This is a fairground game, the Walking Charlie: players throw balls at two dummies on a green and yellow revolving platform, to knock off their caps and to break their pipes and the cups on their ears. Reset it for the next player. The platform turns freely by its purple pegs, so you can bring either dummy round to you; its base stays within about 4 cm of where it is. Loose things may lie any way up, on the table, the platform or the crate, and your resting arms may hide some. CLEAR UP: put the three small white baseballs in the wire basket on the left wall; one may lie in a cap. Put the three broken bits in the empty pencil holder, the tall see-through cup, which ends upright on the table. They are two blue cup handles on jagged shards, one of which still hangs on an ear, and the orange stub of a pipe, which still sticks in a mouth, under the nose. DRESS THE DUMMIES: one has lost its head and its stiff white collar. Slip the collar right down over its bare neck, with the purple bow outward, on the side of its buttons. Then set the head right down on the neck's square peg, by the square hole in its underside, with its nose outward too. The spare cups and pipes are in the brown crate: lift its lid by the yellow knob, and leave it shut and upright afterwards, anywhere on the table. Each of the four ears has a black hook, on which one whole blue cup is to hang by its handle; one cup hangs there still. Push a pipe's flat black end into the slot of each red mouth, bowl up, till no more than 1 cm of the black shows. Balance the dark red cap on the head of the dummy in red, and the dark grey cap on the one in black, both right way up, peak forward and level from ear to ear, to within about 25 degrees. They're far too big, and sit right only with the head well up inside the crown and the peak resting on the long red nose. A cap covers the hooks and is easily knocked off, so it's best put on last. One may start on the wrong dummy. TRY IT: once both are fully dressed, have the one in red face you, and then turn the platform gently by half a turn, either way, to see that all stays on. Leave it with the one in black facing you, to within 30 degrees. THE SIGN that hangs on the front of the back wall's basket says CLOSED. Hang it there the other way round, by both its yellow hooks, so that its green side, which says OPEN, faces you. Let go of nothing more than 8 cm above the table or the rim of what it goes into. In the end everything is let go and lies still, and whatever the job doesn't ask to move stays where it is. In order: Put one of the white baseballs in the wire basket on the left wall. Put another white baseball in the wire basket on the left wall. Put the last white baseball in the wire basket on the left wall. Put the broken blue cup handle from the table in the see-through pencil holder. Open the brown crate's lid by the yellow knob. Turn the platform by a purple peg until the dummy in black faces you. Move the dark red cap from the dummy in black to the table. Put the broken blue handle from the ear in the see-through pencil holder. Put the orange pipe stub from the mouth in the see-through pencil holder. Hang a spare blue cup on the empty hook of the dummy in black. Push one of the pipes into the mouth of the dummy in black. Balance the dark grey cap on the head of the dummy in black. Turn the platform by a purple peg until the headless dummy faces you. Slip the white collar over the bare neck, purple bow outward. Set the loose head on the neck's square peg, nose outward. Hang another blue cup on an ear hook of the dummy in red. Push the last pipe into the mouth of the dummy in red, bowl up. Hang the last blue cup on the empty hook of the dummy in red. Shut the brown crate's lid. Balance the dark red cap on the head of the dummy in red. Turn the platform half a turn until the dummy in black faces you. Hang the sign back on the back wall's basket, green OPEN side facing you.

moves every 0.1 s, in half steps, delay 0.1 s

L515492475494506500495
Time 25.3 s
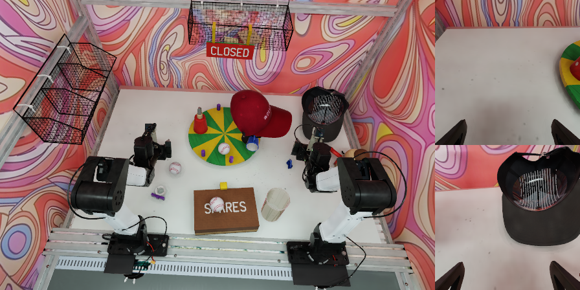C556 R602711400517534592598499482092 L447714399500543590600503498092

L530486451488510501495
L543478428482516501500
L539484438484514501500
L535502430476514503500
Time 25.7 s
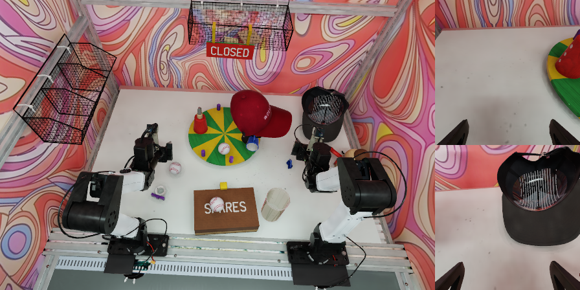C556 R602711400517534592598499482092 L451708393505544590600503493088

L536518422468514504500
L542512410466516504500
L533510426472512503500
L525530427470514503500
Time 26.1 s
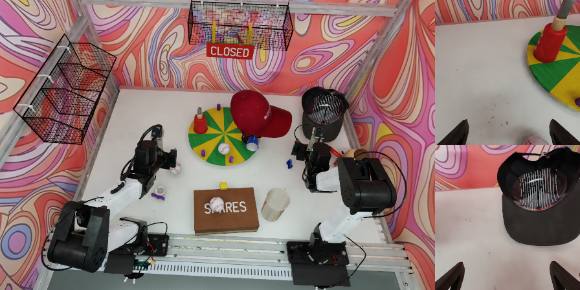C556 R602711400517534592598499482092 L458706383513552584599503483088

L517542431470512505500
L519542431472514503500
L519538435476514503500
L512534451480510503500
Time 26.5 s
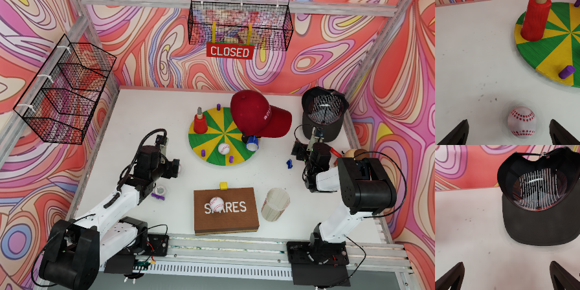C556 R602711400517534592598499482092 L461709373517562577597503476088

L509538470484508503500
L507538484488506501500
L508538490490506500500
L510528496494504500500
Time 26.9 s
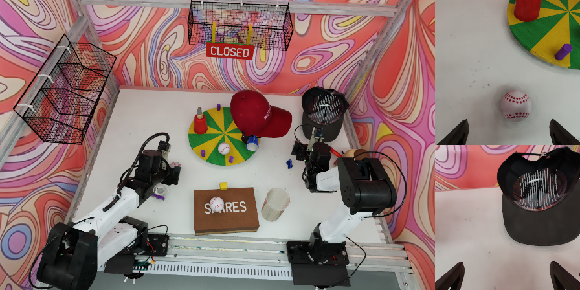C556 R602711400517534592598499482092 L462715368518568571596502473088

L510516502500504500500
L510510506502504498500
L508512504502504498500
L510512504500506498500
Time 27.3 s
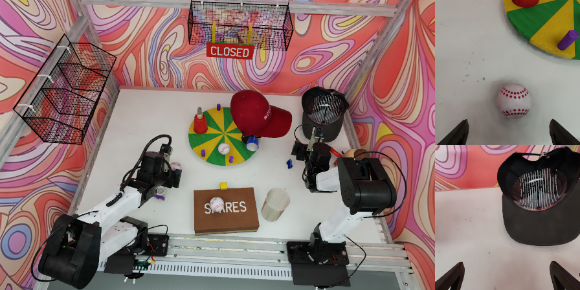C556 R602711400517534592598499482092 L463719367519571568596502471088

L508508504
L506502506
L504498506
L504498504
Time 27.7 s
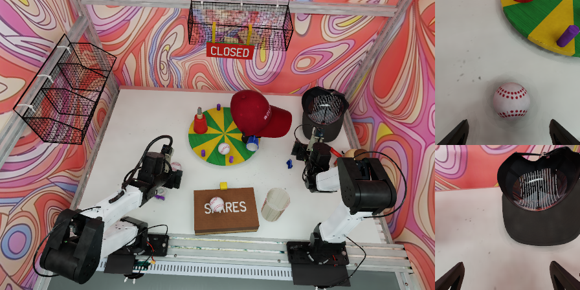C556 R602711400517534592598499482092 L463721367521572567595501470088

L504498502
hold
hold
L507510514
L513522523
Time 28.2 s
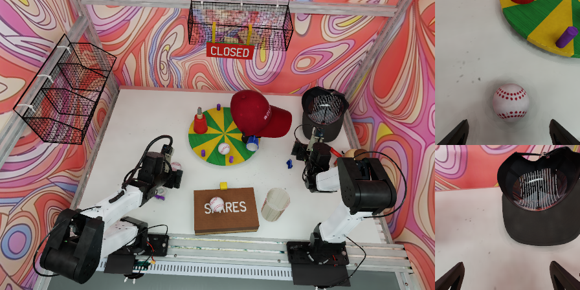C556 R602711400517534592598499482092 L464721368521571567595501470088

L513520521
L513512525506500500500
L513502529510500498500
L511506529508500498500
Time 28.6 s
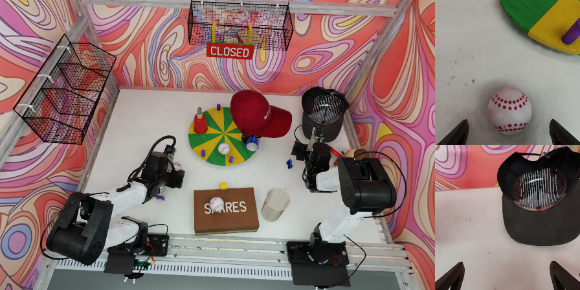C556 R602711400517534592598499482092 L465725370521573565595501469088

L509502524508500500500
L507496522508500498500
L507496522508500498500
L507502522506500500500
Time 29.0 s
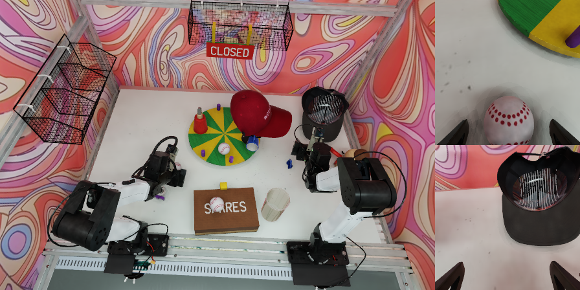C556 R602711400517534592598499482092 L466727372521572566595501469088

L507504522
L507502524
L507494522508500498500
L507488520508500498500
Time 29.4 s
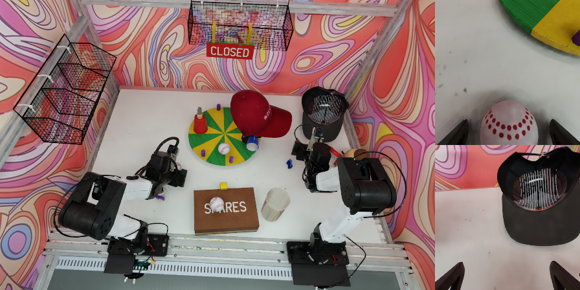C556 R602711400517534592598499482092 L466730373521573565595501469088

L505484518508500498500
L505488514
L505490514
L503490512
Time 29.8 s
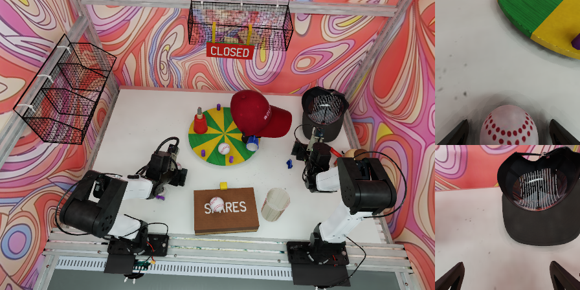C556 R602711400517534592598499482092 L467730374521572566595501469088

L503490512
L503490512
L503490512
L503490512
L503490512
L505490512
L504492510
L502494506
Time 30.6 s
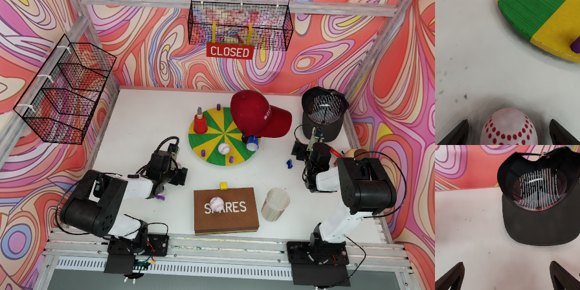C556 R602711400517534592598499482092 L467729375522571567595501469088

hold
hold
L500498502500500500495
L500498502500500500495
L500498502500500500490
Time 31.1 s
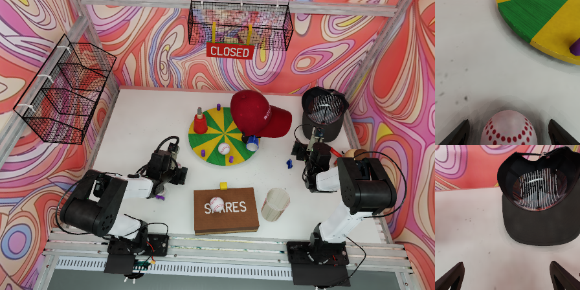C556 R602711400517534592598499482092 L467729375522571567595501469085

L500498502500500500490
L502498502500500500490
L500500500500500502490
L500502500500500502490
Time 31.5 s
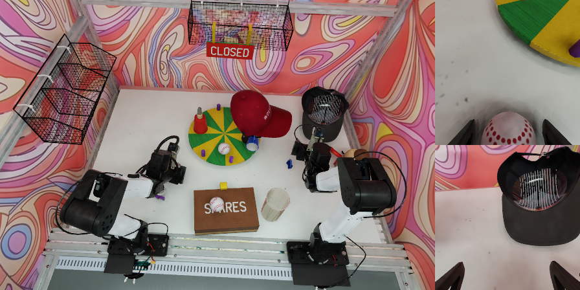C556 R602711400517534592598499482092 L467728376522570568595501469070

L500502498500500502490
L500502498500500500490
L500502498500500500490
L500502498500500502490
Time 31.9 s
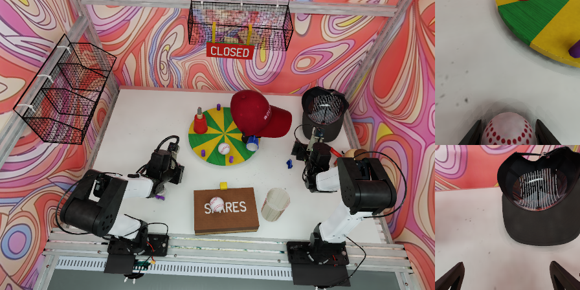C556 R602711400517534592598499482092 L467728376522570568595501469055

L500502498500500502490
L500502498500500500490
L500502498500500500490
L500502498500500502490
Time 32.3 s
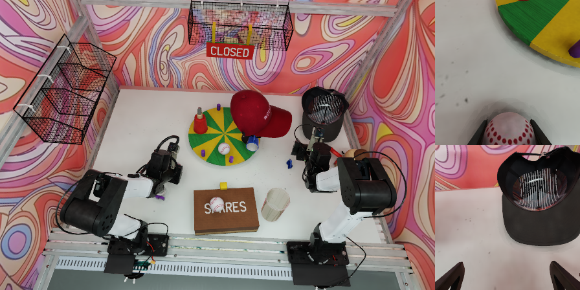C556 R602711400517534592598499482092 L467728376522570568595501469042

L500502498500500502490
L500502498500500500490
L500502498500500500495
L500502498500500502495
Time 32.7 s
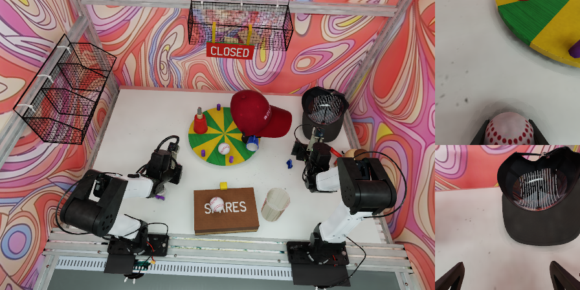C556 R602711400517534592598499482092 L467728376522570568595501469040

L500502498500500502495
L500502498500500500505
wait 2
L498470498
L498440498500498502500
L480400499502488506500
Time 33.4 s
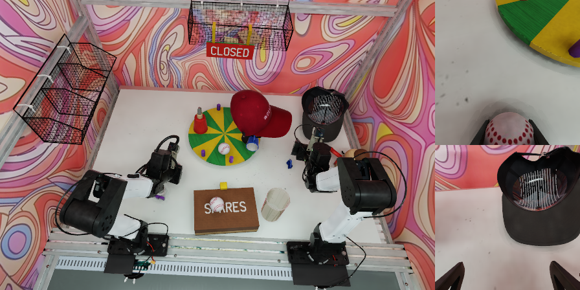C556 R602711400517534592598499482092 L467727376522570568595501469040

L462382498502476510500
L435388487497464516500
L419404478491454520500
L409410474487448523500
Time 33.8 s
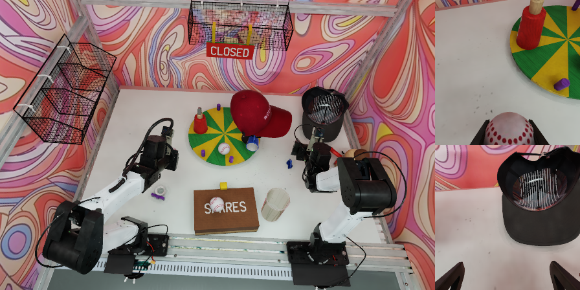C556 R602711400517534592598499482092 L464703380514563576597505478040

L403406475489444523500
L401400475493442522500
L397394475495440522500
L397392475497440522500
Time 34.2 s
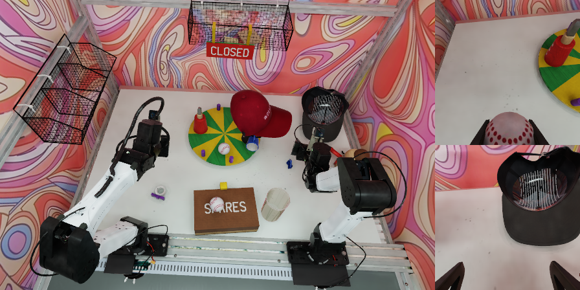C556 R602711400517534592598499482092 L453684381490562577599513501040

L395390477497438522500
L389398475497438524500
L386400469497440524500
L382402462497442524500
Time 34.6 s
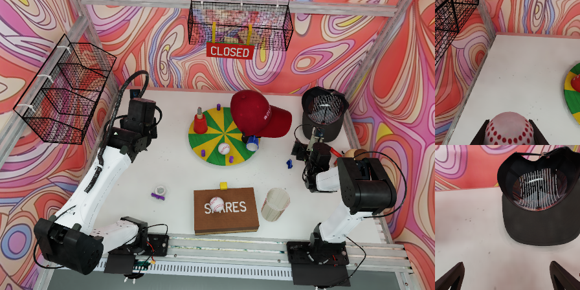C556 R602711400517534592598499482092 L440662382466557574594520528040

L380400460497444524500
L378402456497446522500
L380406454497448522500
L390430455495456520500
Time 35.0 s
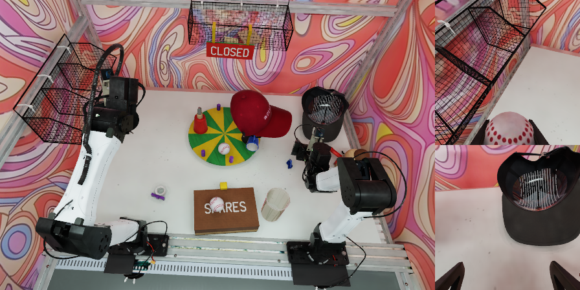C556 R602711400517534592598499482092 L423644380442550564581526552040

L400450461491462518500
L412470468489470517500
L425500482484480511500
L437522489484488507500
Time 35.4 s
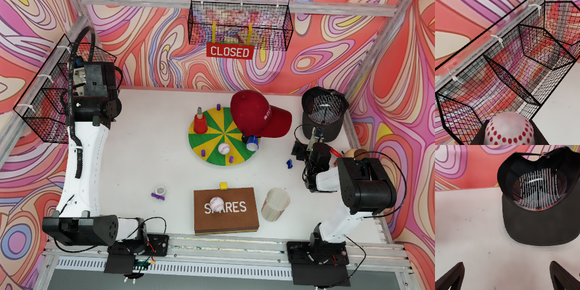C556 R602711400517534592598499482092 L408634376428546552568531567040

L448532496486494503500
L468530506490500500500
L478530509492502500500
L482528509494502500500
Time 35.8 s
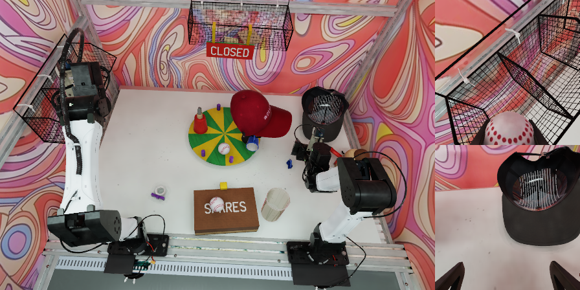C556 R602711400517534592598499482092 L400637375425547546564535568040

L480530507
L482528505
L484522505496500498500
L486520503
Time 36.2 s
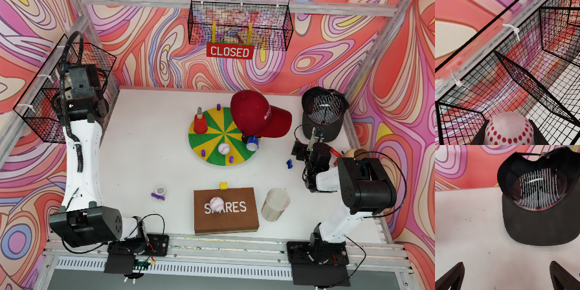C556 R602711400517534592598499482092 L397641376425548545564537567040

L486518503
L486524503496500498500
L488522503
L492516500
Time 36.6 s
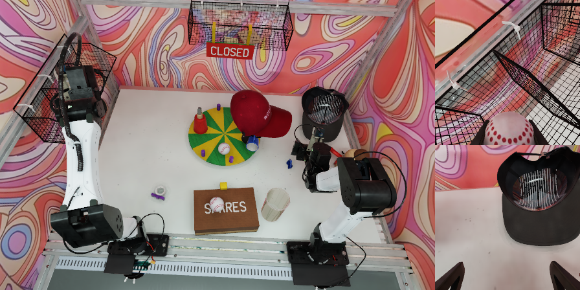C556 R602711400517534592598499482092 L395642377426549545565537567040

L496514500
L496512500
L496514500
L496514498
L496512498
L496514498
L496514498
L496514498
L496514498
L496514498
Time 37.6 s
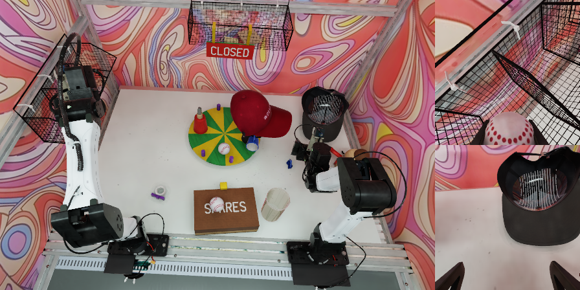C556 R602711400517534592598499482092 L395643377426549546565537566040

L496512498
L498506498
hold
hold
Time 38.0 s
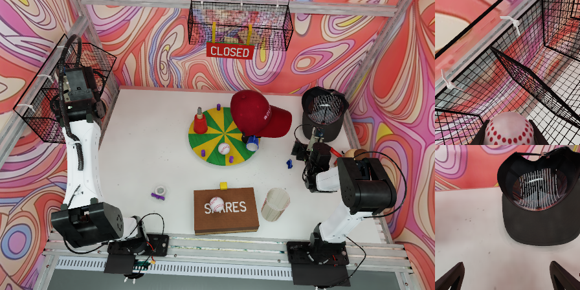C556 R602711400517534592598499482092 L395644377426550545565537566040

hold
L498500498500500502524
L498500500500500502524
L498500498500500500515
L498500494
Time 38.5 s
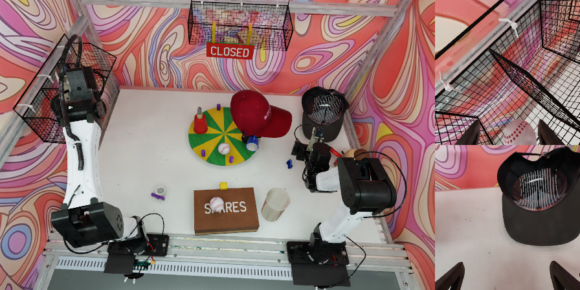C556 R602711400517534592598499482092 L395644378426550546566537566063

L498502492
L498500492
L498502492
L498500492
L498502492
L498502492
L498502492
L498502492
L498502492
L498502492
L500502492
L500502494
L500502494
L498502494
L498500494
L511482487500498502500
L525462481
L537442474502498502500
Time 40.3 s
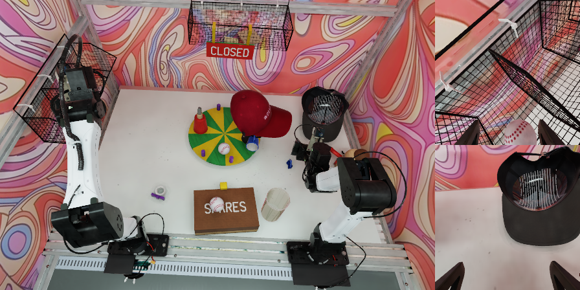C556 R602711400517534592598499482092 L395644377426550545566537566063

L545428474506498504500
L553438471508500502500
L560454467506500498500
L566490463504506490500
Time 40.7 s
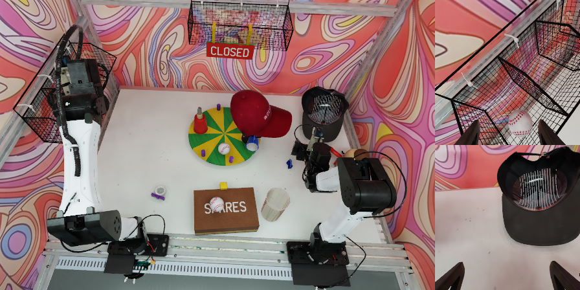C556 R602711400517534592598499482092 L402633374426547549566536566063

L570516459503510484500
L572538455503512480500
L552532461503510484500
L555534467503510484507
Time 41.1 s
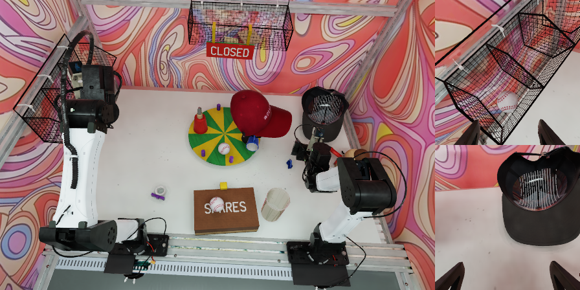C556 R602711400517534592598499482092 L413635369433551554573531561063

L561540469503512480507
L579548468501518478500
L557536473501512482500
L555536469501510480500
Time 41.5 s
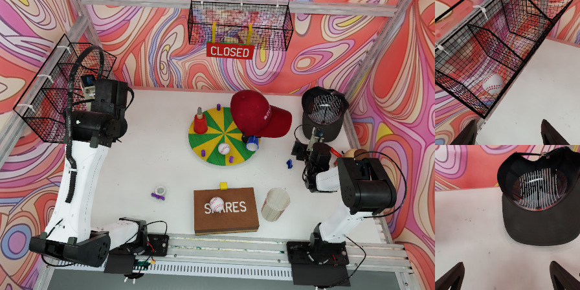C556 R602711400517534592598499482092 L422641365442556559580525555070

L561540469499510480500
L574550464497514478500
L555538469497510482500
L548538466497506482506
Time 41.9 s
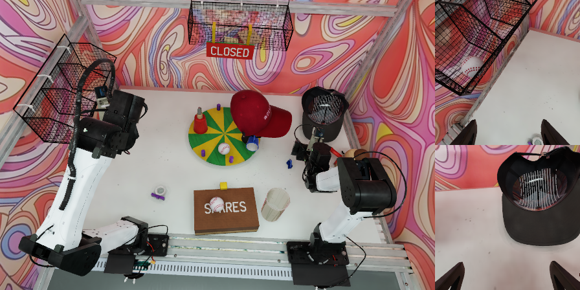C556 R602711400517534592598499482092 L432647361452561563586518548070

L554540463497506480506
L570548459495510480500
L548536466495504484500
L544538466495502486500
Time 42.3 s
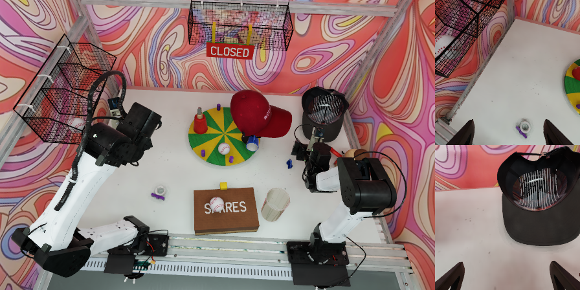C556 R602711400517534592598499482092 L442653356462566565590511541075

L546540464493502486500
L562548459491506484500
L542536466493502488500
L542538466491500488506
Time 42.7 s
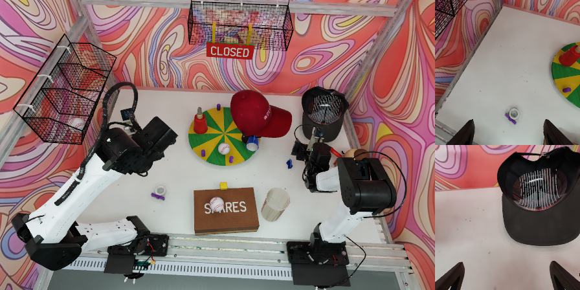C556 R602711400517534592598499482092 L451658352471571564593506536075

L548542464490502490506
L562550459488506491500
L545540468490502492500
L543538468492500492500
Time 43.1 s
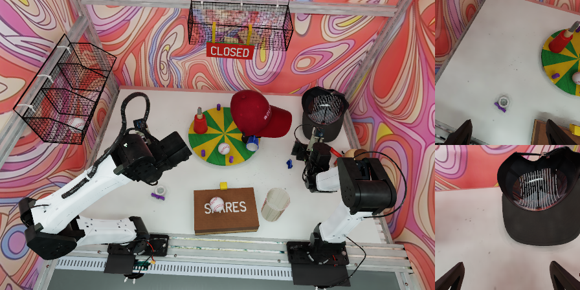C556 R602711400517534592598499482092 L460665347478575563595502532080

L548538466492500492500
L562546459490504492500
L545538468490502494500
L545538468490500494500
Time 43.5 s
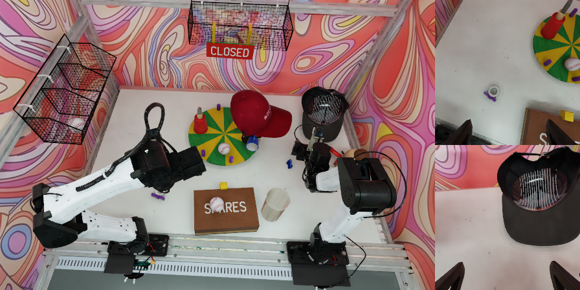C556 R602711400517534592598499482092 L469671343482578560596499529080

L552538465492502494500
L566548459490506496500
L549538468492502496500
L547536470492500496500
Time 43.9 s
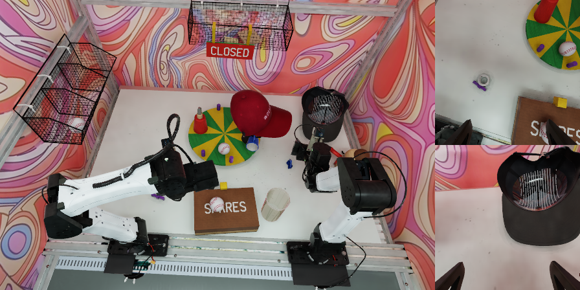C556 R602711400517534592598499482092 L478677339486581557596498526080

L552536465492502496500
L564546459490504498500
L548538466492504500500
L547538468494502500500
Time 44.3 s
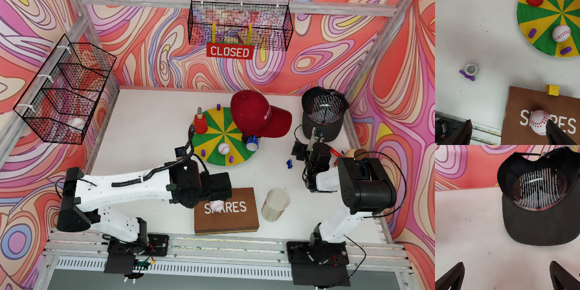C556 R602711400517534592598499482092 L488683334489584554597497524080

L550538466494502500500
L562546459492504502500
L548536466494502502500
L550532466494502500500
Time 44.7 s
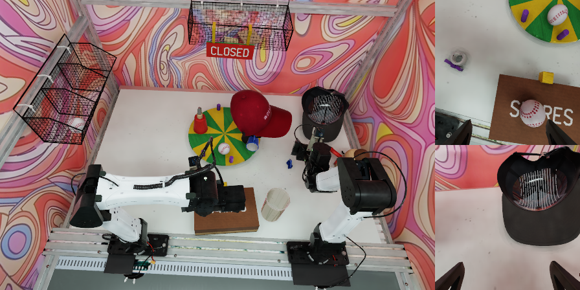C556 R602711400517534592598499482092 L496690330489585551597499523080

L552526465
L556528465496502500500
L551526468
L533514474498502500500
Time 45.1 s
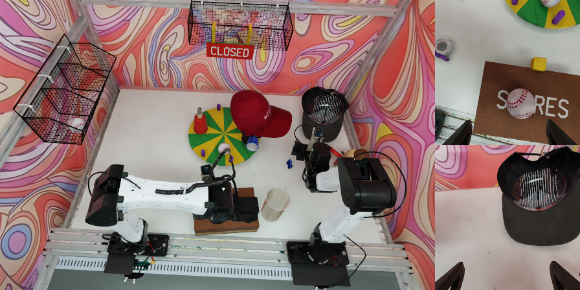C556 R602711400517534592598499482092 L504696326489586549598500522080

L523514483
L516514489
L514518491
L510520492
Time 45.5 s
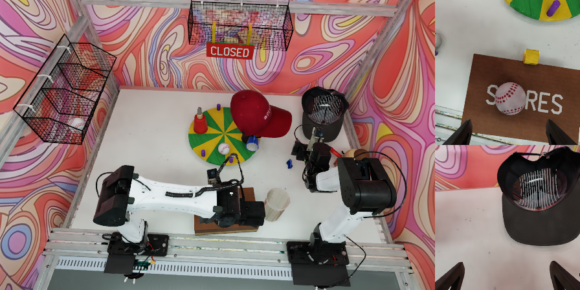C556 R602711400517534592598499482092 L509698325491587549598498522080

L504522492498502506500
L502522492498502506500
L498524492498502508500
L498524492498504510500
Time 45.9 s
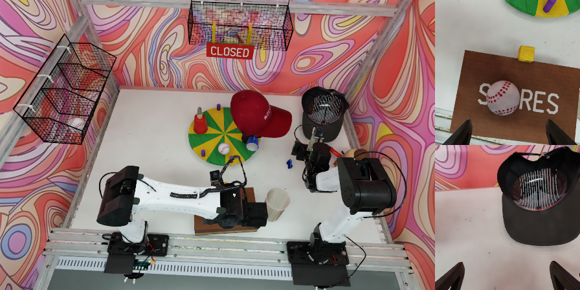C556 R602711400517534592598499482092 L511701325493587548598496522080

L496520492498504510500
L492514492498504510500
L490508492500504510500
L488508493500504510500
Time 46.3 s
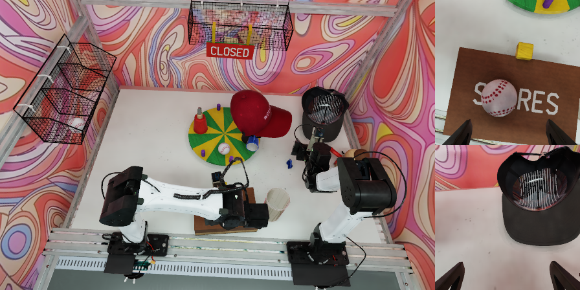C556 R602711400517534592598499482092 L512702325493587548598496522080

L486508493500504510500
L486506493500504510500
L486506493500504510500
L488504493500504510500
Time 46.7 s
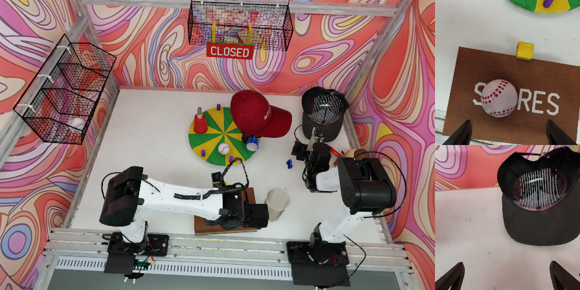C556 R602711400517534592598499482092 L512703325493587548598496522080

L488504493500504510500
L486504493500504510500
L486504493500504510500
L488504493500504510500
L486504493500504510500
L486504493500504510500
L488504493500504510500
L486504493500504510500
L486504493500504510500
L486504493500504510500
L486504493500504510500
L486504493500504510500
L488502495500502510500
L488502497500502510500
L492502496500502508500
L496500496
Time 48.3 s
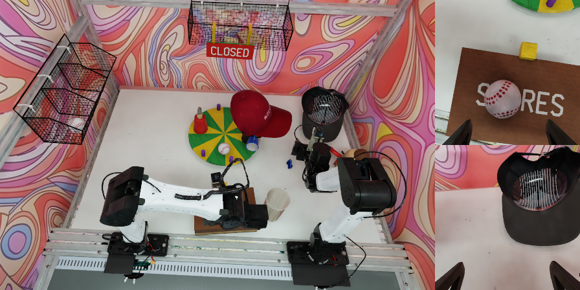C556 R602711400517534592598499482092 L511703325491587548598498522080

L496500496
L496500496
L490512508
L483522521
L485520521
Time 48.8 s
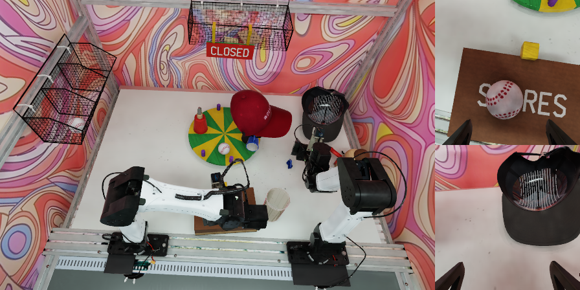C556 R602712400517534592598499482092 L510705325489587548598500521080

L495518522
L505512520502502494500
L505514520502502494500
L507508516502500494500
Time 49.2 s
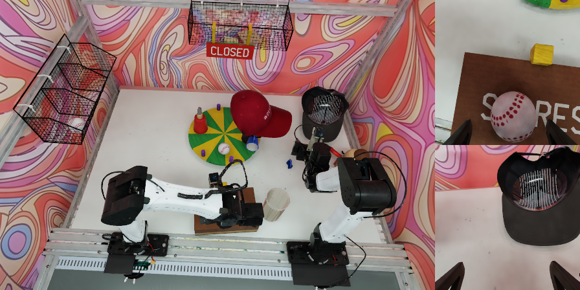C556 R602712400517534592598499482092 L507709327487587547598504521080

L509504514502500494500
L507504512502500494500
L503508514
L503510514
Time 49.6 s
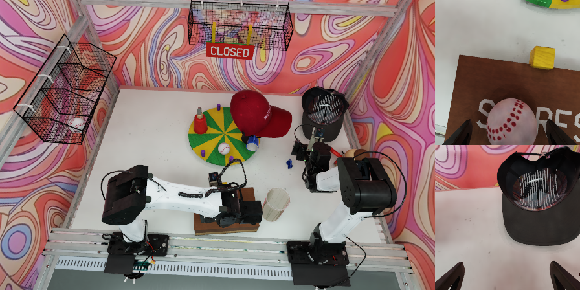C556 R602712400517534592598499482092 L508711329488587547598503521080

L505510514
L505508512
L504504510
L506500508
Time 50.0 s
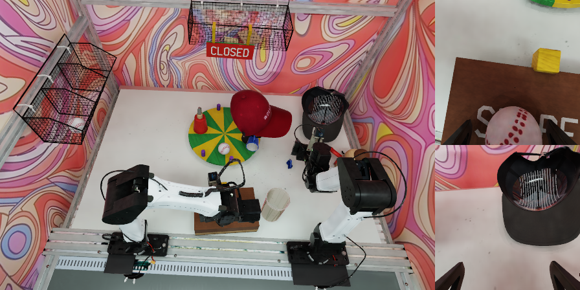C556 R602712400517534592598499482092 L507714330488587547598502521080

L506496506
L504496506
L504496506
L504496506
L502496506
L502496506
L502496506
L502496506
L502496506
L502496504
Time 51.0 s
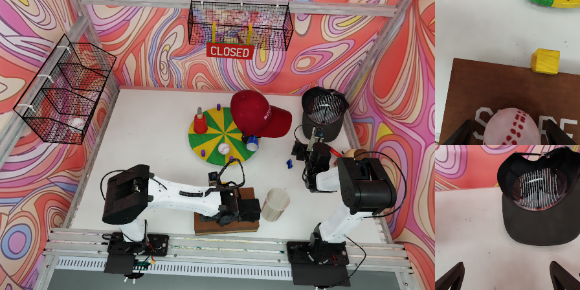C556 R602712400517534592598499482092 L508714330489587547598502520080

L502496504
L502496502
L502496502
L502496502
L502496502
L502496502
L502496502
L502496502
L502496502
L502496502502500498495
L502496502502500498495
L502498502502500498490
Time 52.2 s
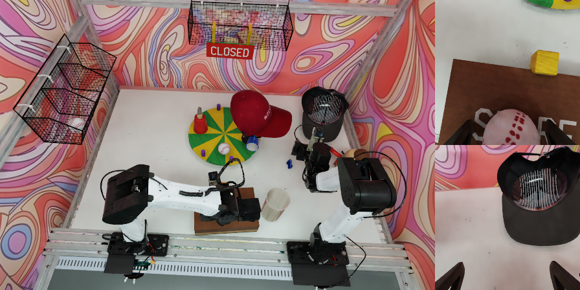C556 R602712400517534592598499482092 L508714331489587547598501521078

L502498502502500498490
L500498500500500498490
L500498500500500500490
L500498500500500500490
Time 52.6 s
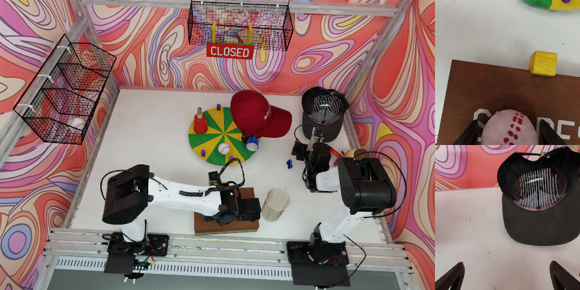C556 R602712400517534592598499482092 L508714331489587548598501521063

L500498500500500500490
L500498500500500500490
L500498500500500500490
L500498500500500500490
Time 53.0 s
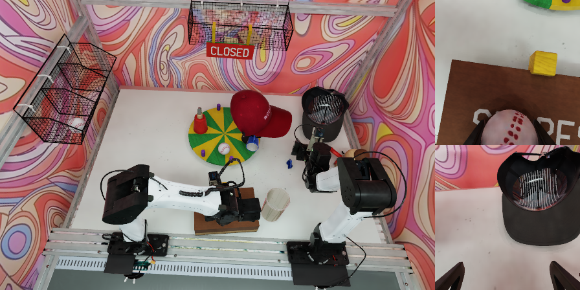C556 R602712400517534592598499482092 L508714331489587548598501521049

L500498500500500500490
L500498500500500500490
L500498500500500500490
L500498500500500500490
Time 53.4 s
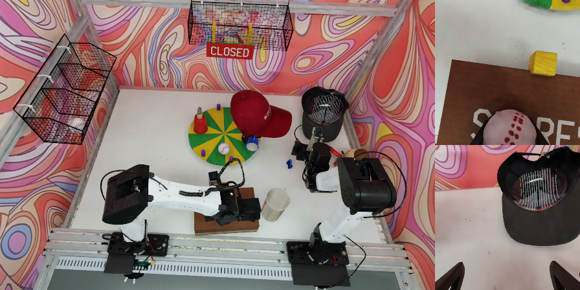C556 R602712400517534592598499482092 L508714331489587548598501521040

L500498500500500500495
L500498500500500500495
L500498500500500500495
L500498500500500500505
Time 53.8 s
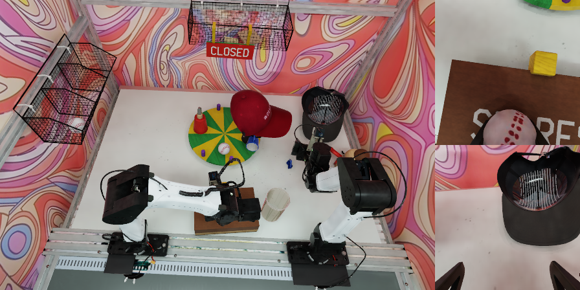C556 R602712400517534592598499482092 L508714331489587548598501521040

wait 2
L498468500
L496436502
L469412522502496504500
L438404539504492510500
L401414559507488520500
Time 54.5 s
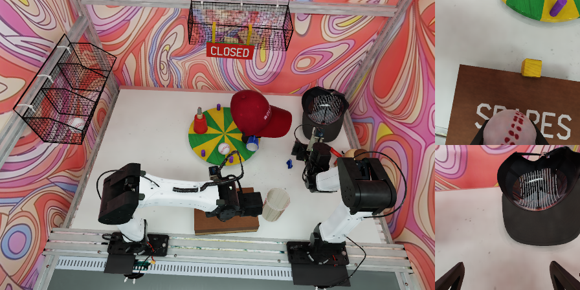C556 R602712400517534592598499482092 L508704333491587548598498522040

L383422566509488526500
L379426570509490528500
L383424570509490528500
L387420571509492528500
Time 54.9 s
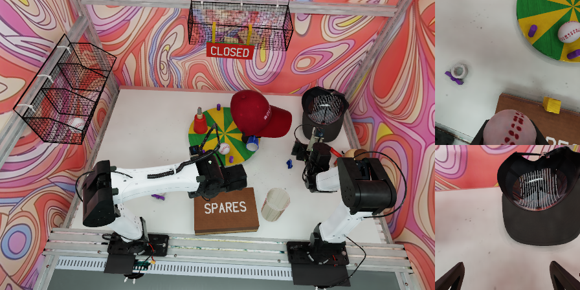C556 R602712400517534592598499482092 L491691344479584550595505532040

L389422571509492528500
L389422571509494528500
L391422571509494528500
L393420571509494528500
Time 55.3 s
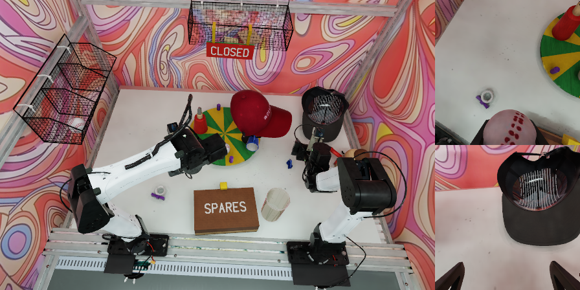C556 R602712400517534592598499482092 L473678357466578552590512542040

L395420573509494528500
L397420573509496528500
L399420575509496526500
L404418579511496525500
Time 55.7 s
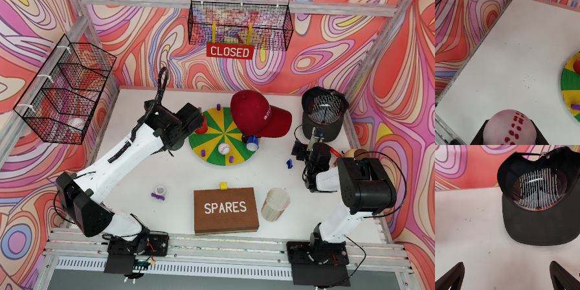C556 R602712400517534592598499482092 L455666368452571551584520551040

L408416582511496523500
L410418588511496523500
L412424594509494524500
L413428598509494524500
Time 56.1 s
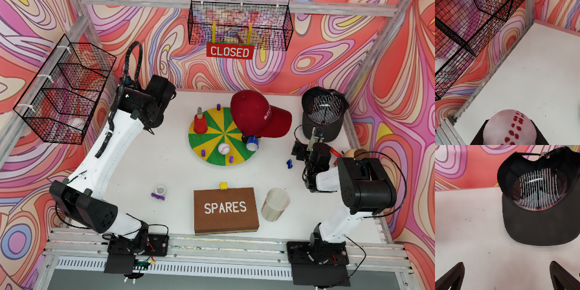C556 R602712400517534592598499482092 L437652378441563550577525558040

L413426600511494523500
L411422600511494523500
L411420600513494523500
L416438592511496519500
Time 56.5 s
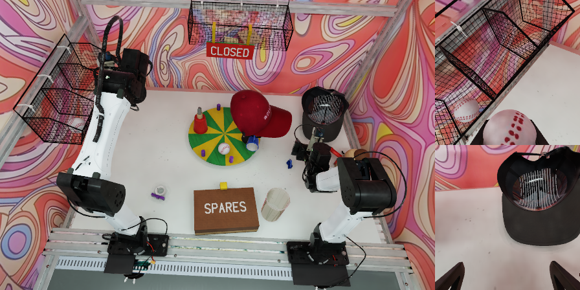C556 R602712400517534592598499482092 L420641390431555548570531565040

L424460582509496516500
L437478571507498512500
L447502563504502508500
L457520556502504502500
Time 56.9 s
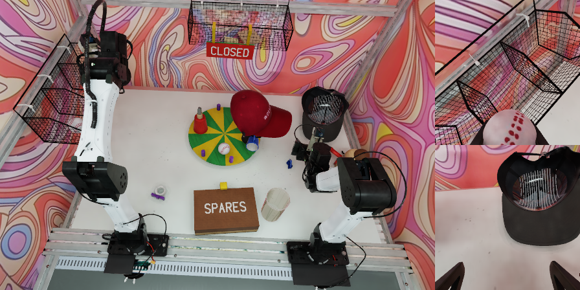C556 R602712400517534592598499482092 L407635399424548544563537568040

L464530550502506500500
L480530549504508498500
L486534549504508496500
L490530547506508496500
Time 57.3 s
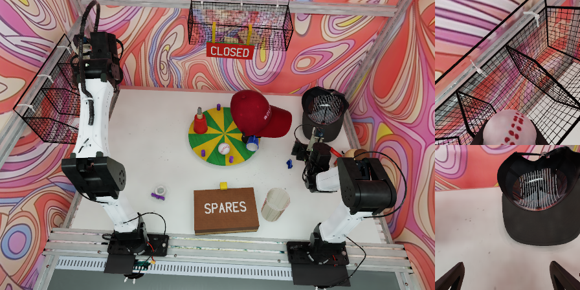C556 R602712400517534592598499482092 L400637401423548541562540568040

L488528543506508496500
L490530543504508496500
L492526540506506496500
L492522538508506496500
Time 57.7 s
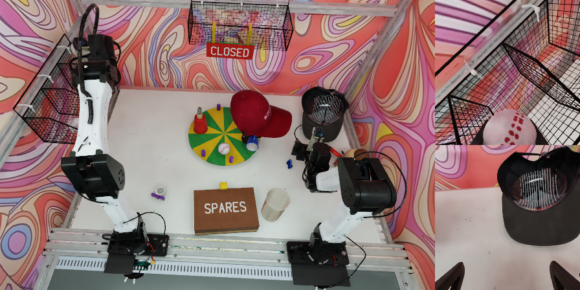C556 R602712400517534592598499482092 L398640402423549541562541567040

L492526538506506496500
L490528539506506496500
L496522538506506496500
L500518538508506496500
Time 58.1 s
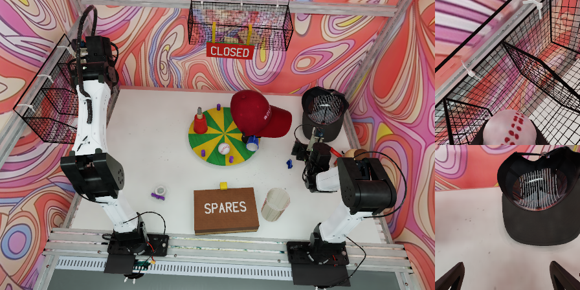C556 R602712400517534592598499482092 L396642402424550541562541566040

L502514536508506496500
L502514536508506496500
L502514536508506496500
L502514536508506496500
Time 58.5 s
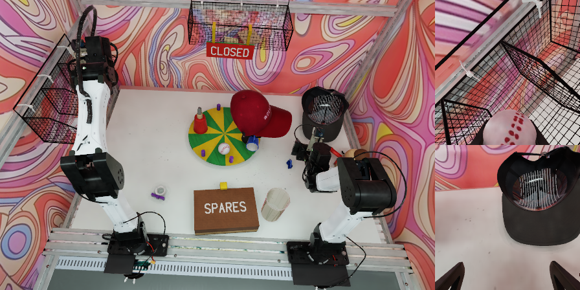C556 R602712400517534592598499482092 L396643403424551541563541566040

L502514536508506498500
L502514534508504498500
L502514534508504498500
L502512534508504496500
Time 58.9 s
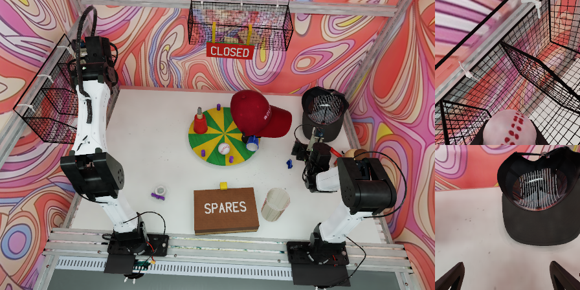C556 R602712400517534592598499482092 L396643403424551541563541566040

L502512534508504496500
L502512532508504498500
L502512532508504498500
L502510532508504498500
L502510532508504498500
L502510532508504498500
L502510532508504498500
L502510532508504498500
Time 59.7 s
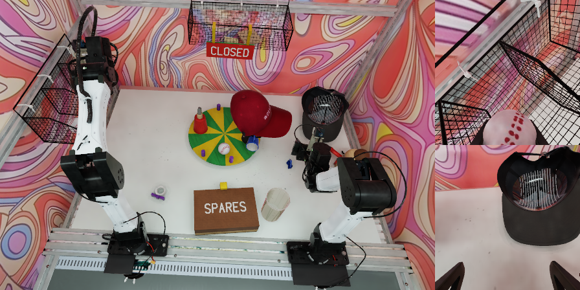C556 R602712400517534592598499482092 L396643403424551541563541566040

L503510528508504496500
L503508522506504498500
L503504512
L500500508
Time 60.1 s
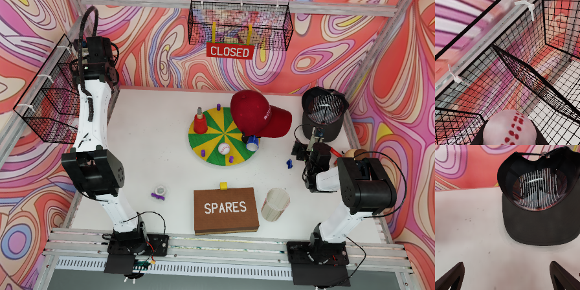C556 R602712400517534592598499482092 L396644406425551543564539566040

L500498506
L500498504
L500498504
hold
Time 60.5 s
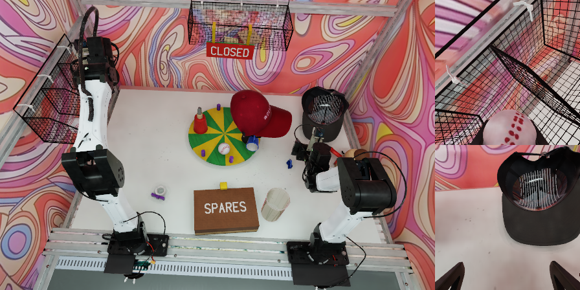C556 R602712400517534592598499482092 L396645407425550544565539566040

hold
hold
hold
hold
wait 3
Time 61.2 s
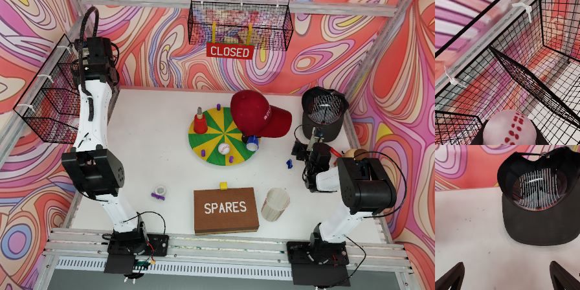C556 R602712400517534592598499482092 L396645407426550544565538566040

L500498498500500500525
L500498498500500500525
L500498498500500500515
hold
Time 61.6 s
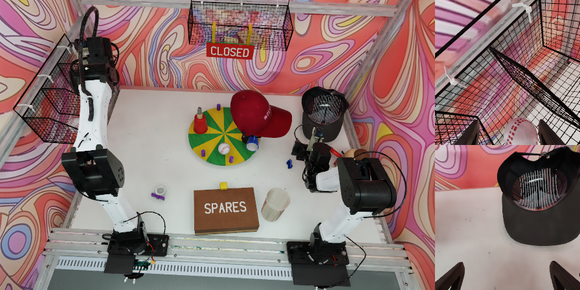C556 R602712400517534592598499482092 L396645407426550544565538566064

hold
hold
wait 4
L514478493502500500500
L527458487504500500500
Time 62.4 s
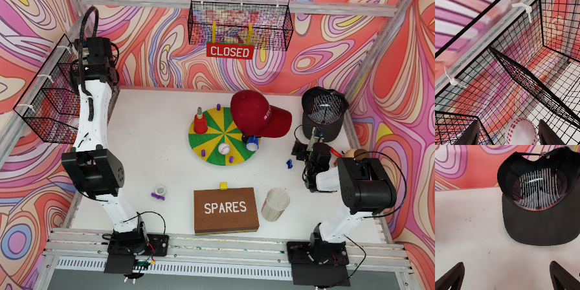C556 R602712400517534592598499482092 L396645407426550544565538566064

L539438480506500502500
L545432478508498502500
L555450473504498500500
L561466471500498498500
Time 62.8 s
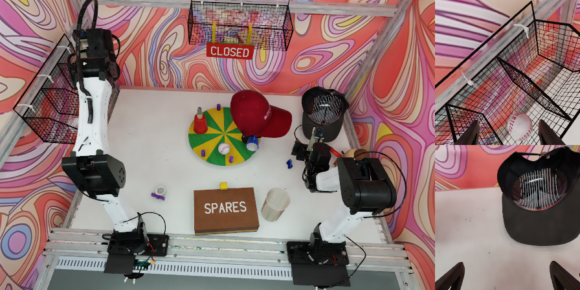C556 R602712400517534592598499482092 L401634405426547549566535566064

L567508475496502494500
L571540479494504492500
L571562479493506488500
L549538478500502492500
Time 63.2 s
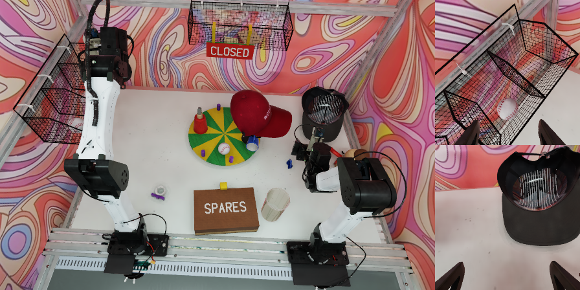C556 R602712400517534592598499482092 L412635403430550551570534563064

L549524476506502490500
L555524477509504488500
L571536479509508486500
L557524485509506488500
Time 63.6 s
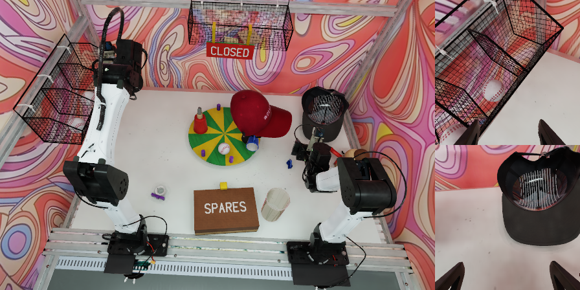C556 R602712400517534592598499482092 L421643400434555552574533559064

L558524489509506486500
L560528491511506485500
L573542486509510484500
L558528489507508486500
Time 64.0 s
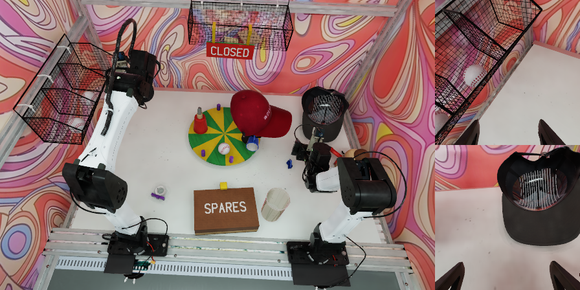C556 R602712400517534592598499482092 L430650398440558555578528555064

L558524489509508486500
L560528489509508484500
L575540484507510482500
L558528489507506486500
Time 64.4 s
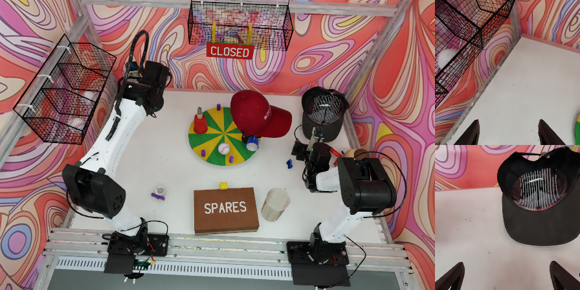C556 R602712400517534592598499482092 L439657396447561559583524550064

L558528491509506484505
L560532489509506484505
L573540484507510482500
L558526489507508486500
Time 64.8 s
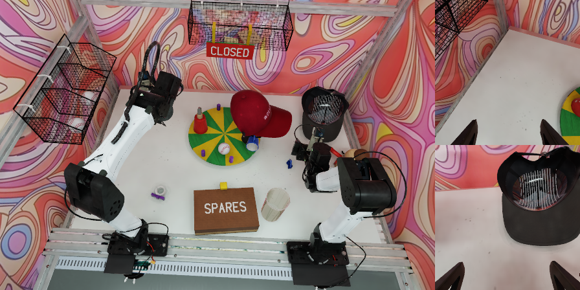C556 R602712400517534592598499482092 L449664395454564562587519546068

L558526491507508484500
L562530489507508484500
L573540484507510482500
L559528487505508484500
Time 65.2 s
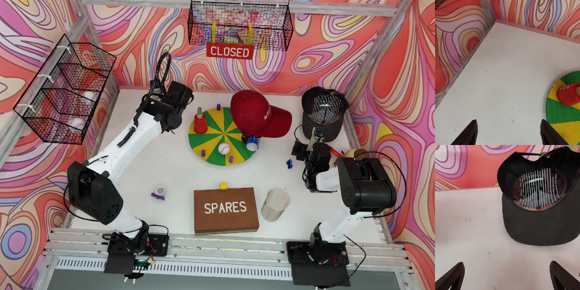C556 R602712400517534592598499482092 L458671393462566564591513540068

L558528489505506484500
L562528491507506482500
L575544486505510482500
L560534489503508486500
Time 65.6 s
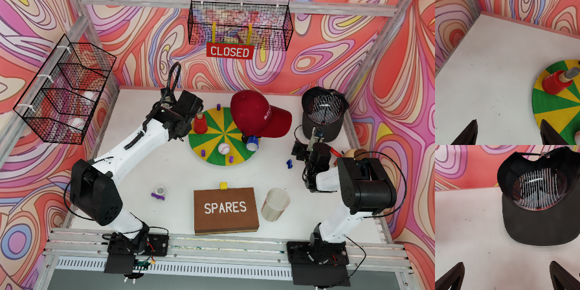C556 R602712400517534592598499482092 L467677392469568567593507535068

L560532491505506484500
L564536493505506484500
L576552488503510484500
L560544491501508488500
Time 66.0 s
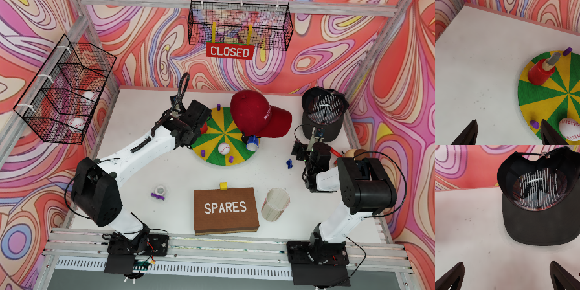C556 R602712400517534592598499482092 L476682390478569569595500530068

L562546493499508486500
L568548493501508486500
L580556488501512484500
L564548491499508488500
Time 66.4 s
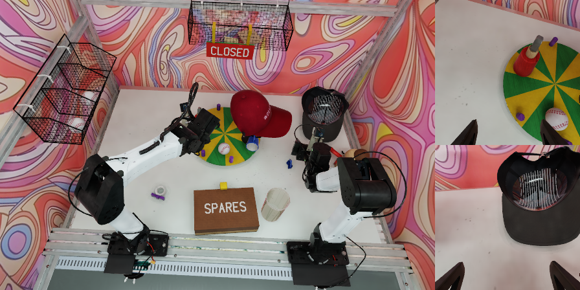C556 R602712400517534592598499482092 L486689388486570570597494525068

L562546493499508488500
L568546493501508486500
L579556486501512484500
L563548487499508488500
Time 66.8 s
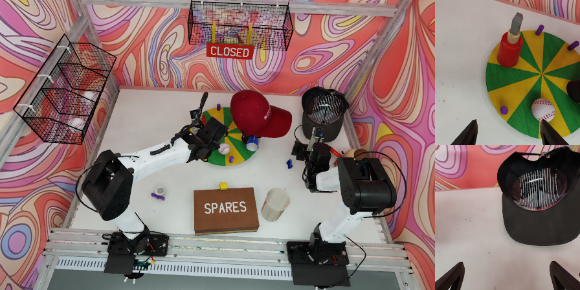C556 R602712400517534592598499482092 L495696387494570571598489519068

L564546489499508486500
L564542493501508486500
L566548489499510486500
L561548487499510488500
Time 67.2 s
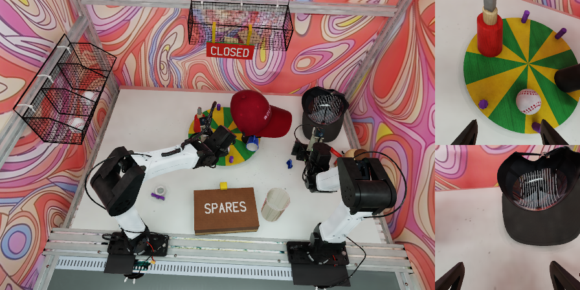C556 R602712400517534592598499482092 L504702385502570571598483514068

L544534490500506490500
L534528498500504492500
L528528505500502494500
L524532505
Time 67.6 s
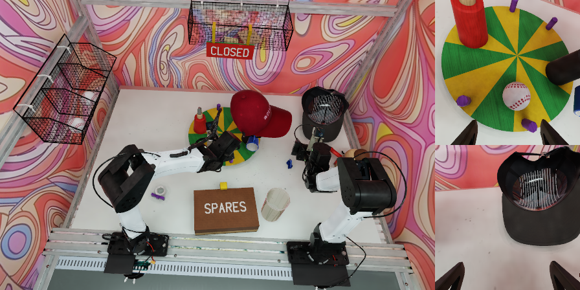C556 R602712400517534592598499482092 L510707385508570571597479510068

L522532503
L518526503500502498500
L518522503
L518522503
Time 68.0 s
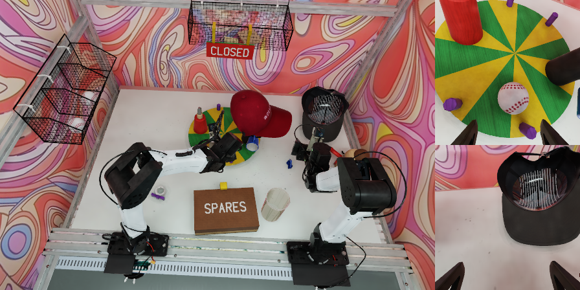C556 R602712400517534592598499482092 L512710386509570571597478510068

L516526503498502498500
L514522501
L510516500
L508512498
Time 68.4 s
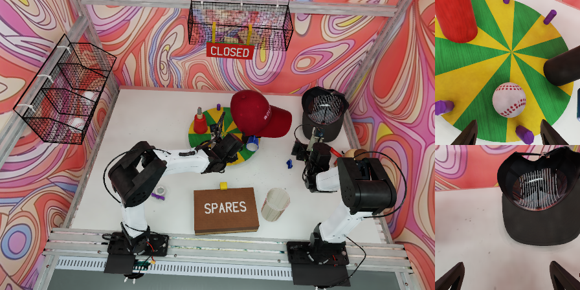C556 R602712400517534592598499482092 L514712387510570571597477509068

L506510498
L506510496
L504512496
L504512496
L504512498
L504512498
L504512498
L504512496
L504512496
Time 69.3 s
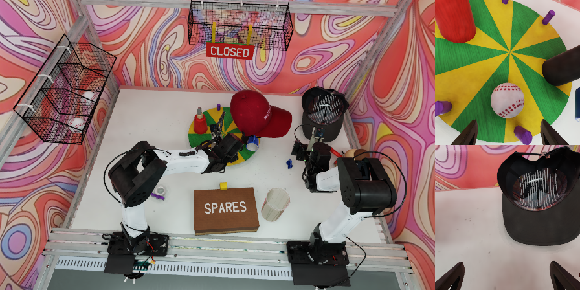C556 R602712400517534592598499482092 L514712387511570571597476509068

L504510498
L504506498
L504506498
L504506498
L504506498
L504506498
L504506498
L504506498
L504504498
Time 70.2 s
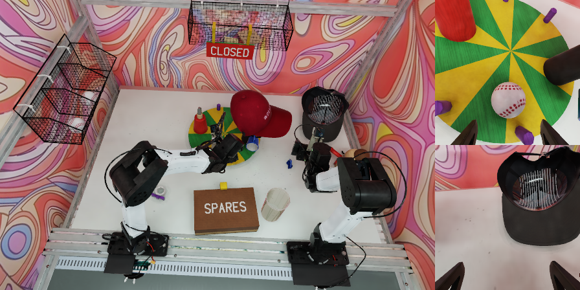C556 R602712400517534592598499482092 L514713387510570570597477509068

hold
L504498498
L504498498
L504498498
L504498498
L504498498
hold
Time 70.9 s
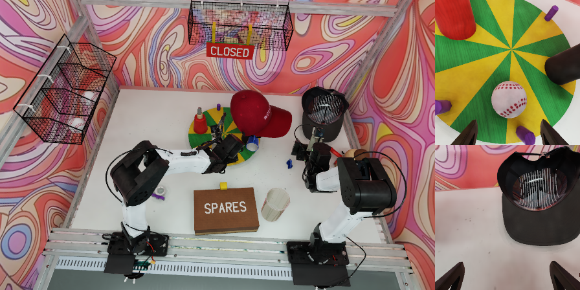C556 R602712400517534592598499482092 L514714387510570570597477509068

hold
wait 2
L499508516
L499516530
L499516530
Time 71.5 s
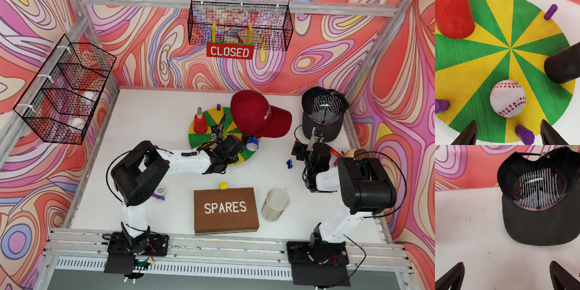C556 R602712400517534592598499482092 L515715387510571570597477509068

L502514532
L502510532
L506508532
L503506524
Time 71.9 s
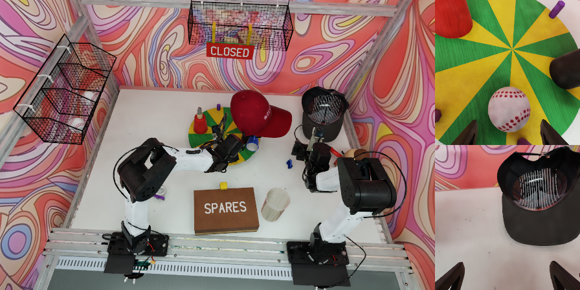C556 R602712400517534592598499482092 L515718390509571570597478510068

L501504522
L501502522
L501506524
L501508524
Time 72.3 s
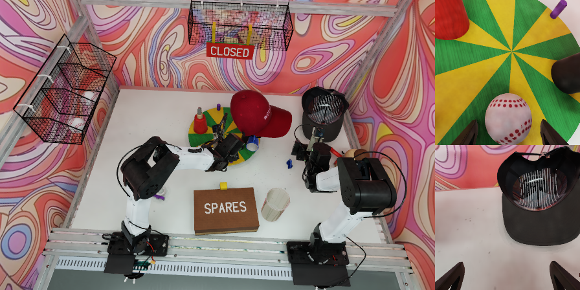C556 R602712400517534592598499482092 L516720392510571570597477510068

L501508522
L501504520
L501498516
L501496512
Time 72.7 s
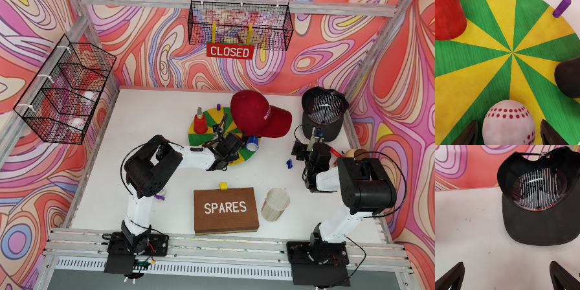C556 R602712400517534592598499482092 L516722394510571570597477510068

L499496512
L498496510
L498496510
L498496510
L496496510
L496496510
L496496510
L496496510
L496496510
L498498508
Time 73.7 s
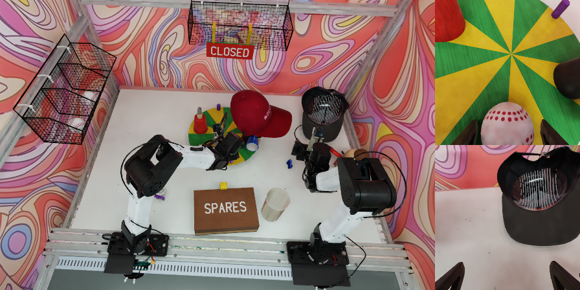C556 R602712400517534592598499482092 L516722395510571570597477509068

L500498506
hold
hold
hold
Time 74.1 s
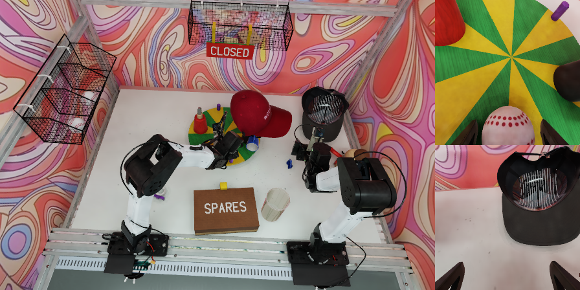C556 R602712400517534592598499482092 L516721396511570570597477509068

hold
L500500500502500500495
L500500500502500500495
L500502500500500500490
L498502498500500500490
L498504498500500502490
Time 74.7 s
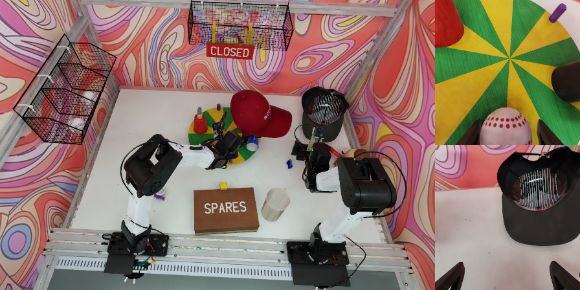C556 R602712400517534592598499482092 L516721396511570571597476508058

L498504498500500502490
L498504496500500502490
L498504496500500502490
L498502496500500500490
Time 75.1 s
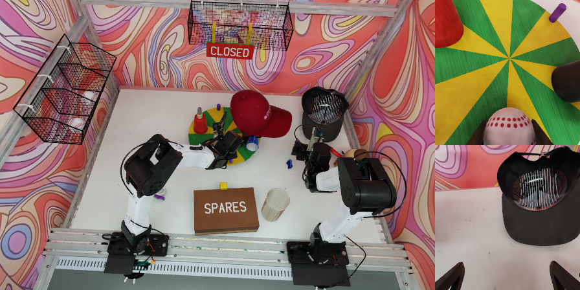C556 R602712400517534592598499482092 L516721396511570571597476508045

L498504496500500500490
L498504496500500502490
L496504496498500502495
L496504496498500502495
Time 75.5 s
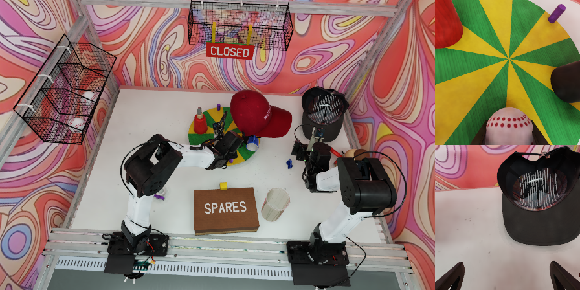C556 R602712400517534592598499482092 L517721396511570571597476508040

L496504496498500502495
L496504496498500502505
L496504496
L496504496
L496504496
L496504496
L496504496
L498504496
L498502498
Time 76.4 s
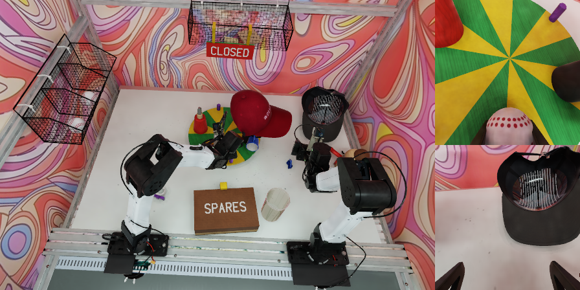C556 R602712400517534592598499482092 L516721396511570571597477508040

hold
L481484483
L464468468
L444446459
L434428455502498502500
L425406480506496506500
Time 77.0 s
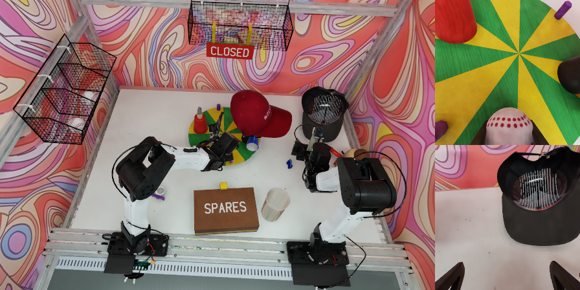C556 R602712400517534592598499482092 L511718392510571570597478508040

L414394500507492514500
L401394517507490522500
L395392525507490526500
L395388533509490528500
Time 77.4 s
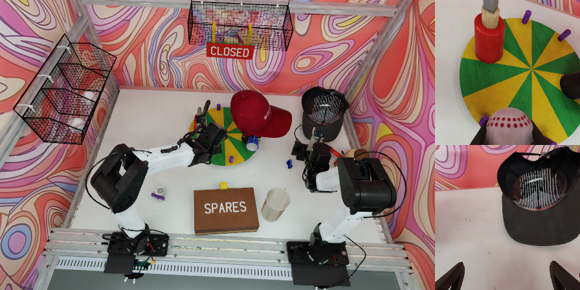C556 R602712400517534592598499482092 L498704392504570571598482512040

L394386535511490529500
L390390539512490531500
L388394539510490534500
L388394539510490534500
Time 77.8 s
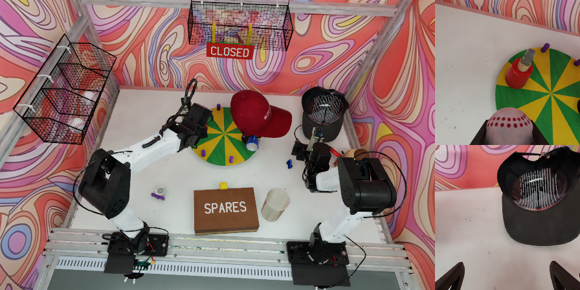C556 R602712400517534592598499482092 L482689400491567574598494517040

L392392539512492531500
L392390539512492531500
L394388539512492531500
L394384541514490531500
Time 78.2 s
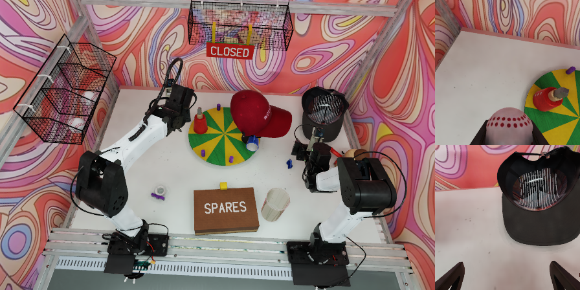C556 R602712400517534592598499482092 L465676408478562575597507523040

L396390543512490531500
L398402543508490534500
L398412547506492534500
L400414545506492534500
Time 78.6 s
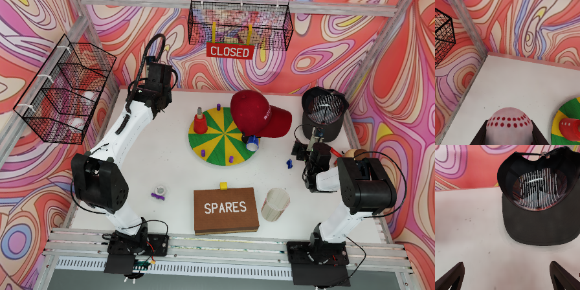C556 R602712400517534592598499482092 L448659416465553577594518530040

L400410545506492532500
L402404547508490532500
L402402547508490532500
L402404547508490532500
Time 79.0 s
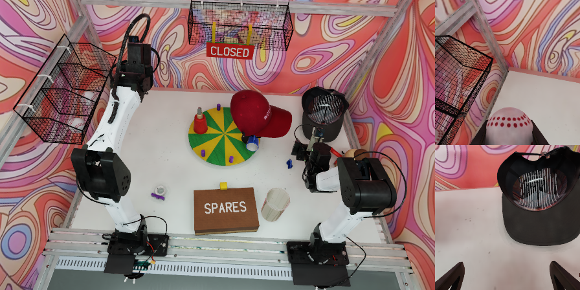C556 R602712400517534592598499482092 L431645425454545576588531535040

L402406545508490532500
L408430540503492526500
L416456534501494522500
L437478527497496516500
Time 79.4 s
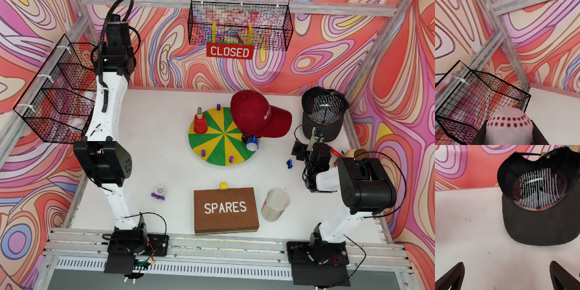C556 R602712400517534592598499482092 L414632433444535575581541542040

L451506522494500510500
L465516520496504504500
L469522518498504502500
L481516515
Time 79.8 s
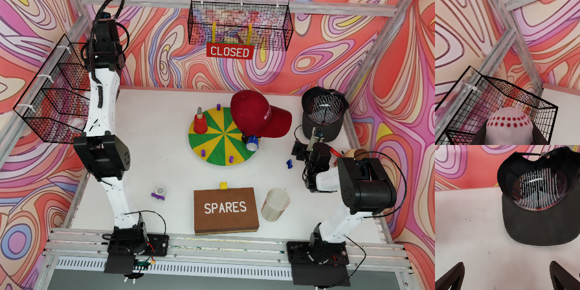C556 R602712400517534592598499482092 L404634435440535572578547542040

L487516519502504500500
L491514520
L489512519504504498500
L487512519
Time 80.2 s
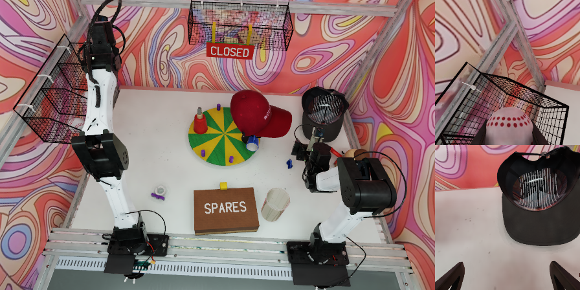C556 R602712400517534592598499482092 L401637436440537571578549540040

L489510517
L491510516504502500500
L493508516
L493506516
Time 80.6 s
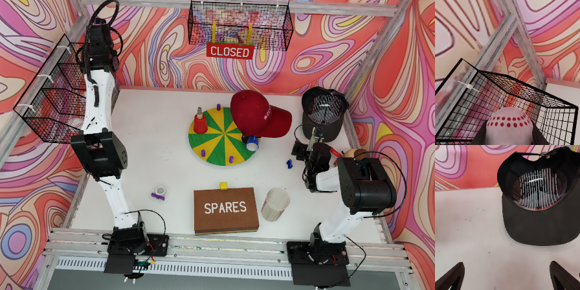C556 R602712400517534592598499482092 L399640436441539570578549539040

L495502514506502500500
L497500514506502498500
L501496514508502500500
L503494512508502500500
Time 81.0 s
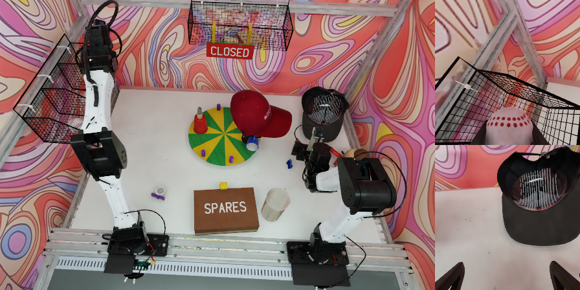C556 R602712400517534592598499482092 L398642437441540570578549538040

L502490510508502500500
L502490510508502500500
L502490510508502500500
L502490510508500500500
L500490510508500500500
L500490510508500500500
L500490510508500500500
L502490510508500500500
L502490508508500500500
L500490508508500500524
L500492508508500500524
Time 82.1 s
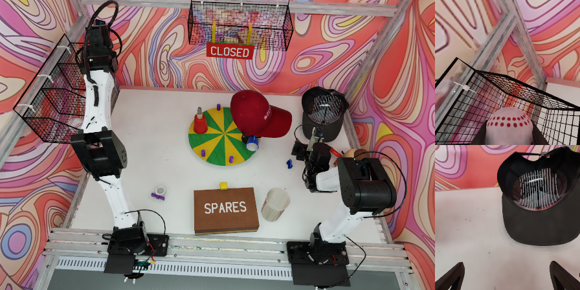C556 R602712400517534592598499482092 L398642437441540570578549538045

L502492508506500500515
L502494508
L502494506
L502494506
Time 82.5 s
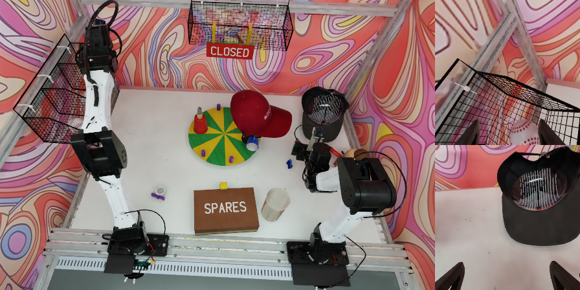C556 R602712400517534592598499482092 L398641437441539571578549538063

L502494506
L502494506
L502494506
L502494506
L502494506
L502494506
L500496506
L500496504
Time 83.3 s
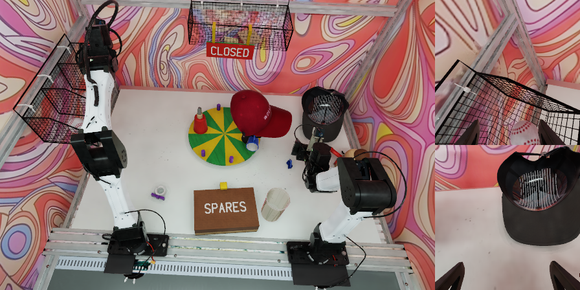C556 R602712400517534592598499482092 L398641438441539571578549539063

L500494502
L502492500
L502492500
L502492500
L502492500
R485504475488496503476 L512476489506500500500
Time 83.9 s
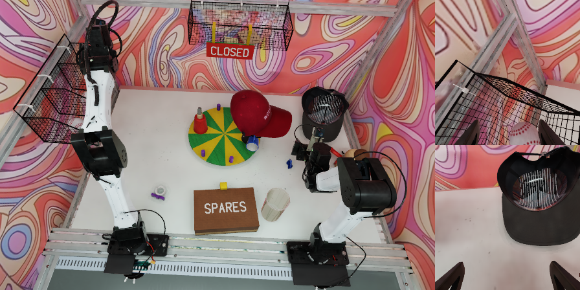C556 R602712400517534592598499482092 L398642438441538571578549539063

R467508447474490505476 L521460481506500500500
R467508442472490505487 L521454477508500500500
R457520430466488508476 L531440469508500500500
R452544420454486508476 L534430460508500502500
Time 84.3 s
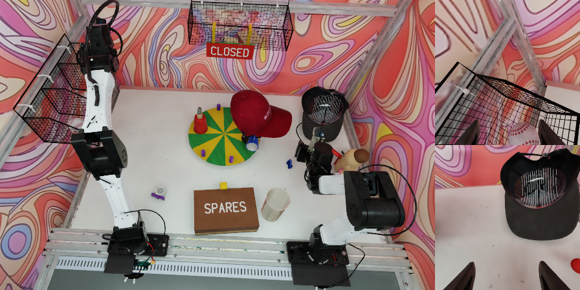C556 R599708395515538591599499484062 L399641438441538572579548539063

R456554422454486508488 L530428457508498502500
R456550418452486508495 L537430440510502500500
R454552412450486508500 L545436428512506495500
R456548420454488508500 L543448428510506496500
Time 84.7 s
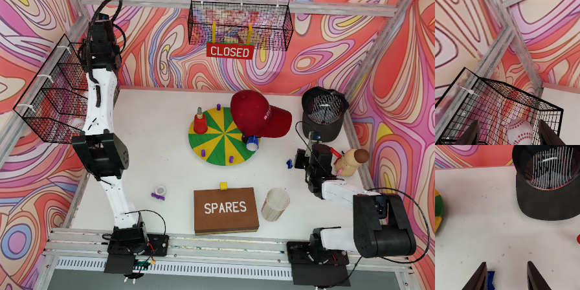C556 R593710386507553584600501491041 L403635435443536573579548538063

R465546444462490508500 L549472428512514491500
R474548467468492506500 L555500431509522488500
R475544483474492505500 L559522431507530484500
R478526493484494505500 L565514435513534483500
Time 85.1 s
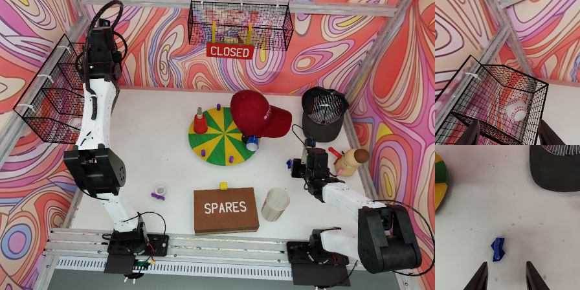C556 R588717378502567574600502496040 L409635424449538577583544534063

R484510499492496504500 L569506435519536483500
R488498503 L569502435519536481500
R490496504 L569502437519536481500
R490496504 L567506439519536481500
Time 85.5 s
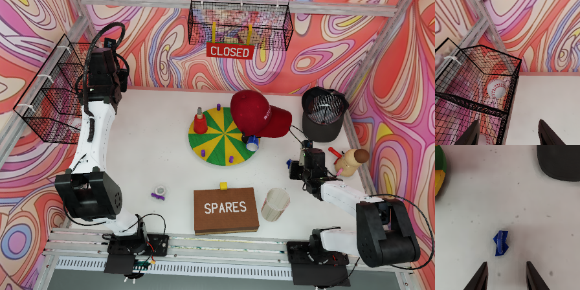C556 R587720377501570571600502497040 L418641414465539585591536521063

R490496502 L563512441515536481500
R490496504 L563518441515538481500
R490496502 L563518439515538481500
R490496502 L555518445513534483500
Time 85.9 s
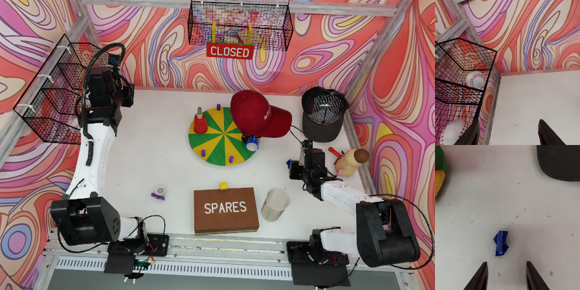C556 R587720377501570571600503497040 L427646404483538591596527507063

R490496502 L557518445515538483500
R490496504 L559522445515542481500
R490496504 L550522450513536483500
R492498502 L556522449513540483500
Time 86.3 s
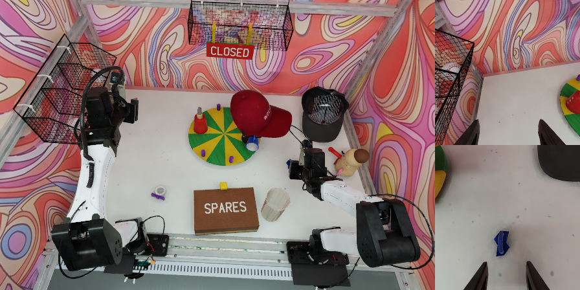C556 R587719377500570571600503497040 L434653396501535594598519492063

R494500500 L560524449515546483500
R494500500 L550520456511538485500
R494500500 L554522453513542485500
R494500500 L562522449515546485500
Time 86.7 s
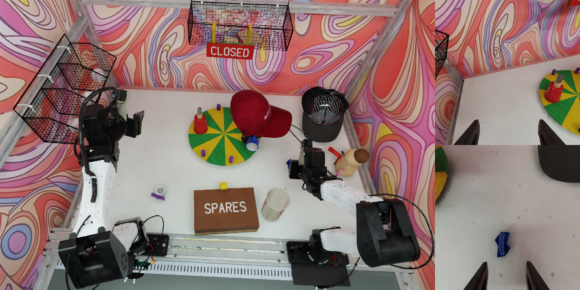C556 R587719377500570571600503497040 L439659389519531593596512476063

R496500500 L550520456513538487500
L552520453511538487500
L550514456514538489500
L548522452512538489500
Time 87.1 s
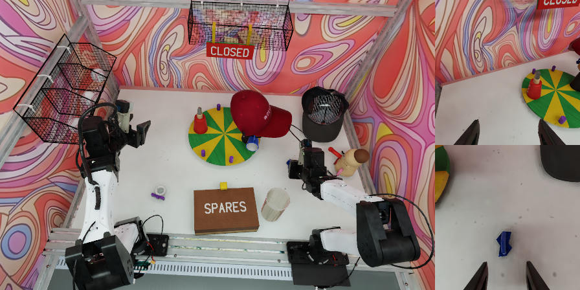C556 R586719377499571571600504498040 L445664384536525590592506461063

L538512462510530492500
L535508468510526494500
L531506469510524494500
L527512469508522494500
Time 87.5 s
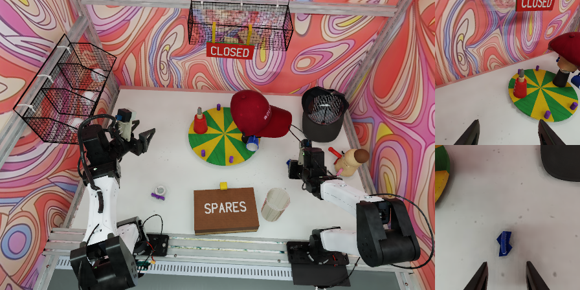C556 R586719377499571570600504498040 L449667380549520585586503450063

L525510471508520494500
L523508473508518496500
L523508473506516496500
L521508475506514496500
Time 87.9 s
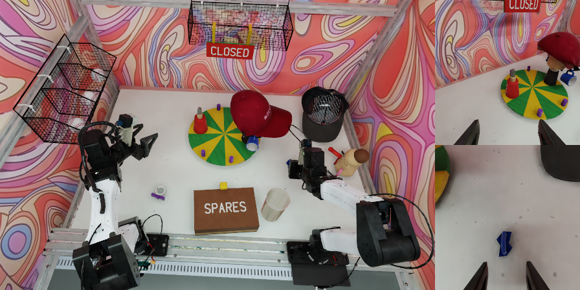C556 R586719377499571571600504498040 L452669377556517581582502443063

L519508475504514496500
L515508477504512496500
L511504481502508496500
L511504483502506498500
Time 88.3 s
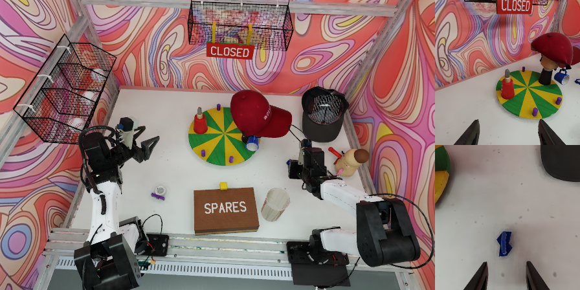C556 R586719377499571571600504498040 L453670375560515579580502440063

L509502486
L507504488
L507504488
L507506488
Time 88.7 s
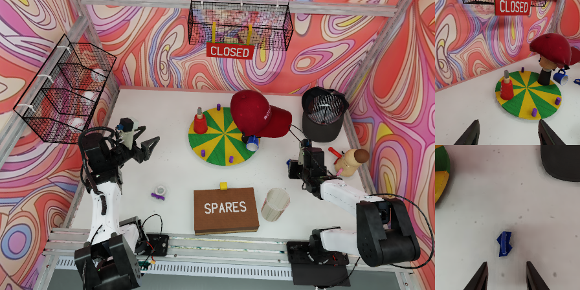C556 R586719377499571571600504498040 L453670375560514579579503439063

L507506488
L507506488
L507506488
L507506488
L507506488
L506506490
L504504494
L502504496
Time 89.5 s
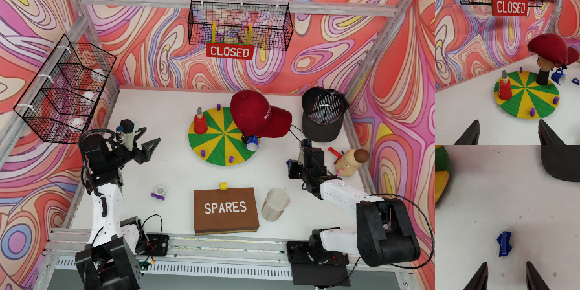C556 R586719377499571571600504498040 L454670374561514578578503438063

L500504498
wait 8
R495512512498498500500
R491524522498496500500
R491520522
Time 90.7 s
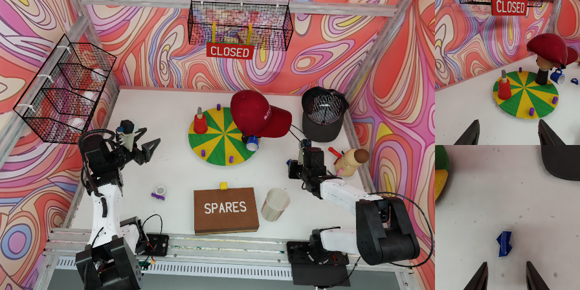C556 R586721377499572569600504498040 L454671374561514578578503438064

R491514526506496500500
R494502532510496502500
R494504534510496502500
R495500526508496500500
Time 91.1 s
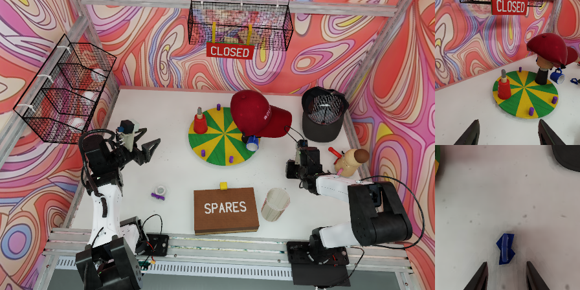C556 R585726380498574567600504498040 L454671373561514578578502438064

R497496524510498500500
R499496524510498500500
R501500524508498498500
R501502522506498498500
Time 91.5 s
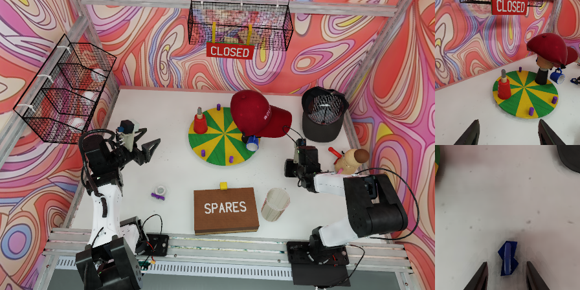C556 R584727382497573568600505499040 L454671373561514578578502438064

R501502524506498498500
R501500520506498498500
R501498514506498498500
R502494510506498498500
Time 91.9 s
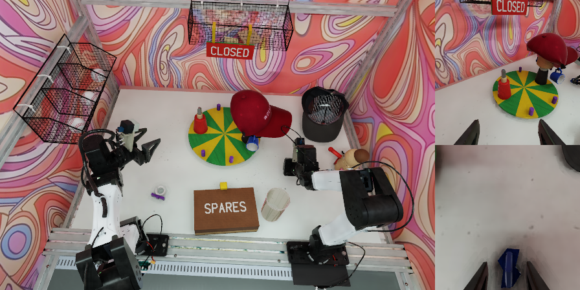C556 R584729384497573568600504499040 L454671373561514578578502438064

R502492508506498498500
R502494506
R502494506
R504494506
R504496506
R504496506
R502496504
R502496504
R502496504
R502496504
R502496504
R504496504
R504496504
R504496504
R502496504
R502496504
R502496504
R502496504
R504496504
R502496504
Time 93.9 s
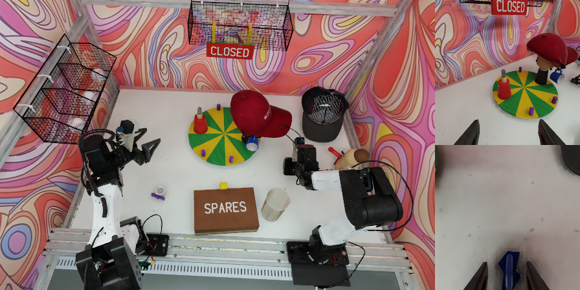C556 R584729385497572569600504499040 L454671373561514578578502438064

R502498502
hold
R502498502502500500495
R502498502502500500495
R502498502502500500490
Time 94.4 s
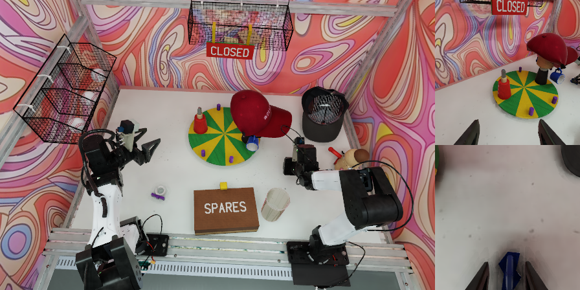C556 R584728385497572569600504500037 L454671373561514578578502438064

R502498502502498500490
R502498502502498500490
R500498502502498498490
R502498502502500498490
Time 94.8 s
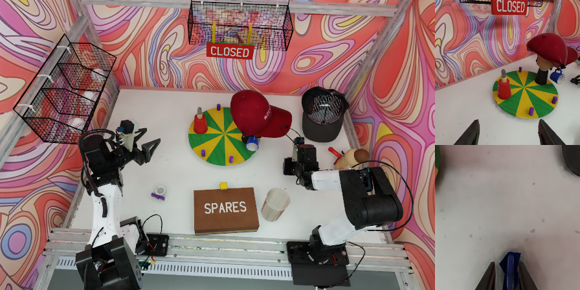C556 R584728385497572569600505500022 L454671373561514578578502438064

R502498502502500498490
R504498502502500498492
R504498502502500498493
R504498502502500498495
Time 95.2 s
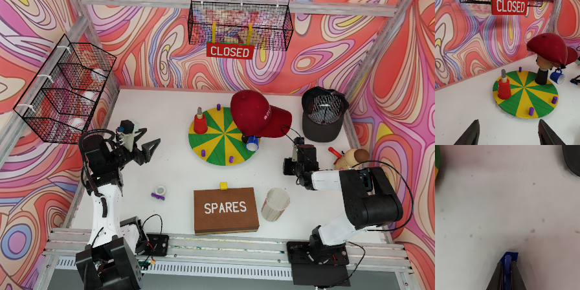C556 R584728385497572569600505500008 L454671373561514578578502438064

R504498502502500498495
R504498502502500498495
R504498502502500498495
R502498502502500500505
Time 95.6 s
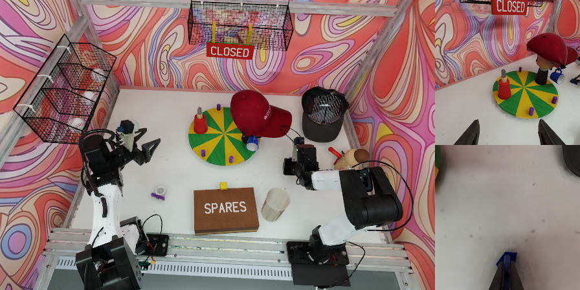C556 R584728385497572569600504500006 L454671373561514578578502438064

hold
hold
hold
hold
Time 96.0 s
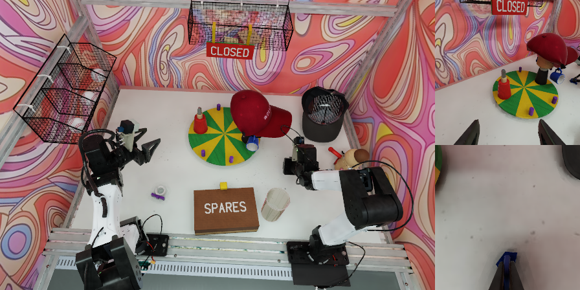C556 R584728386497571570600504501006 L454671373561514578578502438064

R502502498
hold
R500502498
R500504496
R500504496
R500504496
R500504496
R500504496
R500476494
R502446494
R504418468
R509400445
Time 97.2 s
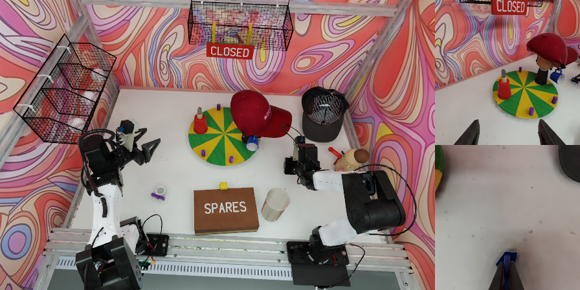C556 R584724385497571570600504501006 L454671373561514578578502438064

R496412416484498499500
R481430399464496496500
R463448402446496495500
R449458402436496493500
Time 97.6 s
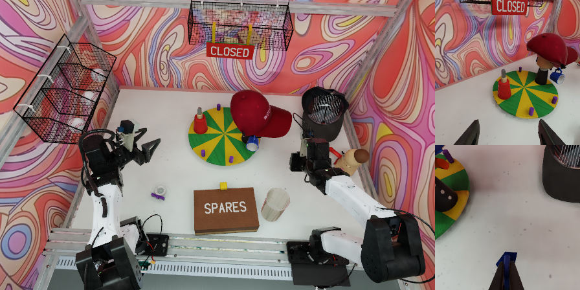C556 R582705378494570571600505503006 L454671373561514578578502438064

R451464400430498491500
R457468396427500489500
R463466394427502487500
R465462394427502485500
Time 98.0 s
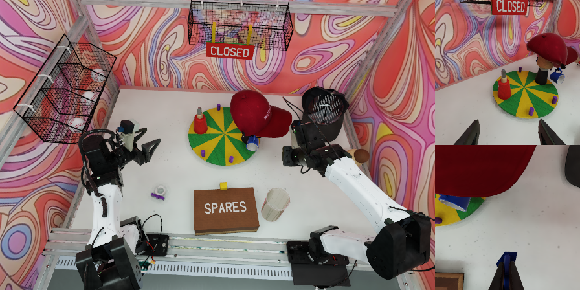C556 R570693370491585551599505509006 L454671373561514578578502438064

R473468387435502485500
R478474381441504487500
R486482377447504489500
R492490378455506490500
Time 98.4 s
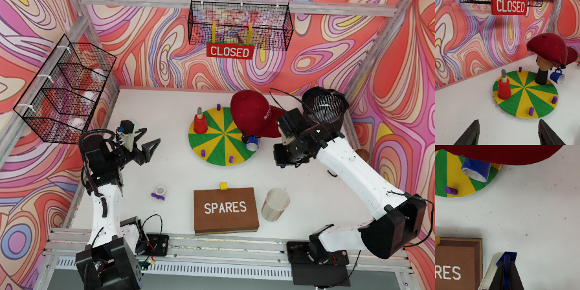C556 R562686359493596529599504511006 L454671373561514578578502438064

R497496388466508492500
R503502398472508491500
R506498412480510493500
R510496425484508493500
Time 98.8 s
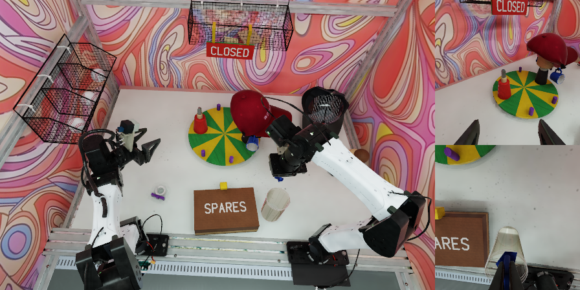C556 R558685346495599516599503510006 L454671373561514578578502438064

R515508439486508493500
R518518451486508493500
R518522457488506493500
R514518463490504494500
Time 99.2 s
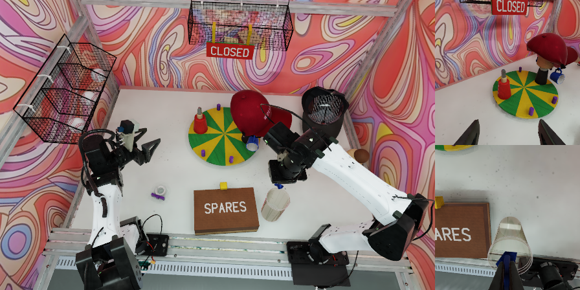C556 R557686340496599512600503508006 L454671373561514578578502438064

R512516465492502496500
R511514469494502496500
R509516472494502496500
R509510476496502496500
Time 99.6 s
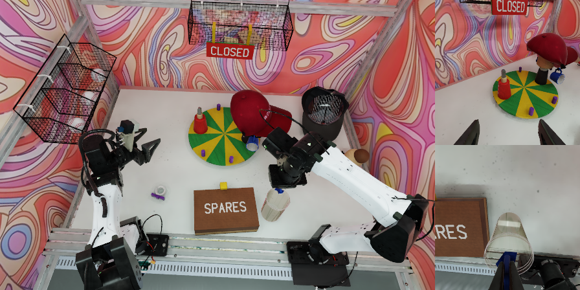C556 R558689338497599510600502507006 L454671373561514578578502438064

R509506480496502496500
R511502479
R511500481
R513500479496502496500
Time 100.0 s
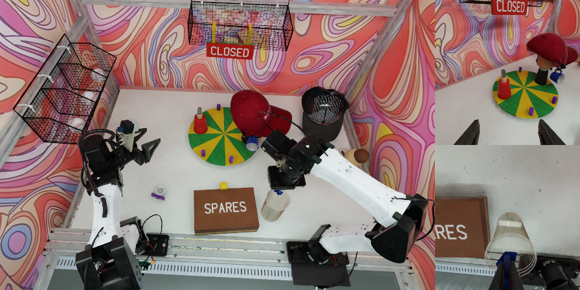C556 R557690337497599510600502507006 L454671373561514578578502438064

R513500479494502496500
R513500479494502496500
R513502479494502496500
R513500481496502496500
R513500481496502496500
R513500481496500496500
R513502481494500494500
R513502479494500494500
R513510479494502494500
R513516477494502494500
R513520477494500494500
R511518479496500496500
R511516481
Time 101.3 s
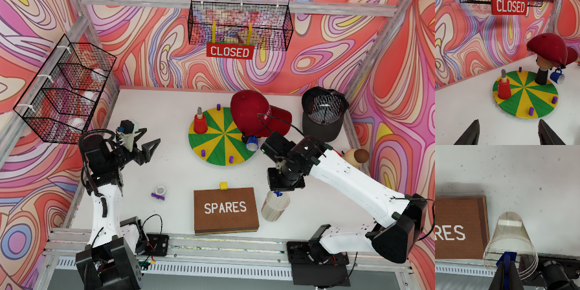C556 R557692337497600509600502507006 L454671373561514578578502438064

R511516481
R511514481
R509510484
R509504484
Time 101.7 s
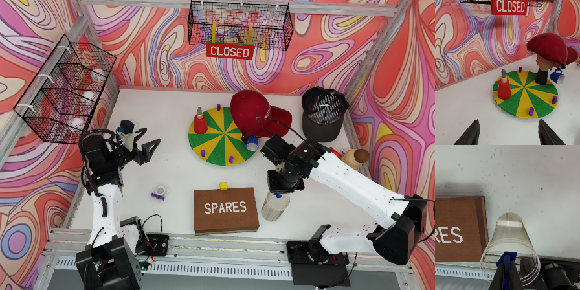C556 R557694337497599510600503507006 L454671373561514578578502438064

R509502484
R511502481496500496500
R511502481496500494500
R513502479494500494500
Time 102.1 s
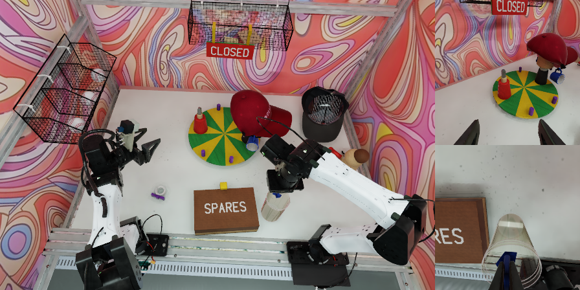C556 R557694337496599510600503507006 L454671373561514578578502438064

R513502479494500494500
R513502481494502494500
R513502481494502494500
R513502481494502494500
R513502481494502494500
R513502481494502494500
R513502481496500496500
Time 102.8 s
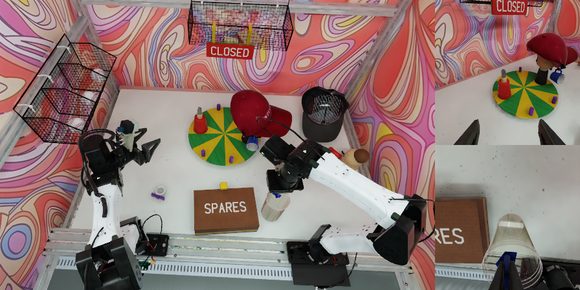C556 R557695337496599510600503506006 L454671373561514578578502438064

R511502485
R509500488
R506500492
R506500492
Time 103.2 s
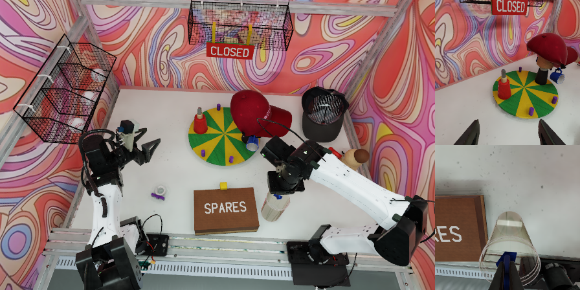C556 R558695336497600509600502506006 L454671373561514578578502438064

R506500494
R506500494
R506500494
R506500494
R506500494
R504500494
R504500496
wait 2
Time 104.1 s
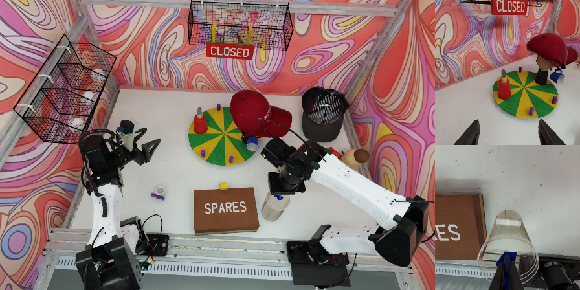C556 R558695335498600509600502506006 L454671373561514578578502438064

hold
R500500498500500498516
R500500500500500498516
R500500500500500500511
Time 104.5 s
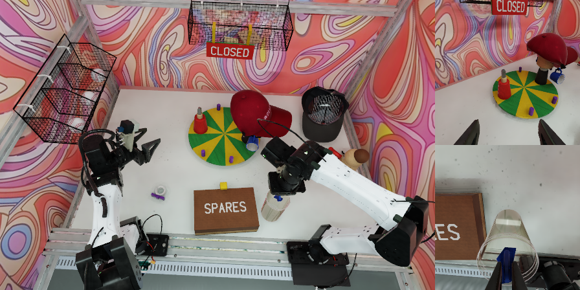C556 R558695335498600509600502506016 L454671373561514578578502438064

hold
hold
hold
hold
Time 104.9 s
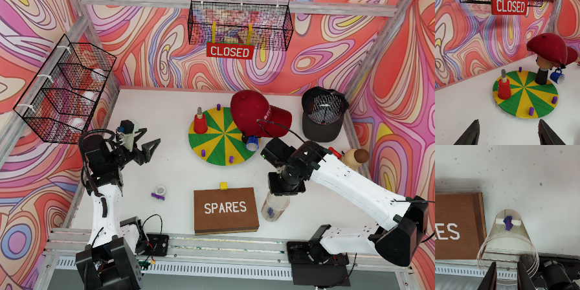C556 R558695334498600508600502507022 L454671373561514578578502438064

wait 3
R500476500
R500452500
R475444513498500500513
R447450529496500500513
R451476522494500496507
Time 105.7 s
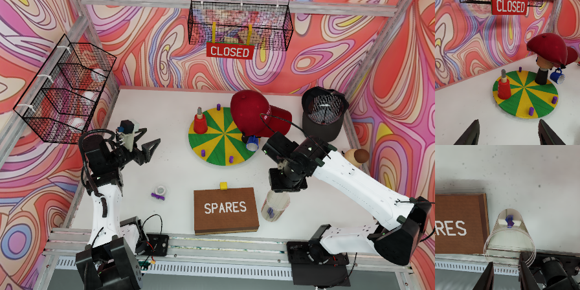C556 R557688336497599510600503506031 L454671373561514578578502438064

R445500521492500496518
R439508523492502498517
R422510534494502500509
R435510527
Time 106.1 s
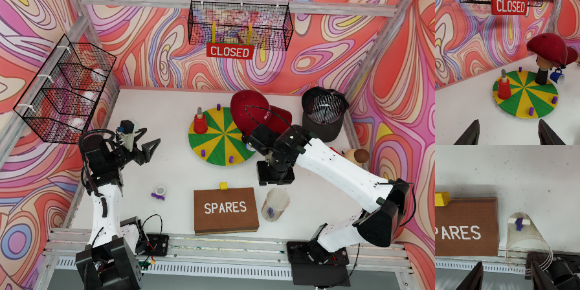C556 R548688340499600505600501507051 L454671373561514578578502438064

R433516527498500502500
R427518530498500504500
R412524536
R429522529498500504500
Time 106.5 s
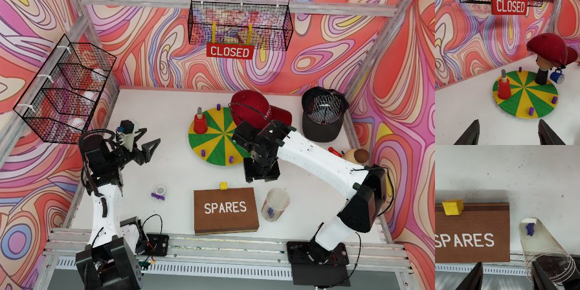C556 R539691344500600502600500507051 L454671373561514578578502438064

R431528525
R427532524498502504500
R417540526
R429536521
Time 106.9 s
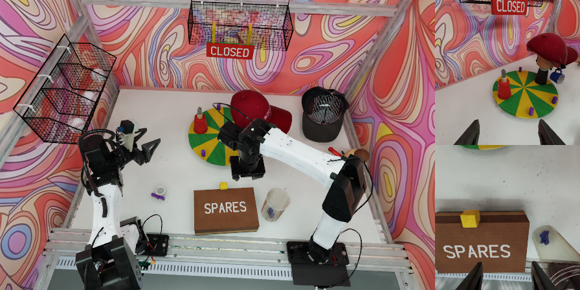C556 R529696348500600501600500507051 L454671373561514578578502438064

R441532519
R447524517
R447522517
R453524514500500504500
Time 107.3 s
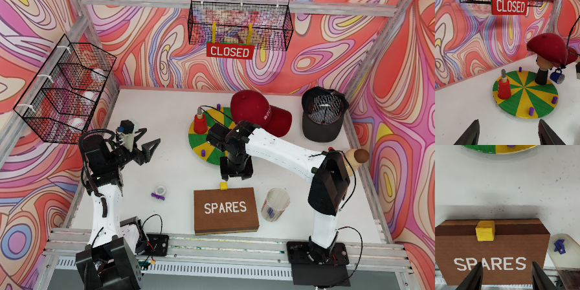C556 R522701350500600500600500507051 L454671373561514578578502438064

R459522512
R464518510
R466516508
R466516508
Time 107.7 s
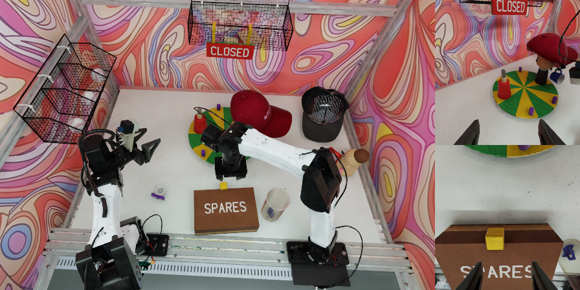C556 R518704351500600500600500507051 L454671373561514578578502438064

R466516508
R466516510
R472514507
R476510505
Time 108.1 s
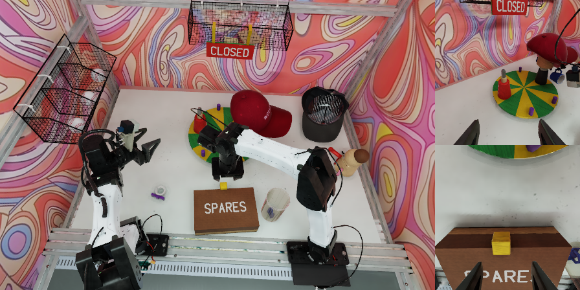C556 R516706352500600500600501507051 L454671373561514578578502438064

R482506503
R482506503
R482506503
R482506503
R482506503
R482506503
R486506503
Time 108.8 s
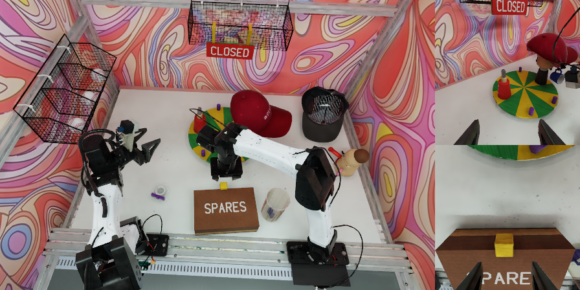C556 R515706352499600500600501507051 L454671373561514578578502438064

R492504502
hold
hold
hold
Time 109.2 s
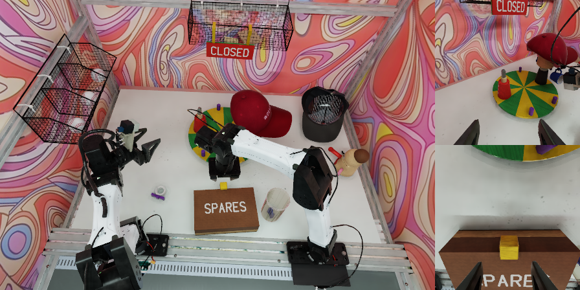C556 R513707352499600500600501507051 L454671373561514578578502438064

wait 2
R504522498498500500500
R506538496
R510550494
R512544493
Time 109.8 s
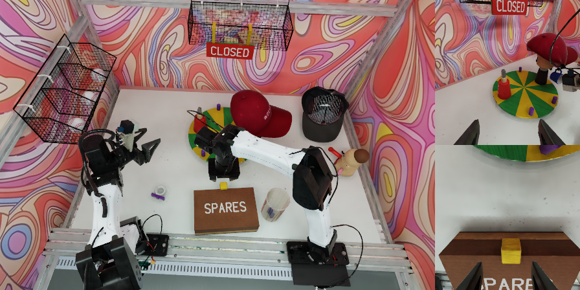C556 R513710352498600500600502507051 L454671373561514578578502438064

R506536498
R502530500
R504528500
R506528498
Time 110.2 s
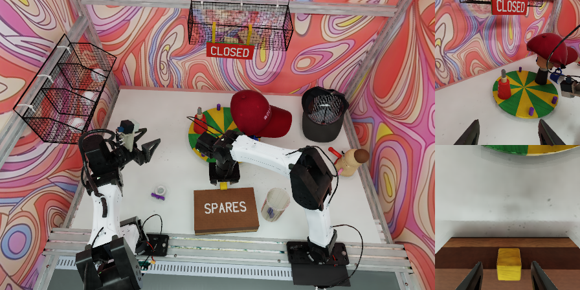C556 R513715352498600500600502507051 L454671373561514578578502438064

R508528498
R510530496
R510530496498502496500
R510526496
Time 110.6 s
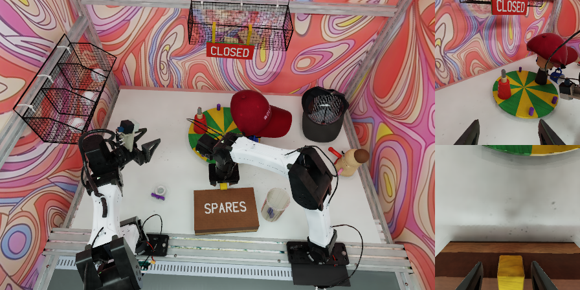C556 R513717352497600500600503507051 L454671373561514578578502438064

R512520495
R512516495
R512514493
R514512493
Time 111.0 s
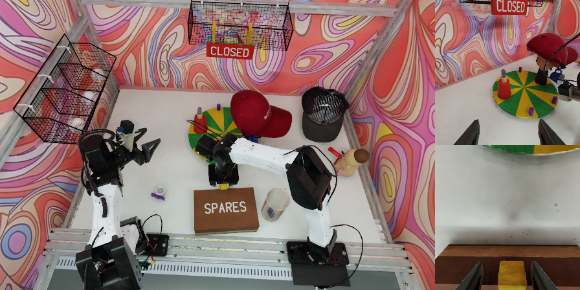C556 R513719352497600500600503506051 L454671373561514578578502438064

R514512493
R514512493
R514512493
R514512493
R514512493
R512510493
R508506498
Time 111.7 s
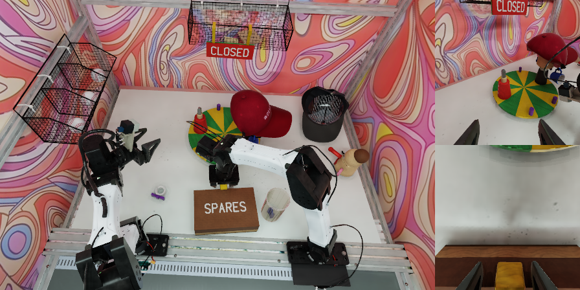C556 R513720352498600499600502506051 L454671373561514578578502438064

R506502500
R504502500
hold
hold
hold
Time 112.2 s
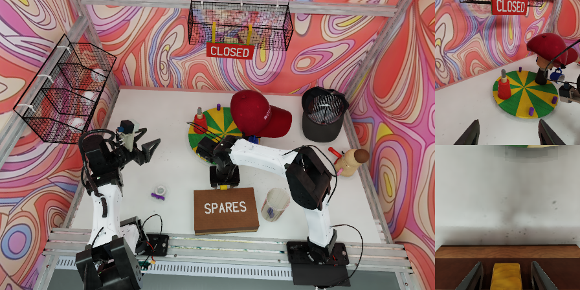C556 R514720351499600499600501506051 L454671373561514578578502438064

hold
R502500502500500500495
R502498502500500500495
R500498502500500500494
R500498502500500500494
R500498502500500500494
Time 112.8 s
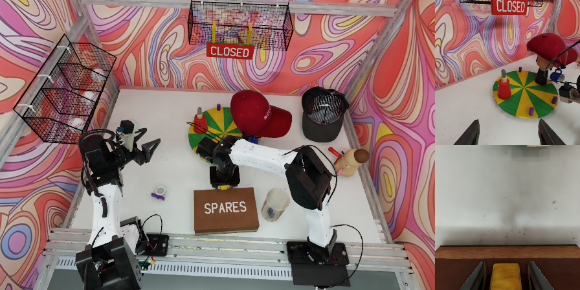C556 R514720351499600499600501506044 L454671373561514578578502438064

R500498502500500500494
R500498502500500500494
R500498502500500500494
R500498502500500500494
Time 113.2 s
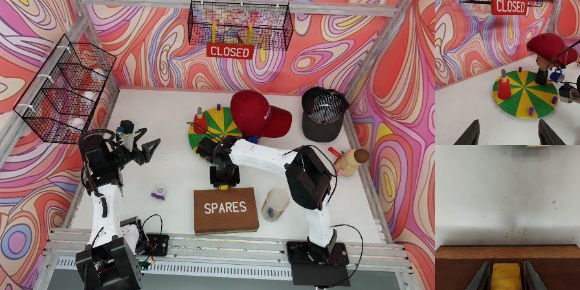C556 R514720351499600499600501506035 L454671373561514578578502438064

R500498502500500500494
R500498500500500500494
R500498500500500500494
R500498500500500500494
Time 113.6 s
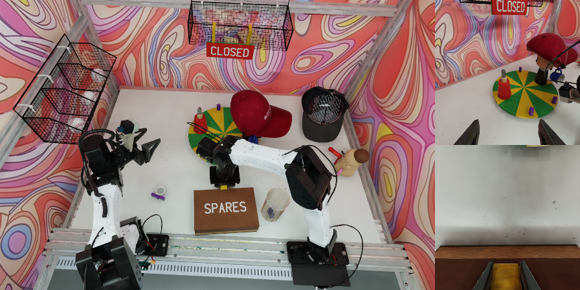C556 R514720351499600499600501506027 L454671373561514578578502438064

R502498500502500500494
R500498500500500500495
R502498500500500500495
R502488498500500500507
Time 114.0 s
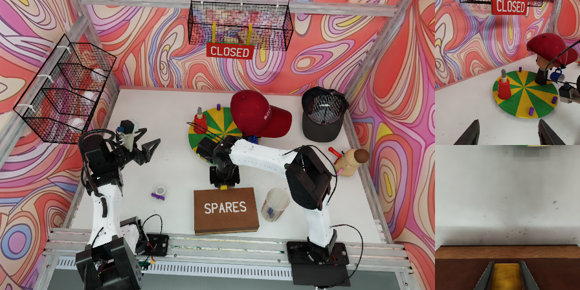C556 R514720351499600499600502506026 L454671373561514578578502438064

R502478496
R502460490
R503442484
R505422474
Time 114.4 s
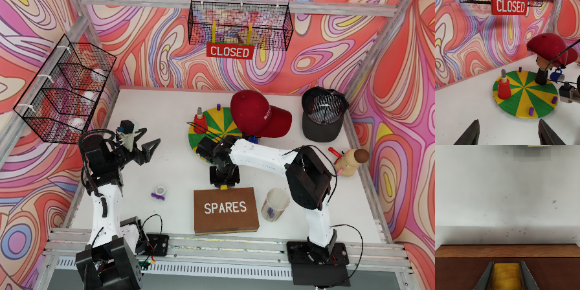C556 R514719351499600499600501507026 L454671373561514578578502438064

R506410464
R508400452
R507394442
R509398434
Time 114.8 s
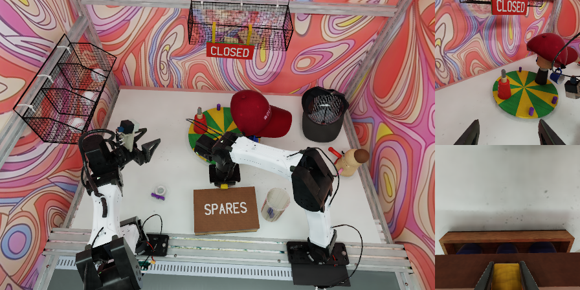C556 R514712348501600500600499507026 L454671373561514578578502438064

R509404430
R510414423
R510418417
R510424411496502504500
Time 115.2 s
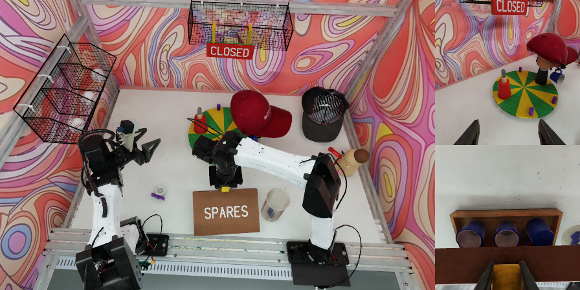C556 R515701341501600502600499506026 L454671373561514578578502438064

R509430405494500504500
R511438403492500504500
R511444399492500504500
R511452397490502504500
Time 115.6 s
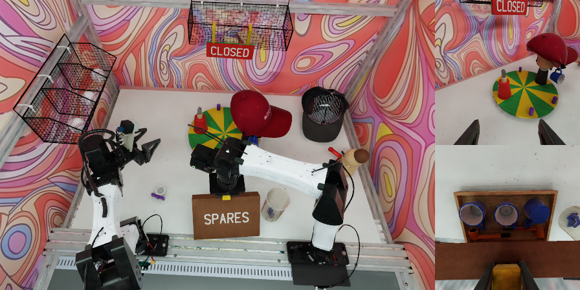C556 R515694331501600504600499506026 L454671373561514578578502438064

R511458393490502504500
R513468393488500505500
R515476393488500505500
R515486393488500505500
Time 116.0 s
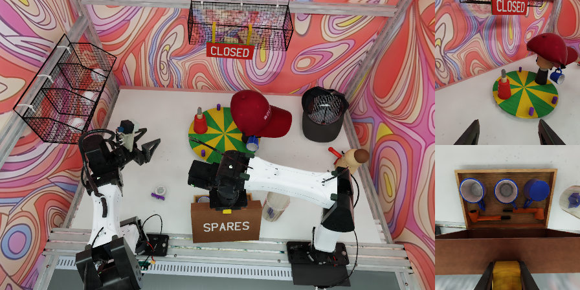C556 R515689319500600505600500506026 L454671373561514578578502438064

R515494393488500503500
R515504397486500503500
R514508407486500501500
R512510423486500501500
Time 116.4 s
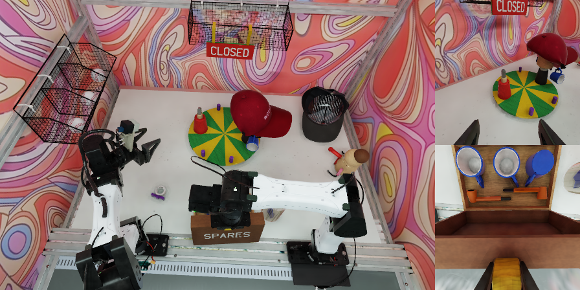C556 R516689306499600505600501506026 L454671373561514578578502438064

R511510433488500501500
R509510443488500501500
R510510447488500501500
R510510453488500501500
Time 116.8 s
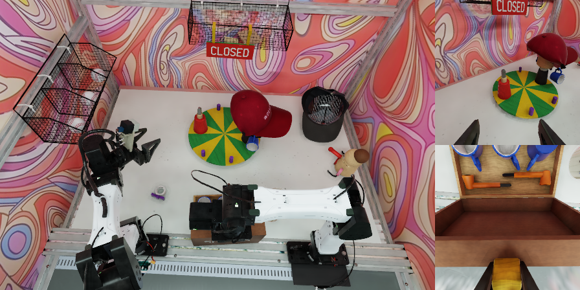C556 R517690299499600504600501506026 L454671373561514578578502438064

R510510457490500500500
R508510458488500501500
R508510458488500501500
R508512458488500501500
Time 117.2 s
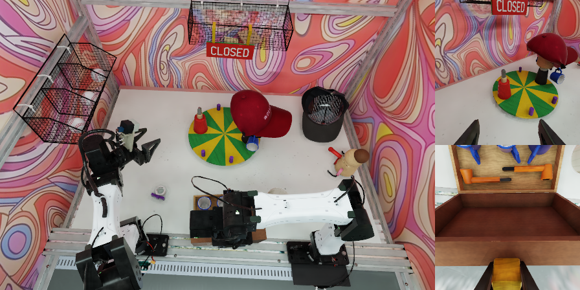C556 R517691296499600505600501506026 L454671373561514578578502438064

R508512460488500501500
R508510466488500501500
R507508470488500501500
R507506472486500501500
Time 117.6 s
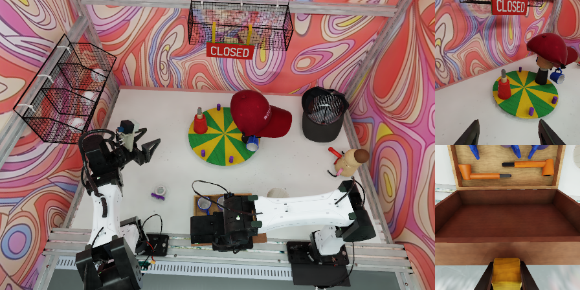C556 R517692294499600505600501506026 L454671373561514578578502438064

R507506474486500501500
R507504474488500501500
R507506474488500501500
R507504474488500501500
R507504474488500501500
R507504476488500501500
R507504476488500501500
R507504476488500499500
R507504476488500501500
R507504476488500501500
R507504476488500501500
R507504476488500501524
R507504476488500501524
R505500486494498500514
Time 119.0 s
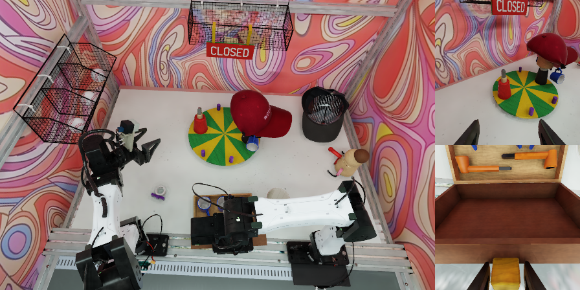C556 R517693291499600500600501506042 L454671373561514578578502438064

R502494498
R500492504
R500492506
R500492508
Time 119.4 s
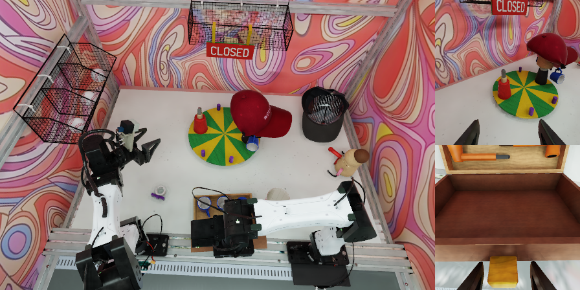C556 R518694289500600496600500506049 L454671373561514578578502438064

R498492510
R498492510
R498494508
R498496508
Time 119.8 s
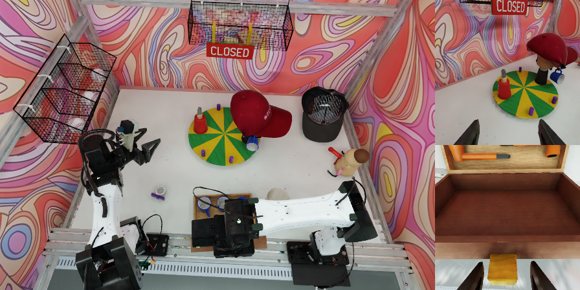C556 R518693289499600496600501506049 L454671373561514578578502438064

R498496510
R498496510
R498496510
R498496510
R498496510
R498496508
R498496506
R500496504
R500496502
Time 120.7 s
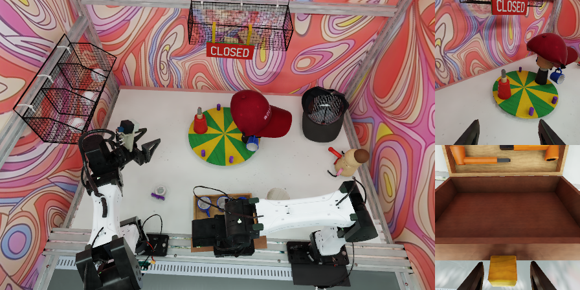C556 R518693290499600498600501506049 L454671373561514578578502438064

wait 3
R498470502499500514500
R498440502497500528500
R499418512498496540500
R497412524498492544500
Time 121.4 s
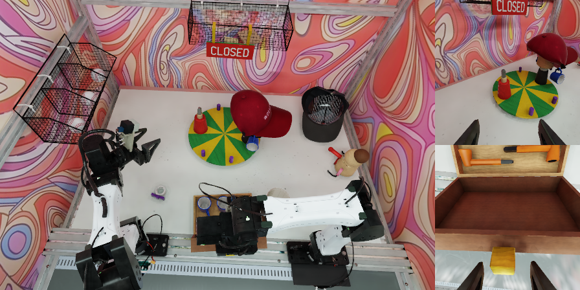C556 R518688290491600498599509506049 L454671373561514578578502438064

R498444552503482528500
R498476574509474512500
R496498580510468502500
R498508578512462497500
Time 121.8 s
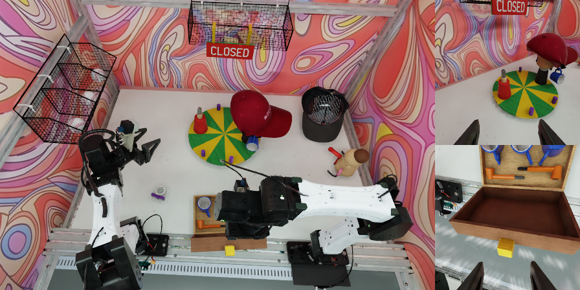C556 R520678299476597500596524511050 L454671373561514578578502438064

R498512578512458495500
R497514572510458494500
R491536565511462487500
R483554555513466485500
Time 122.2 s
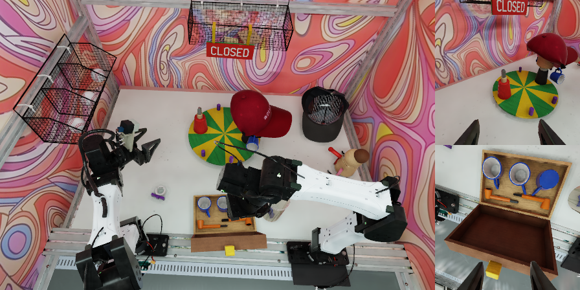C556 R522679312478598503594520526050 L454671373561514578578502438064

R480562551515470485500
R482552539512478489500
R480548535512484491500
R479546531512488493500
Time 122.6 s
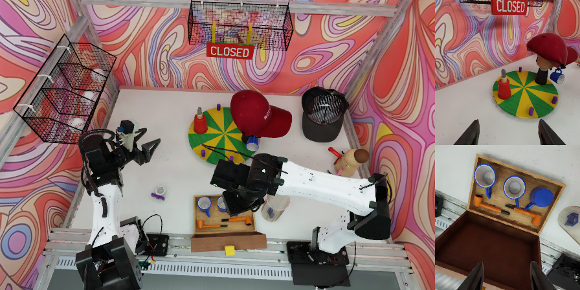C556 R521686318485599506591512539050 L454671373561514578578502438064

R481548527510492492500
R483548525508494492500
R481540523508496494500
R485536521506496494500
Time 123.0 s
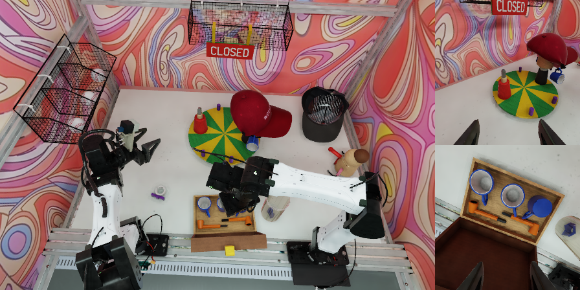C556 R520691321488599510590507543050 L454671373561514578578502438064

R485534519506496494500
R487534517506496494500
R489534517504496494500
R491532516504498494500
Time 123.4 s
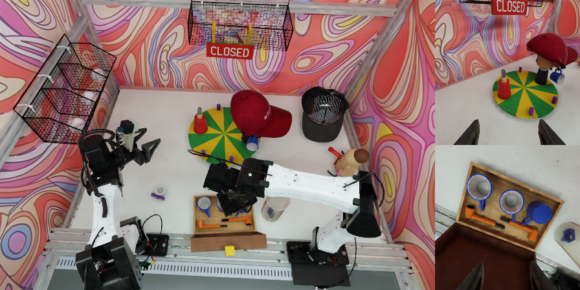C556 R519694323490599513590504544050 L454671373561514578578502438064

R491528512
R492524510
R492520508
R494520508
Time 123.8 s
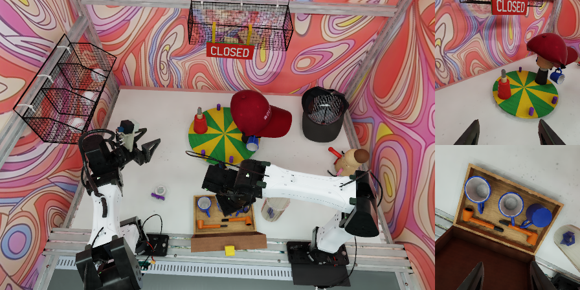C556 R518695324490598514590502544050 L454671373561514578578502438064

R494518506
R494520506
R494520506
R494520506
R494520506
R494520506
R496516506
R498510504
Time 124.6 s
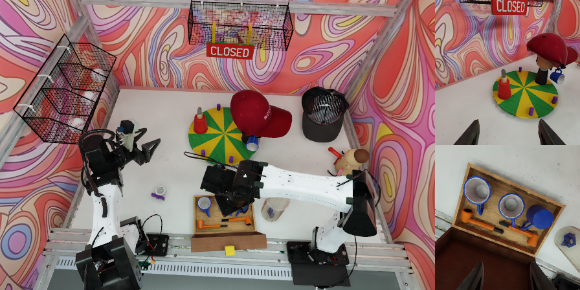C556 R518697324492599514589501545050 L454671373561514578578502438064

hold
hold
hold
R523490519512498507500 L516524509496512504500
R548480534523498513500 L533548516494524510500
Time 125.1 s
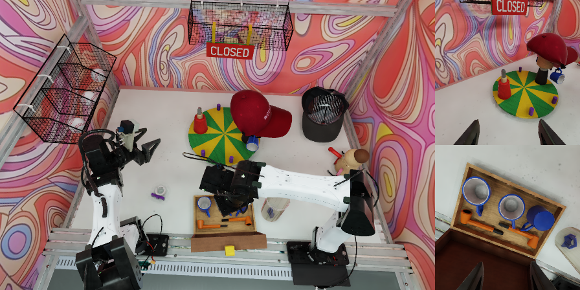C556 R518698324492599515589501545050 L454671373561514578578502438064

R554470537527498517500 L537554518494528510500
R550450546533496524500 L543560520495534514493
R547448552537496526500 L545552520501536518493
R542460546533496520500 L545538516505536516500
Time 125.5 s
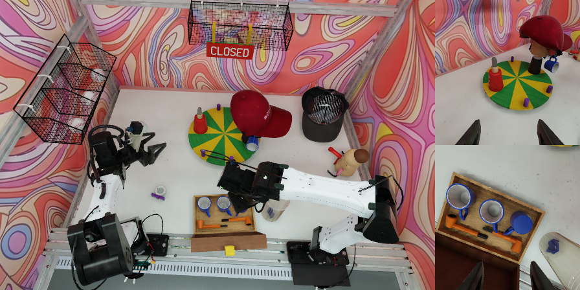C556 R528696329486596526589501546050 L459682377570522568570499429059

R546460548535496520500 L547546516503536516500
R547456552539494522500 L549554516501538516500
R544460546535494520500 L545550514501536514500
R544454548537494522500 L545554514499538514493
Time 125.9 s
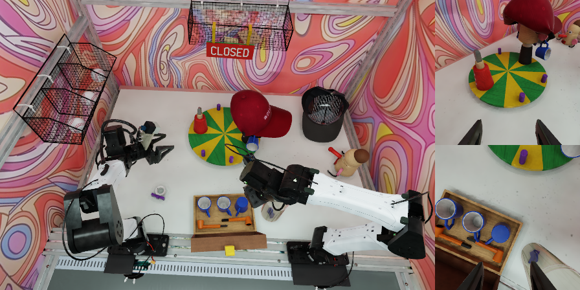C556 R538692336478589540589501546050 L465691381578529555557502418058

R542452550539492524500 L549558512499540514493
R538460546537492520500 L547552510499538512500
R540452546539490520500 L548560506497538512500
R538450548539488522500 L548564506495540512500
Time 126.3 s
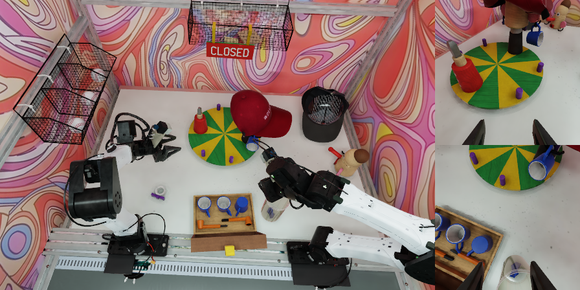C556 R548688343471579555589500546050 L471700385584537540542504409051

R534454542535488522500 L544558506494536510500
R532450539537484522500 L544562504492536510500
R530446539539480524500 L546566500491538512500
R526450537537480522500 L544564502491536512500
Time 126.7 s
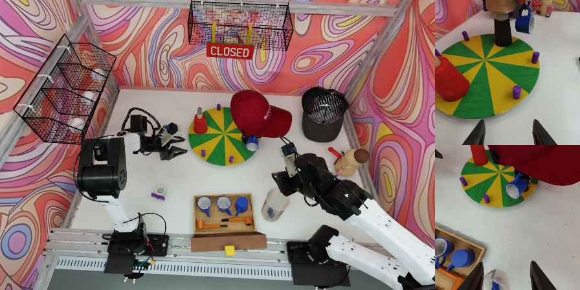C556 R560684350467566567590500544050 L477709388587542525525505403051

R528448537539478522500 L530548493490524510500
R524442535543472522500 L513528481490514506500
R522442533543472522500 L505512480492508502500
R522436531547468522500 L505508486492506500500
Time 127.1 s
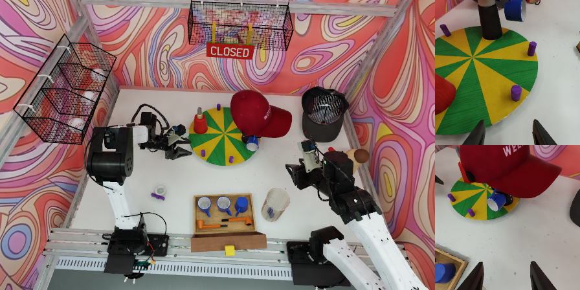C556 R572682357466554577591501540050 L481715389587547514514505401051

R517434529549466522500 L505508488492504500500
R517434529549466520500 L506508490492504500500
R499442518539466514500 L506508490492502500500
R493444514537468510500 L506508490492502498500
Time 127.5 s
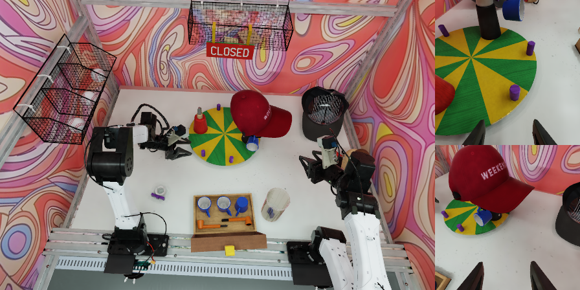C556 R582679363461539583591503542050 L481715389587547514513505401051

R492446510534472508500 L506508490492502498500
R503452512532478508500 L505508488492502498500
R504458510528480507500 L505508488492502498500
R498460508524482507500 L505508488492502498500
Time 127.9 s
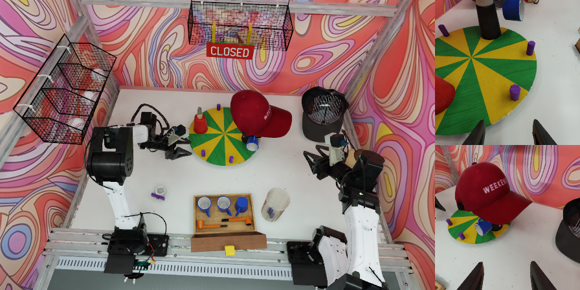C556 R585675366453528584588502548050 L481715389587547514513505401051

R496462504522484505500 L505508488492502498500
R496464502520484503500 L505508488492502498500
R498468502518486505500 L506508490492502498500
R500470502516488505500 L506508490492502498500
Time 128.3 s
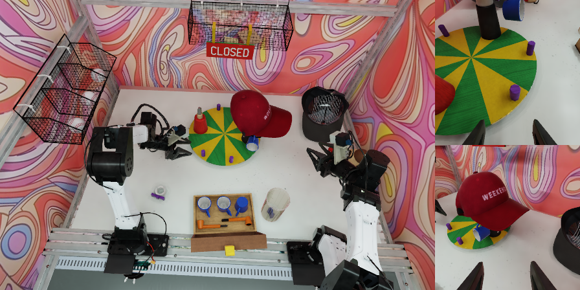C556 R587673368451522584586500551050 L481715389587547514513505401051

R498472500516488505500 L506506492494502498500
R494474498514490503500 L506504492
R490476496510490504500 L504504494
R486478495508490502500 L504504494
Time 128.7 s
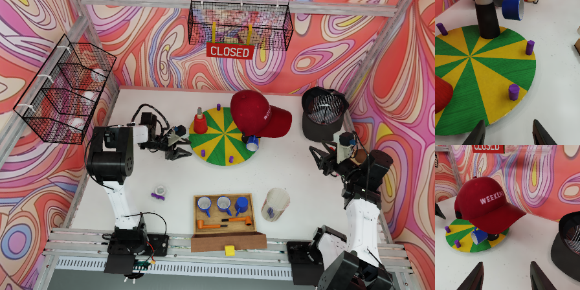C556 R589672369449518584586499551050 L481715389587547513513504401051

R488480495508490502500 L504504494
R488480495506492502500 L504504494
R488482495506492502500 L504504494
R488482495506492502500 L504502496
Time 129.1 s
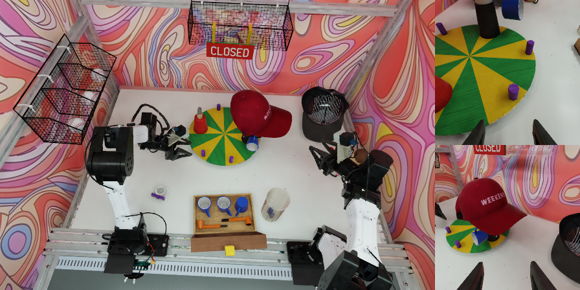C556 R589672369449517584585499552050 L481715389587547513513503401051

R490482494506492502500 L504500496
R490482494506492502500 L504498498
R488482495506492502500
R488482495506492502500
R490482494506492502500
R490482494506492502500
R488482495506492502500 L524508499
R490482494506492502500 L542516498500498500500
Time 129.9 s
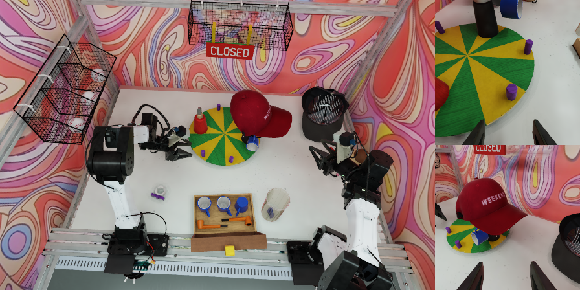C556 R589672369449517584585499552050 L482716388587548512512502401051

R490482494506492502500 L540518498
R490482494506492502500 L534518506500494500489
R490482494506492502500 L525516519502492502489
R490482494506492502500 L525520519502492502494
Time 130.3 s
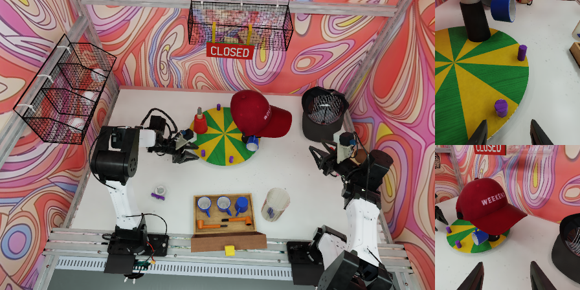C556 R588672369448517584585499553050 L489718386588546509510501400044

R492484494506494502500 L519518515500494504500
R494486496504496502500 L513516515502492504500
R496490498 L509514516502492504500
R498494498 L511516516502492504500
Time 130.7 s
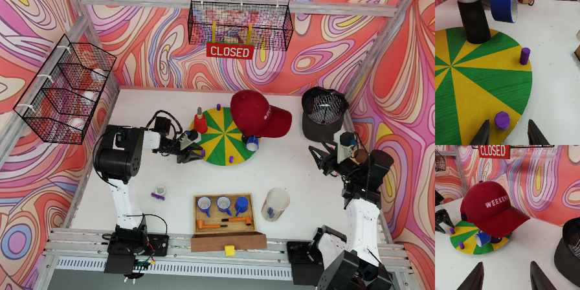C556 R587671369446515583584499555050 L493720387588546509510501401041

R498494498 L513516513502494504500
R498494500 L511516514502494504500
R498494500 L511516514502494504500
R500496500 L505514512502494504500
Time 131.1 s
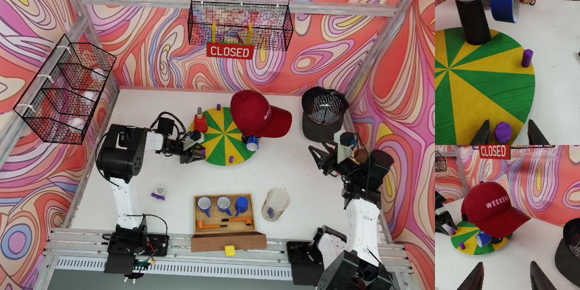C556 R587670369446515583584499555050 L495721387588546510510501401041

R500494500 L500512510502494504500
R498494500 L496508508502494504500
R498494498 L496508508502494504500
R498494498 L496508508502494504500
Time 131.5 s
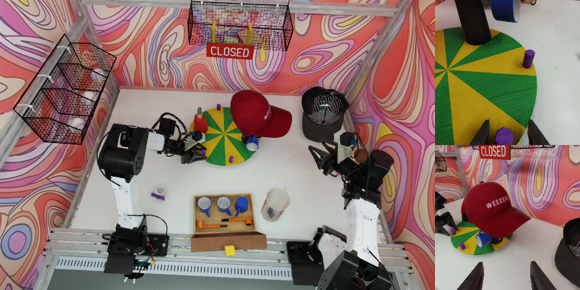C556 R587670369446515583583499555050 L496722388588546510511501401041

R500496500 L496508508500494504500
R500496500 L496506508502494504500
R500496500 L496506508502494504500
R498494498 L496506508502496504500
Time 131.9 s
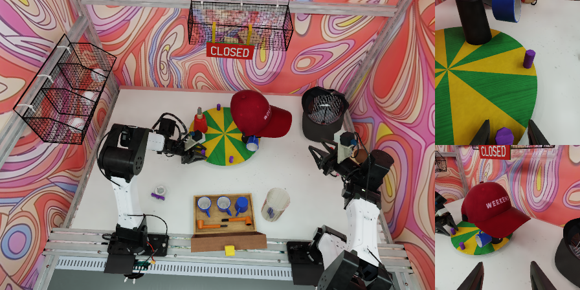C556 R587670369446515583583499555050 L496722388588546510511501401041

R498494498 L496506508502496504500
R500494500 L496506508502496504500
R500496500 L494506508502496504500
R500496500 L496506508502496504500
R498494498 L496506508502496504500
R498494500 L496506508502496504500
R500494500 L496506508502496504500
R500496500 L496506508502496504500
R498494500 L496506508502496504500
R498494498 L496504506
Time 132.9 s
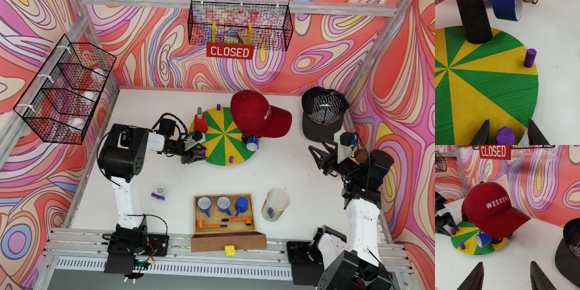C556 R587670369446515583583499555050 L496722388588546511512501401041

R498494498 L498502504
R500496500
hold
L498500502500498500495
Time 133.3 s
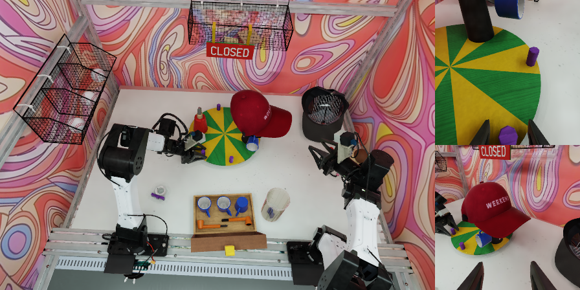C556 R587670369446515583583499555050 L496723388587547512512502401041

R498494498 L498500500500498500495
R498494498 L498500500500500500495
R500496500 L498502500500500500495
L498500500500500500495
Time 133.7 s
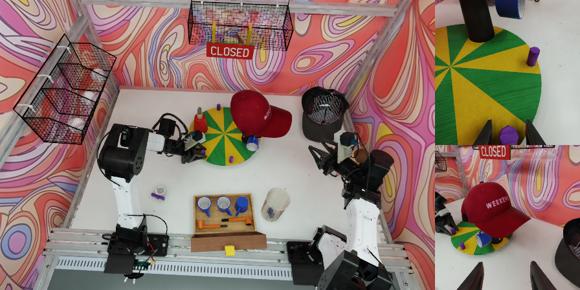C556 R587670369446515583583499555050 L496723389587547512513502401034

L498500500500500500495
R500496500 L498500500500500500495
R500496500 L498500500500500500495
R500496500 L498500500500500500495
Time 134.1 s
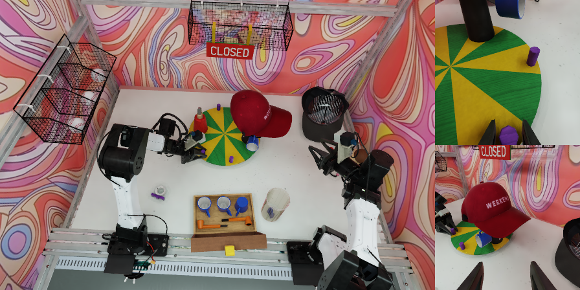C556 R587670369446515583583499555050 L496723389587547512513502401027

R500496500 L500500500500500500495
L500500500500500500495
L498500500500500500495
L500500500500500500495
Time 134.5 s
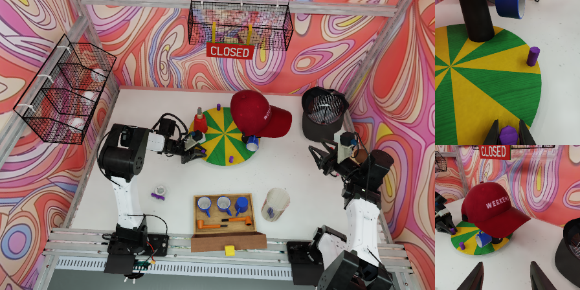C556 R587670369446515583583499555050 L496723389587547512513502401020

L500500500500500500495
L500500498498500500495
L500500498498500500495
L500500498498500500495
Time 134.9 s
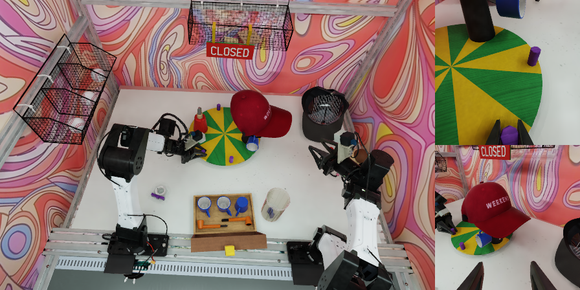C556 R587670369446515583583499555050 L496723389587547512513502401018

L496500500498500500508
L494500502
L486500509
L483500513498498500500
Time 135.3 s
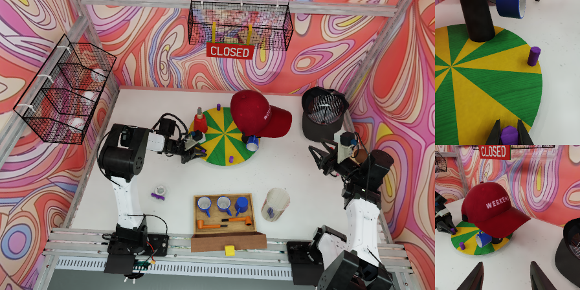C556 R587670369446515583583499555050 L496723389587547512513502401018

L473500521
L465500532500494500500
L456500546500492500500
L449500557500490502500
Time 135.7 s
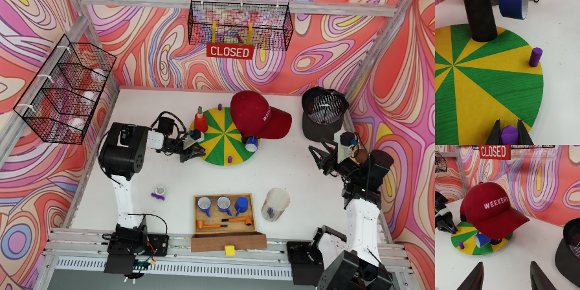C556 R587670369446515583583499555050 L494723390588546511512501401018

L451498564500488504500
L455498568504490504500
L463496568504490504500
L469496566504492504500
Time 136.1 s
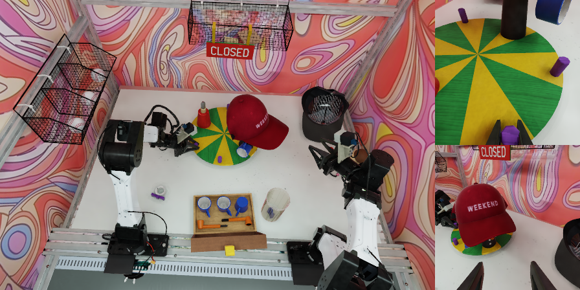C556 R587670369446515583583499555050 L487723399587546515517500401017

L475496565504492504500
L477496569502492502500
L481494571502492502500
L485494573502492502500
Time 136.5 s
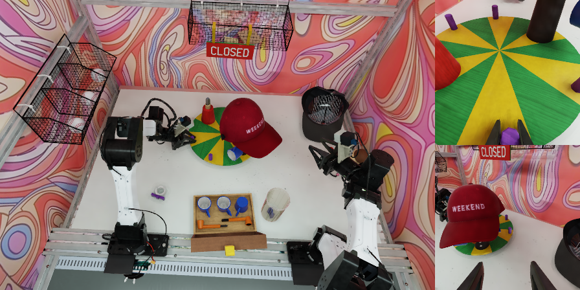C556 R587670369446515583583499555050 L484723408587547518520501402018

L489494571500492502500
L493494568500492502500
L497494568500490502500
L499494568500490500500
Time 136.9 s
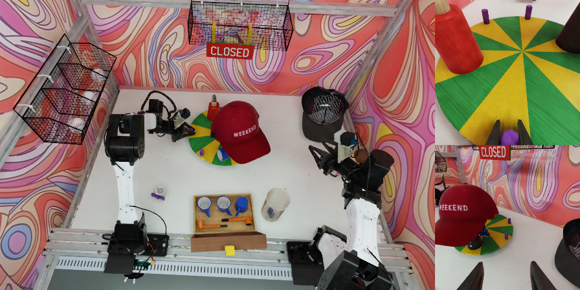C556 R587670369446515583583499555050 L483723418586547521523502403017

L505494568500490500500
L511494570500490500500
L517494567500490502500
L519494565498490502500
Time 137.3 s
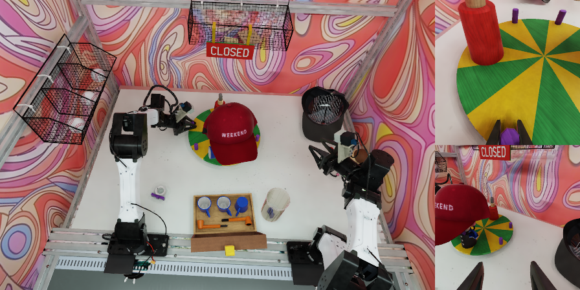C556 R587670369446515583583499555050 L484724428585546524526501403017

L514494547498492502500
L516494541498492502500
L516494535498492502500
L518494539500492500500
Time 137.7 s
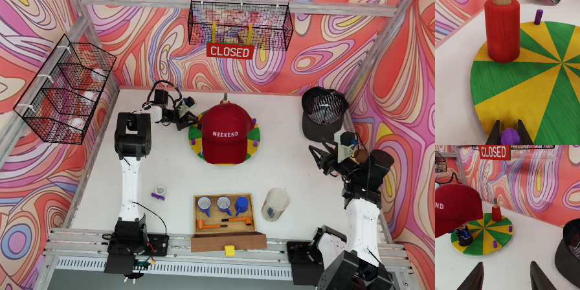C556 R587670369446515583583499555050 L486724434584547526528501404018

L514494531500494500500
L513494527
L513494525
L515494527502494502500
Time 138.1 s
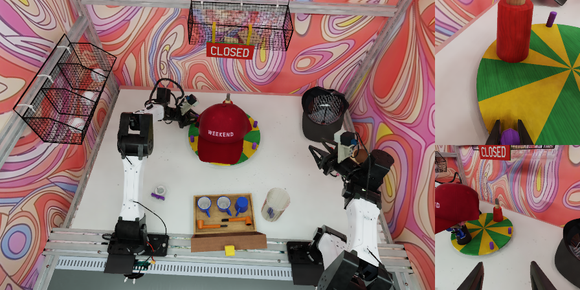C556 R587670369446515583583499555050 L488724437584547527530501405018

L513494525500494502500
L513494525500494502500
L515494525
L513494521
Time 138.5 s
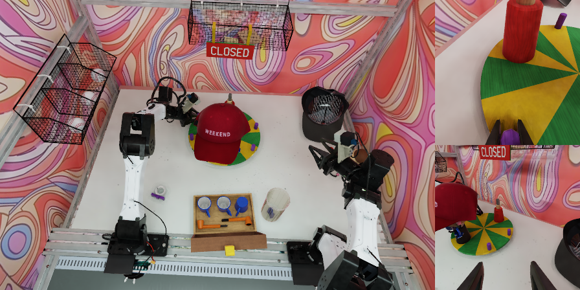C556 R587670369446515583583499555050 L489724440584547527531500405018

L509494516
L507494512
L504494510
L504494510
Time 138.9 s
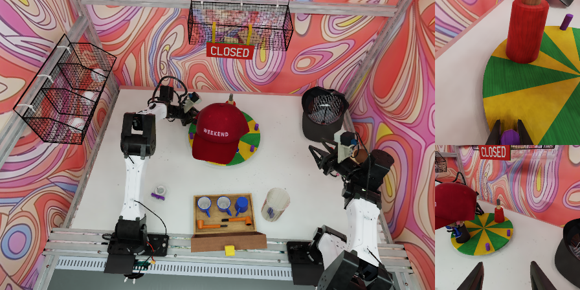C556 R587670369446515583583499555050 L490724441583548528532500405017

L504494510
L504494510
L504494510
L504494510
L504494508
L502494506
L500494504
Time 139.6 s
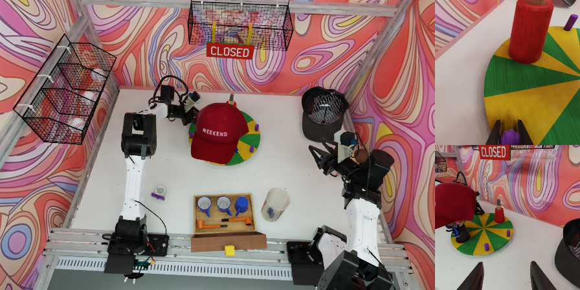C556 R587670369446515583583499555050 L491724441583548528533500405017

L500494504
L500494504
L500494504
L498494502
L498494502
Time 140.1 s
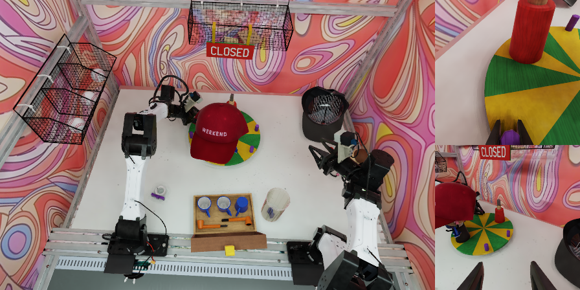C556 R587670369446515583583499555050 L491724442583548529533500406017

L498494502
L498494502
L498494502
L498494502
L498494502504500500533
L498496502504500500533
L498496500502500500518
hold
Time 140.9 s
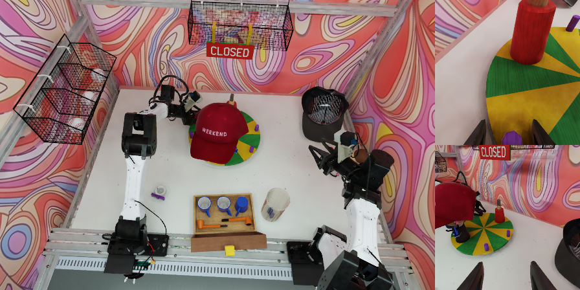C556 R587670369446515583583499555050 L491723442583548529533501406049

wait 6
L473484489
L449470480
L447464477
L432436461506500502500
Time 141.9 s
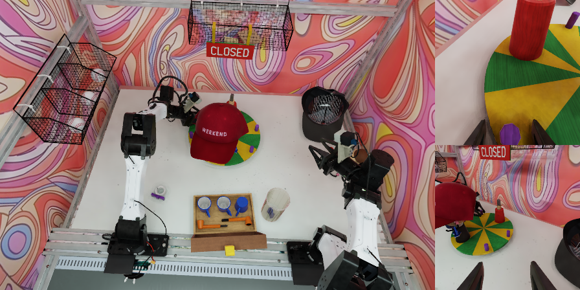C556 R587670369446515583583499555050 L488724441582549529533499406049

L431416447512500503500
L448398414521500511500
L463386398531498519500
L473384389537494526495
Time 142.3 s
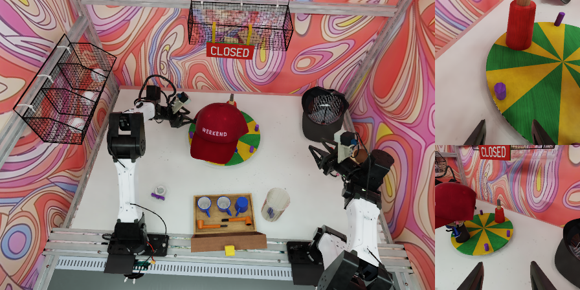C556 R587670369446515583583499555050 L477716431579552532536502407049

L475388395543492530495
L475396403544490532495
L475406403542490534500
L475412401540488534500
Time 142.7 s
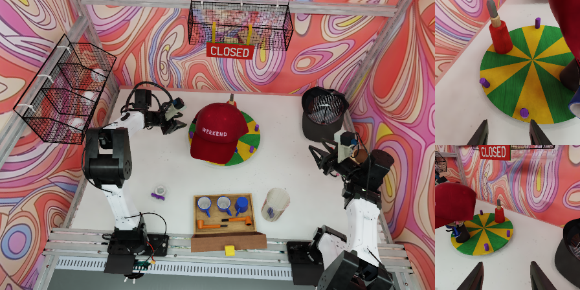C556 R587670369446515583583499555050 L473698411571555545539523411044

L473414397538488534500
L473416393536486534500
L471422389532486535500
L474434385530484535500
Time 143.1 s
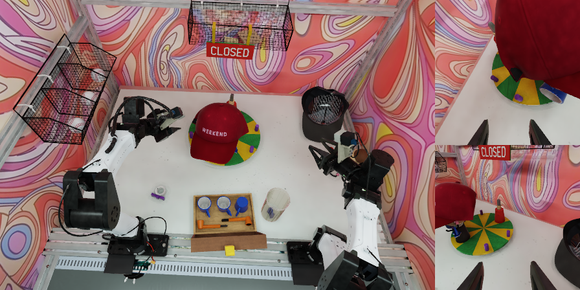C556 R587670369446515583583499555050 L470682394559553561538548421044

L474444381528484537500
L485468393526484533500
L491486404526484531500
L493508432517484525500
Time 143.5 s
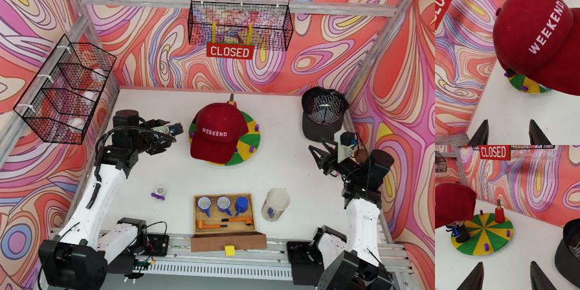C556 R587670369446515583583499555050 L470668375549546574533569436044

L501522444523482525500
L510522447531478525500
L504522466525480517500
L503510478535474512500
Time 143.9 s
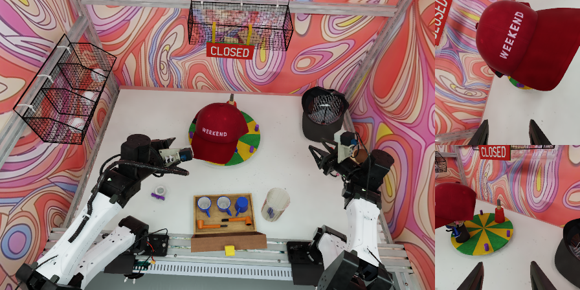C556 R587670369446515583583499555050 L476672361545542578523580444044

L506506490542470508500
L515512487534476506500
L514506489540474504500
L512494493548468498500
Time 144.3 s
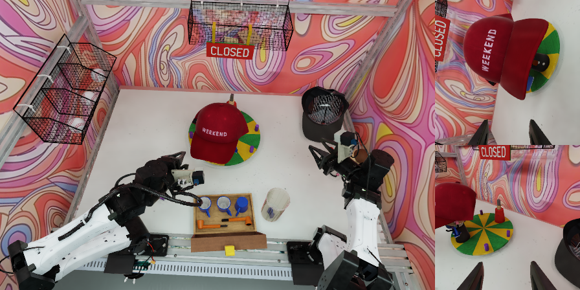C556 R587670369446515583583499555050 L482678355542534584515589457044

L516496489542474498500
L512496489540474498500
L504482498538472494500
L510486492536478494500
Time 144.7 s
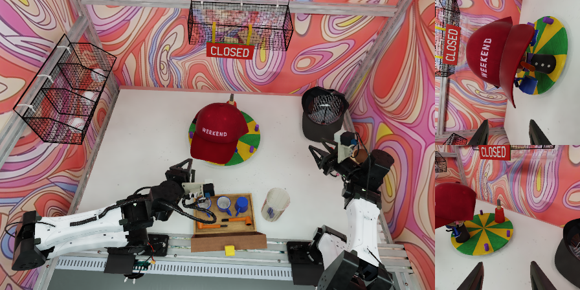C556 R587670369446515583583499555050 L488683351537520591512596474044

L508486492532480492500
L500476496525482489500
L496472506519484487500
L499472512515488487500
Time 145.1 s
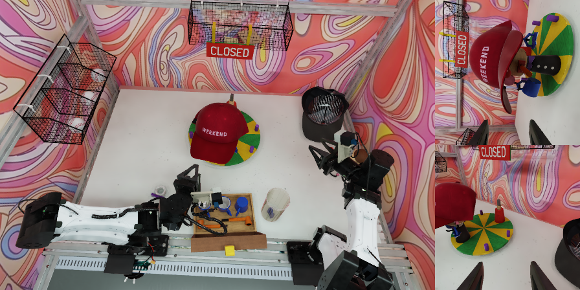C556 R587670369446515583583499555050 L492685349532510594508599487044

L501480514514490489500
L503488512512492491500
L501492512512492493500
L501488514512494491500
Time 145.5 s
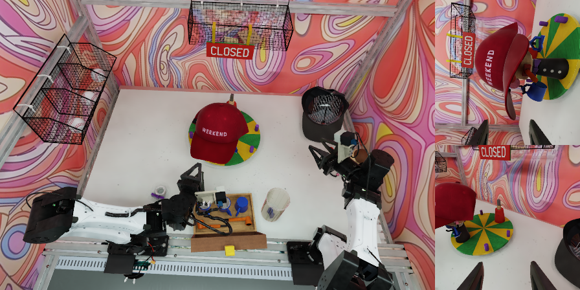C556 R587670369446515583583499555050 L494685350531505595509599492044

L499488512512494491500
L494486508508494492500
L492484504506496492500
L490486504504496492500
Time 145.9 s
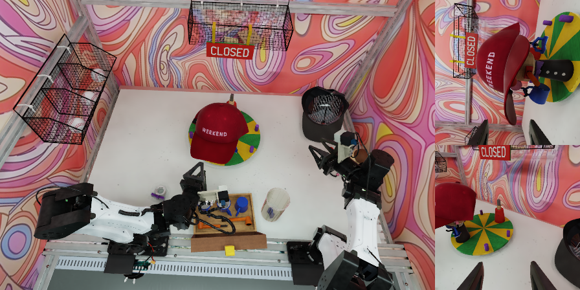C556 R587670369446515583583499555050 L495685352530501596510599496044

L490490504504496494500
L490492502502496496500
L490496502
L490498502
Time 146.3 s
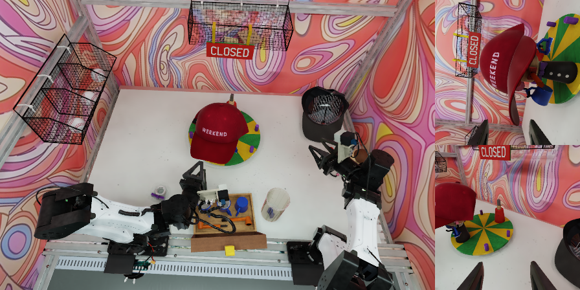C556 R587670369446515583583499555050 L495684352530499596512599497044

L490498502
L490498502
L490498502
L490498502
L490498502
L492500502
L494500502
L496500502
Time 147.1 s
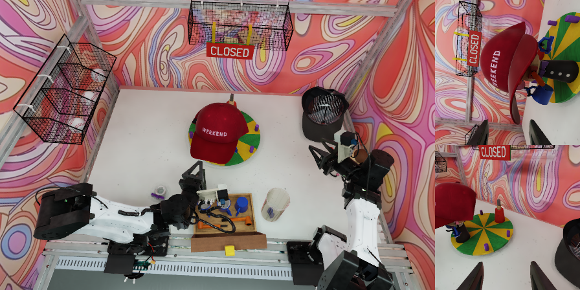C556 R587670369446515583583499555050 L495683352529499596512599497044

L496500502
L496500502
L496500502
L496500502
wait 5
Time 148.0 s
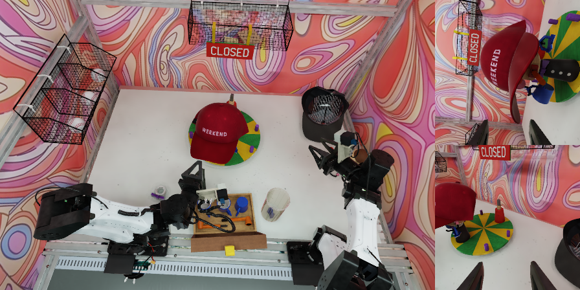C556 R587670369446515583583499555050 L494683352528499596512599497044

L503502518504500502500
L506504536506500504500
L510506532506500504500
L519498525506506500500
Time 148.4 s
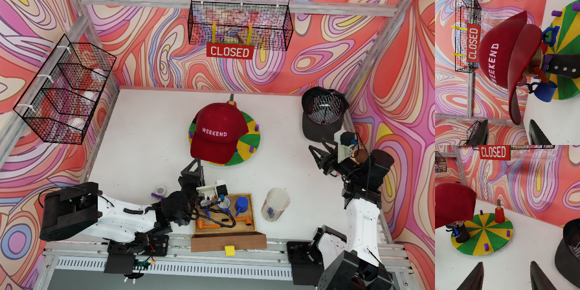C556 R587670369446515583583499555050 L493685356524499597510599499044

L523490521504510496500
L523488525504508496500
L523486517504508496500
L527486515502510496500
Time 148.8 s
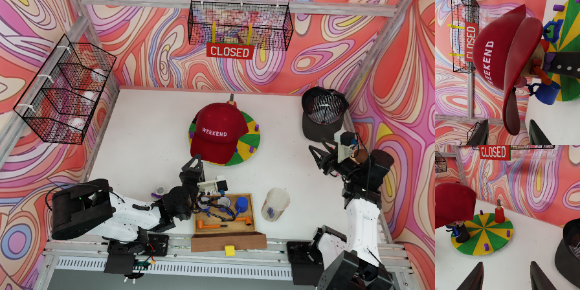C556 R587670369446515583583499555050 L493686360523498597509600500044

L527482515502508494500
L525482517502508494500
L527486517502508496500
L525490517502506496500
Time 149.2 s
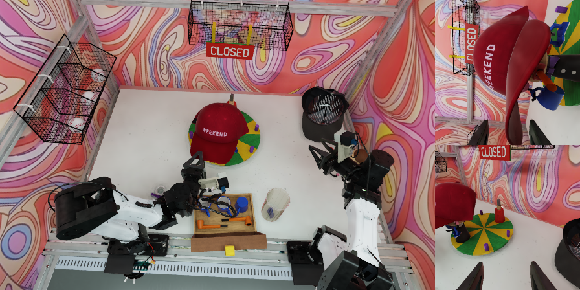C556 R587670369446515583583499555050 L494685363524497597509600501044

L525490515502506496500
L522488509502506496500
L518484505502506494500
L518486501502506494500
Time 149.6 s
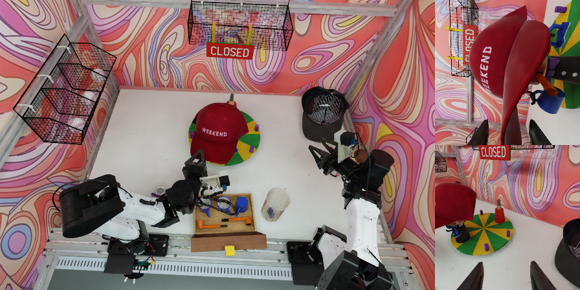C556 R587670369446515583583499555050 L495686364525498597509600500044

L518486501502506494500
L516486501502506494500
L516486501502504496500
L516486503502504496500
L516486503502504496500
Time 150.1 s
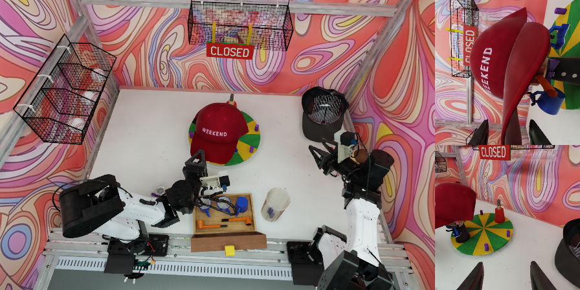C556 R587670369446515583583499555050 L495685364525497597509600500044

L516486501502504496500
L514486501502504496500
L514488503502504496500
L514488501502504496500
L516488501502504496500
L516488501502504496500
L516488501502504496500
L516488501
L516490501
L516490501
L516490501
L516490501
L516490501
L514490501
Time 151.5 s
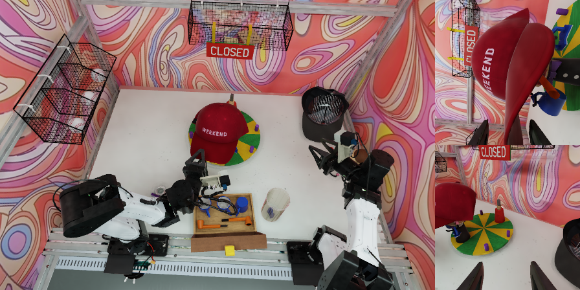C556 R587670369446515583583499555050 L496685365525497597510600501044

L510494500
L506498500
hold
hold
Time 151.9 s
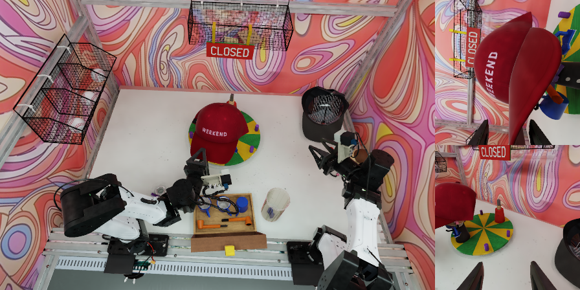C556 R587670369446515583583499555050 L497684365526496596511599501044

hold
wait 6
L500500500498500500460
L500500500498500500460
L498500500498500500480
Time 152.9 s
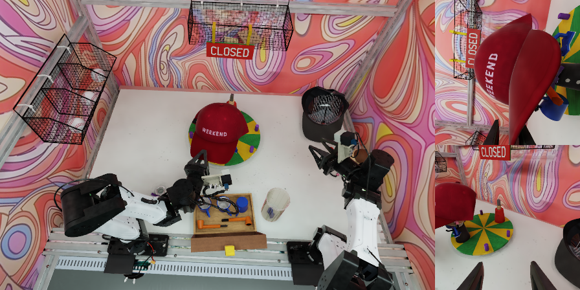C556 R587670369446515583583499555050 L497684365527496596511599501013

hold
hold
hold
hold
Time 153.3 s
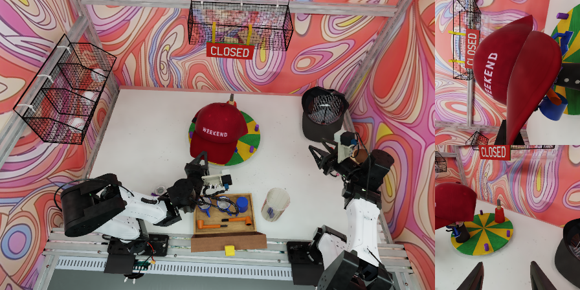C556 R587670369446515583583499555050 L497684365527497596510599501005

hold
hold
hold
hold
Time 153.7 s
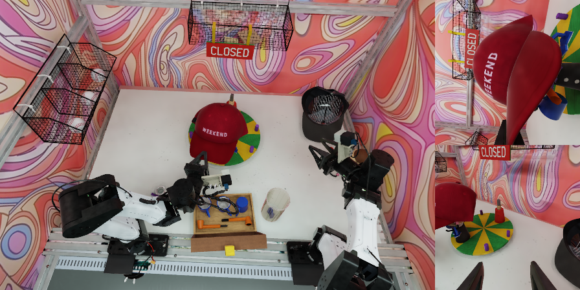C556 R587670369446515583583499555050 L497684365527497596510599500005

hold
L503486512502500500497
L507474524504500502497
L510458532506500504497
L509450530508500506497
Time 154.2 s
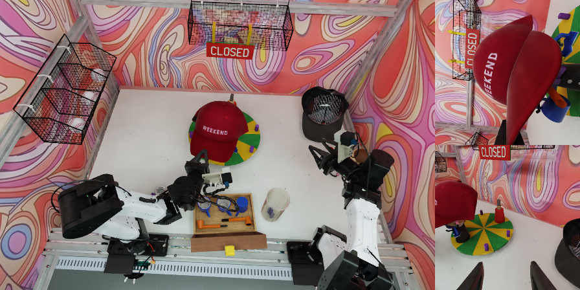C556 R587670369446515583583499555050 L497682367527497596511599500005

L509448524508502510497
L507450520509502512497
L507450516507502512497
L505450512505502512497
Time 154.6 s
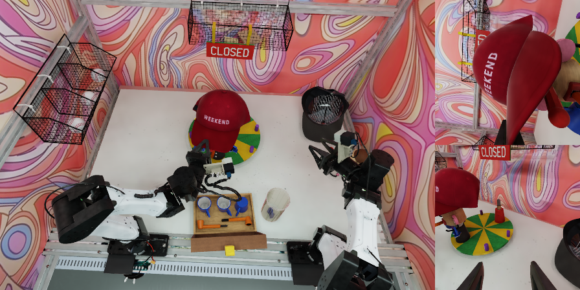C556 R587670369446515583583499555050 L499674371527493596510599504005

L504450508502502510497
L502450506502500510497
L502452506500500510497
L500454506500500510497
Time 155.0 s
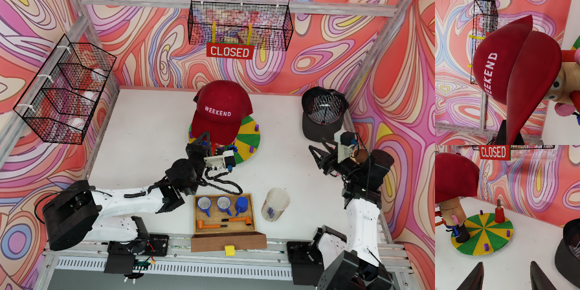C556 R587670369446515583583499555050 L499664372527491596510599506005

L479446515502494510497
L457438524504488510497
L437442531506484510497
L429448531508482508497
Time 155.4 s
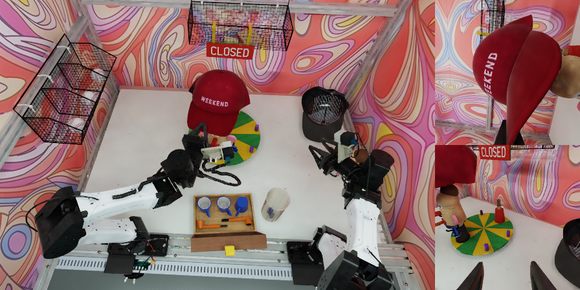C556 R587670369446515583583499555050 L495655374524490597508599508005

L429460531508482510497
L451472522506488510497
L451470524508488508497
L445466529508486506497
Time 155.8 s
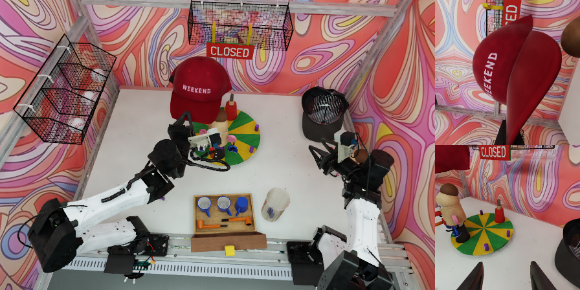C556 R587670369446515583583499555050 L484649379514488598505599512005

L432460535510482506497
L447462527510488504497
L449476528506488502497
L448490537504486502497
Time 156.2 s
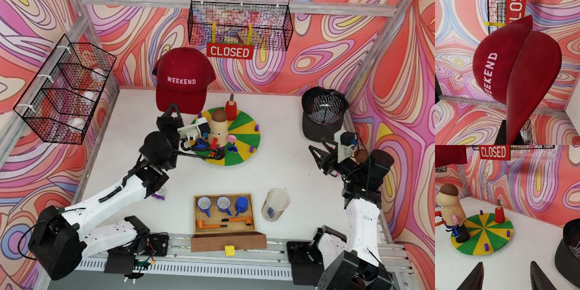C556 R587670369446515583583499555050 L473646385504485599503599514005

L436500549502480500497
L456500540502486500497
L466514542500488496497
L468520544500488492497
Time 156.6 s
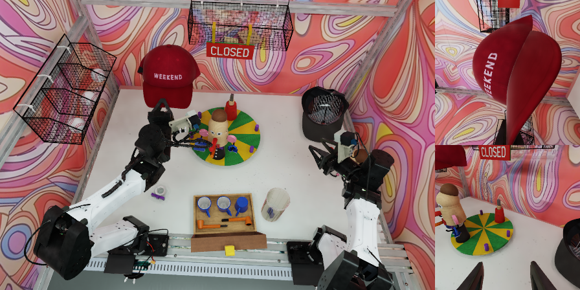C556 R587670369446515583583499555050 L464648391494488599499599512005

L458532552498484490497
L466522542500486490497
L470522539501486488497
L470524541501486488497
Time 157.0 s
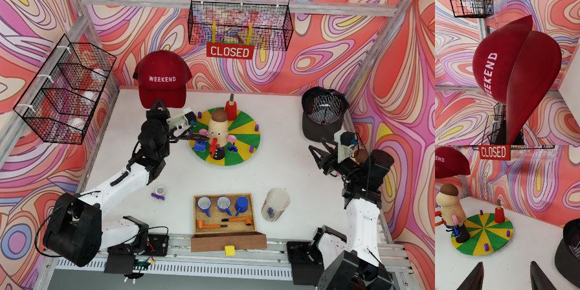C556 R587670369446515583583499555050 L458657398487495599500600505005

L460534550499482486497
L466526540501484488497
L468526540501484488497
L466526544501482488497
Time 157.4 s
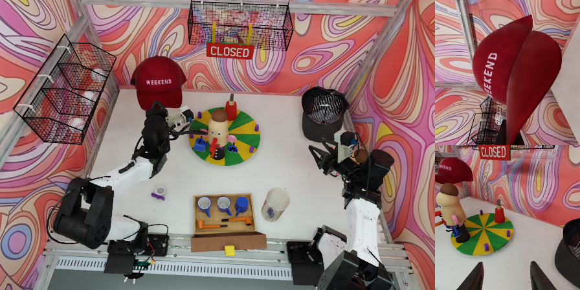C556 R587670369446515583583499555050 L454665404480501598503600499005

L456536552499478488497
L462528542502480490497
L462532540500480490497
L462532542500480490497
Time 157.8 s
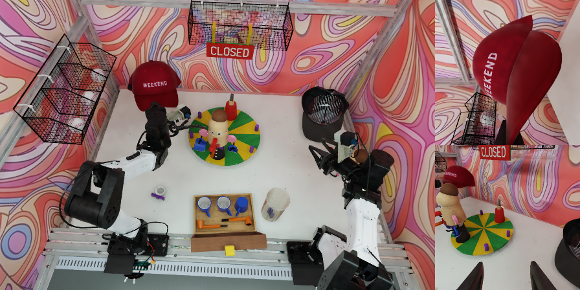C556 R587670369446515583583499555050 L449674411472508596507600494005

L456540552499476488497
L462534540500480492497
L460540540498480492497
L458542542498480492497
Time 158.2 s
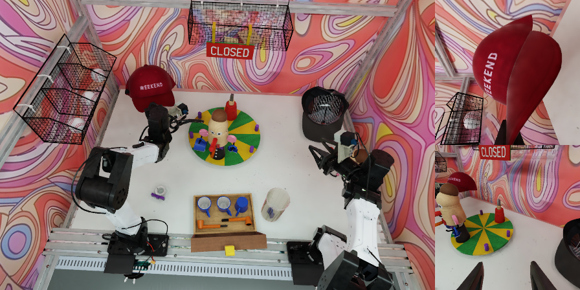C556 R587670369446515583583499555050 L445681418465514593511599489005

L454550552496476490497
L462546540496480492497
L464552534494480492497
L465552530492482494497
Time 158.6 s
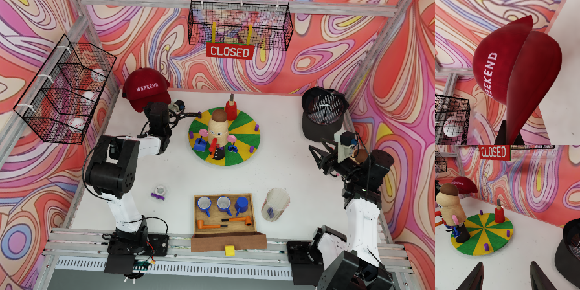C556 R587670369446515583583499555050 L440688425458518589516598487005

L465554532492482494497
L467554526490484494497
L473544515492486496497
L478540509492488496497
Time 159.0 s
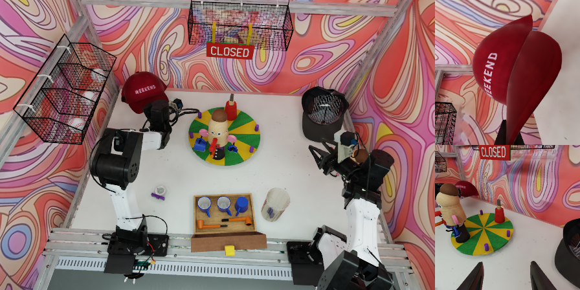C556 R587670369446515583583499555050 L437695430454524586520597484005

L484536505494490498497
L486536503494492498497
L486536501494492498497
L486534501494494498497
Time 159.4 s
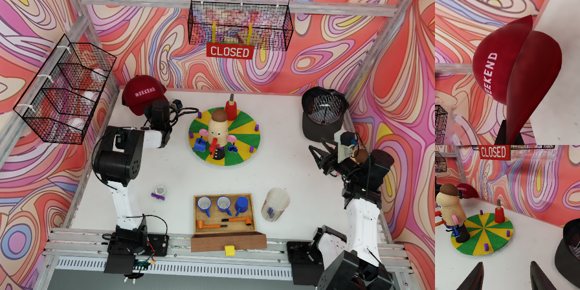C556 R587670369446515583583499555050 L436699430453527584523596482005

L486532501494494498497
L488532503494494500497
L490530502496494500497
L490524502
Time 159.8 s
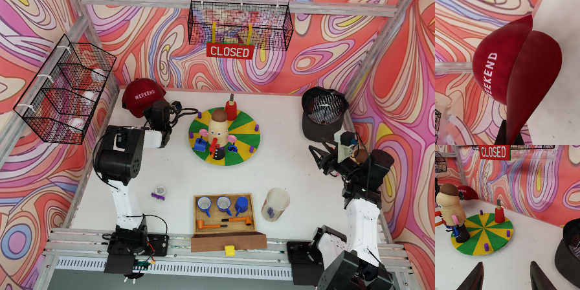C556 R587670369446515583583499555050 L435701430453530583524595480005

L490518502
L490514502
L490514502
L490512502
L490512502
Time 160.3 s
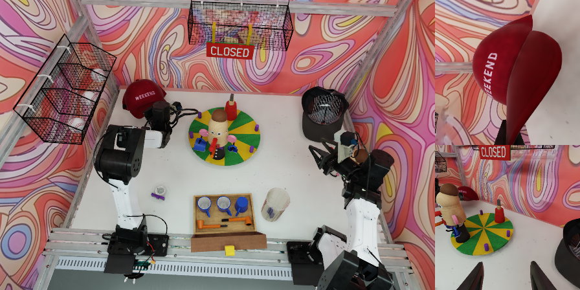C556 R587670369446515583583499555050 L435703430453531583524595479005

L490510500
L490506500
L490506500
L490506500
L490506500
L492504500
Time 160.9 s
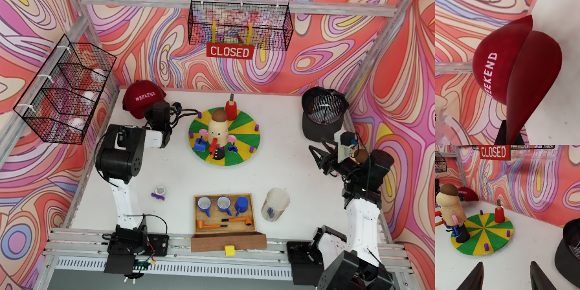C556 R587670369446515583583499555050 L435704430452531582524595478005

L496500500
L498494502
L500494502
L500494502
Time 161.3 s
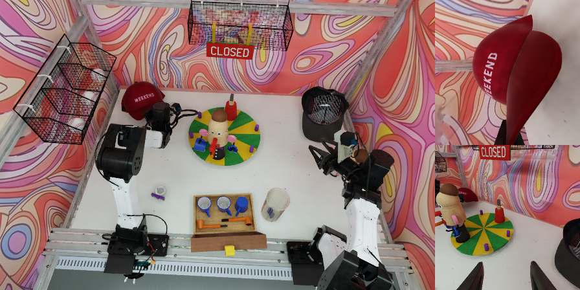C556 R587670369446515583583499555050 L434705430451531581524595478005

L500494502
L500496502
L500496502
L502496502
L500496502
L500496502
L502506502500502500497
L500516502
L502526500498502498497
L502530500
L502532498496502498497
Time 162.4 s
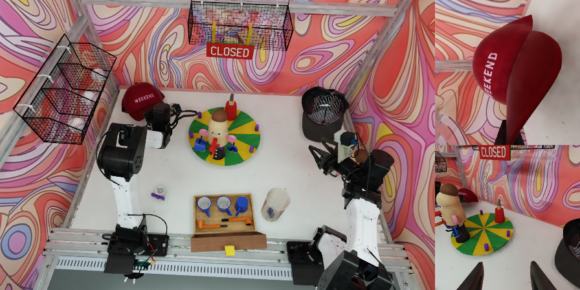C556 R587670369446515583583499555050 L434707430450532581524594478005

L504534498
L502526496496504498514
L504518496498504498506
L504510496
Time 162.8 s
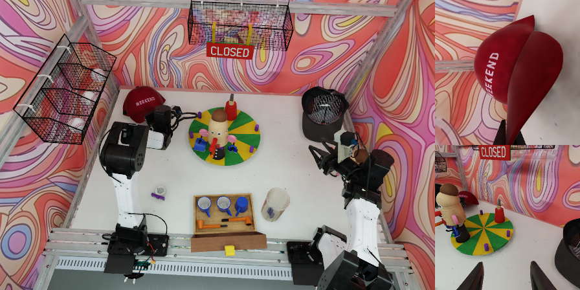C556 R587670369446515583583499555050 L434710431450533580524594476010

L506512494
L506514494496504498500
L506516492494504498500
L506516492494504498500
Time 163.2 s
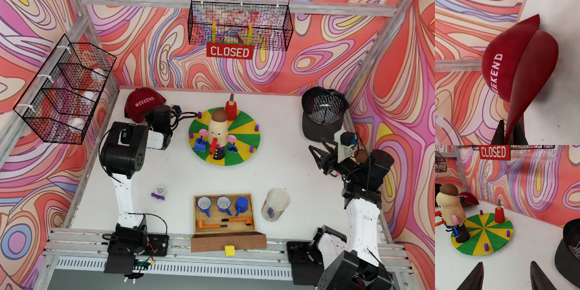C556 R587670369446515583583499555050 L434709431450532581525594478010

L506528492490504496500
L506542492486504493500
L506552492482504491509
L506562494478506491509
L506568494475506489510
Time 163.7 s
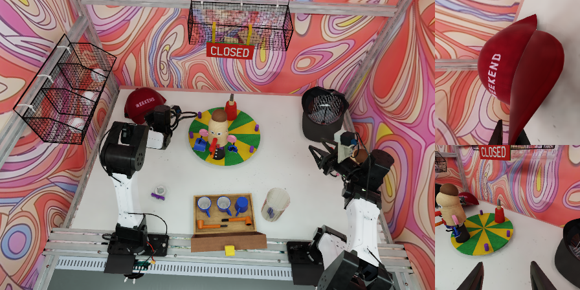C556 R587670369446515583583499555050 L433712431451534580527593477016

L508568492473506489506
L508566490473506489500
L508560490476506491500
L507556488478506491500
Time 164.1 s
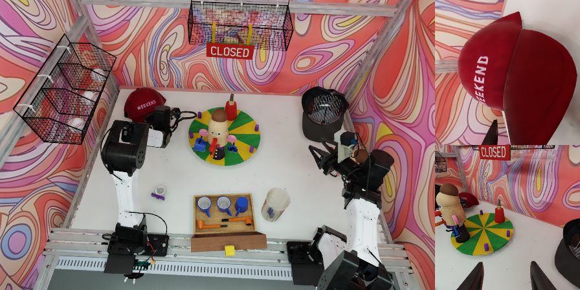C556 R587670369446515583583499555050 L433717431453542577531590470023

L507546488482504493500
L507544488482504495500
L508542490482504495500
L508546490482506493500
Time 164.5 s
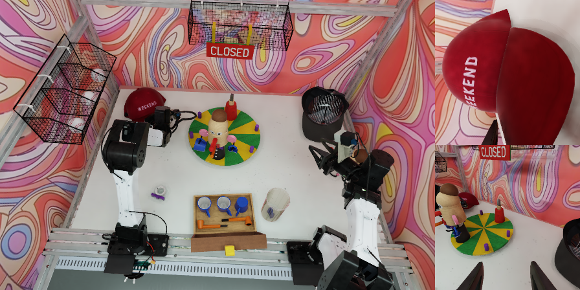C556 R587670369446515583583499555050 L434721431454546575533588466023

L505546488482506493500
L505542488484504495500
L505538486484504497500
L507538486484504497500
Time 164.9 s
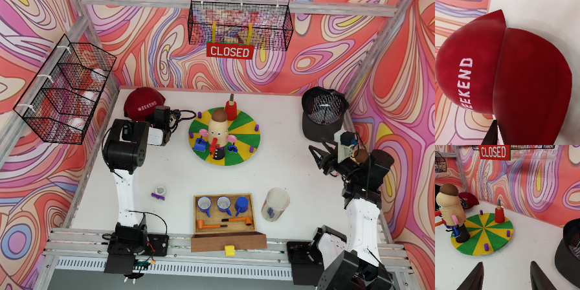C556 R587670369446515583583499555050 L433722432455548575535587465024

L507538484484504497500
L507538484484504497500
L507538484486506497500
L507538482486506497500
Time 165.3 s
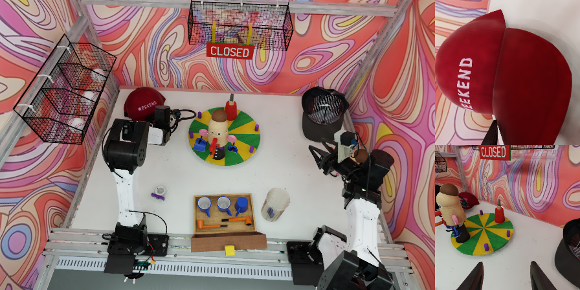C556 R587670369446515583583499555050 L433722432455549575535587465024

L507538482486506497500
L507538482486504499500
L505538482486504499500
L507538482486506497500
L507538482486506497500
L507538482486506497500
L507538482486504499500
L500500500500500500500
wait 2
L500504498
L500506496
L502506496
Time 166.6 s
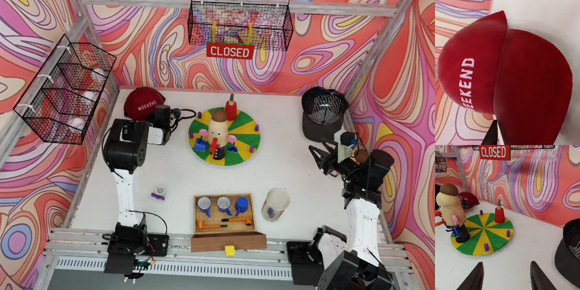C556 R587670369446515583583499555050 L434721432455548575535587466024

L504516492494502500500
L507534482486504499500
L509544478482506497500
L509542478482506497500
L507540478484506499500
L507540480484506499500
L507538480484504499500
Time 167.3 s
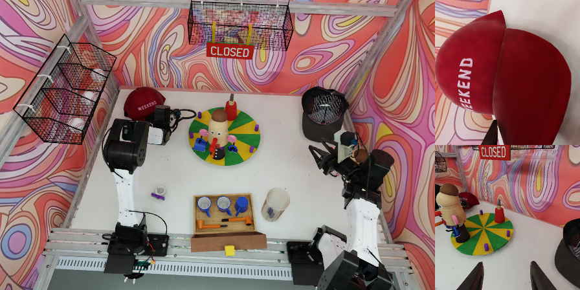C556 R587670369446515583583499555050 L434722432455549575535586464024

L507538480484504499500
L507538480484504499500
L507538480486504499500
L507538480486504499500
L507536480486504499500
L507536480486504499500
L507536480486504499500
L507536480486504499500
L507536480486504499500
L505534482486504499500
L503532482488504499500
L503528484488502499500
L503528484490502498500
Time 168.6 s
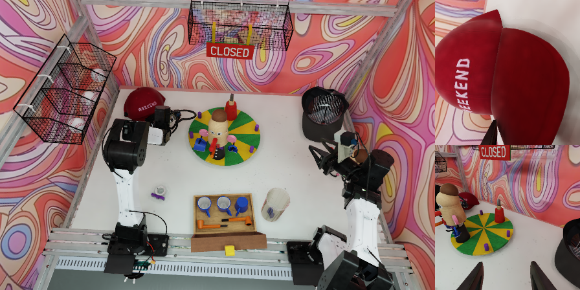C556 R587670369446515583583499555050 L434723431455550574535586463025

L503528484490502498500
L503528484490502498500
L503526486490502500500
L503526486490502500500
L503526486490502500500
L501524486490502500500
L501524486490502500500
L501524486490502500500
L501524486490502500500
L501524486490502500500
L501524488490502500500
L501522488490502500500
L502518490492502500500
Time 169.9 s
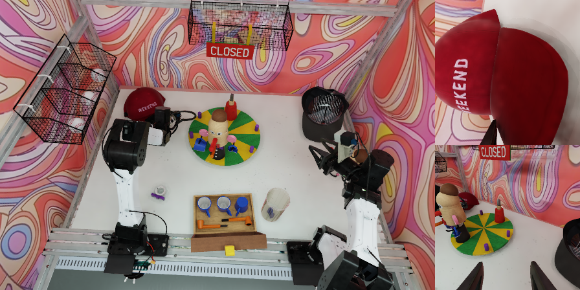C556 R587670369446515583583499555050 L434724431456551574535586463026

L502518492492502500500
L502518492492502500500
L502518492492502500500
L502518492492502500500
L502518492492502500500
L502518492492502500500
L502516492492502500500
L502516492494502498500
L502514492494502498500
L502514492494502498500
L504514494
L504514494
L504514494
L504514494
L504514494
L502514494
L502514494
L504514494
L504514494
L504514494
L504514494
L502514494
L502512494
L502512494
L504512494
L504512494
L504512494
L502512494
L502512494
L502512494
L502512494
L502510496496500500504
L502510496
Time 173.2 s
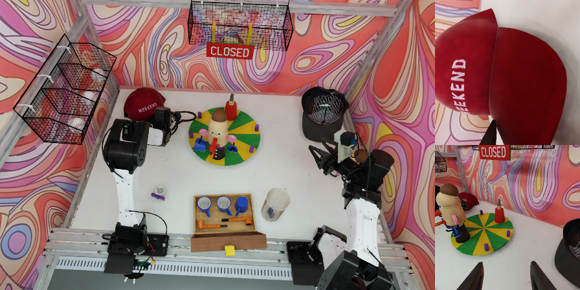C556 R587670369446515583583499555050 L434725430456552573535585461027

L502504498
L498490504
L496488506
L496488506
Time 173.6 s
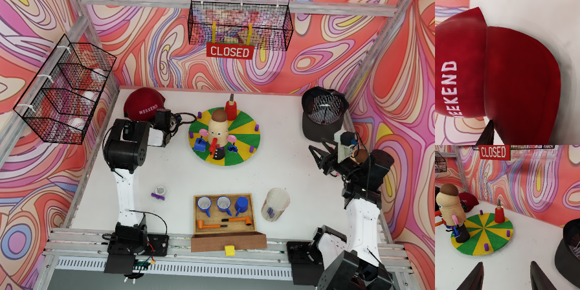C556 R587670369446515583583499555050 L434727429457555572535583457032

L496486506
L496486506
L496486506
L496486506506498500500
L496486506
L496486506
L498486506
L498486506
L498486506
L498488506
L498488506
L498488506
L498488506
R472512505496488494500 L510476490
R445524513494478490500 L519464473
R443524513493478488500 L519460469
R441526517491476484495 L524450465
R439526519493476482495 L528440467506496502500
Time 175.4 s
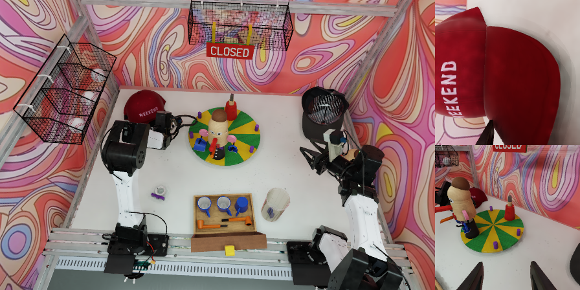C556 R580674370437519575577500564049 L436727424457556571535583456032

R447520519495478482500 L523438473508498502500
R443524517495478482500 L525428471512498497500
R439530519491476480500 L524418467516500493500
R445522517495478484500 L523416477518500493500
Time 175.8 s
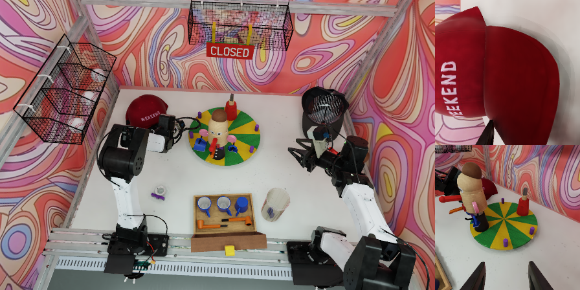C556 R569678372429528564567499574045 L440725416458560568537580452032

R443524519495476482495 L521406483523504483500
R439530517493474482495 L518396493529508471500
R443524515495476484500 L514398499531508471500
R441528515493474484500 L518390505534508464500
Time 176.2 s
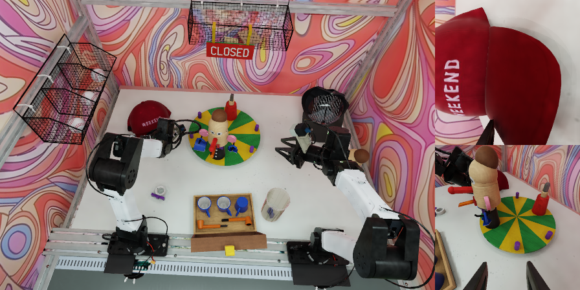C556 R559683375422536552555498584041 L443722407466565568542575449031

R437530515493472482500 L514386505536508460500
R443526515493474484500 L511388512536506466500
R439530513493474484500 L513378511540508464500
R434534511491472482500 L515376511540508462500
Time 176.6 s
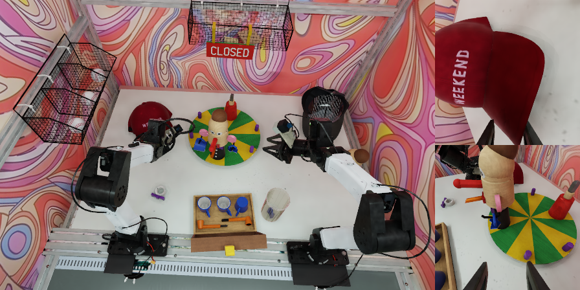C556 R549687378419544539542499591041 L445717401481570569554566448031

R442530509493474484500 L511384512539508468500
R440536509493480486500 L512376509540508464500
R438540509496484490500 L514374503540512460500
R450532506496490492500 L510388510539508470500
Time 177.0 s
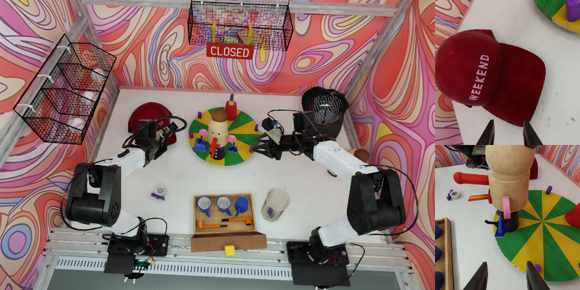C556 R539692380418550526531500595041 L446711396497569572564556448031

R472518507500494496500 L512380505540510466500
R492500508 L516378499540512462500
R496492510 L514370489542514456500
R494494508 L515360487544516454500
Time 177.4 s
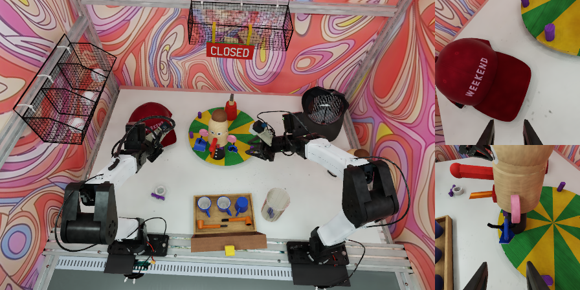C556 R534696380418553522527502596041 L448705390514566574573543448031

R496494508 L521362483544518452500
R496494508 L523366479542520452500
R496494508 L523368475542520452500
R496494506 L523366473542520454500
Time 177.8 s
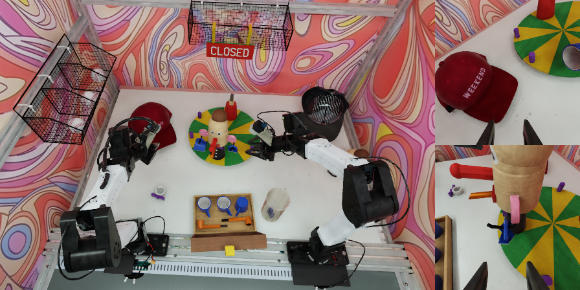C556 R534696380418553522527502596041 L450696384534554577581524447031

R496494506 L521370473542520458500
R496494506 L519376477542518466500
R496494506 L517386481541516474500
R496494506 L512398493539512486500
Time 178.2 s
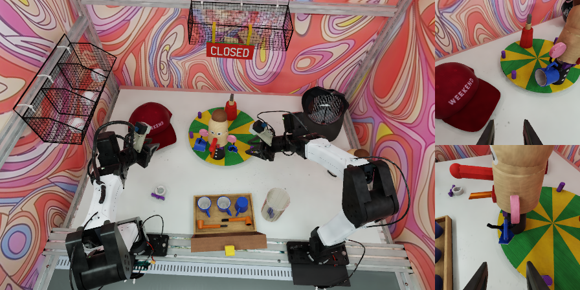C556 R534695380418553522527502596041 L453687377551539576582504443031

R496496506 L506400498542508492500
R496498504 L500404500542506496500
R496502502 L496406500542504500500
R498502502 L496404502544504502500
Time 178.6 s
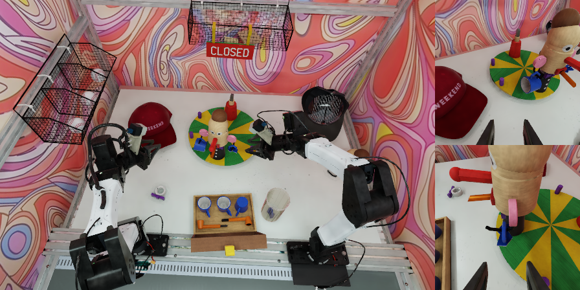C556 R534694381418552523527500596041 L455684374559531574580492440031

R498504500 L496406502544502504500
R498504500 L496410502544502504500
R498504500 L496410500542502506500
R498504500 L494414504543500510500
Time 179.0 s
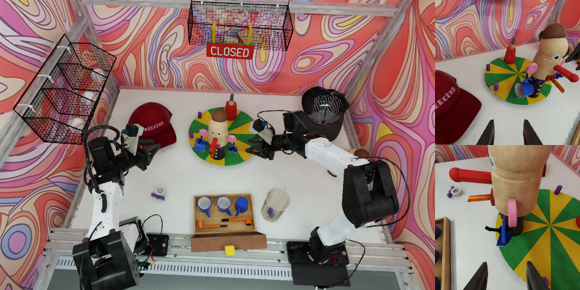C556 R534694381418552523527500596041 L456681372563525574578487439031

R498504500 L492420506541498514500
R498504500 L490424510541498516500
R498504500 L490428510541496518500
R498504500 L489430513541496518500
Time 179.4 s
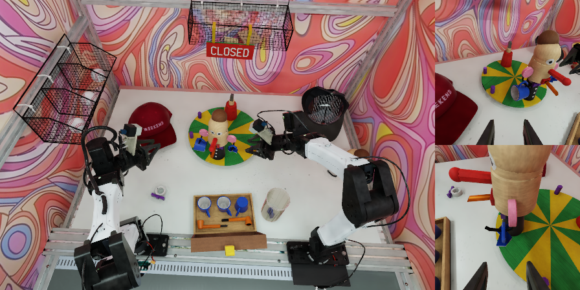C556 R534695381418552523527500596041 L456679371564522573576484437031

L489432513541496520500
L489430513539496520500
L489430513539494520500
L489432513539494520500
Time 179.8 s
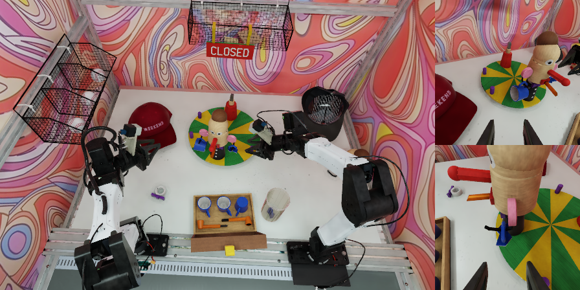C556 R534695381418553523527500596041 L456679371565522573576484437031

L489432513539494520500
L489430513539494520500
L489432513539494520500
L489432513539494520500
L489432513539494520500
L500500500500500500500
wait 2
L496480506512500505500
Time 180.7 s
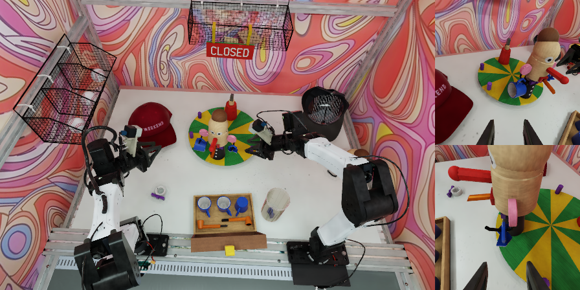C556 R534695381418553523527500596041 L457682370566524571575477438031

L494466510518500509500
L494466510520498509500
L494466510520498509500
L494466510521498511500
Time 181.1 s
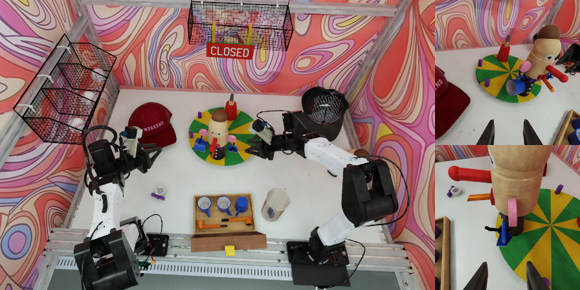C556 R534695381418553523527500596041 L457683370566525571575475439031

L494466510521498511500
L494466510521498511500
L494466510521498511500
L492466510521498511500
L494468510521498511500
L494470510519498511500
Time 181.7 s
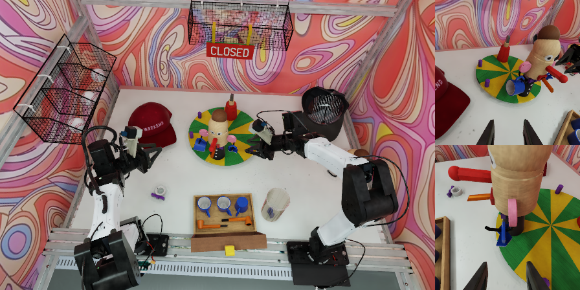C556 R534695381418553523527500596041 L457683370566525571575475439031

L495472512518498509500
L493472512516498509500
L493472512516498509500
L492474510516498509500
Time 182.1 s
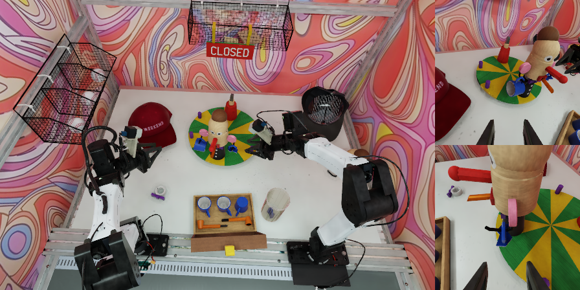C556 R534695381418553523527500596041 L457682370566524571575476438031

L494474510516498509500
L494474510516498509500
L494474510516498509500
L492474510516498509500
L492474510516498509500
L494476510514498507500
L494478508512498507500
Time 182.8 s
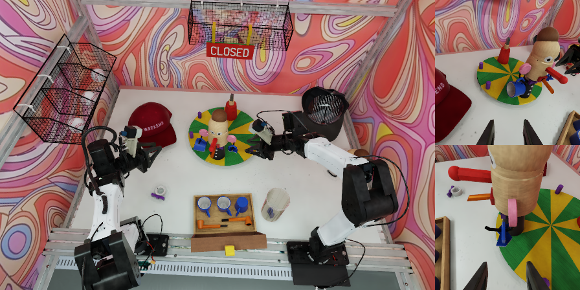C556 R534695381418553523527500596041 L457682370566523571575477438031

L494478508512498507500
L494480508512498507500
L494480508512498507500
L494480508512498507500
L494480508512498507500
L494480508512498507500
L496482508510498508500
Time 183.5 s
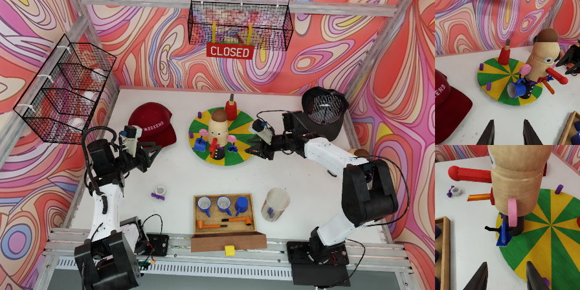C556 R534695381418553523527500596041 L457681370566523572575479438031

L496486506508500506500
L496488504506500504500
L496490504
L498490504
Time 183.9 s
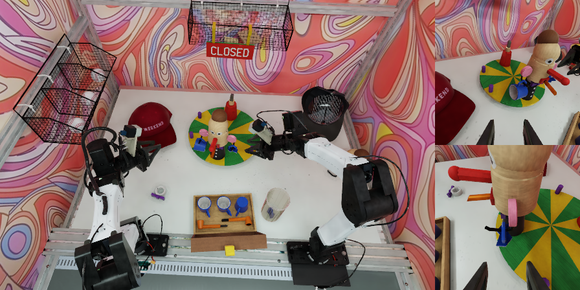C556 R534695381418553523527500596041 L456680371565522573576482438031

L498492502
L498492502
L498492502
L498492502
L498492502
L498492502
L500494502
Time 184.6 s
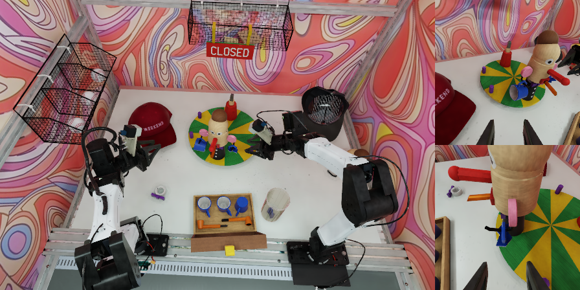C556 R534695381418553523527500596041 L456680371565522573576483437031

hold
hold
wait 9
R482508501
R468516500500498500500
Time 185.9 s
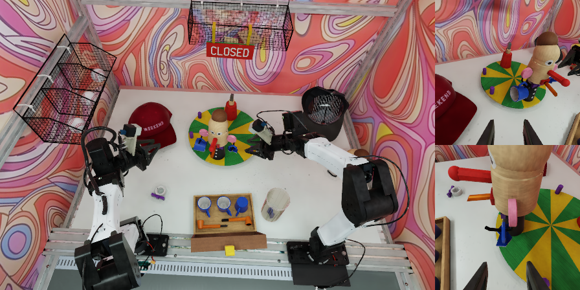C556 R534695381418553523527500596041 L456679371565521573576484437031

R470516499
R474518505
R480516509
R478518509
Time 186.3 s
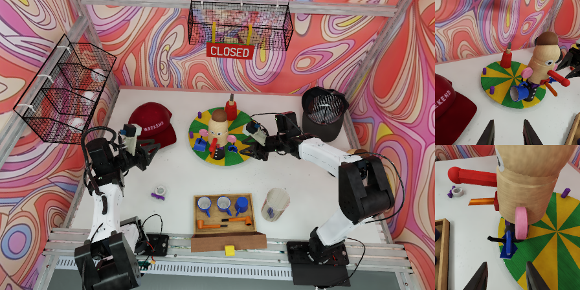C556 R529697381417552521524499597041 L456679371565521573576484437031

R484514507
R488512507
R490510508
R488512507
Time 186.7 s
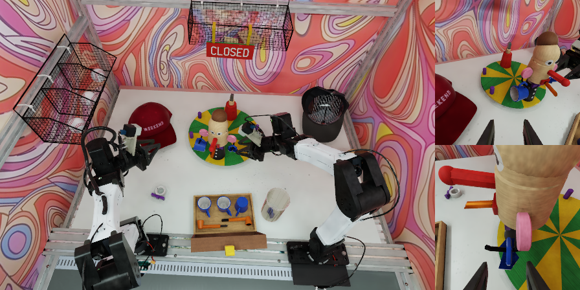C556 R525699382418552521524499597041 L456679371565521573576484437031

R486514507
R486512507
R490510506
R494506506
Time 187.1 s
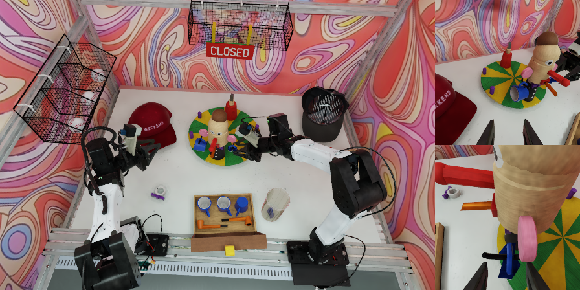C556 R523701382418553521524500597041 L456679371565521573576484437031

R498502506
R500500504
hold
hold
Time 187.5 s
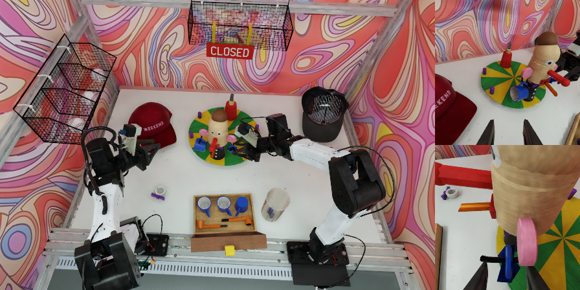C556 R523701382418553522525499597041 L456679371565521573576484437031

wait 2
R500502502500500500495
R500502502500500500495
R500502502500500500490
R500500502500500500490
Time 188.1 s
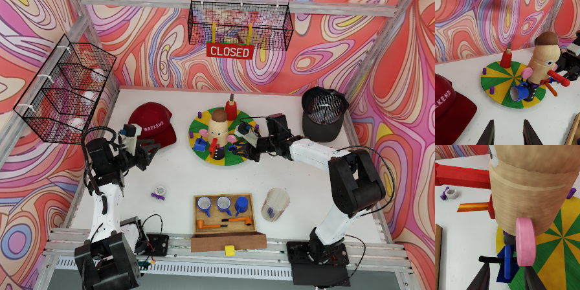C556 R523701383418553522525500597035 L456679371565521573576484437031

R500500500500500500490
R500498502500500500490
R500498502500500500490
R500498502500500500490
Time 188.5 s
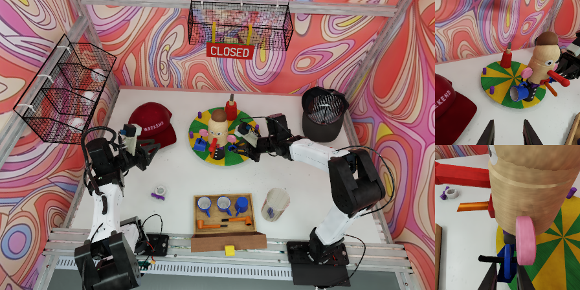C556 R523701383418553522525500597019 L456679371565521573576484437031

R500498502500500500491
R500498502500500500493
R500498500500500500495
R500496500500500500495
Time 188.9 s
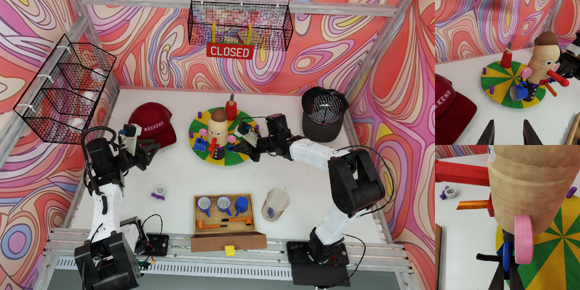C556 R523702383418553522526500597006 L456679371565521573576484437031

R500496500500500500495
R500496500500500500495
R500498500500500500505
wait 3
R498492492
R495486486
R495482476
R492480468
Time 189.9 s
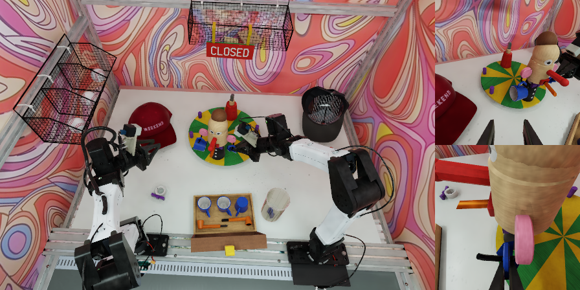C556 R523702383418554522526500597006 L456679371565521573576484437031

R492480460
R492478454502496504500
R489474446502494506500
R490476450502494506500
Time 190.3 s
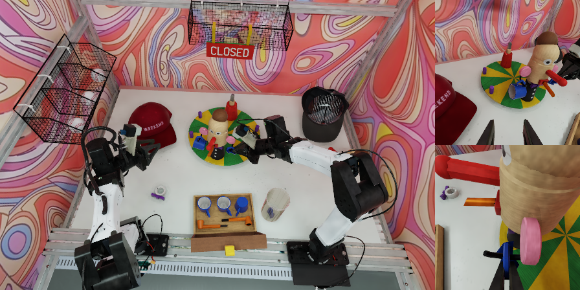C556 R521700379420555523527500596006 L456679371565521573576484437031

R494486456
R496492460
R516480449498508498500
R535468440496516492500
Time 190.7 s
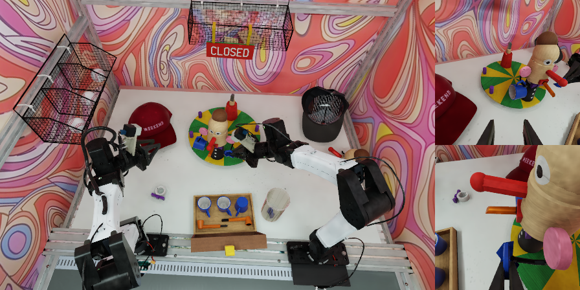C556 R519697374418553521525500597006 L456679371565521573576484437031

R541468446496518490500
R551474445491524486500
R561492441485528481500
R573500430479532475500
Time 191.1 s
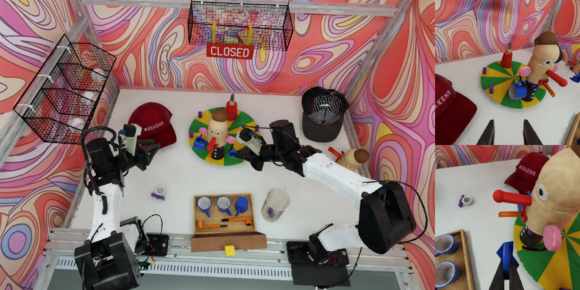C556 R524688367421554529533497594006 L456679371565521573576484437031

R560508447481524479500
R561514445481524479500
R565520441479526479500
R575512430481528477500
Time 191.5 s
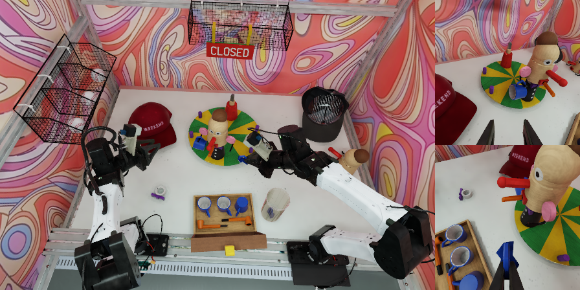C556 R532684359429562535544499590006 L456679371565521573576484437031

R561508443485524483500
R565520441483524481500
R567528439481526479500
R577526428481528477500
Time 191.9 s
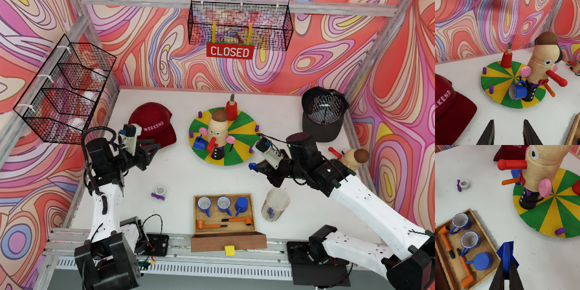C556 R540682350438568539553500585006 L456679371565521573576484437031

R563522443483522483500
R565524443483524481500
R564524447483524481500
R563520445485522481500
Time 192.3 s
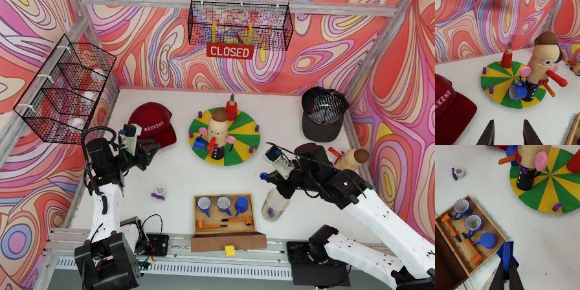C556 R548683341446574541561501579006 L456679371565521573576484437031

R560512453487522485500
R552506461491518488500
R541516472494516490500
R531526478494512490500
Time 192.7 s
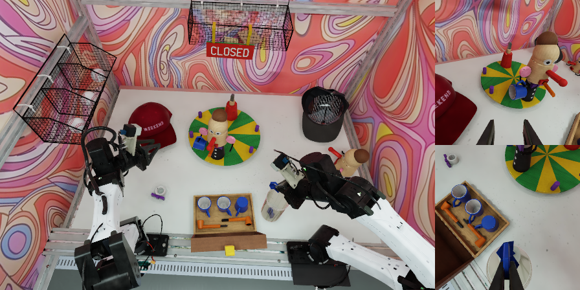C556 R554683334453578541567501574006 L456679371565521573576484437031

R525528485496510492500
R523532487496508492500
R521536489496508492500
R519538487496506492500
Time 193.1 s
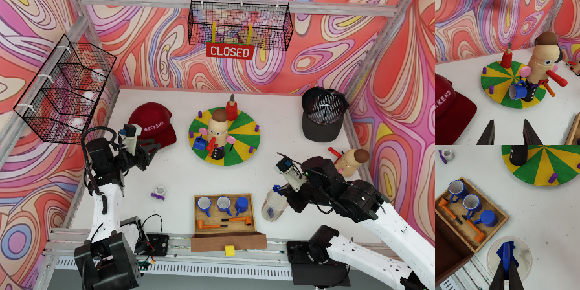C556 R557684332456579541569501572006 L456679371565521573576484437031

R519536487496506492500
R518530491496504494500
R516524493498504494500
R514522495498504494500
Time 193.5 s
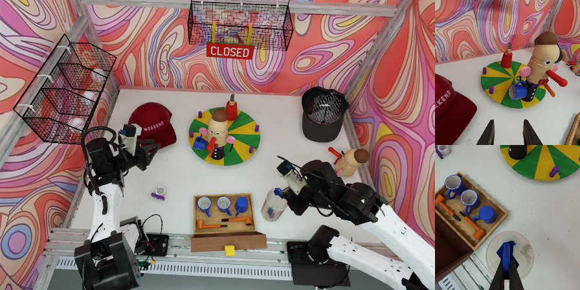C556 R558686331457580541570501571006 L456679371565521573576484437031

R512522495498502494500
R512522495498502494500
R512522495498502494500
R512522495498502494500
R512522495498502494500
R512522495498502494500
R512520495
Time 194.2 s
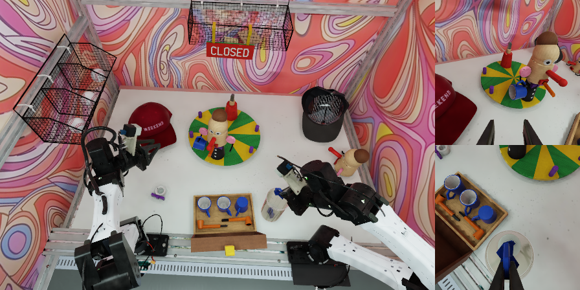C556 R558687331458581541571501571006 L456679371565521573576484437031

R510516496
R506508498
R504506500
R504506498
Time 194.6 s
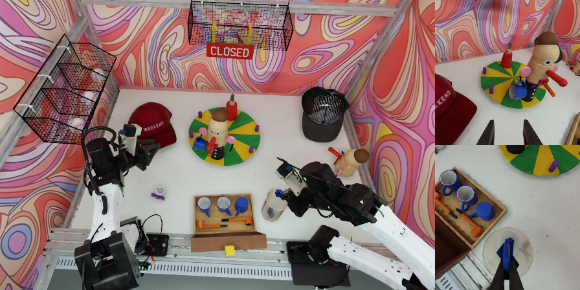C556 R559688331459582541571501570006 L456679371565521573576484437031

R502504498
R502504498
R502504498
R504504500
R504504500
R504504500
R502504500
R502504500
R502512500500500500490
R502518502
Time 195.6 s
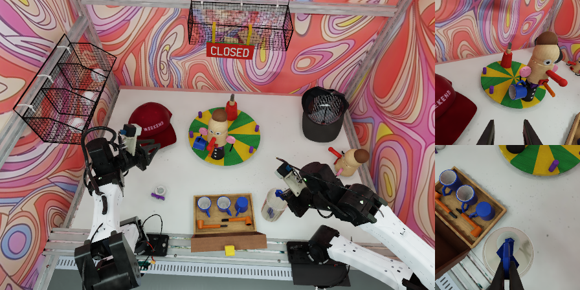C556 R559689330459582541571501570006 L456679371565521573576484437031

R500522502
R496516506
R492512508
R492512510
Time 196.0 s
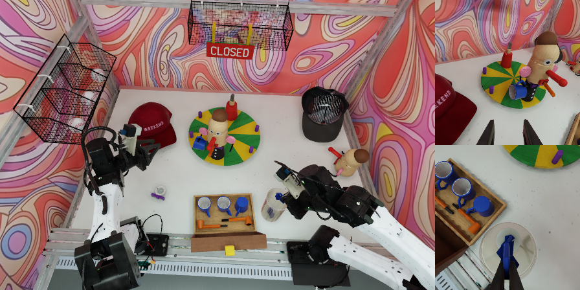C556 R560693330461583539571501570006 L456679371565521573576484437031

R492508510504500504495
R492502508504500504517
R492496508504500504517
R494496508504500504513
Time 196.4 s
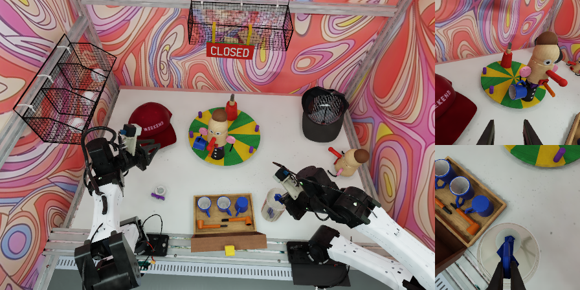C556 R559694330461583539571501570015 L456679371565521573576484437031

R496498508
R496498506
R496498506
R496498506
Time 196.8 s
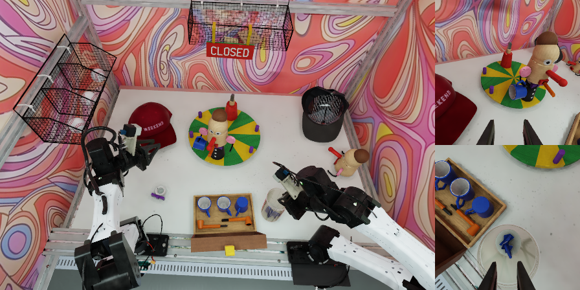C556 R559694330461583539571501570021 L456679371565521573576484437031

R496498506
R496498506
R496498506
R498498506
R496498506
R496498506
R496498506
R498498506
R498498506
R496498506
R496498504
R496498504
R496482506 L526508493500492502505
R498468506 L553516483502484506505
R498452506 L571524479502478508500
R505444514506502506500 L563526485502466508506
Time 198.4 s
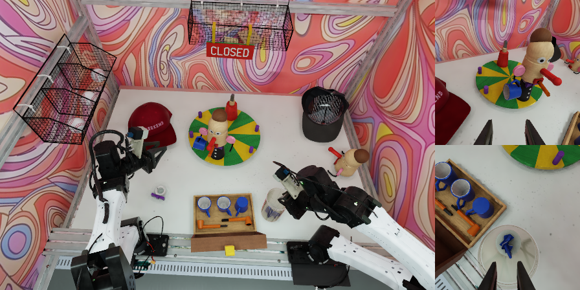C556 R559693330460583540571501570021 L464681368565522572575486436035

R513446519510502508500 L548528498500456506506
R519452521510502508500 L540532504498450506500
R521458527517498511500 L532532508500444508505
R522460533523496517500 L527528511502440508505
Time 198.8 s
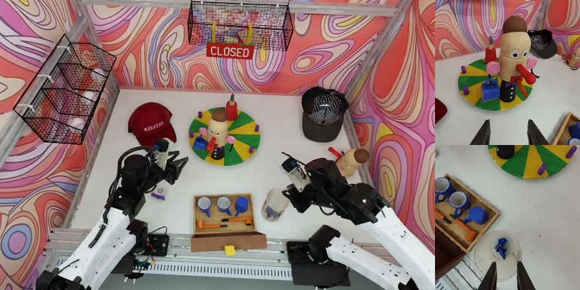C556 R562686334460580546575500566021 L481685361562524574578491438041

R522466539527494519500 L523524513504438508500
R514470541531490521500 L521520515506438506500
R510474544531486521500 L523512515510438504500
R508472544533484520500 L529500511514440499500
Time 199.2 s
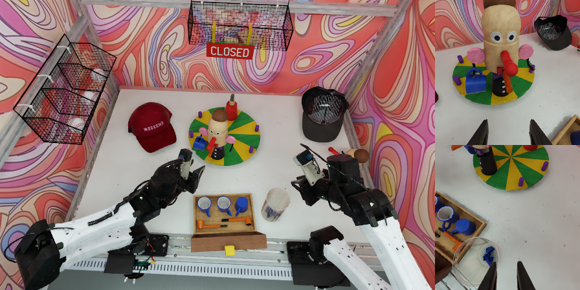C556 R569682341459572557581499559021 L493693358549532581586498449044

R513462553539484524500 L529484531518446493500
R515456561545484526500 L530474551519452489500
R521454569549486528500 L510464550517462483500
R521452571551486530500 L500462532515474483500
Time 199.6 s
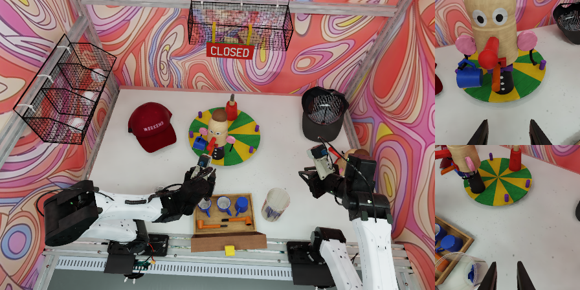C556 R576680349456558568584500555021 L502699360531533589593507465044

R521450569549486528500 L491462516511484483500
R519448561547486524500 L490472510509488488500
R514448551543488518500 L490478508506490492500
R506456534535488512500 L490482508506490494500
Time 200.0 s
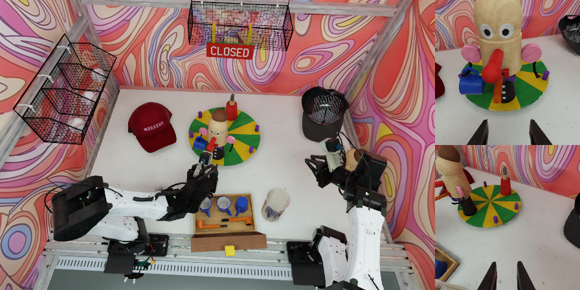C556 R582677359450539577584501554021 L502697362528529592595503470044

R505460526529492511500 L490484506504490496500
R507466524525494511500 L490484506504490496500
R511474523521496511500 L490484506504492496500
R511480521516496509500 L490486506504492496500
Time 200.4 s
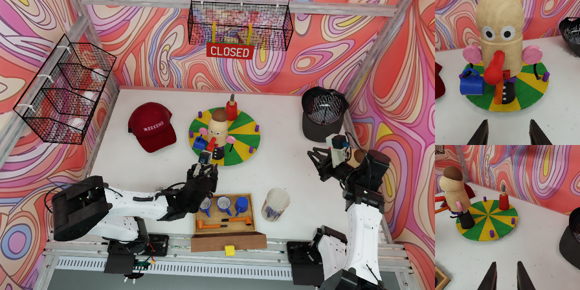C556 R584673364447527580583499555021 L502697362528528592595503470044

R509480518516496509500 L490486506504492496500
R509480516516498507500 L490486506504492496500
R509482514514498507500 L490486506504492496500
R511482514514498507500 L490486506504492496500
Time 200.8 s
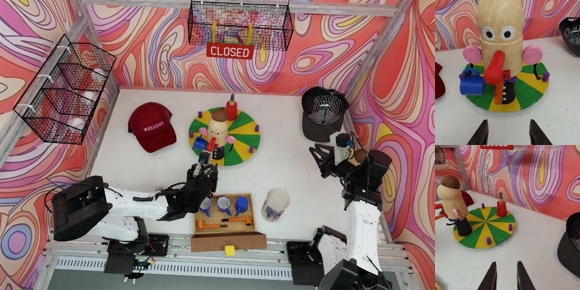C556 R586672367446520582584500555021 L502696362528528592596503471044

R506484510512498505500 L492486506504492496500
R504488506508496504500 L494488504504494498500
R500488502506496500500 L498488504
R500490500506496500500 L498492502
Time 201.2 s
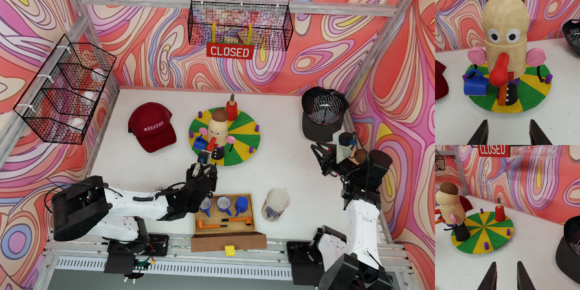C556 R587671368446516583584500554021 L501696363525527593596502473044

R500492498 L500492502
R500492498 L500494502
R500494498 L500494502
R500494498 L500492502
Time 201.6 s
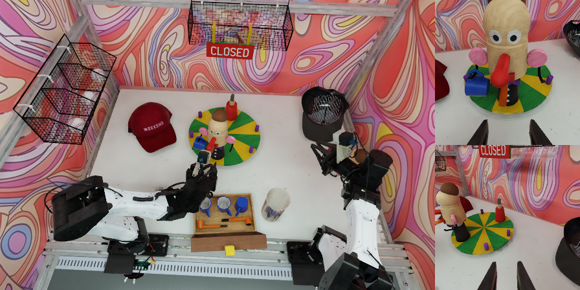C556 R587670369446516583584500555021 L501696363525527593596502474044

R500494498 L500494502
L500494502
L500494502
L500494502
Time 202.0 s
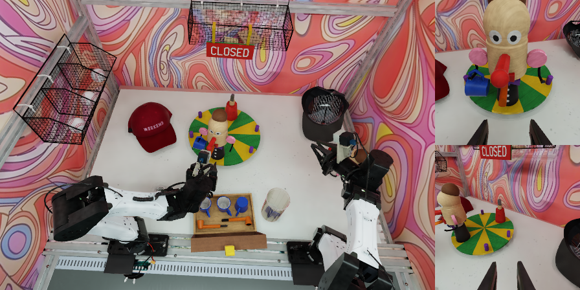C556 R587670369446515583583499555021 L501696363525527593596502474044

L500494502
L500494502
L500494502
L500494500
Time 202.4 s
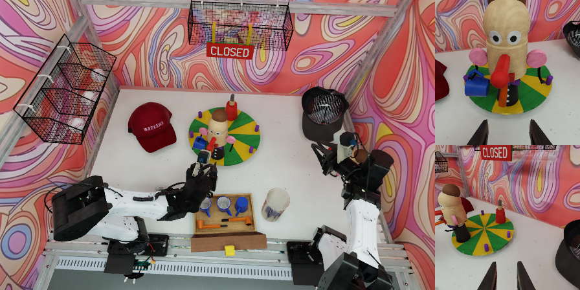C556 R587670368445514582583499556021 L501695363525527593596502474044

hold
hold
hold
hold
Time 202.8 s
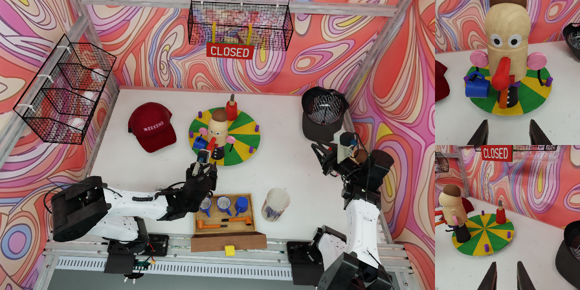C556 R587669368445514582583498556021 L501695363525526593597502474044

hold
L497506518500508500500
L494508534500514500500
L496510532500516502500
L509520524498518504500
L521526515498518506500
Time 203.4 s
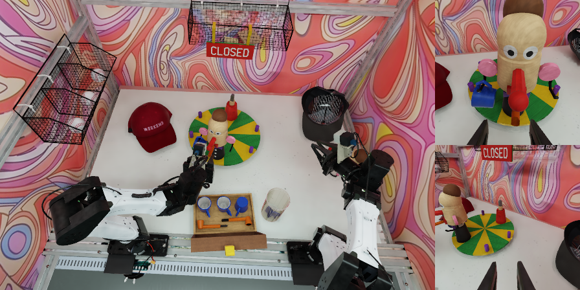C556 R587670368445514582583499556021 L498693369525524594597500475044

L521530517496516506500
L517526511496512506500
L516516509498510502500
L519512511500508502500
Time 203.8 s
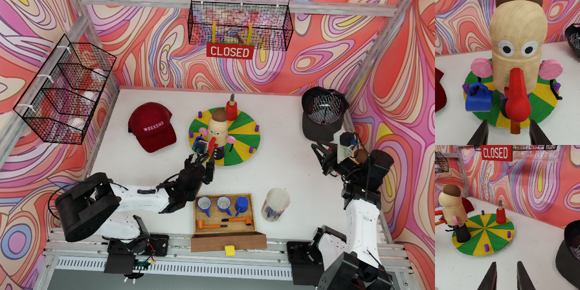C556 R587670368445514582583499556021 L500696372528526592596501471044

L517512515500508502500
L517512517500506502500
L517510515500506500500
L517510513500506500500
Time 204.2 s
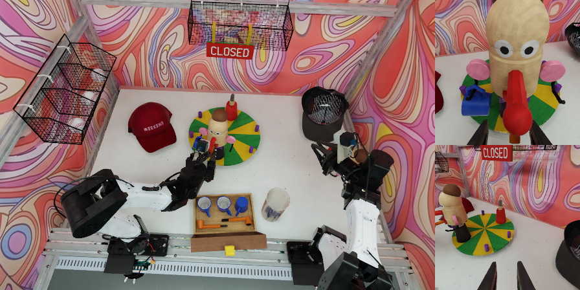C556 R587670368445514582583499556021 L501697374528526592595501470044

L512508507498506500500
L510508504498506502500
L510508500498506502500
L508510498498506502500
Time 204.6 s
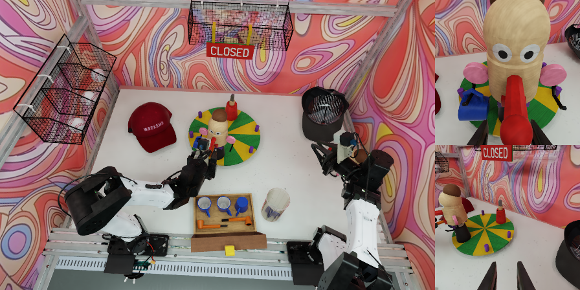C556 R587670368445514582583499556021 L502696376529525592595501470044

L508512498498506502500
L508512498498506502500
L508512498498506502500
L508512498498506504500
L506512498498506504500
L504512498
L504512500
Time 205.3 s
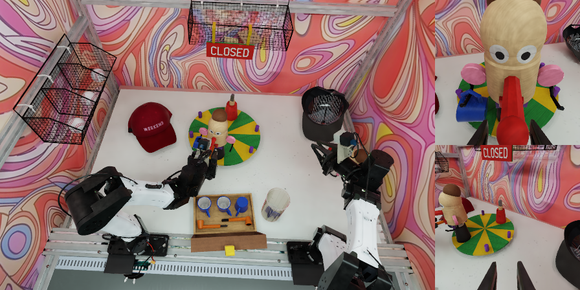C556 R587670368445514582583499556021 L502696376530525592595501469044

L504512500
L504512500
L504512498
L504510498
L502508498
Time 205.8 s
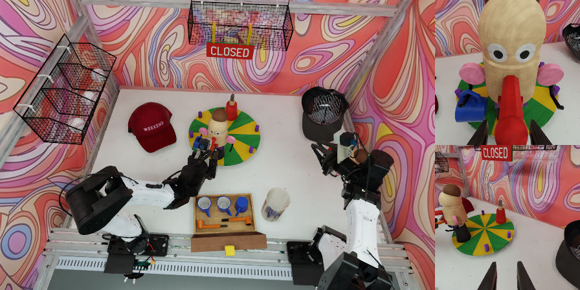C556 R587670368445514582583499556021 L502697376530525592595501468044

L502508498
L502508498
L502506498
L502508498
L502508498
L502508498
L502508498
L502508498
L500506498
L500506498
L498504500
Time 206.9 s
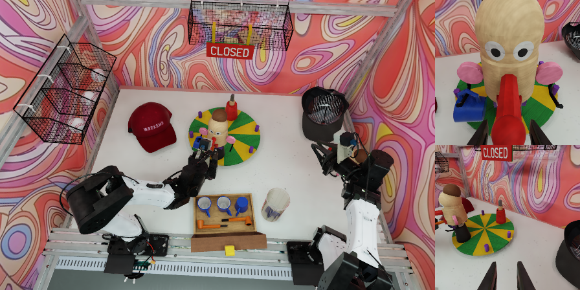C556 R587670368445514582583499556021 L503697376531526591595501467044

L498504500
L498504500
L498504498
L498504500
L498504500
L498504500
L498504500500500500494
L498504498500500500494
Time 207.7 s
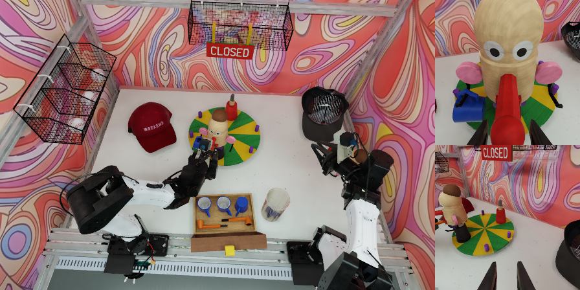C556 R587670368445514582583499556021 L503697376531526591594502467044

L498504498500500500488
L496504498498500500488
L496506498498500502488
L496506498498500502488
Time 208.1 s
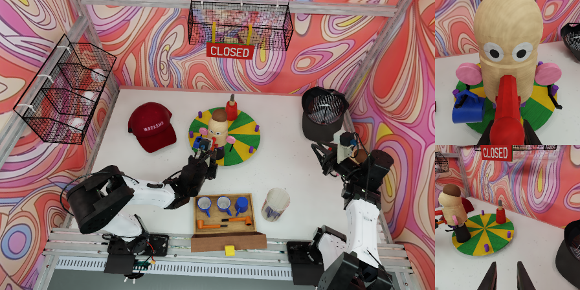C556 R587670368445514582583499556021 L503697376532525591594501467028

L496506498498498502488
L496506498498498502489
L496506498498498502491
L496506498498498502493
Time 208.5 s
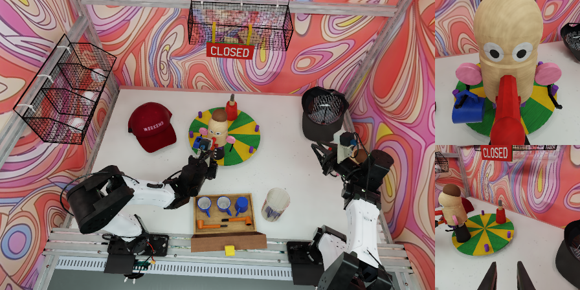C556 R587670368445514582583499556022 L503697376532525591594501467012

L496506498498498502494
L496506498498500502495
L496506498498498502495
L496504498498500502504
L496504498
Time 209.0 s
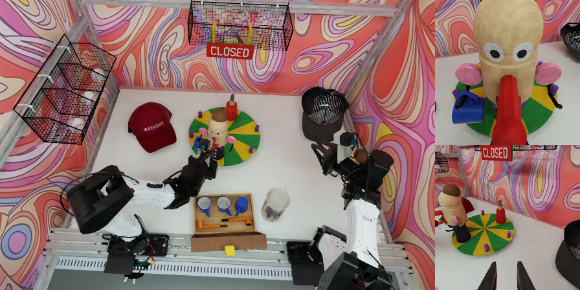C556 R587670368445514582583499556022 L503697376532525591594501467010

L496506498
L496506498
L496504498
L498506498
L496506498
L496504498
L496506498
L496506498
L496504498
L496506498
L496504498
L489506471
L481506445
L492498422494504506500
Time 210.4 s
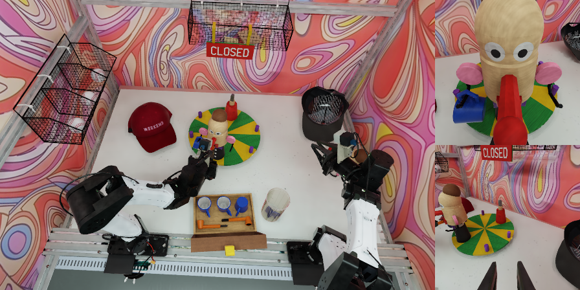C556 R587670368445514582583499556022 L502697375532526591594502467011

L512488417488510511500
L513490443488508511500
L526488461485510517500
L540484466481514521500
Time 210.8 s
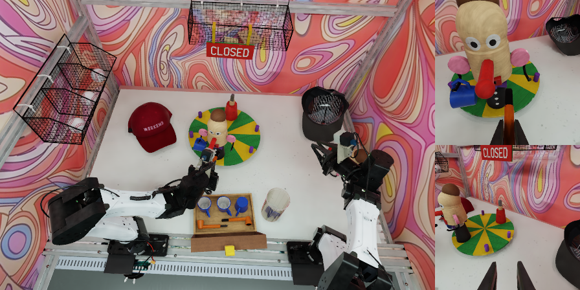C556 R587670368445514582583499556022 L505695363537530588592504460011

L543480468483516519500
L550478462481520519500
L552486457477524525500
L546490460477522521500
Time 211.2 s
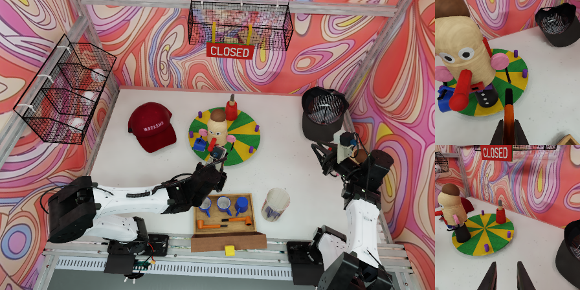C556 R587670368445514582583499556022 L513690359541539583587509452011

L552490457477524523500
L552494451475526527500
L548496456477524525500
L552490453477524523500
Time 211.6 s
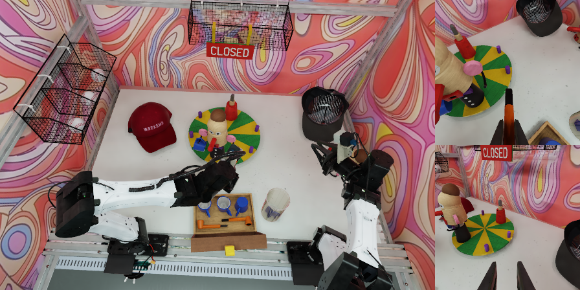C556 R587670368445514582583499556022 L523685354546550573580512441011

L552490451475526525500
L544492456477522523500
L548488452477526523500
L548488448475526527500
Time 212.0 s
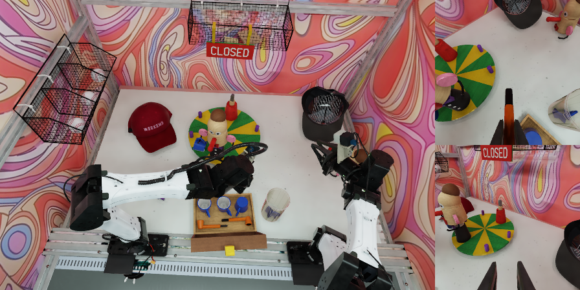C556 R587670368445514582583499556022 L532680349549561563572513431011

L544490452479524525500
L546488450477526525500
L541490446477530529500
L538492452479526527500
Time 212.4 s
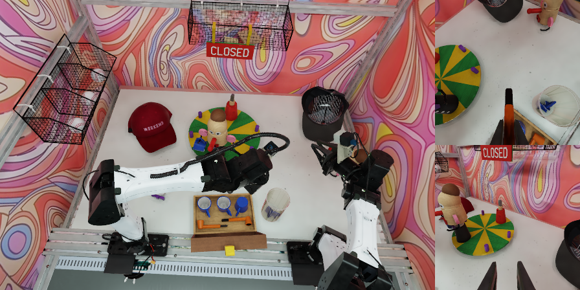C556 R587670368445514582583499556022 L541676344549571551562512423011

L539496446477530529500
L537502442476534533500
L537512444472538535500
L529526443472540537500
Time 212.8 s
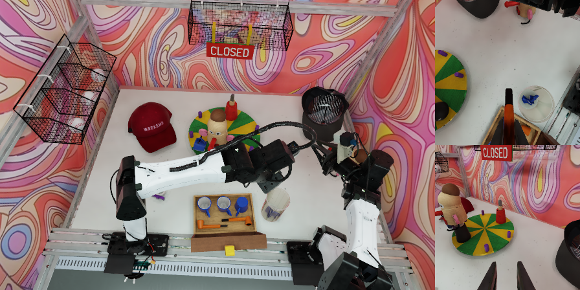C556 R587670368445514582583499556022 L552672339548579538550510414011

L511546445470540539500
L502554450472538539500
L492548458476530533500
L486542467481522523500
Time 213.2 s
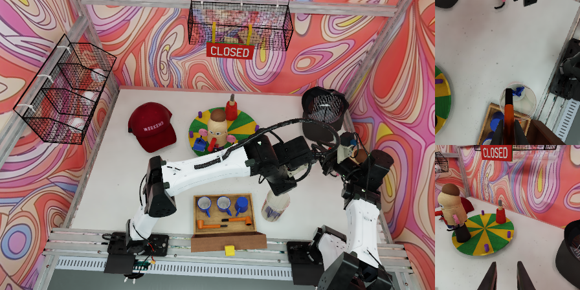C556 R587670368445514582583499556022 L558676333541589520533506406011

L483534477487514517500
L485528483490510510500
L487532489492508510500
L490534490494506508500
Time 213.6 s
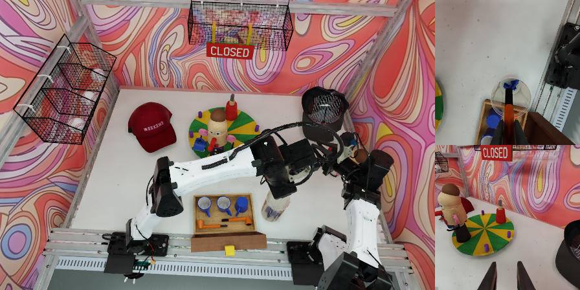C556 R587670368445514582583499556022 L557680330536593513527503404011

L496528494494504506500
L498524496496504504500
L500514496
L498514496
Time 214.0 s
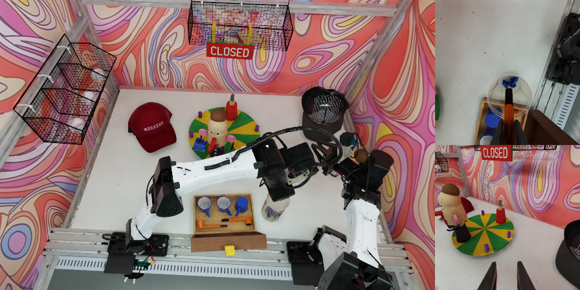C556 R587670368445514582583499556022 L557683330533594511525503403011

L498510496
L498508496
L498508496
L496508496
L496508496
L496508496
L496508496
L496508496
L496508496
L496508496
L496506496
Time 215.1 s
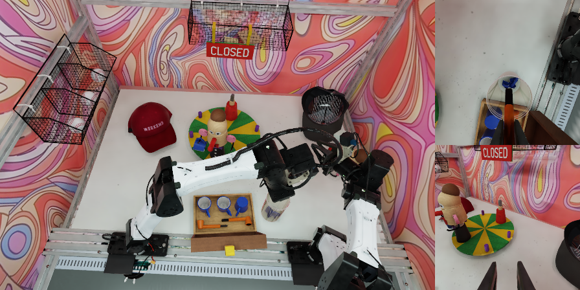C556 R587670368445514582583499556022 L557684329533594511524503403011

L496504498
L496506498
L498514498496500502490
L498520498
L498524498
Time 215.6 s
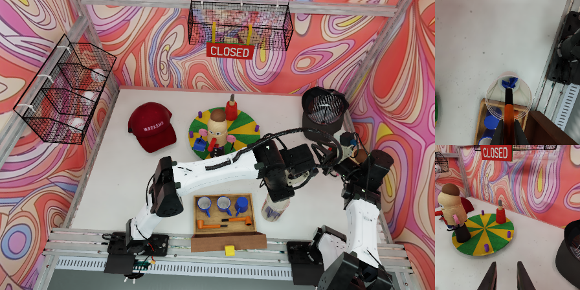C556 R587670368445514582583499556022 L557685329533594511524503403011

L498522500
L500516502
L500514502
L500508502
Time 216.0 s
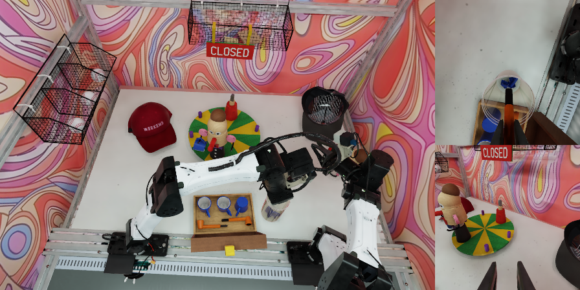C556 R587670368445514582583499556022 L557689329531595510524502403011

L500500500500500496517
L500492500500500496517
L498488500500502496515
L496488498
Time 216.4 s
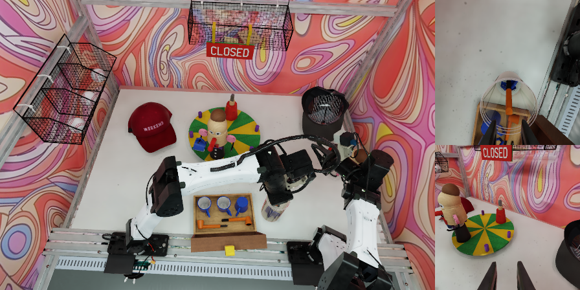C556 R587670368445514582583499556022 L557692329531594510524502403026

L494488498
L494488498
L494488498
L494488498
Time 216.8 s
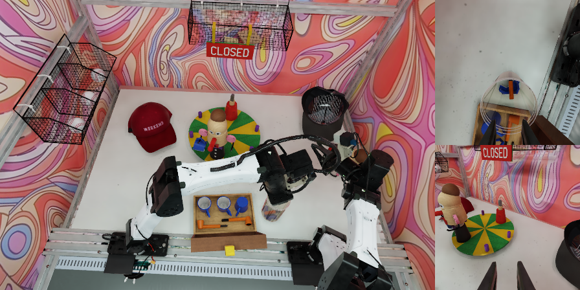C556 R587670368445514582583499556022 L557691329532594510524502403027

L494488498
L494488498
L494490498
L494490498
L494490498
L496490498
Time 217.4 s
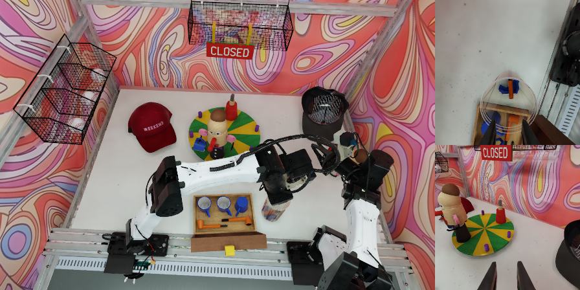C556 R587670368445514582583499556022 L557691329532594509523502403027

L496492498
L496492500
L496494500
L496496500
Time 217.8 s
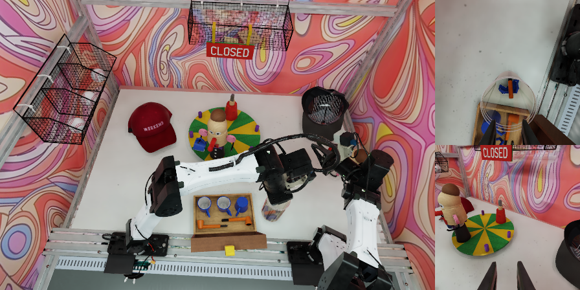C556 R587670368445514582583499556022 L557691329532594509523502403027

L496496500
L498496498
L498496498
L498496498
L498496498
L498496498
L498496498
L498496498
L498470498
L496448498
L474436509504496494500
L453446518508492490500
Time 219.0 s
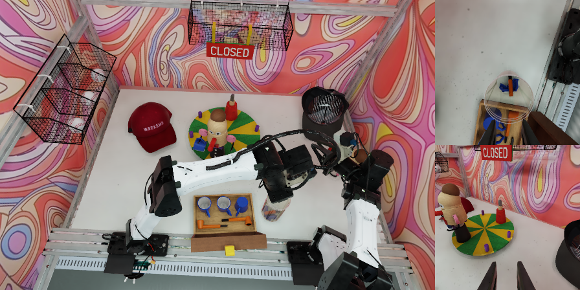C556 R587670368445514582583499556022 L557685329535593510524502403027

L445478519506490496500
R488504497498496492508 L443482529509488488500
R474508491493490484508 L448486539513486479500
R463508490493486476505 L436494543517484477500
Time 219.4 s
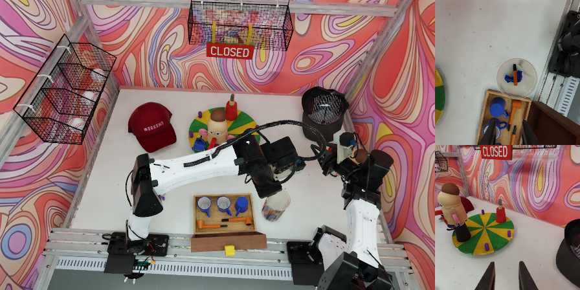C556 R586671368445516582583499556027 L546680331537592513527502404027

R468498492497488476500 L464486540515488479500
R469500489497488474508 L470480541519488475500
R467506488497488472508 L468484544519488473500
R461506486497484470500 L444494547519486475500
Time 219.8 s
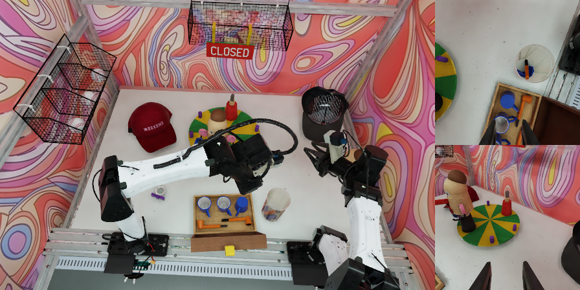C556 R581672367442525577579494561035 L535679335545587520534504406027

R471502489499488476500 L464486540517490479500
R473502489497488474508 L468478542519490475500
R469504489495486472508 L464482542521490475500
R461502488495484470500 L442492547519486477500
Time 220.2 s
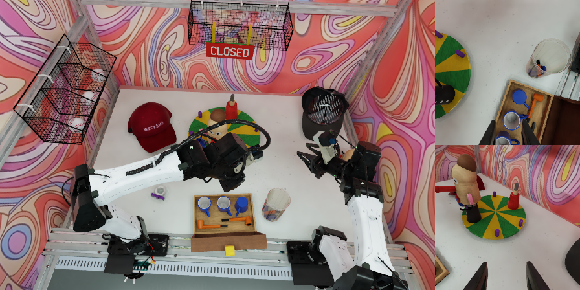C556 R576674365440534572573487567043 L525678340552581529540507409027

R474502491497488476500 L462484538517490481500
R475506489497490476508 L466478538517490477500
R473506489497488474508 L462484538517492477500
R463502488497484470500 L440490543517488477500
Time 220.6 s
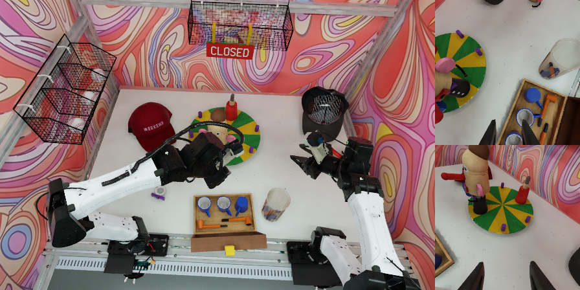C556 R570675363439544566566482573050 L514677345557573538548509413027

R474498493499488476500 L462486534515492481500
R476500493497488476508 L465480532517496479500
R476504491497488474508 L462484534517496477500
R465502490497484470500 L442488541517492477500
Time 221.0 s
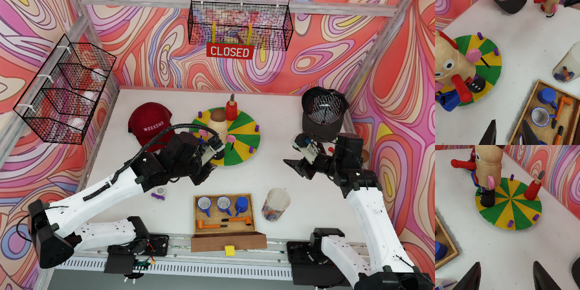C556 R565677362440553559558478579058 L503677350559565548555510417027

R476498491499488476500 L463484530515496481500
R478498493499490476508 L467478528515500479500
R476500491497490474508 L463482532517500479500
R465500490497484472505 L442486539517496477500
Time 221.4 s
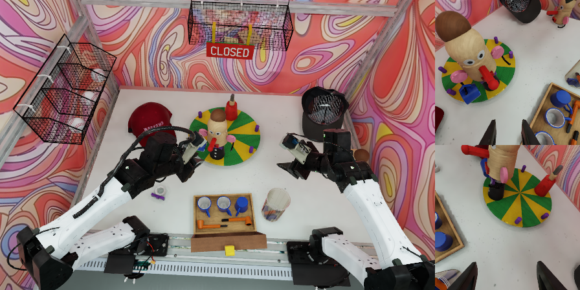C556 R560679360442563552549475584065 L492676355561556556562510422027

R478496493499488478500 L465482526515500481500
R480498493499490478508 L469478524517504481500
R476500491499488476508 L465478526517504479500
R465498490497484474500 L442482537519498477500
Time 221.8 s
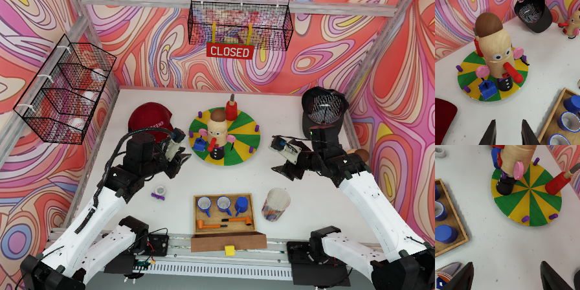C556 R555681359447571546540473588073 L482675360562546564569508428027

R476496493499488480500 L463482526517502481500
R478498493499490478500 L469478522519506481500
R475498489499488476500 L465474524521508481500
R465498490497484472500 L442474535521500479500
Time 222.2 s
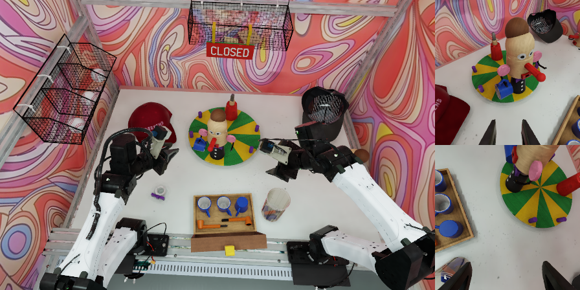C556 R550682357452578540530472591075 L471675365561537571574506433027

R476496493499488480500 L463476526519504483500
R478498493497488478500 L467476524519508483500
R475500489497486476500 L459478526519506481500
R465498488497482474500 L436480535519500477500
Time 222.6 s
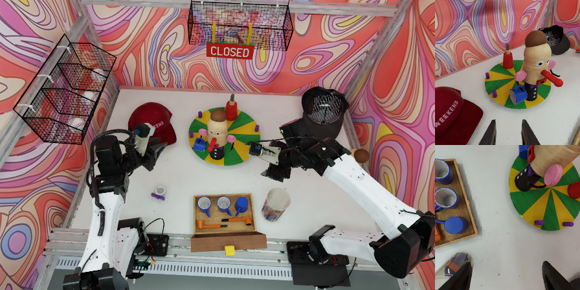C556 R545683356459585534521472594075 L462673369559525576578505438027

R475500489497488480500 L457482526517502481500
R473502487495486474500 L487480515514508489500
R461504484492480466500 L506480506510510494500
R447506481490474460500 L510480504508510498500
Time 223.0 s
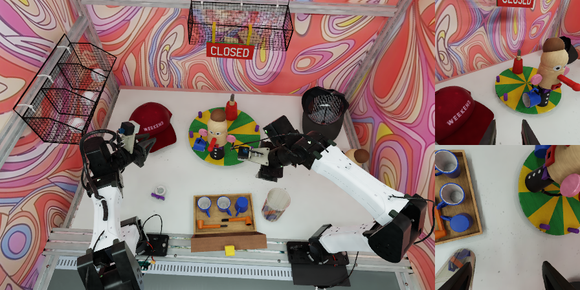C556 R539684354467590528510474596075 L453673373558517580581501441027

R449514476490474456500 L506488504504506498500
R466526468488474455500 L506492504502506498500
R476534459488474455500 L504494504
R492548450488472455500 L504494506
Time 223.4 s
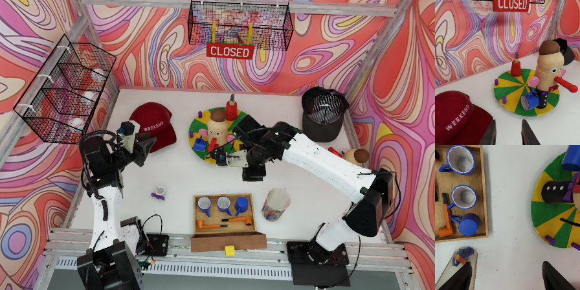C556 R528688352482597519491479597075 L454672373560515579579502439027

R501560444488472455500 L502494506
R508544458490478464500 L502494506
R514546457490480468500 L502494506
R518548457491482470500 L502494506
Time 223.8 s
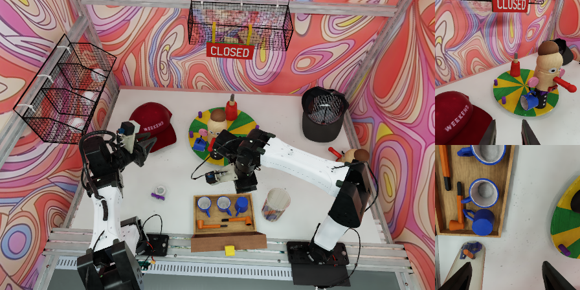C556 R526696345499599512477488596075 L454672372560515578579502439027

R518554453491480470500 L502494506
R516550459491482474500 L502494506
R517544471493486478500 L502494506
R515536481495490484500 L500494504
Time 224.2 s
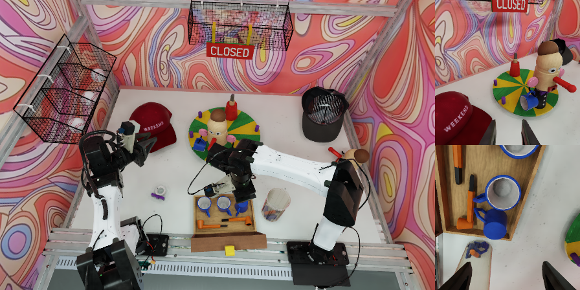C556 R527703339509599509469494595075 L454672373561515578579502438027

R513534485495490488500 L500492504
R509532488496492490500 L500492502
R507528488496492492500 L500492502
R505526488496492492500 L500492502
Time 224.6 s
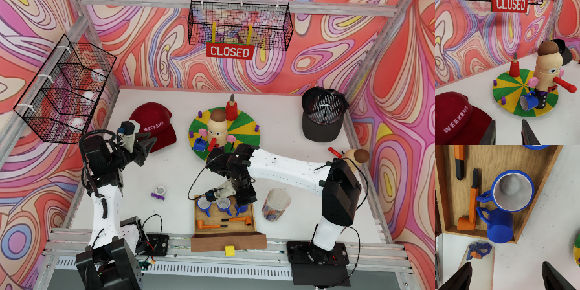C556 R528707338512599508467497594075 L454672373561515578578502438027

R505526488498490492500 L500492502
R505526486496490490500 L500492502
R505524488496492492500 L498492502
R506518490496492492500 L500492502
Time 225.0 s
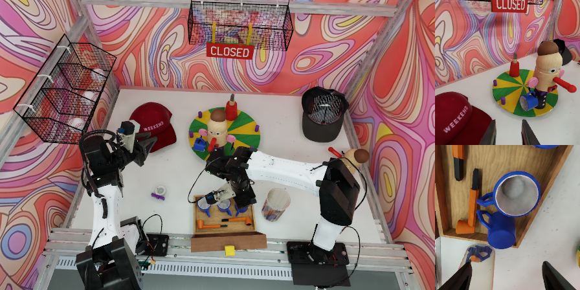C556 R528710337514599507466498594075 L454672373561515578578502438027

R508512490498494492500 L500492502
R508508490498494494500 L500494502
R508508490498494494500 L498492502
R508508490496494492500 L498492502
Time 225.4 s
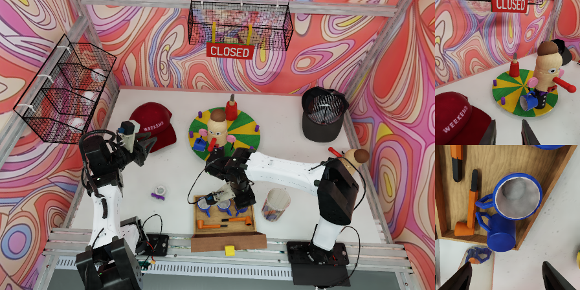C556 R528711337514599508465498594075 L454672373561515578578502438027

R508506490496494494500 L500494502
R508506490498494494500 L500492502
R508506490498494494500 L500494502
R508506490498494492500 L498494502
R508504490496494494500 L500494502
R508504490496494494500 L500494502
R508504490496494494500 L500494502
R508504490498494494500 L498494502
R508504490498494492500 L498494502
R508504492498496494500 L500494502
R508504492498496494500 L500494502
R510504492496496494500 L500492502
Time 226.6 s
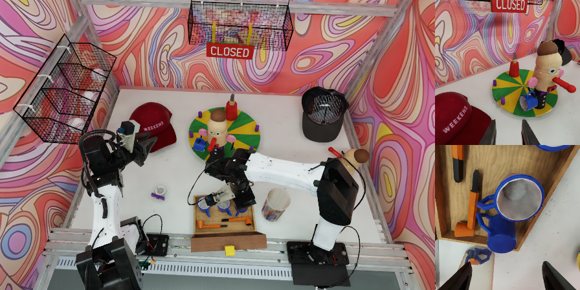C556 R528712337514599508464498593075 L454672373561515578578502438027

R510504492496496494500 L500494502
R510504492496496494500 L500494502
R510504492498496494500 L498494502
R510504492498498494500 L498494502
R510504494498498494500 L500494502
R508504494498498494500 L500494502
R508504492498498494500 L500494502
R508504492498498494500 L498494502
R508504492498498494500 L498494502
R508504492498498494500 L498494502
R508504492498498494500 L500494502
R508502494498498494500 L500494502
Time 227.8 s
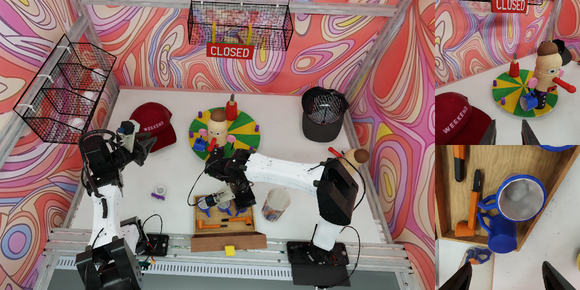C556 R528712337514599508464498593075 L454672373561515578578502438027

R508502496 L500496502
R504500498
hold
hold
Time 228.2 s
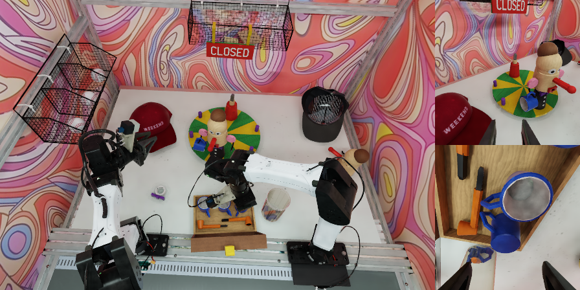C556 R529712336516598507463500593075 L454671373561515578578502438027

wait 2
R504518500
R504534500500496500500
R504534500
R496534504
R490530508502498506500
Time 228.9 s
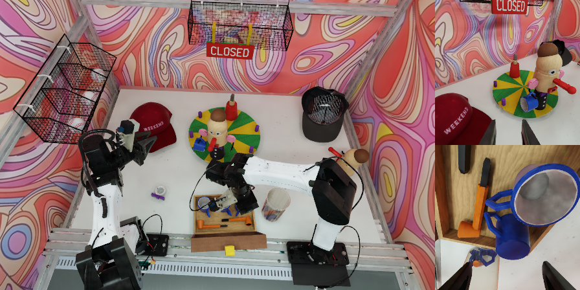C556 R531716335519598506462502593075 L454671373561514578578502438027

R492530510502498506500
R492522510502500506500
R492520510502500506500
R492518510502500506500
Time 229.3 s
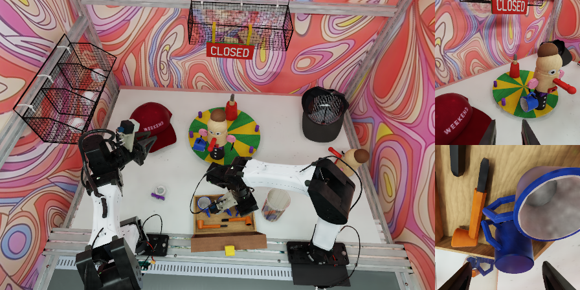C556 R531720335519598506461502592075 L454671373561514578578502438027

R494520510
R496522510
R496522510
R494518510
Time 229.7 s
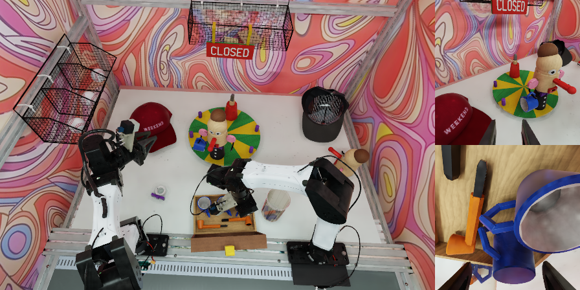C556 R531723335519598506460502592075 L454671373561514578578502438027

R494510510502502506500
R492506510502502506500
R494504508
R496502508
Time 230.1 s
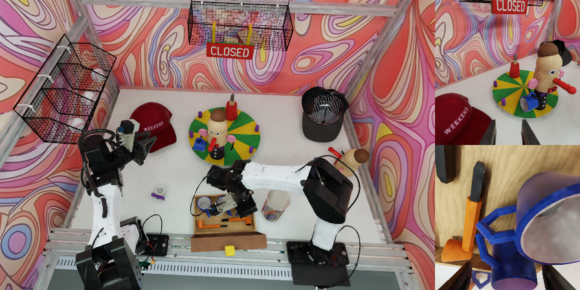C556 R531724335518598506460502592075 L454671373561514578578502438027

R496502508
R496502508
R496502508
R496502508
R496502508
R496502508
R496502508
R498500508
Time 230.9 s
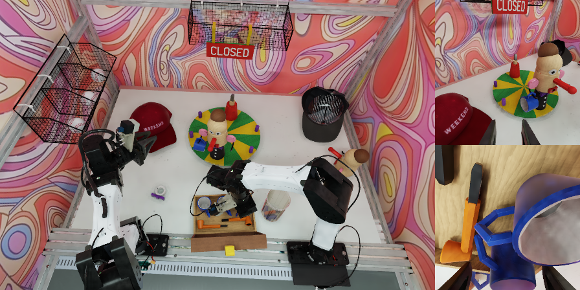C556 R531725335517598507460501592075 L454671373561514578578502438027

R500500506
hold
hold
hold
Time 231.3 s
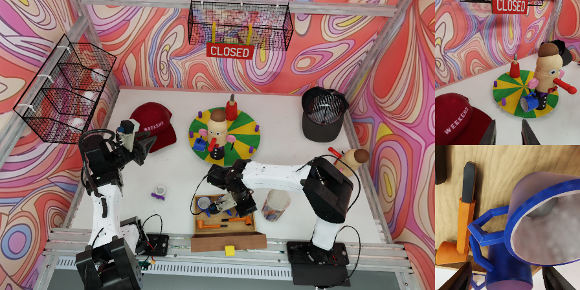C556 R531725336517598507461500592075 L454671373561514578578502438027

hold
R500498500500500500494
R500498500500500500494
R500498500500500500488
R498498500500500500488
R498498500500500500488
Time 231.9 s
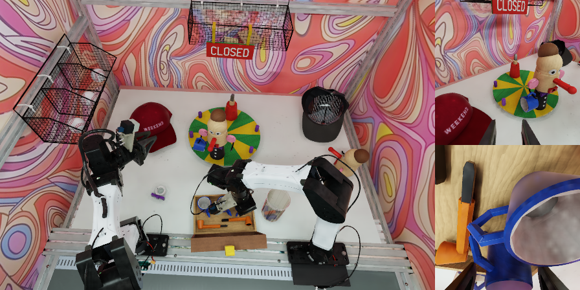C556 R531725336517598507461500592063 L454671373561514578578502438027

R498498500500500500488
R500498500500500500488
R498498500500500500488
R500498500500500500488
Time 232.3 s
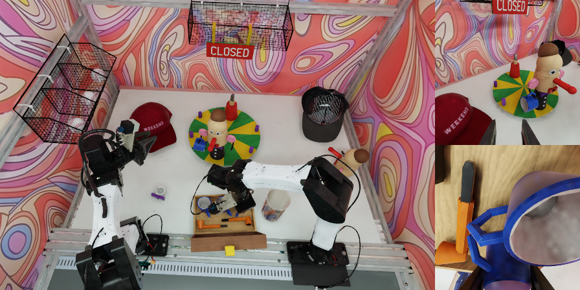C556 R531725336517598507461500592046 L454671373561514578578502438027

R498498500500500500488
R498498500500500500494
R500498500500500500494
R498498500500500500494
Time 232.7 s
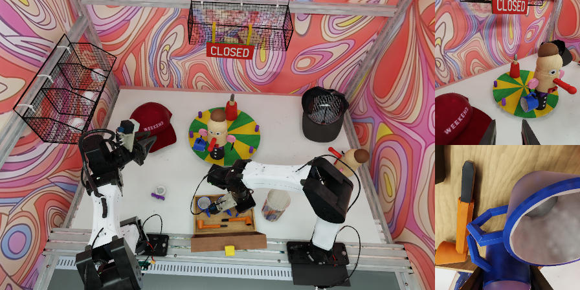C556 R531725336517598507461500592045 L454671373561514578578502438027

R498498500500500500504
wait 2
R500468500
R500440500
R498410498500500502500
R498390496500502506500
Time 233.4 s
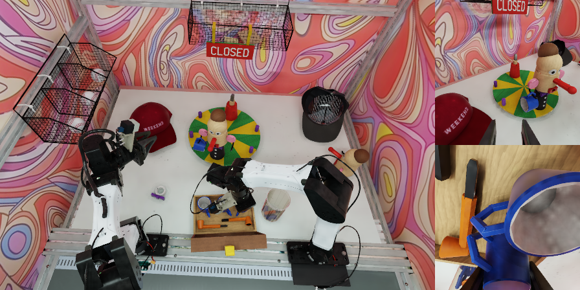C556 R531722336518598507461501592045 L454671373561514578578502438027

R495370476499508514500
R492360456493512522500
R487356443487520531500
R483356433484522537500
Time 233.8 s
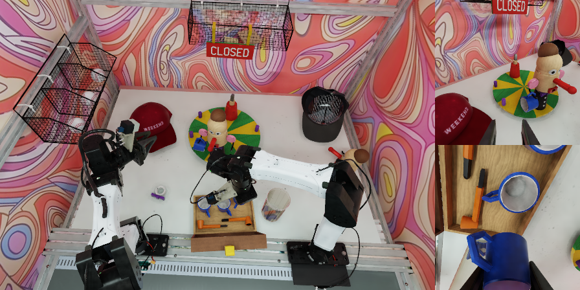C556 R528704336509599508464496593045 L454671373561514578578502438027

R481382441480526539500
R484406451478530539500
R485444475474534539500
R484468495474536541500
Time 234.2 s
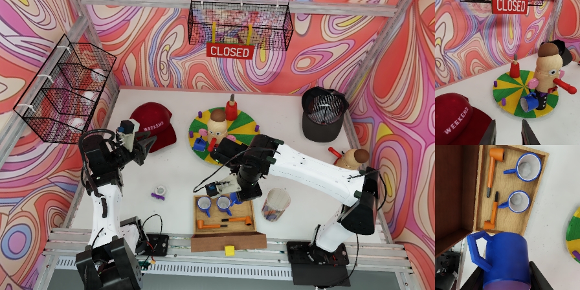C556 R525687330491600502475496597045 L454671373561514578578502438027

R481490515474536543500
R477506523474534545500
R469510527476534547500
R463506532478534551500
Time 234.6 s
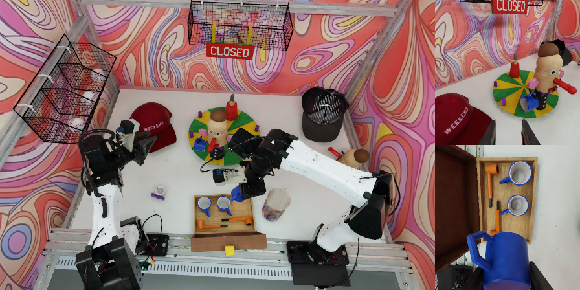C556 R527688333476597492494506600045 L454671373561514578578502438027

R460502534481532555500
R458498538483532555500
R456494540483532557500
R456492542483532557500
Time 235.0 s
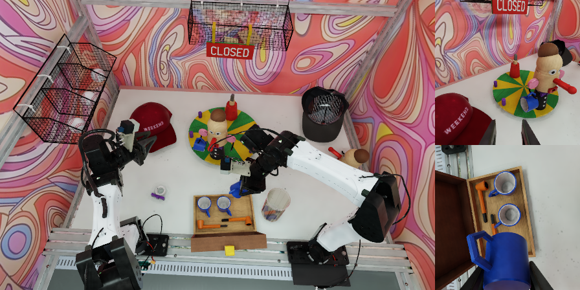C556 R526694338458590488511518598045 L454671373561514578578502438027

R456492542483532557500
R456488544485532557500
R456486546487530557500
R458482550487532557500
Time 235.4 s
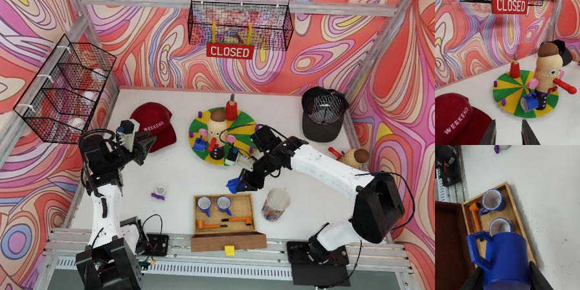C556 R524700344441580489525532591045 L454671373561514578578502438027

R460480552487532557500
R461478554487532557500
R463480554489530557500
R463482556489530557500
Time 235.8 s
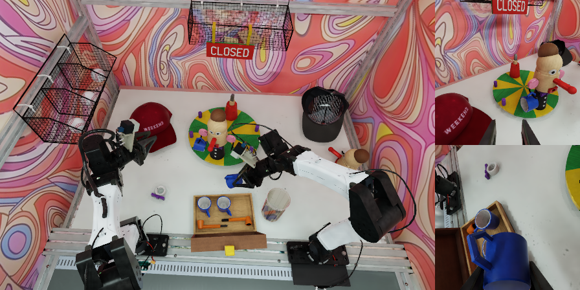C556 R523704350425566495535546582045 L454671373561514578578502438027

R465486558487530557500
R467484560487532555500
R471474563492526550500
R477464563500520544500
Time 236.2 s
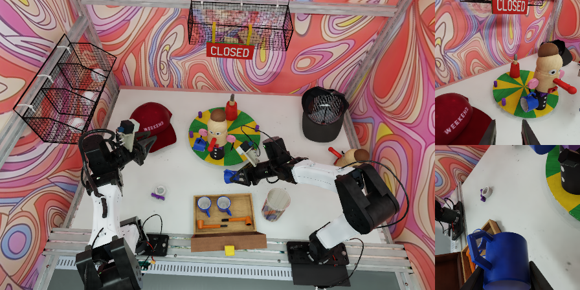C556 R521710357414551504540562568045 L454671373561514578578502438027

R481458559504514538500
R484458543507508530500
R487464531507502524500
R491468522509498518500
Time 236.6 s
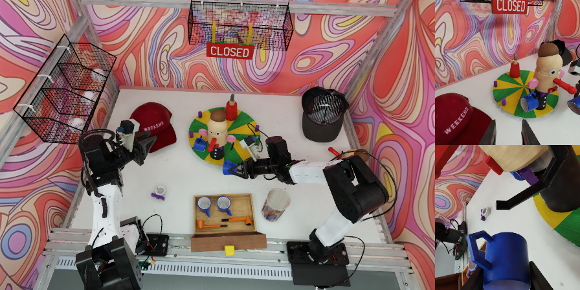C556 R520710365409541512539568562045 L454671373561514578578502438027

R495472522507496514500
R495472522509496512500
R493470526509494512500
R491470526511494512500
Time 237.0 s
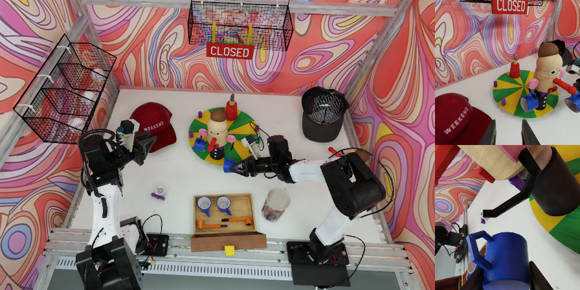C556 R521710367409539512538570561045 L454671373561514578578502438027

R491470520510494510500
R491472512510494510500
R490472508510494510500
R490472508510494510500
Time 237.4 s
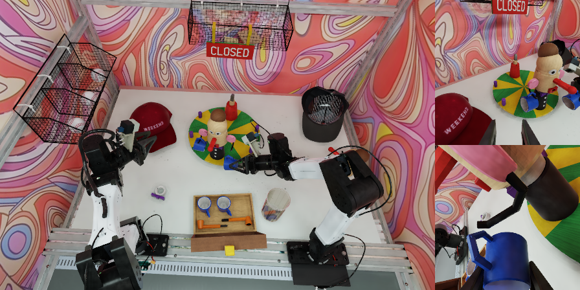C556 R521710369408538512537570560045 L454671373561514578578502438027

R490474508510494508500
R490474508510494508500
R490474508510494508500
R490474508510494508500
R490474508510496508500
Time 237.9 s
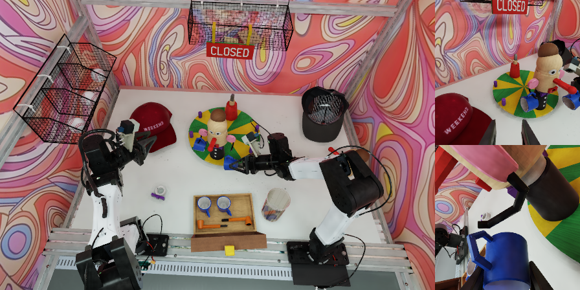C556 R521709369408538512537570561045 L454671373561514578578502438027

R490472508510496510500
R490474508510496510500
R490474508510496510500
R490472508510496510500
R490474508510496508500
R490474508510496508500
R490474508510496508500
R490474508510496508500
R490474508510496508500
R490474508510496508500
R492478506508496508500
R496484504506496506500
R498492500
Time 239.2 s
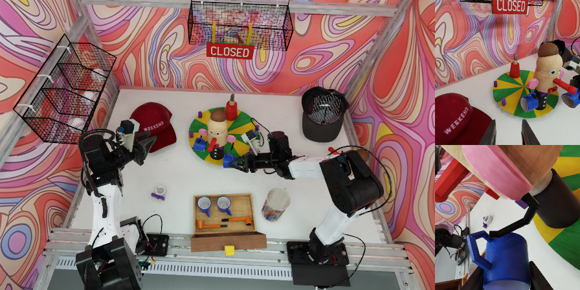C556 R520707370407535512534569564045 L454671373561514578578502438027

hold
hold
hold
hold
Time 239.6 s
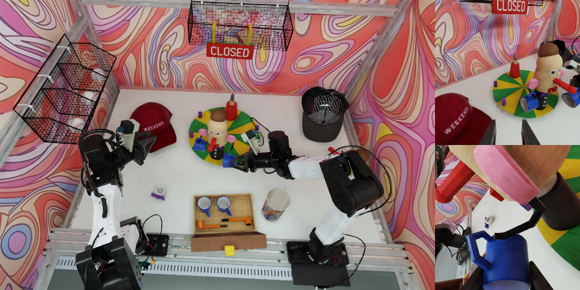C556 R519706370407534511533569564045 L454671373561514578578502438027

hold
R504498506500504498500
R508496510502506496500
R511494512502506494500
R508496510500506494500
R506496506500506494500
R504498502500504496500
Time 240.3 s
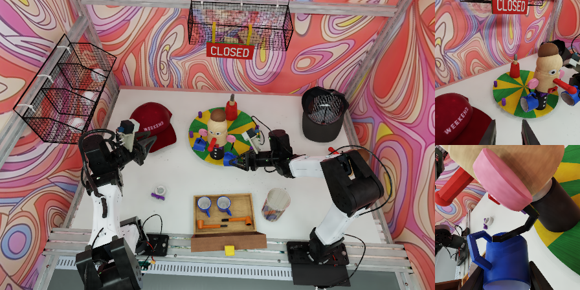C556 R520706371407534512534568565045 L454671373561514578578502438027

R504498502
R504496502
R504496502
R504496502
R504496500
R504496502
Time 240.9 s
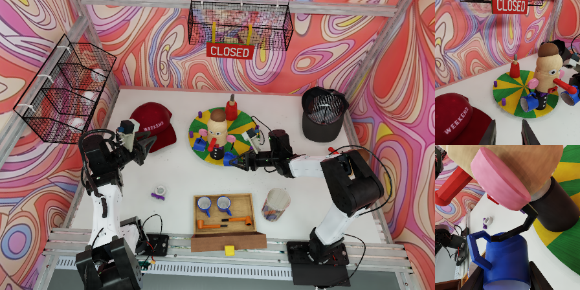C556 R520706371407535512534568565045 L454671373561514578578502438027

R504494502
R504494502
R504494502
R504494502
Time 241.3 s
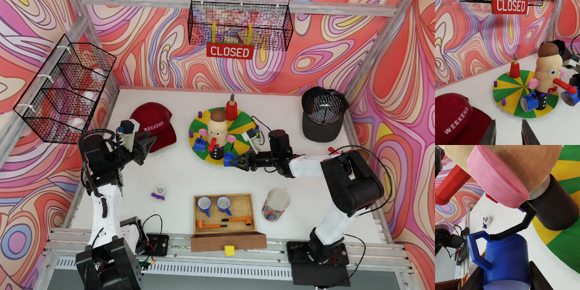C556 R520706371407535512535568564045 L454671373561514578578502438027

R502492502
R502492502
R502494502
R502494502
R502494502
R502494502
R502494502
R502494502
R502496500
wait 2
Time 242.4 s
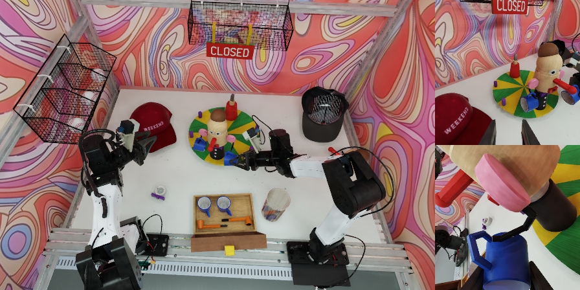C556 R521705372408536514536568564045 L454671373561514578578502438027

hold
R502502508
R505502518
R507502526
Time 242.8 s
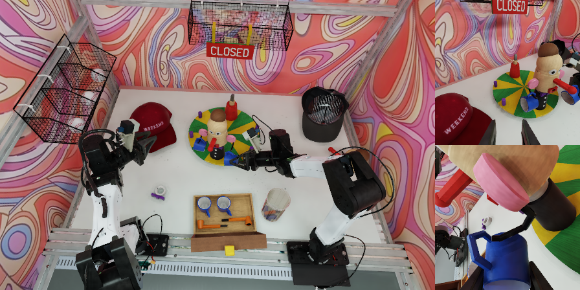C556 R521705372408536514536568564045 L454671373561514578578502438027

R509508528
R505518514
R505518514
R502518510496496500500
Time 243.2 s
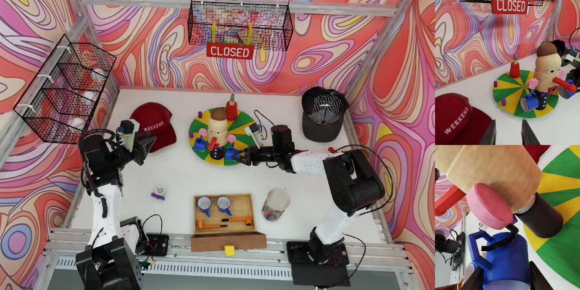C556 R522704377408536517538566565045 L454671373561514578578502438027

R503518512494496500500
R503520512494496500500
R500522510494496502500
R500522510496494502500
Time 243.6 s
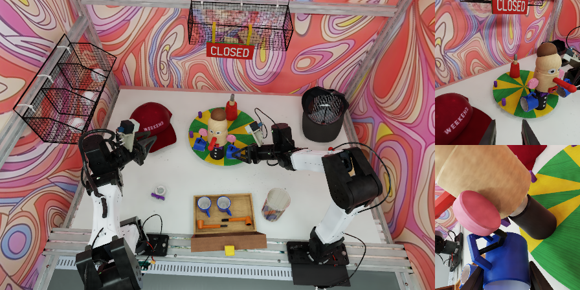C556 R523705379409537517539566564045 L454671373561514578578502438027

R500520506496494502500
R498516502496494502500
R498514496496494502500
R496516492496494502500
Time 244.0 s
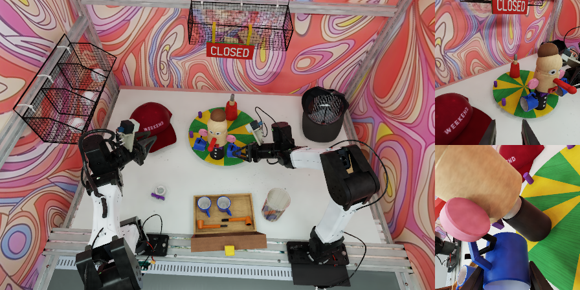C556 R524706381408537517538566565045 L454671373561514578578502438027

R498516492494496502500
R498516492494496502500
R498516492494496502500
R498516492494496502500
R498516492494496502500
R498516492494496502500
R498516494494496502500
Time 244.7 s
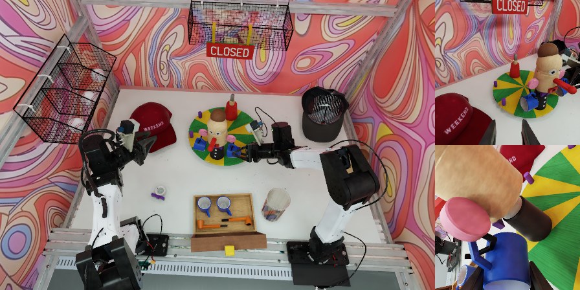C556 R524706381408536516538566565045 L454671373561514578578502438027

R498512496
R500506496
hold
hold
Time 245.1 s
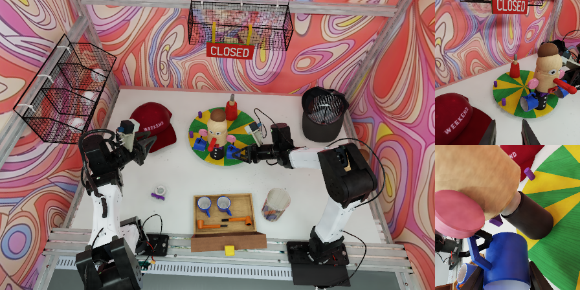C556 R523708380408536514537568564045 L454671373561514578578502438027

hold
R500502500500500500516
R500502500500500500516
R500502500498500500511
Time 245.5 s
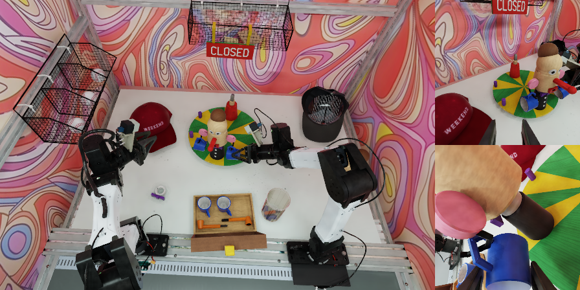C556 R523707380408536514536567564055 L454671373561514578578502438027

hold
R502504500
R502504500
R502504500
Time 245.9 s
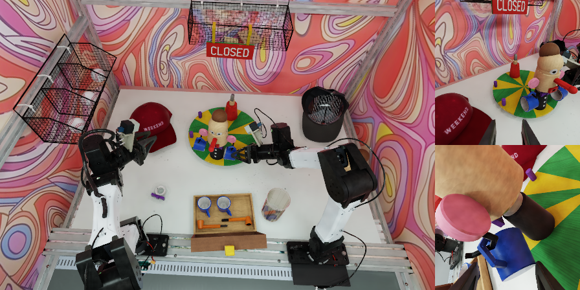C556 R523707380408535514536568565061 L454671373561514578578502438027

R500504500
R500504498
R500504500
R500504500
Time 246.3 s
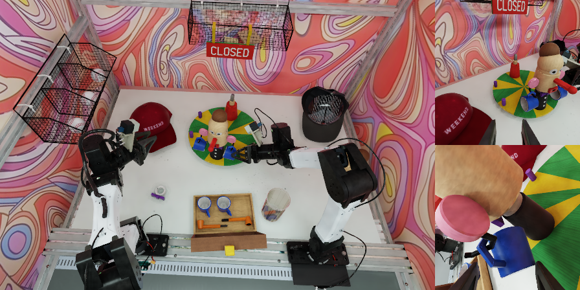C556 R523707380408535514536568565061 L454671373561514578578502438027

R500504500
R500504500
R500504498
R500504500
R500504500
R500504500
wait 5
R524492495
R546484492
R563474481502498496500
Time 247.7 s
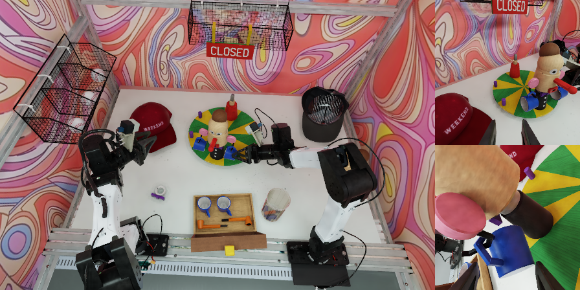C556 R525708380408536514537569563061 L454671373561514578578502438027

R564460467508492494500
R531464440511478481492
R498476422511468471492
R478484415510462465489
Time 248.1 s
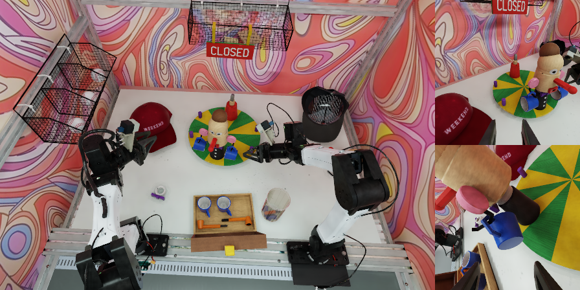C556 R534704378410541514539566564055 L454671373561514578578502438027

R472492409510460459493
R478496409510462455489
R482498413510464453493
R486498413512464453490
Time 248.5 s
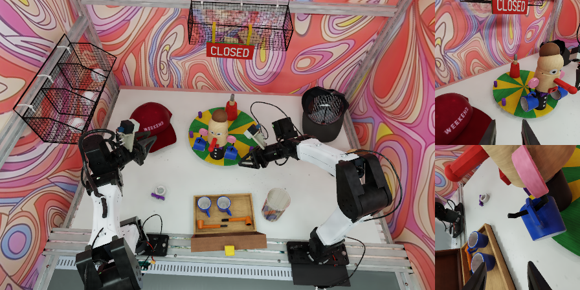C556 R528702367417555498536557574042 L454671373561514578578502438027

R488496414512464453493
R490494416512464453489
R492492420512466453493
R494492420512466453494
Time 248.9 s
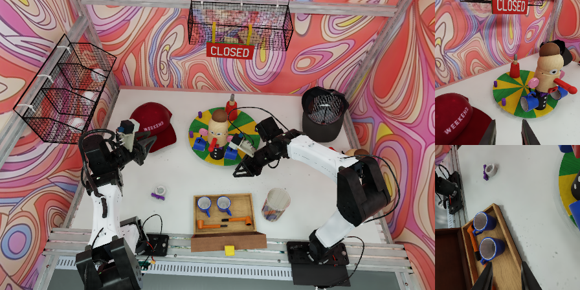C556 R522701355431571486531547583029 L454671373561514578578502438027

R496496422512466453500
R498498422512466453500
R498502426510468451500
R498508426510468449500
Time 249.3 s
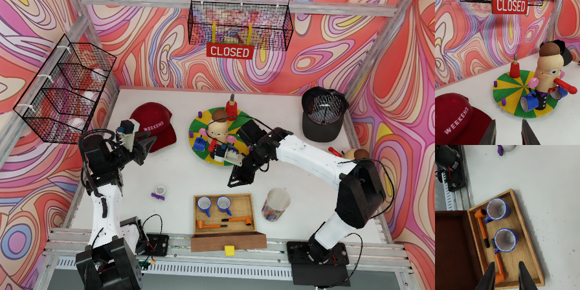C556 R517698343449584480523536591025 L454671373561514578578502438027

R499508428510468449500
R495516432510468449500
R491522436510468449500
R483536443510470449500
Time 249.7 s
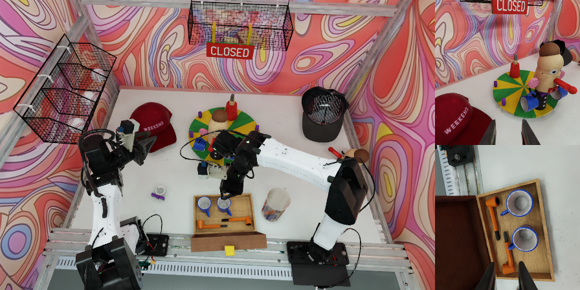C556 R511699332471593477511527596025 L454671373561514578578502438027

R479544447510472449500
R492534464508480462500
R493532472508482466500
R493528476508484468500
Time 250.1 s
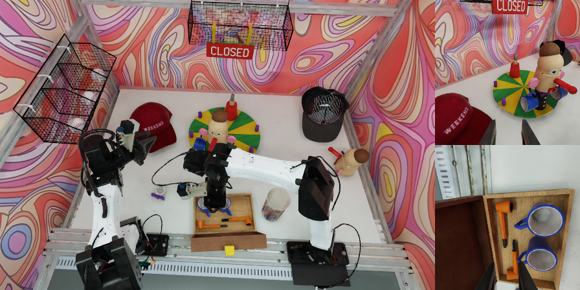C556 R503706324493597477501523597025 L454671373561514578578502438027

R485528477509484470500
R493526474507484472500
R511526479505490476500
R517522487505492480500
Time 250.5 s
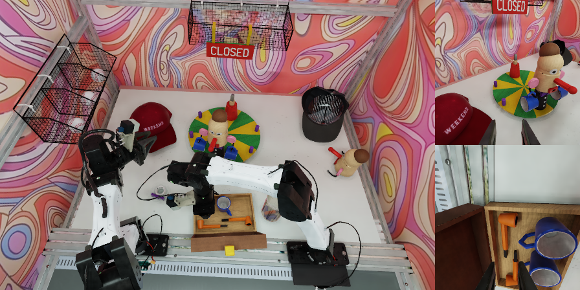C556 R497711321504598480495520598025 L454671373561514578578502438027

R519520489503494484500
R516520489503494484500
R514518489503494486500
R512518489503494488500
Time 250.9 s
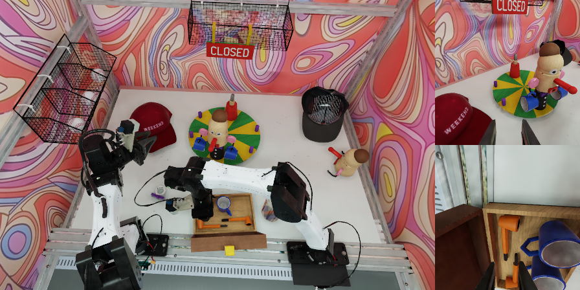C556 R497715320509598481494520598025 L454671373561514578578502438027

R512516489503494488500
R510516490504496490500
R510512492504496490500
R510506494504496492500
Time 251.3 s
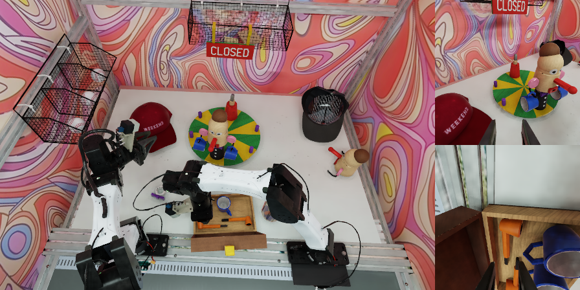C556 R497717319512597481493520598025 L454671373561514578578502438027

R510504496504496494500
R510502496504498494500
R510500496502498494500
R512500495502496494500
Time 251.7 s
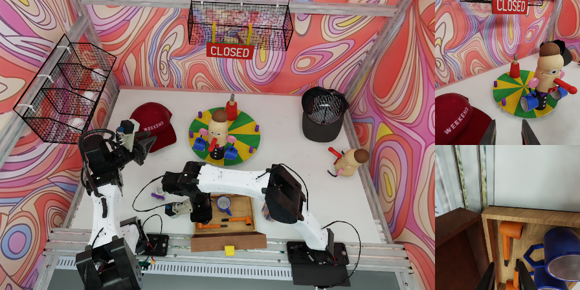C556 R497718319512598482493519598025 L454671373561514578578502438027

R512500495502496494500
R512500495502496494500
R512500495502498494500
R512500495502498494500
R512500495502496494500
R512500495502496494500
R512500495502496494500
R512500495502496494500
R512500495502496492500
R512500495502498492500
R512500495502498494500
R514500495502498494500
R514500495502498494500
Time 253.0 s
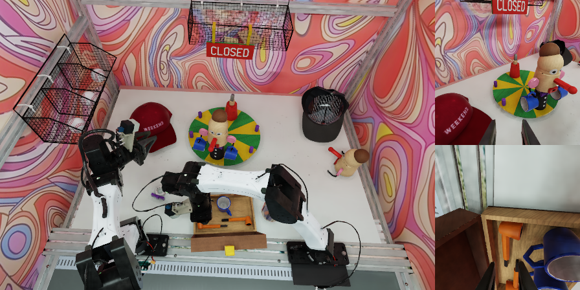C556 R497718319512598482493519598025 L454671373561514578578502438027

R514500495502498494500
R514500495502498494500
R514500495502498494500
R514500495502498494500
R512500495500498494500
R512498497
R510498498
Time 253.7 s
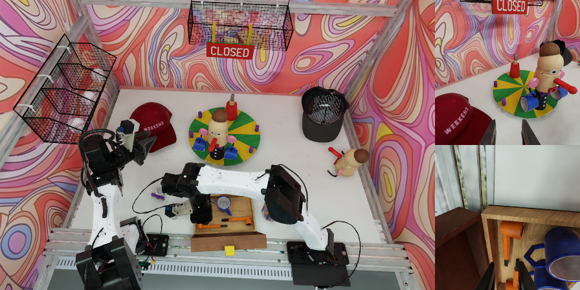C556 R498718318514598483492518598025 L454671373561514578578502438027

R508498498
R508498498
R508498498
R508498498
R506498498
R508498498
R506500500
R504500500
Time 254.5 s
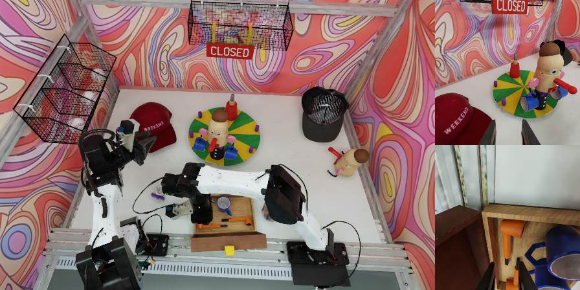C556 R498718318514597483493518598025 L454671373561514578578502438027

R504500500
R508516496500500496500
R510532494
R510532494
R502532496
R494530498
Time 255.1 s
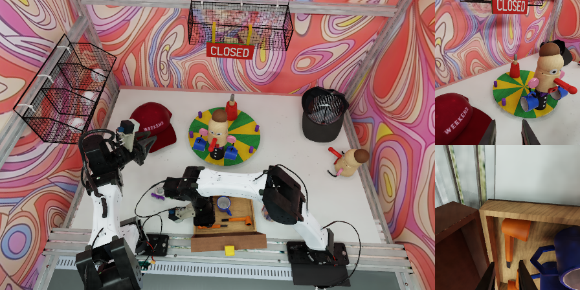C556 R501722317518597482493520598025 L454671373561514578578502438027

R494530498
R492522498
R492518500
R492518500
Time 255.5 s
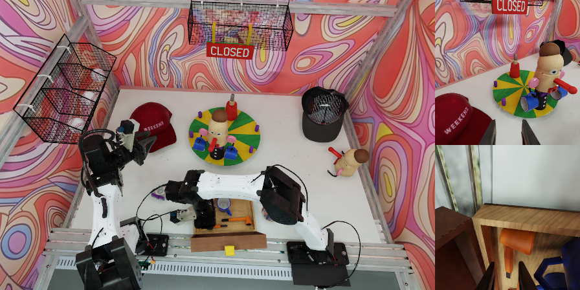C556 R501725316518597482493519598025 L454671373561514578578502438027

R496520498
R496520498
R496520498
R494516500
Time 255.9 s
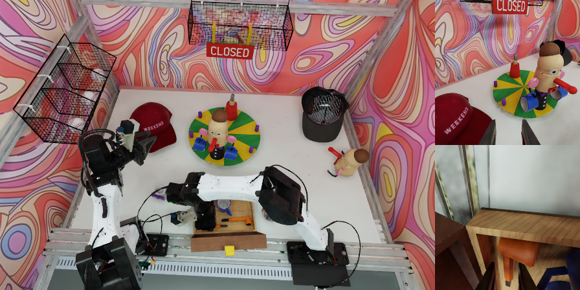C556 R502728316518597482493519598025 L454671373561514578578502438027

R492510500
R492506500
R494504500
R496504500
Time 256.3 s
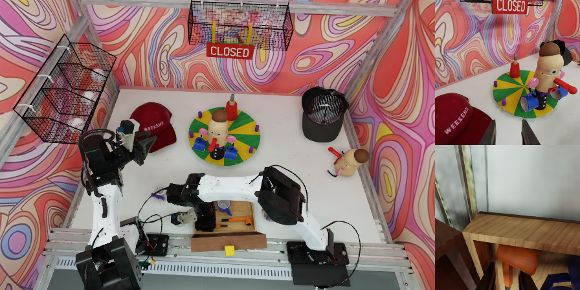C556 R501729316517597483493519598025 L454671373561514578578502438027

R496504500
R496504500
R496504500
R496504500
R496504500
R498504500
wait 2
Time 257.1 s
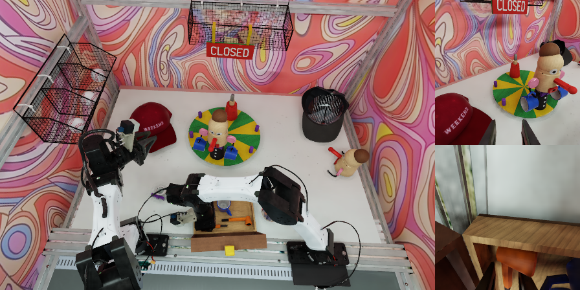C556 R501729316516597483493519598025 L454671373561514578578502438027

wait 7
R500502500500500498491
R500502500500500498491
R500502498498500498486
R502502498498500498488
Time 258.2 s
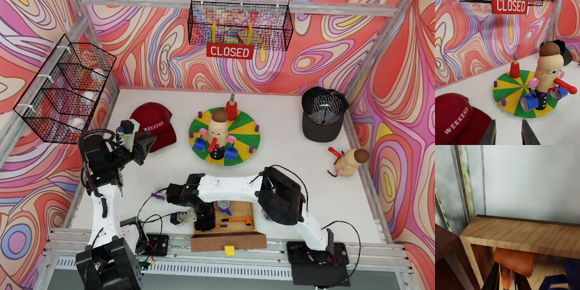C556 R501730316516597484493518598014 L454671373561514578578502438027

R500500498498500498490
R500500498498500498491
R500500498498500498495
R500500498498500498495
R500500498498500498495
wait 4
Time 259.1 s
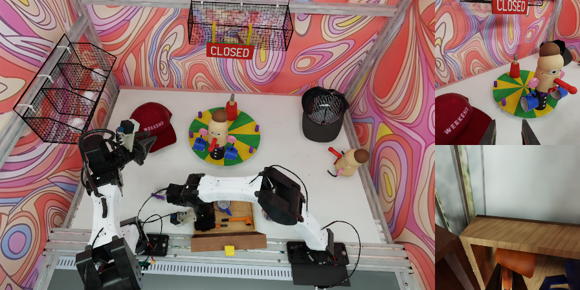C556 R501730316516597484493518598011 L454671373561514578578502438027

hold
hold
hold
R502472498
R502444498
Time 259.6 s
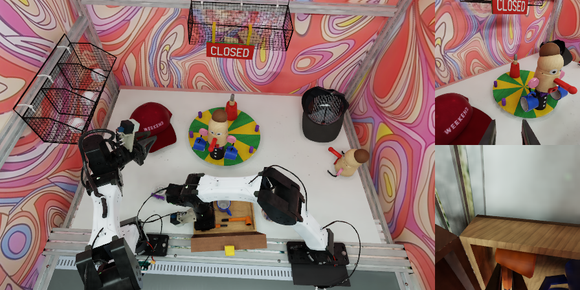C556 R501730316517597483493518598011 L454671373561514578578502438027

R502416498
R502394502502498504490
R514370505512490509490
R528350509521484515490
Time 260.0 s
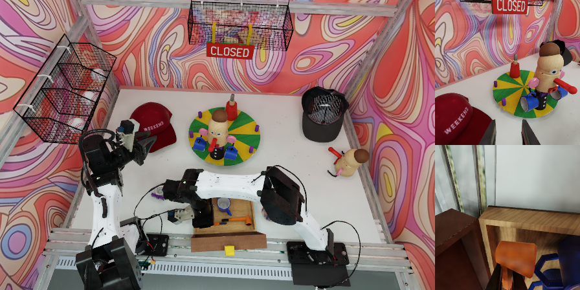C556 R500722316518597482493519598011 L454671373561514578578502438027

R531344519531476525490
R525350529538470532490
R516392543542468534490
R511434554541468530490
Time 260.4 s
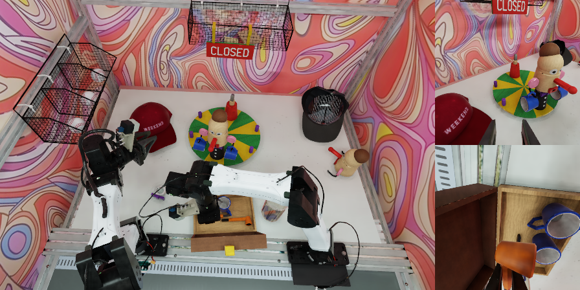C556 R502703317509599494482507598011 L454671373561514578578502438027

R503468560543468530490
R487478565546468534490
R477474569548468540490
R469464574548468546490
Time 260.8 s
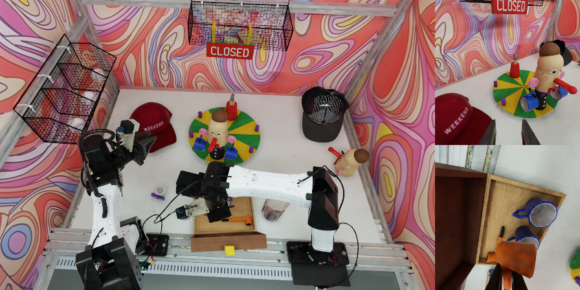C556 R506702322500600509467492594011 L454671373561514578578502438027

R468458578548468548490
R466456578548468548490
R464454580550468548490
R462454578550468548490
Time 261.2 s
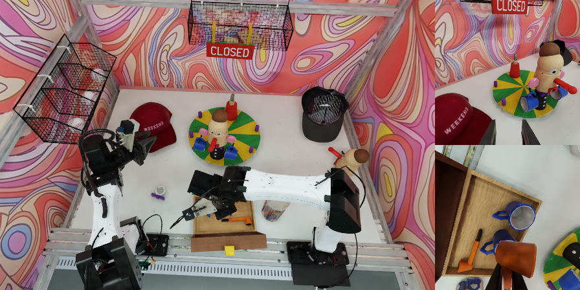C556 R505703328484596523455472585011 L454671373561514578578502438027

R460450576550470550490
R460446576552470550490
R458440576553470552490
R458436576553470552490
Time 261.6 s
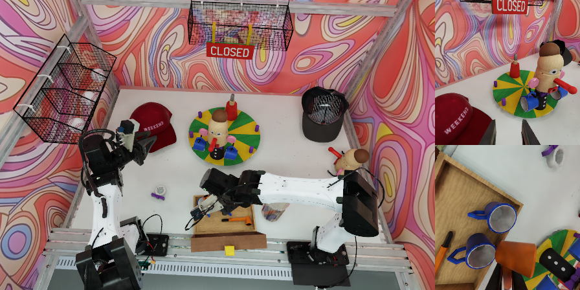C556 R504706335466588533447453571011 L454671373561514578578502438027

R457432574553470554490
R457428572553468554490
R457424568553468554490
R455418566553466556490
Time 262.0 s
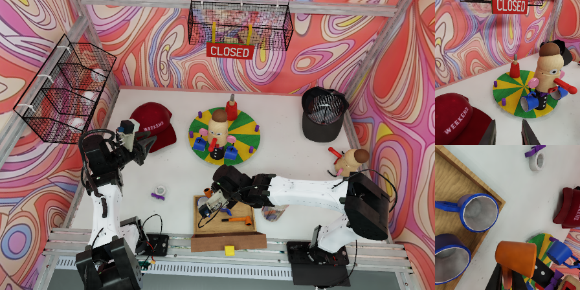C556 R503708344450576541446436554011 L454671373561514578578502438027

R457416564555466555490
R459414562555466557490
R461414560555468555490
R465420556550470550490
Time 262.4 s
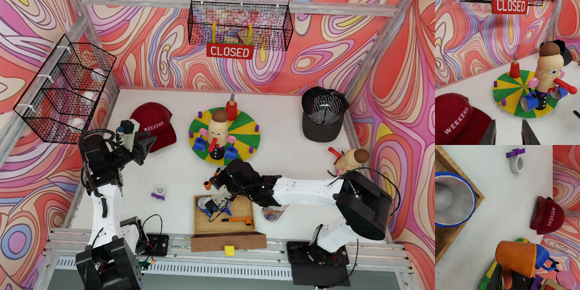C556 R501707352432560542451420534011 L454671373561514578578502438027

R470422545546474544490
R478420539538482536490
R486422533529490529490
R491430530523494523490
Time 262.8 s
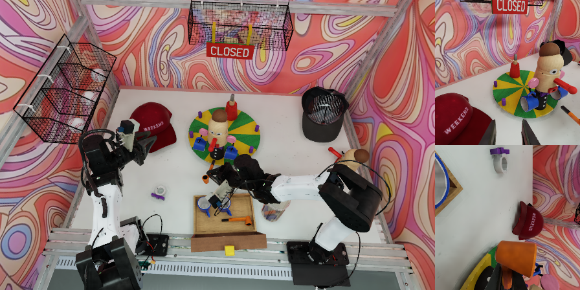C556 R498705357421546540459411519011 L454671373561514578578502438027

R495438530519498519490
R498442534519500519490
R498442536519500519490
R496438534519502519490
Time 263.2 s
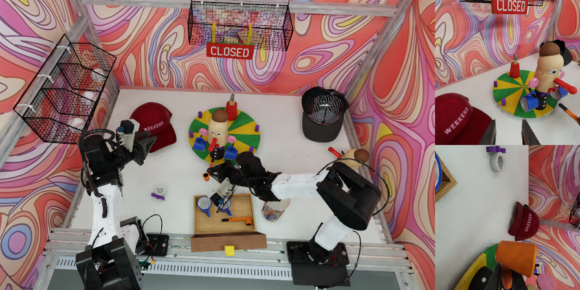C556 R499705359419543539460410517011 L454671373561514578578502438027

R493436528519502517490
R491434524519502517490
R491434524519502517490
R493436524517502517490
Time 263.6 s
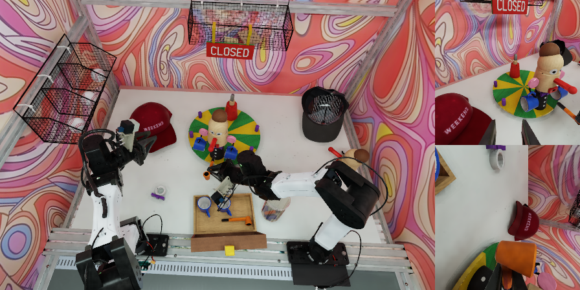C556 R499705360418543539460410516011 L454671373561514578578502438027

R493436524517504517490
R493438524517504517490
R493438524517504517490
R495438522517504517490
R493438522517504517490
R493438522517504517490
R495438524517504517490
R493438524517504517490
R493438524517504517490
R500500500500500500490
hold
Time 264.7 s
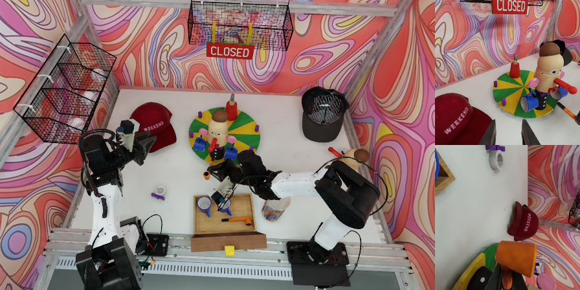C556 R499705360418543538460410516011 L454671373561514578578502438027

R500494502
R500474510506502506490
R499464512508502510490
R497462512508502510490
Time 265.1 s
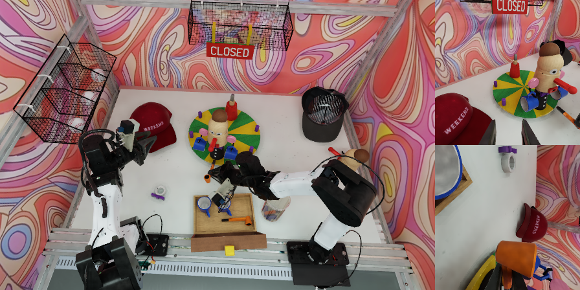C556 R499710359420548536456412520011 L454671373561514578578502438027

R497464512508502510490
R495446518515504515490
R492416532523506523490
R492400536527508527490
R492404534525506525490
R493410530523506523490
R495420528521506519490
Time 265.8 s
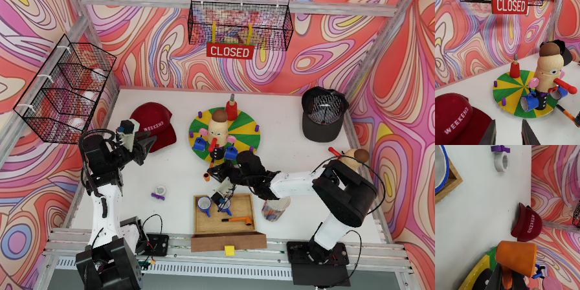C556 R499707360418544537459410517011 L454671373561514578578502438027

R495426524519506519490
R495428524519504517490
R495428524519504517490
R495430522519504517490
R495430522519504517490
R495430522519504517490
R495430522519504517490
R495430520519504517490
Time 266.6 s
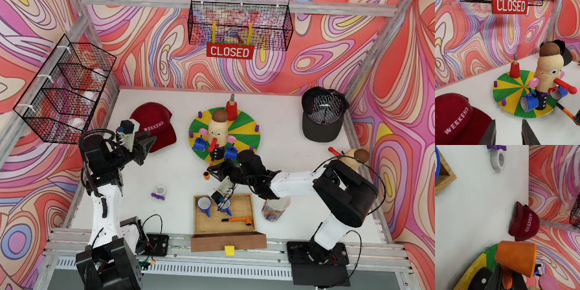C556 R499706361418543538461410516011 L454671373561514578578502438027

R495438518517504515490
R497456514511504512490
R500476510506504506490
R500482510504504504490
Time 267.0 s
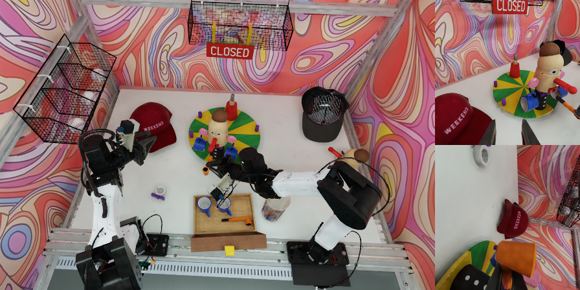C556 R498699362416536540465407511011 L454671373561514578578502438027

R500482510504504504490
R500482510504504504490
R502482508504504504490
R502484508504504504490
R502484508504504504490
R502486508504504504490
R502486508504504504490
R502486508
R502488508
R502488508
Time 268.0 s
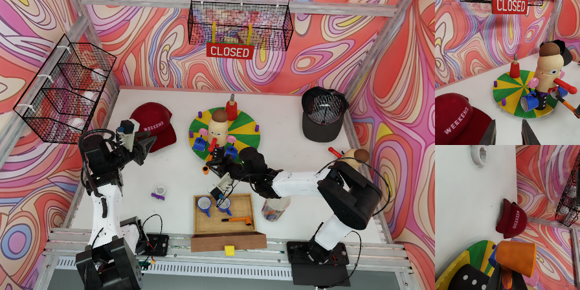C556 R498699363416535541466407511011 L454671373561514578578502438027

R502490506
R500490504
R500492504
R500492504
R500492502
R500492502
R500492504
R500492502
R500492502
R500492502
R500492502
R500492502
R500492502
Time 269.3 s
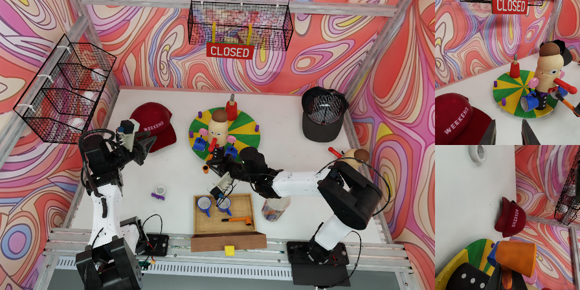C556 R498698363416534542467406510011 L454671373561514578578502438027

R500494502
hold
hold
hold
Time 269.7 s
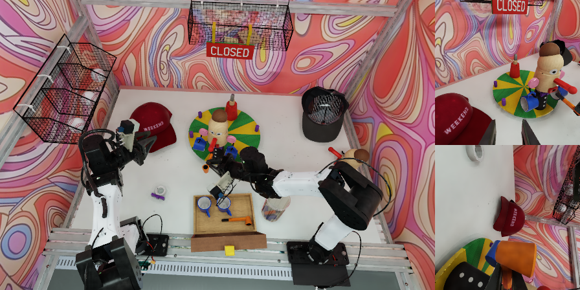C556 R498697364416534543467406510011 L454671373561514578578502438027

R502498506
R503498512
R502498510
R501498512
R500504510500500500490
R500506508
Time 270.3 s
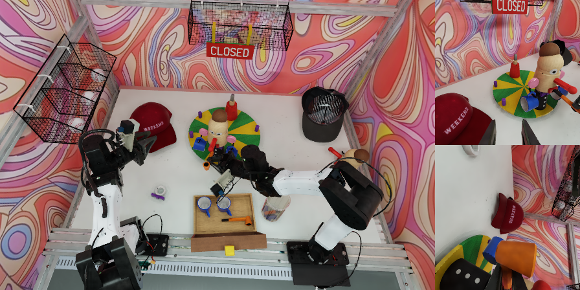C556 R499696366416532544468406510011 L454671373561514578578502438027

R498510504
R498510502
R498510502
R498510502
R498510502
R498510502
R498510502
R498510502
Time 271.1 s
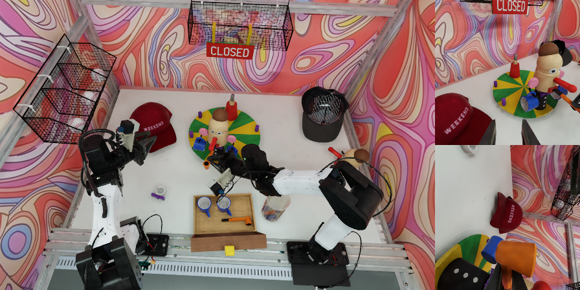C556 R499696366416532544469405509011 L454671373561514578578502438027

R500510502
R502508502
R500504500
R500502496
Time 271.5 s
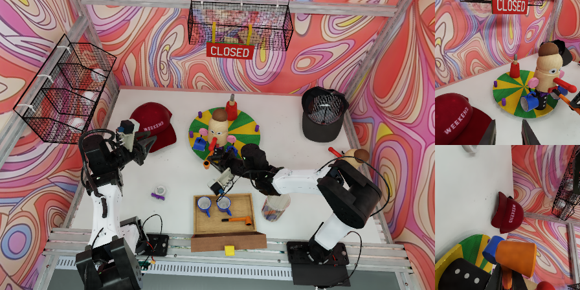C556 R499696367416532544469406510011 L454671373561514578578502438027

R498502496
R498502496
R498502496
R498502496
R498502496
R500502496
R500502498
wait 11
R502502504
R502502510498500498490
R503502514496498500490
R505500516
R507500518
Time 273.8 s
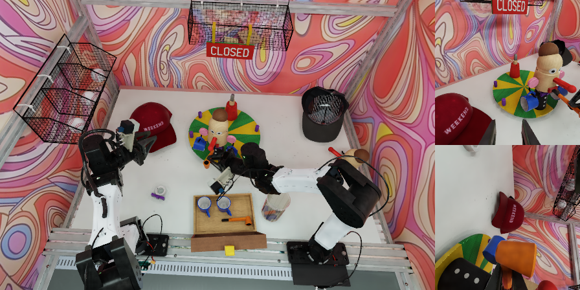C556 R499697368416533544468406510011 L454671373561514578578502438027

R505500514
R503500514496496500490
R503500514
R502500508
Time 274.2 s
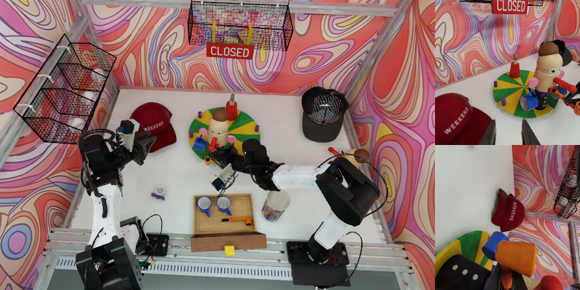C556 R500696371416533543468406511011 L454671373561514578578502438027

hold
hold
hold
hold
hold
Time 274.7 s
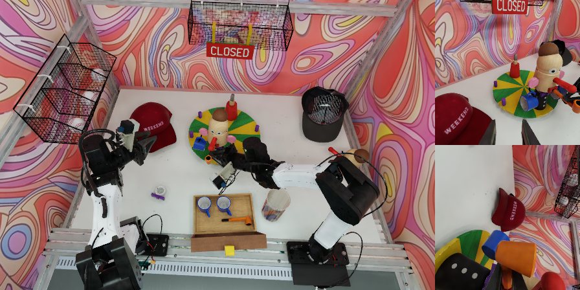C556 R500696372416534543468406512011 L454671373561514578578502438027

hold
hold
hold
hold
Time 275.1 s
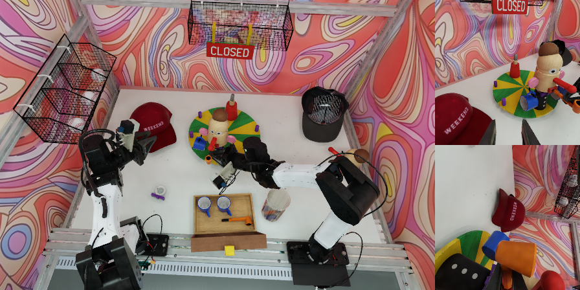C556 R500696372416534542468406512011 L454671373561514578578502438027

hold
R500500500500500500516
R500500500500500500516
R500500500500500500513
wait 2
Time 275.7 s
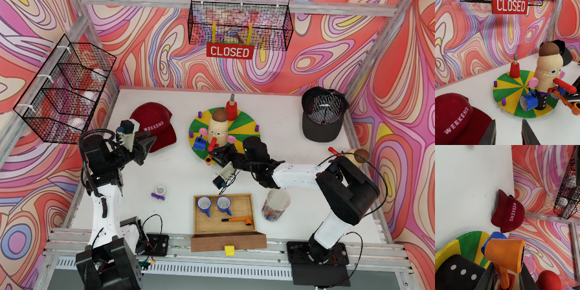C556 R500696372415534542468406511026 L454671373561514578578502438027

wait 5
R524496491
R543490480
R565476475498504500500
R575460470498506502500
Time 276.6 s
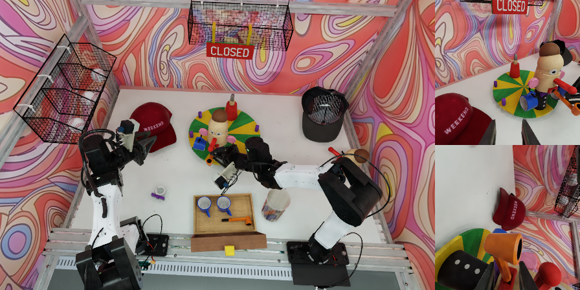C556 R503696371416534543468406512026 L454671373561514578578502438027

R579470484494512504514
R588498494488520503514
R592524502482526503507
R591530510478528503500
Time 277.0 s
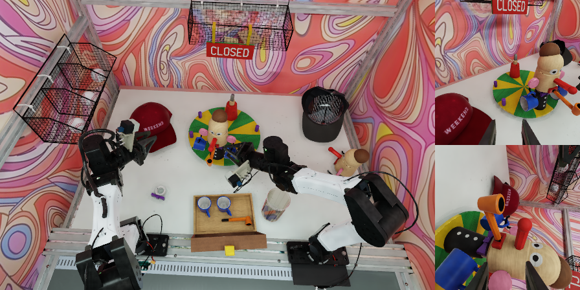C556 R516689371419531550472405513039 L454671373561514578578502438027

R589518518482528505500
R589508524484530505500
R563508513488520505500
R559510515486518505500
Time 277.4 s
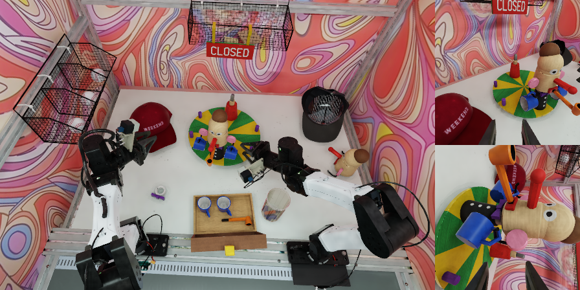C556 R530691376427533560476406523039 L454671373561514578578502438027

R563512521486520503500
R575510528486522503500
R557506519490516502500
R553498519490516502500
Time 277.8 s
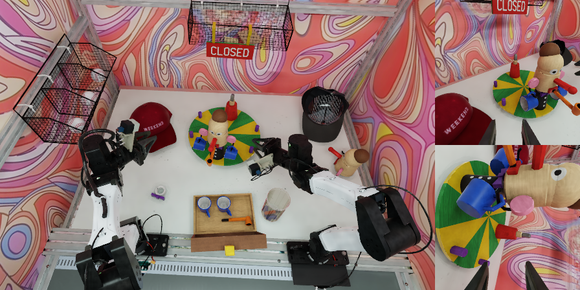C556 R542692382435535567480407530039 L454671373561514578578502438027

R555494525492516504500
R568488535492520504500
R551486528494516504500
R547490528492514504500
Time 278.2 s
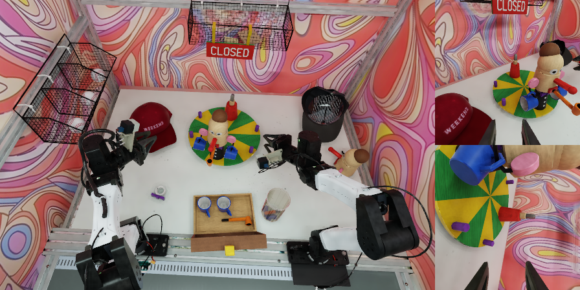C556 R552692387443537573483408534039 L454671373561514578578502438027

R553496529490516504500
R566498539490520504500
R553500529490518504500
R549500528490516504500
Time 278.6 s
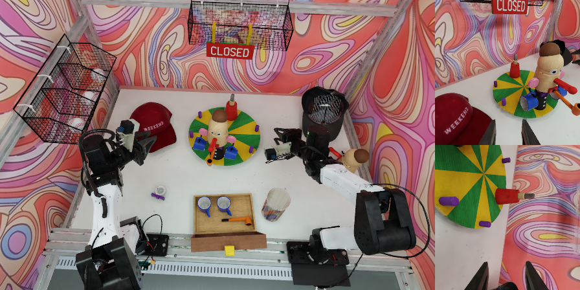C556 R562690393451539578487408537039 L454671373561514578578502438027

R556500531490518504500
R566498541490522504500
R554500531492518504500
R551500530492518504500
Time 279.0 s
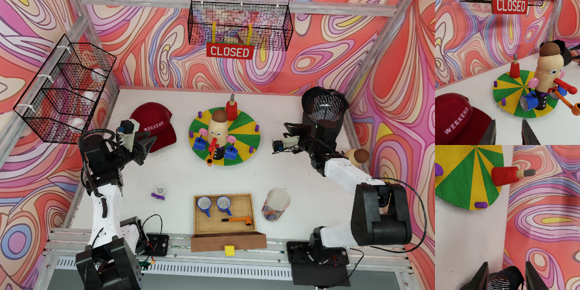C556 R572690400459540582492409541039 L454671373561514578578502438027

R560500531490520504500
R574498543490524502500
R558500531492520502500
R556502531490520502500
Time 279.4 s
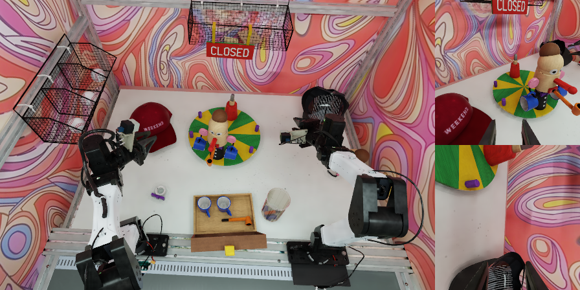C556 R582689406466542584496410543039 L454671373561514578578502438027

R562506533490522504500
R574502543490526504500
R564502531492524502500
R559502529490524502500
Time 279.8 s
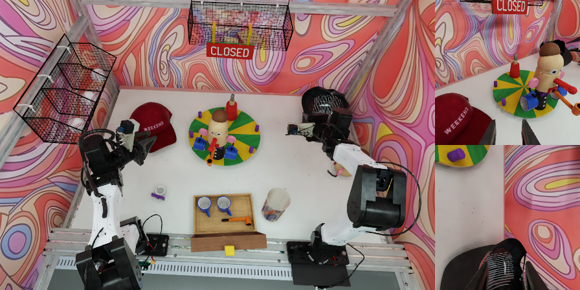C556 R592689412475544586501411546039 L454671373561514578578502438027

R564502533490524502500
R576502542490528504500
R563506529490524504500
R561508527490524504500
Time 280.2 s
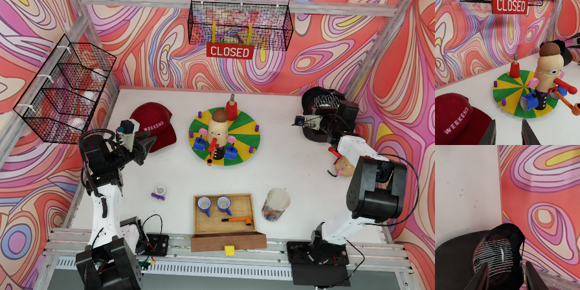C556 R602688418484546587506412547039 L454671373561514578578502438027

R564506531490524504500
R576502542490528504500
R563504529490524502500
R561508527490524502500
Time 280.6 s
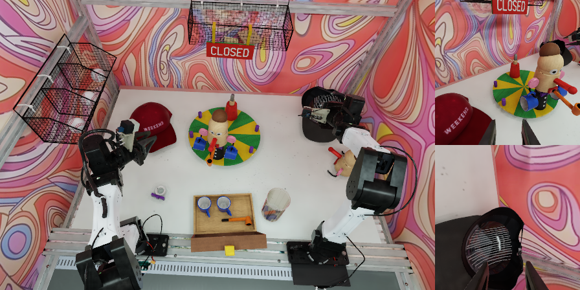C556 R612687425494548587511413549039 L454671373561514578578502438027

R565508529490524504500
R578508538490528504500
R565508527490524504500
R563510525490526504500
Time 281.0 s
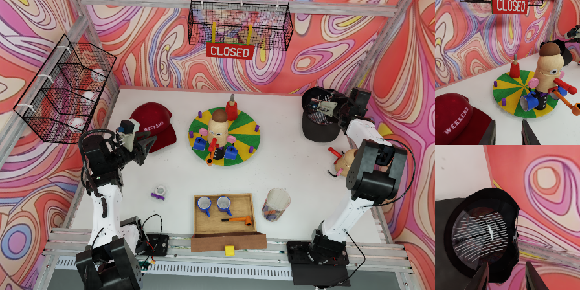C556 R622686431503550587516414549039 L454671373561514578578502438027

R561510525490524504500
R566508531490526504500
R563510525490524504500
R541512510490518504500
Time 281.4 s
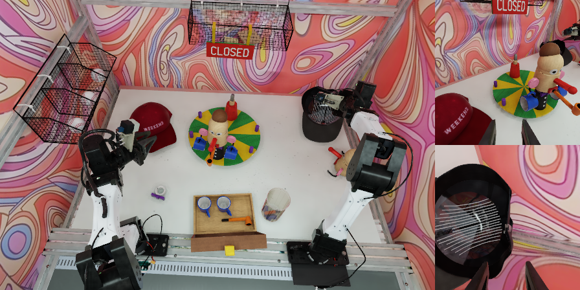C556 R631686437511552585521415549039 L454671373561514578578502438027

R528518509492514504500
R523522511492512504500
R523522517494510504500
R521522517494510504500
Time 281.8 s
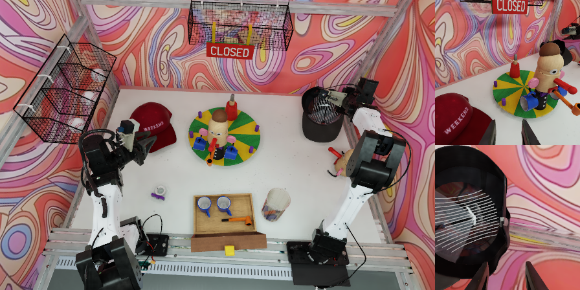C556 R635687440515554583524417550039 L454671373561514578578502438027

R519518511496510504500
R519514511496510502500
R519512511496508502500
R519512511496508502500
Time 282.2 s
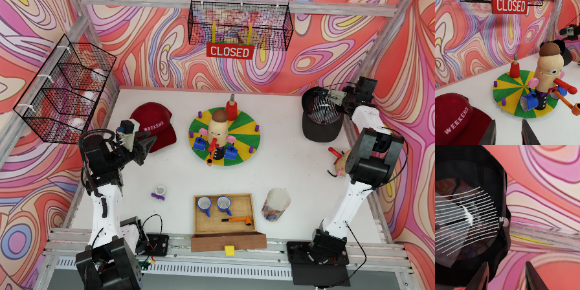C556 R637688442517555582525417550039 L454671373561514578578502438027

R516514507496508504500
R512514501496508504500
R510512500498506504500
R508510498498506502500
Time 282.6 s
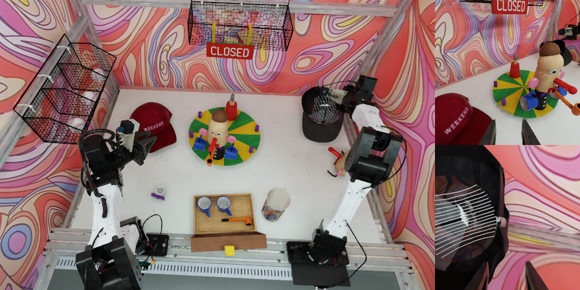C556 R639689444518555582526417550039 L454671373561514578578502438027

R508508498498506502500
R508508498498506502500
R506508500
R506508500
R506508500
R506508500
R506508500
R504508500
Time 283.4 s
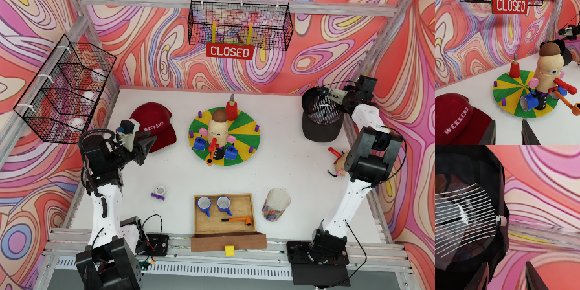C556 R639689444519555581526418550039 L454671373561514578578502438027

R504504500
hold
hold
hold
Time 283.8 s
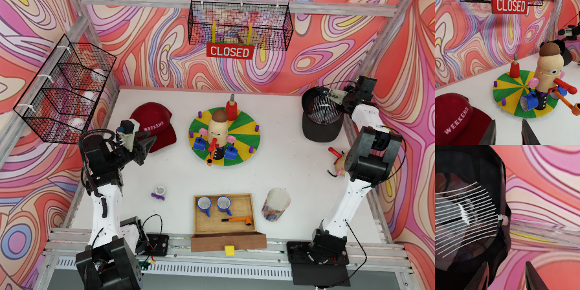C556 R640690444520556581528418550039 L454671373561514578578502438027

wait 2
R503510516496496502500
R506516532492492502500
R503518530494490502500
R497526522492490502500
R491528516492490502500
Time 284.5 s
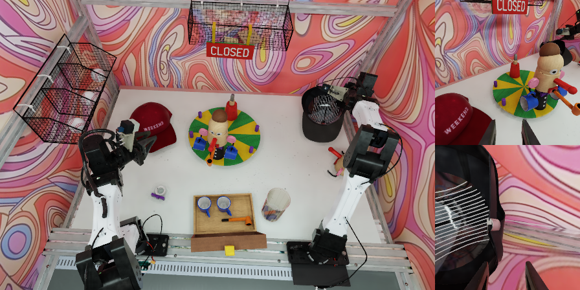C556 R642691449519557580528419551039 L454671373561514578578502438027

R493524520496492500500
R491516514498492500500
R489516513498492500500
R489510515500492500500
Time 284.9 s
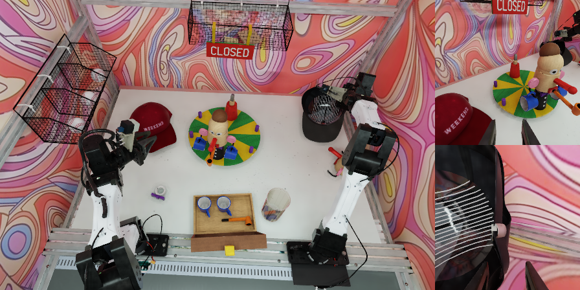C556 R643695451518559579529420553039 L454671373561514578578502438027

R491508516500492498500
R489512517500492498500
R489512517500492500500
R489512515498494500500
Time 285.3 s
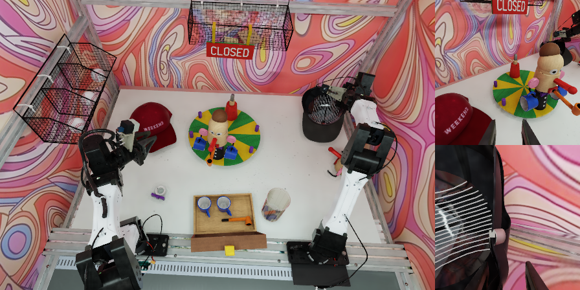C556 R643696453518559579529420553039 L454671373561514578578502438027

R488508511500494500500
R488504505500494500500
R490502502500494500500
R490502502500494500500
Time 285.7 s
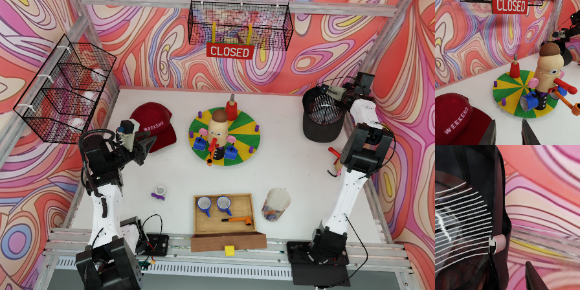C556 R644697454518559579528420553039 L454671373561514578578502438027

R488502503500494498500
R486502503500494500500
R488502503500494500500
R490502502500494500500
R488502503500494498500
R488502503500494500500
R488502503500494500500
R488502503500494498500
R488502503500494498500
R488502503500494500500
R490502502500494500500
R488502503500494500500
R488502503500494500500
R488502503500494498500
R488502503500494498500
R488502503500494500500
R490502502500494500500
R490502502500494498500
R488502503500494500500
R488502503500494500500
R488502503500494500500
R488502503500494498500
R488502503500494498500
R490502502
R492502502
R492502502
R492502502
R492502502
R490502502
R492502500500496500461
R492502500500496500461
R494502500500496500484
R494502500500498500493
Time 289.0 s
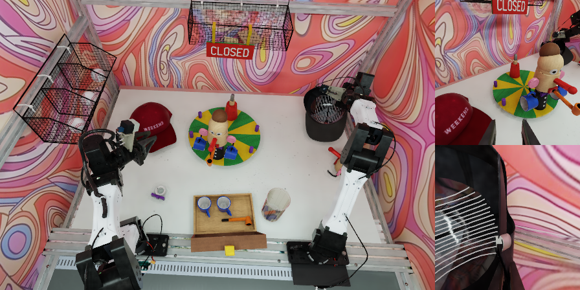C556 R643697454517559579527420554007 L454671373561514578578502438027

R494502500500498500495
R494502500500498500495
R494502500500498500495
R494502500
R494502500
R494502500
R494502500
R496502500
R496502500
R496502500
R496502500
R496502500
R496502500
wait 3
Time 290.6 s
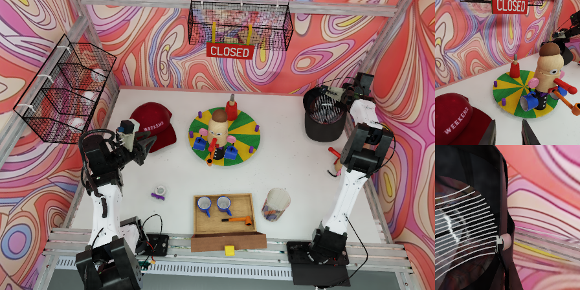C556 R643697454516559579527420554005 L454671373561514578578502438027

hold
R498472492 L527476475493502488500
R497444480 L552454447487506479500
R497418472 L573434426483508471508
R496394462 L576426420476506465508
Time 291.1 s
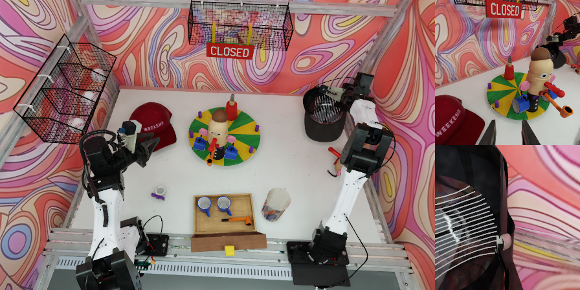C556 R642698454516560578527421555005 L459667368564512576576498435029

R480366451506500508496 L572432424468504461509
R463342446515498513496 L569438429462502462505
R470362457517500511496 L536470460465496472500
R458392456517500519496 L523478473469492475500
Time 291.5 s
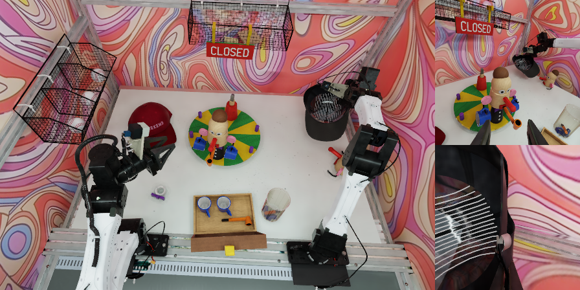C556 R639686448513561579529422555005 L475653353574506567567483428039

R446428455513500525496 L517480477471488477500
R429448449510498532496 L532464462475494475500
R444440467513498525496 L519460471485492481500
R445414471521500525496 L511460479485488481500
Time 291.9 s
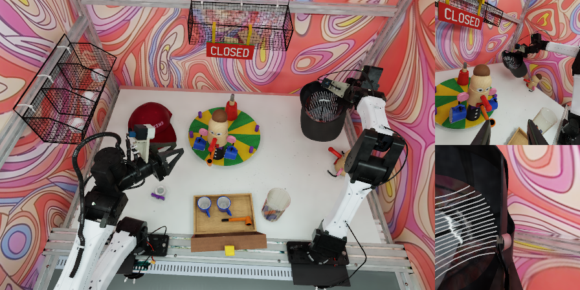C556 R631681441505561579537425555005 L481649346578507563561467428039

R444402467523500527496 L513462481483486481500
R436404455524500531496 L526454467481492479500
R448412466521500525496 L513458481487488483500
R446414469521500525496 L504468508487480485500
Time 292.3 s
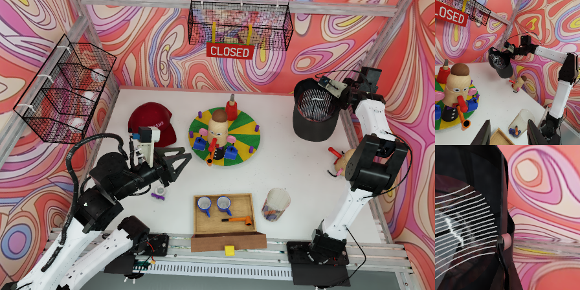C556 R622675436497557582545427552005 L488643338582504558554457427039

R442416467521500527496 L509480524487476489500
R432420457522500531496 L527478519487484489500
R446422467519500525496 L519472515493486488500
R448414466521500527496 L499466520499484486500
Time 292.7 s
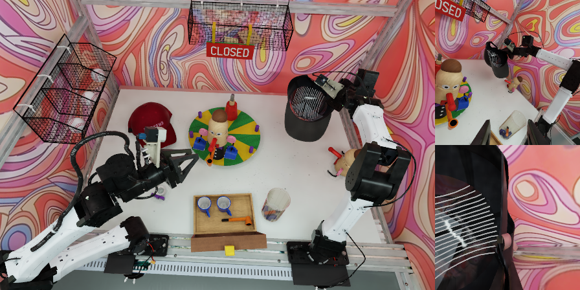C556 R612669431490552585553431549005 L493642337580507559554451432039

R448412464523502529496 L487466517501486488500
R436418455522500533496 L488468511503490488500
R446424465519500527496 L490472506504492490500
R448416466521500527496 L492476506504494492500
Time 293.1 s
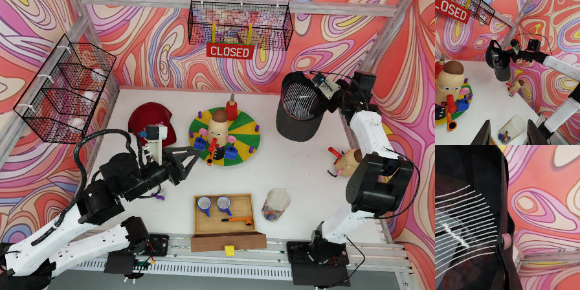C556 R603663425483546587561436546005 L493641339578506563556448435039

R448418464521502529496 L492478504504496492500
R438420455520500533496 L494478502504496492500
R452424464519500527496 L496478502504498492500
R454420464519502529496 L496478502504498494500
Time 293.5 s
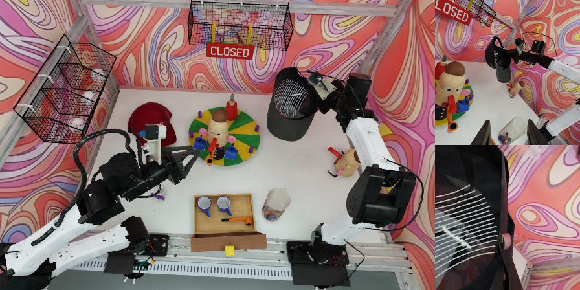C556 R593658420476539589568441544005 L493641340577506564557448436039

R452420462520502531496 L494478502504496494500
R440422455520502535496 L496480500504498494500
R456428464519502527496 L496480502504498494500
R460422464519506529496 L496480502504498494500
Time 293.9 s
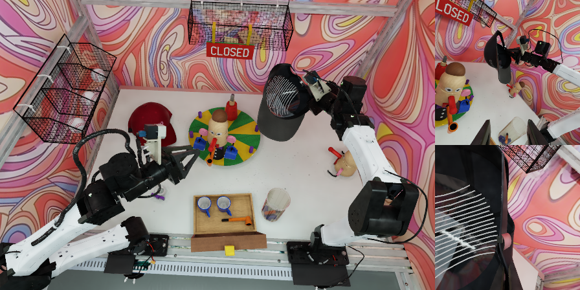C556 R583652414469531590574449543005 L493640340577506564557448436039

R462420464520508531496 L496480502504498494500
R450420456520506535496 L496480500504498494500
R466426464519506529496 L496480500504498494500
R468422465519508529496 L496480502504498494500
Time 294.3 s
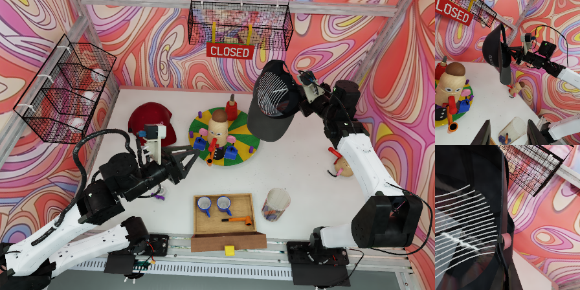C556 R573647409464523590579456543005 L493640340577506564557448436039

R466422464520510531496 L496480502504498494500
R452422456520508535496 L496480502504498494500
R470428465518508531496 L496480500504498494500
R476422465520510533496 L496480500504498494500
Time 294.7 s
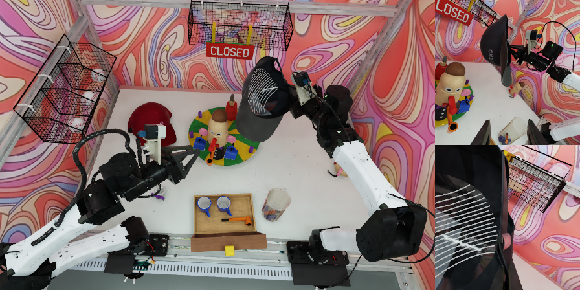C556 R563641403459514590583464543005 L493640340577506564557448436039

R476420465520512535496 L496480500504498494500
R460420456520508537496 L496480502504498494500
R476424463520508531496 L496480502504498494500
R482420465520512535496 L496480502504498494500
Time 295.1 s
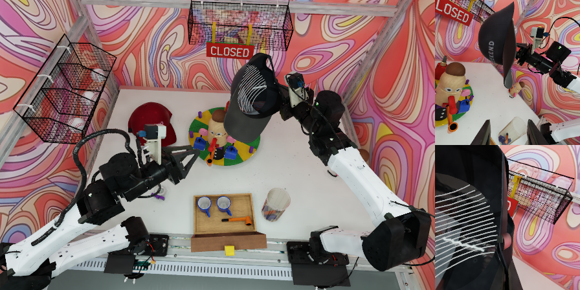C556 R553636398456506590586473543005 L493640340577506564557448436039

R478420463520512537496 L496480500504498494500
R464416456520510541496 L496480500504498494500
R482424465518510535496 L496480500504498494500
R490420466518514537496 L496482502502498494500
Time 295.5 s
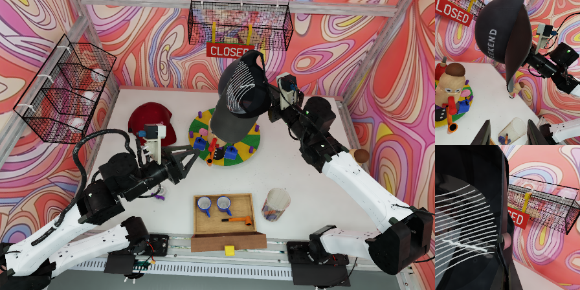C556 R543631392454497589588481544004 L493640340577505564557448436039

R492422466518514537496 L496482502502498494500
R484424463518512537496 L496482502502498494500
R492428468516510535496 L496482500
R507440482514512531496 L496482500
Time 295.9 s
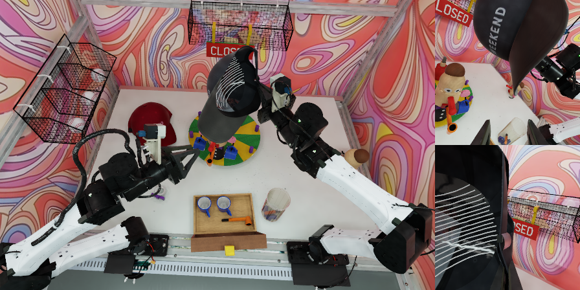C556 R536625387455487588589489544004 L493640340577505564556448436039

R516462489509512526496 L496484500
R518480495507512522496 L498488500
R518494497507510518496 L498490500
R516494497507510516496 L498490500
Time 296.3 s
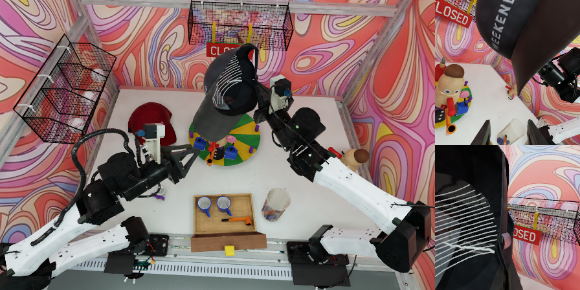C556 R534623385458481589591494542004 L492639340577504564556447436039

R516488497507508516496 L496490502
R514484495507508516496 L496490502
R516484495507508516496 L498490502
R516486495507506516496 L498490500
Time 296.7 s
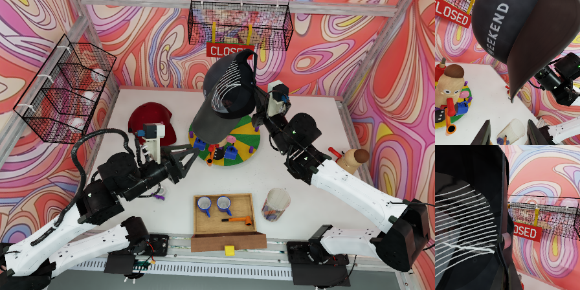C556 R533626384459480589591494541004 L492639340577504564556447436039

R516482497507506516496 L498490500
R518476499505506514496 L498492500
R518472499505506514496 L496490502
R518472499505506514496 L496490502
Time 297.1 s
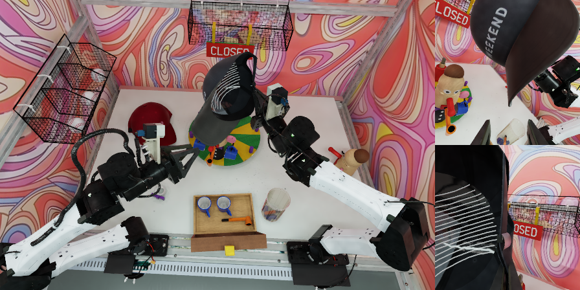C556 R533628384459479589591495541004 L492639340577504564556447436039

R518472499505506512496 L496492502
R518472499505508512496 L498490500
R518474499505508512496 L498492500
R518474499505506512496 L498490500
R518474499505506512496 L496490502
R518474499505506512496 L496490502
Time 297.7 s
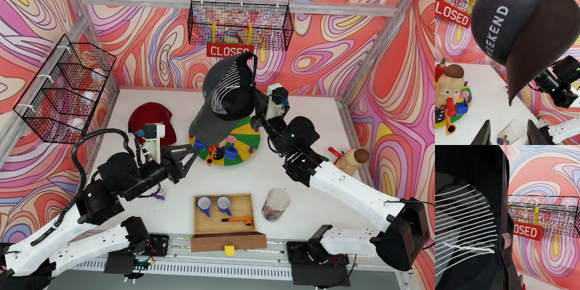C556 R533627384459479589591496541004 L492639340577504564556447436039

R518474499505506512496 L498490502
R518474499505506512496 L498490500
R518474499505506512496 L498490500
R518476499505506512496 L498492500
R516476499504506510496 L496490502
R514480499502506508496 L496490502
R514482499502504508496 L496492502
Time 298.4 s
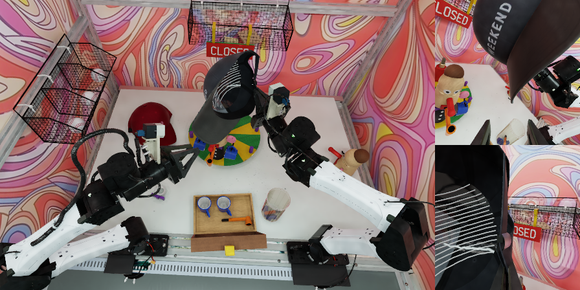C556 R534627384460478589592497540004 L492639340577504564556447436039

R512482499502504508496 L498490500
R512482499502504508496 L498490500
R512482499502504508496 L498492500
R512482499502504508496 L496492502
R512482499502504506496 L496490502
R512482499502504506496 L498490500
R512482499502504506496 L498492500
R510482498504504506496 L498492500
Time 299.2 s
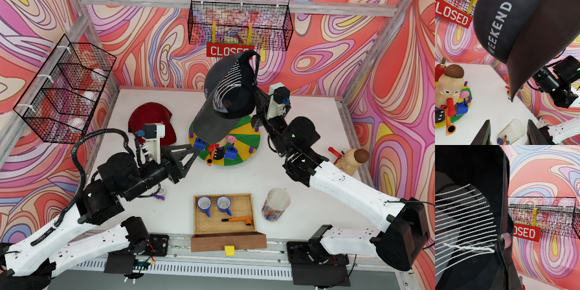C556 R534627384461478589592498540004 L492639340577504564556447436039

R510482498504502506496 L496492502
R510482498504502506496 L496492502
R508484498502502506496 L496492502
R510484500502502506496 L498492500
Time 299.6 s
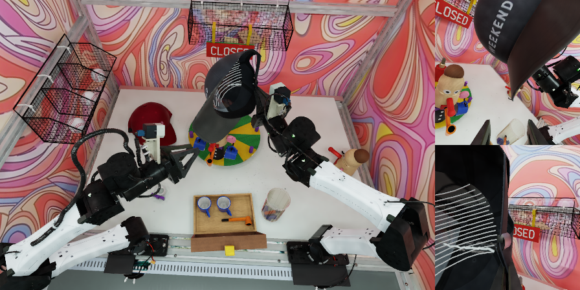C556 R534626384461477589592498539004 L492639340577504564556447436039

R508484498 L498492500
R508484498 L498492500
R508484498 L496492502
R508484498 L496492502
R508484498 L498492500
R508484498 L498492500
R508486498 L498492500
R506486498 L496492502
R506486498 L496492502
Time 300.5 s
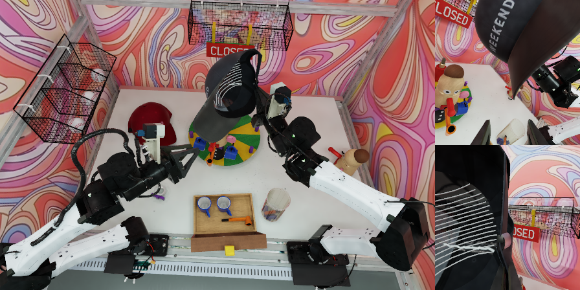C556 R535626384462477590592499539004 L492639340577504564556447436039

R506488498 L496492502
R506488498 L498492500
R506488498 L498492500
R504488498 L498492500
R506488498 L496492502
R506488498 L496492502
R504488498 L496492502
R504488498 L498492500
R506488498 L498492500
R506488498 L498492500
R506488498 L498492502
R504488498 L496492502
R504488498 L498494502
R504488498 L498494500
R504488498 L498496500
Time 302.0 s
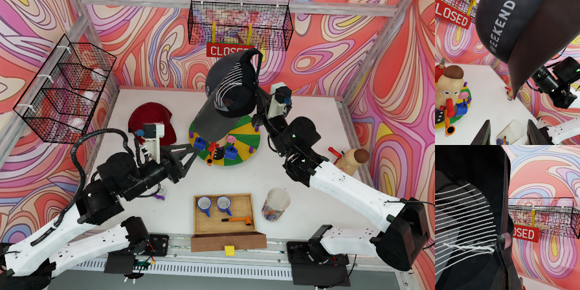C556 R535626384462477590592500539004 L492638340577503564556447436039

R504488498 L498496500
R504488498 L498496502
R504490498 L498496502
R504490498 L498496500
R504494498 L498496500
R504496500 L498496500
R502496500 L498496502
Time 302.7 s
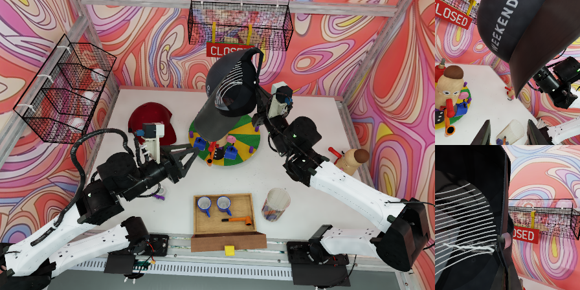C556 R535625384462476589592500539004 L492638340577503564555447436039

R502496500 L498496502
L510492510494500496500
L525488519488500495500
L535488526484502495500
L539494528484502495500
L527498517488502495500
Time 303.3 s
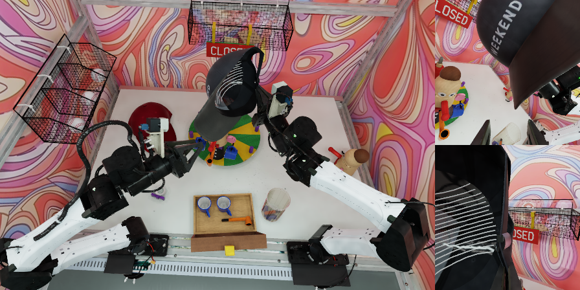C556 R535625384462475589592500539004 L496637343576505564555443439039

L523496511494504494500
L518492509498504494500
L521492511
L516494509
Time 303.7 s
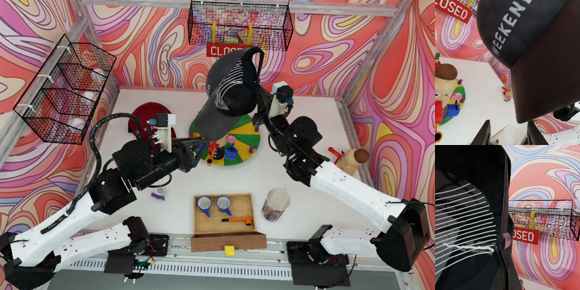C556 R535624384462475589592500539004 L499637345577507564554440442039

L514494509
L512494509
L513494511
L515496511
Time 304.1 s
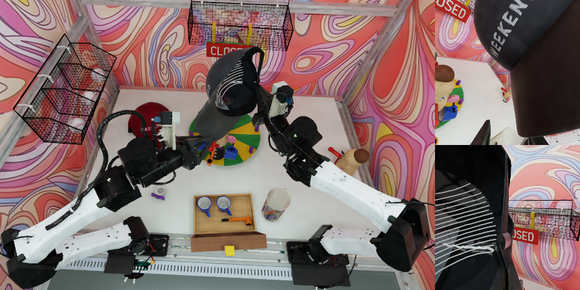C556 R535624384462475589592500539004 L502637347577507563554439442039

L512496507
L508494504
L504492500
L502492500
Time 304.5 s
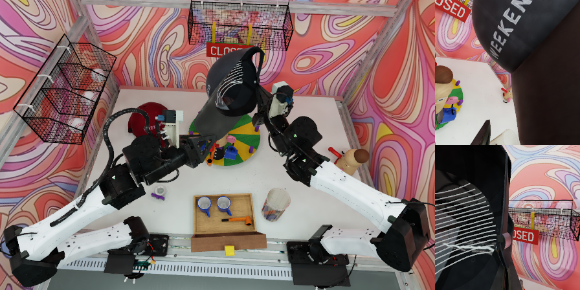C556 R535624384462475589592500539004 L503637348577507564554439442039

L502494500
L502496500
L502496500
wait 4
L502498500500500500461
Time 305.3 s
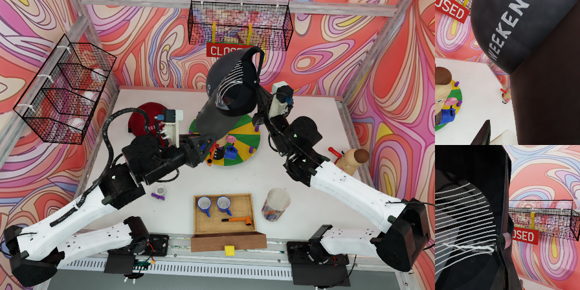C556 R535624384462475589592500539004 L503637348577506563553439441039

L502498500500500500461
L498502502500498500484
R496492496502496504497 L496500502
R496490494502496504497
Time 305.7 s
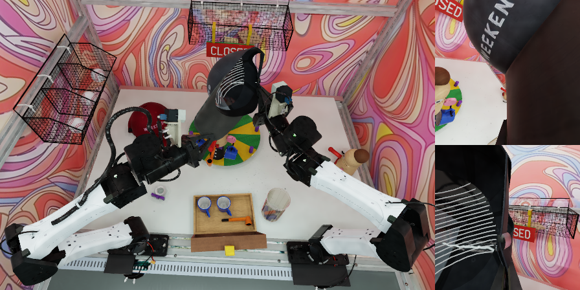C556 R536626385464477591593498536004 L504637348578507562553440440003

R496492496502496504497
R496492496502496504497
R496492496502496504497
R496492496502496504497
R496492496502496504497
R496492496502496504497
R496492496502496504497
R496492496502496504497
R496492496502496504497
R496492496
R498492496
R498492496
R498492496
R498492496
R498492496
R498492496502498504537
R498492496502498504537
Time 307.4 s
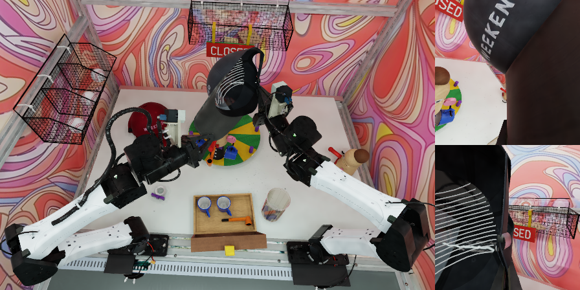C556 R536625384463477590593499537010 L504637348578507563553439441002

R502498500500502500524
R502526508493508488500 L502500498504502506499
R501548516489512481500 L502500498506502508499
R499556520487512477500 L502500498506502508499
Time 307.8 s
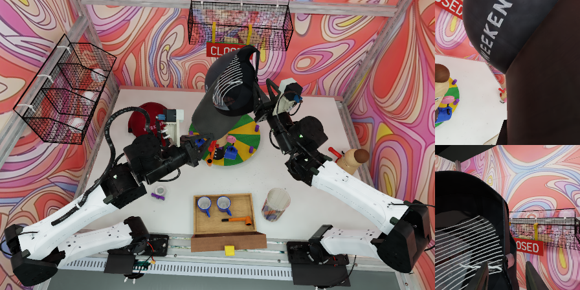C556 R536617382461466586590507543039 L504637349577507563552436443002

R499558522487514477500 L502500498506502508499
R499560522485514475500 L502500498506502508499
R499562522485514475500 L502500498506502508499
R499562524485514475500 L502500498504502506499
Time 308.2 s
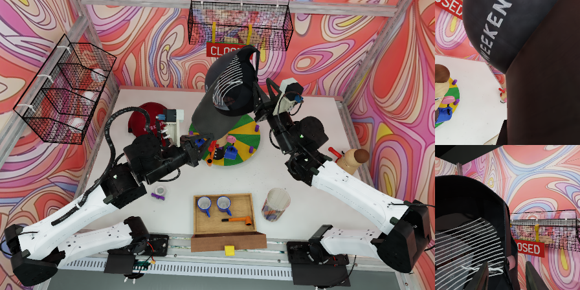C556 R536616381461465585590507544039 L504637349577507563552437443002

R499562524485514475500 L502500498504502506499
R501562524485516475500
R501562524485516475500
R501562524485516475500
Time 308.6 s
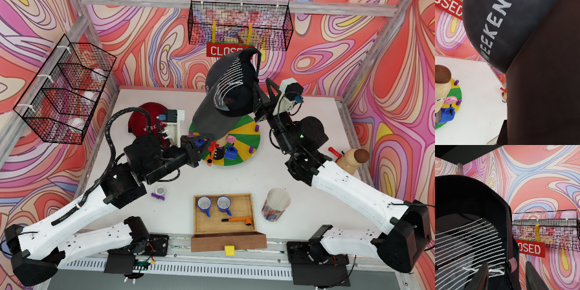C556 R535616381461465585589507544039 L504638349577507563553439442002

R501562524485516475500
R501562524485516475500 L500494500
R501562524485516475500 L500494500
R501562524485514475500 L500492500
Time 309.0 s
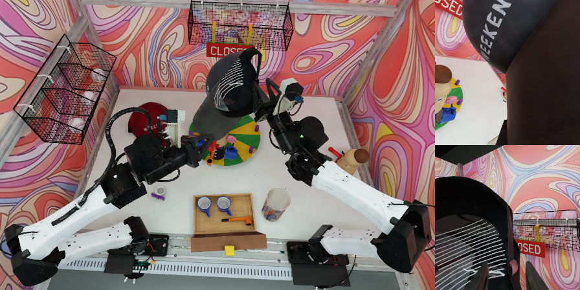C556 R535617381461465585590507544039 L504638349577508563554439442002

R499558520485512477500 L500492500
R497552518487510481500 L498492498
R497548514489508482500 L498490498
R495544512489506484500 L498490498
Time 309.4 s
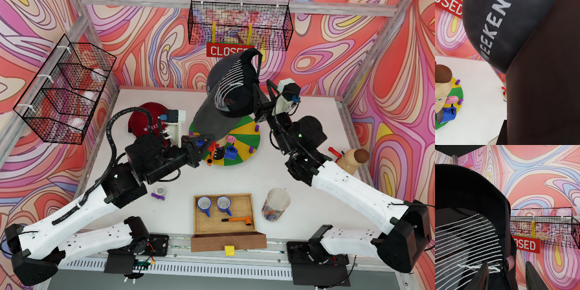C556 R536619382463469587591504540039 L504638349577509563554440442002

R495544512489504484500 L498490498
R493544512489504486500 L498490498
R495542512489504486500 L498490498
R495542512489504486500 L498492498
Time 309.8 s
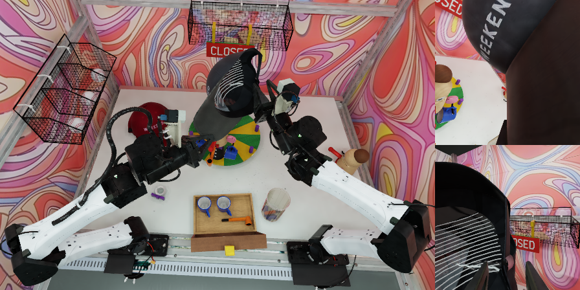C556 R536619382463469588592504540039 L504638349577509563554440442002

R495542512489504486500 L498492498
R495540512491504486500 L498492498
R495540512491504486500 L498492498
R495540512491504486500 L498492500
R495540512491504486500 L498492500
R495540512489504486500 L500494498
R495538512491504488500 L500494498
R494532510492502490500 L500494498
R496526508494502492500 L500496498
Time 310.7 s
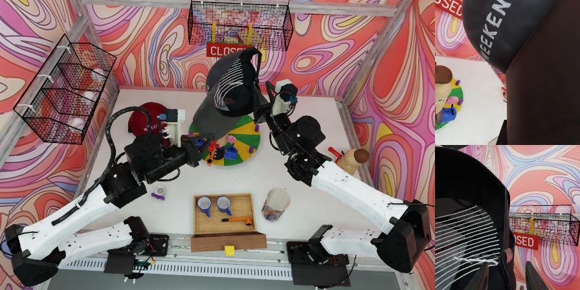C556 R536621383463472588592501539039 L504638349577508563554439442002

R496522506494502494500 L500496498
R498520506496502494500 L500496498
R498520506496502496500 L500496498
R498520506496502496500 L500496498
R498518506496502496500 L500496498
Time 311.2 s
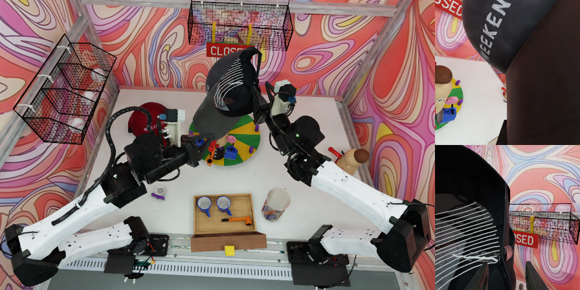C556 R536622383463473589592501539039 L504638349577508563554439442002

R498516504 L500496498
R496516504 L500496498
R496516504 L500496498
R496516504 L500496498
R496516504 L500496498
R496516504
R498514504
R498510504
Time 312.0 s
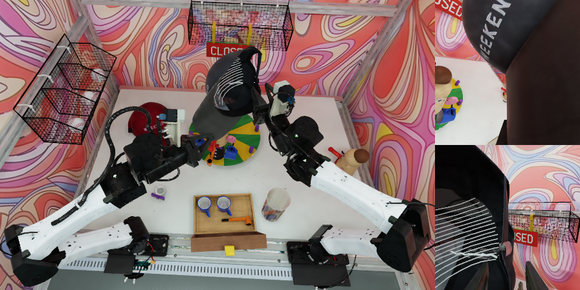C556 R536623384463474589592501538039 L504637349577508563554439441002

R500504502
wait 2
R511510477
R520518453
R531518432
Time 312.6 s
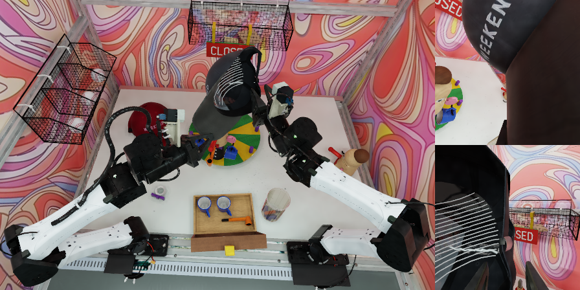C556 R535626383463476590592500538039 L504637349577508563554439441002

R540504422
R555510439500500502500 L498502504504496510499
R564532459494498498500 L494504508511492521499
R557540477492498494500 L494508510511490525499
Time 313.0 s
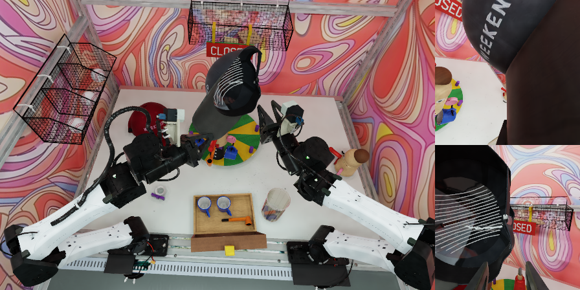C556 R541629371462476589592500540039 L504637349577508563554441441002

R554550489488494493500 L493520514512488531499
R550556494484488493500 L493530516512486535499
R554562495482486493500 L493534518512486539499
R552564492482482493500 L493534518512486539499
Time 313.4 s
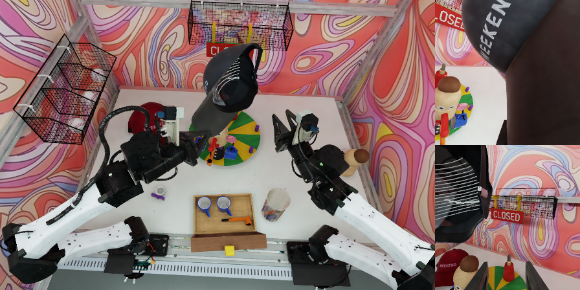C556 R553636370463482591593498537039 L502635349573510567562451439002

R546566490482478493500 L491532518512484541499
R540568490480476493500 L489530517512484539499
R537566488480474495500 L489530517514484539499
R535564484480474495500 L485528519514484539499
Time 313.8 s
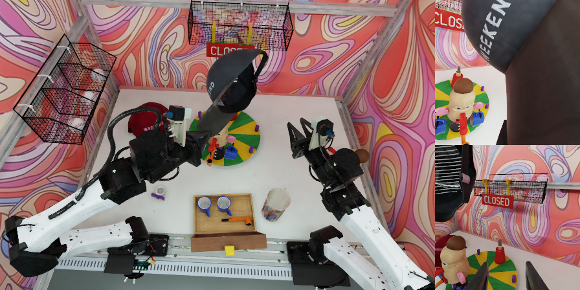C556 R565646370461490592592496539039 L502637351567517572573467440002

R533564482480474495500 L485526519514484539499
R533562480482472495500 L487526519514484539499
R535560482482472495500 L487526519514484539499
R533558482484472495500 L487528519514484539499
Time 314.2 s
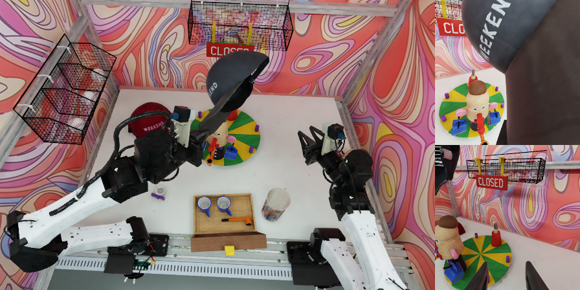C556 R576656371458501591591497542039 L501639353560520577580483442002

R531560482484470495500 L485526519514484539499
R533564482484472493500 L485524517514484539499
R535560482486472493500 L485522517514484539499
R513538483492476494500 L483522519516482543499
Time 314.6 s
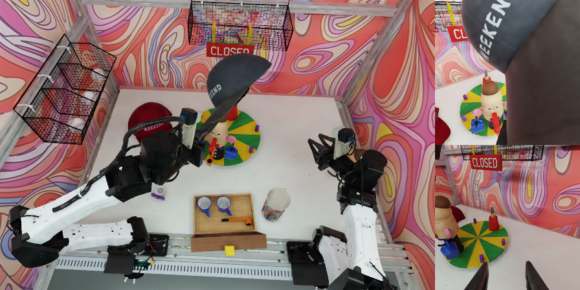C556 R586666371454512588588500547039 L500640355553523582584501446002

R493516484498478496500 L481524521518480549499
R481494485504482498500 L479526521521478553499
R485486487506488498500 L479526521521476555499
R492486490504492500500 L477524521523476555499
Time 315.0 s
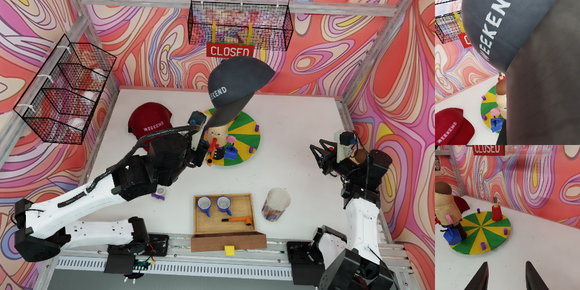C556 R588672370448516584585501552039 L499642357542524587585523453002

R494486492504494500500 L475522521523476553499
R496486492 L475522523523476553499
R496486492 L477524523523476553499
R496486494 L481530521523476555499
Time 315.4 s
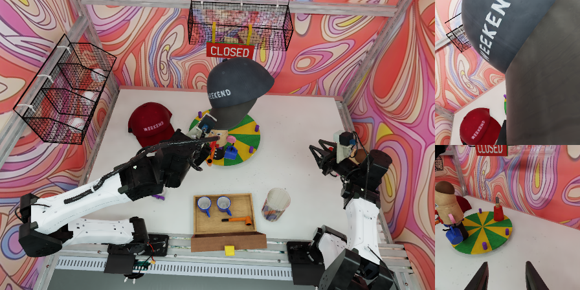C556 R588672370447516583584501554039 L496642360529521593580547464002

R496486494 L483534521523476555499
R496486494 L481530519523476553499
R496486494 L479528521523476553499
R496486494 L467542528518476551499
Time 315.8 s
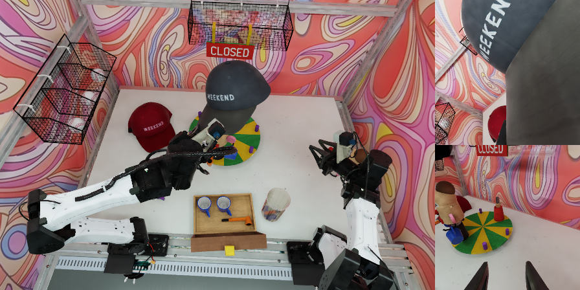C556 R588672369447516583584501554039 L494645363516516597568570478002

R498486494 L458556534514478549499
R498486494 L459554530510482540499
R496488494 L465550524507484528499
R496488496 L475540515507490516499
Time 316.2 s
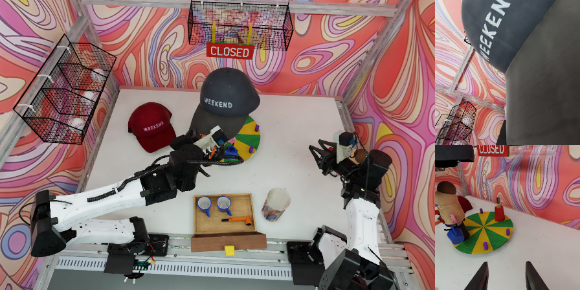C556 R587672369446516583584501554039 L489653367505511599551585488002

R498488496 L477542511504490510499
R498488496 L477542511502492508499
R498488496 L482532507502494504499
R498488496 L486530505
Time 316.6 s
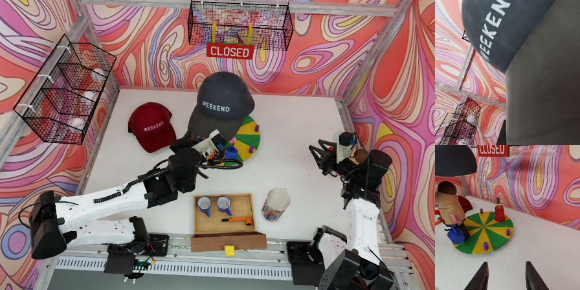C556 R587672369446516583584501555039 L487657369502509600546589491002

R498488496 L490530502
R498488496 L490532502
R498488496 L490536502
R498488496 L492536500
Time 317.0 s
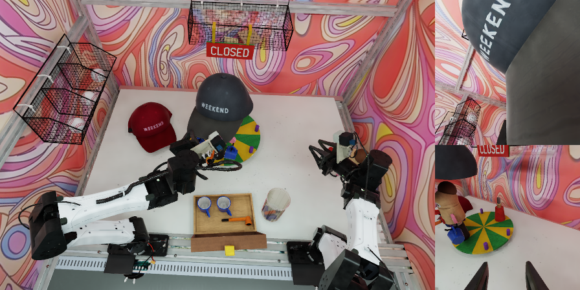C556 R587672369446516583584501555039 L487659369502508600546589492002

R498488496 L492538500
R498488496 L492534502
R498488498 L494530502
R500490498 L494524502
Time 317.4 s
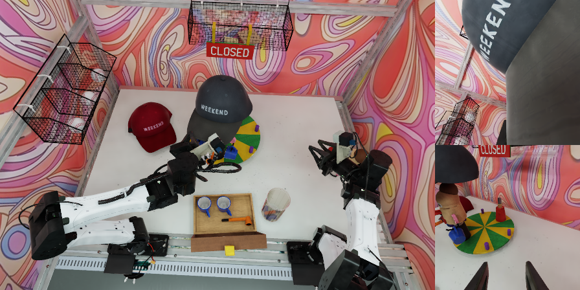C556 R587672369445516582583501555039 L486661369501507600546588493002

R500492500 L494524502
R502492500 L494526502496496504499
R502494502 L494526502496496504499
R502494502 L494526502496496504499
R502492502 L494526502496496504499
R502494502 L494526502496496504499
R502494502 L492526500496496504499
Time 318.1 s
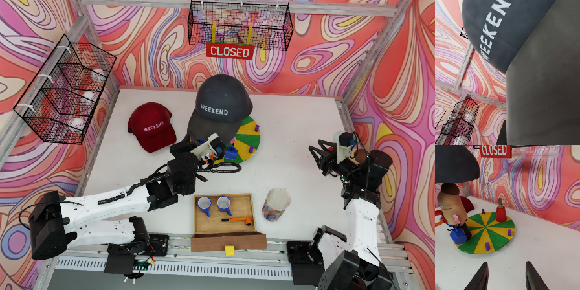C556 R587671369445515582583501556039 L487662369501507600546588493002

R502494502 L494520500
R502494502 L494510500
R502494502 L496506500
R502494502 L496506500
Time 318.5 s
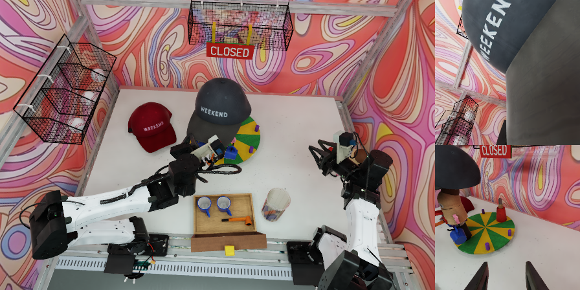C556 R587671369445515582583501556039 L486664369501508600545589492002

R500494500 L496506500
R500498500 L496506500
L496506500
L496504502
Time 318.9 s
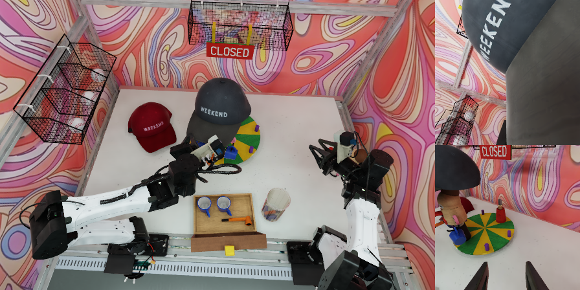C556 R587670369445515582583500556039 L486664369500508600545589492002

L498504500
hold
hold
hold
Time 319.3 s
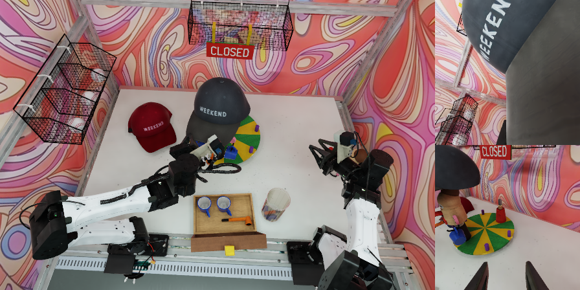C556 R587670369445515582583500556039 L486664369499508600546589493002

hold
L500514498500504502499
L498524498500506504499
L498532498502508504499
L500526498504510502499
L504520500504510498499
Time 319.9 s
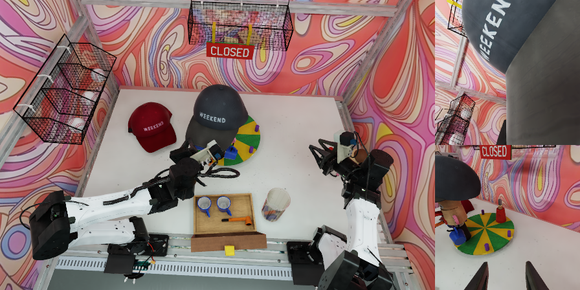C556 R587670369445515582583500556039 L484671368500510599542590491002

L506518500504508494499
L508518502504506494499
L508524502502506494499
L508526504502504494499
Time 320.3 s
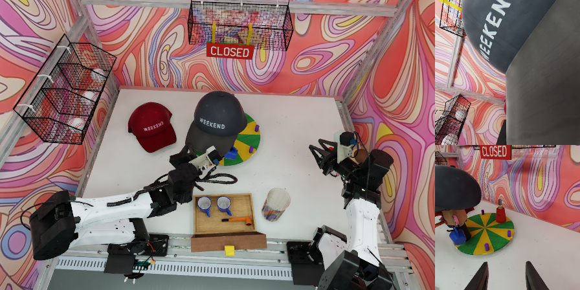C556 R587670369445515582583500556039 L484677368502511599540591489002

L508524504502504494499
L508520504502504492499
L508516504504504492499
L506504502504504490499
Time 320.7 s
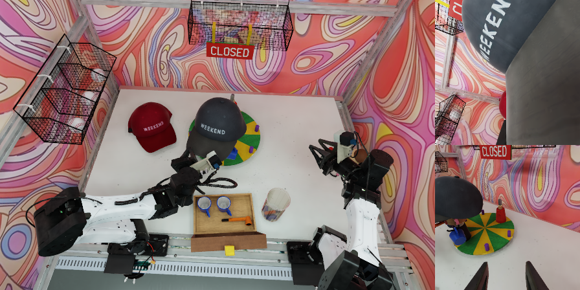C556 R587670369445515582583500556039 L484683368502513599539591488002

L506502502504504490499
L506500502504504490499
L506504504504502492499
L508508504504502494499
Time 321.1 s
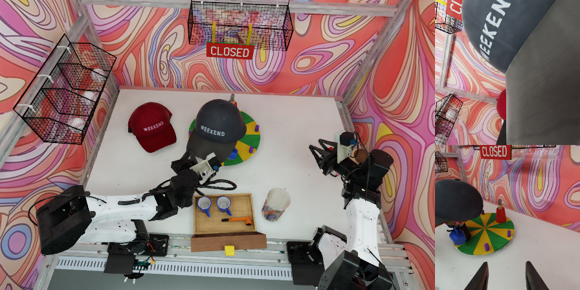C556 R587670369445515582583500556039 L484686368503512599540591488002

L508508504504502494499
L506506502504502492499
L504502500502502494499
L502500500
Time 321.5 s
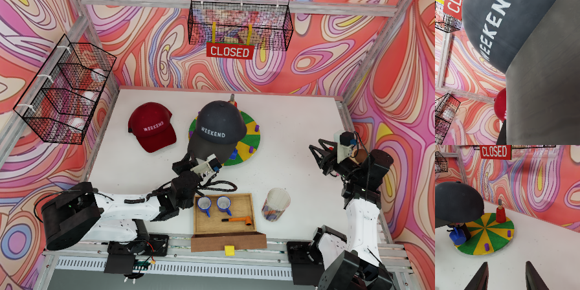C556 R587670369445515582583500556039 L485688368503512599541590488002

hold
hold
hold
hold
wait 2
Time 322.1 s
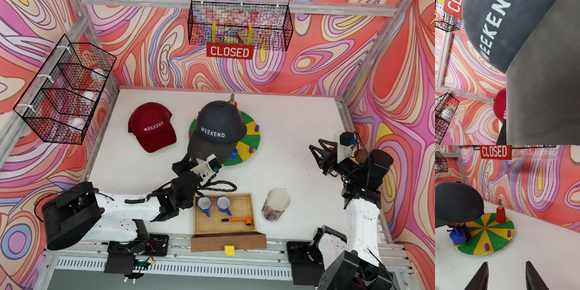C556 R587670369445515582583500556039 L485688368503511599542590488002

hold
hold
hold
L502498500502500500538
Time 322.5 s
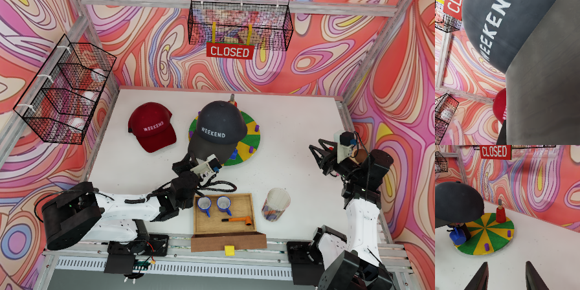C556 R587670369445515582583500556039 L485688368504512599542590488002

L500498500502500500538
L500500500500500500524
L500504500
L500506500
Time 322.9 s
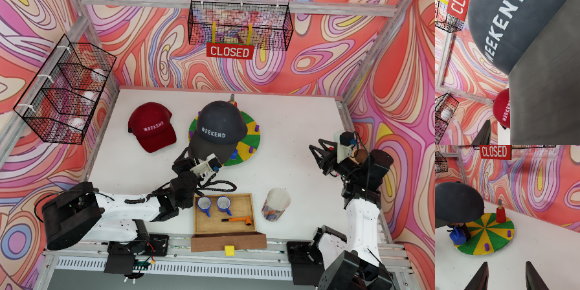C556 R587670369445515582583500556039 L485687368504510599544589489038

L500506500
L500506500
L500506500
L500506500
L500506500
L500506500
L500504500
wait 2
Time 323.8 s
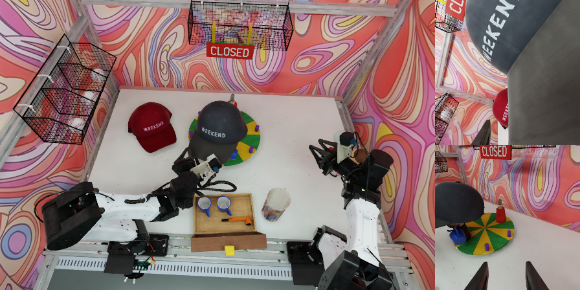C556 R587670369445515582583500556039 L485688368504511599543589488039

hold
hold
hold
hold
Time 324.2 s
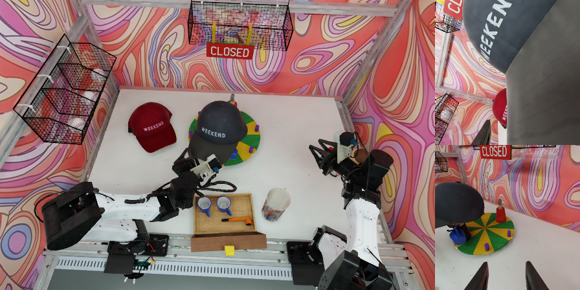C556 R587670369445515582583500556039 L485688368504511599543590488039

R487516521494504496500 L499494486
R474534541488506493500 L499488472
R463548558482508491500 L496484460
R480542551486510493500 L496486466
R489538555488514491506 L490494466
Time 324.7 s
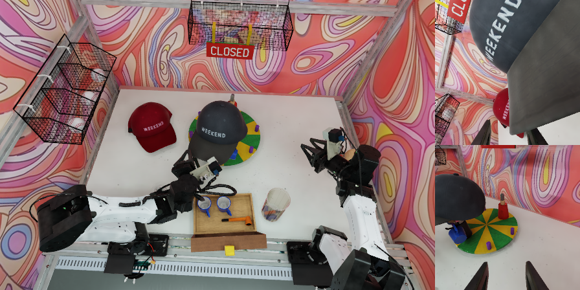C556 R581676373444522580582502557039 L485687365506511599543589488039

R485532561489516488506 L490496462500494504500
R469532568487512487500 L490492456
R483516557492512490500 L488492467
R487508563496514490500 L475490479498496494500
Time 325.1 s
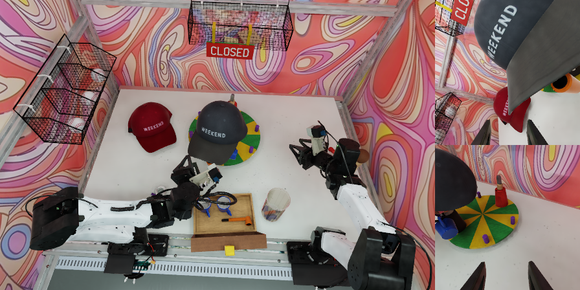C556 R576687380448535578584505554045 L486686359507511599542590487039

R483508567495514488500 L467488488495500488500
R470520576491512488500 L461482488493504480500
R479512561494512492500 L474492491493504486500
R481512561496514492505 L474502501491508488500
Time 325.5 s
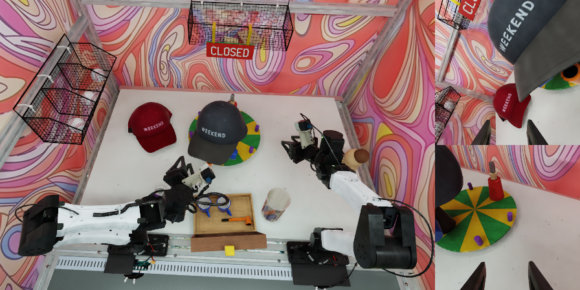C556 R572693388453544577586504550045 L481682356508511599551585486039

R477514565494512492505 L471506511489510486500
R466522576492512490500 L465504516487514483500
R475516561494510492500 L476504509489514484500
R475518559492510492500 L486512507487520487500
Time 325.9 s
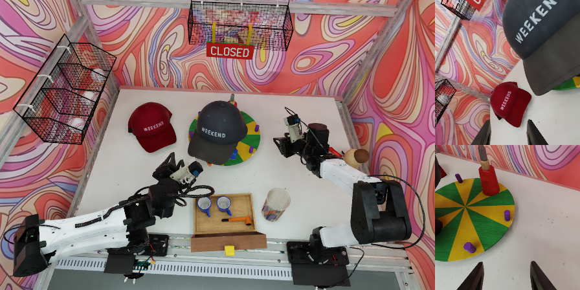C556 R567700396459552575588503547049 L473680358509513599560578484039

R471520563492510492500 L490518508485522487500
R461532572488510491500 L481510511487522481500
R471530553488508493500 L492508504489520484500
R472536549484510493500 L502504504489524482500
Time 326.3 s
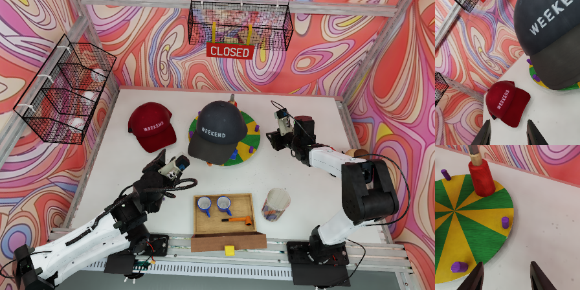C556 R562705406464558573590501544049 L467679361513516598567571480039

R471538553482510491500 L506506506487528483500
R459546564480510491500 L492492508489526475500
R468540546484508493500 L504484502493524478500
R485528521488508495500 L512476503493532470500
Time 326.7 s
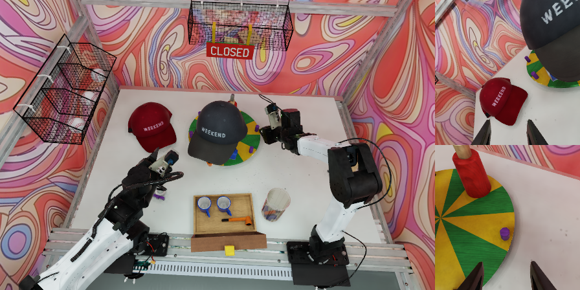C556 R557711415469564570591500541049 L461681364517521596572564473039

R498512504492506496500 L510474508490536464500
R498502504 L495470516488532459500
R494498506 L509468516488538455500
R492496508 L525466511490546452500
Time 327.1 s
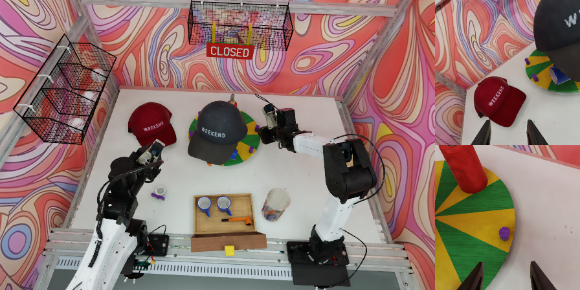C556 R557714415472568568592500539049 L455680367524524594581549467039

R490496508 L527456511494546450500
R490494508 L523448511498542452500
R490496508 L522446509502538458500
R490496508 L520448505504534466500
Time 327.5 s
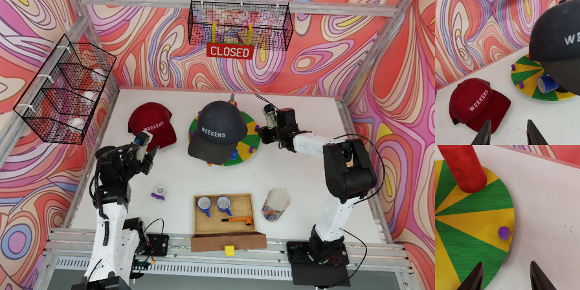C556 R557714415472568568592500538049 L454679371542525587585523453039

R490496508 L520454499507526480500
R490496508 L516456499509522484500
R490496508 L512462501507518484500
R492498506 L504466506505516482500
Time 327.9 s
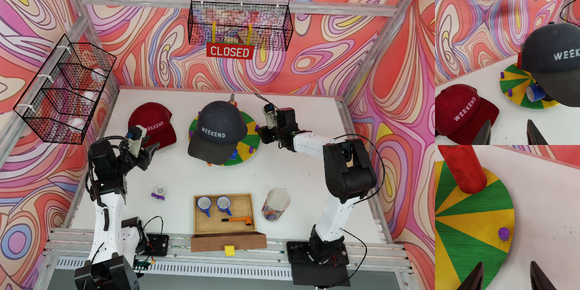C556 R557713415472568568592500538049 L455676372553521582582510444039

R494504502 L500464508503516482500
R498506498 L500466508503514484500
R500504500 L504468504508512492500
R498504500 L508474500508510498500
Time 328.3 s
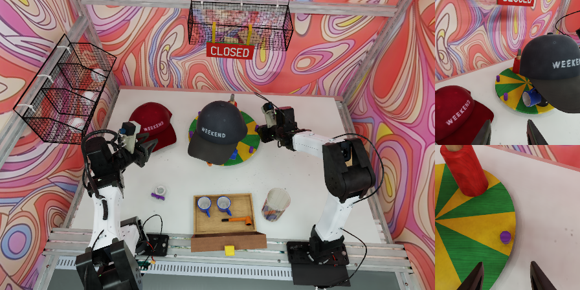C556 R556713416472568568592500538049 L453674374558518580581500441039

L510474496510508502500
L506478498510506502500
L506480498508506502500
L504482498508506502500
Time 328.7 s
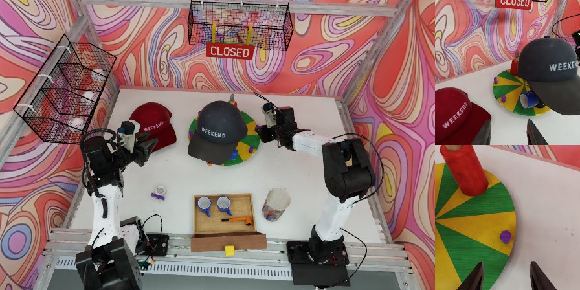C556 R556713416472568568592500538049 L454673373560516579580499440039

L504484498508504502500
L504484500508504502500
L504484500508504504500
L504484500508504504500
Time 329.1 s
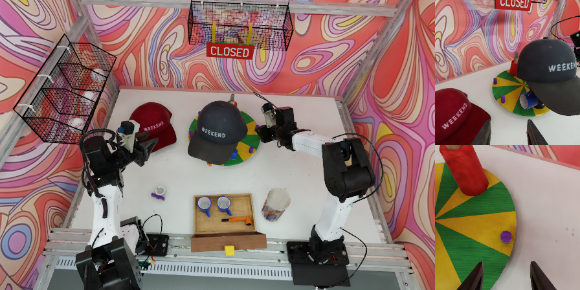C556 R556713416472568568592500538049 L454673373560516578580499439039

L504486500508504504500
L504486500508504504500
L504486500508504504500
L504486500508504504500
L504486500508504504500
L504488500506504504500
L504490498504504502500
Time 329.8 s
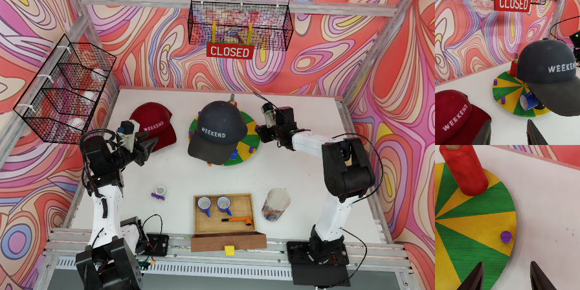C556 R556713416472568568592500538049 L454672373560515578579500439039

L502492500
L502496500
hold
hold
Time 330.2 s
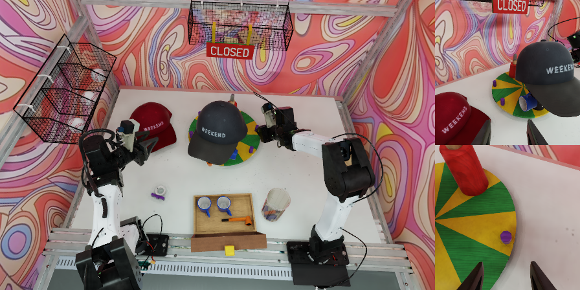C556 R556713416472568568592500538049 L454671373561514578579500438039

hold
R493514514
R487528529
R487526527
R487522527502500502490
R489510529506500502490
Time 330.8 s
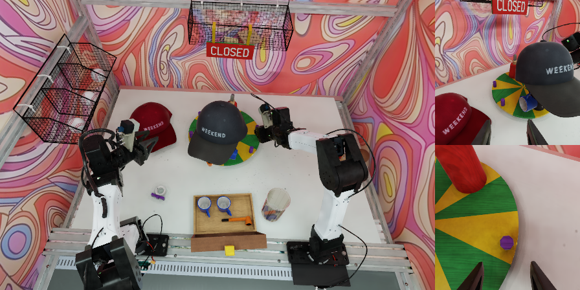C556 R554719418472570565592501538047 L454671373561514578578501438039

R488504535508500504494
R489502527508500502500
R491502520506500502500
R491500520506500502500
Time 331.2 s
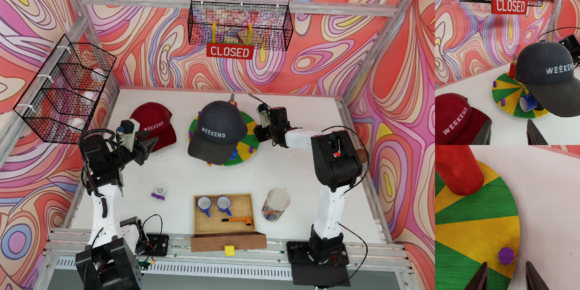C556 R553722422472570565592501538040 L454671373561514578578501438039

R491500522506500502500
R493502522506500502500
R493504520506500502500
R493504518
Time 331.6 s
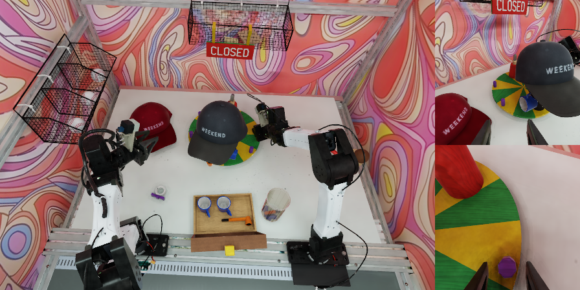C556 R552723424472570566592501539040 L454671373561514578578501438039

R495500516506500502500
R497494512
R498490510506500502500
R498490510506500502500
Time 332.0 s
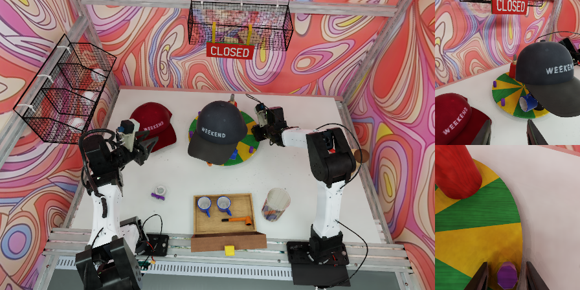C556 R551725425472570566592501539040 L454671373561514578578501438039

R498490508
R498490508
R498490508
R498492508
R498492508
R498492506
R498494506
R500494504
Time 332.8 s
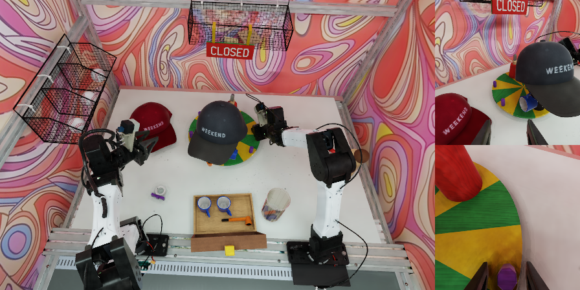C556 R551724426472569567592501539040 L454671373561514578578501438039

R500494504
R500494504
R500494504
R500494504
R500496504
R500496502
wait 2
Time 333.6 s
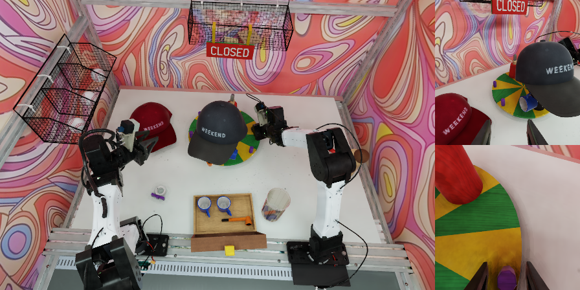C556 R551723426471568567592500539040 L454671373561514578578501438039

hold
R500500500500500500495
R500500500500500500495
R500500500500500500495
R500500500500500500495
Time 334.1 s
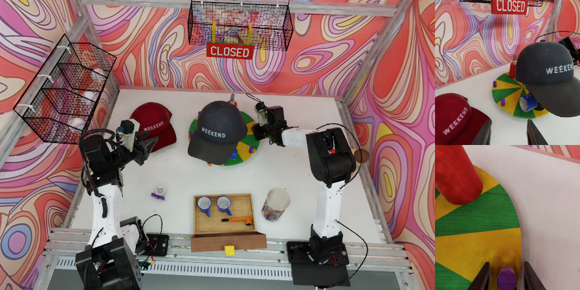C556 R551723426471568567592500539035 L454671373561514578578501438039

R500500500500500500495
R500500500500500500495
R500500500500500500495
R500500500500500500495
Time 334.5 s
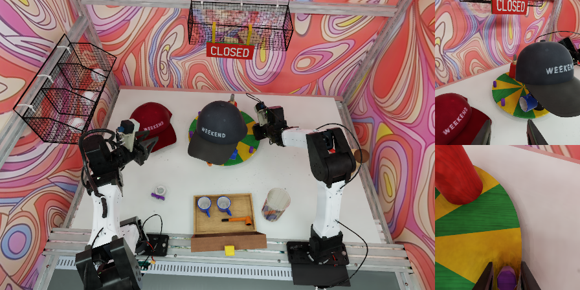C556 R551723426471568567592500539028 L454671373561514578578501438039

R500500500500500500495
R500500500500500500495
R500500500500500500495
R500500500500500500495
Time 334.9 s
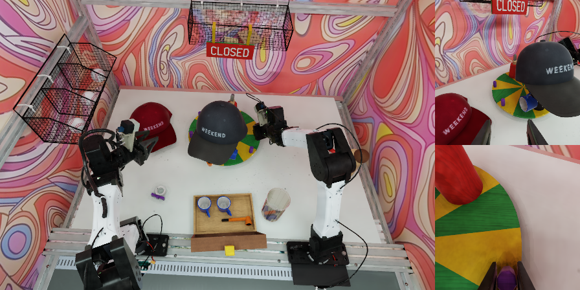C556 R551723426471568567592500539021 L454671373561514578578501438039

R500500500500500500495
R500500500500500500495
R500500500500500500495
R500500500500500500495
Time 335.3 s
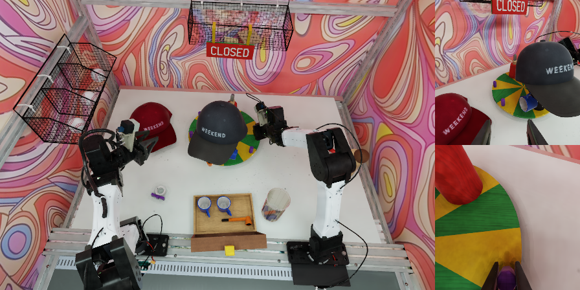C556 R551723426472568568592500539017 L454671373561514578578501438039

R500500500500500500495
R502500496500500500508
R502500492
R503502482
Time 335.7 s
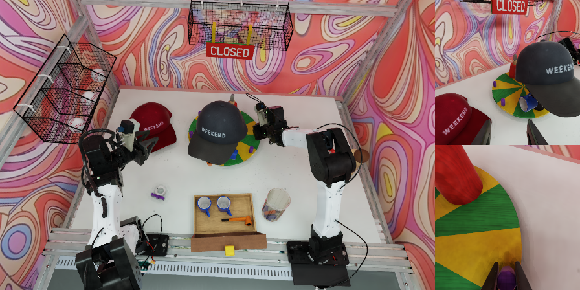C556 R551723426472568568592500539017 L454671373561514578578501438039

R503502472
R502502456
R501502442496498500500
R499502428496496498500
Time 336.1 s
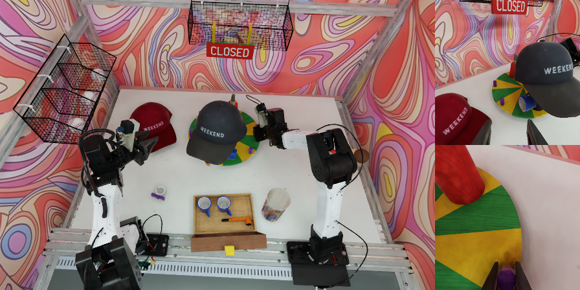C556 R551723424472566569593500538017 L454671373561514578578501438039

R494502420496494498500
R488502416496494498500
R480500417496492498500
R474500417496492498500
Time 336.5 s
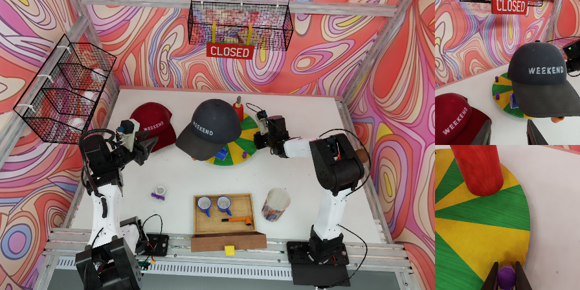C556 R551723415472566569593500537017 L454671373561514578578501438039

R466500418496492498500
R458500420496490498500
R452498422496488498500
R444498425496486500500
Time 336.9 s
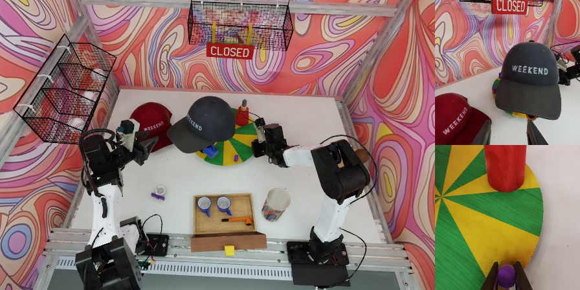C556 R548723405473567569593499536018 L454671373561514578578501438039

R436498425498484502500
R428498427498484502500
R421498432498484504500
R417496438498484504500
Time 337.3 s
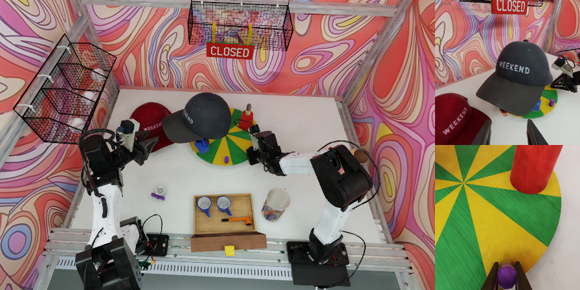C556 R542724396474568569593498537017 L454671373561514578578501438039

R415496444498484506500
R412494450498482506500
R408494454498482506500
R408494464498484506500
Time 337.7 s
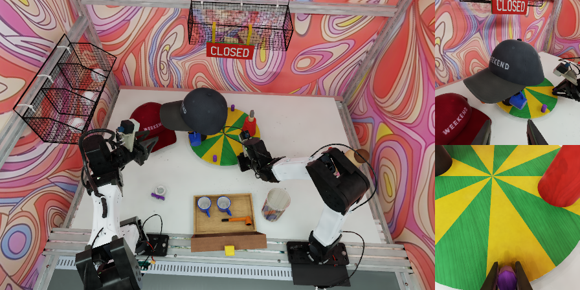C556 R533724389473568568592498539018 L454671373561514578578501438039

R411494474498486504500
R417494484500490502500
R422494492500492502500
R428496497
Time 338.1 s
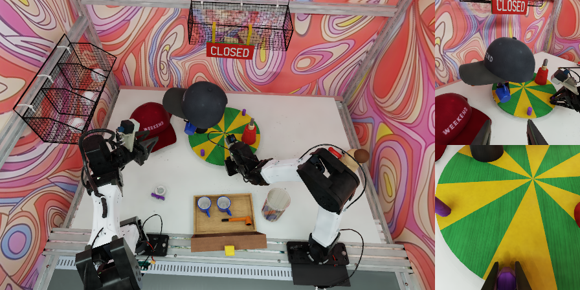C556 R519724385467568565589500545016 L454671373561514578578501438039

R432496503
R430496509
R431496513500496500500
R431496517
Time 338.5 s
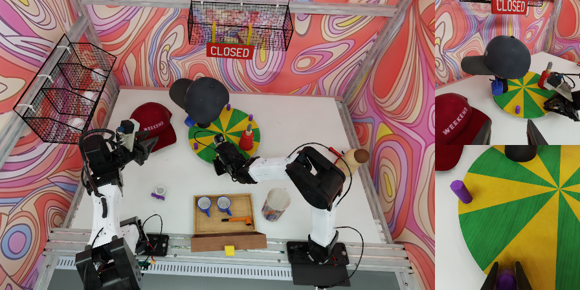C556 R508724386466568565589500546017 L454671373561514578578501438039

R433496521500494500500
R437498525
R439498529
R444498535500494500500
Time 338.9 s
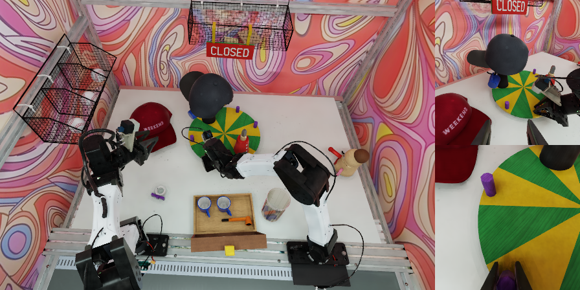C556 R497723390465568564588501547017 L454671373561514578578501438039

R448500537
R465500526
R473500523498494496500
R477500523498494496500
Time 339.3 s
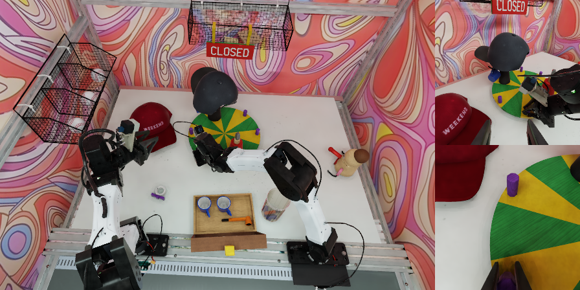C556 R489723395464567565588501548017 L454671373561514578578501438039

R475500525500494498500
R481500519
R485500517500494498500
R487502517500494498500
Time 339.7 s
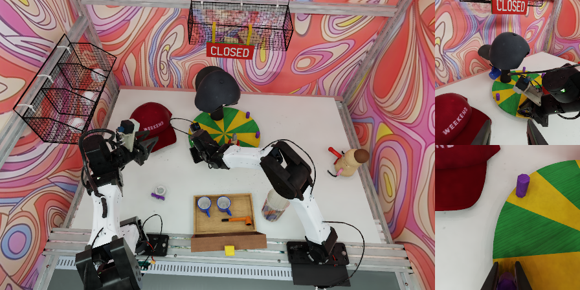C556 R486723399465568564588500548017 L454671373561514578578501438039

R485502519500494498500
R485502519500494500500
R487502519500492500500
R487502519500492500500
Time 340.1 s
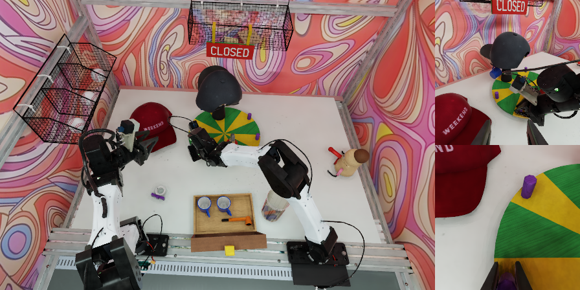C556 R485723401465568564588500548017 L454671373561514578578501438039

R487502513500492498500
R488502507500492498500
R492502504500492498500
R494502504500492500500
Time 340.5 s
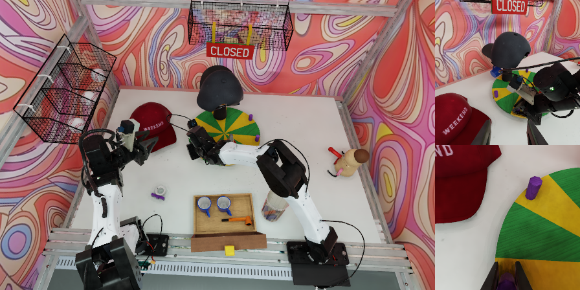C556 R484723402465568564588500548017 L454671373561514578578501438039

R494502504500492500500
R494502502500492498500
R494502502500492498500
R494502502500492498500
R494502504500492498500
R494502502500492498500
R494502502500492500500
R494502500500494500500
R494502500500494500500
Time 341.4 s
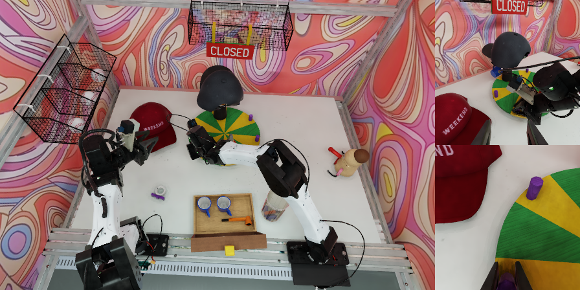C556 R483723402464568564587500548017 L454671373561514578578501438039

R494502500500494500500
R496502502500494500500
R496502502500494500533
R494502500500494500533
R498502500500496500518
R502504502
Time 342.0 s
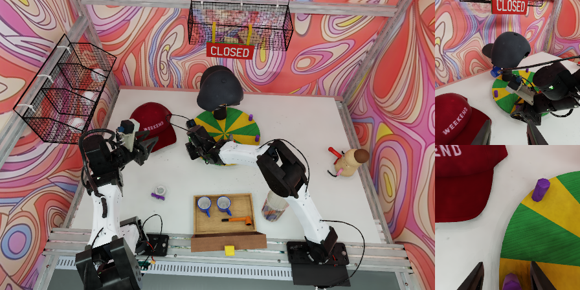C556 R482723402462568563586501552049 L454671373561514578578501438039

R504506504
R506506504
R506506504
R506506504
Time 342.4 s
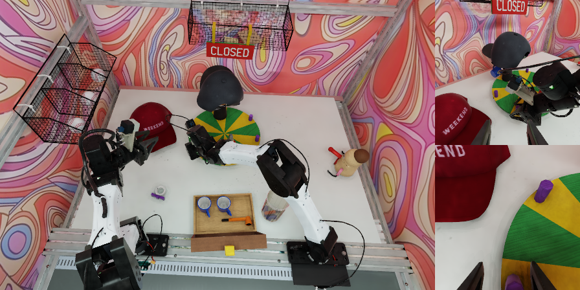C556 R481723402461568562585501553050 L454671373561514578578501438039

R506506504
R506506504
R506506504
R506504504
R506502504
R506500504
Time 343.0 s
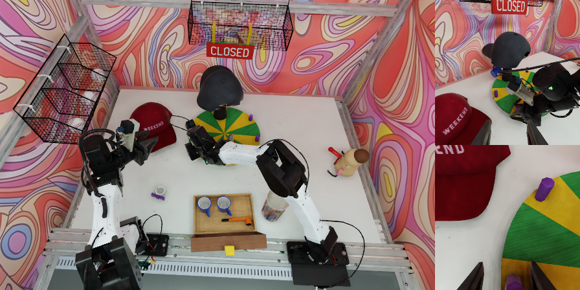C556 R482724402461568562585501553050 L454671373561514578578501438039

R506500504
R506500504
R504500502
R504500502
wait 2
R513480479
R526458459
R533440434500498500500
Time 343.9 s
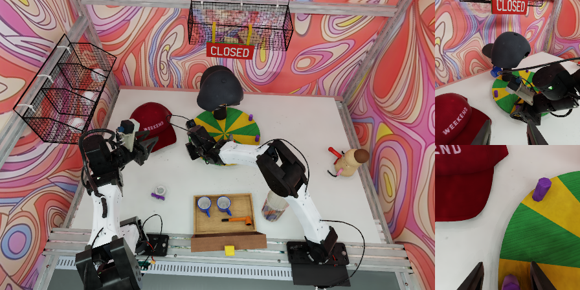C556 R483724401462569562585500552050 L454671373561514578578501438039

R528412423502494504500
R496418412502484506533
R471444403502472504533
R466476410498470500517
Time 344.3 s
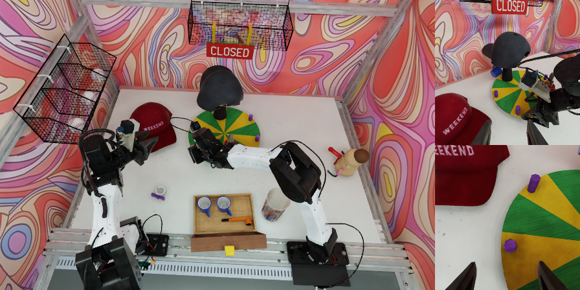C556 R486715392460567562584500555074 L454671373561514578578501438039

R465496406498466498500
R461494406498462500500
R464482414500464504500
R458474412502460508500
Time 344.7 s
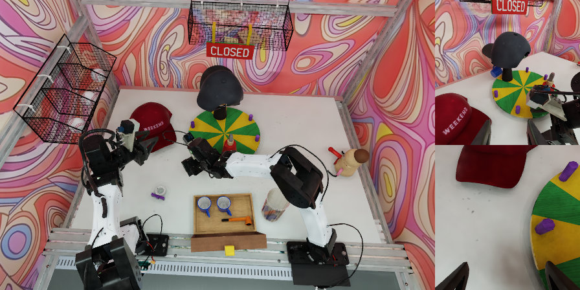C556 R482718380454570554575499566082 L454671373561514578578501438039

R456474410504458510500
R460476416504462508500
R458482412504460508500
R456484408504458510500
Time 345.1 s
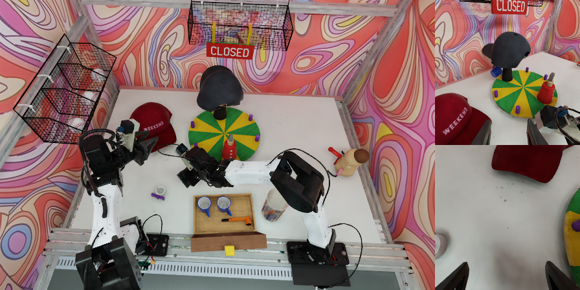C556 R476719369445570546563499577082 L454671373561514578578501438039

R462484416502460510500
R462484416502460510500
R464482420502464510500
R468484423502466508500
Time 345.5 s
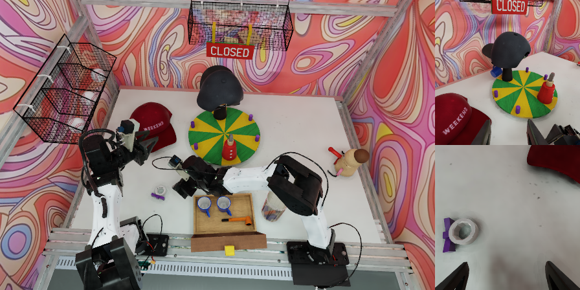C556 R471721359437568536550500587082 L454671373561514578578501438039

R475488429502468506500
R475492445502474506500
R478500459500480504500
R478504467500484504500
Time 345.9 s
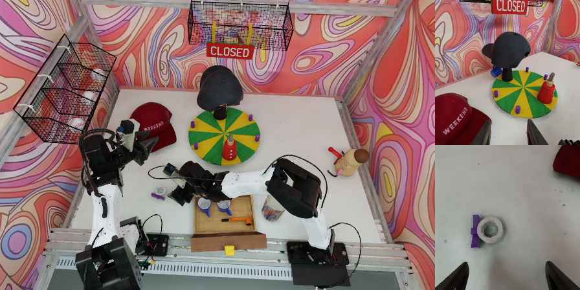C556 R466720352431566530540500592082 L454671373561514578578501438039

R481512471500486502500
R479514471498486502500
R477510473498488502500
R473504473500488504500
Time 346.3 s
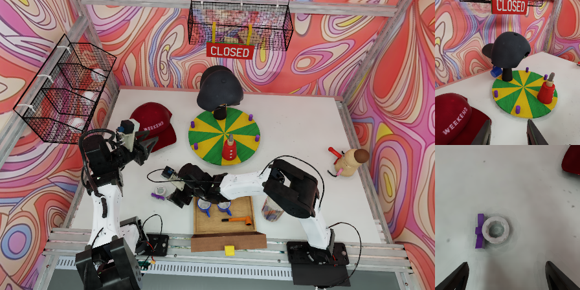C556 R465723350431567528537499593082 L454671373561514578578501438039

R473498475500488504500
R479496475500488504500
R485494479498490504500
R487494481498490502500
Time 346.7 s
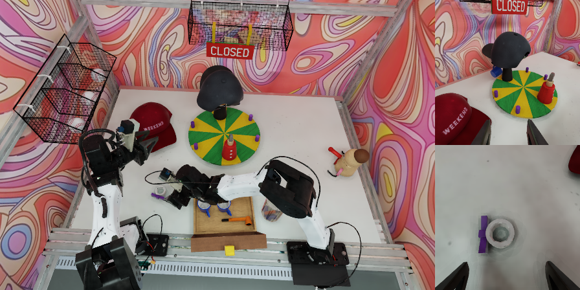C556 R463724349430566527535499594082 L454671373561514578578501438039

R489496481498492502500
R489496481500492502500
R491498480498492502500
R491498480498492502500
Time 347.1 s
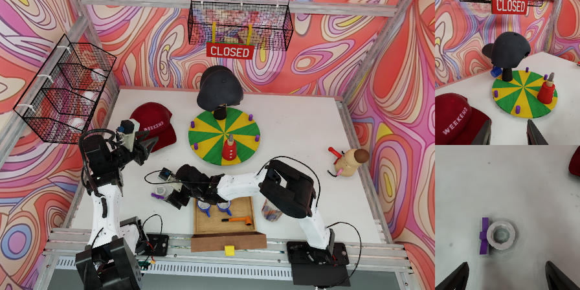C556 R462723349429566527535500594082 L454671373561514578578501438039

R491498480498492502500
R491498480498492502500
R491498480498492500500
R493498482500492500500
R495500486
R498500490
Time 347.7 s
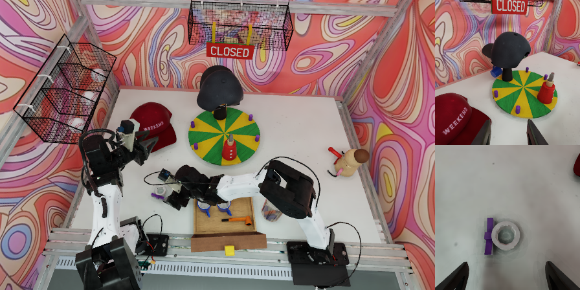C556 R462723348429566525533500594082 L454671373561514578578501438039

R498500492
R498500492
R498500492
R498500492
R498500494
R500500496
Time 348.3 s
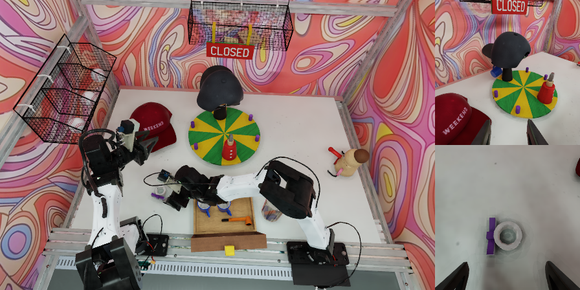C556 R461723347428566524532500595082 L454671373561514578578501438039

hold
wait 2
R484510503
R470518507498502500500
R472520507
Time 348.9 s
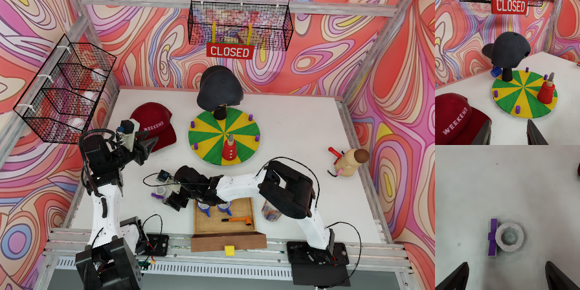C556 R460723347428565524531500595082 L454671373561514578578501438039

R476522505
R480520507
R478518509
R486514507
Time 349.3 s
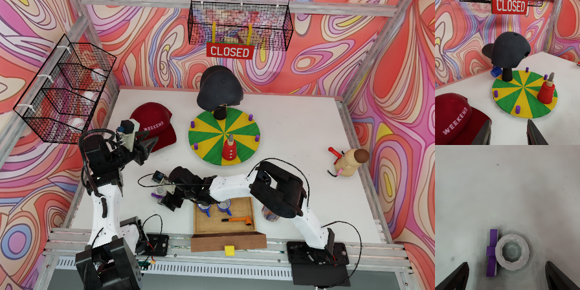C556 R455727348428565523531500595082 L454671373561514578578501438039

R490514504
R490512504
R488512507
R488516507
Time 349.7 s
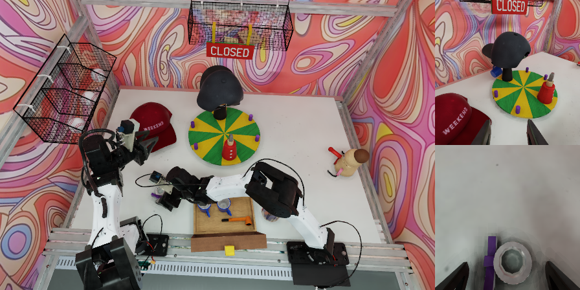C556 R453729349428565523530500595082 L454671373561514578578501438039

R490516506
R492514504
R496510502
R500506502
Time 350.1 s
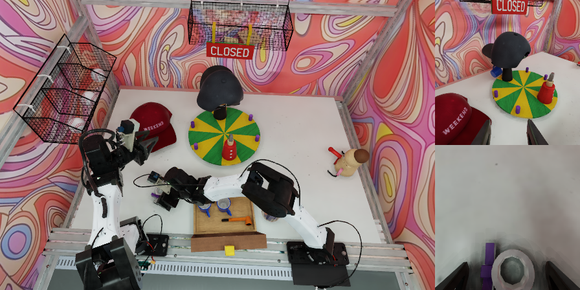C556 R451730350428565523530500595082 L454671373561514578578501438039

R502504502
R502504502
R502504502
R502504502
R502504502
R502506502
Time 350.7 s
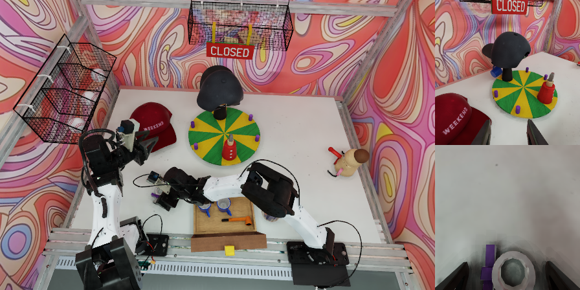C556 R451730350428565523531500595082 L454671373561514578578501438039

R504506502
R504506502
R504506500
R504506500
R504506502
R504506500
R504506502
R504506502
R504506500
R504504502
R504504502
R504506502
R504504502
R504504502
R504504502
R504504502
R504504502
R504504502
R502504500
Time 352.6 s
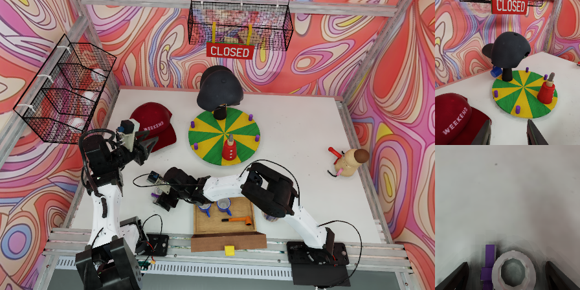C556 R451731350428565523531501595082 L454671373561514578578501438039

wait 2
R502502500500500500494
R502502500500500500494
R502502500500500500488
R502502500500500500488
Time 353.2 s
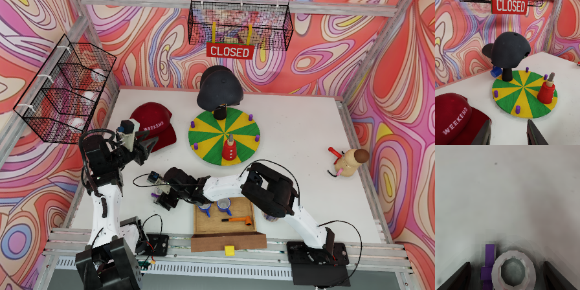C556 R451731350428565523531501595075 L454671373561514578578501438039

R502502500500500500488
R502502500500500500488
R502502500500500500488
R502502500500500500488
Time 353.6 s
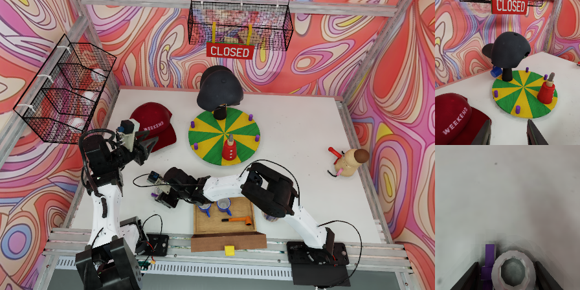C556 R451731350428565523531501595056 L454671373561514578578501438039

R502502500500500500488
R502502500500500500488
R502502500500500500494
R502502500500500500494
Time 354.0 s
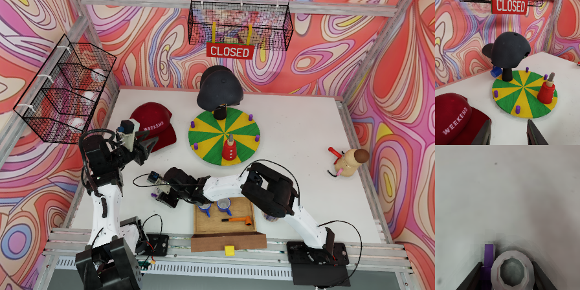C556 R451731350428565523531501595050 L454671373561514578578501438039

R500502500500500500494
R502502500500500500504
hold
hold
R504472500
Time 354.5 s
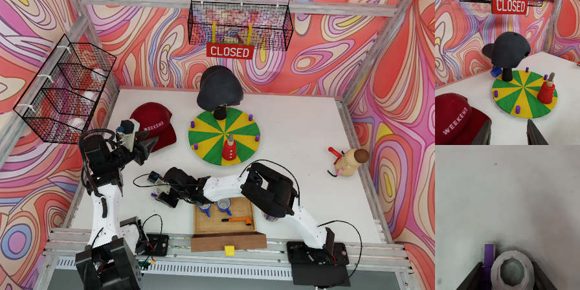C556 R451731350428565523531501595050 L454671373561514578578501438039

R504444500
R530430507498496500500
R553416513496494504500
R563408519496492508500
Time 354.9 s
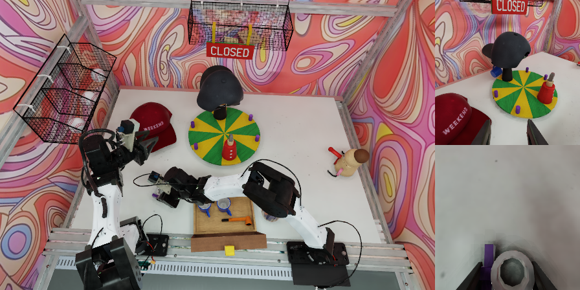C556 R453729349429567522531501595050 L454671373561514578578501438039

R567408529496486510500
R566414531498482510500
R569422525498476508500
R549436512500478508500
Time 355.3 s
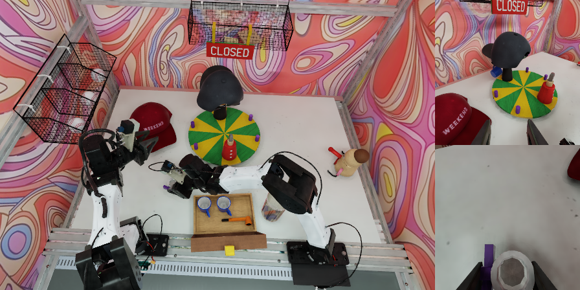C556 R465721354427566518529505596050 L454671373561514578578501438039

R557422517502470504500
R569406527506464502500
R588386536506456500500
R596370547508454502500
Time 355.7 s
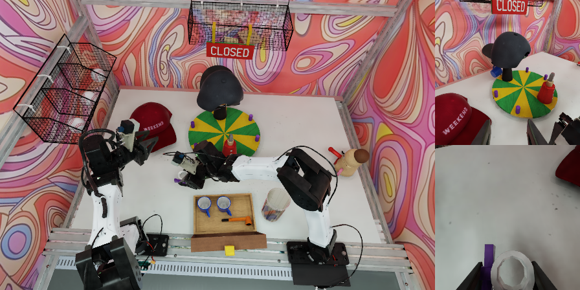C556 R476714360427567510519506598050 L454671373561514578578501438039

R594362546510450502500
R596372531508446500500
R589396514504452498500
R584416504500458498500
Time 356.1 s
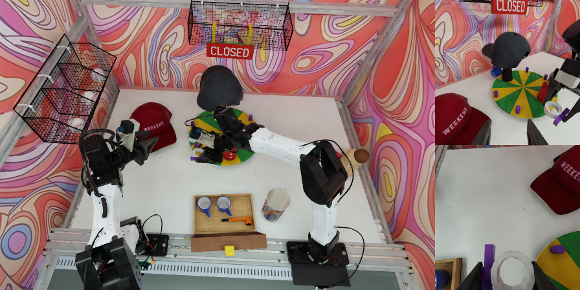C556 R490697374426567503504500600050 L454671373561514578578501438039

R578440498496464496500
R556460489494470498500
R552470496492476498500
R558476505492480500500
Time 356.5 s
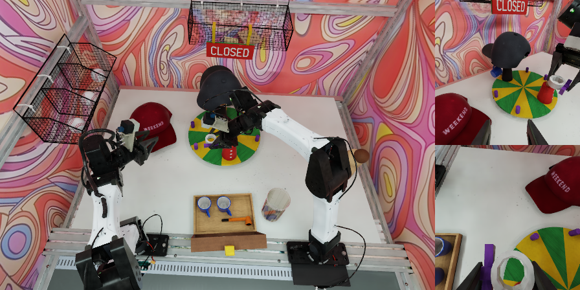C556 R500687380427568496492497600050 L454671373561514578578501438039

R563468519492484502500
R555466517494486504500
R547468510494488504500
R538472500492488504500
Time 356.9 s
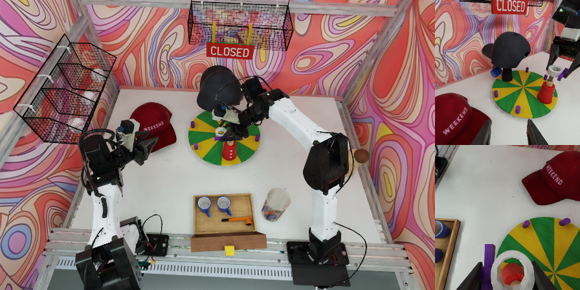C556 R510685387428569494489497599050 L454671373561514578578501438039

R532474496492488506500
R528476497492490506500
R528476497492492506500
R522476495492492506500
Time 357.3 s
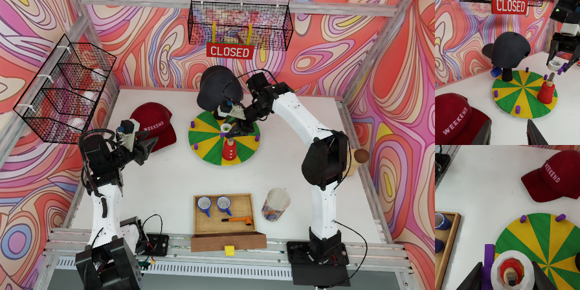C556 R514683389428569492486497599050 L454671373561514578578501438039

R518476493492494506500
R516478493492494506500
R516478493492494506500
R516478495492494506500
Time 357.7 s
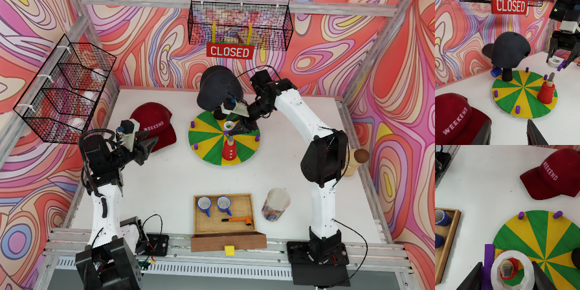C556 R516682391428569491485498599050 L454671373561514578578501438039

R512478491492494506500
R507480486492496506500
R505482482492496506500
R503482482492496508500
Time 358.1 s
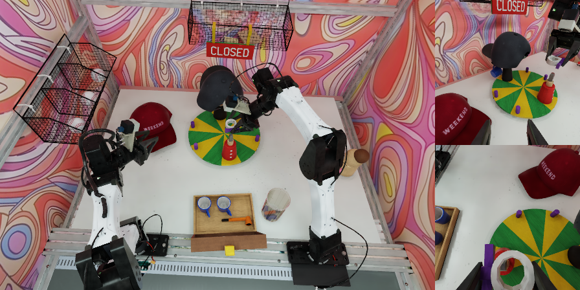C556 R518682393428569491485497599050 L454671373561514578578501438039

R503482482492496508500
R503482482492496506500
R503482482492496506500
R505482482492496506500
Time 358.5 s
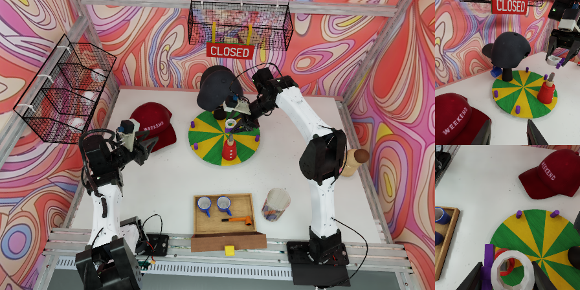C556 R518682393428569490484497599050 L454671373561514578578501438039

R503482484494496506500
R503482484494496506500
R503482484494496506500
R503482484494496506500
R503482484494496506500
R503482484492498506500
R503482484492498506500
R503482486494498506500
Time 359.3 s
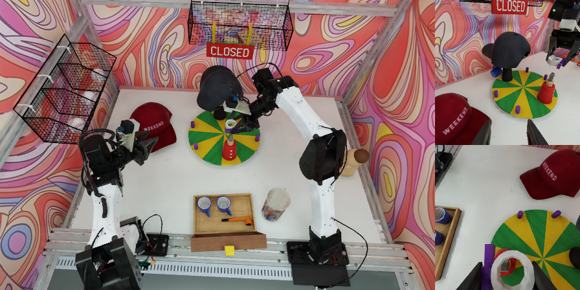C556 R518682392428569490484498599050 L454671373561514578578501438039

R503482488496498506500
R504484490496498506500
R504484490496498506500
R503484488496498504500
R503484488496498504500
R503484488496498504500
R504484490496498504500
R504484490496498504500
R502484490496498504500
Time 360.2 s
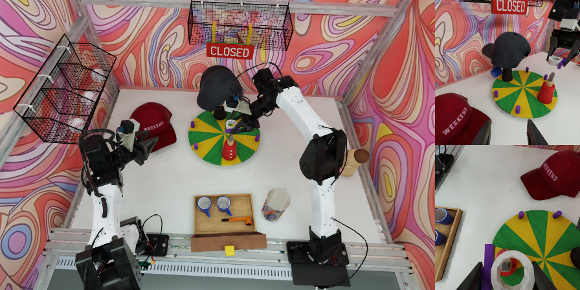C556 R518681392428568489484499599050 L454671373561514578578501438039

R502484490496498504500
R502484492498498506500
R502484492498498506500
R502484492498498506500
R502484490496498504500
R502484490496498504500
R502486492
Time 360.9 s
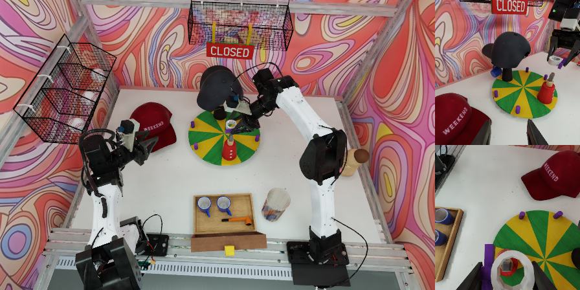C556 R518681392428568488483499599050 L454671373561514578578501438039

R502486494
R502486494
R502486494
R502486494
R502486496
R502486494
R502486496
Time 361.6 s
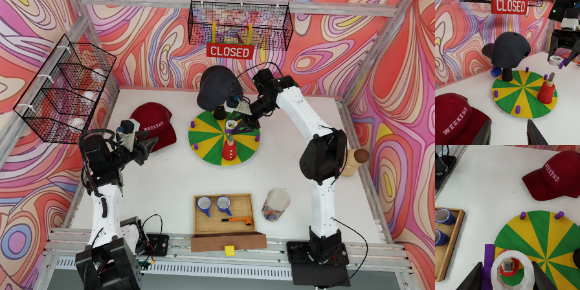C556 R518681391427568488483500599051 L454671373561514578578501438039

R500488496
R500488496
R500488498
R502488498
R500488498
R500488498
R500488498
R500490498
R500490496
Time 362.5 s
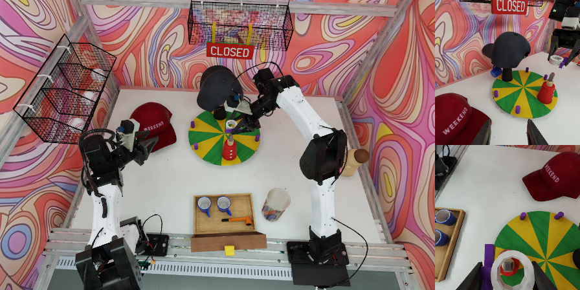C556 R518681391427567487483500599051 L454671373561514578578501438039

R500490498
R502502496
R502514496
R502524494
R502520496
R502506500504498506500
R500490502508498506500
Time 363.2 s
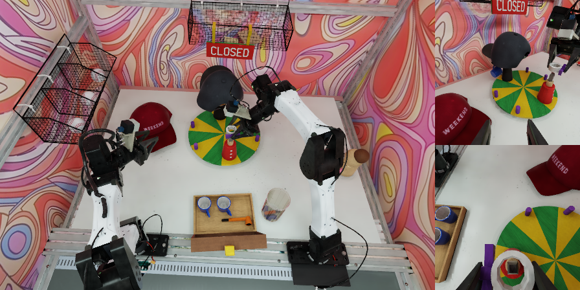C556 R518688390428568484483505598051 L454671373561514578578501438039

R500486500508498506500
R502492496506498506500
R502496494504498506500
R502496494504498506500
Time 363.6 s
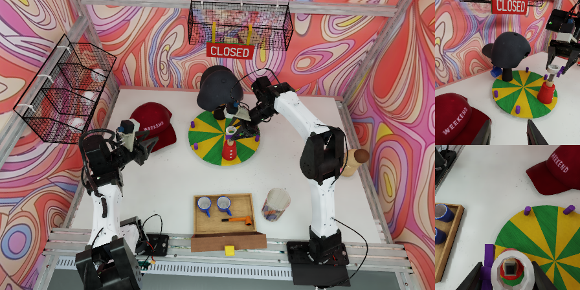C556 R518690390428568484482504598051 L454671373561514578578501438039

R502484498506500506500
R500478498506500506500
R500474496506500506500
R502472496506500506500
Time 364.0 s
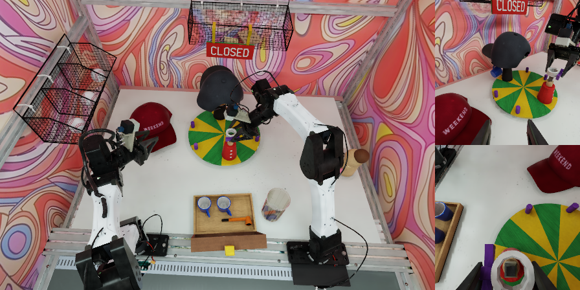C556 R518692391428567484482504598051 L454671373561514578578501438039

R502472494504500504500
R502472494504500504500
R502472494504500504500
R502472494504500504500
R502472494504500504500
R502472494504500504500
R502472494506500504500
R502472494506500504500
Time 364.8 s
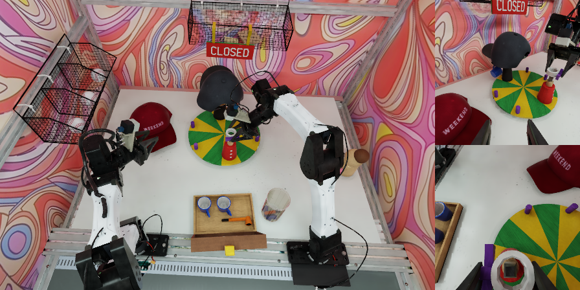C556 R518692391428567484482503598051 L454671373561514578578501438039

R502476494
R502482496
R500488496
R500490498
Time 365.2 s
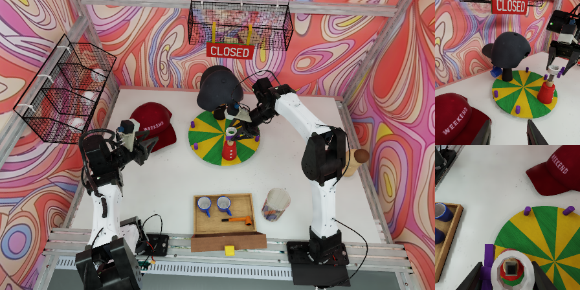C556 R519690390427567486482501598051 L454671373561514578578501438039

R500492498
R500492498
R500490498
R500490498
R500492498
R500490498
R500492496
R500490498
R500492498
R500490498
R500490498
R500490498
R500490498
R500490498
R500490498
R500492498
R500496498
hold
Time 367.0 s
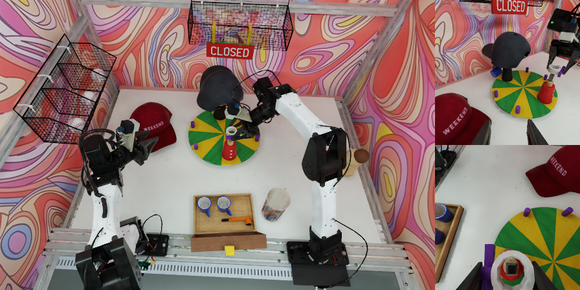C556 R519689390427566486482501598051 L454671373561514578578501438039

hold
hold
hold
hold
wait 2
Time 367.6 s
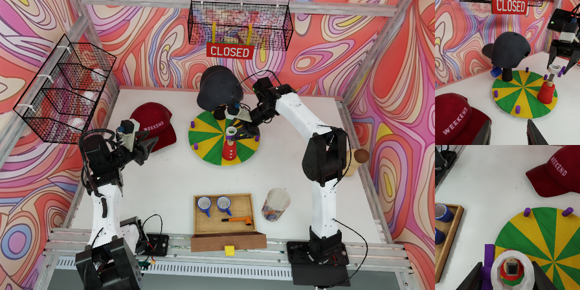C556 R519689390427566486482501598051 L454671373561514578578501438039

R500510500
R500520500
R500530502
R498532504
R498532506
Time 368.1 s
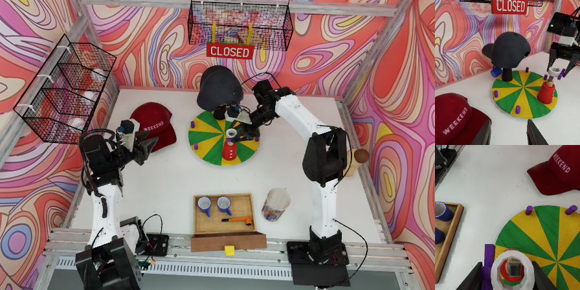C556 R519692389427566485482502598051 L454671373561514578578501438039

R498532508
R498532508
R498534508
R498534508
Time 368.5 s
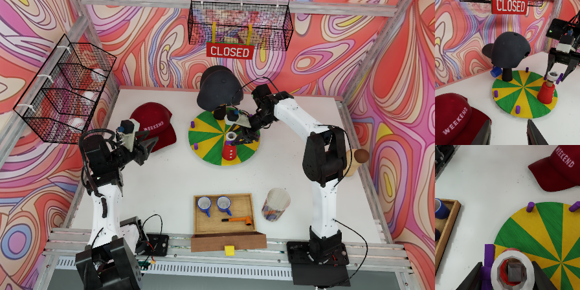C556 R519697389427566485482501598051 L454671373561514578578501438039

R498530508
R498528508
R498528506
R498530506
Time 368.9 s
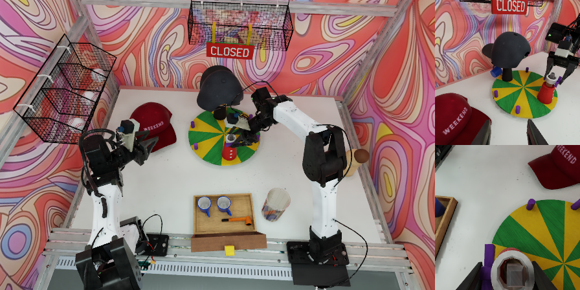C556 R519700390426566486482500598051 L454671373561514578578501438039

R500530504
R500530504
R500526504
R500522504
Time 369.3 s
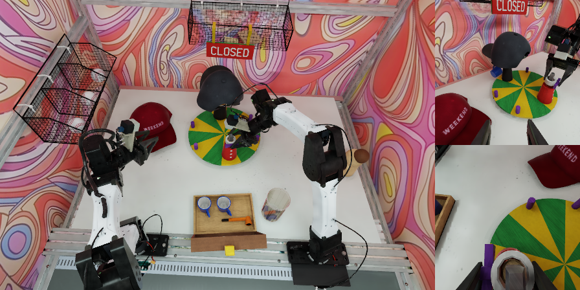C556 R518702390426566487482499598051 L454671373561514578578501438039

R500520504
R500520502
R500520502
R500520502
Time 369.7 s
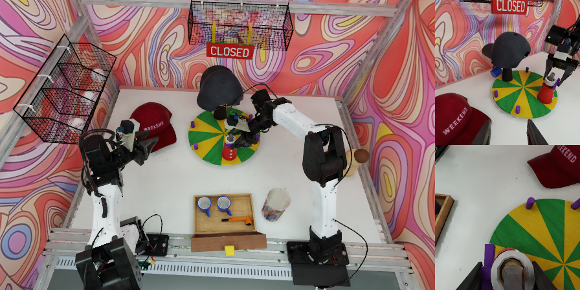C556 R518702390426566487482499598051 L454671373561514578578501438039

R500520502
R500520502
R500520502
R500520502
R500520502
R500520502
R500520502
R500518502
R500516502
R500514502
R500512502
R500514502
R500512502
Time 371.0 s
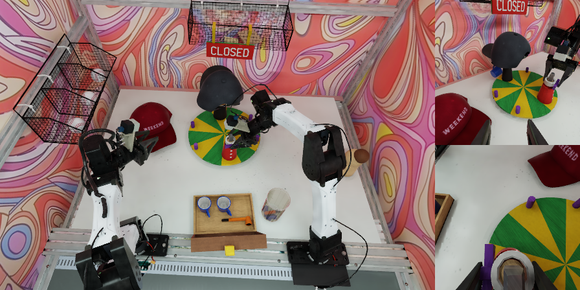C556 R518703390426566487482500598051 L454671373561514578578501438039

R500508502
R500506502
R500506502
R500506502
hold
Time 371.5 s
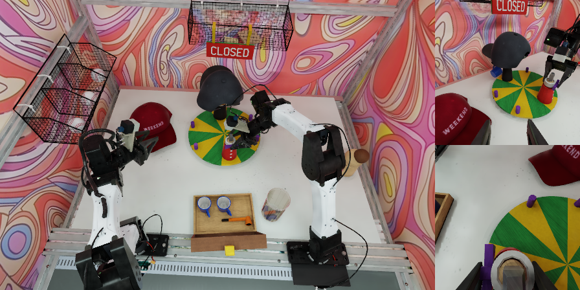C556 R518704390426566486482500598051 L454671373561514578578501438039

hold
hold
hold
R500498502500500500516
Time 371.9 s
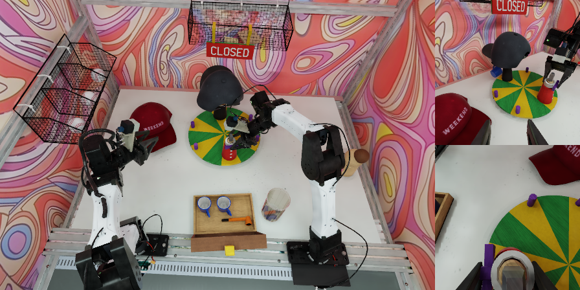C556 R518705390426566486482501598051 L454671373561514578578501438039

R500498502500500500516
R500498502500500500511
hold
hold
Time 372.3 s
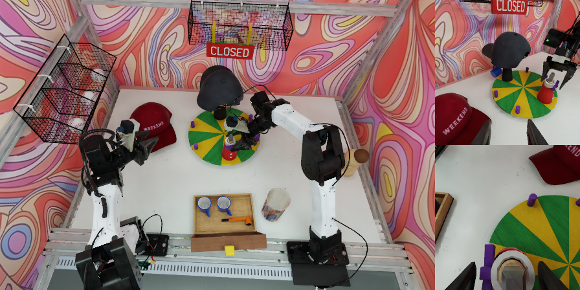C556 R518705390426566486482501598066 L454671373561514578578501438039

hold
hold
hold
hold
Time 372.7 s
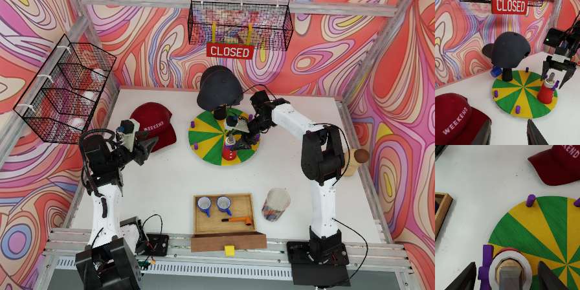C556 R518704391426566486482500598066 L454671373561514578578501438039

hold
R520484501
R538466504
R554452507
R560446503
R564450493500504500500
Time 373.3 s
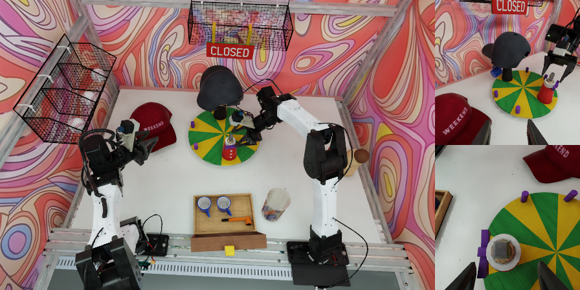C556 R524700394426566489484499599066 L454671373561514578578501438039

R565458483500510500500
R563470475502526502500
R561472473508536504500
R555474481514546505506
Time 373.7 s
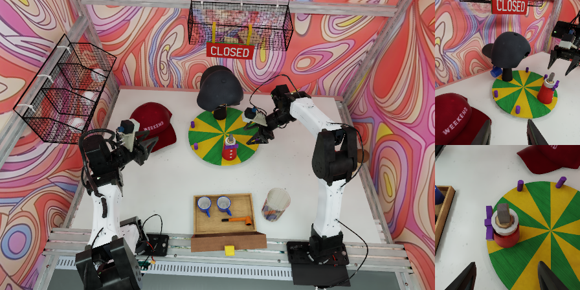C556 R535698392426567493492502600066 L454671373561514578578501438039

R552478500520550505506
R553486511520554503505
R555490517520556501500
R557490519520558501500
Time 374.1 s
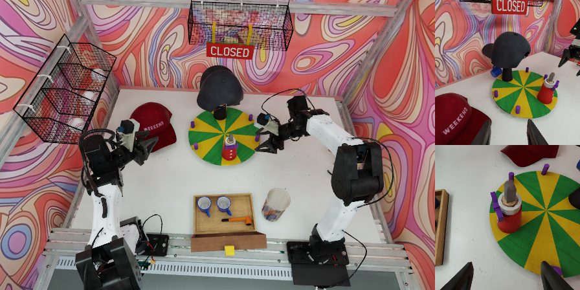C556 R544697387425565512516500599073 L454671373561514578578501438039

R559488519522560501500
R563486519522560501500
R563484519522562501500
R565484519522562501506
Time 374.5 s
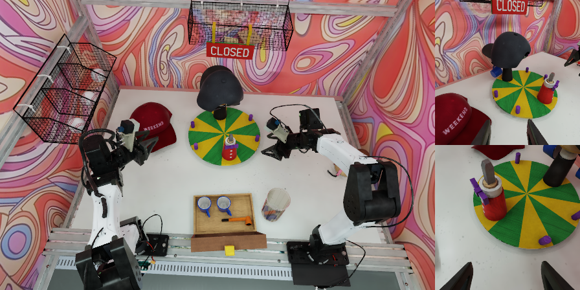C556 R553699386431564535542495591073 L454671373561514578578501438039

R567484517522562501506
R571484517522562501505
R573484517522564501500
R573484517522564501500
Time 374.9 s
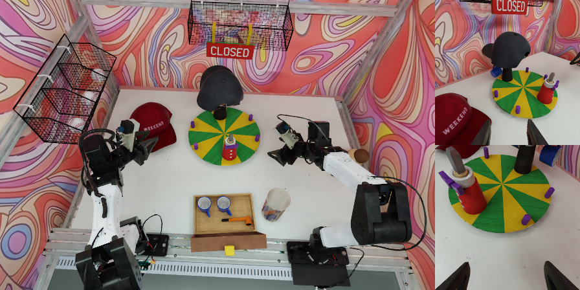C556 R562700385444562555565492576080 L454671373561514578578501438039

R575484514524564501500
R577482512524564503505
R579482510524566503505
R581478510524566503505
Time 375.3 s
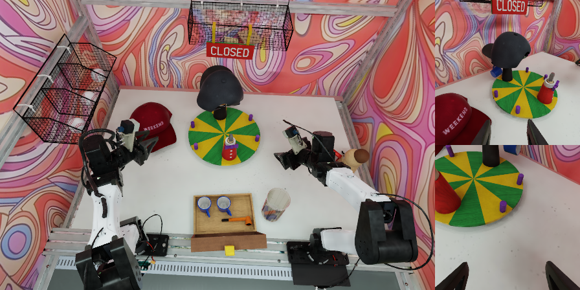C556 R572702384461559571582489555084 L454671373561514578578501438039

R583478510524566501500
R582478508524566501500
R582478504524568501500
R584478500526568503500
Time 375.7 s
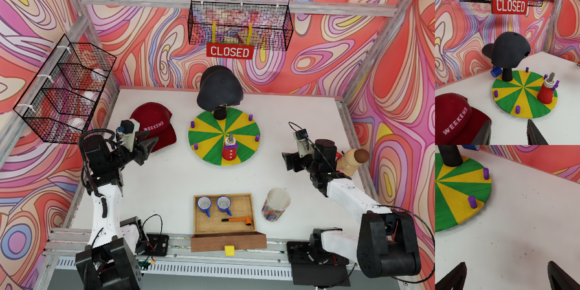C556 R582704383483556581595487530087 L454671373561514578578501438039

R582476498526568503500
R580476496526566503500
R580474496528566503500
R582476494528566501500
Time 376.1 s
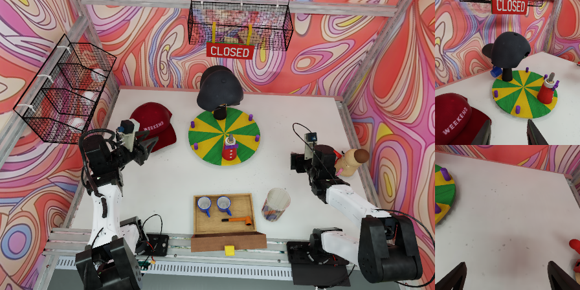C556 R592705382506553585599486501087 L454671373561514578578501438039

R582478492528566501500
R582480490526566501500
R579482486526568503500
R579482482526568503500
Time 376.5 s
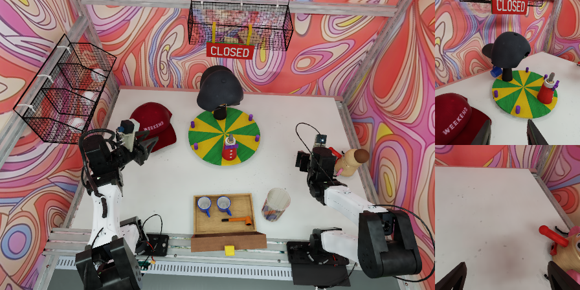C556 R603706381530548582595486473087 L454671373561514578578501438039

R579482480526568501500
R581480480528566501500
R581476480528566501500
R581470482530568501500
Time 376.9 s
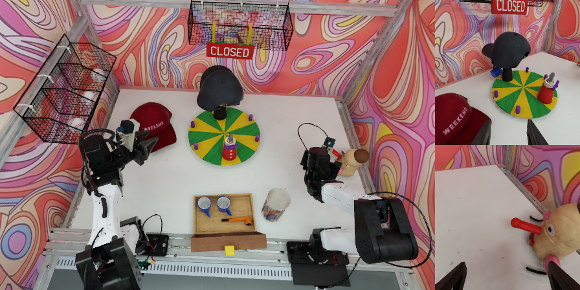C556 R612709379551546573585488448087 L454671373561514578578501438039

R581466484532570498500
R579466482532568498500
R575472476528564497500
R561472477524552497500
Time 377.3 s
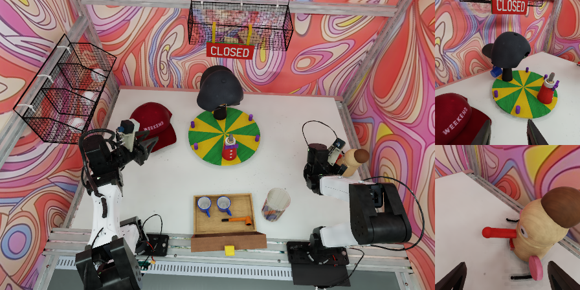C556 R622709377569542559567493426087 L454671373561514578578501438039

R551476482520540495500
R543480488516530493500
R538484490514524493500
R532482496514520493500
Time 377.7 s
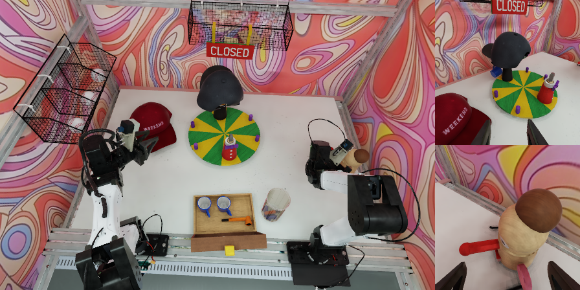C556 R629710376577541548555496416087 L454671373561514578578501438039

R530474499516518493500
R530472501518516493500
R528472501518516493500
R526474501516514493500
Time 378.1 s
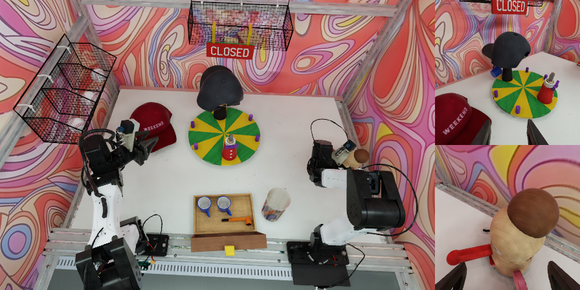C556 R632711376579541545551496414087 L454671373561514578578501438039

R518474501514512493500
R514472501514510493500
R510472500514510493500
R510474500514510493500
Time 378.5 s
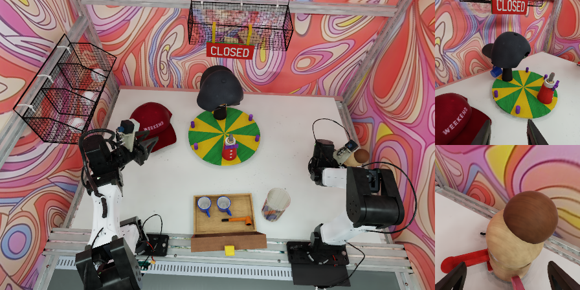C556 R633711376580541544549496413087 L454671373561514578578501438039

R510474498514510493500
R510474498514510493500
R510472498514510493500
R510472498514510493500
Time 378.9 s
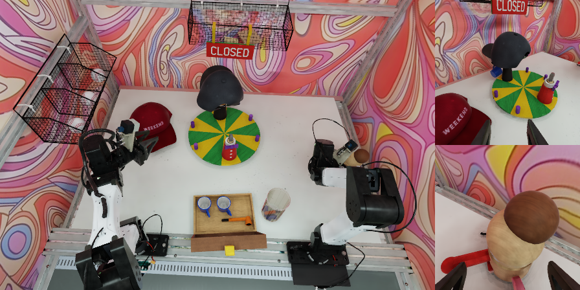C556 R633711376580541544549496413087 L454671373561514578578501438039

R510472498514510493500
R510472498514510493500
R510472498514510493500
R508476498512508493500
R506480498510506496500
R504486498506504498500
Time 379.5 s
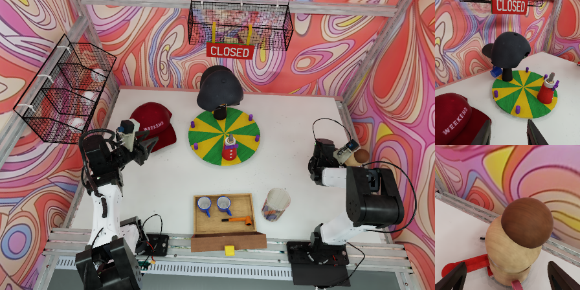C556 R634709376582538543547499412087 L454671373561514578578501438039

R502490498
R502492498
R502492498
R502492498
R502492498
R502492498
R502492498
R502492498
R502492498
R500494498
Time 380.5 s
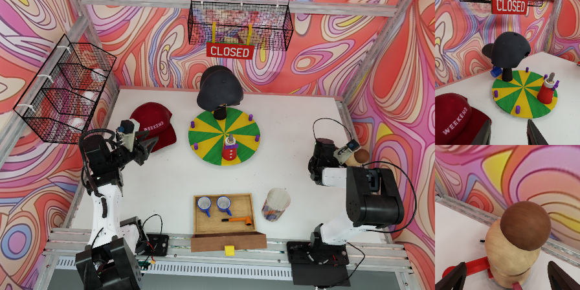C556 R635708376583537543546500411087 L454671373561514578578501438039

R500496498
hold
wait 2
R514506501500504500500
R528510505500508500500
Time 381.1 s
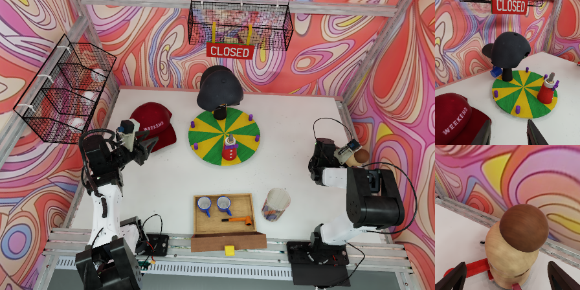C556 R635708376583536543545500411087 L454671373561514578578501438039

R526510507500506500500
R525518511
R521520513
R521520517
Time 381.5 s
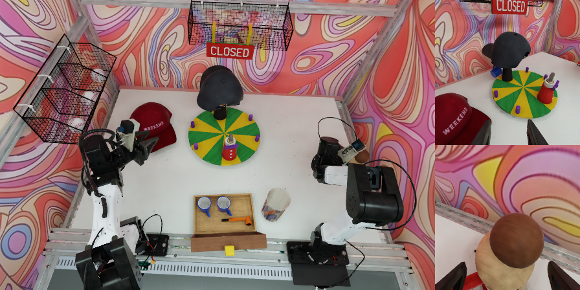C556 R640708376585535539541502409087 L454671373561514578578501438039

R511516518496494500500
R505514520498494500500
R505516520496492500500
R509520518496494502500
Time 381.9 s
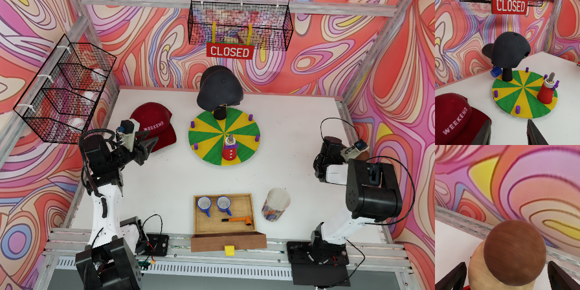C556 R642709377586534538540502408087 L454671373561514578578501438039

R513520515496494502500
R511518518496492502500
R505518516496492502500
R499516514496492502500
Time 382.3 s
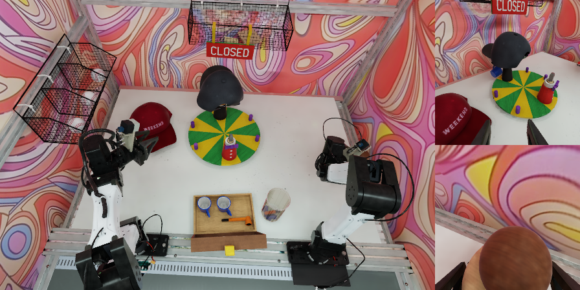C556 R645709378586534537539502408087 L454671373561514578578501438039

R495514512496492502500
R494514510494492500500
R494516510494492500500
R494516510494492502500
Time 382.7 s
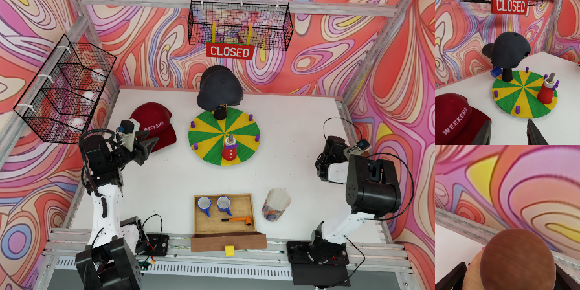C556 R645709379586534538539502408087 L454671373561514578578501438039

R494516508494494502500
R494516508494494502500
R494516508494494502500
R494518506494494502500
R494518506494494502500
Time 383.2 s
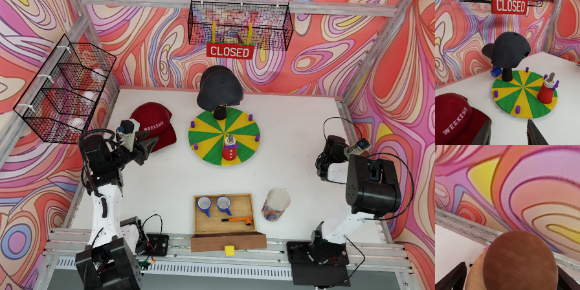C556 R645709379586534538540503408087 L454671373561514578578501438039

R494518506494494502500
R494518506494494502500
R494518506494494502500
R496516504494494502500
R496510504496496500500
R498506502
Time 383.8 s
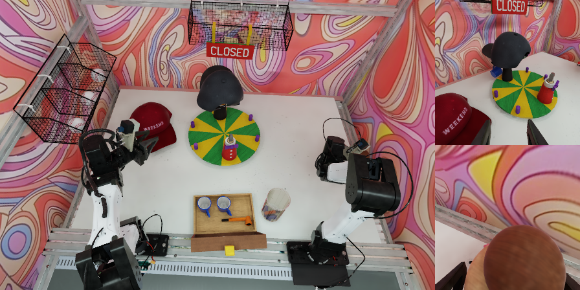C556 R645711380585535539541501409087 L454671373561514578578501438039

R498504502
hold
hold
hold
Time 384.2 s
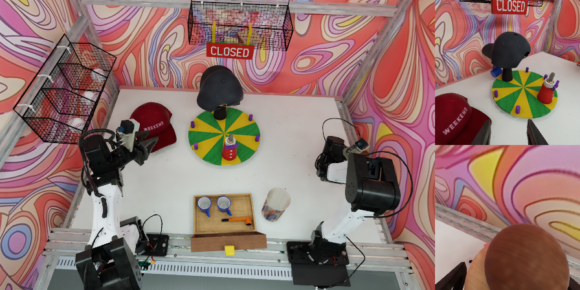C556 R645711380585536539541501409087 L454671373561514578578501438039

R500500500500498500460
R500500500500498500460
R500502500500498500460
R498502500500500500460
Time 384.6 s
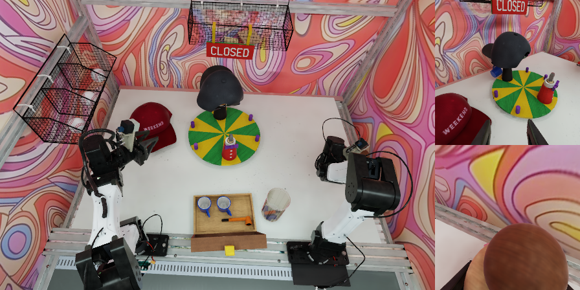C556 R645711380585536539542500409072 L454671373561514578578501438039

R498502498500500500460
R500502498
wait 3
R498472498
R498442498
R478420497500488500490
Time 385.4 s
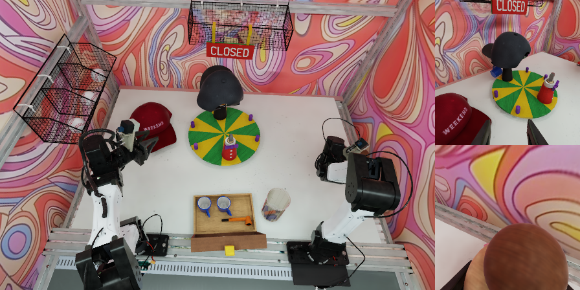C556 R645711380585536539542500409072 L454671373561514578578501438039

R458402500502476500490
R434416501500464500490
R416442502496454500490
R434476499492464500490
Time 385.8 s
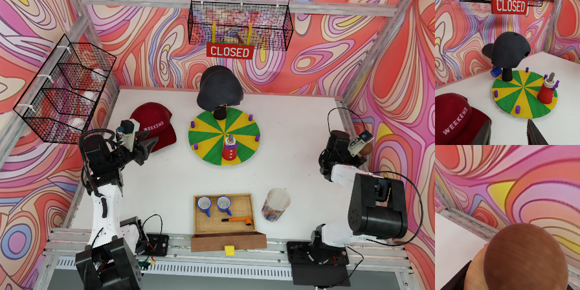C556 R639696380580534550552503415072 L454671373561514578578501438039

R434488493488462499490
R430484495490458498490
R438482495494464498490
R434470497496462500490
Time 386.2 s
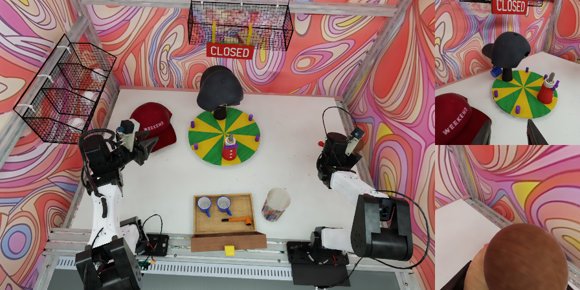C556 R629693381569536563568500426072 L454671373561514578578501438039

R426470498496458500490
R438478497496464500490
R432474497498462498490
R426474498496458498490
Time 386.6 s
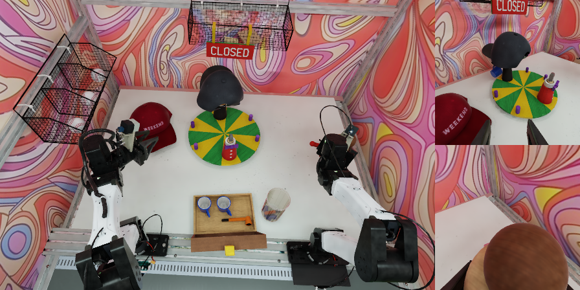C556 R619687381556536575580500440072 L454671373561514578578501438039

R436480497496464498490
R430470495498460500490
R424464498498458500490
R436464499500464500490
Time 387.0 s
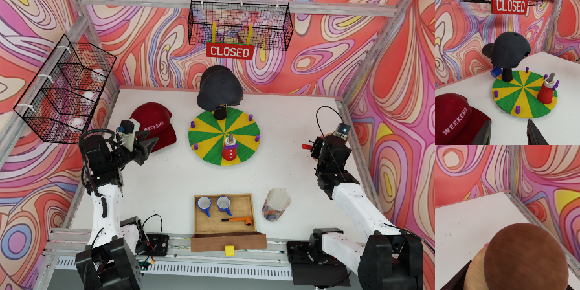C556 R610686381542539582590498456072 L454671373561514578578501438039

R430452501504460500490
R424444502504456500490
R434448503506464502490
R426442502506460502490
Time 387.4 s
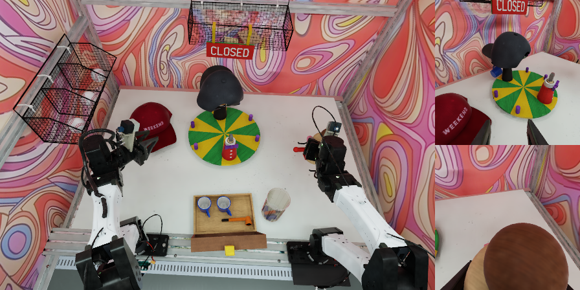C556 R600683381525541588596497474072 L454671373561514578578501438039

R422442500506456502490
R434448499506464502490
R428442497506460502490
R420438498506456502490
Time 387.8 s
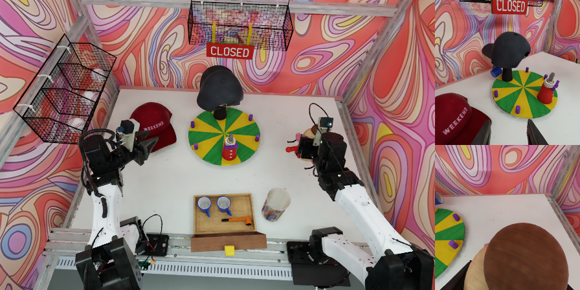C556 R590679382509542590600497491072 L454671373561514578578501438039

R432444497506462502490
R426442496506458502490
R420448494504454502490
R432454495504462502490
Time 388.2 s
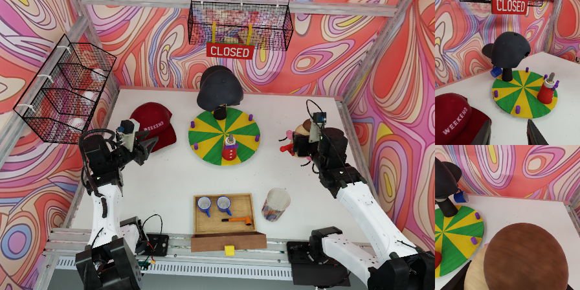C556 R581673382493542590600498509072 L454671373561514578578501438039

R424450496506458502490
R418448494504454502490
R430452495506462504490
R424448496506456504490
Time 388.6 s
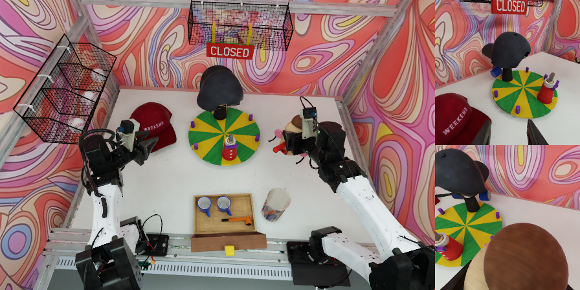C556 R571669382475543587596498528072 L454671373561514578578501438039

R418450496506452504490
R404448501506444504490
R396448501508440506490
R396452501508438508490
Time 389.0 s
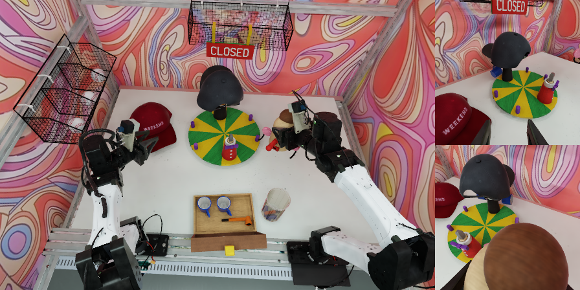C556 R559666384458544579588499548072 L454671373561514578578501438039

R398456501508438508490
R398456503510436510490
R398456503510436510490
R398454503513436511490
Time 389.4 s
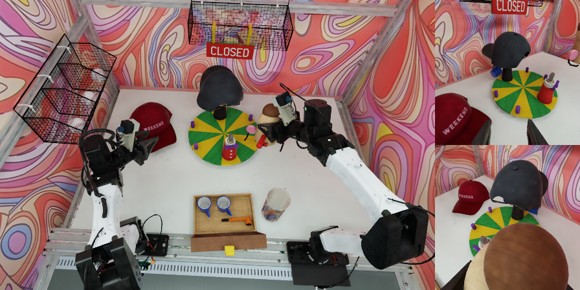C556 R546664388437544564572502569072 L454671373561514578578501438039

R398452501513436511490
R426456492512450509490
R433458489510454510490
R439462485508456510490
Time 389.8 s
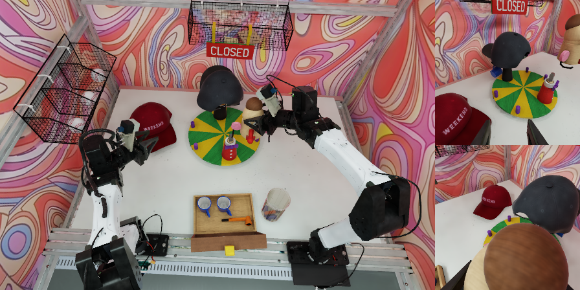C556 R533663392422541548553502585072 L454671373561514578578501438039

R437466489506456508490
R451474484506466508490
R459476482504470506490
R463474480504472506490
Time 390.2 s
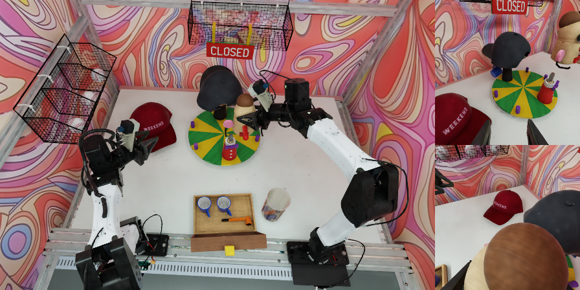C556 R526661394415539536540501592072 L454671373561514578578501438039

R463472486504472506490
R467476484502474506490
R469478481500476506490
R471478481500478506490
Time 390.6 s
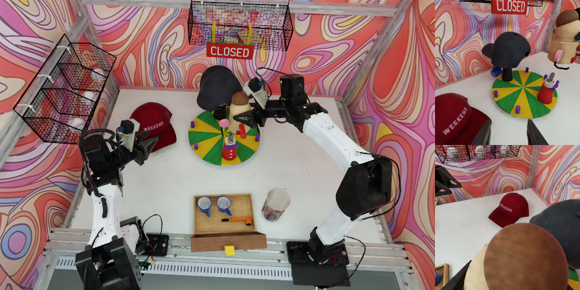C556 R522660395412538529531500595072 L454671373561514578578501438039

R469478481500478506490
R473478481502480506490
R479480481500482506490
R485480479500486506490
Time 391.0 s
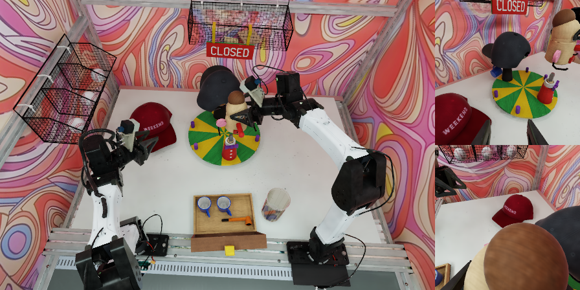C556 R519660395410538524526500597072 L454671373561514578578501438039

R487478479500488506490
R489478479500490506490
R489478481500490506490
R489478481500490506490
R489480481500490506490
R489480481500490506490
R489480481500490506490
R489480481500490506490
R489480481500490504490
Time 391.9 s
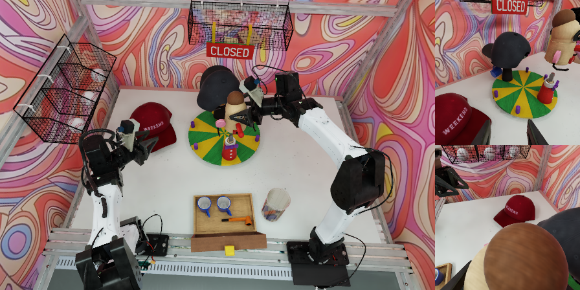C556 R519660395410537522524501597072 L454671373561514578578501438039

R491480484502492504490
R495484488502494504490
R498490492
R498490492
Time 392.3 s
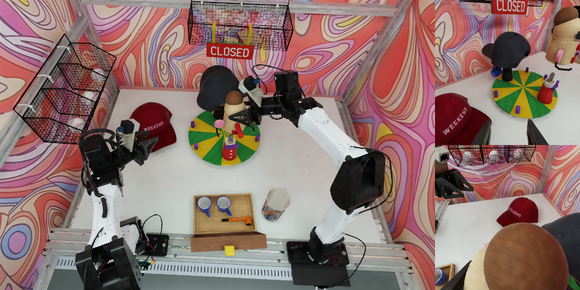C556 R518658393409536520521501598072 L454671373561514578578501438039

R498492494
R500492494
R500492494
R500492494
R500492494
R500492494
R500492496
R500492496
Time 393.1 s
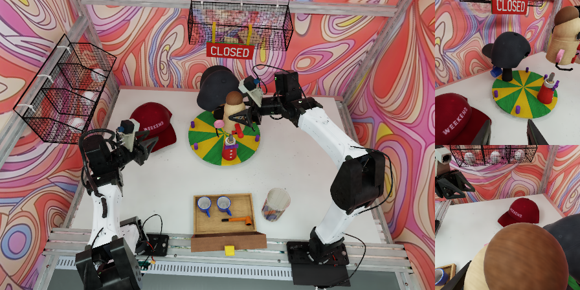C556 R518658393408535519521501598072 L454671373561514578578501438039

R500494496
R500494498
R500494498
R500494498
R500494498
R500494498
R500494498
R500494498
R500494498
R500510500502502500490
R498524500
R498536500502504500490
R500540502
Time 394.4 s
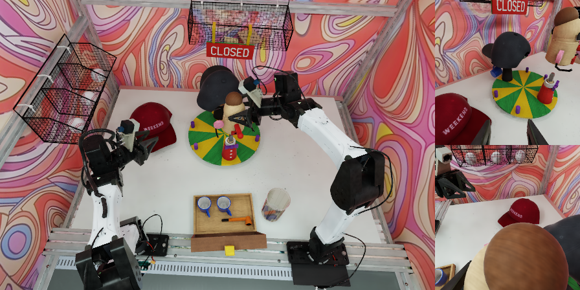C556 R517660393408535518520501598072 L454671373561514578578501438039

R500532504502506500490
R502516506504508502490
R502512506504508502490
R502512506504508500490
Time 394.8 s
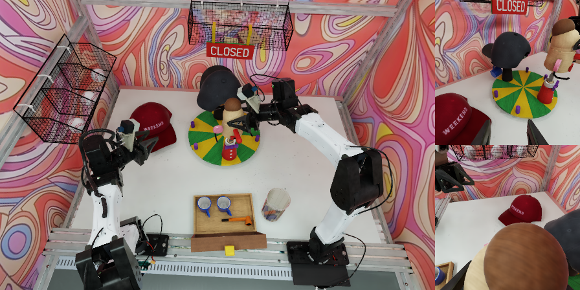C556 R517665392408535518520501598072 L454671373561514578578501438039

R502514506504508500490
R504518506502508500490
R504522506500508498490
R504514506500508498490
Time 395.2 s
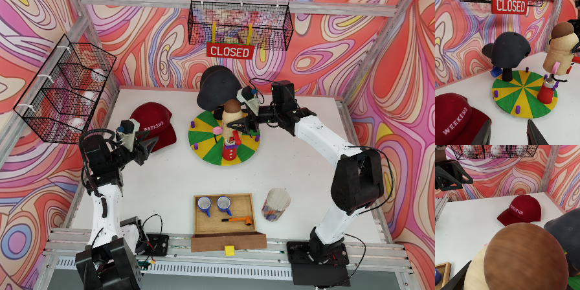C556 R517667392408534519520500598072 L454671373561514578578501438039

R504508506500508498490
R504508506500508498490
R504510504500508498490
R504510504498508498490
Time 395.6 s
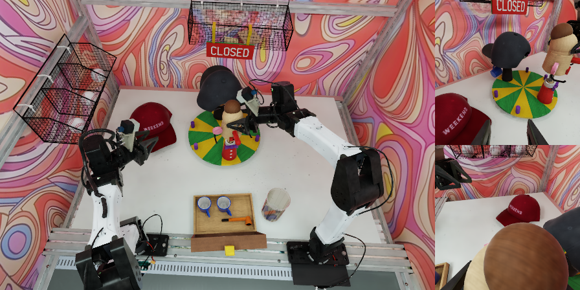C556 R517668393408534520521499598072 L454671373561514578578501438039

R504508504498506498490
R506506504498506498490
R506504504498506498490
R506506504498506498490
R506506504500506498490
R506504504500506498490
R504504504498506498490
R506506504498506498490
R506504504500506498490
R506504504498506498490
R506504504498506498490
R506504504500506498490
R506504504500506498490
R504504504498506498490
R506506504498506498490
R506506504498506498490
R506504504500506498490
R506506504498506498490
R506504504498506498490
R506506504498506498490
R506506504498506498490
R506504504498506498490
R504504504498506498490
R506506504500506498490
R506504504500506498490
R506506504498506498490
R506506504498506498490
R506506504498506498490
R506504504500506498490
R506506504498506498490
R504506504498506500490
R504504502498506500490
R504504502
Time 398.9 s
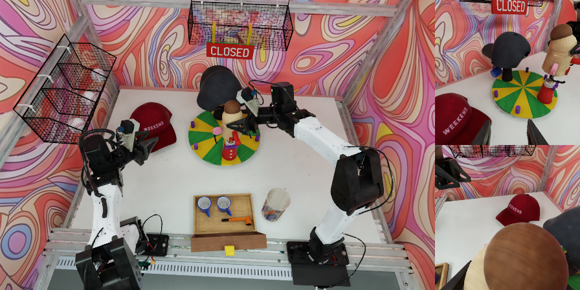C556 R516668393408534521522499598072 L454671373561514578578501438039

R504502502
R504502504
R504502502
R504502502
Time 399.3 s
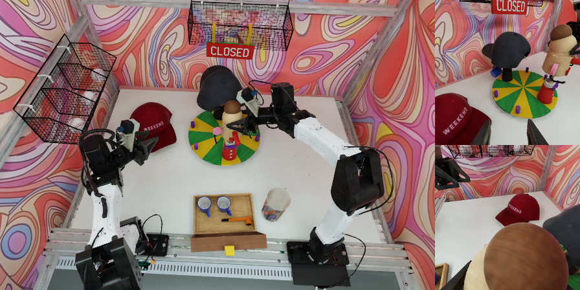C556 R517668393408534521522500597072 L454671373561514578578501438039

R504502502
R504502502
R502504502
R504504502
R504504502
R502502502
R504502502
R504502502
R502502502
R502502502
R504502502
R504502502
R504502502
R502502502
R502502502
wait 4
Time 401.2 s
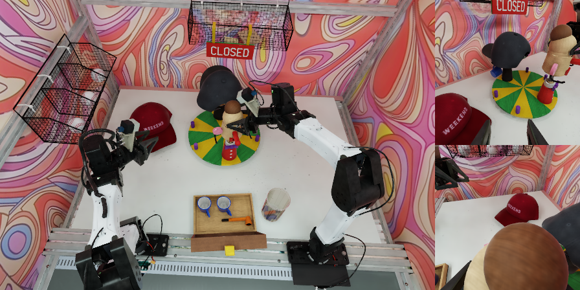C556 R517669393409534522523500597072 L454671373561514578578501438039

hold
hold
hold
R500508500
R500518500
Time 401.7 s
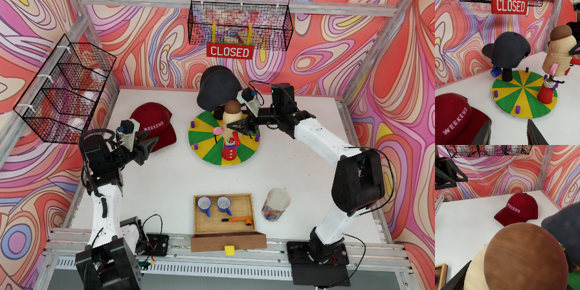C556 R517669393409534523524500597072 L454671373561514578578501438039

R500524500
R500526502
R498524504
R498526504
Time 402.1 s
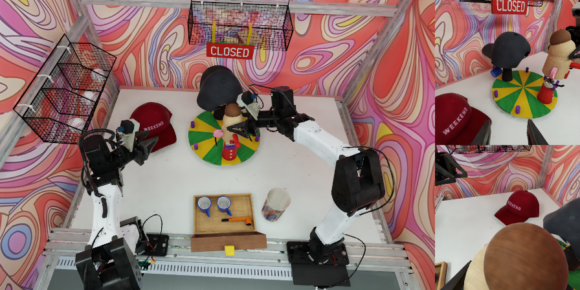C556 R517672393409534523524500597072 L454671373561514578578501438039

R498528504
R498530504
R498530504
R498530506
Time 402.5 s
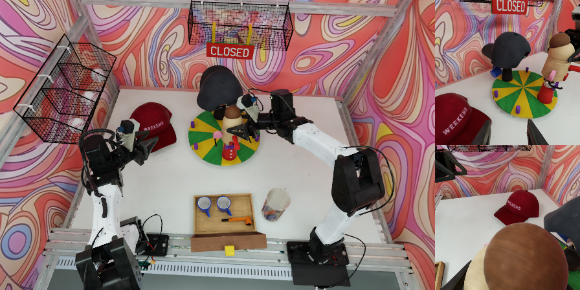C556 R517674392409533523524499597072 L454671373561514578578501438039

R498534506
R498536506
R498534506
R498530508
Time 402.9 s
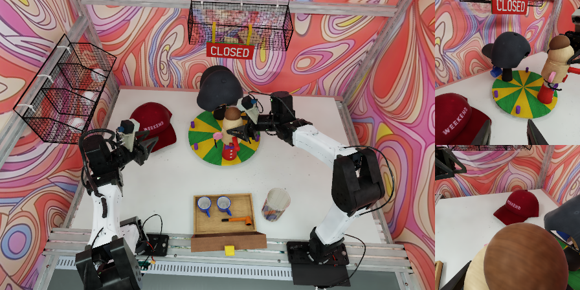C556 R517676392408533524524498597072 L454671373561514578578501438039

R496528506
R498526506
R498528506
R498528506
R498528506
R498528506
R498528506
R498526506
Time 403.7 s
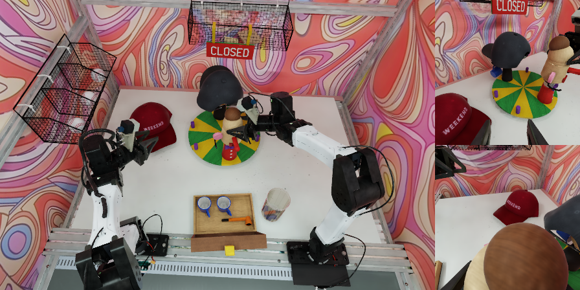C556 R517676392408533523524498597072 L454671373561514578578501438039

R498518506
R500508502
hold
hold
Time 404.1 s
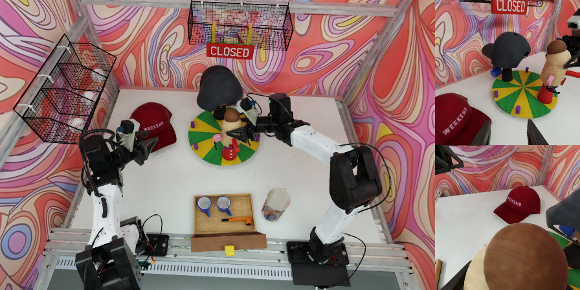C556 R517679393409534523524500597072 L454671373561514578578501438039

hold
R500500502502498500520
R500500502502498500520
R500500502500498500518
hold
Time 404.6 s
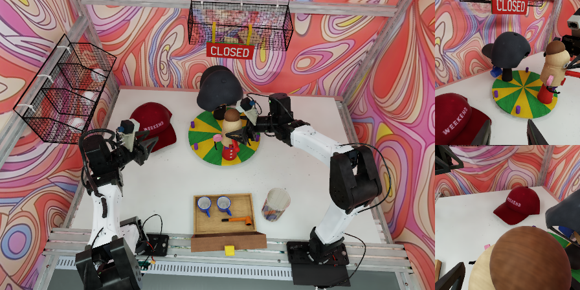C556 R517679393409534523524499597090 L454671373561514578578501438039

hold
hold
hold
hold
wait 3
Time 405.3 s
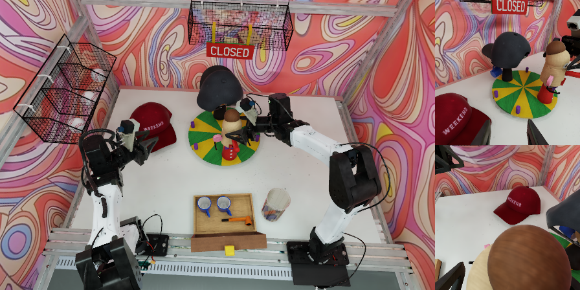C556 R517679393409534522523499597090 L454671373561514578578501438039

hold
hold
hold
hold
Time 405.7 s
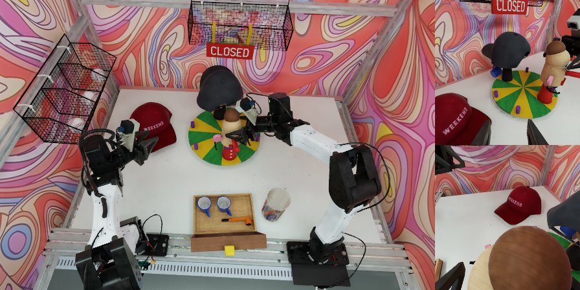C556 R517679393408534522523500597090 L454671373561514578578501438039

hold
R520492495 L521512487497510512507
R542484490 L543526472493520526507
R559478483 L558534461490528537510
R571468477 L564536455490530543507
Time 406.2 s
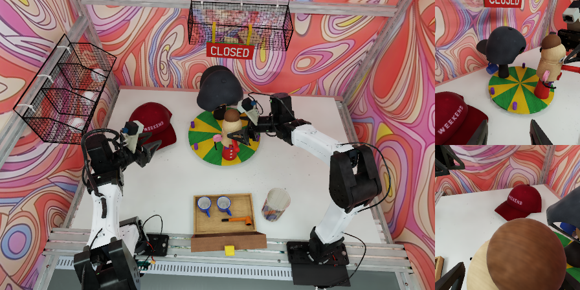C556 R520680393409535521523501597090 L458673371565519574574504433047

R570462467504500502500 L560544453486530545510
R570470459 L558552451484530547507
R576484452500508502500 L552552455484526545510
R580494450500516504500 L546552458486524543507
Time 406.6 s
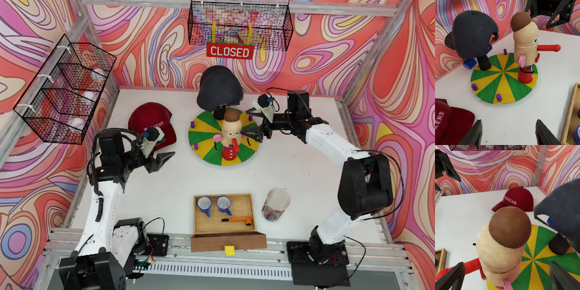C556 R531673392409533525526498597090 L469677365572536560559515421059

R570498453500518506500 L532544466488518537500
R568492459504524508500 L529538471490516535507
R572488465506528510500 L531534473490518535507
R569490469506528510500 L529530475492516532500
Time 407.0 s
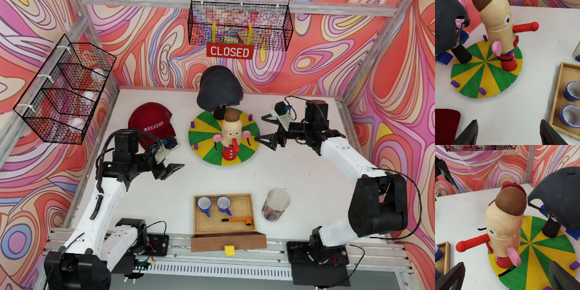C556 R544674385412532534536499593090 L477684359571552548545519413069

R571484473508532510500 L531530473492518532507
R573486472508534510500 L531530473492518534507
R569492475504532508500 L529526475492516532500
R573492474506534508500 L529528477492516532507
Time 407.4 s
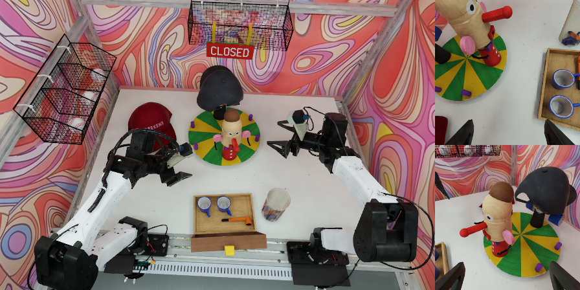C556 R556672380417527549550498587090 L484688354567565536530520407077

R577494474504536508500 L529528475492516534507
R571502475502534508500 L527526477493516530500
R573498472504534508500 L529526475494516532500
R575500472504534510500 L529526475492516532500
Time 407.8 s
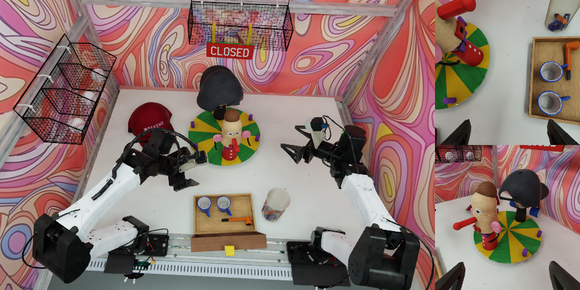C556 R568671376426522563564497577090 L490692349560576526516520403083

R569502473502532508500 L529524477491516530500
R567500471502530510500 L529524477491516530500
R571500469504530510500 L529526473492516532500
R565508469502528510500 L527524473491516530500
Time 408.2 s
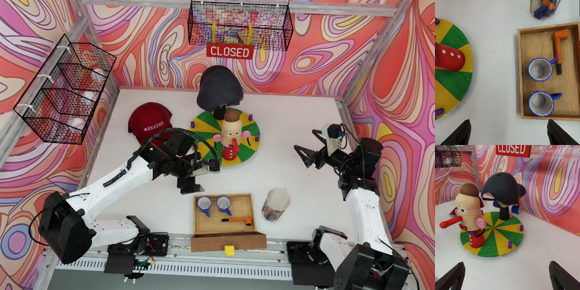C556 R580669372438518576577497563090 L496696345551585516501518402083

R537508478500516508500 L533528470492518534500
R509506488500506506500 L536532466490520539500
R498506492 L542534462488522541500
R498508494 L534532464488520539500
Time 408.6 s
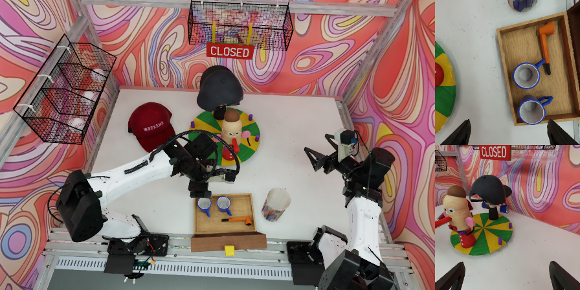C556 R587669369445515582583498555090 L505701340538592506485513402083

R498510496 L521526471490514535500
R498510496 L509524478493510526500
R500510496 L501526482495506520500
R500510496 L495526486495502516500
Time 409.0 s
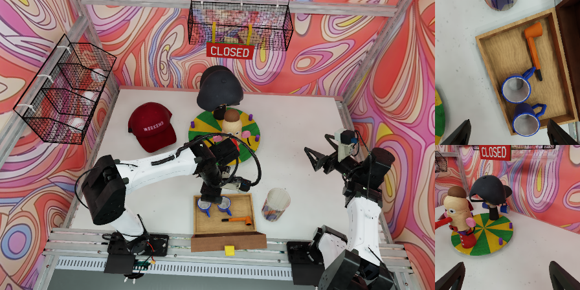C556 R587669369445515582583499555090 L511705337525597499474506404083

R500510496 L495522488497502514500
R500510496 L498520490497502512500
R500510496 L502518490496502510500
R500510496 L502518490496502510500
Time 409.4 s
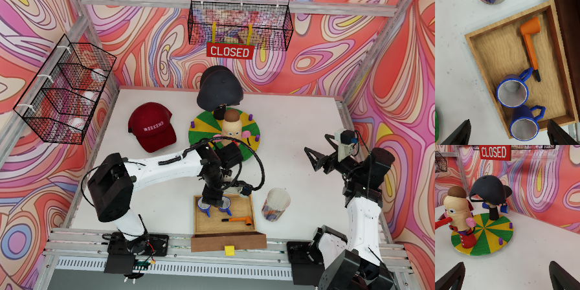C556 R587669369445515582583499555090 L511708336521598498471504404083

R500510496 L504518492498502508500
R500510496 L504512494498500506500
R500506496 L502506496
L500504498
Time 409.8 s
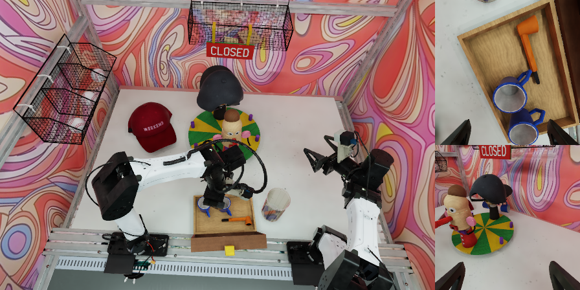C556 R587670369445515582583500555090 L512710335519598497470503405083

L498504496
L498504496
L498504496
L498504496
L498504496
L498502496
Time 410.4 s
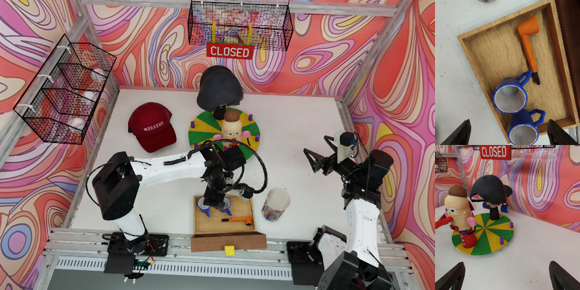C556 R587670369445515582583500555090 L512710335519598497470502405083

hold
L496500498
L496500498
L496500498
L498518498498502502500
L502536498500506502500
L500536498498506504500
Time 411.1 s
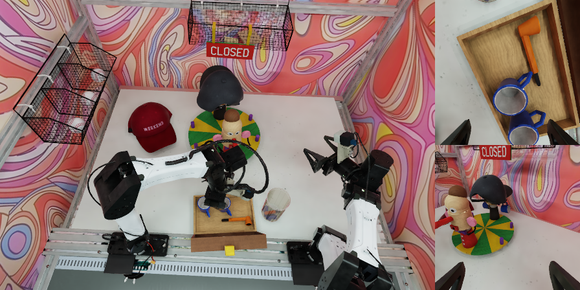C556 R587670368445515582583500555090 L513711335518598497471502404083

L498542496498504504500
L500540496
L500540494
L498532494
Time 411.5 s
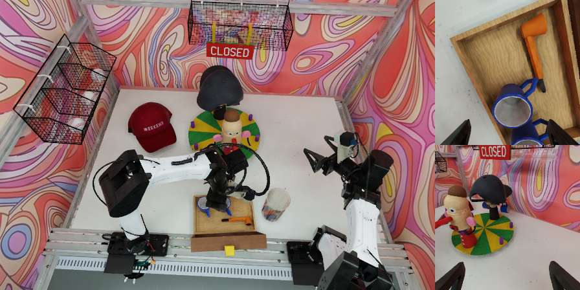C556 R587670369446515583584500555090 L513716335517598496470501405083

L498528494
L496526496
L496528494
L494530494
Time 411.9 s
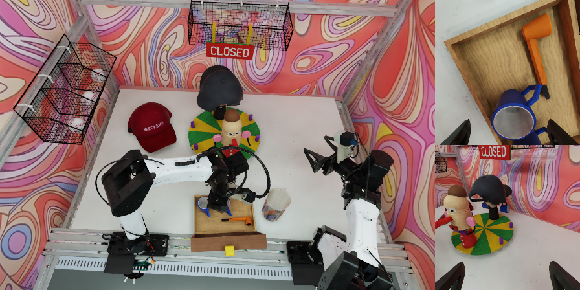C556 R587670369446515583584500555090 L514719335518598496470502405083

L494530492
L494528494
L492522494
L492516494
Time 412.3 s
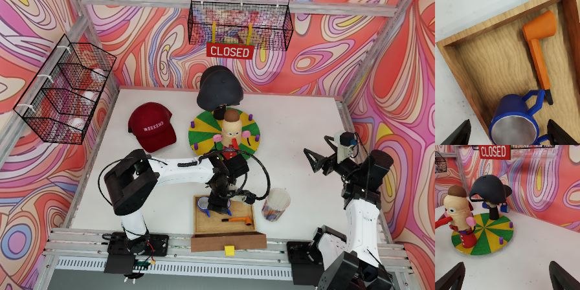C556 R587670369446515583584500555090 L515722335518598496469502405083

L490512494
L490512492
L488512493
L488512493
L488512493
L488512493
L488512493
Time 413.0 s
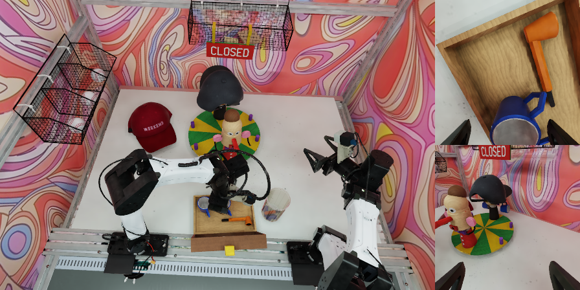C556 R587670369446515583584500555090 L515722335518598497469502405083

L490510494
L496506496
L498502498
hold
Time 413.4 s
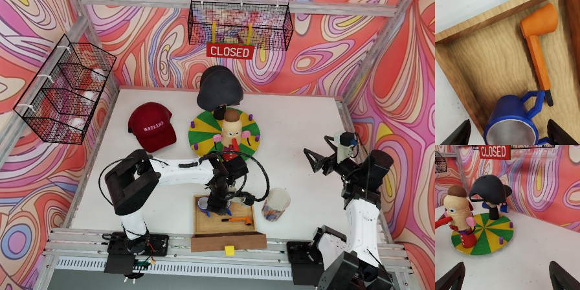C556 R587670369446515583584500555090 L514723334517599496469501405083

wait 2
L498502500500502500494
L498502500500502500494
L498502500500502500488
L500500500500502500488
L500500500500502500488
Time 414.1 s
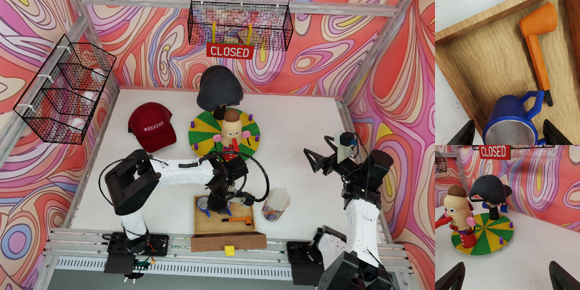C556 R587670369446515583584500555091 L514723334516599496469501405071

L500500500500502500488
L500500500500502500488
L500500500500502500488
L500500500500500500488
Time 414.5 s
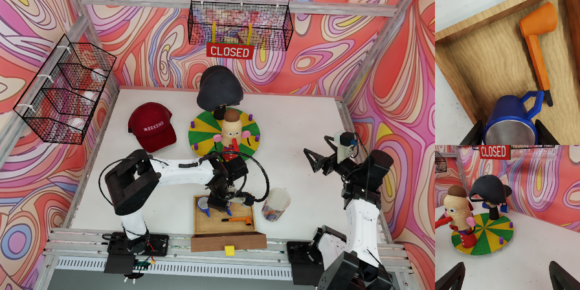C556 R587670369446515583584500555091 L514723334516599496469501405053

L500500500500500500488
L500500500500500500488
L500500500500500500494
L500500500500500500494
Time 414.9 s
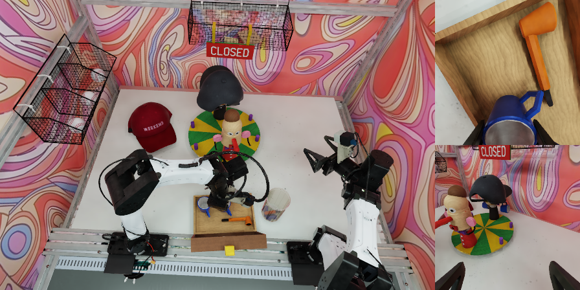C556 R587670369446515583584500555091 L514723334516599496469501405050

L500500500500500500494
L500500500500500500504
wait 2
L500472500
L500442500
L500412504500498496500
L502388508500496490500
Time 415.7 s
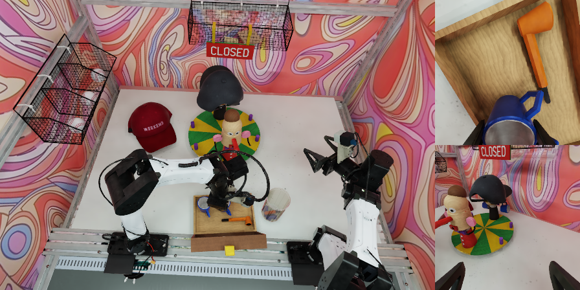C556 R587670369446515583584500555091 L514721334515599495469500405050

L495402520493486480500
L489426527485480471500
L486452535478472465500
L492464532476472461500
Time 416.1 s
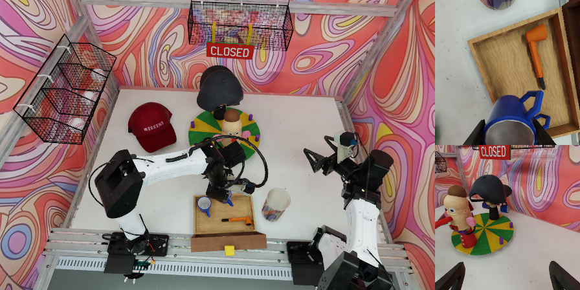C556 R587670369446515583584500555091 L513710338524597494476500403050

L501466528478474457500
L510460532478474453500
L514456533480472449500
L514454535479470447500
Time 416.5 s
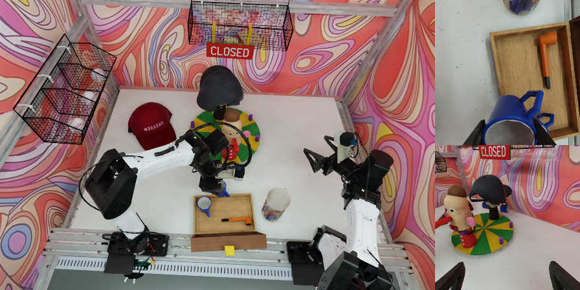C556 R587670369446515583584500555091 L510709344539591488490491401050

L513456529481470447500
L515456529481470447500
L517456529483470447500
L517456529483468445500
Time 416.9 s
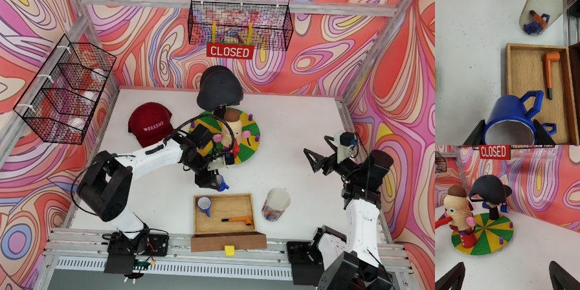C556 R587670369446515583584500555091 L509708349558581488505482402050

L515458529483468445500
L515456529485468445500
L516454531487468445500
L516452531489468444500
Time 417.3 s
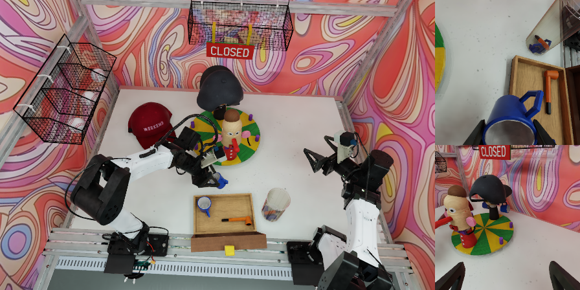C556 R587670369446515583584500555091 L508709351574567492518469407050

L514450533489468444500
L514448535491468444500
L512446537493468444500
L510444540495468444500
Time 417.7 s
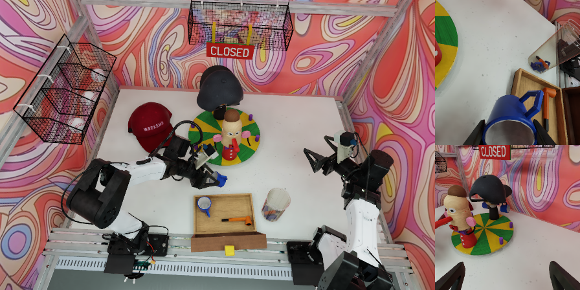C556 R587670369446515583584500555091 L508710353585552501528455415050

L508440544495466442500
L506438546497466442500
L504442544495466444500
L502440544497466446500
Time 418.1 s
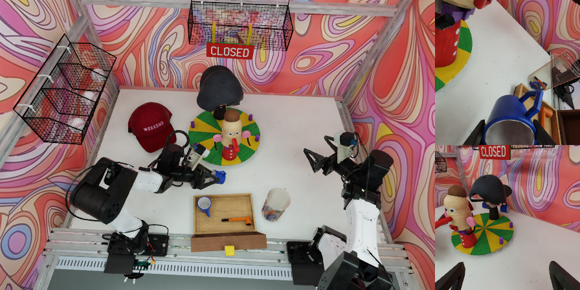C556 R587670369446515583584500555091 L507711356593535513533441426050

L499436554502470450500
L495434562508472456500
L493434560512476463500
L492438550515484471500
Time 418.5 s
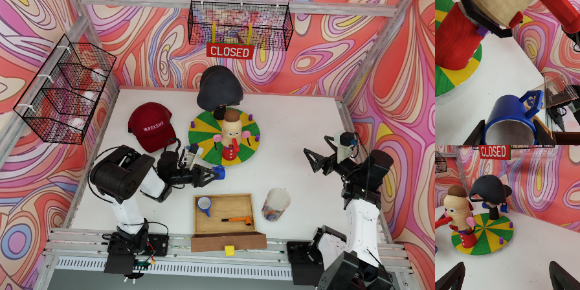C556 R587670369446515583584500555091 L507711361595521524532429437050

L494446542515490479500
L494456538515494485500
L496460536514496489500
L496466534514498491500
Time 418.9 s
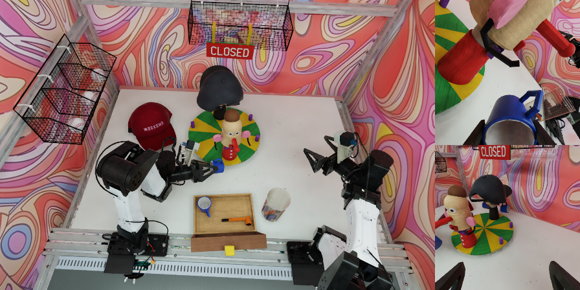C556 R587670369446515583584500555091 L506708366594514530531428438050

L497470530512500493500
L497474524510500494500
L499476518510500494500
L499480512508500496500
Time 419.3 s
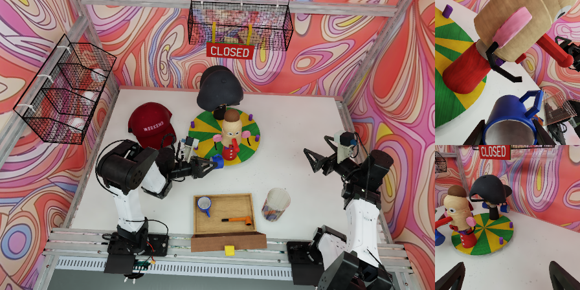C556 R587670369446515583584500555091 L506707369594512531530429437050

L499478512508500496500
L499476512510500494500
L499476512510500494500
L499476512510500494500
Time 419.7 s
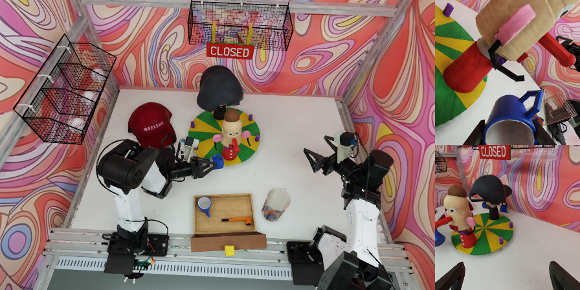C556 R587670369446515583584500555091 L506707369594513531530428437050

L499474512510500494500
L499472512510500494500
L501476512510500496500
L500478510508500496500
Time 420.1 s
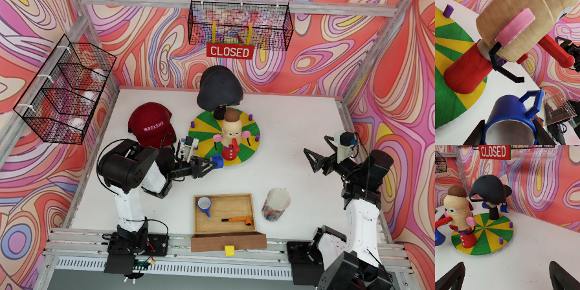C556 R587670369446515583584500555091 L506707369594512531530428437050

L500478510508500496500
L500480508508500496500
L500480508508500496500
L500480508508500496500
L500480508508500496500
L500480508508500496500
L500482508508500496500
L498486506506500498500
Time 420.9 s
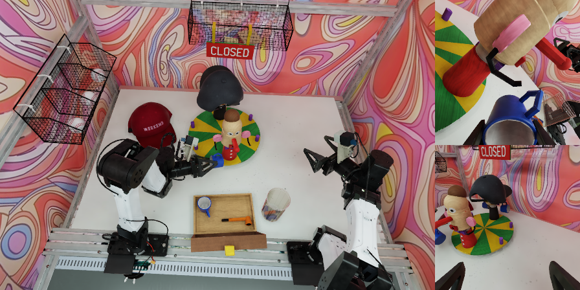C556 R587670369446515583584500555091 L506706370594511531529429436050

L498492502
L500496500
L500496500
L500496500
hold
hold
hold
L500496500
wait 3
L498496508500500500500
L497498518498502500500
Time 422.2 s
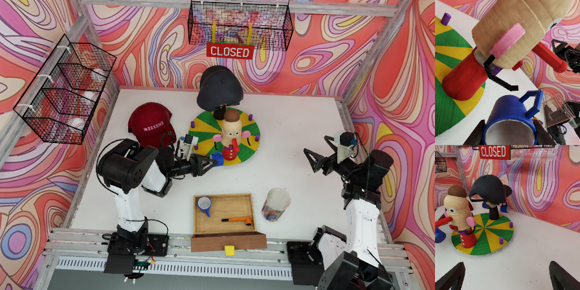C556 R587670369446515583584500555091 L506705370595509531528430434050

L495500524
L495506526
L497514522492502502500
L497520522492500502500
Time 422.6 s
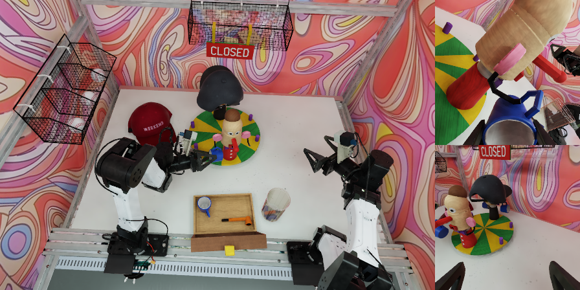C556 R587670369446515583584500555091 L505702374595508531527431433050

L497522518494500502500
L495520520
L495518522
L497516522
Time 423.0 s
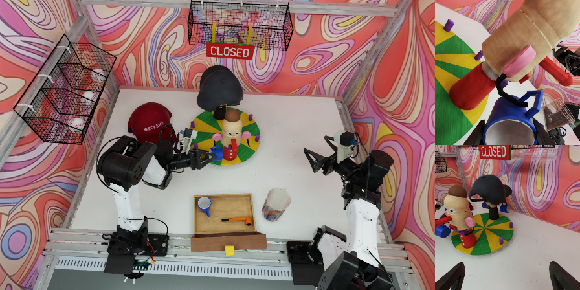C556 R587670369446515583584500555091 L505703376595509529527429434050

L497520522
L497524518
L497526518
L496522510
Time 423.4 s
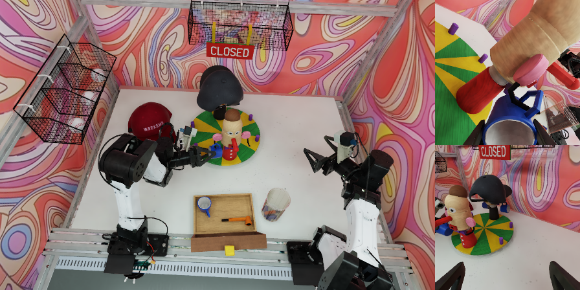C556 R587670369446515583584500555091 L504704379595509530527429435050

L498518504
L500514502
L500514500
L500514502
L500514500
L500516500
L500516500
L500516500
L500514500
L500516500
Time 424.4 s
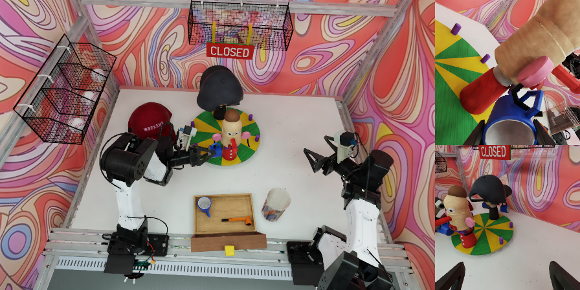C556 R587670369446515583584500555091 L504705380595509530527429435050

L500512500
L500510500
L500510500
L500510500
L500510500
L500510500
L500510500
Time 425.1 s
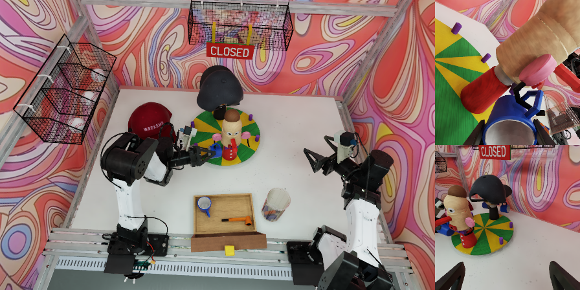C556 R587670369446515583584500555091 L504706380595509530528429435050

L500508500
hold
hold
hold
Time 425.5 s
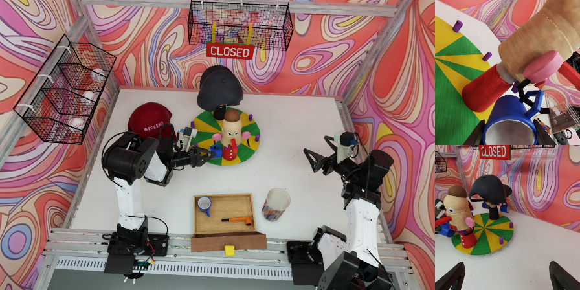C556 R587670369446515583584500555091 L504707380595510530528429435050

hold
L500500502498500500517
L500500500498500500517
L500500500498500500512
hold
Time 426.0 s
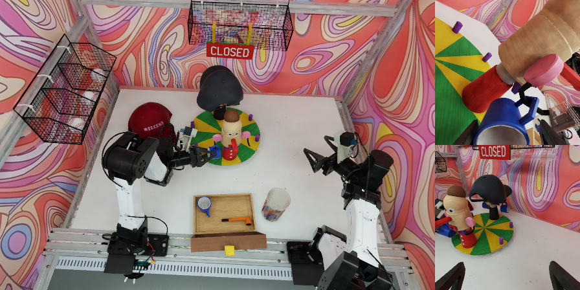C556 R587670369446515583584500555091 L504707380595509530528429435066

hold
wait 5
R471510489496490490491 L482500493
R445520479489482481491 L461498488
R441520477489482479495 L459498486
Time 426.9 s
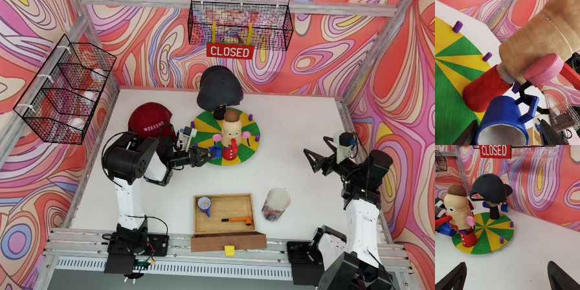C556 R585671368444517581582499557085 L503707380595510530528429436066

R437520473489480473490 L453492478502500502500
R437526473487480471490 L453486472506502502500
R443524475487482473495 L457486472504502504500
R443526475487484471490 L455476476512496509500
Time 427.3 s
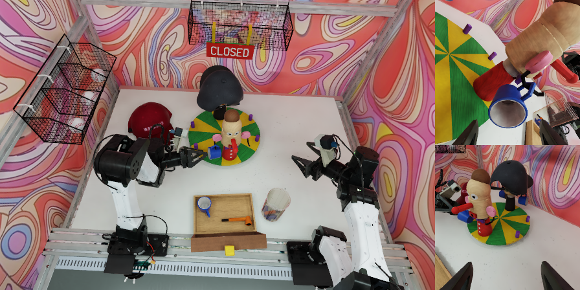C556 R573674363436527572573493568073 L494706379594510533530429436066

R441530473484484469490 L455464476519492515500
R449524474489484471495 L459468478519492515500
R451522476488486469490 L455470482519488519500
R447526477486484467490 L455482484515486521500
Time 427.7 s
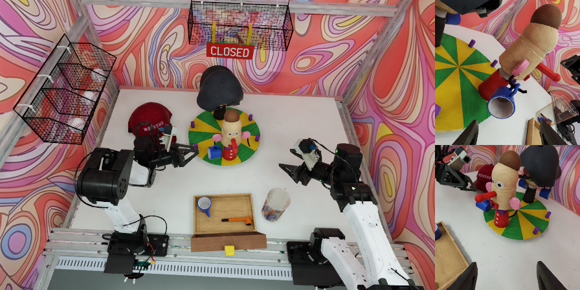C556 R562678358432540561563489577061 L487698378592510539537439430066

R449524480487486471495 L461490482511488519500
R451526480487486471491 L457486486513484521500
R449526480488486469491 L453488486513482521500
R451518482491486472495 L457490490511482519500
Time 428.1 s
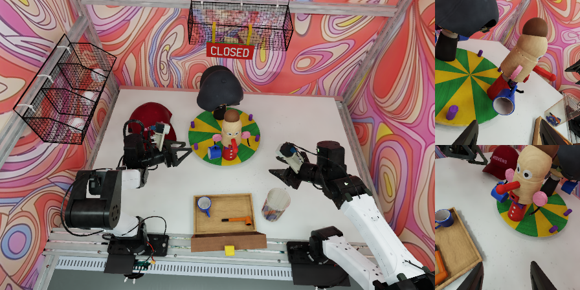C556 R552683354432554549551487585048 L480691376587513547547451426066

R449518482491486470500 L457484490513482521500
R445520483490486468500 L455484490513482521500
R449516482491486472500 L458482494513482519500
R447516483491486472500 L454472496519482521500
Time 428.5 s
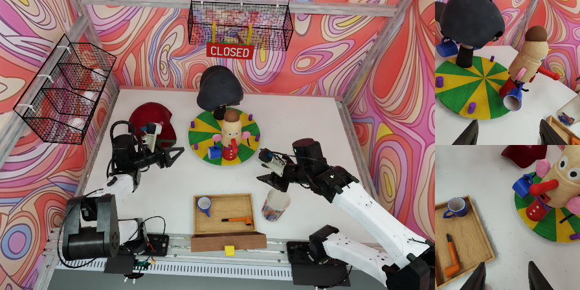C556 R541687349435567537537486592045 L473687375581516556557463427066

R445522481489486471500 L452466498519482523500
R447512481491486476500 L458468498519484519500
R453522474489484473500 L454460498521482523500
R460532464486482469500 L448458496523480523500
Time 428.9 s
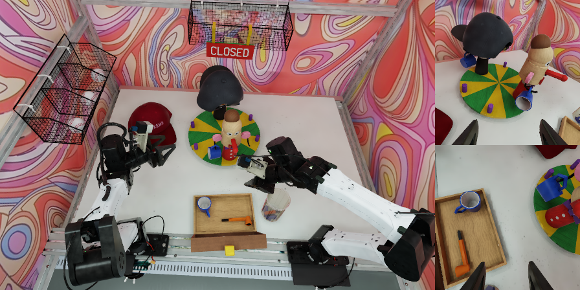C556 R531691346442578525525487596045 L466681374574516565567477429066

R471526469489486475500 L458466498519484519500
R490536460489484475500 L460462496519484519500
R506546452489482473500 L460464496519484519500
R506544450489482475500 L458464496519484519500
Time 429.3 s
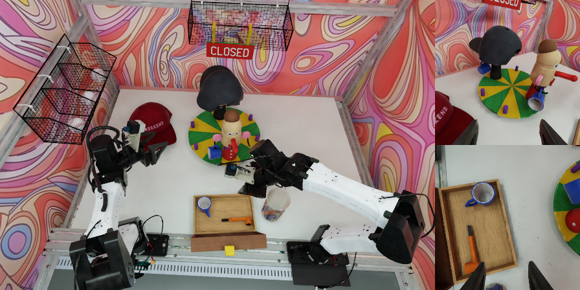C556 R526697340451586515514491599045 L459675374567515573574491434066

R515554445489480473500 L474472499515490513500
R525558445489480475500 L490486500506496508500
R533562444489480475500 L498496500
R533560446489482475500 L498496500
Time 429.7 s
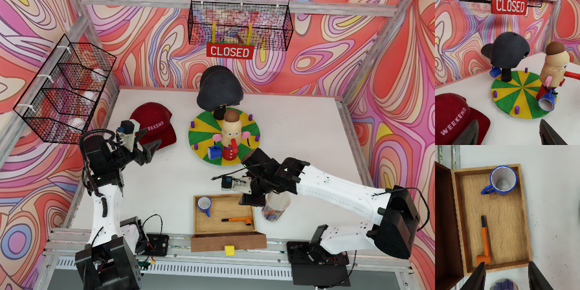C556 R527703333459591507504495600045 L455671373562514577578500437066

R524540465493486480500 L498494500
R517538473495490486500 L498492500
R513538479495492488500 L498492500
R509542480495492488500 L498492500
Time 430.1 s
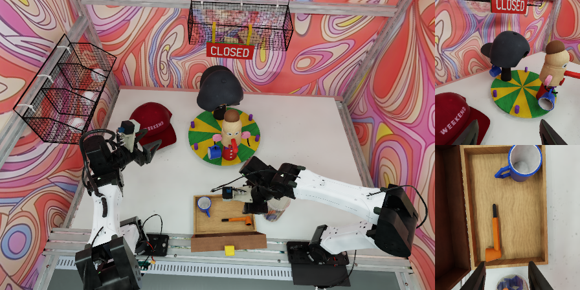C556 R530709328465594502499498600045 L455672373562514577578500437066

R503536484496492490500 L498492500
R501530486498492494500 L498492500
R501526488498494494500 L498492502
R501526488498494494500 L498492502
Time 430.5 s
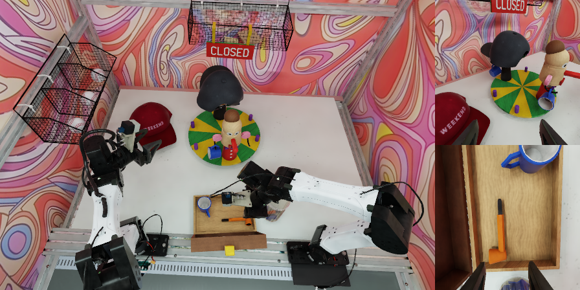C556 R530714326468595499497500600045 L455672373562514577578500437066

R501526488498494494500 L498492502
R503524488498494494500 L498492502
R504518490500494494500 L498492502
R504514492500496496500 L498494500
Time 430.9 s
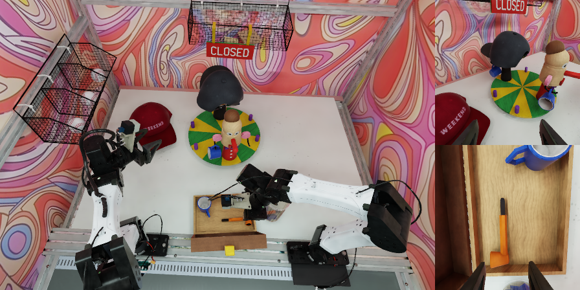C556 R530716325469595498495500600045 L455671373562514577578500437066

R504512492500496496500 L500496500
R506512492498496496500
R504508492498496496500
R504508494498496496500
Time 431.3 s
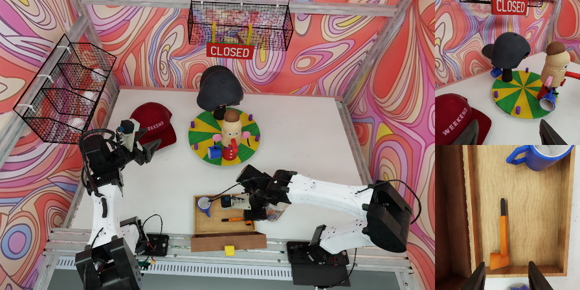C556 R530717325469595498495500600045 L455671373561514578578501438066

R506508492498496494500
R506508492498496494500
R506508492498496494500
R504508492498496496500
R506508494498496496500
R506508494
R506508494
R504506494
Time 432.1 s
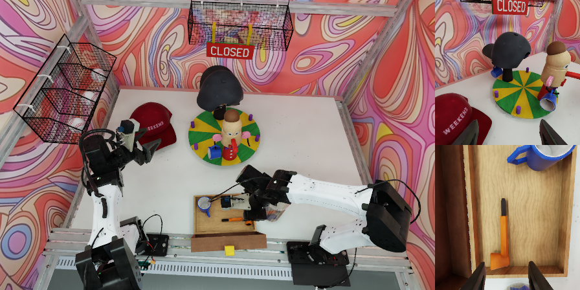C556 R530717325469595498494500600045 L454671373561514578579501438066

R506508494
R506506494
R504506494
R504506494
R506506494
R506506494
R506506494
R506508494
R506506494
R504506494
R504506494
R506506494
R504506494
R504506494
R504506494
R496522494498498494500
R488536493498500494500
R488534495
R488530499
R486524503
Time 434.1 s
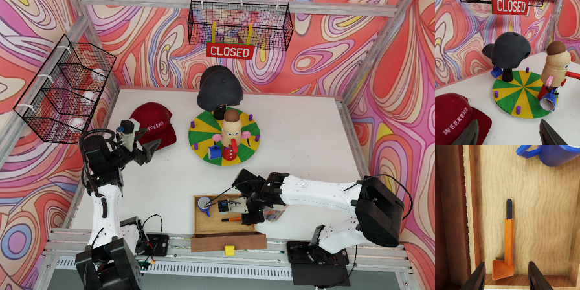C556 R529722323473596496492502600045 L454671373561514578579501438066

R486526505
R490520502
R490516504
R490516502
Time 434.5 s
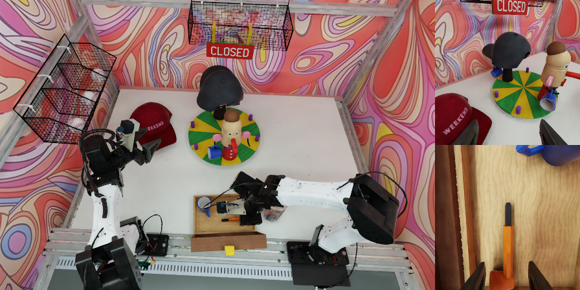C556 R528725323472596496492502600045 L454671373561514578579501438066

R492520502
R494522500
R492520500
R492514500
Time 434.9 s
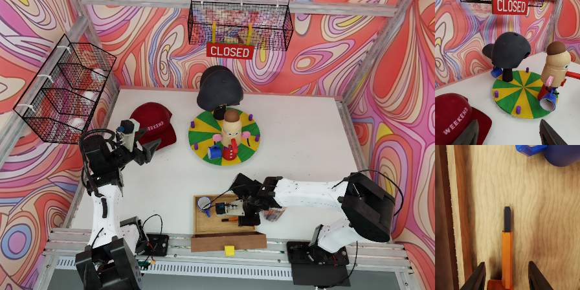C556 R527728323472596496492501600045 L454671373561514578579501438066

R494508502
R498504502
hold
R500504502
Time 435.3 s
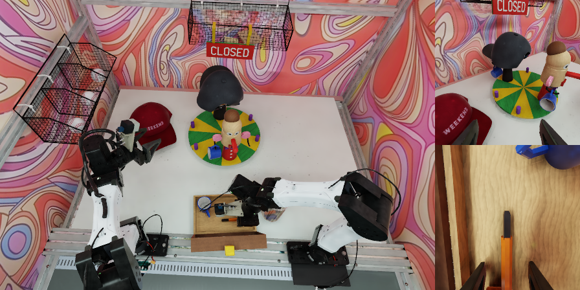C556 R526729323472596497492501600045 L454671373561514578579501438066

R500504500
R502504500
R502504500
R502504500
R502504500
R502504500
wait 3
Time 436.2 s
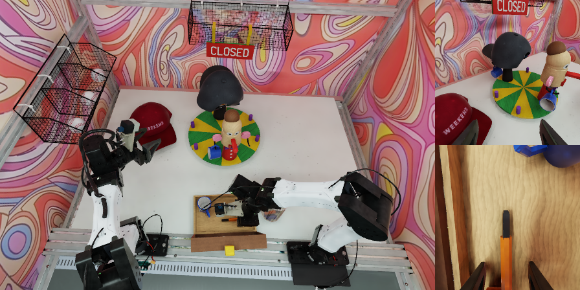C556 R526729323472596497494501600045 L454671373561514578579501438066

hold
R500500500500500500491
R500500500500500500491
R500500500500500500482
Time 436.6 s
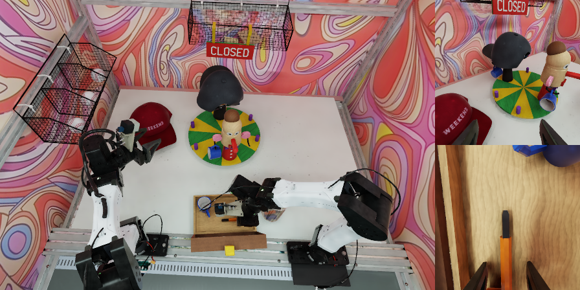C556 R526729323472596497494501600039 L454671373561514578579501438066

R500500500500500500482
R500500500500500500482
R500500500500498500485
R500500500500500500488
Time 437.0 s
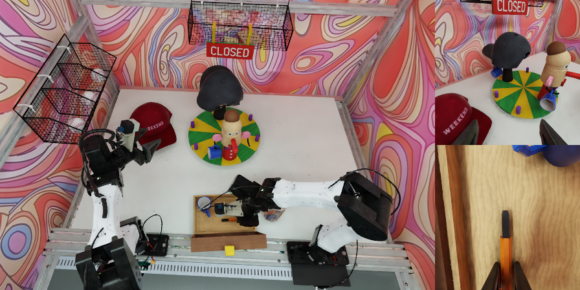C556 R526729323472596497494501600014 L454671373561514578579501438066

R500500500500500500491
R500500500500500500491
R500500500500498500495
R500500500500498500495
R500500500500498500495
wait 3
R500470500
R500440500
R500406502500502502490
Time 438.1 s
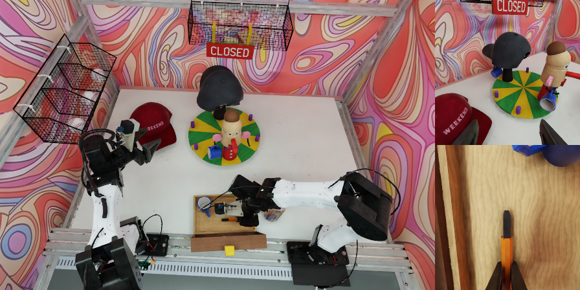C556 R526729323473596497494502600011 L454671373561514578579501438066

R496380504500506508490
R502380510493518514490
R515394511483530517490
R521408513475540519490
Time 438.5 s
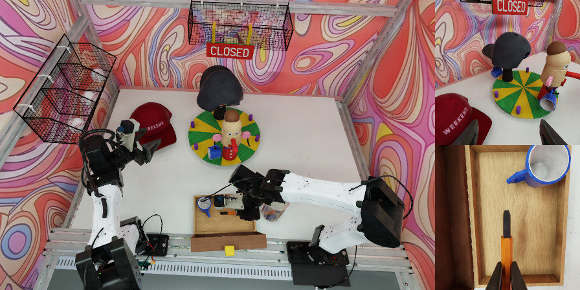C556 R525713325467595499497501600011 L454671373561514578579501438066

R517410513471542523490
R509404512471542529490
R503400512471542531490
R500400510472544533490
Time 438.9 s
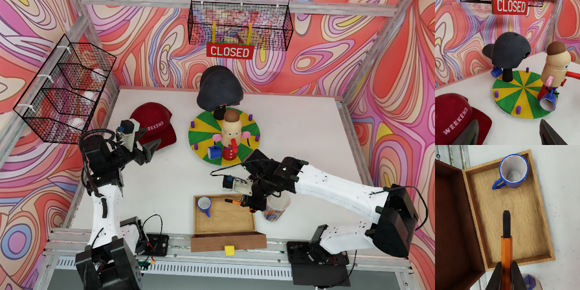C556 R528702329458591496518512598011 L454671373561514578579501438066

R499400512472544533490
R497408514472542535490
R495412518474542535490
R491422522474542537490
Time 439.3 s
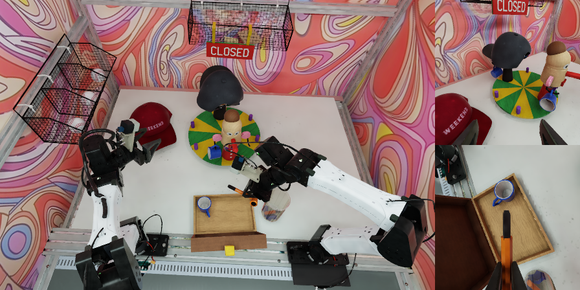C556 R529691333445584497537527589011 L454671373561514578579501438066

R485426525474542539490
R480434533474540541490
R476440539476540543490
R476448541476538545490
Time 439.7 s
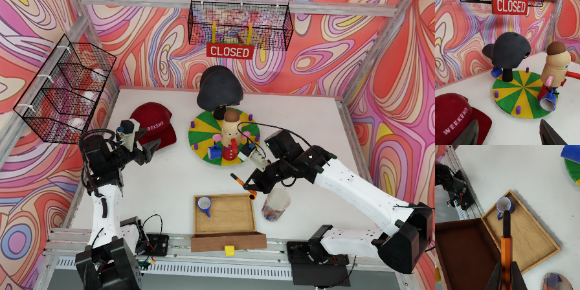C556 R528685337434575500550544574011 L454671373561514578579501438066

R480454541476536545490
R484452543476534547490
R486448545476532549490
R490444545476530551490
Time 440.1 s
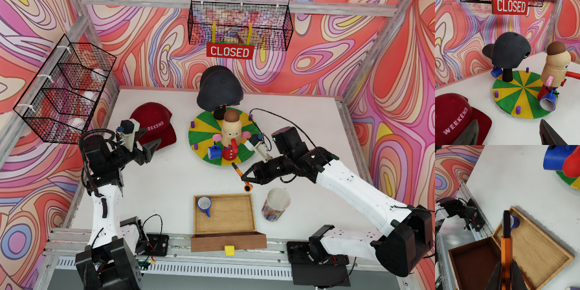C556 R527684343423564505555563555011 L454671373561514578579501438066

R492442542476528551490
R498438540476524551490
R504436538477522553490
R512434533477520553490
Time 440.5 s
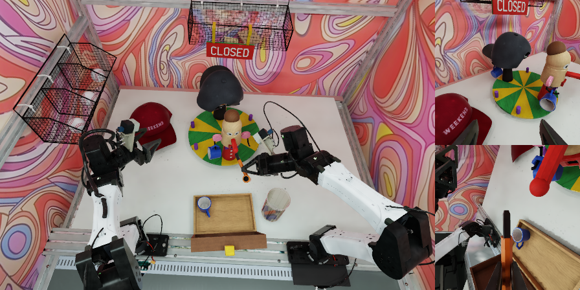C556 R528682350414549510550580534011 L454671373561514578579501438066

R515432529477518553490
R523432523477514553490
R529432519477510553490
R523468517480506547490
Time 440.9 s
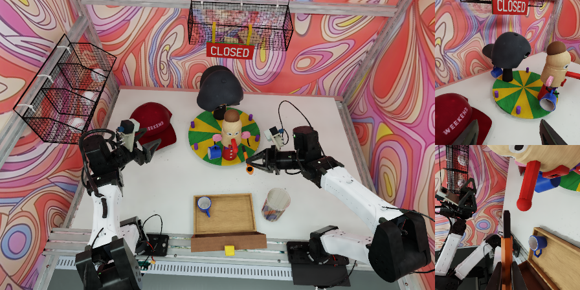C556 R532679355407532516534593512011 L454671373561514578579501438066

R515500515486502541490
R501522514495498528490
R495522516505496520490
R493506516517496515490
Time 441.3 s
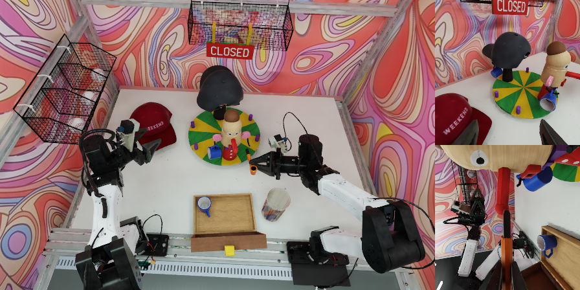C556 R534687357403520516520598495011 L454671373561514578579501438066

R495486512521498513490
R494486510518498509490
R494488510518498507490
R496498510514498505490
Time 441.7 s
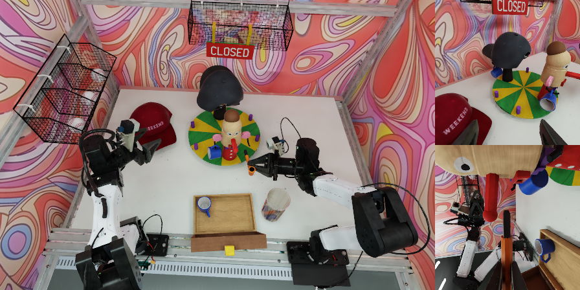C556 R533690359403517516516599497011 L454671373561514578579501438066

R498502508512498505490
R498500506512498505490
R496496504512498505490
R496494504512498505490
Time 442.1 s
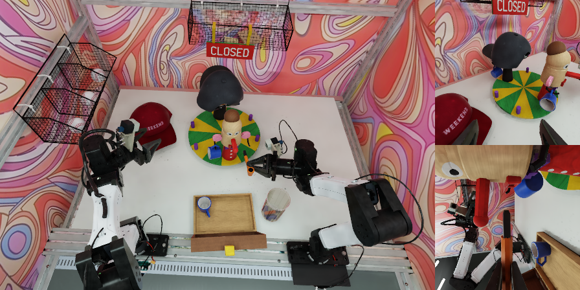C556 R533693360403516516516599498011 L454671373561514578579501438066

R496494504512498505490
R496492504510498504490
R496488502510498504490
R498482500510498504490
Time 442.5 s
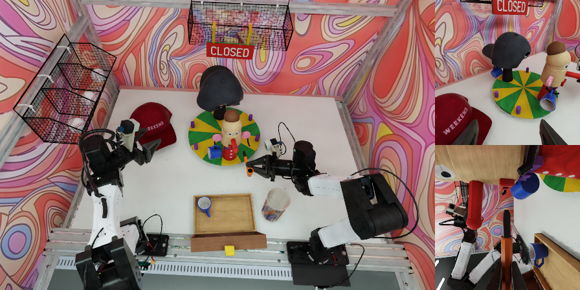C556 R533695361403516517516599499011 L454671373561514578579501438066

R498482500510498504490
R498484500510498504490
R498484500510498504490
R498484500508498504490
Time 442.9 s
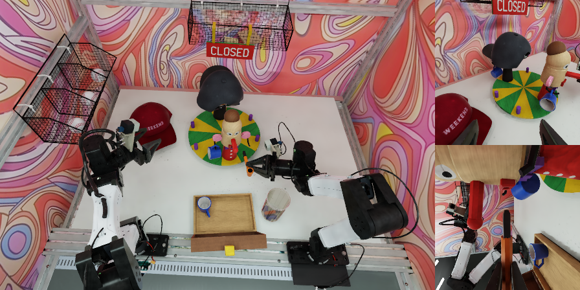C556 R533695361403515517516599499011 L454671373561514578579501438066

R498484500508498504490
R498486498508498504490
R498486500508498504490
R498486500508498504490
R498486500508498504490
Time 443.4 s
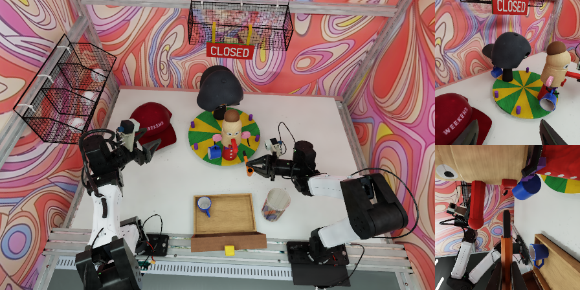C556 R533695361403515517515599500011 L454671373561514578579501438066

R498486500506498504490
R498486498506498504490
R498486498506498504490
R498486498508498504490
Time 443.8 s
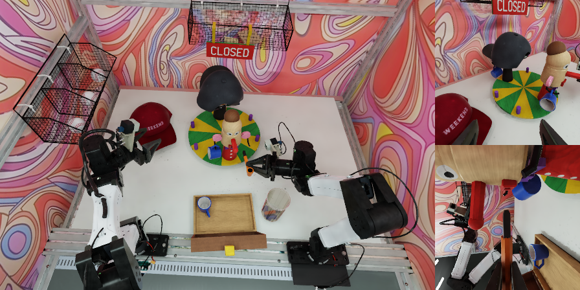C556 R533695361403515517515599500011 L454671373561514578579501438066

R498486498508498504490
R498486498508498502490
R498486500508498502490
R498486500506498502490
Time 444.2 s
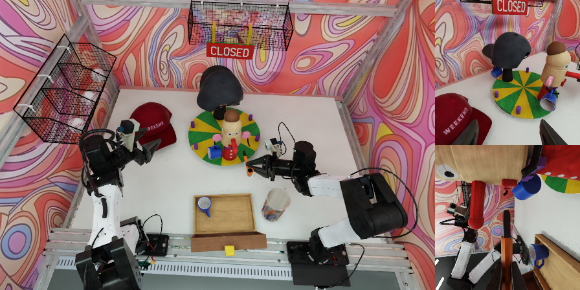C556 R533695361403515517515599500011 L454671373561514578579501438066

R498486500506498502490
R498486500508498502490
R498484500508498502490
R498484500508498502490
R498484500508498502490
R498484500508498504490
R498484500508498504490
R498484500508498504490
R498484500508498502490
R498484500508498502490
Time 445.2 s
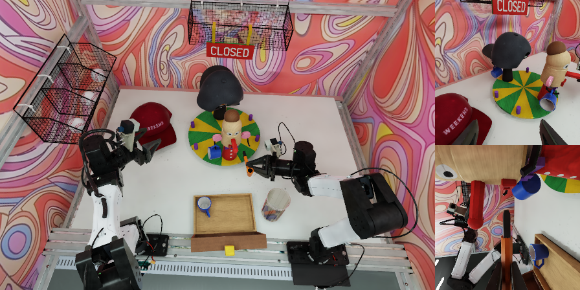C556 R533695361403515517515599500011 L454671373561514578579501438066

R498486500508498502490
R498484500508498504490
R498484500508498504490
R498484500508498502490
R498484500508498502490
R498486500508498502490
R498484500508498502490
R498486500508498502490
R498484500508498502490
R498484500508498504490
R498484500508498502490
R498484500508498502490
R498484500508498504490
R498484500508498504490
R498484500508498504490
R498484500508498502490
R498486500508498502490
R498486500506498502490
R498486500506498502490
R498486500506498502490
R498486500506498502490
R498486500506498502490
R498486500506498502490
R498488500506498502490
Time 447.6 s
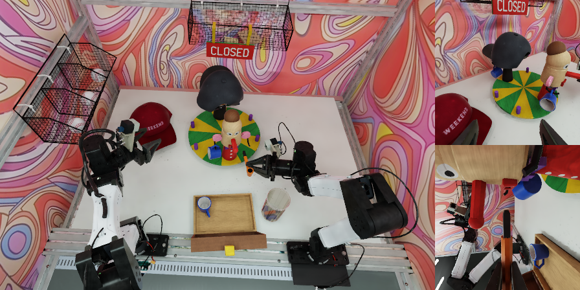C556 R533695361402515517515599500011 L454671373561514578579501438066

R498490502506500502490
R498492502
R498492504
R500494504
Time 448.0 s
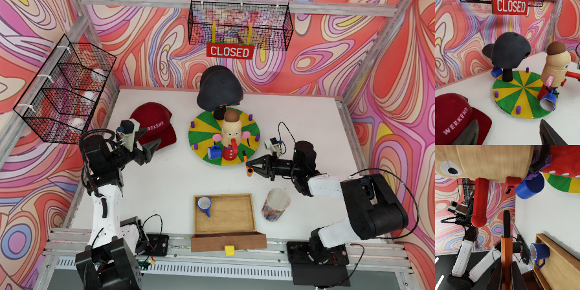C556 R532694360402514516514599501011 L454671373561514578579501438066

R500494504
R500494504
R488500511
R479504515
R471510521
R473514529
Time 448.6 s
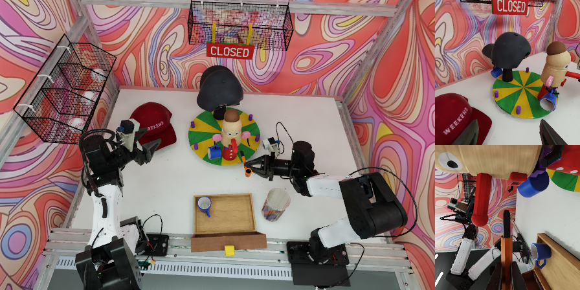C556 R530694360402513514514599504011 L454671373561514578579501438066

R479512529500506500490
R487506527500508500490
R489504525500508500490
R489506523500508500490
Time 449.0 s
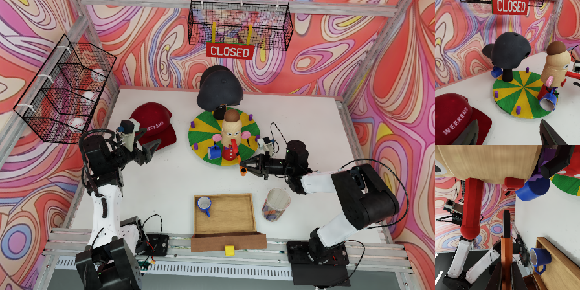C556 R527696362402513514514599504011 L454671373561514578579501438066

R487510523498506500490
R485512523498506500490
R487512523498506500490
R493508520498508500490
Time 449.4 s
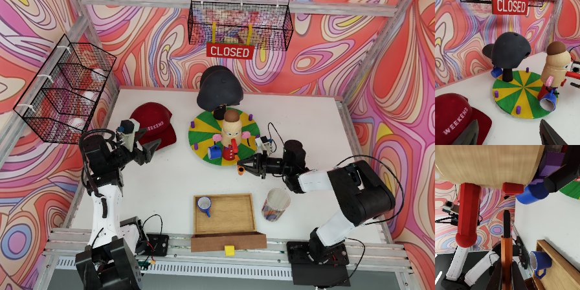C556 R525697363402513513514599504011 L454671373561514578579501438066

R497506518498508500490
R499504516498508500490
R499504514498506500490
R501506514
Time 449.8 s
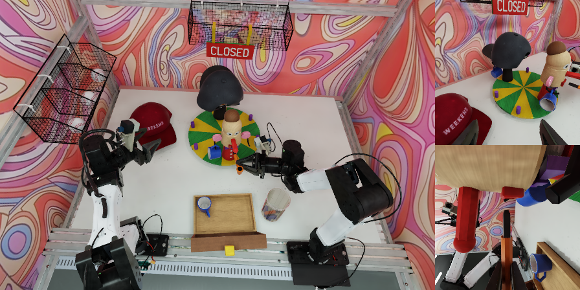C556 R524697364402513514514599504011 L454671373561514578579501438066

R501506514
R501506514
R501506514
R501506514498506500490
R501506512
R501506512
R500504510
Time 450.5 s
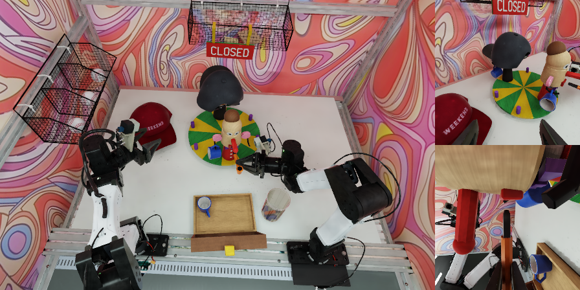C556 R524697364402513515514599504011 L454671373561514578579501438066

R500506510
R500506510
R500506508
R500506508
R500506508
R500506508
R500506508
R500506508
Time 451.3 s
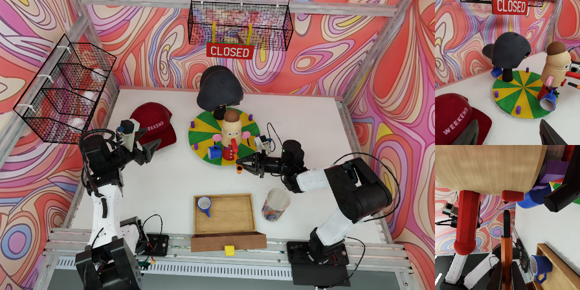C556 R524697364402513515513599504011 L454671373561514578579501438066

R500504506
R500502504
hold
hold
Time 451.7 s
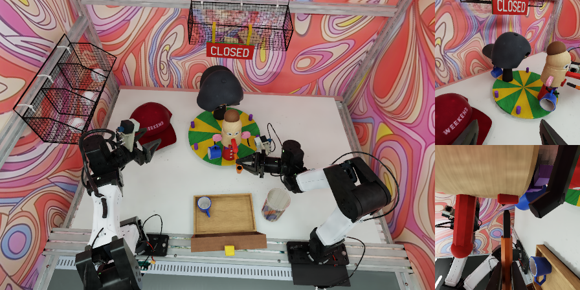C556 R524697365402513516514599503011 L454671373561514578579501438066

hold
R498500504498502498490
R494498508498504496490
R492498510498504496490
R492500510496506494490
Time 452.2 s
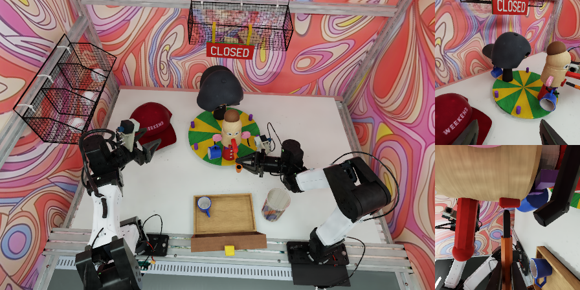C556 R524697366402513518514599503011 L454671373561514578579501438066

R496502506496504494490
R498502502498504496490
hold
hold
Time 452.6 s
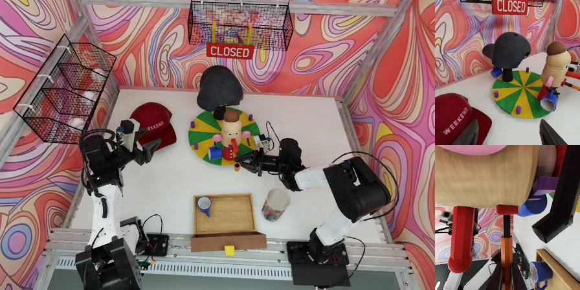C556 R523697367403515519516599501011 L454671373561514578579501438066

R502496498
R502496496
R502496496
R502496496
R502496496
R502496496
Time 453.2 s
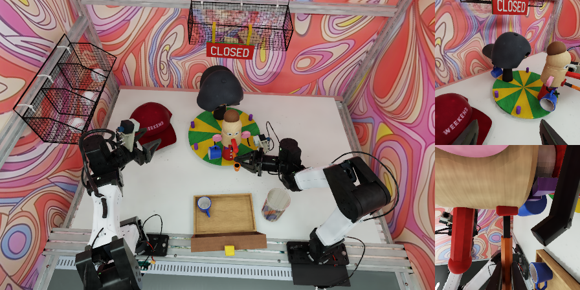C556 R523698367403516520516599501011 L454671373561514578579501438066

R502498496
hold
hold
hold
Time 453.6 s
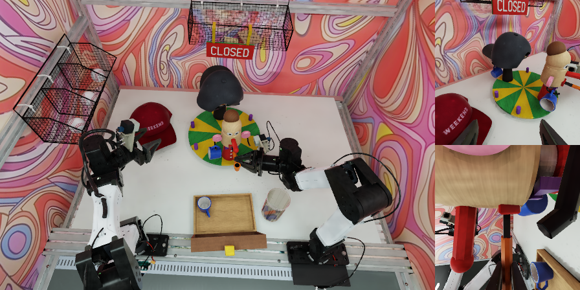C556 R523697367403516520516599501011 L454671373561514578579501438066

hold
hold
hold
hold
hold
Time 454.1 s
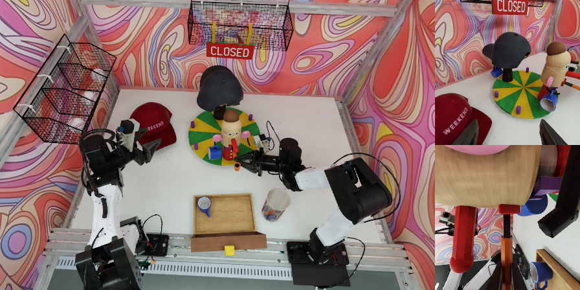C556 R523697367403516520517599502011 L454671373561514578579501438066

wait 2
R500500504
R498500510498498500490
R499500516
R497500522498496500490
R497500526
R497500528
R499498530500496502490
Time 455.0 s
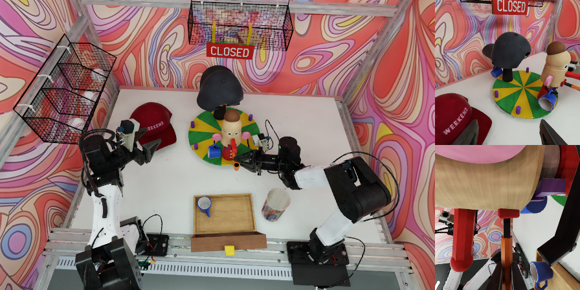C556 R522697368403516518517599501011 L454671373561514578579501438066

R499500530
R499498524
R501500518
R501500512
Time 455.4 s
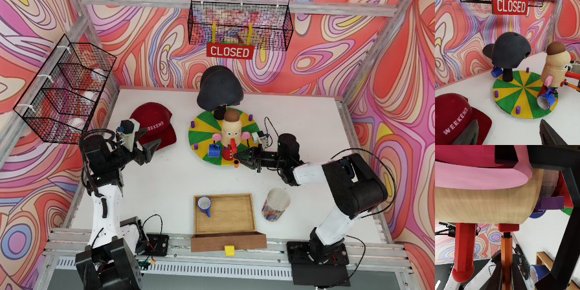C556 R522697370403516517517599501011 L454671373561514578579501438066

R501500512
R501500512
R501498512
R501500512
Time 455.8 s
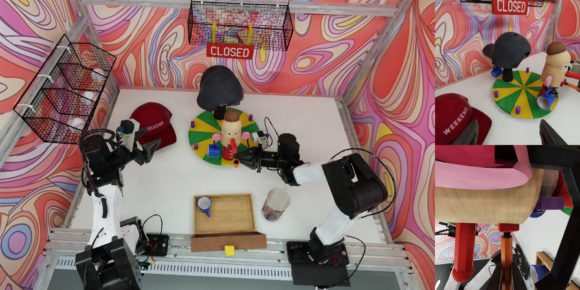C556 R522697370403516517517599501011 L454671373561514578579501438066

R501498512
R500500510
R498498510
R500498510
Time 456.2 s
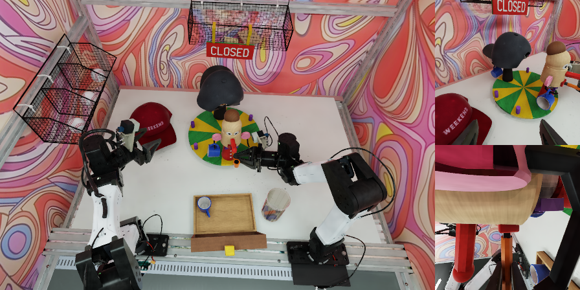C556 R522697371403516516516599501011 L454671373561514578579501438066

R500500510
R500500510
R500500510
R500500510
R498500510
R498498510
R500498510
R500498508
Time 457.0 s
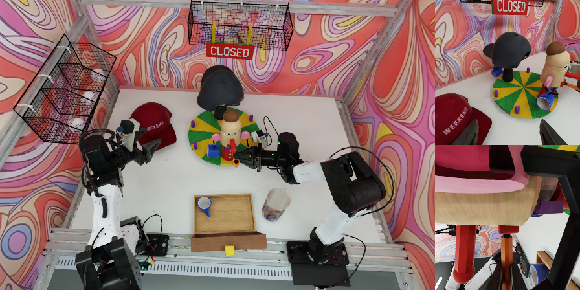C556 R522697371402515515516599501011 L454671373561514578579501438066

R500500508
R500498508
R500498508
R502500508
R502500508
R500500508
R500500508
R500500508
R500498508
R502500508500502500516
R502500506500502500516
R502500506500502500514
hold
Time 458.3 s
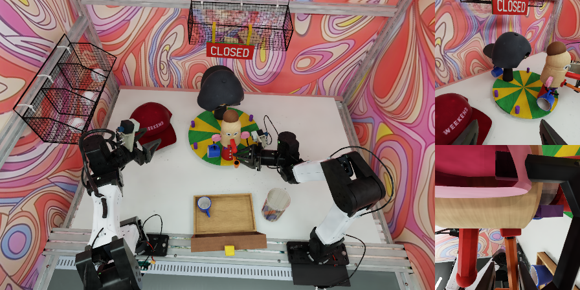C556 R522697371402515516516599501025 L454671373561514578579501438067

hold
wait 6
R524498497
R550496492
R559478479504496496506
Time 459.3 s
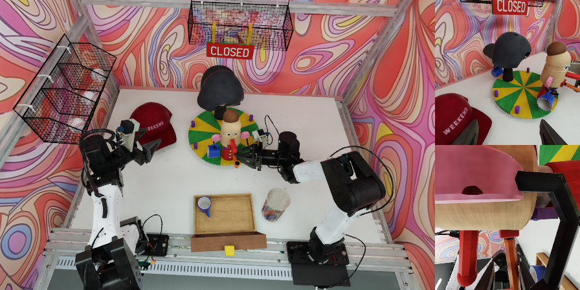C556 R524697373403515517516599501026 L454671373561514578579501438067

R554458459506490494506
R527442433515478485521
R506442420521470477518
R494448414525466471528
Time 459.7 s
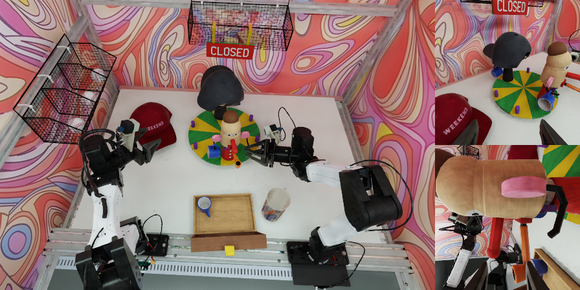C556 R532688371403517519519598510045 L454671373561514578579501438067

R490454410524466467519
R491466402520466465526
R495470402520468461516
R496476406522470461508
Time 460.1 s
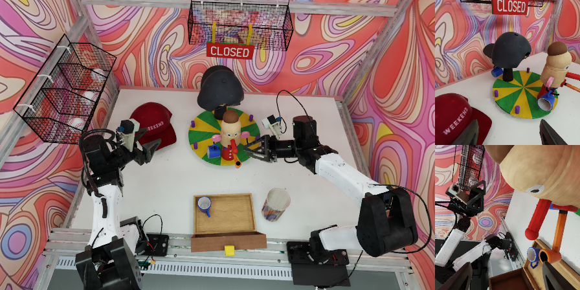C556 R530676363404528509529590533080 L454671373561514578579501438067

R496480408524470461500
R494498414524470461500
R492508420526472461500
R487528429526472461500
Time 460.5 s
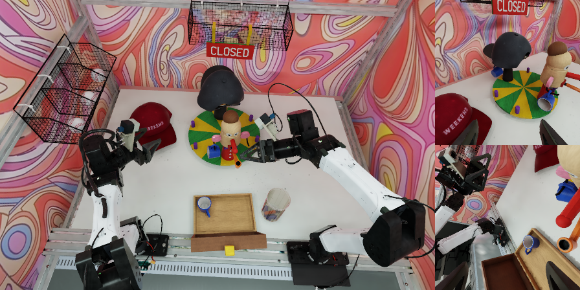C556 R527670353410543501537577552083 L454671373561514578579501438067

R483538437530474461500
R477556447532474462500
R472568457534474464500
R468578465534476464500
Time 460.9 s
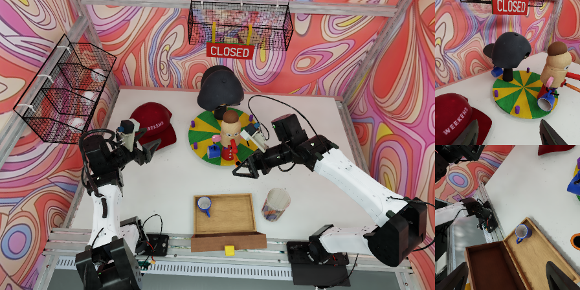C556 R522674344418558496539560570083 L454671373561514578579501438067

R467590472534478464500
R481574483525486473500
R481574485527486473500
R475574485531482473500
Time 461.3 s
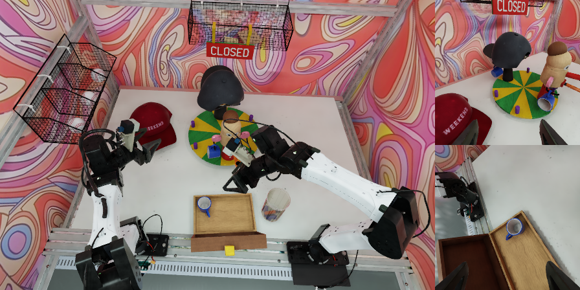C556 R516684340429570497538542582083 L454671373561514578579501438067

R477562481523484477500
R477572479523482475500
R477574481527482475500
R481562481523484479500
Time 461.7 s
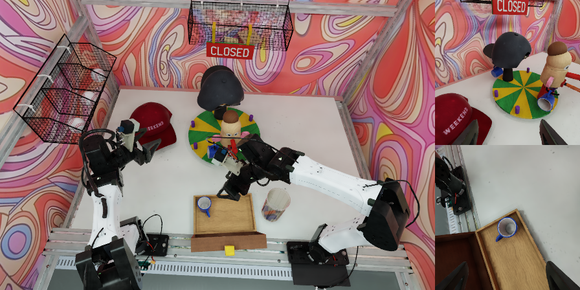C556 R510693338437577501533526590083 L454671373561514578579501438067

R481566481523484477500
R483560485523486479500
R481560481523486479500
R491546484515490483500
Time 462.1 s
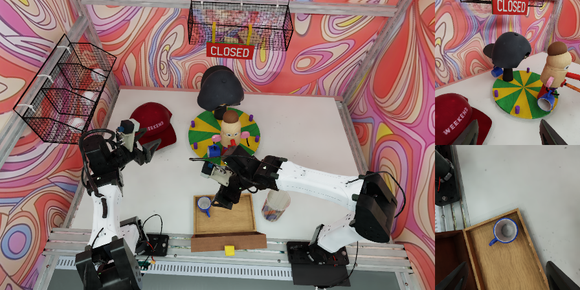C556 R505701335444583505527512596083 L454671373561514578579501438067

R498538492511494487500
R498536494508496490500
R496538490506496492500
R497540486504496492500
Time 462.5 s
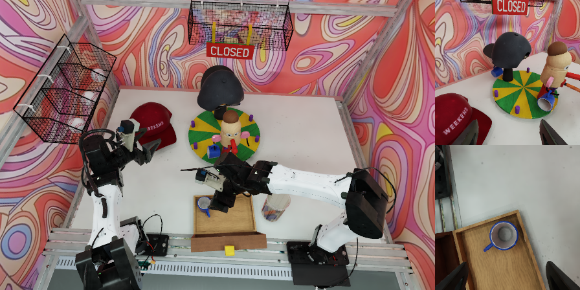C556 R503705336448585509524504597083 L454671373561514578579501438067

R499534488502496492500
R501532488502496492500
R501532486502496492500
R499530484502496492500
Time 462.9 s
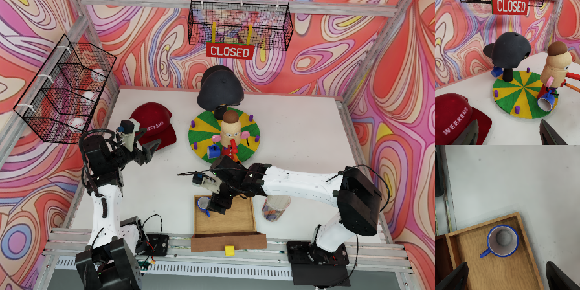C556 R501709336449586510523502597083 L454671373561514578579501438067

R501528484500496492500
R505524486500496492500
R509520486498498494500
R509514486
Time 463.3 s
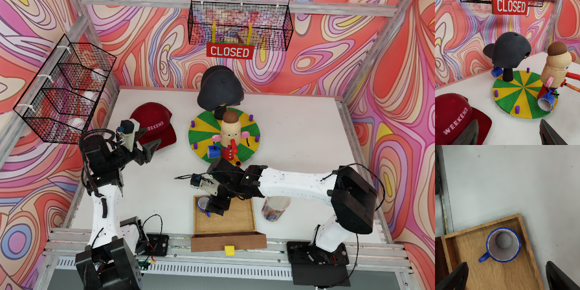C556 R500711336450586511522500598083 L454671373561514578579501438067

R509514486
R511514483498498494500
R511514483498498494500
R511514483498498494500
R511514483498498494500
R511514483496498494500
R511514483496498494500
R511514483496498494500
R511514483496498494500
R511514483496498494500
R511514483496498494500
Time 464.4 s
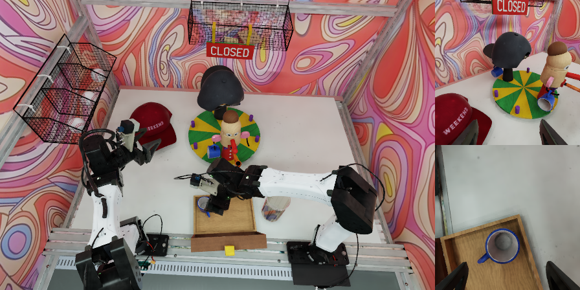C556 R499711336450586512522500598083 L454671373561514578579501438067

R511514485498498494500
R510510490
R508506494
R506502498
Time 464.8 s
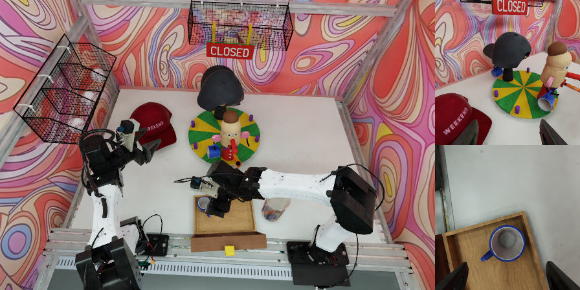C556 R500712334451587510521500598083 L454671373561514578579501438067

R506502500
R504502500
R504502500
R494516502
R486530507498498498500
R484528507
R480526507
R476516507502498506500
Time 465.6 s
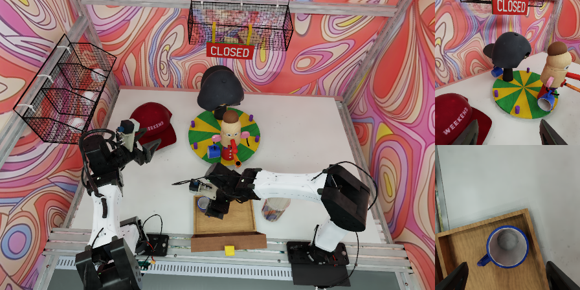C556 R500717334455589509520501598083 L454671373561514578579501438067

R474514509502498508500
R478510507502498506500
R482510503
R484510503
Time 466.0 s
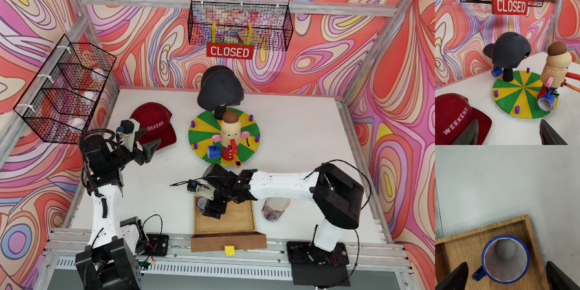C556 R498720335453588509520501598083 L454671373561514578579501438067

R482512503
R484514503
R484514503
R484508503
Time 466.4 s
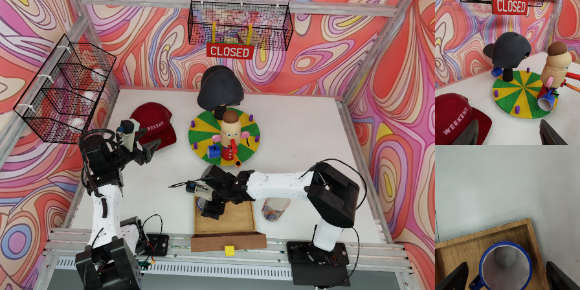C556 R496722335453588509520501598083 L454671373561514578579501438067

R488504503
R490500502
R492498502
R492498502
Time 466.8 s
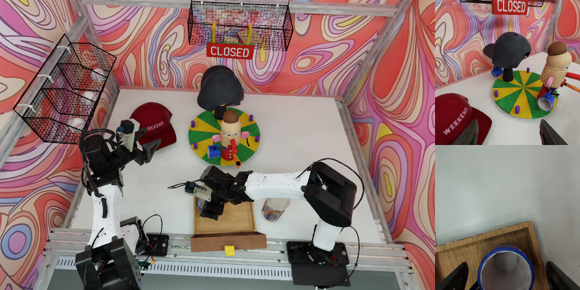C556 R495723335453588509520500598083 L454671373561514578579501438067

R492498502
R494498500
R494498502
R494500502
R494500502
R494498502
R494500500
R494500502
R494500502
R494500502
R494500500
R494500500
R494500500
R496498500
R496500500500500502494
R496500500500500502494
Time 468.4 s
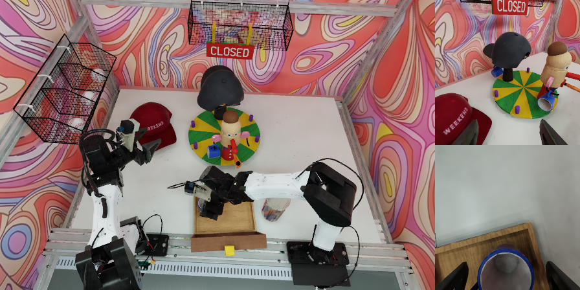C556 R495723335452587509520500598082 L454671373561514578579501438067

R496500500500500502488
R496500500500500502488
R498500500500500500488
R498500500498500500488
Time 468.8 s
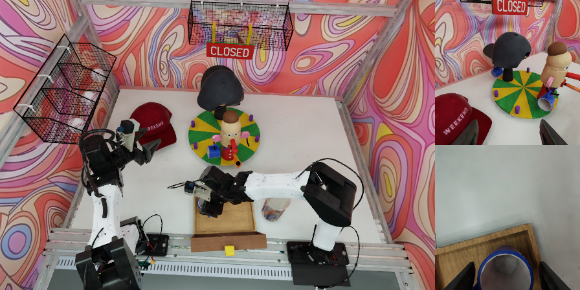C556 R495723336452587509520500598066 L454671373561514578579501438067

R498500500498500500488
R498500500498500500488
R498500500500500500488
R498500500500500500488
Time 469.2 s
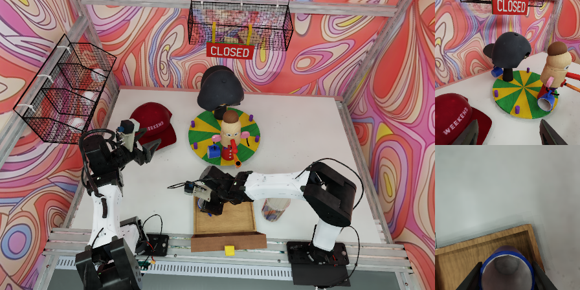C556 R495723336452587509520500598051 L454671373561514578579501438067

R500500500500500500494
R498500500500500500494
R498500500500500500494
R498500500500500500504
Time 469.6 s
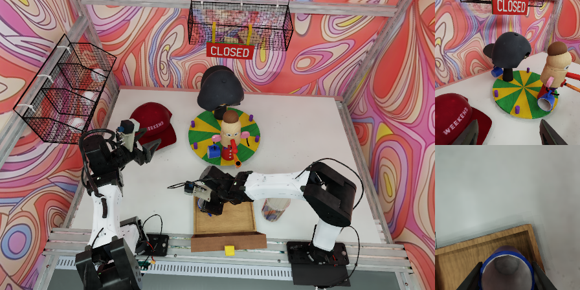C556 R495723336452587509519500598050 L454671373561514578579501438067

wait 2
R500470500
R500442500
R502410500498502502500
R502384502498504506500
R514368507491516512500
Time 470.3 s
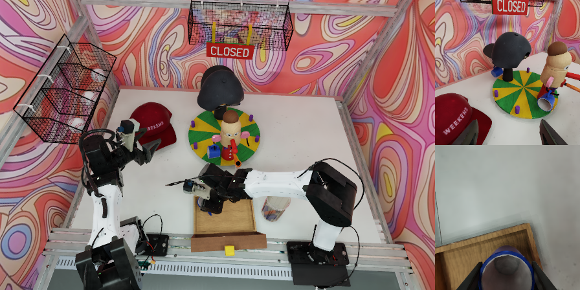C556 R494719336454588508520501598050 L454671373561514578579501438067

R527370513481528515500
R539382516471536515500
R545390520467542516500
R545392518465544518500
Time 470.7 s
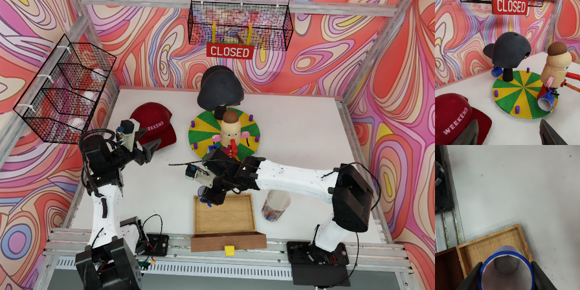C556 R496702338448585508530509595050 L454671373561514578579501438067

R543390514465544520500
R541386512465544522500
R541386514465542524500
R541394512465542524500
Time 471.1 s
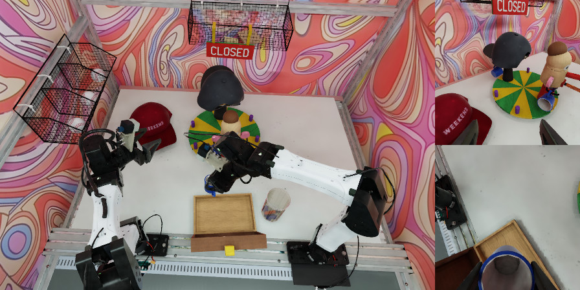C556 R502688342443582507548526584050 L454671373561514578579501438067

R543402512463542524500
R543416512463540524500
R543424512463540524500
R541436512463538526500
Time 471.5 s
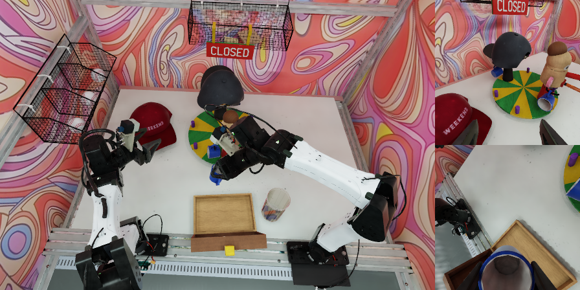C556 R507678346437578507561544566050 L454671373561514578579501438067

R539444512463536528500
R539456514463534530500
R541470512461534530500
R539482512461532530500
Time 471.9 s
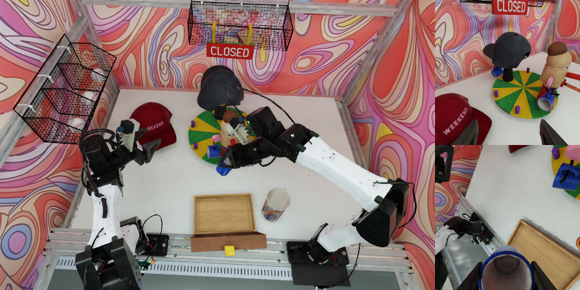C556 R514673349431572506567561543050 L454671373561514578579501438067

R533482514463532532500
R531478519466530534500
R531474519468530534500
R531474521468530534500
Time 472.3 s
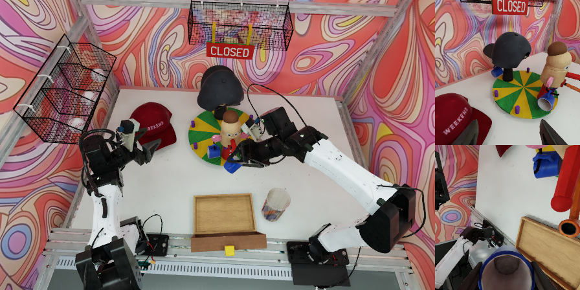C556 R520676353425566505565574517050 L454671373561514578579501438067

R531474519470530533500
R531474519470532533500
R531474521470532533500
R531472523470532533500
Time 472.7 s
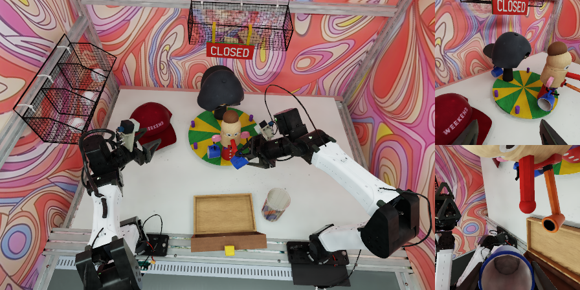C556 R526677357419558508557582491050 L454671373561514578579501438067

R531474523470530533500
R531476523470530533500
R533476520470530533500
R533474522472530533500
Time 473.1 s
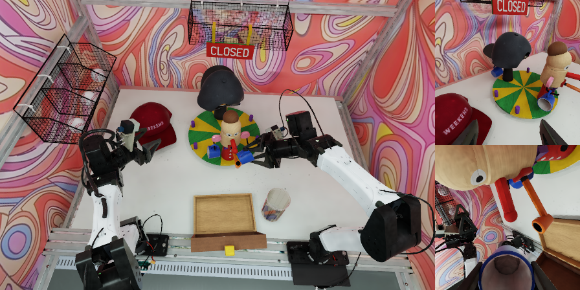C556 R532678361414549514543584466050 L454671373561514578579501438067

R533472522472530533500
R533476522471530531500
R533480522471530531500
R525508521477526527500
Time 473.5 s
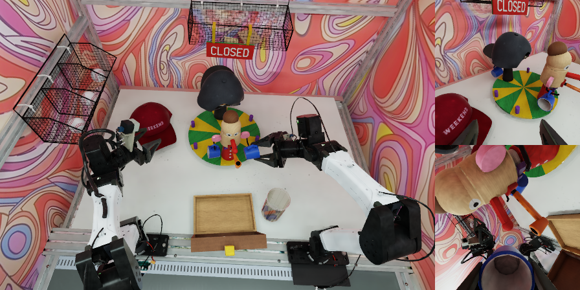C556 R537679365412542521525580445050 L454671373561514578579501438067

R517532517483522525500
R509528512491514518500
R501530514499508514500
R495534516507504512500
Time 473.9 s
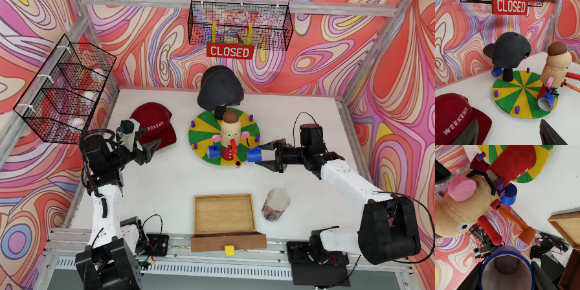C556 R540688366411538525511573432050 L454671373561514578579501438067

R497526512508504508500
R496530508508502506500
R495522512512502505500
R493528512512502505500
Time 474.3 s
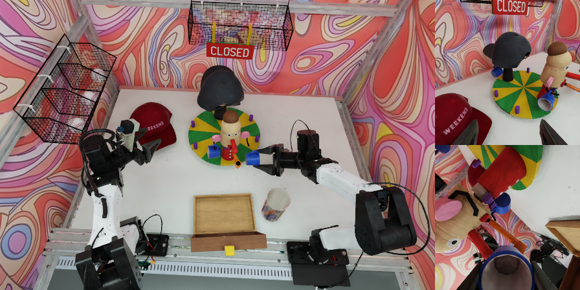C556 R540695367411536527508572431050 L454671373561514578579501438067

R494520508510502504500
R496510508512502503500
R496502510514502503500
R496510508510502502500
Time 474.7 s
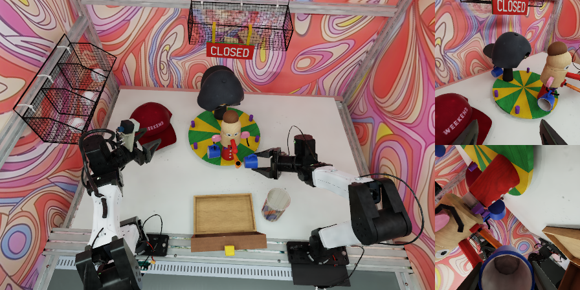C556 R539701367410535527508573432050 L454671373561514578579501438067

R496512506508502502500
R498510506508502502500
R498508506508502502500
R498508506508502502500
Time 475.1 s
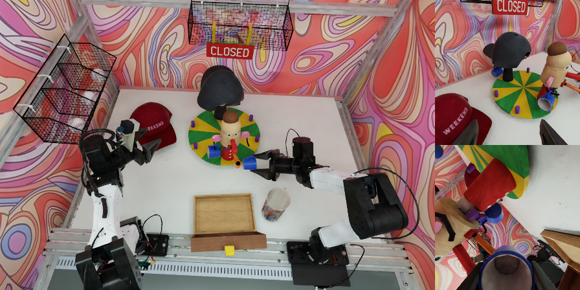C556 R538704367410534527507573432050 L454671373561514578579501438067

R498506506508502502500
R500502506506502502500
R500496506506502502500
R500492504506502500500
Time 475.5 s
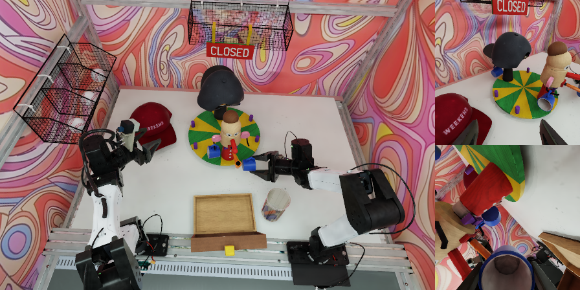C556 R538707368410534527507573432050 L454671373561514578579501438067

R500492504506502500500
R500492504
R502492504
R502492504
R502492504
R502492504
R502492504
R502492504
R502492502
R500492502
R500492502
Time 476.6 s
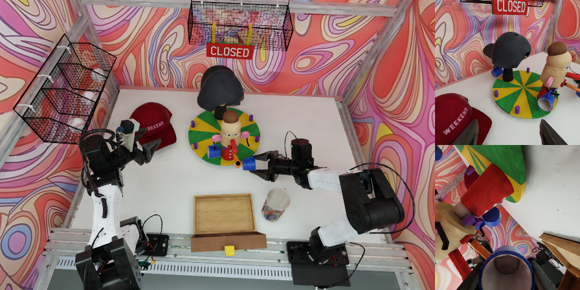C556 R538707368410534528507574433050 L454671373561514578579501438067

R500492500
R500492500
R499494512
R497494522
R497496530
R497492528
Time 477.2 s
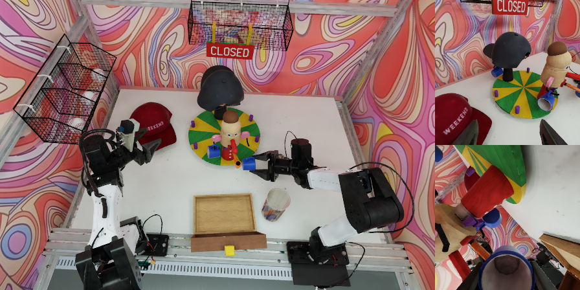C556 R538707369410534528507574433050 L454671373561514578579501438067

R497488528506500502500
R499488528506500502500
R497490530506500502500
R497490530506500502500
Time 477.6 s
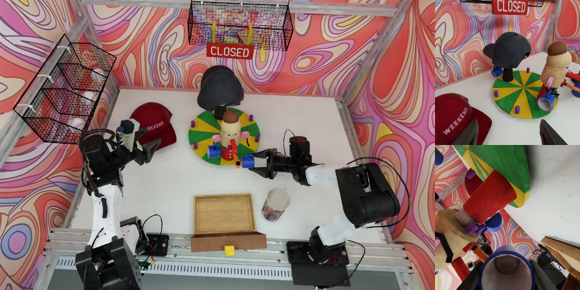C556 R537708371410535528507573432050 L454671373561514578579501438067

R497488530506498502500
R499488526506498502500
R499488520506498502500
R501490512
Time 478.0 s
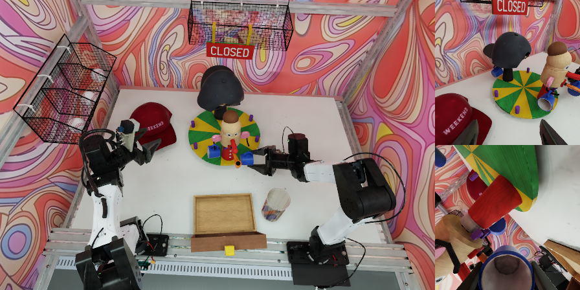C556 R536708374410534528507574433050 L454671373561514578579501438067

R502492510
R502492510
R502492510
R502492510
R500490510
R500492508
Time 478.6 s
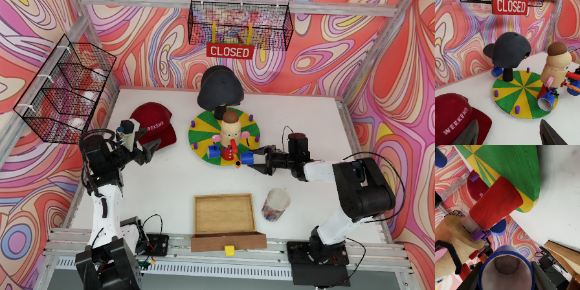C556 R537708375410534528507574433050 L454671373561514578579501438067

R500494502
R500496500
hold
hold
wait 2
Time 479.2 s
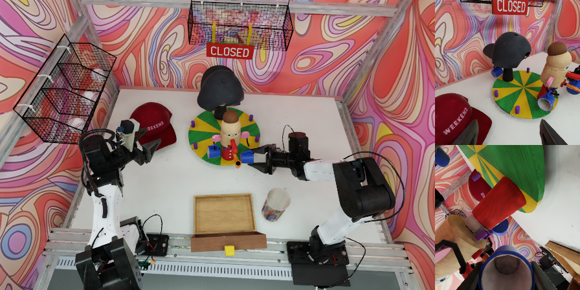C556 R537707376410534528507575434050 L454671373561514578579501438067

hold
R500498506502498500500
R503500512502496500500
R505502512
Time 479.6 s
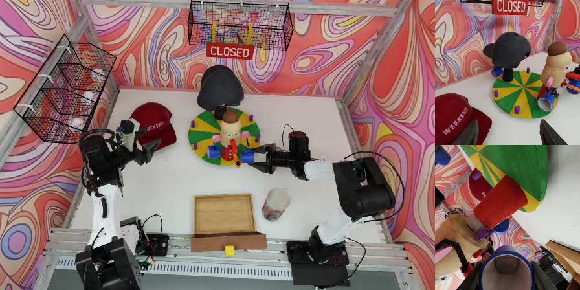C556 R537706376410533528507576435050 L454671373561514578579501438067

R504504510500494500500
R504506508498492500500
R502506506498492500500
R502506500498494498500
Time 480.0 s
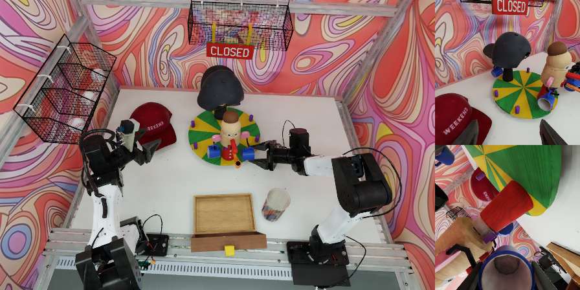C556 R537706379409532527509577437050 L454671373561514578579501438067

R500506492
R500506492
R500504494
R500504494
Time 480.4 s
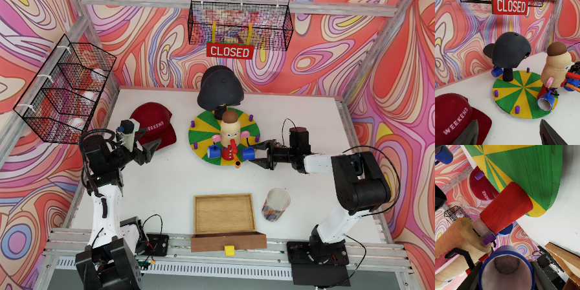C556 R538707380409532525510577437050 L454671373561514578579501438067

R500504496
R500502496
R500502496
R500502496
R500502496
R500502496
R500502496
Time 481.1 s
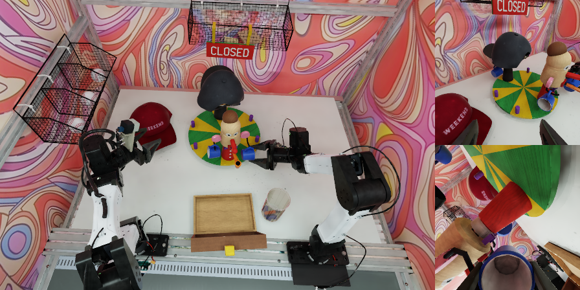C556 R538707379409533525510577437050 L454671373561514578579501438067

hold
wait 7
R498500508
R497500518
R495502526
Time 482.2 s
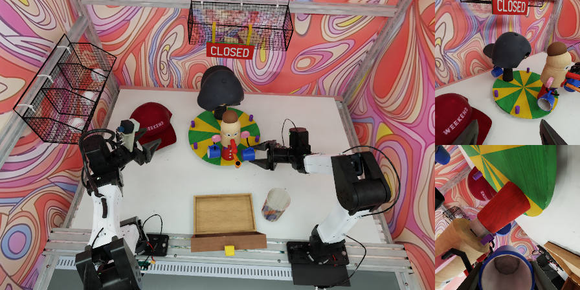C556 R538707379409533524511576436050 L454671373561514578579501438067

R495506530
R497504524
R497500524
R497498524
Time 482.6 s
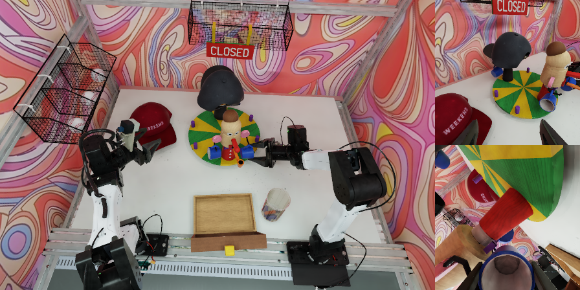C556 R537708382409534523511575435050 L454671373561514578579501438067

R497498528
R497500530
R497504528
R498506532
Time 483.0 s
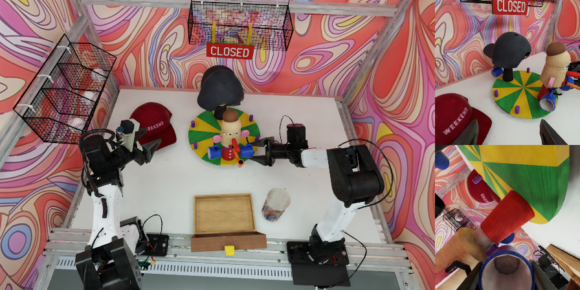C556 R537708384408533522511575434050 L454671373561514578579501438067

R500506534506506498500
R502504534506508496500
R502504534506510496500
R504504536506512494500
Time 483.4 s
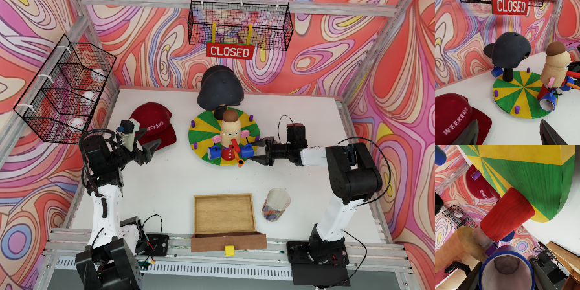C556 R536708383407531519511574434050 L454671373561514578579501438067

R504504536506512494500
R504504536508512494500
R504504536508512494500
R504504536508512494500
R504504536508512494500
R504504536506512494500
R504504536508512494500
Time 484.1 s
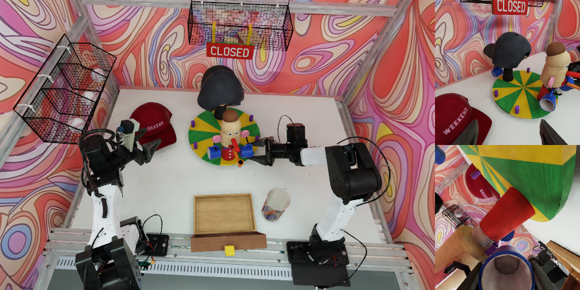C556 R536708383406530518511574434050 L454671373561514578579501438067

R504504536508512494500
R504504536508512492500
R504504536508514492500
R504504536508514492500
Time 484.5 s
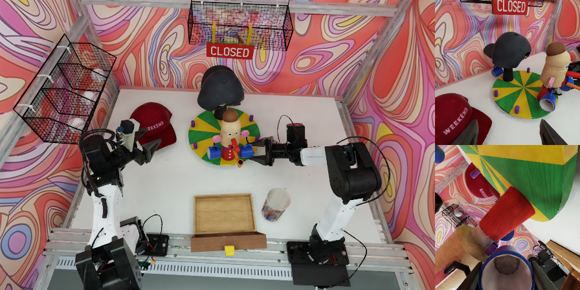C556 R536708383406530517511574434050 L454671373561514578579501438067

R506504536508514492500
R506504536508514492500
R504504536508514492500
R504504536508514492500
R504504536508514492500
R506504536508514492500
R506504536508514492500
R504504536508514492500
R504504536508514492500
R504504536508514492500
R506504536508514492500
R506504536508514492500
R504504536508514492500
R504504536508514492500
R504504536508514492500
R506504536508514492500
R506504536508514492500
R504504536508514492500
R504504536508514492500
R506504536508514492517
R506504536508514492517
R503504528506510494511
R501498514504504498500
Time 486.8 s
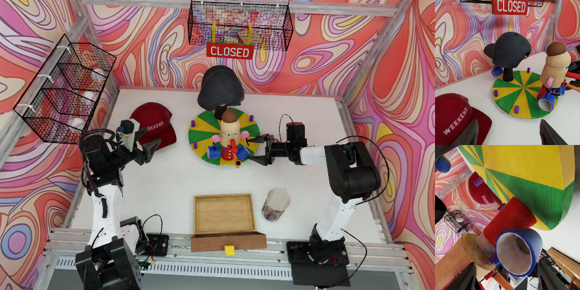C556 R537709387408533523511575435066 L454671373561514578579501438067

R500504506
R500508500
R500508498
R500508498
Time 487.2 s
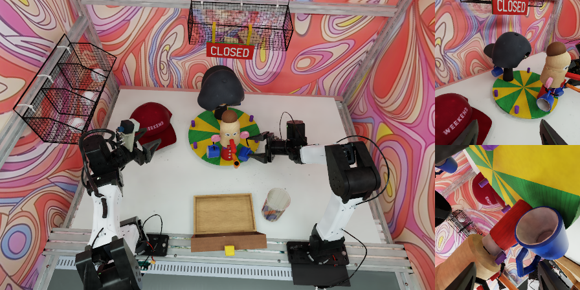C556 R537708388408532524511577437066 L454671373561514578579501438067

R500510498
R500508498
R500508498
R500508498
R500508498
R500508498
R500508498
R500508496
R500508496
R500506496
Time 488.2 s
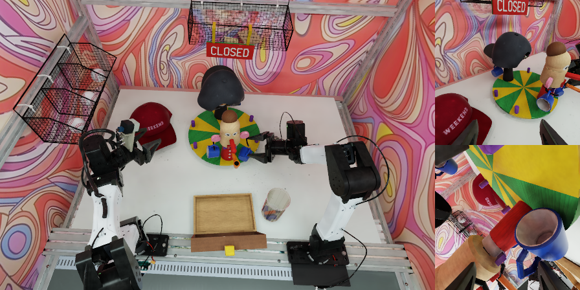C556 R537708389409533525511577437066 L454671373561514578579501438067

R500506496
R498504498500498498495
R498502502502496496495
R498504502504492494492
R498506498506488492495
R500512492506486490493
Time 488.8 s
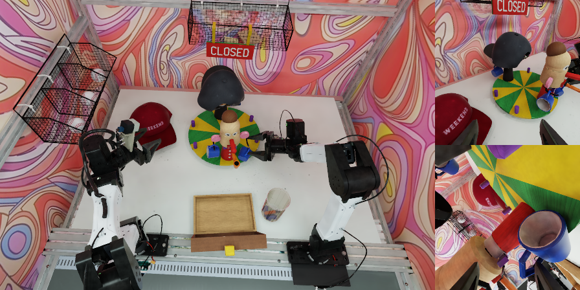C556 R537708390409534524512578438058 L454671373561514578579501438067

R499516488505484488495
R499516486505482486492
R499514484507480486495
R499516482507478486492
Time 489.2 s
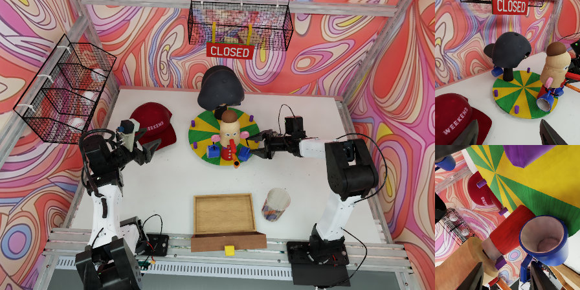C556 R537708391410538520520580443049 L454671373561514578579501438067

R499518480507478484495
R499520478507476484492
R499520476509476482495
R499520474509476482492
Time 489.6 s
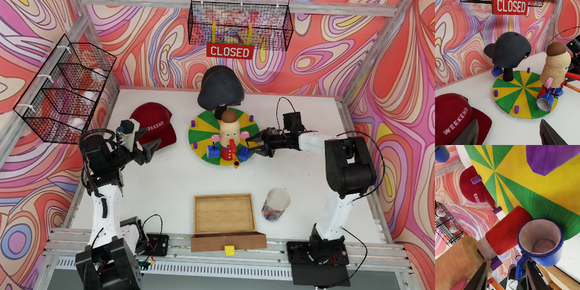C556 R537709391411543514531581450039 L454671373561514578579501438067

R499520472509476482495
R501520472507476482492
R501518474507476482495
R501518474507476484493
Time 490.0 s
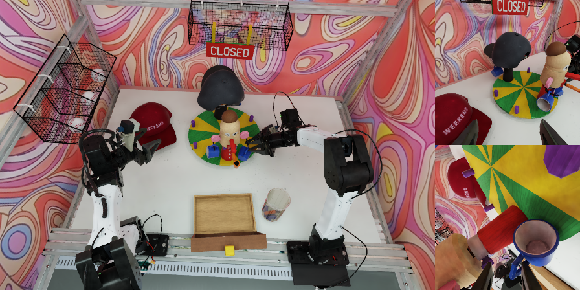C556 R537710390414550509542581460030 L454671373561514578579501438067

R503518474507476484495
R501516476505478484500
R501514476505480484500
R499512478503480486500
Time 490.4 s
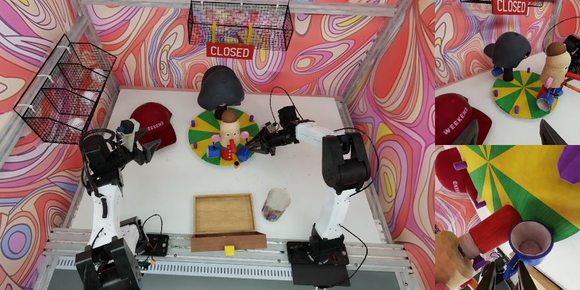C556 R537711389417556504552580469024 L454671373561514578579501438067

R499510478503482488500
R501510480501484488500
R501510478502486490500
R499508480500488492500
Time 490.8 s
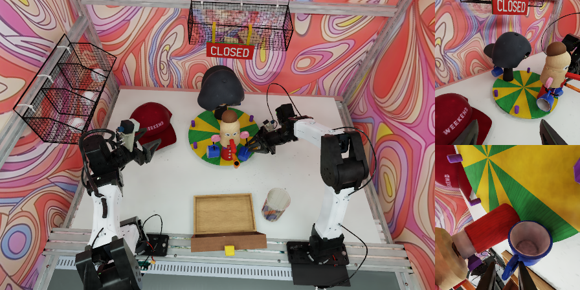C556 R537711389420560501558578476024 L454671373561514578579501438067

R499508482496492494500
R499508482496494496500
R499506484494494498500
R499506484494496498500
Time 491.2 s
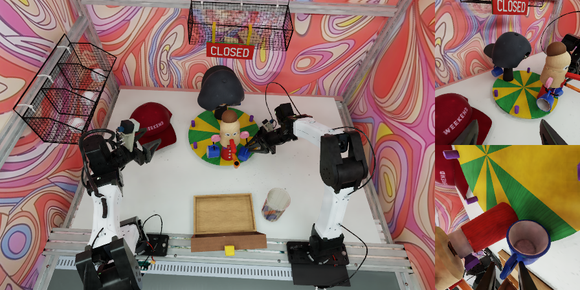C556 R537712389422562500561577479024 L454671373561514578579501438067

R497506484494496498500
R497506484494496500500
R497504484494496500500
R497504484494496500500
R497504484494496500500
R497504484494496500500
R497504484494496500500
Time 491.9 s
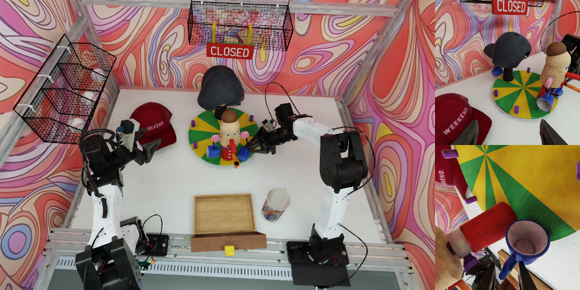C556 R537712388422562499561576479024 L454671373561514578579501438067

R497504486
R498502490
R500500494
hold
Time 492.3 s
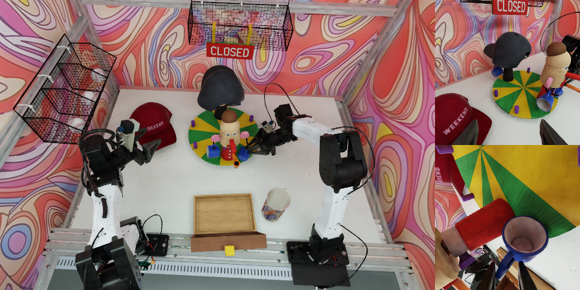C556 R537713387422563497562575478024 L454671373561514578579501438067

hold
hold
hold
R496502500500500502494
R494506500500500502494
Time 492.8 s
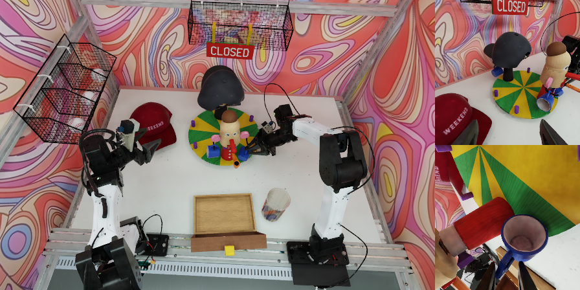C556 R537713386422563496562575478023 L454671373561514578579501438067

R496506500502500500488
R496504500502500500490
R496504500502500500492
R498504500500502500494
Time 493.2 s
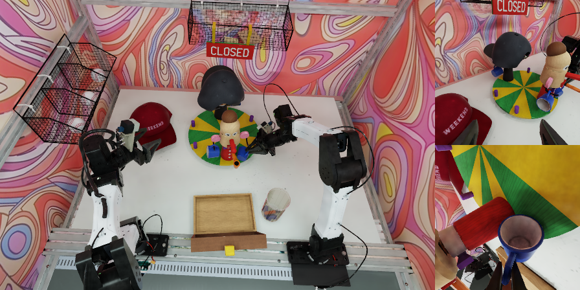C556 R537713386422563496562576478010 L454671373561514578579501438067

R500504502502502500495
R500504502500502500495
R500504500500502500504
R500504500
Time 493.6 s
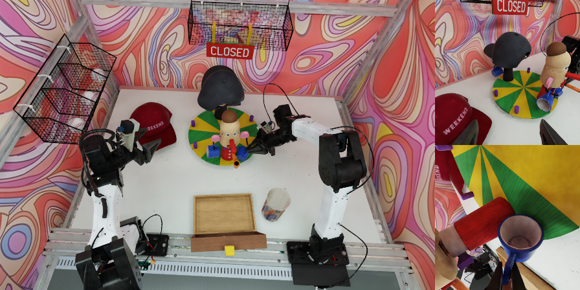C556 R536713386422563496562576479009 L454671373561514578579501438067

R500504500
R500504500
R500504500
R500504500
R500504500
R500506498
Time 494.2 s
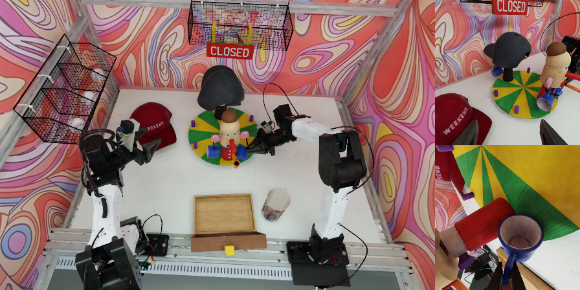C556 R536713387422562497562576479009 L454671373561514578579501438067

R500504498
hold
R500502498
R502502498
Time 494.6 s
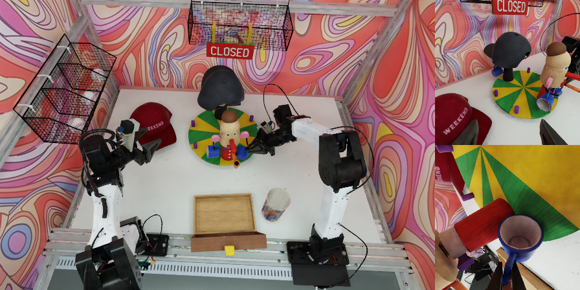C556 R536713387422562497561576478009 L454671373561514578579501438067

R500504498
R518506499505510488500
R538510502513520475500
R554512505518528465500
R569512513522536455500
R573510521526538453500
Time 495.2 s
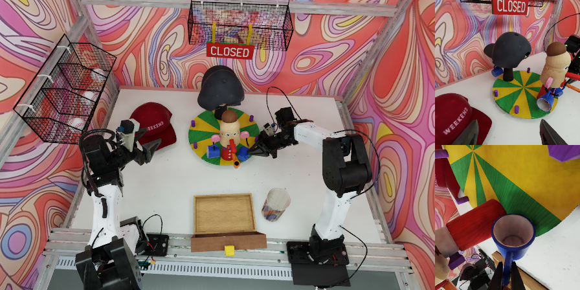C556 R540715385427568504566572477007 L454671373561514578579501438067

R575504528530540453504
R580508530532542448500
R584512530530542449500
R589516528527544447500
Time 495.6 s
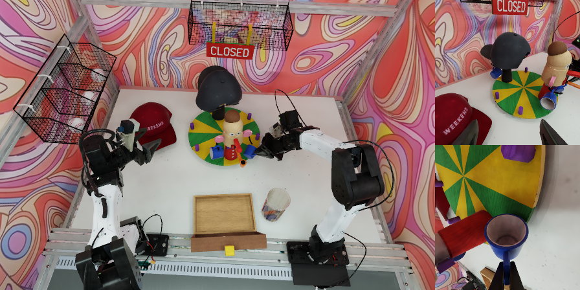C556 R547714386441577523574563476006 L454671373561514578579501438067

R595522523525546445500
R599524517523548443500
R603528511521550443500
R605526509519550445500
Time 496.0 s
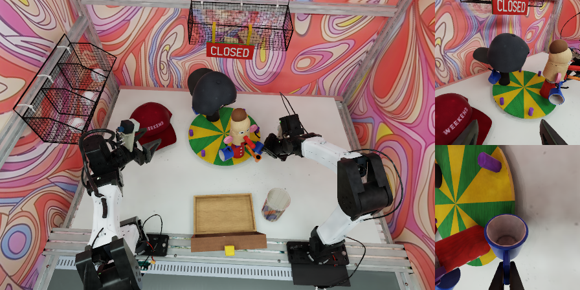C556 R556716389463583542581551470006 L454671373561514578579501438067

R595506517528546449500
R591492526532546450500
R593494522532546450500
R597494519532548450500
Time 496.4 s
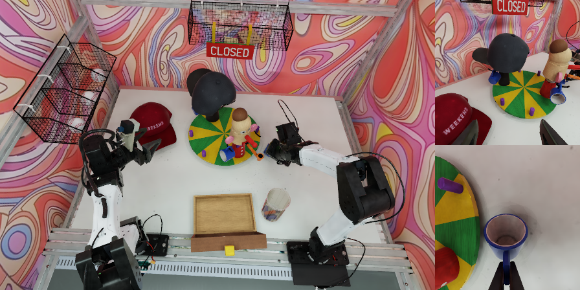C556 R565720390489584553584536460007 L454671373561514578579501438067

R599494513530548451500
R599494511530548449500
R597494511530546451500
R593494514532546450500
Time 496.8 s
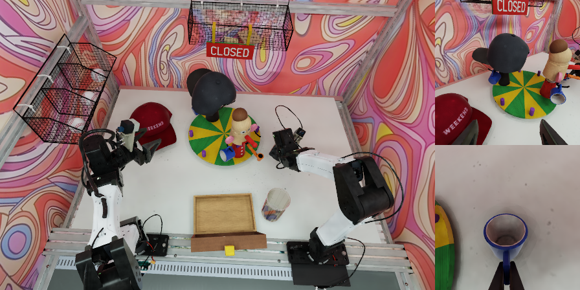C556 R576721391516576562583524449007 L454671373561514578579501438067

R591492512532546450500
R589490510532546450500
R588488506532546452500
R560480499523530471500
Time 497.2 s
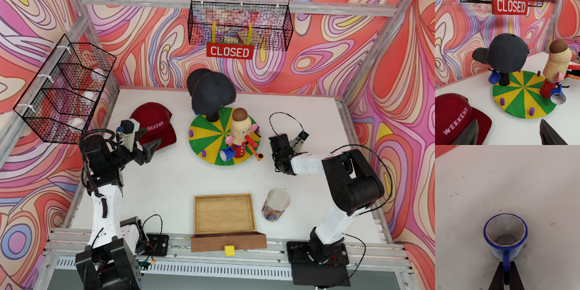C556 R586723393542562566577513438007 L454671373561514578579501438067

R530474495512514489500
R504470494502500504500
R490466492497492514500
R478466493493488520500
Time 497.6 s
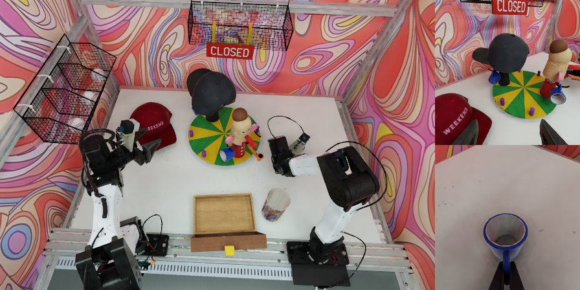C556 R589723393548559565576511435007 L454671373561514578579501438067

R474468493491484524500
R470472497489484525500
R468472500489482527500
R466468502489482529500
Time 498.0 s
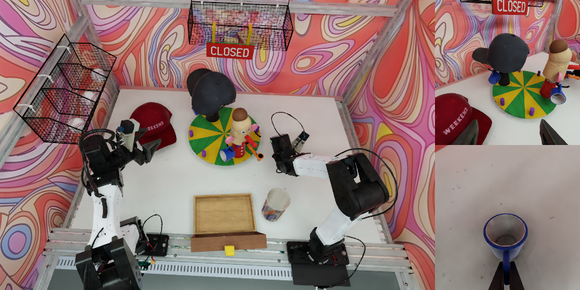C556 R583722391533569565580516442007 L454671373561514578579501438067

R468466502489482529500
R466466500489480527500
R466468500489480527500
R466466500489478527500
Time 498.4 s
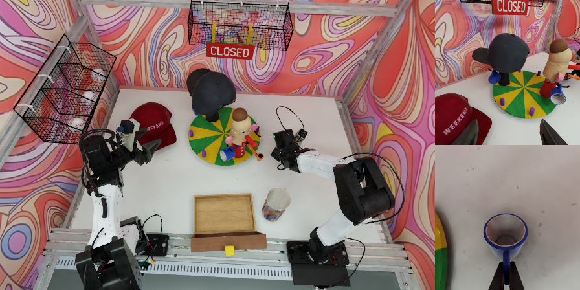C556 R576721390515578561583524449007 L454671373561514578579501438067

R466466500489478527500
R464466500489478527500
R462464500489478527500
R462464500489476527500
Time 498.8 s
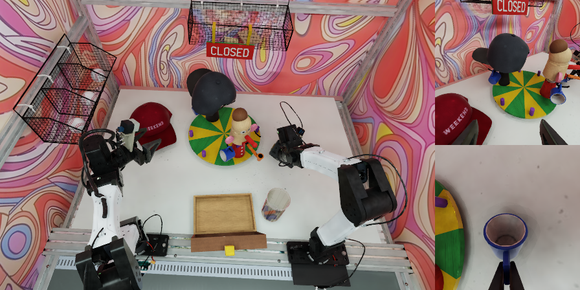C556 R570720389497584554584532456007 L454671373561514578579501438067

R464464502491476526500
R464466500491476526500
R464470500489476527500
R464472500487476527500
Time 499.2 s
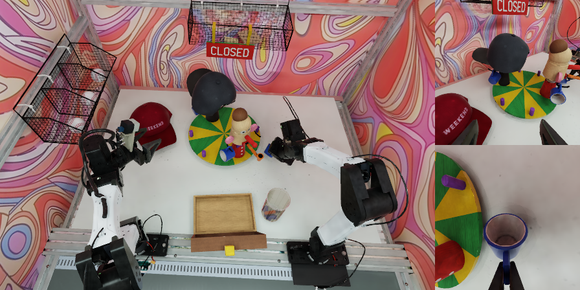C556 R564717388479586547583541462007 L454671373561514578579501438067

R464476500487476527500
R464478498487476527500
R462478496487476527500
R462478496487476529500
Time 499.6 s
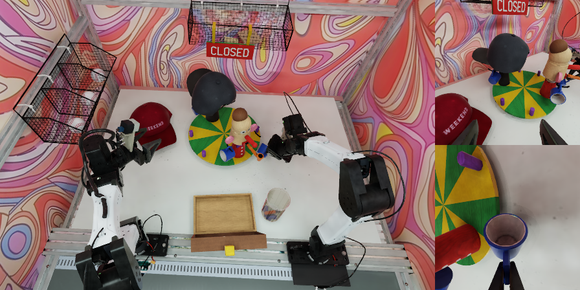C556 R558715387462585536580550468007 L454671373561514578579501438067

R462476498487476529500
R464476496487476529500
R462474496487474529500
R462474494487474529500
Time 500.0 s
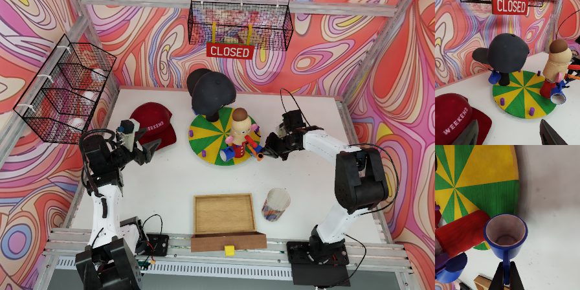C556 R551714386446581524576559472007 L454671373561514578579501438067

R462474494487474529500
R464474492487474531500
R464474492487476531500
R470470491485476531500
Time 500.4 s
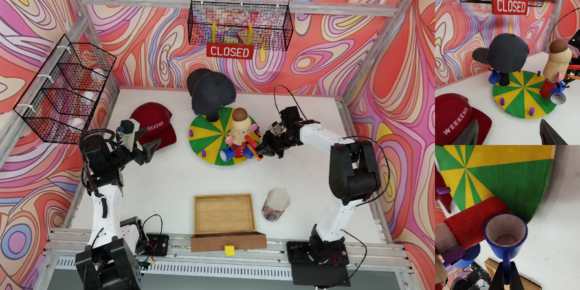C556 R545713386434574510571566475007 L454671373561514578579501438067

R468464492488474533500
R484460497493480528500
R498456498501486522500
R508456502505492516500
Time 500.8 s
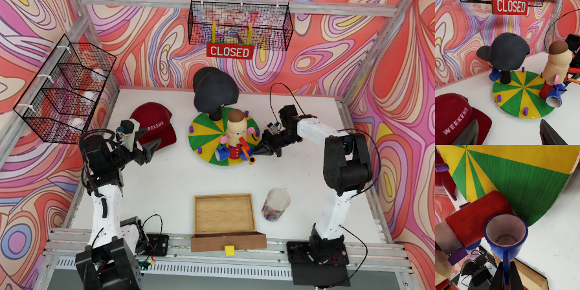C556 R542712384426567497565572475007 L454671373561514578579501438067

R516464503504496510500
R520470503502496506500
R520472501502496504500
R520474503
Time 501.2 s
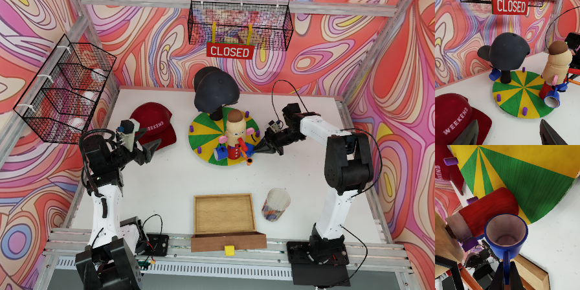C556 R544709385423564497563574478007 L454671373561514578579501438067

R518480501
R512484499
R508486500
R506488502
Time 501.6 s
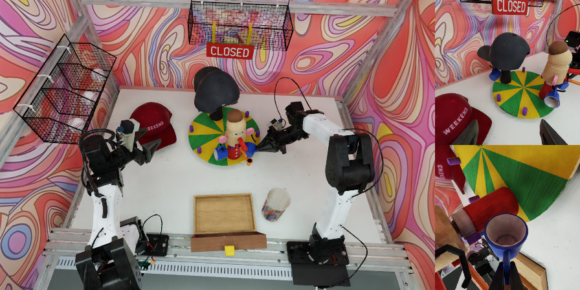C556 R545707385423564496563575479007 L454671373561514578579501438067

R504488502
R504488504
R504486504
R504486504
R504488504
R504486504
R504486504
R504488504
R504486504
R504486504
R532474504504502500500
R558462503504504498500
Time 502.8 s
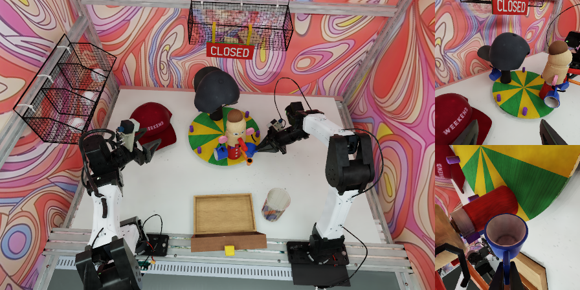C556 R546707384423564496563575478006 L454671373561514578579501438067

R558460503506504498500
R568452495511508483500
R571448483515512471500
R555450483515508473500
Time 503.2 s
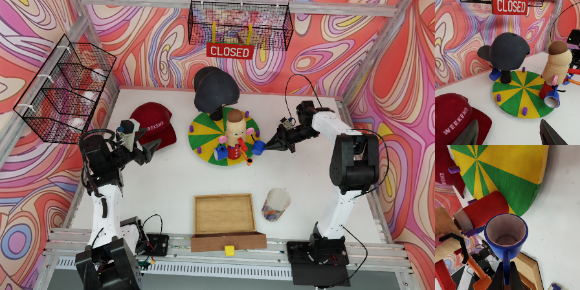C556 R555705386425566500564573476006 L454671373561514578579501438067

R555462487516514467500
R560486493516522463500
R564502501518530457500
R567502515524534457500
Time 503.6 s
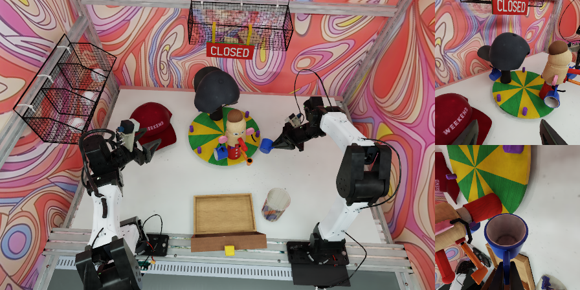C556 R561700383435576509573565477006 L454671373561514578579501438067

R565500529528538457500
R566502537530540455500
R566500539532540454500
R564496541534540454500
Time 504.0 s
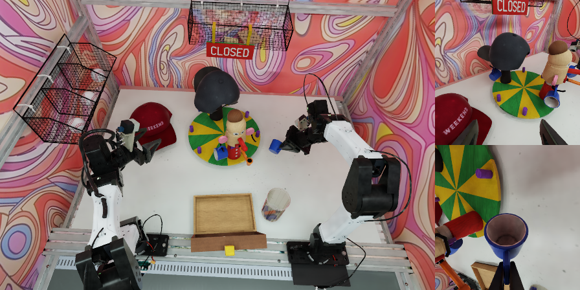C556 R569703385454585525580552471006 L454671373561514578579501438067

R564492541536540454500
R566490543536540454500
R568488543538542456500
R570484545540542456500
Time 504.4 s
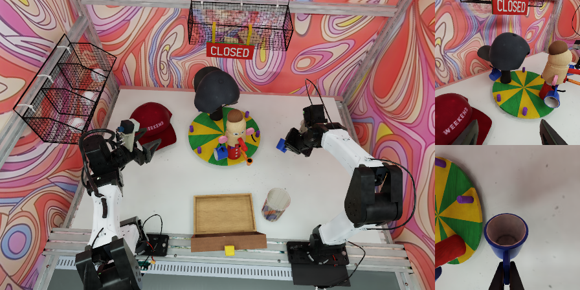C556 R576706388477589540585538464006 L454671373561514578579501438067

R572480545540542456500
R572476547542542454500
R572472547542544454500
R572472543544544454500
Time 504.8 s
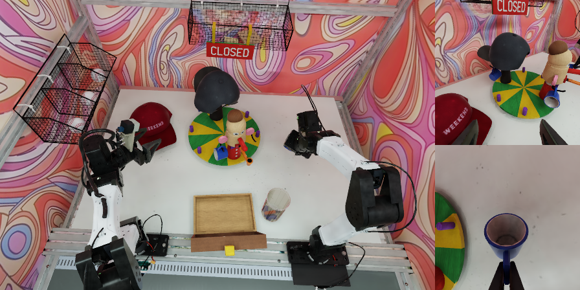C556 R583709391501586552586526455006 L454671373561514578579501438067

R574470543544544454500
R576474540542544454500
R576476540542546454500
R574478537542546454500
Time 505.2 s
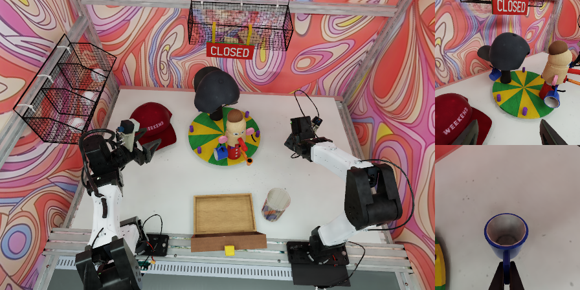C556 R591709395526574561582516446006 L454671373561514578579501438067

R572476533542546454500
R572472531542546454500
R561486525538538464500
R549498518533530472500
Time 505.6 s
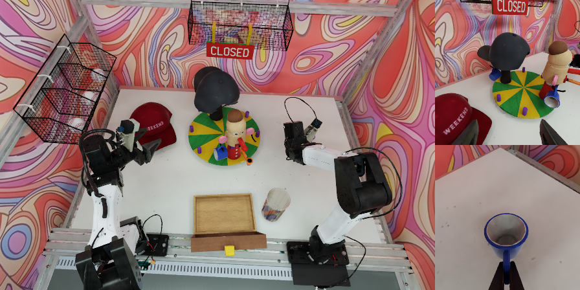C556 R598712399550559564575507434006 L454671373561514578579501438067

R537504510527524479500
R529494511523518483500
R522488509519516487500
R518488505516512489500
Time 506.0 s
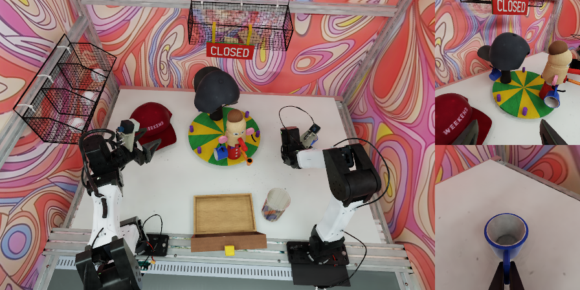C556 R602717401559550563571506430006 L454671373561514578579501438067

R516492501514510491500
R516498499510510492500
R516500497508510492500
R514500499508510492500
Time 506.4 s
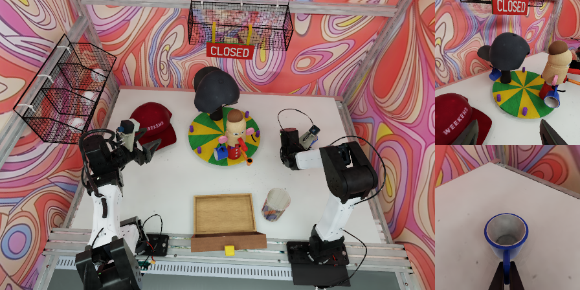C556 R602719401560548564570508429006 L454671373561514578579501438067

R514498497508510492500
R514494497508510492500
R514490495508508492500
R514486495508508494500
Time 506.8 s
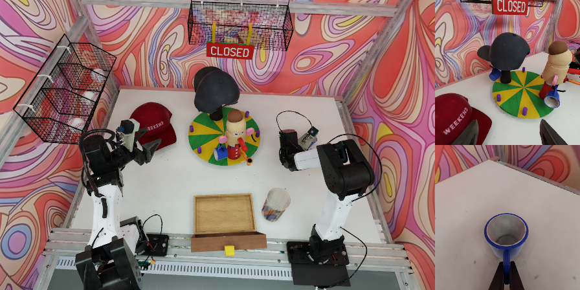C556 R602722402560548564570508429006 L454671373561514578579501438067

R514484495508508494500
R514484495508508494500
R514484497508508492500
R514484495508508492500
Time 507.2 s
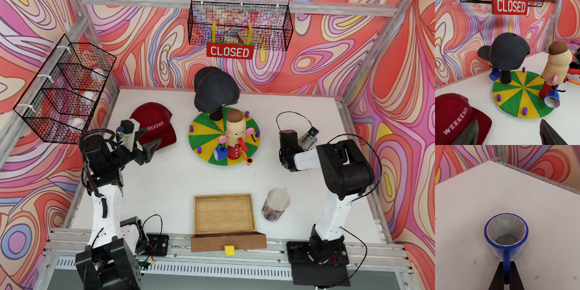C556 R602722402560548564570508429006 L454671373561514578579501438067

R514484495506508492500
R516486495506510492500
R516486495506510492500
R514486495506510492500
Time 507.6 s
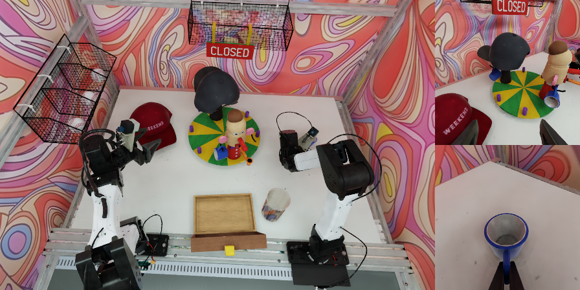C556 R602722402560547565570509429006 L454671373561514578579501438067

R514484495506508494500
R514484495506508494500
R514484495506508494500
R514484495506508494500
R514484495506508494500
R512484495506508494500
R510486498504506494500
R508490500504504496500
R504492500
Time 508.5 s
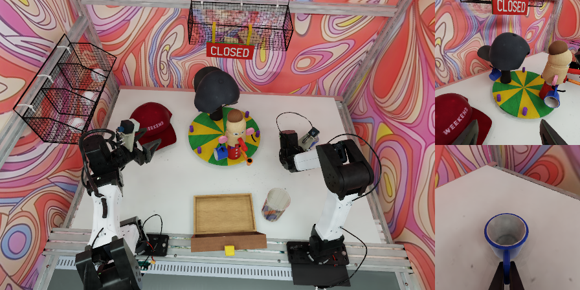C556 R604721401563545564568508427006 L454671373561514578579501438067

R504492500
R502494500
R502496500
R502496500
R502496500
R502496500
R502496500
R502496500
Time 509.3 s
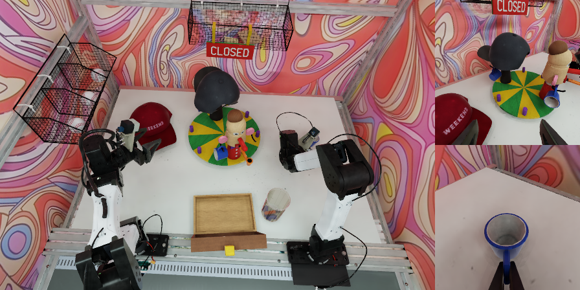C556 R604720401563544564568508427006 L454671373561514578579501438067

hold
hold
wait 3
R500506500498508498500
R500516498498516496500
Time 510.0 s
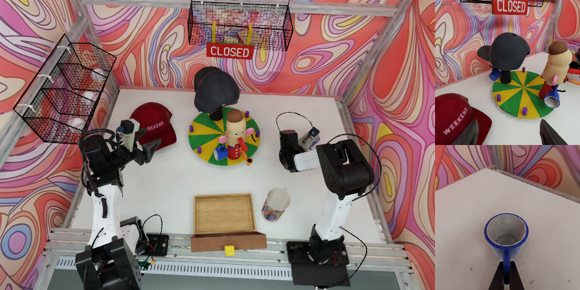C556 R604720401564543563568508427006 L454671373561514578579501438067

R500516500498514496500
R498522500496516496500
R502522496496518496500
R502520500496518496500
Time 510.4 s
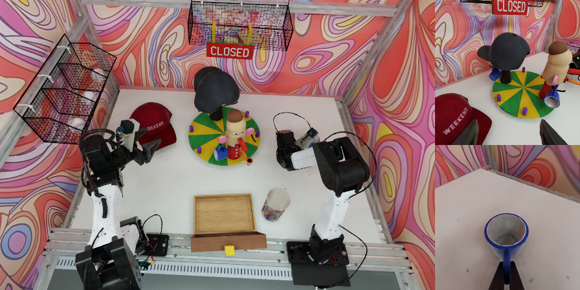C556 R604721401569542559563505423006 L454671373561514578579501438067

R500522498496520496500
R502524494494520494500
R502526492494520494500
R504520490494516494500
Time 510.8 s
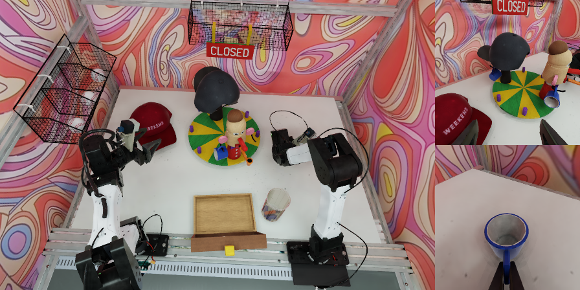C556 R604724402574541553557504418006 L454671373561514578579501438067

R506514490496510496500
R504510492496506498500
R502508494
R502508496
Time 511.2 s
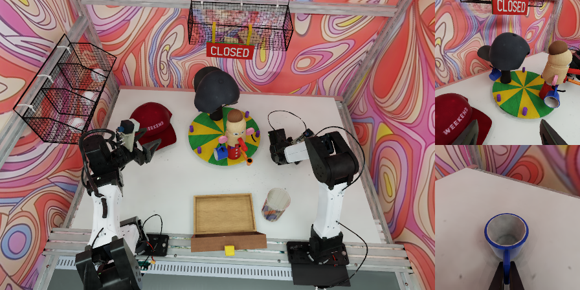C556 R604725401577541550553502415006 L454671373561514578579501438067

R500506496
R500506496
R500506498
R500506498
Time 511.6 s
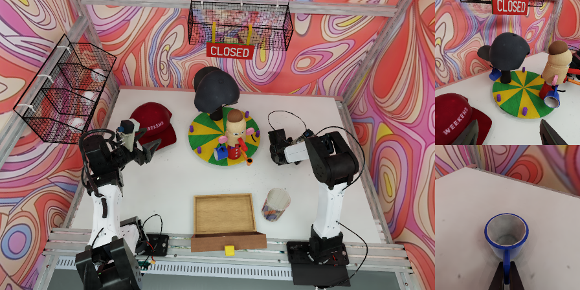C556 R604725401577541549553502415006 L454671373561514578579501438067

R500506498
R500506498
R500506498
R500506498
R500504500
R500504500
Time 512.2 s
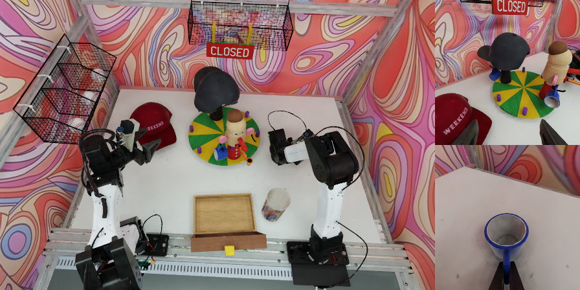C556 R604725401577541548553502415007 L454671373561514578579501438067

hold
hold
hold
R500502500500500498524
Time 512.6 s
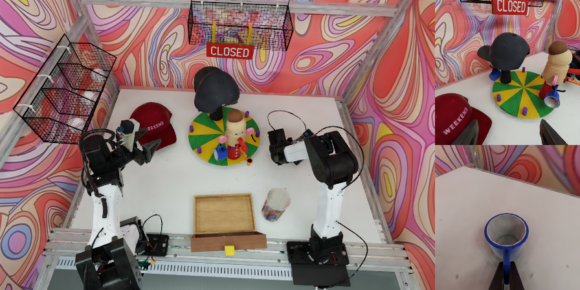C556 R604726400577541548552501415007 L454671373561514578579501438067

R498502500500500498524
R498502500500500500515
hold
hold
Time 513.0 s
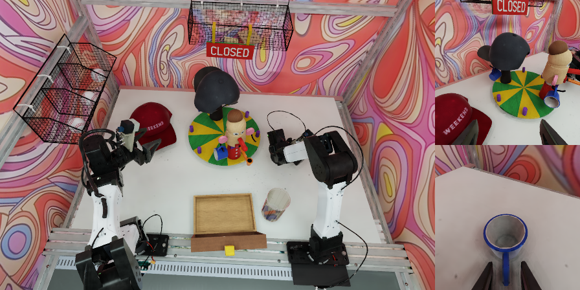C556 R604726400578541548552501415029 L454671373561514578579501438067

hold
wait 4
R490478494
R481454489
R477432485496494498514
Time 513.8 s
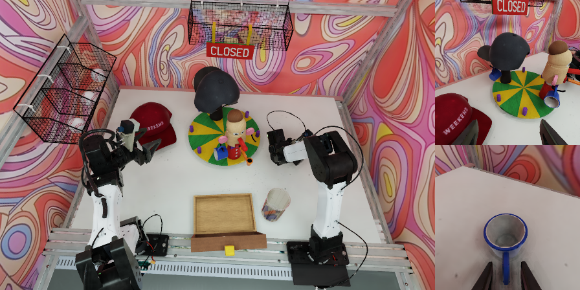C556 R604726400578541547552500415029 L454671373561514578579501438067

R479412485494490496514
R491420486488478493535
R502440490477468489528
R506464490467460486527
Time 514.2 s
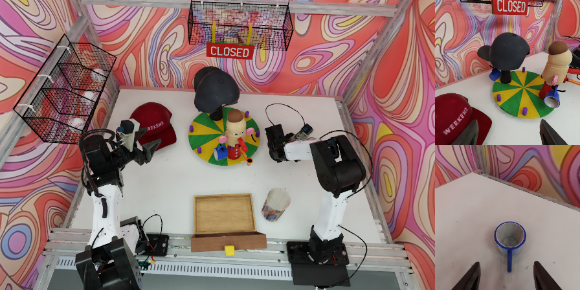C556 R600715399575541551557497418063 L454671373561514578579501438067

R504478494463456486514
R502480502465452488507
R502480506467450488500
R502480510469450489500
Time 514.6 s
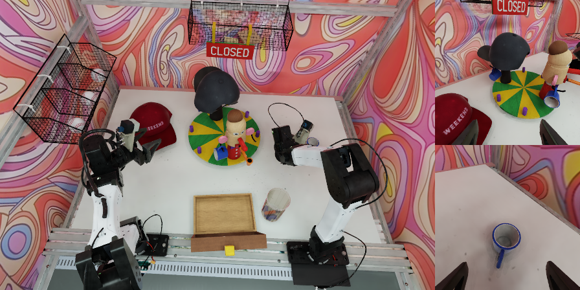C556 R601712397568546557571478433084 L454671373561514578579501438067

R499482512469448489500
R497486512469448489500
R497490512469446489500
R497492512469446489500
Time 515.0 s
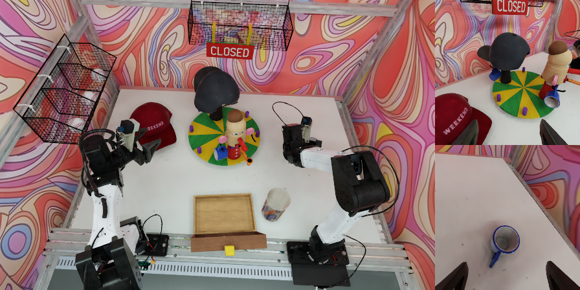C556 R602710398558552562581464454084 L454671373561514578579501438067

R494494510467446488500
R494494508467444488500
R492494506467444488500
R492486510469444489500
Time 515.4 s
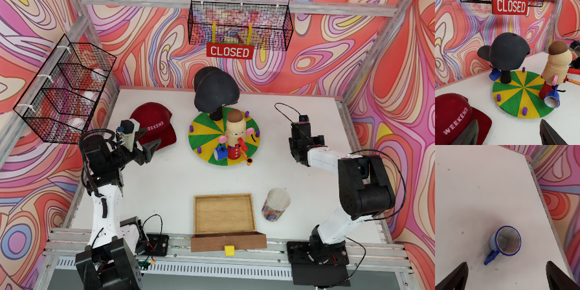C556 R603711399548561564586453480084 L454671373561514578579501438067

R491480514472444491500
R489476517474444491500
R491478512474444491500
R490480508471444489500
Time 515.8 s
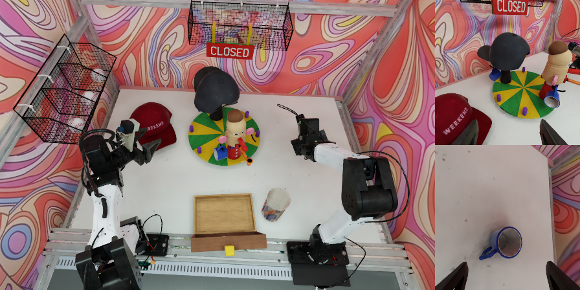C556 R604712400537569562585447508084 L454671373561514578579501438067

R490482508471446489500
R490484506469446489500
R492492504468446492500
R494504500466446492500
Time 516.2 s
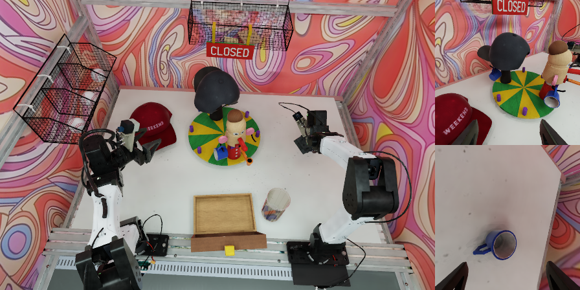C556 R604708402529576559576445534084 L454671373561514578579501438067

R494510498464444492500
R492510496464444492500
R492506496464444492500
R494504496464446492500
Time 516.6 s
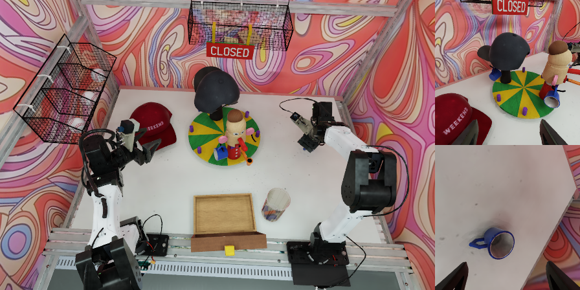C556 R605708404522584550562448559084 L454671373561514578579501438067

R494506492464446492500
R496506490464446492500
R495508488462446494500
R497506488462448494500
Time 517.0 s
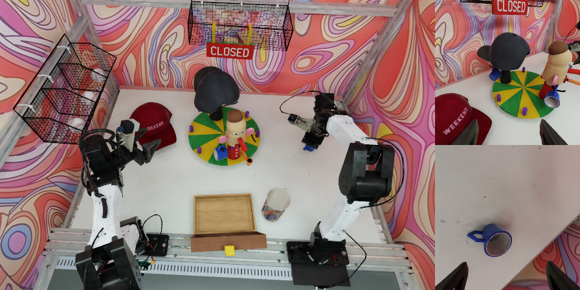C556 R606708405518590540543456579084 L454671373561514578579501438067

R497506486462448494500
R497508482462448494500
R497508480460448494500
R497508480460448494500
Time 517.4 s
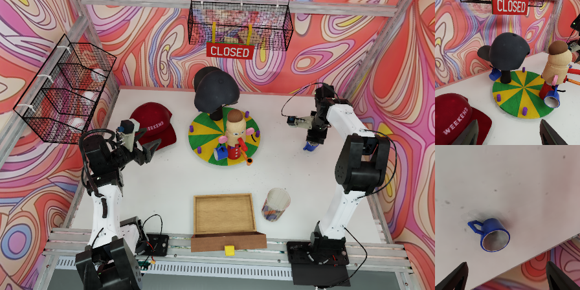C556 R606708407517594529521468592084 L454671373561514578579501438067

R499508480460450494500
R501508478458450494500
R503506476458450492500
R505514474464460496500
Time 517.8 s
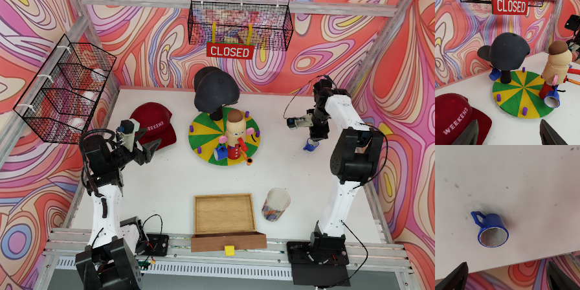C556 R607708409517597517499483598084 L454671373561514578579501438067

R505522470472472497500
R503526470478480501500
R503524478484486503500
R503526484486488503500
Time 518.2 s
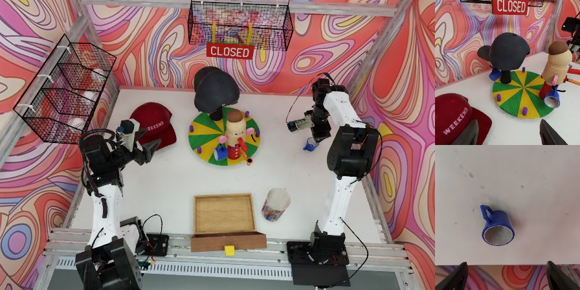C556 R608710407519598510486493599084 L454671373561514578579501438067

R501528484486488503500
R501524486488490503500
R499518486490492504500
R499512486492494504500
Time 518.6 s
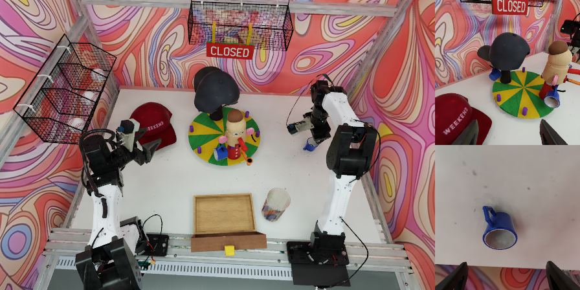C556 R608712407520598507482496598084 L454671373561514578579501438067

R499512486492496506500
R499512486492496506500
R497512486492496506500
R495512486492496506500
R495512486492496506500
R497512486492496506500
R497512486492496506500
R497512486492496506500
R497512486492498506500
R497512486492498506500
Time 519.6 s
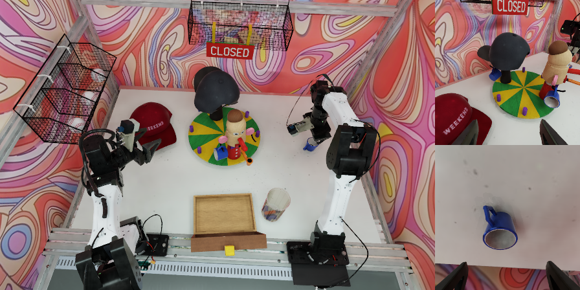C556 R608712407520598507481497598084 L454671373561514578579501438067

R495510486492498504500
R497508488494498504500
R497508488494498504500
R497508488494498504500
R497508488494498504500
R497508488494498504500
R495508488494498504500
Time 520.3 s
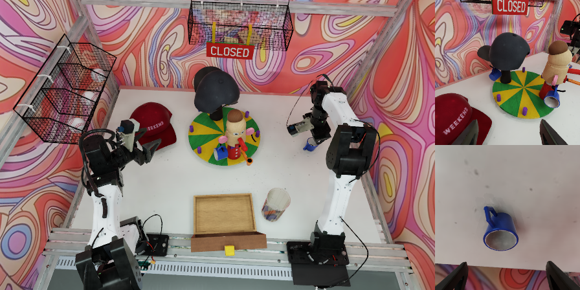C556 R608713407520598506481498598084 L454671373561514578579501438067

R496508490494498504500
R498506492496500504500
R498506492
R498504494
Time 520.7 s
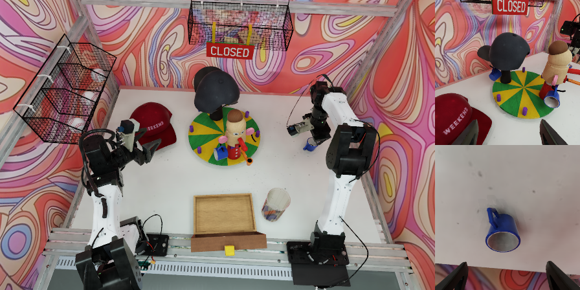C556 R608713406519598505480499598084 L454671373561514578579501438067

R498504494
R500504494
R500504494
R500504494
R498504496
R498502496
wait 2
R504520498498498502500
R508536498
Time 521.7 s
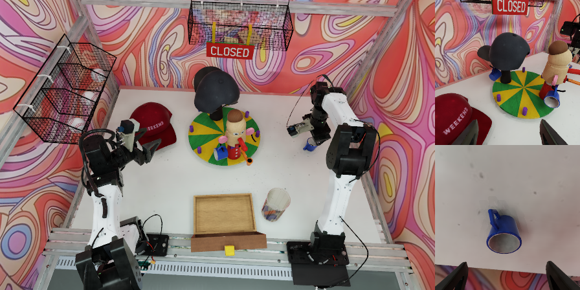C556 R608714406519598504480499598084 L454671373561514578579501438067

R510536500
R508534508504496502500
R507532516506496500500
R505530516506498500500
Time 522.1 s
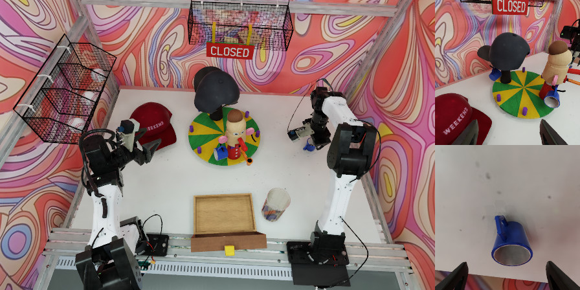C556 R609719404518598502479502598084 L454671373561514578579501438067

R503520518506498500500
R505518514
R505518512
R504522510
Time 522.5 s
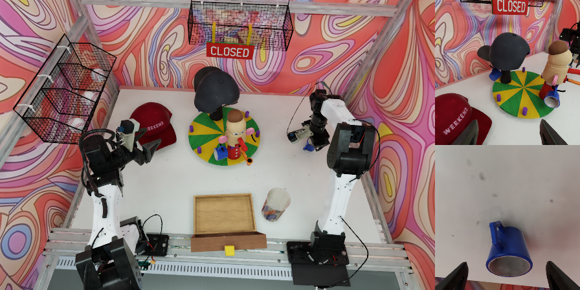C556 R609722404518598503478501598084 L454671373561514578579501438067

R504522510
R504522510
R504520510
R502512510
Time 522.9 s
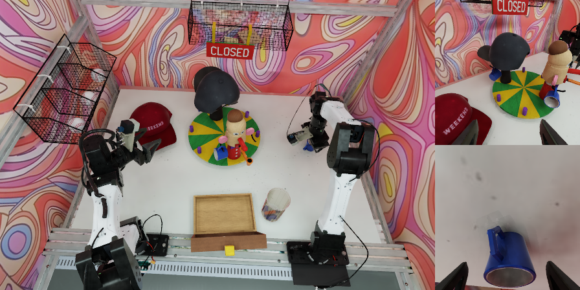C556 R610725405518598503478501598084 L454671373561514578579501438067

R502508510
R500504508
R500504506
R500504506
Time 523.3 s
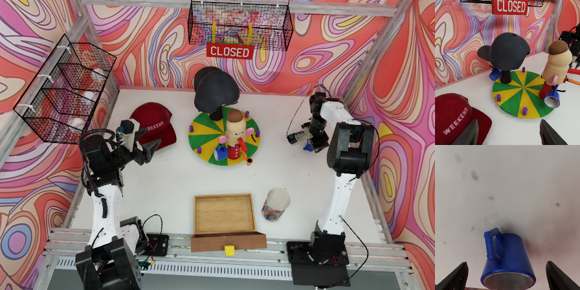C556 R610726405518598503478501598084 L454671373561514578579501438067

R500504506
R500504506
R500504506
R500504506
R500504504
R500504502
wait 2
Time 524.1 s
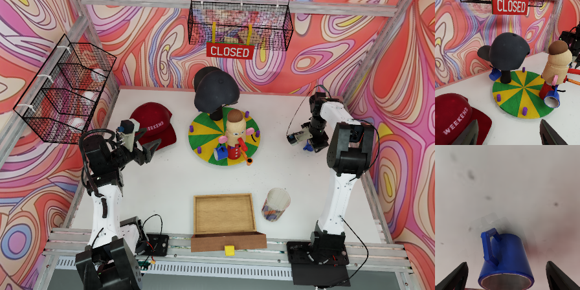C556 R610726406518598504478500598084 L454671373561514578579501438067

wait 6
R500500500500500500494
R500500500500500500494
R500500500500500500488
R500500500500500500488
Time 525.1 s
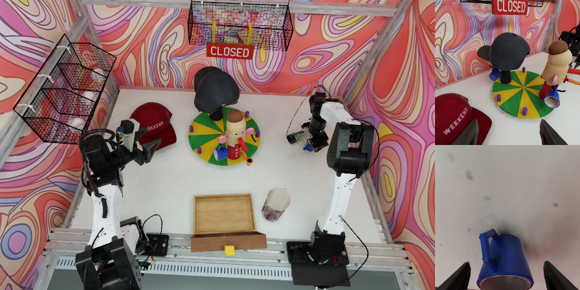C556 R610726406518598504478500598076 L454671373561514578579501438067

R500500500500500500488
R500500500500500500488
R500500500500500500488
R500500500500500500488
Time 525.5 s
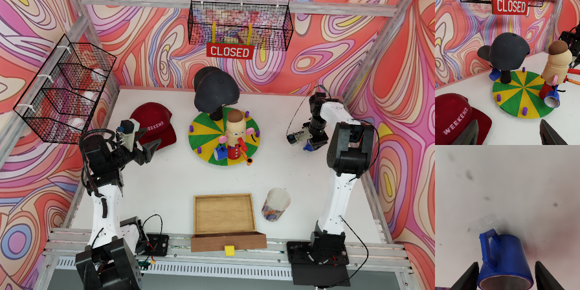C556 R610726406518598504478500597058 L454671373561514578579501438067

R500500500500500500488
R500500500500500500488
R500500500500500500488
R500500500500500500494
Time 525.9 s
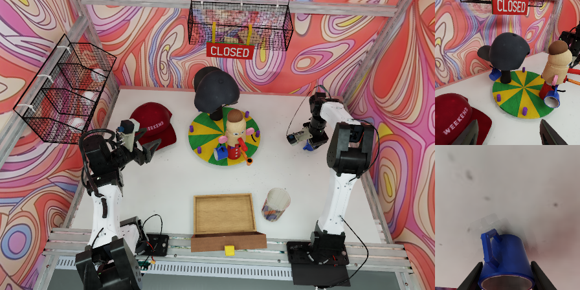C556 R610726406518598504478500597050 L454671373561514578579501438067

R500500500500500500494
R500500500500500500494
R500500500500500500504
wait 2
R500472500
R500444500
R486422493496504508500
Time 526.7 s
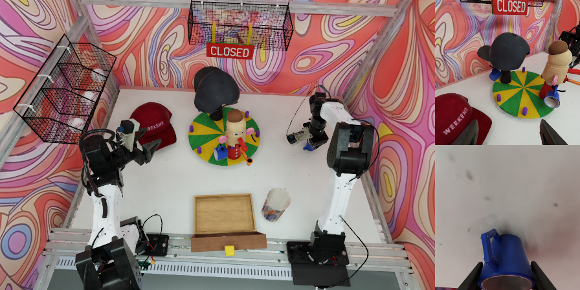C556 R610726405518598504478500597050 L454671373561514578579501438067

R473406487495506516500
R451426470489512529500
R434450453482516539500
R421466442478520545500
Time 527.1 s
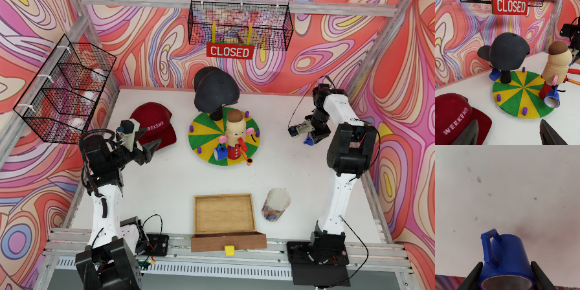C556 R607717405510599502479500598050 L454671373561514578579501438067

R415468444478520549500
R412466450478522551500
R410464454480522551500
R408462454480522551500
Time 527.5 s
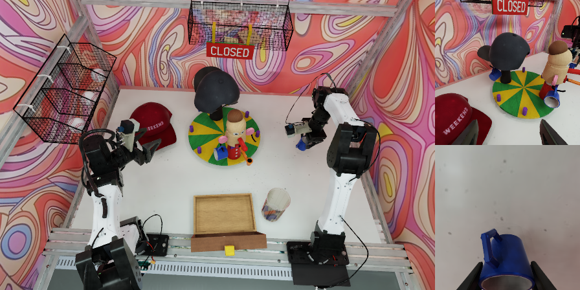C556 R596715398488599491487507599050 L454671373561514578579501438067

R408462454480522551500
R407464448479522553500
R405458448479522553500
R404450453481522553500
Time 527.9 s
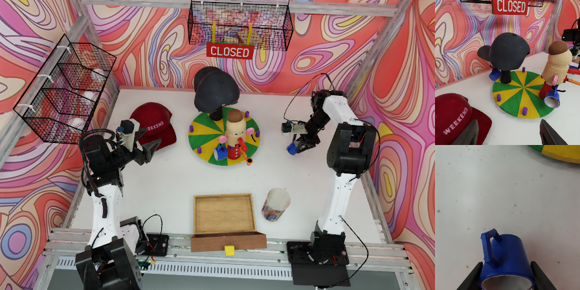C556 R585716392464592483494516599050 L454671373561514578579501438067

R404442457483522553500
R402438457485522553500
R402438459485522553500
R402438463485522555500
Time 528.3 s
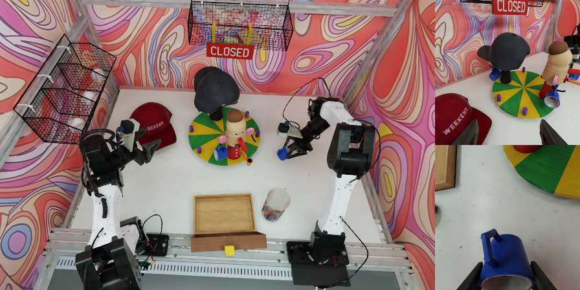C556 R574715385442578477498527596050 L454671373561514578579501438067

R402440469487522555500
R405440473489522555500
R411440476490522553500
R431442489496518540500
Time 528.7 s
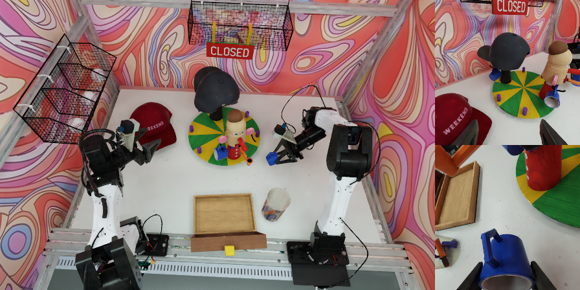C556 R561713377423559476500537593050 L454671373561514578579501438067

R438444505498516534500
R443448515499514530500
R445452513497512528500
R456456508497510524500
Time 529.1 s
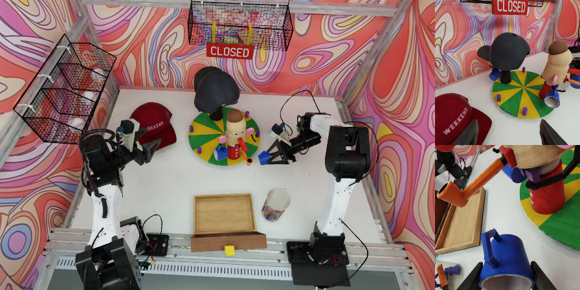C556 R553710377414547480500541591050 L454671373561514578579501438067

R469460516499508518500
R477466519501506512500
R479470521500504510500
R479472523500502508500
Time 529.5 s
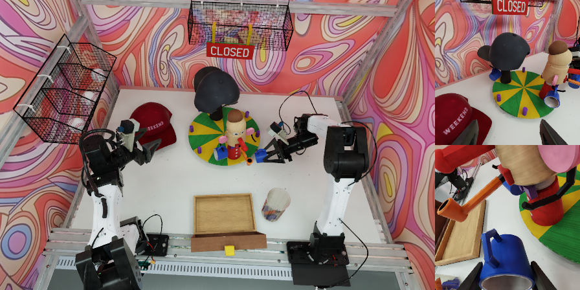C556 R550709378411542482501541591050 L454671373561514578579501438067

R479474525500502508500
R479478523498500506500
R481478517498500506500
R482478511498500506500
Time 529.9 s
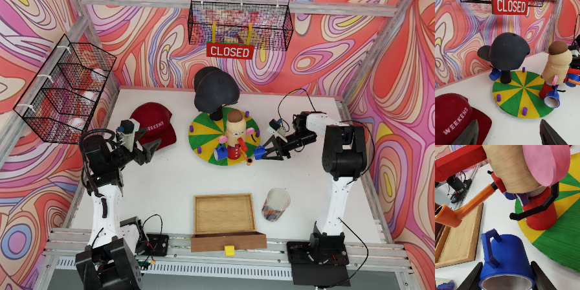C556 R549708382411541482501540592050 L454671373561514578579501438067

R486476503496502506500
R486476503496502506500
R486478503496502506500
R486476503498502506500
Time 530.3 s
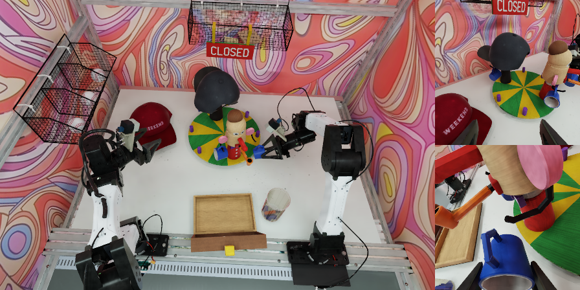C556 R549708382411542482501540592050 L454671373561514578579501438067

R486478503498502506500
R486476503498500506500
R486476501498500506500
R486476501498500506500
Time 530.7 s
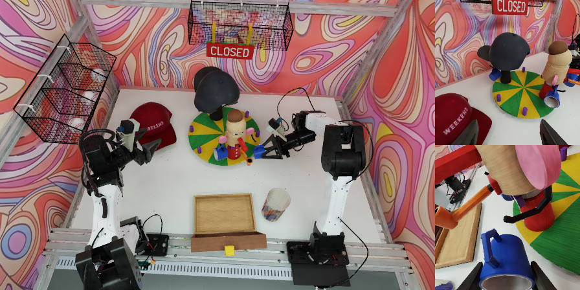C556 R549708382411542483501540592050 L454671373561514578579501438067

R486476501498500506500
R486476501498500506500
R486476501498500506500
R488478501498502506500
R494482500
R498488500
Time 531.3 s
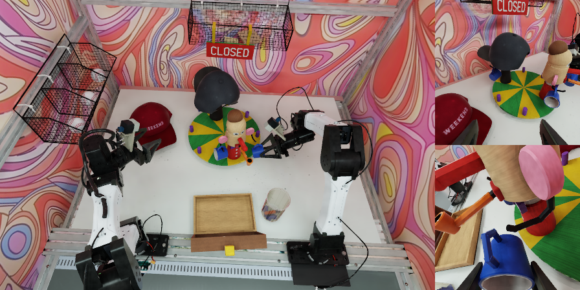C556 R547707382410540482500540591050 L454671373561514578579501438067

R500490500
R500490500
R500490500
R500492500
R500492500
R500492500
R500492500
R500492500
R500492500
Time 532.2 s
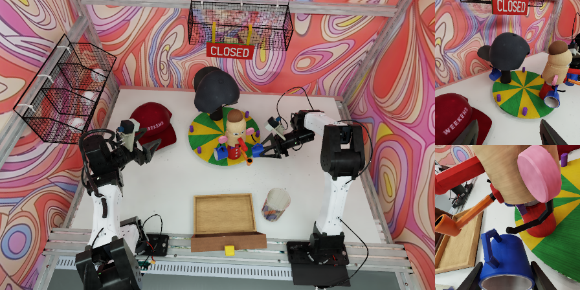C556 R547706383410539482500541591050 L454671373561514578579501438067

R500492500
R500492500
R500492500
R500494500
R500494500
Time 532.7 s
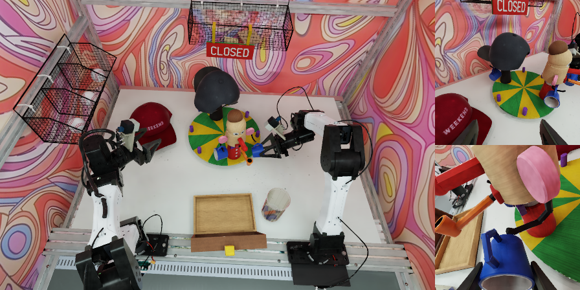C556 R547706383409539483500542591050 L454671373561514578579501438067

hold
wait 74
R496498506502498496500
R491498514504498492500
R489498523504498492500
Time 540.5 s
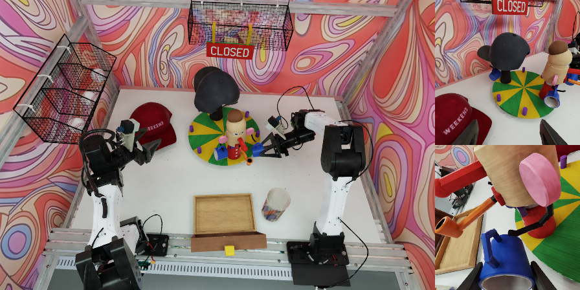C556 R547705383409539483500541591050 L454671373561514578579501438067

R487498529506498492500
R493502524506500492500
R497510522502500492500
R497514522500500494500
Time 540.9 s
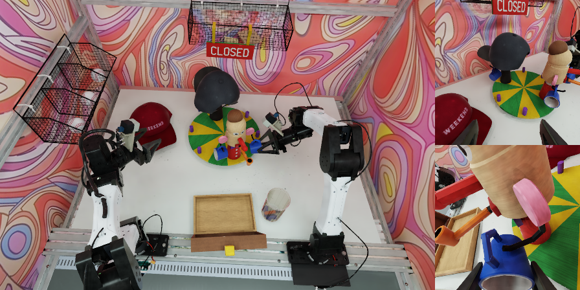C556 R545703385410540484501539592050 L454671373561514578579501438067

R497512524
R493512526
R491510528
R489508527
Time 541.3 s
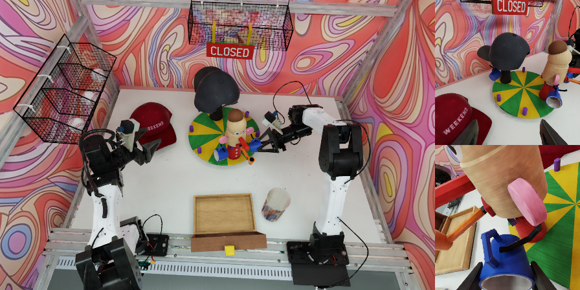C556 R545704387411543484502539592050 L454671373561514578579501438067

R489506523
R491504516
R493504512
R492504510
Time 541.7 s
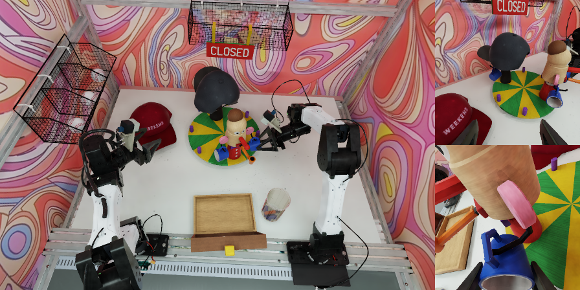C556 R545705389412544484502539592050 L454671373561514578579501438067

R492504510
R492504510
R492504510
R492504510
R494502508
R496502504
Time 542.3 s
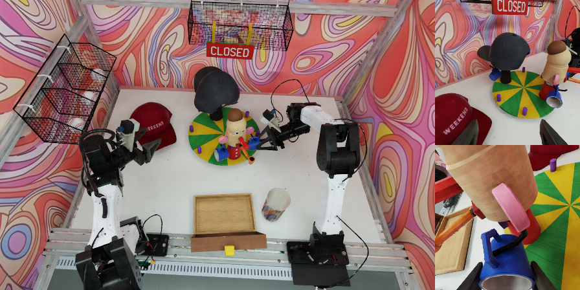C556 R544705390412544484502538592050 L454671373561514578579501438067

hold
hold
hold
R498504502496498502500
R496508506494494502500
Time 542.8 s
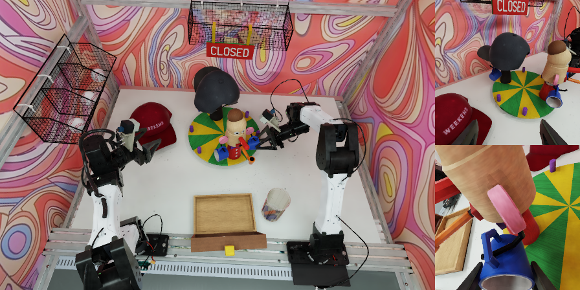C556 R544705391412544484502538592050 L454671373561514578579501438067

R496510508494492502500
R496512504496490502500
R500514498494490500500
R502514496494490500500
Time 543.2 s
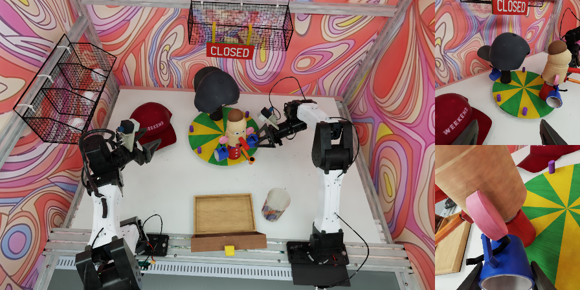C556 R543706394411542480499540592050 L454671373561514578579501438067

R504510492496492500500
R503508488496494498500
R503504488
R504504492
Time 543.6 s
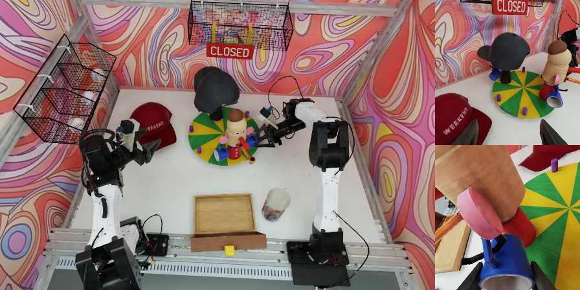C556 R543707394411540477496542591050 L454671373561514578579501438067

R504506492
R504508492
R504508492
R506508492
R506508492
R506508492
R506508494
R506508494
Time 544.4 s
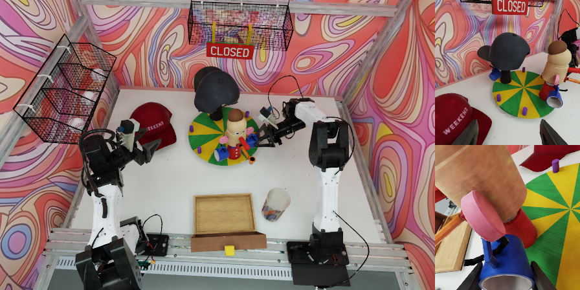C556 R542707394411540477496542591050 L454671373561514578579501438067

R504508494
R504510496
R504510496
R504510496
R504510496
R504510496
R504508496
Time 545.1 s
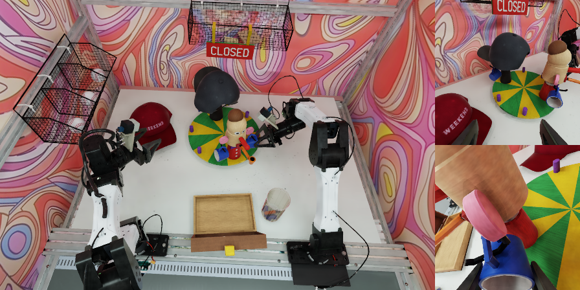C556 R542707394411540477495542591050 L454671373561514578579501438067

R504508496
R504506496
R504506496
R504506496
R504506496
R504506496
R504506496
R504506496
R504506496
R504506496
R504506496
R504504496
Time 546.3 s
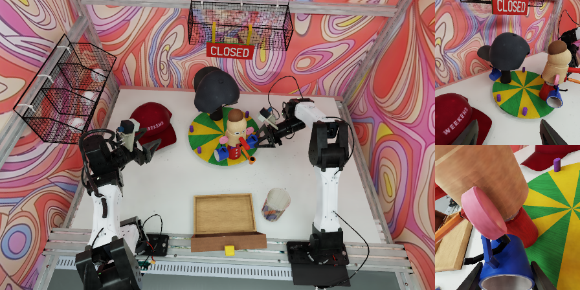C556 R543707393412541476495542591050 L454671373561514578579501438067

R502504498
hold
hold
hold
R502500500500502500517
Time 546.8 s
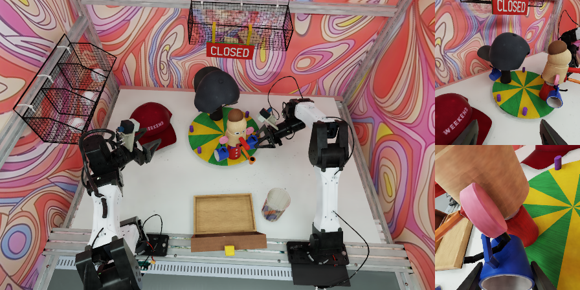C556 R543708393412541476495542591050 L454671373561514578579501438067

R502500500500502500517
R502500500500502500511
R500496504
R500496504
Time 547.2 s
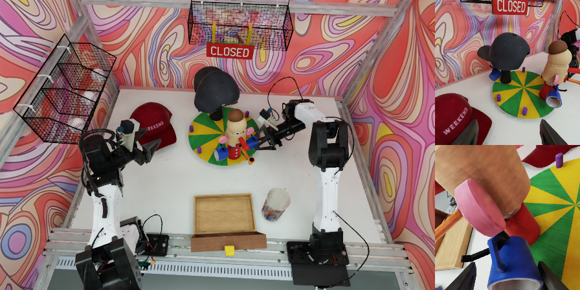C556 R543708392412541475495543590066 L454671373561514578579501438067

R500496504
R500496504
R500494506
R500494506
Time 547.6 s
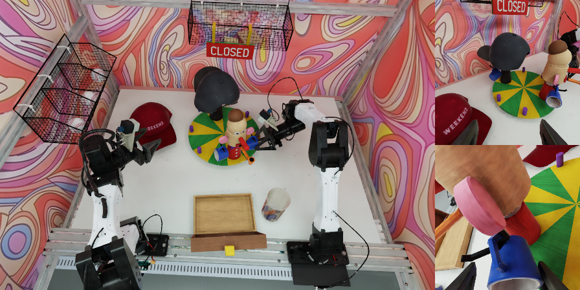C556 R543709392412541475495544590066 L454671373561514578579501438067

R500494506
R500494506
R500494504
R500494504
R500492504
R500492506
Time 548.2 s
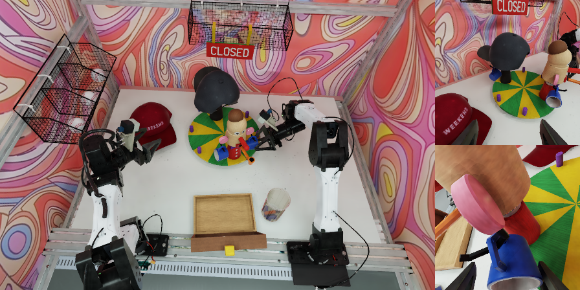C556 R543709392412541475495543590066 L454671373561514578579501438067

R500492506
R500492506
R500492506
R500492506
R518484509508500502500 L517502475488496503500
R535476514512500501500 L534504452476492505500
R541472516512500499500 L541504440472492505500
R555468513514504499500 L541506436466488506493
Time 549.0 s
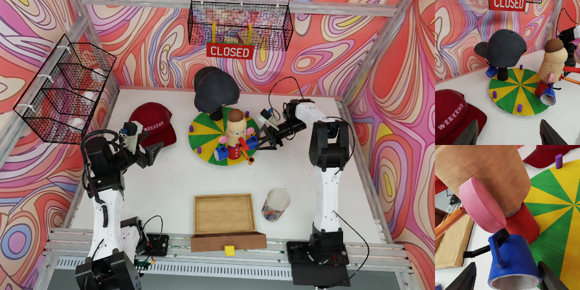C556 R544707393412541476495541591066 L458670369561518577579500438067

R560468507514504499500 L535524436456482506493
R554470501514504499500 L531532440454482504500
R547458488518514501500 L525532437450478504500
R539448476522522503500 L521532435450474504500
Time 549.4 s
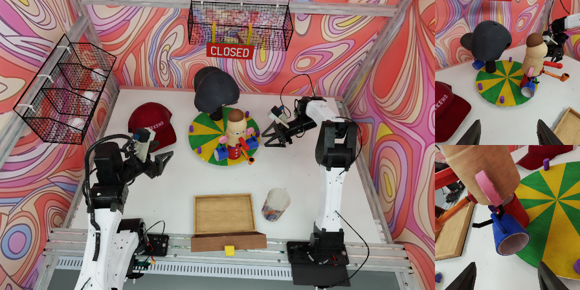C556 R553706395411542482499537593066 L468669358560529575579495439061

R533440474524526503500 L517526441454472506500
R532434492532532504500 L513524441456468508493
R532440500532536506500 L507524446454462508493
R530450501526534507500 L500520456460460508500
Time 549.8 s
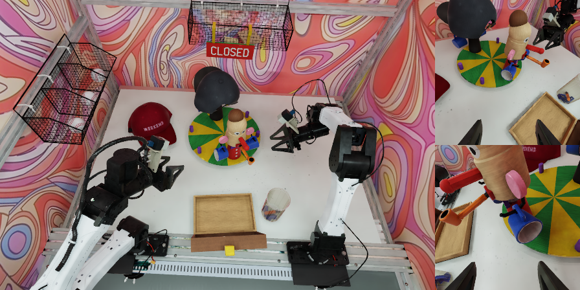C556 R559700387410544496511531594066 L478670345560546565578484439056

R532446504526534509500 L496520462461454512500
R532442504528536509500 L496520464461452512500
R530446501526534509500 L498514466467456512500
R532440500528534509500 L500510466468456510500
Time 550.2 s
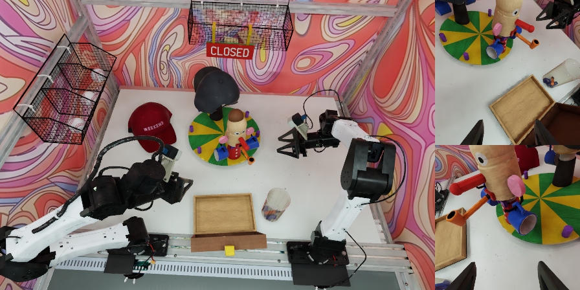C556 R564696383411543515527524593066 L485673333554563555581477447054

R534436502530534509500 L504508462468456510500
R532442500526532509500 L510506459470464507500
R534438496526532509500 L514508455468466508500
R536436496528534509500 L516510451468468508500
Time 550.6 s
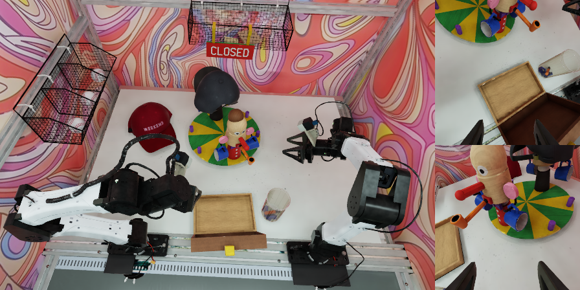C556 R569691380415539534543518588066 L490674324545576548588473461054

R534440494528532509500 L518504451470472507500
R534436494528532507500 L523506445468476508500
R538434494528532507500 L525510441466478510500
R538438494526530505500 L523510443466482510500
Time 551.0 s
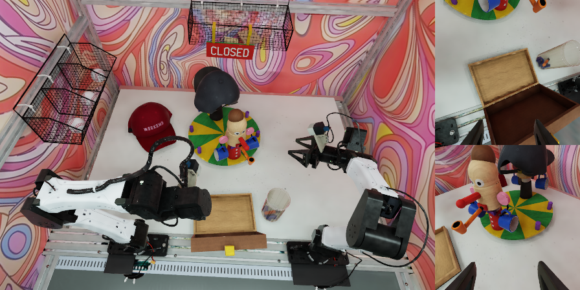C556 R574685376421533551557513581066 L497675316537584539592472474054

R540440492528534503500 L527510439466482510500
R540440490528536503500 L531510434464484510500
R540444490526534501500 L527510437466486510500
R544440490526536501500 L529512435465486512500
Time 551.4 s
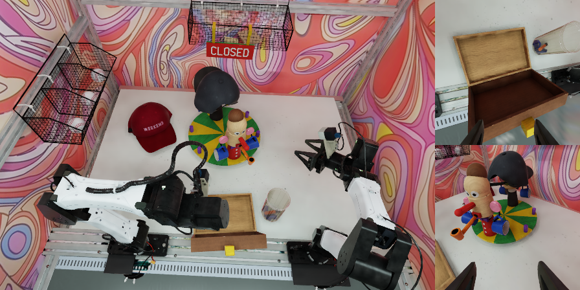C556 R579680371429525566570508571066 L505676306533591526594471485054

R544440490524536501500 L527512435465486512500
R541448488522534501500 L529510437467488512500
R530456495520524499500 L514508455477490511500
R520466503516516497500 L508506464480492509500
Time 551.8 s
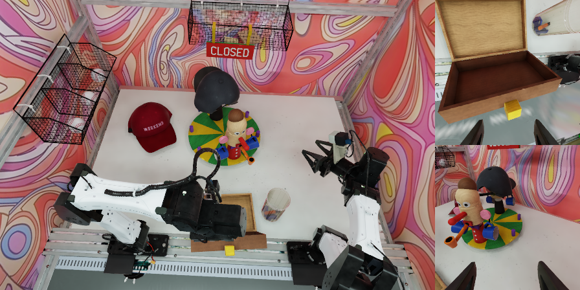C556 R584674368440519578580504560066 L512677296529595511596472495054

R514474507512510495500 L506506468482492509500
R512478509510508496500 L508506468484494509500
R510478508512506495500 L509506470486494509500
R510478508512506495500 L507506474488496509500
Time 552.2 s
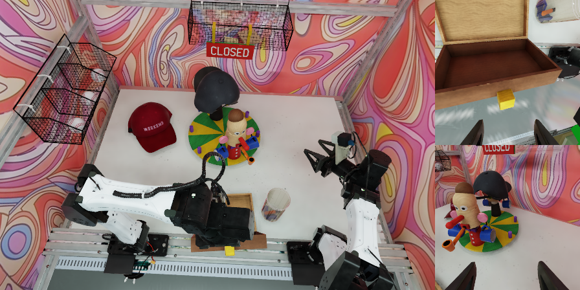C556 R585672368443517580582504557066 L515677292527596503596473500054

R510478508512506493500 L505504480490496508500
R508480506512506493500 L505504482492496506500
R508480506512506493500 L503504482492496506500
R508480506512504493500 L503504482492496506500
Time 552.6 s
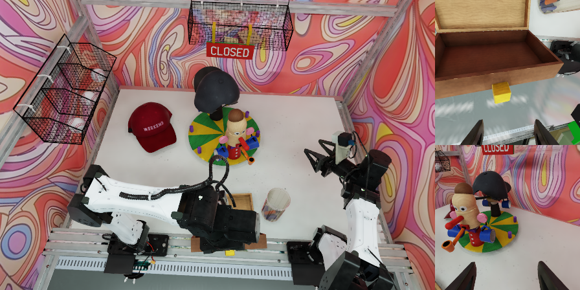C556 R585672368443517581582504557066 L517678289526597498597474503054

R508480506512504493500 L503504486494496506500
R508480506512504493500 L500504492496498506500
R508480506512504493500 L496504494498498506500
R508480506512504493500 L494504496
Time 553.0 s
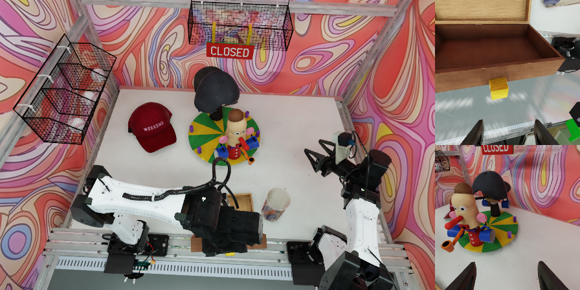C556 R585672368443517581582504557066 L518678287525597495597475505054

R508480506512504493500 L494502498
R508480506512504493500 L496502498
R508480506512504493500 L496504500
R506480506512504495500 L494504500502500506500
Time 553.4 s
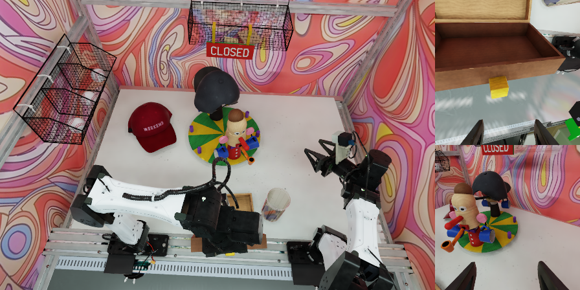C556 R586672368444517581582503557066 L518678287525597495597475505054

R506484504508504496500 L494504500502500506500
R504490502506502498500 L494504500502500506500
R502496502 L494504500502500506500
R502496500 L494504500502500506500
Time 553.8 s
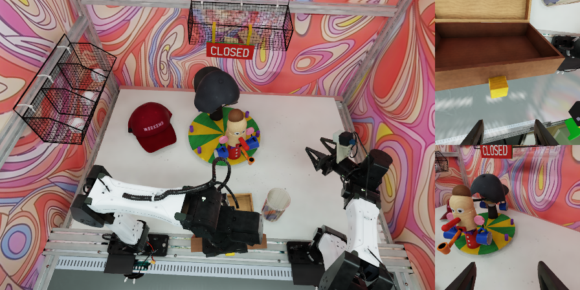C556 R586671369445515582583500556066 L518678287525597495597475505054

L494504500502500506500
L492504500502500506500
L492504500
L492502502
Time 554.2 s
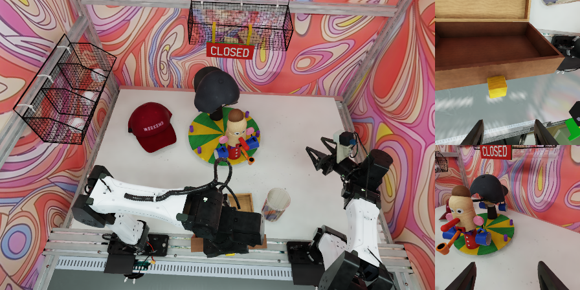C556 R587670369445515582583500556066 L518678286525597495597475505054

L496502502
L498500502
L498500502
hold
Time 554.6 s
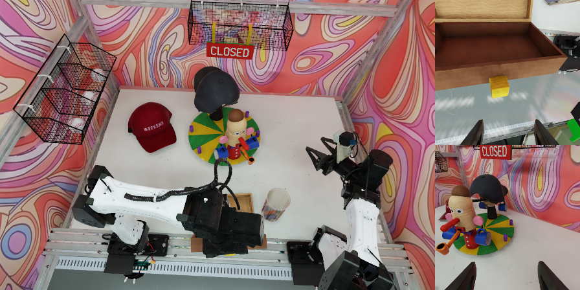C556 R587670369445515582583500556066 L518678286524597495597476505054

L498502502
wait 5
L498520502505498514500
L496538502505498528500
L496550502508498536500
L494548502508498536500
L488536505505498530500
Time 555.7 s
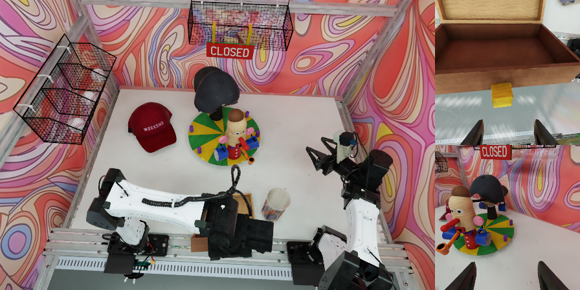C556 R587670369445515582583500556066 L519684286511599497599489505054

L488526505503498518500
L488520505502500510500
L488518505500500506500
L488524505500500506500
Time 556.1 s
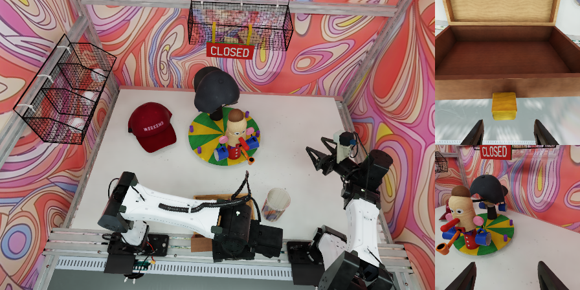C556 R587670369445515582583500556066 L519688286503600499600497505054

L492526502
L494524502
L496520502
L496514502
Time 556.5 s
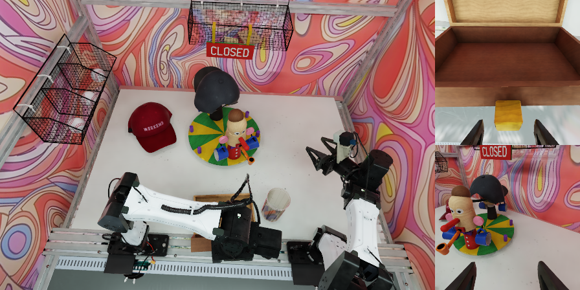C556 R587670369445515582583500556066 L518691286501600499600499505054

L496508502
L496506502
L494506502
L494506502
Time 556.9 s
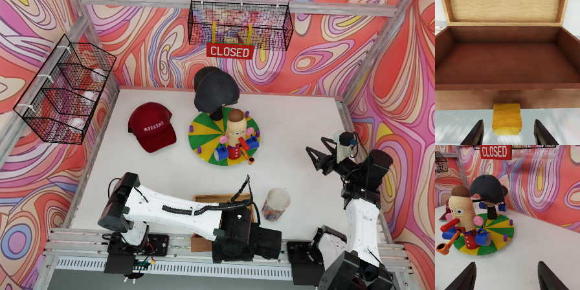C556 R587670369445515582583500556066 L518692286501600499600499505054

L492506502
L492506502
L492506502
L492506502
L492506504
L494504502
hold
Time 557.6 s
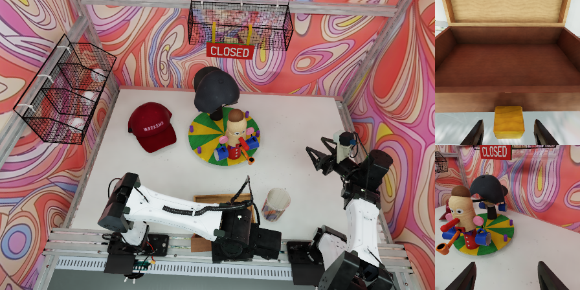C556 R587670369445515582583500556066 L518693286500600499600500505054

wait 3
L498498502
hold
L498496500
L498496500
L498496500
L498496500
L498496500500500500495
L498496500500500500495
L498496500500500500494
L498496500500500500494
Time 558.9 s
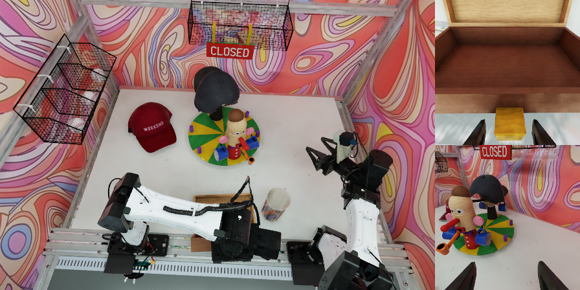C556 R587670369445515582583500556066 L518693286500600499600500505049

L498496500500500500494
L498496500500500500494
L498496500500500500494
L498496500500500500494
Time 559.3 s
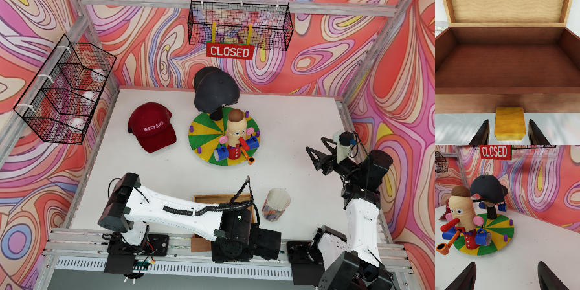C556 R587670369445515582583500556066 L518693286500600499600500505041

L498496500500500500494
L498496502500500500494
L498496502500500500494
L500496500500500500494
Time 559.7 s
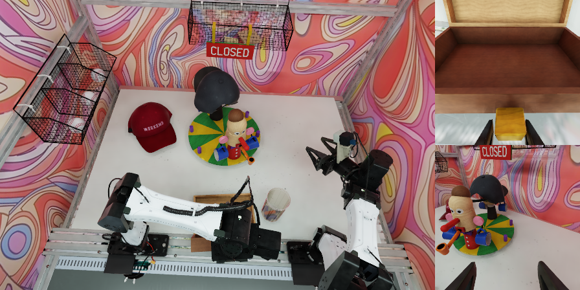C556 R587670369445515582583500556066 L517693286500600500600500505032

L500496500500500500494
L500496500500500500494
L500496500500500500494
L498496500500500500495
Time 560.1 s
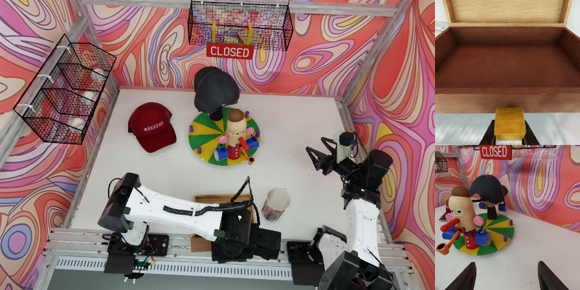C556 R587670369445515582583500556066 L518693286500600500600500505026

L498496500500500500495
L498492510502500500507
L497486518
L496476536508500502500
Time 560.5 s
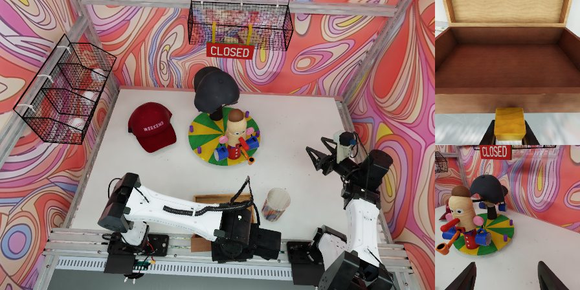C556 R587670369445515582583500556066 L518693286500600500600500505026

L495468554512500501500
L492462574516500501500
L492462588522500501500
L491466599526500499500
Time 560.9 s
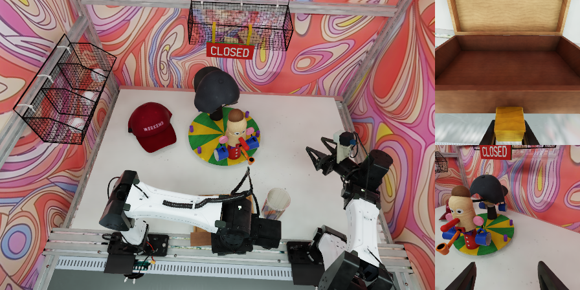C556 R587670369445515582583500556066 L517691291499600499600501505026

L491468607528500499500
L489476613532500500500
L490482617534500500500
L490490621536500502500
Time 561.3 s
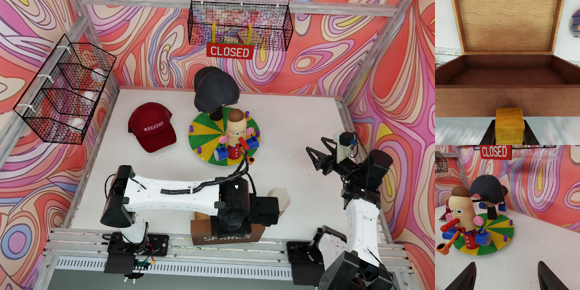C556 R587670369445515582583500556066 L517687302499600503600501506026

L488496621538502502500
L490506621538502502500
L490514619538502502500
L491524615536502504500
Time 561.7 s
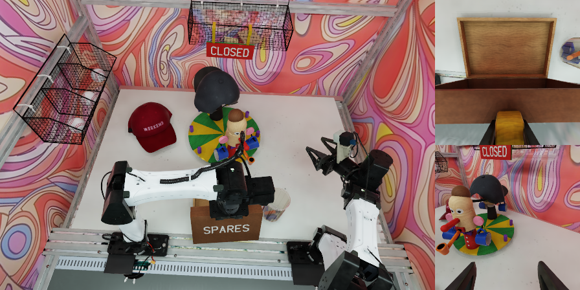C556 R587670369445515582583500556066 L516687315500599512600499506027

L491530611534502504500
L493538604532502506500
L493544598530504507500
L494550590528504507500
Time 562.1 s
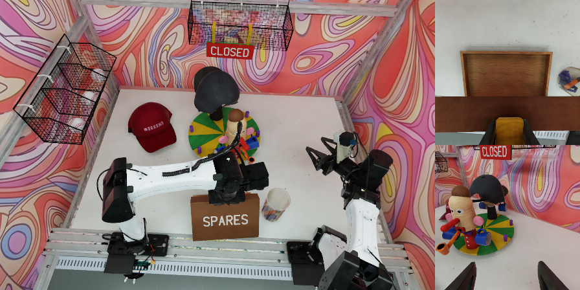C556 R587670369445515582583500556066 L514692329500597522600499507027

L496556586528504505500
L496560578528502505500
L498564574526502505500
L499566564524502505500
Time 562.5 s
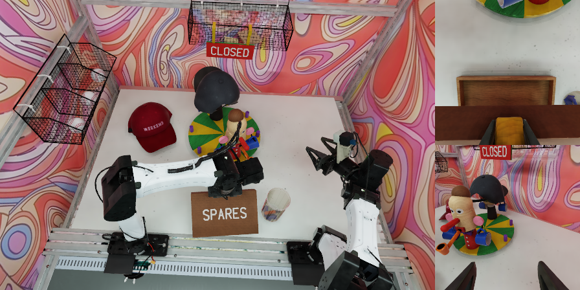C556 R587670369445515582583500556066 L514700340499595532600499507027

L499566556522502505500
L500558548518500505500
L502554540516500505500
L502552532514500505500
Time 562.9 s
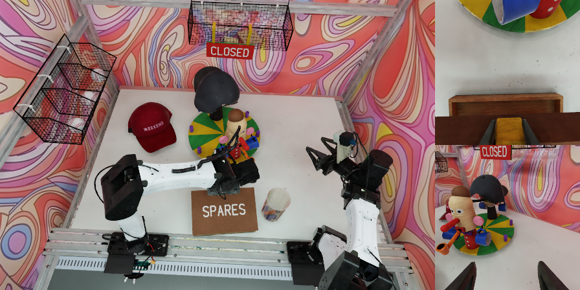C556 R587670369445515582583500556066 L513707346499592539600498506027

L499550528512500507500
L501546524510500506500
L501542520508500506500
L501542518508500506500
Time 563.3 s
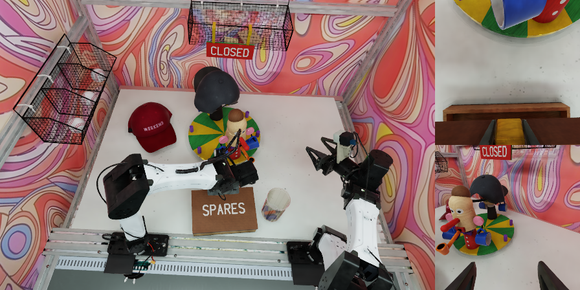C556 R587670369445515582583500556066 L513711348499590543600499506027

L501542518508500506500
L501544516508500506500
L501540514506500506500
L503534512506500504500
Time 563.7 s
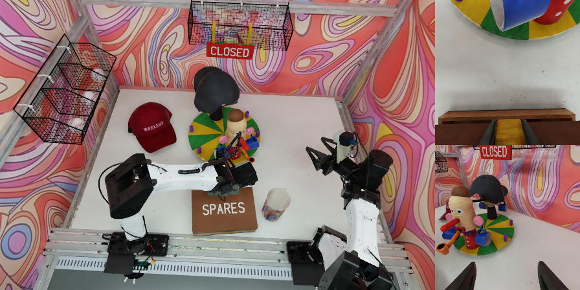C556 R587670369445515582583500556066 L512714350498589545600499506027

L502528510
L502526508
L502526508
L500526508
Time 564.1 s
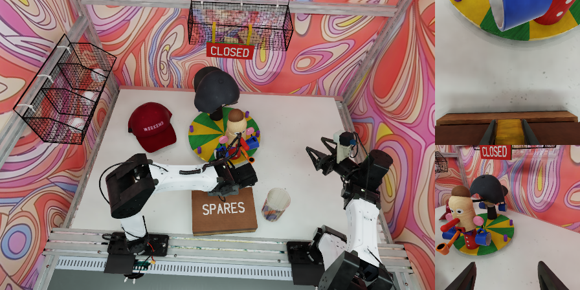C556 R587670369445515582583500556066 L512715350498589546600499506027

L500524508
L500524508
L502524508
L502524508
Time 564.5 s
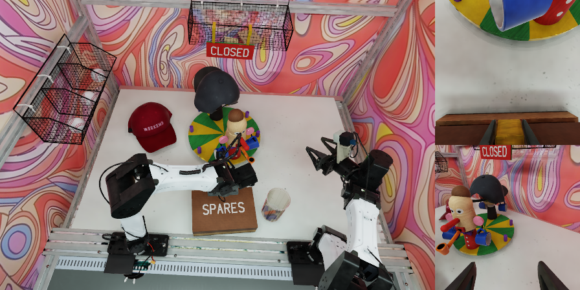C556 R587670369445515582583500556066 L512715350498589546600499506027

L502524508
L502522508
L502522506
L502520506
L500516506
L500514506
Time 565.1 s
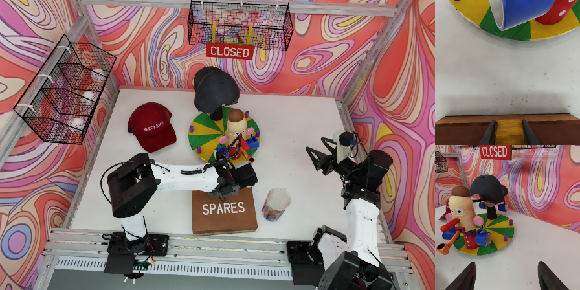C556 R587670369445515582583500556066 L512716351497589546600500506027

L500514506
L502514504
L500512504
L502512504
L500512506
L500512504
L500512504
L502512504
L500512504
L500512504
L500512504
L500512504
L500512504
L500510504
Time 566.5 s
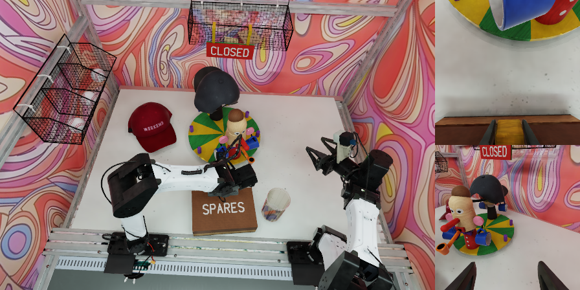C556 R587670369445515582583500556066 L512717351497589546600500506027

L500508504
L500506502
hold
hold
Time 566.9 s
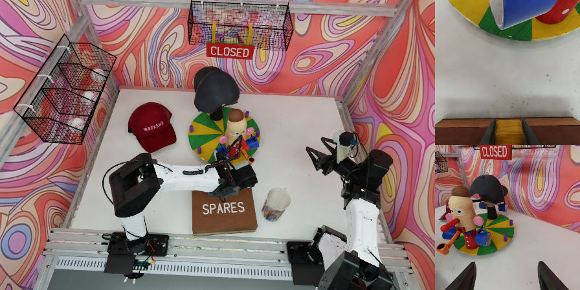C556 R587670369445515582583500556066 L512718351497588547600500506026

hold
L500500502500500502524
L500498502500500502524
L500498500500500502514
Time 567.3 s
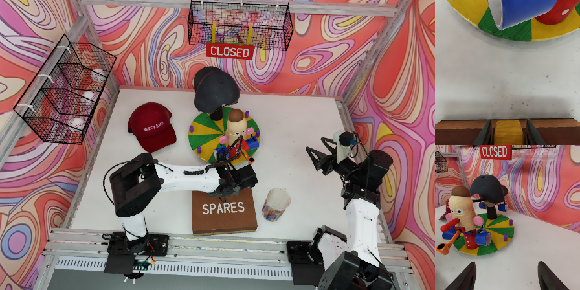C556 R587670369445515582583500556066 L513718352497588547600500506043

L498496498
L498496498
L498496498
L498496498
L498496498
L498496498
L500496498
L500496498
L498496498
L498496498
L500496498
L500496498
L498496498
L500496498
L500496498
L500496498
L499456478
L500416456498500500500
L483400481499490486492
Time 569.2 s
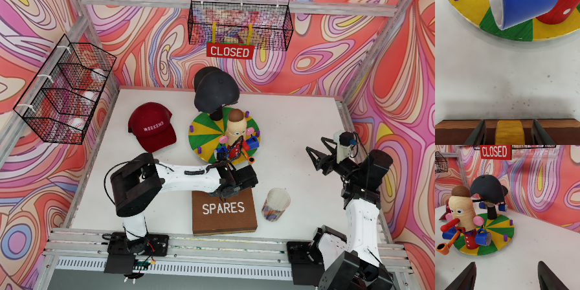C556 R587670369445515582583500556066 L512717350495588547600503506049

L461398514503478472492
L432424545506466466493
L427452556506464466500
L450480536503476474500
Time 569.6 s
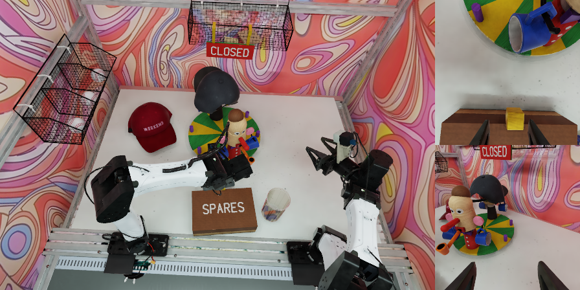C556 R587670369445515582583500556066 L506704353499587549598492516041

L462492536507478470500
L464496542514478463500
L452502548520472457500
L451498556526470453500
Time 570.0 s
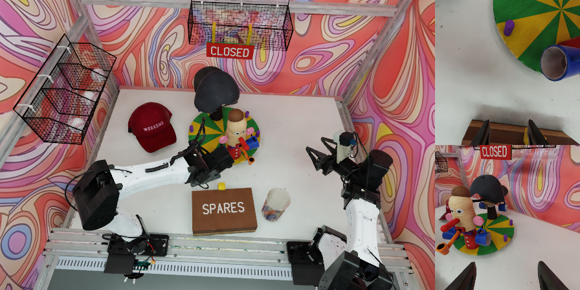C556 R587670369445515582583500556066 L495706359500586551594483529040

L461496560530472451500
L463496564532472448500
L465494566534472448500
L465490568536474448500
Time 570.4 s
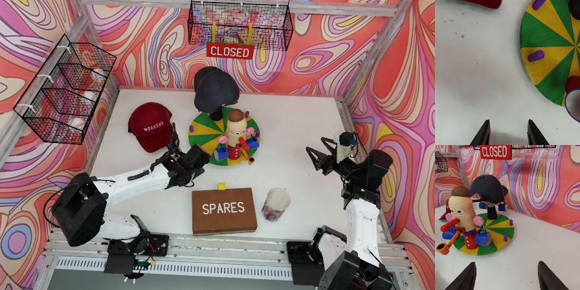C556 R587670369445515582583500556066 L482711365503581559583466543040

L467486568538474448500
L465484570538474448500
L465480572540476450500
L465478574542476450500
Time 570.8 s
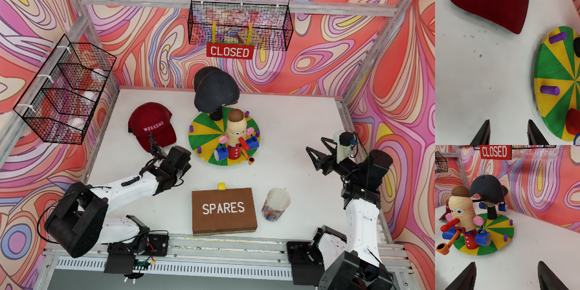C556 R587670369445515582583500556066 L471716373504574568567448553040

L466474576544476450500
L464476576544476452500
L485468559538486462500
L489462557538488464500
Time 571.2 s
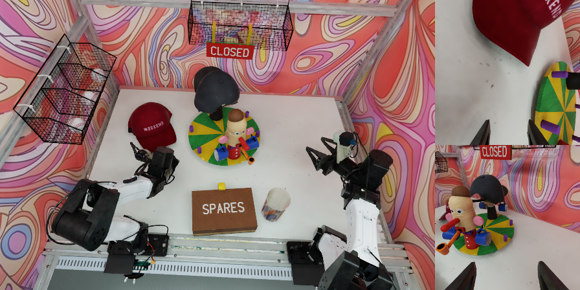C556 R587670369445515582583500556066 L460721380502565576548433557040

L489458557538490466500
L479468553535488468500
L486468541531492474500
L500462542529498479500
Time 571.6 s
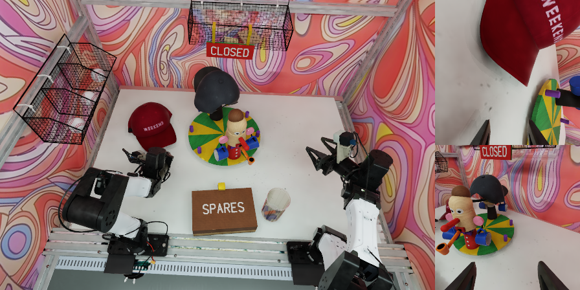C556 R587670369445515582583500556066 L455722385502558581535423554040

L506460542527500483500
L506466542523500485500
L506466540521500487500
L506464542521500487500
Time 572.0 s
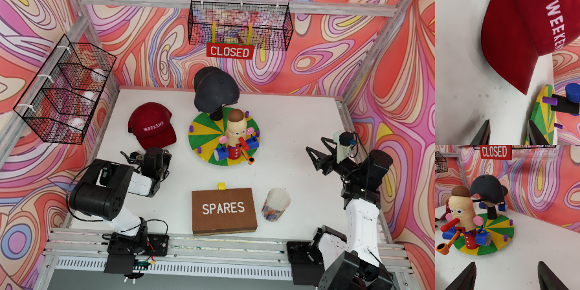C556 R587670369445515582583500556066 L454724388502556583530420552040

L506460544523500489500
L504460544523500489500
L504460542523500489500
L506458536522502491500
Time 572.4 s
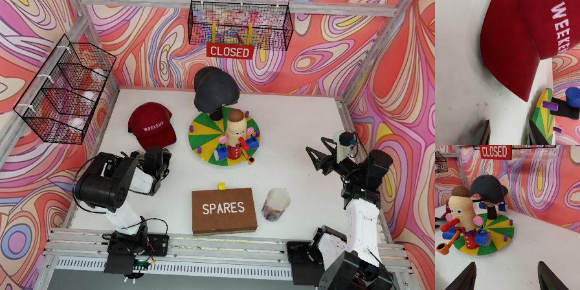C556 R587670369445515582583500556066 L453725391502554584527419552040

L510456532522502491500
L509454528520502491500
L509458526518502493500
L509460524518504493500
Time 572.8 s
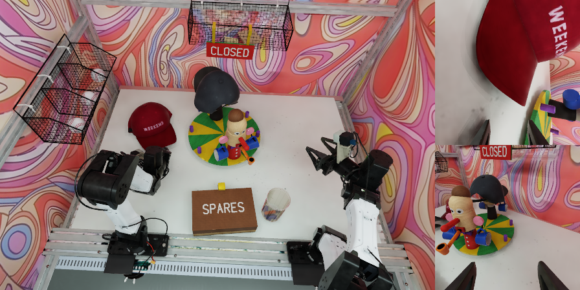C556 R587670369445515582583500556066 L453724392502553585526418550040

L509462522516504493500
L509462522516504493500
L507462522516502493500
L507462522516502493500
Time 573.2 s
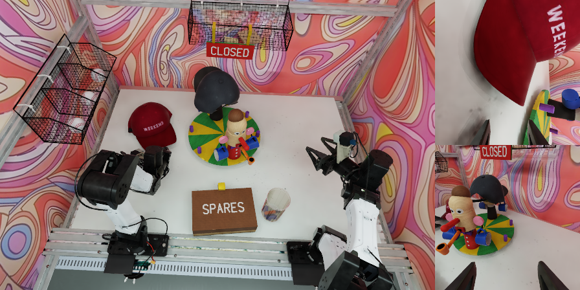C556 R587670369445515582583500556066 L453724392503553585526418550040

L507462522516502493500
L507462522516502493500
L507462522516502493500
L507462522516502493500
L507464520516502495500
L505472514512502495500
L504480508508502498500
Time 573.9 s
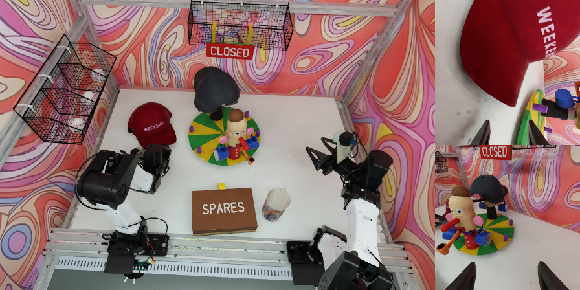C556 R587670369445515582583500556066 L454722394504549587525415547040

L502486504
L502486504
L502488504
L502488504
L500488504
L500488504
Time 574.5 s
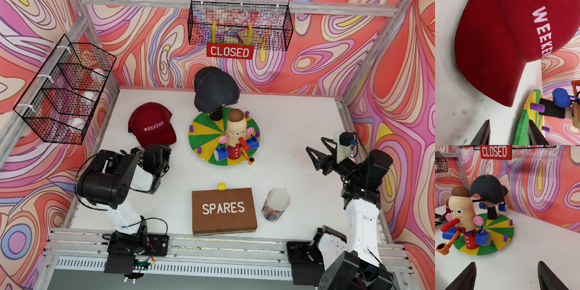C556 R587670369445515582583500556066 L454721394504548588524415546040

L500488504
L502488504
L502488504
L502488504
L502490502
L502490502
L502490502
L502490502
L502490502
L502490502
L501498520
L502506534
L500512532
L499524528
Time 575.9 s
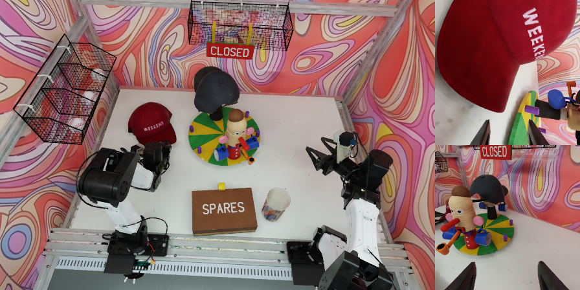C556 R587670369445515582583500556066 L454720398505546589524413543040

L499524524
L501524526
L501518518
L501516514
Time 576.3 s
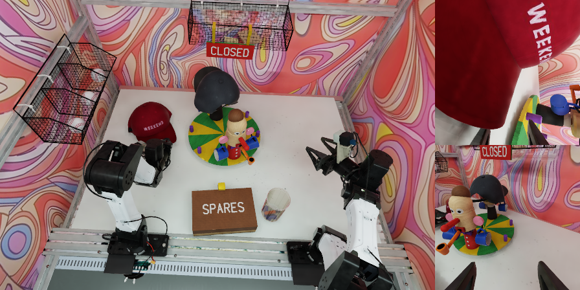C556 R587670369445515582583500556066 L454722402505546589523413544040

L499518512
L499520516
L499522514
L499520514
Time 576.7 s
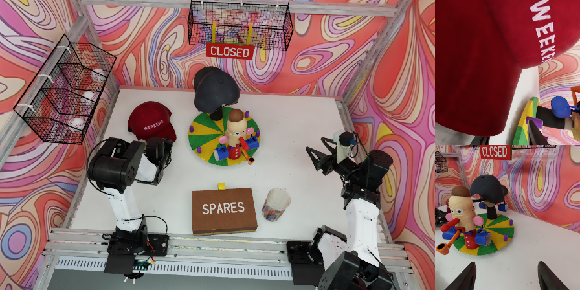C556 R587670369445515582583500556066 L455723405505546589523413543040

L498518510
L498516506
L498516502
L498516500
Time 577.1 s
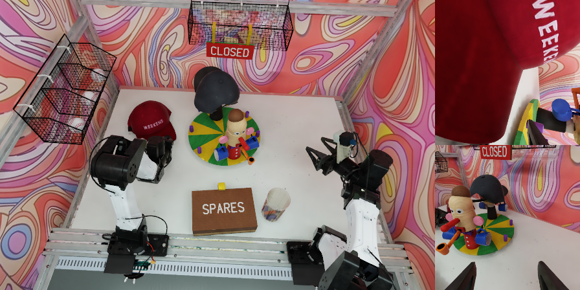C556 R587670369445515582583500556066 L455723407505545589523413543040

L498516500
L498516500
L498516498
L498514498
L498510498
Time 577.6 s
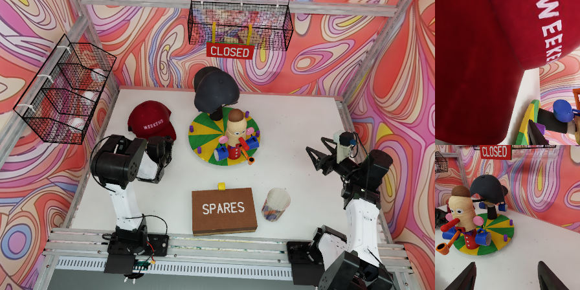C556 R587670369445515582583500556066 L455724407505546589523413543040

L498510498
L498510496
L500510498
L500510496
L500510496
L500510496
L500510496
L498510496
L500510496
L500510498
L500510498
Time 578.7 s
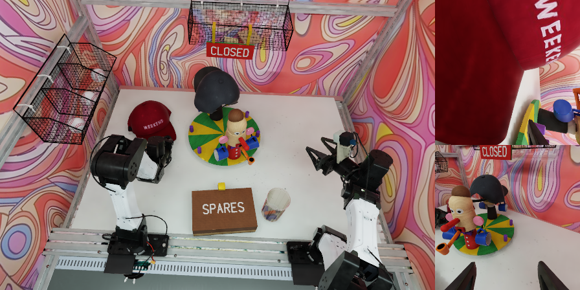C556 R587670369445515582583500556066 L455724407505546589523413543040

L500510498
L500508498
L500506498
L498504498
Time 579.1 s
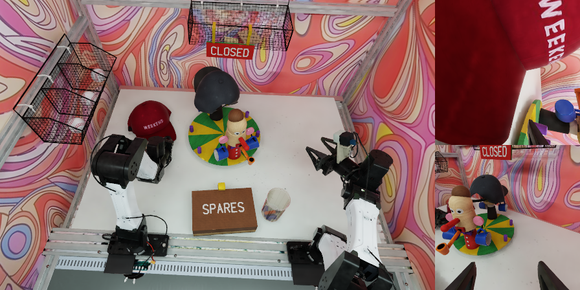C556 R587670369445515582583500556066 L455725407505546589524413544040

hold
hold
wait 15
L500502498500500500477
L500502498500500500477
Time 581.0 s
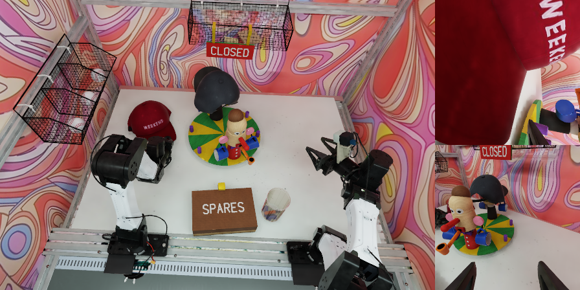C556 R587670369445515582583500556066 L454725407505546589524413544034

L500502498500500500488
hold
hold
hold
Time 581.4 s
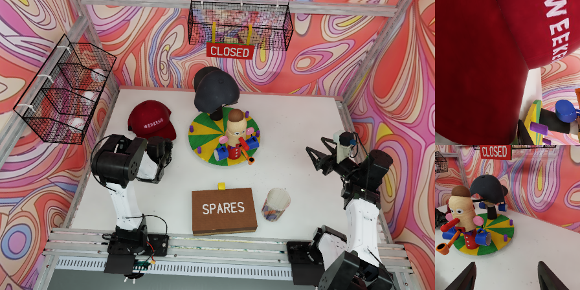C556 R587670369445515582583500556066 L454725407505546589524413544018

L500488498502500500492
L500474498506500500492
L500462498510500500493
L500452496512500499500
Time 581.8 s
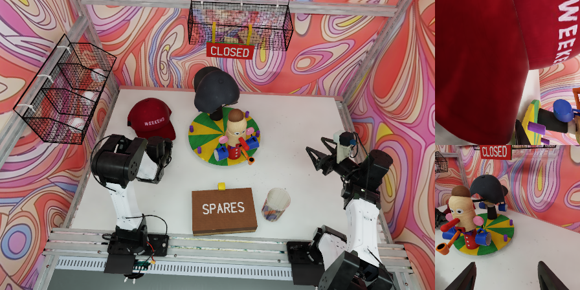C556 R587670369445515582583500556066 L454724407505545589524413542013

L500442498514500499500
L502436500516500499500
L502432500516500501500
L502432500516500501500
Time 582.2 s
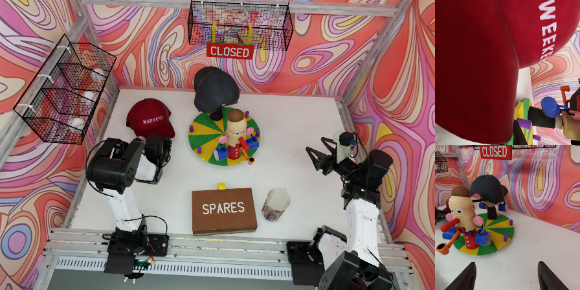C556 R587670369445515582583500556066 L454717407505539592523410537009

L500434500516500501492
L500434498516498501492
L500432498518498501500
L500424500520498501500
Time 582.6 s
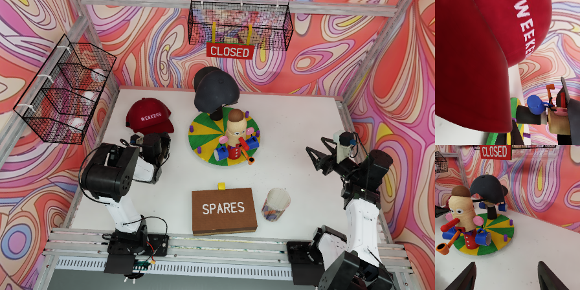C556 R587670369445515582583500556066 L454710407506533594523408531004

L498436502518498501500
L500450502514498501500
L500466502510498502497
L500468502510498502497
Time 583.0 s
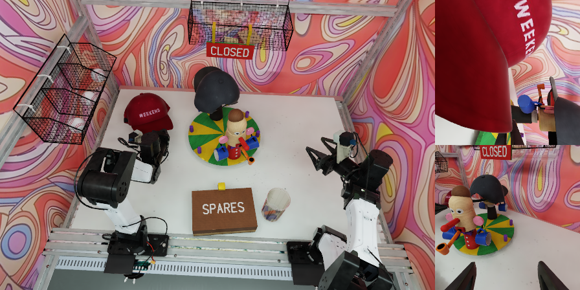C556 R587670369445515582583500556066 L454705406505529595523407527004

L500468502510498502497
L500468502510498502497
L500468502510498500497
L500468502510500500497
L502470502508500500497
L502472502508500500497
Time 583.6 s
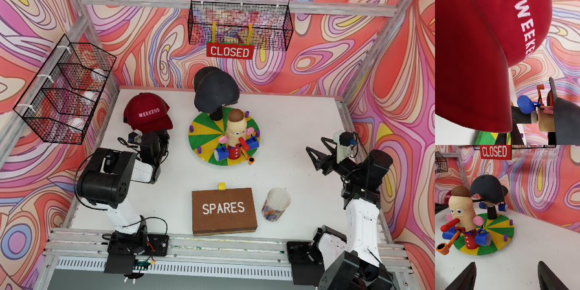C556 R587670369445515582583500556066 L454705406505529596523406527004

L502474502508500500497
L502476502508500500497
L502476502508500500497
L502476502508500500497
L502476502508500500497
L502476502508500500497
L502476502508500500497
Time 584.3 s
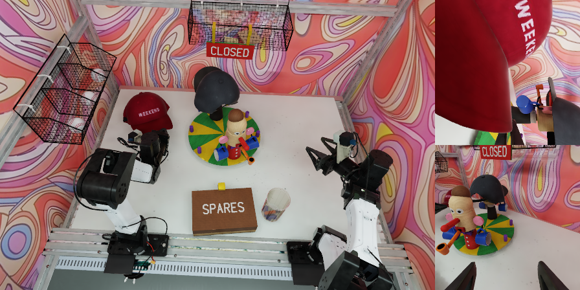C556 R587670369445515582583500556066 L454704406505528596523406526004

L502480502506500500497
L502486502
L502492502
L502496502
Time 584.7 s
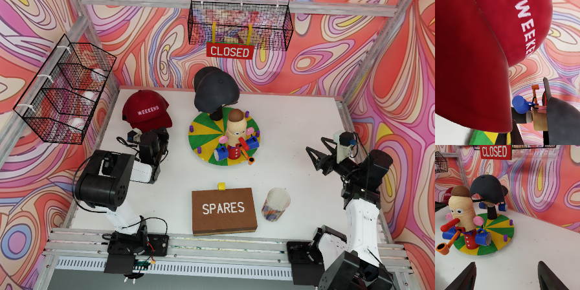C556 R587670369445515582583500556066 L454702406505526596523406524004

L502498502
L502498502
L502498502
L502498502
L502498502
L502498502
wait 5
L516466491502500502497
L531434480
L543404470504502504497
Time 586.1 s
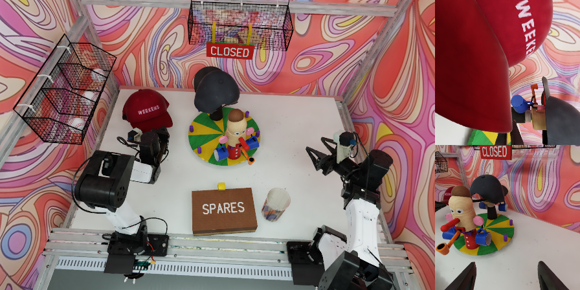C556 R587670369445515582583500556066 L455700406505525597523405523004

L539396468504500504497
L533412468498498504497
L533432468492496506497
L533440468488496509497
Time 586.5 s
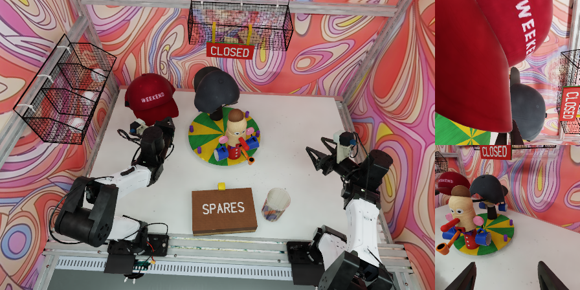C556 R587670369445515582583500556066 L464678401509515599523403512004

L533436468488496509497
L528430467490496508497
L528426467492496508497
L528426465492496508497
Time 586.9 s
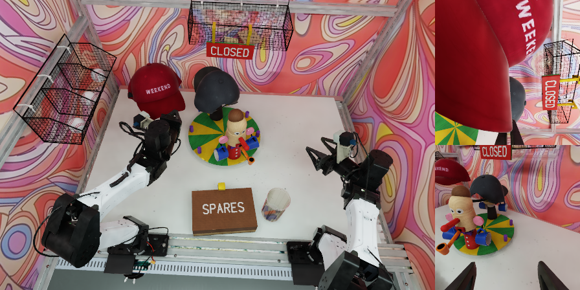C556 R587670369445515582583500556066 L472663395510513599524404510004

L528428467492494510497
L513460477490494510497
L497490488490494508497
L486518495488494509497
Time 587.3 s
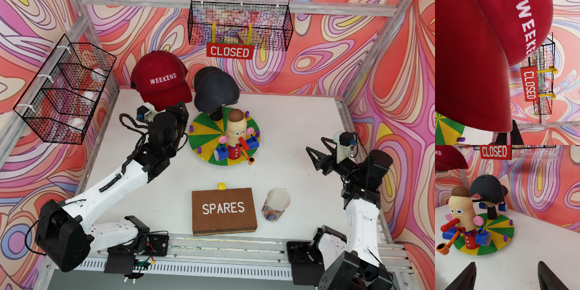C556 R587670369445515582583500556066 L478650391511511599525404508004

L488520499488494509497
L490514498492496506498
L490508500494496504498
L492506500494498502497
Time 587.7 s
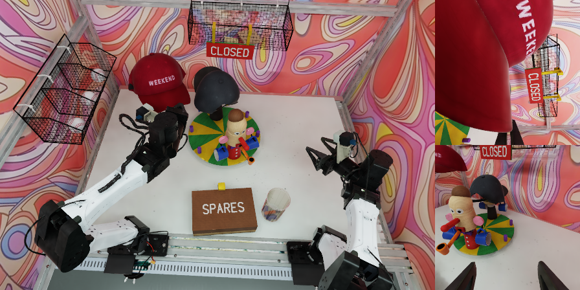C556 R587670369445515582583500556066 L477651391509514599527404511004

L494506500494498502498
L494506500494498502498
L494504500
L494504500
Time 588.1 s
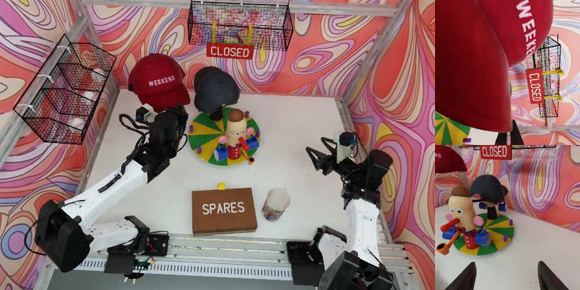C556 R587670369445515582583500556066 L477652391508514599528405511004

L494504500
L496502500
L496498500
L496498500
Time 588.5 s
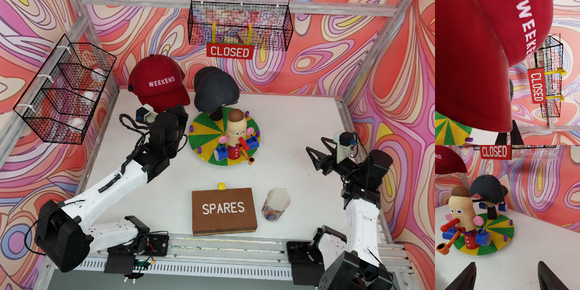C556 R587670369445515582583500556066 L477652390508515598529405513004

L496498500
L496498500
L496498500
L496498500
L514466489500500500498
L531434478502502502498
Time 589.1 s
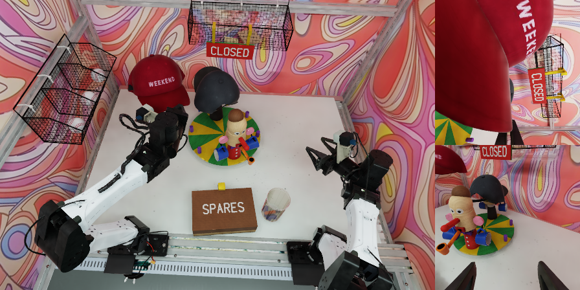C556 R587670369445515582583500556066 L477652390508516598529405513004

L555416467506502502498
L564424465
L569464471498498508498
L571494479494496510498
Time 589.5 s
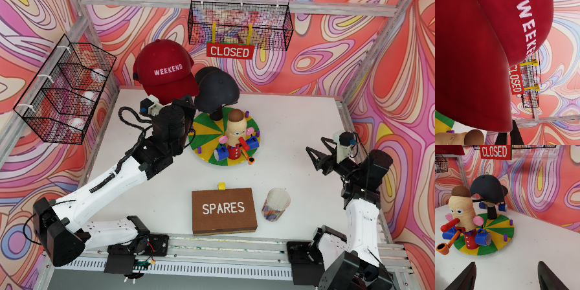C556 R587670369445515582583500556066 L487635385512509599526404505004

L555510485494494510498
L559518485496492508498
L563518485500492504498
L561518487500494502498
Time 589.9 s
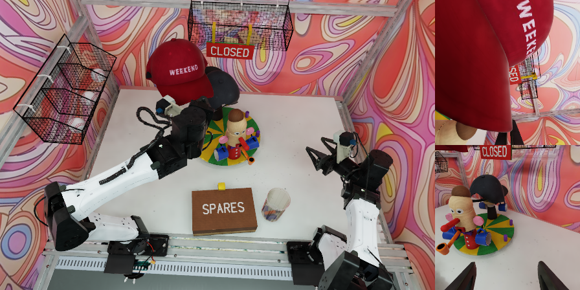C556 R587670369445515582583500556066 L498634381512510599530405506004

L566520489
L566520489504494498498
L562518489504496496498
L568524489504496496498
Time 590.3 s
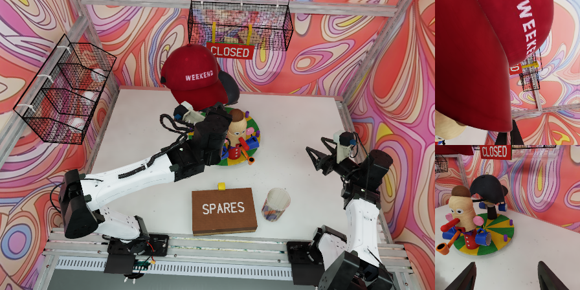C556 R587670369445515582583500556066 L510638378512510599532405506004

L572524489504496496498
L568520489504498494498
L572524489
L572526489
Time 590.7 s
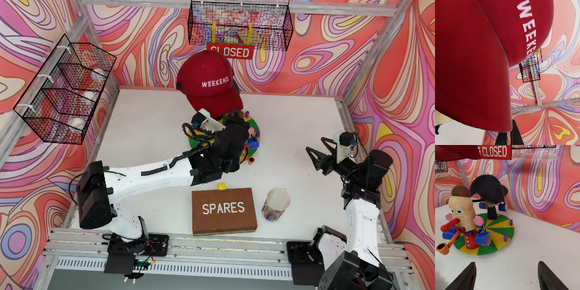C556 R587670369445515582583500556066 L521641376512508599531405504004

L568524489
L571530487502498498498
L573536484
L567532487502498498498
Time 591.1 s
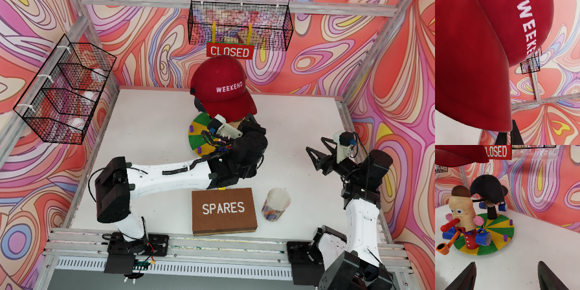C556 R587670369445515582583500556066 L533644374512507599530405503004

L554550489
L534560494
L520554497
L512562497
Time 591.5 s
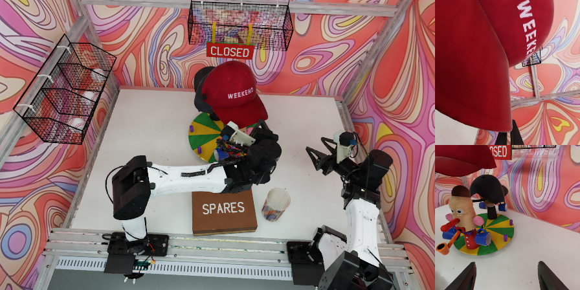C556 R587670369445515582583500556066 L540648372512505599527404502004

L510570496500500506498
L508574496498500508498
L510564496498502510498
L510556496498502510498
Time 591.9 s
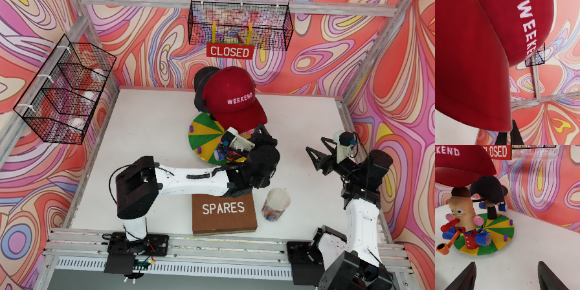C556 R587670369445515582583500556066 L541654372511504599526403501004

L508550496498502508498
L510554496498502510498
L510558496497502512498
L510560496497502512498
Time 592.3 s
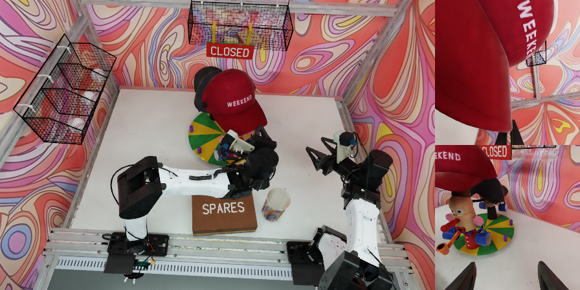C556 R587670369445515582583500556066 L541656372511504599524403501004

L508560494497502512498
L508556494497502512498
L508548496497502512498
L508542496497502512498
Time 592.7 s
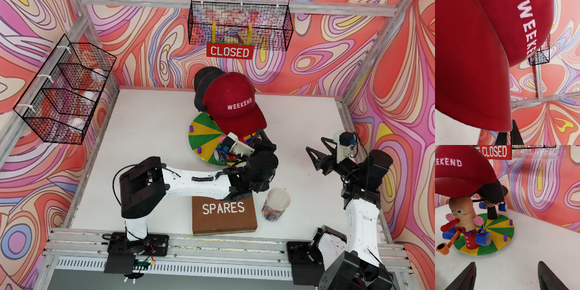C556 R587670369445515582583500556066 L541659372511504599525403501004

L506540496497502512498
L506540496497502512498
L506540496497502512498
L506540496497502512498
L506540496497502512498
L506536498498502510498
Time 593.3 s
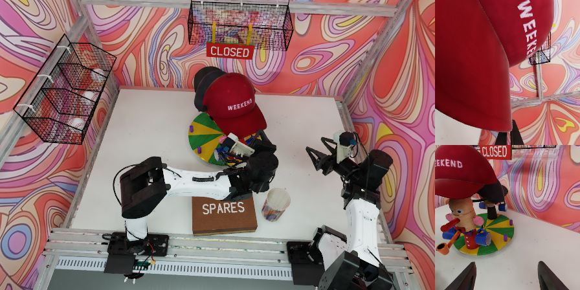C556 R587670369445515582583500556066 L541660372511504599526403501004

L504526498498502508498
L502510500
hold
hold
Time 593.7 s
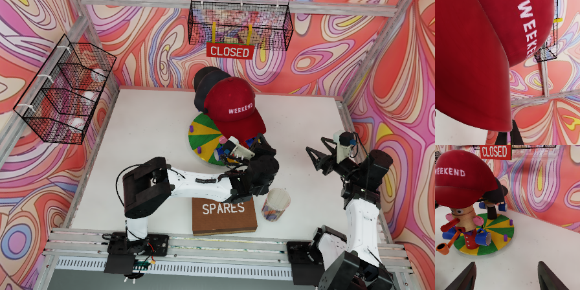C556 R587670369445515582583500556066 L542664371511506599529404502004

hold
L508504496500498500498
L516508491498494498498
L518516489498494498498
L516516491500494496498
L504516496500494496498
L500516500500494494498
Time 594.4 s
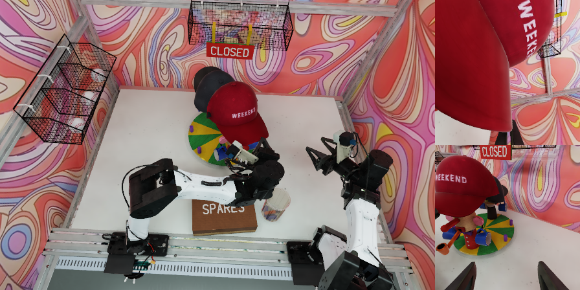C556 R587670369445515582583500556066 L544668370510507599531405503004

L498518500500494494498
L500524498502496494498
L500528496
L500532494
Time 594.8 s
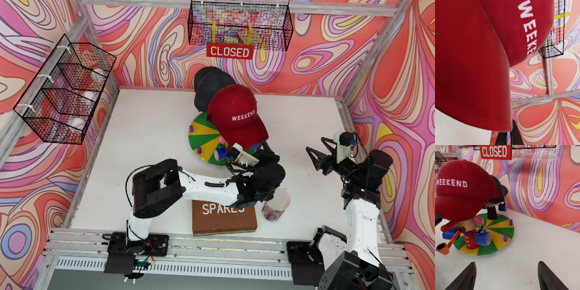C556 R587670369445515582583500556066 L545671369509506599530405503004

L500530494
L500526494
L500528492
L500528492
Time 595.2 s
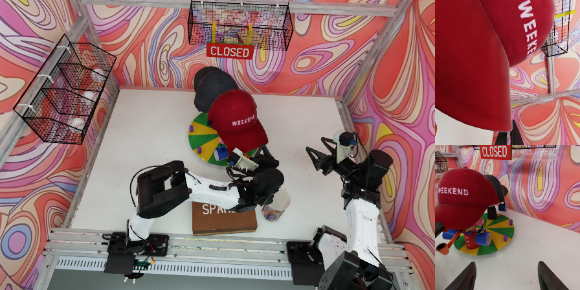C556 R587670369445515582583500556066 L545676368509506599529404503004

L500522494
L498518492498498496498
L498516492
L498518490498500494498
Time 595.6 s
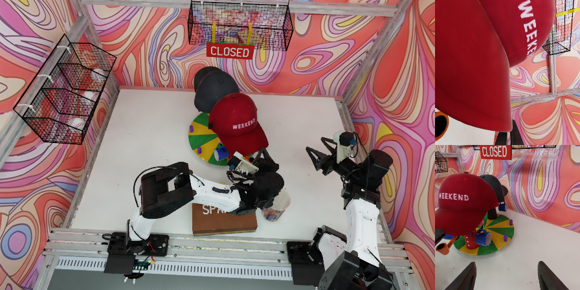C556 R587670369445515582583500556066 L546679367509506599528404503004

L496522490
L495524488498500494498
L497520488498500492498
L500516492500500492498
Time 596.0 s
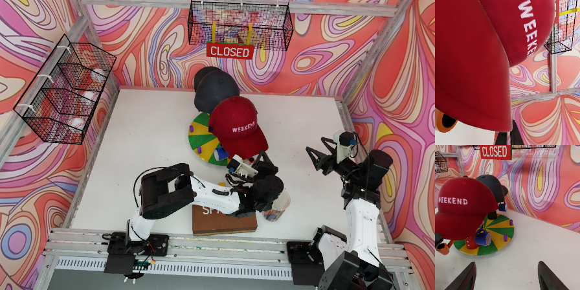C556 R587670369445515582583500556066 L546681365511507599527404504004

L498512496
L496510500
L496506500
L496504500
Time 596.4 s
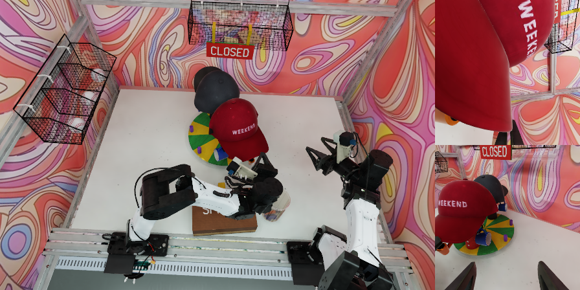C556 R587670369445515582583500556066 L546682365511506599525403503004

L496506500
L496506500
L496506500
L496506500
L496506500
L498506500
L498504500
hold
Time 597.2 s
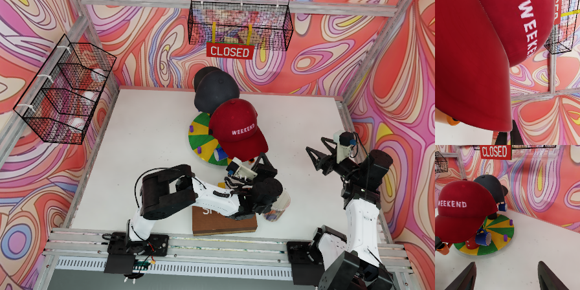C556 R587670369445515582583500556066 L546682365511506599524403503004

hold
hold
L500502500500500500537
L500502500500500500537
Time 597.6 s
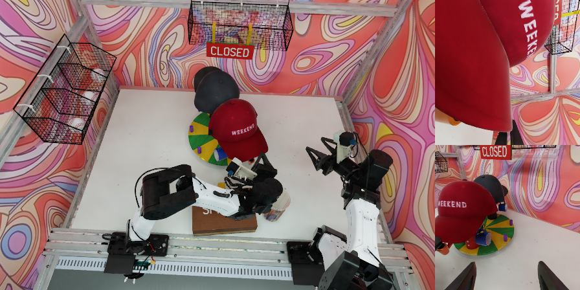C556 R587670369445515582583500556066 L546682365511506599524403504010

L500502500500500500524
hold
hold
hold
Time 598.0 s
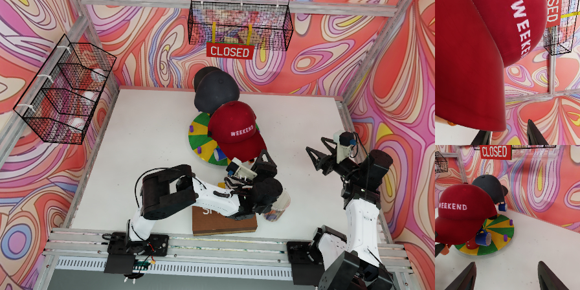C556 R587670369445515582583500556066 L545682365511506599524403503039

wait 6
R487514525498500500500 L499496486
R474530547496500498500 L497490470
R467540566496500498500 L494484458
R471550573494504498494 L490474454
R478546575498508496494 L482460457
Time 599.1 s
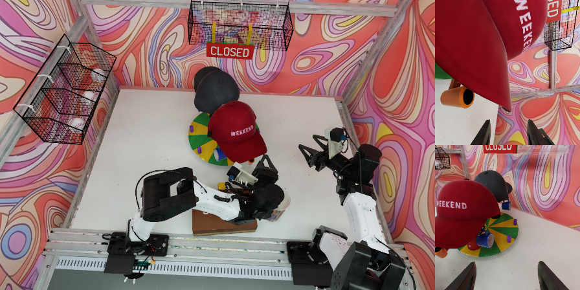C556 R581675375442518579581502559065 L547684360512507599526404503039

R476538577502508494500 L478448459500496496500
R474530577506508494500 L454440464502498504500
R474526579506508496500 L434438467507502512500
R474518581508506496500 L419440472509504518500
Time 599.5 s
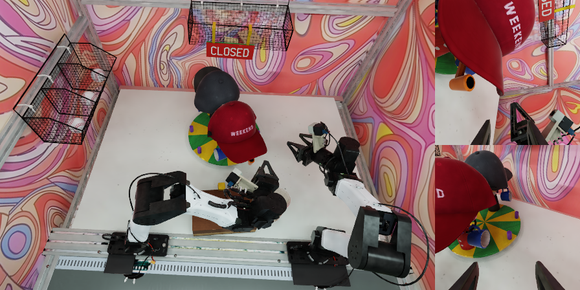C556 R576687385441525577580506559060 L544680352514507599528404503039

R485492563514506495500 L443448483507502512500
R483492565514506495493 L445444487509506514500
R477498567512504497493 L439446489509508518500
R468516580508502498500 L421446486511512523500
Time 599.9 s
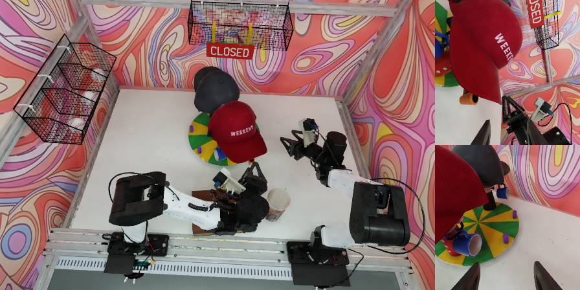C556 R572692394442526577581504559056 L534676349516505599538408499039

R479510559506504498500 L449446490509510514500
R479508559506504498500 L454450496509512514500
R473506563508504498500 L450460502509514520500
R464520578506502498500 L432466505511516527500
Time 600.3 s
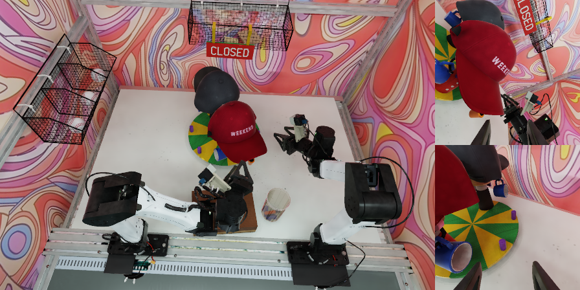C556 R568697403442528577581504559054 L524672347520503598547412493039

R462532578502502498500 L429460513513516525500
R464532578502502498500 L431464521513516527500
R464528580502502498500 L435472525513518529500
R462530578 L437476525514520531500
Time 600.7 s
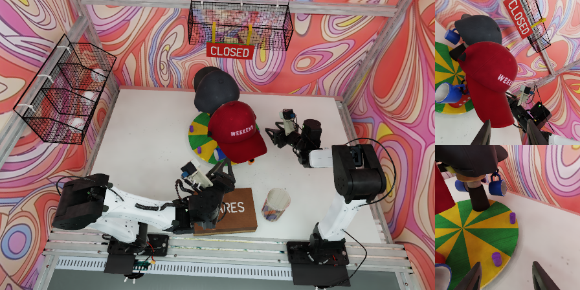C556 R561704414442531575580504560054 L511668349525501597557419486039

R460534576500502498500 L439480523514520535500
R459538574 L441486521514522537500
R459540574498502498500 L445490521512522539500
R459546574496500498500 L445496519512524541500
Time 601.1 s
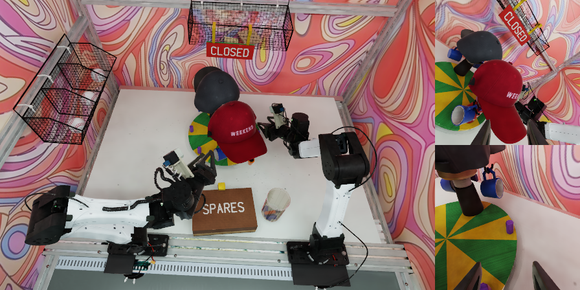C556 R555710426442532575579503561054 L498665354531499595565428478039

R461552570494500498500 L449500516512524543500
R472542545494502498500 L445504515512526547500
R485530521494502498500 L445504515512530549500
R492516504494502498500 L456506510510530546500
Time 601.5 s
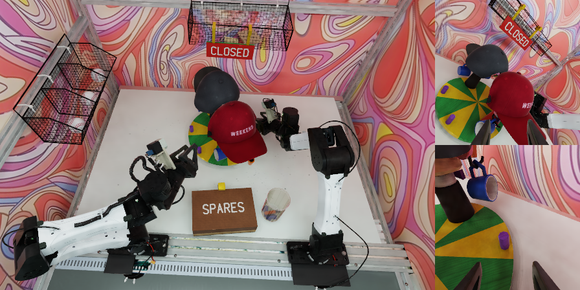C556 R550715436441533574579503561054 L485663359534498594575440471039

R494510504 L462508506508534546500
R494506506 L466506504508538546500
R494506506 L468492498510536538500
R494506506 L470472493516542535500
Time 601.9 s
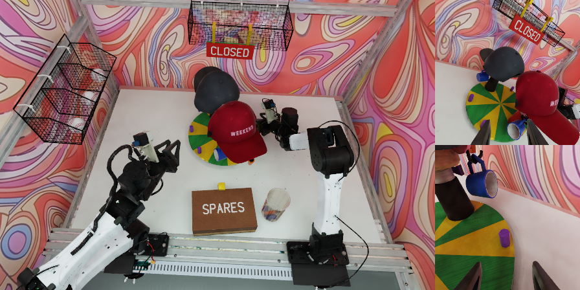C556 R550716436442534574579504561054 L471666365536505593585458469039

R494506506 L476460491520548535500
R494506506 L476456491522544531500
R494504506 L478458491522546533500
R494506504 L485456489522548535500
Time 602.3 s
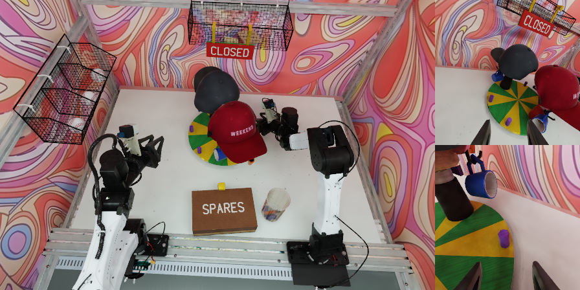C556 R550716436442534574579503561054 L459667369542511590588471462039

R496510500 L478452493526542535500
R496510498 L497452486525536527500
R498510500 L503456484523532525500
R498510500 L497460486521526523500
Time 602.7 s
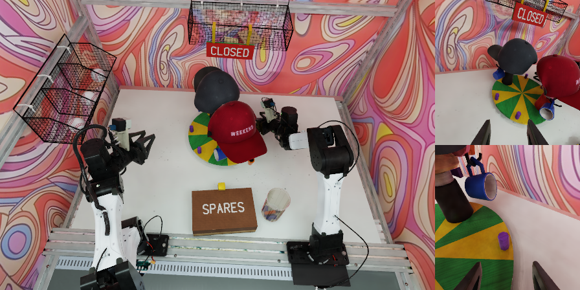C556 R550715436442534574579503561054 L453666371552515584585482450039

R498510500 L486456493523520521500
R496510500 L486460495521518519500
R496510500 L492468492517516517500
R498508500 L494466492517514515500
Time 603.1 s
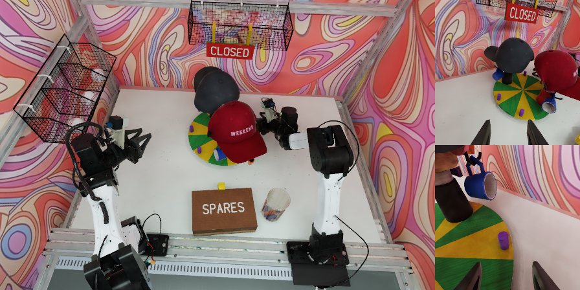C556 R550716436442534574579503561054 L450665372557515581582490444039

R498506500 L494466492517512515500
R498504500 L492464492517512515500
R498506500 L492466494515510513500
R498504500 L496466492515508511500
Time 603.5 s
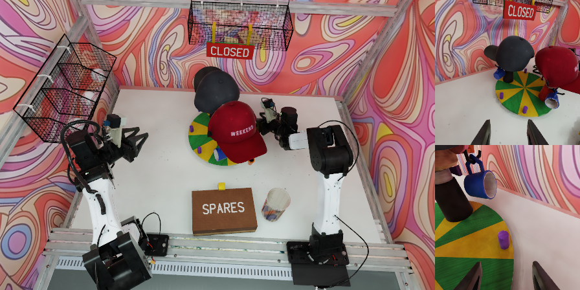C556 R550716436442534574579503561054 L447665372559516579580494441039

R498504500 L502470490512508509500
R498506500 L504470490512506507500
R498504500 L504468492512506505500
R498504500 L504468492512504505500
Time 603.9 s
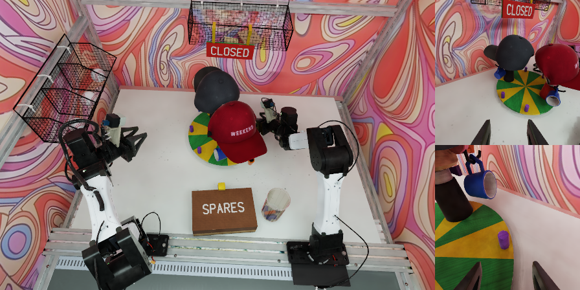C556 R550716436442534574579503561054 L447665372560517578580497440039

R498506500 L502468492512504505500
R498504500 L502468492512504505500
R498504500 L502468492512504505500
R498504500 L502468492510504504500
R498506498 L502468492510504504500
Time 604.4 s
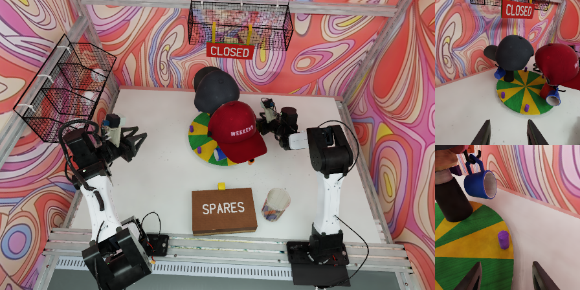C556 R550716436442534574579503561054 L447665372560517578579498439039

R498506500 L504472492510504504500
R498504500 L504478494508504504500
R498504500 L504478494508502504500
R498506500 L504478494508502504500
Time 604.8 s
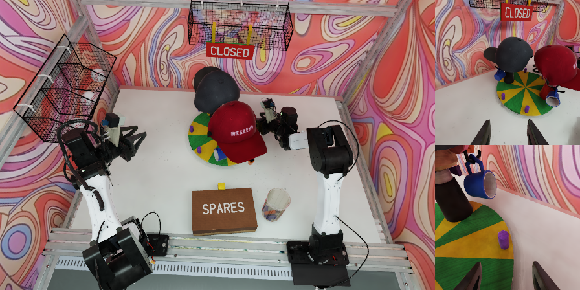C556 R550716436442534574580503561054 L447663372561516578579499439039

R498504500 L504478494508502504500
R498504498 L504478494506502504500
R498504500 L504478494506502504500
R498504500 L504478494508502504500
R498504500 L504480494508502504500
R498504500 L502480494508502504500
R498506498 L502480494508502504500
R498504498 L502480494508502504500
R481512513 L504480494508502504500
R467518526 L504480494508502504500
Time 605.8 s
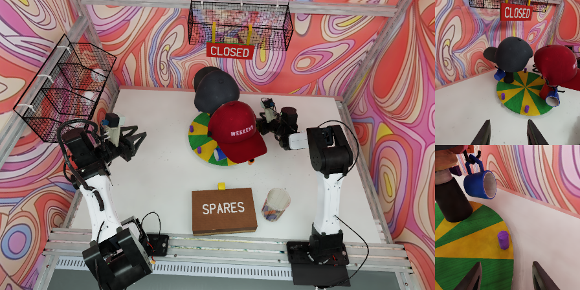C556 R550716437442534574580503560054 L447663372561516578579499439039

R469518524 L502480496508502504500
R473526519496500500485 L502482496506502502500
R481526517496500500485 L502482496506502502500
R483518525498502500493 L502482496506502502500
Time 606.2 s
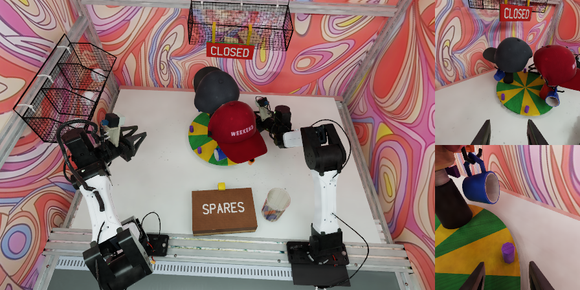C556 R545718441441533574579503561043 L447663372561516578579499438039

R485520515 L502482496506502504500
R486518509 L502482496506502504500
R490520508 L502482496506500502500
R492518510 L502484496
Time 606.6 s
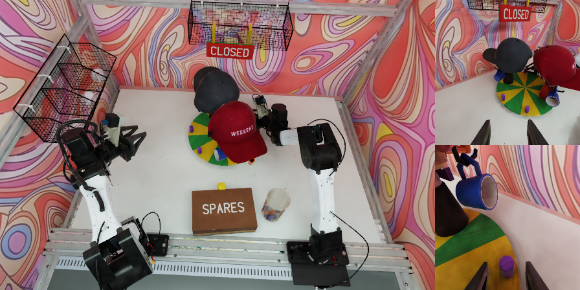C556 R542719444442533574579503561039 L447663372561516578579500438039

R490516510 L502486496
R491510512 L500486498
R489506513 L500488498
R492504508 L500488498
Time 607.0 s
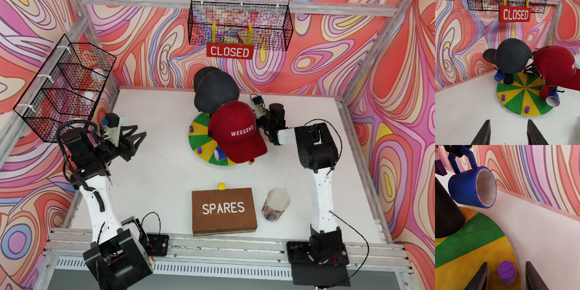C556 R540721446442534574579504561039 L447662372561515578579500438039

R498504504 L500488498
R500504500 L500488498
L500488498
L502488498
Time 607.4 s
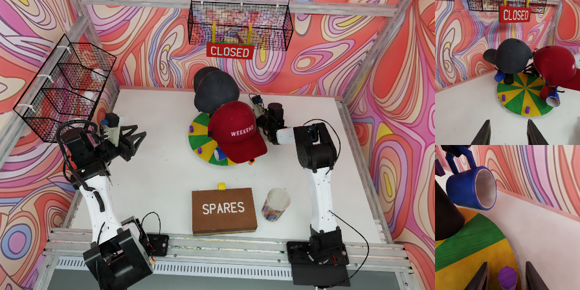C556 R540722447442534574579504561039 L447662372561515578579500438039

L502490496
L502494498
L502496498
hold
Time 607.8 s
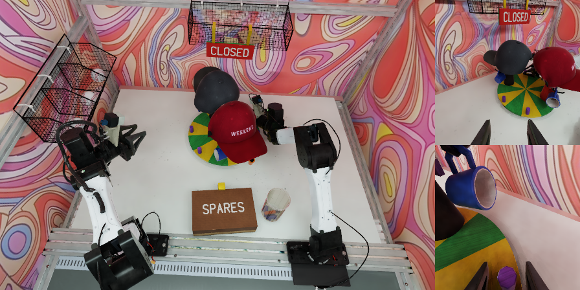C556 R540722447442535574579504561039 L447661371561514578579501438039

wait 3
R500500500500498500495
R500500500500498500495
R500498500500498500495
R500498500500500500495
R500498500500500500495
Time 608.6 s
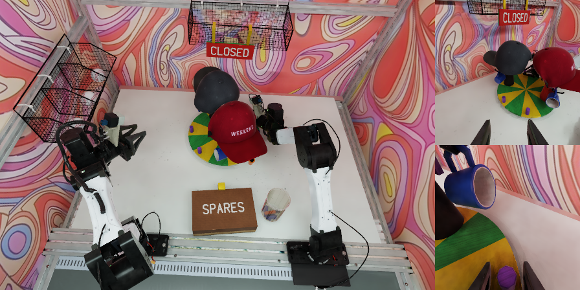C556 R540722447442535574580504561033 L447661371561514578579501438039

R500498500500498500495
R500498500500500500495
R500498500500498500495
R500498500500500500495
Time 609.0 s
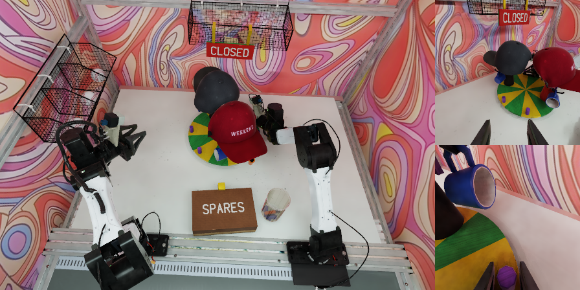C556 R540722447442535574580504561026 L447661371561514578579501438039

R500498500500500500495
R500498500500500500495
R500498500500500500495
R500498500500500500495
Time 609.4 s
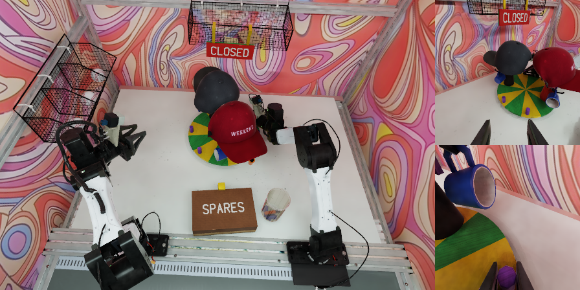C556 R540722447442535574580504560019 L447661371561514578579501438039

R500498500500498500495
R500498500500498500495
R500498500500498500495
R502498498502498500508
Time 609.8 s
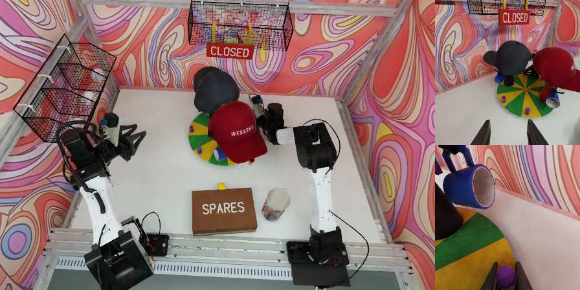C556 R540722447442535574580504560018 L447661371561514578579501438039

R504498496
R510498490502498496500
R515500481504498492500
R523500471505498488500
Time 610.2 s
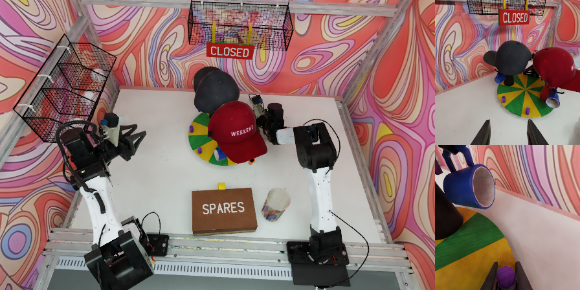C556 R540722447442535574580503560018 L447661371561514578579501438039

R530500461505498484500
R534500450503498480500
R535500444503496476500
R533500438505496474500
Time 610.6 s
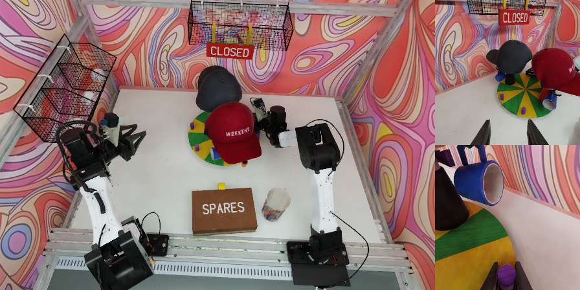C556 R543722443445536575580498560018 L447661371561514578579501438039

R531498436507494472500
R527498435507492470500
R521498433506490468500
R517498431506490468500
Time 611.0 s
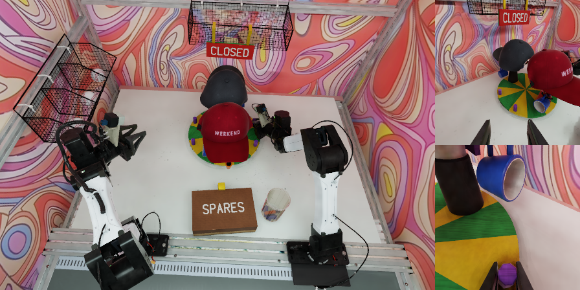C556 R548723435449541576580491559019 L447661371561514578579501438039

R513498429504490468500
R507496430502490468500
R503498428502490468508
R498498424503490470500
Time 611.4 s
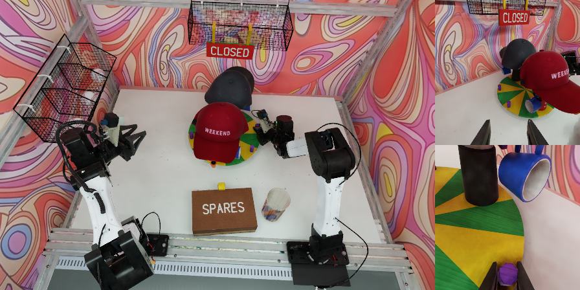C556 R551723426453546575579485559020 L447661371561514578579501438039

R494498422501490470500
R488496422501490474508
R482496423499490476500
R476498423497490478500
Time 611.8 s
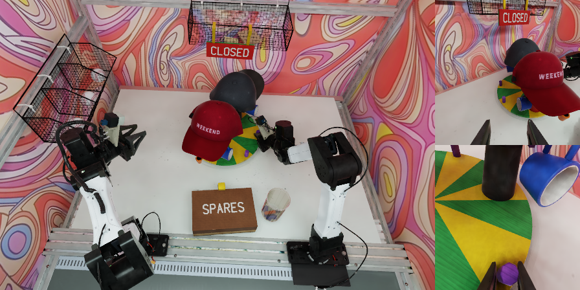C556 R551723417458551575579479558022 L447661371561514578579501438039

R472498425495492480500
R466498426493490482508
R462498424491488484500
R456498424489486486500
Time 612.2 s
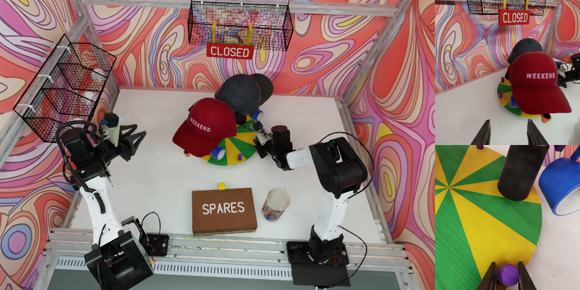C556 R549723409464557574578476557023 L447661371561514578579501438039

R452500424487486489500
R446500426485486489500
R445500429484486491500
R441500431484490493500
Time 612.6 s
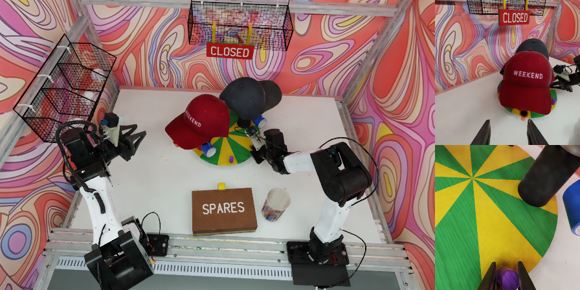C556 R545723401467563570576474559022 L447661371561514578579501438039

R441500435484492493500
R441500443484498493500
R441500449484502493500
R448498456484512495500
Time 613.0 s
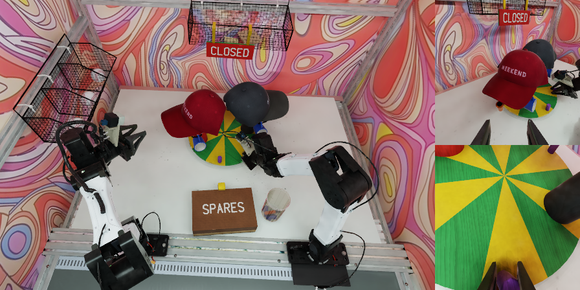C556 R535723393468569565574475563022 L447661371561514578579501438039

R456498464486520495500
R463500474488528497500
R467506478488532495500
R469508481490534496500
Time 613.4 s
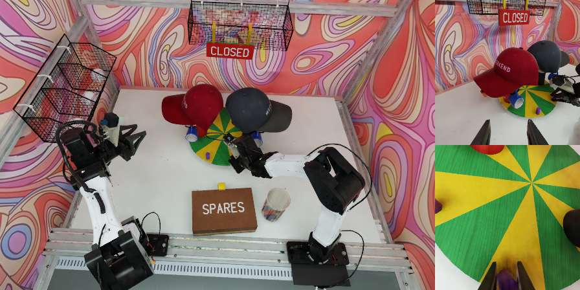C556 R524722388473574562577478560021 L447661371561514578579501438039

R469508483492534496500
R467508486494532498500
R467508488496532500500
R466506492500532502500
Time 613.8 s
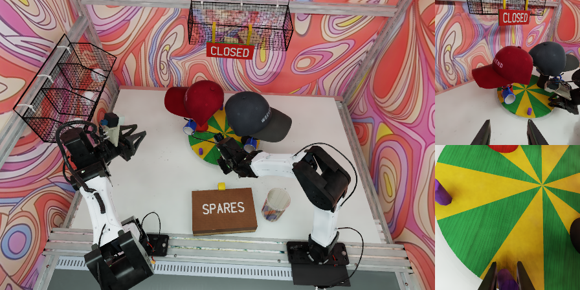C556 R516722386481575563584479550021 L447661371561514578579501438039

R466506494502532502500
R464506498508532502500
R464506502512532499500
R464504506518532499500
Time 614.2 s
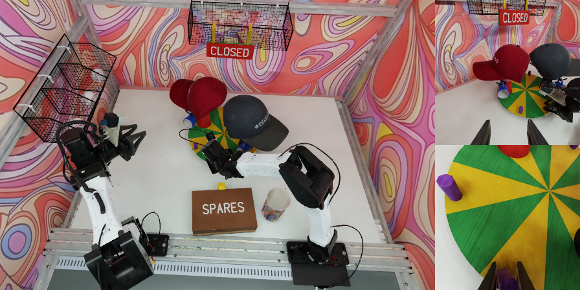C556 R508722387489573567591480537021 L447661371561514578579501438039

R464504508522534499500
R467502512526532497500
R467502514528532497500
R469502516528530497500
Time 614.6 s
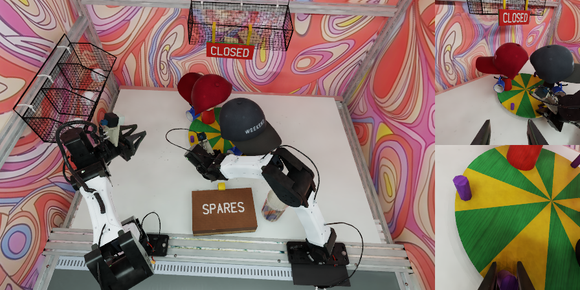C556 R499722390499564577595477520021 L447661371561514578579501438039

R469502518526528499500
R469502520522526501500
R471502519520524501500
R482504511514518501500
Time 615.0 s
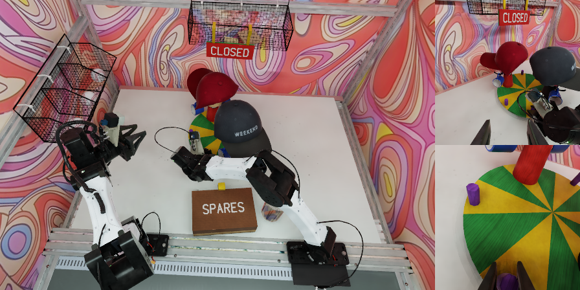C556 R493722395509553584597477504021 L447661371561514578579501438039

R486504509510514502500
R490506504508512502500
R486506509508510502500
R492506502504508500500
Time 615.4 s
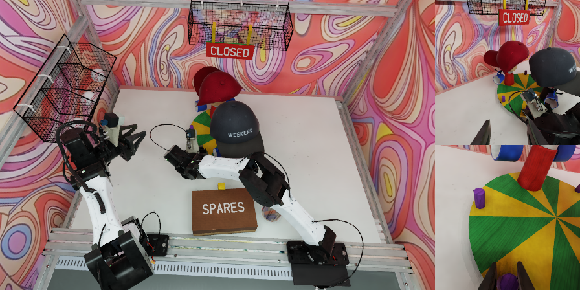C556 R489721399514548587598481495021 L447661371561514578579501438039

R494506500504506500500
R492506500502504500500
R490506504504504502500
R490506504
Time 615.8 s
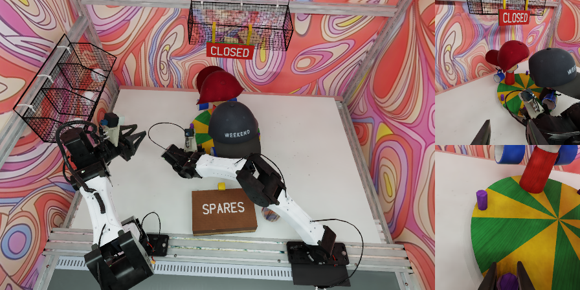C556 R488721400517546587598482491021 L447661371561514578579501438039

R490506504502504502500
R490508504502504504500
R492508502
R496508498
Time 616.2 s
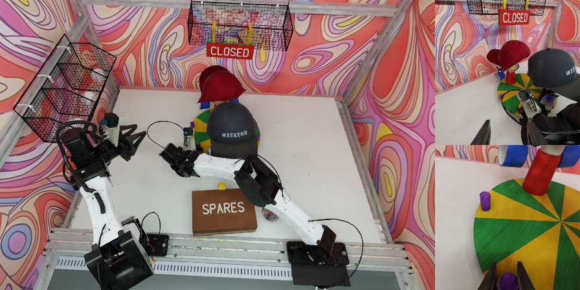C556 R487721402518544588598484488021 L447661371561514578579501438039

R498508496
R498508496
R498508496
R498508496
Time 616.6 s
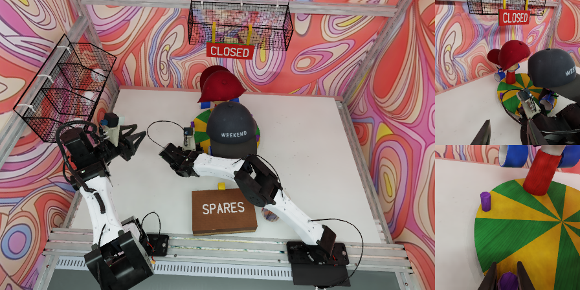C556 R486721402518544588598485487021 L447661371561514578579501438039

R498508494
R498508494
R498506496
R498506496
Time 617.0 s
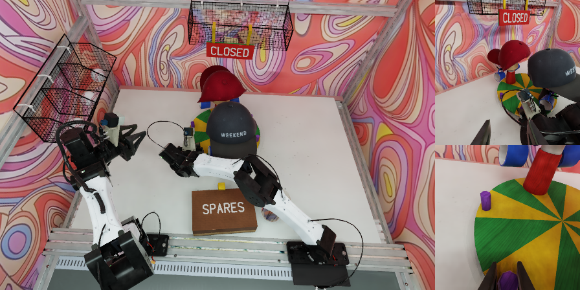C556 R486722402518544588598485487021 L447661371561514578579501438039

R498504496
R498504496
R500504496
R498504496
R498504496
R498504496
R498504496
R498504496
R498504496
R500504496498500498529
R500504496498500498529
R502500498500500498515
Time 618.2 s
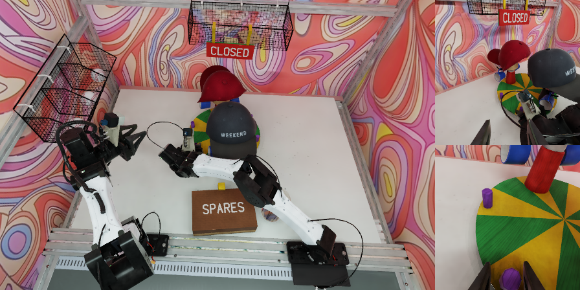C556 R485723401517545588598485488042 L447661371561514578579501438039

R508492506
R513486511
R515486511
R515486511
R515486511
R515486511
R515486511
R515486511
R515486511
R515486511
R512486509
R510486508
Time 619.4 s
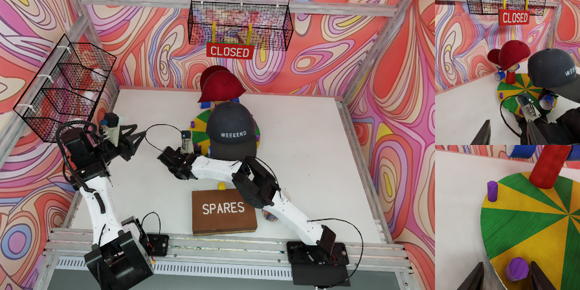C556 R484724400516546587598484490049 L447661371561514578579501438039

R508484506
R506484506
R506484506
R506484508
R506484508
R506484508
R506484506
R506484508
R506484506
R506484506
R504484506
R504484504
R501472478
R496458452
R497454446
R491420430506500506500
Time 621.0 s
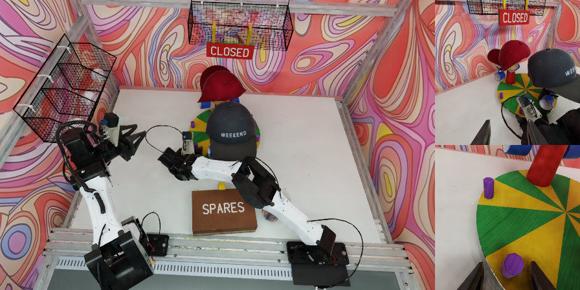C556 R485725398518546587598483489049 L447661371561514578579501438039

R490392422512500509500
R501354436521498515500
R508330452527496521500
R514318467533494526500
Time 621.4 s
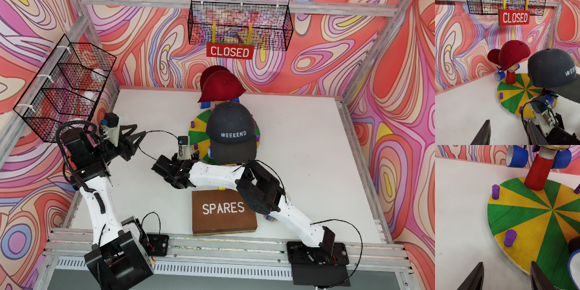C556 R483713387514543589599486492049 L447661371561514578579501438039

R511312477535492528500
R505314476537490528495
R499316472537488528495
R503318476537488526500
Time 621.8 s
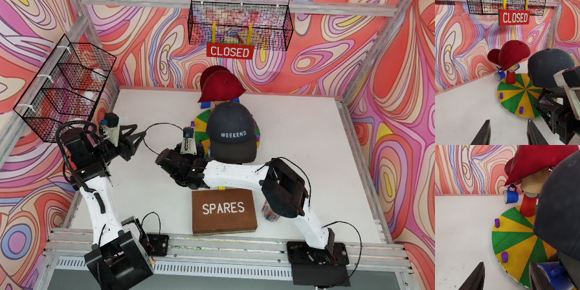C556 R486688383505530595600499495046 L447661371561514578579501438039

R509316482537490526500
R528320503539492522500
R543326520539494518500
R564346549539496512500
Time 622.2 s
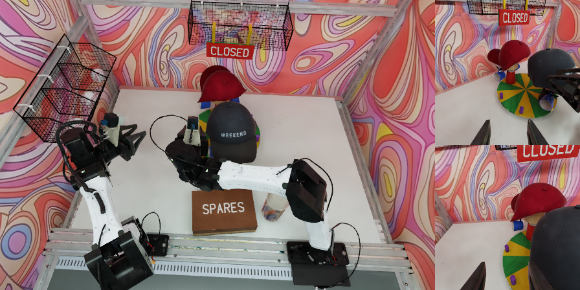C556 R488664381497513599599510501045 L447661371561514578579501438039

R578362572538498506500
R576390576534500502500
R561410567530496499500
R547424554526494497500
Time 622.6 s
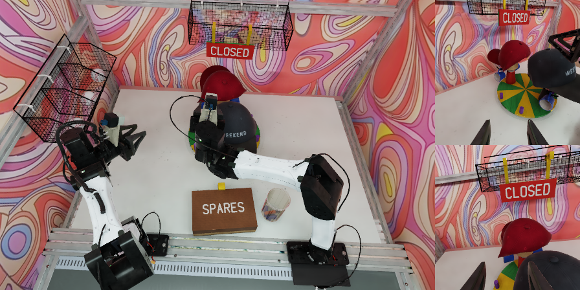C556 R502649393503498600599512497045 L447661371561514578579501438039

R528438535522490497500
R530438535522492497500
R536436540522492497500
R548434550522494497500
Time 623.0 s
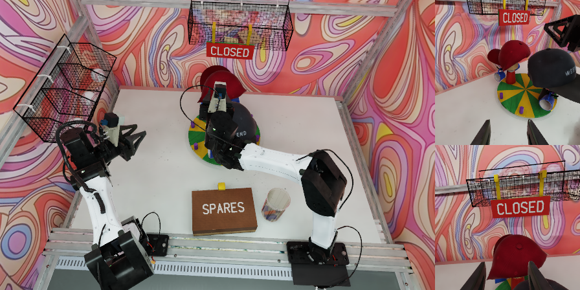C556 R508643402503490599600509498045 L447661371561514578579501438039

R538442540520494499500
R534440536520494499500
R534436538522492497500
R538432548524494497500
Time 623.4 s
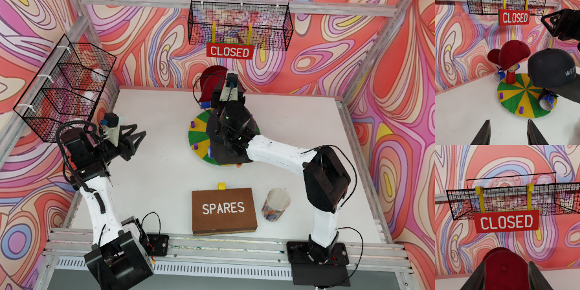C556 R517640411506484599600506495045 L447661371561514578579501438039

R530438541522494497500
R532436543524494499500
R524446545522492495500
R522454549522492493500
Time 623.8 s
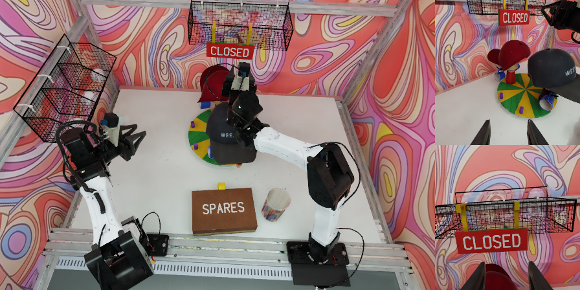C556 R526633418508477597600506493045 L447661371561514578579501438039

R518458549520494493500
R510462544516492493500
R498464534514492495500
R491466526512490495500
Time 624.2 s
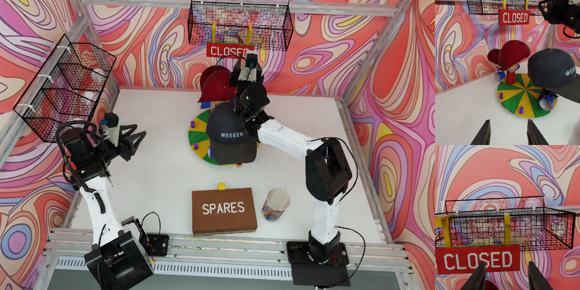C556 R532629426509470595600504492045 L447661371561514578579501438039

R489474525508492496500
R491480522506492496500
R491484522504492496500
R491488522504492494500
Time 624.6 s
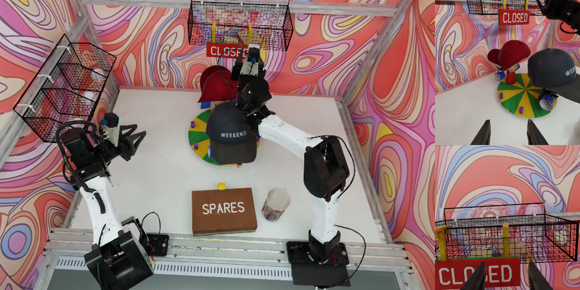C556 R533625429508467594600505493045 L447661371561514578579501438039

R489490523504492494500
R489492523504494494500
R487494517502494496500
R484494511502494496500
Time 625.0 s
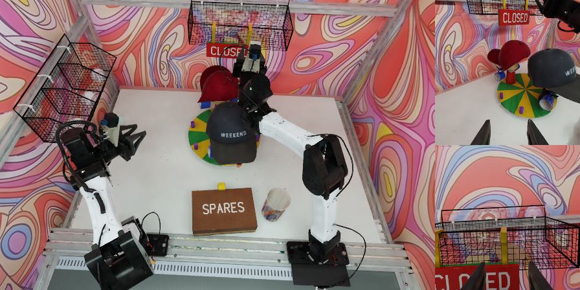C556 R534624432508466594600504493045 L447661371561514578579501438039

R486494507502492496500
R486494507502492496500
R486494507502492496500
R486494507502494496500
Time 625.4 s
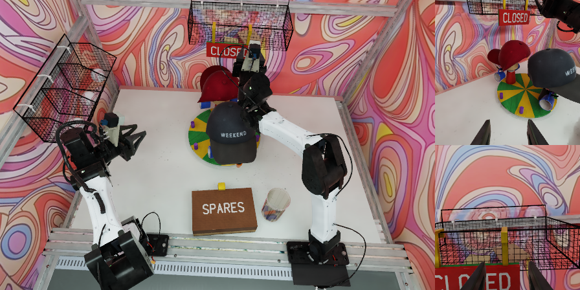C556 R534625432508466594600504493045 L447661371561514578579501438039

R488492505502494496500
R488492505504494498500
R488492505504494498500
R488492505504494498500
R488492505504494498500
R488492505504494498500
R490492504502494498500
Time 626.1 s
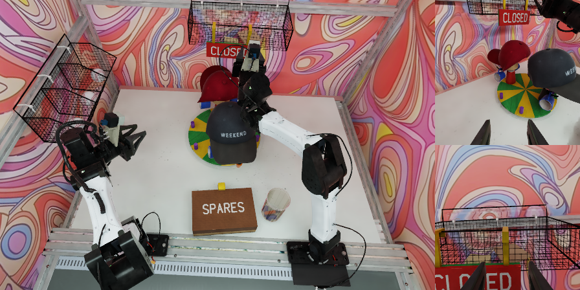C556 R533625432507466594600504494045 L447661371561514578579501438039

R494494502
R496496502
hold
hold
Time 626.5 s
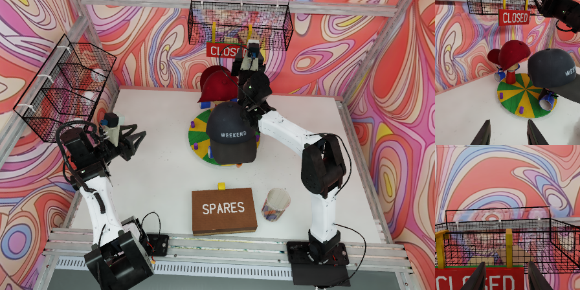C556 R532624433505465594600503496045 L447661371561514578579501438039

hold
hold
hold
hold
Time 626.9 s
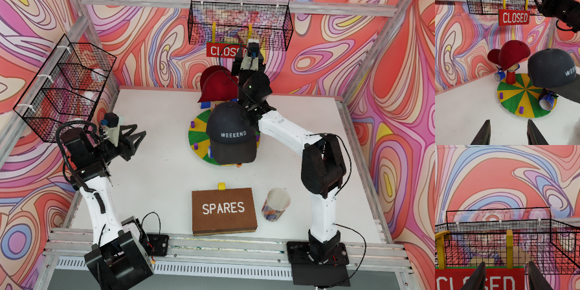C556 R532623433505465594600503496045 L447661371561514578579501438039

hold
hold
hold
hold
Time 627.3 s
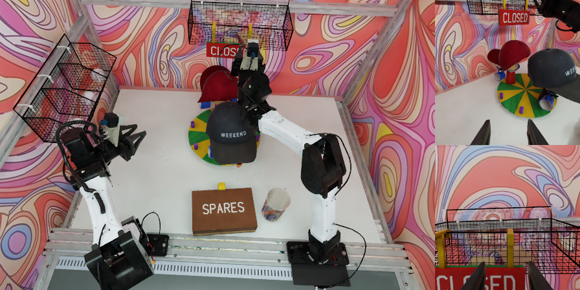C556 R532624433504466594600502496045 L447661371561514578579501438039

R505492518498502500500
R508486534496504498500
R508488532496504498500
R504496532494502498500
R497502530494500498500
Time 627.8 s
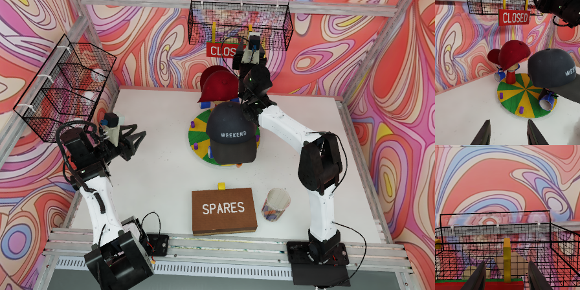C556 R533620437507466594600503494045 L447661371561514578579501438039

R495502530494498498500
R497506522
R499506518
R499502516
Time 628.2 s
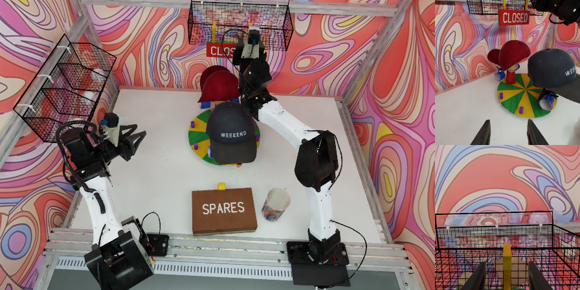C556 R533620441506467594600502494045 L447661371561514578579501438039

R497500516
R499500518
R499500518
R499502516
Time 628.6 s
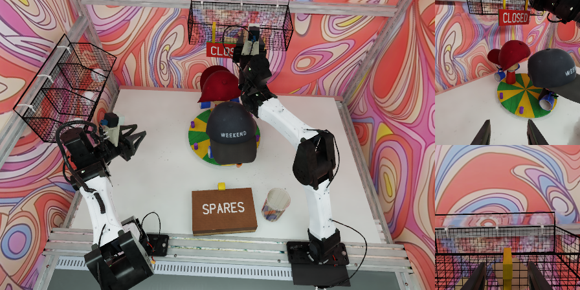C556 R533619444506467594600501494045 L447661371561514578579501438039

R498504510
R498504504
R498504502
hold
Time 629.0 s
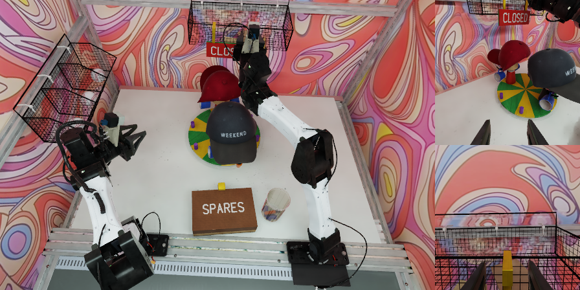C556 R533619445506468595600501494045 L447661371561514578579501438039

hold
hold
R498502500500500502460
R498502500500500502460
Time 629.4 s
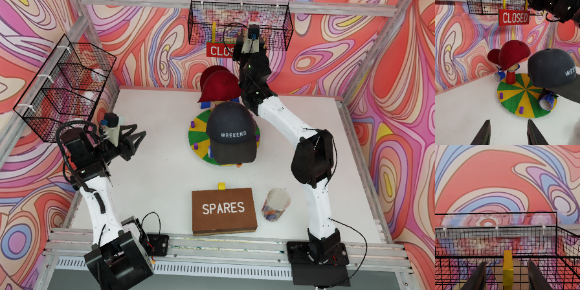C556 R533619445506468595600501494034 L447661371561514578579501438039

R500502500500500502477
R498502500500500502491
R498502500500500502491
R498502500500500500491
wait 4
R500486496502500500491 L525492487498510490500
R500470494504500500491 L553484473493520480500
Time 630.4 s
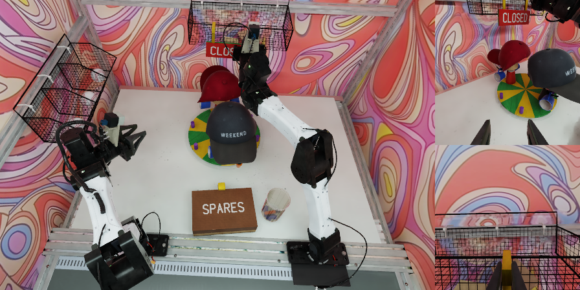C556 R533619446506468595600501494010 L447661371561514578579501438039

R500466494 L557484469493522478500
R500454490508500502491 L566486463491526474500
R503442484512502503491 L568492463486528469500
R505440484514502503491 L561496469485524471500
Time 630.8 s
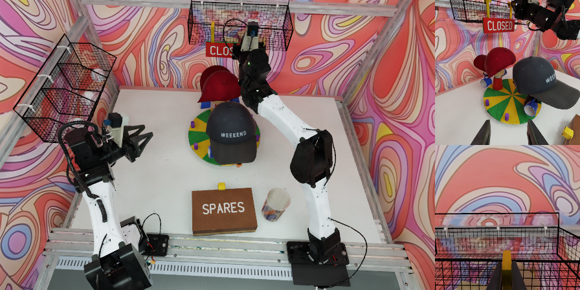C556 R532618446505470595600500495010 L456657367570509571571494430039

R507432476516502505490 L562490467484526469505
R509426472518502505490 L566484465484526469505
R511432471516502505490 L557488469487522473500
R511434469516502503490 L558482467489522471500
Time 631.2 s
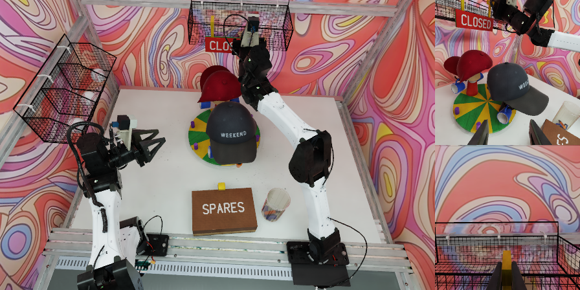C556 R532612445505466594600500495010 L467655361581502559558481421044

R508438468514502503490 L561478469486522469500
R508438468514502503490 L553482473489520473500
R508432456514502503490 L553476475489518471500
R507434446514500503490 L555474477488516467500
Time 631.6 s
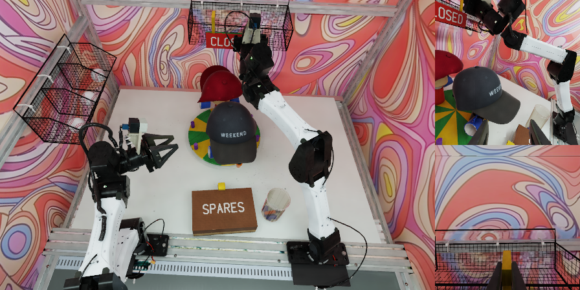C556 R533608444506464593600500494010 L477652353589494545541471414044

R505438446512500503490 L549482482489514471500
R509432432512500505490 L549478482488512469500
R514418419514500507490 L551472482486512467500
R518414419516502509490 L545480486487510471500
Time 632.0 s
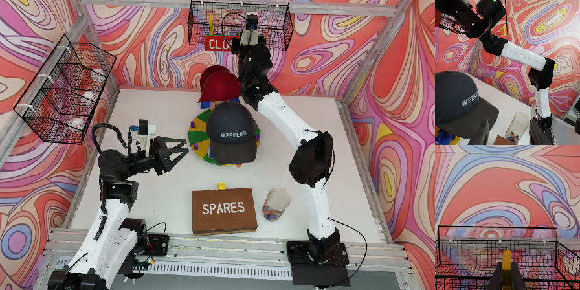C556 R531610442504466594600497495010 L487648347593484532524463410044

R520414407517494513490 L550478498487506473500
R519424397513488515490 L554476507489504475500
R518434409511488514490 L547484512489500481500
R509438405509474518490 L519486519493494486500
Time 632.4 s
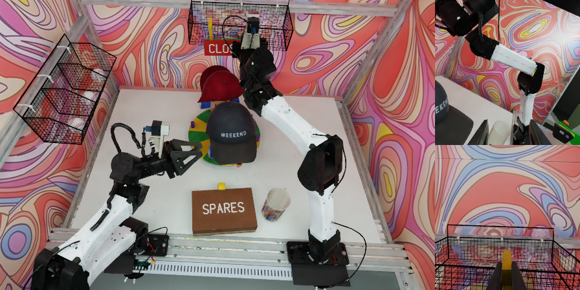C556 R531608434501467594600496497010 L498646343595475521508455411044

R503452402507462520491 L497484520500488490500
R497474394501452520490 L491480512504488492500
R491474390499446520490 L493486512502490494500
R485474391497442522490 L494490510500492494500
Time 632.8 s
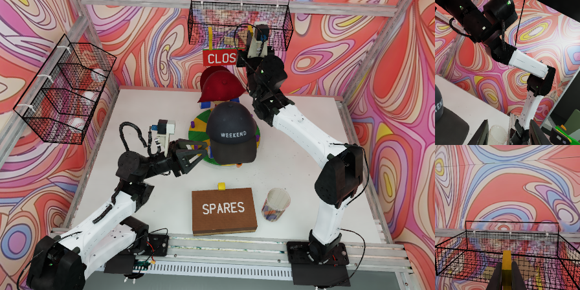C556 R531608424488471595599501512010 L500646344594474523508452413044

R483478391495440522490 L494490508500494496500
R481486393493440520490 L496492508500494496500
R481494395493440518490 L496492508500494496500
R483496397491440518490 L496492508500494496500
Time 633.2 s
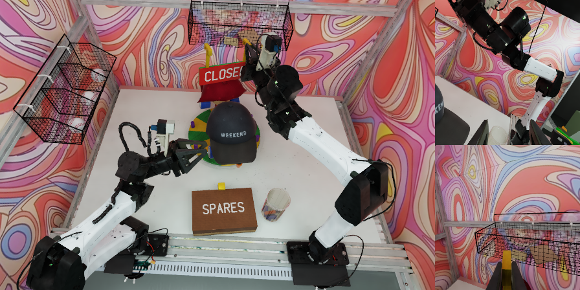C556 R528610411465475590592509538010 L499645345593473524509452413044

R485498397491442518490 L494492508500494496500
R487498398491442518490 L494492508500494496500
R491498398491442518490 L496492508500494496500
R491502396491442518491 L496492506502494496500
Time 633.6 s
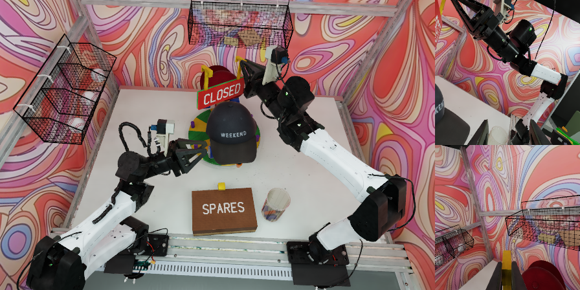C556 R524615398442480579577519561010 L499645345593473524509452413044

R489506394491442516490 L496492508502494496500
R487510393491442516491 L494492508500494496500
R489510394493442518490 L494492508500494496500
R491510394495444518490 L496494508500494496500
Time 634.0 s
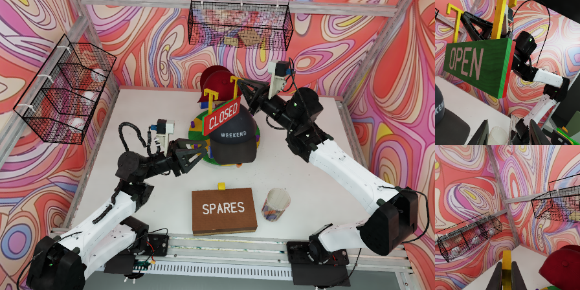C556 R521623386423485562557530577010 L499645345593473524509452413044

R493510392495444520490 L496494506500494496500
R498490416501460518490 L496492506500494496500
R498492410503458518490 L494494510500494496500
R498496408503456518490 L496494508500494496500
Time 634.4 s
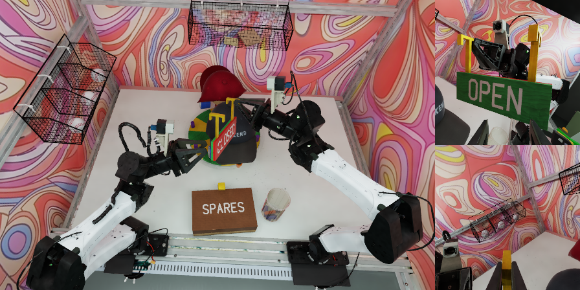C556 R519631376411486544536540584010 L499645345593473524509453412044

R502494422505464516490 L496494508500494496500
R502496424503464516491 L496496508
R505492428505466518491 L496496508
R505500430503468516490 L496496508
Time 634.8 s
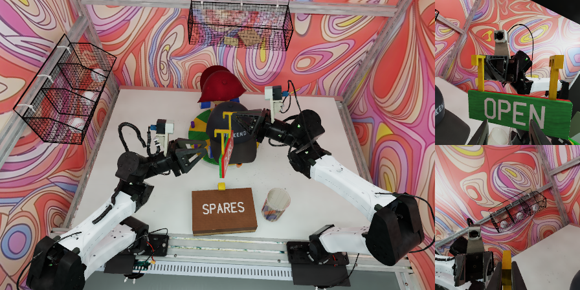C556 R517635366405483527517545588010 L499645345593472524509453412044

R505492446505478514490 L496496508
R506488452505482512491 L496496508
R506490458505484512490 L496496508
R506500460502484510490 L496496508
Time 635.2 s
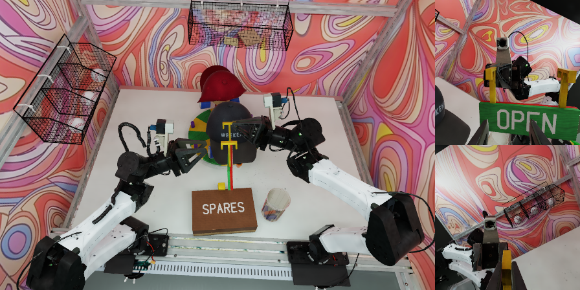C556 R516637360403480516504547588010 L499645345593472524509453412044

R504502466500486508491 L496496508
R505502470500488508491 L496496508
R503502472500490506491 L496498506
R503502472500490506490 L498498504
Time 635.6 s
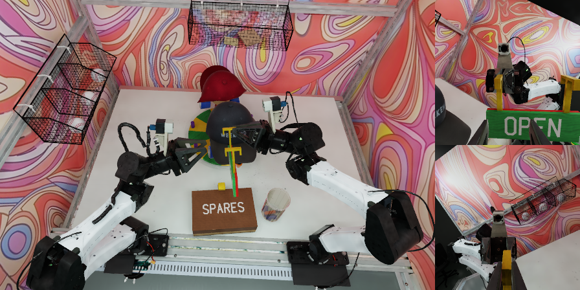C556 R516639356403478509497548588010 L499644345592472526510453412044

R503504472500490506491
R503502476500492506490
R503500480500494506490
R503494484502498506491
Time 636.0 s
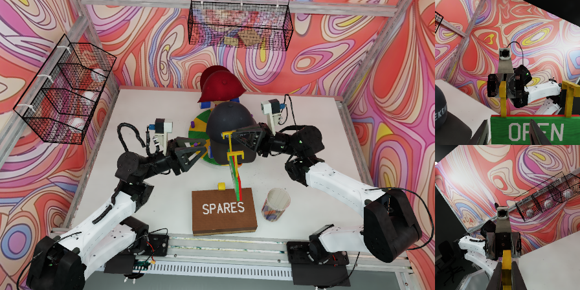C556 R516640354403477505493549587010 L499644346592471527511453413044

R503494486502500506491
R503496488
R501498488
R501496488
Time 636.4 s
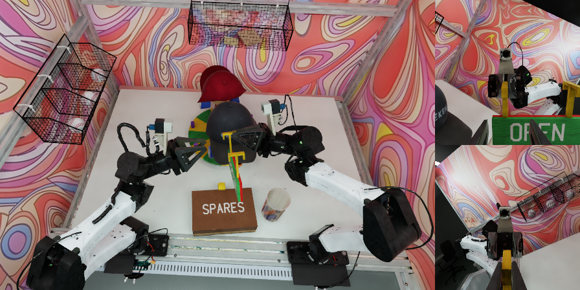C556 R516640354403477504492549587010 L499644346592471527511453413044

R501498488
R504498490
R504498490
R504496490
R504496490
R504496490
R504496490
R504496490
R504496490
R504494492
R504490494
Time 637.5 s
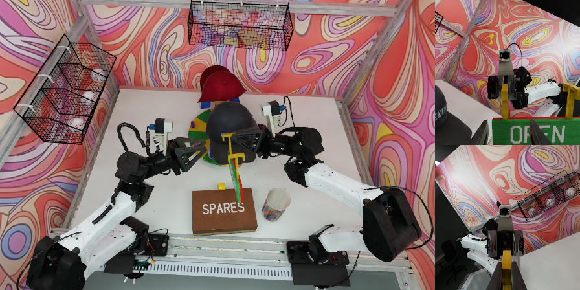C556 R516641353403477503491549586010 L499644346592471527511453413044

R504488496
R504488496
R504488498
R504490498
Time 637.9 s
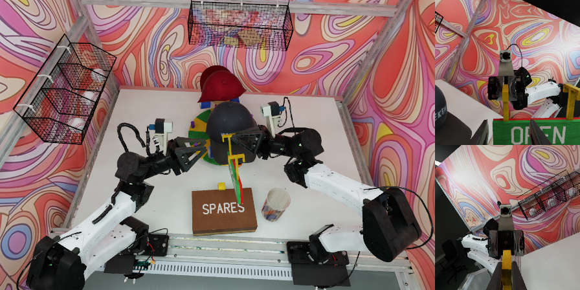C556 R516641353403476503491549587010 L499644346592471527511453413044

R504488498
R504488498
R504490498
R504490498
R504490498
R504490498
R504490498
R504490498
R502494500
hold
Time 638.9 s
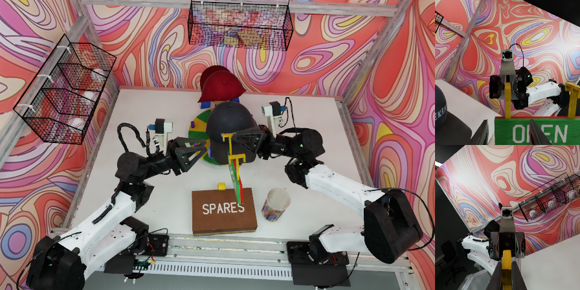C556 R517639352403475504491548587010 L499644346592471527511453413044

hold
hold
L516496505
L533490510
L545484518
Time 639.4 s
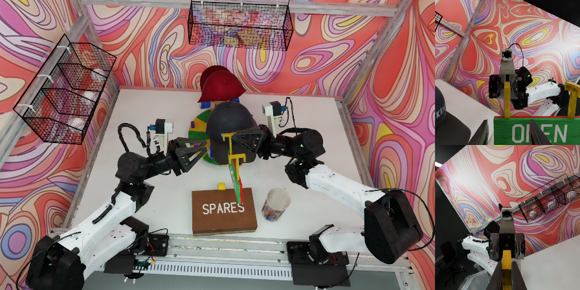C556 R517639352403475504491548587010 L500644345592471526509452413044

L543476526504494500500
L527474525506492498500
L521472521508492498500
L519468517510492498500
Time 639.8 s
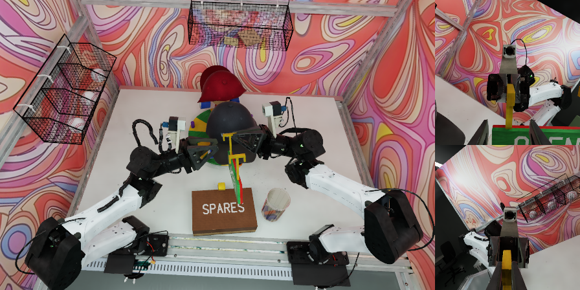C556 R517639352403475504491548587010 L507645347593473525509449414044

L523466515510494498500
L515472511508494498500
L513478513508494498500
L513478513506496500500
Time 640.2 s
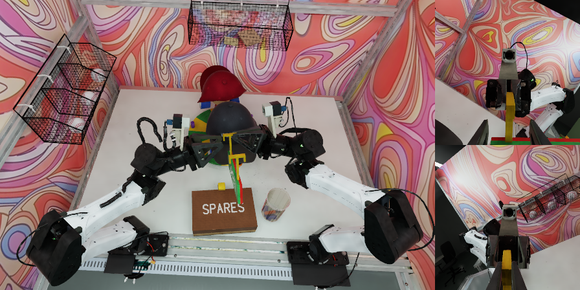C556 R517639352403475504491548587010 L510643348592472526509450414044

L517476513506496500500
L517472511508496498500
L516476509508496498500
L510480510508496500500
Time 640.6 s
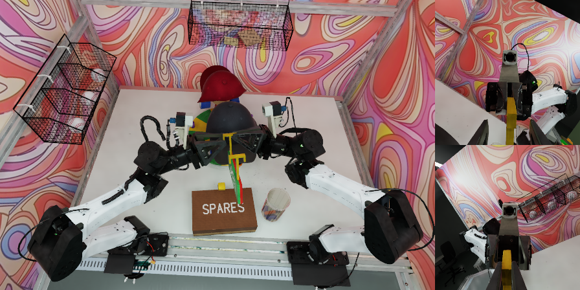C556 R517639352403475504491548587010 L512642349592472527510450414044

L506478508508496498500
L502476506508498498500
L502478506508498498500
L502480504508498498500
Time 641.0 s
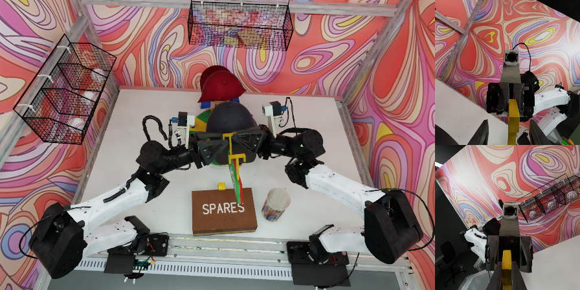C556 R517639352403475504491548587010 L513642350592473528511450414044

L502478504508498498500
L502478504508498498500
L502478504508498498500
L502478504508498498500
L502478504508498498500
L500482502508500498500
L500490500
L500496500
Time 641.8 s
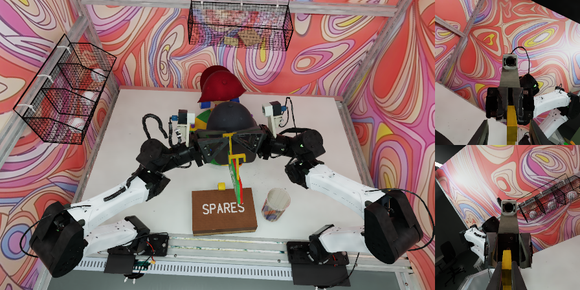C556 R517639352403475504491548587010 L513640350592471528511452413044

L498496498
L498494498
L498494498
L498494498
L498494498
L498494498
L498496498
L500496498
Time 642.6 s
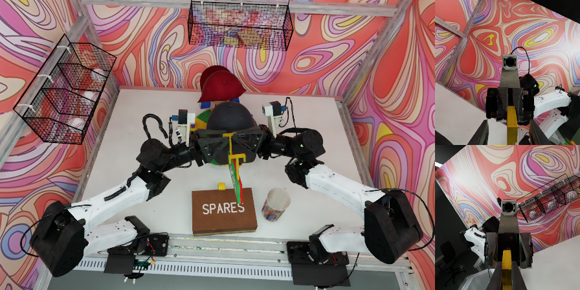C556 R517639352403475504491548587010 L513640350592471527511452413044

hold
hold
hold
hold
L500500500500500502460
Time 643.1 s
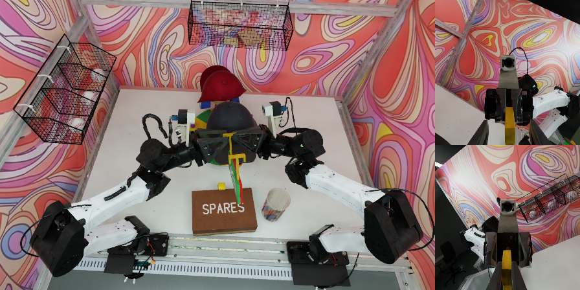C556 R517639352403475504491548587010 L513640350592470527510453412044

L500500500500500502460
L500502500498500502478
L500502500498500500491
L500502500498500500491
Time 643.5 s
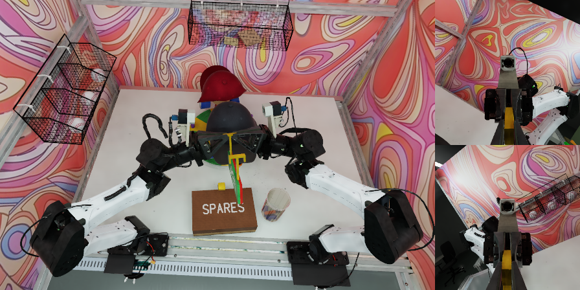C556 R517639352403475504491548587010 L514639350592470526510453412010

L500502500498500502491
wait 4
R500500500500500500535
R500502500500500498535
R500502500500500498525
L498496498
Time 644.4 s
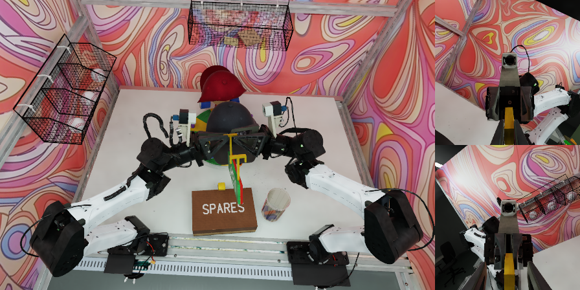C556 R517639353403475504491548587043 L514641350592473527511452413010

L496492498
L496492498
L496492498
L496492496
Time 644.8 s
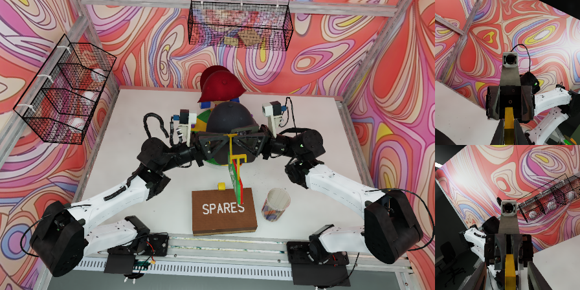C556 R517639353403475504491549587044 L514641350593473527511452413010

L496492496
L496492498
R502496498 L498494498
R502496498 L498494498
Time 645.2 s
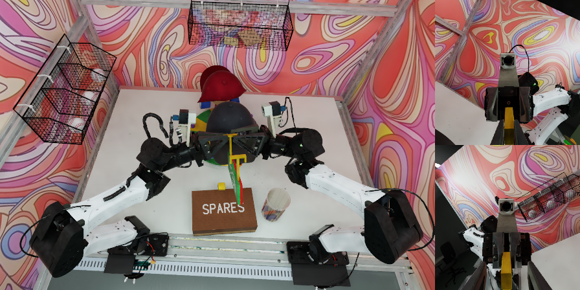C556 R516640353403476505492549587044 L514641350592473527511452413010

R502496496 L498494498
R502496496 L498494500
R502496496 L498494500
R502496496 L498494500
R502494496 L498494498
R502496498 L498494500
R502496498 L498494500
L498494500
L498494498
R530506497 L498494498
R558514495 L498494500
R582522492 L498494500
R588524488 L498494500
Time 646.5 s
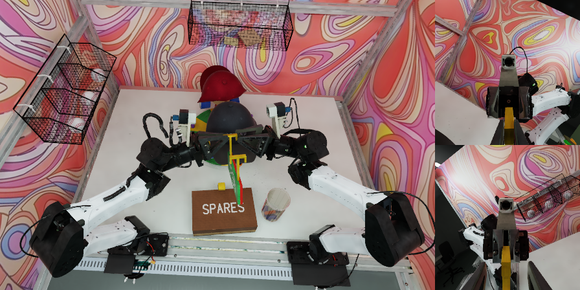C556 R522641353403476506493548587044 L514641350592473527511452413010

R559514483502492500500 L498494498
R555518485506502492500 L493480526504486502491
R562526493507514486500 L490464553508472506491
R554530497505516484500 L489462557508470506491
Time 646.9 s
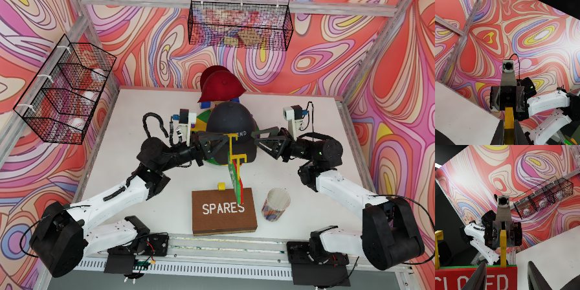C556 R533643353403477508496547588044 L514639351592473528512453412010

R555540509505522480500 L487464571506462510491
R555552521501526476500 L488478583503458514491
R547556522497522478500 L492490576501462514491
R551558524497526478500 L488488583501460516491
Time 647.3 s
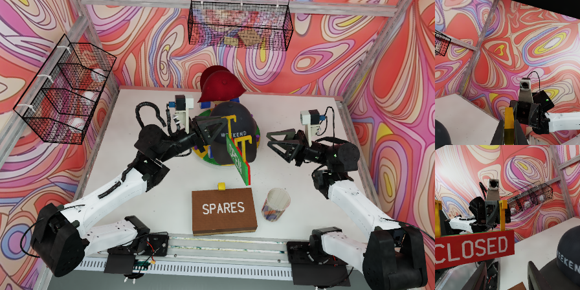C556 R543645354404483521513539591044 L512630359588472540527460412010

R555564527497528476500 L486488589503456518491
R547560522495524480500 L488488577503462514491
R553560523497526478500 L486486581505458514491
R557564525499528476500 L484486585505456516491
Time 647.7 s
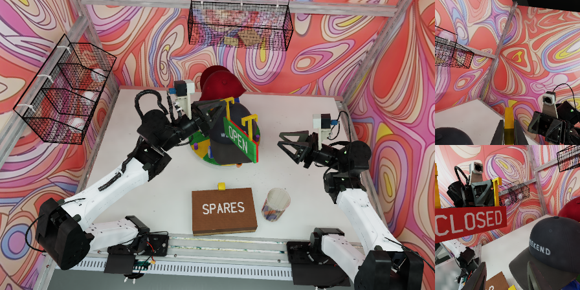C556 R552649357407492536531534589044 L511625369581476554544465417010

R549554520499524480500 L486488575503462514491
R553550519501526478500 L482486579505458514491
R561548521503530476500 L480486585505454516491
R551538518503524482500 L483490573505462512491
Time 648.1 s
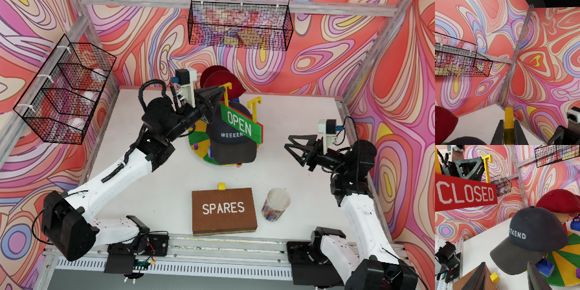C556 R560657360413501549547528584044 L510621379572479566560471426010

R557536521505528480500 L482492577505460514491
R563536523509532476500 L480492581507456516491
R551528520507526482500 L483490569507464512491
R557530521509528480500 L479490573507460512491
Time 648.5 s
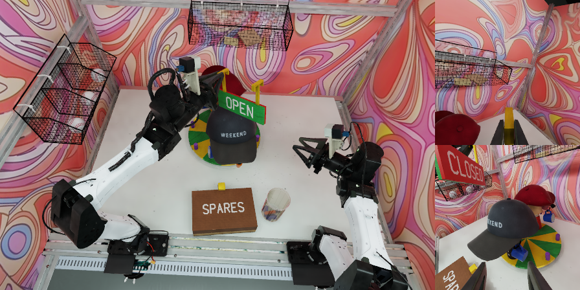C556 R570662363423508563563520575044 L509618390560481578574478437010

R565534523509532476500 L476490579509456514491
R553530517507526482500 L479490565506464510491
R559536519507530480500 L477490571509460512491
R565544521507532478500 L476486577509456514491
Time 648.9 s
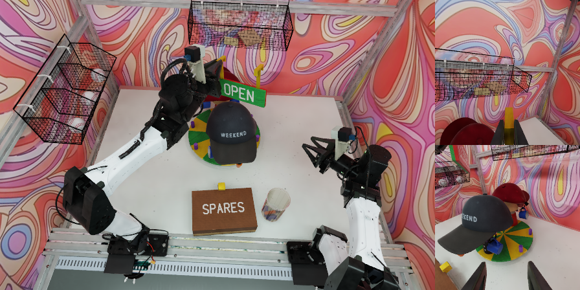C556 R579665366434511574575508565044 L508617400547481586585485450010

R553540517503526482500 L479484565508464510491
R535528512502518490500 L477486571509460512491
R514516505500506496500 L474488575509456514491
R508514504 L472478589513450515491
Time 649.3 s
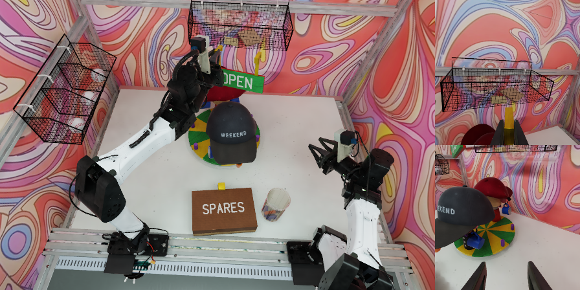C556 R586669368445514582583500556044 L507614410533480592593492465010

R506512502 L472482591513448515491
R502510502 L473488567511460512491
R502508500 L477492557508468508491
R502508502 L478490547508476504491
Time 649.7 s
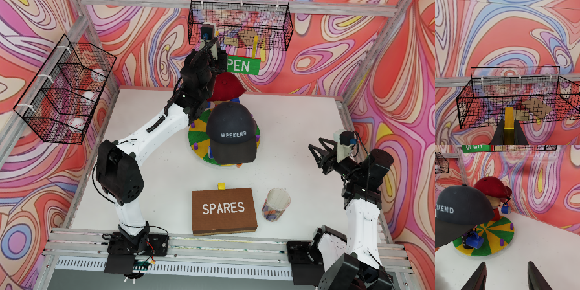C556 R586669368445514582583499556044 L505612423515478596599501485010

R504508502 L482486547508482502491
R502510502 L488494545506486502491
R502508502 L492502532504490502491
R502508500 L497506528502494500491
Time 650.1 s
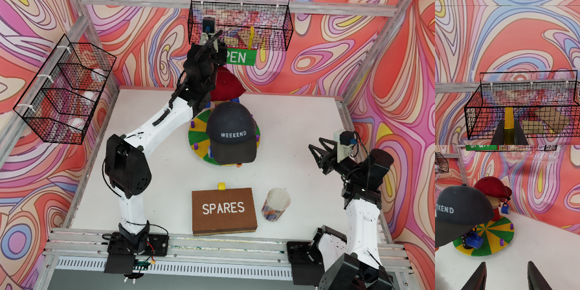C556 R586669368445514582583499556044 L503610429507476597600504494010

R504508502 L499508526
R504508502 L499506528
R502510502 L497512530
R502508500 L500516532
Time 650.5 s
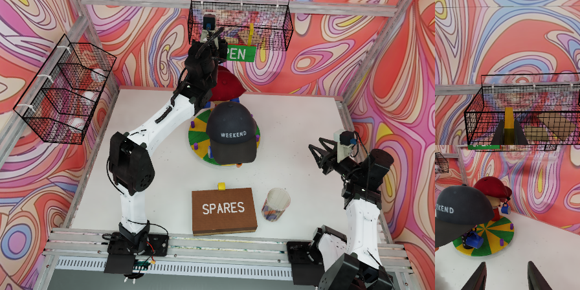C556 R586669368445514582583499556044 L502609432505475597600503496010

R502508500 L504518532
R504508502 L505518526
R502510502 L507518520
R502510502 L507516514
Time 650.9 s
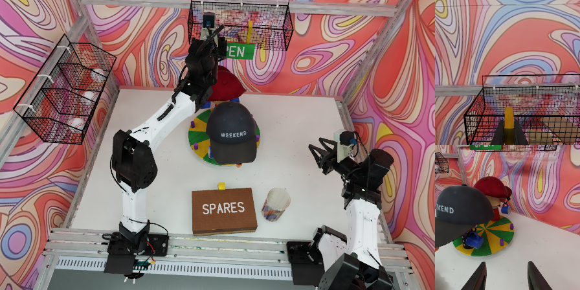C556 R586669368445514582583499556044 L502609434504474597600503497010

R502508500 L507514514
R504508502 L507514514
R504510502 L505514514
R502510502 L507514514
R502508500 L507516514
R502508500 L507516514
R504508502 L507516514
R502510502 L507516514
R502510502 L507516514
R502508500 L505516514
R504508500 L507516514
R504508502 L505514512
R502510502 L504510510
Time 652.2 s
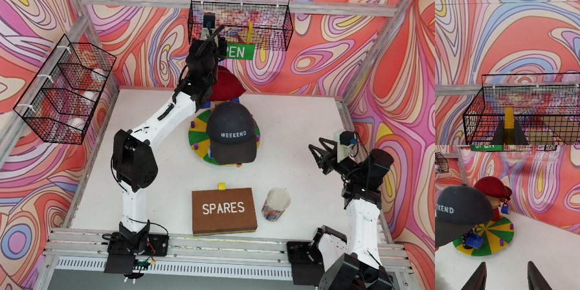C556 R586669368445514582583499556044 L502610435504475597600504497010

R502510502 L504508508
R502508500 L502508508
R504508502 L502508508
R502508502 L502508508
R502510502 L502508508
R502508500 L504508508
R504508500 L504506508
R504508502 L504504506
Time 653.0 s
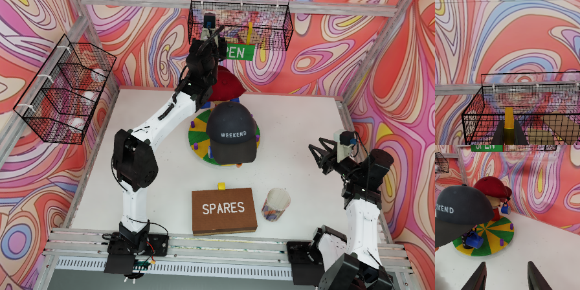C556 R586669368445514582583499556044 L502611436504475597600504497010

R502510502
R502510502
R502508500
R504508502
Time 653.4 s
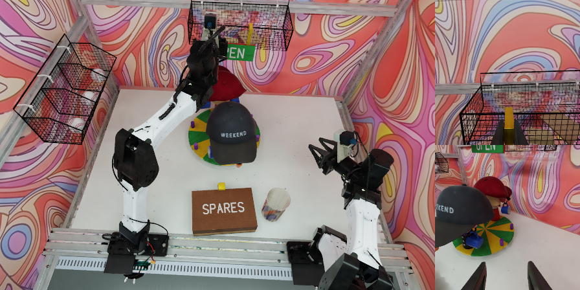C556 R586669368445514582583499556044 L503611436505476597600504496010

R504508502
R502510502
R502508500
R502508500
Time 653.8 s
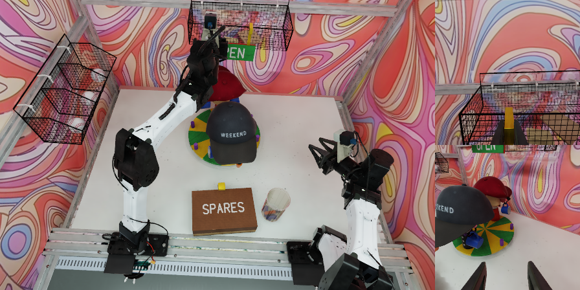C556 R586669368445514582583499556044 L503612436505476597600504496010

R502508500
R502510502
R502510502 L498498508
R504510502 L499500520
R504508502 L501502528
R504508502 L504508532502500500491
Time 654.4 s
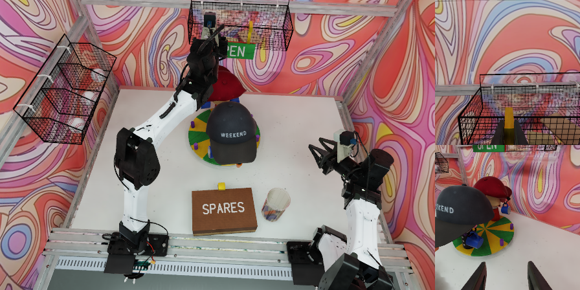C556 R586669368445514582583499556044 L503611438504474597600503496010

R502508500 L505512530
R502508500 L505512526
R502508500 L505506522
R502510502 L503502518
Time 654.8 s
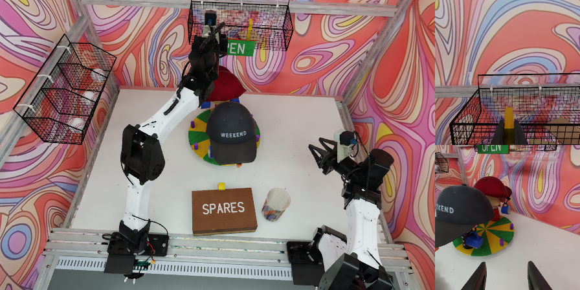C556 R586669368445514582583499556044 L503612443504473596600503497010

R502510502 L503504518
R502510502 L503510518
R504508502 L505516518
R504508502 L507518514494500502491
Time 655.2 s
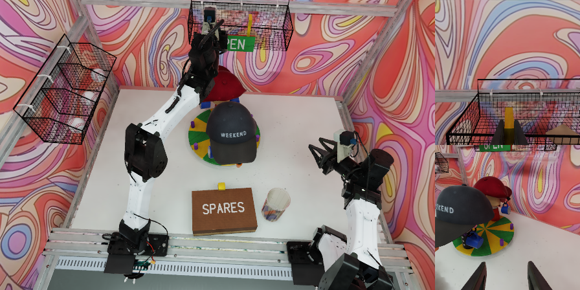C556 R586669368445514582583499556044 L503610445504471596600502497010

R502508500 L506518510494502502491
R502508500 L504516506494502502491
R502508500 L504512504494500502491
R502506500 L504514504494500504491
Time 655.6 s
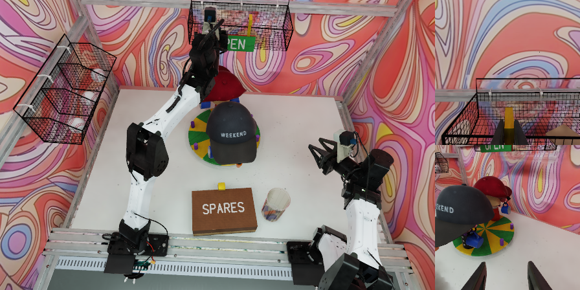C556 R586669368445514582583499556044 L503611446504471596600501496010

R502506500 L502512504494500504491
R502504500 L502514504494500504491
R502504502 L502514504494500504491
R502504502 L504514504494500504491
R502504500 L502512504494500504491
R502504500 L502512504494500504491
R502504500 L502512504
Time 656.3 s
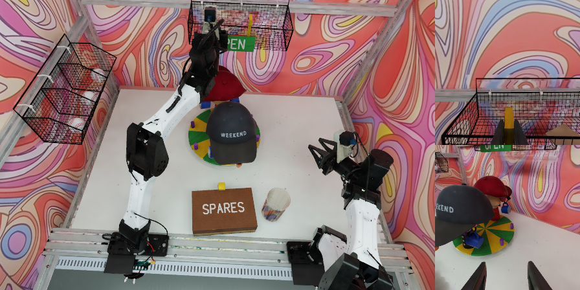C556 R586669368445514582583499556044 L503611446504472596600501496010

R502504500 L504512504
R502504502 L502512504
L502512502
L502512502
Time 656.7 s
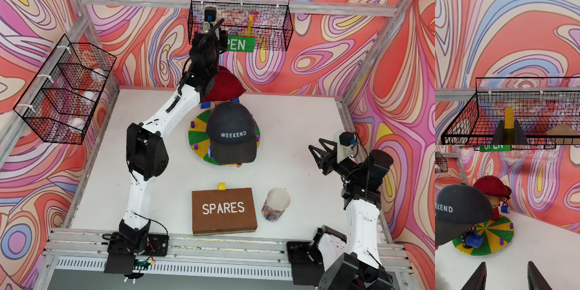C556 R586670368445515582583499555044 L503611447504473596600502496010

L502510502
L502510502
L502510502
L502510502
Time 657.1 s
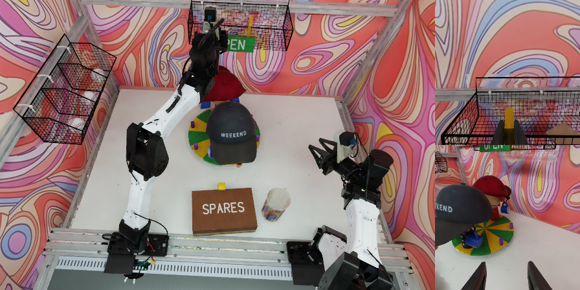C556 R587670369445514582583499555044 L503611447504473596600502496010

L502510502
L502510502
L502508502
L502508502
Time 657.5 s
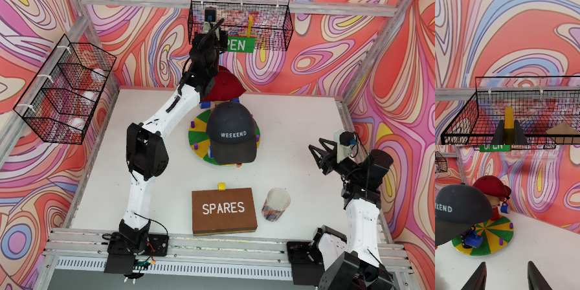C556 R587670369445514582583499556044 L503612447505473596600502496010

L502508502
L502508502
L502508502
L502508502
L502506502
L502506502
L502506502
L502506502
L502514502
L500520502
L500526502
L500532502
L500530502
L500530502
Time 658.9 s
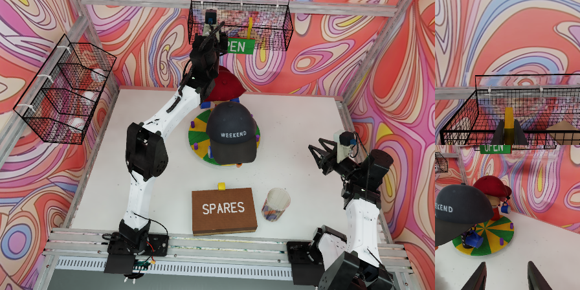C556 R587670369445514582583499556044 L503614447505473596600503496010

L498528502
L498528502
L498522502
L498518502
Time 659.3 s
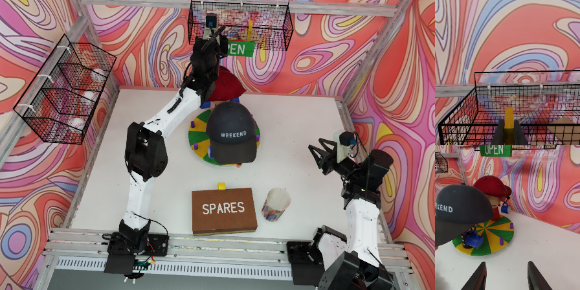C556 R587670369445514582583499556044 L504616447505472596600503496010

L498518502
L498518502
L498518502
L498518502494500500491
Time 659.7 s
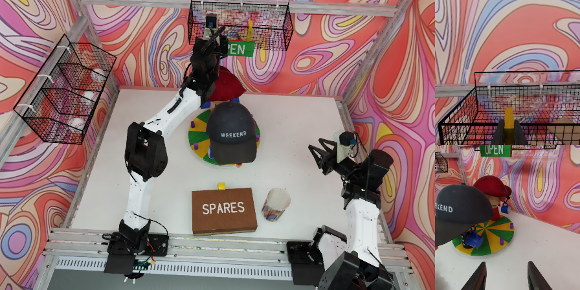C556 R587670369445514582583499556044 L504616447505472596600503496010

L498518502494500500491
L498514502
L496512502
L496512502
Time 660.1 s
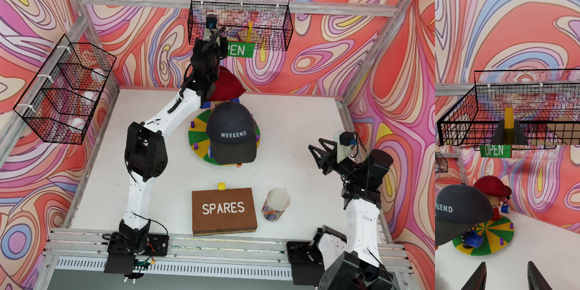C556 R587670369445514582583499556044 L504617447505472596600503496010

L498512502
L496512502
L496510502
L498510502
L496512502
L496510502
L498510502
L496510502
L496510502496500500525
L496510502496500500525
L496510502496500500520
L498504500
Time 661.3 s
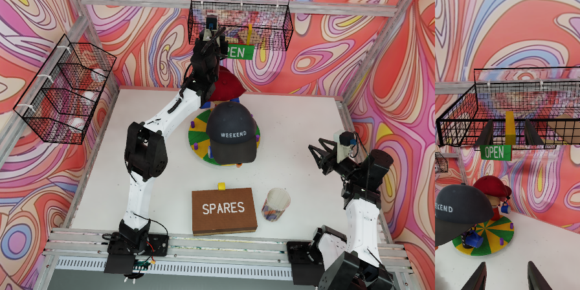C556 R587670369445514582583499556044 L504618447505474596600504496034

hold
hold
hold
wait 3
L498498498
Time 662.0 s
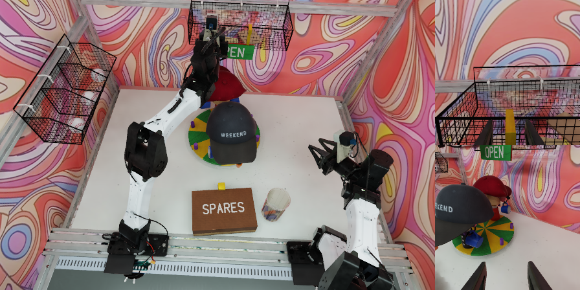C556 R587670369445514582583499556044 L504618447505475597600504496034

L498496496
L496494496
L496492496
L496488496
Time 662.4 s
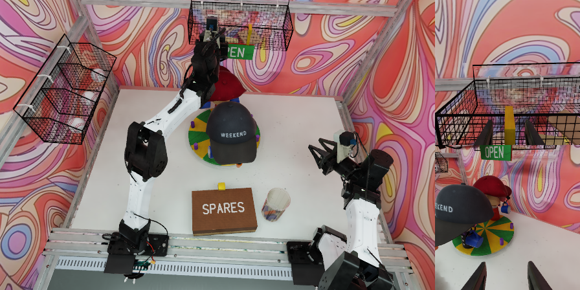C556 R587670369445514582583499556044 L504620447505476597600504496034

L496488496
L498488494
L498488494
L498488494
L497480472
L496470450
L493462428
L490444414508500496500
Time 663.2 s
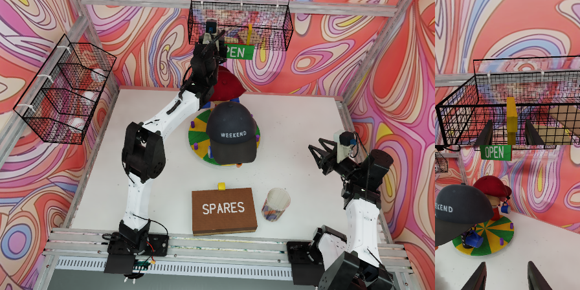C556 R587670369445514582583499556044 L503622446505479598600505496034

L491448402508502496500
L489460400508502496500
L474490413504506498500
L464512426500510498500
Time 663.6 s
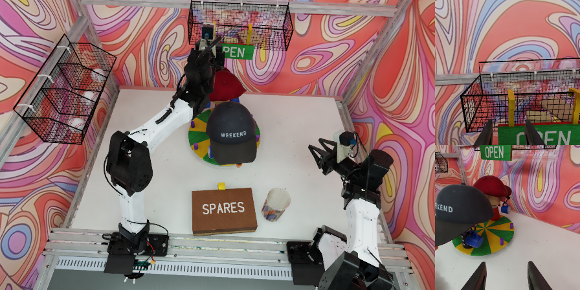C556 R587670369445514582583499556044 L501619432508479597600505493034

L457526434498512498500
L457526440498516498500
L455524442500518498500
L457522442500520496500
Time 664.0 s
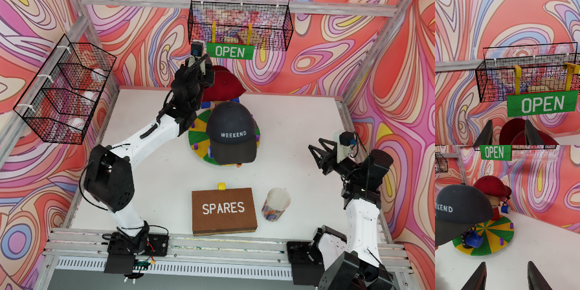C556 R587670369445514582583499556044 L494628421514486598599507487034

L476506457502518496500
L478506457502518496500
L476516455500520498500
L465536446496520500500
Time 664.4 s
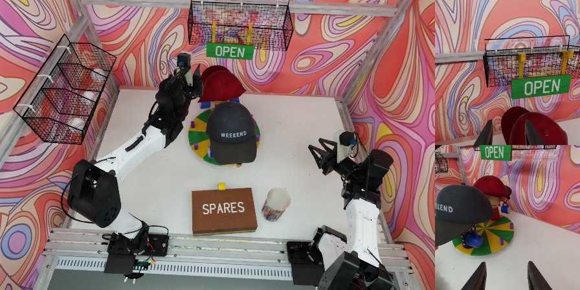C556 R587670369445514582583499556044 L488633414521489597598506479034

L478516461500516498500
L482516459498518498500
L480526457496520500500
L465546448492520502500
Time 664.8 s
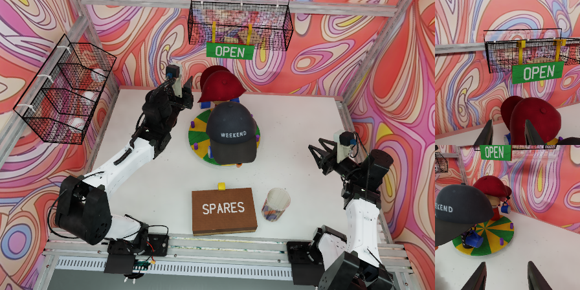C556 R587670369445514582583499556044 L482639407528492596596506472034

L478528461496516502500
L482526459496518502500
L482532457494522502500
L467550447490522504500
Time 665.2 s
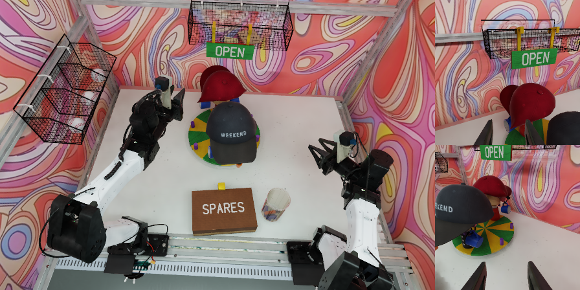C556 R587670369445514582583499556044 L476645400535496594594506465034

L480532461494518502500
L486532459494520502500
L484538457492522502500
L469552447488522505500
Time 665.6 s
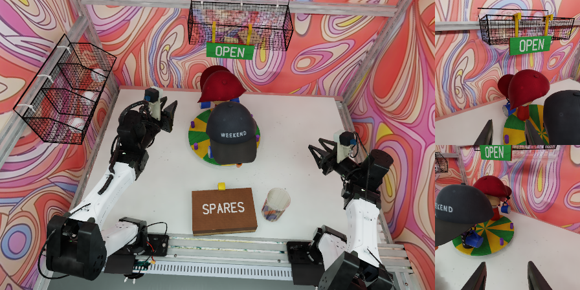C556 R587670369445514582583499556044 L469652393542500591591505458034

L484534461492518502500
L490534458492522504500
L486542455492524504500
L472552449490524506500
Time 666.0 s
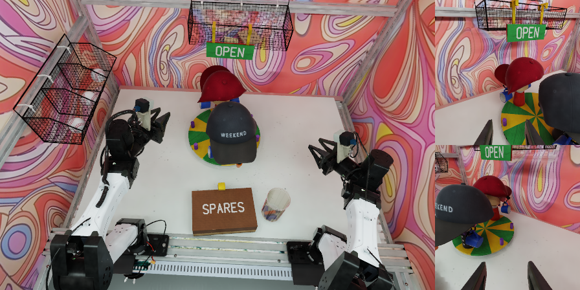C556 R587670369445514582583499556044 L464658386547505588588503452034

L484540457494520506500
L496530462496522506500
L500528466496522506500
L494526468496518506500
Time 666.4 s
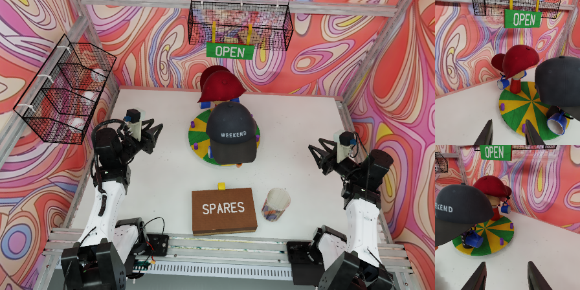C556 R587670369445514582583499556044 L458664380553510584585501447034

L495524472498516506500
L499520476498516506500
L499518480500514504500
L499516482500512504500
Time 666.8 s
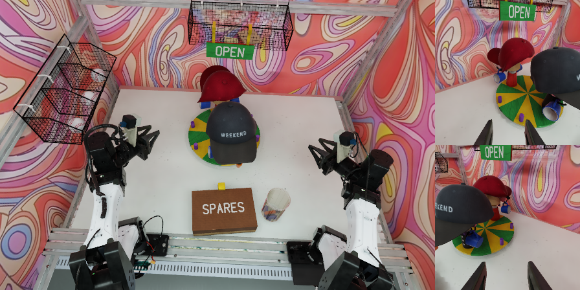C556 R587670369445514582583499556044 L456668377557512581582500442034

L499514484500510504500
L499512486500508504500
L497510486500508506500
L500508490500506504500
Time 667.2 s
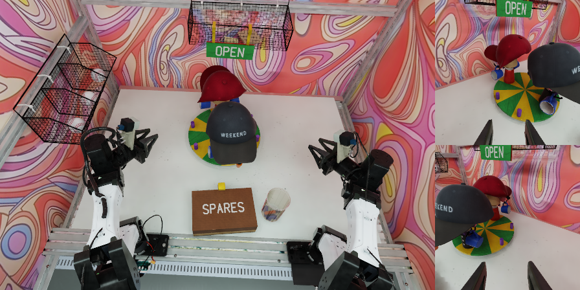C556 R587670369445514582583499556044 L455670375560513579580500440034

L502506494500506504500
L504502496502506504500
L504500498502504504500
hold
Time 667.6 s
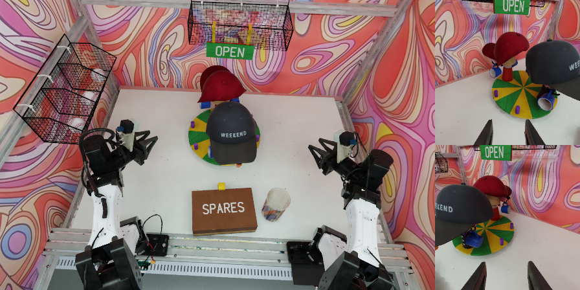C556 R587670369445514582583499556044 L454671373561514578579500439034

hold
hold
hold
hold
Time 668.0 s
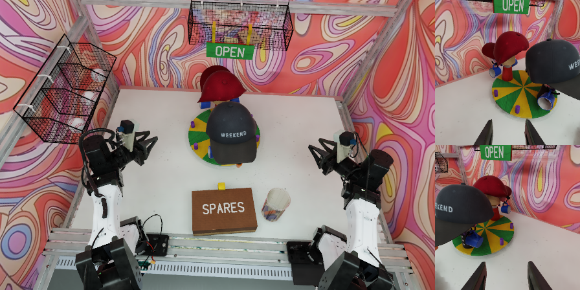C556 R587670369445514582583499556044 L454671373561515578579500438034

hold
hold
hold
hold
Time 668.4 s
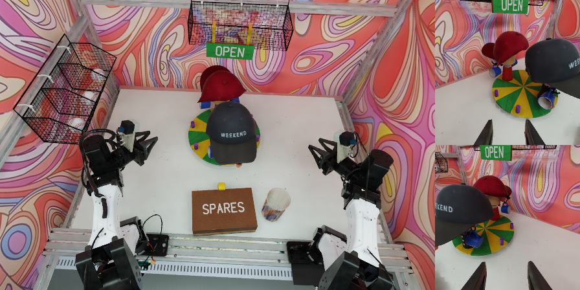C556 R587670369445514582583499556044 L454671373561515578578501438034

hold
hold
hold
L498496500
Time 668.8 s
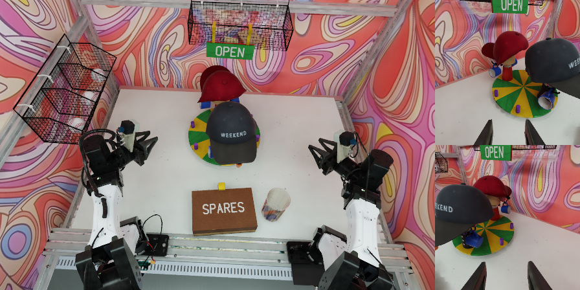C556 R587670369445514582583499556044 L455671373561515578578501438034

L498496500
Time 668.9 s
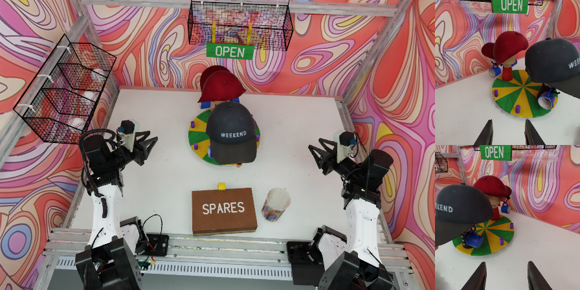C556 R587670369445514582583499556044 L455671373561515578578501438034

done
